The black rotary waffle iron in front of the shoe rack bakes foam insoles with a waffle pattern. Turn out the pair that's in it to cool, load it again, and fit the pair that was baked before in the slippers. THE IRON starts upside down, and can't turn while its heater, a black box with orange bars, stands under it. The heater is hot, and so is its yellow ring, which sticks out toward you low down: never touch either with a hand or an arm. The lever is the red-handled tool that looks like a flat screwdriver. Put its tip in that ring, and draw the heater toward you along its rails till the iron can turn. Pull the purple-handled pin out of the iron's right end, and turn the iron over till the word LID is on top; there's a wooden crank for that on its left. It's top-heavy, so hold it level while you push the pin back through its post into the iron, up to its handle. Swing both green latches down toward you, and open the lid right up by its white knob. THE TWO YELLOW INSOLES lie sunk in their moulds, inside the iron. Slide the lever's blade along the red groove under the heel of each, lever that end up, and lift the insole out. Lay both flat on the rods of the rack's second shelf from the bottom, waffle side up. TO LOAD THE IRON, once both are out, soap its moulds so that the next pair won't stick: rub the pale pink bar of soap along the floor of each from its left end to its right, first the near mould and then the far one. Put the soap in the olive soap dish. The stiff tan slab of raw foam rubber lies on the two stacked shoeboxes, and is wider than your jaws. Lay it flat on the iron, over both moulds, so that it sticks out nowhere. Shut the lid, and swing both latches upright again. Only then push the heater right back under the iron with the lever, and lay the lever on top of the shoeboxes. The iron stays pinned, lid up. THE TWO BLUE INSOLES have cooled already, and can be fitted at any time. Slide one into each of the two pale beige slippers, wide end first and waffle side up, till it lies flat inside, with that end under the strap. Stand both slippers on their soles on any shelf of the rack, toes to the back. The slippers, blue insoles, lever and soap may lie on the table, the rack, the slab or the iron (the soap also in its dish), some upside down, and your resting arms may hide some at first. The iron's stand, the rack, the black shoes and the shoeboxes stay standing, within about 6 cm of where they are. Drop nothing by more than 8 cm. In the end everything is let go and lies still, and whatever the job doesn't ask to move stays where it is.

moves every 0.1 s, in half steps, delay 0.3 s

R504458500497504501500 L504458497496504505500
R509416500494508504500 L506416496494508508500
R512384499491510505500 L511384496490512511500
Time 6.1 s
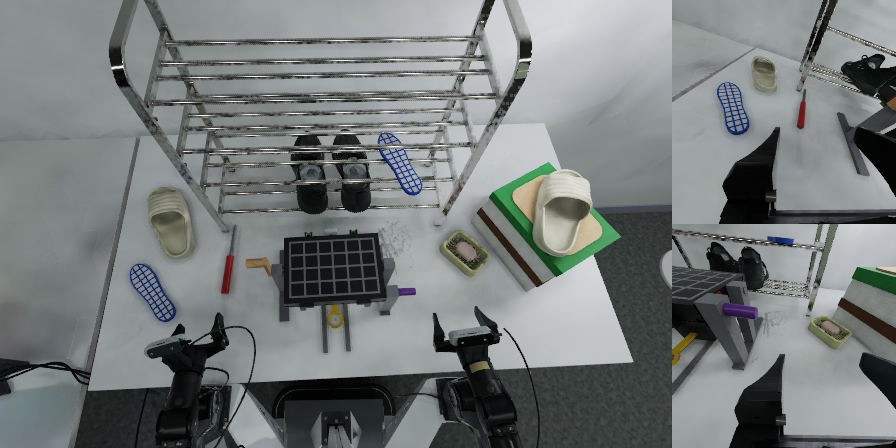C564 R576717297492541591599490513094 L424717291490541591595476521094

R512376499489510504500 L512378497490514513500
R510382498487510505500 L511380496487516514500
R508384497487510505500 L511384496486516516500
R505384498487508505500 L508384497486514516500
R503384499487506505500 L507384499486514516500
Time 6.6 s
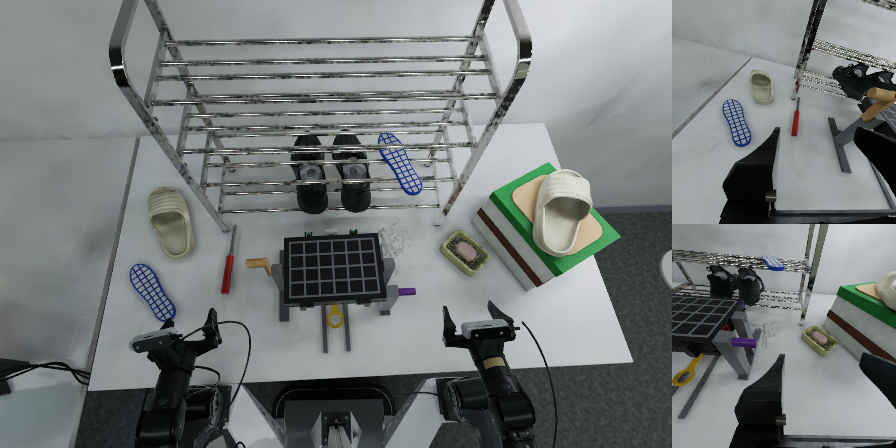C564 R578698297496544590599492508094 L425698291493544589597482517094

R501384498487506505500 L509384500487514514500
R501384498486506507500 L509384500485516513500
R498384499486506507500 L507384503486516516500
R496384500484506506500 L506386505485514517500
R497426501487504505500 L503428504489508510500
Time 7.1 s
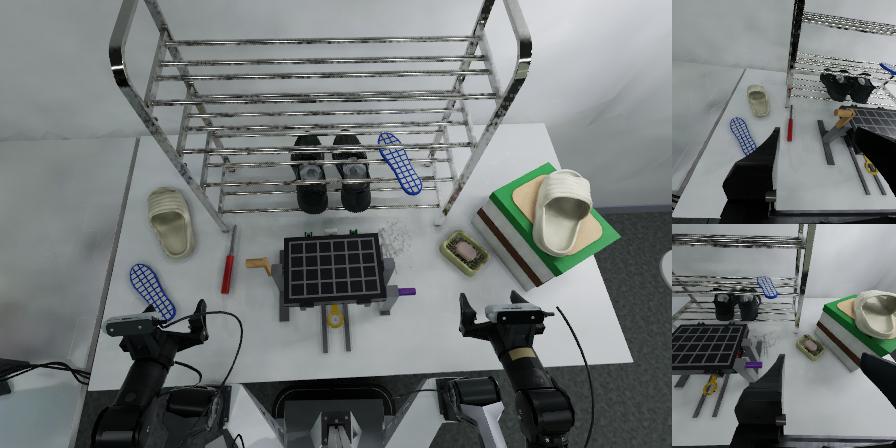C564 R579672297499551586600497503094 L427671291498551586599492507094

R496470500492498503500 L503470499492506507500
L503498499495502502500
R503502504
R505500504
R505500504
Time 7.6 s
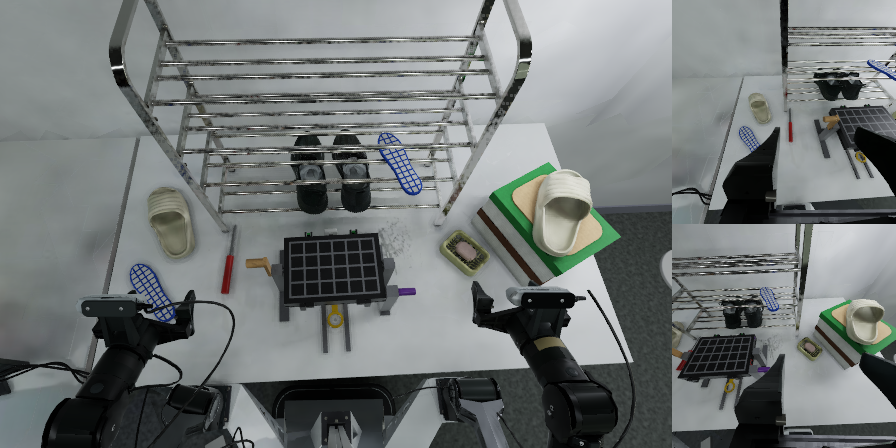C564 R578654296498556583600501502094 L428654291500556583600500500094

R503500504
hold
hold
hold
hold
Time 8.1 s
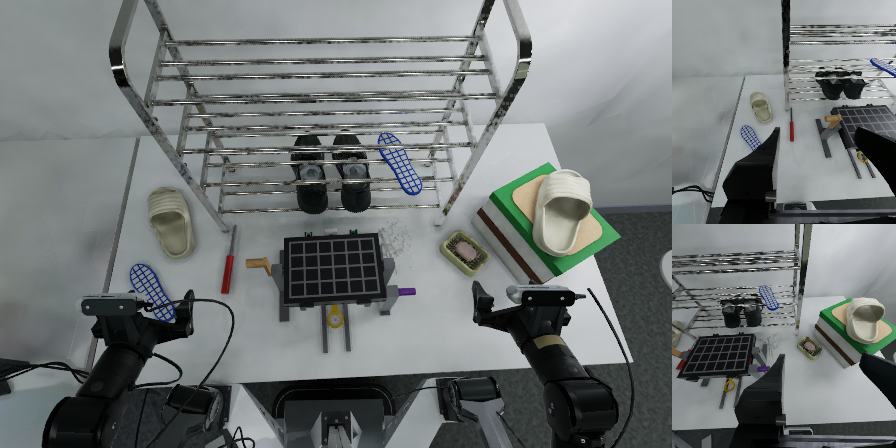C564 R578655296499557582600501501094 L428654291499556583600501501094

hold
R484502524499492497500 L482524505495492502500
R469504547499484497500 L466550511490482507500
R456504566499476497500 L451570515487472509500
R465500550503482499500 L459554512489478508500
R465502552503482499495 L459550512494480508494
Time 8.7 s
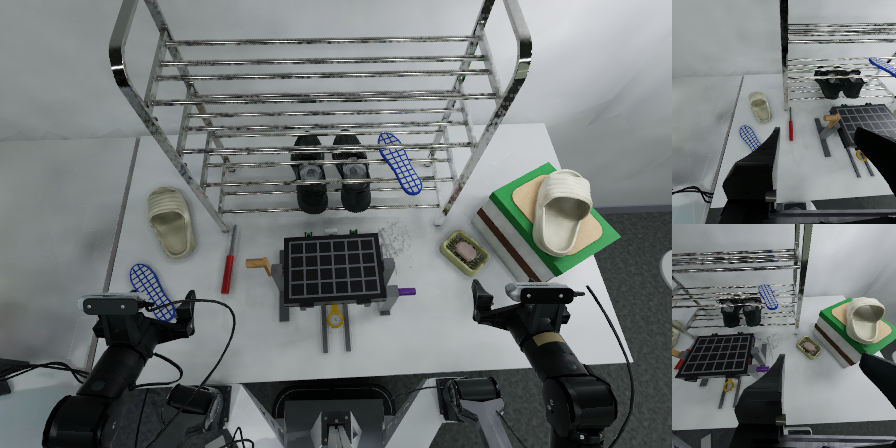C564 R578655298498558581600500502094 L428656292498558582600501501094

R464504558505482498495 L455554512495478511494
R457506568505478498500 L446566512493474514500
R465506550504482500500 L458546509498482510500
R466512553502482501500 L463548509496484509500
R465518561502482501500 L464556512494484513500
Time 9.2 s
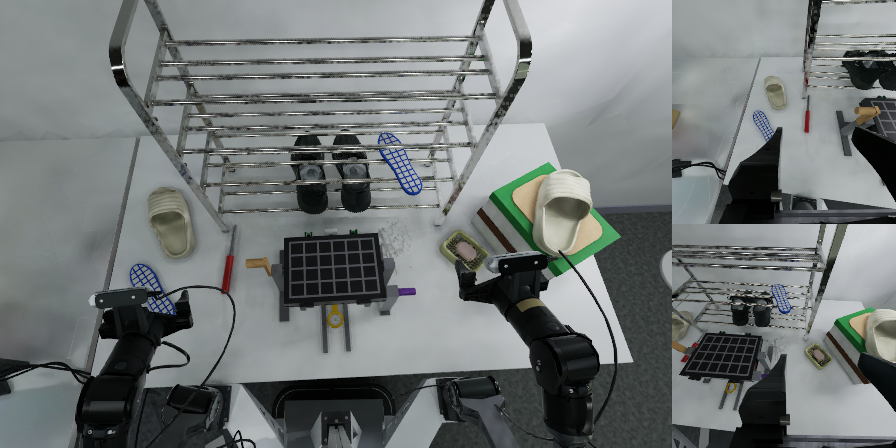C564 R571657310489559580599498515090 L419670293482565573598508517089

R462520573504480502500 L465570514490484513500
R464524576504482502494 L466576517489484510495
R468526578505484503494 L468578520488484507495
R471528577505486504500 L472578522487486505500
R474530574505490504500 L476580524486486498500
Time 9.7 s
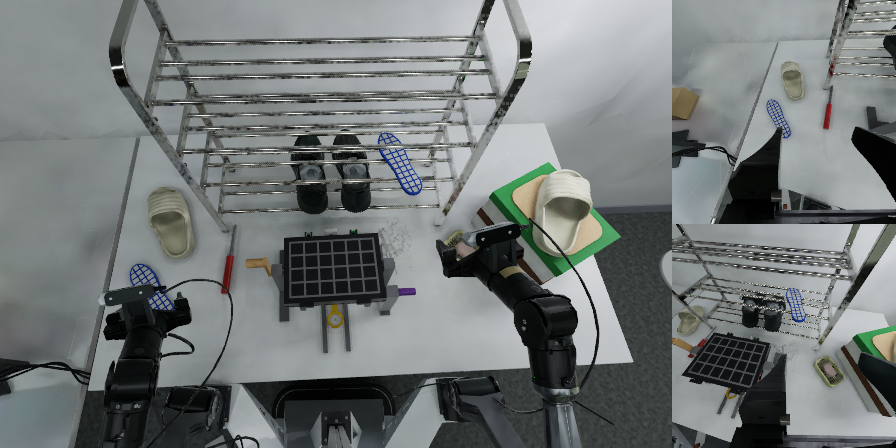C564 R563659323478559578596498528088 L411683295468569564594517528087

R478532571505492504500 L478582523486486493500
R482536571504492502500 L480584524487488490500
R487524551505494503500 L489562519492492489500
R491528551505498503494 L487562514493490486495
R493534558505500503494 L481568511492486483495
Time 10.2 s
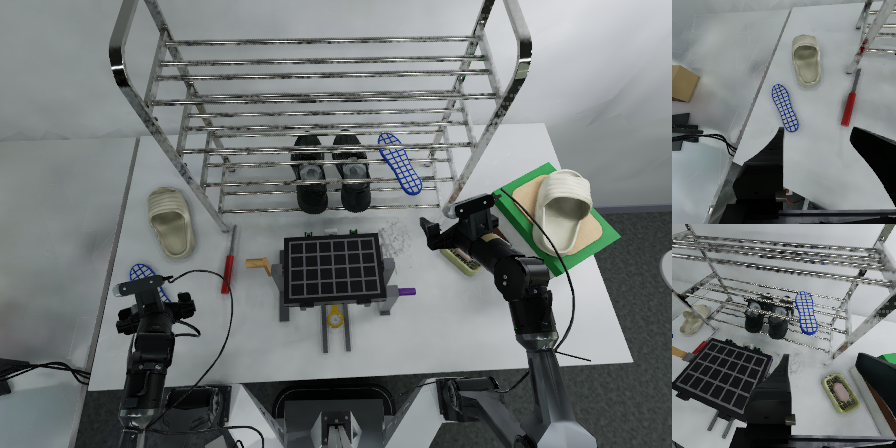C564 R558667339470559575593500537084 L406700299462577551591521536084

R495544566 L478578509492482479500
R497552567 L475580506495480478500
R502552563 L473572501499478479500
R505548555 L474562499499480484500
R505536540503504499500 L480546500501486487500
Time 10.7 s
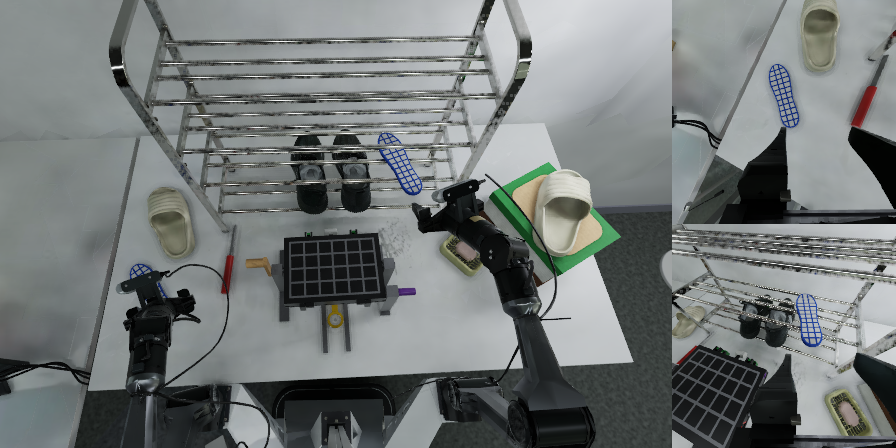C564 R556673350468557576592500539079 L402713301465584541589515544080

R505520522 L482538496502486490495
R503506508 L483534494502486492495
L486532493501488494500
L487526494503490495500
L490522493503492495500
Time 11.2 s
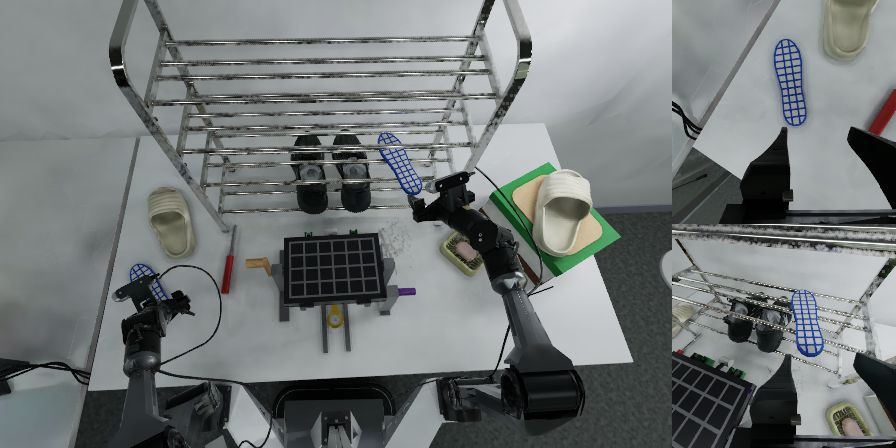C564 R556683361469557576592500538079 L397726300472590533583505556077

L491518496502492496500
L493518497502492496500
L492518494502492496500
L492518494502492496500
L495514496
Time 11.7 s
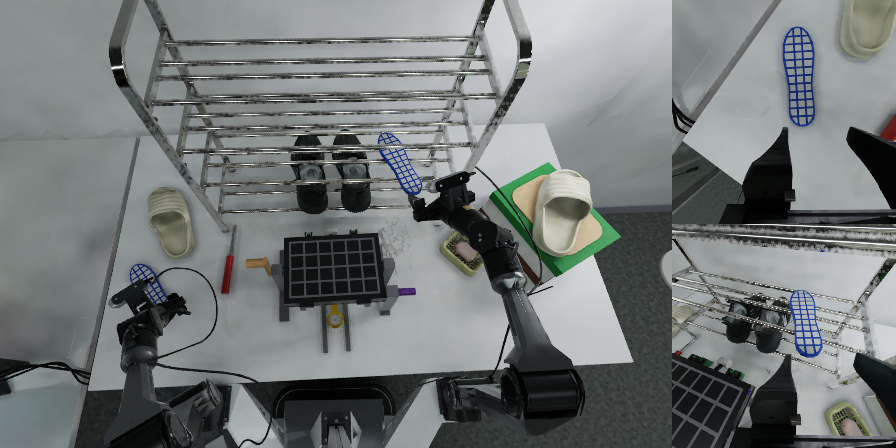C564 R557683361469557576593499538079 L394731299473591531579502561076

L499508497
L501504498
hold
hold
hold
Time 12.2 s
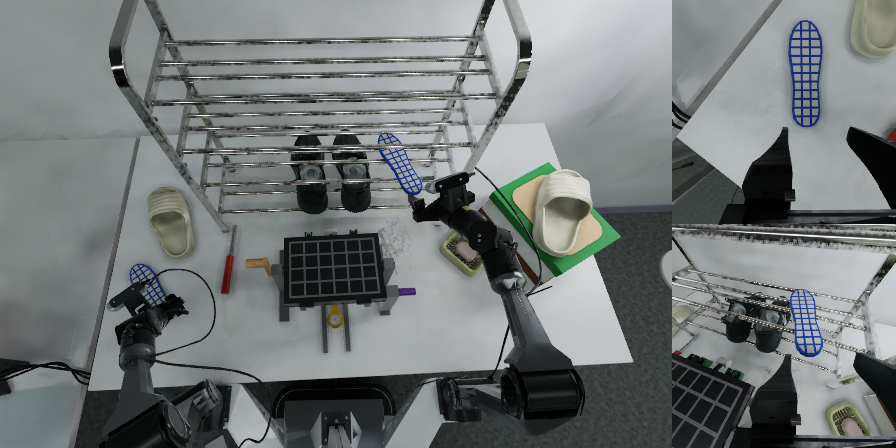C564 R556683361469557576593499538079 L393733298474592530576500565076

hold
hold
hold
hold
hold
R488508525502500501495 L488522512
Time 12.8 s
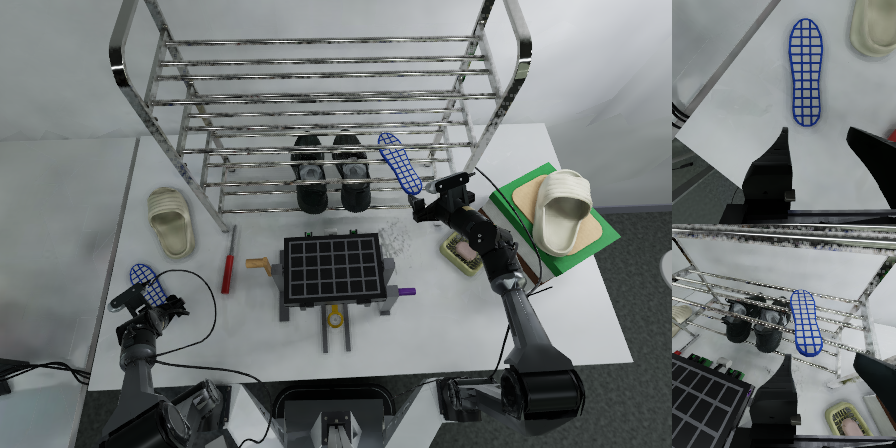C564 R556683361469557576593499538079 L393734298474592530576500565076

R475518553502498501495 L477546525502498501500
R471522562 L474554527
R473528562 L475554526501498503500
R475530559 L475552526
R482534549 L479548521
R487536538 L484540521503500499500
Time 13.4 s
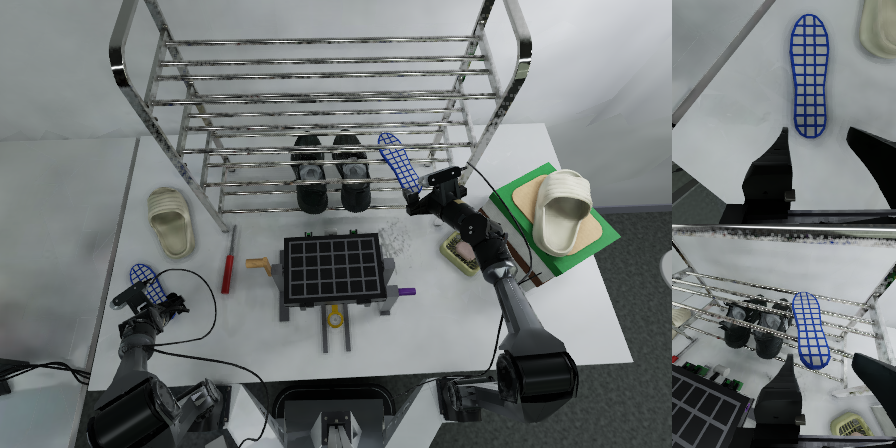C564 R553686367468556577593500538074 L390740301474591531575500566076

R493524525 L489524515
R497512516 L493510510
R498504510 L496504503
R498502508 L500504500
R499502506500500500462 L500504500498502499460
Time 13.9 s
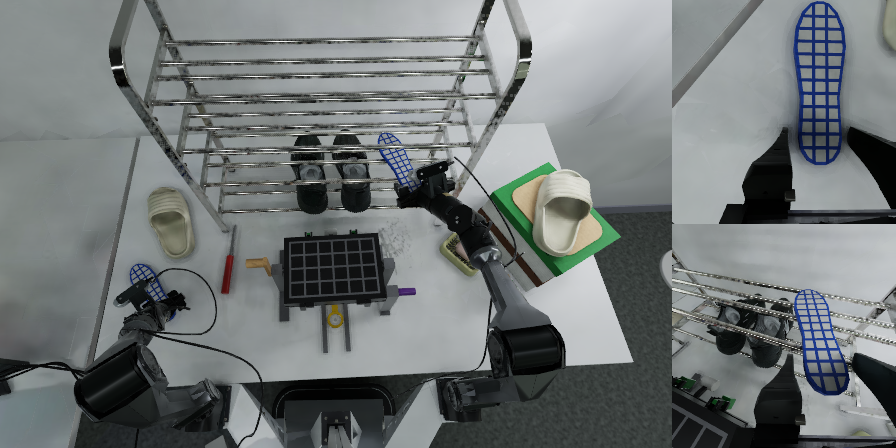C564 R550692374468556577593501538074 L387748305473591532575499566076

R499502506500500500462 L500504500498502499460
R499502506500500500478 L500504500498500499475
R500502504500500500487 L501504498496500498486
R499502502500500500487 L501504498498500499486
R500502500500500500487 L502504496498500499486
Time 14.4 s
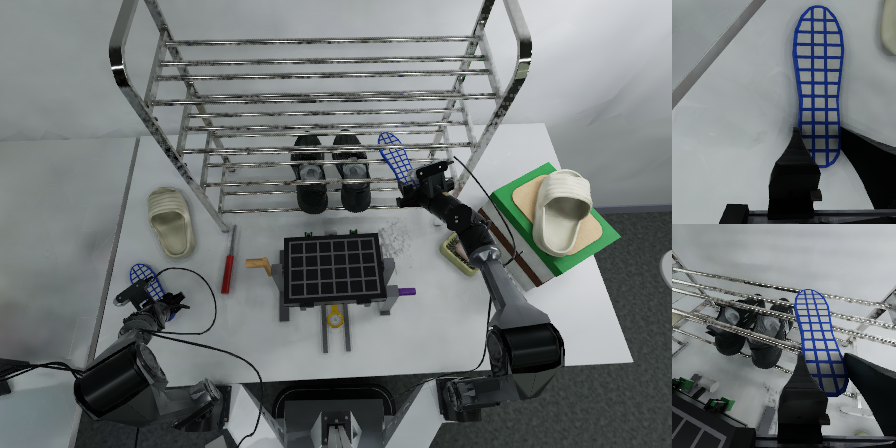C564 R550692374468556577593500538050 L386748305473591533575499566050

R501482498 L502484496
R501462494 L502464496497498501490
R502460463 L502448496
R503466433 L497438501
R503476433 L497446507
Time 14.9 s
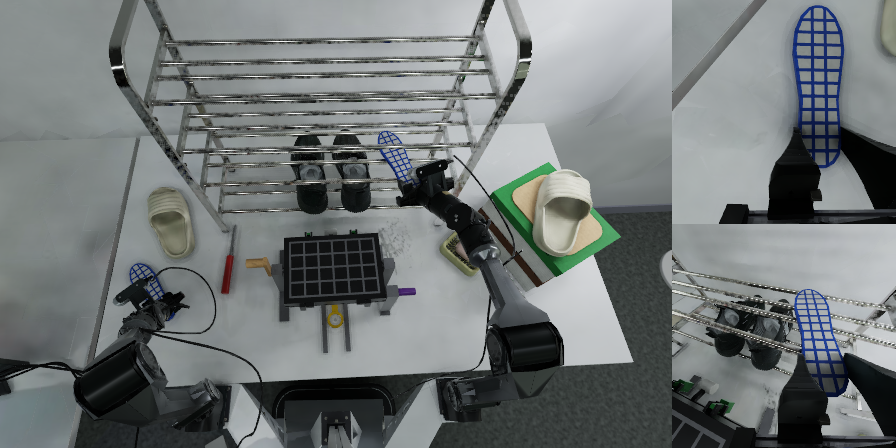C564 R550691375468555577593501538050 L386748305473591532575499566050

R500490425 L498464508
R501498417 L498478508
R504498411 L498482508
R505494410 L498482510505502503490
R505494410 L497482512505502503490
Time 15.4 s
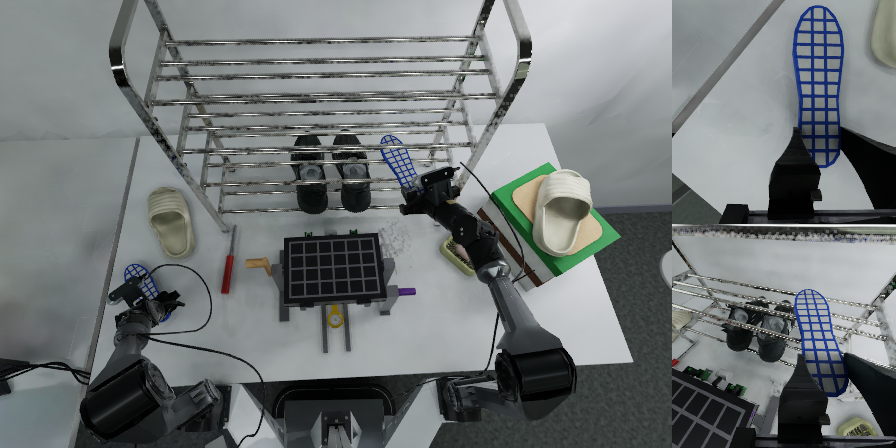C564 R550686365468555577593501537050 L386741303473592529574501567050

R504496416 L497482512505502503490
R504498440 L497486507
R504500449 L498492504
R505502452
R505502452
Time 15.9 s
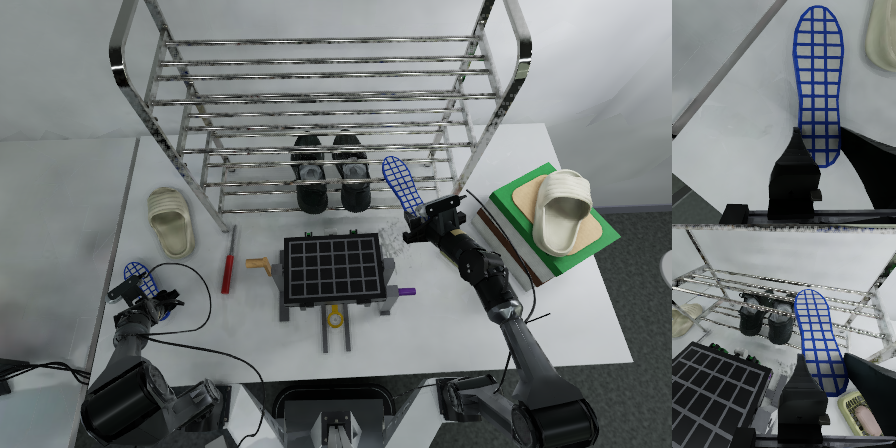C564 R550684348468555577593500538050 L386740304473591530575500567050

R503502457
R502502463
R504504469
R505504471
R505504471
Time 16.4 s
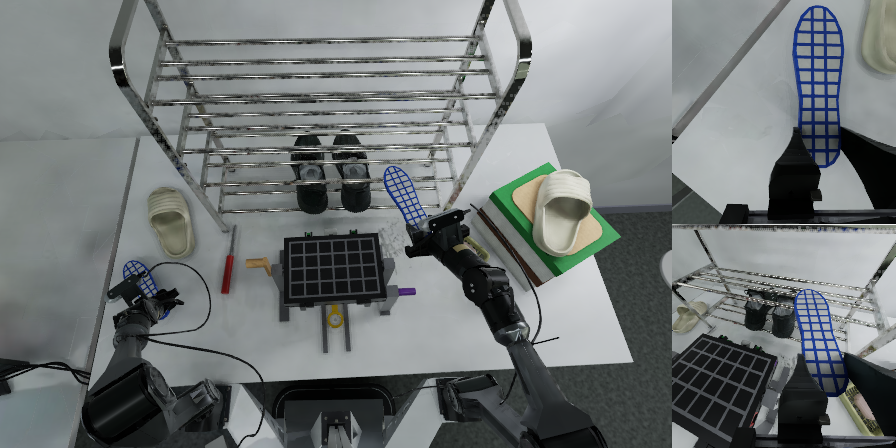C564 R551684341468555578593500538050 L386739305473591531575500566050

R505504471
R503504475
R502504481
R502506486
R503506488
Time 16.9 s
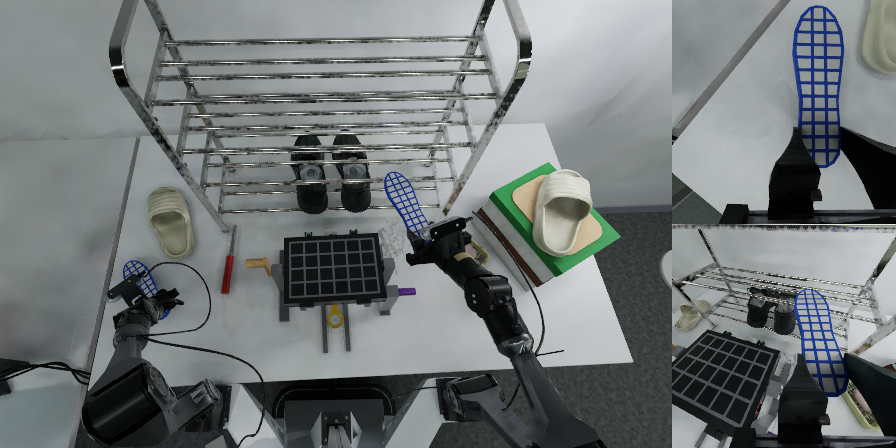C564 R551683337468555578593500538050 L386739305473591531575500566050

R505506489
R504504491
R504504491
R503502493
R503502495
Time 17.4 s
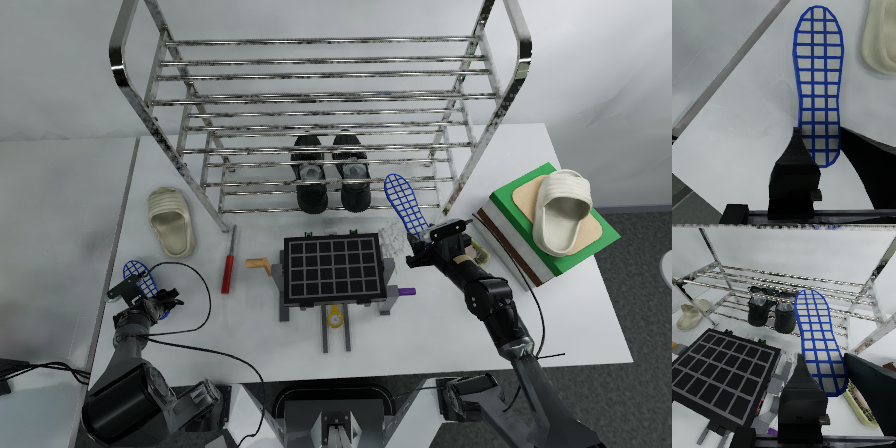C564 R551684335468555577593500538050 L386739305473591531575500566050

hold
hold
hold
hold
R529500489500508500490 L518494517508502502490
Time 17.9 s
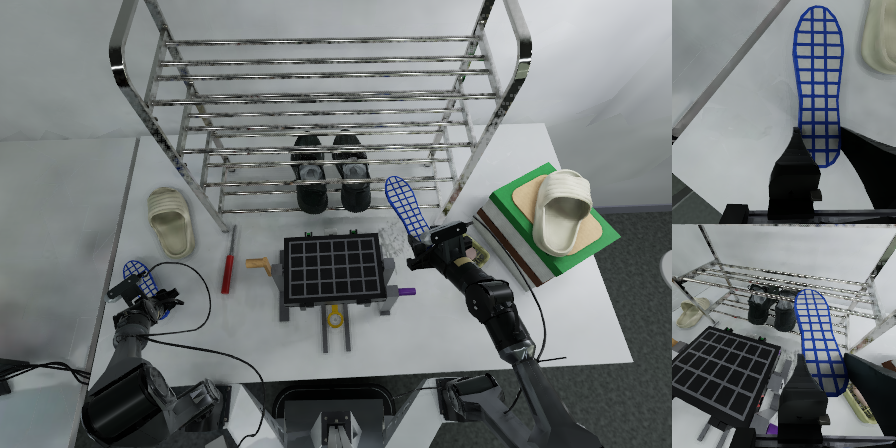C564 R551684334469555577593500538050 L386739305473591531575500566050

R557500478500518500490 L538488536517506501490
R574500473500524500490 L551486546523508502490
R580500471500526500490 L557486549514518502490
R582500470500526500490 L559484548505524503490
R582500470500526500490 L558482547498528504490
R581500469500526500490 L559480543494530504490
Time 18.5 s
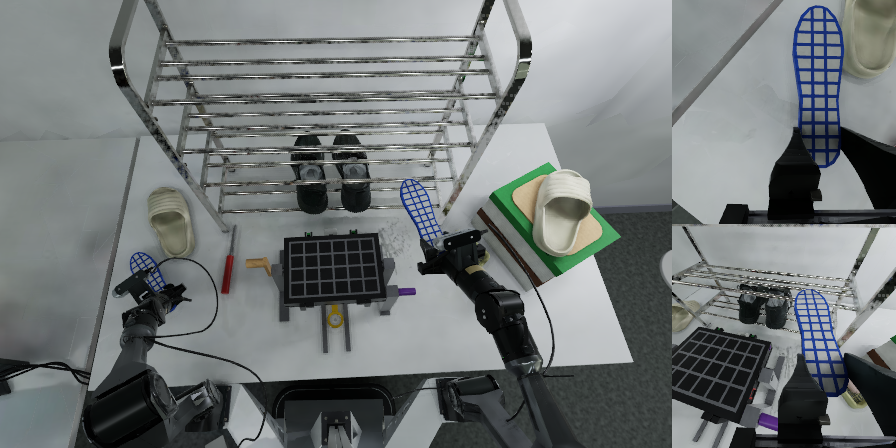C564 R558684331474555579595500531050 L391737309473589537576496565050

R579500469499526502490 L564480539491530505490
R577500468499526502490 L565484535489530504490
R577500468499524502490 L543492520492520503490
R577498468500524500490 L521500508493510501490
R574498469500522500490 L506506501495504502490
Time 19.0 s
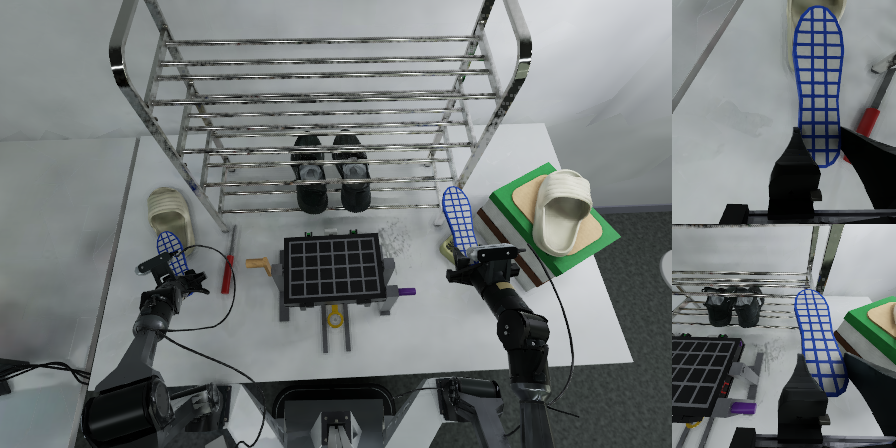C564 R578683324493555583600500508050 L405732320480588543588497547050

R574498469500524500490 L503508499
R574498469500524500490 L503508499
R574498469500522500490 L501508498
R574498470502522501490 L501506498
R574494470502522501490 L500504500
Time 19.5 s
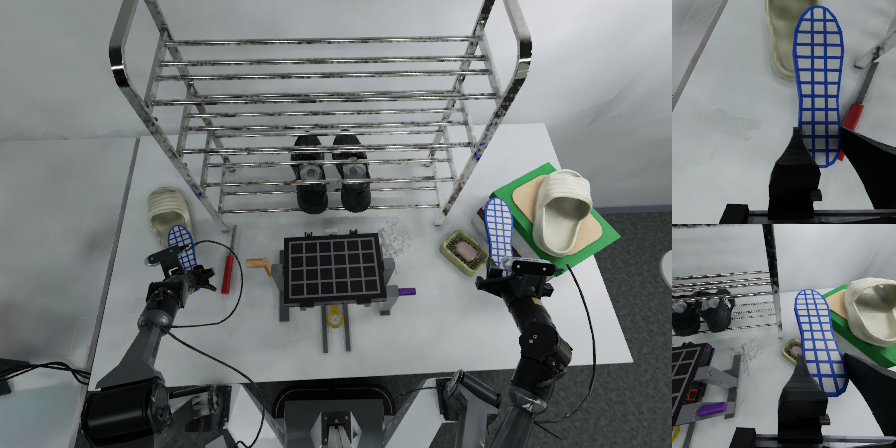C564 R596683316510556582599499488050 L409731322482589542591499542050

R569494475502520501490
R551496486501514503490
R543494489504512502490
R540492490504510502490
R539490492504510502490
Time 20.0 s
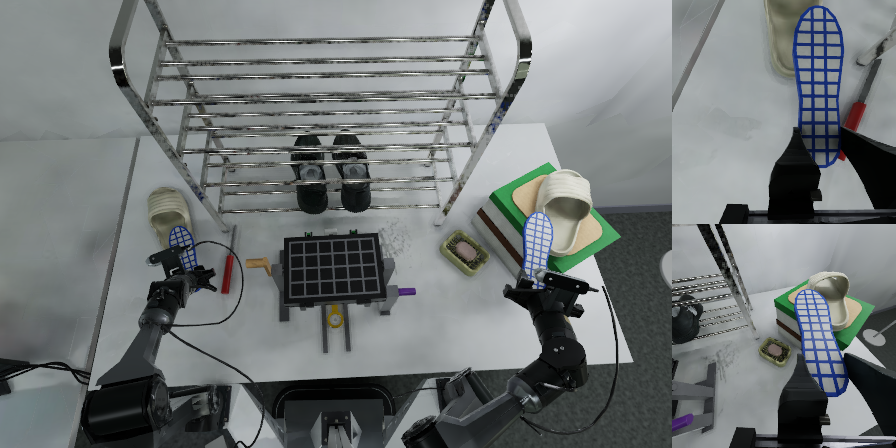C564 R611683309526556579595498470050 L409732322482589541591500541050

R536492495502508501490
R529492498502506501490
R525492498504506502490
R522492499504504502490
R522490499504504502490
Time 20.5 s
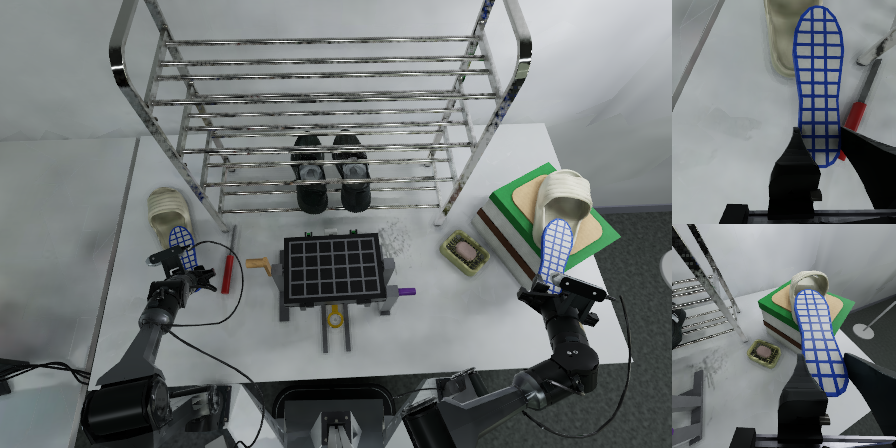C564 R618683306532556576593499462050 L409732322482589541591500541050

R522492499502504501490
R520492500
R514492502
R512492503
R506492505
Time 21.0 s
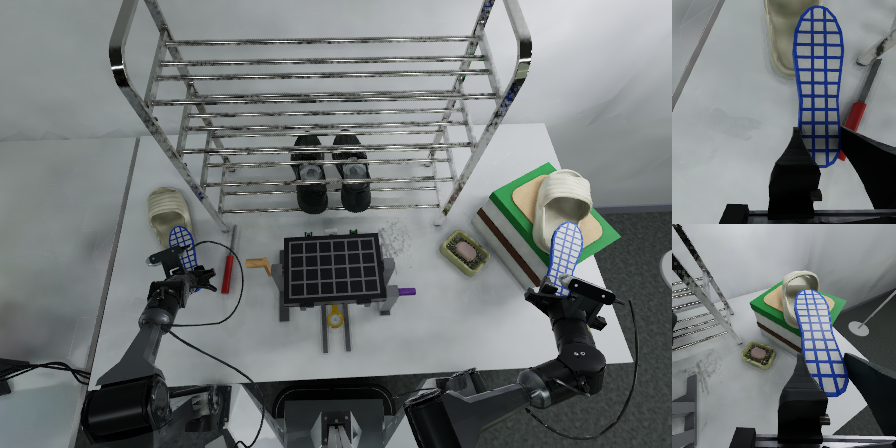C564 R622683304535556575591499459050 L409732322482589541591500541050

R506494505
R506494507
R506494507
R505494504
R501496503
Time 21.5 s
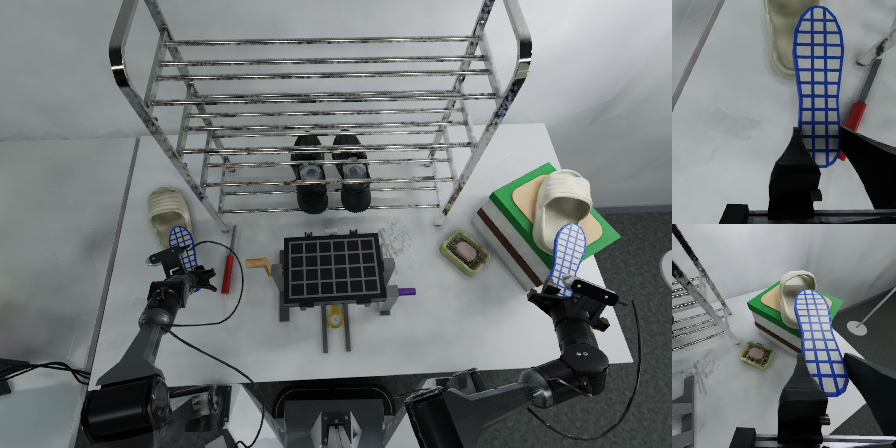C564 R623683304535556575591498458050 L409732322482589541591500541050

hold
hold
hold
R503500526494500504490 L480500515491500496490
R507498552485500508490 L457500531484500492490
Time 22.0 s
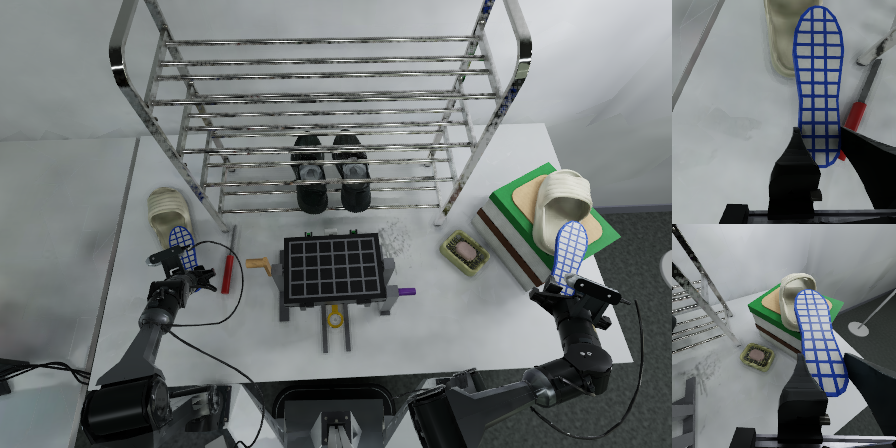C564 R624682305535556575591499459050 L409732322482589541591500541050

R514502569482502509490 L445500543481500489490
R524504571481506507490 L444504544479498488490
R533512571488506503490 L454512551485498491490
R539516571496506500490 L459518558490498493490
R533514551 L474514541495500496490
R533510551503504493490 L477514544
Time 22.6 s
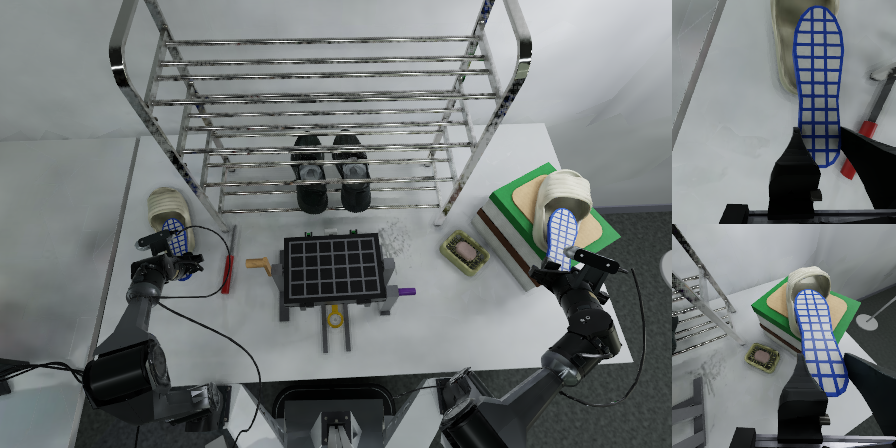C564 R624683317528565570592502461050 L400733331486593532591500541050

R535508558504502491490 L473516553499500497490
R528504544503502493490 L479512541
R529504542505502494490 L480510539503498499490
R528502544508502493490 L480508537
R526500543508502493490 L480506539504498500490
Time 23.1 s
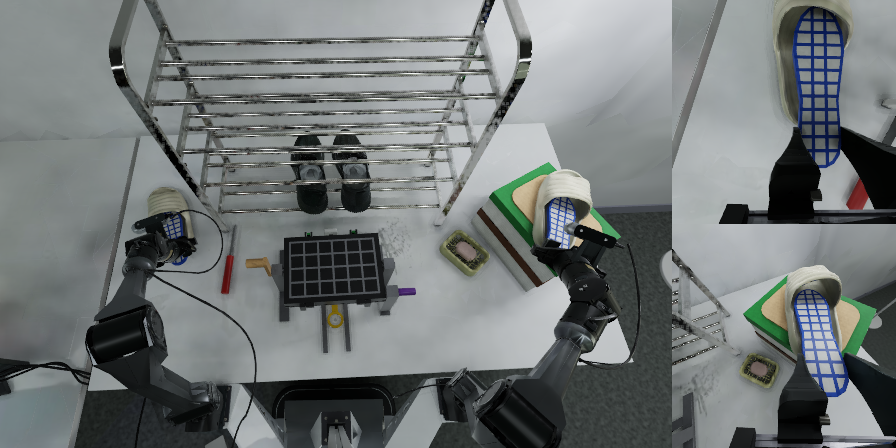C564 R631688329528567569592502460050 L393737342487594530591500540050

R522500539508502493490 L481506535
R518500533508502493490 L481506531506498501490
R515500529506502492490 L485504528506498501490
R513498524505502494490 L484502524506498501490
R511498519505500494490 L488498521
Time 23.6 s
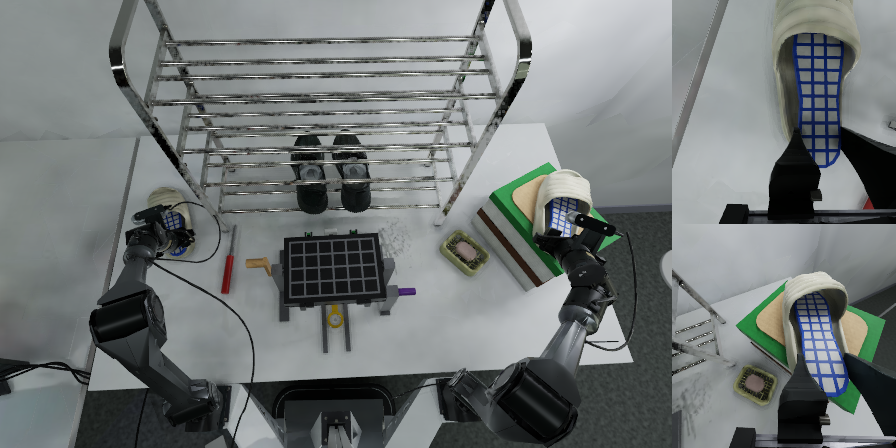C564 R635691337529565570591502460050 L390740350487594531591500541050

R509502513505500494490 L490500517506498501490
R507504512505500494490 L491504515508498502490
R508508511505502494490 L491506514508498502490
R506512507504502495490 L491508509506498501490
R503512504 L494506504
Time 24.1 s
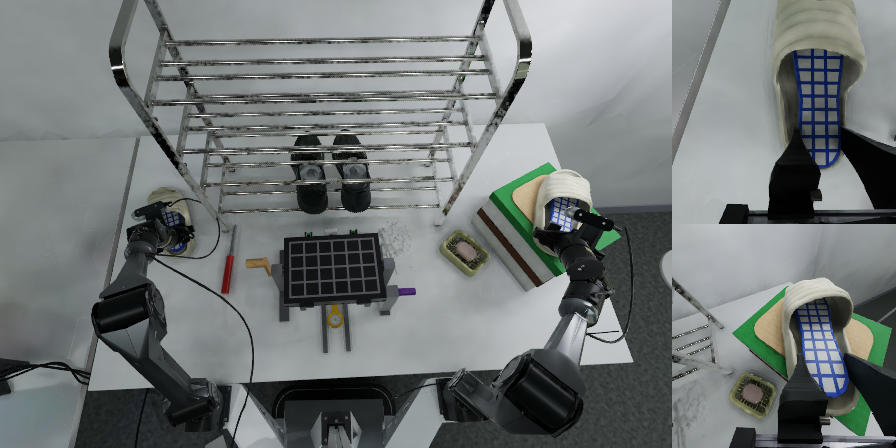C564 R637692341530562572592502460050 L388742354486593533591500541050

R502508501 L496504498
R501504498500502496514 L497500496501498498514
R501502498500502496507 L497500496501498498507
hold
R500504496 L500500496
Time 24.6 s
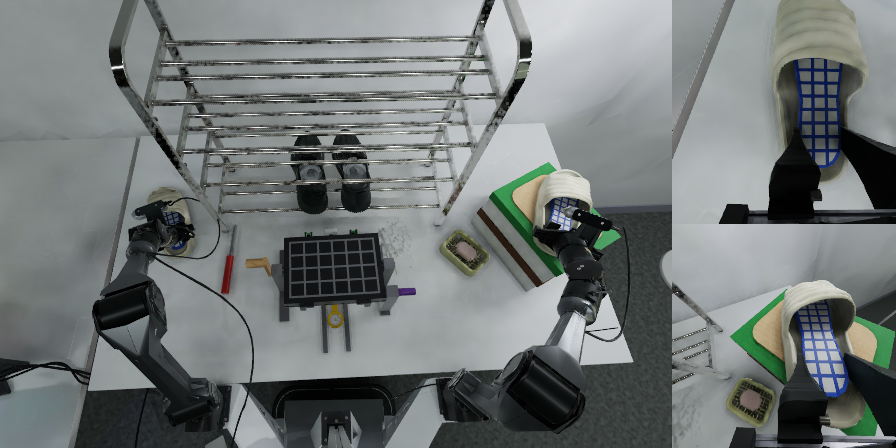C564 R638693342531560574591502460050 L387743356485592536591499541050

R500504496 L500500496
hold
hold
hold
hold
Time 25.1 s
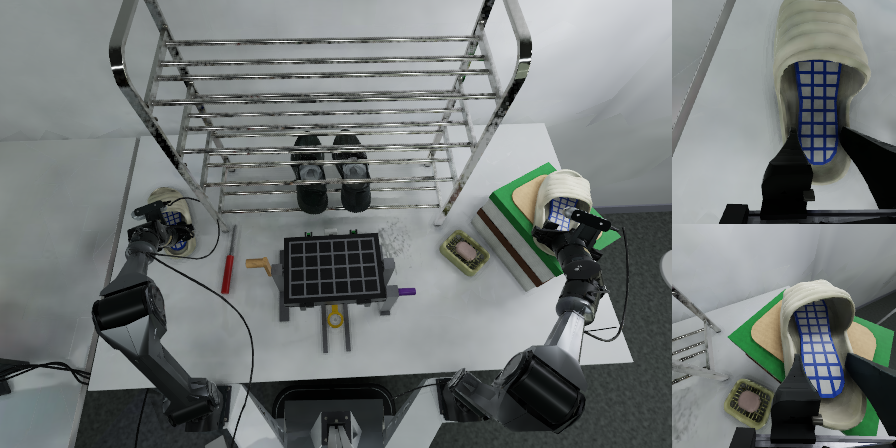C564 R638694342533560573591501459057 L387743356485592537591499541057

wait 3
R493476488 L505476485
R486456474 L512452470
R478454457502500501509 L511438452506496505505
R474458446504500502509 L509436443514494509505
R483474457504500502505 L503454455512494508500
R478498448502502501520 L496462461522492510508
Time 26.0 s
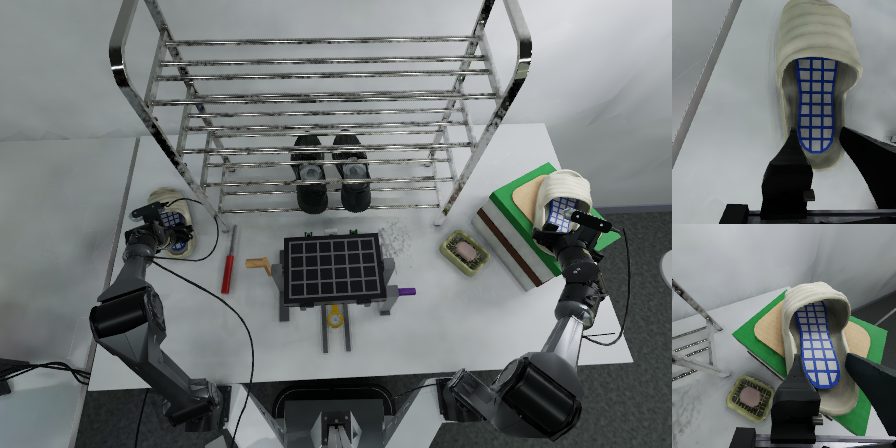C564 R636690339533560573591500459059 L388738352485592537591498542058

R472510438502502501519 L493462459530490512508
R473512441504502502509 L491466463530492512500
R482518463504500502510 L498476475536496513507
R489526481504500502509 L507488486542500513507
R504534511 L513500495547502518509
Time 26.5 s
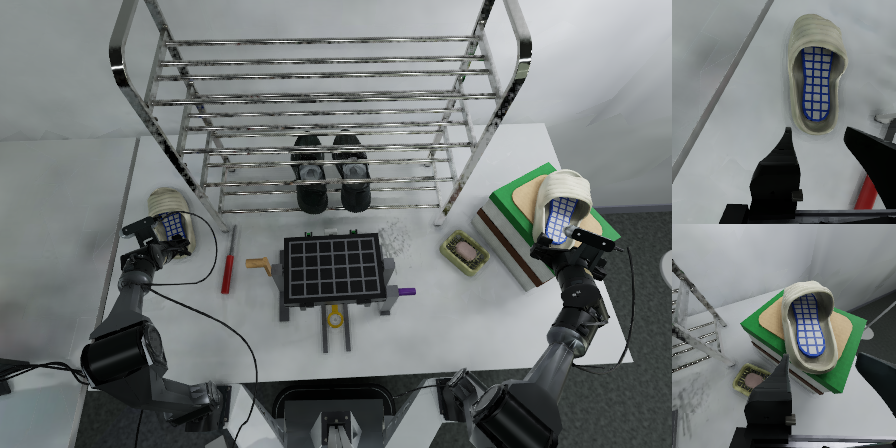C564 R631687328535558574591499458084 L389730340478586546588498547069

R520536534 L514504502551502519507
R522522533 L524508505548506520510
R515516520 L531512504544510525507
R507508508 L526524510530508525509
R505506504 L518530517519508525506
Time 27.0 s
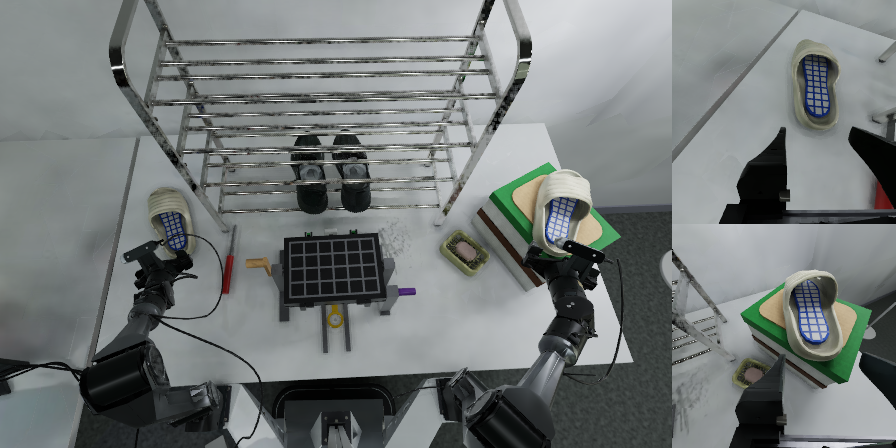C564 R630692327534557575591500459093 L391731334469568566588494547083

R505506504 L510520520511506519500
R505506504 L502514523507504512500
R503504504 L499512526504502506500
L496512527
L495508529
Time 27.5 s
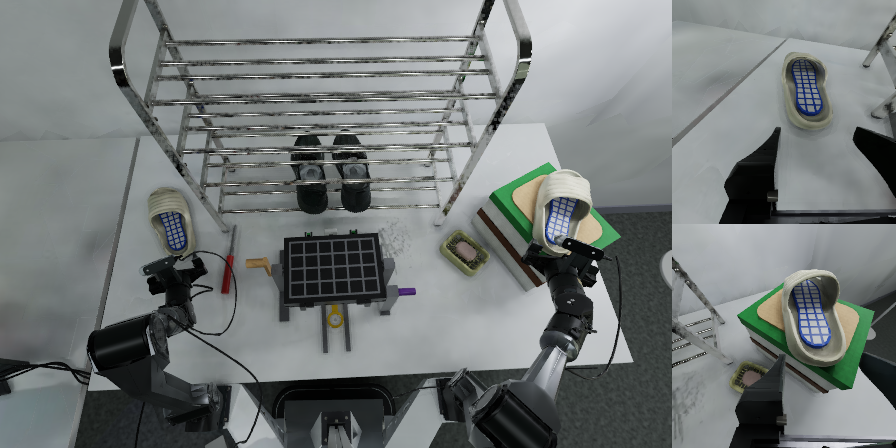C564 R631694328535556575591500458093 L395737335464552578591499542092

L495506529
L495504529
L495504529
L496504527
L499500522
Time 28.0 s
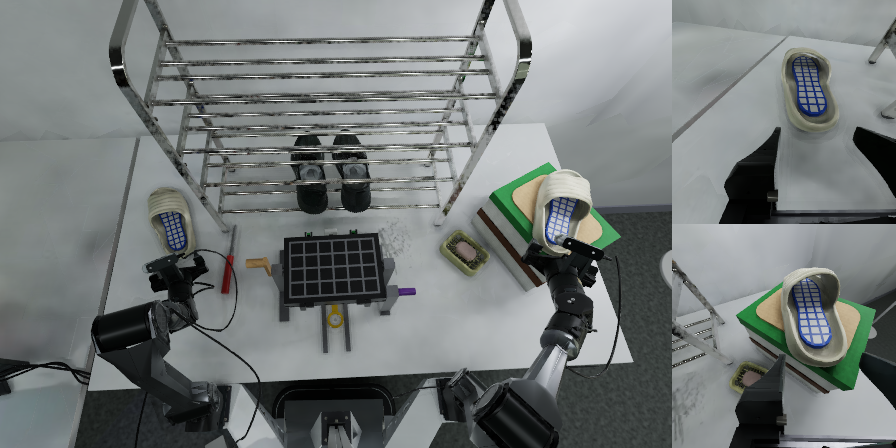C564 R631694328535557575591500458093 L394740338463552577590500543092

L500498518506502501500
L501496516506502501500
L502494514
L502494514
L502494514
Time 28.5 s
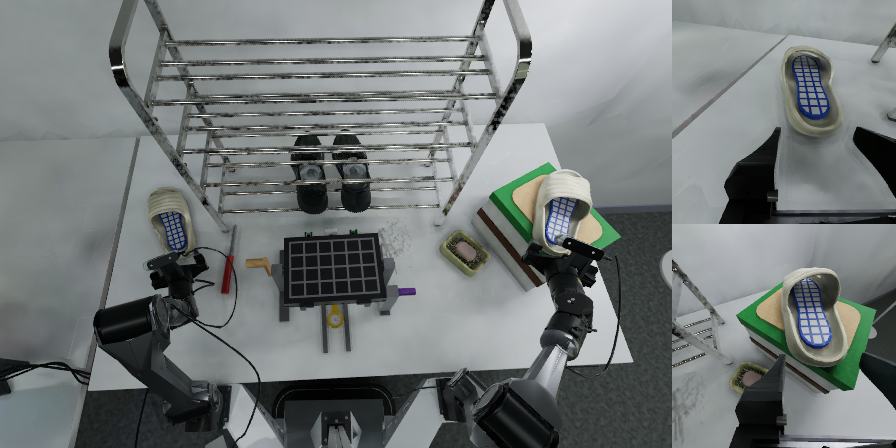C564 R631694328535557575591500458093 L393742340463552577590501543092

L501496512
L501498507
L503500504
hold
hold
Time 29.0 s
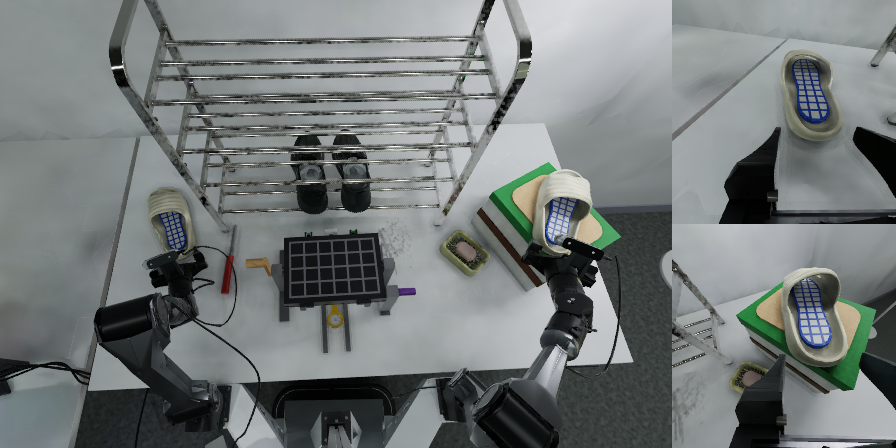C564 R631694328535557575591500458093 L393741341463550578590500543092

hold
L505502504497498501500
L510504507496496500500
L512506508494494499500
L507510499494494499500
L503510495494496499500
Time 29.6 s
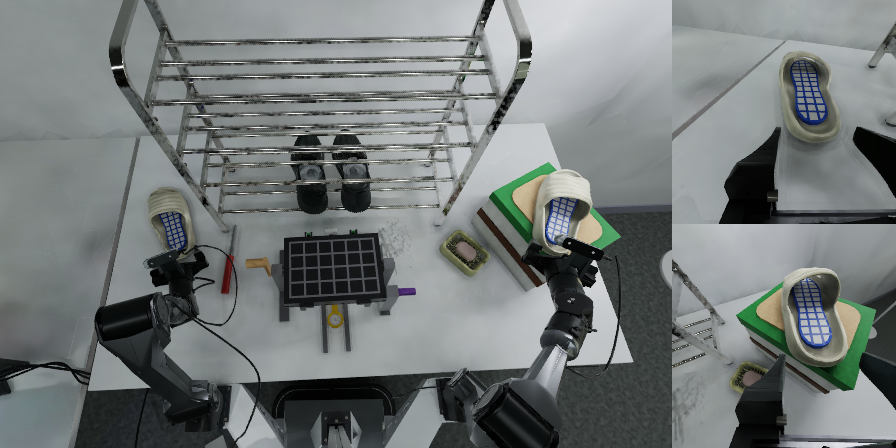C564 R631694328534557575591500458093 L393741342463549579591500542092

L501508494
L501508494
L501508494
L501508494
L500506496
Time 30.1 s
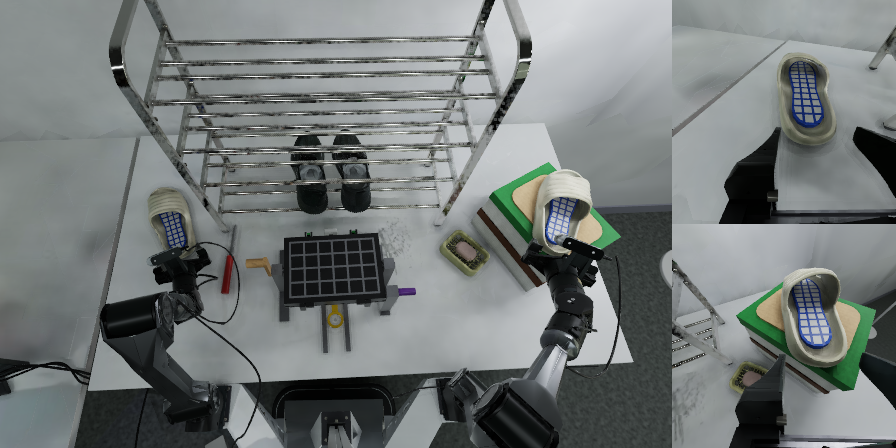C564 R631694328535557575591500458093 L394741343462550578590500544092

L501504498
hold
hold
hold
hold
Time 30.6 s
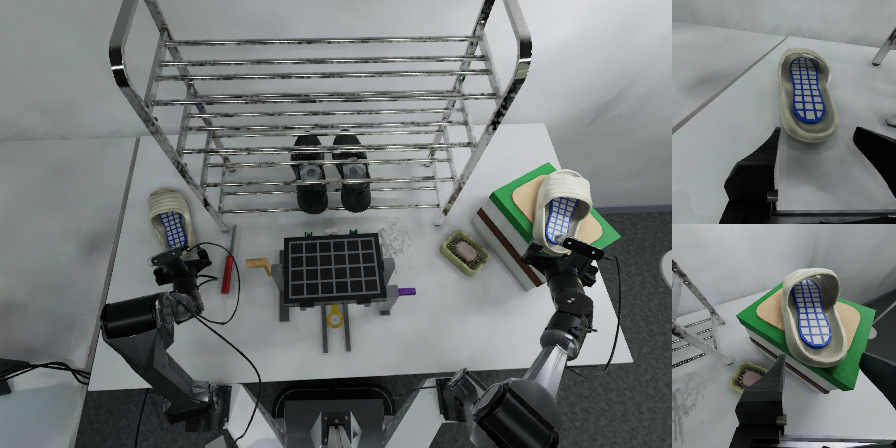C564 R631694328535557575591500458093 L394742343461552577589501545092

L488508516
L478518534499500497500
L474520541
L474518541
L478512538
L480510539
L486506524
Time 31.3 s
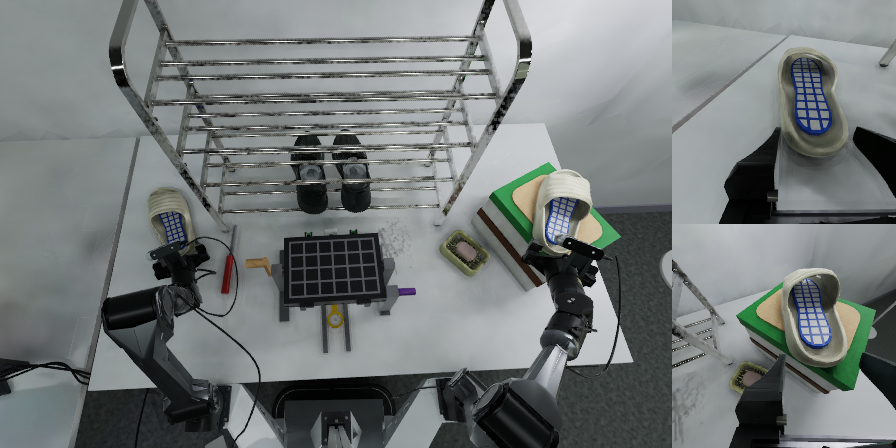C564 R631694328535557575591500458093 L392744347461552576589501545092

L493506510
L497504501499502502467
L498504499499502502467
L498504499500502500473
L498502499500502500474
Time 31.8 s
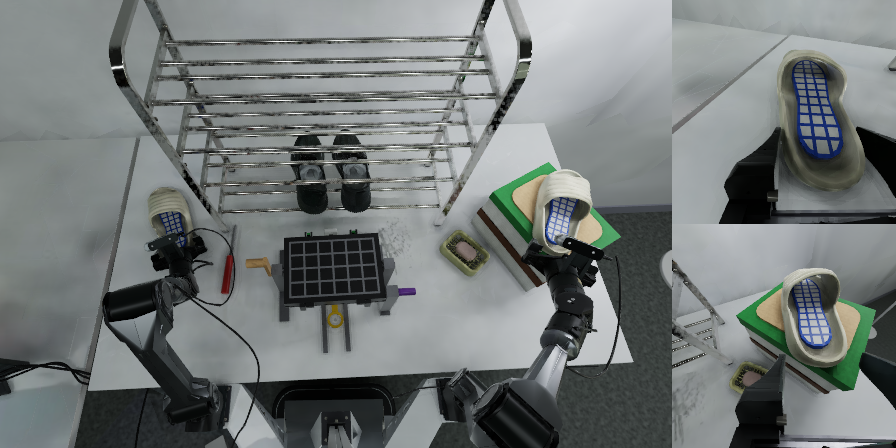C564 R631694328535557575591500458093 L389745354462552576589500545090

L498502499500502500474
hold
L500476500
L501450498
L502430496
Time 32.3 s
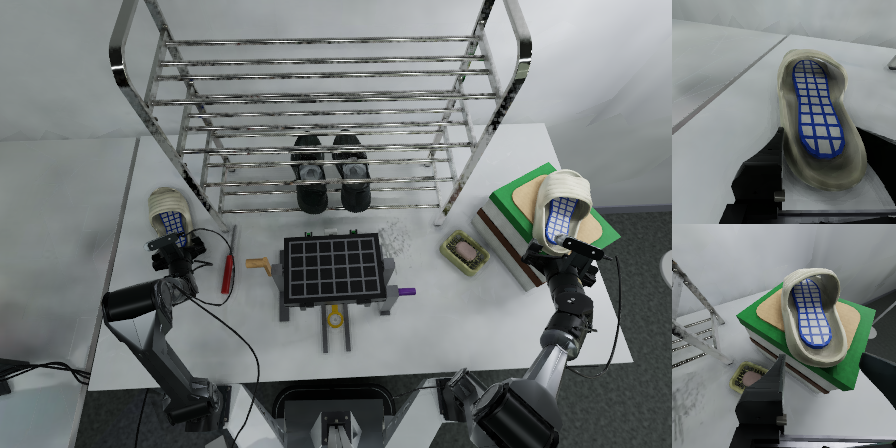C564 R631694328535557575591500458093 L389745354462552576590500544086

L499414497
L496432500
L495456502505498503490
L494472504505496503490
L493474506508496502490
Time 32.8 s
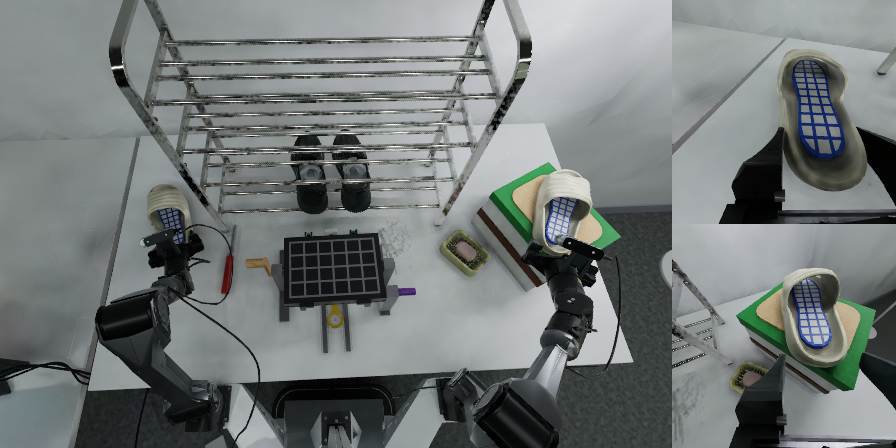C564 R631694328535557575591500458093 L390739353464555576590500543085

L492472507508496502490
L494472508508498502490
L495476506508498502490
L497484505
L498490504
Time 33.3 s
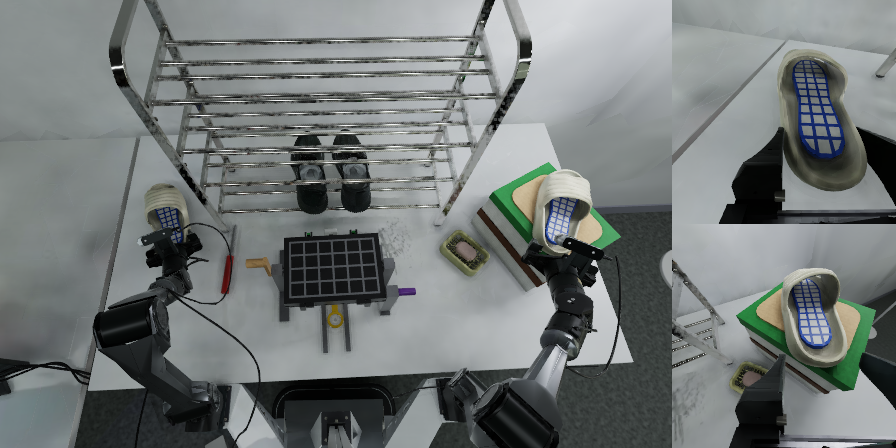C564 R631694328535557575591500458093 L389736352463555575590501543085

L496492503
L496494503
L498496504
hold
hold
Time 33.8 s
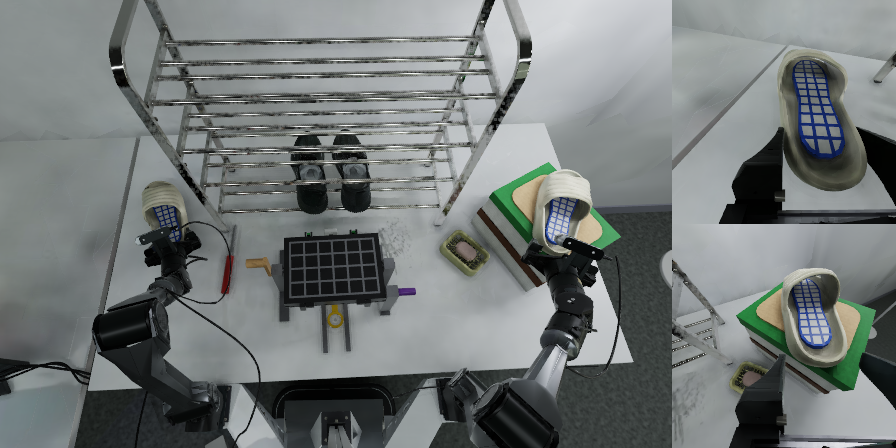C564 R631694328535557575591500458093 L389734353463553576590500544085

hold
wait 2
R507508512 L504470500510500498490
R512514526502498501500 L508440502522498495490
R516516532500496500500 L510424502528498493490
R516512532 L514418498529500494490
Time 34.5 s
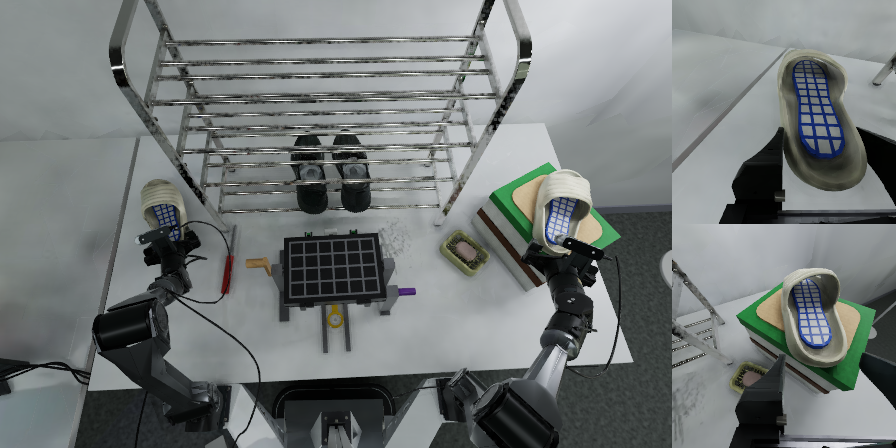C564 R631694329535557575591500458093 L389733353462552577590500544085

R516506532 L517420492529502494490
R513504528 L518426491528502493490
R513504528 L519424489530502492490
R512504530 L520422485531502490490
R511502527 L520426485528504491490
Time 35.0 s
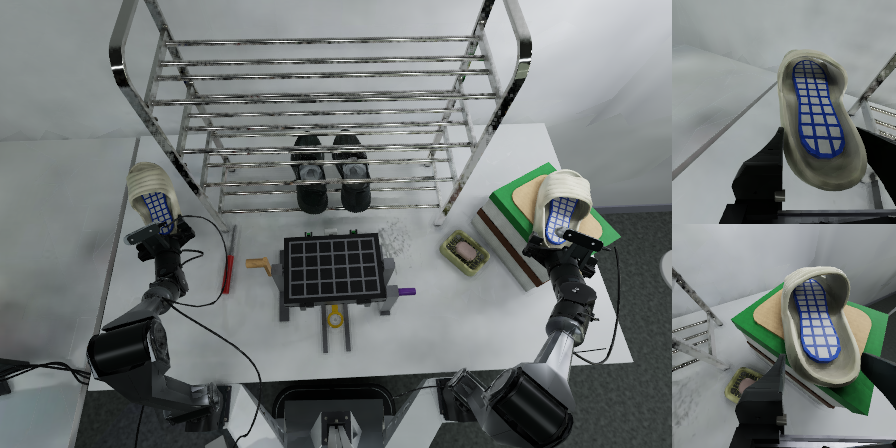C564 R634697335533557575591501459093 L390716354462536585588486545085

R507502519 L522424482528504491490
R503500508 L525424481528506491490
L524430478528506491490
R501500503502500501467 L524430476528506491490
R499500502502500501467 L526428473528508491490
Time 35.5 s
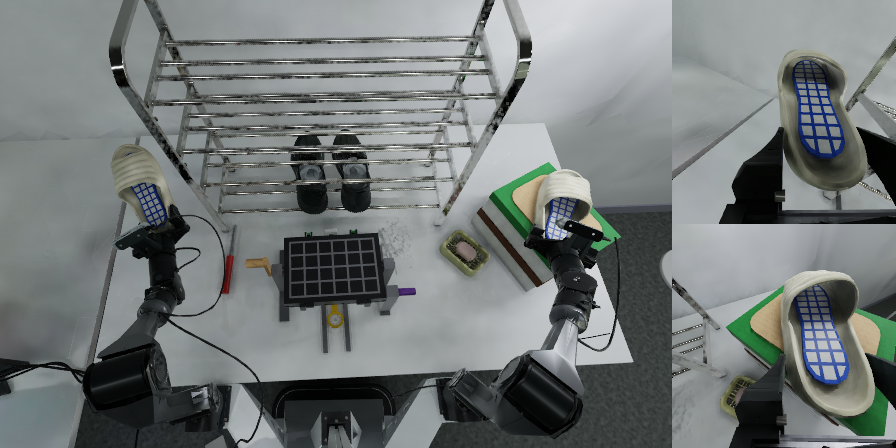C564 R637698340533557575591500459093 L393699352465519592587471539085

R500500500502500501473 L526434473528508491490
R500500500500500500474 L530434470528510491490
R500500500500500500475 L529434467528510491490
R498500499500500500475 L528438469526510492490
L530438465527512490490
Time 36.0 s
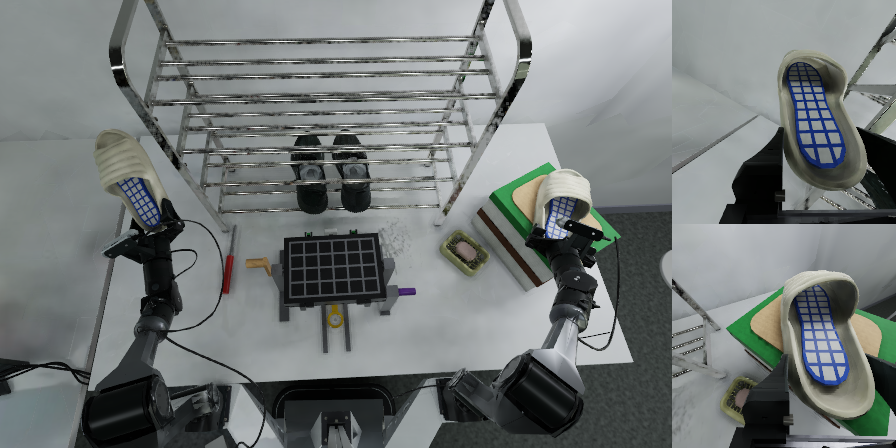C564 R637698340533556576591501460086 L397682347469500595586457528085

L534440461527514490490
L531446462524514491490
L532446460526514492490
L534446456527516490490
L531452457524514491490
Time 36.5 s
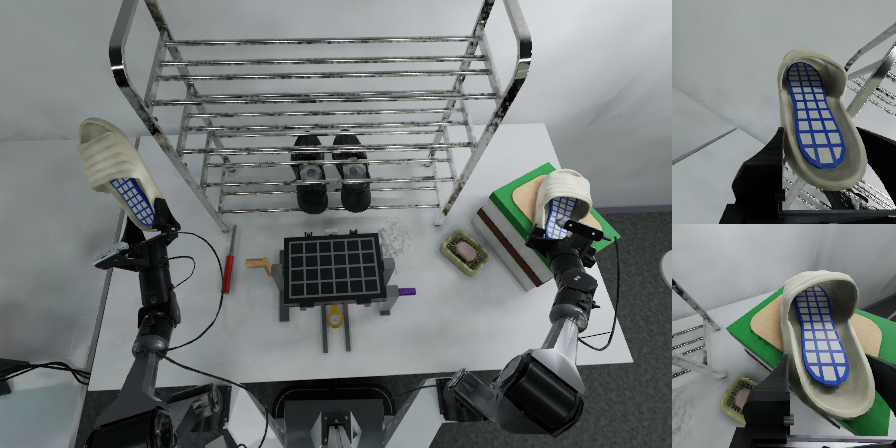C564 R637698340533556576591501460086 L403667340475481595583446511085

R501474498 L536448451527518490490
R499448497 L542444443529522489490
R497426496 L552446441527526490490
R497412496 L558452443524530491490
R497434496 L562468452517532492490
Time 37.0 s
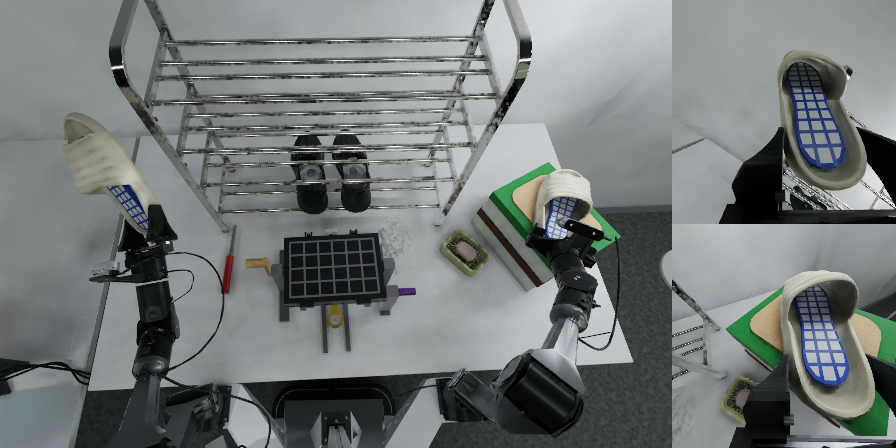C564 R637698340533557575591501459086 L409655332481465592579440493085

R502460496 L567480461511536494490
R504478497 L574492470504538495490
R504482497 L580502476500540500490
R505480498504502495490 L585514484492542503490
R505480498504502495490 L588524491487542505490
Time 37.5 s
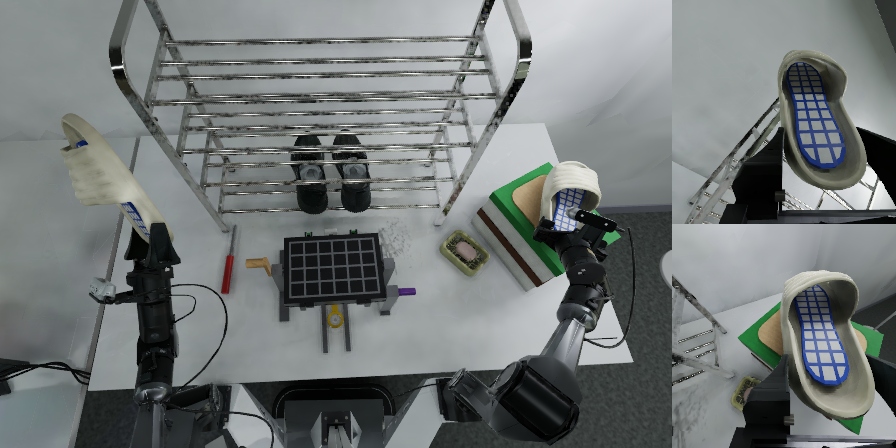C564 R636688340532558575592501460086 L421642319499447585569438462085

R505482498 L591536494481542507490
R504486500 L589546498476540509490
R504492500 L560544504479526508490
R503496499 L558550503475524510490
L563552498473526511490
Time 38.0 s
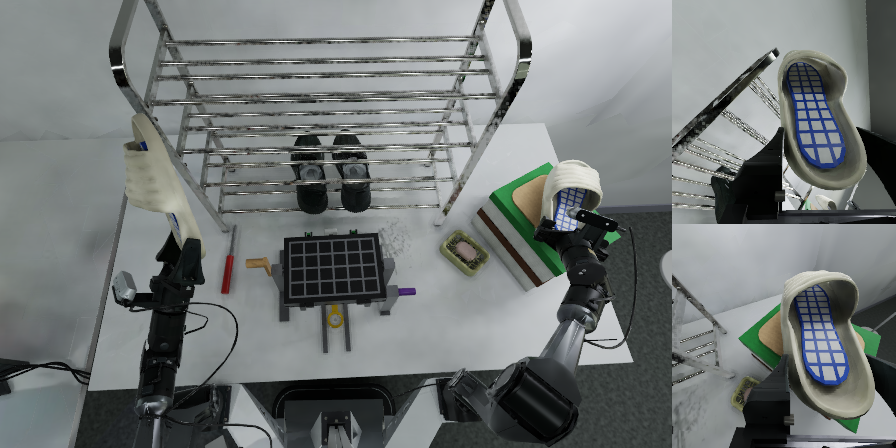C564 R636687340532558575592501460086 L438641315523448582557439445085

L551548500476522509490
L553552496475522510490
L557554491474524514490
L547548493476518513490
L547554493474516517490
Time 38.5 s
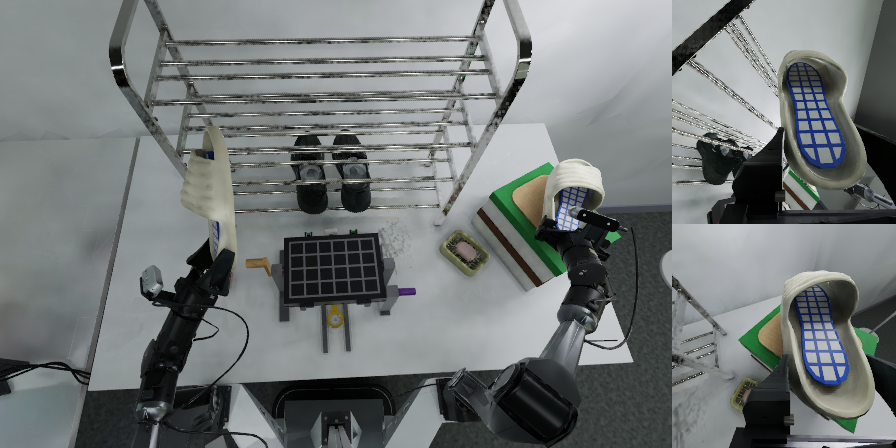C564 R636686340533557575592500460086 L452648312545460580548435441085

L549558494473516520490
L549564499470514526490
L545566503471510528490
L533564513471502533490
L526562521475496535490
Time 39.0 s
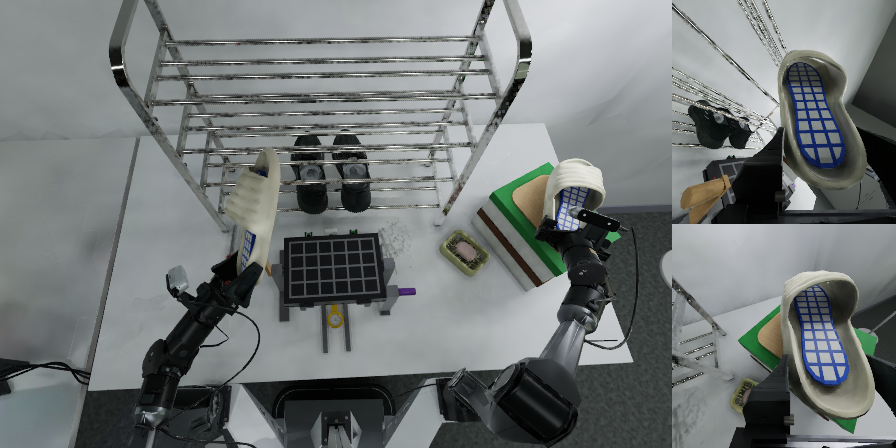C564 R636685340533557575591500460086 L465658309563479575544430443085

L516558532478488538490
L510558540479484541490
L502554547481476544490
L498548552488472545490
L493540552490470549490
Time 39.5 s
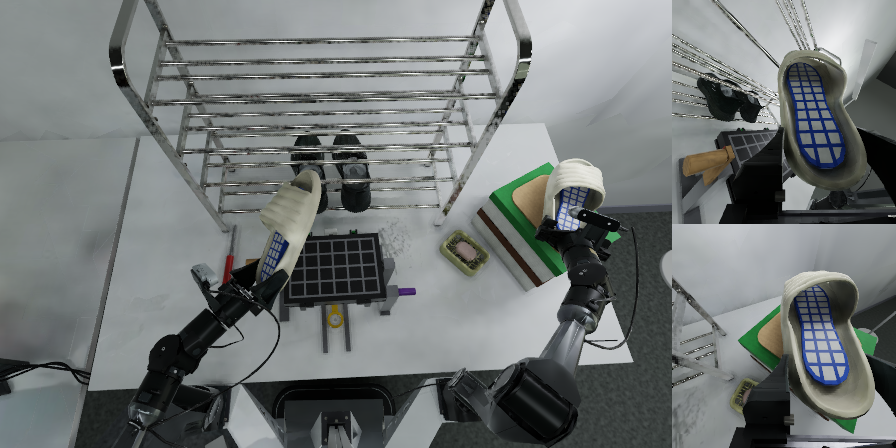C564 R636685340533556576591500460086 L474667309569504573556433451085

L489532548497470545490
L486528535496478538490
L487528527492480540490
L492524521492478545490
L493522514496476551490
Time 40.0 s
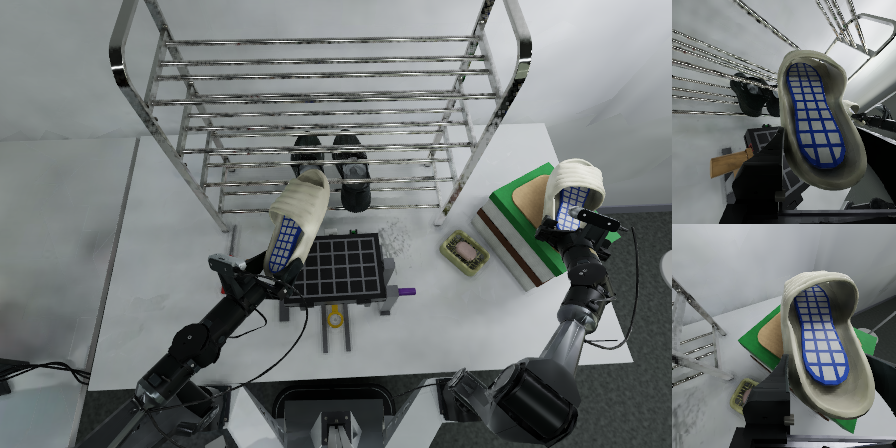C564 R636685340533556576591500460086 L477674316554526580578449463085

L489518510499474555490
L485510508501474554490
L483504508502474552490
L486502524503474546490
L489500541505476540490
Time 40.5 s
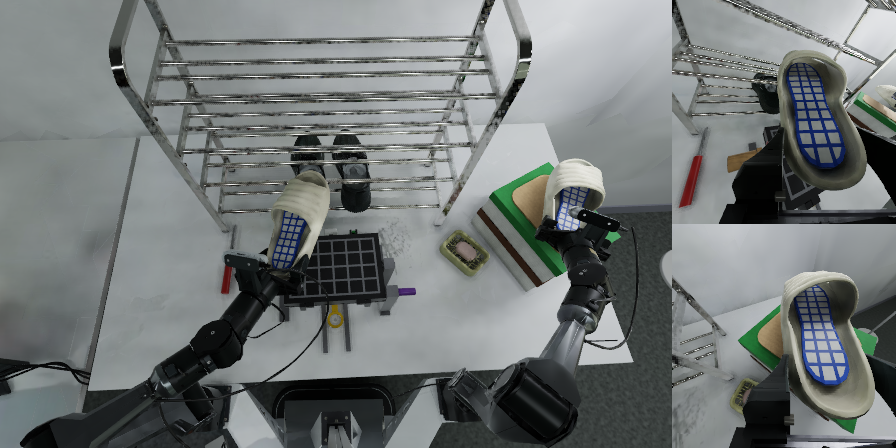C564 R636685340533556576591500460086 L478677318536541584592471474085

L494502565505478531490
L498502579504482524490
L497504578503484517490
L498506581503486512490
L502506585504488511490
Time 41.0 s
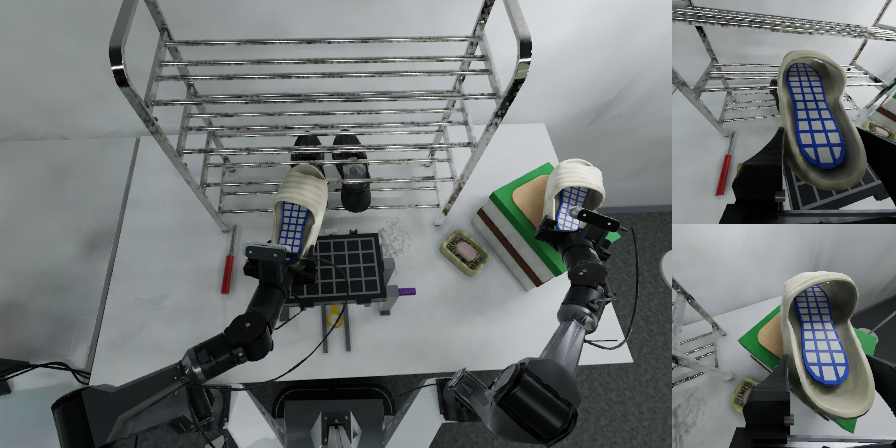C564 R636685340533556576591500460086 L480677325516546587599492486085

L505508588504490511490
L502512589502490510490
L500514589502488510490
L497514578502490510490
L495516577500490509490
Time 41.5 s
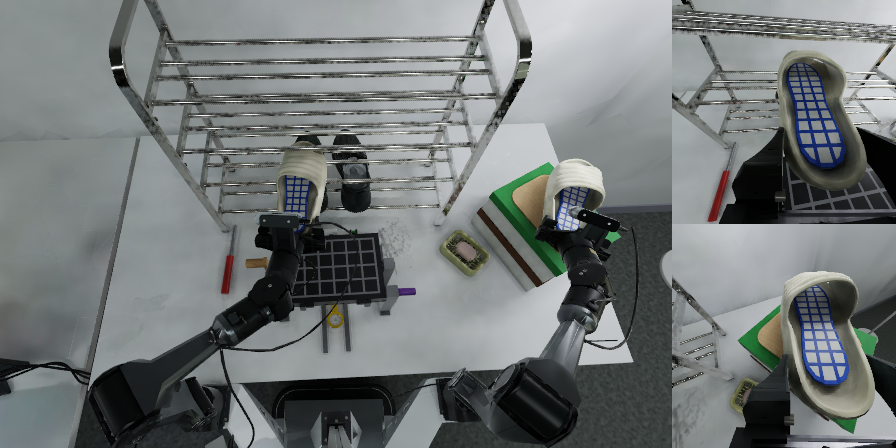C564 R636685340533556576591500460086 L482678342508546589600495494085

L492520583499488511490
L490516568500490509490
L490522564498490508490
L489522561497490507490
L491522557497490507490
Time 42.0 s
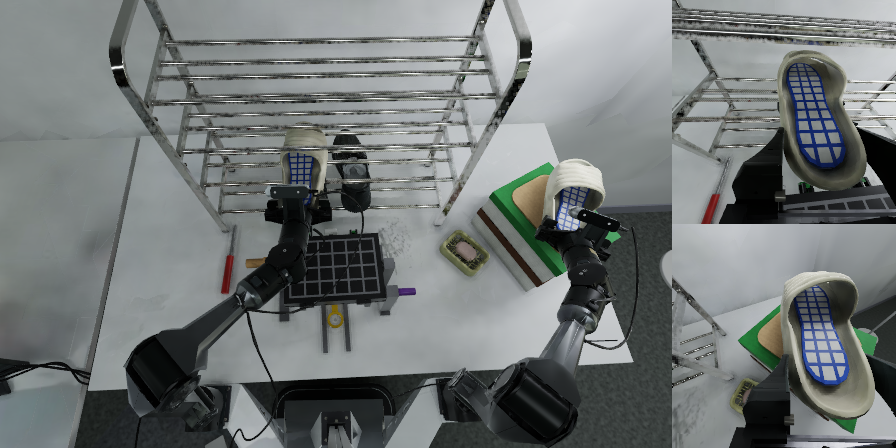C564 R636685340533557576591500460086 L484681358502546589600496500085

L488518539497492505490
L490518531497494505490
L489518528495494506490
L490518526495494506490
L489518524495494506490
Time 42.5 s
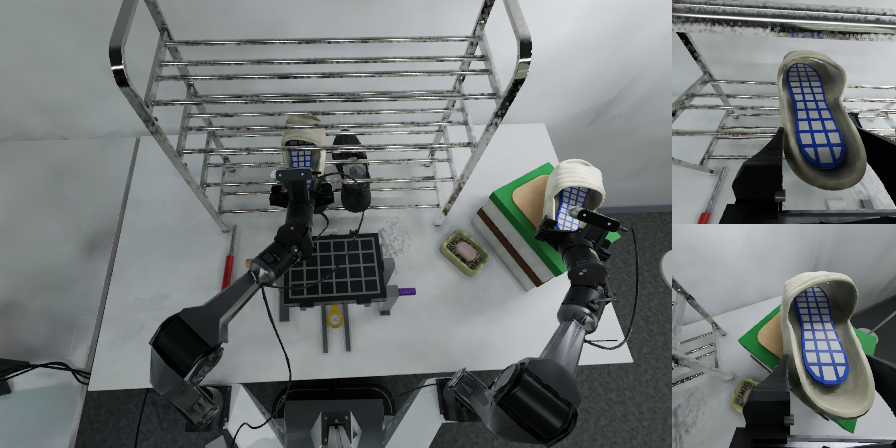C564 R636685340533557575591500460086 L484684369498547588600497504085

L486516516497494507490
L486516511495496506490
L487518509493496506490
L487522509490496507490
L489524508490496507490
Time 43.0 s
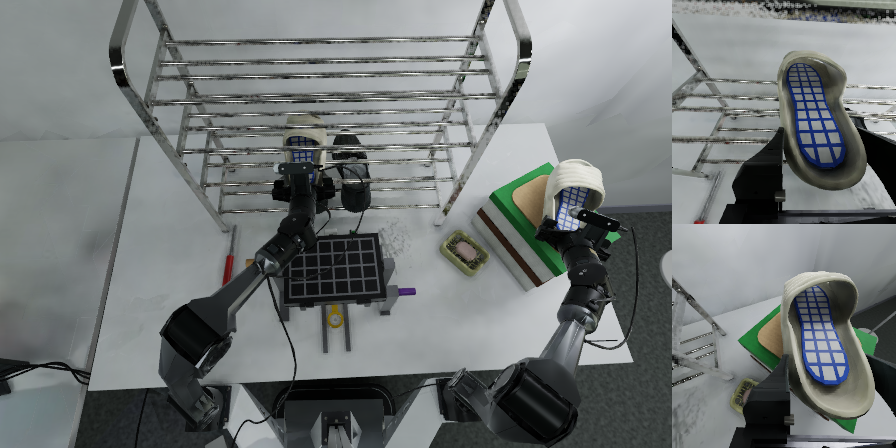C564 R636685340533557575591500460086 L485687374497548588600497505085

L489518506492496507490
L486512502495496506490
L484508501497496507514
L482508500497496505509
L485508499497496505507
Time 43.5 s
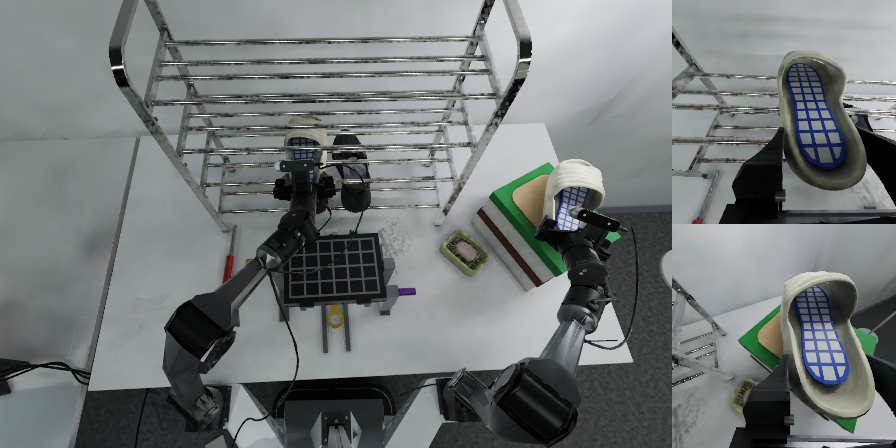C564 R636685340533557575591500460086 L485689375498552585600497505085

L485508499497496505500
L487508499497496505500
L487508499497496505500
L490508498497496505500
L492506498
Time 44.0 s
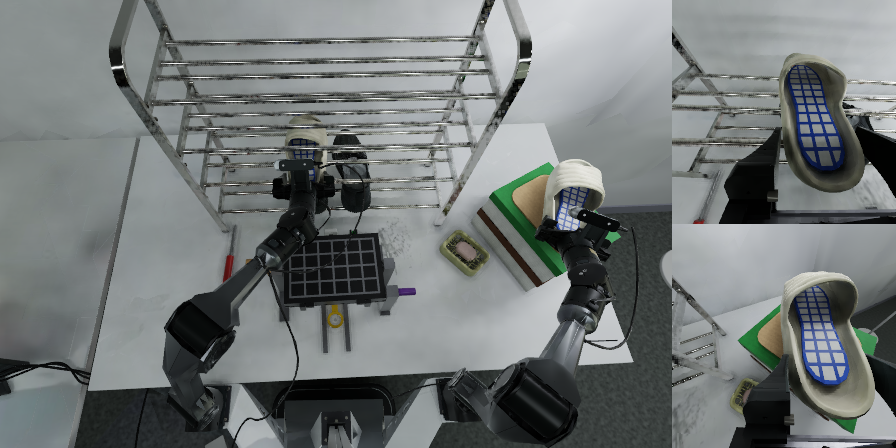C564 R636685340533557575591500460086 L484689376497552585600497505092

L494506499
L496506498
L498504499
L500504500
L500504500
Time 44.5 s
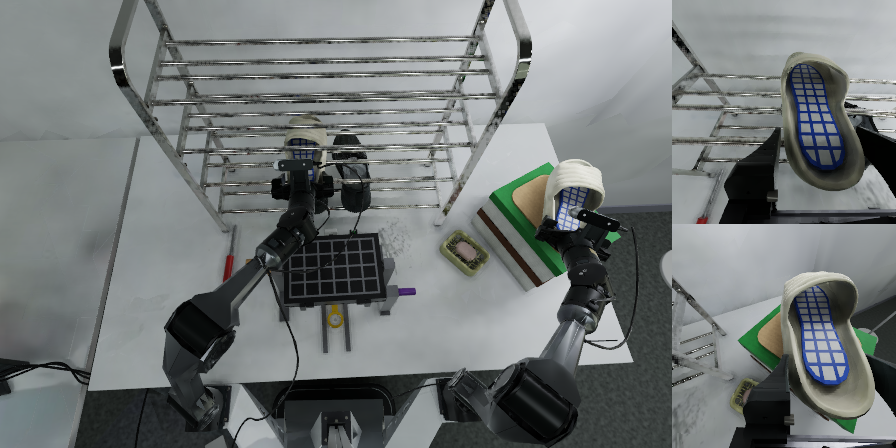C564 R636685340533557575591500460086 L483689376496552585600498506093

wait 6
R481486484 L501500483
R461472466499500502490 L502496463
R444464454 L502496448
R454478465 L502490459
R452482466492498503490 L504482458
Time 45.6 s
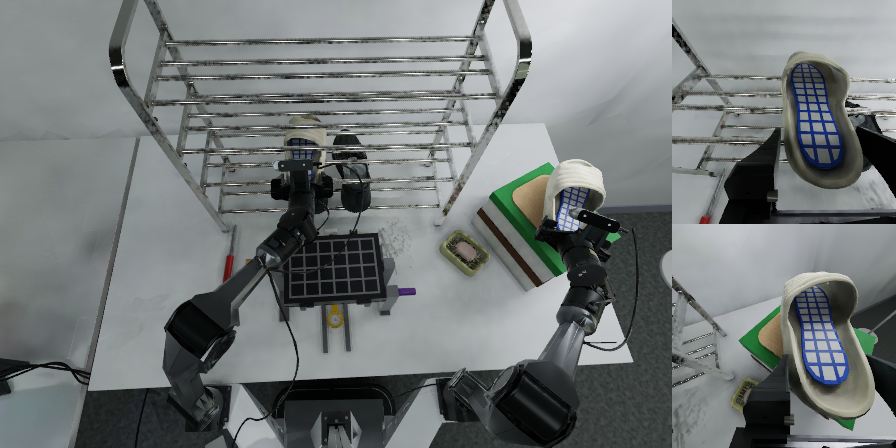C564 R635684338534556576591500459085 L483690375494553585600500506093

R446480459492498503490 L505478452503502495500
R439472451492498503490 L505476443503502495500
R455480464495498502490 L507478457503502495500
R452484466494498504490 L502478454502504496500
R444480465495496502490 L496478443499506497500
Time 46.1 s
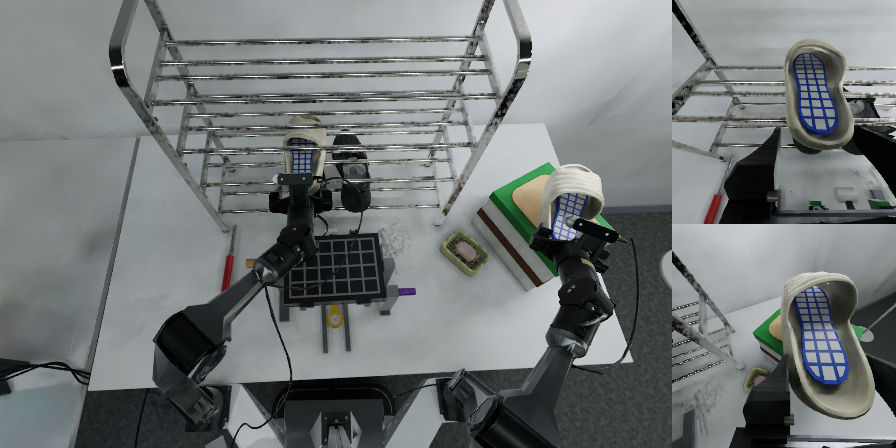C564 R627677331535557575591500458085 L482690367493554584600502507093

R435476459495494502490 L494476433499508497500
R430478461495490502490 L489474424498510499500
R427482463495488502490 L484474417496512500500
R429484469496486503490 L480478420493512501500
R426490474497484501490 L476480418491512500500
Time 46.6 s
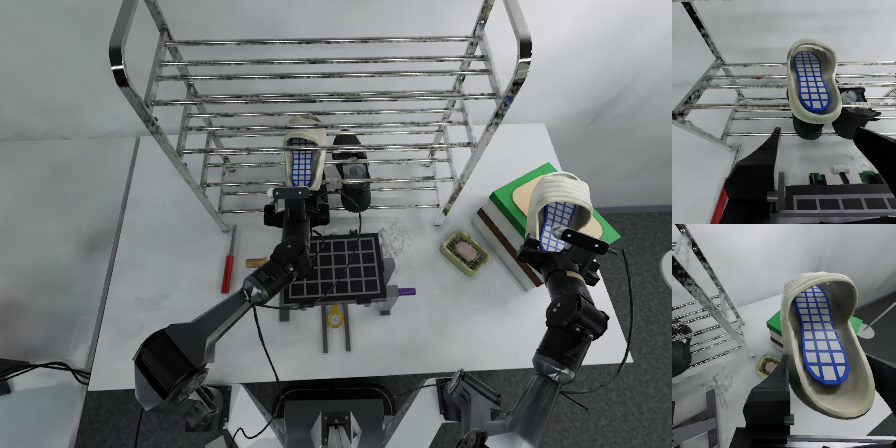C564 R614671321532559574592500460085 L481687355494554584600503505093

R422496477497480501490 L475482417490514502500
R423502480499478502490 L473484417490514502500
R422514483497476501490 L469490421487514500492
R419522489497474501490 L467498425485514499492
R418526490497472501490 L464502426482514500495
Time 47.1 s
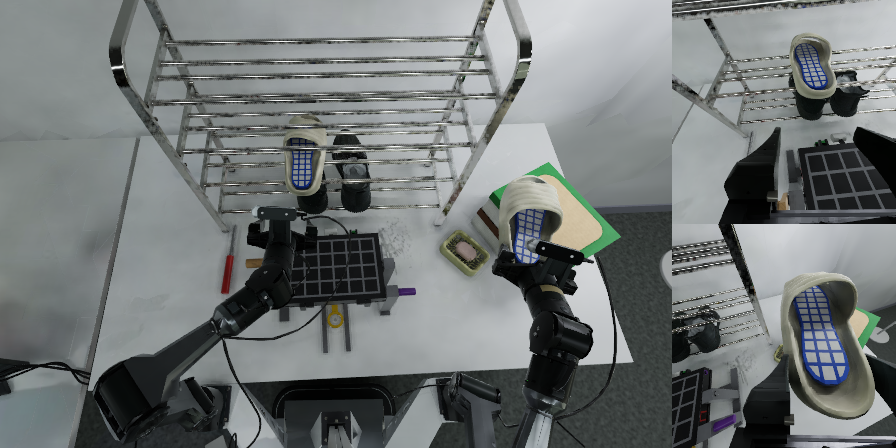C564 R598668316522559578596501472085 L475682339498558581600507497093

R450518494497482501490 L477502450487510499500
R449518496497484501490 L473508454484508497492
R437518497498480499490 L467516453480506495493
R422522497500476500490 L457522447477508498500
R450516499501484498490 L471516458484506497500
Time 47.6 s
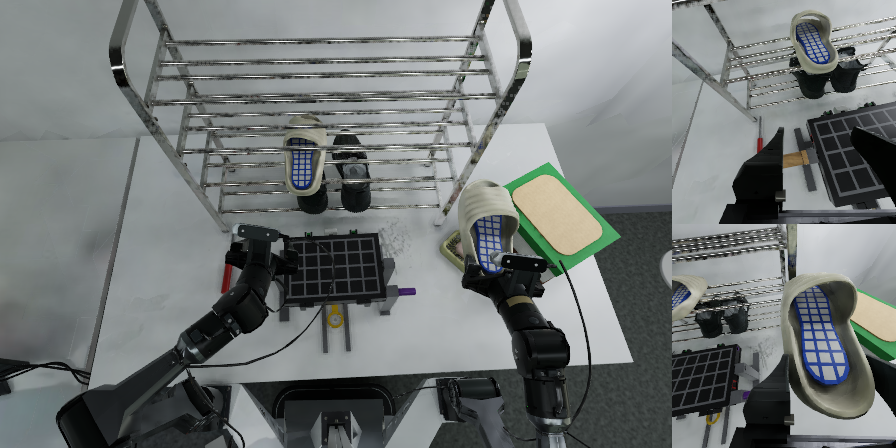C564 R582671313506560580599504489085 L468682326502565576599511489085

R451516501501486498490 L470520461482506496490
R441518503504484497490 L461526462478504494490
R426518503505482498490 L452534457474506494500
R449514505504490497490 L470526466480506495500
R448516511504492495490 L473528472483504494493
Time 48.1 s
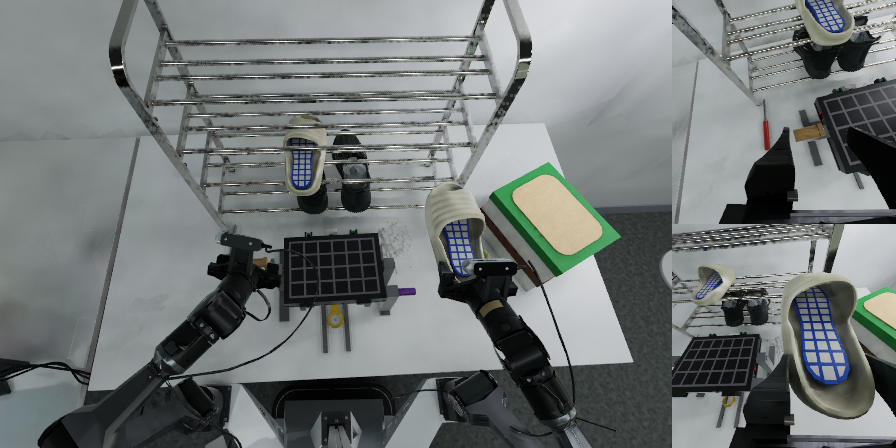C564 R567674312492558581600505507085 L458686318503576565598509485071

R438520515506492492490 L471534477486502493493
R423522517508488493490 L462542478483502494500
R447516515506494492490 L477528483487502494500
R444514520508494493490 L479532492492500494494
R433514526511494492490 L476542500493498492494
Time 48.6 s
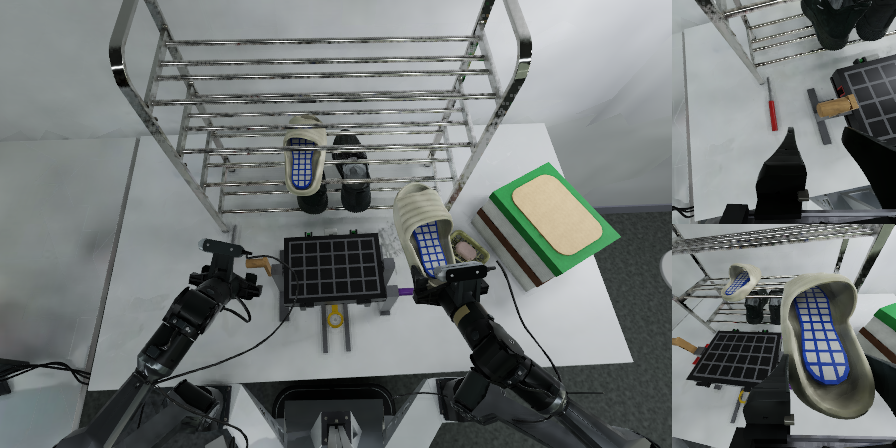C564 R554676312482555581598507517085 L449693312503585553598507483063

R420514529512492493490 L470552503493496492500
R424514539512494493490 L474556519497496492500
R431512549511496494490 L475564530502494492500
R435508554511498494490 L477566535503492493500
R445500565511502496490 L477566540505490494495
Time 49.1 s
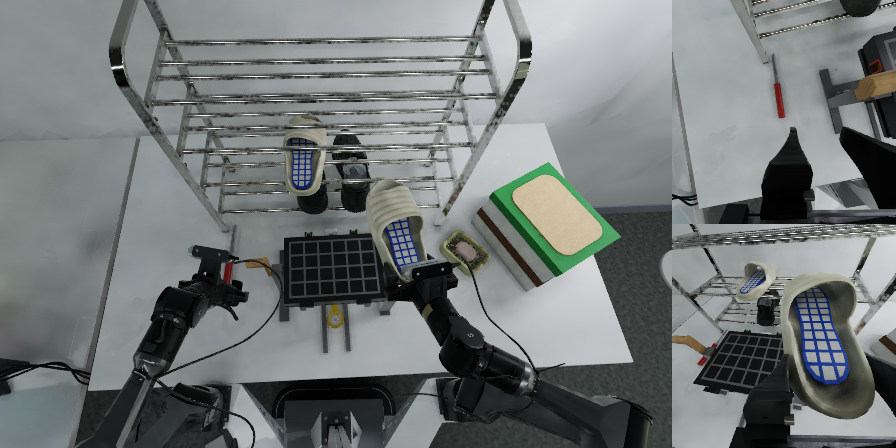C564 R539680317478552583597505523085 L440704309502591542599505484057

R456496574508504497490 L477564544507490494495
R464496582508506497490 L475566548507488494500
R474496561506504496490 L484544539509490495500
R480498561504506495490 L484544539510490493500
R480496570504508495490 L480552542509488495500
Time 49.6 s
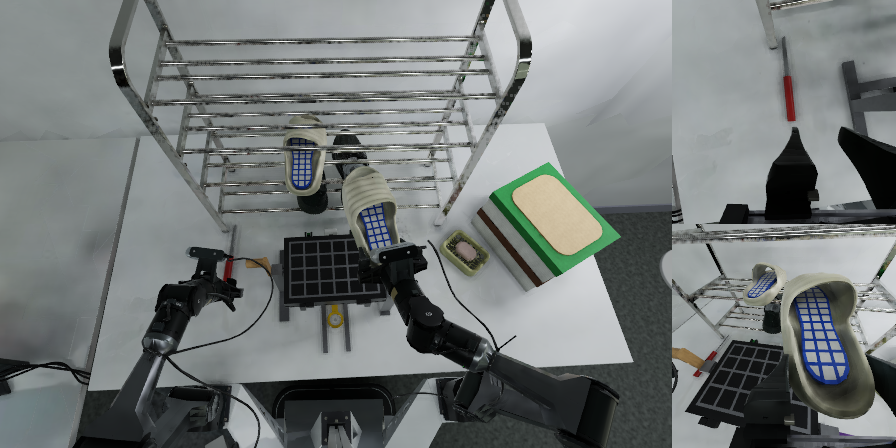C564 R527683328479549584597502523085 L433719314501592538599503489053

R479496583504510495490 L474564545509488495500
R485498561504508495490 L483544536509490495500
R487498565504508495490 L493518525509494495500
R487500575503508495490 L499500517508494497500
R488500578503508495490 L500496513508496497500
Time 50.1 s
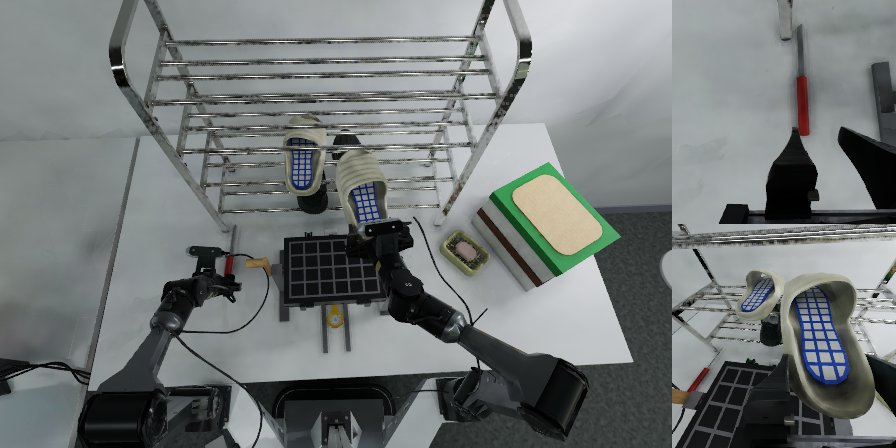C564 R523683341482549586598503519085 L428732320500592538600502495053

R489502581503508495490 L501496512507496499500
R490504583501510494490 L499496511507496499500
R492502569501510494490 L500496509505496498500
R493504567501508494490 L500498504
R496504565500508496490
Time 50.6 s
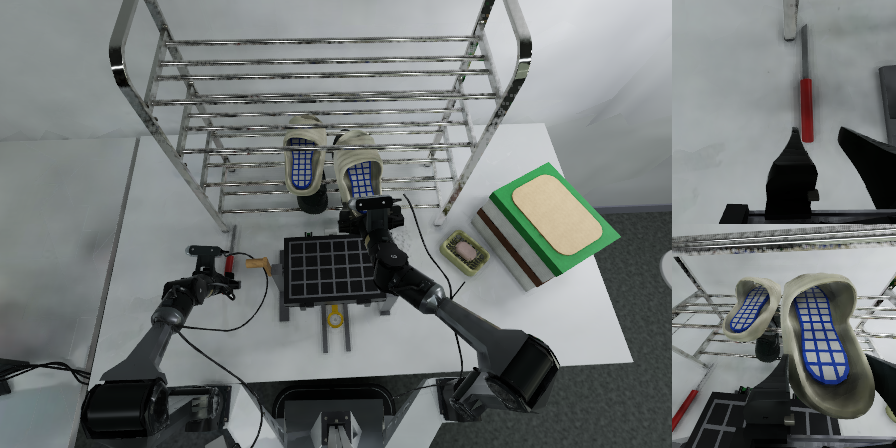C564 R520684355487548587599503513085 L428733322501592540600501496053

R500506562500510496490
R501506545500508496490
R501508536498506495490
R503510532497506492490
R505510531497506492490
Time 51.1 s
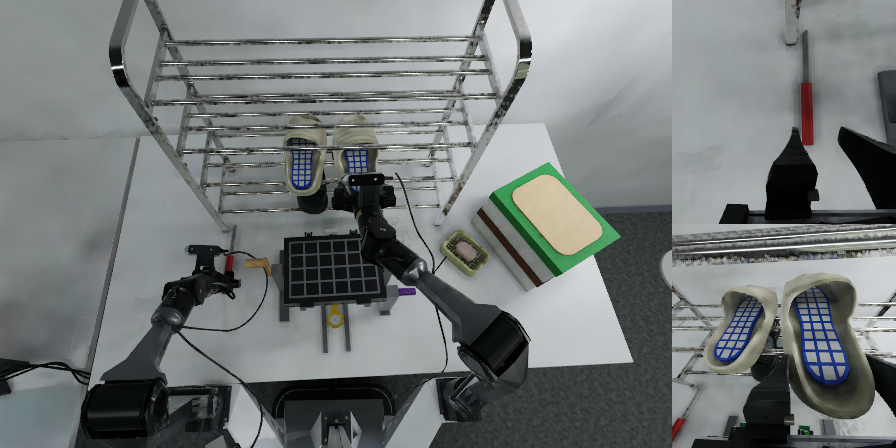C564 R518685368491549587600503508085 L428733323501591541600501497053

R507512528496506494490
R509510519496506494490
R508512515496504494490
R507514512494504493490
R507518512493504492490
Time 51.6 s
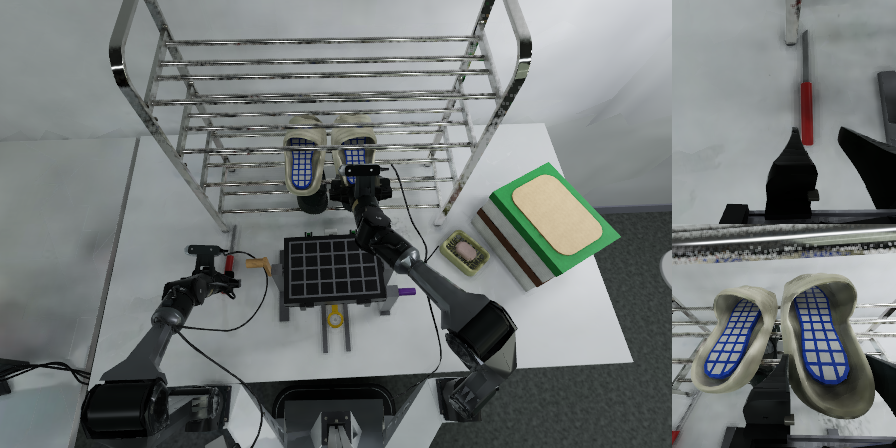C564 R516686374493551586600503507085 L428733323501591541600501497053

R507518512493502492490
R508514511494502493490
R507508508498502495490
R506504505500504496514
R506502505500504496509
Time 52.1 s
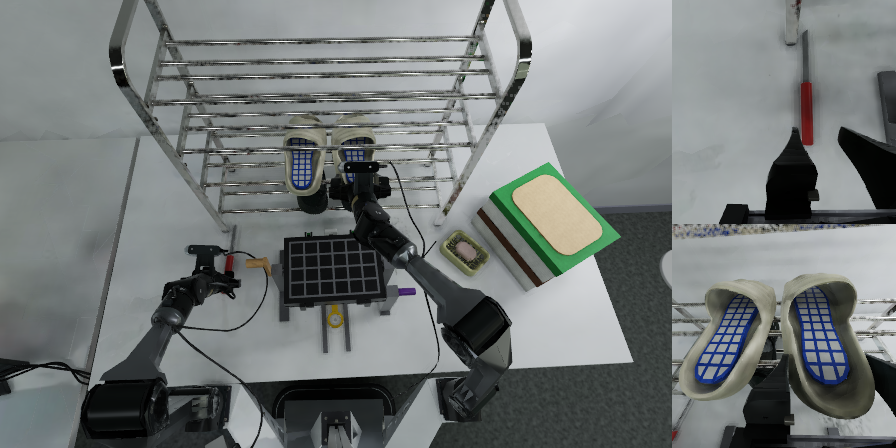C564 R516689375493554584600503506085 L428733323501591541600501497053

R506502505500502496507
R507506503499502493500
R507510503499504493500
R507510503498502495500
R504508502
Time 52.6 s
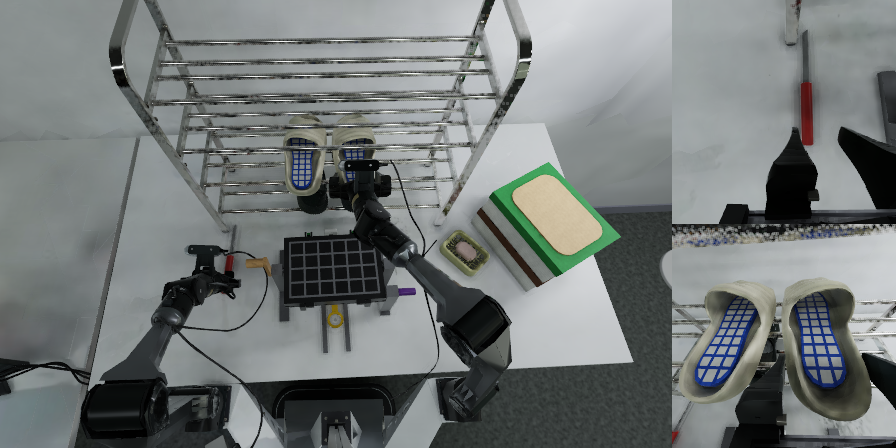C564 R516688376493554584600503506093 L428733323501591541600501497053

R500506500
R500504500
hold
hold
hold
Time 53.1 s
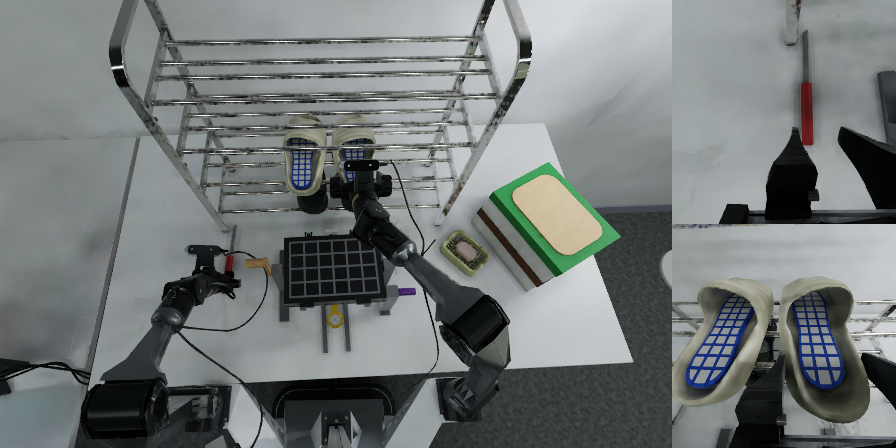C564 R517689376495555584600501506093 L428733323501591541600501497053

R501500478 L499528511502498501489
R503498460 L497556521502496501490
R504498453 L498564523503496499495
R501492441 L501554522
R502484430 L501544521
R501480423 L500532513
R503480424 L501526507
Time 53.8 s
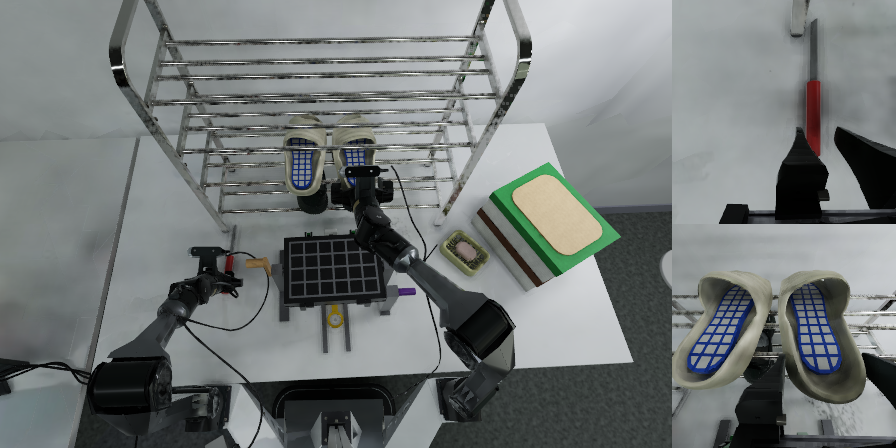C564 R518690371496556583600499505093 L427741325500591542600500501043

R503484446 L501516503501502503500
R504490469 L501508503
R502492486 L502504501
R502494492 L503504499499504502460
R500494491 L502504501499504502460
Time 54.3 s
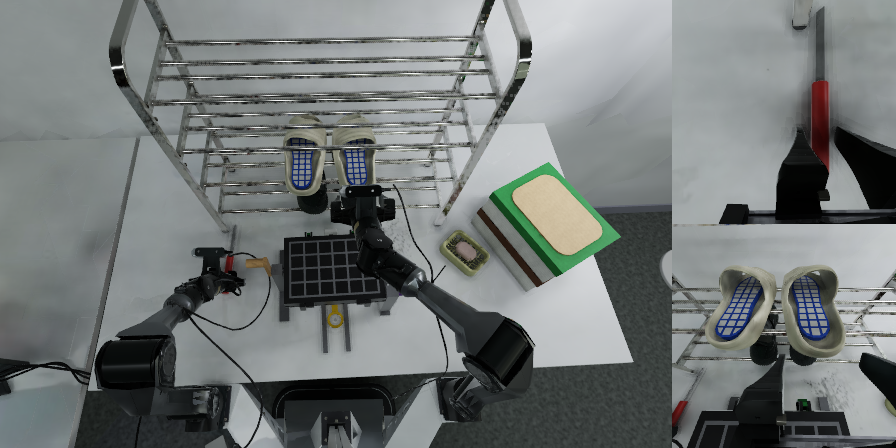C564 R518687359495555583600500506093 L427747327500590543600500501043

R500494491 L503504499499504502473
R500494491 L503502499499504502480
R501494494 L503502499499502502480
R501496498 L503502499499502502480
L503486499
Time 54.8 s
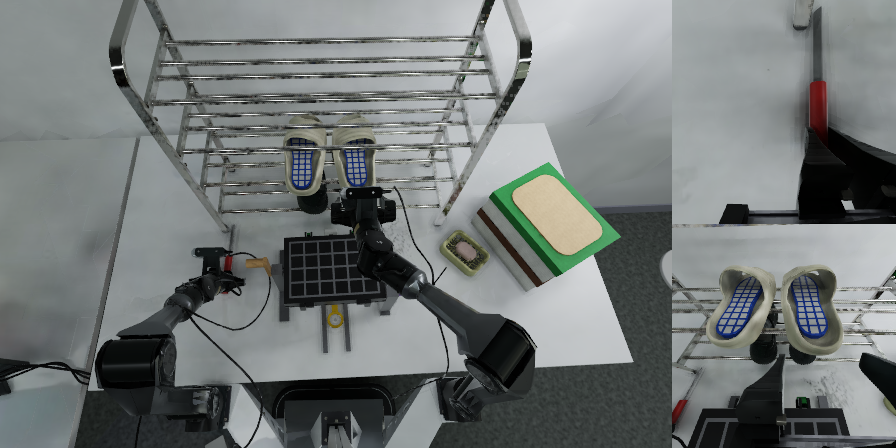C564 R518687358495555583600500506093 L427747327500590543600500501020

L501474498
L501464498
L501466503
L500464509
L499464511
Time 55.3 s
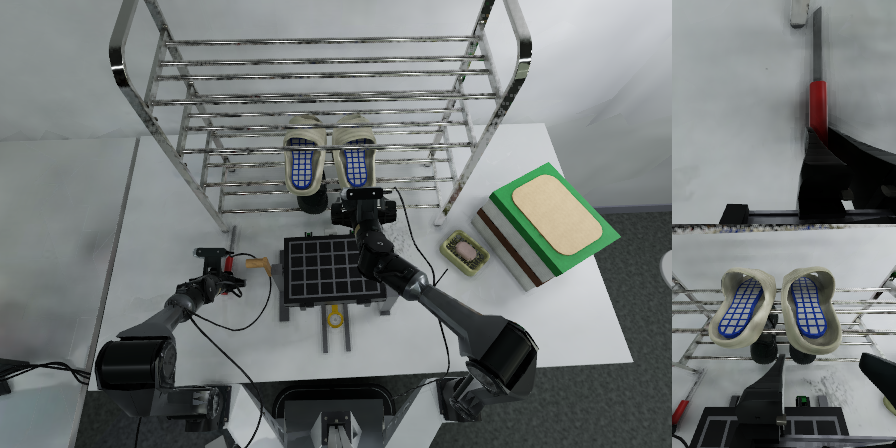C564 R518687358495555584600500506093 L427746326499591541600501499020

L499464511
L498464510
L498464508
L498464508
L498468510
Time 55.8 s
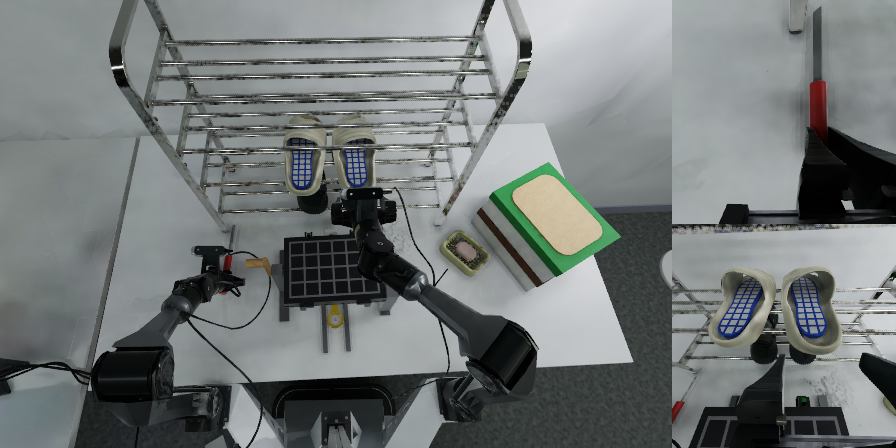C564 R518687358495555584600500506093 L428742326499591541600501499020

L498474510
L498478510
L498480510
L498480510
L498480510505498498490
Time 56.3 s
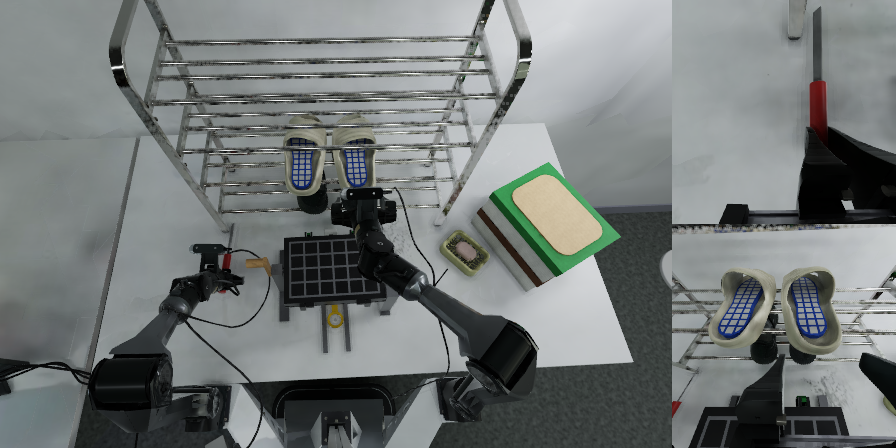C564 R518687358495555584600500506093 L428740326500591540600501499020

L498484508
L498490504
L499496502
hold
hold
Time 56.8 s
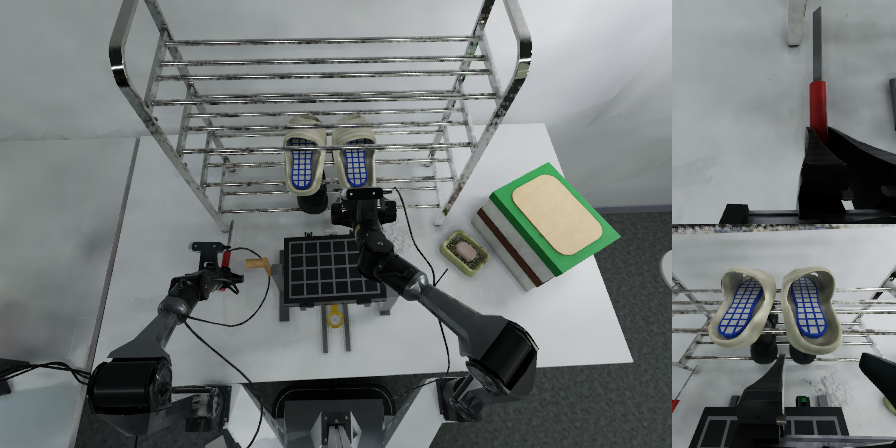C564 R518687358495555584600500506093 L428738327500591542600501499020

hold
hold
R506504478498492499490 L508488473495494496490
R510508454498482499490 L517476446490488489490
R515512441498474499495 L522470424485482484490
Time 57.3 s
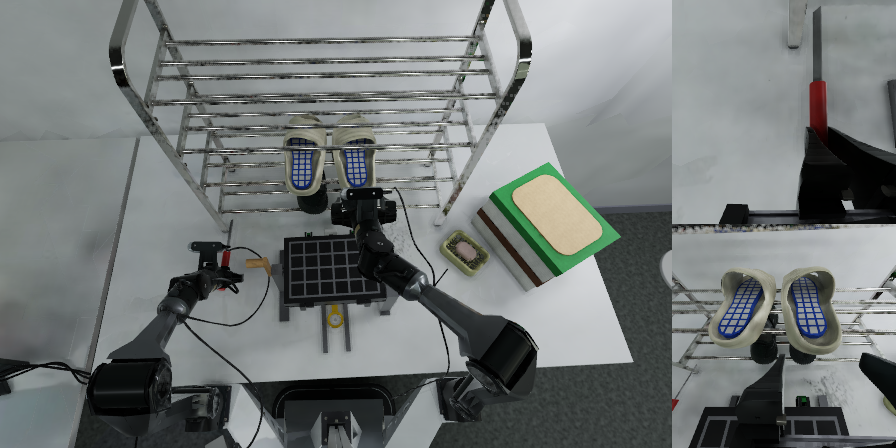C564 R518687358495555584600500506093 L428737327500591542600500500020

R502510453498476499500 L520484434486486487490
R501510452498474499489 L523486431484486486490
R504512444497472501489 L528480427483484483490
R506514435497470501495 L532474418480480482490
R502510454497478501500 L524486439484486486490
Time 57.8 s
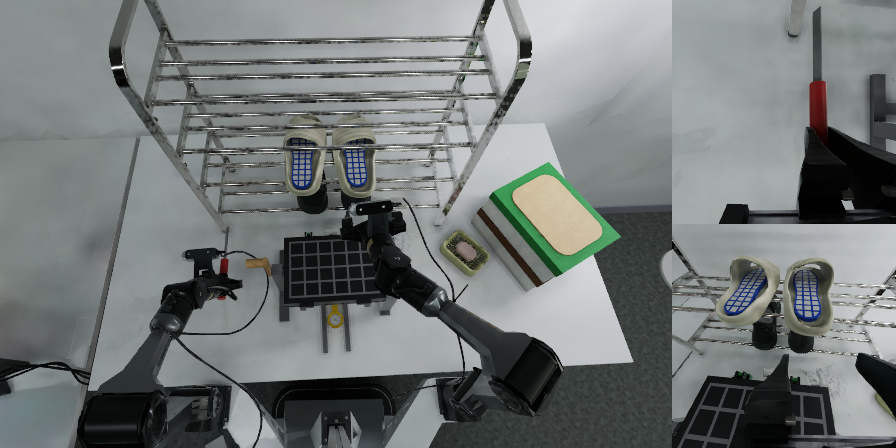C564 R522688349487555582599499516081 L430731318503592539599494508020

R506510450497476501489 L530486441482484483490
R509512438497470501489 L540480439481482480490
R510512436497470501495 L542478438481482480490
R510512432497468501489 L551474447480480477490
R511512425497466501489 L560472453479478475490
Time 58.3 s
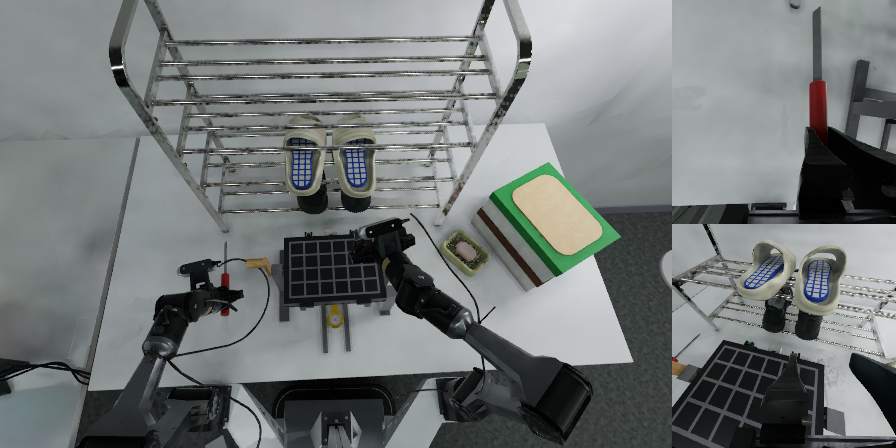C564 R524690337474557578594498533066 L435725306509595531597484520020

R508510435499470502494 L555476464482480478490
R509510434499468502488 L558476465482478476490
R513510429499468502489 L563474465481478475490
R510508436499470502495 L556476469482480476490
R511508434499470502489 L559474468481480475490
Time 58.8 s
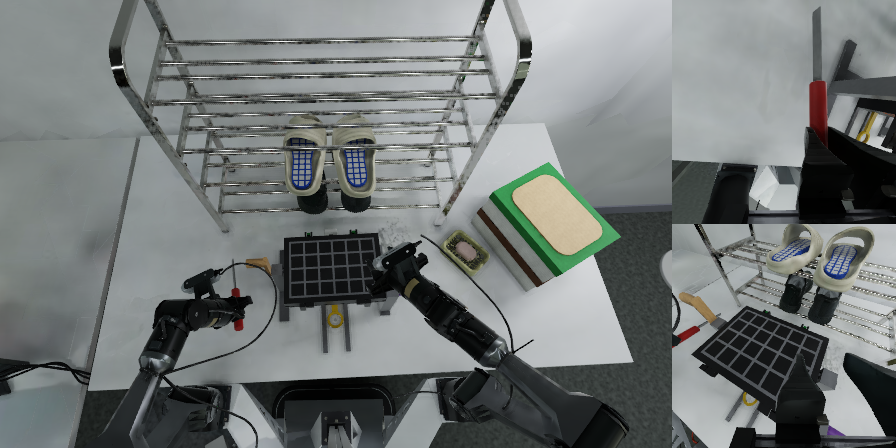C564 R528693323458560569585498553049 L445719297521596521589473536020

R516512428497468501489 L562474467481480475490
R514514433498470499495 L556476469482482478490
R512514428497468501489 L559474468480480477490
R513514425496468500489 L564472468479480475490
R511512430496470500495 L558474470482480478490
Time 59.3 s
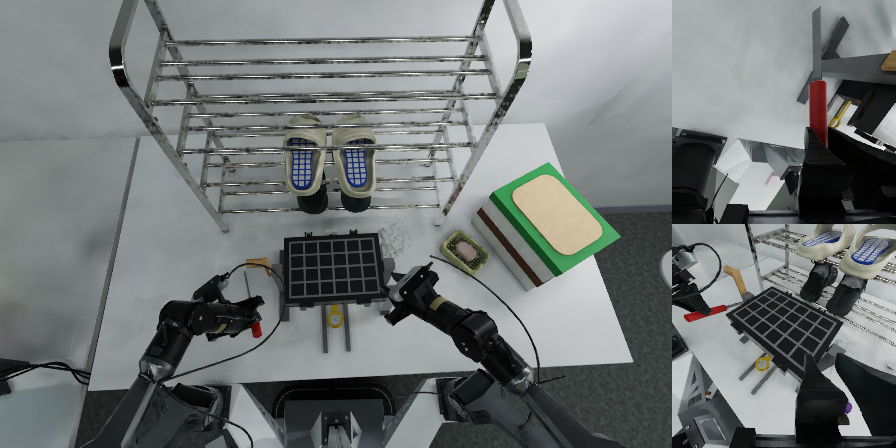C564 R532695308444560557571498571032 L457714291534593515578464551020

R503506455497480501500 L562472467481480475490
R498502481499490502500 L567470465479478475490
R495500496 L557474474482480478490
R496498500 L560472475482478476490
R497498501 L567468476482476472490
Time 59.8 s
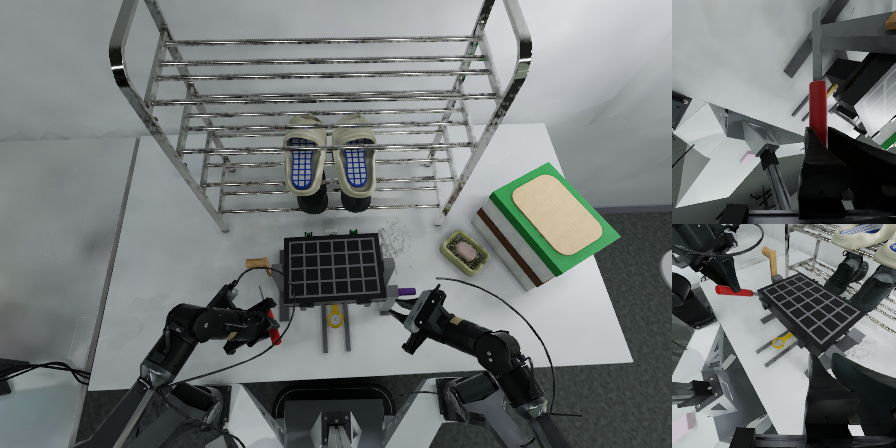C564 R535696295436562545556498583021 L469708285547588509563459566020

R496498503 L558472481487480476490
L564474486484480477490
L573474490482482478490
L569478495483484481490
L574484506480488482490
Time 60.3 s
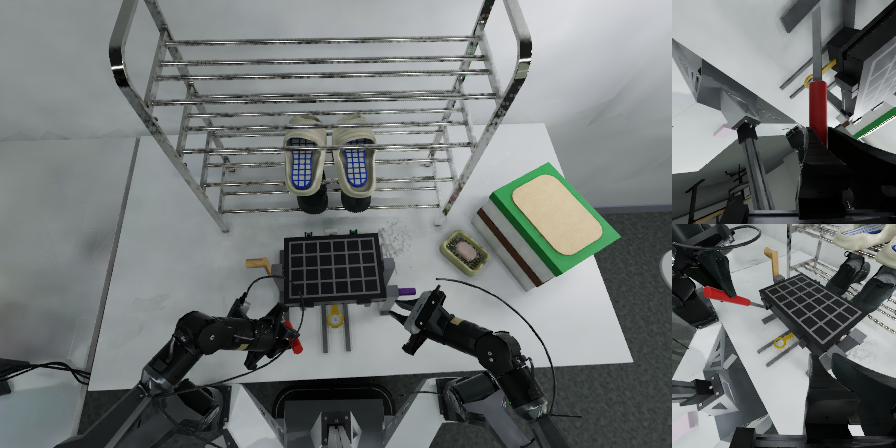C564 R535696295435561545556498583021 L481702279560580506547459579020

L580492513478492485490
L584492515478494485490
L561496511485494491490
L552498511488496492490
L549500514488498492490
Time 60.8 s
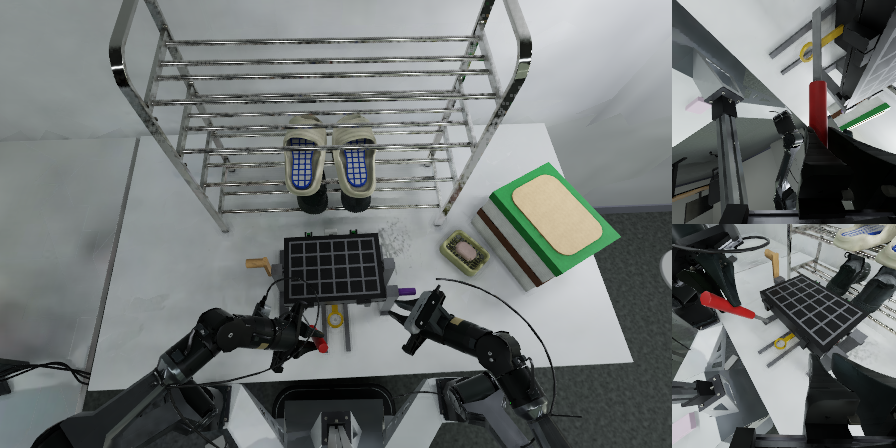C564 R535696295434561545556499583021 L494698278568573502536464586020

L547500513487498494490
L541500511489500495490
L535502510493500497490
L530504507495500497490
L526504506495500497490
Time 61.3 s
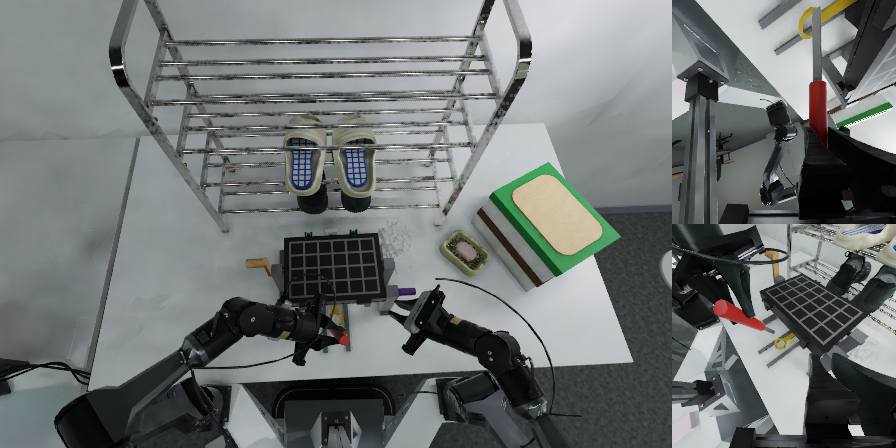C564 R534696295435561544556499583021 L506697281573568496532471590020

L524504505
L524504505495500497490
L524504505
L520504505
L513506501
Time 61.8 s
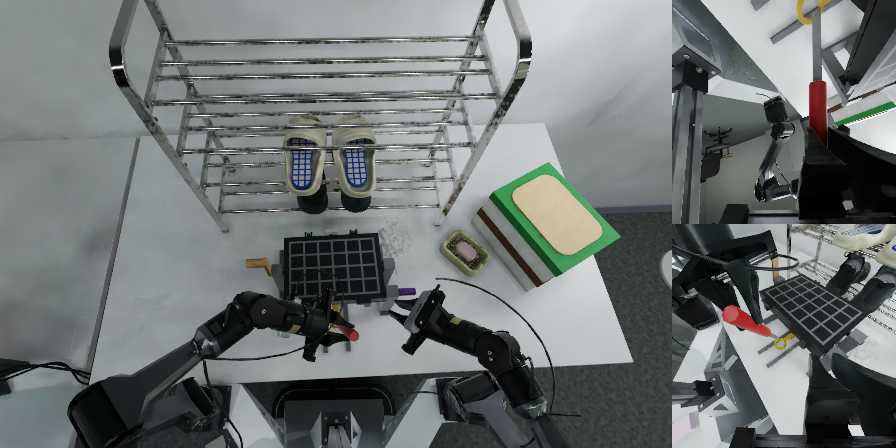C564 R535696295435561545556499583021 L511697282574567493532474591020

L508506502
L506506501
L506506501
L506506501
L504506500
L504504502
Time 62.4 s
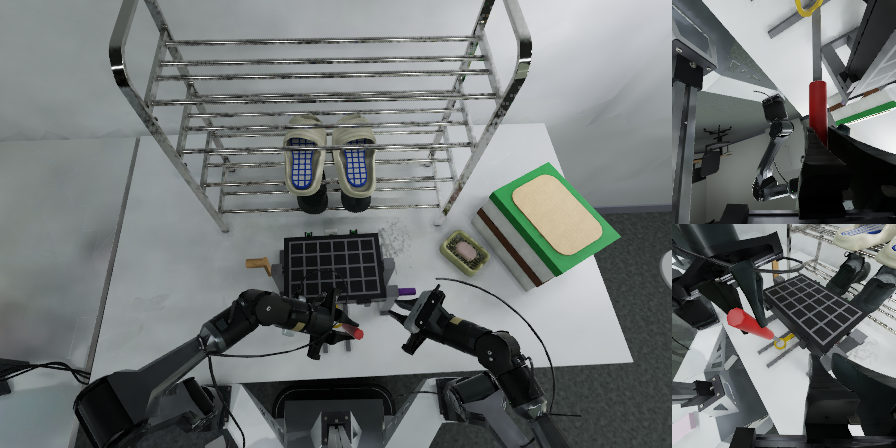C564 R535696295435561545556499583021 L513696283575566492532475591020

hold
hold
hold
hold
L498512499499502497490
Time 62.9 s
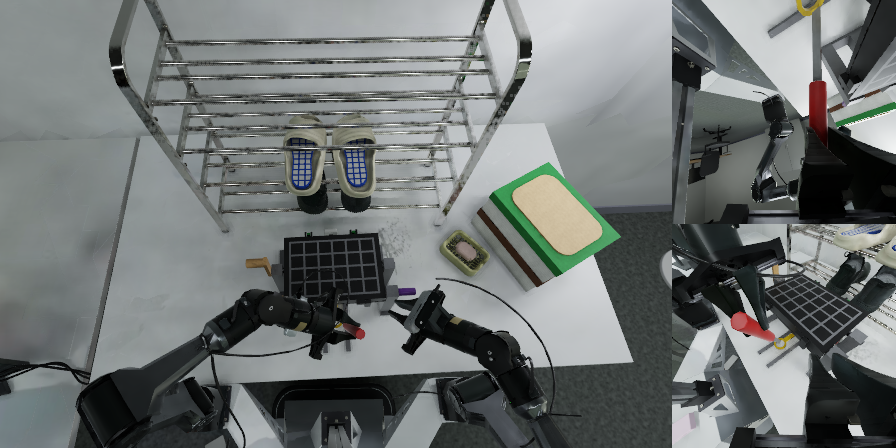C564 R535696295435561545556499583021 L514697283575566492531475592020

L496526498
L492536503
L489542510
L487540514
L487538514
L489528508
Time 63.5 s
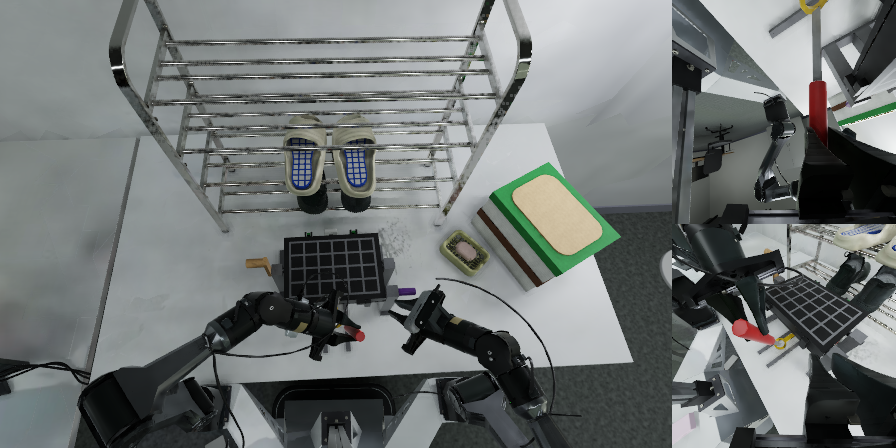C564 R535696295435561545556499583021 L514699282576565491533475591020

L492518503
L493508486497502501490
L492506470496504500490
L490504456492506498490
L489498444491508496490
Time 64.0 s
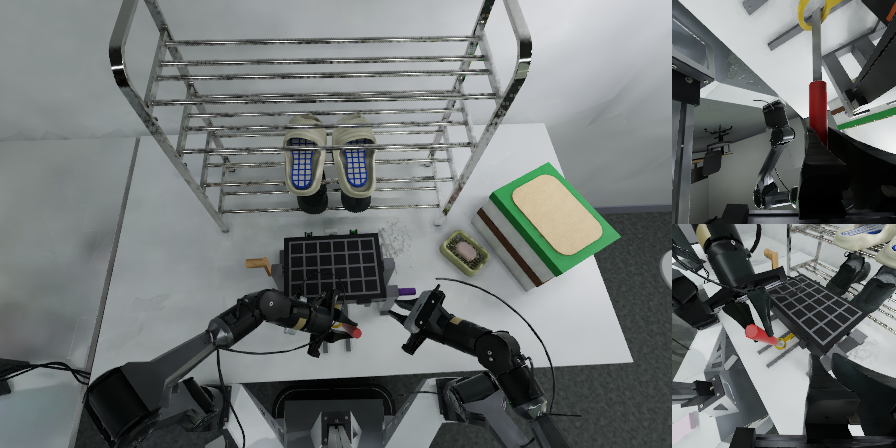C564 R535696295435561545556499583021 L513705284576565491532474591020

L488496432489512495490
L486496421486516493490
L485494414485518491490
L483494408483520490490
L484494406482520492490
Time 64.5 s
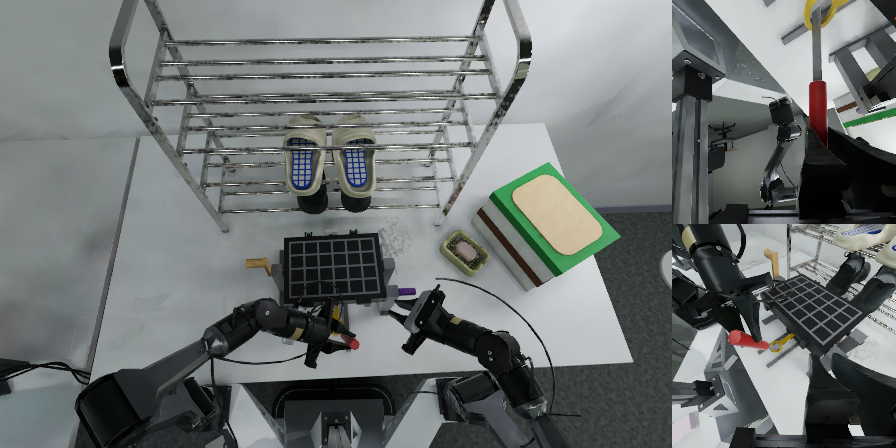C564 R535696295435561545556499583021 L512705279577563488534476591020

L483494408482520492490
L488494432486516493490
L487494439486516493490
L488496441487514494490
L489496444489514495490
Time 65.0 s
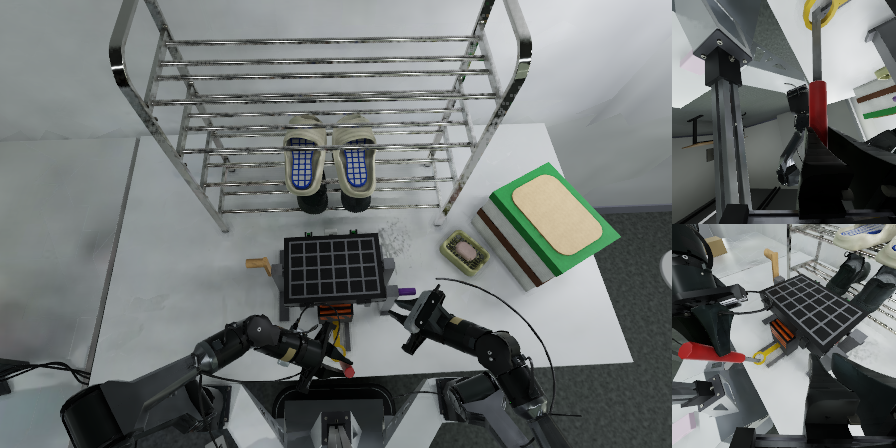C564 R535696295435561545556499583021 L510704263579557476542480589020

L489494448489512495490
L489494453488512497490
L490494456488510497490
L490494460490510498490
L491496463492510498490
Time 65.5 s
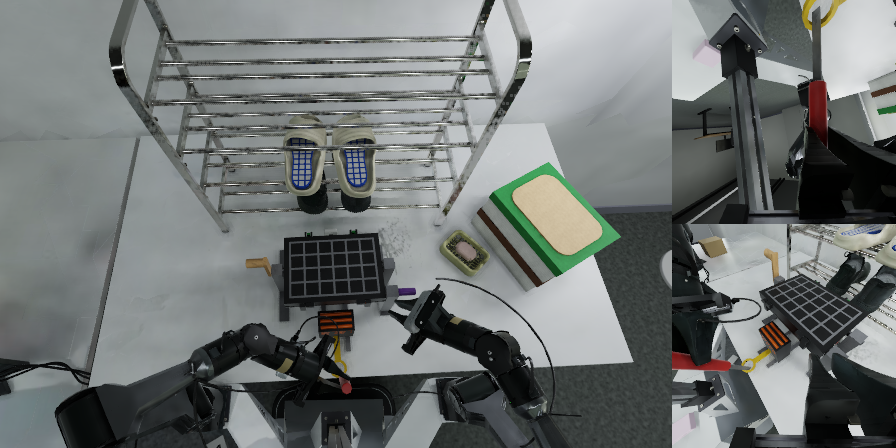C564 R535696295435561545556499583021 L509704257579553470545482587020

L491496463493510497490
L489496462491508496490
L490496464491508496490
L491496472492506498490
L492496479494506499490
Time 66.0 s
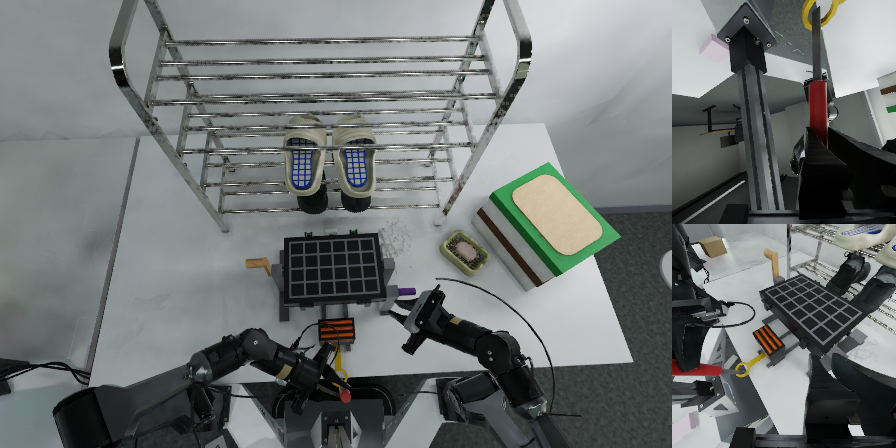C564 R535696295435561545556499583021 L508704252579551466548483586020

L491496481494506499490
L492496483496506500490
L492496483496506500490
L492496483496504500490
L493498486496504500490
L495498487496504500490
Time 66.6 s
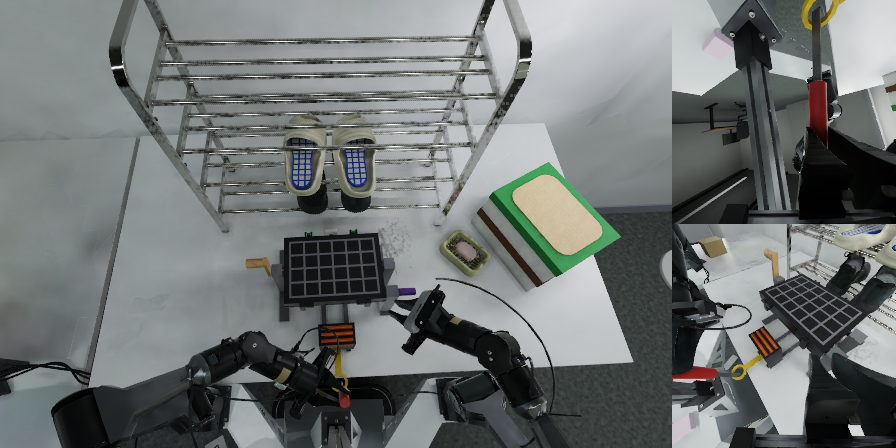C564 R535696295435561545556499583021 L508704250579550465549484586020

L497500488496504500490
L496500489
L498500490
L498500490
L498500490
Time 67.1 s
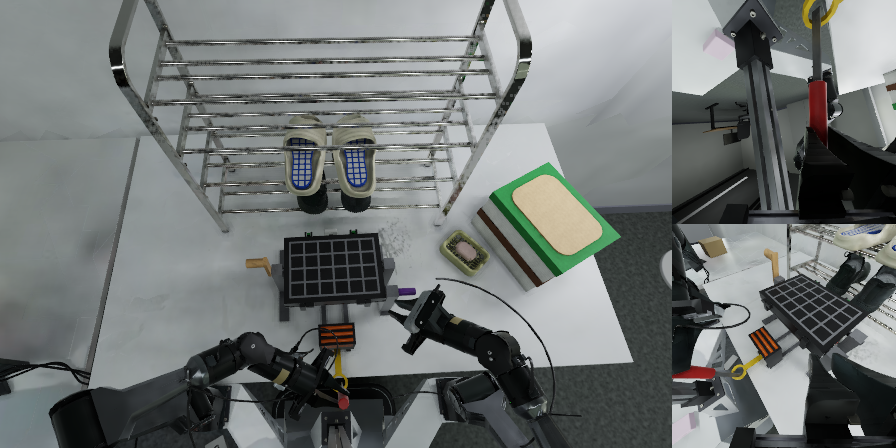C564 R535696295435561545556499583021 L508703250579550464549483585020

L499500493
L499500493
L500500496
hold
hold
hold
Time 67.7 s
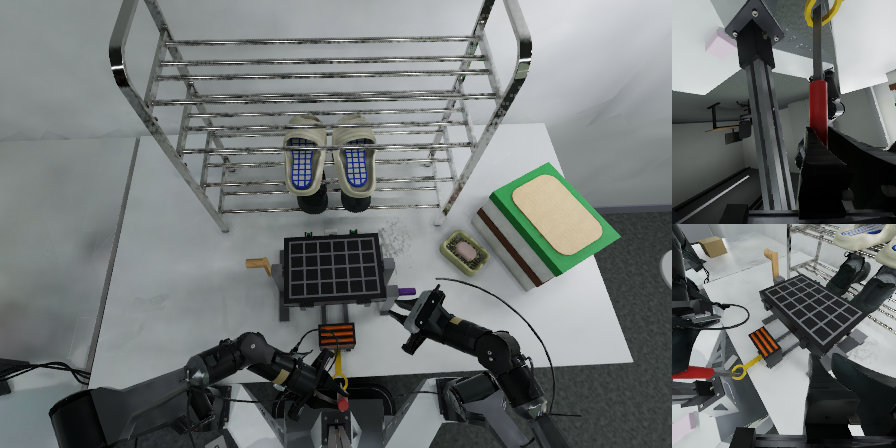C564 R535696295435561545556499583021 L507703249579550463550483585020

hold
L499498511
L498494523
L499470522
L500448518
L493442519509500504490
L485444522517500506490
L467482546534502512490
L456516574548502516490
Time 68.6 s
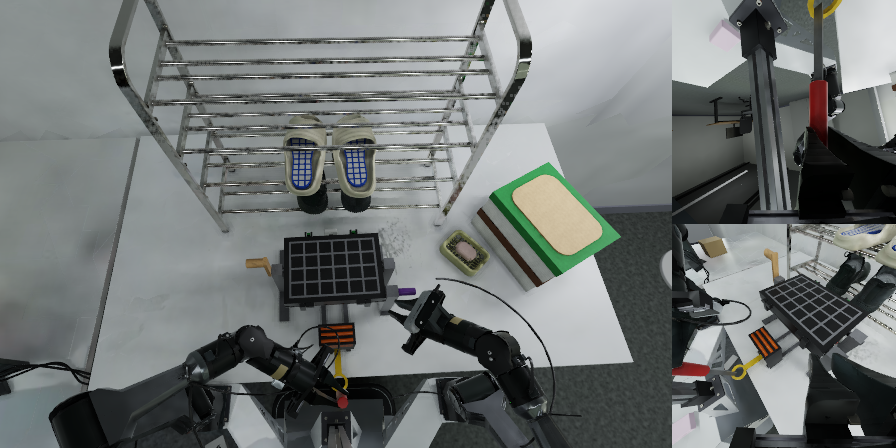C564 R535696295435561545556499583021 L507699249577548458552490585020

L466524577546498510490
L463530580550500512490
L456532583553504514490
L467526580549502510490
L462528581550506510490
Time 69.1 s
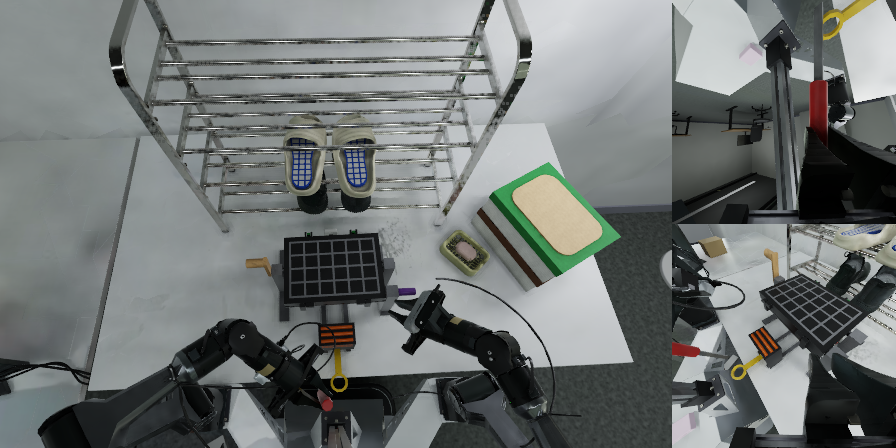C564 R535696295435561545556499583021 L498697249567560455560493580020

L456532585554508512490
L465524579551506509490
L461528583553508509490
L456530590555510510490
L465524583549508508490
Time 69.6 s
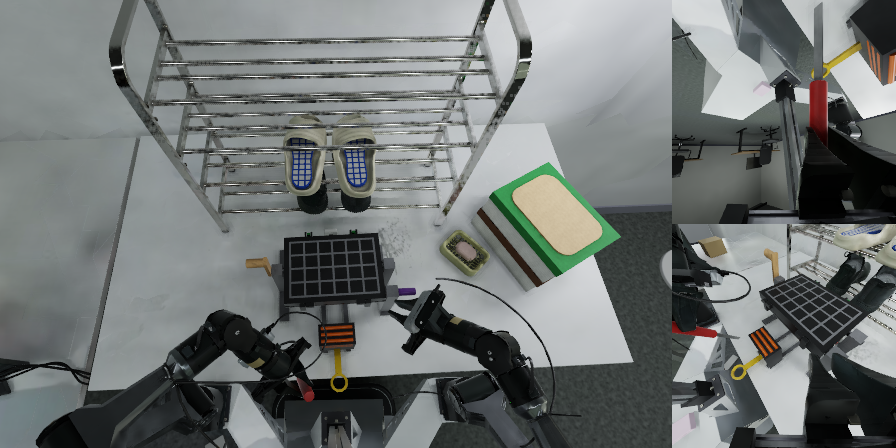C564 R535696295435561545556499583021 L488704255555574460567490574020

L459528582552510511490
L451534585555512515490
L460528581550510510490
L457530588552512511490
L452532592555514515490
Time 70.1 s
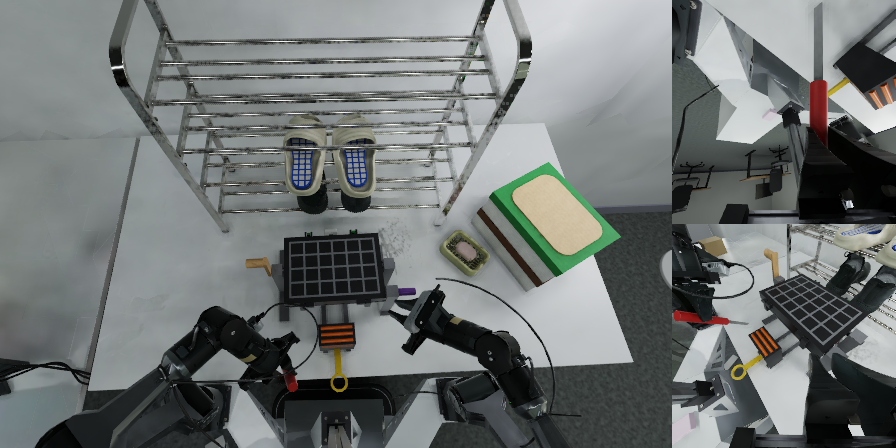C564 R535696295435561545556499583021 L477710261541586471575487565020

L464524587550512510490
L459526591552512511490
L453528595556516513490
L463522589551514509490
L458522593554518512490
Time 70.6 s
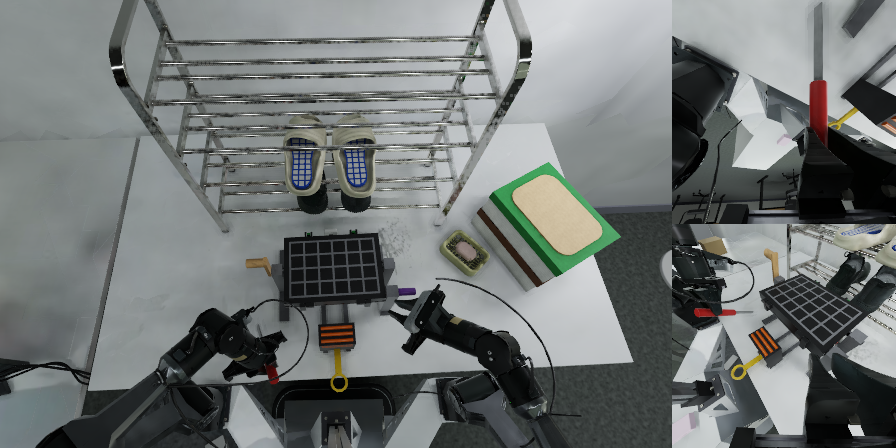C564 R535696295435561545556499583021 L466718267525595481582489556020

L453524595556520513490
L465518589550518510490
L461518592553520514490
L455520596557522516490
L466512590550522510490
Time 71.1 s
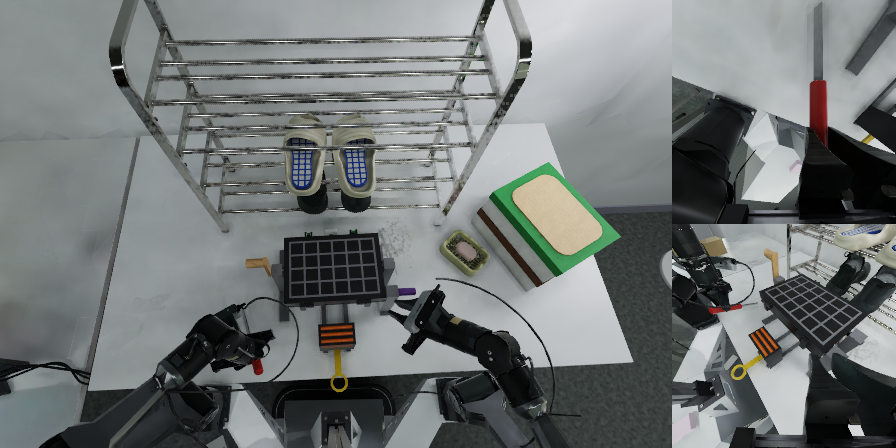C564 R535696295435561545556499583021 L455725273511599496587492548020

L464512591550524512490
L460514594553526514490
L471508586548524511490
L474510583546526510490
L480512581544524510490
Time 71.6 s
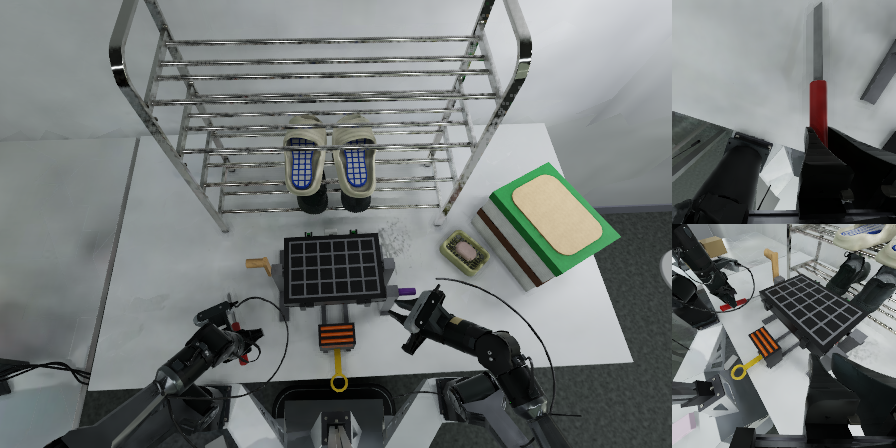C564 R535696295435561545556499583021 L444732280497599512592498540020

L489508575539524505490
L502510567533522500490
L511514561528522498490
L517516554526520497490
L521506550522520495490
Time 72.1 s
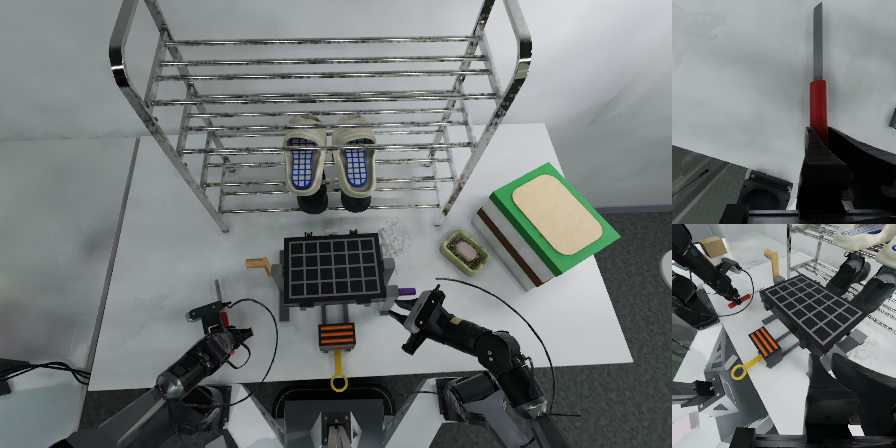C564 R535696295435561545556499583021 L435738286487595529594503534020

L527502546519520493490
L531504543515520492490
L530506539515520492490
L531506537513520491490
L532506535513520491490
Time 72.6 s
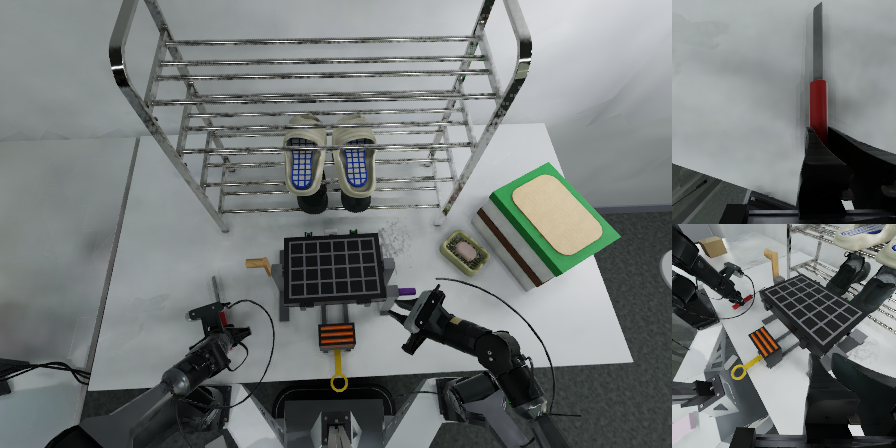C564 R535696295435561545556499583021 L432742288483593534594505534020

L535508534511522490490
L535504534511522490490
L536500532510522489490
L537496530510522489490
L536496528508522488514
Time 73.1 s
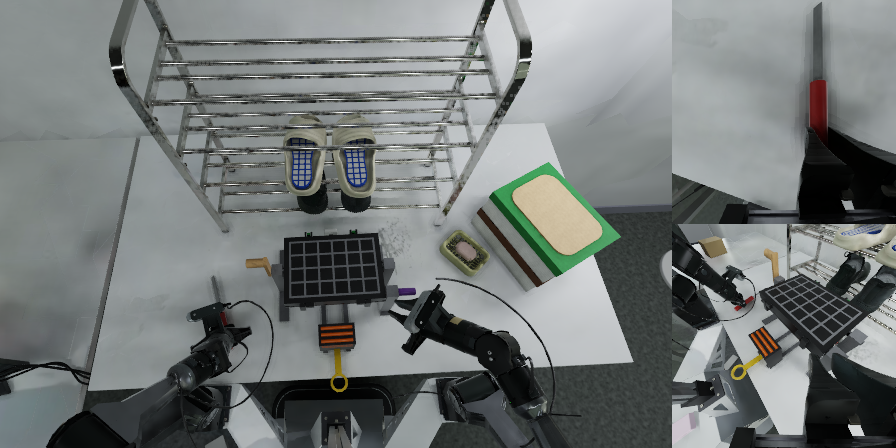C564 R535696295435561545556499583021 L431746289482592535594506535020

L536496526508522488512
L536494526508522488509
L534496522507518490500
L527496517506514492500
L523496513504508491500
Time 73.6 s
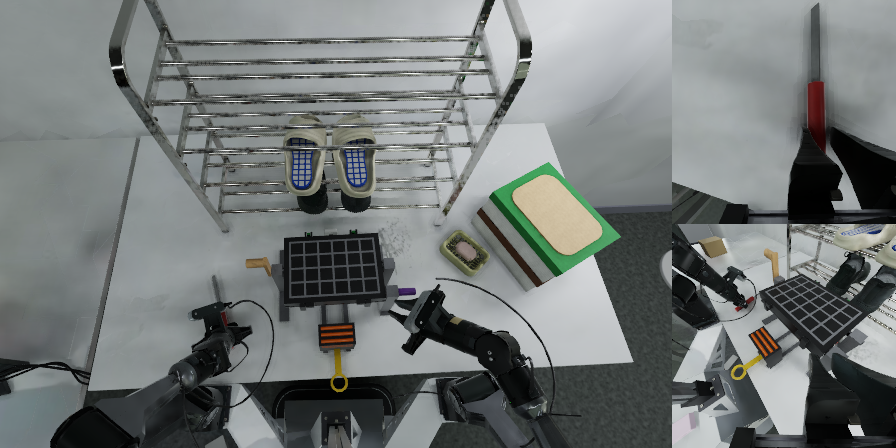C564 R535696295435561545556499583021 L432746290483592536594505534031

L515496509503504493500
L510498507
L505500503
hold
hold
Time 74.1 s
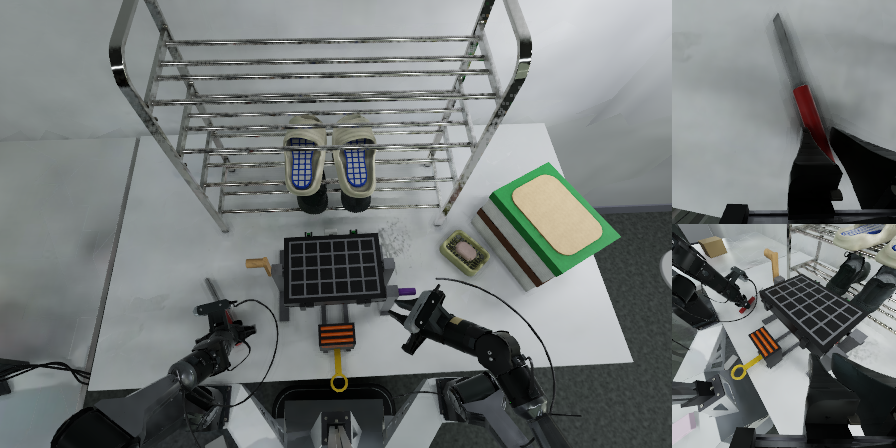C564 R535696295435561545556499583021 L435746293489591540597500525031

hold
R504502502499502502500 L500474500500500500512
R507504503497504501500 L502448501500500500512
R506504501474524517500 L500426500501498498507
R504504497454542532500 L495418496499494497500
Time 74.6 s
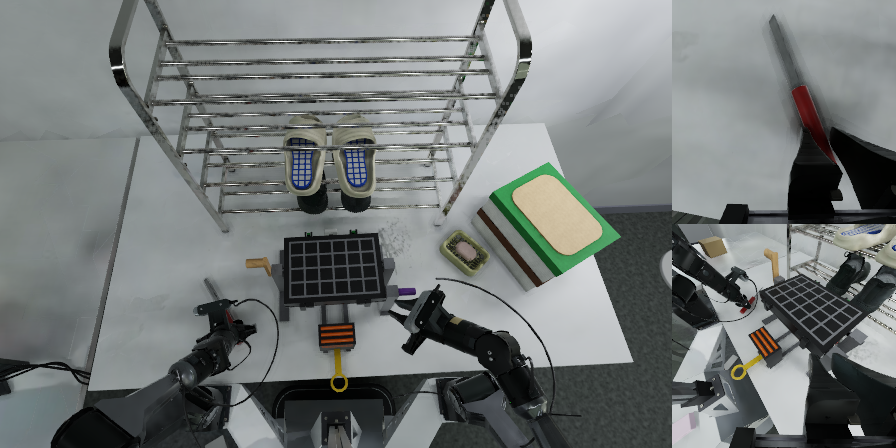C564 R535696295435561545556499583021 L436746293490591540597499525031

R500504496442550539500 L496424494497494496500
R500502496434560546500 L502426501499488488500
R499500497429566553500 L507426508503482479500
R501498498440556543500 L510440507503484479500
R501498498439558544500 L514438509505482476500
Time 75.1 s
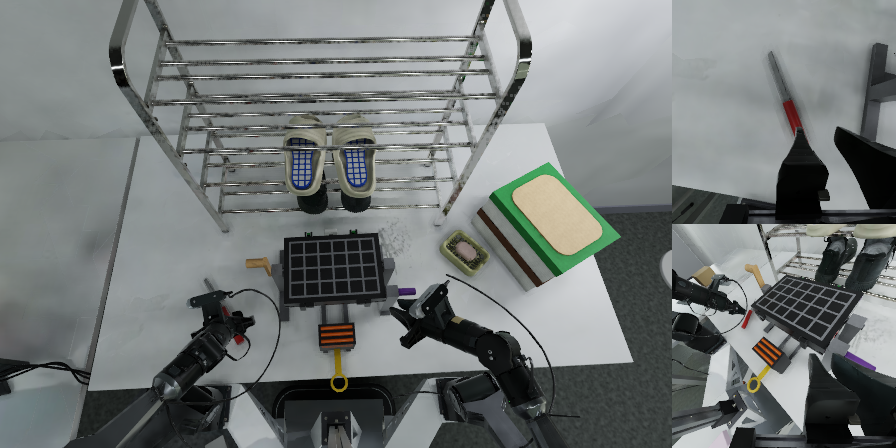C564 R536697296435561545571527565021 L438730296493590543596495527043

R501496498435562549500 L515432511506480474500
R503496499446554541500 L511442510504484478500
R504496497438560544500 L512440512505482476500
R502496496428568550500 L513434515506478472500
R503496499417582560500 L513428519509472467500
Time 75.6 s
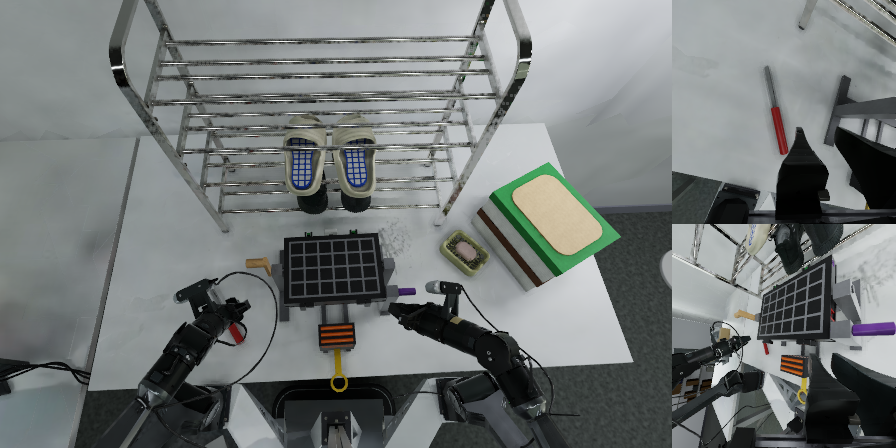C564 R536698296435561545573567514021 L440718299500588547590479538043

R502492501413586563500 L513428519510470465500
R527504513439570544517 L509440518506470468500
R552518522466550521517 L506450516505472469500
R556524522484530506508 L504464511505478476500
R557530520481516502513 L502470510504478478500
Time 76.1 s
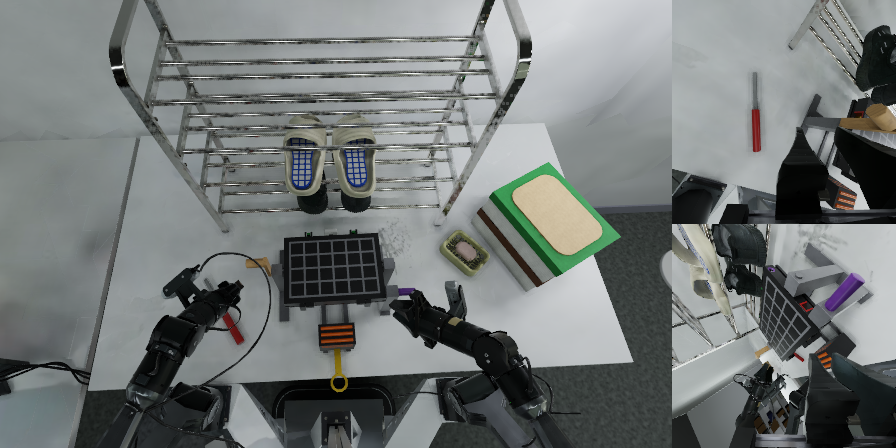C564 R536699296436562545527573437026 L442702305510583554575458551043

R558532523475508502513 L503470512504478478500
R559534525471504502506 L501468516506478478500
R534518516481498502500 L504466520506474474500
R513502506493496501500 L505462522505470469500
R500494500 L509466524502470468500
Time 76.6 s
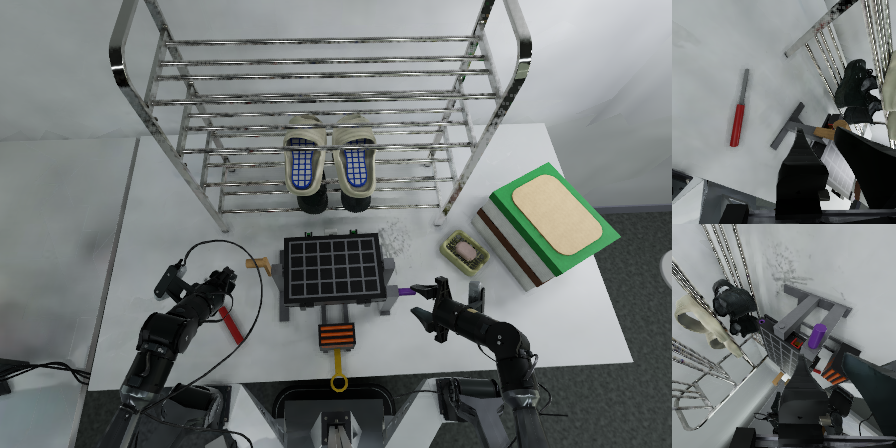C564 R550705302444568548505561421050 L442695309513579560557445561043

R496492498 L511470523498472466500
R496492498 L517478519492476465505
R496492498 L521484516486480465505
R496494498 L526494510479484466500
L530504503472488465500
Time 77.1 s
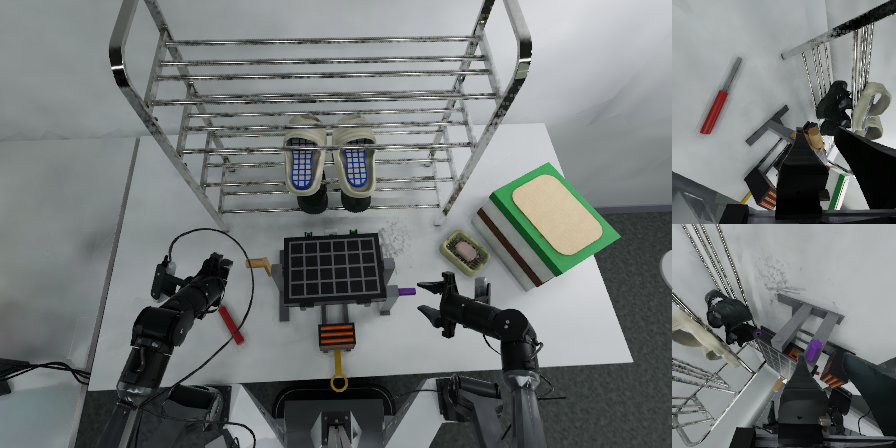C564 R553707304444570544505556417050 L443688313516575564531435569044

L532510497470492466500
L531510495472494469500
L528510493475496473500
L526506492478498476500
L526506492479498479500
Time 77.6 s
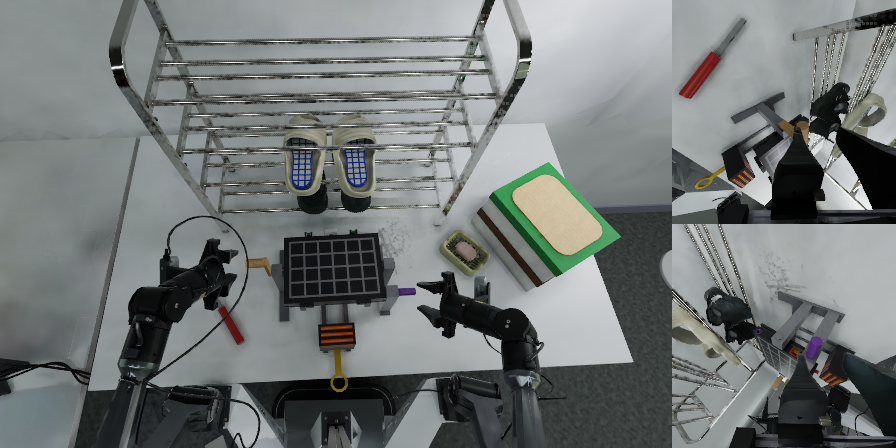C564 R553707304443570544506556417050 L447688317526579555507441581047

L526506492479500479500
L521506492481500480500
L517502492487500485500
L512500493493502492500
L509498491495502496500
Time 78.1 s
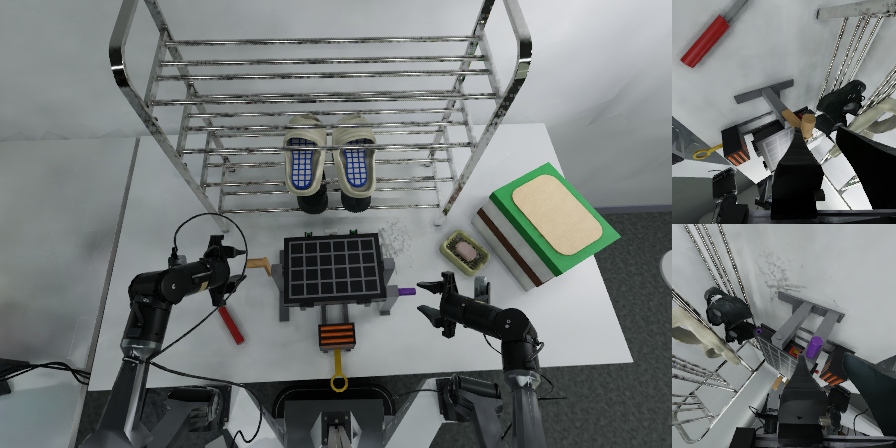C564 R553707304443570544506556417050 L451690317536582545497453588047

L506498492
L506498492
L509498491
L505500494
L504500495
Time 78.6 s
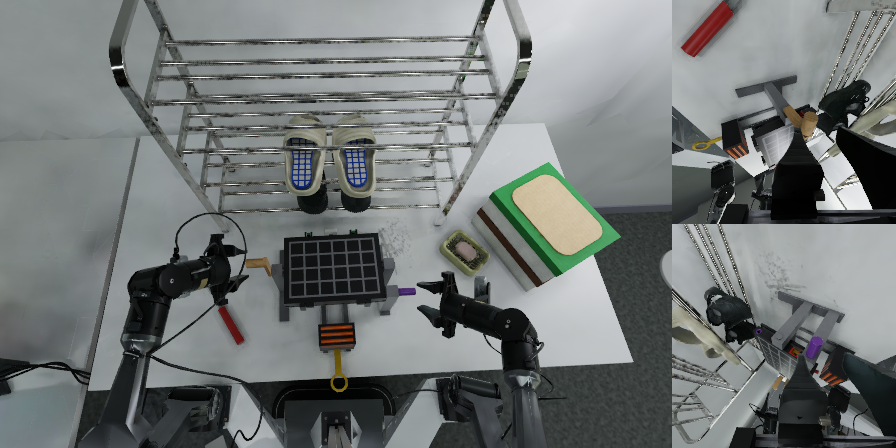C564 R553707304443570544506556417050 L452690317539582542494456590047

hold
hold
hold
R493510506 L507516508
R485520513 L515532516
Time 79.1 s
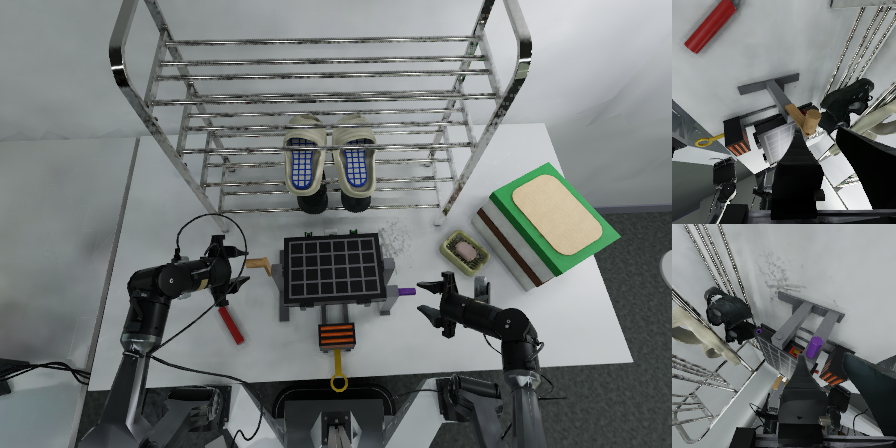C564 R553707304443570544506556417050 L453690316540582541494458590047

R480528519499500502494 L519548525502500501494
R481532522498504499494 L520554527504498502494
R481534522498504499493 L514538522504498502495
R483534523 L507520514
R491526515 L501508507
R497518507 L501506503502498501494
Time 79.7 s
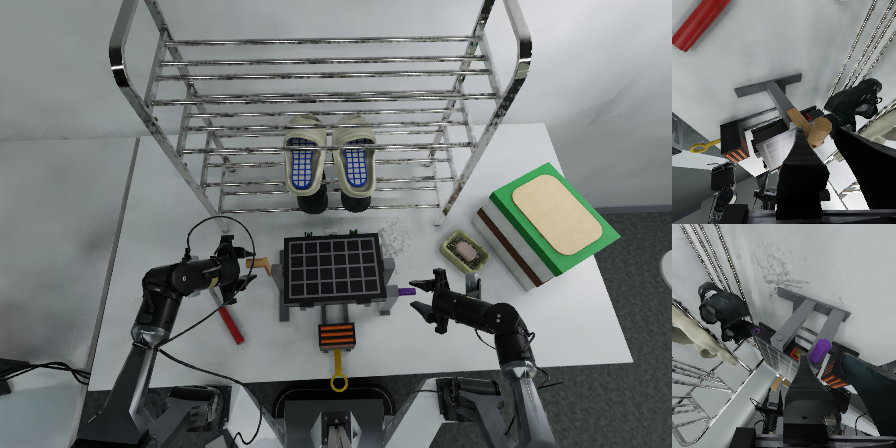C564 R549709306442570542507556417045 L455696319540582540495458591042

R502512501 L501506503502498501494
R504510497 L501506503502500501488
R504510497 L499504502502500501488
R504510497 L499502502501500503488
R503508499 L500502500499500502488
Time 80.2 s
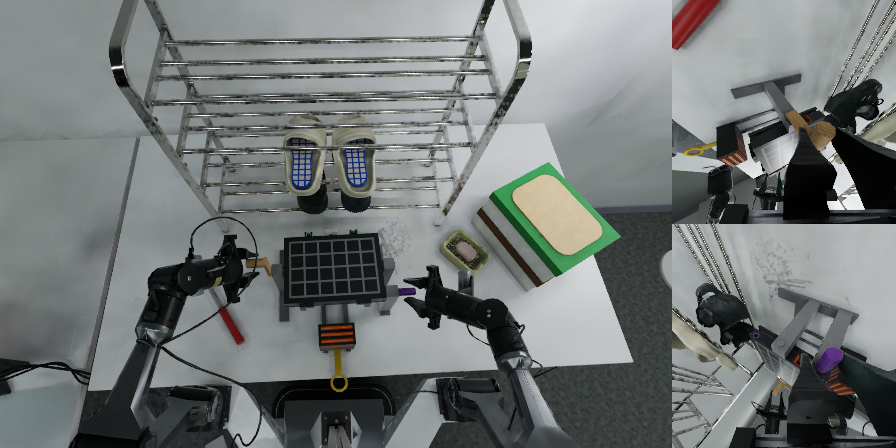C564 R547712309442569542506556417041 L456698320540582541494457590033

R503504499 L501502498499500502488
L500502496497502501494
L499502497497500501494
R500500500500500500494 L499502497497500501494
R500500500500500500494 L501502498497500501504
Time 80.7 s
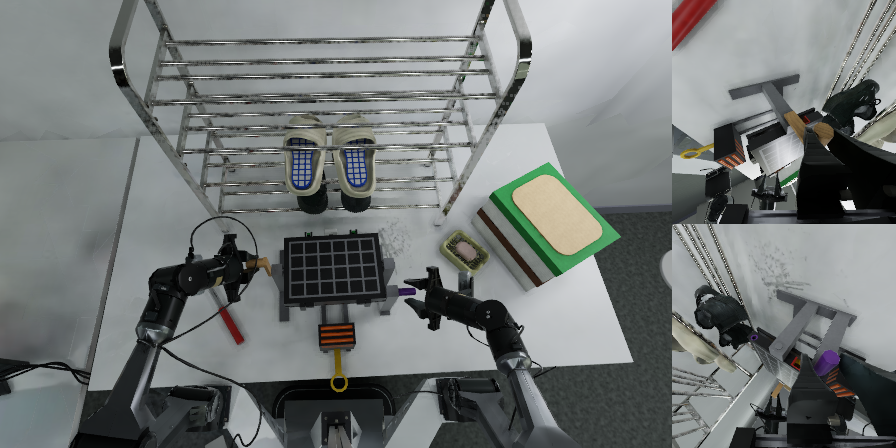C564 R547713309443570543506555417041 L456698321540581543494456590022

R500500500500500500488
R500500500500500500488
R500500500500500500488
R500500500500500500488
R500500500500500500488
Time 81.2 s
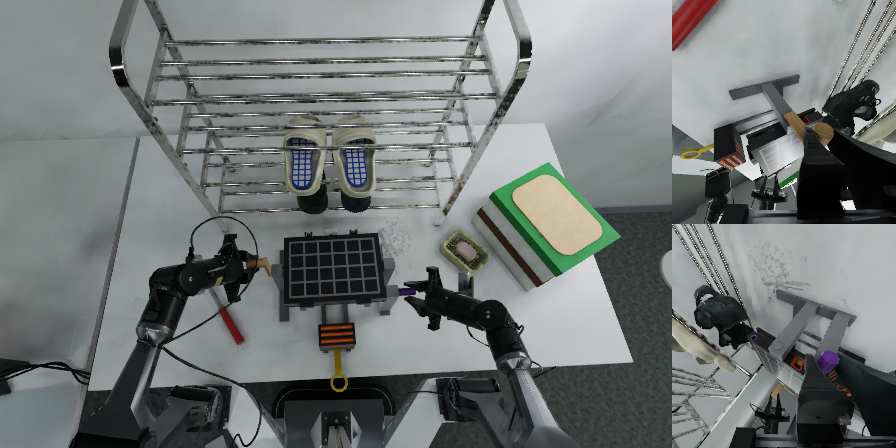C564 R547714308443570542506555417030 L456698321539582543494456590022

R500500500500500500490
R500498500500500500494
R500498500500500500494
R511498501500500500494
R520498500500500500504
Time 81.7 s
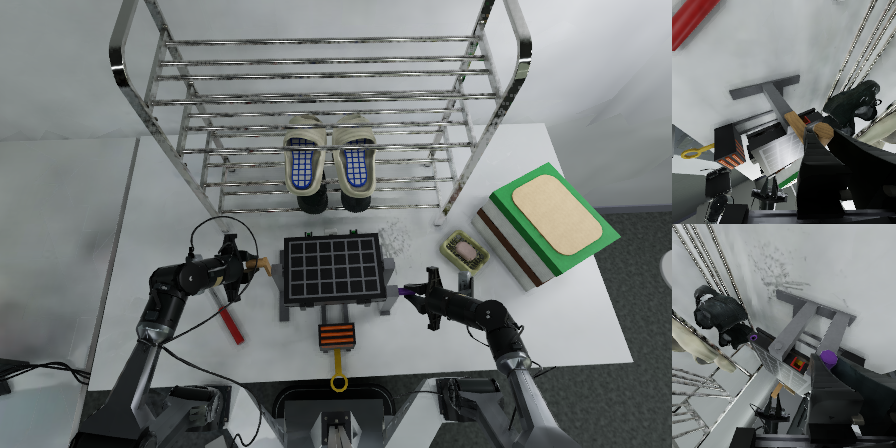C564 R547714308443570542506555417017 L456698321539582542494457590022

R524498500
R517498501
R515498501
R515498501
R515498501
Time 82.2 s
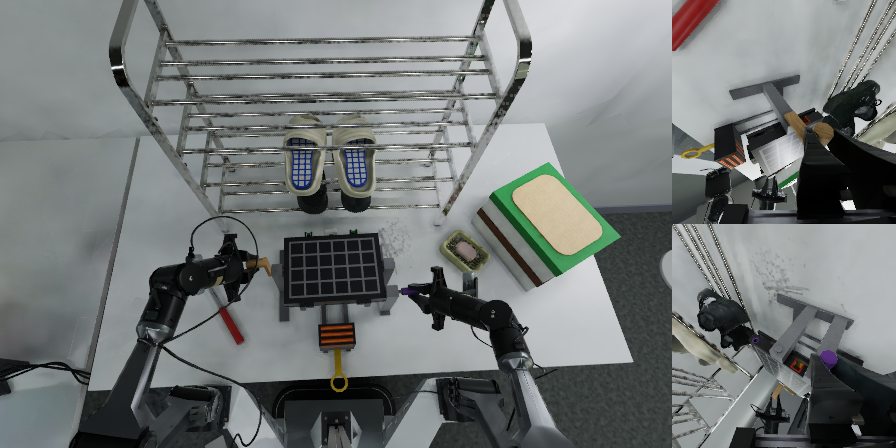C564 R549714309443570543506556417018 L456698321539582542494457590022

R515496501
R513496500
R509496500
R504496500
R500496500
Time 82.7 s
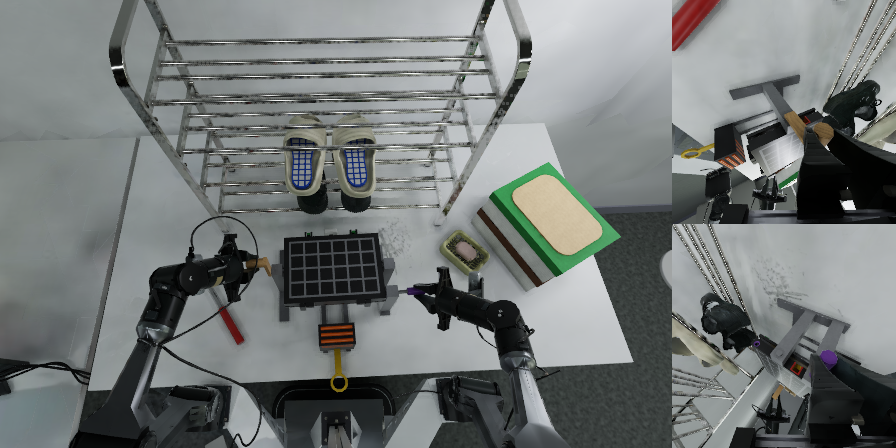C564 R553714309444570544505556417018 L456698321539582542494457590022

R500496500
R498496499
R500496500
R498496499
hold
hold
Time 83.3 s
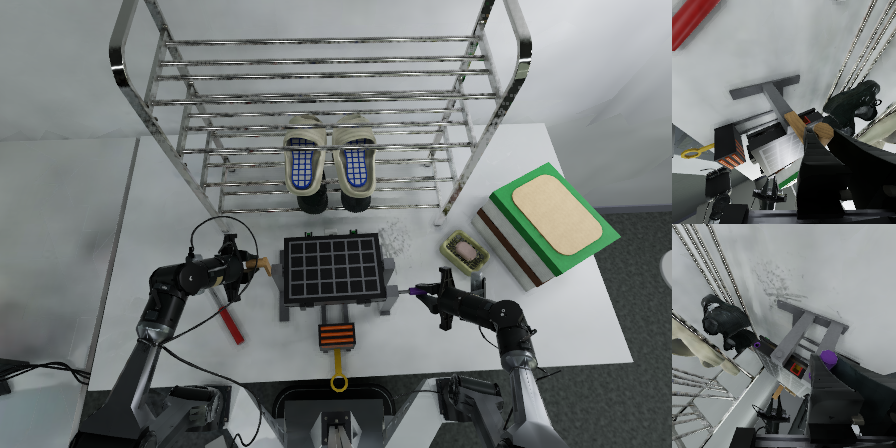C564 R554714309444570544505556417018 L456698321539582542494457590022

hold
L500504480500502500506
L502506463
L503514451
L503520446
L504530449
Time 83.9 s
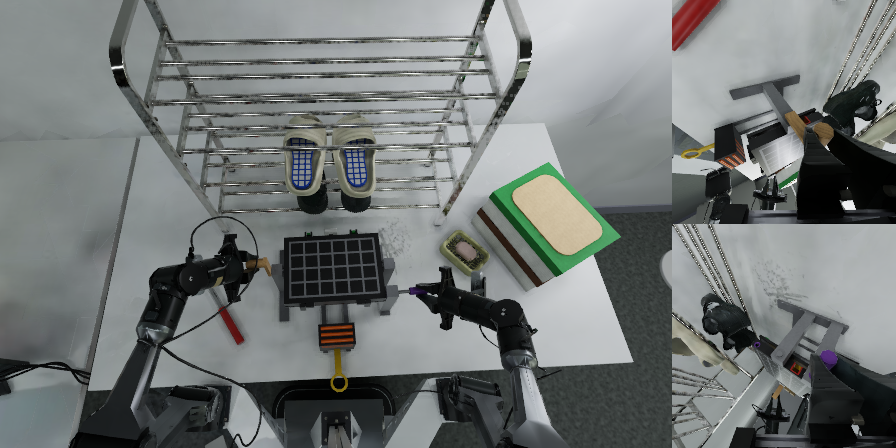C564 R554714309443570543506556417018 L456698320539582542494456590022

L502536453
L502542459
L503546466
L502548477
L501546485
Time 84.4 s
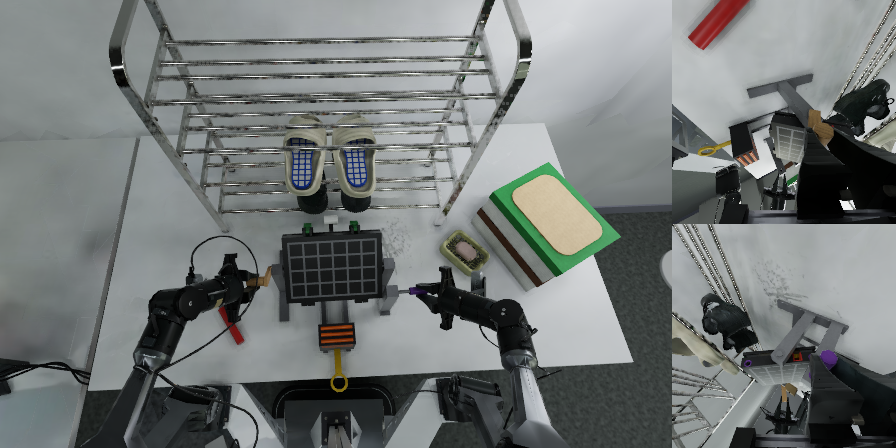C564 R554714309443570543506556417018 L457702310540582541494457590022

L500544496507500499500
L500544500507500499500
L498544508
L499546513
L497546521
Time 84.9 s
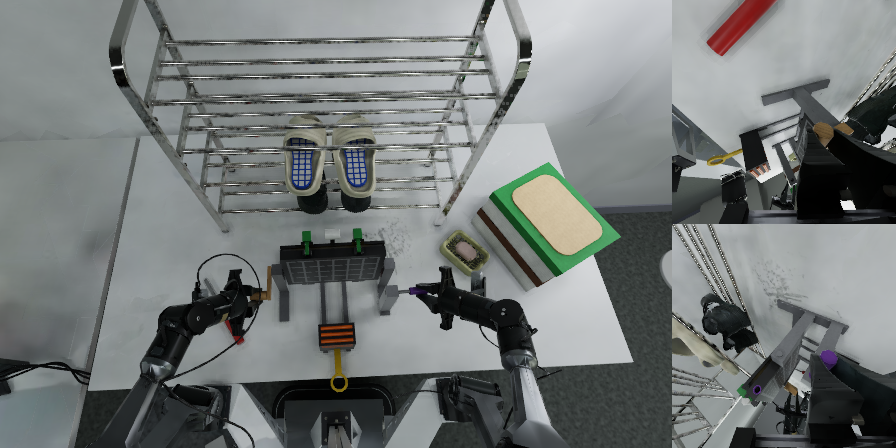C564 R554714309443570543506555417018 L457713305539582541494458591022

L498544528
L497538534
L496532536
L496520527
L497514525
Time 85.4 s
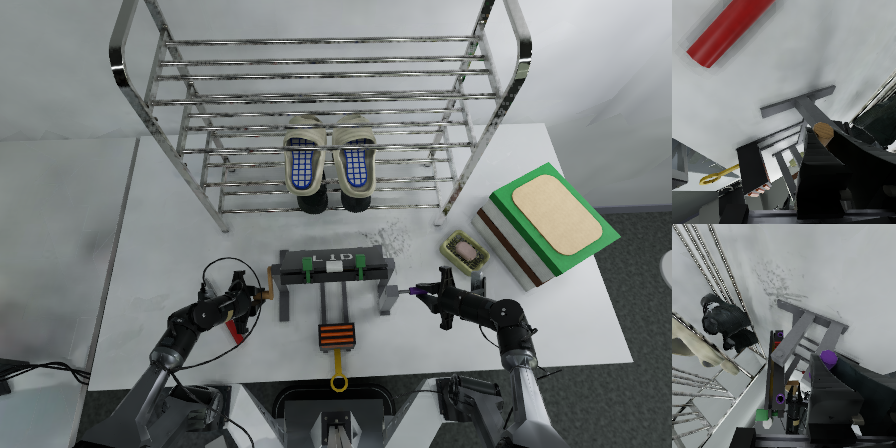C564 R554714309443570543506555417018 L457722308540582542494457590022

L496512522
L496508518
L497506516
L497506516
L496506518
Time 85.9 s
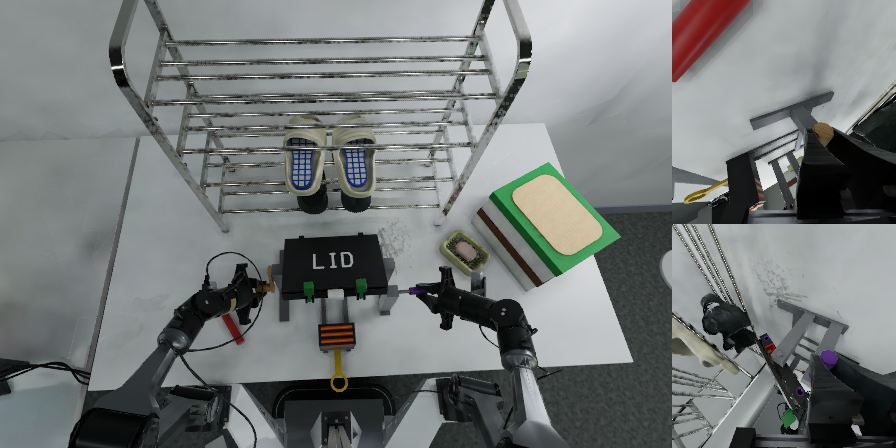C564 R554714309443570543506555417018 L457727315540581542494456590022

L496506518
L496504518
L496504518
L496504514
L497504507
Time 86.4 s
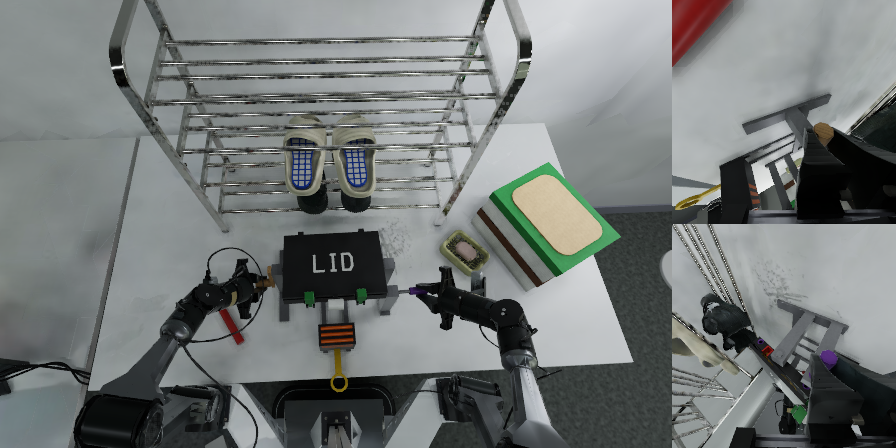C564 R554714309443570543506555417018 L456728318540581542494456590022

L496502503
hold
L497502501
L497502501
hold
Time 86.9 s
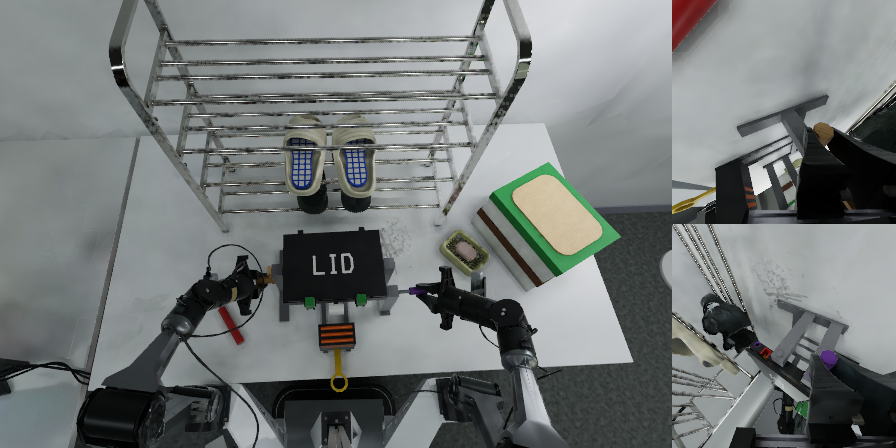C564 R554714309443570543506555417018 L456728320540581543494456590022

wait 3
R489500499500500500490
R478500499
R473500501
R475500502
R479500501
R490500502
R492500503
R490500502
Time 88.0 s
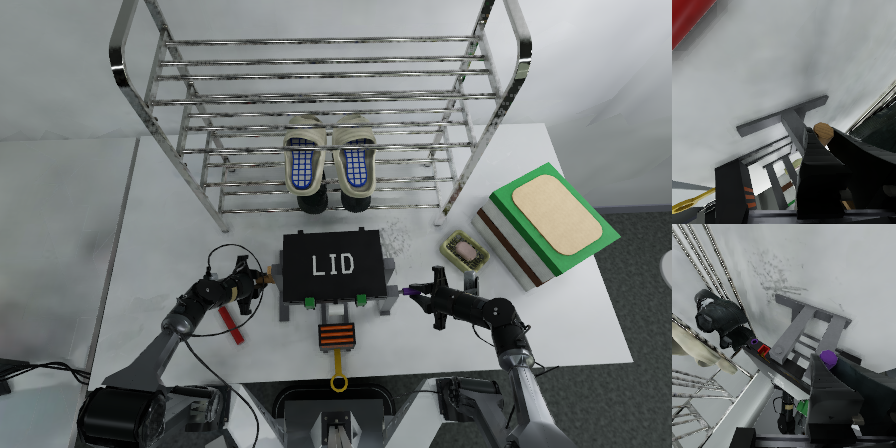C564 R550714309442570541506554416018 L456728320540581543494456590022

R486500502
R488500503
R495502502
R495502502
R495502502
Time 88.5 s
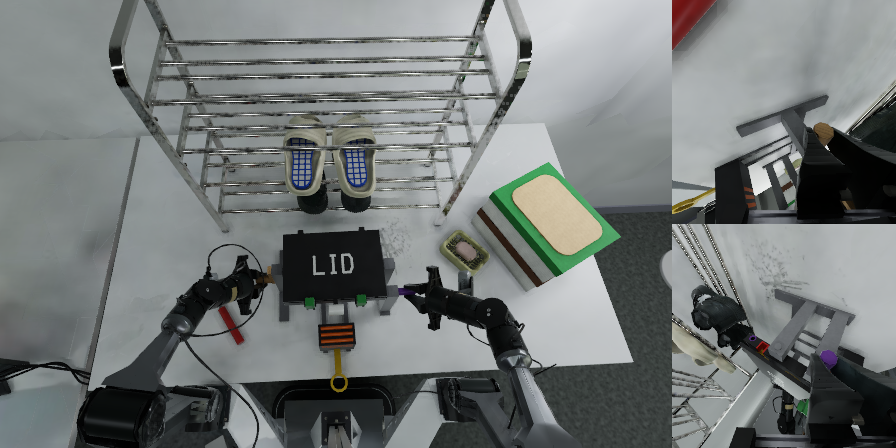C564 R547714308442571541506554416018 L456728320540581543494456590022

R495502502
R495502502
R495502502
R495502502
R495502502
R495502502
R495502502
R495502502
R495502502
R495502502
R495502502502502501523 L500502500499500502528
R495502502502502501523 L500502500499500502528
R498502504502502501515 L500494504502500501516
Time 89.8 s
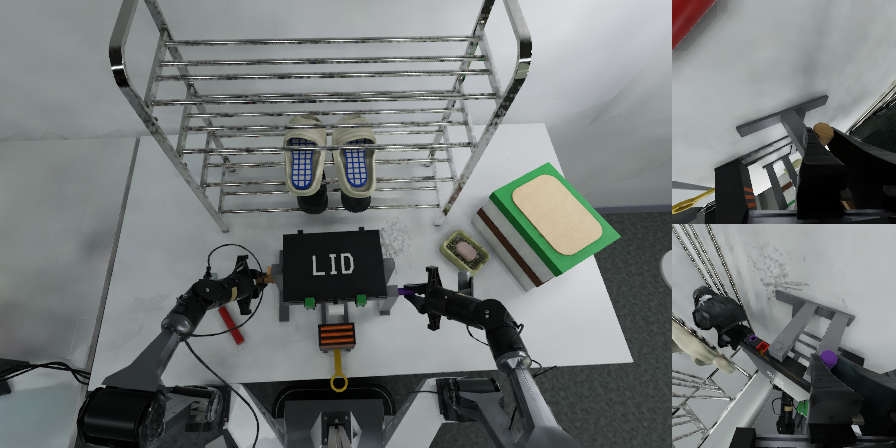C564 R547713308443571542506554416018 L456728320540581543494456590022

R506504505 L501484512506500501500
R508504506 L501484512507500499500
R508504506 L501484512507500499500
R506502505 L502486510
R519486493 L478484505
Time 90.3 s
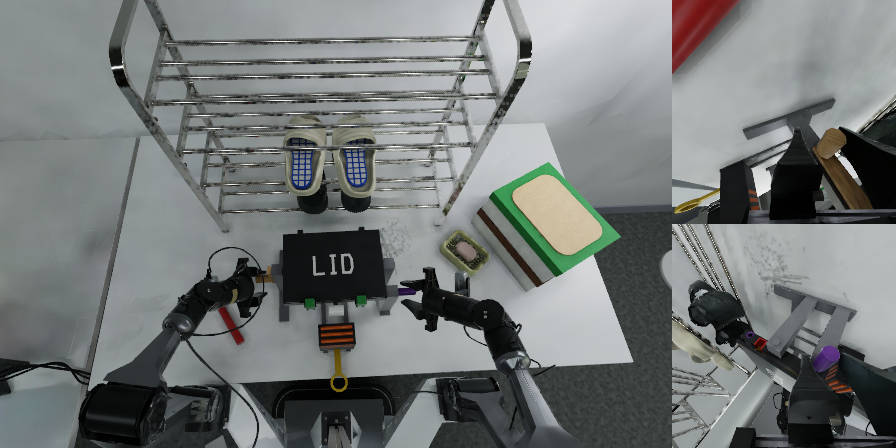C564 R545713308441570540507554416040 L456731319539583540495459591049

R530468483 L452484499
R527442480 L435478492
R516420479 L433476486
R509438486 L456482486
R479458484498492495493 L461468484
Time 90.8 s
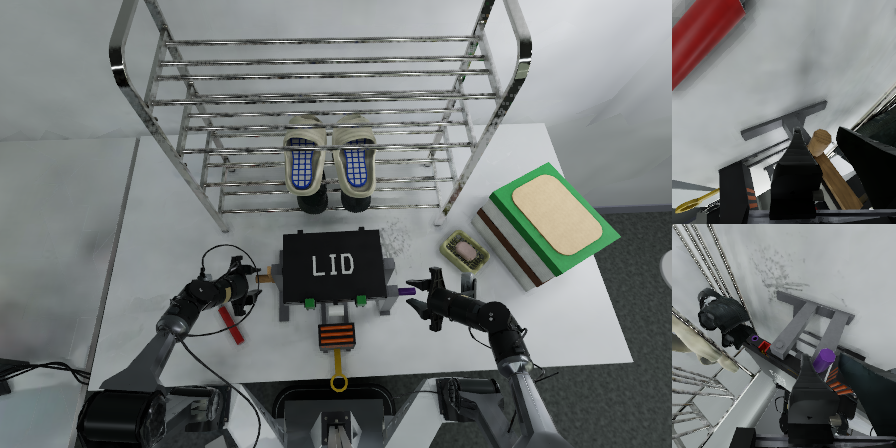C564 R548711307443570543504555417040 L451728319539582542494457590049

R451474482495484491493 L458452482
R445476485496482489500 L456448481
R441470490502484492492 L497454479500512509493
R434466489503484493493 L538462476502522514493
R443472491503488495500 L550470479505524513500
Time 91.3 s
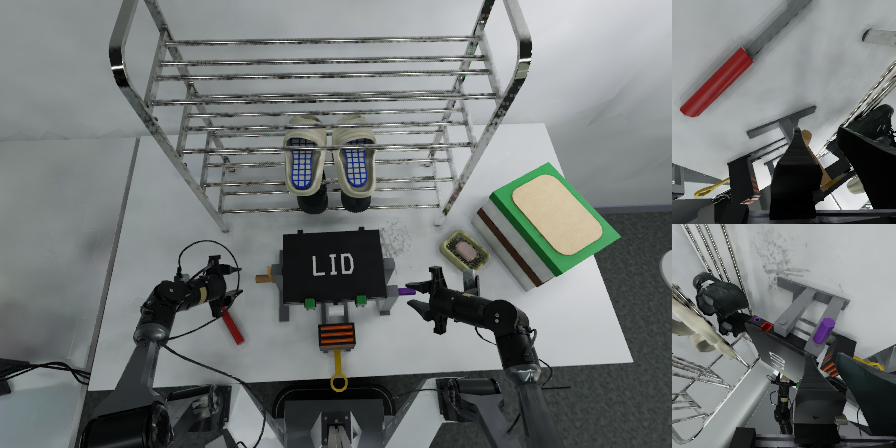C564 R545702303441572537512553416034 L441720317540581543494456589049

R447476495510490498488 L553468476507526514490
R450480499518490500488 L558464474511528514491
R457482502520492500494 L553466476511524514500
R475486506537470487500 L550462473515522511491
R490490507555446473500 L553458472516524512491
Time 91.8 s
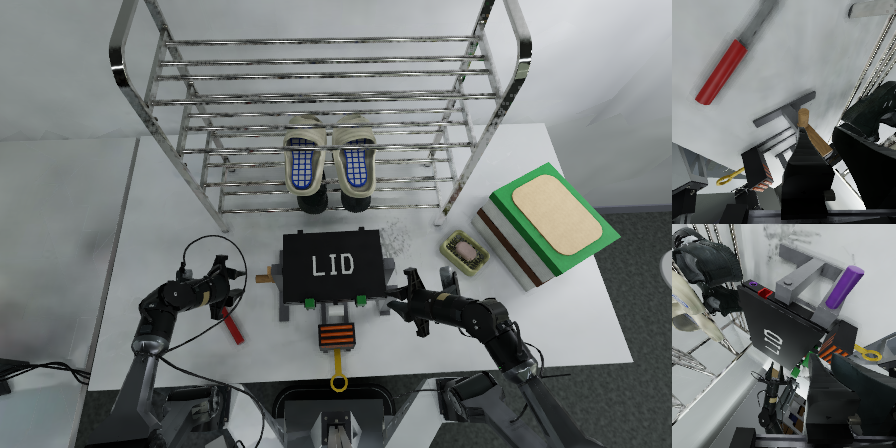C564 R533697300440573532522553418021 L446713314539583541509453588037

R497494505556442469500 L546460477515520509495
R500496504565432464500 L550460479521522508491
R500496504571424462500 L555460477524524505492
R500498504560436466500 L547466485523520502500
R501498503564430464500 L526476497536546521500
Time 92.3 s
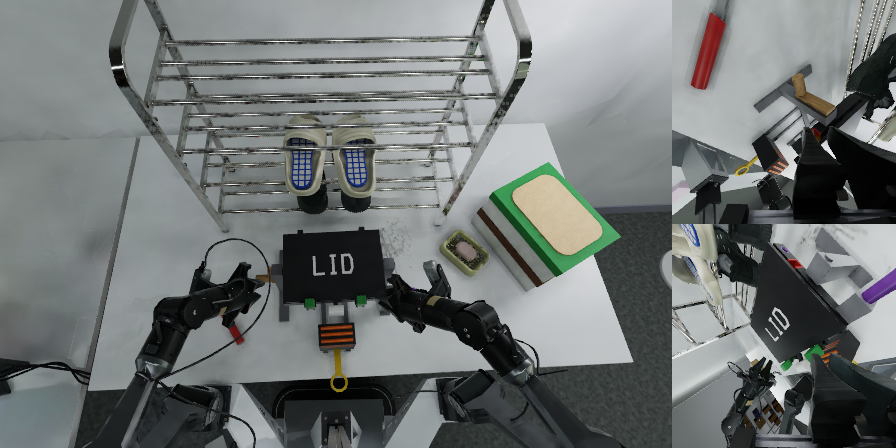C564 R528695300438571534546568442015 L459704308540582541530446579025

R501498503573420457500 L508488506550574543500
R501498503585406451500 L500492509562600560500
R502500501588400449500 L500494509569608565500
R502500501589400447500 L500494509569610565500
R501502498589398447500 L500494509569610565500
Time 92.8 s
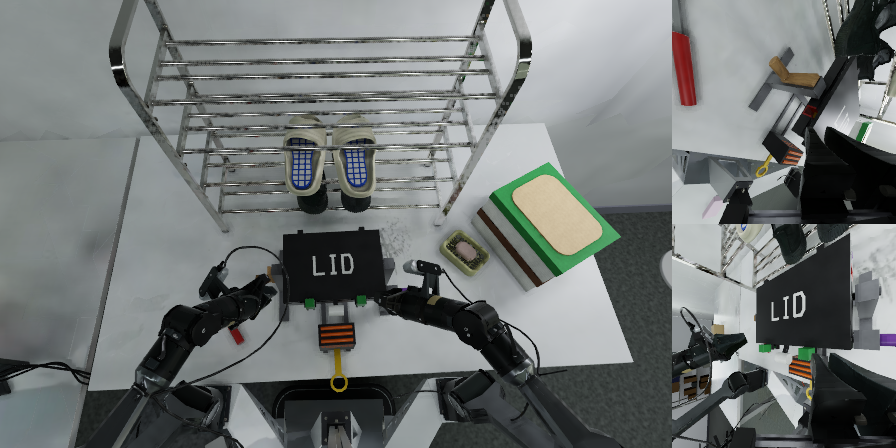C564 R527694301438570535578560516015 L467699303543579543562439550018

R484496497569430466492 L501496507569610565500
R467488495547460485492 L501496507567610565500
R471488500523486498500 L529486500554582541492
R487492505513496500500 L553480492539552516492
R497498505 L564474490527528499500
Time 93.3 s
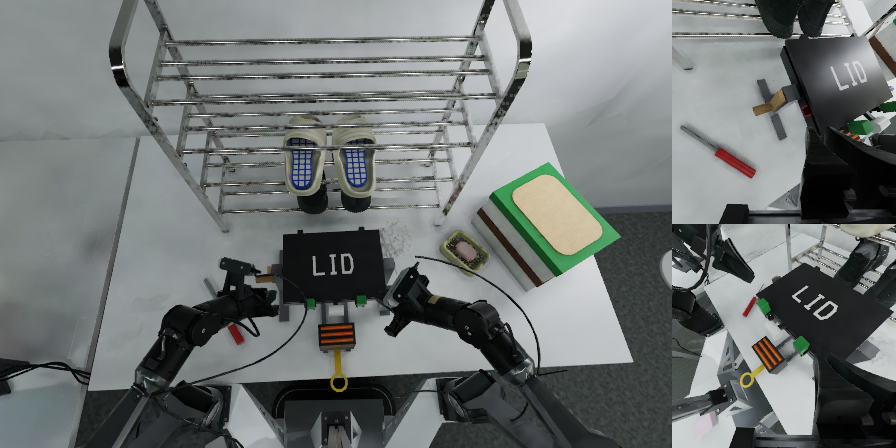C564 R526694300437569536555507583007 L467699303543579544588474461018

L546480497520514496500
L537484497516510494500
L533486496514510493500
L530488492511510494500
L526492492509508495500
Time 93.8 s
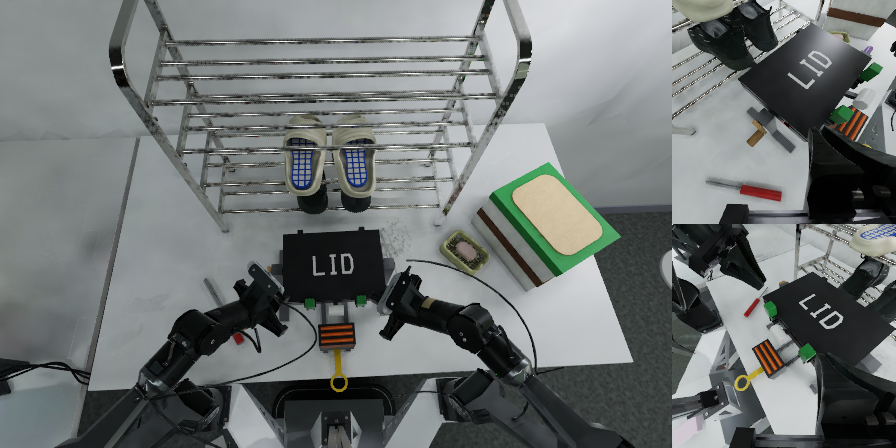C564 R523693300436567538551500586004 L476696301549575545571497430010

L520494494509506495500
L519496498509504495500
L517496497508504497500
L516496499506504496500
L516496499506504496500
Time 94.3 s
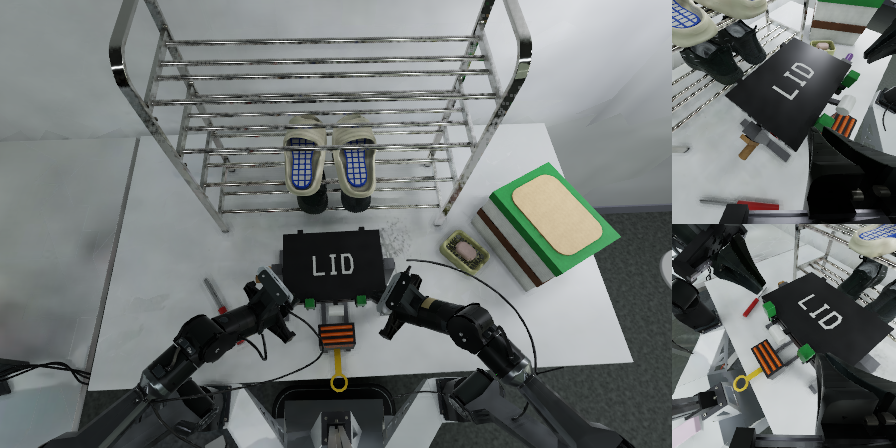C564 R523693300436567539552500586004 L482694298555570546565499424010

L513498500506502496500
L508500502
L503502504
L502502505
L503502504
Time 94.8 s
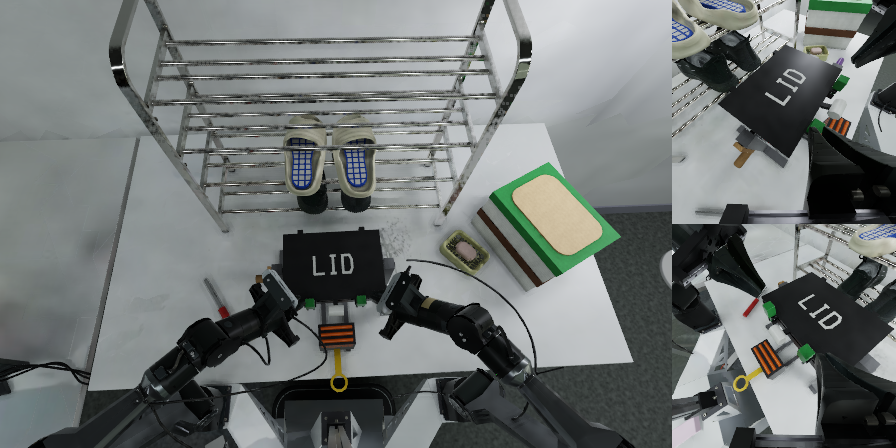C564 R523693300436567539552500586004 L485693297558567546562501422010

L503502504
L501500503
hold
hold
hold
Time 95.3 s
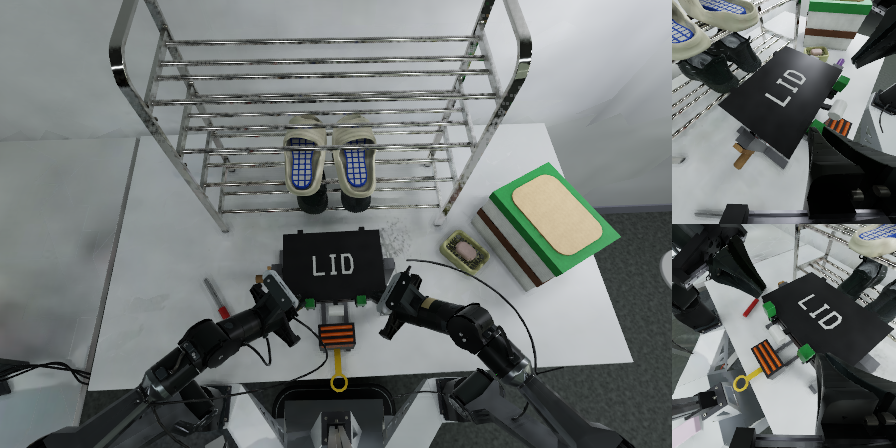C564 R523693300436567539552500586004 L485693297558567547563501422010

R478502518497486496500 L515504525496514503500
R455504534497472492500 L533506548494528508500
R453512535497468492500 L537514548495530506500
R459522525495472496500 L531524532494526504500
R478534509496484498500 L517534510495516502500
R489538499497492501500 L512538499497508501500
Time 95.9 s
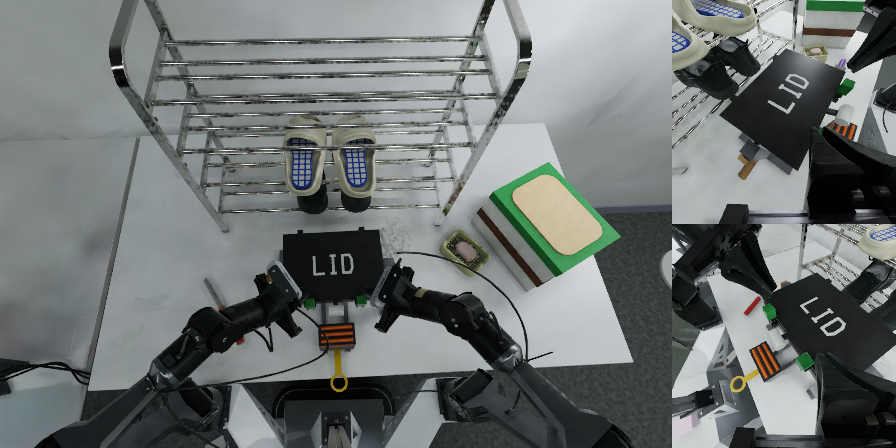C564 R519694304436569533545499589004 L487694303559568543557502418010

R499528479 L508528479
R501520465 L507520466
R504514449 L508512451
R504516435494496499500 L505516438493504501500
R506518450493496497500 L502516454492504503500
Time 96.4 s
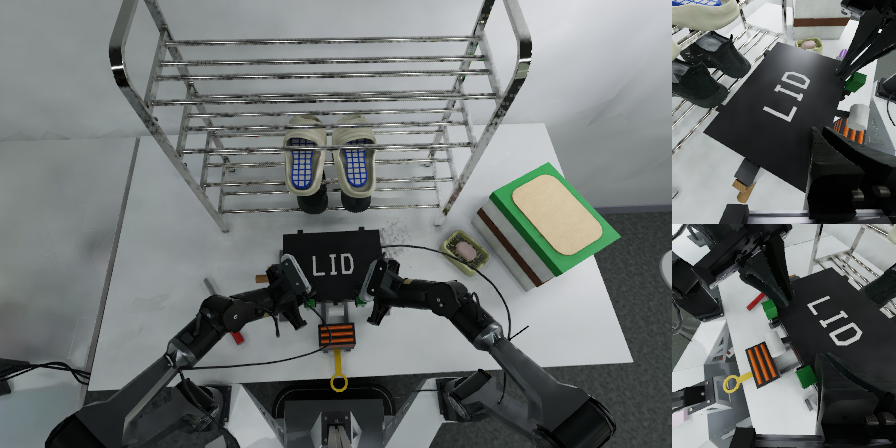C564 R515699307434570528537499593004 L491699305561569538550503414010

R507522457495498497500 L501520461494502504500
R507522461 L501520465
R506522463 L501520465
R506514474 L498512477
R505512480 L500512482
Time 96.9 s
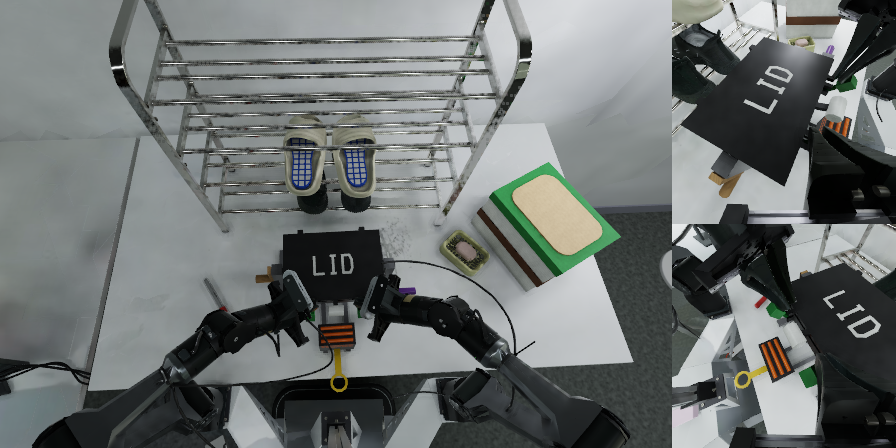C564 R515701298433570526537500593004 L492701296562569537550502413010

R505514480 L499514484
R505516480 L500516482
R505516480 L500516482
R505516480 L500516482
R505516480 L499516484
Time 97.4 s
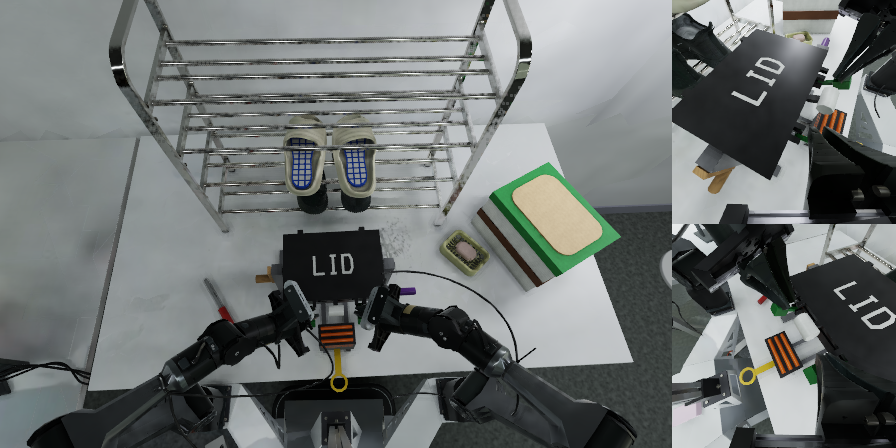C564 R515703294434570526537500593004 L492703293562570537550502413010

R505514485 L499512488
R505510489 L498508490
R506506492 L499506493
R506506492 L498506495
R506506492 L497504496
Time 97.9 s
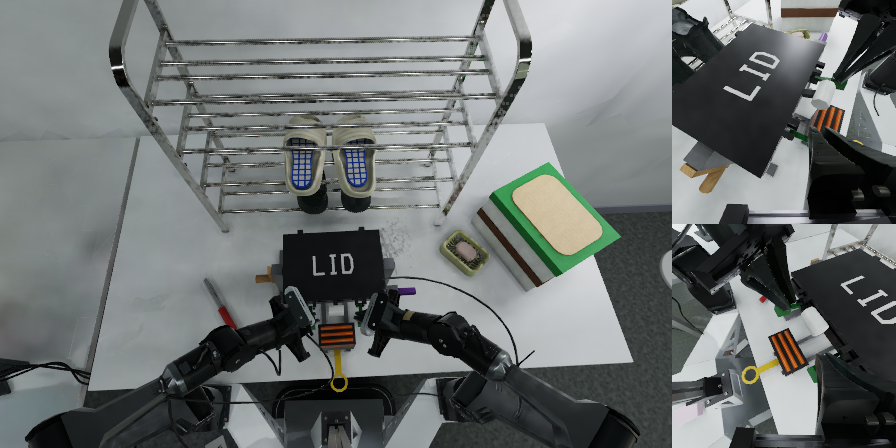C564 R515706292433570526537500593004 L492705290562570537550502413010

R503504493 L497504496
R503504495 L497504496
R502502496 L497504496
R502502496 L497504496
L499504497
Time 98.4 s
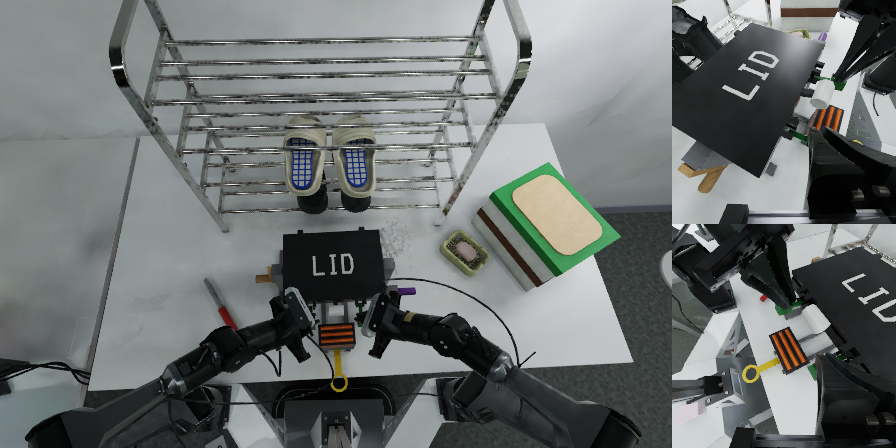C564 R515706291433570526537500593004 L492706290562570537550501413010

L499504497
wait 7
R511456496 L489460495
R519414491 L477418487498500499500
R511410494498514504507 L464422496494488499500
R499430502499528506507 L456446510491478500500
R486460507498542510512 L447490519485466504500
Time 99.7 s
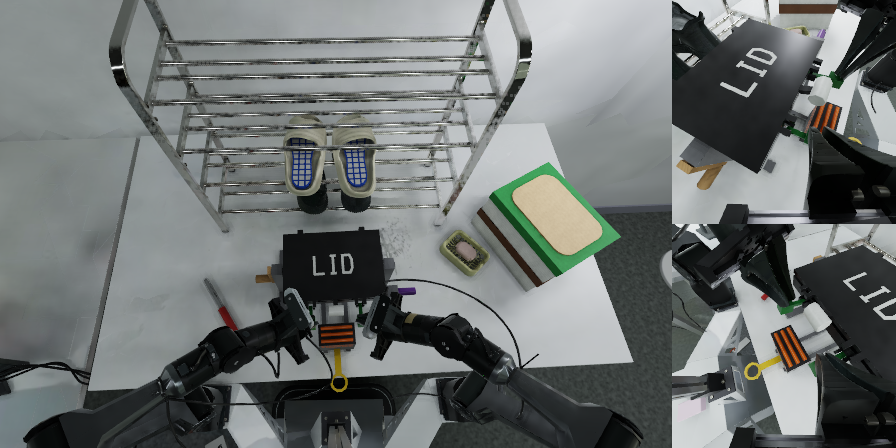C564 R517704290434571525536501593004 L491704288561571534549500413010

R475476510499548513509 L443514522480462506500
R467478513501552516513 L442524526480458506505
R463480513500552518509 L440530525479458508505
R462482511500552518512 L438534524479458508507
R464490510498552514509 L438536524479458508505
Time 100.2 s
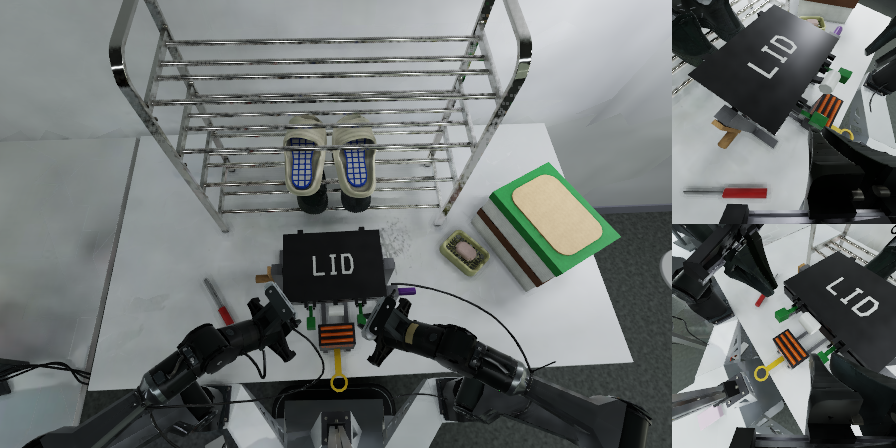C564 R517696288441572536554503584021 L481700289552578535563494422011

R467492509498552514512 L438540524479458508507
R468494507497552512509 L440542525478458509505
R469496505497552512512 L440542525478458509507
R470496503498552510509 L438542524475458510505
R472498502498552510513 L436542523475458510507
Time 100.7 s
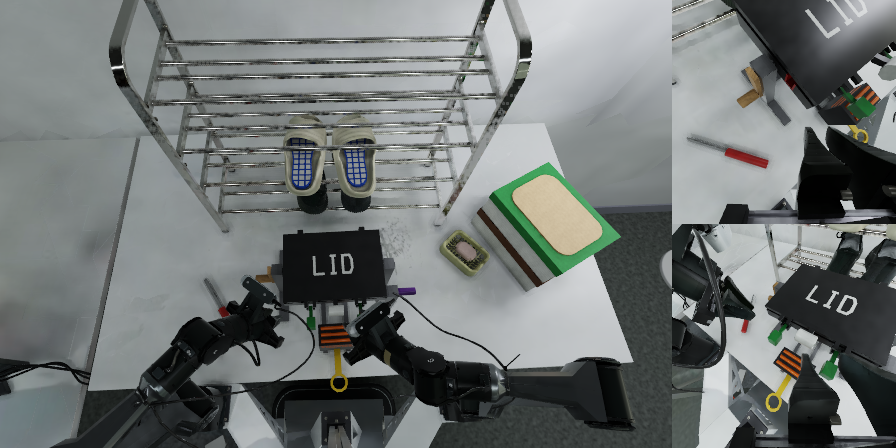C564 R512696289452568555581509559041 L468708292536587534583487445022

R474498503498552510509 L437544521477458511505
R481498502499534506500 L437544521478458509507
R486496502500516504500 L437544521478458509505
R490496502 L435544520477458511507
R491494500 L435544520477460511505
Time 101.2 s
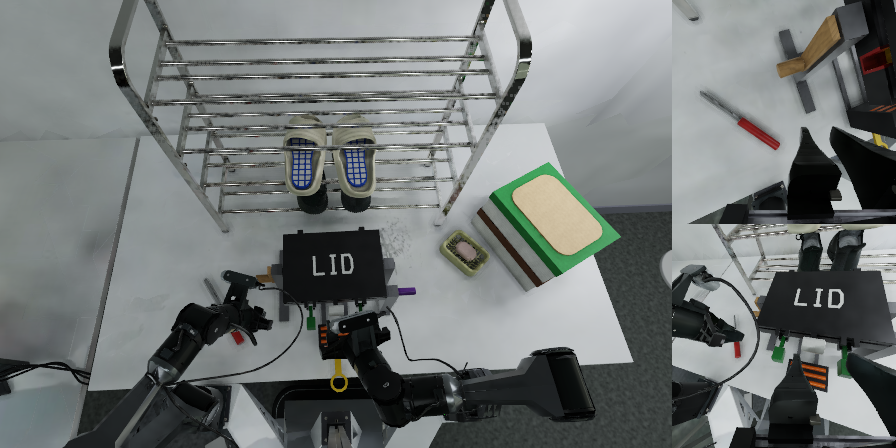C564 R507697289471568568595514527060 L456717296520594526596486474033

R491494500 L455528516485472508500
R491496500 L461522517488474507505
R493496501 L463520518489474506505
R496498500 L459520521489474506500
L472512518494482504500
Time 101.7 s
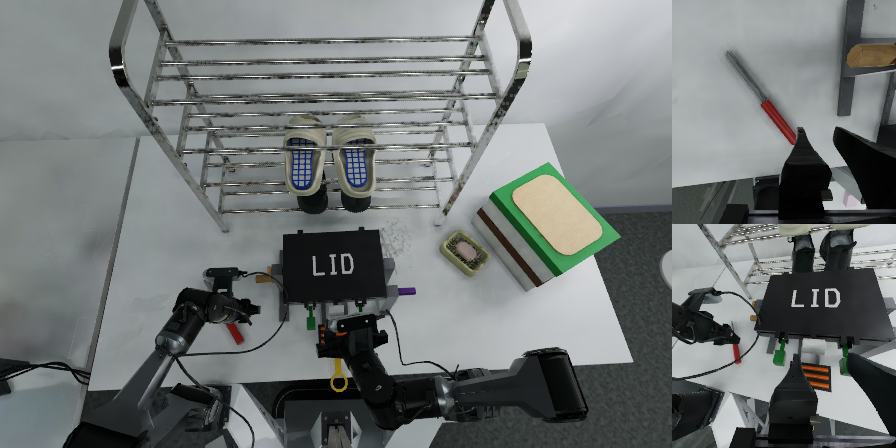C564 R506697289473568569596515522060 L444727298508599513600491501041

L476508518496486505505
L476508518496486505505
L476508518496486505500
L479506517496486505500
L480506515498488504500
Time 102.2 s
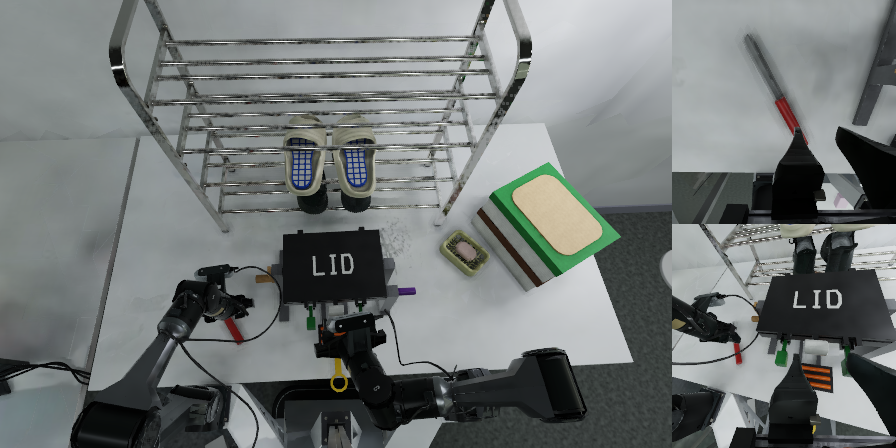C564 R506696289473567569596515523060 L439731299504600505599495515048

L480506515498488504500
L480506515498488504500
L483504517498490504500
L488500516501494503500
L493498514
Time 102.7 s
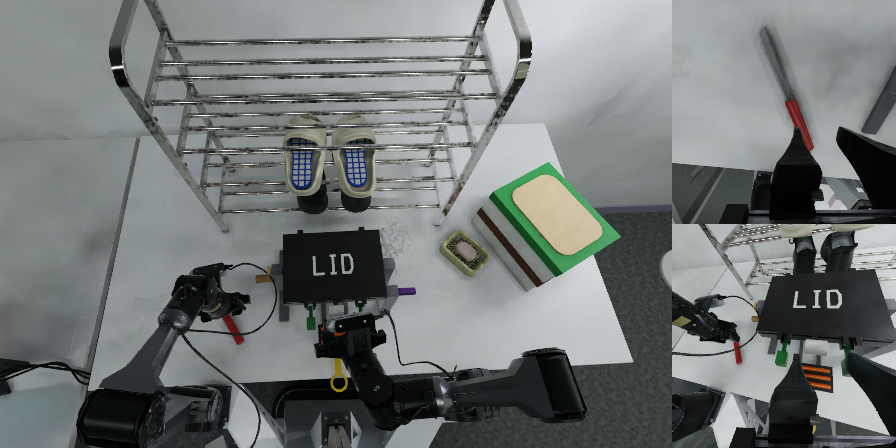C564 R506696289473567569596515523060 L436733300502600501598498522049

L494496513
L494496513
L494496513
L495496511
L497498507
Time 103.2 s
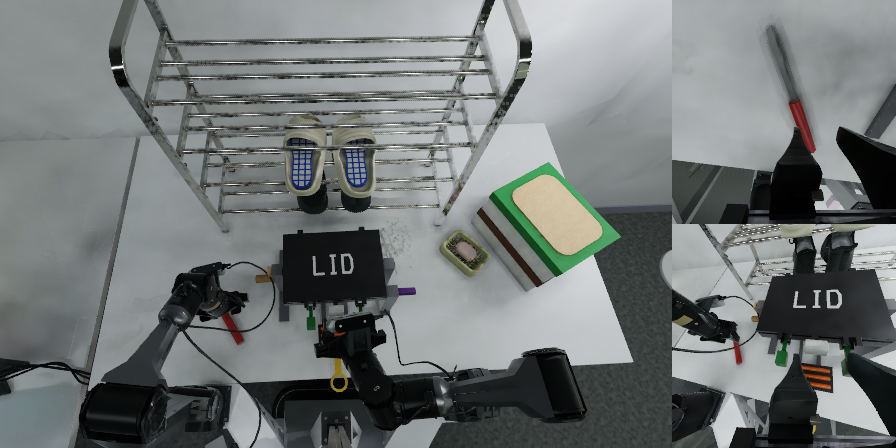C564 R506696289473567569596515523060 L434734300501600499597499525049

L498500504
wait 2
R495510511 L496514498500484500500
R492518523 L492530494500470500500
R487526532500500500495 L487542490500460500495
R486530535500500500495 L485548489500456500495
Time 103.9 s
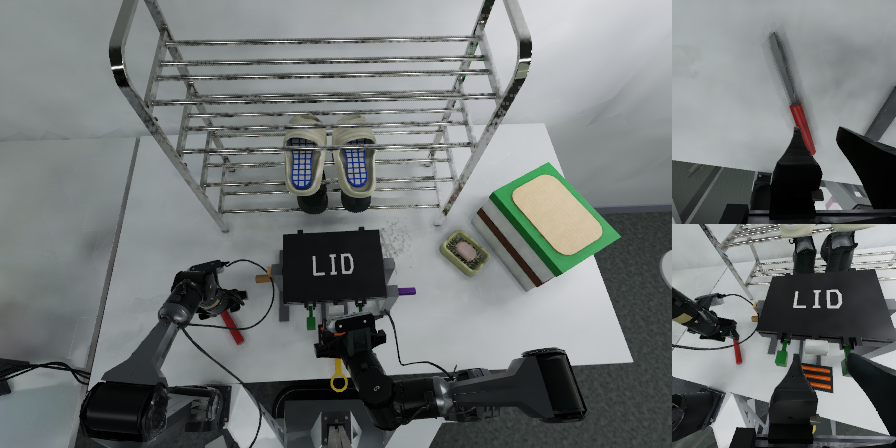C564 R506696289473567569596515523060 L433734301500600500596499527049

R488536534501500498493 L486548491502460501495
R488536534501500498495 L488546492502464501500
R493526523 L492542494503476499500
R497516512 L497536496503488499500
R501510503497498501495 L499530497
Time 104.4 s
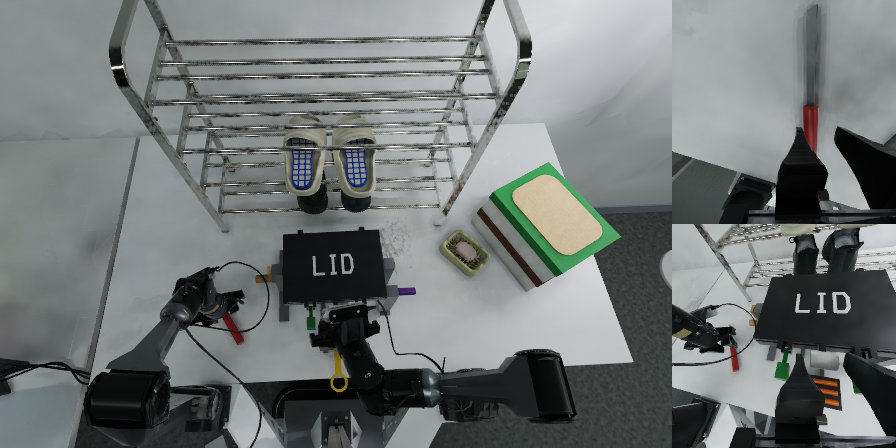C564 R503700295474567570596515522052 L431742300500600499586500551043

R504508502497500501495 L501524498
R504508502498500499492 L501516498
R504506502498500499492 L502510496
R502504501500500500492 L502506496500498500495
R498502499499500502492 L503504495500498500495
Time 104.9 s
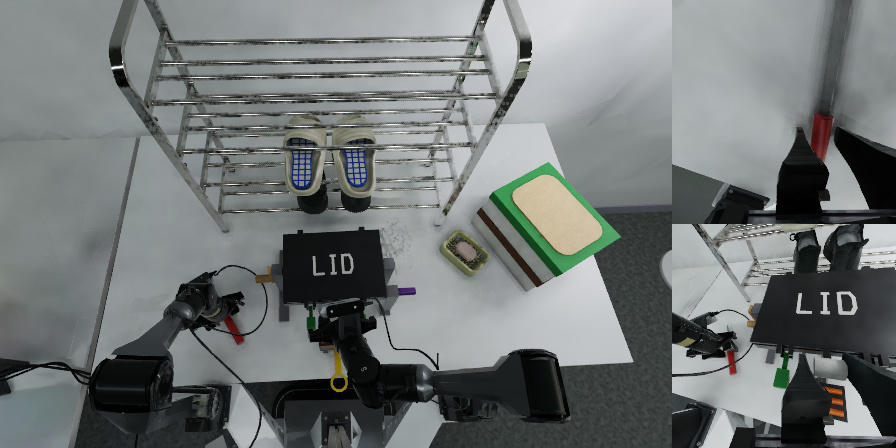C564 R502703297474567570596514522047 L430747300500600500582500557043

R498500499499500502492 L502504496500498500492
R498498499499500502492 L502504496500500500492
R498498499499500502495 L502502496500500500492
R498498499499500502495 L502502496500500500492
R498498499499500502506 L501502498500500500492
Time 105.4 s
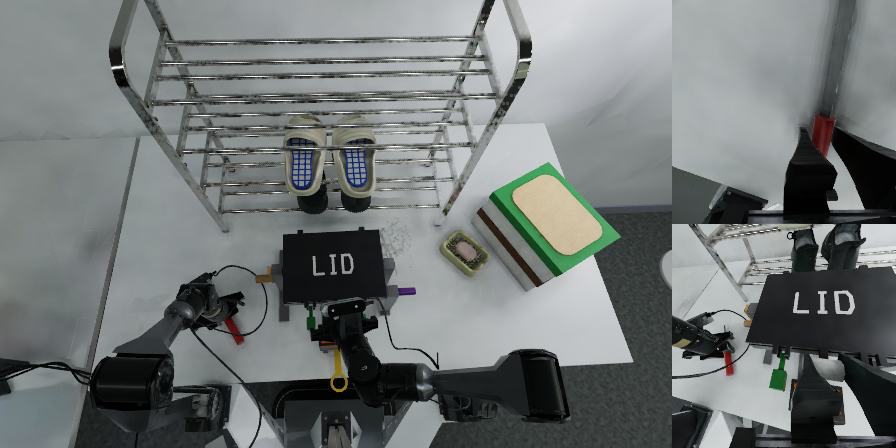C564 R503703298475567570597513521037 L430748300500600500581500559034

L502500501500500500492
L501500498498502499492
L501500498498502499492
L501500498498502499495
L501500498498500499495
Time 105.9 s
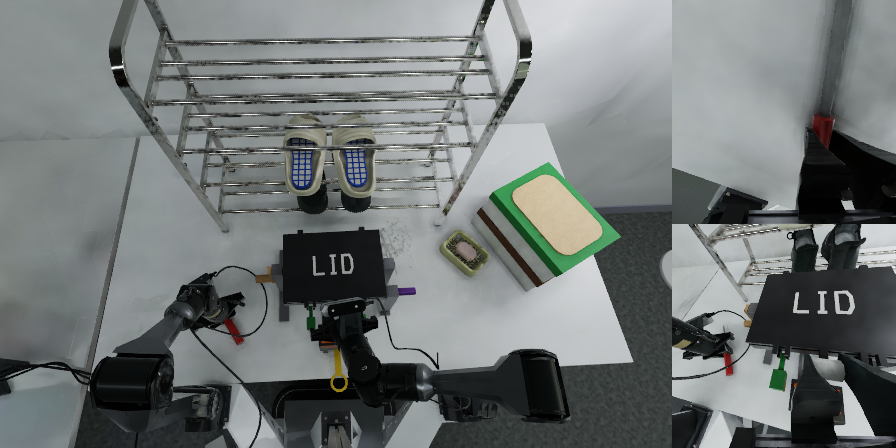C564 R503703298475567570597513521036 L430749299500600501581500559020

R498460508505498503500 L501480498500500500506
R499422517512498503500 L500460500
R496390531518496504500 L500442500
R496374542522496506500 L500432504
R494380550523494507500 L500450504
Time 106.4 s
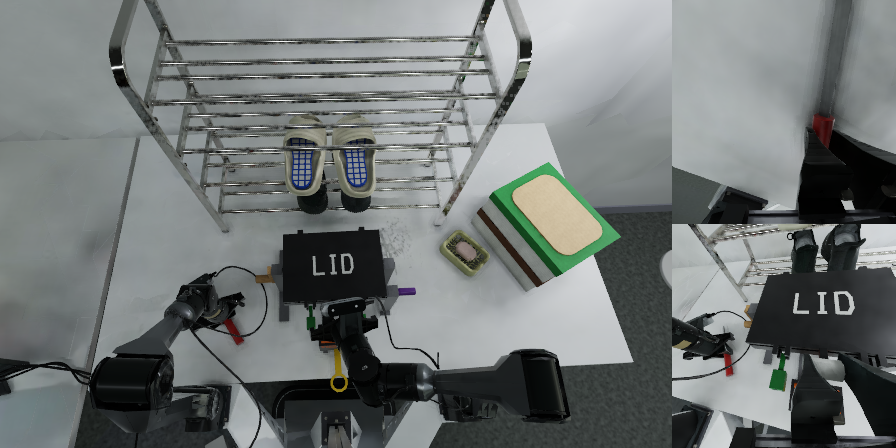C564 R503702298475566570597513521037 L430748299500600500581500559020

R494390555522494506500 L500470504
R494408550520494505500 L498486504
R493414557519494502500 L499488506
R493418563519494502500 L499488506
R492426560517494501500 L499488506
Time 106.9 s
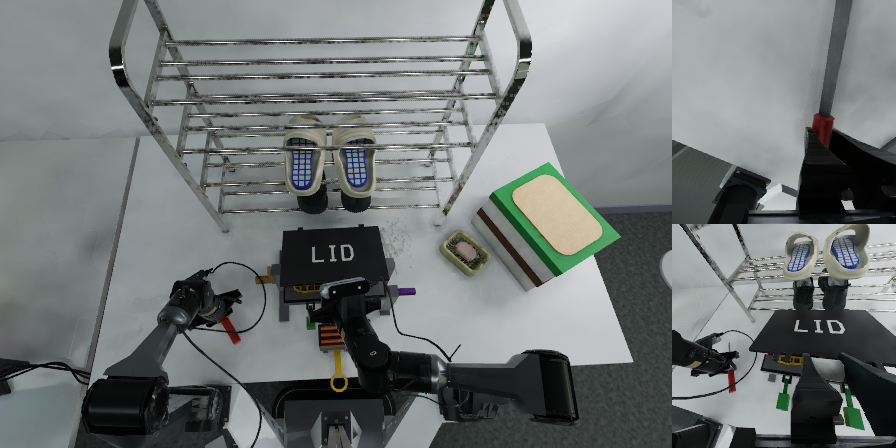C564 R503683306473559576596514523037 L430740299500600499581500559020

R492434565517494501500 L499492506
R491438571515494501500 L498494504
R491444566513494500500
R490452568513494500500
R490458573513494500500
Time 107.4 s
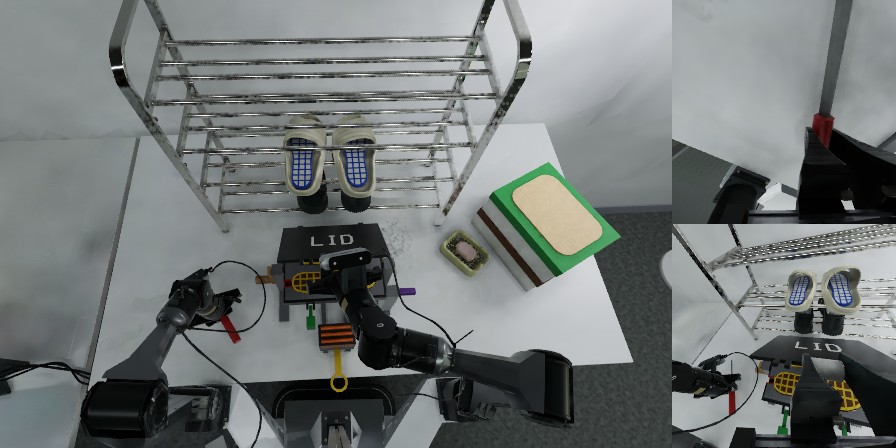C564 R502672317471552580596514525037 L430739299500600501581500559020

R490464568512494499500
R490470573510496498500
R489476579510496498500
R490480573509496500500
R491488566507496499500
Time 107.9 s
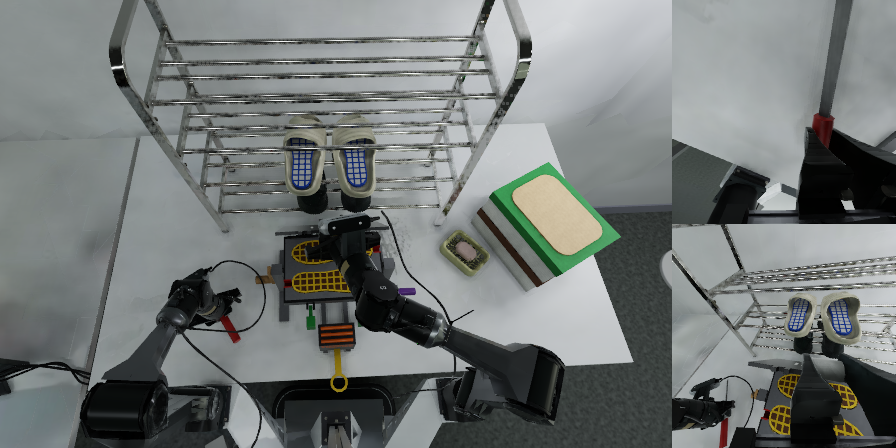C564 R501663333470545584595513527037 L430739299500600501581499559020

R489494561507496499500
R491496542505496498500
R491500538505496498500
R492502536504496497500
R492502536504496497500
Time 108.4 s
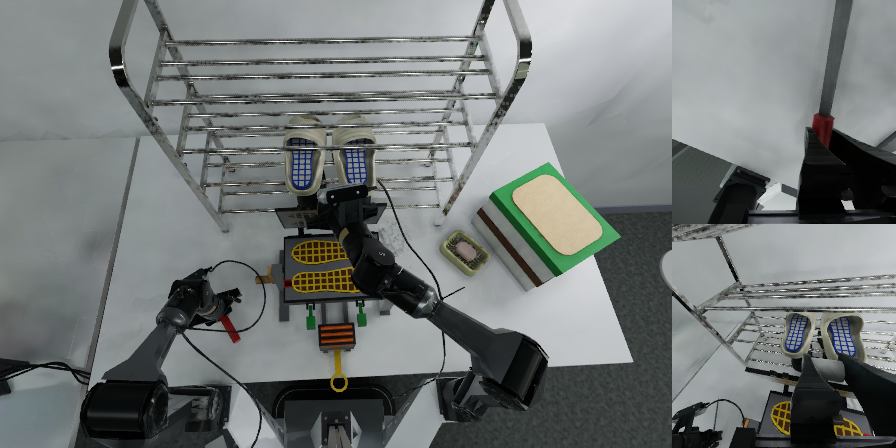C564 R500660348469541586595512528037 L430739299500600501581500559020

R493502523
R493504519
R494504517504496497500
R493504519
R493504519
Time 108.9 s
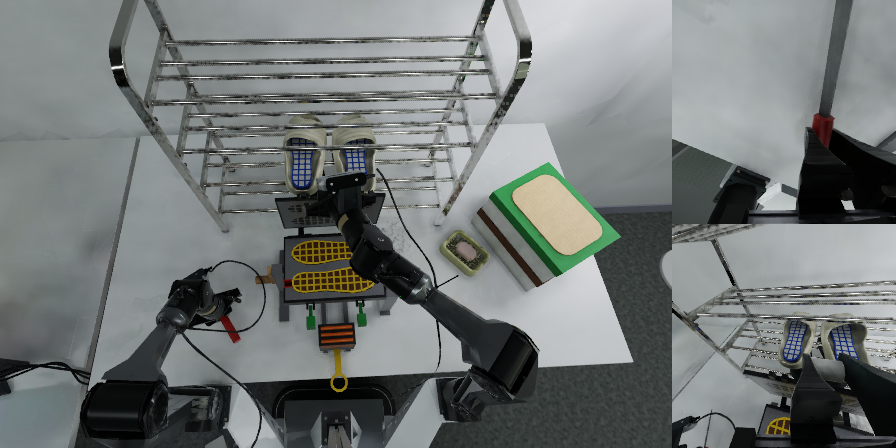C564 R500661354469540586595512529037 L430739299500600501581500559020

R493506519
R493506519
R494504513
R494504508
R494504504
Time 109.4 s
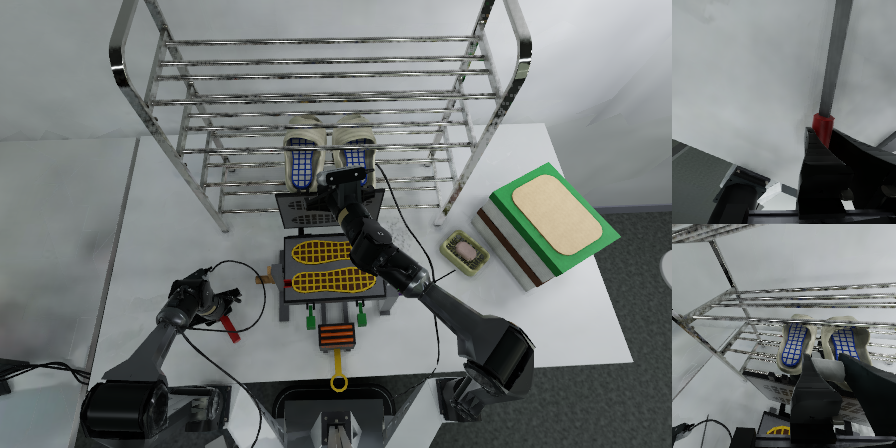C564 R499661358469538587595512529037 L430739299500600501581500559020

R495502502502496496514
R496502500502496496514
R496504500501498498508
R499506502
R500506500
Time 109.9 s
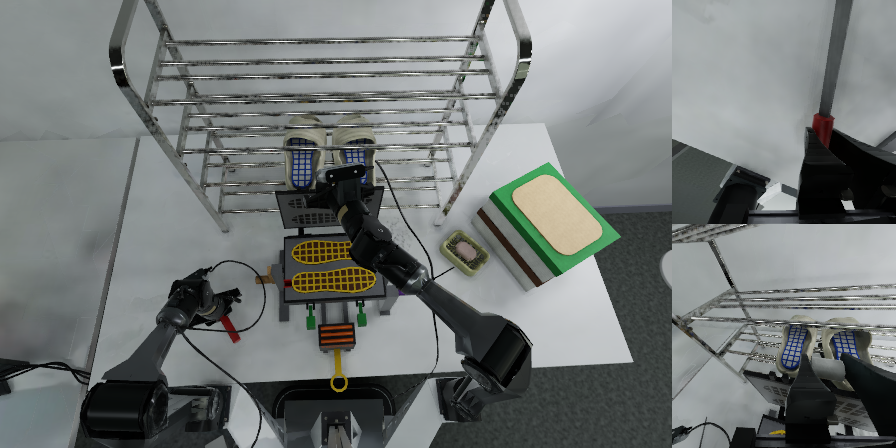C564 R499661359468538587595512530046 L430739299500600501581500559020

R500504500
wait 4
R513494473499498497500 L507478508507502508490
R523484447497496496500 L514454518516502514490
R529478434497496496500 L515446520518500517490
R528482436493484497500 L517436519523500517490
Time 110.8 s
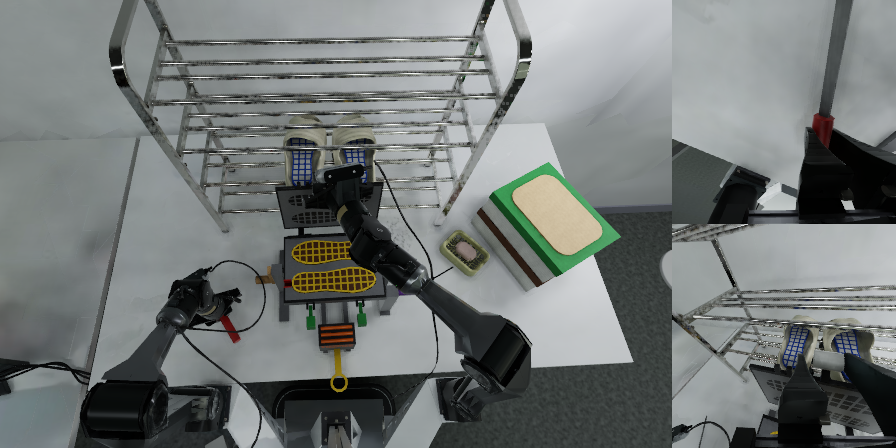C564 R498661359467538586594511531050 L430738299499600501581500558020

R525500443486474491500 L517428519527500517490
R518508458488476492500 L513442515523500513490
R517512459486472491508 L513438515528502511490
R518512458486466491508 L515430516532504511490
R513504467490472493500 L509448513525502507490
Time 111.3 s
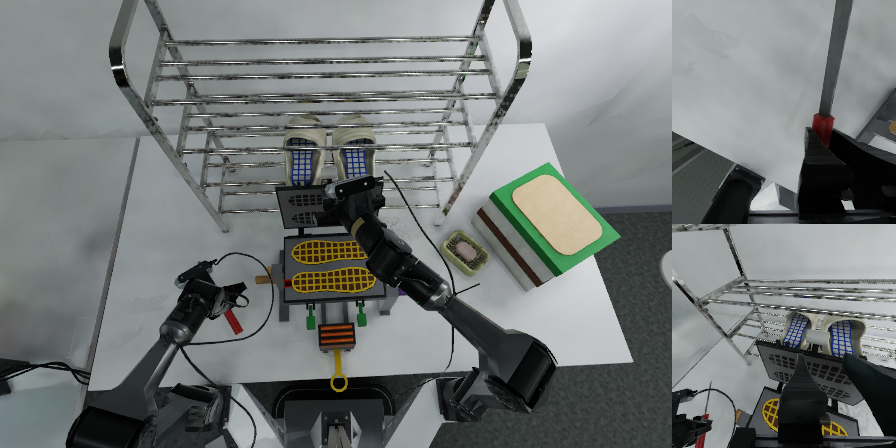C564 R503661348462545581592509539050 L433726304488598517583500556020

R513506462493470497500 L507448514526502506490
R519510456495468497500 L508446515531504505490
R524512449500460500507 L512438517539508503490
R521508446504456506507 L511436519543510503490
R519510445508454511507 L512440517545512499490
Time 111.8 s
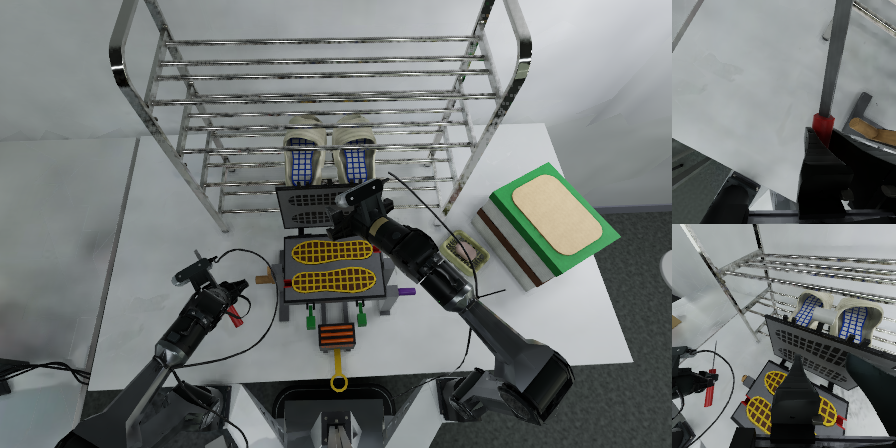C564 R506664342451554569584508553058 L435715306483593534584495554020

R515510445511454514500 L515442516544512496490
R513524444512452512505 L514464513523546526490
R513534444513452510500 L511484510503578559490
R513546444511452505505 L508498506489596581490
R510554445509452504500 L509502504487600584490
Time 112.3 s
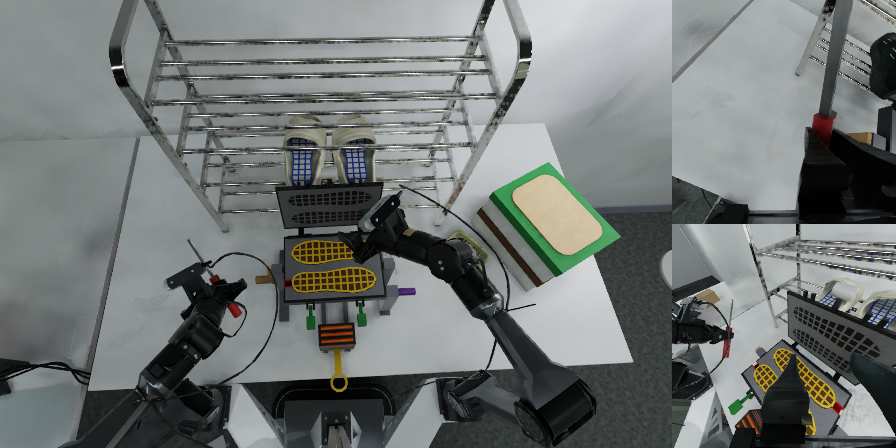C564 R511669332430552549562510578068 L437701309485577561588482543020

R507540457507462503500 L509502504490576564490
R505546461505464503500 L509502504489574561490
R506560459503462499500 L507502503487578565490
R506556463501466498500 L507502503489570557490
R509558462501464498507 L510502502490572559490
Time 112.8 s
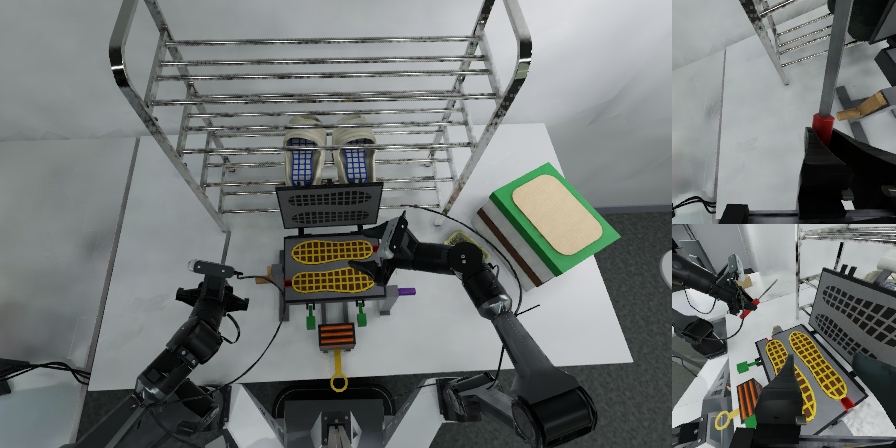C564 R514680322417548529536506593074 L438699309485575565595530487020

R510556465502466501507 L512502503489570557490
R510554465502466501500 L509502504490568555490
R503534475501478503500 L509502504494546537490
R501512485500488504500 L510502502491558547490
R498502490498496504500 L510502502487578565490
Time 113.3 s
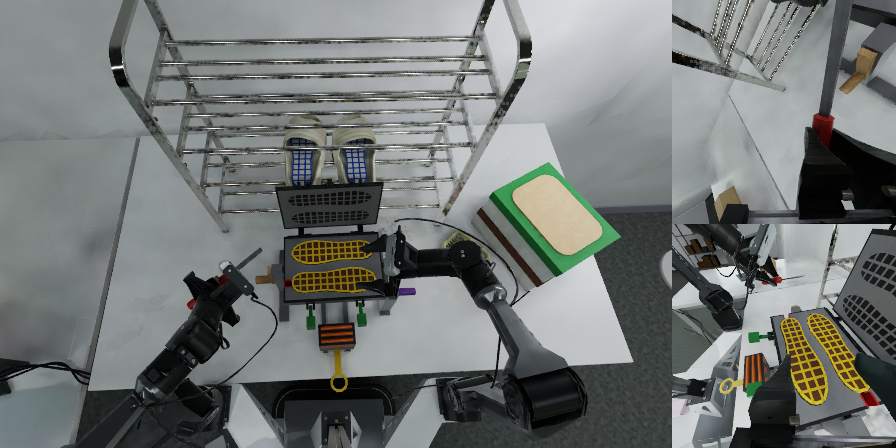C564 R516693316414550509513504599080 L437700309485575565555561443020

R499498493 L516494503498566552490
R498498495 L523486502508540526490
R498498495 L528496502512516503490
R498498495 L525510503507506499490
R499498497 L521518503
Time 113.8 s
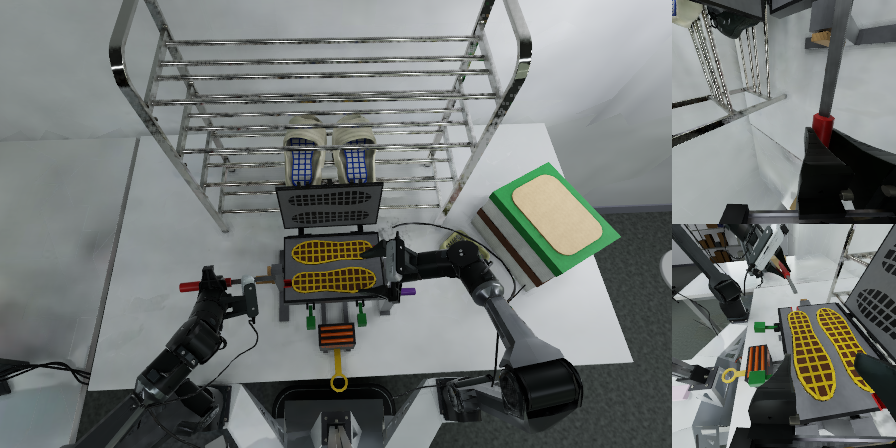C564 R517696314414551504507503600080 L438700309486574566505567426020

L518514504
L518514504
L518518504
L520522505
L521524503
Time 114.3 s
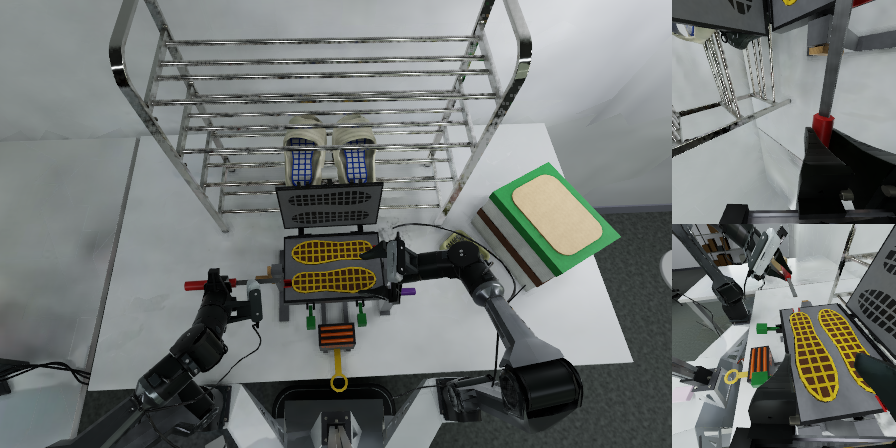C564 R517696313413549503506505600080 L441699309489570570501571429020

L519520502
L516514503
L512510503
L512508503
L510508502
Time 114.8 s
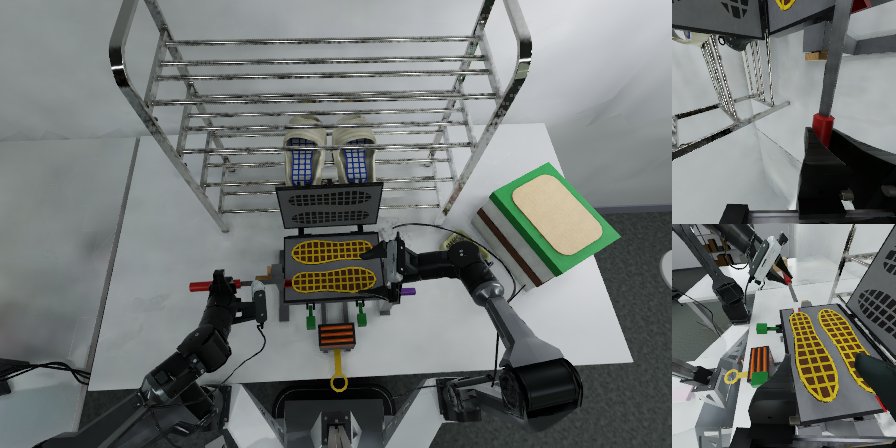C564 R517696313413549503506505600080 L443701309488570570501571430020

L510508502
L508508502
L506504501
hold
hold
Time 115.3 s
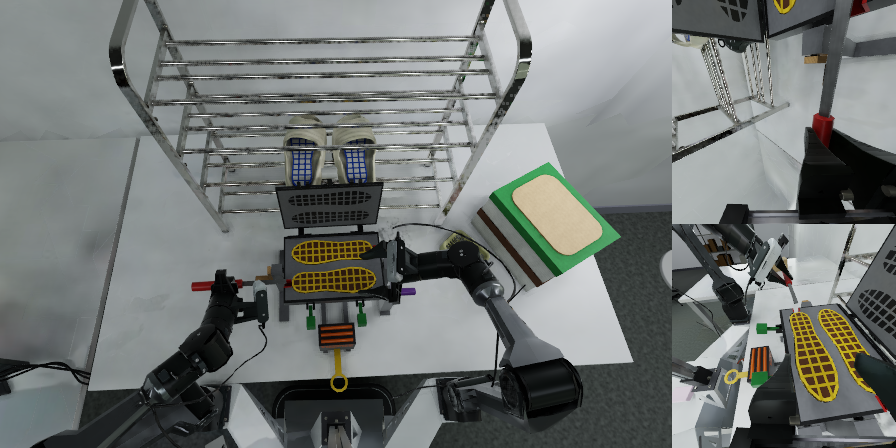C564 R517696313413549503506505600080 L444702309489570571501571430020

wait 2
L499506502
L499514502
L499518502498502499490
L496520503
L496512503
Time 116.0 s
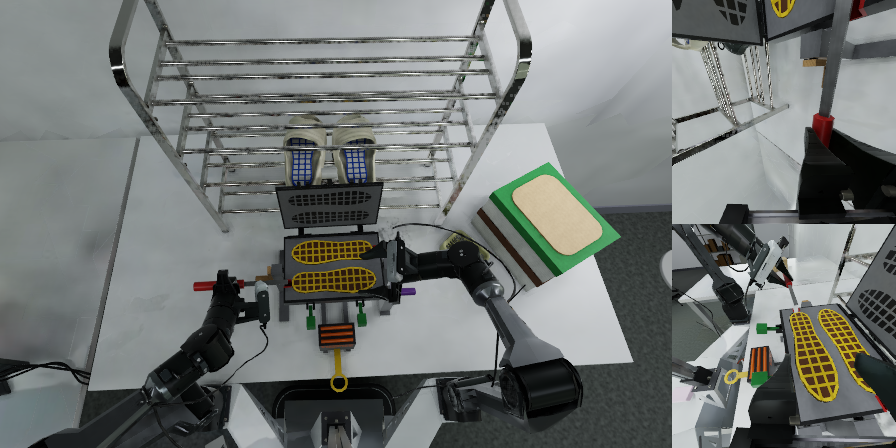C564 R517696313413549503506505600080 L444703309490570571500571430020

L497514501
L497516501
L497512501
L496512503497500501490
L495516502
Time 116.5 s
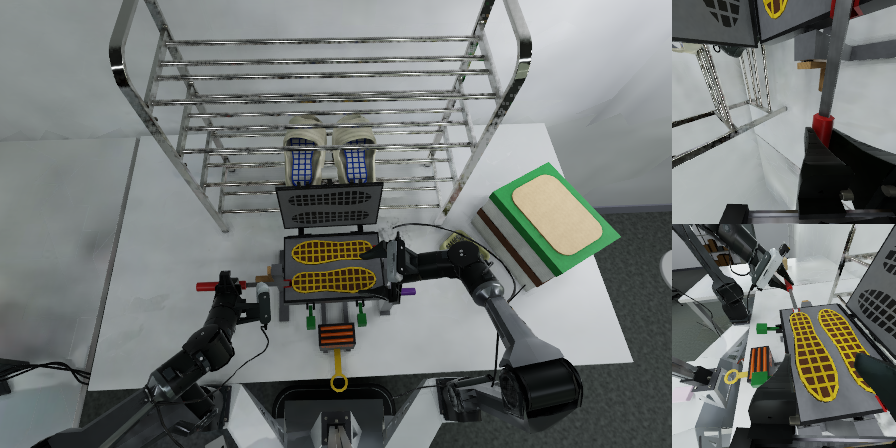C564 R517696313413549503506505600080 L445706310491571570499571429020

L495514502
L496510500
L497504501
hold
L496502500
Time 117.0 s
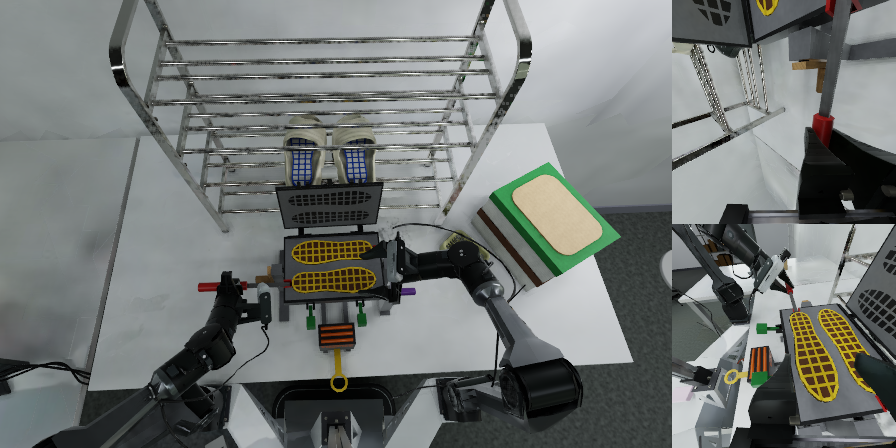C564 R517696313413549503506505600080 L445709310492571570499570428020

L496500500
hold
hold
hold
hold
L501508498
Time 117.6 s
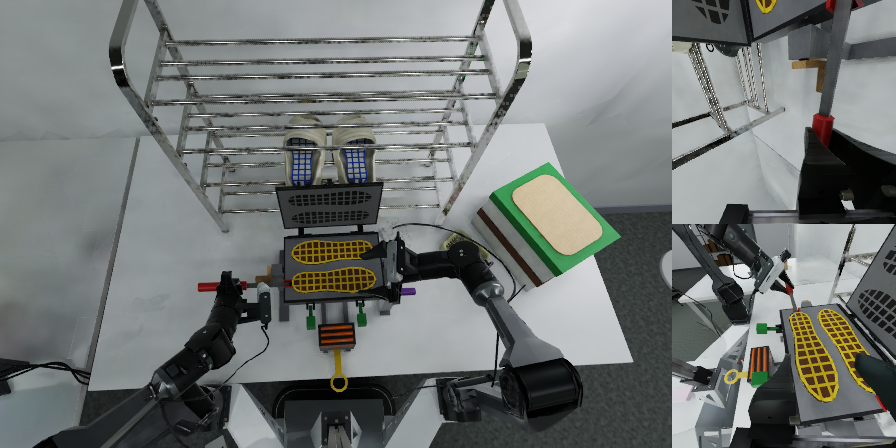C564 R517696313413549503506505600080 L445709310491571570499570428020

L502518496
L514516498
L530510501499500497490
L540506503500500496490
L541504502500500496490
L533506500502498492490
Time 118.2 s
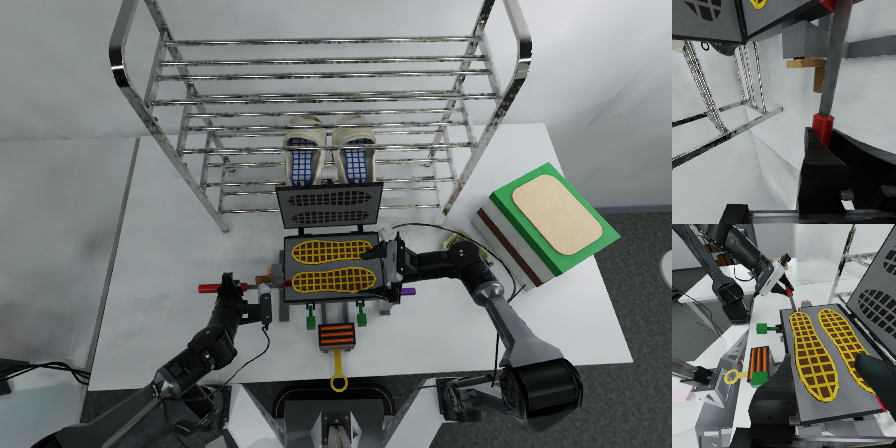C564 R517696313413549503506505600080 L445711310491572569499569428020

L526508501501498487490
L517514501500500480490
L512522499501500474490
L507520499501500470490
L506518496501500470490
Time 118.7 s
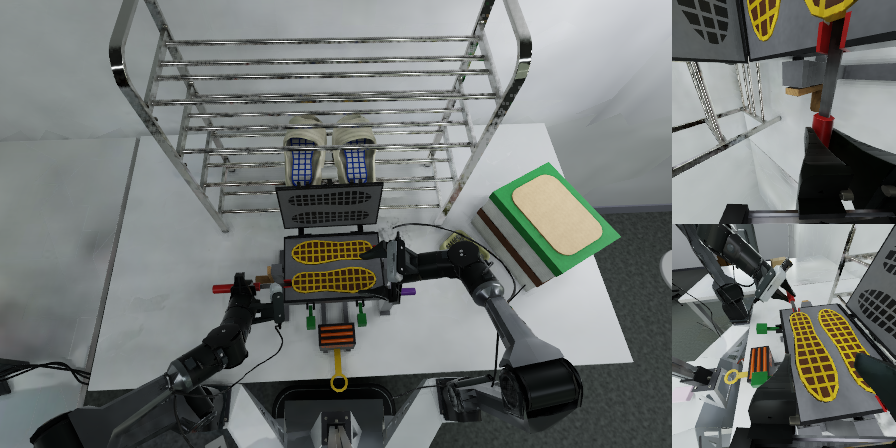C564 R517696313413549503506505600080 L452713311494572569503569428020

L506504496501500478490
L504492495501500483490
L504472497500500491490
L505458498500500496490
L506448501500498500490
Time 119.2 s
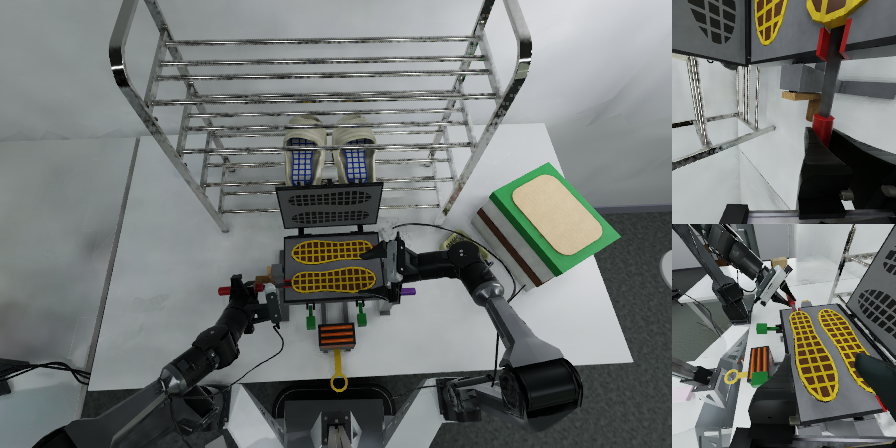C564 R517696313413549503506505600080 L454716311507571570514569429020

L504444500502498501490
L503444499501498503490
L503444499501498503490
L502460496
L502476496
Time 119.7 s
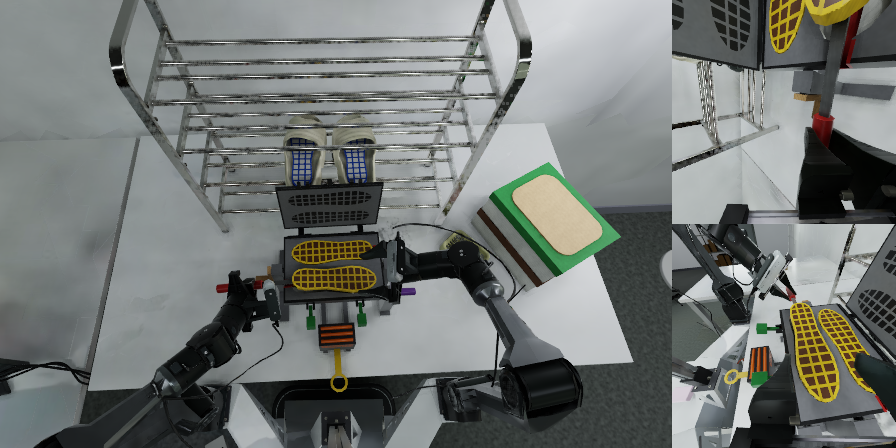C564 R517696313413549503506505600080 L454709311507571570514568428020

L502486496
L504488497
L504488497
L504488497
L504490497
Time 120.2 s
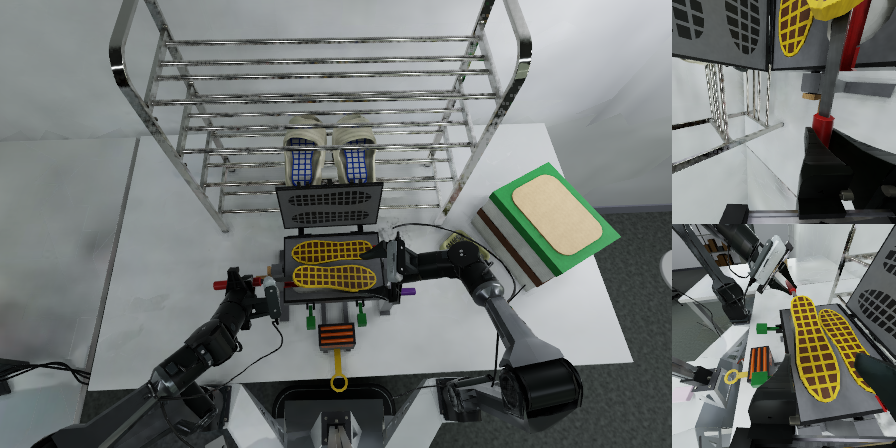C564 R517696313413549503506505600080 L454705311505572570513569428020

L501494498
hold
hold
hold
hold
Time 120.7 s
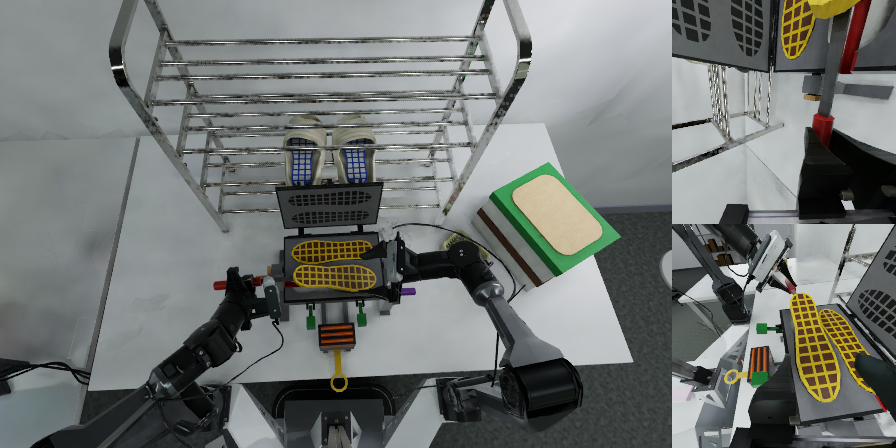C564 R517696313413549503506505600080 L455703311506571570514569429020

R480512500
R462526502496502498500
R454534503496504498500
R460538505496506498500
R469536505
R476534504
R485524504
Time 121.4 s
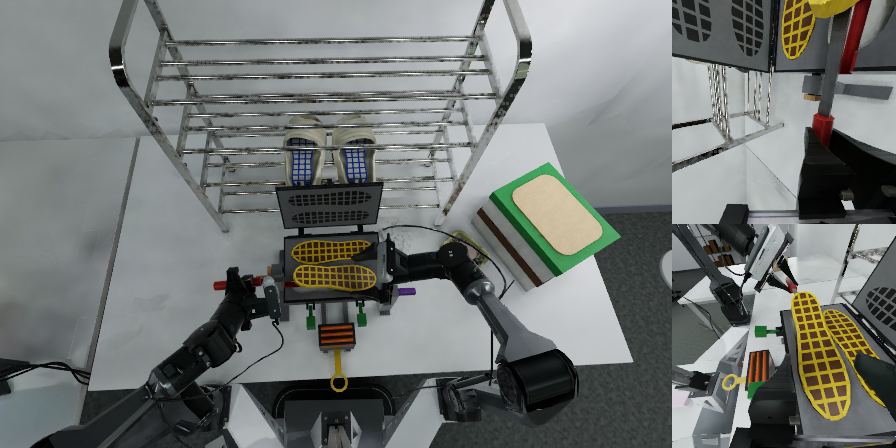C564 R512698313413549502506506600080 L455703311506571570514569429020

R492514503
R497508501
R498506499
R498506499501502498465
R500504500501502498465
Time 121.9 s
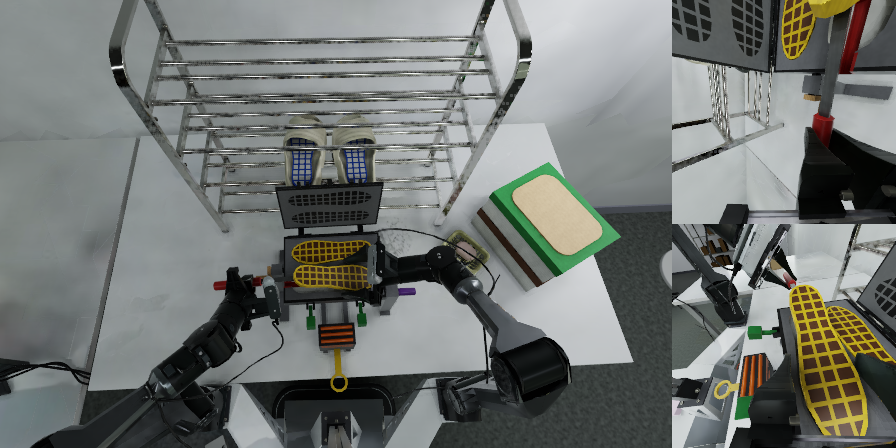C564 R508703314413549503508507599080 L455703311506571570514569429020

R500502500500500500480
R501502498500500500482
R501502498500500500482
R501500498500500500483
R501480498
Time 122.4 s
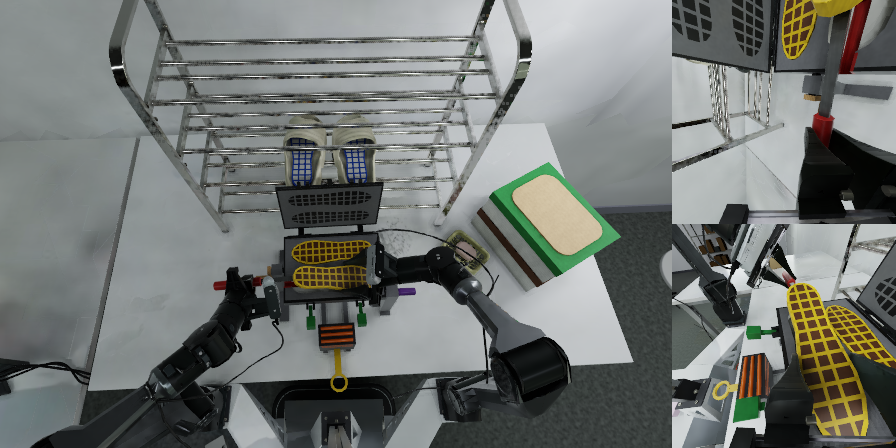C564 R507704314413550504508507599064 L455703311506571570514569429020

R501460498
R501440498
R500426500
R499442497
R500462496
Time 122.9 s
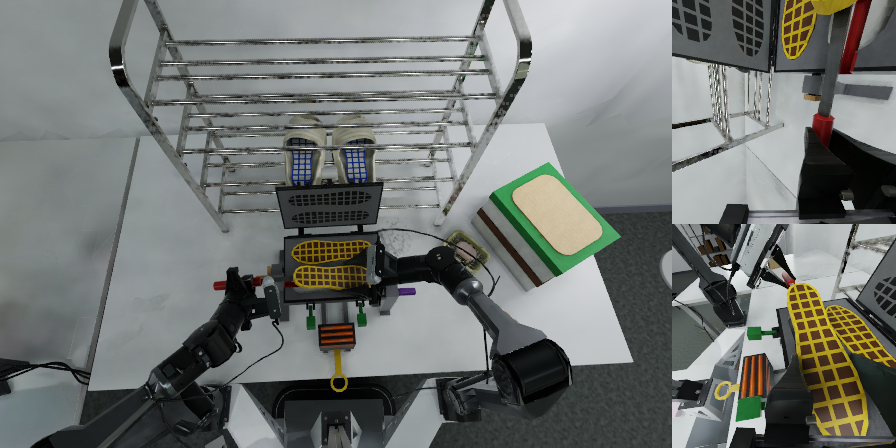C564 R508703314414550504509508599064 L455703311506571570514569429020

R500478496
R500480496
R499480497
R499480497
R499484497
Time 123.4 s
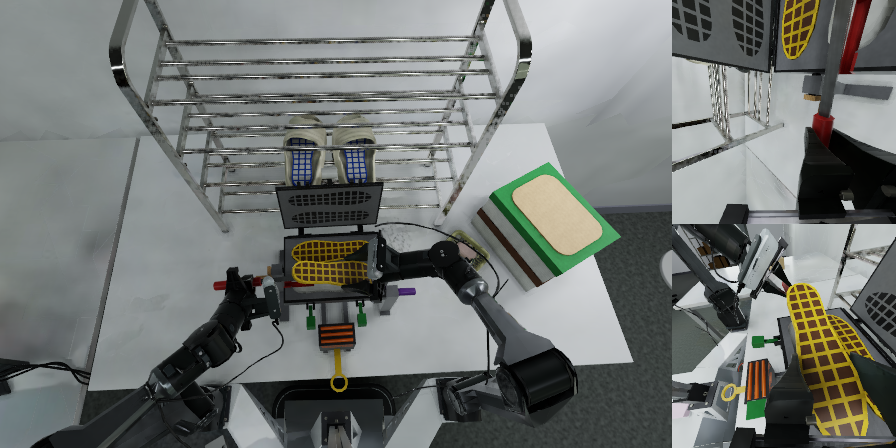C564 R508696314414551504510508599064 L455703311506571570514569429020

R501490498
R500496500
hold
hold
hold
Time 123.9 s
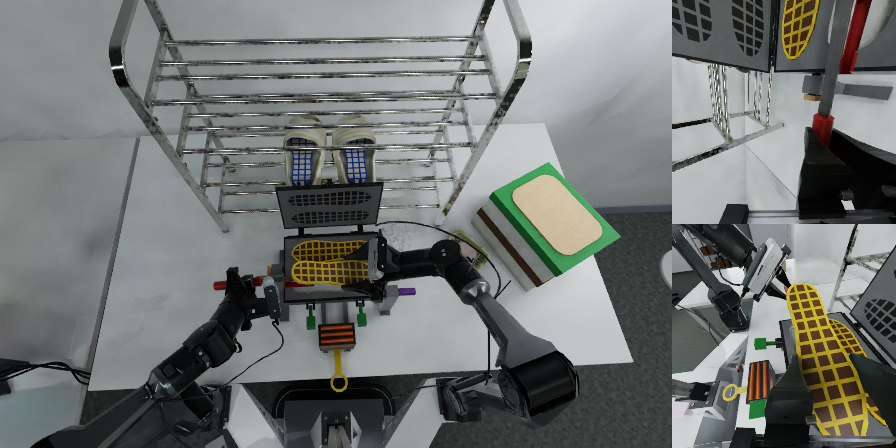C564 R507694314413550504508507599064 L455703311506571570514569429020

R530498503502514496490 L474494499
R559494506503530495490 L445488499
R559498506503530495490 L451490497
R568504510503534493490 L450492494
R576504512504538491490 L443494493501504503490
R566506511503532493490 L455494497501506503490
R569506513501536494490 L481500498502506501490
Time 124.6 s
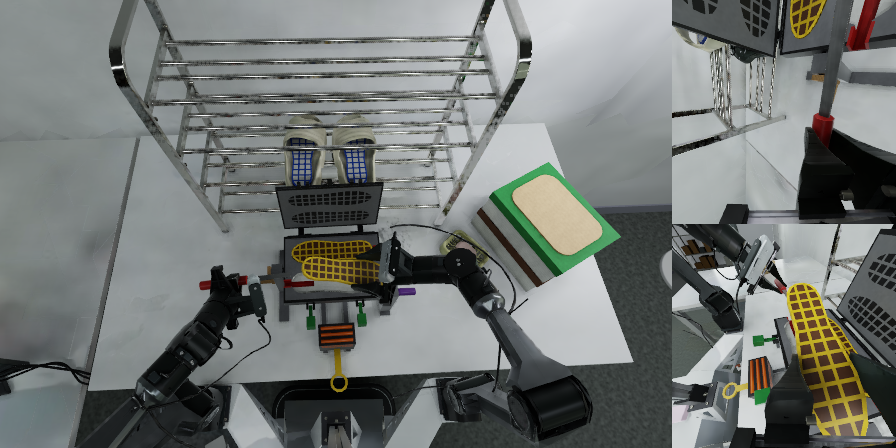C564 R515691313415551514519504598064 L446701311504571570516568429020

R578506512501542494490 L500502500503506499490
R583504512497550492490 L504502502
R581504511497552492490 L504502502
R572506512492552494490 L504502502
R566508509491552496490 L504502502
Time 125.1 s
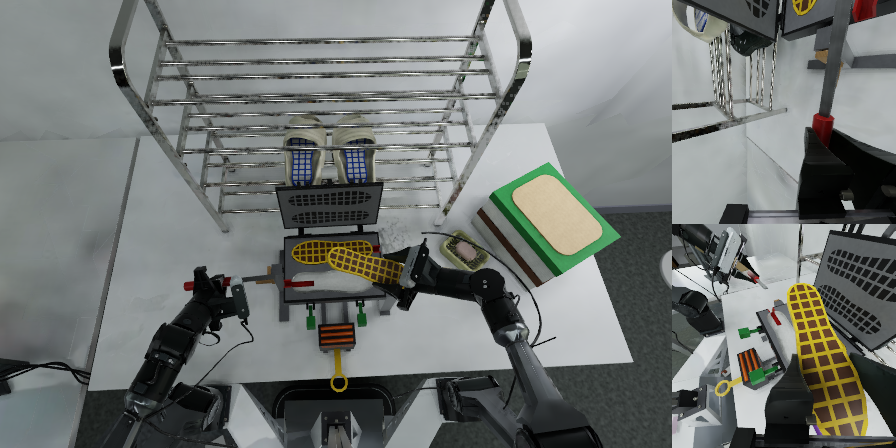C564 R527690314422553532539501592064 L439700310505572569515568428020

R557510509487552499490 L504502502
R552510511485552499490
R545508521486552502490
R542504528488550501490
R540496547495552502490
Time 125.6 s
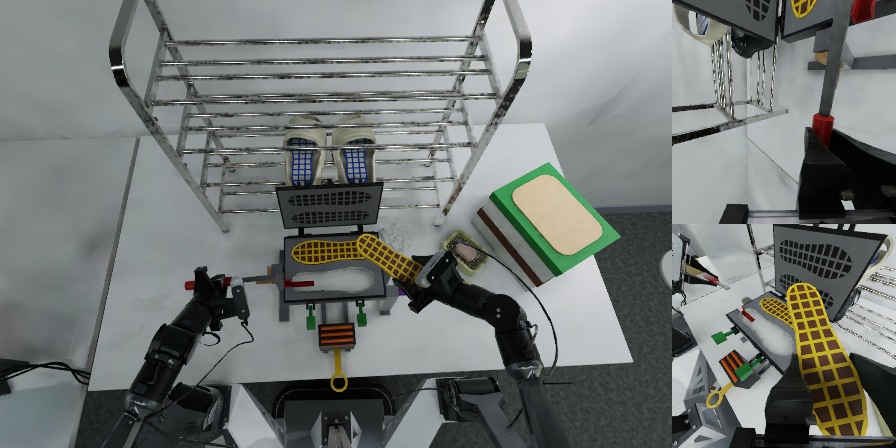C564 R542689315440558555569503572064 L439700310506571570514569429020

R538488560499552502490
R536480579504552502490
R533478590505550503490
R529482598506548501490
R527482599509546500490
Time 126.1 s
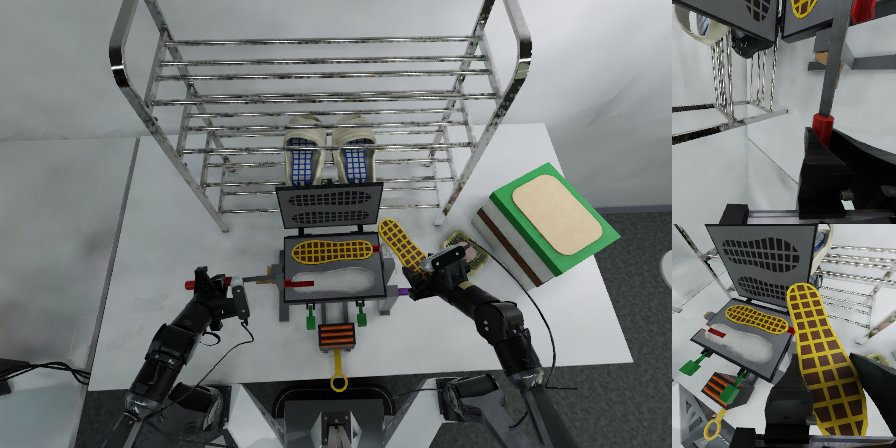C564 R549690319459564565588508547064 L440700310506571570514569429020

R518486575509532500490
R514486575508528502490
R510486582507528499490
R506488571506522501490
R504496572504518500490
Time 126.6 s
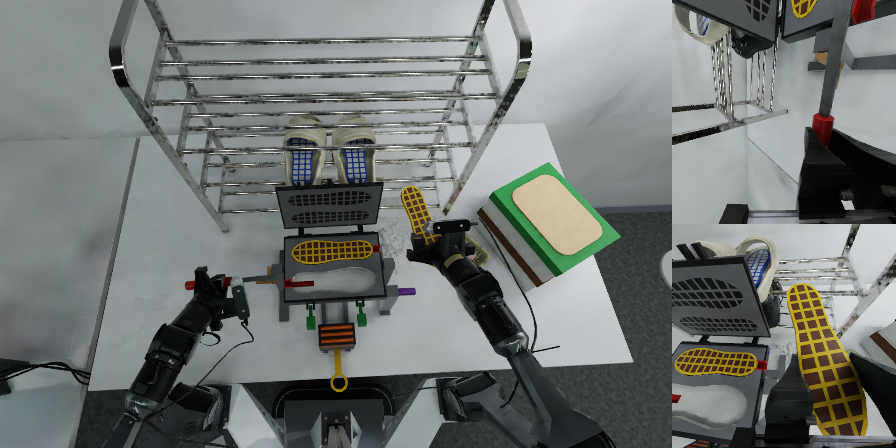C564 R556687336486564576599507513064 L440700310506571570514569429020

R501502578504514497490
R498504579503512499490
R497508582503508499490
R495510586
R492510587
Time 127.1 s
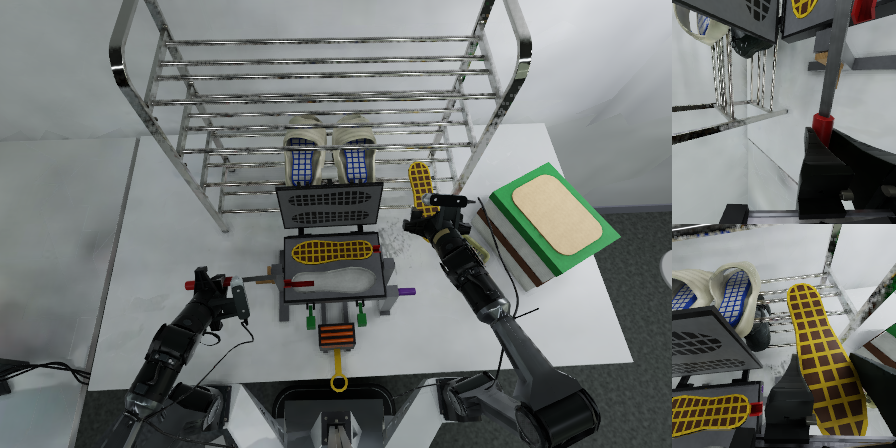C564 R557686351498562579600507497064 L440700310506571570514569429020

R491506566
R489506557
R489508552
R489510552
R490510546
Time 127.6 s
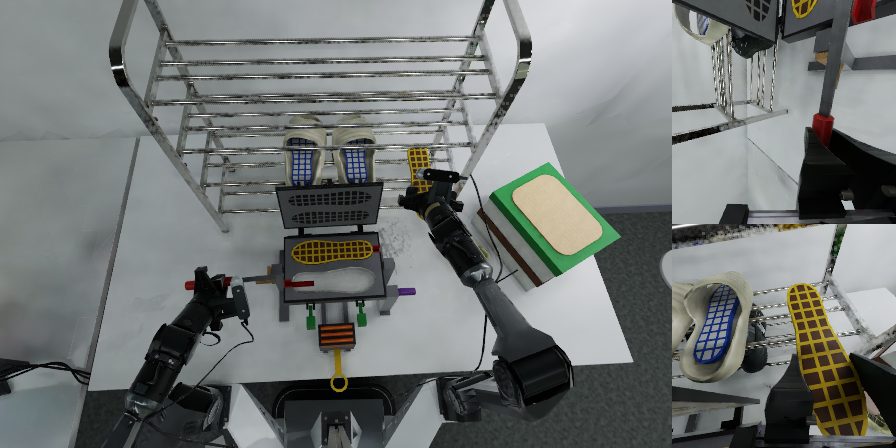C564 R557688365502562578600506493063 L440700310506571570514569429020

R490506540
R492506532
R494508528
R493510525
R492510527
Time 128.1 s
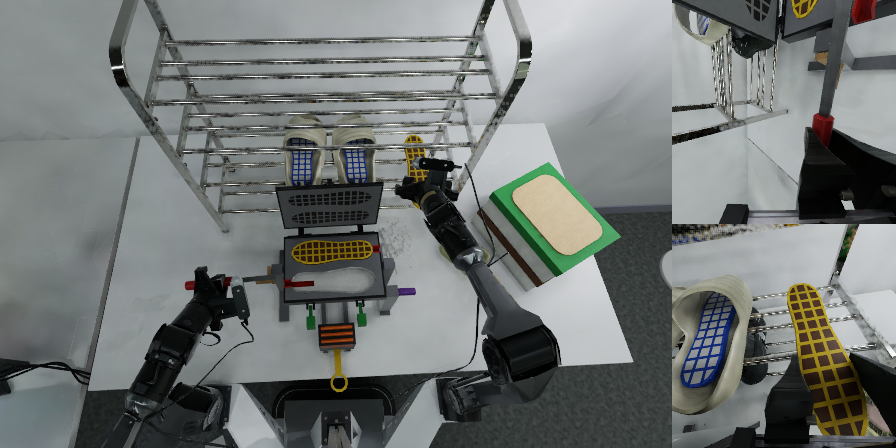C564 R556689373502562578600506493063 L440700310506571570514569429020

R492510527
R493506523
R494504517
R496500514
R497500512
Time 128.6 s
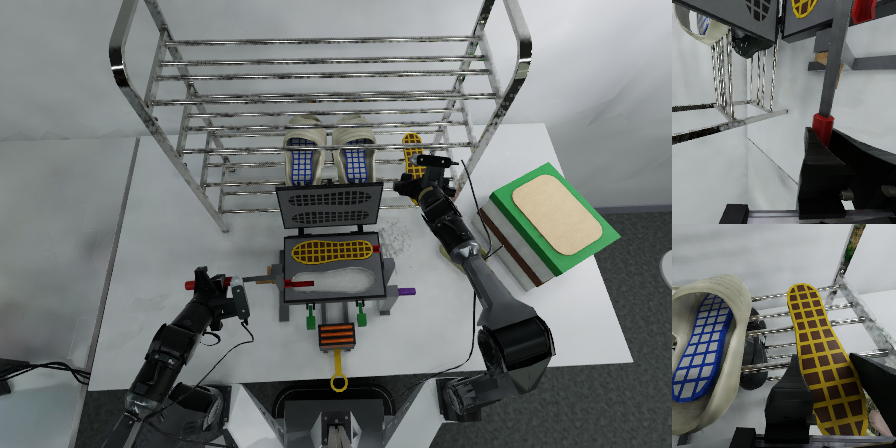C564 R556691376502563578600506493063 L440700310506571570514569429020

R497500512
R495500511
R496500509
R497500505
hold
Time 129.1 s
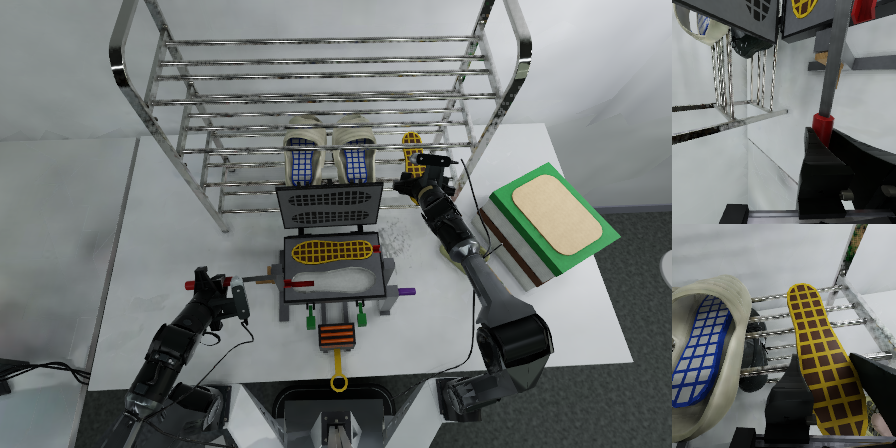C564 R556692377501562578600507493063 L440700310506571570514569429020

hold
hold
R500500500501500498518
R500500500501500498518
R500500500500500500512
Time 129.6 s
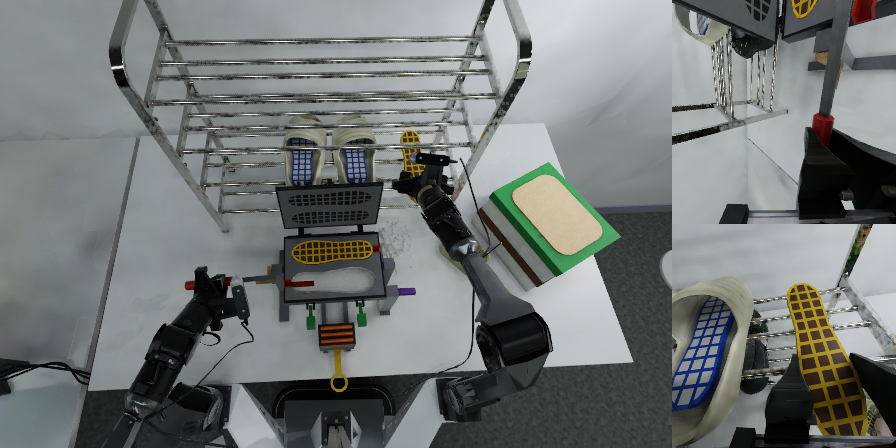C564 R555692378500561579600507495063 L440700310506571570514569429020

hold
hold
hold
R503492470
R505482443
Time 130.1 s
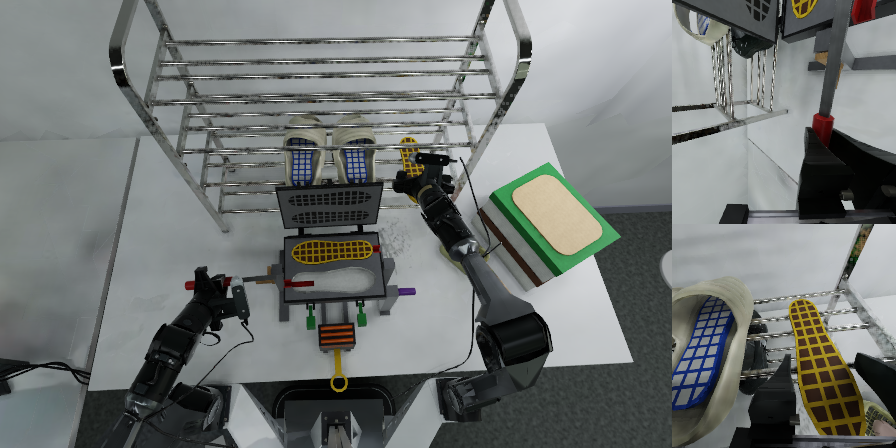C564 R555692378500561579600506495080 L440700310506571570514569429020

R508482417499494497500
R508484407498488495500
R505494418496486494500
R503500418497482492500
R501502412498480490500
R501502412501478489500
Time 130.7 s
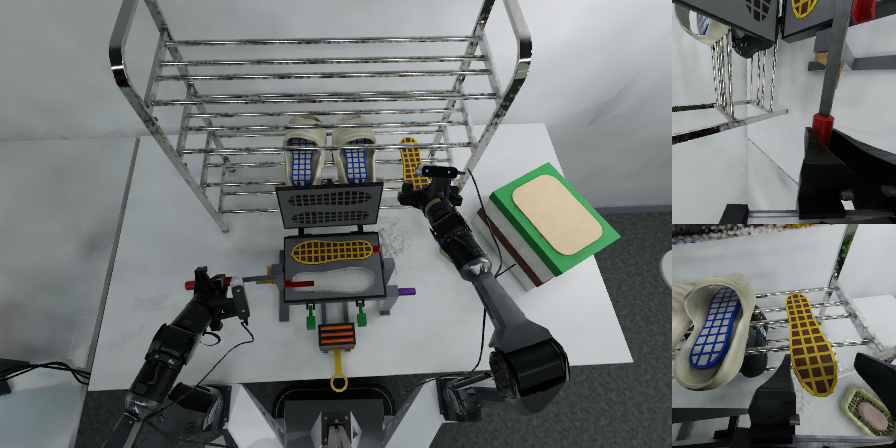C564 R557688367499561580600505498080 L440700310506571570514569429020

R499510442501484494480
R496520471499490497480
R496528489500496500469
R497530492500498500478
R498532495500498500470
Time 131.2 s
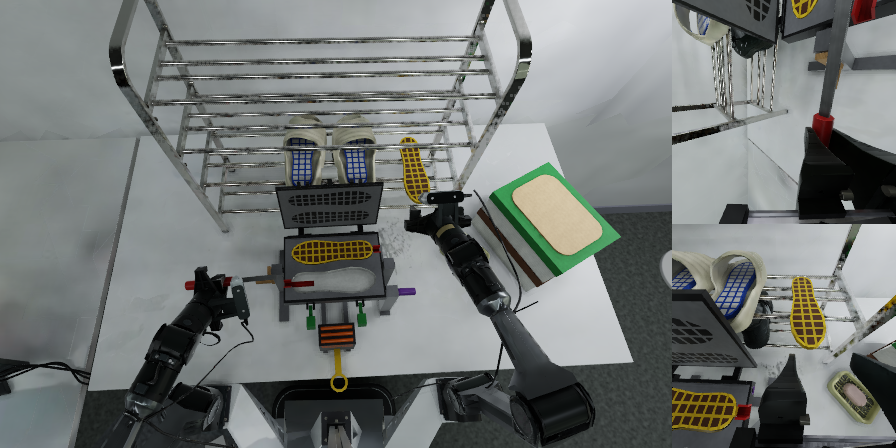C564 R558688353492562578600500510066 L440700310506571570514569429020

R498532495500500500479
R495524515498498499490
R495518535
R492510549
R493502557
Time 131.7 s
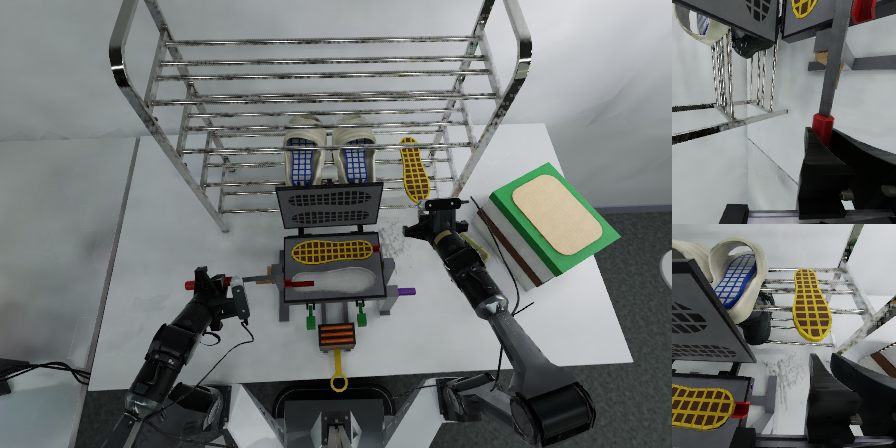C564 R557693352491561579599501511019 L440700310506571570514569429020

R495500553
R496500547
R496500538
R498500523
R498502519
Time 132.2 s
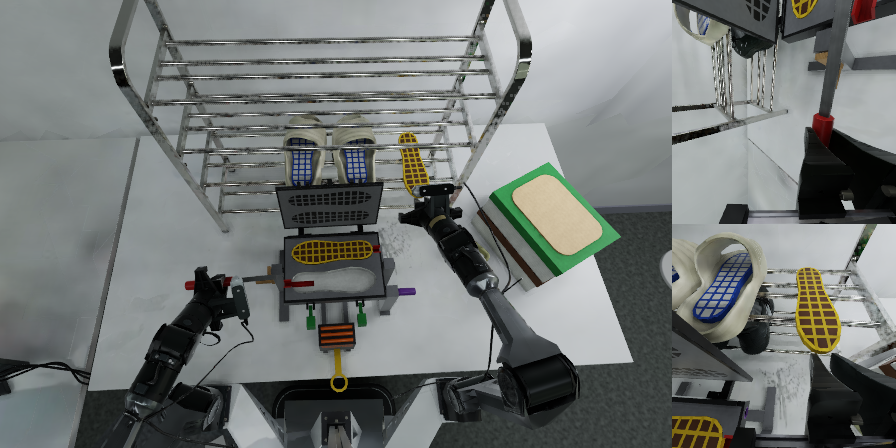C564 R556695361491562578599500511019 L440700310506571570514569429020

R499502517
R499502517500502500500
R500502518
R500502518
R500502518
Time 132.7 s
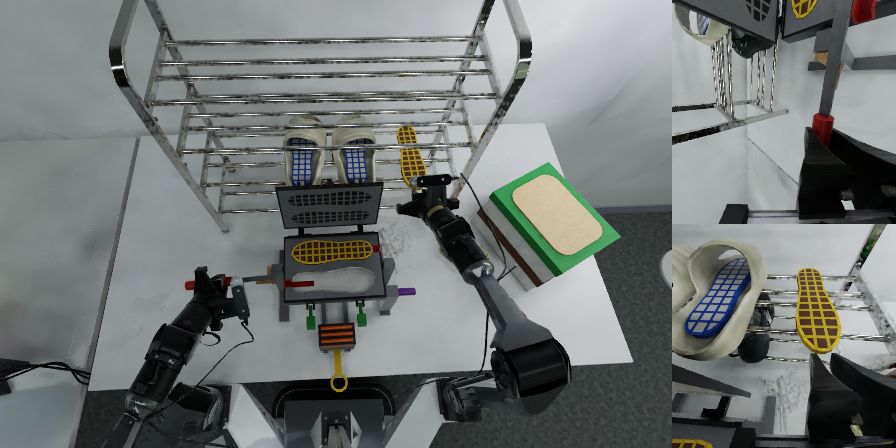C564 R555695367491562578599500512019 L440700310506571570514569429020

R500502513
R502504505
R504504502
R503504499
R503504499
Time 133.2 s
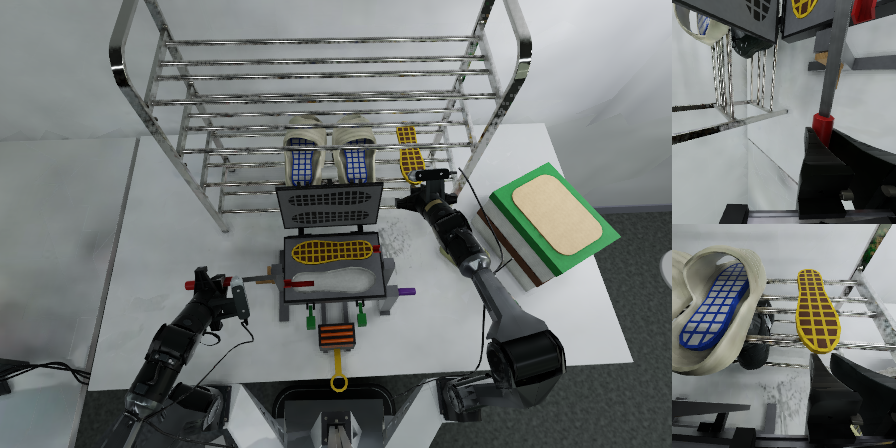C564 R555694371491561578599500511019 L439700310506571570514569429020

R503504499
R503504499
R503504499
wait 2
R503492470 L516498494500510504490
R504480444 L531498486502522510490
R504472425 L541496479502528514490
R490468418500496504500 L541498475501530516490
R475470417500492509500 L540498472501530516490
R468474423499492513500 L536498475502528514490
R460478421498490514505 L534496474504528515490
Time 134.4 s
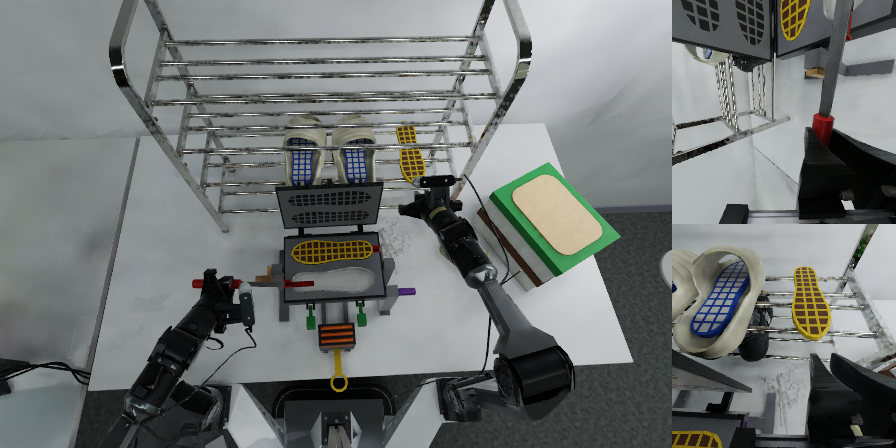C564 R556692363492562578599500510019 L445699308511570571503571429020

R456480420495488515505 L534494474506528516490
R453482421494486517500 L532494473506528516490
R454484419493484519500 L530494474507528514490
R453486416493484519500 L530492474508528515490
R455488417494484517500 L529492476508528515490
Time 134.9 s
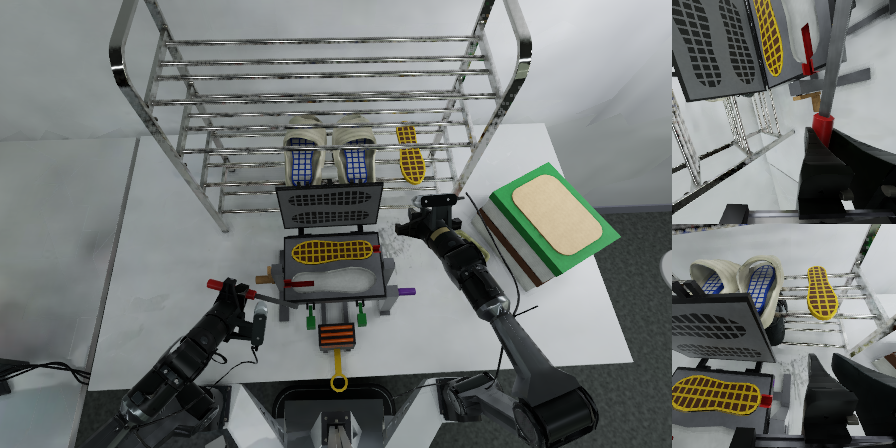C564 R550686350483561577599508515023 L453698304520569570483572433020

R458490416494484517507 L526492477510528516490
R461490413493482519507 L527490480513528515490
R463492414493482519500 L526490481513526515490
R462494411492480518500 L525490485513526515490
R465494411492480518500 L524490487513526515490
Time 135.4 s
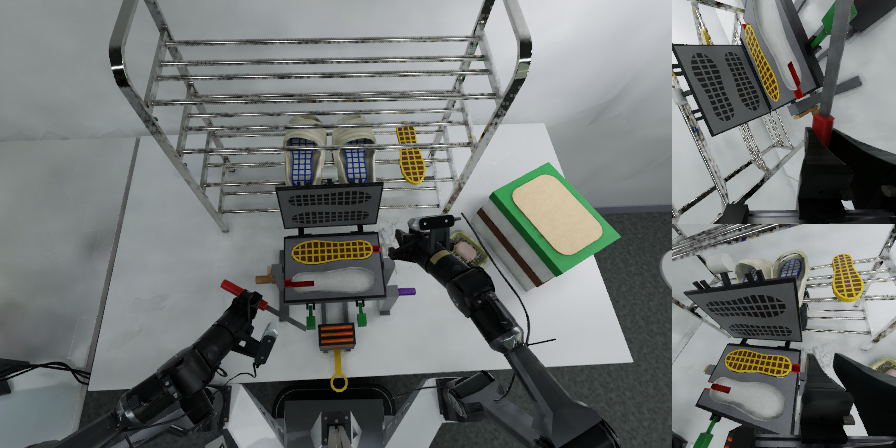C564 R541682333466561572594523525028 L461696298530566568462574445020

R466496411492480518500 L526490488515526516490
R465498411490478517509 L529490489517528517490
R462500411491476515509 L530490492518528517490
R462500416491478514500 L531492495517526517490
R459502419490478513506 L536494495518528517490
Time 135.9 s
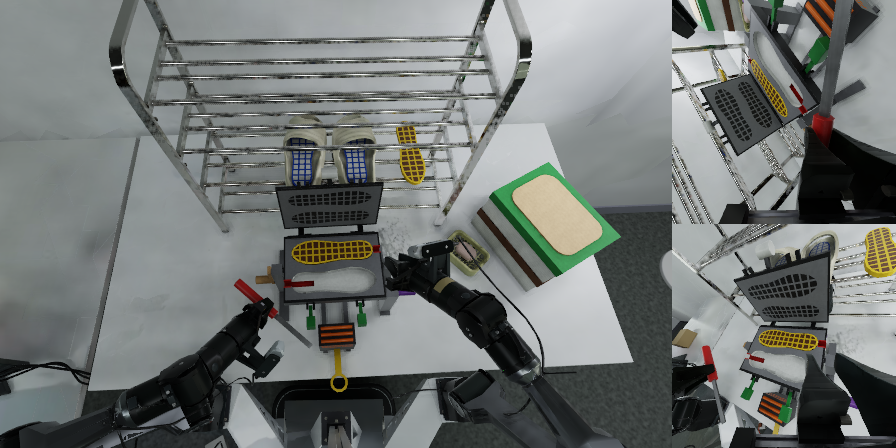C564 R533680316450559563586537535032 L468694294539562568447575461020

R455502421488480512506 L539494496518528517490
R455504426489482510500 L541494497518528517490
R456502429489482508507 L541496497518528517490
R456498429491482509507 L544496496518530517490
R456494429491482509500 L544494496518530517490
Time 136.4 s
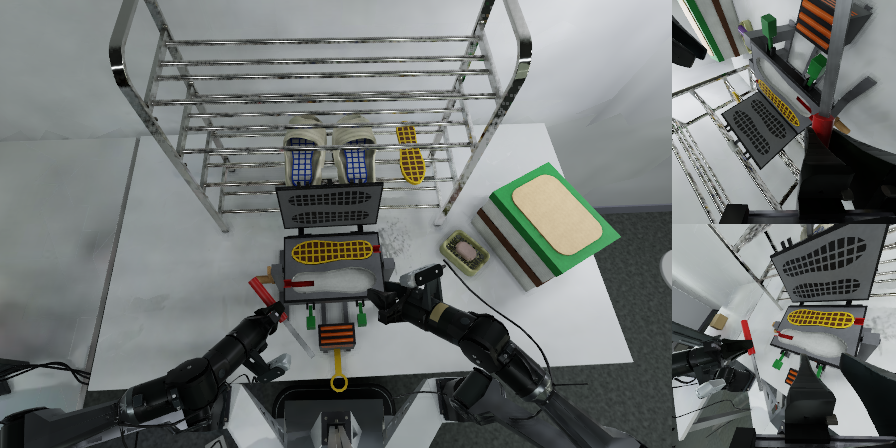C564 R523679299434557550575548545043 L474693293545560567434573479020

R471494453497488507500 L550496492522534519490
R488496479500496504500 L557496491526538521490
R498496495 L561498487527540523490
R499496497 L562500485527542523490
L562502481527542522490
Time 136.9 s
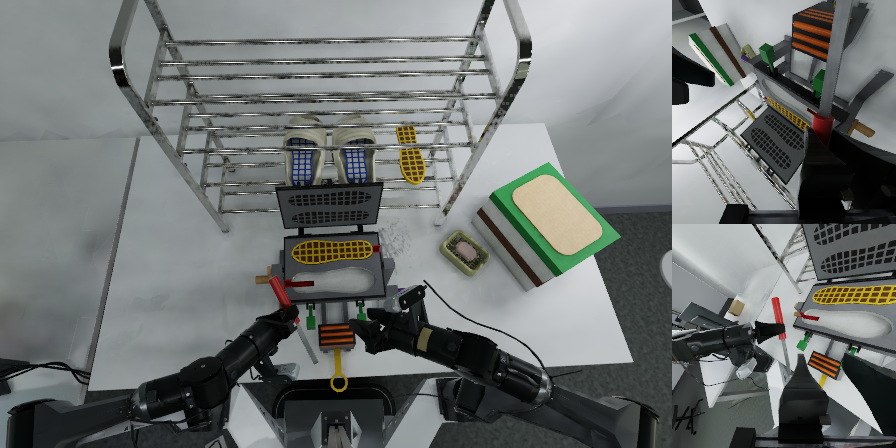C564 R515679286427557538568555549050 L481693292551558564424565501020

L563504479529544523490
L559504477528542520490
L550504479525536518490
L542502480519530516490
L527500489514520509490
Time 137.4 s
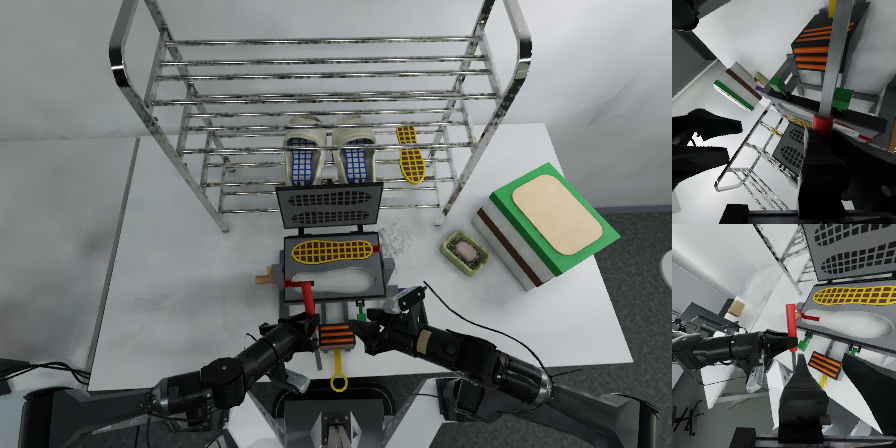C564 R515678286427556538568554549050 L493695288559556558420551533020

L525500490512516508490
L523500489512516508490
L523502489511516510490
L522502491512516508490
L522500491512516508490
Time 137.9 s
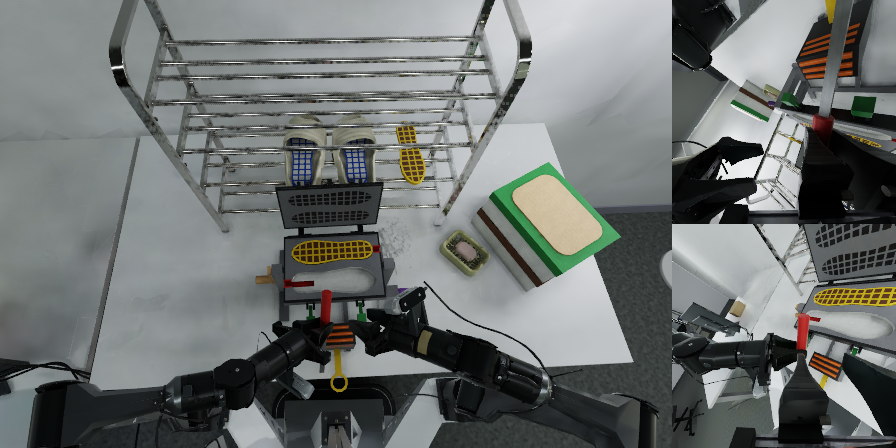C564 R515678286426556539567555550050 L499696285564556553424541550020

L523502489510516507490
L519500491510514507490
L514498493509510504490
L511496496505506503490
L508498497
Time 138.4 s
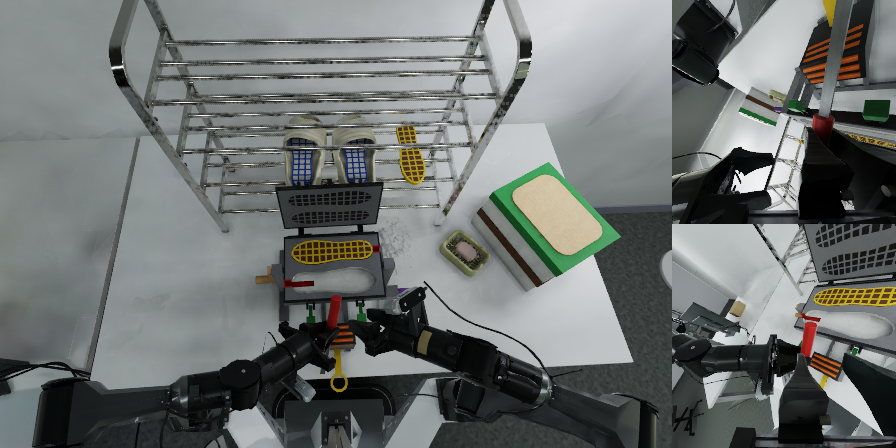C564 R515678286426556539567555550050 L502697283566556550426535558020

L507498499
L507498499
L505498498
hold
hold
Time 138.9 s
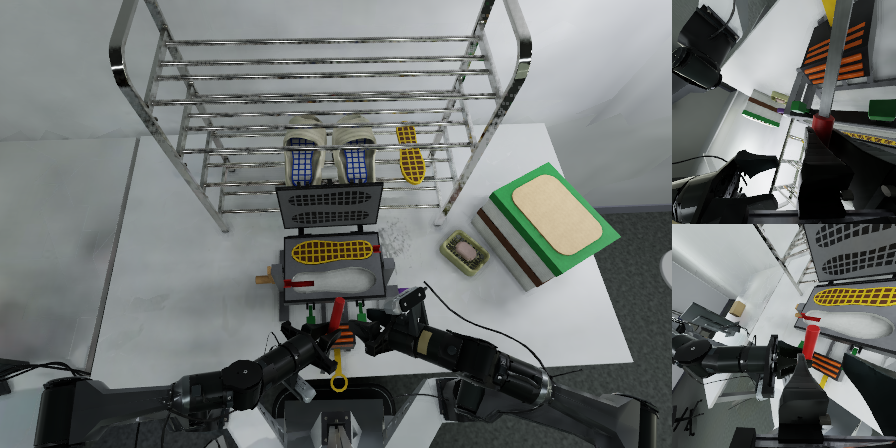C564 R515678286426556539567555550050 L503698283567556549428533561020

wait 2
R481516507497500501500
R465530512
R464528512496500503500
R464532512
R467528513497502501500
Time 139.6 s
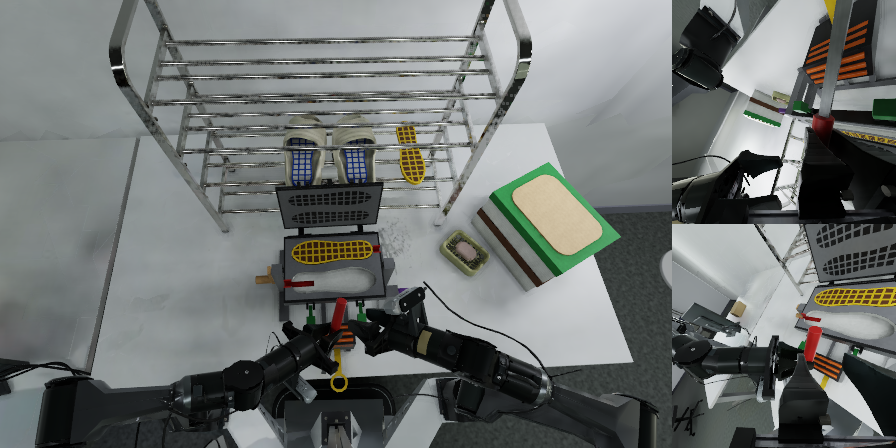C564 R514678286426555539567555550050 L504697282567556549428532562020

R472526513
R474524512497500501500
R483518508
R486516507
R487516509
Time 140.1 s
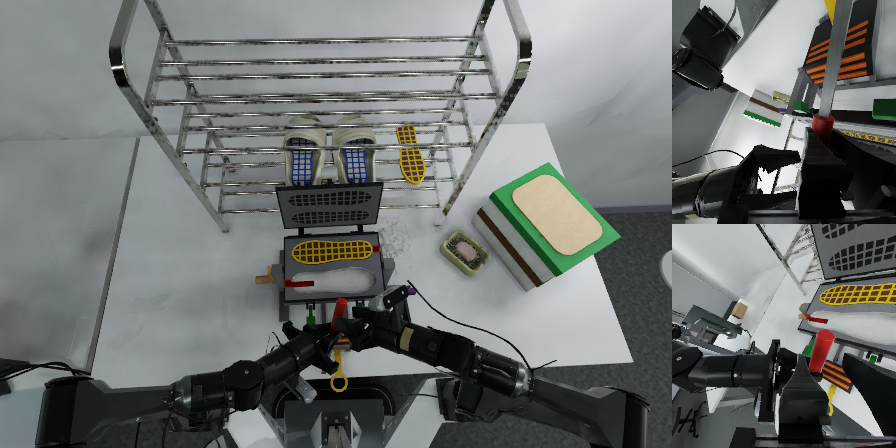C564 R507683288425553538565557550050 L504697282567556549429532562020

R484518510
R484518510
R484518510
R489516508
R495512506
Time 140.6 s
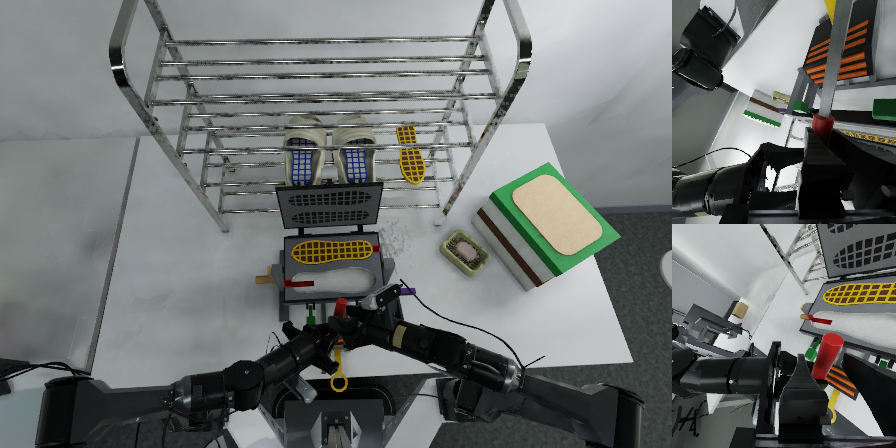C564 R505685289424553537565557550050 L504697282567556549429532562020

R497512505
R497508505496502498460
R497508505496502498460
R498508504497502496466
R496504500498502499481
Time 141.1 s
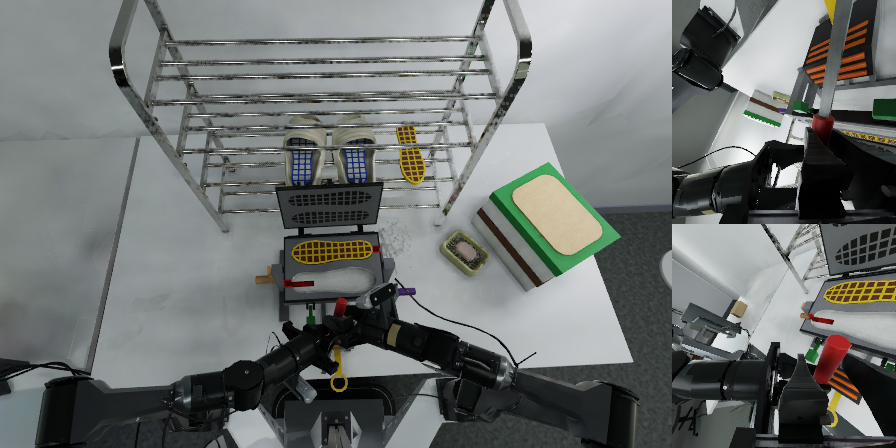C564 R503687290424554537565557550042 L504697282567556549429532562020

R497502501498502499481
R497500501497500501481
hold
hold
hold
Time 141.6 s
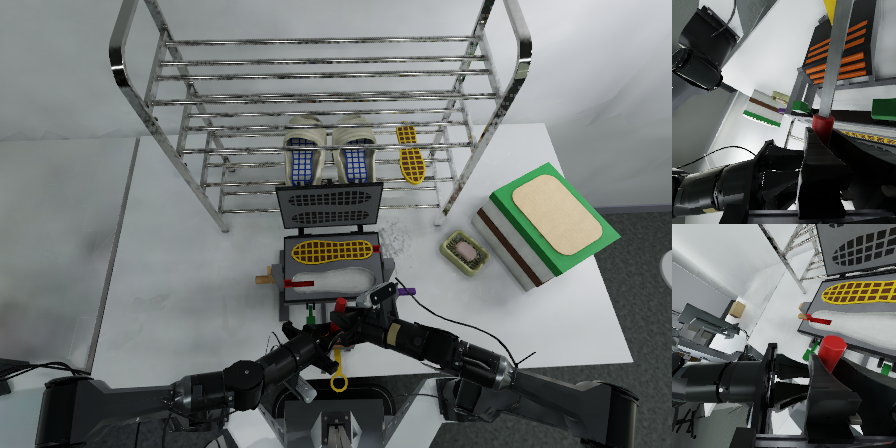C564 R503688290425554538566556550020 L504697283567556549428532562020

hold
hold
L500498500502500501530
L500500500502500501530
L500500500500500500520
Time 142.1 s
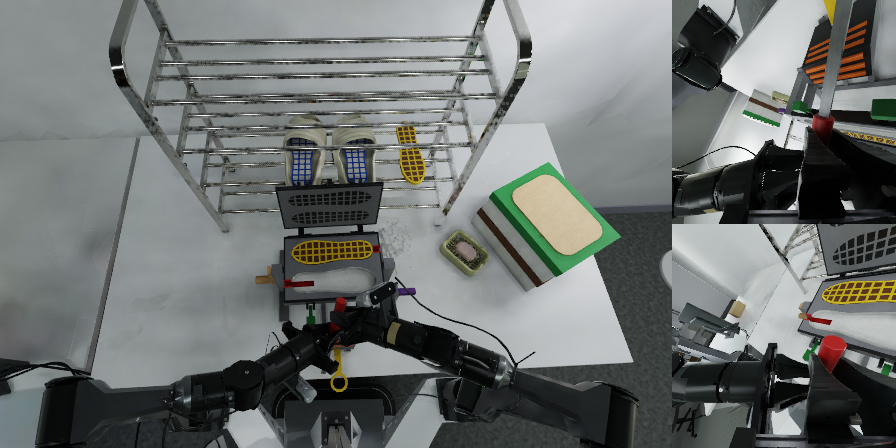C564 R503688290425555537566557550020 L503697283567556549428532561020

R502492501 L497504501
R502492501 L497504501
R500492500 L497504501
R501492498 L497504501
R500494500 L481490489
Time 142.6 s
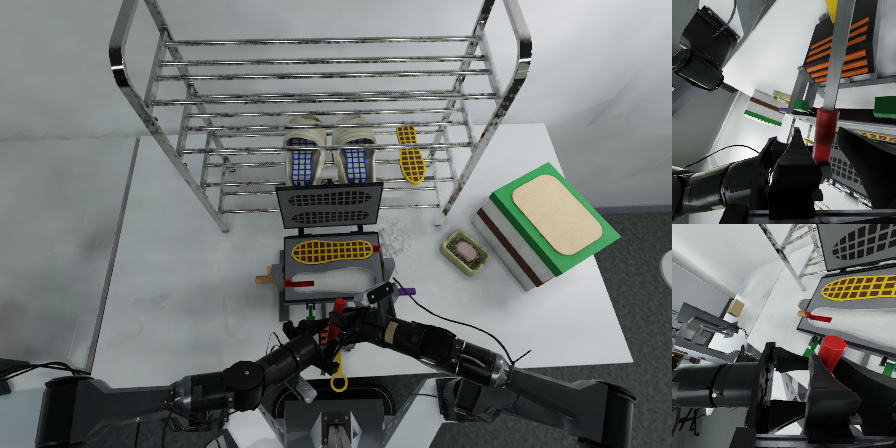C564 R502689290426556536567557548020 L504697282568555549429531563049

R502494501 L465476477
R502496501 L451466468
R502496501 L443464467
L459474479
L477486492
L492494498
L496496498
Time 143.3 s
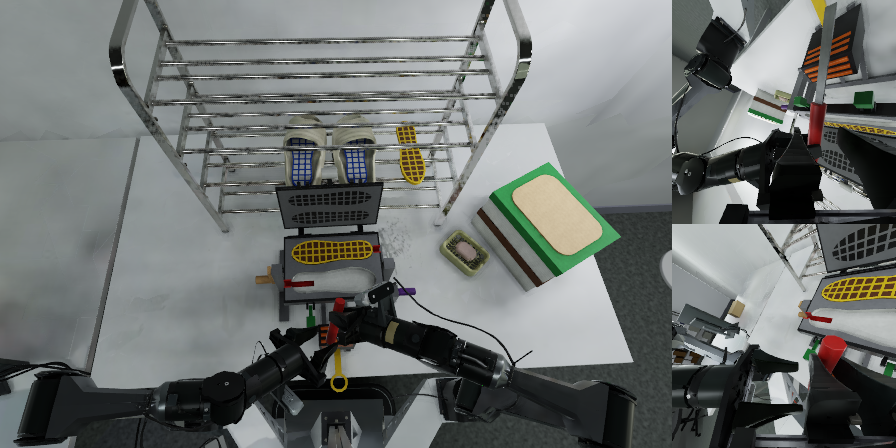C564 R502689290425556536566558548020 L498692277568555548430532564049

L496496500
L496496500
hold
hold
hold
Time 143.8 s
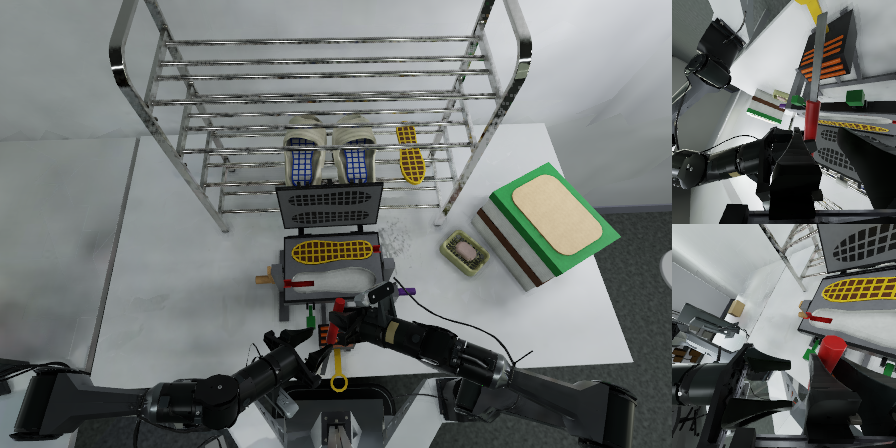C564 R502688290425555536566557549020 L496691276567555549429531563049

hold
hold
R518504517493512501490 L492496527493490501506
R538508538486524502490 L483490556486478502506
R540510541482526500490 L481490560486478502500
R550516543475530502490 L493494534460462477500
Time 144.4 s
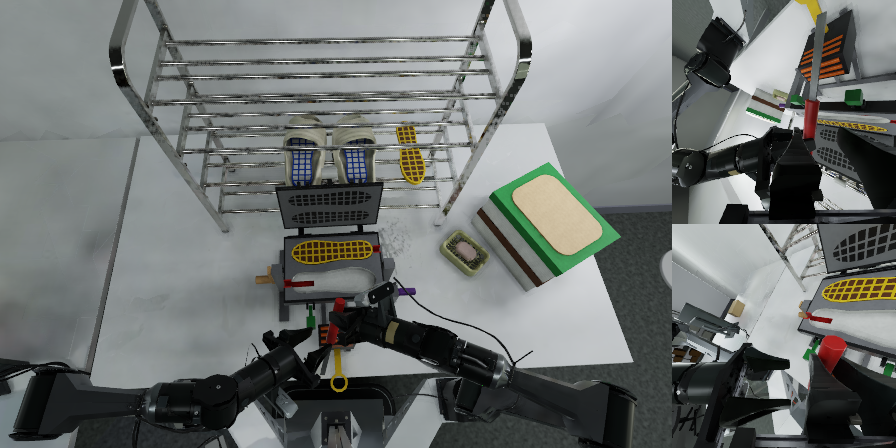C564 R503688291425555537566557549020 L495690277567556549428532562051

R560518546471534504490 L503500512437442451500
R566512547469536510490 L508502502420424431500
R568510543468538512490 L509502500414418424500
R566510538467536513490 L510502502412416423500
R564510537468536516490 L508502502410416423500
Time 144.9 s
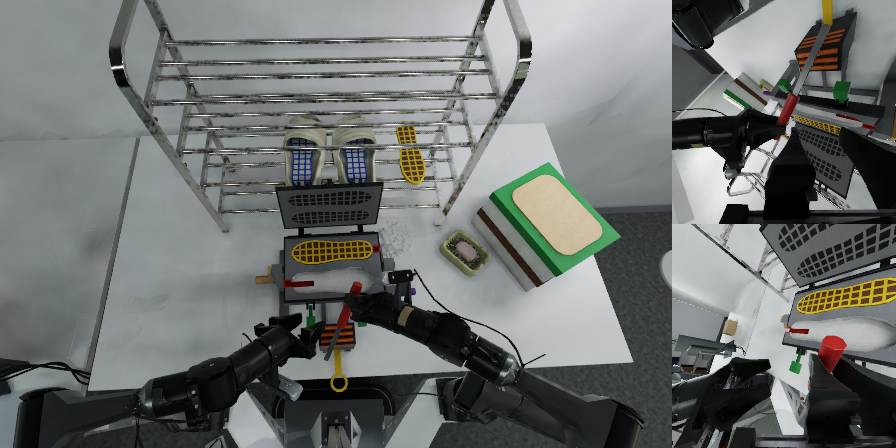C564 R512688300432558545572565526020 L491688285560560553421554529055

R564508539470536517490 L509504500410414423500
R562506538472536518490 L509504500410414423500
R564506543474536519490 L508504502410414423500
R565504546475536519490 L508502502412414423500
R557504542479532517490 L502500529434438447507
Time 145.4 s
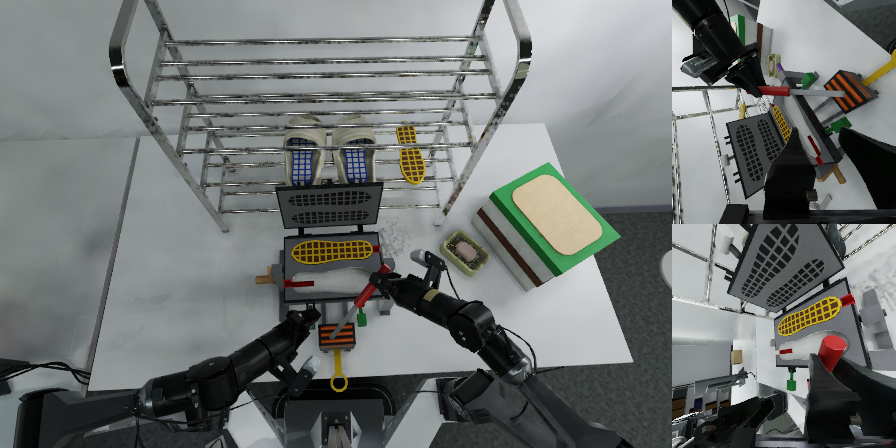C564 R526688310439559552566575493020 L492688285560560553468578447055

R548508538481528513490 L496496560454464472507
R543514536480524510490 L495490577470484488500
R530516525483516508490 L501490558482494492500
R535520525483518508490 L501496560485500489506
R540522528481520507490 L495506573484502488506
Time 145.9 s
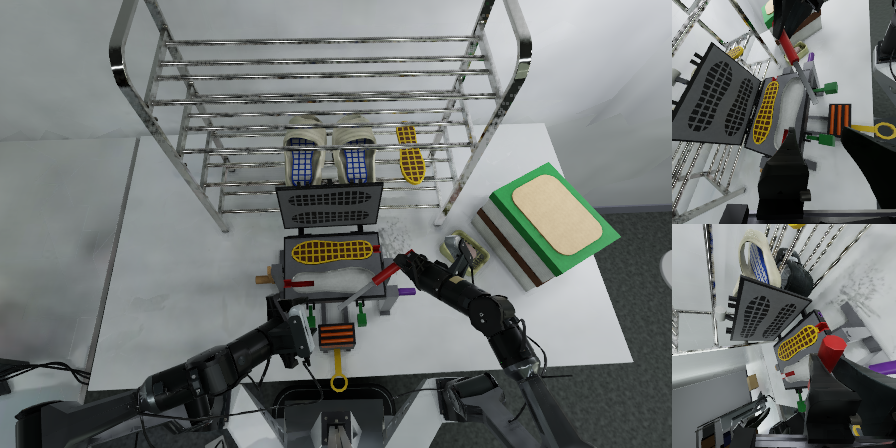C564 R539687319445558560553580471020 L490688289557563552526546415061

R548522534481524509490 L493506585483504485500
R538520527482518509490 L496506565486506487500
R543522527482520509490 L494510564485506484506
R551522528481522511490 L491514571483508483506
R561524531480526510490 L488516583481508480500
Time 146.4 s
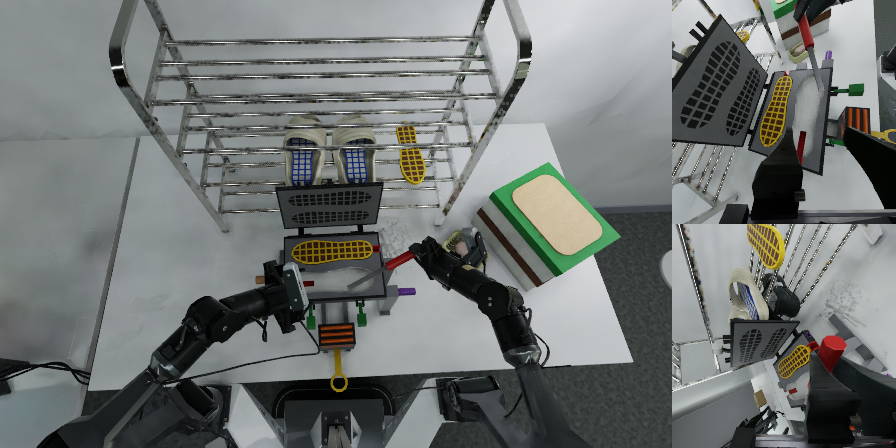C564 R549689326453562563544578456020 L488688305561567543530531410066

R542522520484518510490 L493510557487506485500
R545522517483520512490 L497512545484508482505
R555524519482522514490 L500514542483510479505
R562526523482524514490 L499516544480514477500
R542520515486518511490 L501512531486510482500
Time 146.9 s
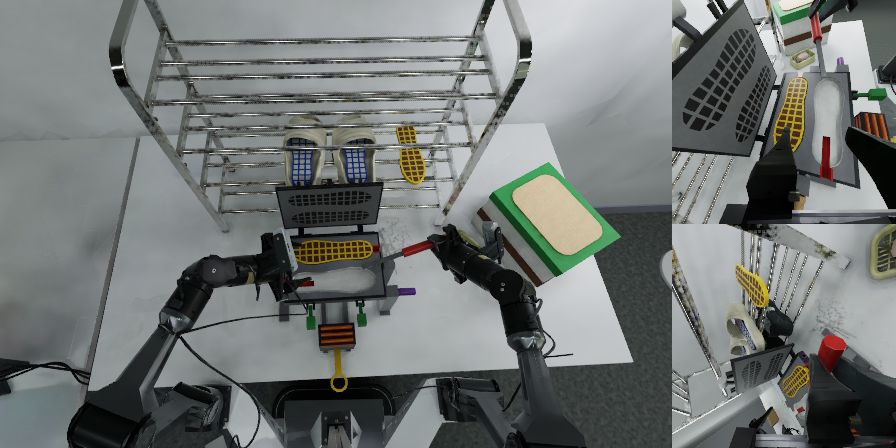C564 R560691332461565566532576444020 L486690319570564533528518406073

R533522509486516511490 L501512527487508481500
R528524506487514514490 L502512528488508479500
R531528505487514514490 L502512529486508478500
R524526505488512512490 L501512527487508481500
R508528502489506508490 L499508517491504487500
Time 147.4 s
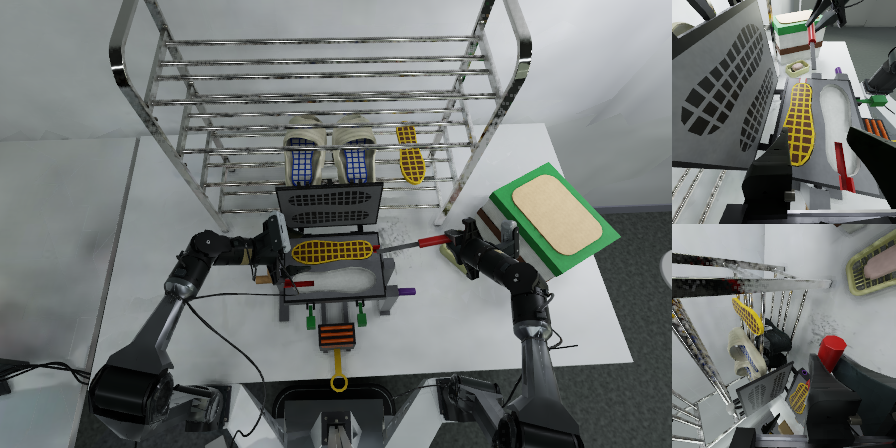C564 R571694336468567567520574436020 L486692326579557521522505403076

R494528499492504507490 L498504508495502491500
R488528497492502507490 L498502504
R486532498492502507490
R484534497492502507490 L498504504
R486534498492502507490 L496504503
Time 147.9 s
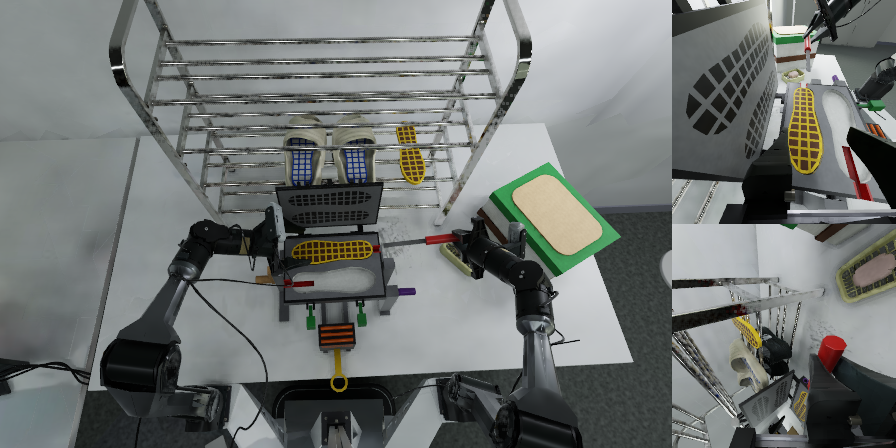C564 R575696337470568567514573433020 L487694329585550515518498402076

R490528498493502506490 L499504502
R493524497493502506490
R494520495493502506490
R494520495493502506490
R494520495493502506490
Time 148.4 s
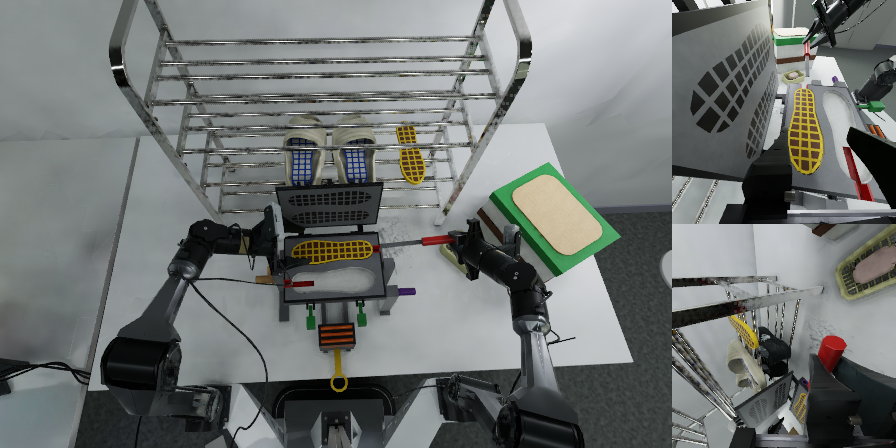C564 R574699337470568567513573433020 L486694330586549515519497402076

R494520495493500506490
R495516496493500506490
R496510498
R496506498
R497502496
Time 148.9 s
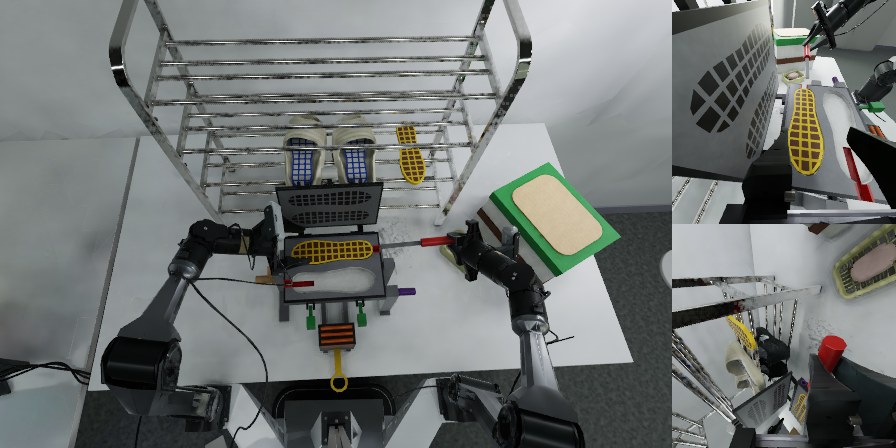C564 R573700337470568566512572431020 L487694330586549515519497402076

R497502496
R497502496
hold
hold
hold
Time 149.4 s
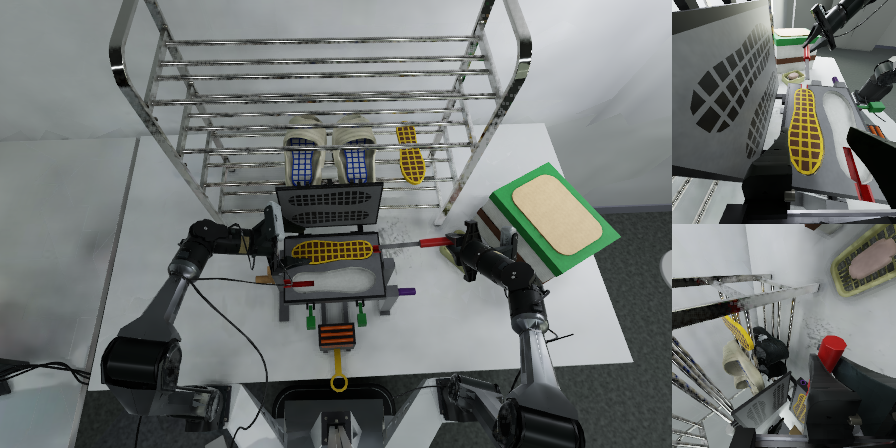C564 R573701337469569565511571430020 L487694330586549515519497402076

hold
R500504504
R498510508
R499514511498498499490
R500514513
R501512516502496496490
R500510518502496496490
R502504514
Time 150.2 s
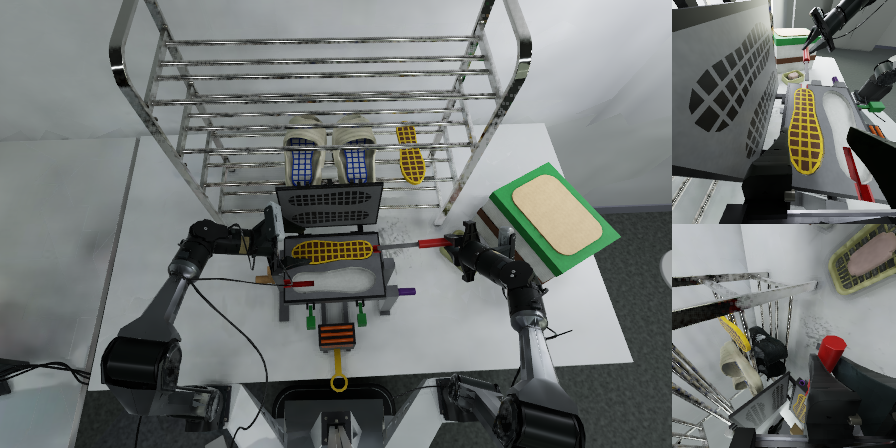C564 R572703337467570563510569429020 L487694330586549515519497402076

R504498511
R507498510504500495490
R507504510504500495490
R507506510504500495490
R506510507
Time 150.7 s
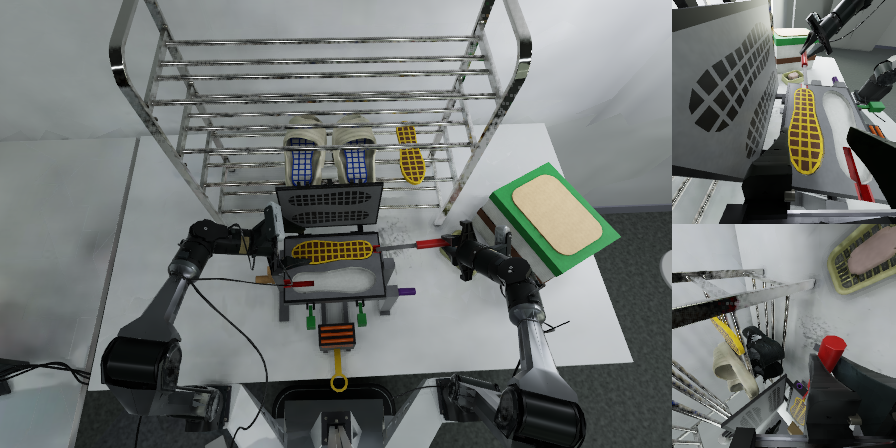C564 R572706338466571561511568428020 L487694330586549515519497402076

R504514506
R505512504
R505506504
R505502504
R505500504
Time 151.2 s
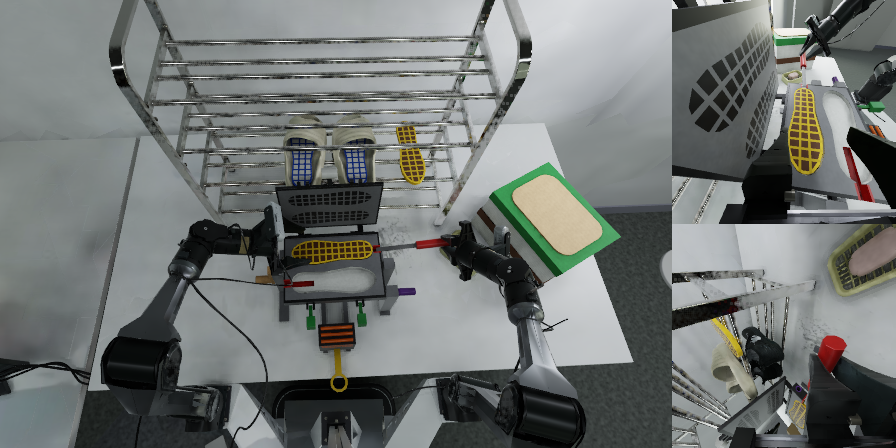C564 R572708339466571562512569428020 L487694330586549515519497402076

R505500504
R503500504
hold
hold
hold
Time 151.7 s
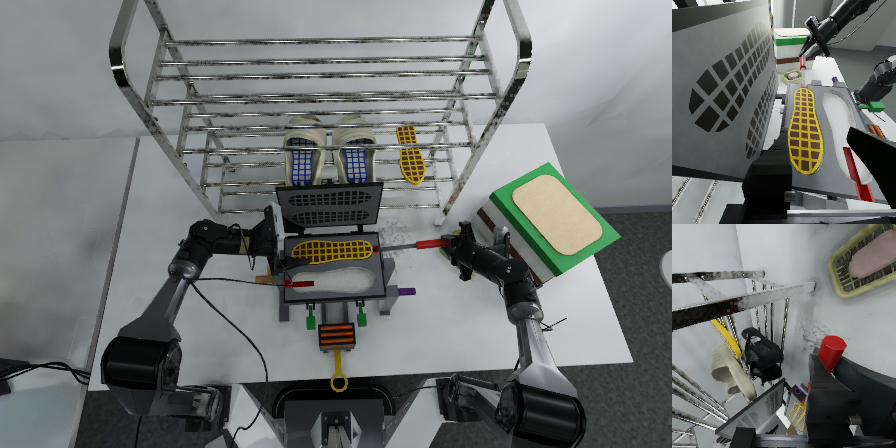C564 R572708339467571563512569429020 L487694330586549515519497402076

hold
R498506499
R498512499
R498516499
R500516500
R485512499501500503490
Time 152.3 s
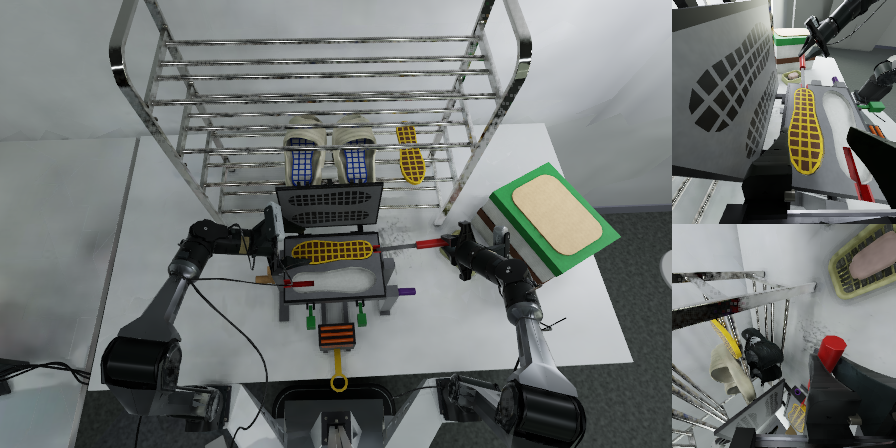C564 R572709339467571563513569429020 L487694330586549515519497402076

R472510498500500504490
R464512496
R462510496500500504490
R469514496498500508490
R476520495499500513490
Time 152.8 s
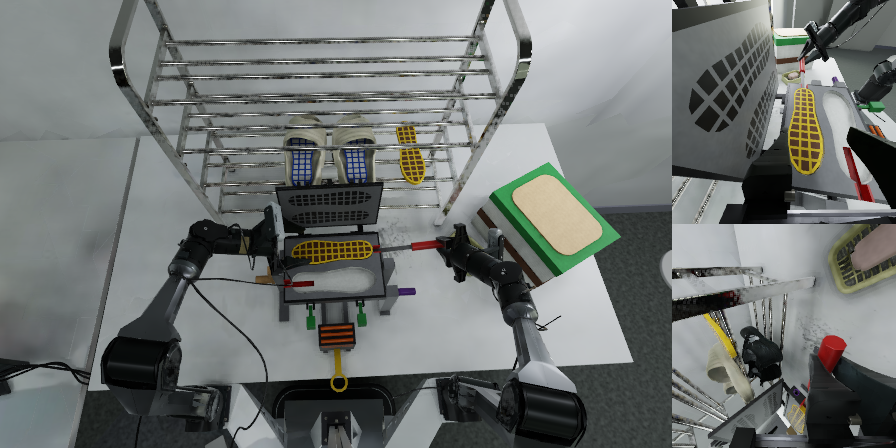C564 R570711339466570563511570429020 L487694330586549515519497402076

R484528497499500522490
R488534497497498530490
R490532498499498530490
R492528498497498530490
R492510498499498522490
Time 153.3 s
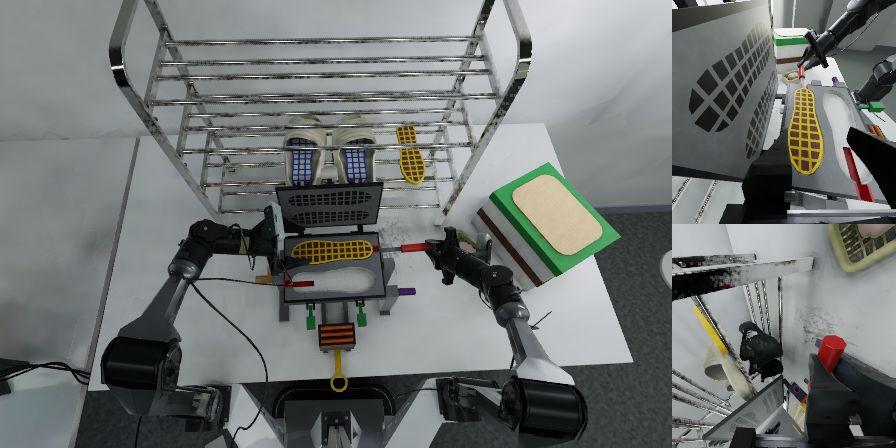C564 R563715338459567563504570429020 L487694330586549515519497402076

R492494498499498515490
R493472497499498506490
R492456498
R494442499502498501490
R491434500504496497490
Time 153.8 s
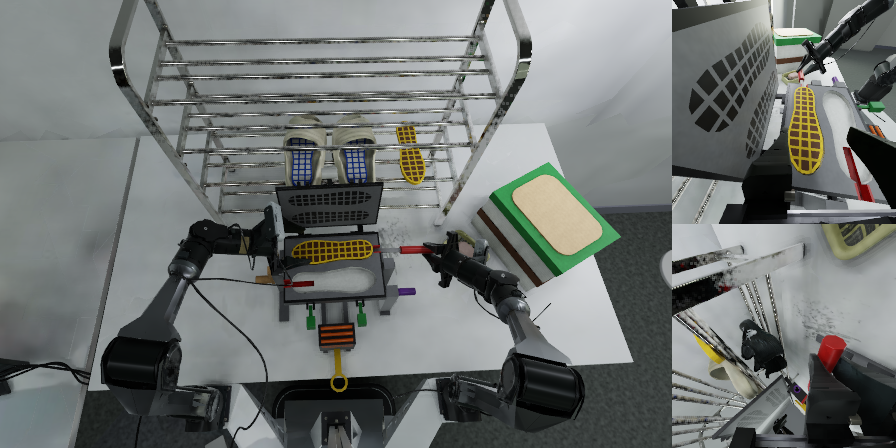C564 R563720338451561562495569428020 L487694330586549515519497402076

R491432500504498497490
R493434501504498497490
R494452499
R493470497
R491480496
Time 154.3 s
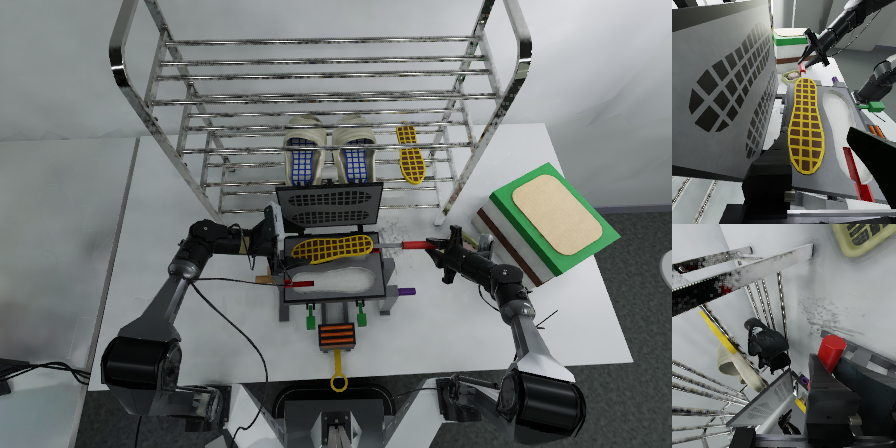C564 R563712338452563562495568427020 L487694330586549515519497402076

R491482496
R493482497
R493482497
R494484499
R496490498
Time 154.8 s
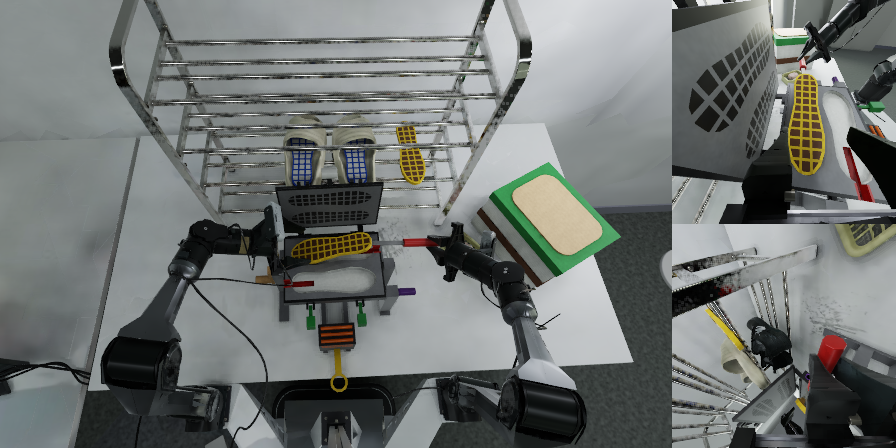C564 R563709339453563562496568427020 L487694330586549515519497402076

R498496499
hold
hold
hold
L516518503496498503500
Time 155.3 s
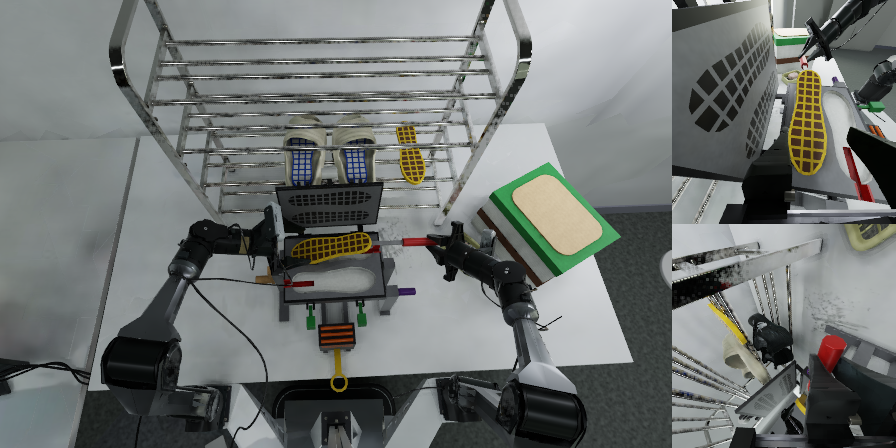C564 R562706338452562562497569428020 L487694330586549515519497402076

L533534509494494504500
L542544513494492504500
L542546515496492503500
L533540513497492501500
L525534512
L515522509
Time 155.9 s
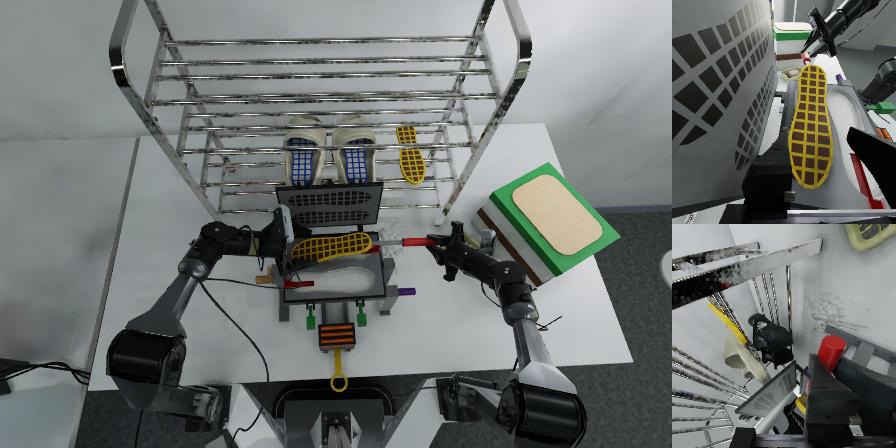C564 R562706338452562562497569428020 L491699330585551514520494402076

L508510506
L503504504
hold
L503500504503500504469
L503500504503500504469
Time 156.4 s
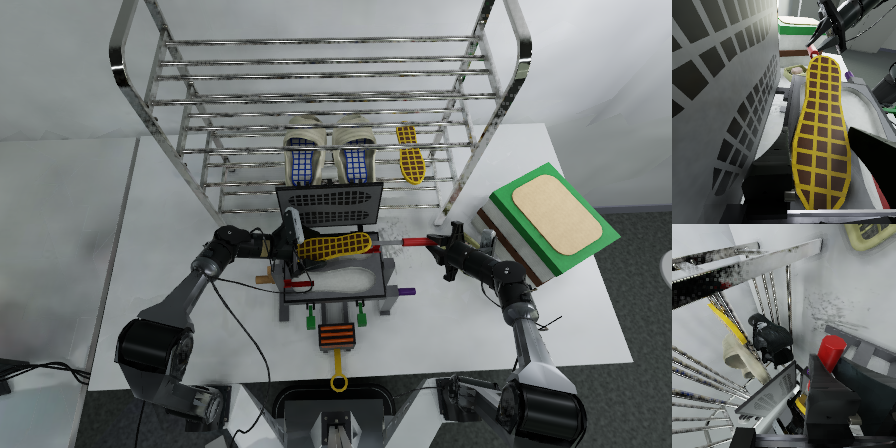C564 R562706338452562562497569428020 L495705332585551516523492403076

L501500503502500501482
L501500503502500501482
L501500503502500501482
L499478502
L499458502
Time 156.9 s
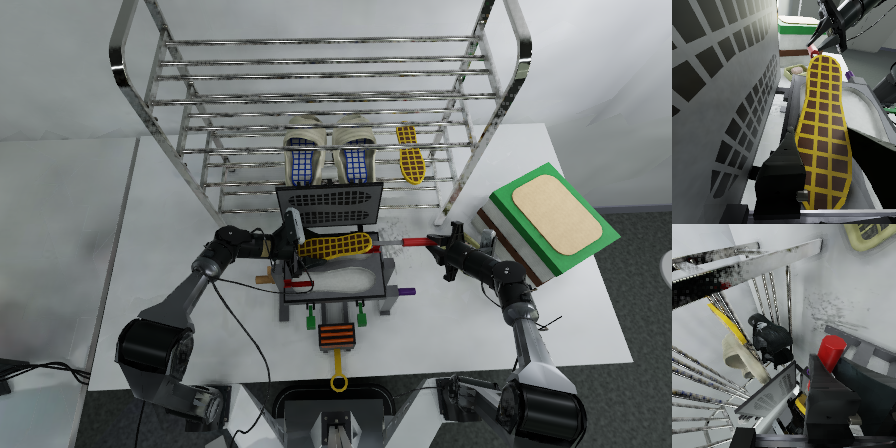C564 R562706338452562562497569428020 L495705332585551516523493403064

L500440500
L500428496
L500446491
L501468487
L501484489
L501488489
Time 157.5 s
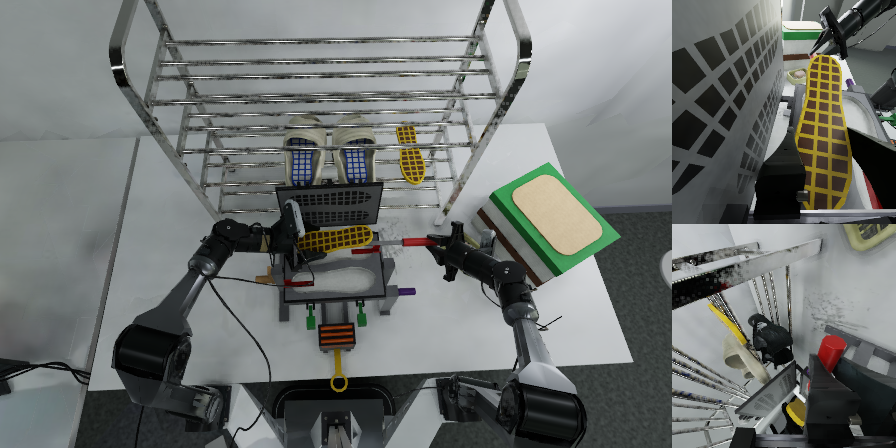C564 R562706338452562562496569428020 L495698334584552518524495403064

L501488489
L501488489
L502490492
L500492496
L498496499
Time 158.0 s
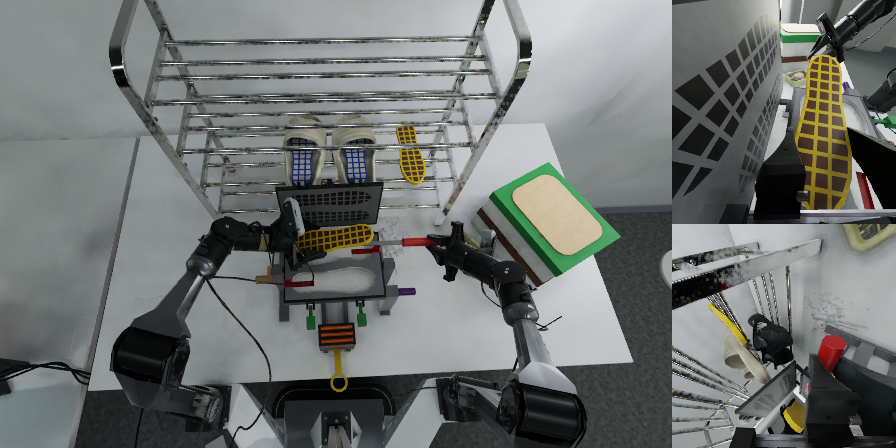C564 R562706338452562562496569428020 L495696333584552518524494403064

hold
hold
hold
hold
R530496501 L483486499499488502490
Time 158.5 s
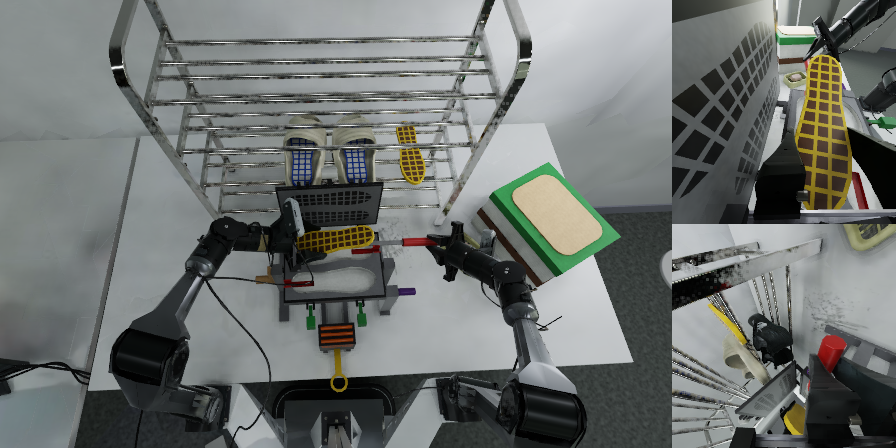C564 R562706338452562562496569428020 L496695332584551516522494403064

R560490504 L466472497497478501490
R580486504498500499490 L453464498497470501490
R573508495488504501490 L440464501495462502490
R559528482479508503490 L433462502495456502490
R538532480479508503490 L446472503495464502490
R524544472473514505490 L443470504496462500490
R519554465468518507490 L437466503495458502490
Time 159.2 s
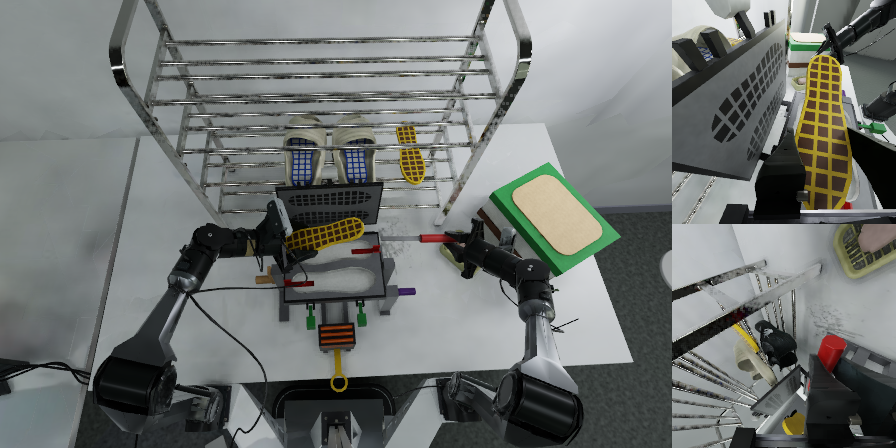C564 R572703339453561563494569428020 L490687330582551526534493406064

R513552467472516507490 L445474505496464500490
R513556462470520508490 L443470504496464500490
R516560457466524506490 L437466502494460499490
R517552464471522504490 L446470503496464500490
R520554458470526503490 L440464505497462501490
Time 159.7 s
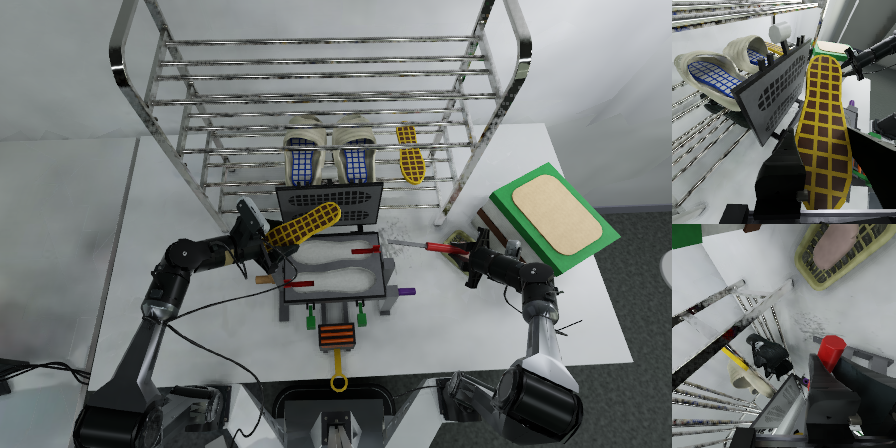C564 R577711333455569556484555418020 L477677329572552545557491419064

R519556454468528503490 L435456507497458501490
R519546460473524501490 L446464508500466500490
R519548456473526501490 L446468512501464503490
R519554449469530501490 L442470515502460505490
R520562439464536501490 L438474524502452510490
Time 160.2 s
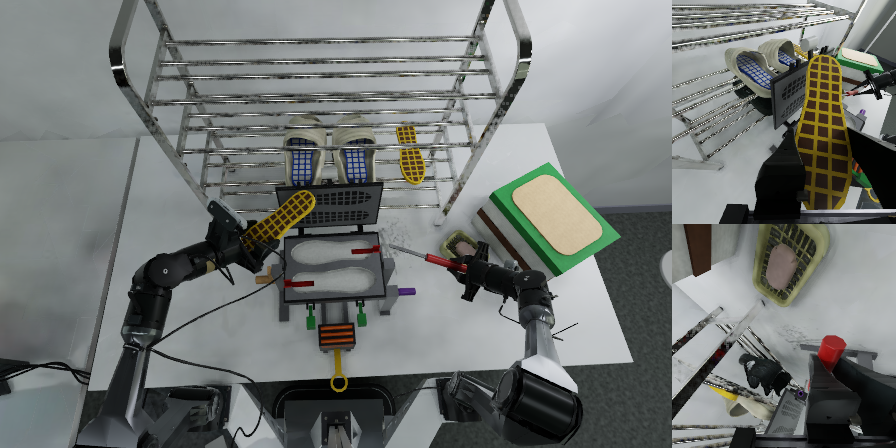C564 R578719326458577548470538413020 L468671327561555557573488433064

R522562433462538502490 L440480529505450513490
R522560431462538500490 L450494536506454516490
R522558429463538498490 L454504542509456519490
R522558433469536496490 L459514545509456519490
R520558439471534495490 L464522549509456519490
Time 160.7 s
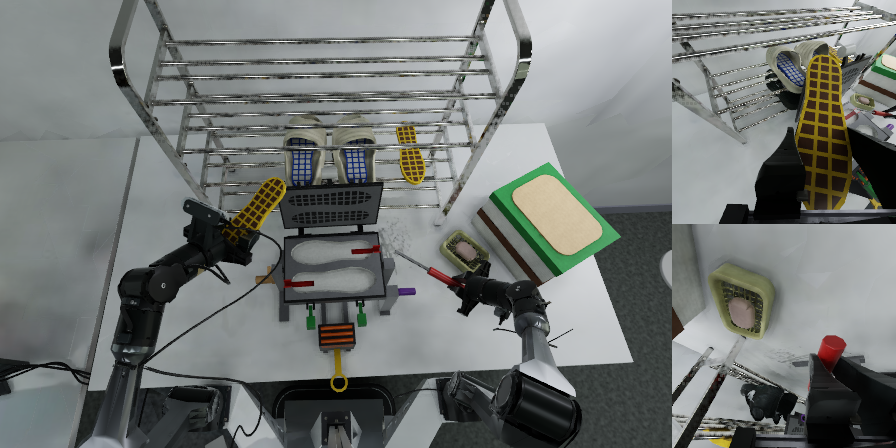C564 R580728316465586538452518414020 L457666329540560570589492455064

R517560455478526494490 L469542552506456511490
R513562467485518495490 L473558553505458504490
R510564478490510498490 L481570555504462495490
R505566485494504499490 L488572558504466491490
R502550490 L497552545504478491490
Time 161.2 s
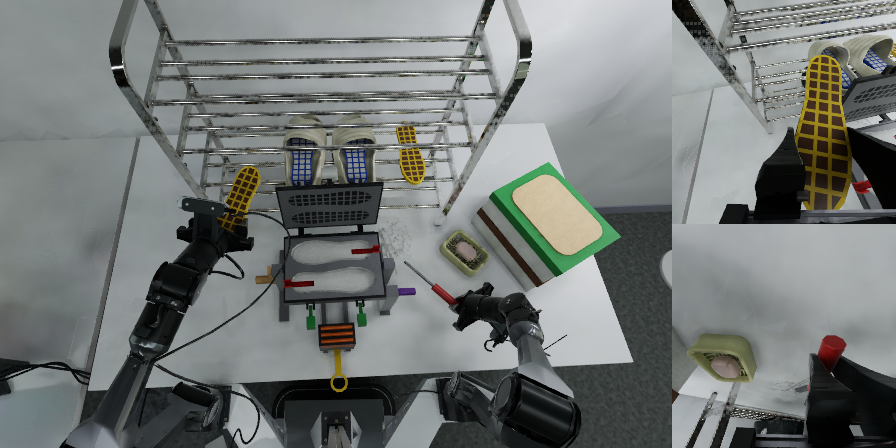C564 R582738305473592527433502426020 L448670335508562578599505486063

R502532490 L503540554505486494490
R502518490 L507536570504492495490
R500514487 L509530566504494495490
R500512487494500499514 L509518575505498498490
R500512487494500499512 L509510584505502498490
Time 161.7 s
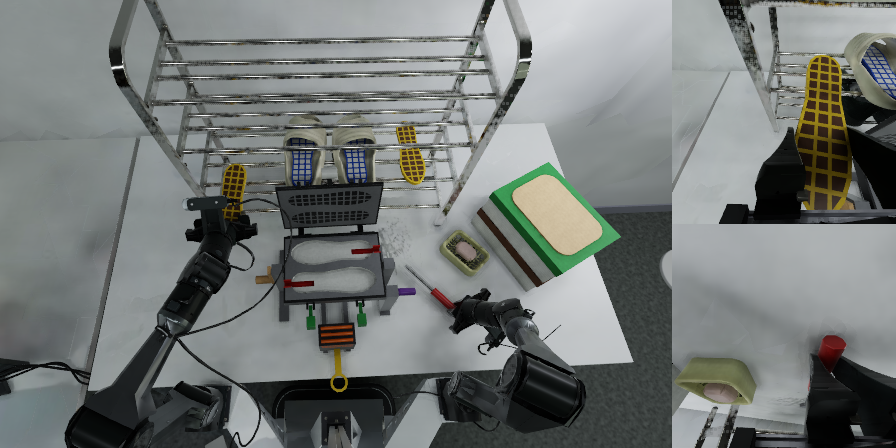C564 R584747304476593527429502429020 L443682344490562578599502511063

R500514487494500499509 L510508591504504500490
R500512487 L511506567504506500490
R501508489 L511508556504506500490
R501504494 L511508552504506500490
R501504494 L513508552504506500490
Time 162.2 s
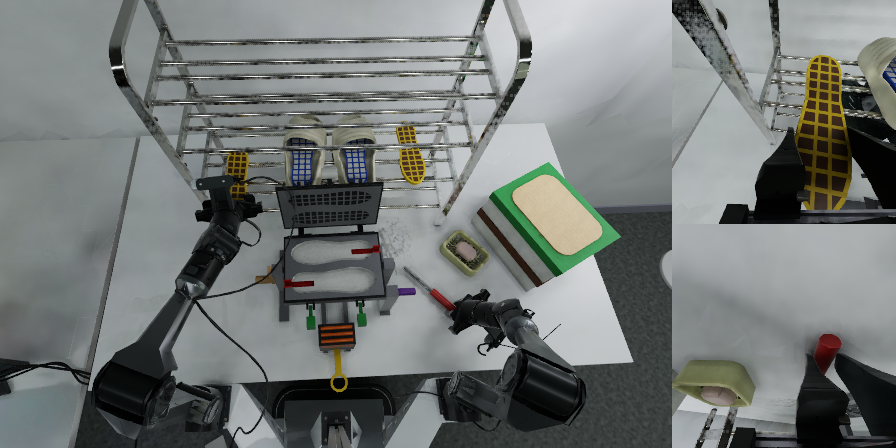C564 R583748303475593526429501429031 L443688360487562577599500516063

R501504494 L512508545503506499490
R501504494 L513506539503506499490
R501504494 L512506532503506499490
R499504493 L511508527503506499490
R499504493 L510510525504506500490
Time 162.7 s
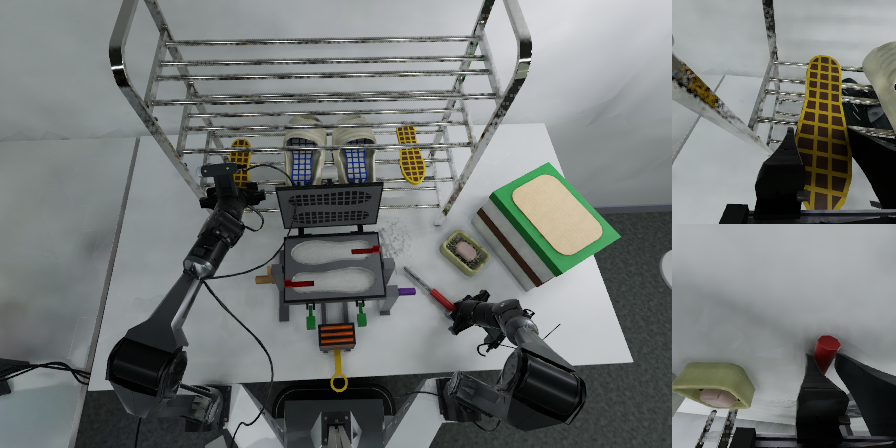C564 R583748303475593525429500430031 L443689368487562578599500516063

R501504494 L510510525504504500490
R501504494 L511510527504504500490
R499504493 L509506524504506500490
R501504494 L509502518504506500490
R501504494 L509500513504506500490
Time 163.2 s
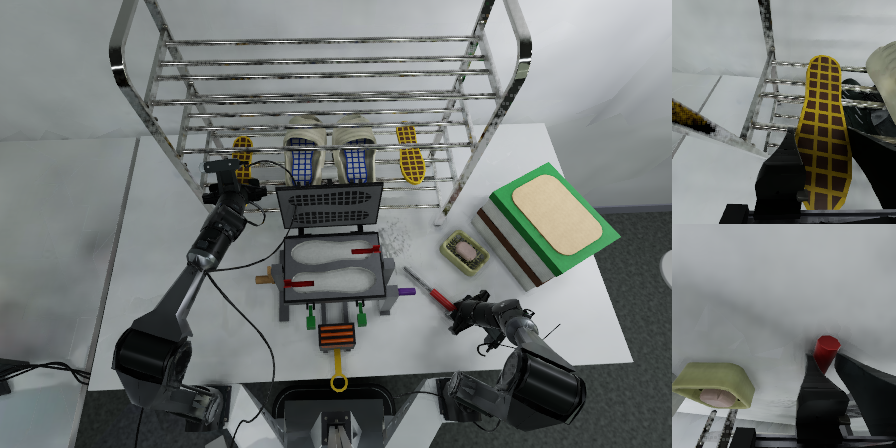C564 R583748303475593525429500430031 L443691371487562577599500516063

R499504493 L510498511504506500490
R499504493 L510500511504506500490
R501504494 L510500511504506500490
R501504494 L508500511
R499504493 L504500506
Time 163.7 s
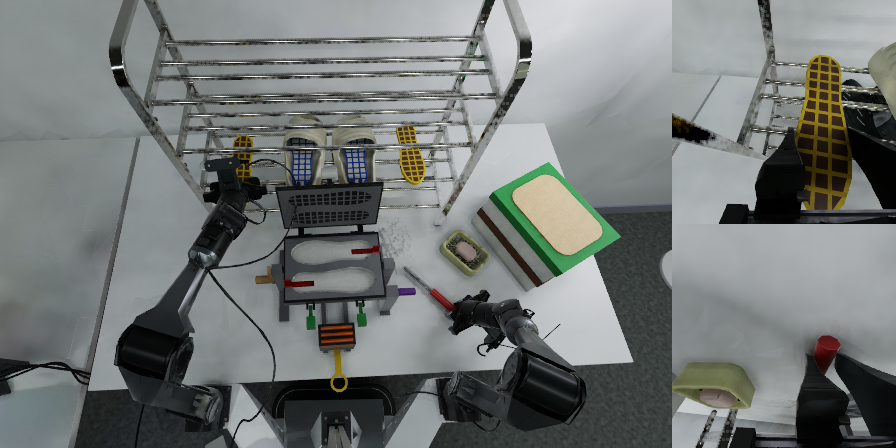C564 R583748303475593525429500430031 L443692373487562578599500516063

R501504494
R500504496
R500504496
R500504496
R500504496
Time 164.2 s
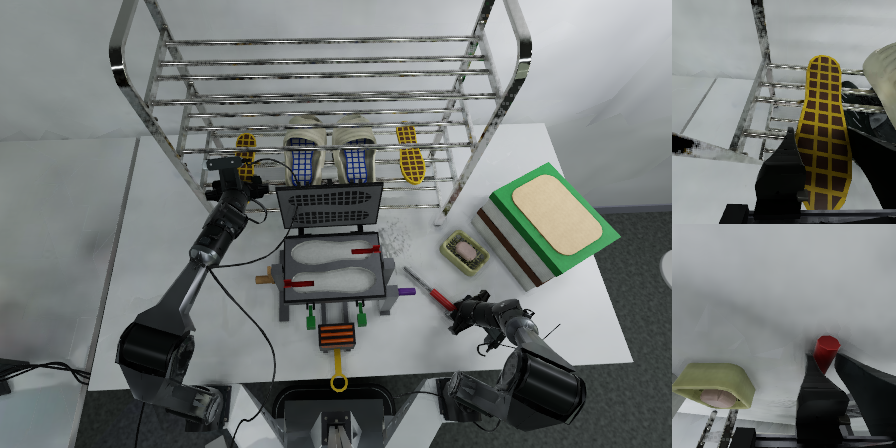C564 R583748303475593525429500430031 L445692374489561579599499514063

R500504496
R500504496
R500504496
R500484496498498499511 L500500500500500500517
R500464496500498500511 L500500500498500499517
R501436498500500500508 L500500500498500499512
R499412506
R502418510 L500506496
R500446509 L500506496
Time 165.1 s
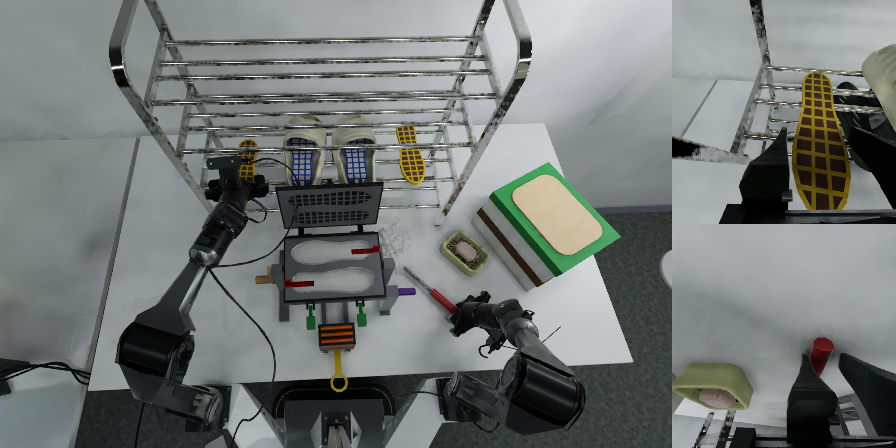C564 R584746301476594523430500429042 L444691374489560579599500513079

R500470509 L499506497
R499480511506502501500 L499506497
R500482513506502501500 L499506497
R500482513506502501500 L497494470
R501482512506502501500 L498484444
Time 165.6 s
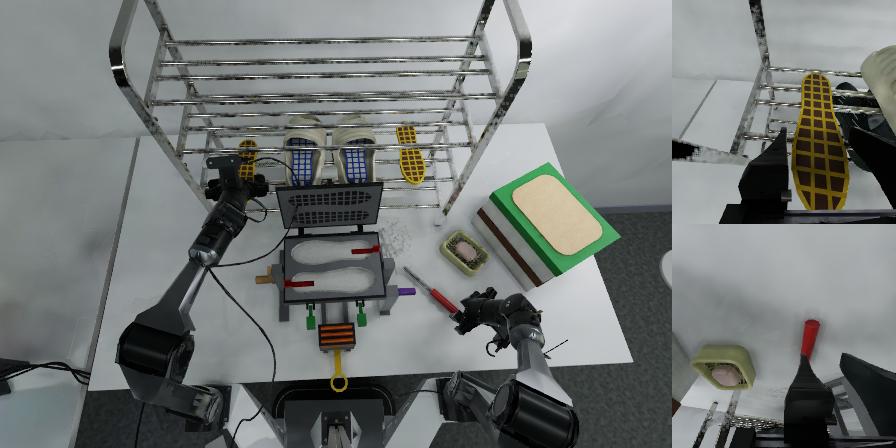C564 R584737301476594522430499428044 L445691374490560579599499513079

R499486511 L495480420499506502500
R499490506 L501478412502512501500
R500494504 L504484425502514501500
R499498502 L510488427502520501500
R499498502 L512488422502524501500
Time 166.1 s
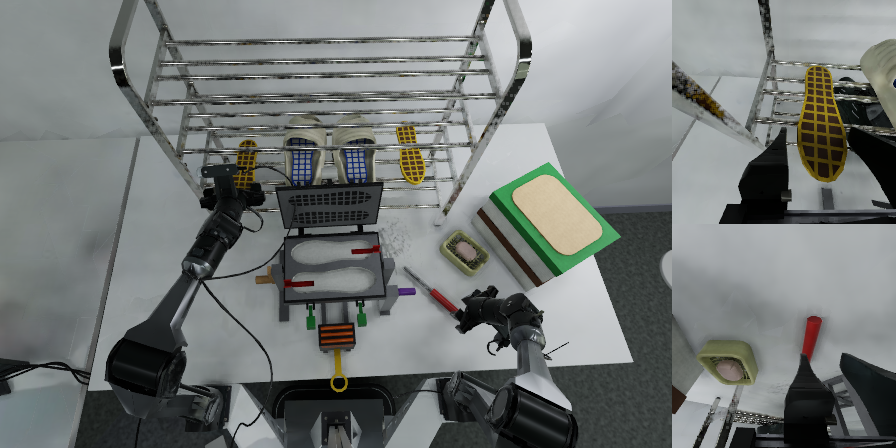C564 R584736302476594524430501428044 L443690366490561578599500513079

L510488423504524500500
L508498451504516500480
L506508478504510500480
L504518495505504498469
L504520502505502498478
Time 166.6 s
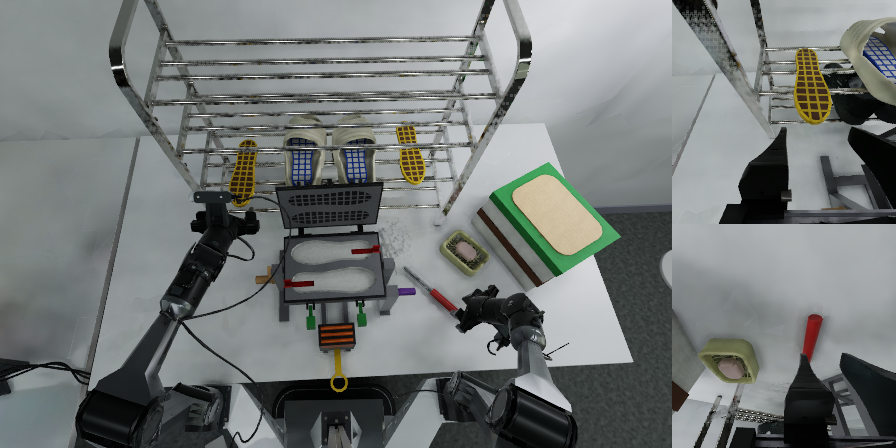C564 R584735302476594525430501429044 L443689350498563578600502501079

L504518502505502498470
L503520504504502500478
L503512521504502500490
L503506541
L503498554
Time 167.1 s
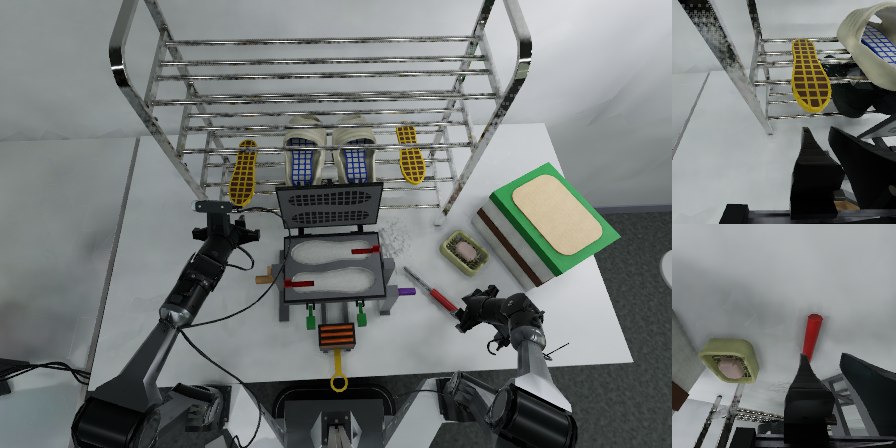C564 R584735302476594525430501429044 L444693347501562578600501498028

L505490560
L507488556
L506490549
L505490540
L505490527
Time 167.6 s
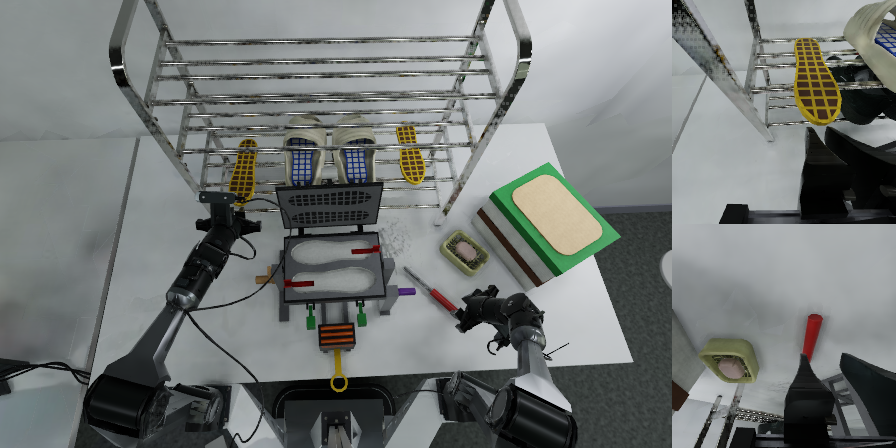C564 R584735302476594525430501429044 L444696355501563578600502498018

L506490525
L504490524
L504490524
L504490524
L504490524
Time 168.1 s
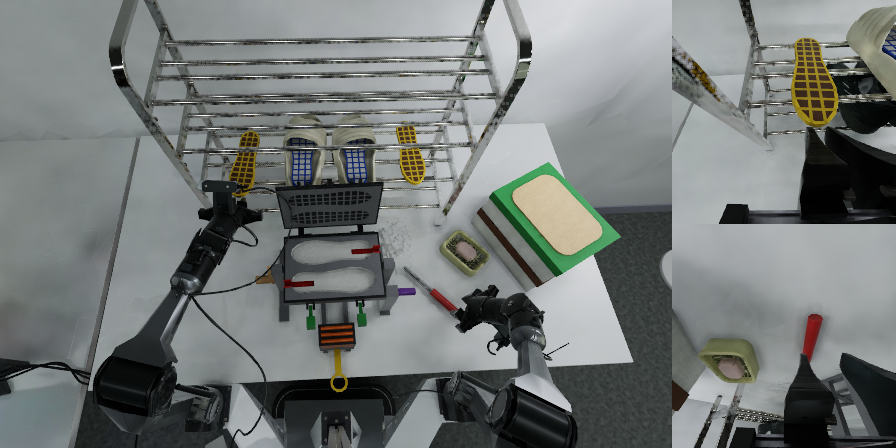C564 R584735302476594525430501429044 L444696361501563578600501498018

L505490522
L503490517
L504490511
L503492508
L504492506
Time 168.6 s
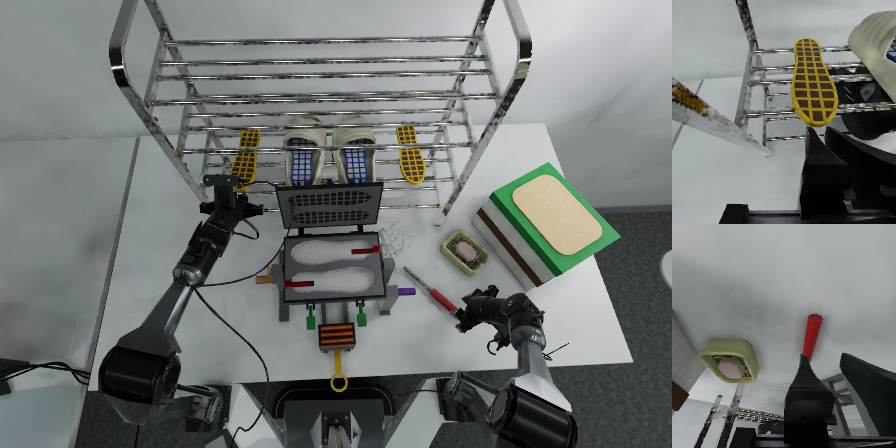C564 R584735302476594525430501429044 L444696365501562578600501497018

L502492505
L502492505
L503492504
L503494504
L503496504
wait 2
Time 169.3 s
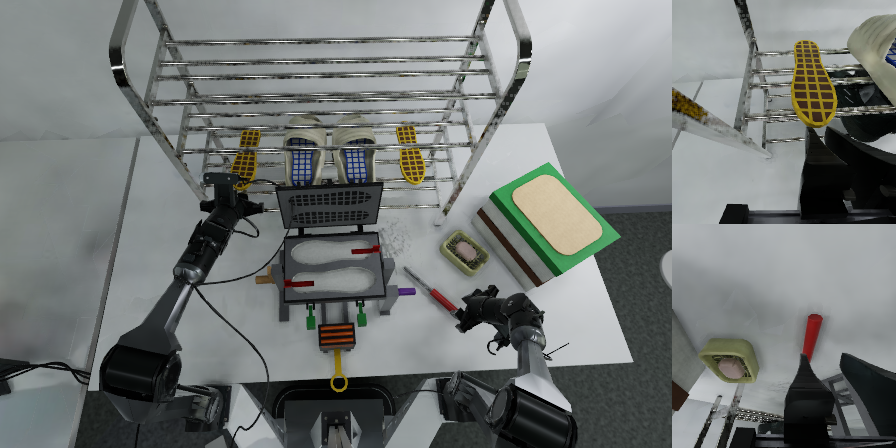C564 R584735302476594525430501429044 L444695366501562579600501497018

hold
hold
R505500513500486491500 L499492473
R507498528500474480500 L498482448
R512498536499462473507 L496474428
R515500538498460471507 L498474420
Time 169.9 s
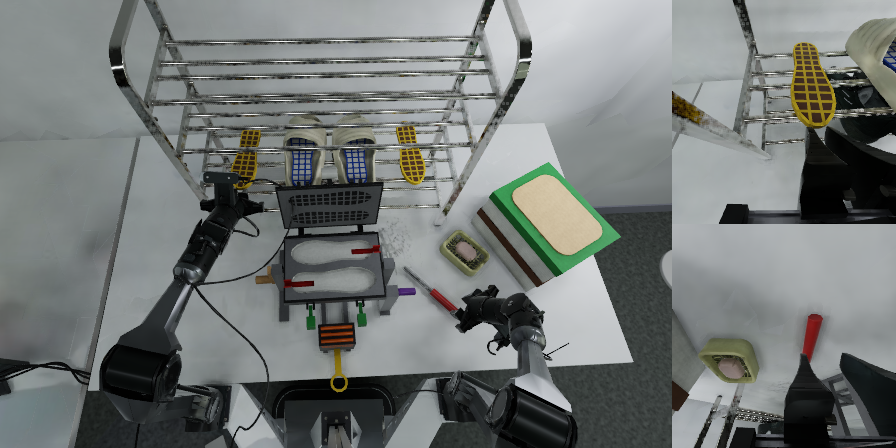C564 R584735302476594525430501429044 L445695366502561579600501497018

R519502540499458469507 L499488442
R518502542499458469500 L496500465
R520502542500456467505 L497508483495498502500
R519502544500456467500 L498510486495498502500
R517500543500456467506 L497510488
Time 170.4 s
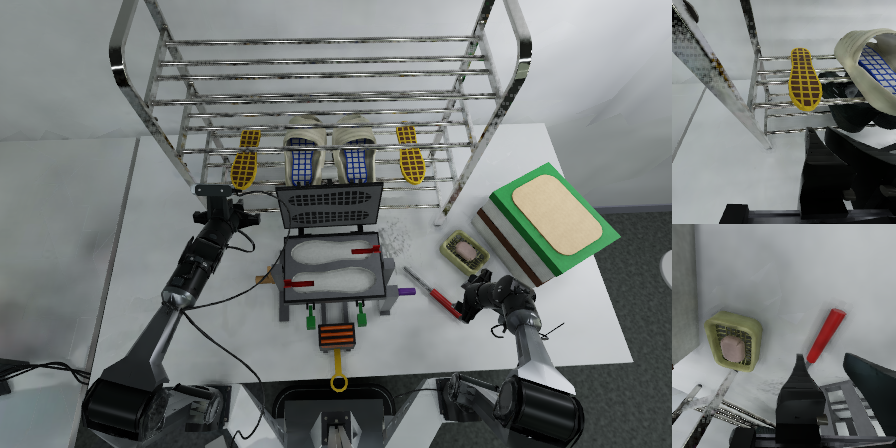C564 R585733309485597520451510413053 L444688356503559581600500497018

R517500543502456468500 L497508488
R516500545501456470505 L498506490
R516500545501456470500 L499504493
R515500547500454467506
R515500547500452467500
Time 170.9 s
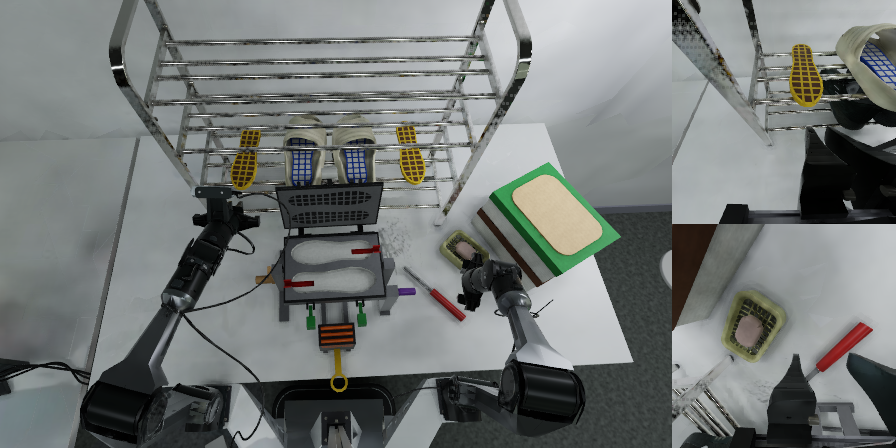C564 R588732317500598517481517403062 L444689354502561580600500498018

R515498549502452468505
R515498549502452468500
R512498550502452468506
R512498550502452468500
R509498551501452470505
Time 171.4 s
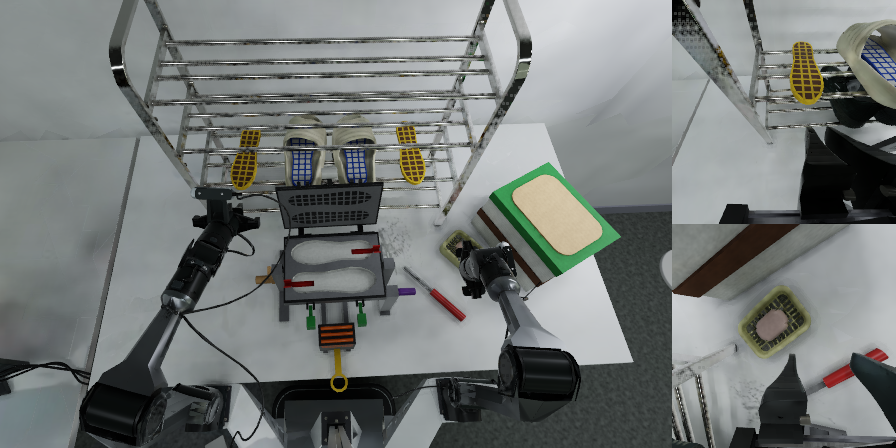C564 R591731325515597519512517402070 L444690353501561579600501498018

R509496551499452469500
R505500537499464478500
R504500533501466478500
R504500533500468480500
R504500535500468480500
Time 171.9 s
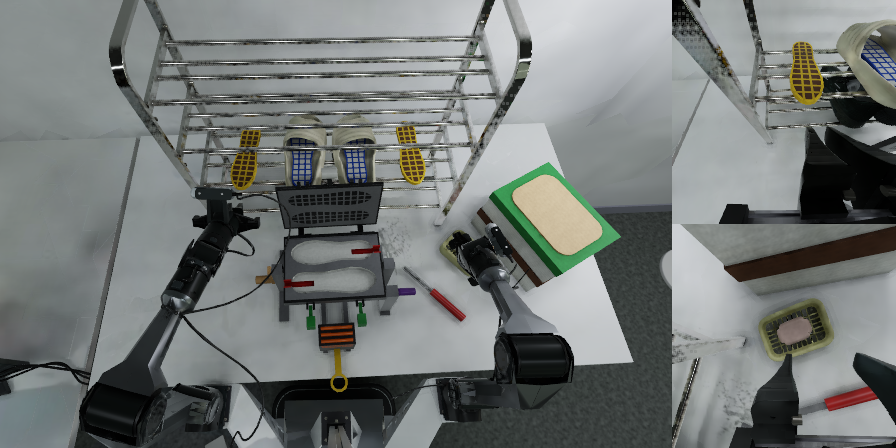C564 R594730334527593525542512410077 L444690353501561579600501498018

R501502527501474485500
R499502526501476487508
R499502526501476487508
R499502526500476487500
R500500529501474485500
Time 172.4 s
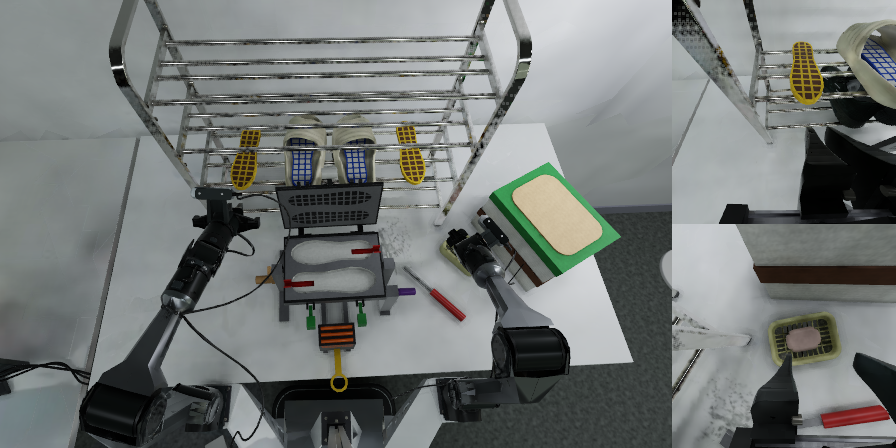C564 R595730338532590529556507417078 L444690353501561579600501498018

R499500526500476487500
R497502521500482491500
R495502515501486494500
R494504513500490496500
R493504510500490496500
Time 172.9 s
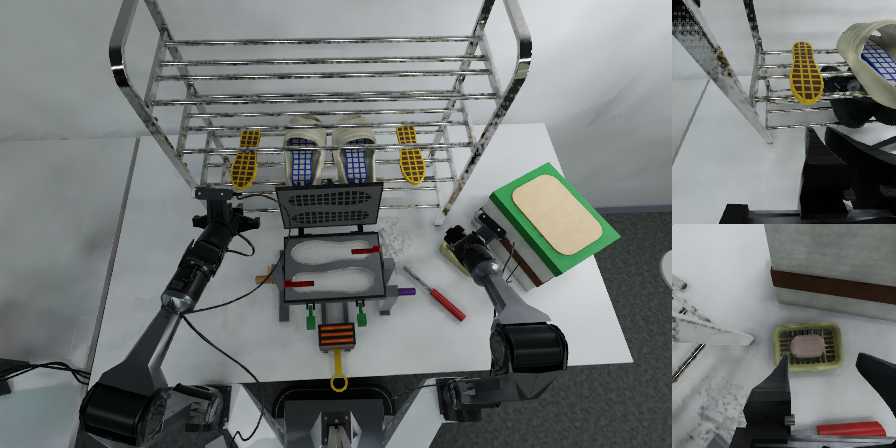C564 R596729342536587533566502424085 L444690353501561579600501498018

R493504510501492498500
R497504507501494498500
R497502505
hold
hold
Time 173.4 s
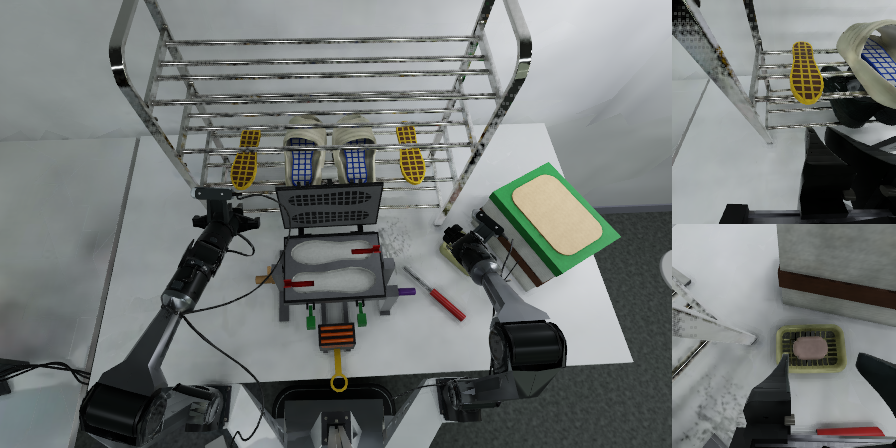C564 R596729343536587534568501427085 L444690353501561579600501498018

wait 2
R509524509500498500494
R517548519500498500494
R519558520500500500495
R520558514
R517550506
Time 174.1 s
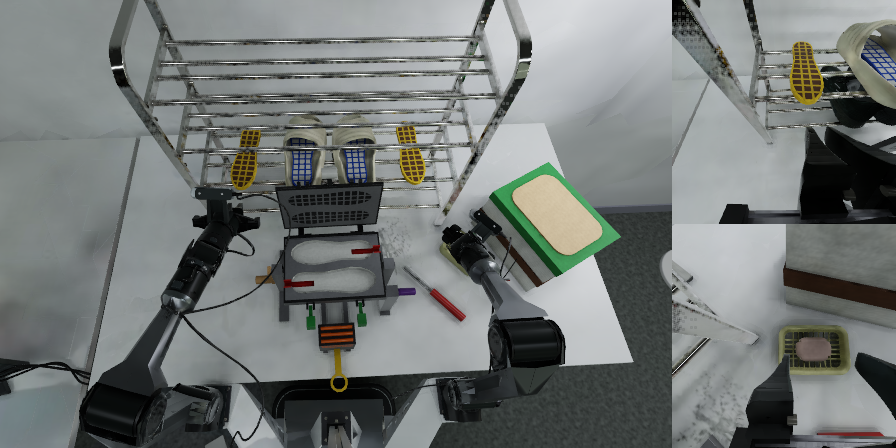C564 R596731344535587535571500429081 L444690353501561579600501498018

R515548501
R511532494
R509518491
R507508490
R508508488
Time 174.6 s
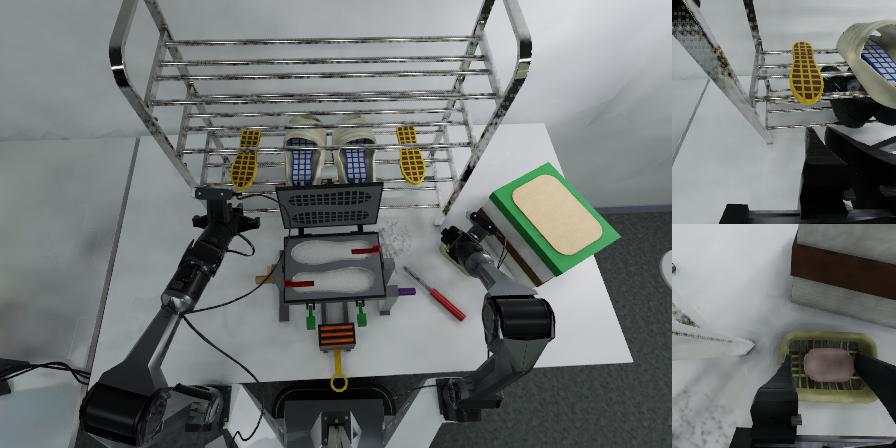C564 R598741349535586536572500430078 L444690353501561579600501498018

R508508488497504501475
R507506490497504501475
R503504495497502501488
R503502495497502501492
R502502496497502501492
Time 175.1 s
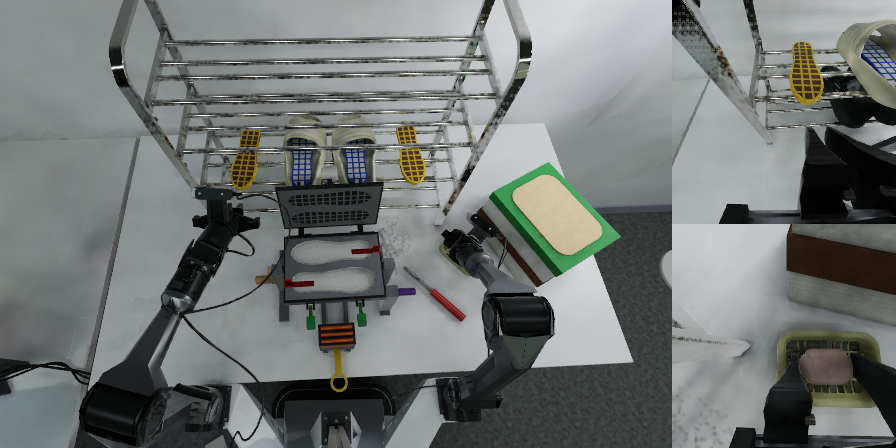C564 R599743348535586536571500430065 L444690353501561579600501498018

R501502498499500502492
R501478498
R498454499
R500434500
R502418505
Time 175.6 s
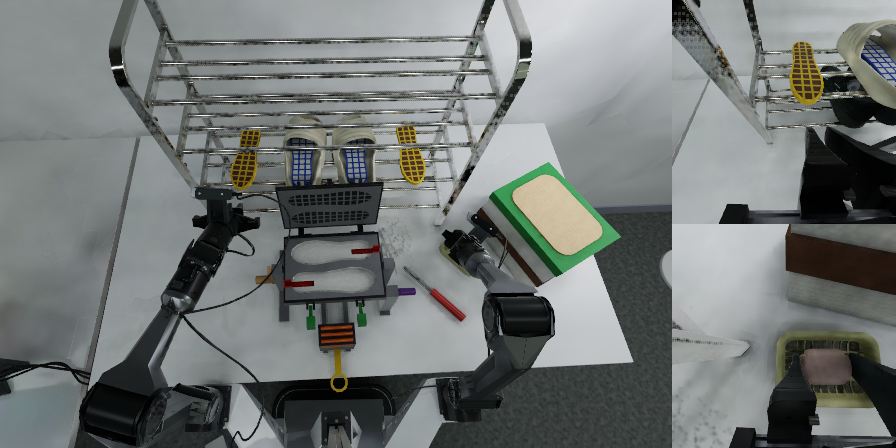C564 R599743348535587536571500430061 L444690353501561579600501498018

R502434510
R501458507
R501474507
R501478507
R500478509505500498490
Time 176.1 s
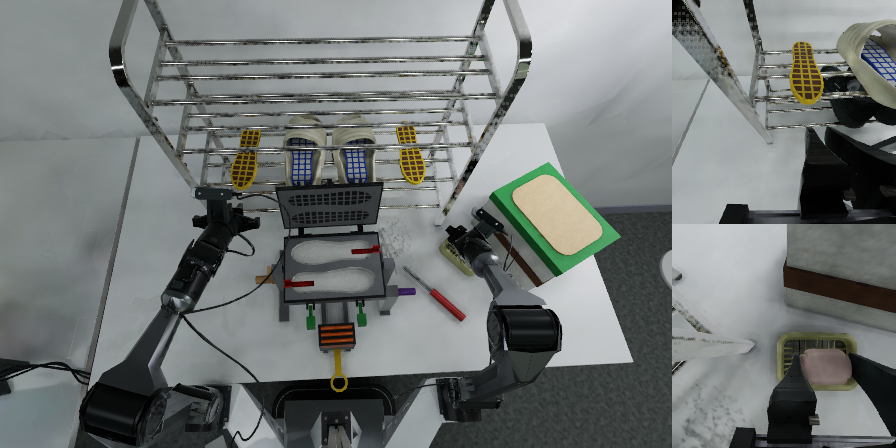C564 R599735347534588534571500429061 L444690353501561579600501498018

R500478509506500496490
R500482509
R499488506
R500492504
R499496502
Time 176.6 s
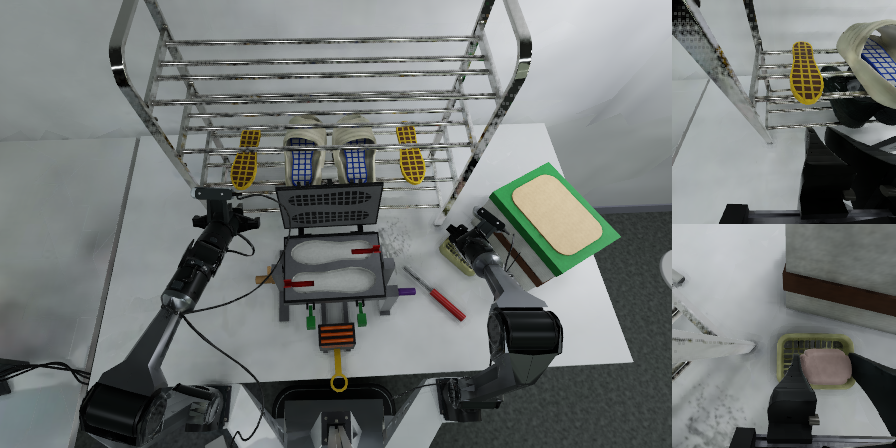C564 R599733347534588534570500429061 L444690353501561579600501498018

hold
hold
hold
hold
R459476498503490499490
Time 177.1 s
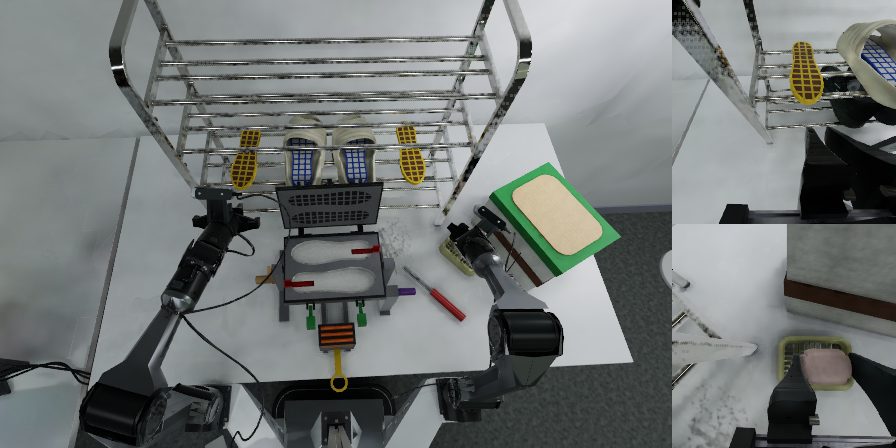C564 R599732348535587535570500429061 L444690353501561579600501498018

R417452499508480497490
R387434491513474495490
R382432482515472496490
R387434467515472496490
R391434460513472495490
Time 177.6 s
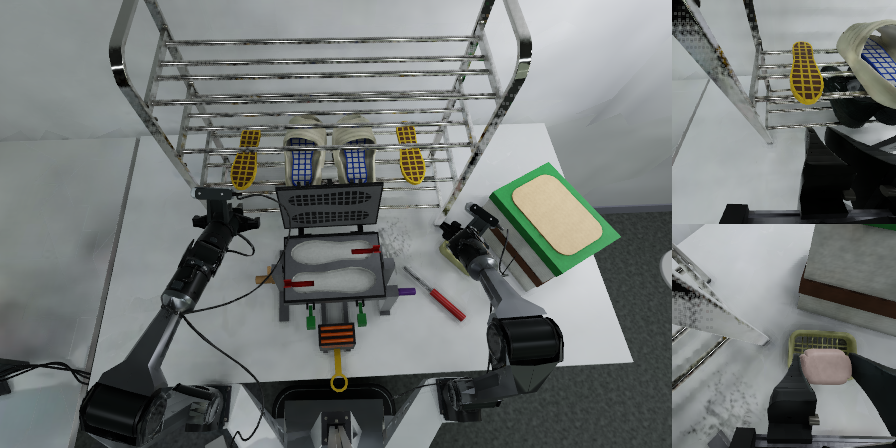C564 R591726348533585541576502435061 L444690353501561579600501498018

R395434451514474498490
R400434444516472499490
R405436440515472501490
R406440441513472501490
R418452448508476502490
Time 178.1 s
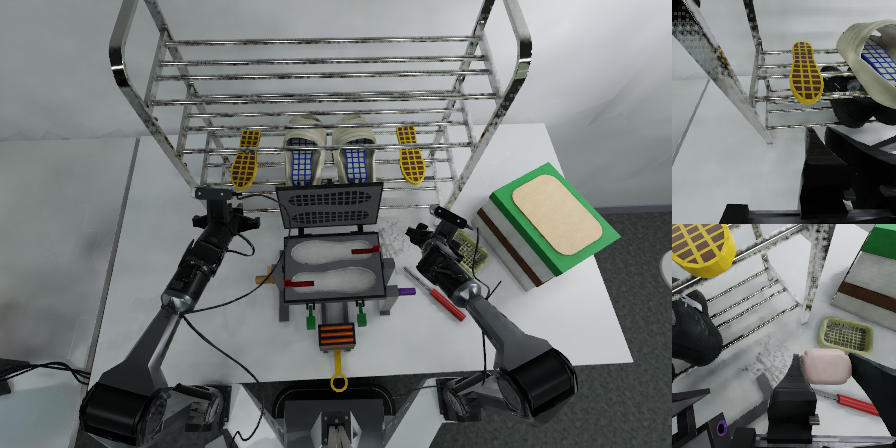C564 R565709343524577559588509453061 L444690353501561579600501498018

R427460459506480501490
R433464469504484502490
R429468471502484501490
R426470474500482500490
R427478477497484501490
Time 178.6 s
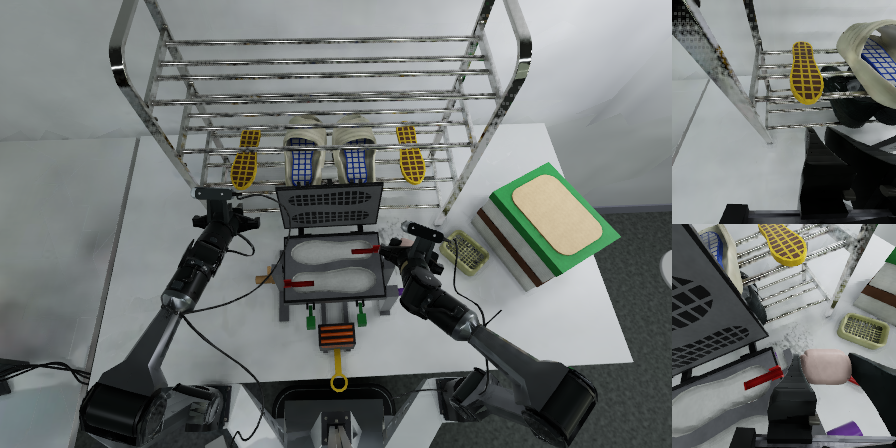C564 R547698333511573568595513470061 L444690353501561579600501498018

R423490480492484498490
R419502480487484494490
R417506479486482491490
R414514480485482491490
R414520482483482490490
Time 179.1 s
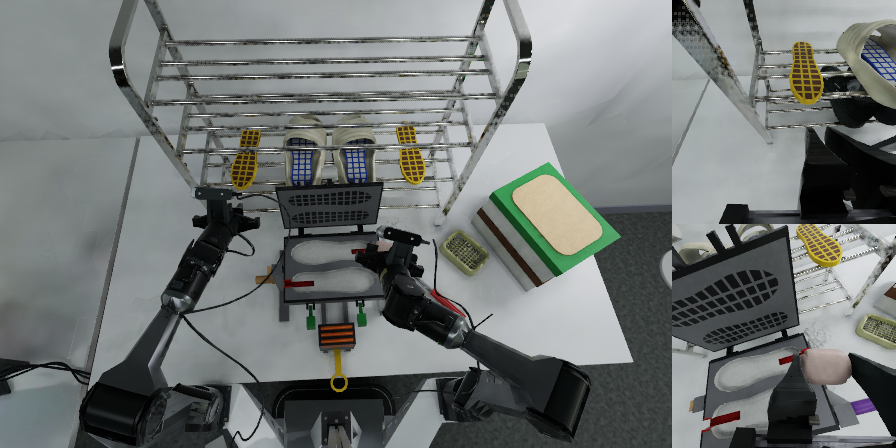C564 R530690327500572570597516483061 L444690353501561579600501498018

R412524481483482490490
R436524485486488491490
R438526482486488491490
R432530479485486491490
R423532475483482490490
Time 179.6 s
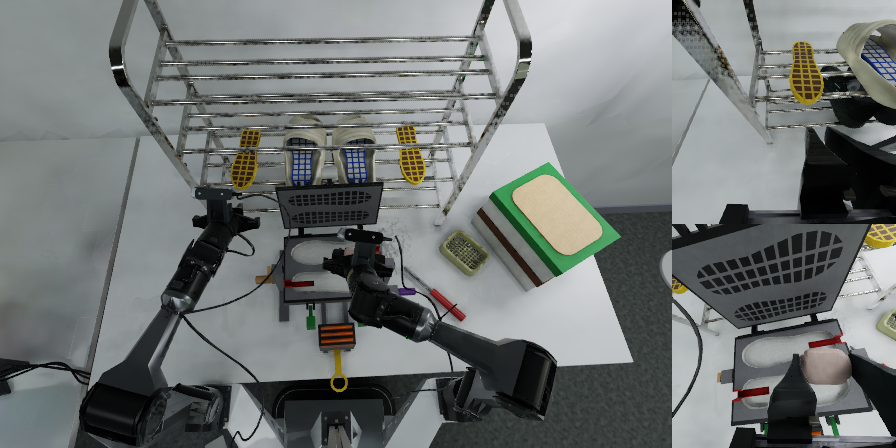C564 R513691324496577563599511493061 L444690353501561579600501498018

R438530477485486491490
R448530478486486491490
R455528479488488492490
R458526480489488495490
R462524482489490495490
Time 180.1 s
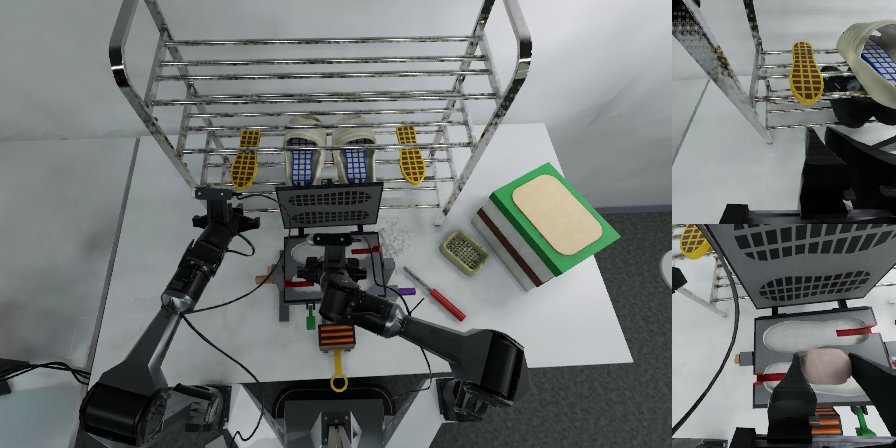C564 R500694320494582556600507501061 L444690353501561579600501498018

R469522486492492494490
R476522486494494495490
R479520488494494495490
R480520491494494495490
R480518491494494495490
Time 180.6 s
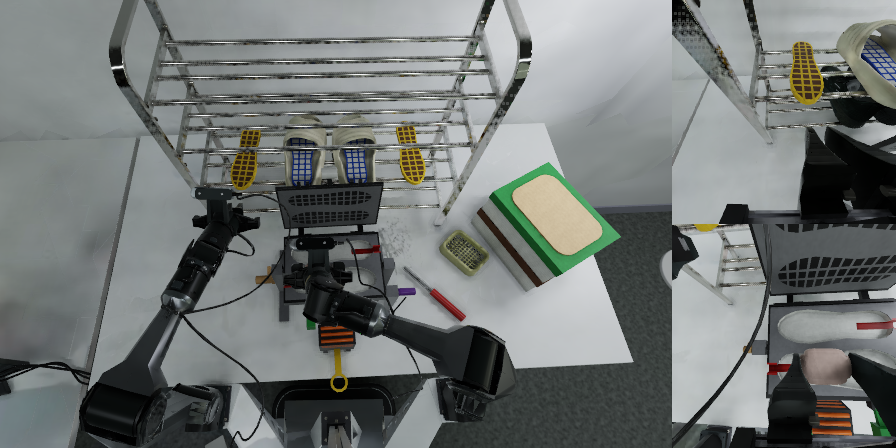C564 R493696318492585552600505506061 L444690353501561579600501498018

R479520488493494497490
R483518490493494497490
R490516493495496497490
R494514495
R495514496
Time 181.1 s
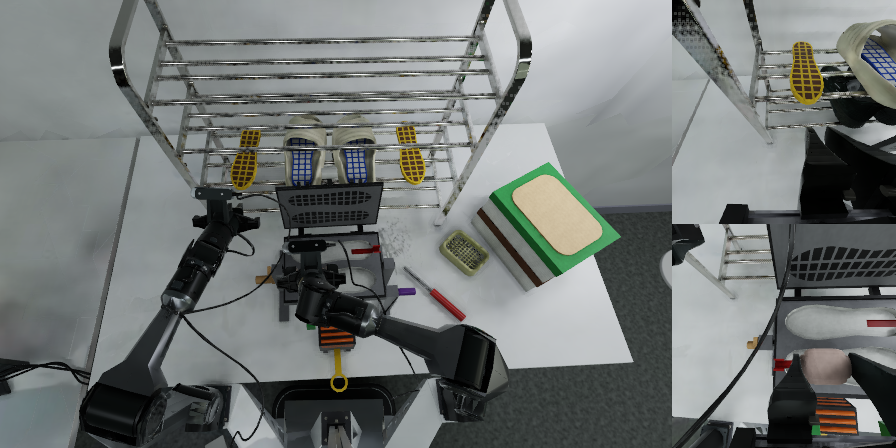C564 R489698316492586550600504509061 L444690353501561579600501498018

R495514497
R495514497
R497510496
R498506499
hold
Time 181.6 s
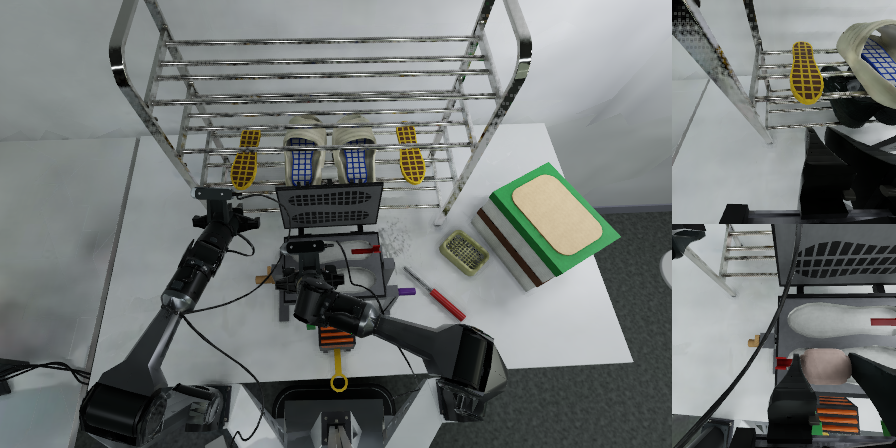C564 R489699315492587549599504510061 L444690353501561579600501498018

hold
hold
hold
hold
R499520497501504498490
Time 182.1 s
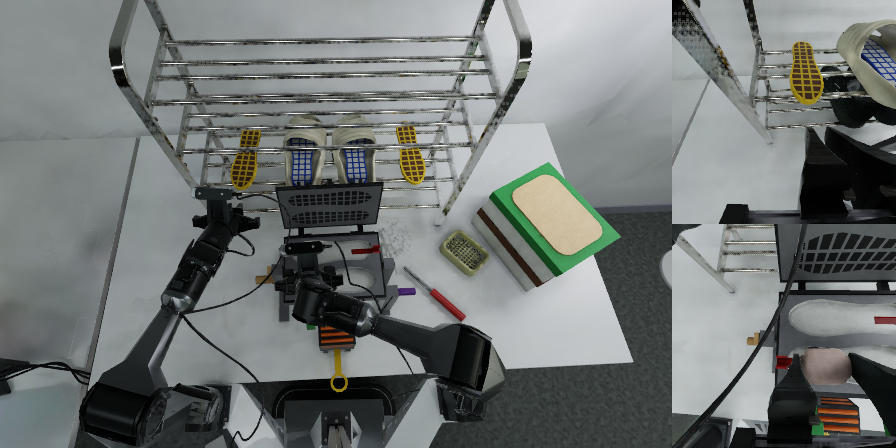C564 R488700315493588548599503510061 L444690353501561579600501498018

R496540494502506496490
R496550494501506494490
R497550496503504495490
R496540500
R497532501
R496520503
R499516502
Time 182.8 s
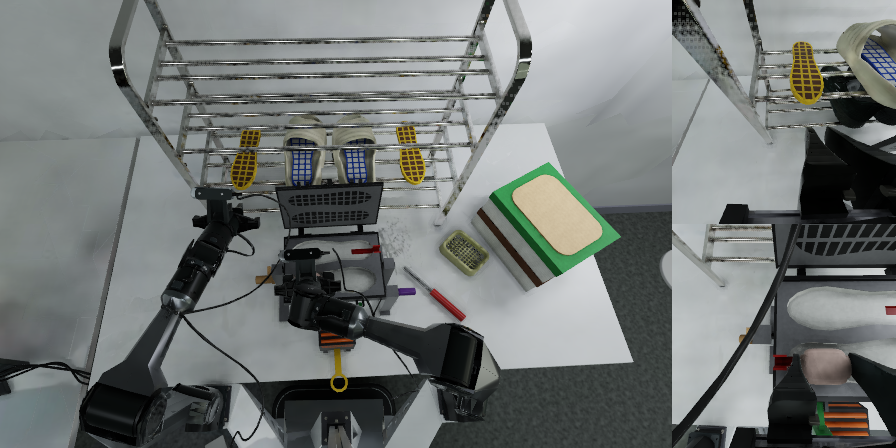C564 R488707314497588547600499507061 L444690353501561579600501498018

R509516500
R518516500
R526516501
R533516500
R544516501
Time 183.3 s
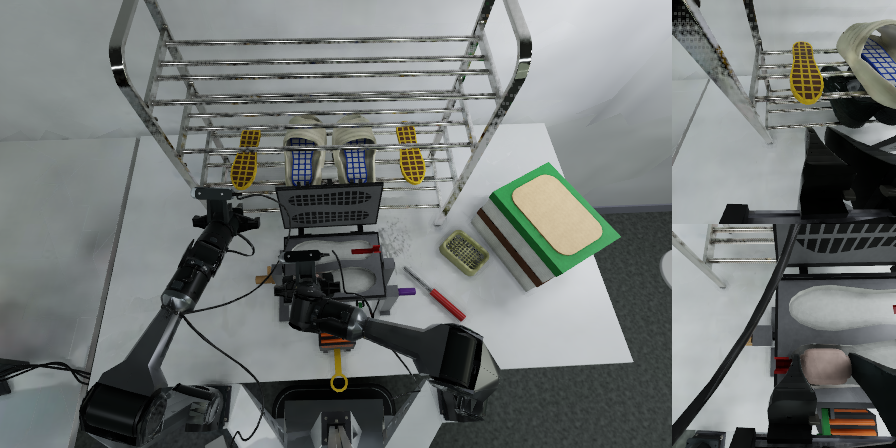C564 R488708314496587549600501508061 L444690353501561579600501498018

R552516502498504495490
R557516505498504495490
R559516506498504495490
R559516506
R559516506
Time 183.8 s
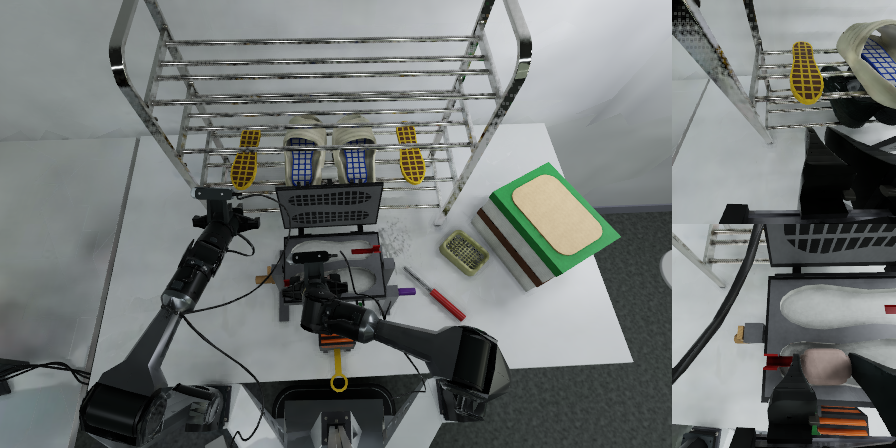C564 R492708314494587549600502509061 L444690353501561579600501498018

R558516503
R558516503
R558516503
R558516503
R556514502
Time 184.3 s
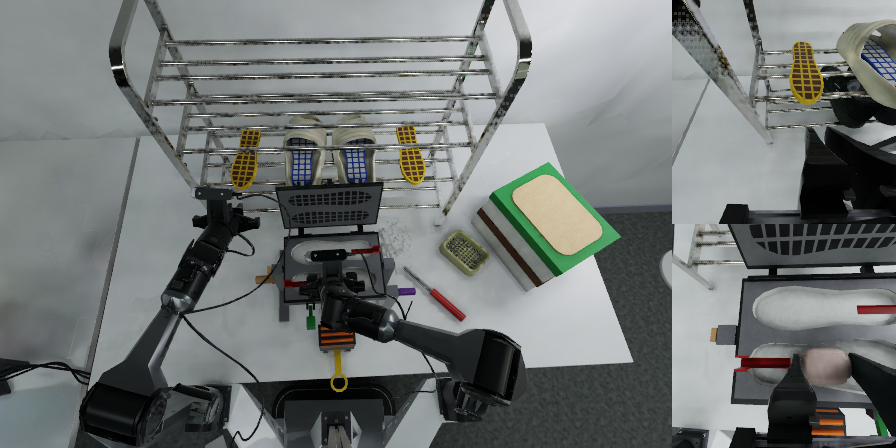C564 R502708315494587549600502508061 L444690353501561579600501498018

R550516501
R544514501
R531514499
R528514498
R528514498
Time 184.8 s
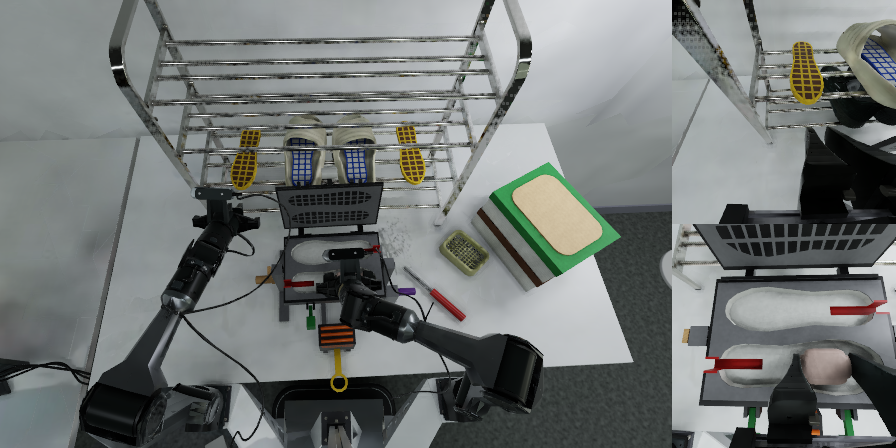C564 R510708316495587550600501508061 L444690353501561579600501498018

R530514497
R532514497
R532514497
R523514498
R517514497
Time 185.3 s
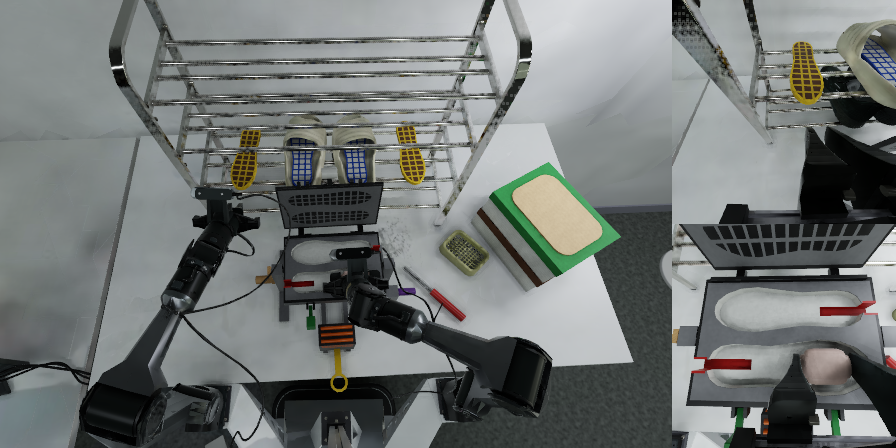C564 R514708316495587550600501508061 L444690353501561579600501498018

R515514496
R513514495
R513514495
R512512497
R511512496
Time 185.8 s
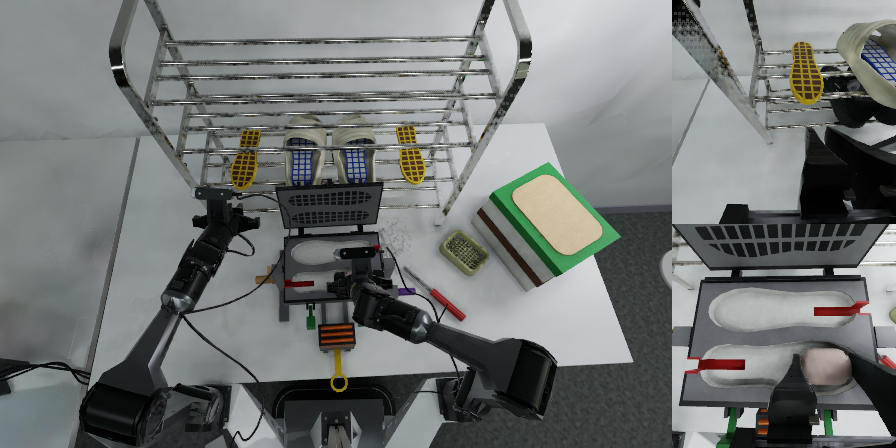C564 R516708316495587550600501508061 L444690353501561579600501498018

R510512498
R508510497
R508510497
R508510497
R508510497
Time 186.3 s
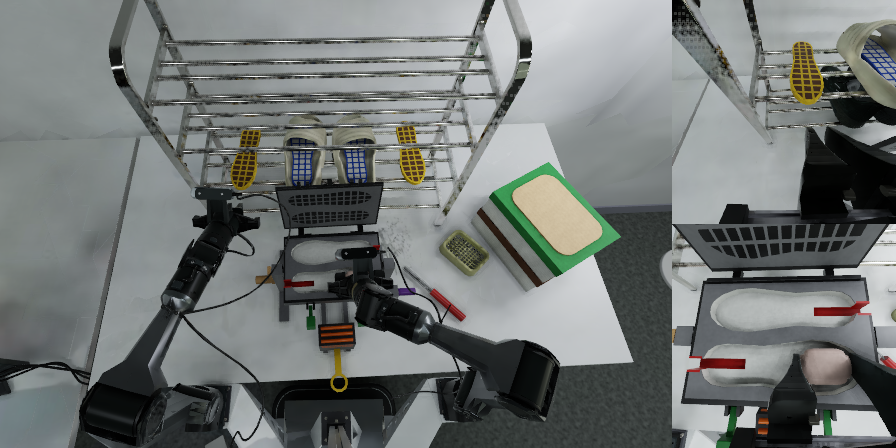C564 R516708316494586550600502508061 L444690353501561579600501498018

R508510497
R508510497
R508510497
R508510497
R508510497
R508510497
R505490498
R501472498
R492454498497492501490
R474434503499482511490
R442436524505482513490
R420440540508488515490
R418450543510494511490
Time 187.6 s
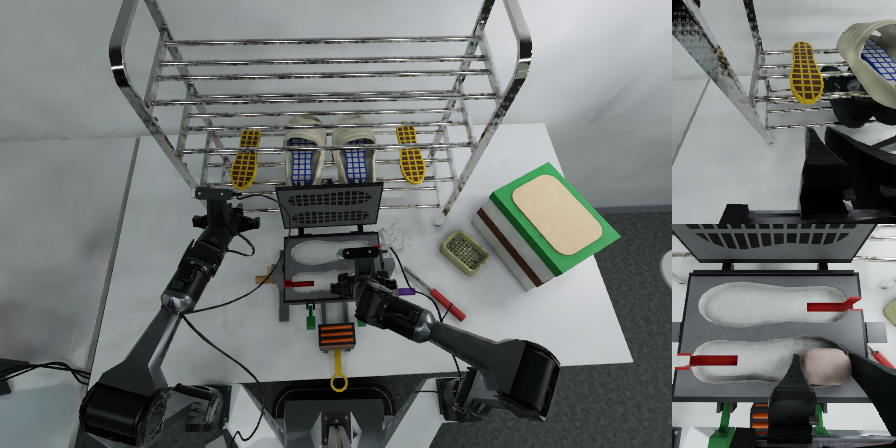C564 R518708315498588547600498507061 L444690353501561579600501498018

R416464547507498508490
R414468550508502506490
R413468550508502506490
R432468537507502508490
R442466530507502508490
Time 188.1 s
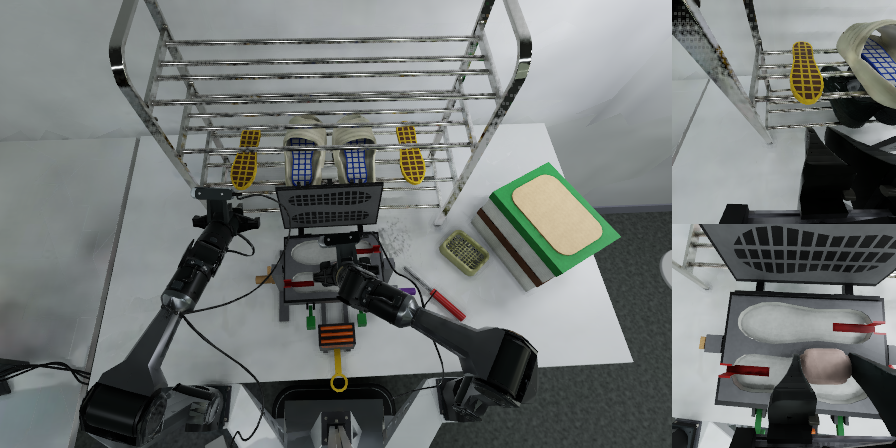C564 R506704322493589545599501513061 L444690353501561579600501498018

R445464527509500509490
R445464527509500509490
R451466524509500509490
R457466522509500509490
R461464517509500509490
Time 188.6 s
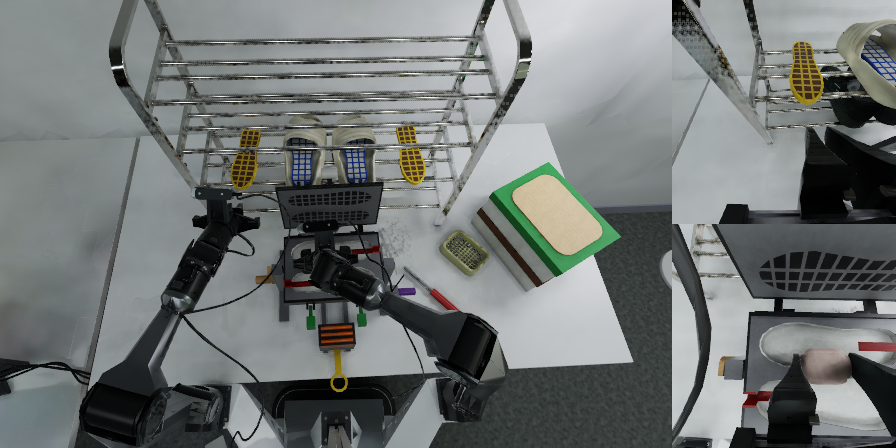C564 R498704328497589545600499510061 L444690353501561579600501498018

R462464515509498509490
R464464516509498509490
R465464514509498509490
R465464514509498509490
R471462511509498509490
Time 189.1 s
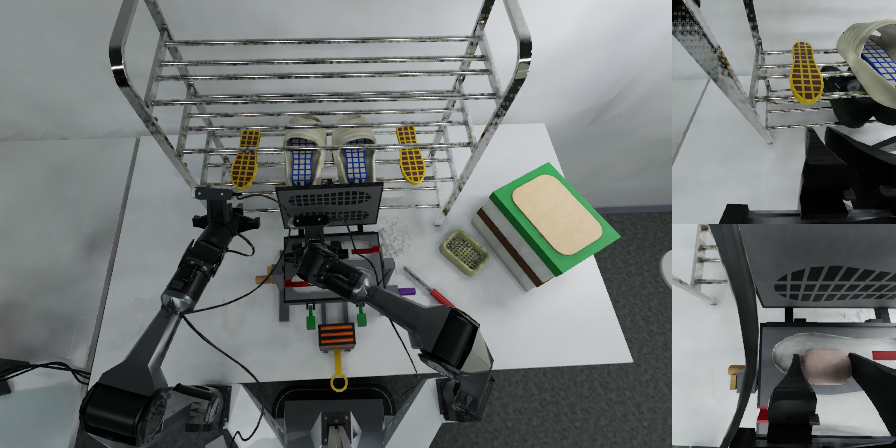C564 R493705331498589545600499508061 L444690353501561579600501498018

R474464508509496509490
R478464505509496509490
R478464505509496509490
R478464505509496509490
R478462505509496509490
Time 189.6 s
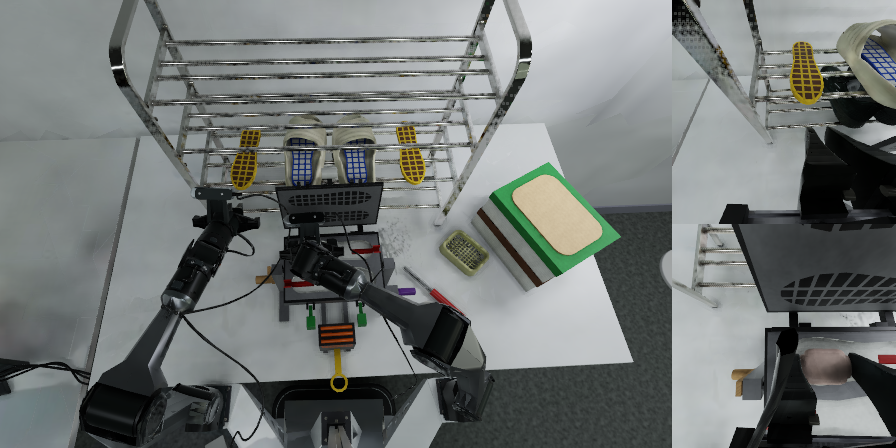C564 R490705333499589545600498507061 L444690353501561579600501498018

R483470503508496506490
R490480502505498504490
R495488502
R498492504
R499496502
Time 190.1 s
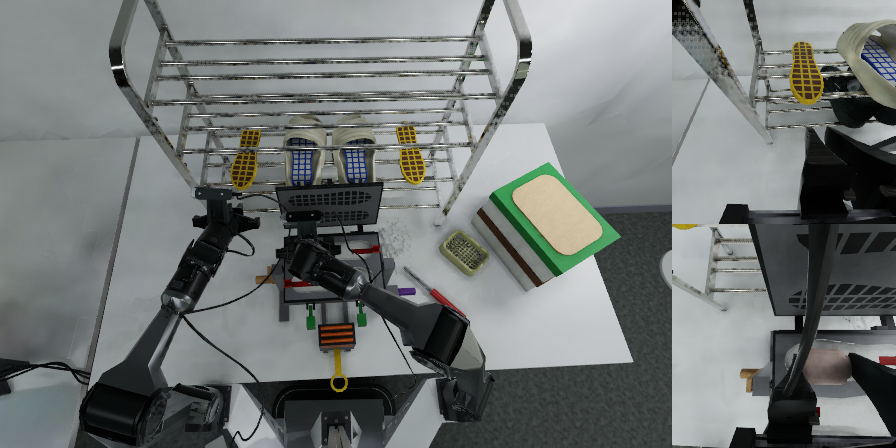C564 R488702333496588547600501508061 L444690353501561579600501498018

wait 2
R496518503501500498490
R494536504502502496490
R494544504
R493550501
R494546499
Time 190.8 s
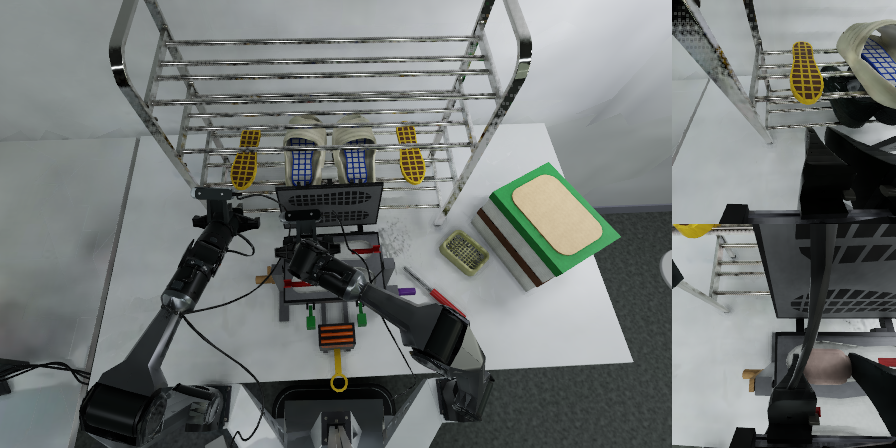C564 R488701334495587548600501508061 L444690353501561579600501498018

R496540500
R496528500
R496520500
R504516500
R513514500
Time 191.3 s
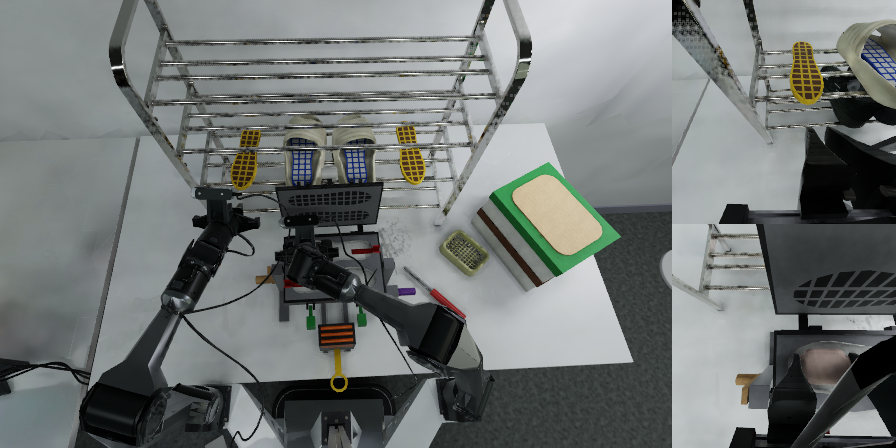C564 R487707334497587549600499508061 L444690353501561579600501498018

R522512501
R529510500
R539510503
R544510505
R548510505
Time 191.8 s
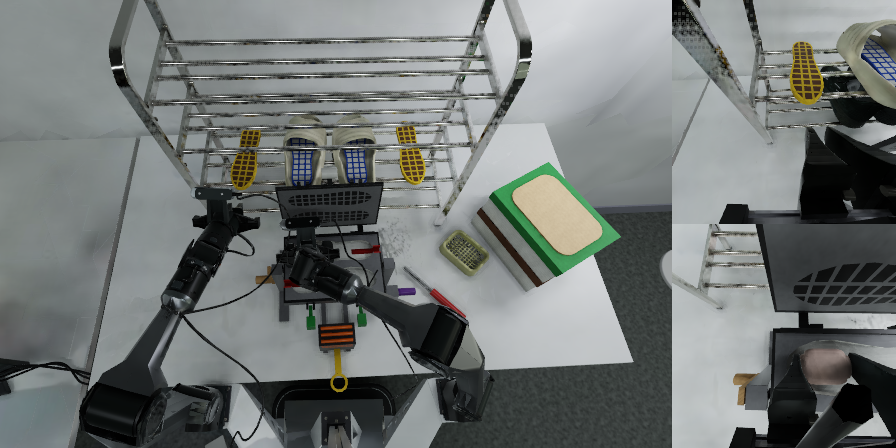C564 R487709334496587549600500509061 L444690353501561579600501498018

R550510506
R551510504
R553510505
R551510504
R551510504
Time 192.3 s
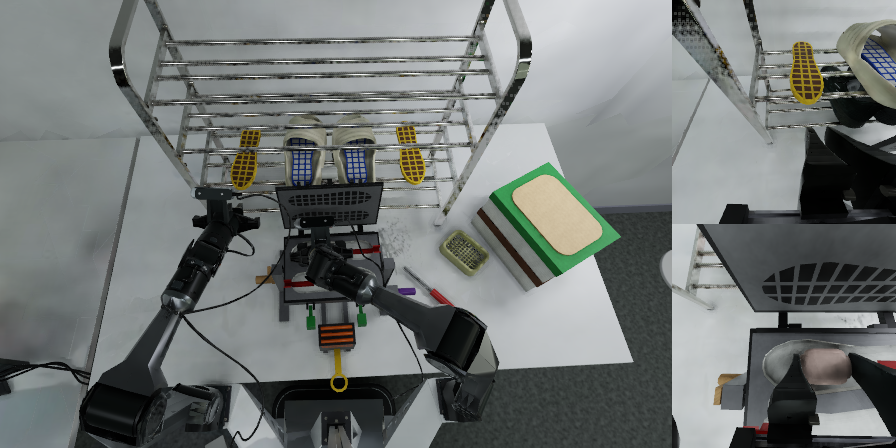C564 R495709334496587549600500508061 L444690353501561579600501498018

R549510503
R550510501
R546510502
R541510502
R533510500
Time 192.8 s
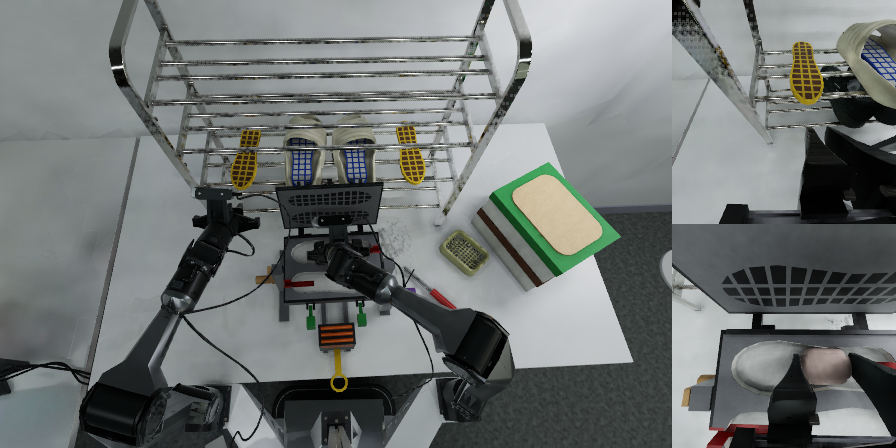C564 R505709335496587550600500508061 L444690353501561579600501498018

R523508498
R519508498
R519508498
R521508497
R521508497
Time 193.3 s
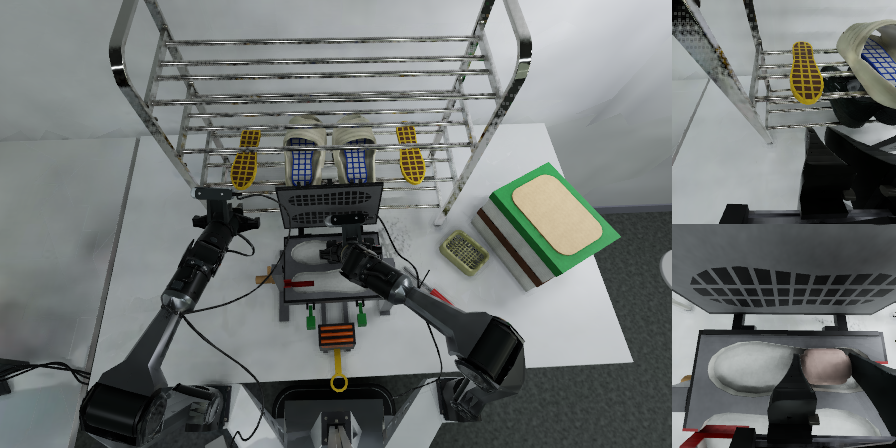C564 R512709336497587550600499508061 L444690353501561579600501498018

R521508497
R516508499
R510508498
R504508495
R504508495
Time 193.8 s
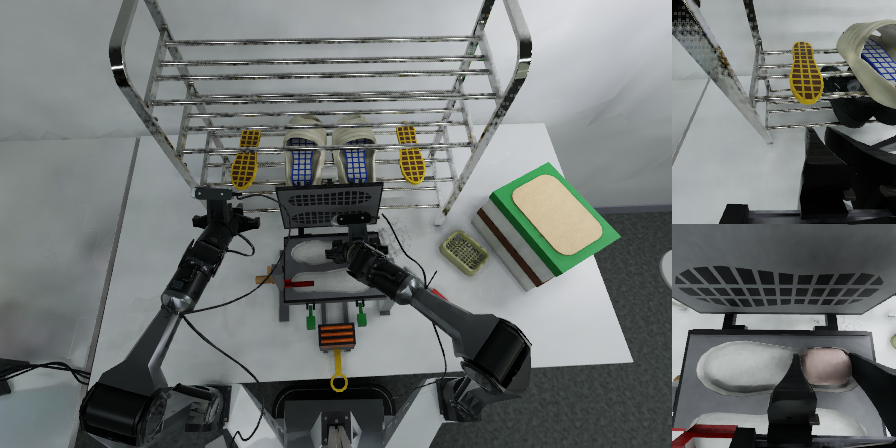C564 R515709336497587550600499508061 L444690353501561579600501498018

R504508495
R504508497
R504508497
R503506499
R503506499
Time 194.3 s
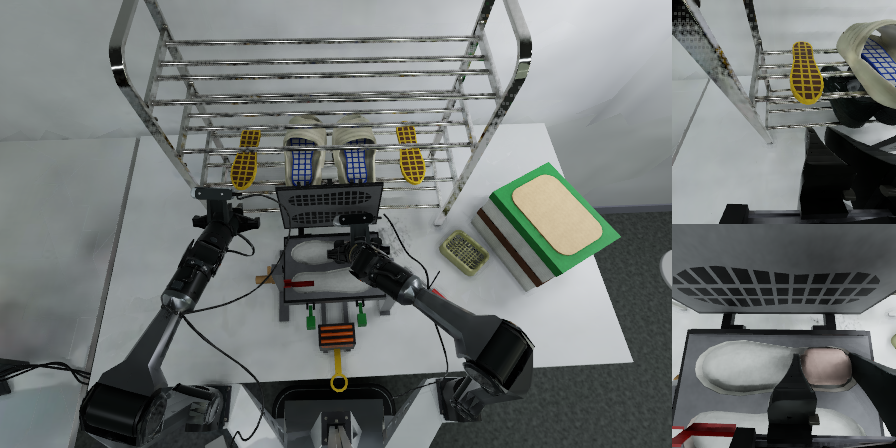C564 R516709336496587549600500508061 L444690353501561579600501498018

R503506499
R503506499
R503506499
R503506499
R503506499
R503504499
R503504499
R503504499
R503504499
R503504499
R503504499
R503504499
R503504499
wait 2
R498484499
R494462499
R490442502502492505490
R486424507504482511490
R510430516512492512490
R541438521520506509490
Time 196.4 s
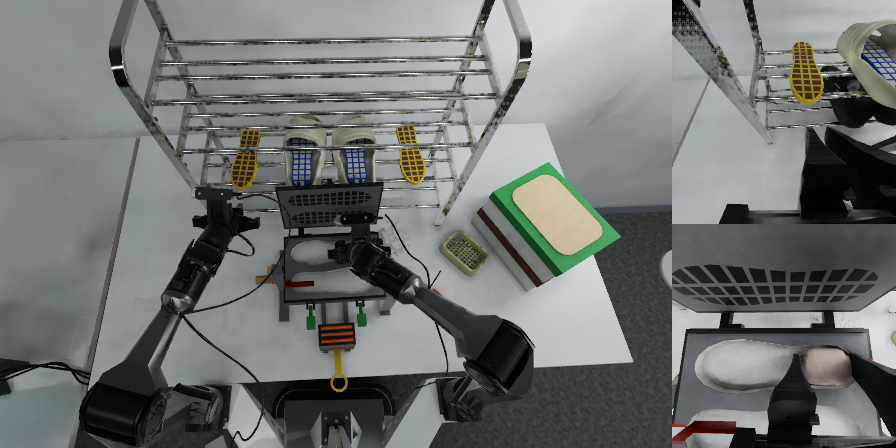C564 R517708335497588547600500507061 L444690353501561579600501498018

R553450523521516508490
R561458524522520506490
R566460524524522505490
R570460524527524504490
R543460522524516505490
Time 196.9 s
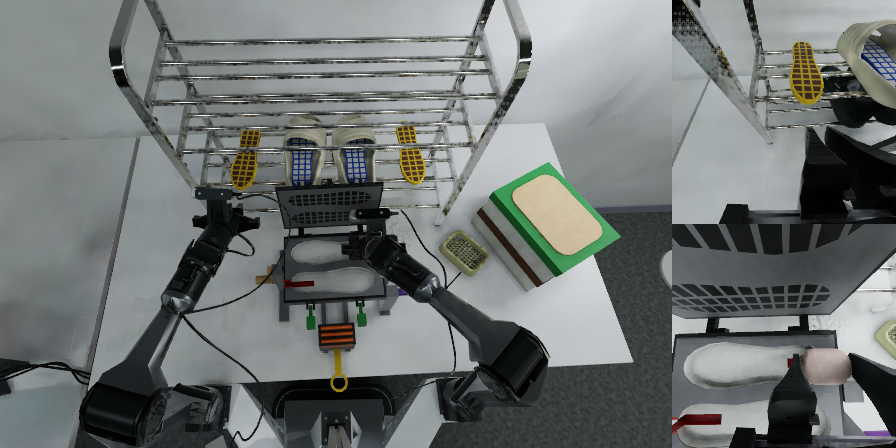C564 R526705336499588547600500503061 L444690353501561579600501498018

R543464522522516504490
R551468524522518504490
R563472525524522505490
R569478528522522504490
R567482531520522505490
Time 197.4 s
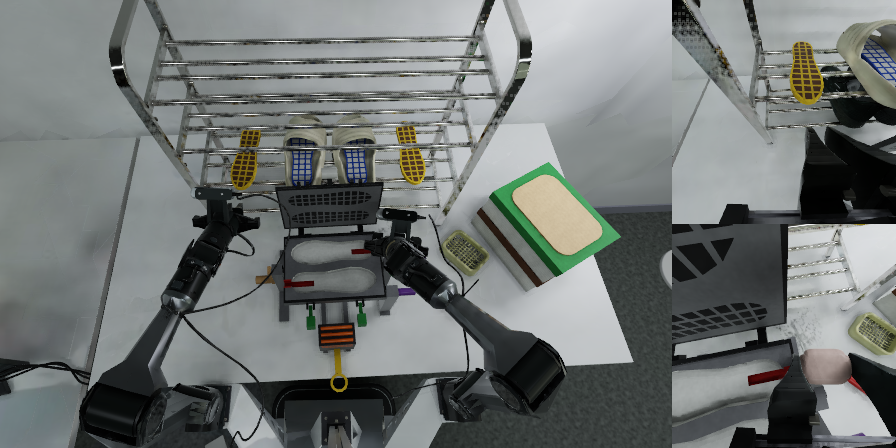C564 R541705338509585552599498486061 L444690353501561579600501498018

R564486532518520504490
R561492535516520503490
R558498536514520504490
R557502538512518503490
R535498534512510503490
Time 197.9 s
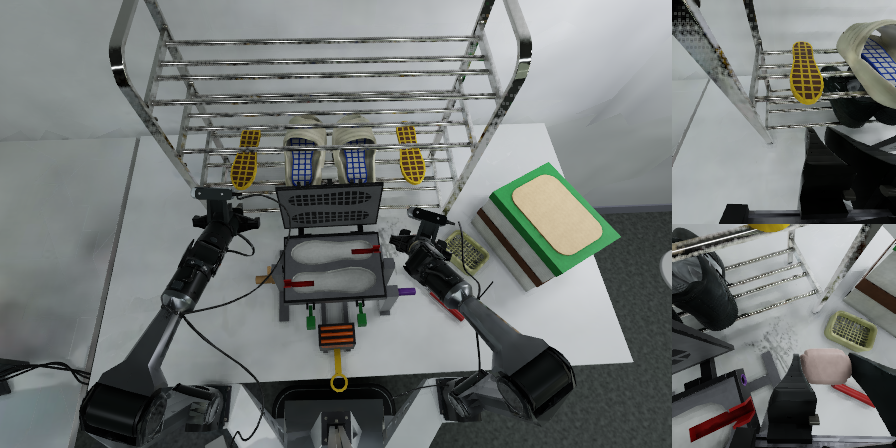C564 R559709340522582553594498466061 L444690353501561579600501498018

R536504532508510502490
R541510535507512503490
R552518535505514504490
R536508532505510503490
R537508530505510503490
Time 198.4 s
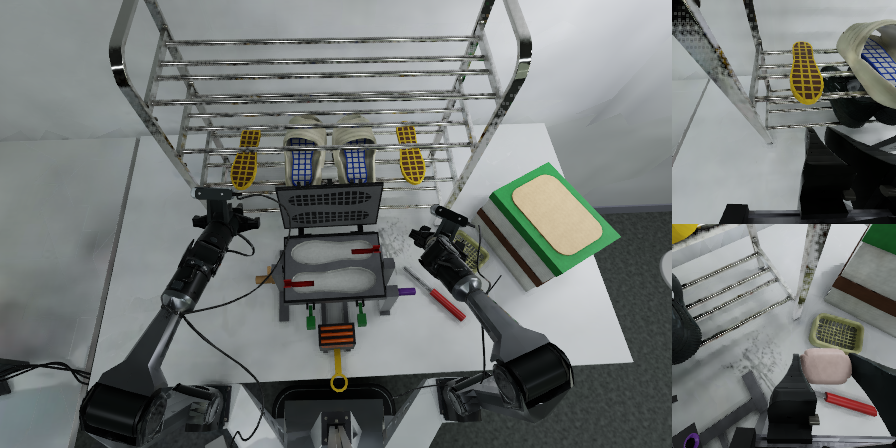C564 R571714343528582550588498452061 L444690353501561579600501498018

R544514529505512504490
R553518529505514504490
R538512527507510503490
R531508523507508503490
R525502523507506503490
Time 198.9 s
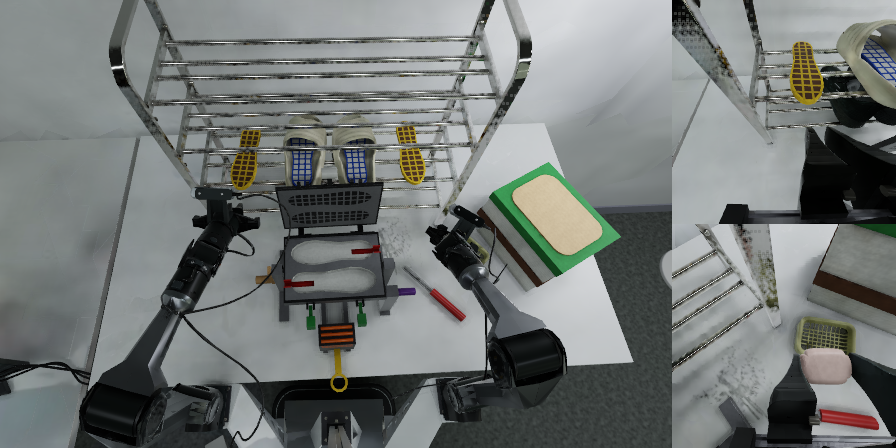C564 R585723344534585541580497439061 L444690353501561579600501498018

R525500523507506503490
R520496523508504502490
R513494524508502502490
R507492523508500502490
R504490524508498502490
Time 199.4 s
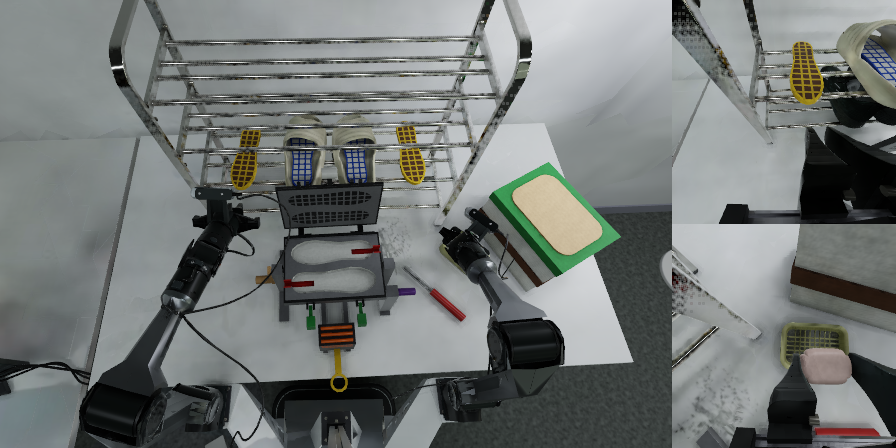C564 R594729344536587535573497431061 L444690353501561579600501498018

R504488524508498502490
R503488526508498502490
R503488526508500502490
R499486526511498501490
R494482528511496501490
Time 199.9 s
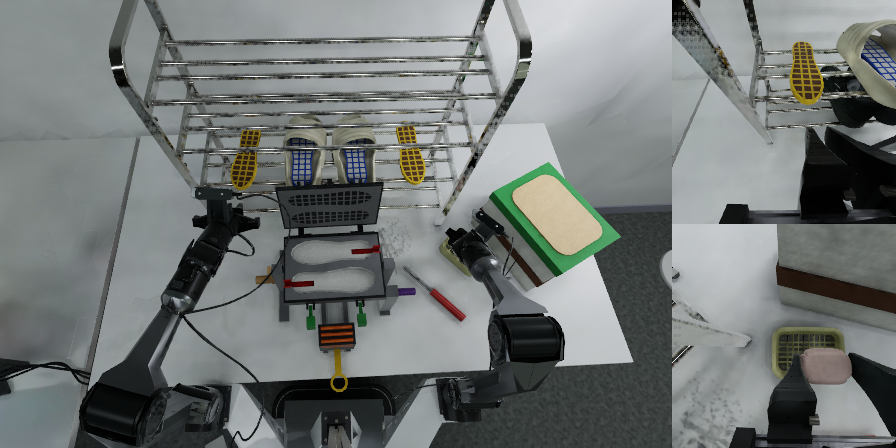C564 R599732343537587532569497428061 L444690353501561579600501498018

R491478529511494501490
R491478529512494499490
R489478528512494499490
R489478528510494498490
R491478524509494500490
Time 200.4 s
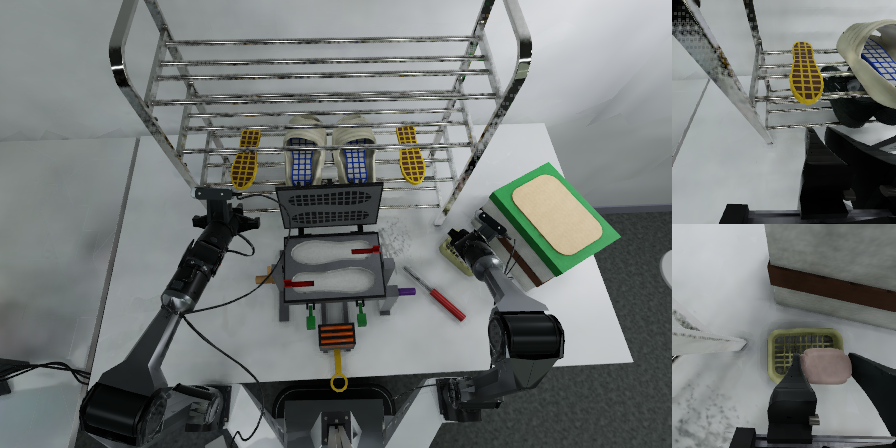C564 R600733343537588531568497427061 L444690353501561579600501498018

R492480521507494499490
R496486514505496498490
R497490507
R498494504
R499494502
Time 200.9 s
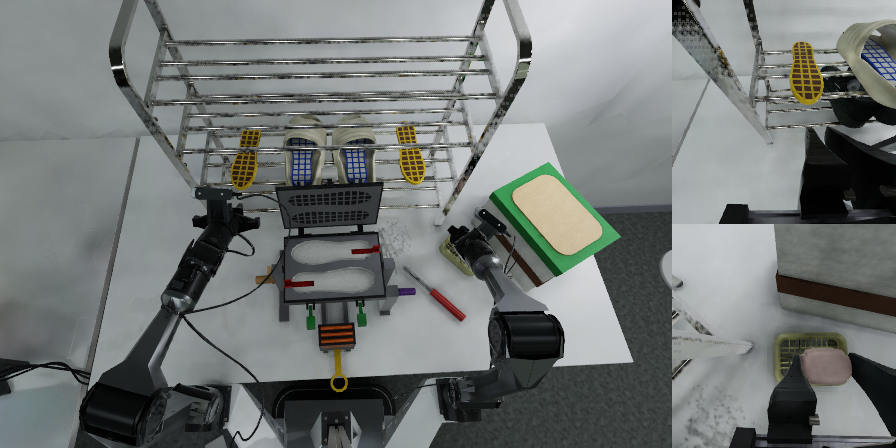C564 R599732345536587534569500427061 L444690353501561579600501498018

R500496500
hold
hold
hold
hold
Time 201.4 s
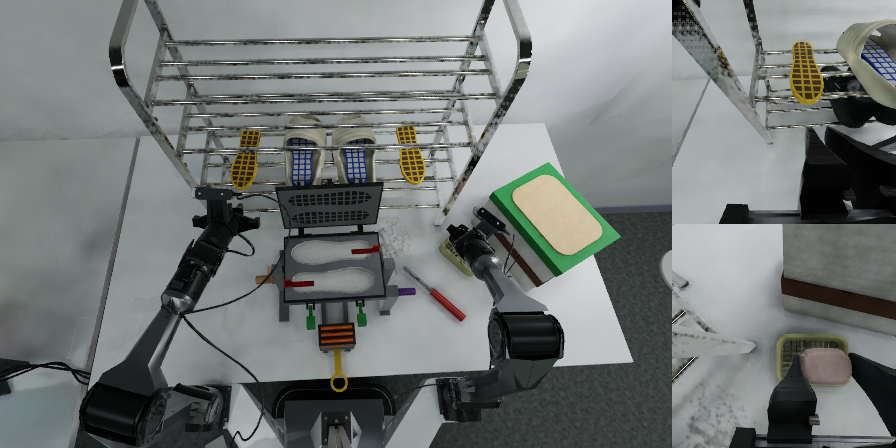C564 R599731346536586535570500428061 L444690353501561579600501498018

hold
R502520501
R503534504497502501490
R504538502
R504546497
R504544495
R505542494
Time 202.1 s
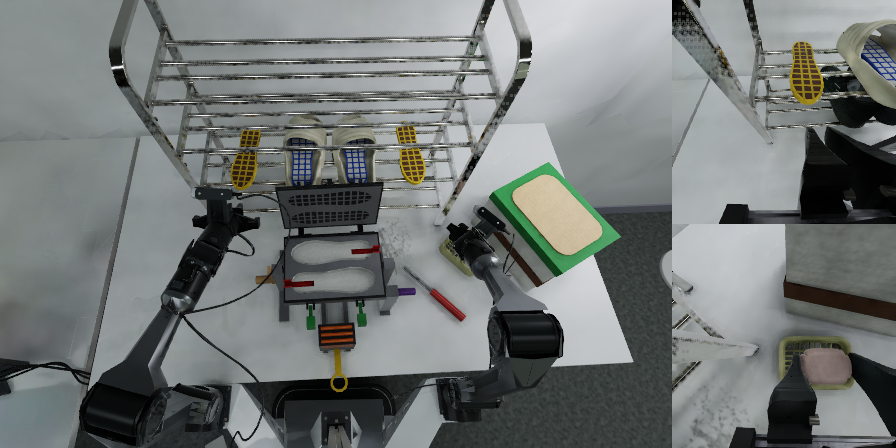C564 R599732348537586537570501428061 L444690353501561579600501498018

R506538492
R507536490495502502490
R505536489493502501490
R506536487494502499490
R506534487494502499490
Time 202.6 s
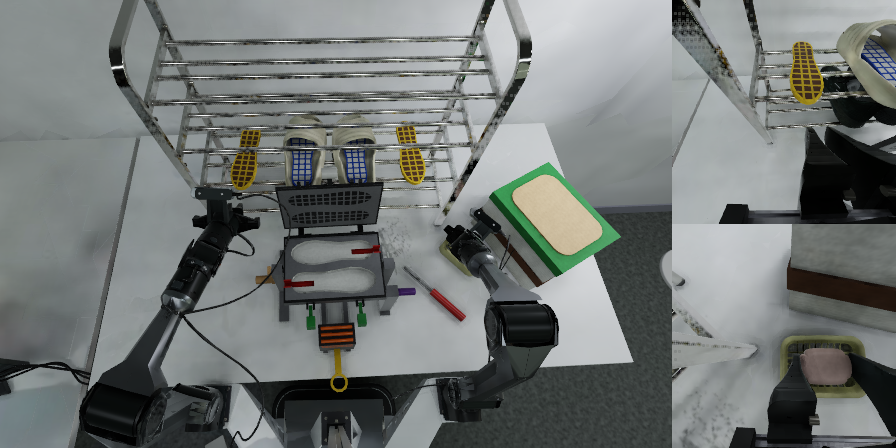C564 R599736349536586537570501428061 L444690353501561579600501498018

R506528487
R505524489
R505520489496502500514
R506518487494502499511
R504518486494502499506
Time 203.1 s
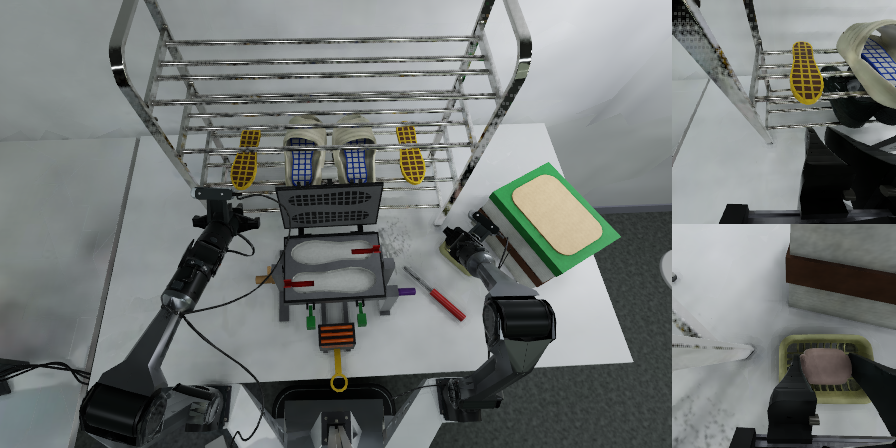C564 R599740349536586537570501428061 L444690353501561579600501498018

R504518486493500501500
R504516486493500501500
R504512491
R500506496
R501504498
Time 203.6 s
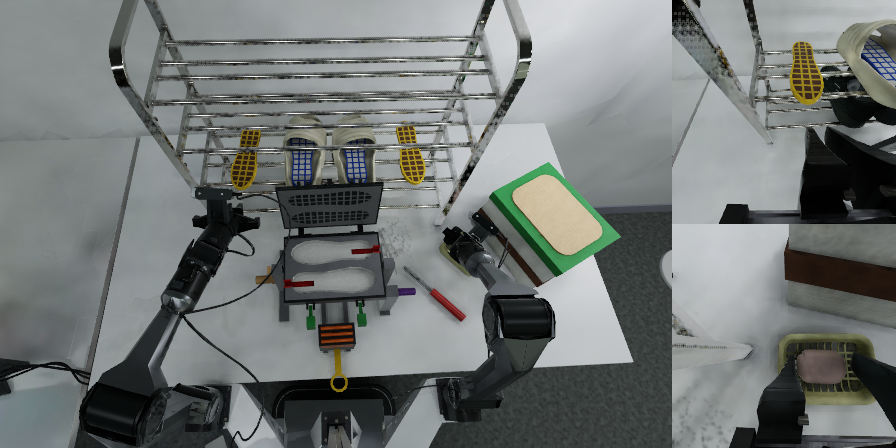C564 R599741348536586536570501428071 L444690353501561579600501498018

hold
hold
hold
hold
R500472500
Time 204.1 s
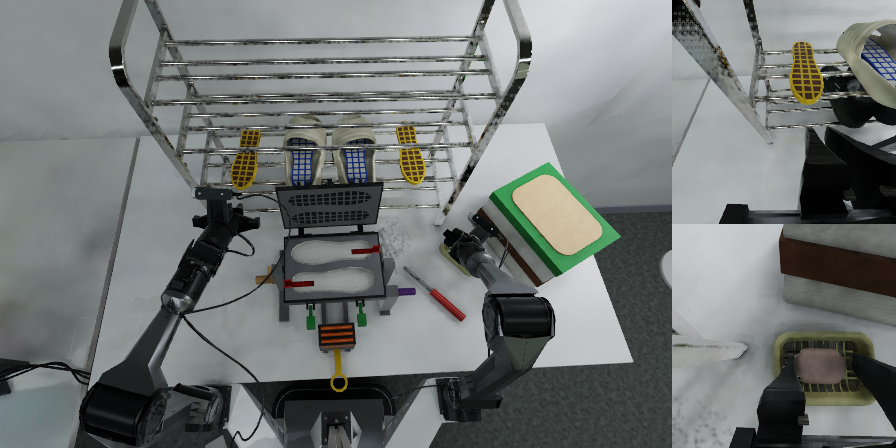C564 R600742347536587534569500428071 L444690353501561579600501498018

R499444502
R498418504507498503500
R499400506511496505500
R499396506518488513500
R497396505523482522500
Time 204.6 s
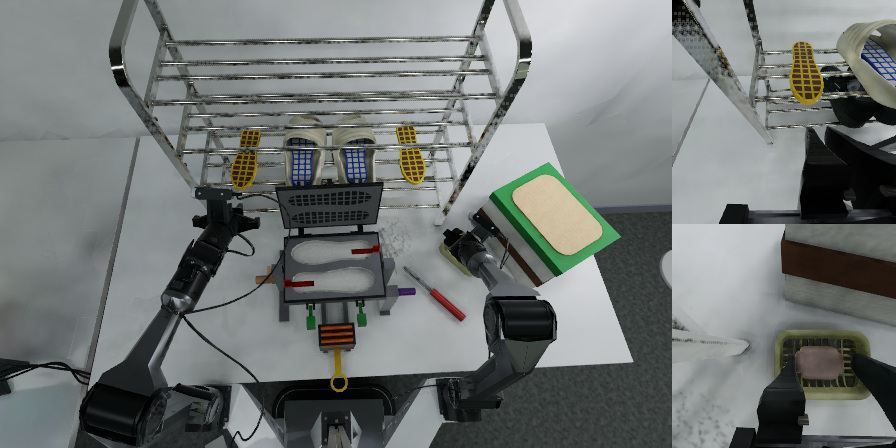C564 R599739347534588534570500429071 L444690353501561579600501498018

R502394505526476521500
R504390511528472520500
R515382516529468509500
R525376516528464502500
R540374514524462491505
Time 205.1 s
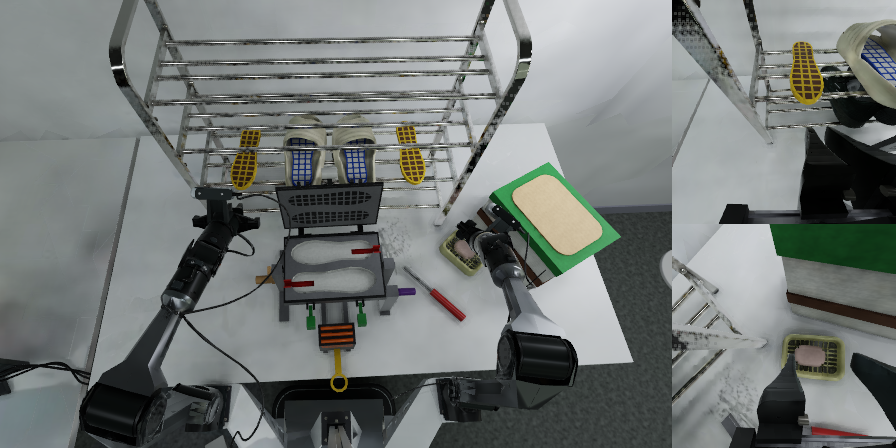C564 R600722346520587544575515436071 L444690353501561579600501498018

R549376510521462483505
R559388516519464483500
R568402521517466483500
R571432529513472486500
R572460536507476490500
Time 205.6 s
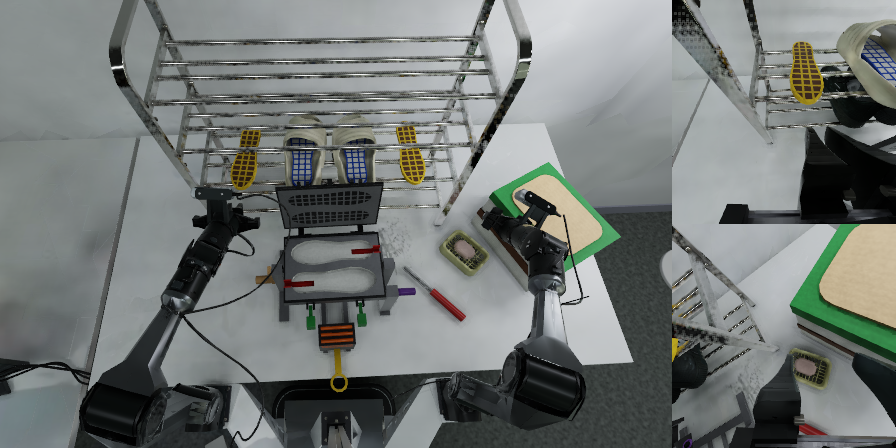C564 R607702349508580559587524456075 L444690353501561579600501498018

R558478532503482495500
R557490533502486496500
R560496537503488499500
R565500541503490499500
R568500543503490499500
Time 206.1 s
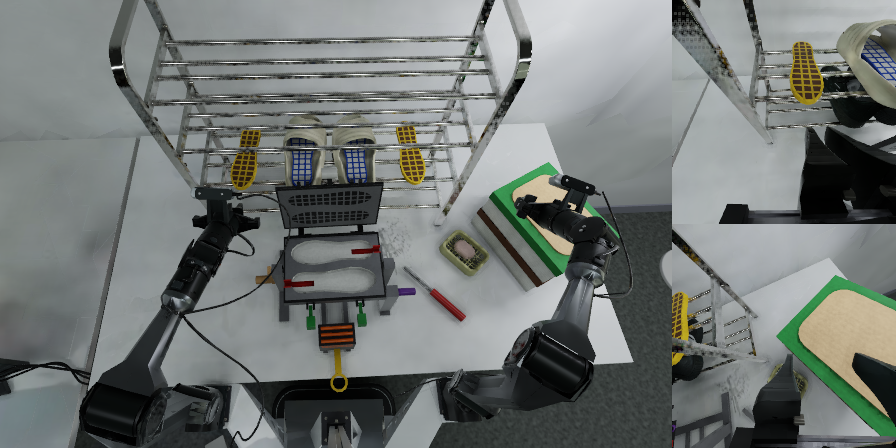C564 R624690355503575566595519475075 L444690353501561579600501498018

R568500543503490499500
R564498539503490499500
R543496527503492499500
R534494522503494499505
R529492523503494499505
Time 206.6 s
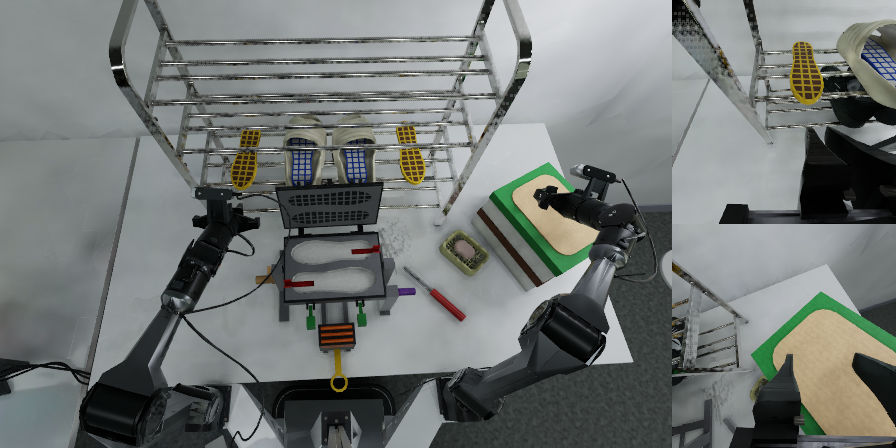C564 R639693363499575566596519481075 L444690353501561579600501498018

R527490522503494499500
R525492518
R517490515502496501500
R514488513
R513488510502496501500
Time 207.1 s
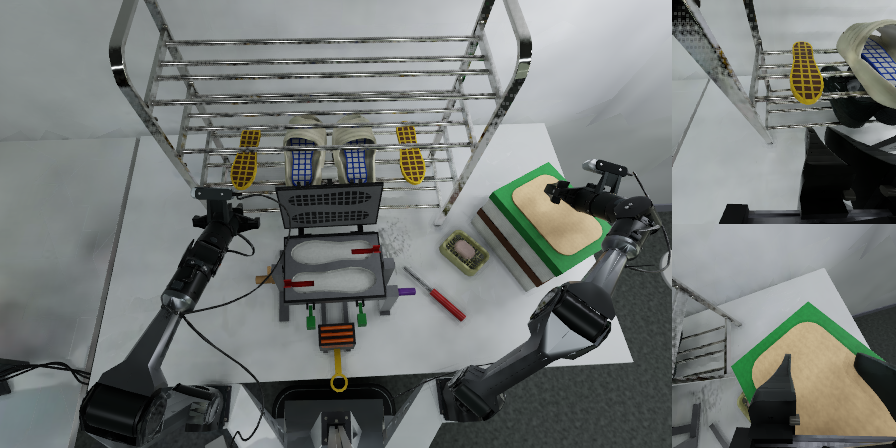C564 R647695368497575566597519484080 L444690353501561579600501498018

R511488510
R512490508
R511490510
R506488507
R501486503
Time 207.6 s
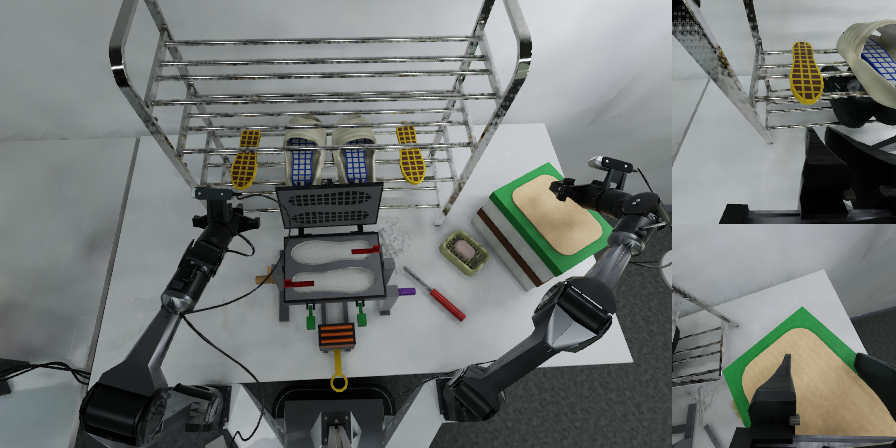C564 R651696370495575566597519486080 L444690353501561579600501498018

R497486501
R497486501
R497486501
R497486501
R497488501
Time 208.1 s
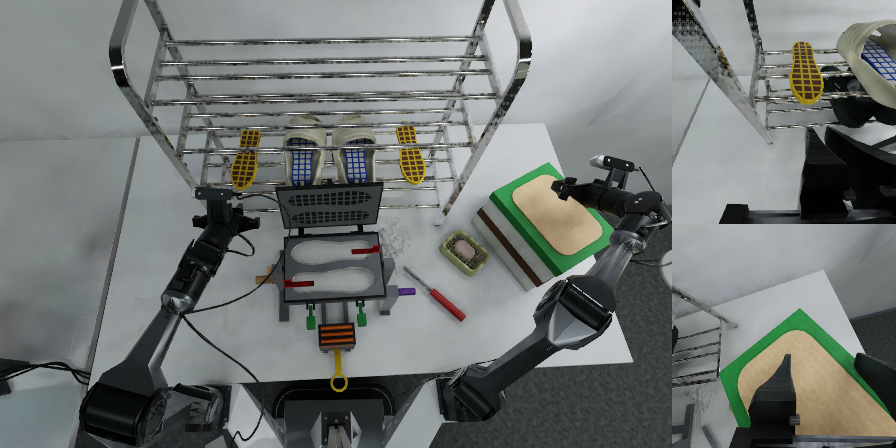C564 R652696371494575566597519487080 L444690353501561579600501498018

R497490501
R497494501
R498494499
R498496499
R500496500
hold
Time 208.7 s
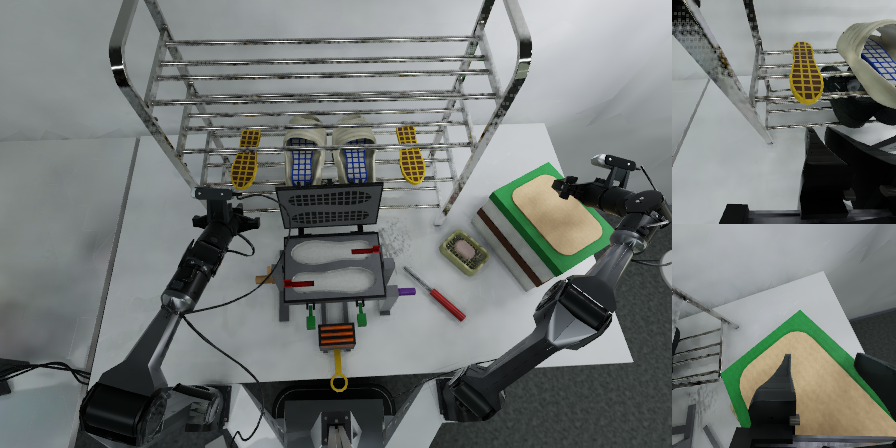C564 R652695371494575566597519486080 L444690353501561579600501498018

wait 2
R499512502501498498500
R497522501
R499530502
R500526504
R502522505
R502518505
R500518504500500496500
R500520504
R500522504
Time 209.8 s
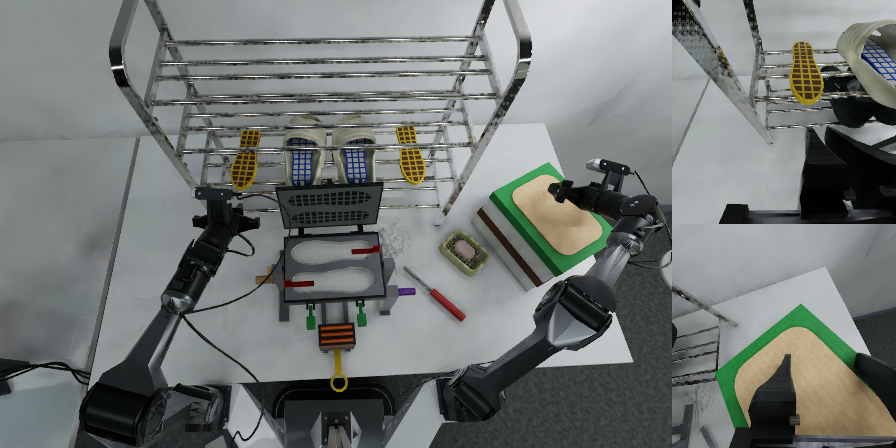C564 R652699371494575566597520487080 L444690353501561579600501498018

R499524502
R499522502
R499522502
R499522502
R496522503
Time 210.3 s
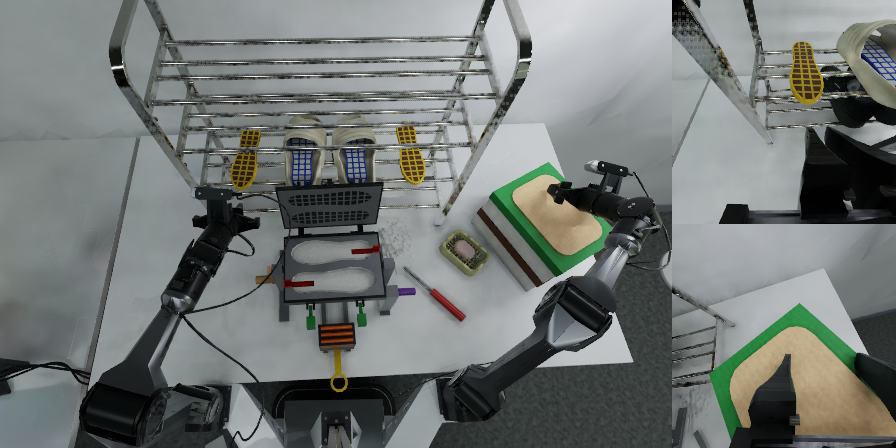C564 R652700371495574567597518487080 L444690353501561579600501498018

R496522503
R499520502
R498518499
R498518499
R498518499
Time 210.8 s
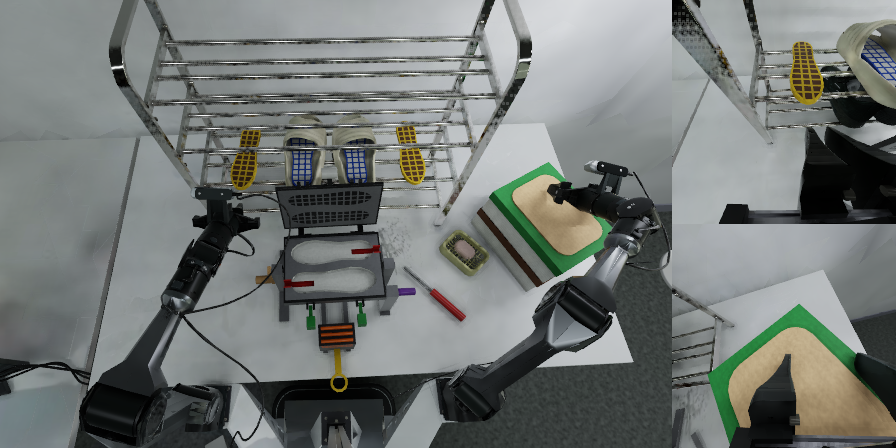C564 R652700371496574567598517487080 L444690353501561579600501498018

R498516499
R498516499
R498514499
R498514499
R498512499
R498512499
R498512499
R498510499
R498510499
R498510499
R498510499
R498510499
R498510499
R498510499
R498510499
R498510499
R491504496
R485498491
R470500484
R458498476
R446498468
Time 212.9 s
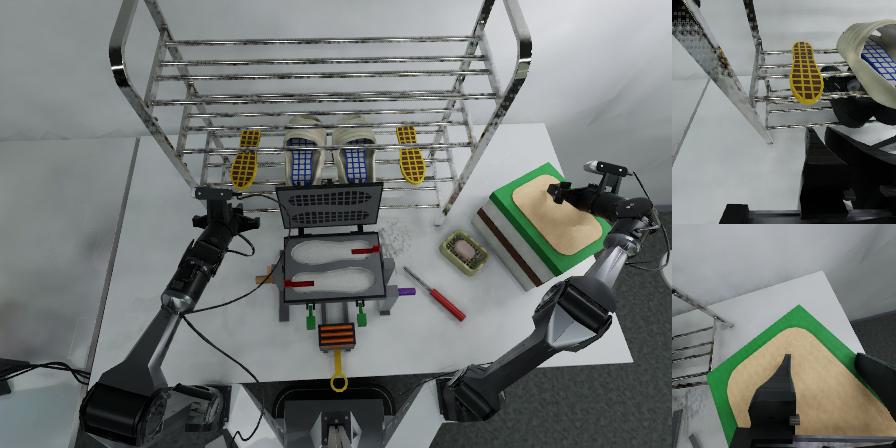C564 R652700372497573568598516487080 L444690353501561579600501498018

R440496467497498505500
R436498468498496508500
R434498467498496508500
R431498468498496510500
R433498469497496507500
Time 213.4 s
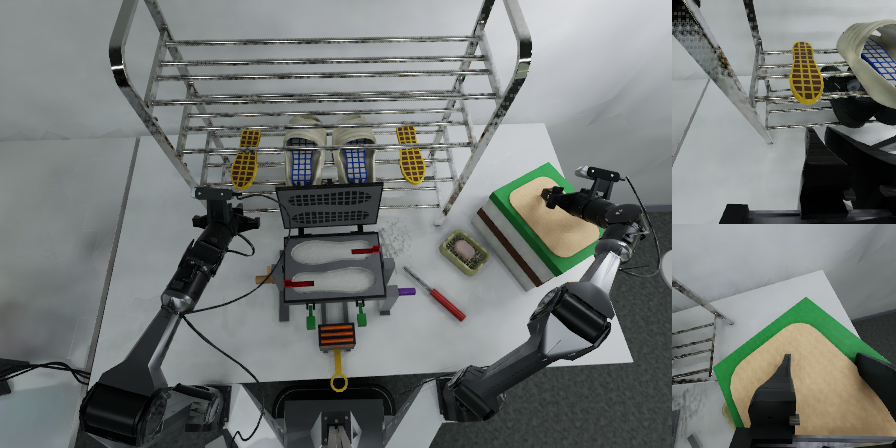C564 R647700368500573568598513485080 L444690353501561579600501498018

R445498476496496509500
R461496484498496510500
R470496488498496510500
R472494489496496509500
R474492490496496509500
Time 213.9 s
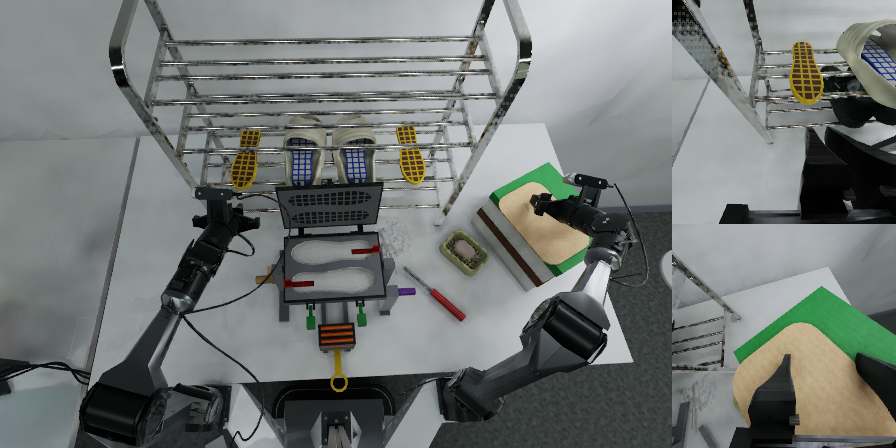C564 R640700364501573569598513486080 L444690353501561579600501498018

R477468493498496510500
R482442496498496510500
R484444497498496508500
R492450498
R497454501505500498500
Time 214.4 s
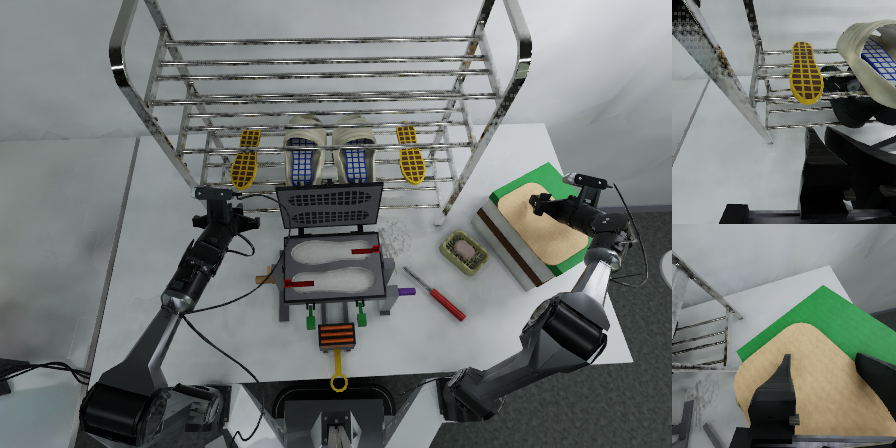C564 R638700363498574568598515486080 L444690353501561579600501498018

R499454502506500496500
R500454500507500494500
R501458503509500495500
R505462504510502493500
R505466503508502493500
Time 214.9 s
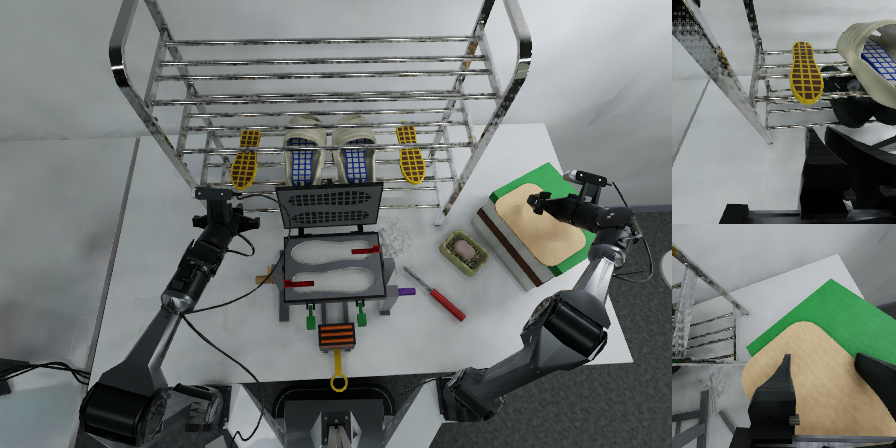C564 R636699362493577564597520487080 L444690353501561579600501498018

R505476503506502496500
R505486503
R504496502
hold
hold
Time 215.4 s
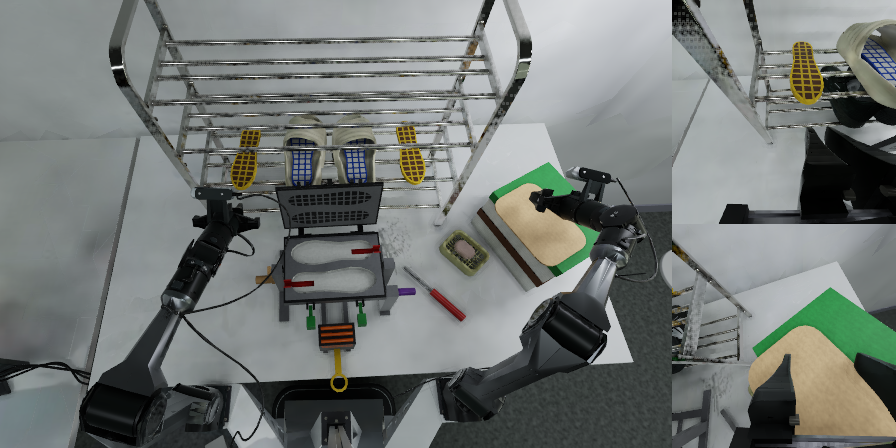C564 R636694362494575566598518488080 L444690353501561579600501498018

hold
hold
hold
R518502475498508490500
R540502452496518480500
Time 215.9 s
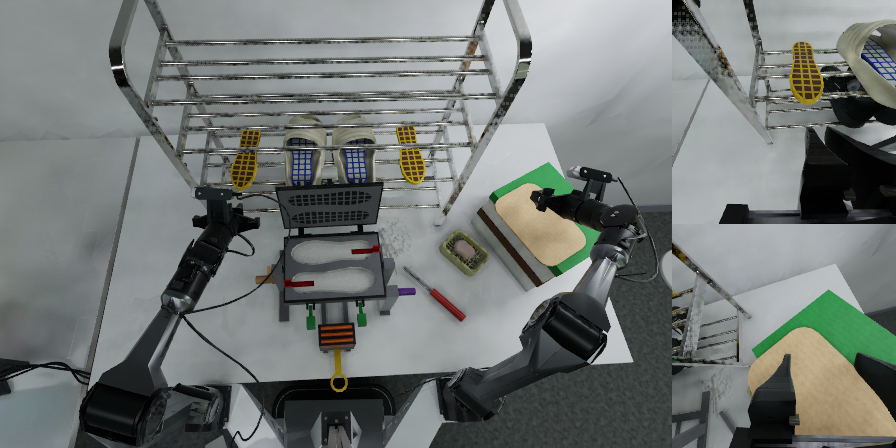C564 R636694363495575566598518487080 L444690353501561579600501498018

R548504445495522478500
R556504433492524474494
R556506427492524474494
R553504430492522474500
R550502426493522472500
R550500422492522470500
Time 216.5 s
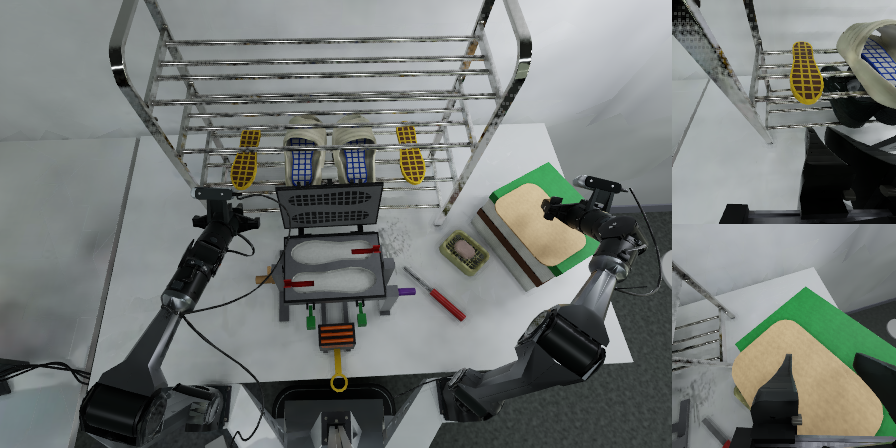C564 R641693356509575566597508478078 L444690353501561579600501498018

R546500425493518472500
R544496421492518470494
R539496417493518468494
R534496423494516471500
R530492421493514468500
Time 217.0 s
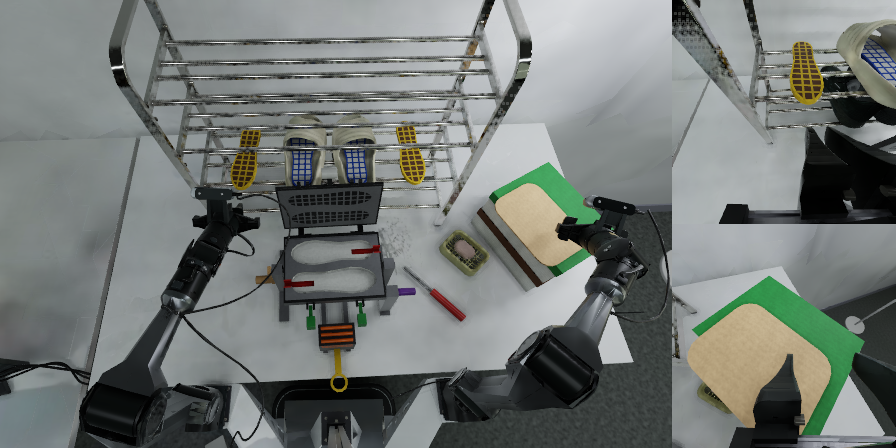C564 R650691341532573560593488464075 L444690353501561579600501498018

R527490415493514463500
R521492426493512468500
R515490425495512464494
R509488420494510462494
R506492435493508468500
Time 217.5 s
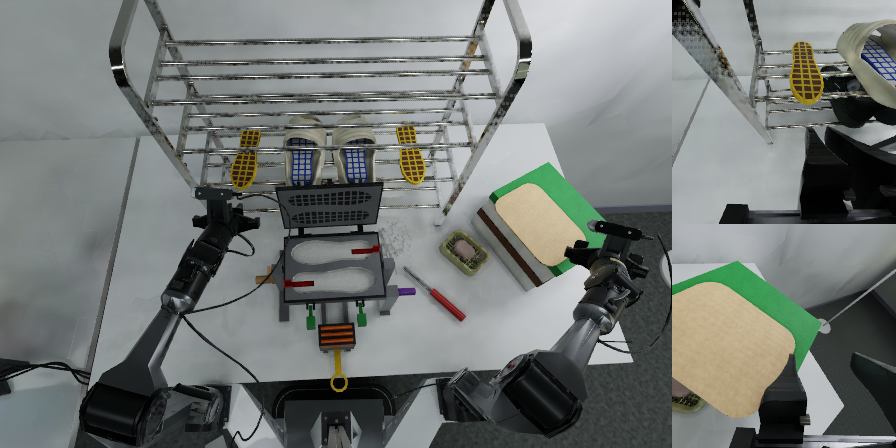C564 R656688324555564553583466455070 L444690353501561579600501498018

R498490433495504464500
R487490428493502459500
R488494446495500469500
R477498456493494468493
R466502455493490463493
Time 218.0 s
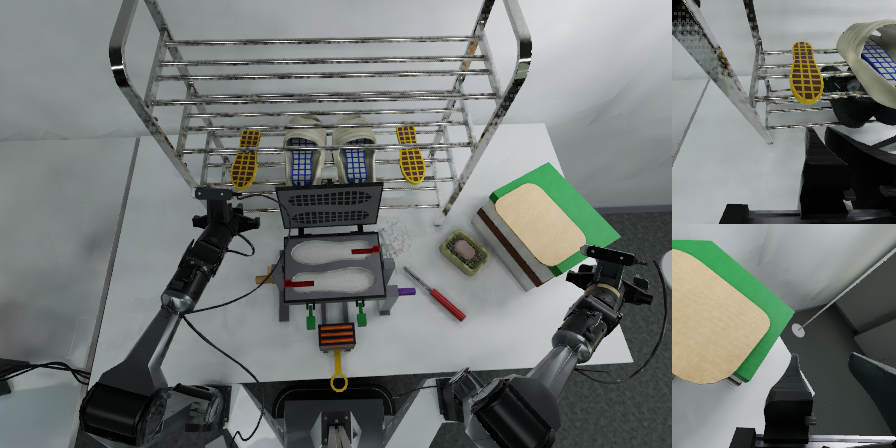C564 R656686310572550548569446452064 L444690353501561579600501498018

R455508459491486458494
R449512472488484455500
R450516490483480457500
R453518498482480458500
R457520511479476464494
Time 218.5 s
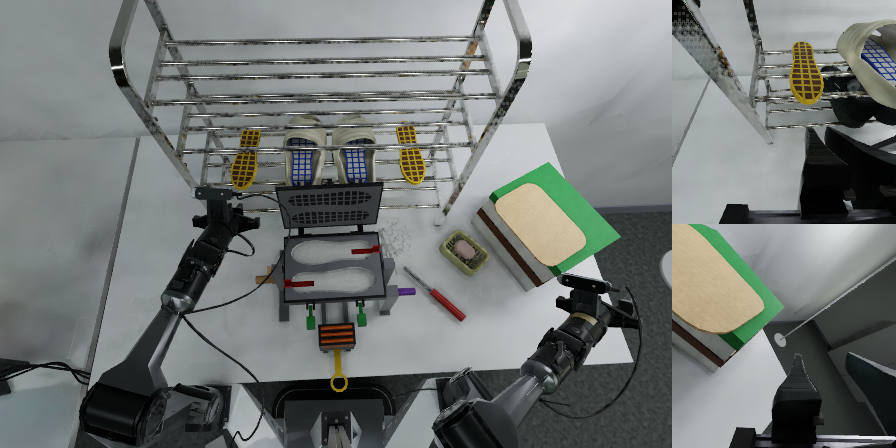C564 R648685300579532553556429458056 L444690353501561579600501498018

R459522523479472466494
R462524533475468468494
R468526540472466469500
R472528546471462473500
R477534549470462475500
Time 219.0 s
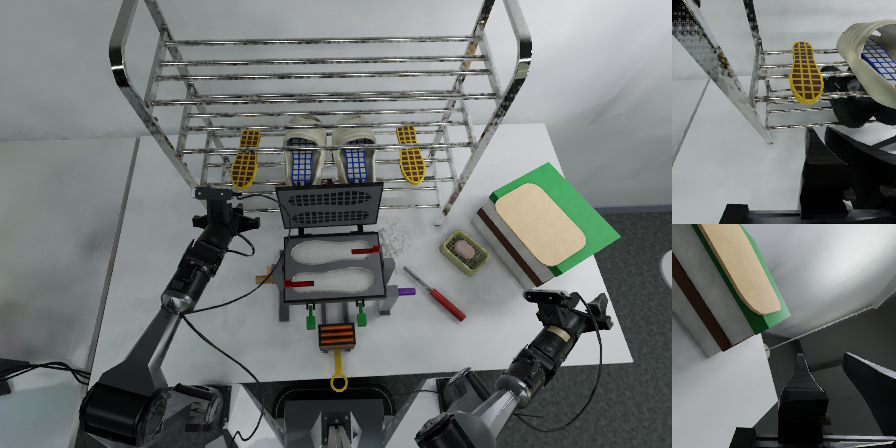C564 R640688300577518561542414473050 L444690353501561579600501498018

R474540550472460480494
R471542548474460481494
R469542543475462482495
R471538537479464484500
R475534530484470488500
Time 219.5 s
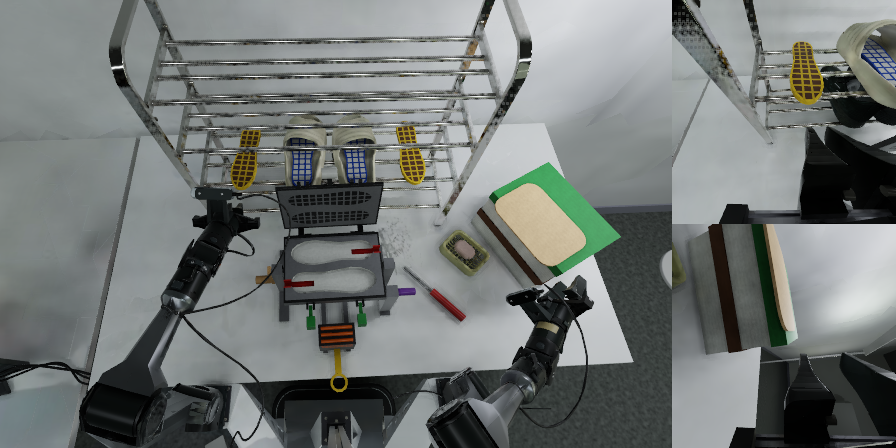C564 R634691309563515576526403497044 L444690353501561579600501498018

R484524519490480493500
R487518514492484494500
R490518513493486497500
R488520512493486497500
R490520513493486497500
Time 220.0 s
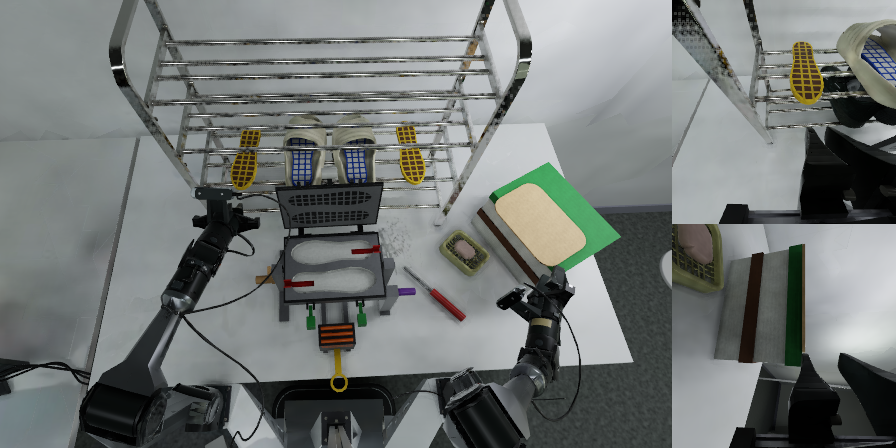C564 R627696316545519587514402514039 L444690353501561579600501498018

R490518513493486497500
R489518510493486497500
R491518509493486497500
R495514506495490497500
R498512504496494498500
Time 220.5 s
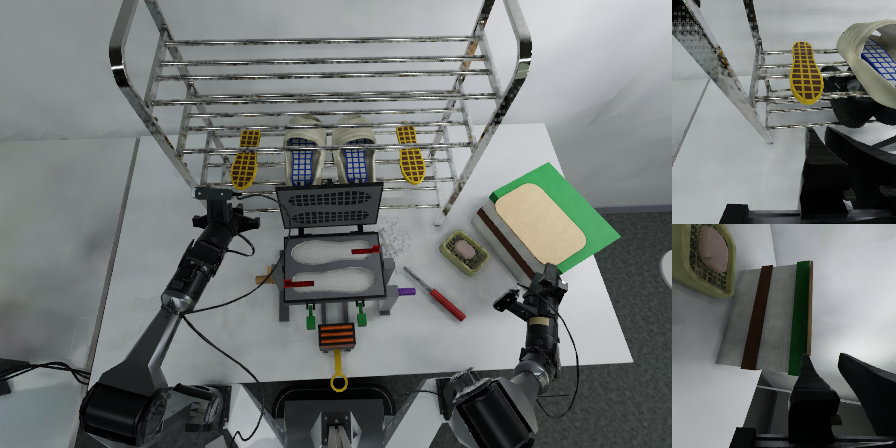C564 R625698318539520590510402517039 L444690353501561579600501498018

R501510503
R504510502
R504510502
R504510502
R502508501
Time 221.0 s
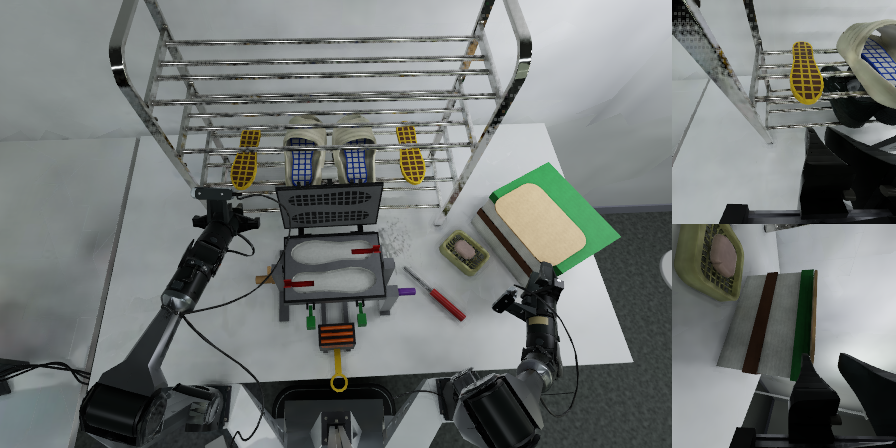C564 R623700319534521592507402520039 L444690353501561579600501498018

R502504501
hold
hold
hold
hold
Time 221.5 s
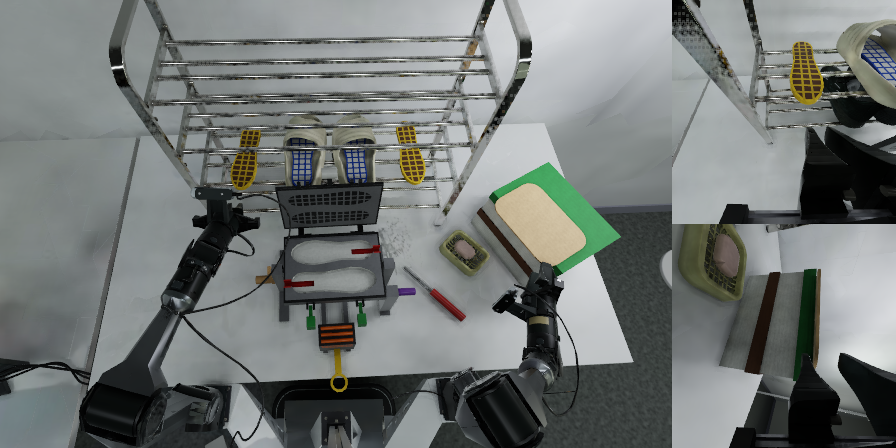C564 R624701319533522592507402521039 L444690353501561579600501498018

R509508519499502502494
R516514541497502501494
R521514550
R525516545
R519510526
R510506511
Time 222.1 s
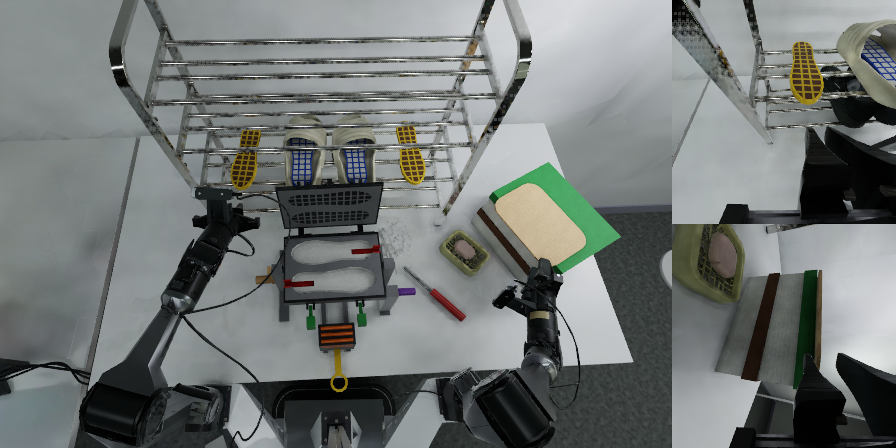C564 R624701322532522592507402521034 L444690353501561579600501498018

R504490502499502502489
R502478501498502504489
R500466500498502504484
R498460499499502502489
R497472496499502502483
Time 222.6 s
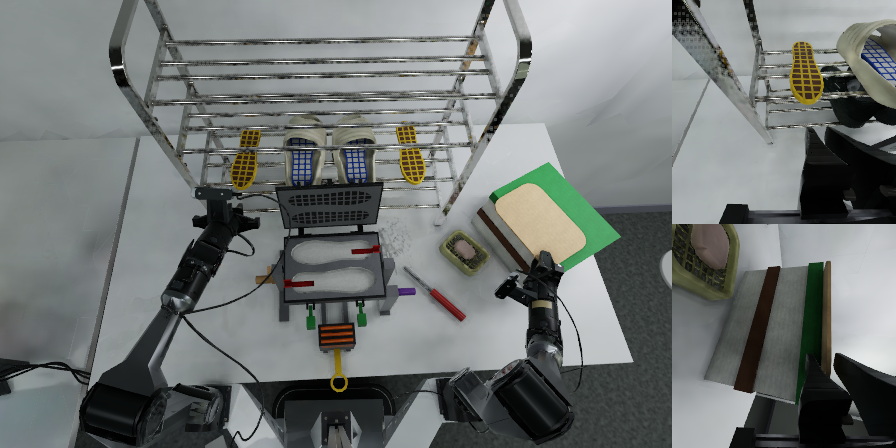C564 R627703328533523592507403521026 L444690353501561579600501498018

R497484496500502500487
R497494496498502499494
R497508496496500500495
R497508496
R497508496
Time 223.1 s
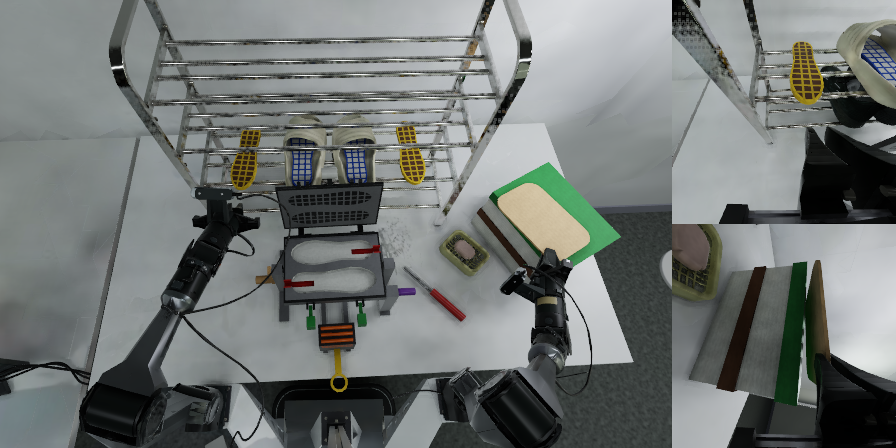C564 R628696328534521592508402520006 L444690353501561579600501498018

R497484496
R497462496
R499444497
R500432500
R500448500
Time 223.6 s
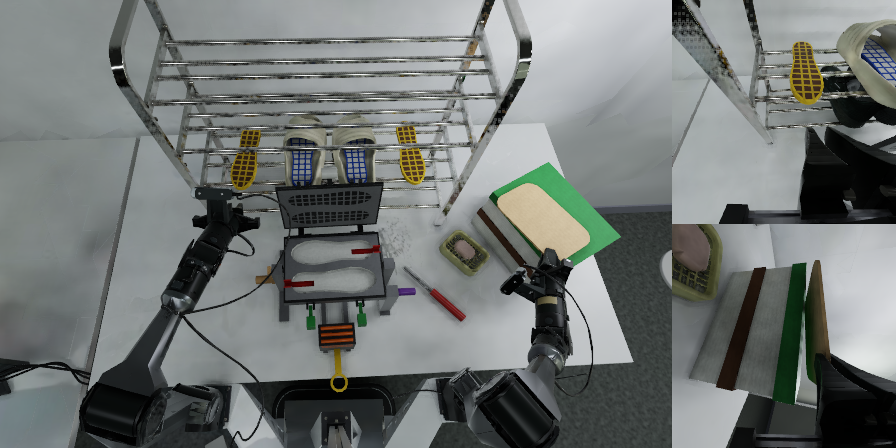C564 R628695328534522592508402520005 L444690353501561579600501498018

R500468500
R499480502
R499482502
R501480503
R501480503506500501496
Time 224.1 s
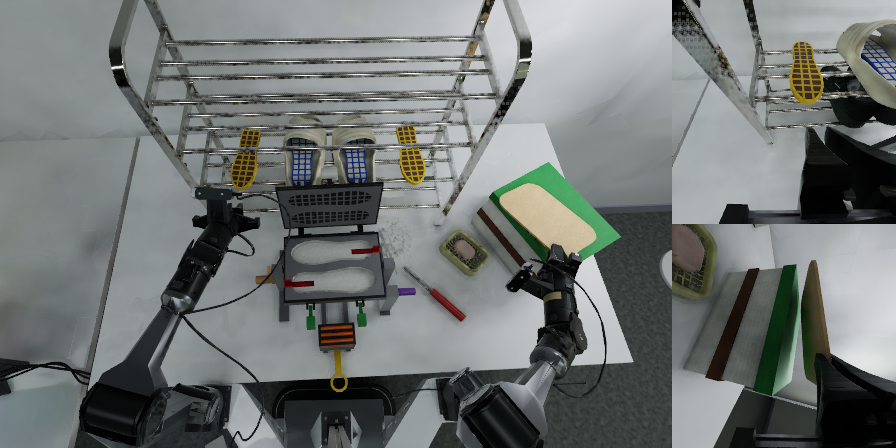C564 R627688328533526591508403525005 L444690353501561579600501498018

R501484503
R499488502
R499494502
R499496502
R499496502
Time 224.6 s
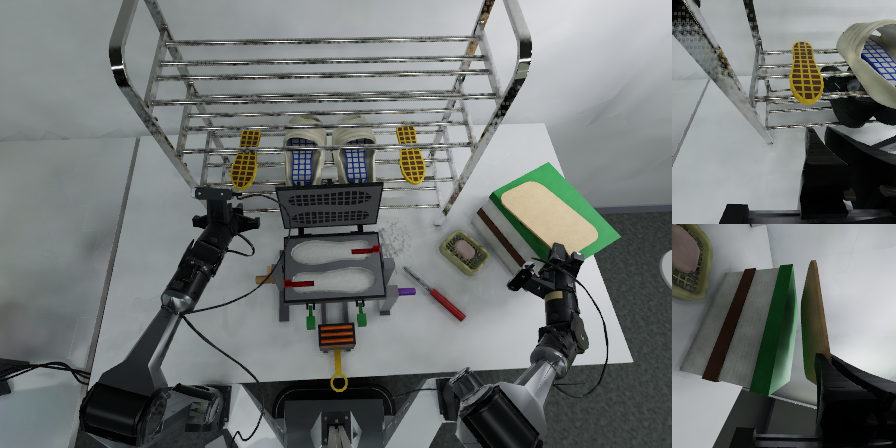C564 R627686328534525591508403523005 L444690353501561579600501498018

hold
hold
hold
hold
hold
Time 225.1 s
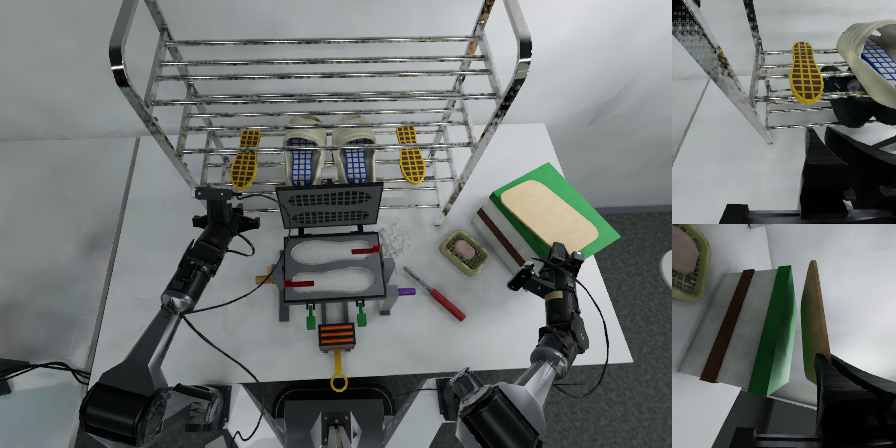C564 R627686328533524591508403523005 L444690353501561579600501498018

hold
R482494478 L512494479499512502500
R461488455 L522490457499522502500
R448488442 L529488443496528503500
R438486462507492503496 L533488434496532500500
R436478485517486506496 L535490426495534502500
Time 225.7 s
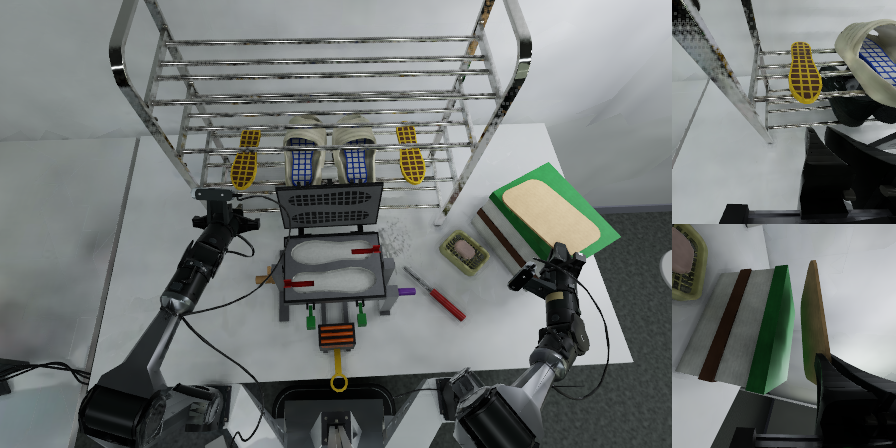C564 R626684326534522591507402521005 L445689352503561579600501495018

R449480500518486504496 L530494437495528502500
R452470508524486505496 L529494434495528502500
R450460512529486505496 L531494429495532502500
R456464513527488504496 L530494437495530502500
R456458508529488505496 L533494434495530502500
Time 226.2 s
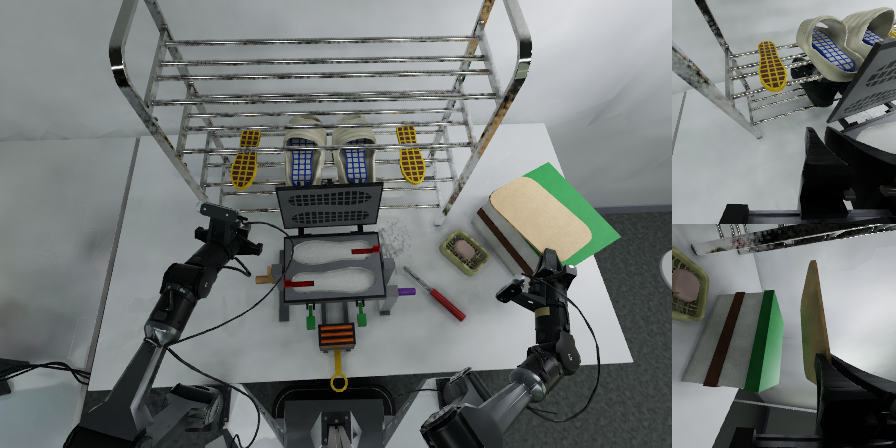C564 R615677321528513595507401511005 L452685339520562576596502473018

R456454504531488504496 L534492428493532501500
R462460502527488504496 L530494437493528501500
R462458496530488503496 L533494434493532501500
R462454491533490505496 L536492428495534502500
R467460491529492505496 L532494436496530500500
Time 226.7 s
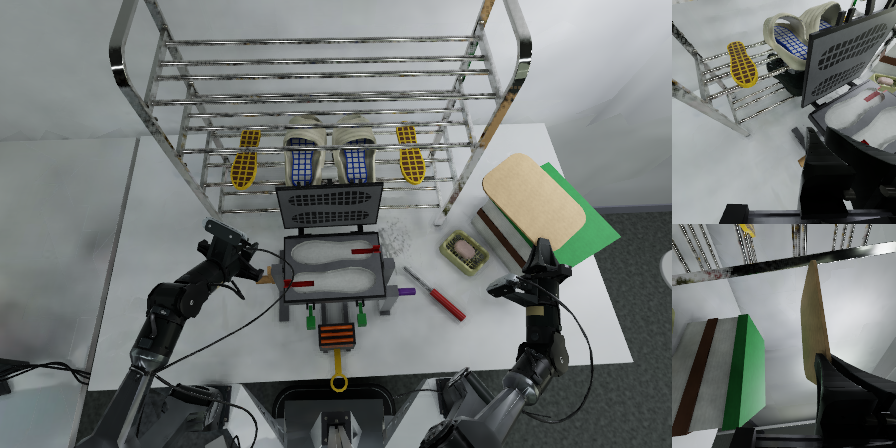C564 R608667323521494598509401492005 L457683326533564570589503455018

R470458488529492505496 L535492430496532500500
R472458485529492505496 L538492423493534501500
R474466485525494503496 L534494432493532501500
R470468484525492503496 L523496456496520500500
R466468482527490504496 L514494480498510499500
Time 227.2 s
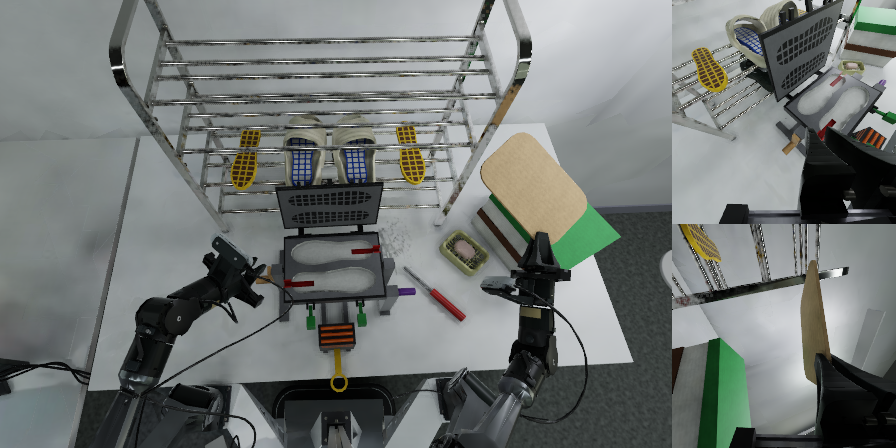C564 R601655322515471595513406469005 L464680312547566559576503435018

R456474486523486502496 L508494493
R450480488521484499496 L506496496
R441492494513480495496 L504496495
R434502500506478492496 L504496495
R422512506500474487496 L504496497
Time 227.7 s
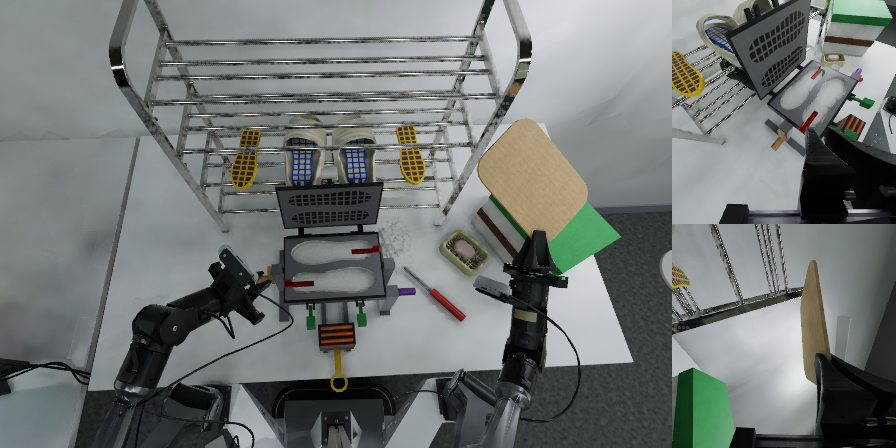C564 R593646319508453588517414452005 L467680305552567552569503428018

R413520510497470483496 L503496499
R435520507495478487496
R429526506493476481496
R421534509490474480496
R423536508490474480496
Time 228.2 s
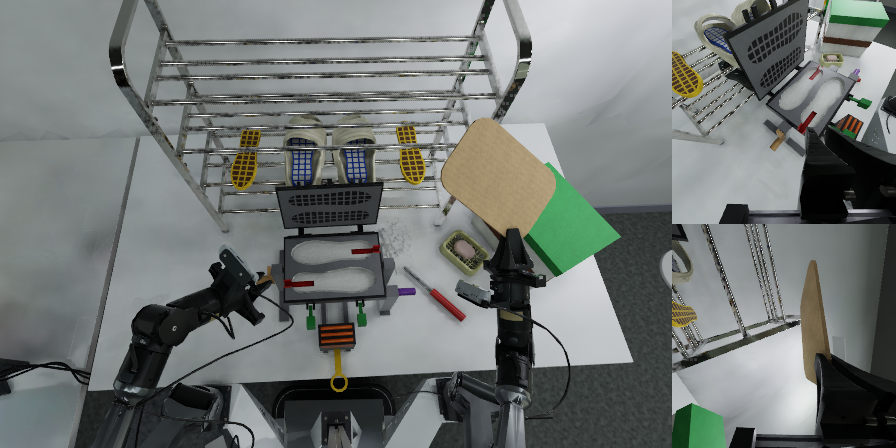C564 R579644318490448585520416450005 L468679305553567552568502427018

R420538506491472478496
R414542504489470477496
R421538503491472478496
R418538495493472477496
R416538491493470477496
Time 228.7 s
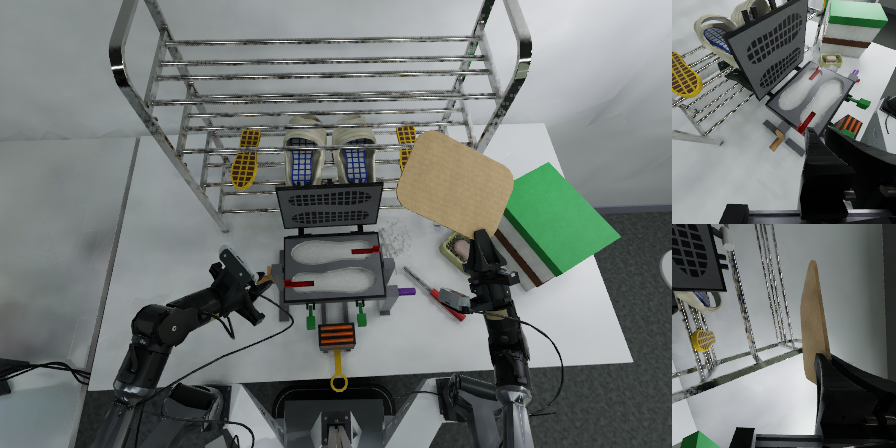C564 R565648319470452583518412456005 L468679305553567552568502427018

R423534490495472478496
R424536484495472478496
R420536478498470477496
R428534479497472479496
R428536475499472478496
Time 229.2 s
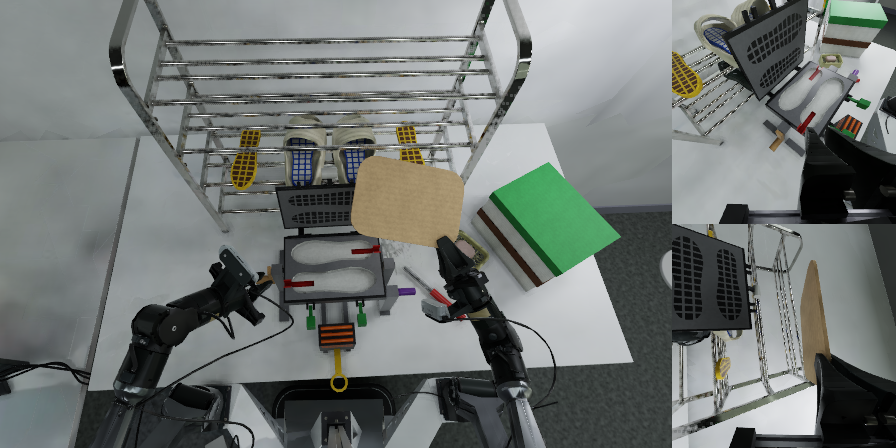C564 R550653316448460576514409462005 L468679305553567552568502427018

R425538467500470476496
R433534469501472478496
R433534464501472478496
R429536458502468477496
R441532466502474481496
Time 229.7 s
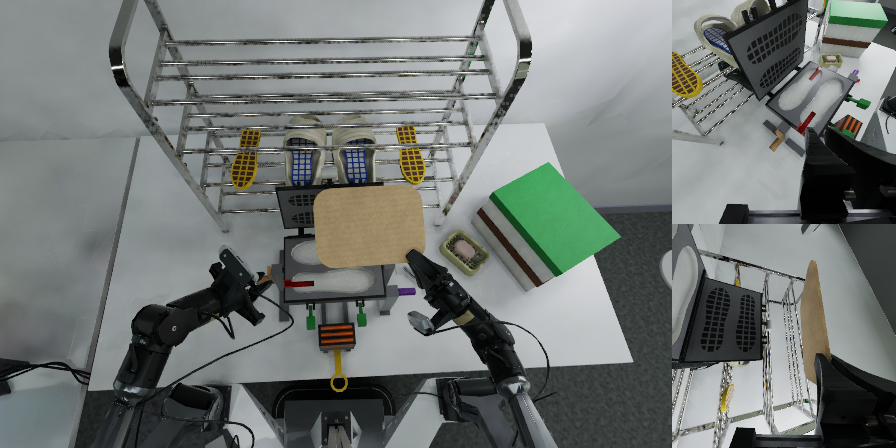C564 R535658310430468564509407464005 L468679305553567552568502427018

R446532468501478483496
R445530467503480484496
R448530474500484487496
R457528484498490490496
R470524503493500497496
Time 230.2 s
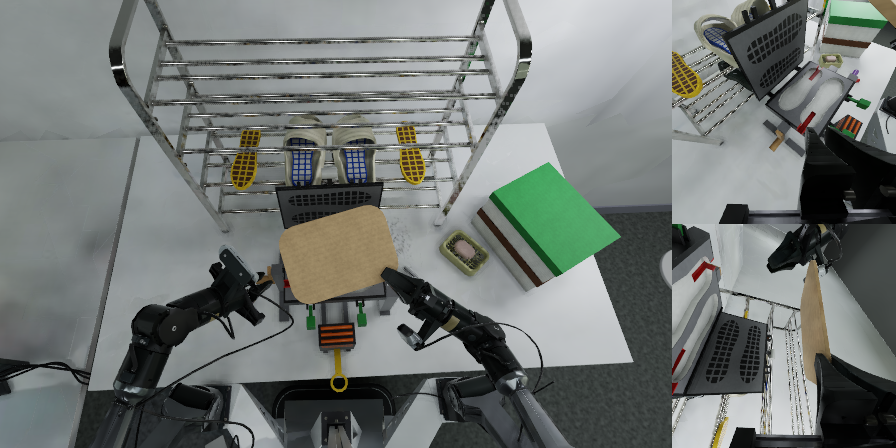C564 R524662302416474548507408462005 L468679305553567552568502427018

R478520514489506499496
R488526530483514503496
R495532539477520502496
R504546548468526503496
R510560553462530502496
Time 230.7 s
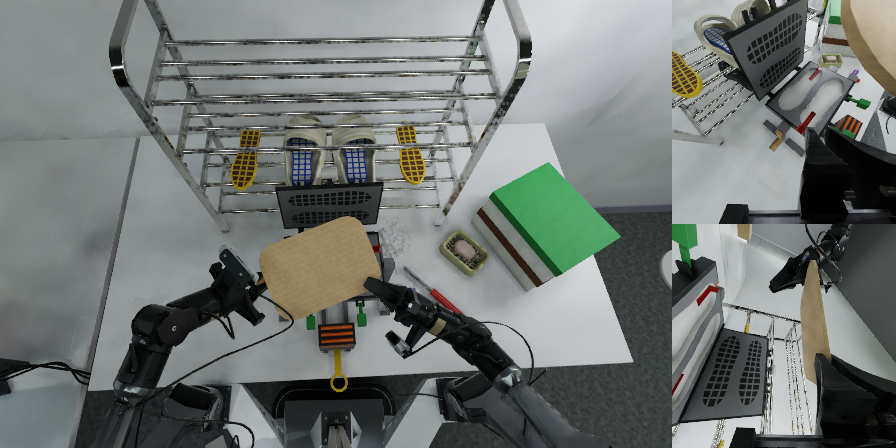C564 R516663299413476544507407463005 L468679305553567552568502427018

R513578548457530497496
R511590543454528494496
R507596528453522491496
R504594515457516489496
R501584507464510487496
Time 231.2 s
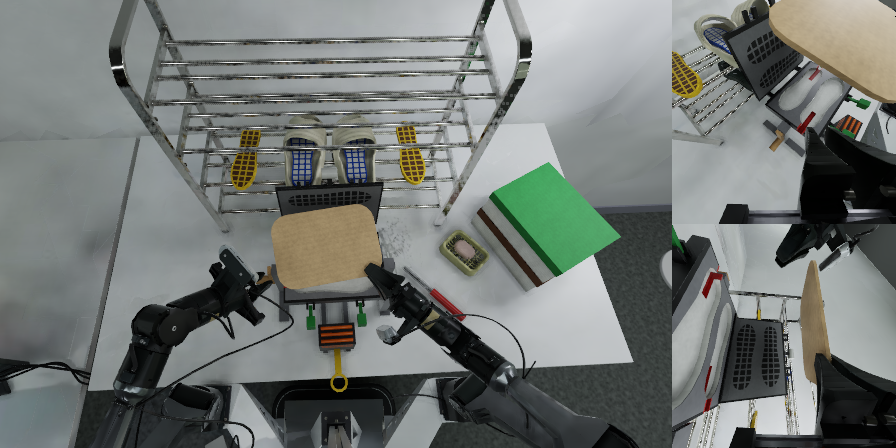C564 R518669308425482563508402482005 L468679305553567552568502427018

R498574499470506488496
R496562494476502489496
R495554491481500489496
R495550491485500491496
R495546491487498490496
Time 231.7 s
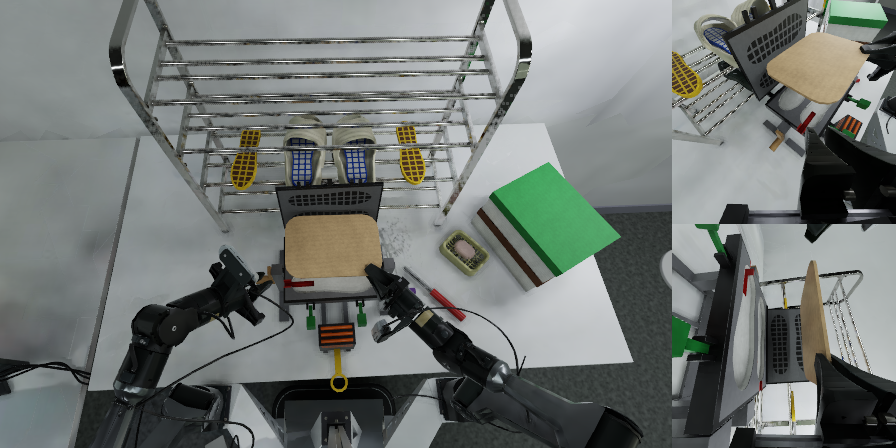C564 R519682312432502573505400507005 L468679305553567552568502427018

R496544489487498490496
R496542489487498490496
R496542489487498490496
R495536491491498491496
R495530491493496492496
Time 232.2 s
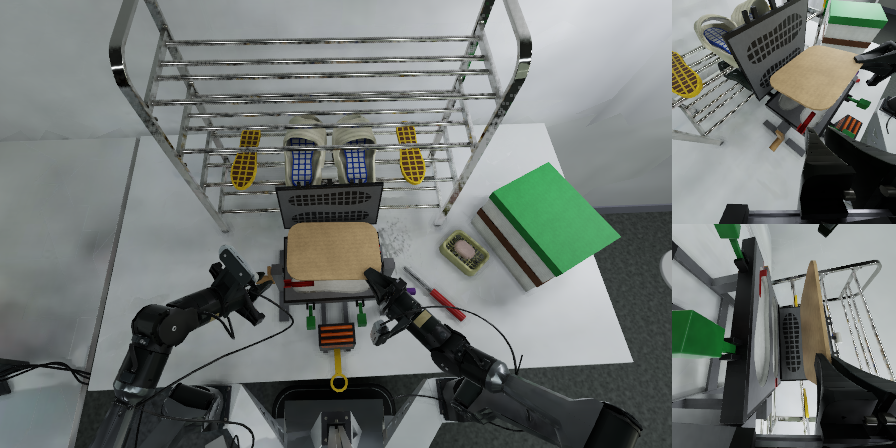C564 R519688312434510574503401516005 L468679305553567552568502427018

R495526491497496492496
R495524491497496492496
R495522491497496492496
R494520493499496493496
R496518494498496495496
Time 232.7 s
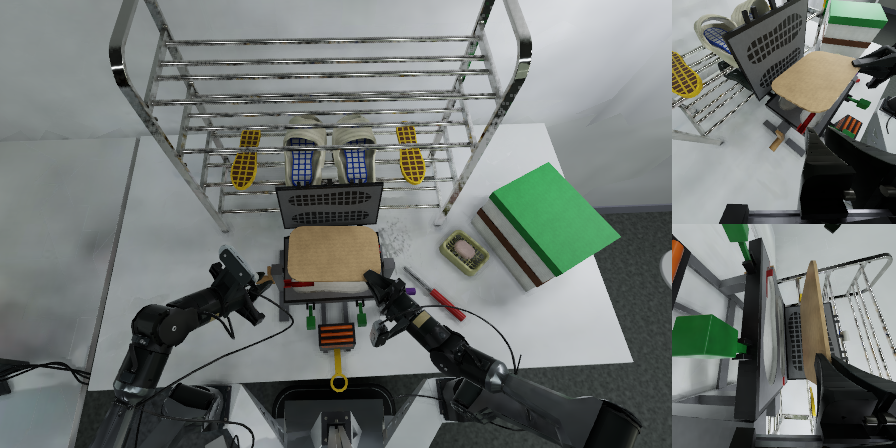C564 R519690311434514574503402520005 L468679305553567552568502427018

R498512495
R499504497
hold
hold
hold
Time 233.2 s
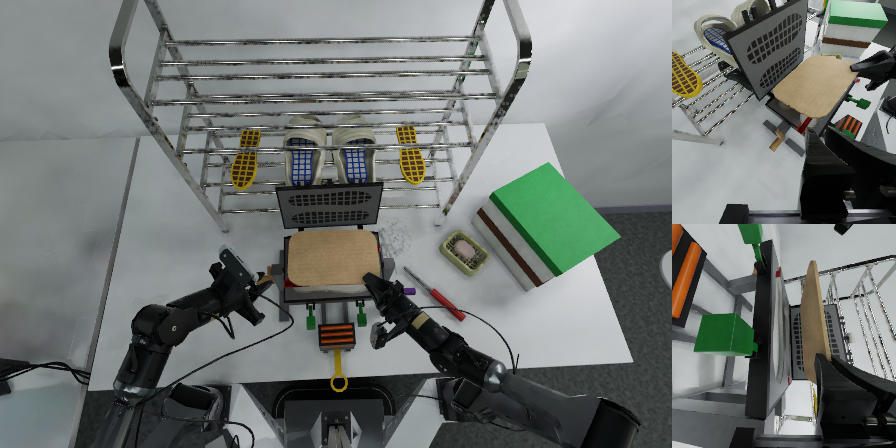C564 R519692311434516573500402521005 L468679305553567552568502427018

hold
hold
R501506503489502499496 L514512522498504499500
R498510504477502498496 L527526546498510499500
R497510505470502497496 L535532563498512499500
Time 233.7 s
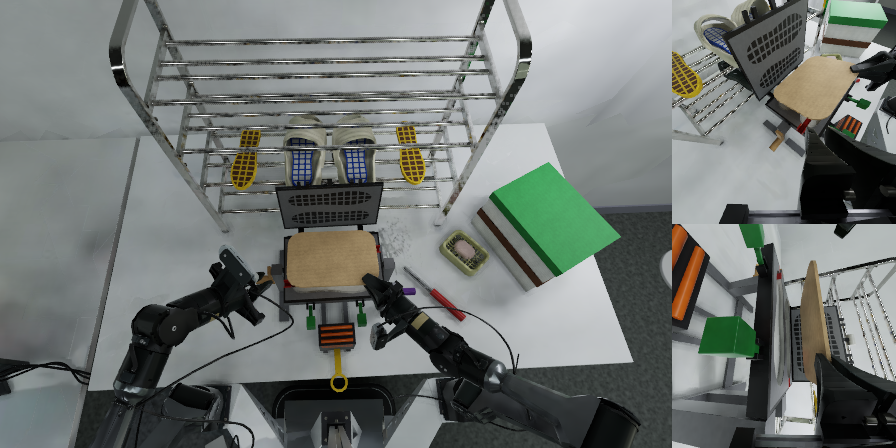C564 R519693310433516572499402522005 L468679305553567552568502427018

R499498506479502501496 L537532572500510500500
R500490504491502505496 L537530577502510501500
R499490502 L538528575504510502500
R500490500 L539530571502512501500
R500490500 L541532572502512501500
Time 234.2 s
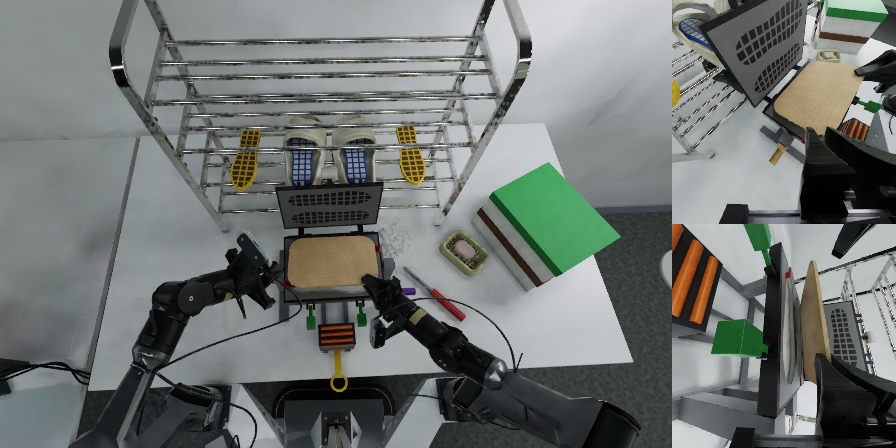C564 R519696311434528570497406535005 L473686314557569545563498422018

R500490500 L539530567502512501500
R500492500 L534538556502510501500
R499492502 L527548546502508501500
R499494502 L518552528
R499494502 L510550516
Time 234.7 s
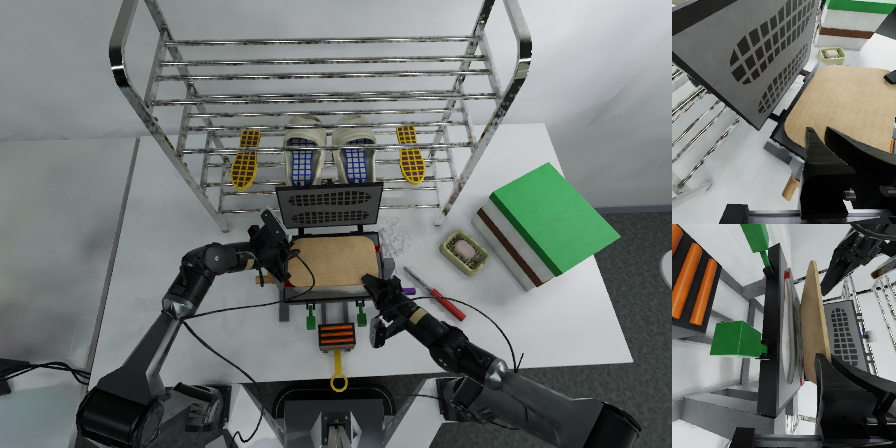C564 R519696311434528570497407535005 L481693328559571538556498417018

R501502498498496490514 L505544504
R500508496494494480505 L503542499
R499518493489488471509 L503528499
R497528488488486465505 L503518499
R501530489486490465512 L501514498
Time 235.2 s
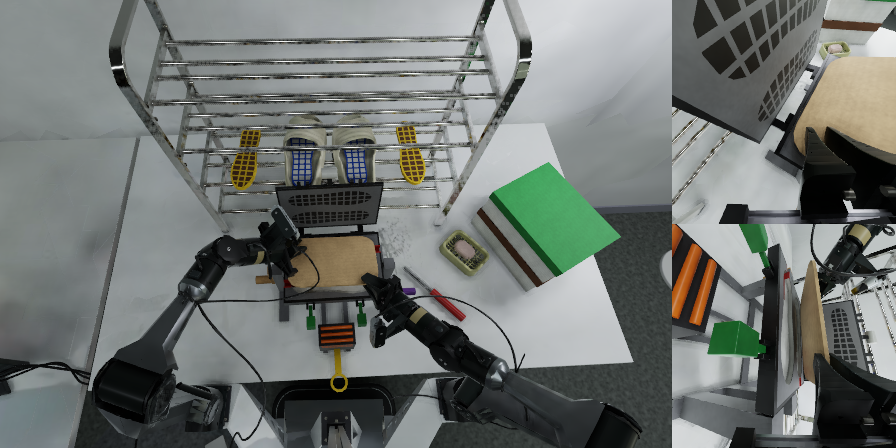C564 R518695311434530569495407536010 L484702333561570537554498416018

R502530490489492462509 L500514496
R504532491490496460513 L500512496
R503538493491500458509 L502510496
R509530485494504471500 L501508498
R516518476497504483500 L501506498
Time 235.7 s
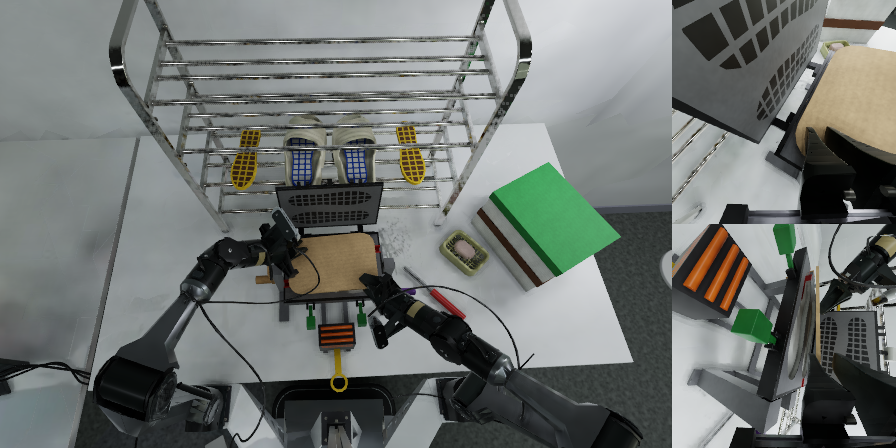C564 R518697309437548561473413541027 L484704333561570538554499416018

R511512481497502492500 L501504498
R511508476
R512510475
R515512474
R513518482496502494500 L499496502
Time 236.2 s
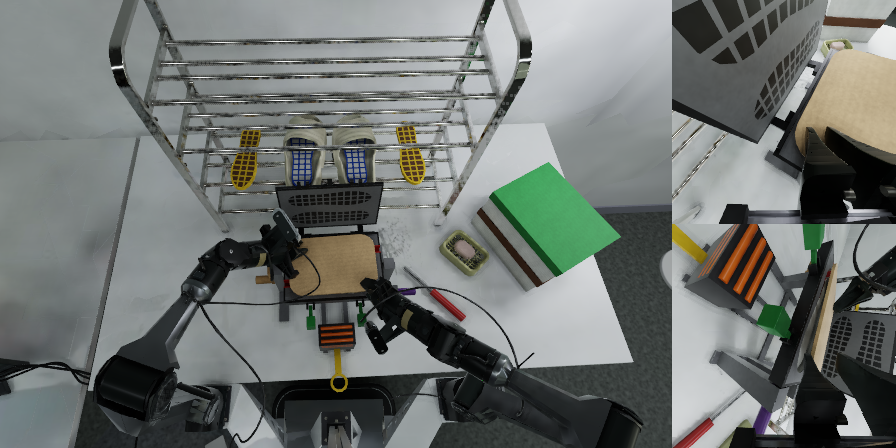C564 R520700307445558560461418543033 L484705333561570538554499416018

R512520484496502494500 L499496502
R512518484498500495500 L499496502
R513516482498500495500 L499496502
R516518481498500495500
R515518483497502492500
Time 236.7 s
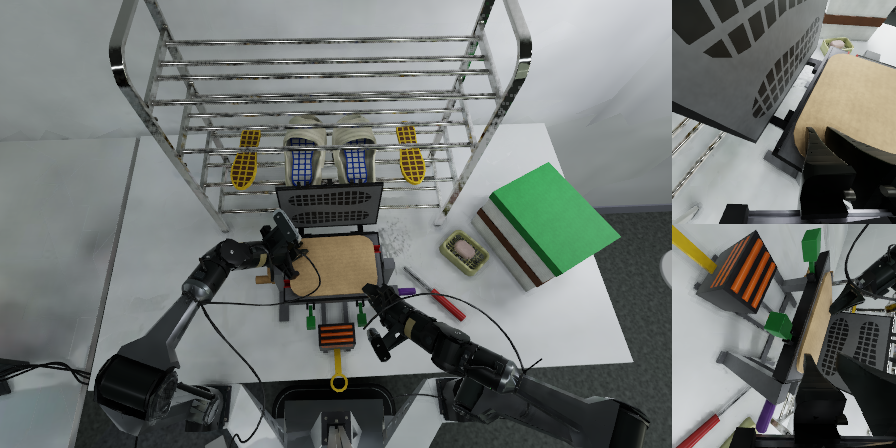C564 R521698303444557560462418543033 L484706333560570537554498416018

R512520488497502492500
R510520493499502493500
R508516497
R507516499
R508518497498500495500
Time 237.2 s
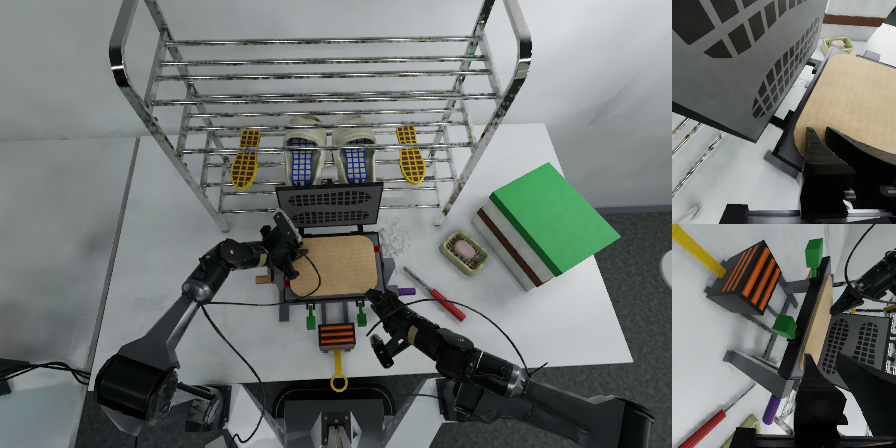C564 R522698300445557560462418543033 L484706333560570537554498416018

R508518497498500495500
R505516498
R503510499
R502506501
hold
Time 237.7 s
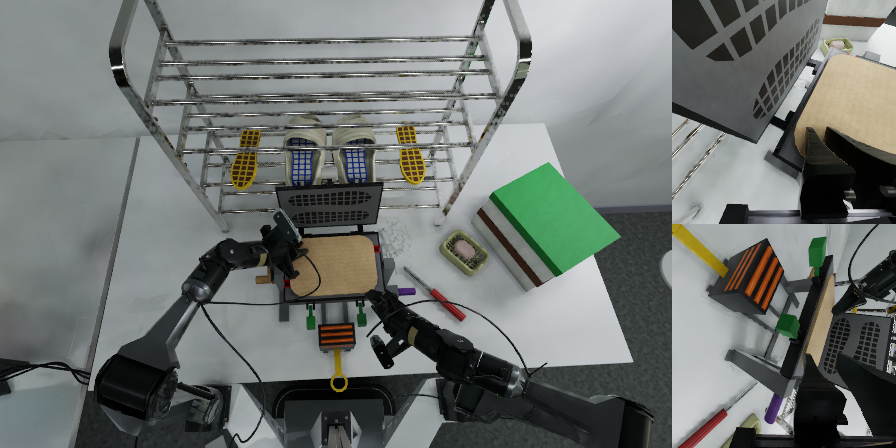C564 R522699300445558560461419543033 L484705333560570537554499416018

L500478500
L498454499
L499438497
L501430494
L499454493
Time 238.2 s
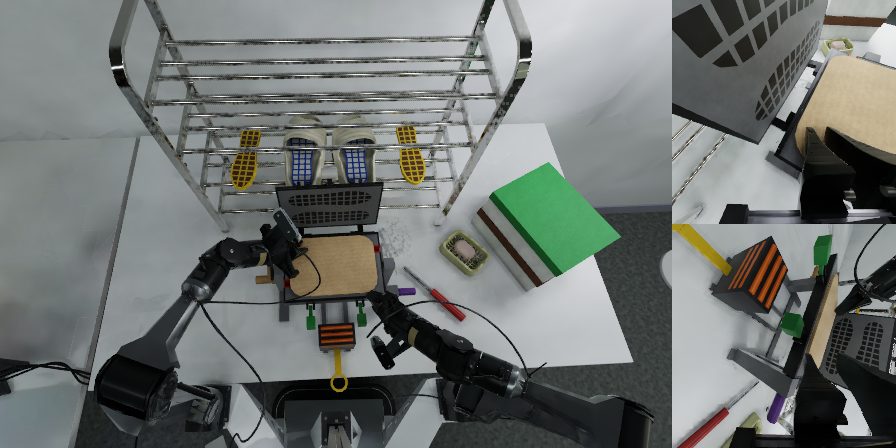C564 R523700299446559560460419543033 L484704333560570538554500416018

L499476493
L498494495
L499496497
L501496498
L501496498
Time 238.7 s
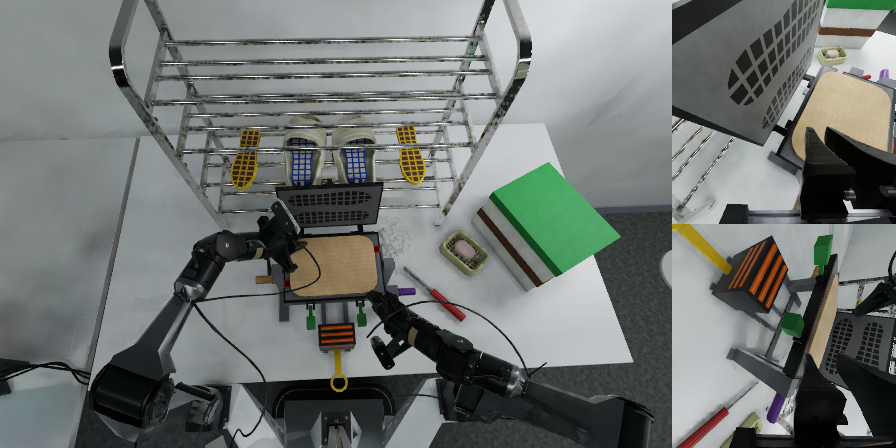C564 R523700299446559560460419543033 L484695333560570537553499415018

L501496498
L501496498
hold
hold
hold
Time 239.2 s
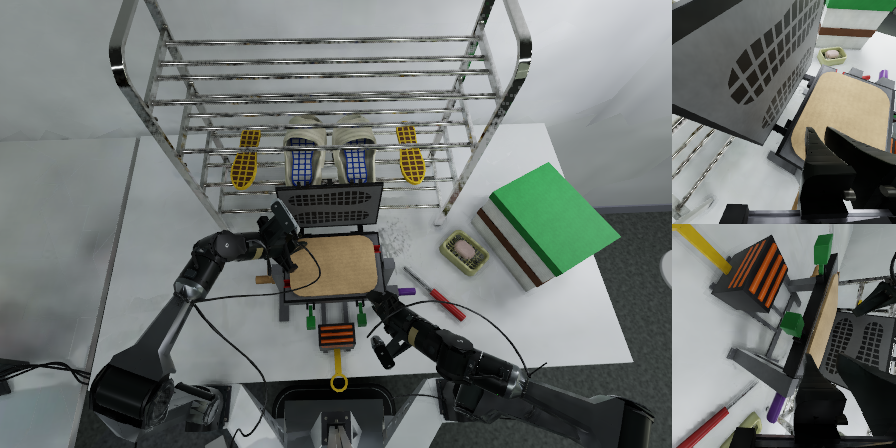C564 R523700299446559560460419543033 L484694333560571537553499415018

hold
R502504496489506506500 L513474506505486494507
R505508494476514513500 L526448515510474487507
R503506493479514512500 L523452517510476489500
R503506493478516514495 L525442523512470488506
R507506494474518517495 L526434525513466486506
R506504496478516514500 L521448521510472487500
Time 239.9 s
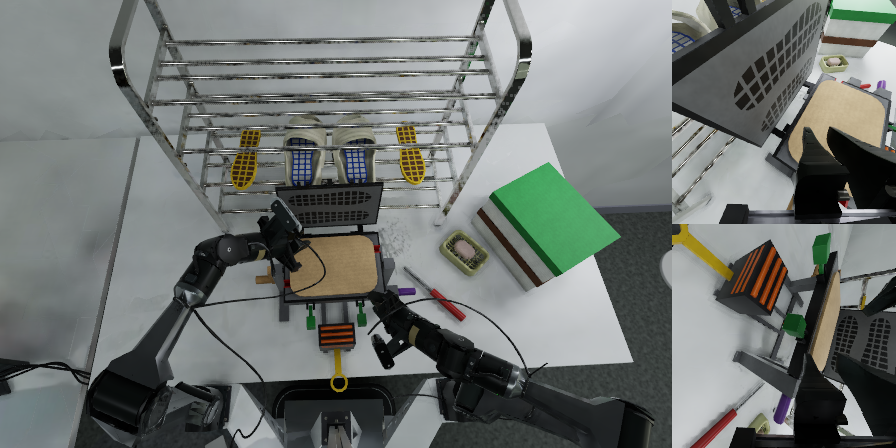C564 R523701299446561558465421550033 L486690333560568543559498420024

R507506494475516515500 L518438524511468485506
R508506493474518517500 L519430526511464485506
R505502494481514513500 L514442522510472489500
R506504492477516516493 L508434526510470489505
R509506491474518517493 L507428528509468486505
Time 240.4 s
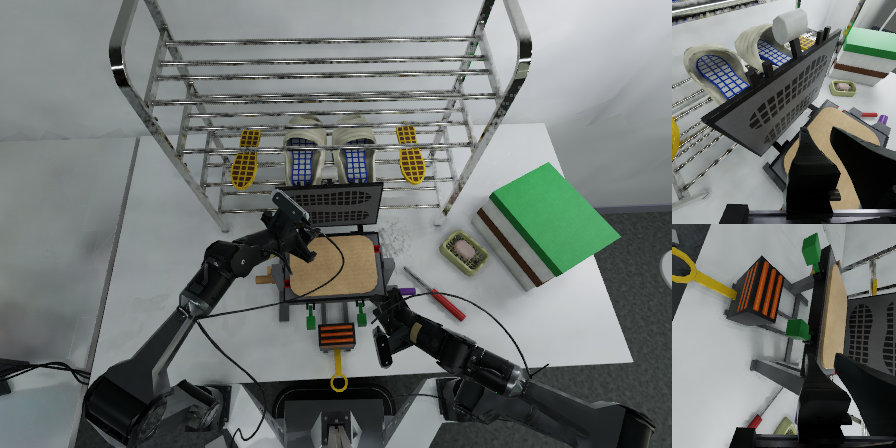C564 R525703298447565554479428566029 L491679337554561558574497433034

R508504493479514512500 L508446521505474489500
R507506490478514514500 L506456525504472491506
R510510489473518516500 L509460528502468490506
R512514488466522520494 L515464538508462488510
R513514486465522519494 L518470546512460488508
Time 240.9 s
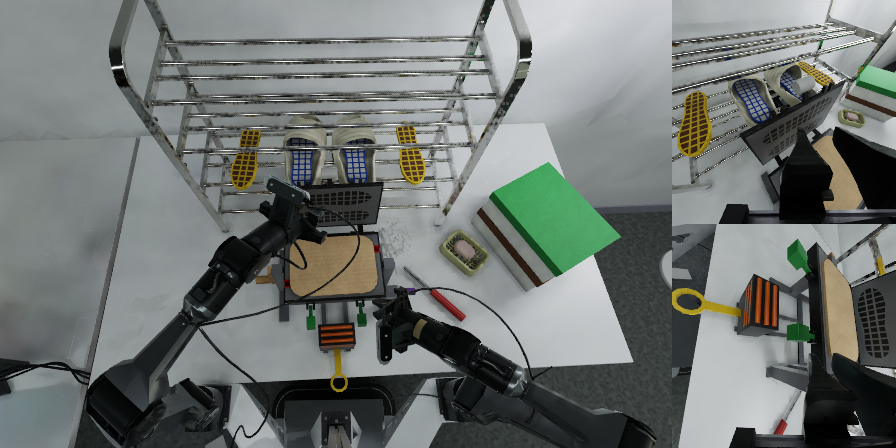C564 R525704297446568550494438578023 L492665341545553572586495450039

R511514485467520518494 L524486549516462490511
R509512486471516515500 L525496545515468492508
R508510488476514513500 L524502538514474493500
R505506489485508508500 L518504524511484496500
R506508487480510510500 L512504512504494500500
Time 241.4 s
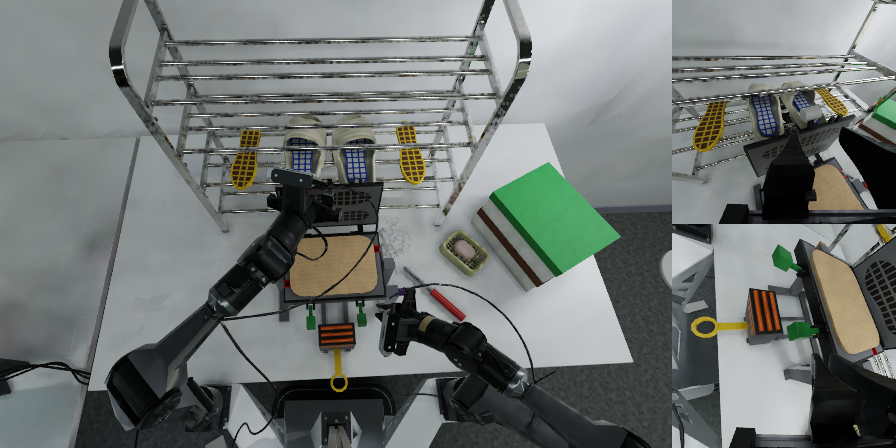C564 R528707296444570543515457589015 L495657349528544585596489474057

R509510486474514514500 L509504504
R508512482467516518495 L508506502
R507514481466516520495 L508508502
R503508484475512515500 L508510502
R503508484475512515500 L508508502
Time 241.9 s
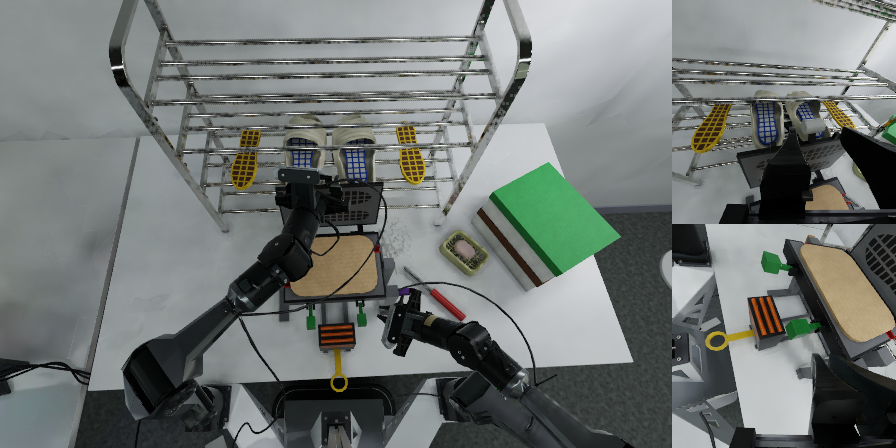C564 R529709295442571539529474592013 L496657353520539590598487484059

R506510483474512514500 L506506501
R503508484476510513500 L504502500
R499504484485502508500
R497502488494498504500
R496502489
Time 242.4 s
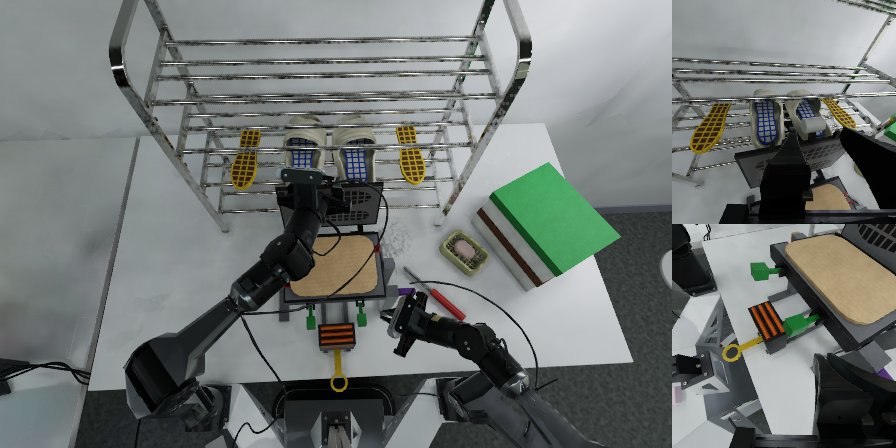C564 R531711294438571534543495590009 L497658353520540590598488483059

R498502490
R498500490
R497500492
R499500493
R500498496
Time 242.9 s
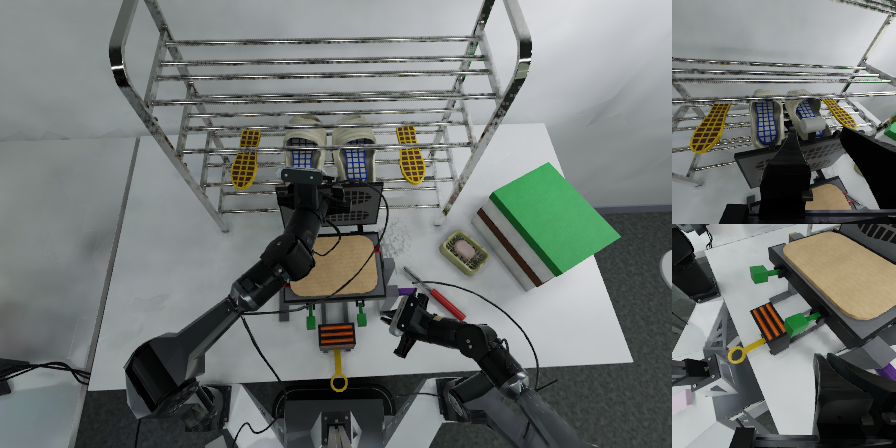C564 R531711293437571532545499589009 L497658353520540590598489483059

R499498497
hold
hold
hold
L505506513
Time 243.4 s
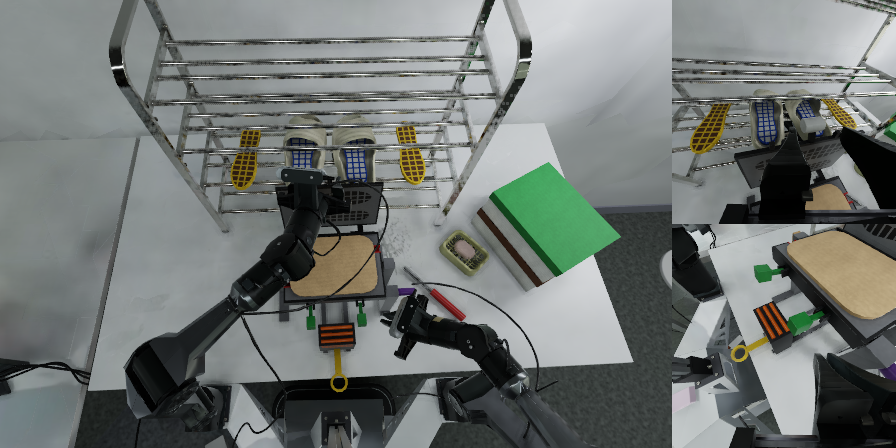C564 R531711292437571531543500590009 L497658353520540590598489483059

L509514524
L510518536503500499495
L508520539502498501495
L505518542502498501493
L505516542503498499495
L499508530
L497502516
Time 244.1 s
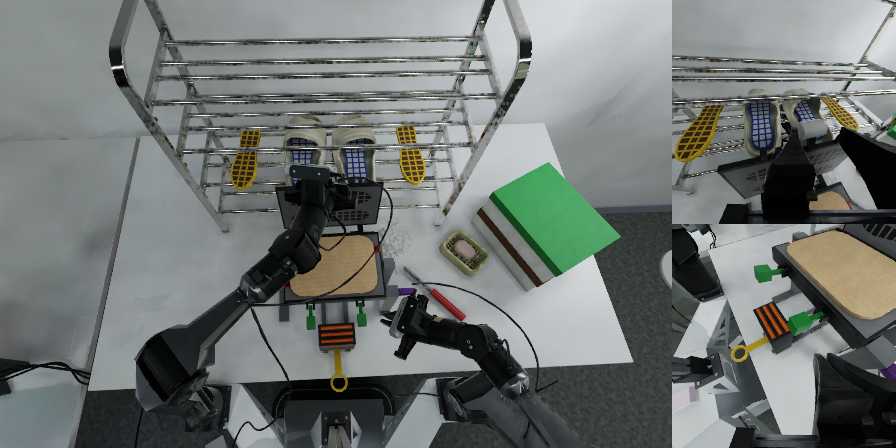C564 R531711292437571531543500590009 L500661357521540589598489481055

L494496508503498499495
L493494506503496499495
L491494505501496498492
L490496507500498500492
L494498504500498500492
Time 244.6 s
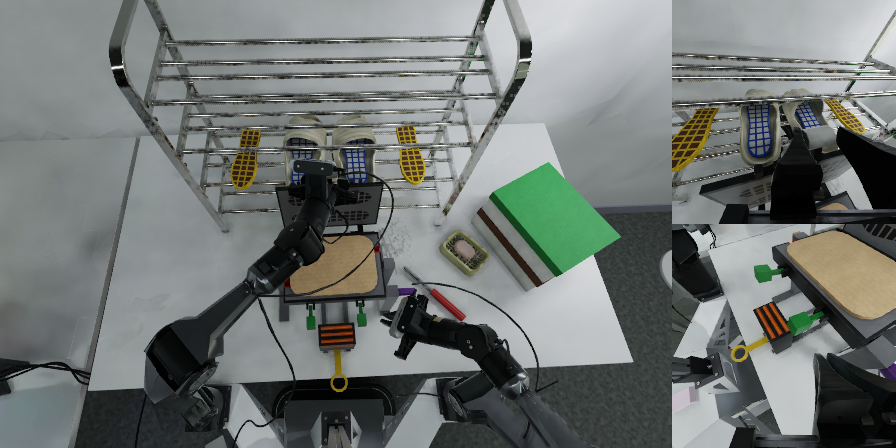C564 R531711292437571531543500590009 L501664362521539589598489482047

L497500501500498500492
L498500499500500500492
L498502499499500502495
L498502499499500502495
L500494471497500501506
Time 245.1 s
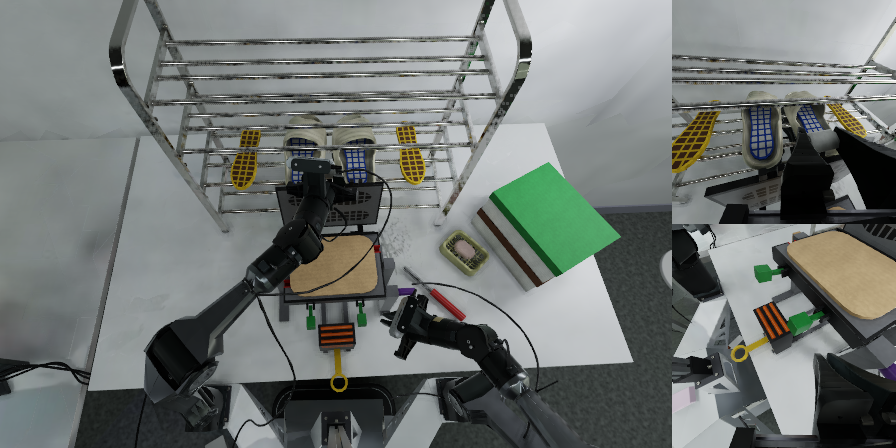C564 R531711292437571531543500590009 L500663363520539590598489483038

L503488442494498499500
L505488434494498499500
L504490420493500501500
L505494414491500500500
L504496425494500499500
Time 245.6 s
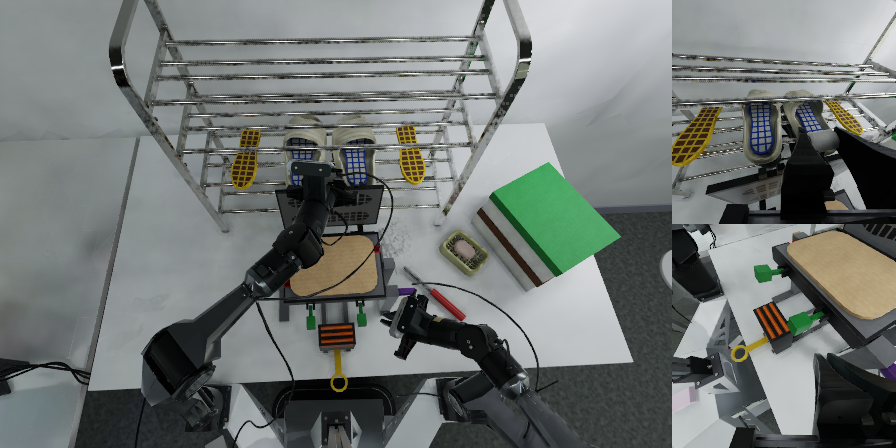C564 R531711292437571531543500590009 L500662360520539590598489483038

L506502421494500499500
L508506417494500499500
L506508426
L507514424494500499500
L509520420494500499500
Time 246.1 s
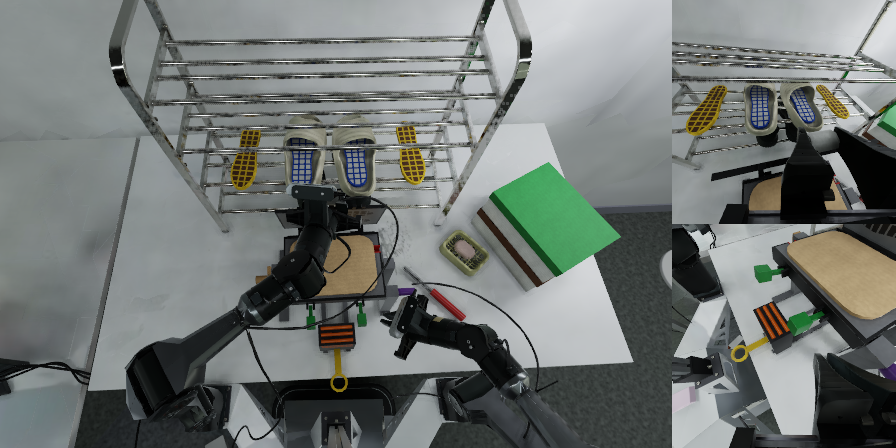C564 R531711292437571531543500590009 L501661343519544588598488484038

L509518429494500499500
L509524429492500498500
L509532425492502498500
L510530432494502499500
L511536434492502498500
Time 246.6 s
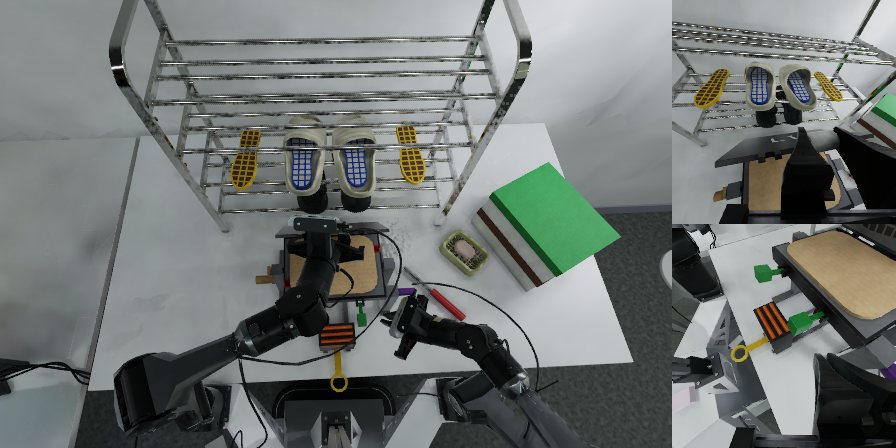C564 R531711292437571531543500590009 L502664330518548586598488486038

L511542434492502498500
L510538441495502497500
L510546441493502497500
L511554443492502498500
L510548450492502498500
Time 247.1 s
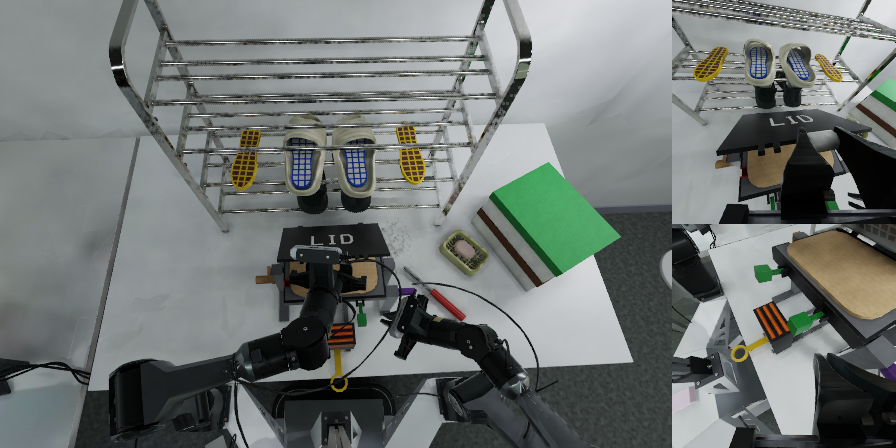C564 R531711292437571531543500590009 L503673315517554582599487488038

L509554453490502498500
L509564453487500499500
L510554460490500498500
L509552467490500498500
L507552470490500498500
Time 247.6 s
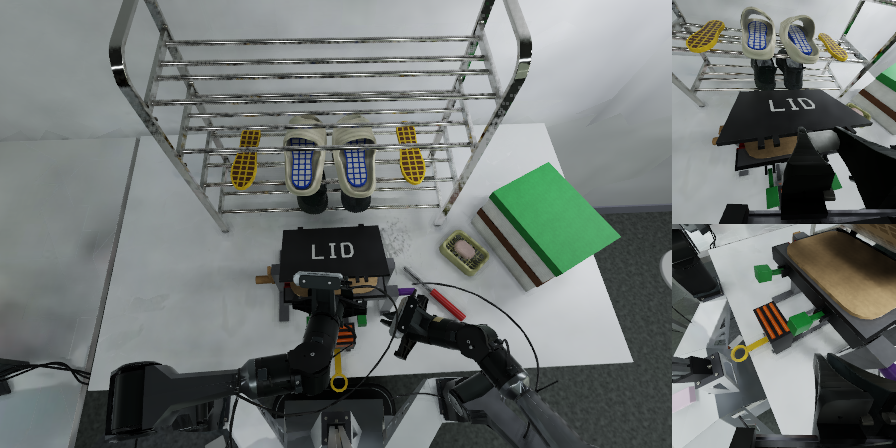C564 R531711292437571531543500590009 L504682307516558580599487490038

L508538479492502498500
L507536481492502498500
L506536483494502499500
L508536484494500499500
L506526487
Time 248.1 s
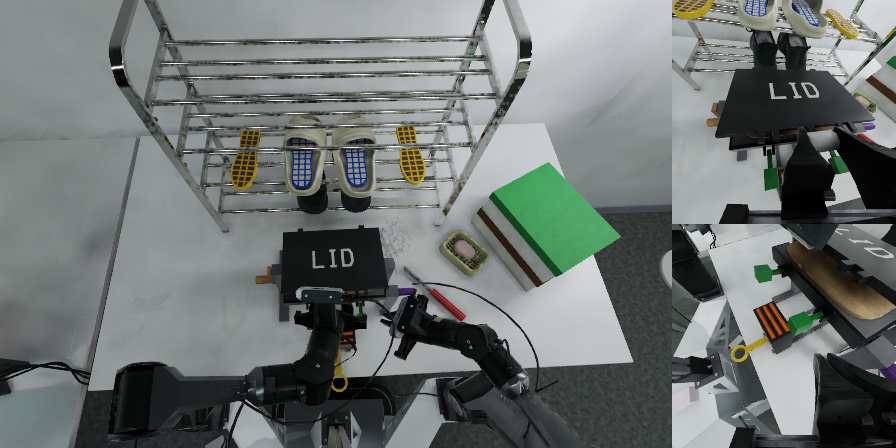C564 R531711292437571531543500590009 L504693301515564576599486492037

L505522489
L506522492496502498500
L506522492
L506522492496502498500
L506522492
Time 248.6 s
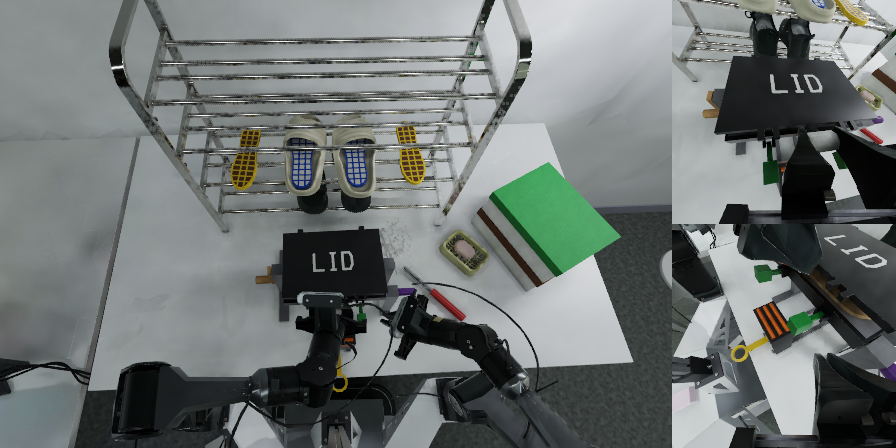C564 R531711292437571531543500590009 L504698299514566574599486493037

L506520492496502498500
L505514494
L504510495
L506506496498502499514
L506504496498502499513
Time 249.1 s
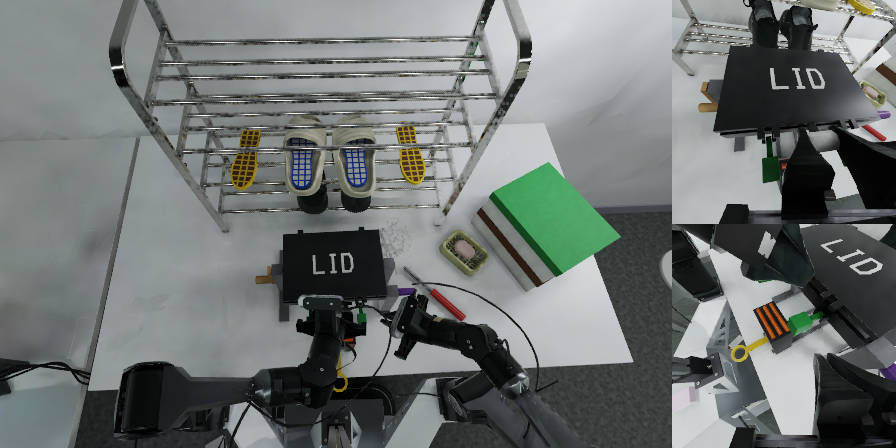C564 R531711292437571531543500590009 L504701298514567572599486493037

L504504497498502499506
L502504496
L501504498
L498504499
L499504497
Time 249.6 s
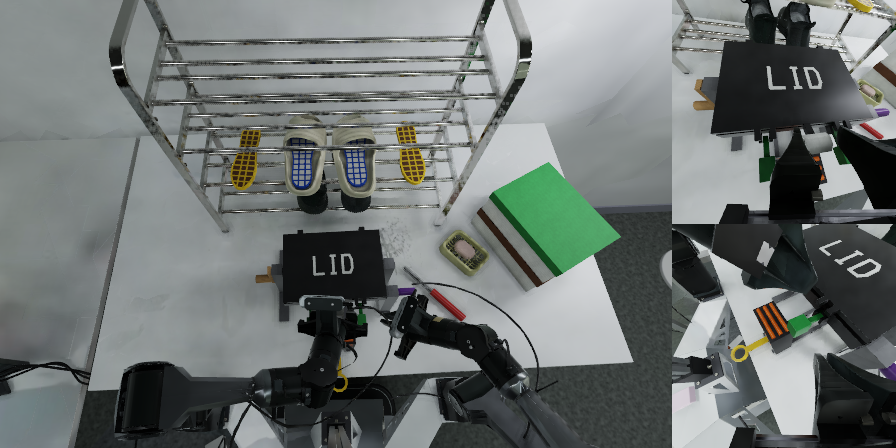C564 R531711292437571531543500590009 L505702297516568572599485492049

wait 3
L489478473499502502500
L479452446498504504500
L461458451490512511494
L447472471485520517494
L441490484482530520491
L439502489482534520494
L443506484483540517491
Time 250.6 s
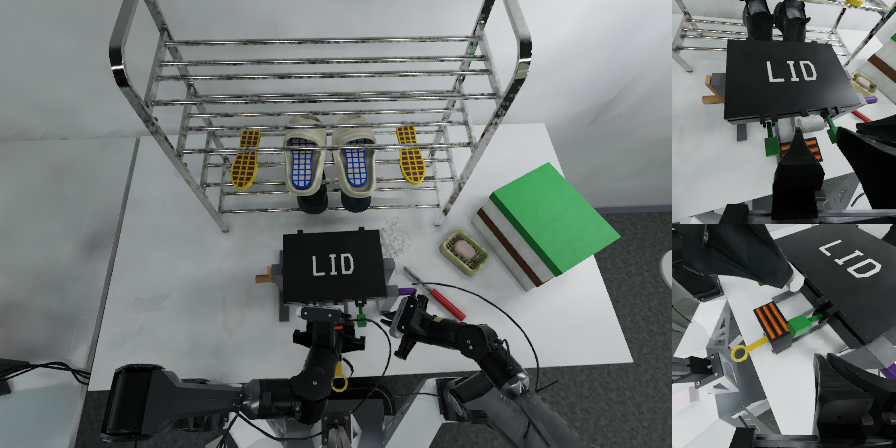C564 R531711292437571531543500590009 L503698290518571568598487487045

L452506480485544513493
L459510479488546507491
L465512477489546506494
L470518475490548502492
L474522475491548500494
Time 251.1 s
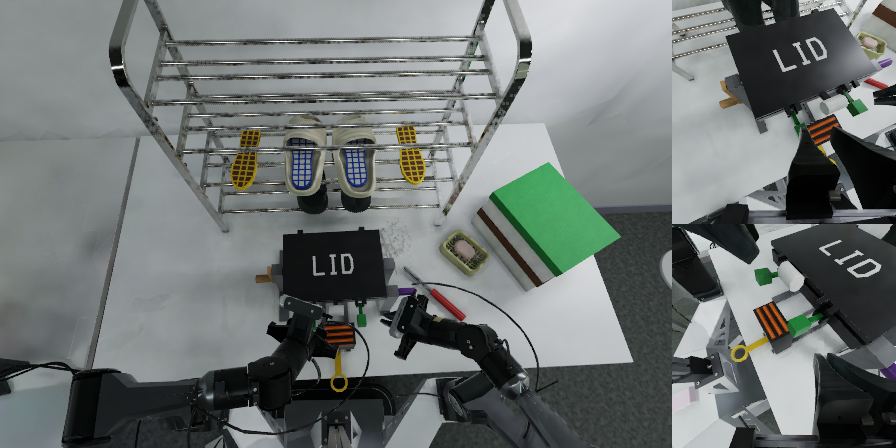C564 R531711292437571531543500590009 L491698287523582553593497464031

L480528477495548496493
L483528479497546492495
L489528486501542487493
L493526492506538483495
L493522506514530480493
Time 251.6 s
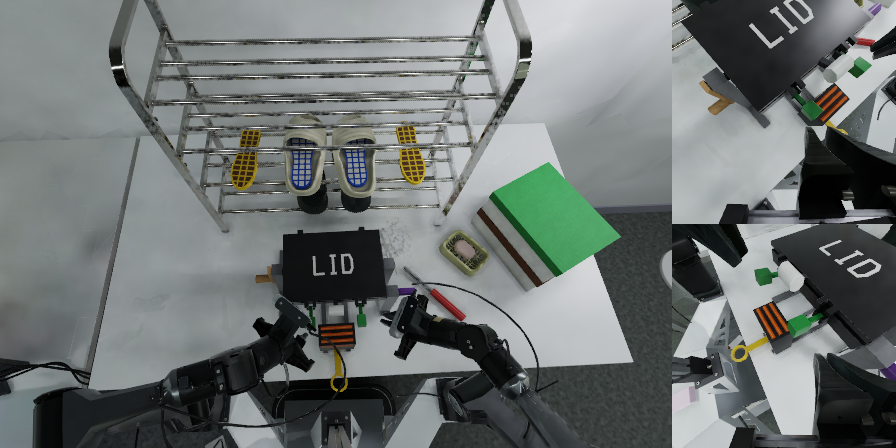C564 R531711292437571531543500590009 L484704282536586537577495436019

L491516514521524479495
L495504515519514483500
L497498516518508486500
L496496518514502489500
L494496517515502492500
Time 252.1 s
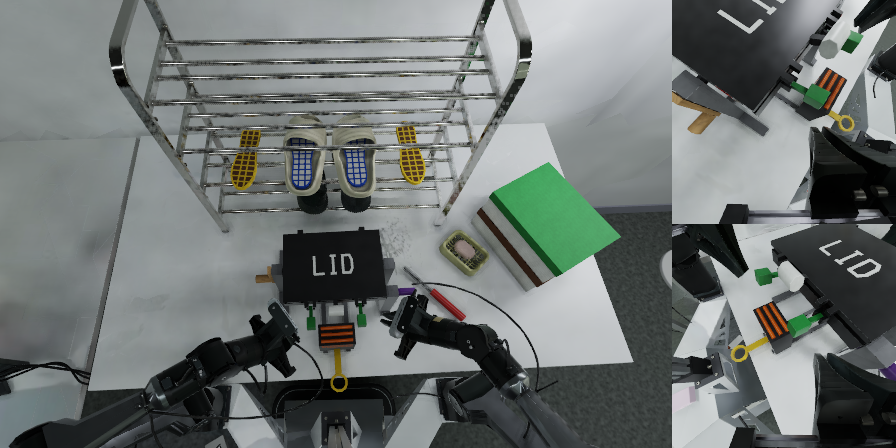C564 R531711292437571531543500590009 L481711281551581530560492420008

L492496518515500492500
L492496518515500492500
L492496518515500492500
L496494514511500492500
L498492510507498494500
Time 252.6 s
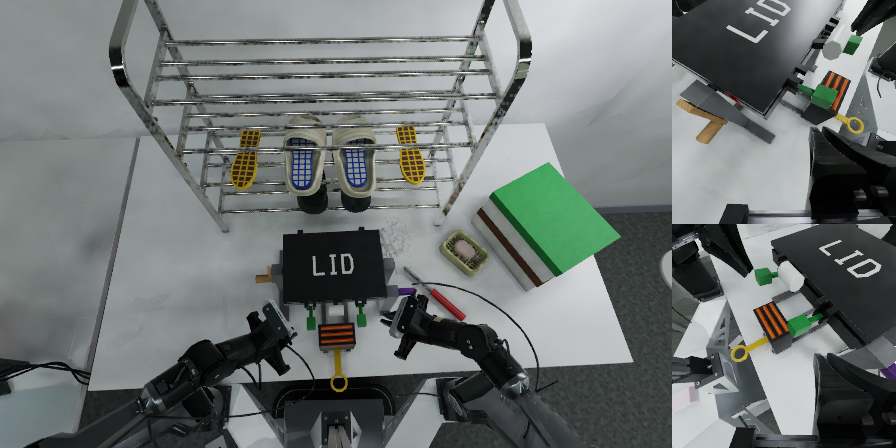C564 R531711292437571531543500590009 L479712284556575535557497418008

L499492506504498495500
L500492504
L500492504
L500492504
L498494504
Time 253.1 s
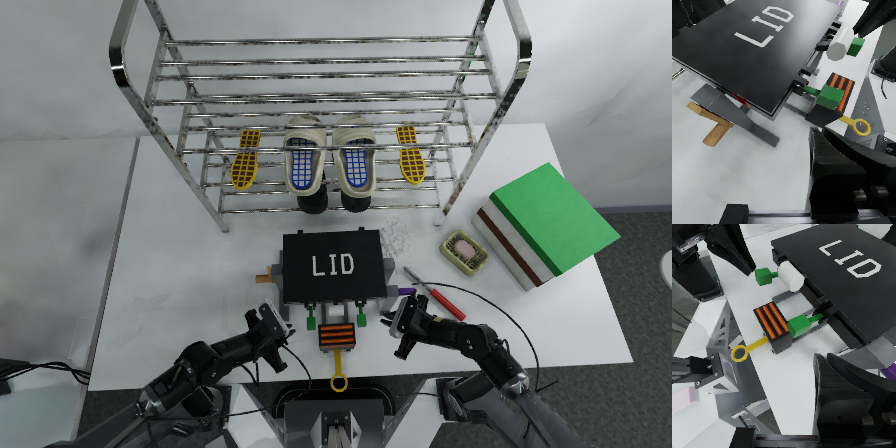C564 R531711292437571531543500590009 L479712285558572538556499417008

hold
hold
hold
hold
R483516499 L515514505
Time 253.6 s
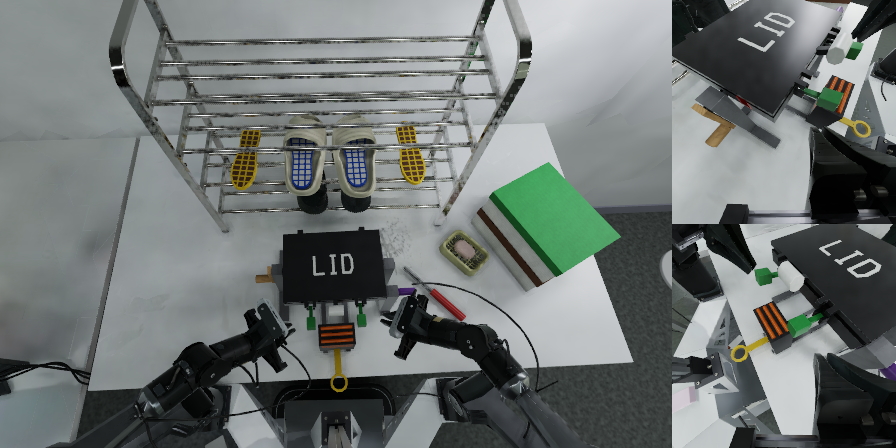C564 R531711292437571531543500590009 L479712286558571539557499418008

R465530495 L529528509
R456532495497502501500 L540526510
R455534497496504500500 L542522509
R457524497496504500500 L543512507
R457516497 L546504506499502502500
R471510500 L535496505
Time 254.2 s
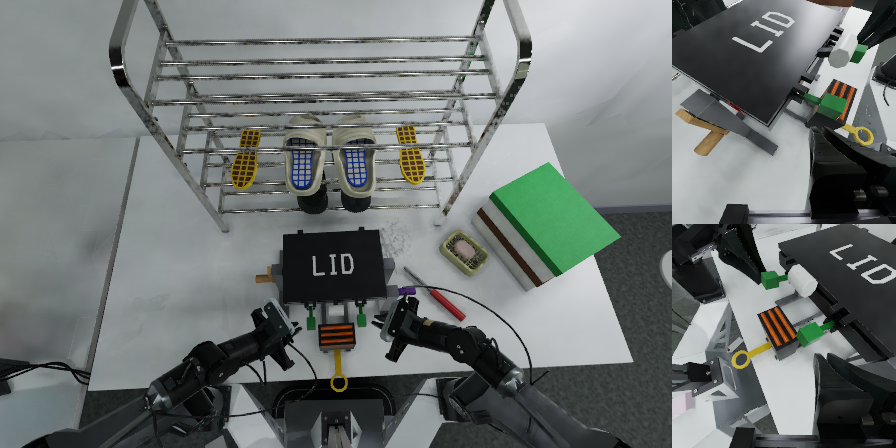C564 R525713291435569531542499591009 L483714287559570540558498418008

R483502503 L521494503
R488480503 L513478500
R488462501 L516460499
R488450503 L514448502
R487440505 L514438509504502497500
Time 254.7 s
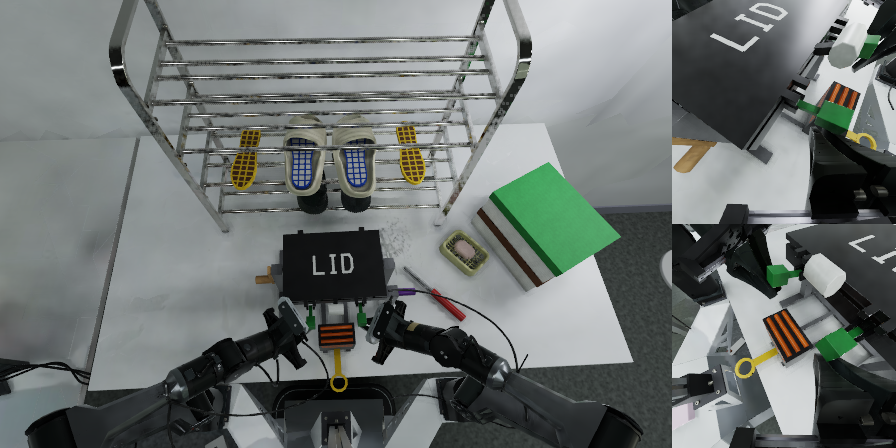C564 R519716290436571530543500590008 L488717287558572539558498418008

R490438513 L512438517504502495500
R492442518 L509440522504502495500
R492448527 L509446528504502495500
R495456535 L506452534506502496500
R496466538 L505460536
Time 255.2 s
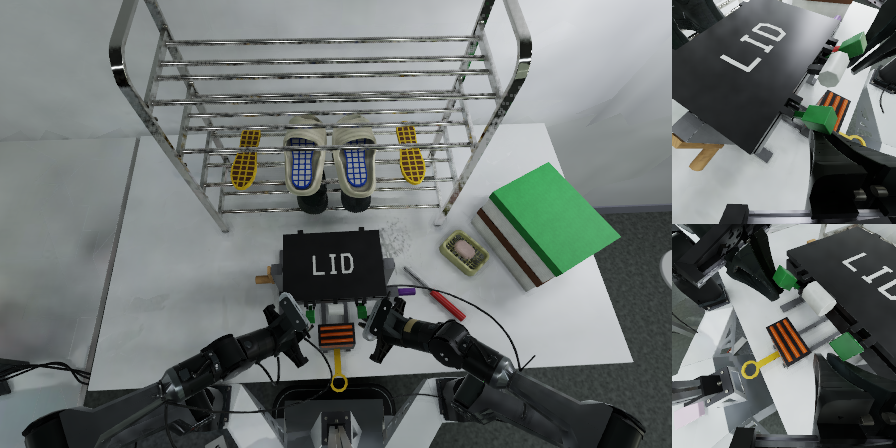C564 R518709290438572529543501590008 L489710288557573538557498418008

R496476536 L501470536
R497488525 L502484525
R498492519 L501486521
R497492521 L504486520
R497492521503506504500 L503486521
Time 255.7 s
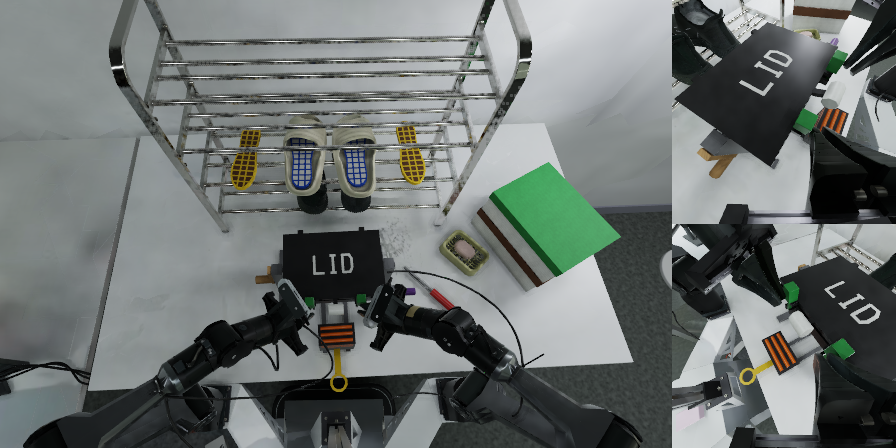C564 R517701295436571530542500591008 L489703293559572537556497417008

R507486503503506504500 L494480504505498498500
R518480491503506504500 L487474490505498498500
R516486490 L488476488
R524484491 L480478486
R527490489 L476482486
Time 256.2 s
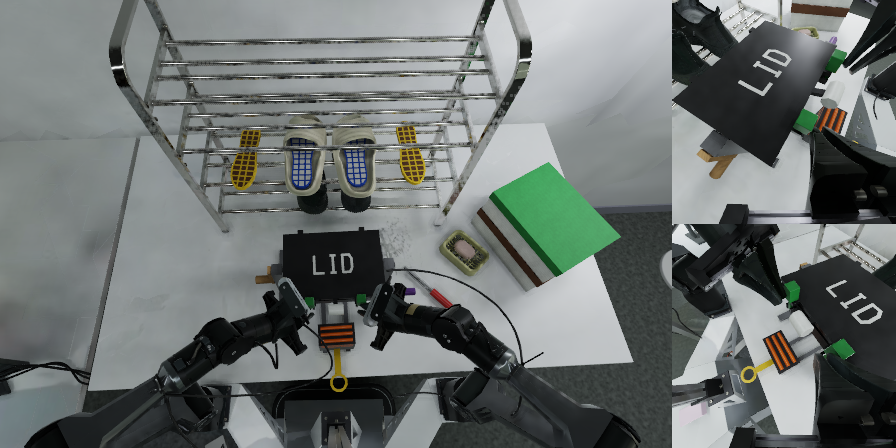C564 R517701295436572528542501591008 L489703293558573536555497417008

R530492488 L474484485
R525490485 L476490484
R519490487 L482492483
R517490488 L483492483
R515492487 L485492484
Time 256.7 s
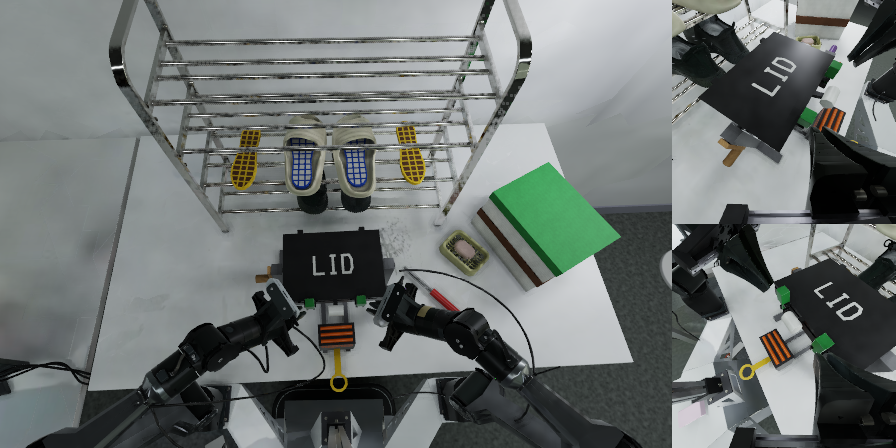C564 R522697295437570533545500589008 L485697292559570541558499418008

R516492485 L485492484
R513492486 L488494483
R508494488 L492498485
R503496488 L495500487
R501498489 L499502488
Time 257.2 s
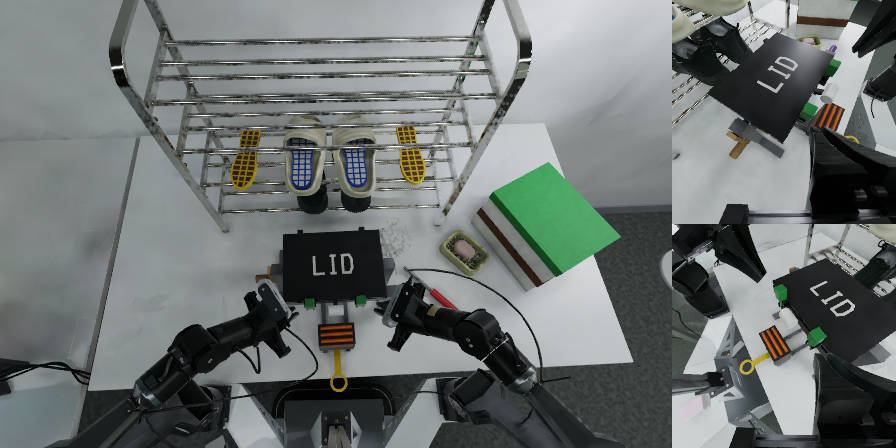C564 R526696294437570532545500589008 L482695292559570541558499418008

R501500489 L501502487
R501500489 L501502487
R501500489 L501502489
R500500491 L500500491
R500500496 L501500494
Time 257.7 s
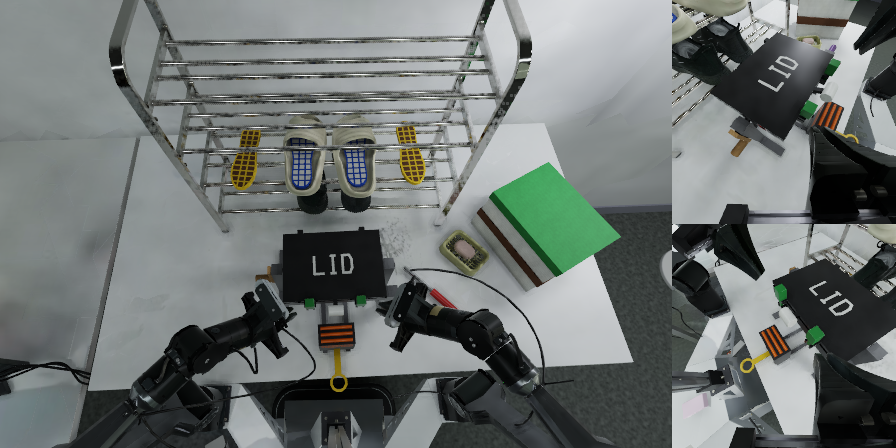C564 R527695294437570532545500589008 L481695291559570541558499418008

L500500496
hold
hold
hold
hold
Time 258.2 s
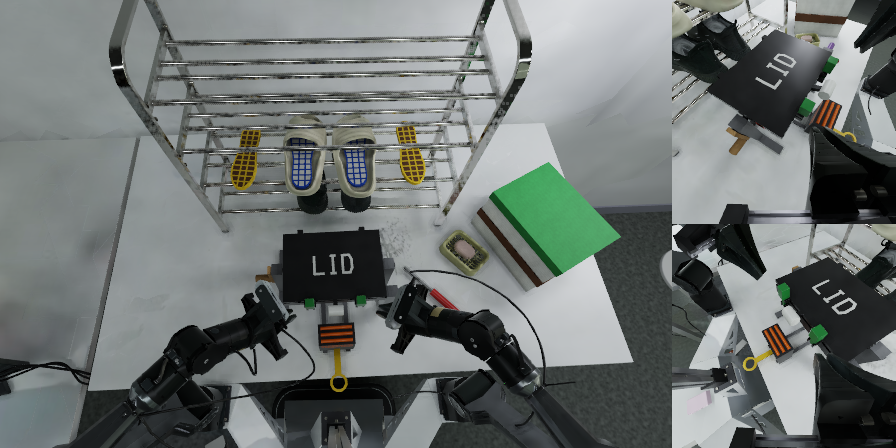C564 R527695293436571531544501590008 L480695290559571539557498418008

R523518508497508492500 L486484493507502494512
R547536518494516484500 L469468486513504486512
R566550524491522478500 L458462480517506483506
R550544515491516482500 L473480483511506490500
R554548508491516482511 L491496487504504495500
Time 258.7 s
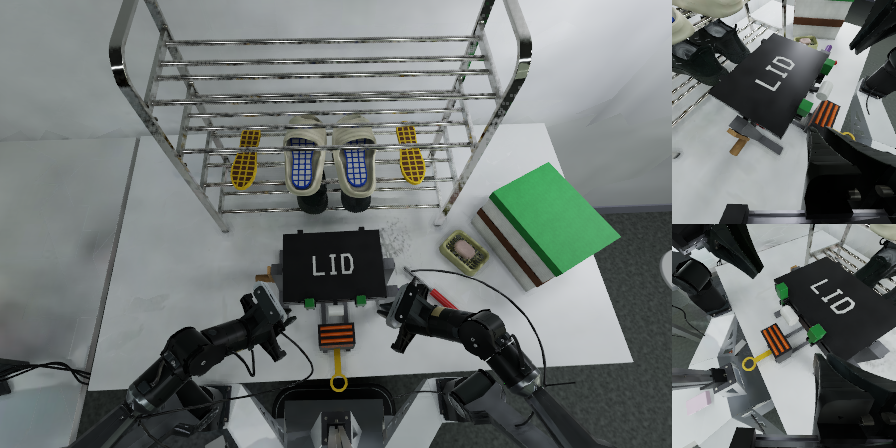C564 R528695294438571532546501589008 L479693289561568541556499417016

R563554507487518481511 L498506495
R575560509486522478505 L496510498
R577564505484520477509 L496510498
R578566503482518478508 L498510499
R576568503481518480500 L498508499
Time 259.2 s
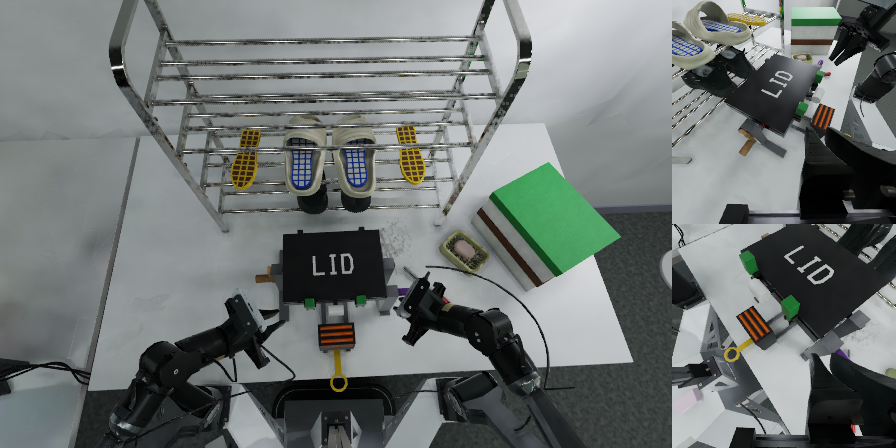C564 R540702298451579536557499582018 L475687287566561544554502416019

R555554500483512485500 L498504499
R553560500481508493508
R557566505480506500508
R561574507478506505500
R543560503481504507500
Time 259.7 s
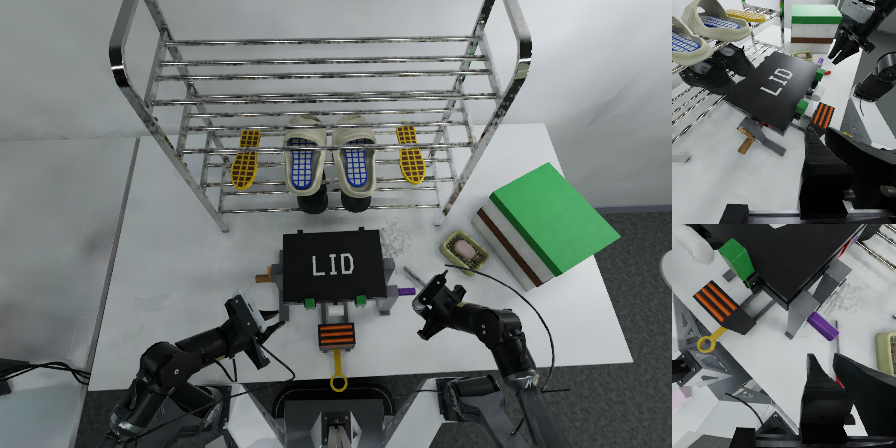C564 R554711300464587535568499573028 L475688287566561544554502416019

R544554501489508515509
R552554502495512520509
R558556503496512522500
R538544498496506518500
R532534497501508516507
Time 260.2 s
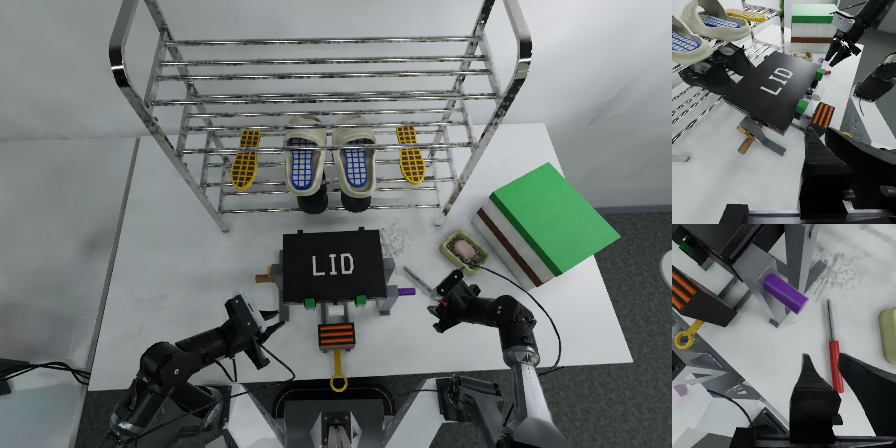C564 R566722303463588530574507567040 L475688287566561544554502416019

R529530494505510518507
R529528494506512516500
R521524492504510515500
R514520493503508512500
R504516491501504512500
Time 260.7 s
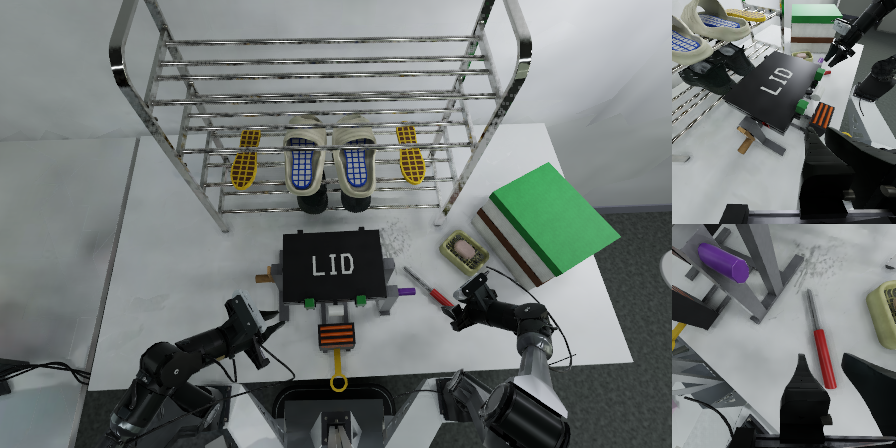C564 R577729305458583537579513560048 L475688287566561544554502416019

R493514490477538529500
R487512490455572549500
R485510489438600566500
R485510489432612570500
R484508488429614571500
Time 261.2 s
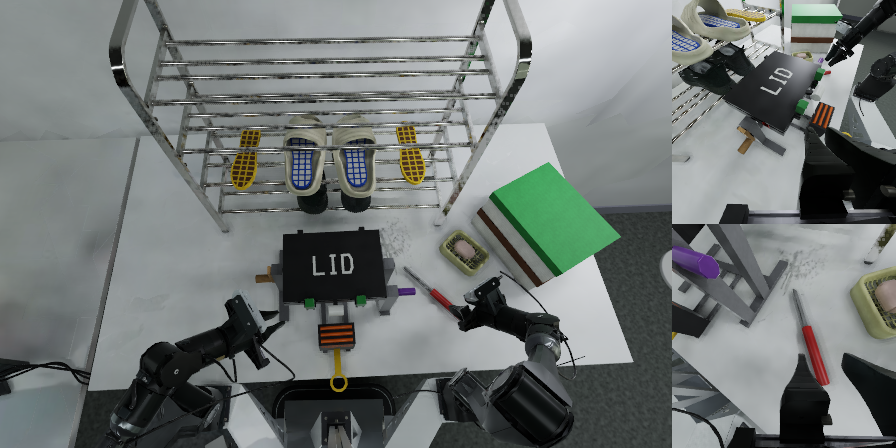C564 R582731306457579543585520548048 L475688287566561544554502416019

R484508488430614569500
R485508489431612567500
R487508490431612567500
R489508490432612565500
R489508490432612565500
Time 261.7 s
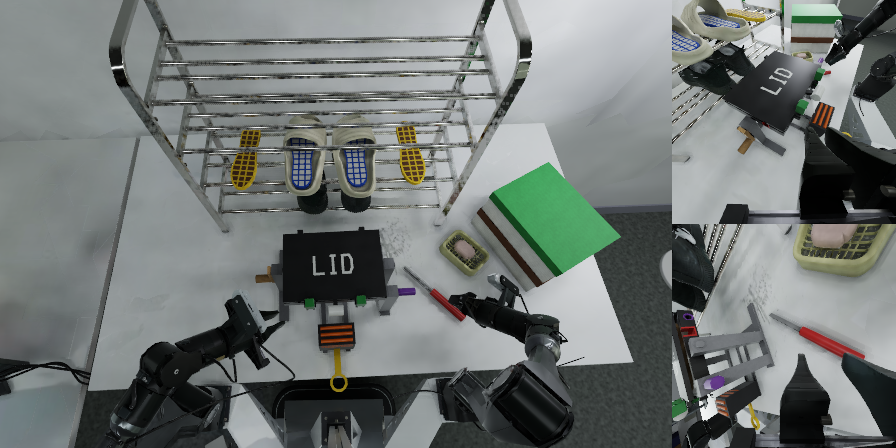C564 R582731305455579543570560462048 L475688287566561544554502416019

R488508492432612565500
R491508491431612563500
R491508491431614563500
R493508492431614563500
R498512490453576544500
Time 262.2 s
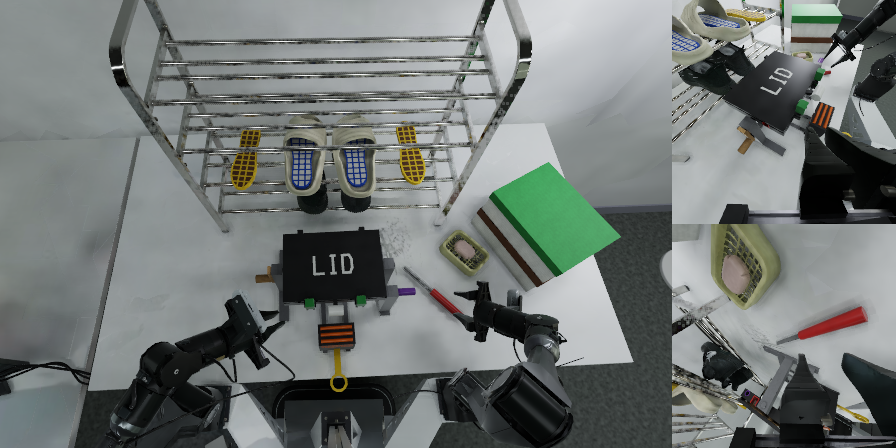C564 R582732305454578543497547412048 L475688287566561544554502416019

R503516488476540524500
R507518486491514509500
R508520484497508507500
R507522486497506505500
R500518487497502505500
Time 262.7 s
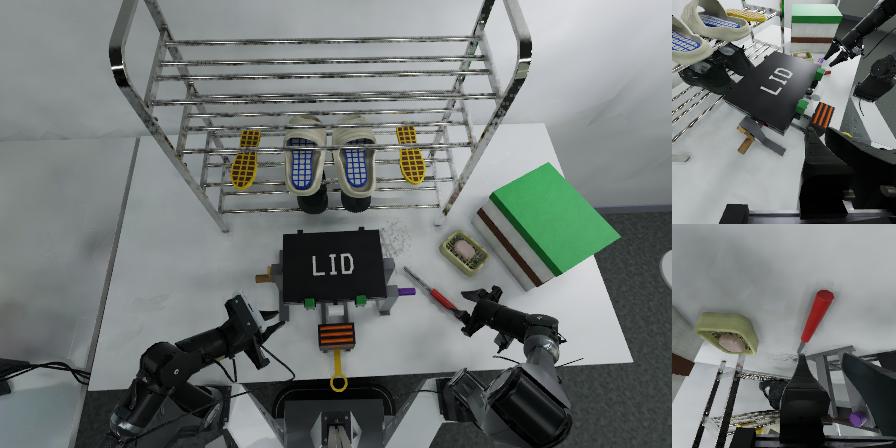C564 R582731305455578545433504426048 L475688287566561544554502416019

R494514489496502505500
R492512489496500505500
R490512489495500506500
R489512490495500506500
R489512490495500506500
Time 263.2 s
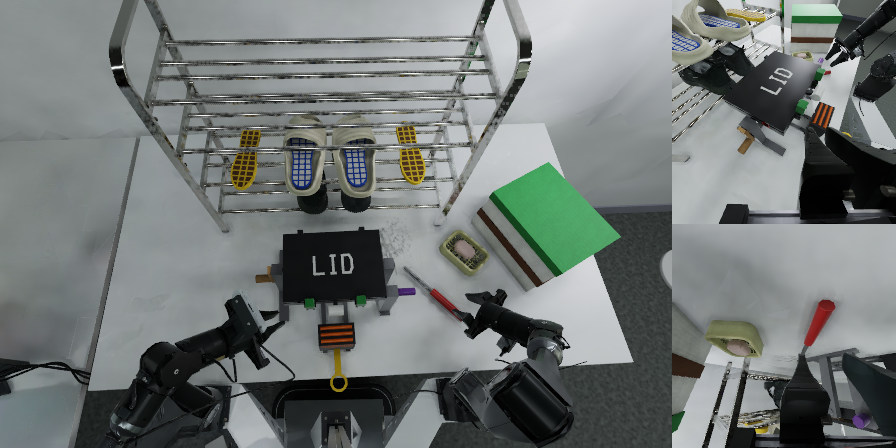C564 R585733304456577547430504428048 L475688287566561544554502416019

R491510491496500505500
R494506495
R497504496
hold
hold
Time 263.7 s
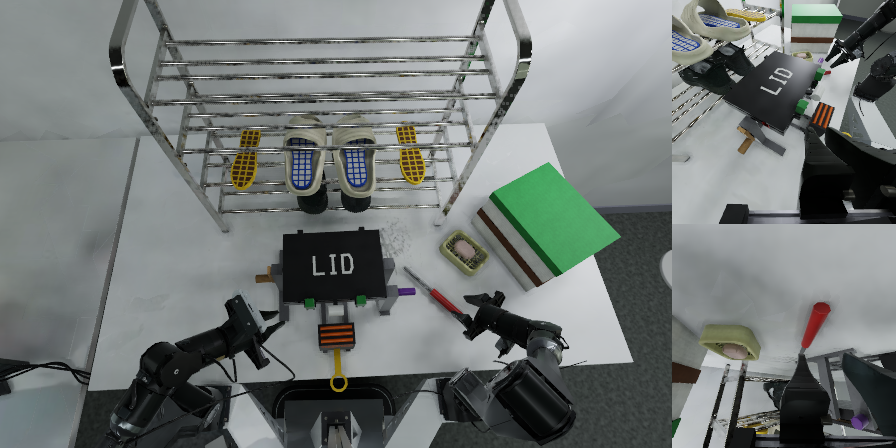C564 R584734303455577546430502428048 L475688287566561544554502416019

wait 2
R496528509
R490556517
R491548515
R495544515501502498494
R496544514501502498494
R496540509
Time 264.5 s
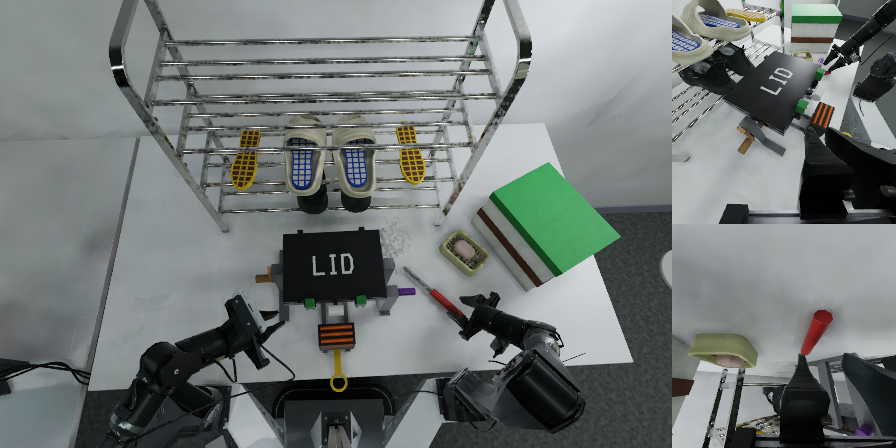C564 R582738303454576545430499428048 L475688287566561544554502416019

R497532505
R498520504
R499516502
R500512500
R501510498
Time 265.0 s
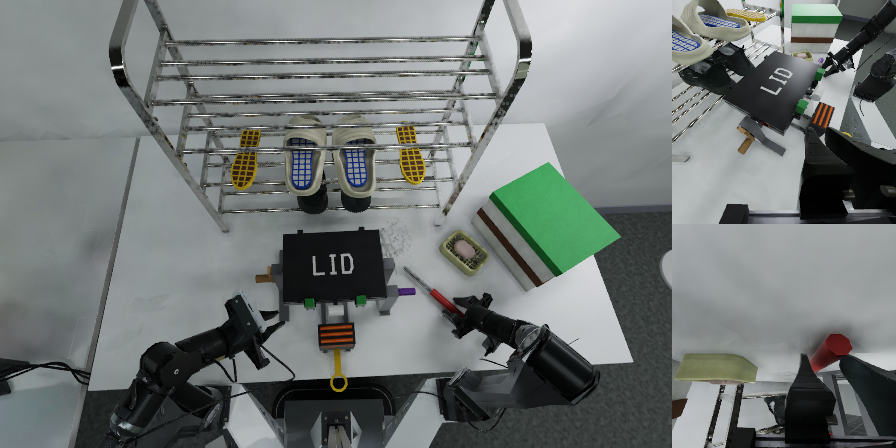C564 R582747305455577546429500430043 L475688287566561544554502416019

R500510496496498498460
R501510494496498498460
R504510495497498496474
R507510494496498494481
R507510494498498495481
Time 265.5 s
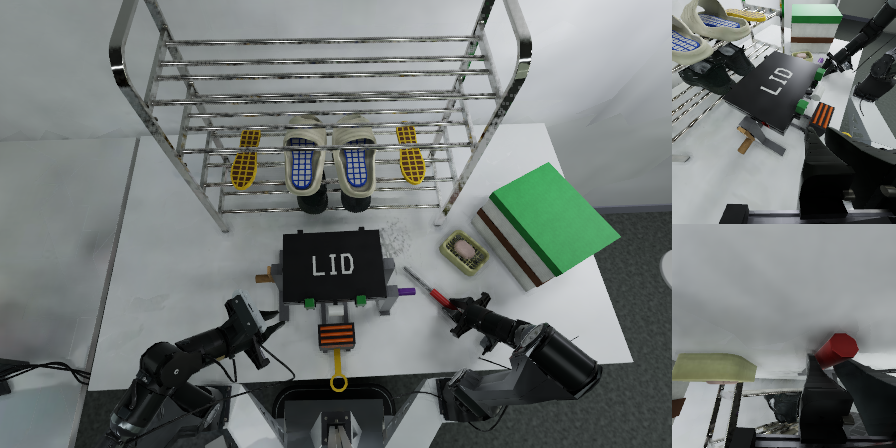C564 R580748306453575547429500429027 L475688287566561544554502416019

R505508494498498495481
R504488495
R505468494
R506452496
R504438502
R500452504
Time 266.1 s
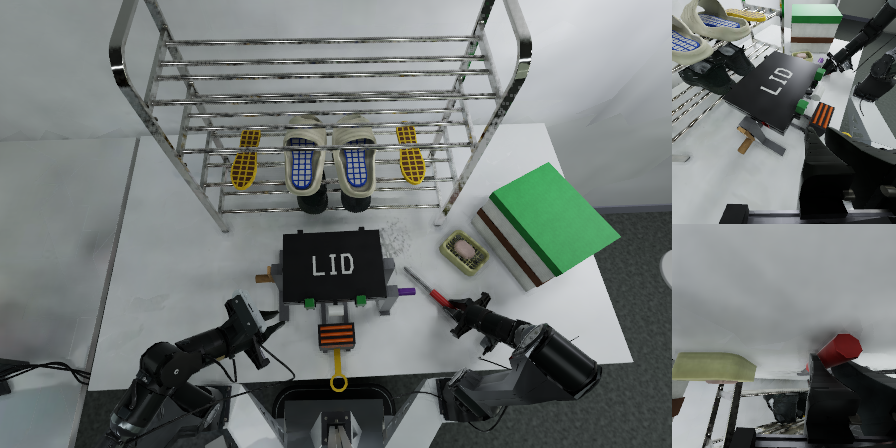C564 R581747306454575546429500429020 L475688287566561544554502416019

R498470504
R500482504
R501486507
R501486507
R500488504
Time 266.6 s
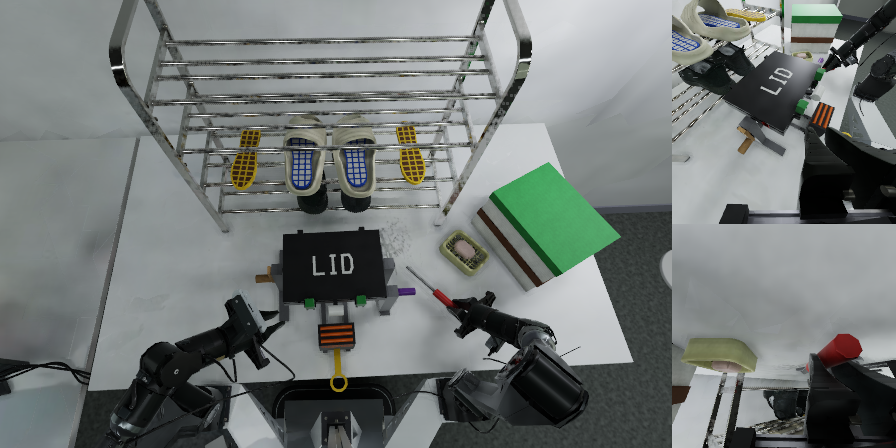C564 R581741305455577545429499429020 L475688287566561544554502416019

R501494503
hold
hold
hold
hold
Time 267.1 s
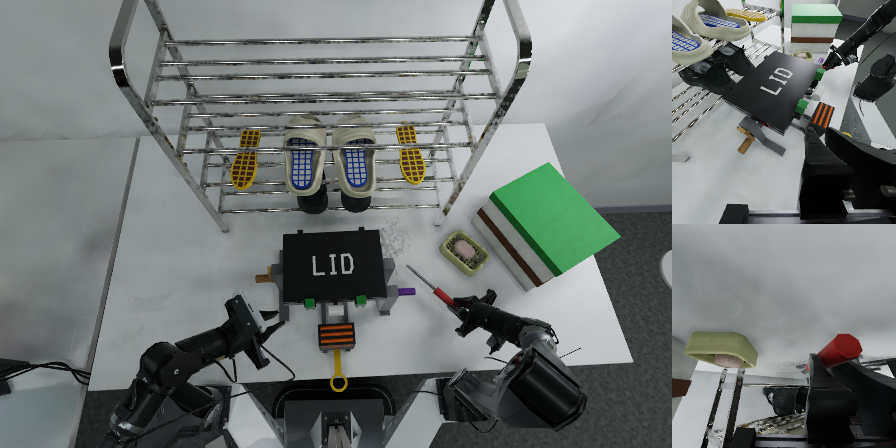C564 R581739305454577545430501429020 L475688287566561544554502416019

R504492497505486494490 L501502494496508509500
R505484494512472488490 L501502487492514516500
R509480491517462482490 L500502480489518524500
R509478486520456481490 L500504480487520527500
R510480483519456478490 L499506479487520527500
R509480480519454478490 L499506479487520527500
R508480479516454479490 L499506488491514520500
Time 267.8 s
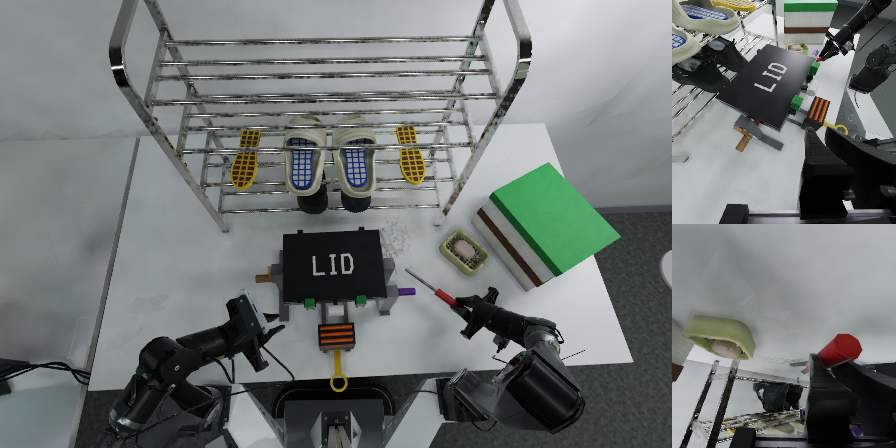C564 R583737305453577544441509420020 L475688284564568536548502413019

R508480479516454479490 L498504495495508511500
R506482478514454480490 L500502500499504506500
R503484479511452481490
R498484481509452480490
R496484485508452482490 L500500504
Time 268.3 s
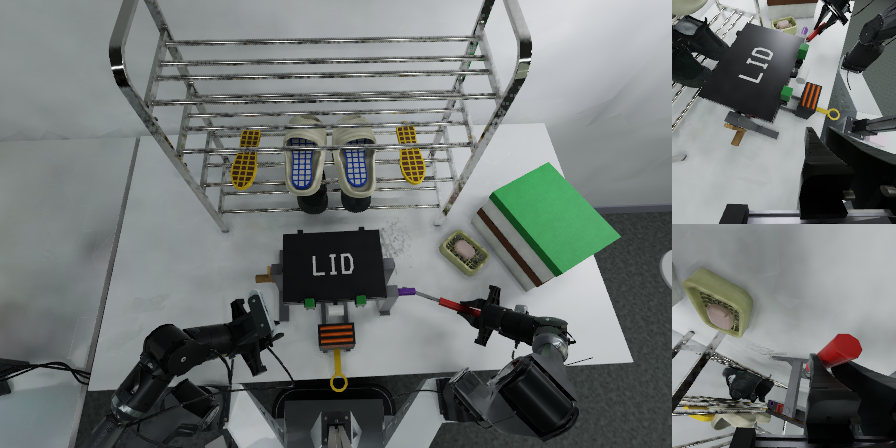C564 R585732301451578538470526408020 L475689281558578525540501408019

R490484489507452481490
R484484492505450480490
R479484497505450480490
R478484501505450480490
R473482505505452480490
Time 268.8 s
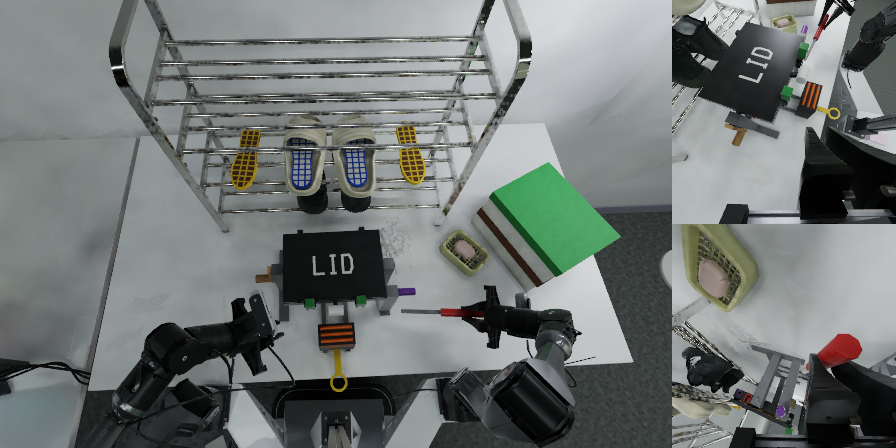C564 R585729298450583527505533406020 L475689281557578525539501408019

R470482508505452480490
R468480512506454478490
R468478512506456478490
R465476512508456479490
R465474512509456480490
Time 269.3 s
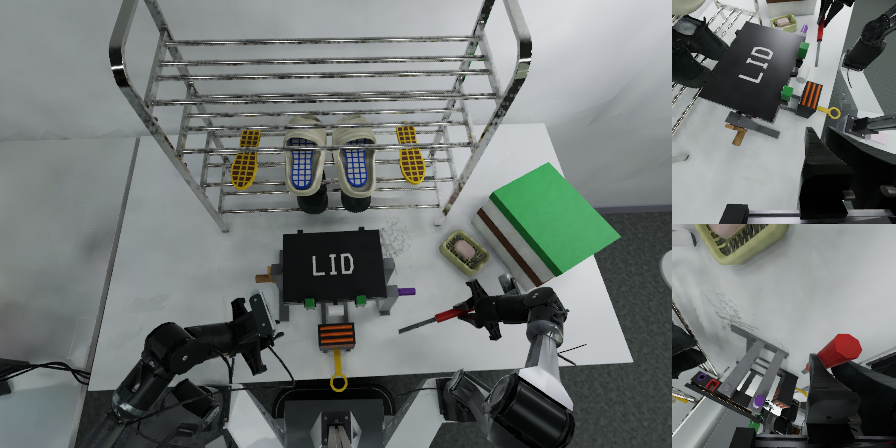C564 R580725299455589513542533415020 L475689281557579525539502408019

R463472513512456479490
R461470513514456480490
R458468514516458481490
R456466513517458482490
R453462511519458483490
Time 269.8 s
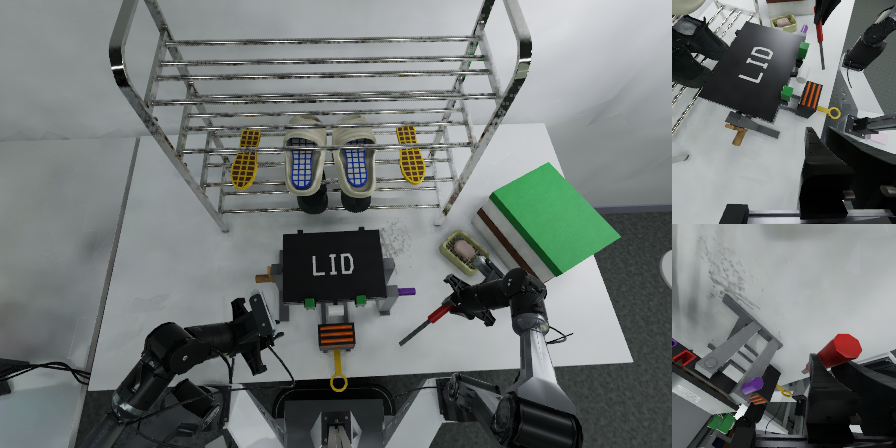C564 R572720301466594504571529436020 L475689281557579525539502408019

R451460510521458483490
R448458507522458486490
R446456506524458487490
R444452502527458490490
R440448501528458491490
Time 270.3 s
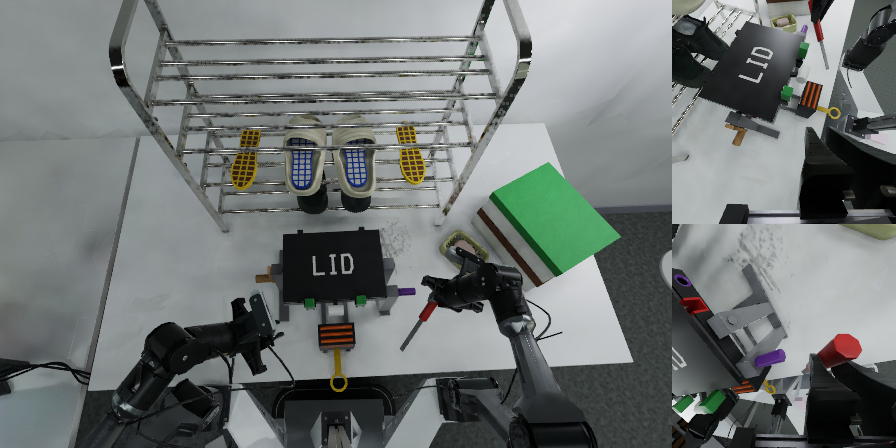C564 R562712303476597506590525465020 L475689281557579525539502408019

R438444495529458494490
R437442493529458494490
R437440488529460498490
R436438485530460501490
R455454492523474502490
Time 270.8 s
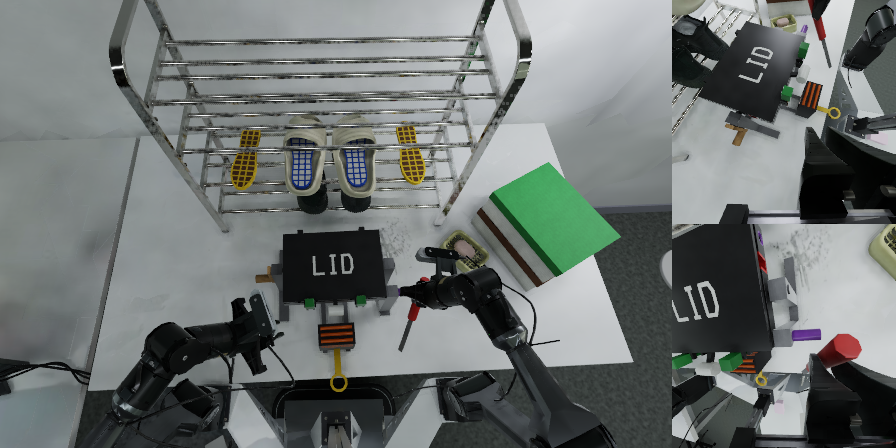C564 R551704302479597514598521496020 L475689281557579525539502408019

R458454487522474504490
R451448482524470505490
R458454485520474505490
R457454480521472508490
R452452471523468508490
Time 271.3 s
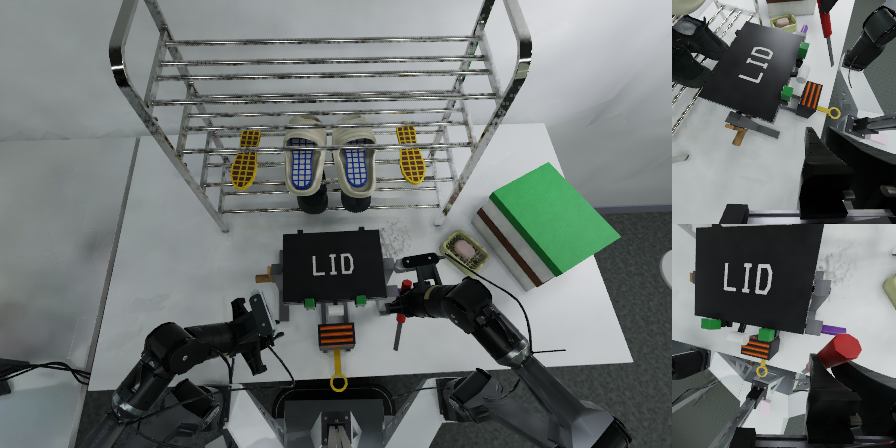C564 R539693298476594524595518526020 L475689281557579525539502408019

R447452462522460510490
R446454459519458511490
R452466457517456510490
R452474456515452509490
R454484456513450510490
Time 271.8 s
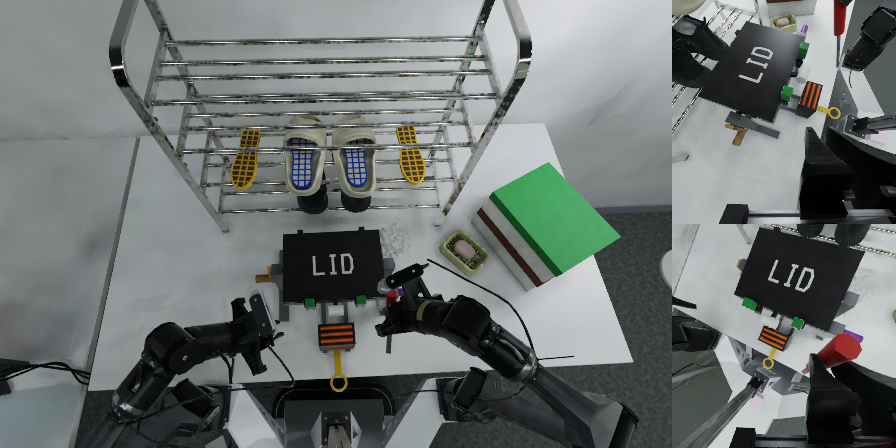C564 R531685292468591528587516546020 L475689281557579525539502408019

R452492456510448511490
R453504454506448511490
R456516453504448511490
R458522454504446511490
R457522455503446512490
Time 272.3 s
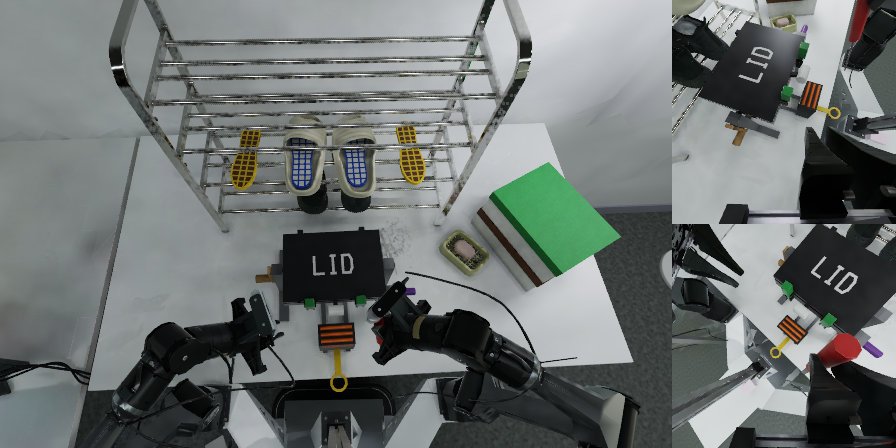C564 R524682282457588521565514574020 L475689281557579525539502408019

R456520457505448518490
R457520460504450520490
R458518463506452520490
R457516464509452524490
R457514469509454528490
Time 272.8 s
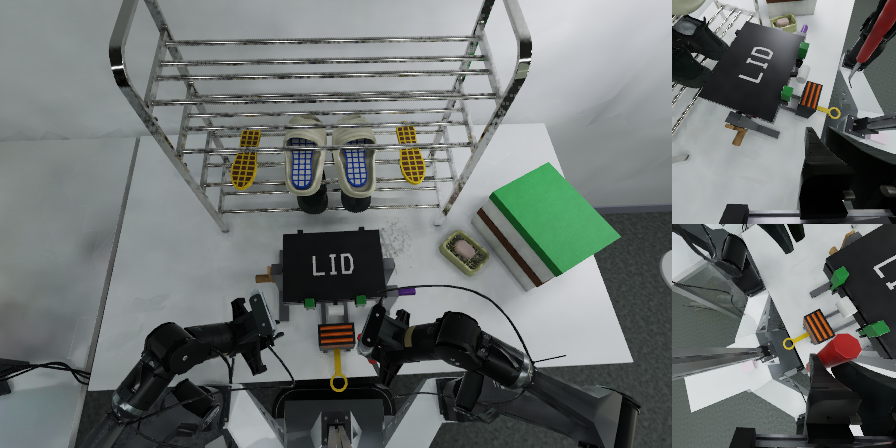C564 R518688271449586503533517593020 L475689281557579525539502408019

R459512474509460528490
R466506484507472523490
R467506491509478522490
R469506495509482522490
R471508495509482522490
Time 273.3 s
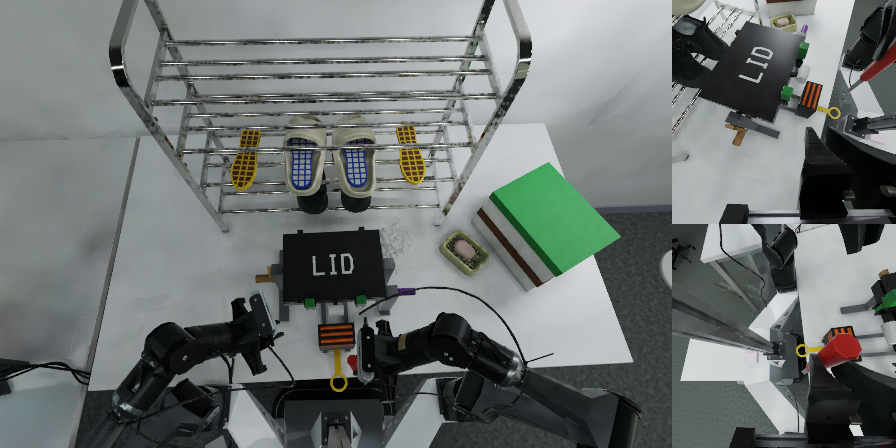C564 R513691264441579488500516599020 L475689281557579525539502408019

R474504499507488519490
R475504502509488519490
R474506503509488522490
R471508504513486524490
R475506506509492519490
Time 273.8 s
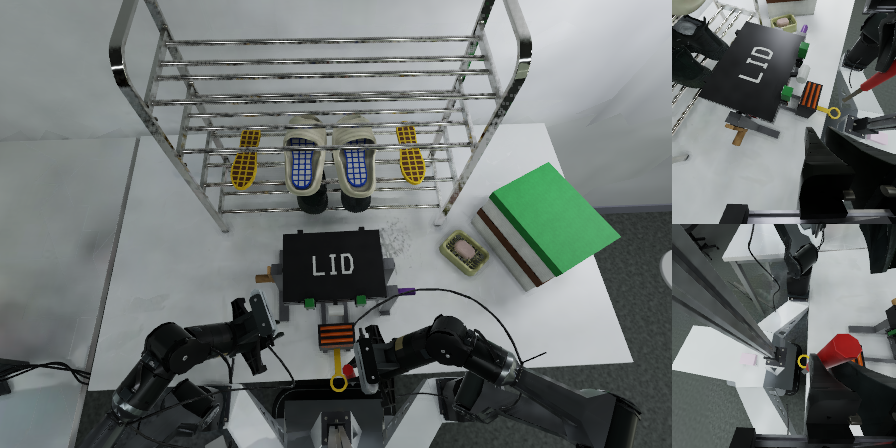C564 R509693261434573481482510598020 L475689281557579525539502408019

R481504509505498513490
R487502509501502507490
R489502508
R491502509
R491504509
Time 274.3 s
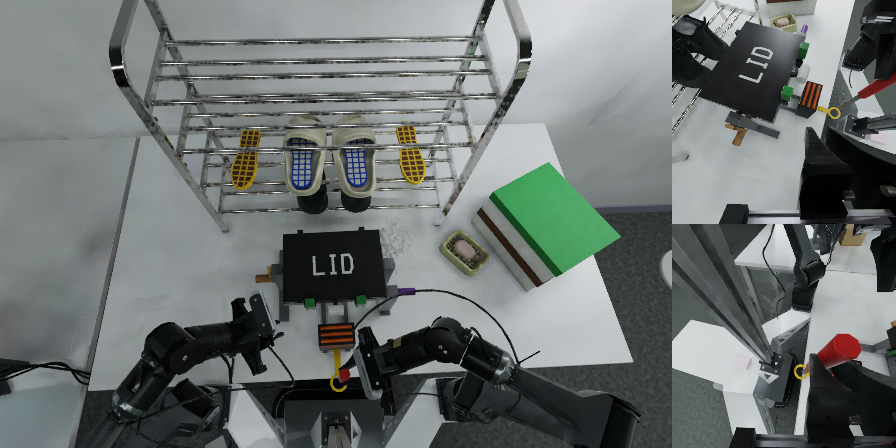C564 R506693259428566478472501596020 L475689281557579525539502408019

R492504507
R496502505
hold
hold
hold
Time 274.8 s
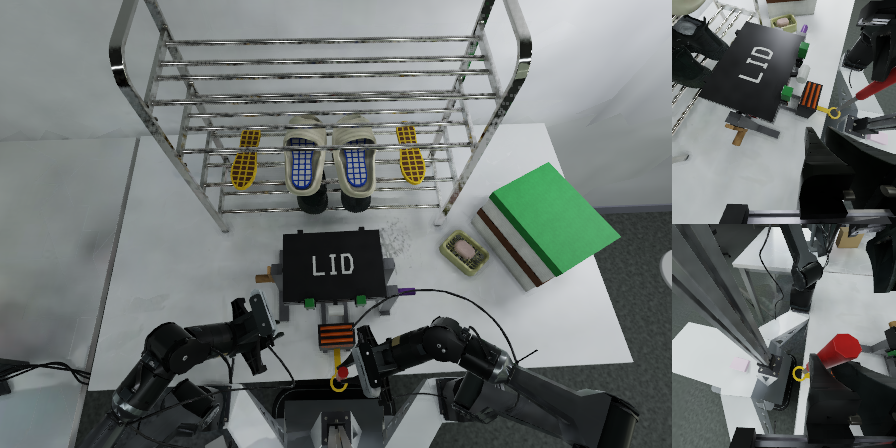C564 R505694260426564479473501596020 L475689281557579525539502408019

R500518496
R502534490503500499490
R502544490
R500544491
R499540493
R498538495
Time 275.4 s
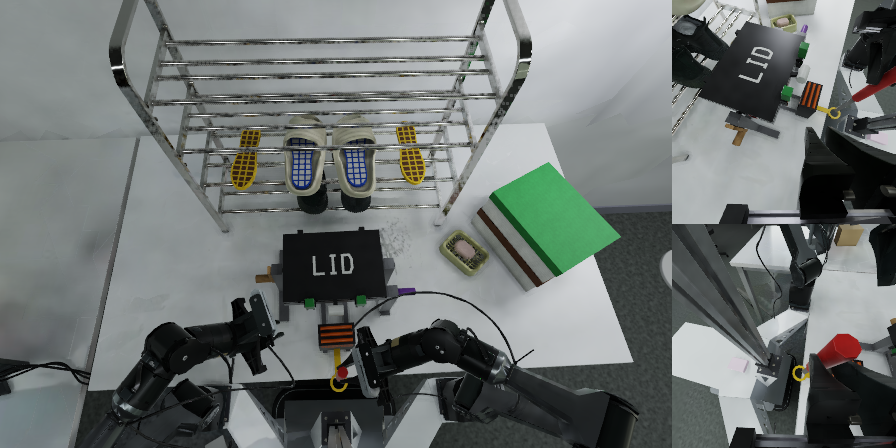C564 R505697260427565480474501597020 L475689281557579525539502408019

R500524496
R499510497
R495502511505496498490
R491500524511492494490
R484498534523488493490
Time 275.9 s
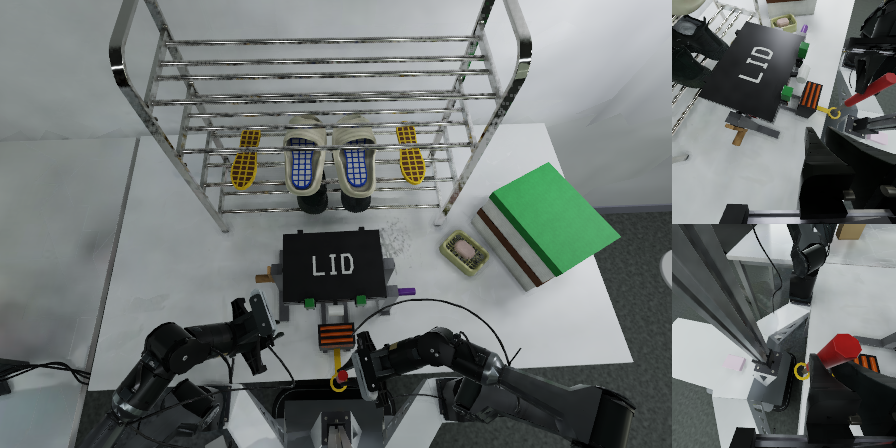C564 R506705260426565481474500597020 L475689281557579525539502408019

R482498538531484490490
R480502542539480487490
R480504543542478486490
R481508544544478485490
R481510546544480485490
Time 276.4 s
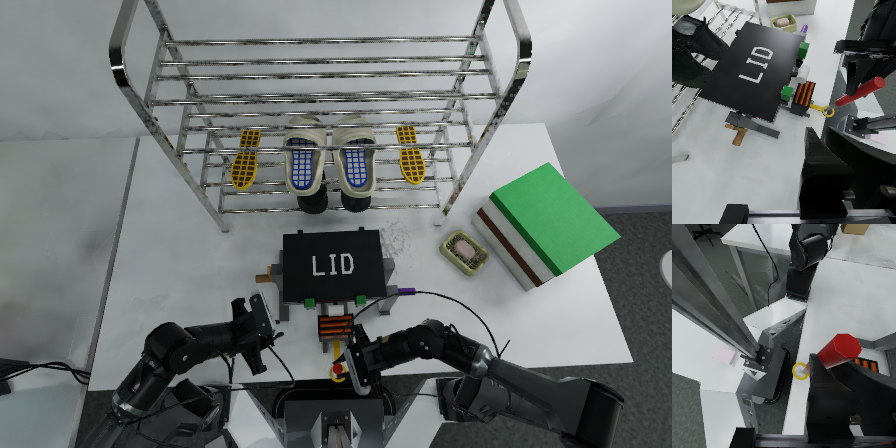C564 R503706264431570483469492595020 L475689281557579525539502408019

R482512547544482487490
R485512546541484488490
R487506536532488493490
R489502532524490496490
R491500529521492497490
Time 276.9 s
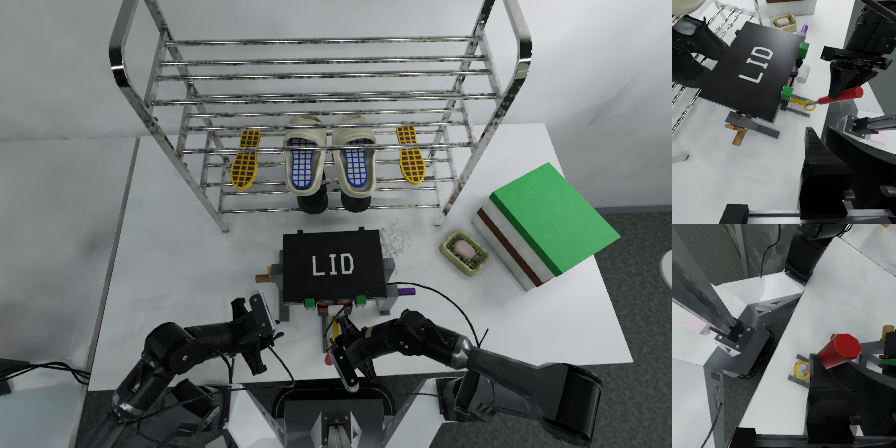C564 R500710272441581493453473584020 L475689281557579525539502408019

R492498527520492496490
R491496524518492500490
R492494523516494499490
R492494523516494499490
R492494527518494500490
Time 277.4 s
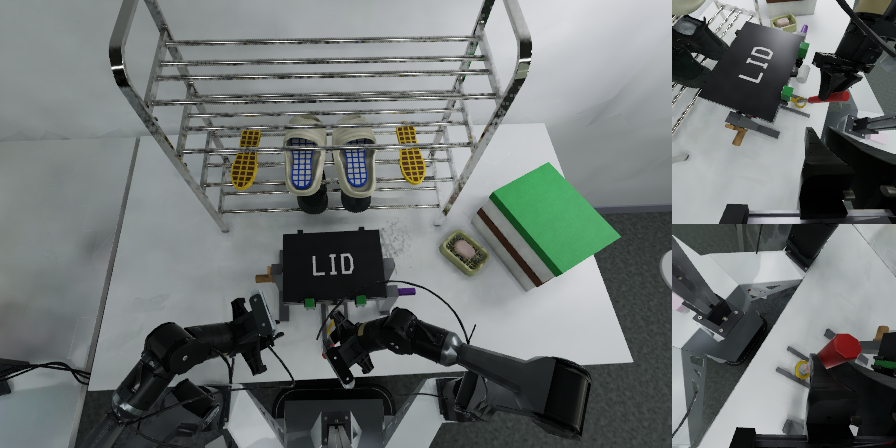C564 R499713276446584500447466577020 L475689281557579525539502408019

R493494525515494501490
R492492521513496501490
R492490516510496502490
R493488514510498502490
R493486514509498504490
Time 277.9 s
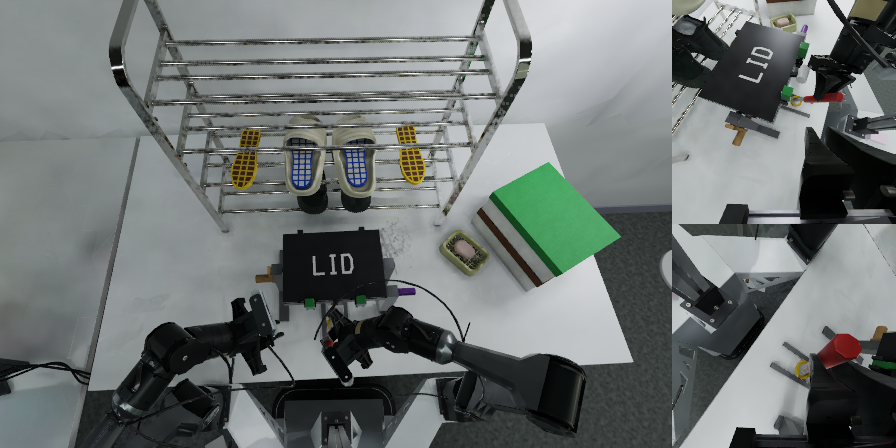C564 R499715279448585503443463573020 L475689281557579525539502408019

R493486514507498503490
R492486512507498503490
R492486512507498503490
R496490509505500503490
R497494505
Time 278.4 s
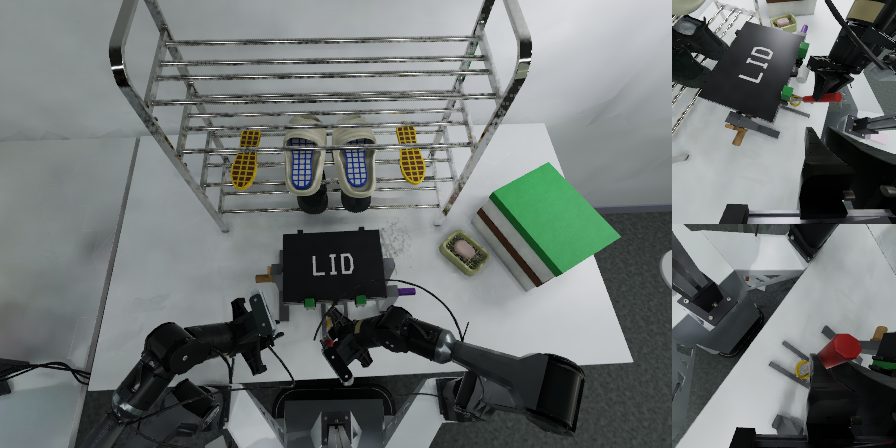C564 R499715279448585504443462572020 L475689281557579525539502408019

R497494505
R497494505
R498494504
R498494504
R498494504
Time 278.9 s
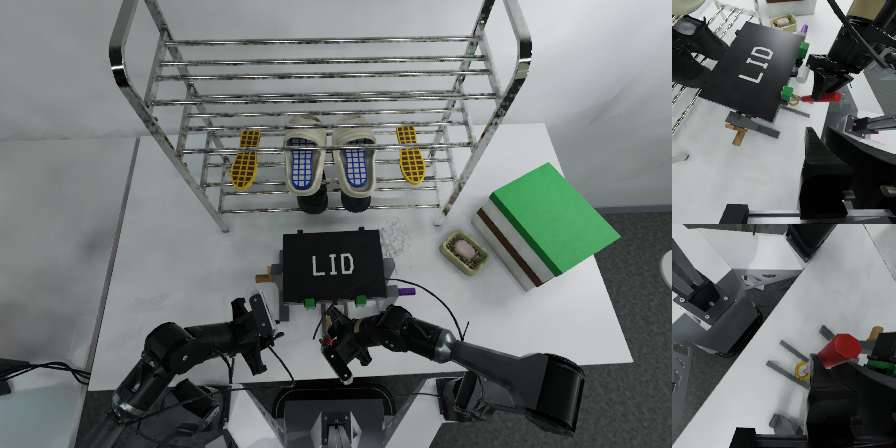C564 R498714280447585504443461572020 L475689281557579525539502408019

R498494504
R498496504
R498496504
R498496504
R498496504
R498496504
R498496504
R498496504
R498496504
R498496504
R499496502
R499498502
R499498502
R498494486
R499492469
R497474454
R495458445
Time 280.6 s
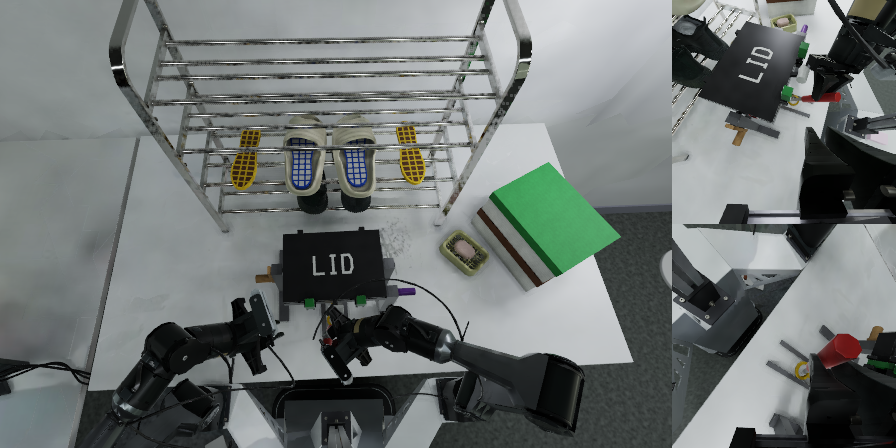C564 R498714280448585505443461572020 L475689281557579525539502408019

R498448439
R505446438493502497490
R542470453484504488490
R582498468475508477490
R591516476475508473490
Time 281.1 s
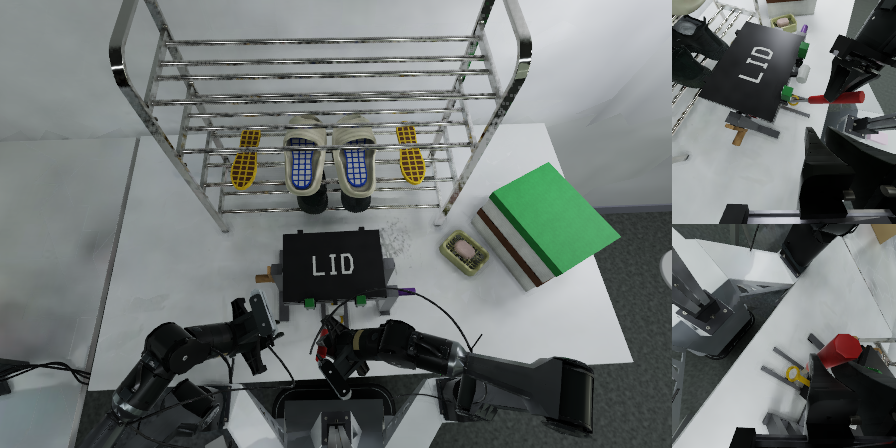C564 R495702275441580511445451567020 L475689281556579525539502408019

R594518473474506475490
R598518471473506477490
R606518468473504478490
R579530464473502478490
R580540462474504479490
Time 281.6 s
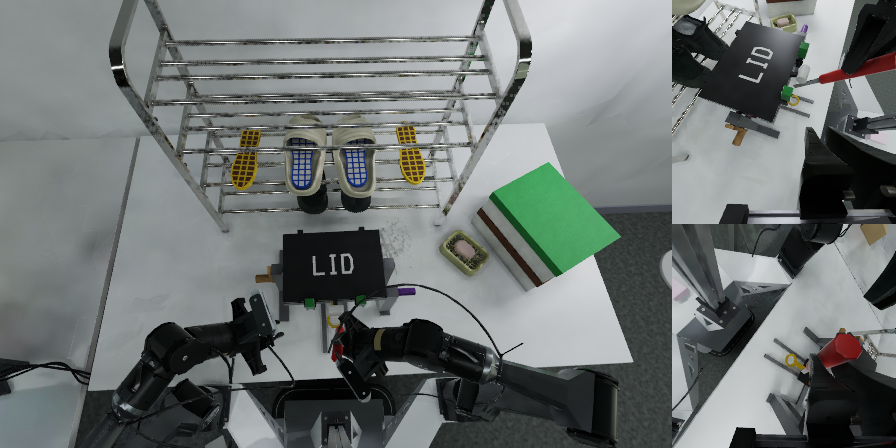C564 R504694275442581512446451569020 L475689281556579525539502408019

R587544466475508477490
R578544466474508479490
R576554478480514477490
R576562494485522475490
R576570512492530474490
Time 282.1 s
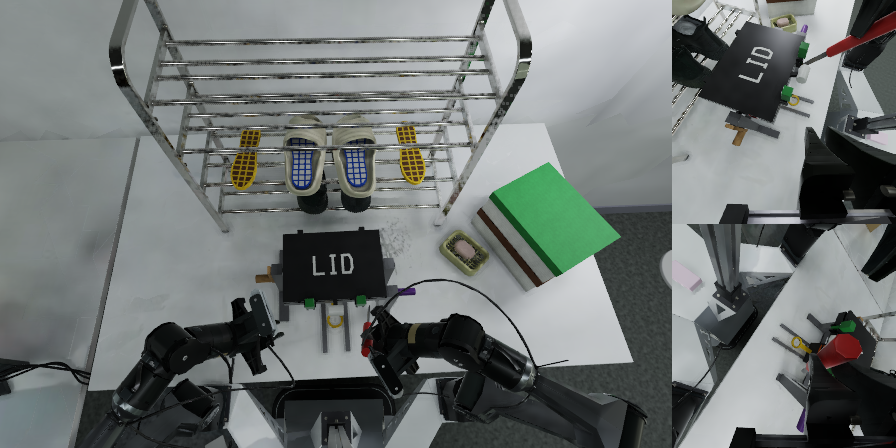C564 R520690277445582514449453572020 L475689281556579525539502408019

R577574525495536473490
R564568523497530474490
R563560534505530476490
R565558535505534480490
R557556520497530483490
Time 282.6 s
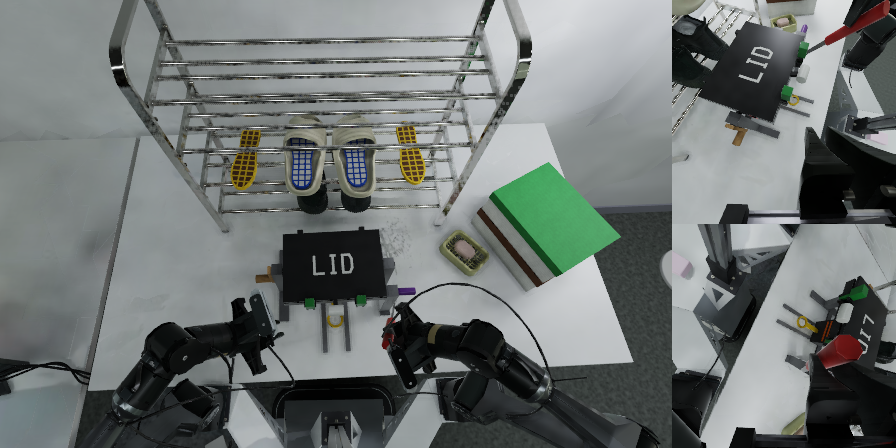C564 R532694282453585526458453578020 L475689281556579525539502408019

R561556520499530484490
R567554527503532484490
R556548522502528486490
R560546524506530487490
R568550525508534488490
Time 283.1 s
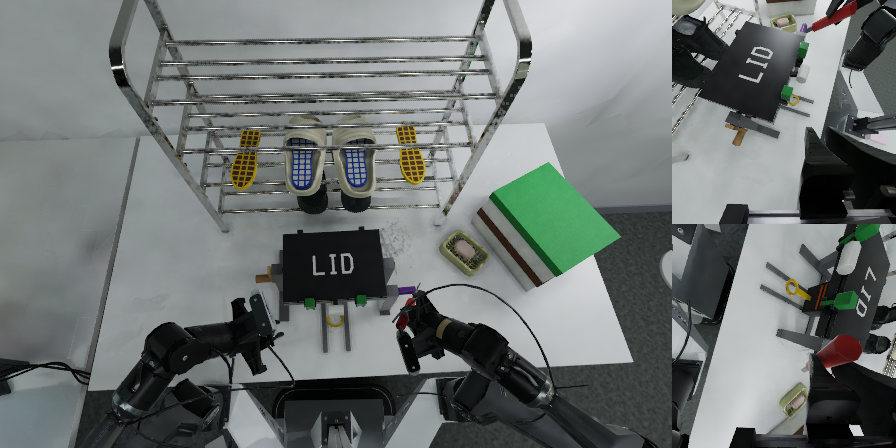C564 R541698291464583543467446577020 L475689281556579525539502408019

R558548514501530489490
R562544518503530488490
R571538522510532489490
R580532531514536484490
R583524535512538484490
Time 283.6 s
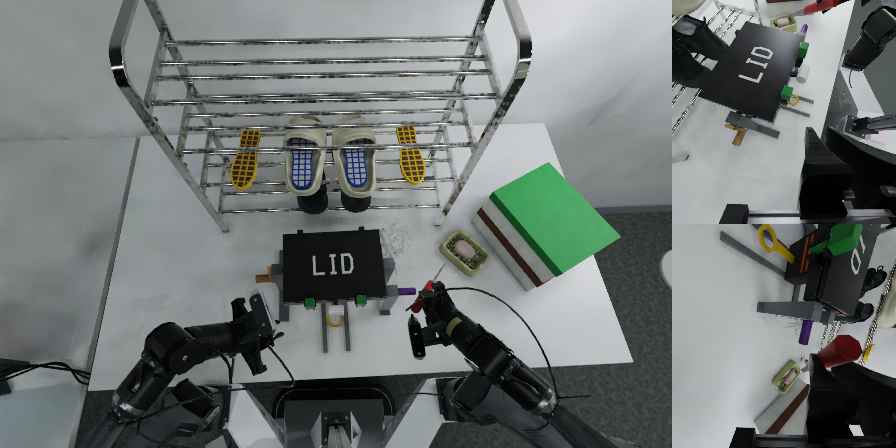C564 R552699301476574563477433570020 L475689281556579525539502408019

R580514537508538482490
R577508538506536483490
R555520524497528488490
R550516526493530488490
R553508534490532489490
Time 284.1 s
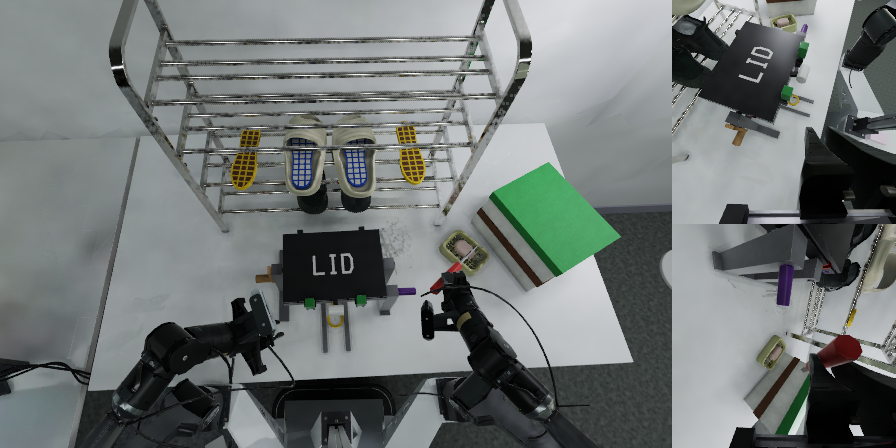C564 R565695311494560580483421559020 L475689281556579525539502408019

R550510530489532490490
R554512532485532489490
R557512538482534487490
R559512539479536488490
R564514539477536487490
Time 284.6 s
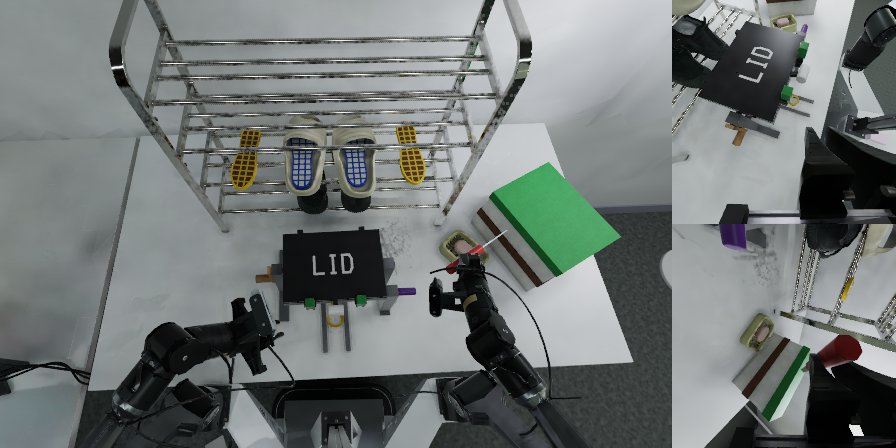C564 R575688321514553583484418555020 L475689281556579525539502408019

R569520537475538488490
R575522537472540489490
R556532517475532493490
R559538515474532494490
R567538518471536495490
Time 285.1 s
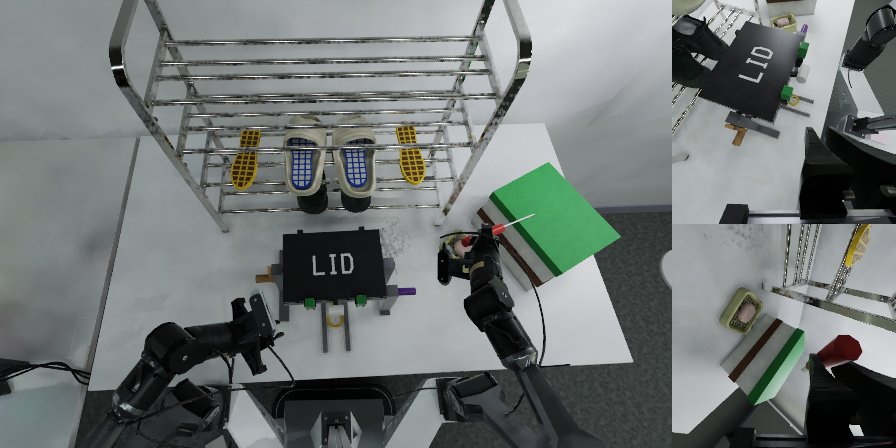C564 R584682332530553579486420559020 L475689281556579525539502408019

R578538526470540493490
R558542512473532496490
R561548507474532499490
R571548509472534498490
R582548514470538499490
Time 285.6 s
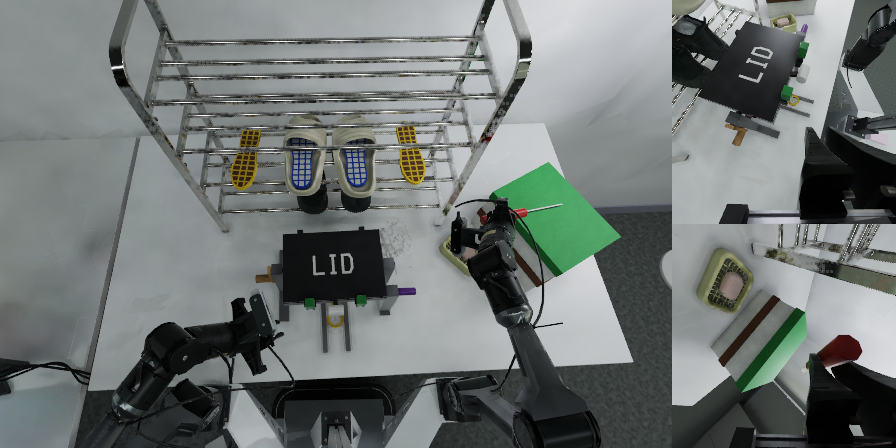C564 R598680343548556568491427567020 L475689281556579525539502408019

R561550502473532501490
R561556498474532503490
R566560496473534505490
R578562499471538504490
R557562491473532505490
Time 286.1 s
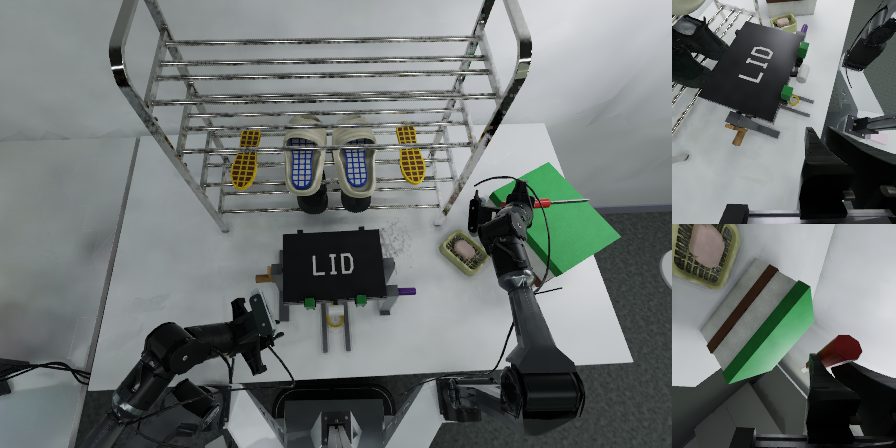C564 R611679350560557556496432573020 L475689281556579525539502408019

R557568487475532506490
R558574485475532506490
R557574482477530507490
R541578477479526508490
R527578475481524509490
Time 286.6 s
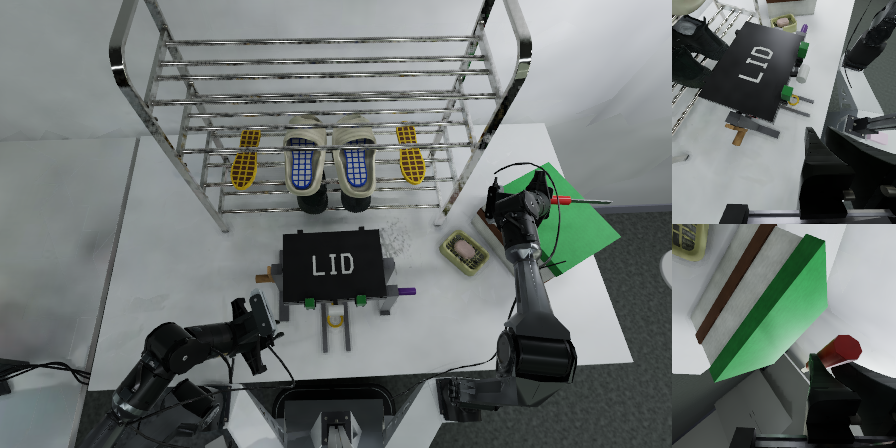C564 R626682355568559543505438578020 L475689281556579525539502408019

R517576477483520508490
R508566477485518508490
R502564477488516507490
R496564476488516507490
R494568475488516507490
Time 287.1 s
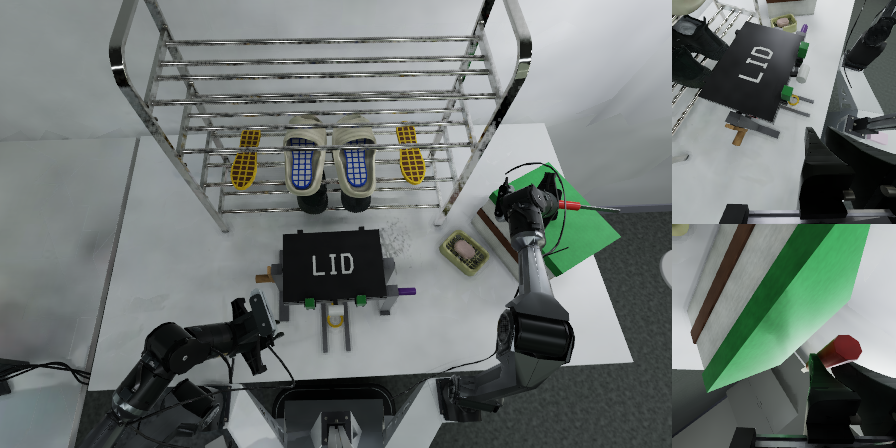C564 R634689356571561535510443581020 L475689281556579525539502408019

R492572474488516507490
R492572474488514507490
R490570473488514507490
R490564473487514509490
R491558472487514509490
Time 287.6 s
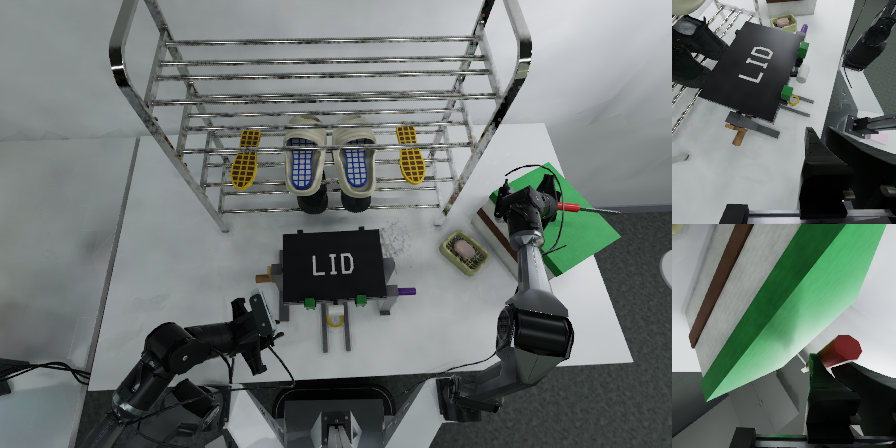C564 R635692356572561534511442581020 L475689281556579525539502408019

R491556472488514507490
R491554472488514507514
R491554472488514507512
R491552472488514507509
R493544472488514507500
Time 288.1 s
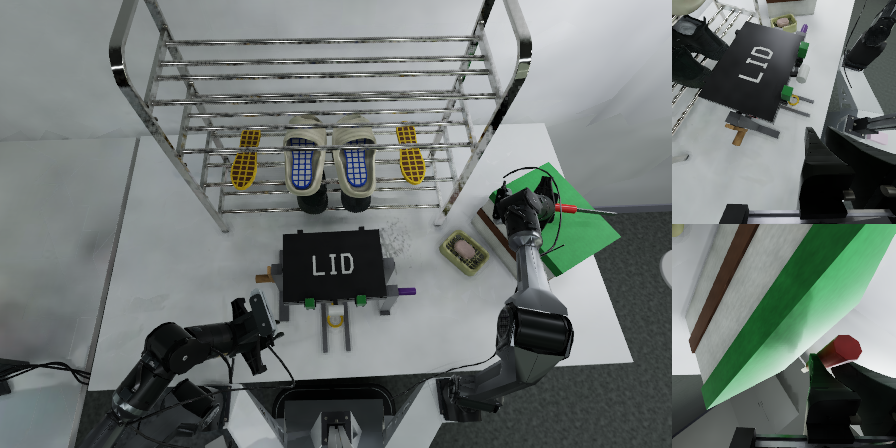C564 R635694356572561534511442581021 L475689281556579525539502408019

R495532478490510507500
R496520485494508504500
R496510494
R496508494
R497508496
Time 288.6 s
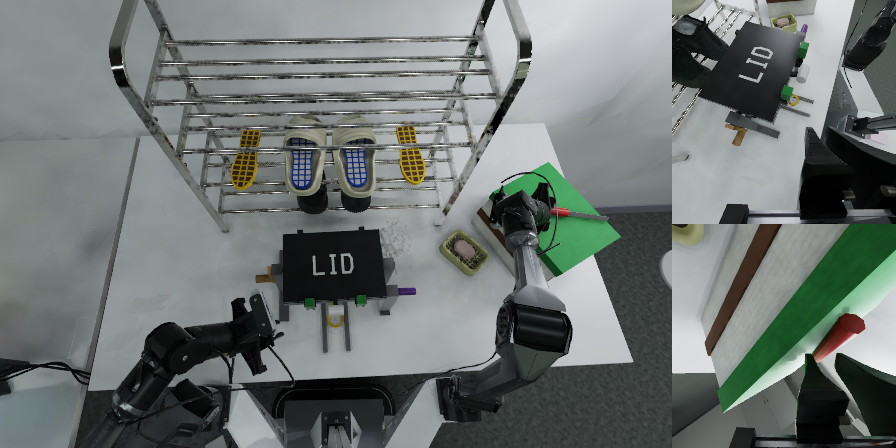C564 R635699354572564528516446582031 L475689281556579525539502408019

R497508496
R499508497
R498506499
R498506499
R498506499
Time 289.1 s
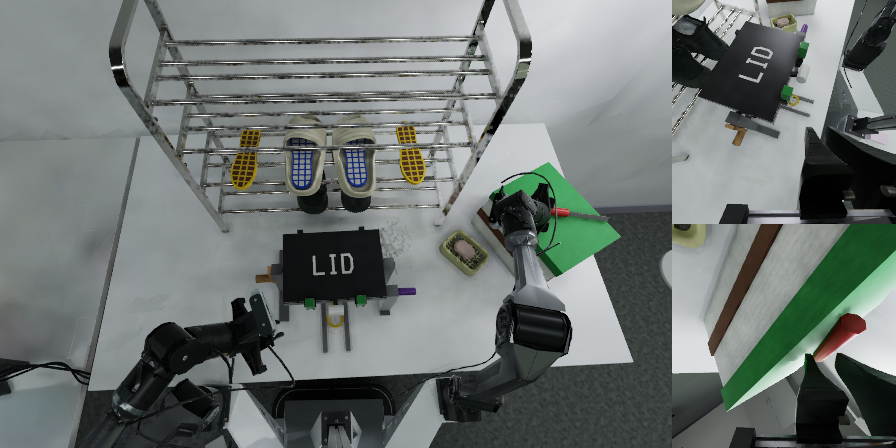C564 R635699353572564527517446582031 L475689281556579525539502408019

R500506500
R500504500
R500504500
R500504500
R500504500
R500504500
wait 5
R489488495500498500508 L500500500500500500525
R479472492500498500508 L500500500500500500525
R468454487500500500515 L500500500500500500512
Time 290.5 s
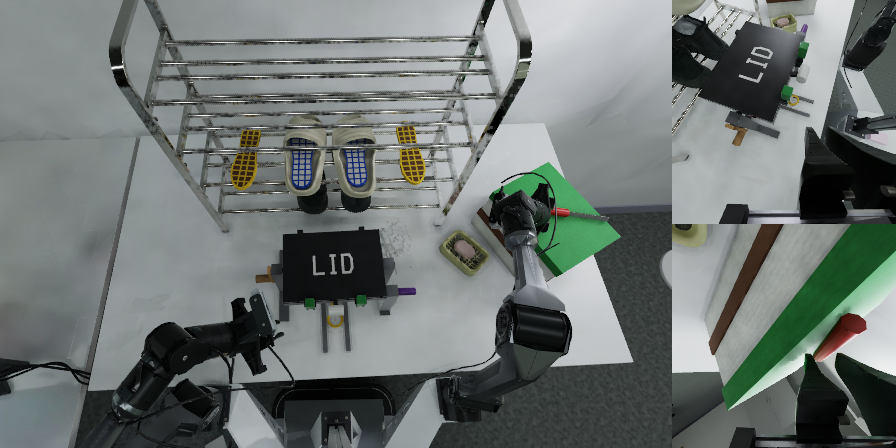C564 R635699353572564527517446582031 L475689281556579525539502408019

R463440485504502502512
R461424484506502501527
R466410488511500501522
R473404492512500497510
R486414496515498496500
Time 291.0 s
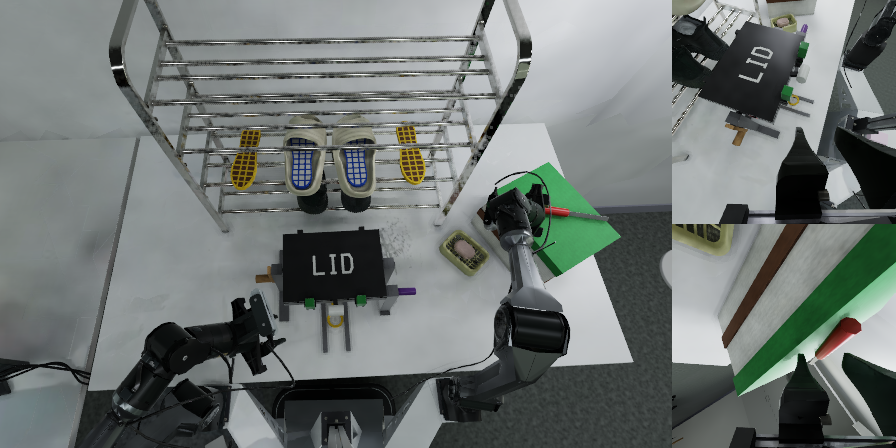C564 R630698351571567523518452586055 L475689281556579525539502408043

R491420496516500494523 L500500500500500500525
R493422497516500494523 L500500500500500500525
R493420497516500494511 L500500500500500500512
R492422498516498494500
R495426497516498494500
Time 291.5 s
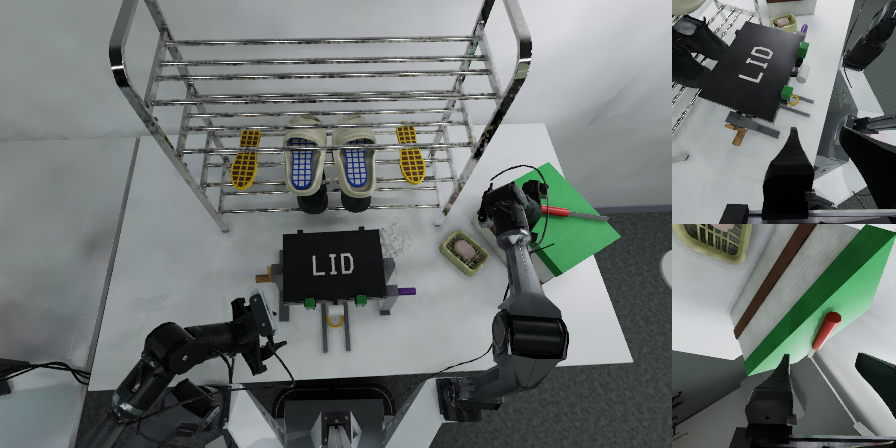C564 R624691349570568521520453586088 L475689281556579525539502408061

R496430498516498494500
R497430496518500495500
R497430496518500495500
R499432497518500495500
R501438498518500495500
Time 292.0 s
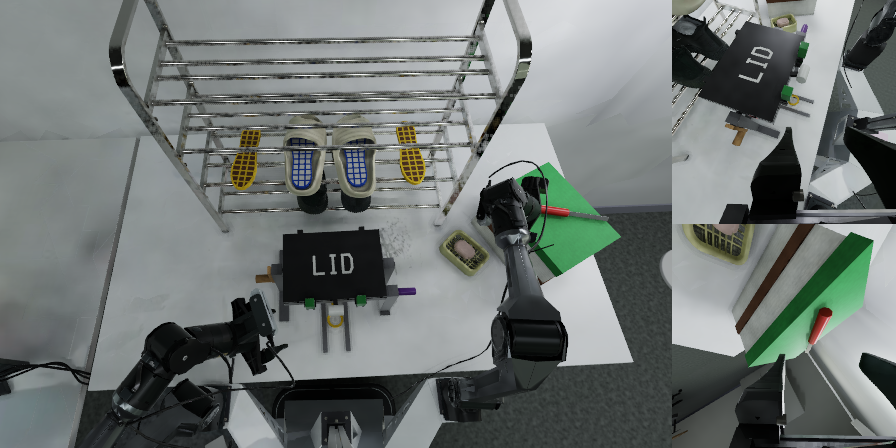C564 R621687348570568521519454587093 L475689281556579525539502408068

R504442500516498494500
R504444500516498494500
R506444501518498495500
R506446501518500495500 L500500500500500500526
R505454503515500496500 L500500500500500500526
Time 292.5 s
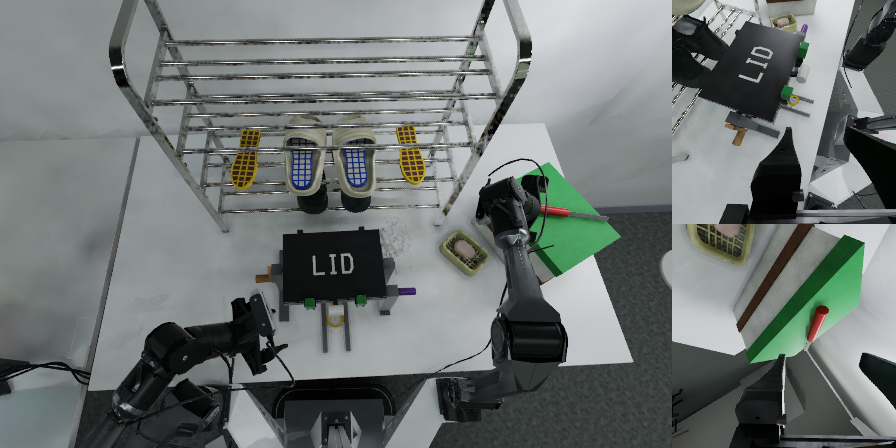C564 R620685348570568521519453586093 L475689281556579525539502408068

R505472503508500497500 L500500500500500500512
R504486500
R503496499
hold
hold
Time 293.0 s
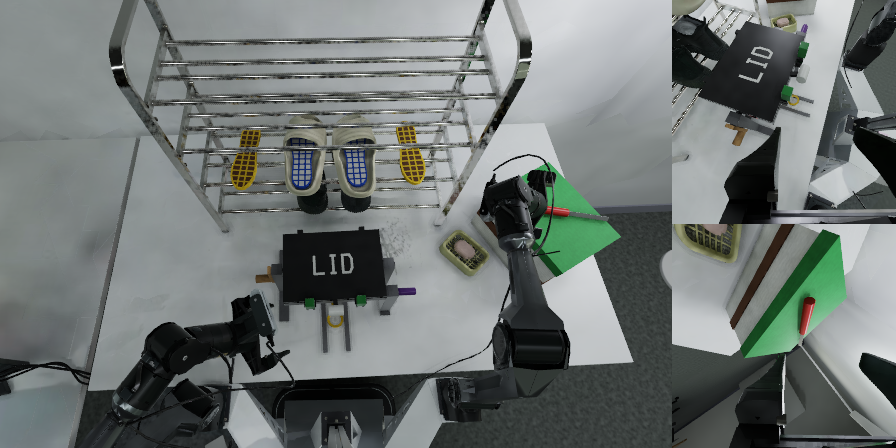C564 R621679348571566526518448583093 L475689281556579525539502408092

hold
hold
hold
hold
hold
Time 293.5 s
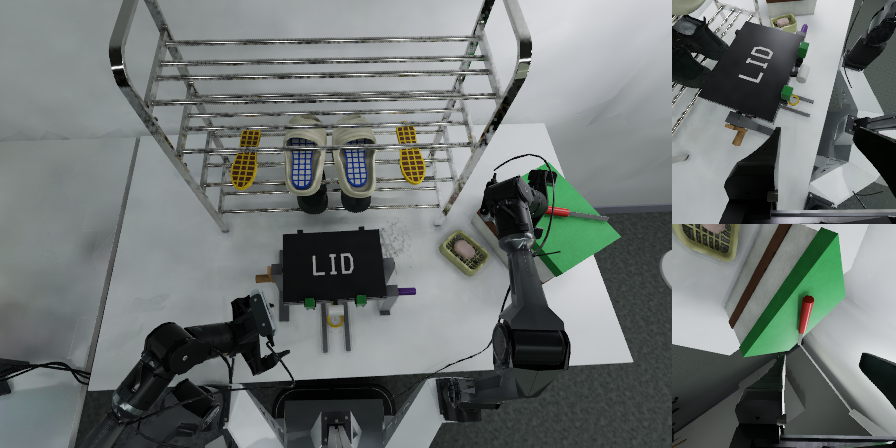C564 R621678348571565526518447583093 L475689281556579525539502408092

hold
hold
hold
hold
hold
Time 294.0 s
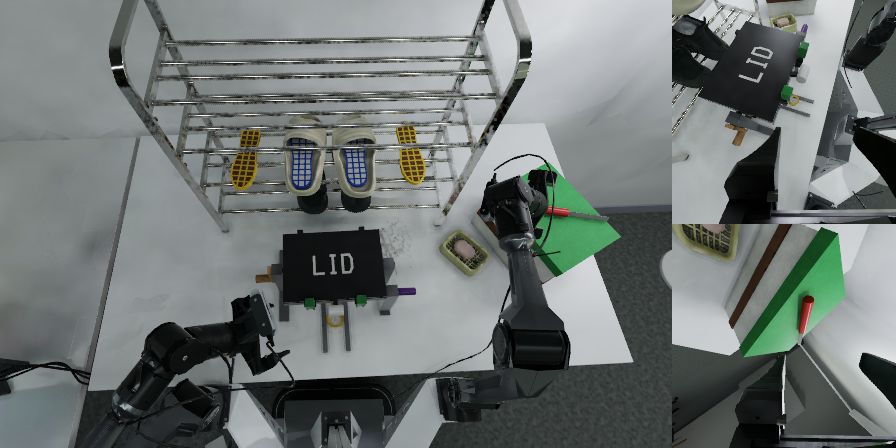C564 R621678348571565526518447583093 L475689281556579525539502408092

hold
hold
hold
hold
hold
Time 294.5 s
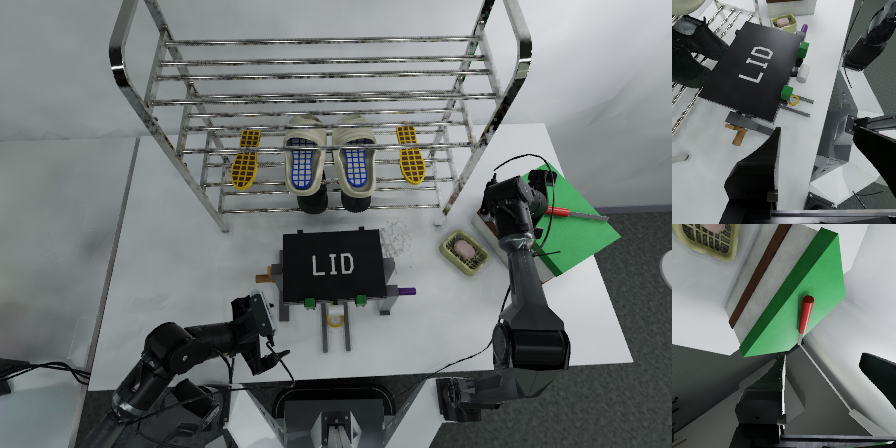C564 R621678348571565526518447583093 L475689281556579525539502408092

done
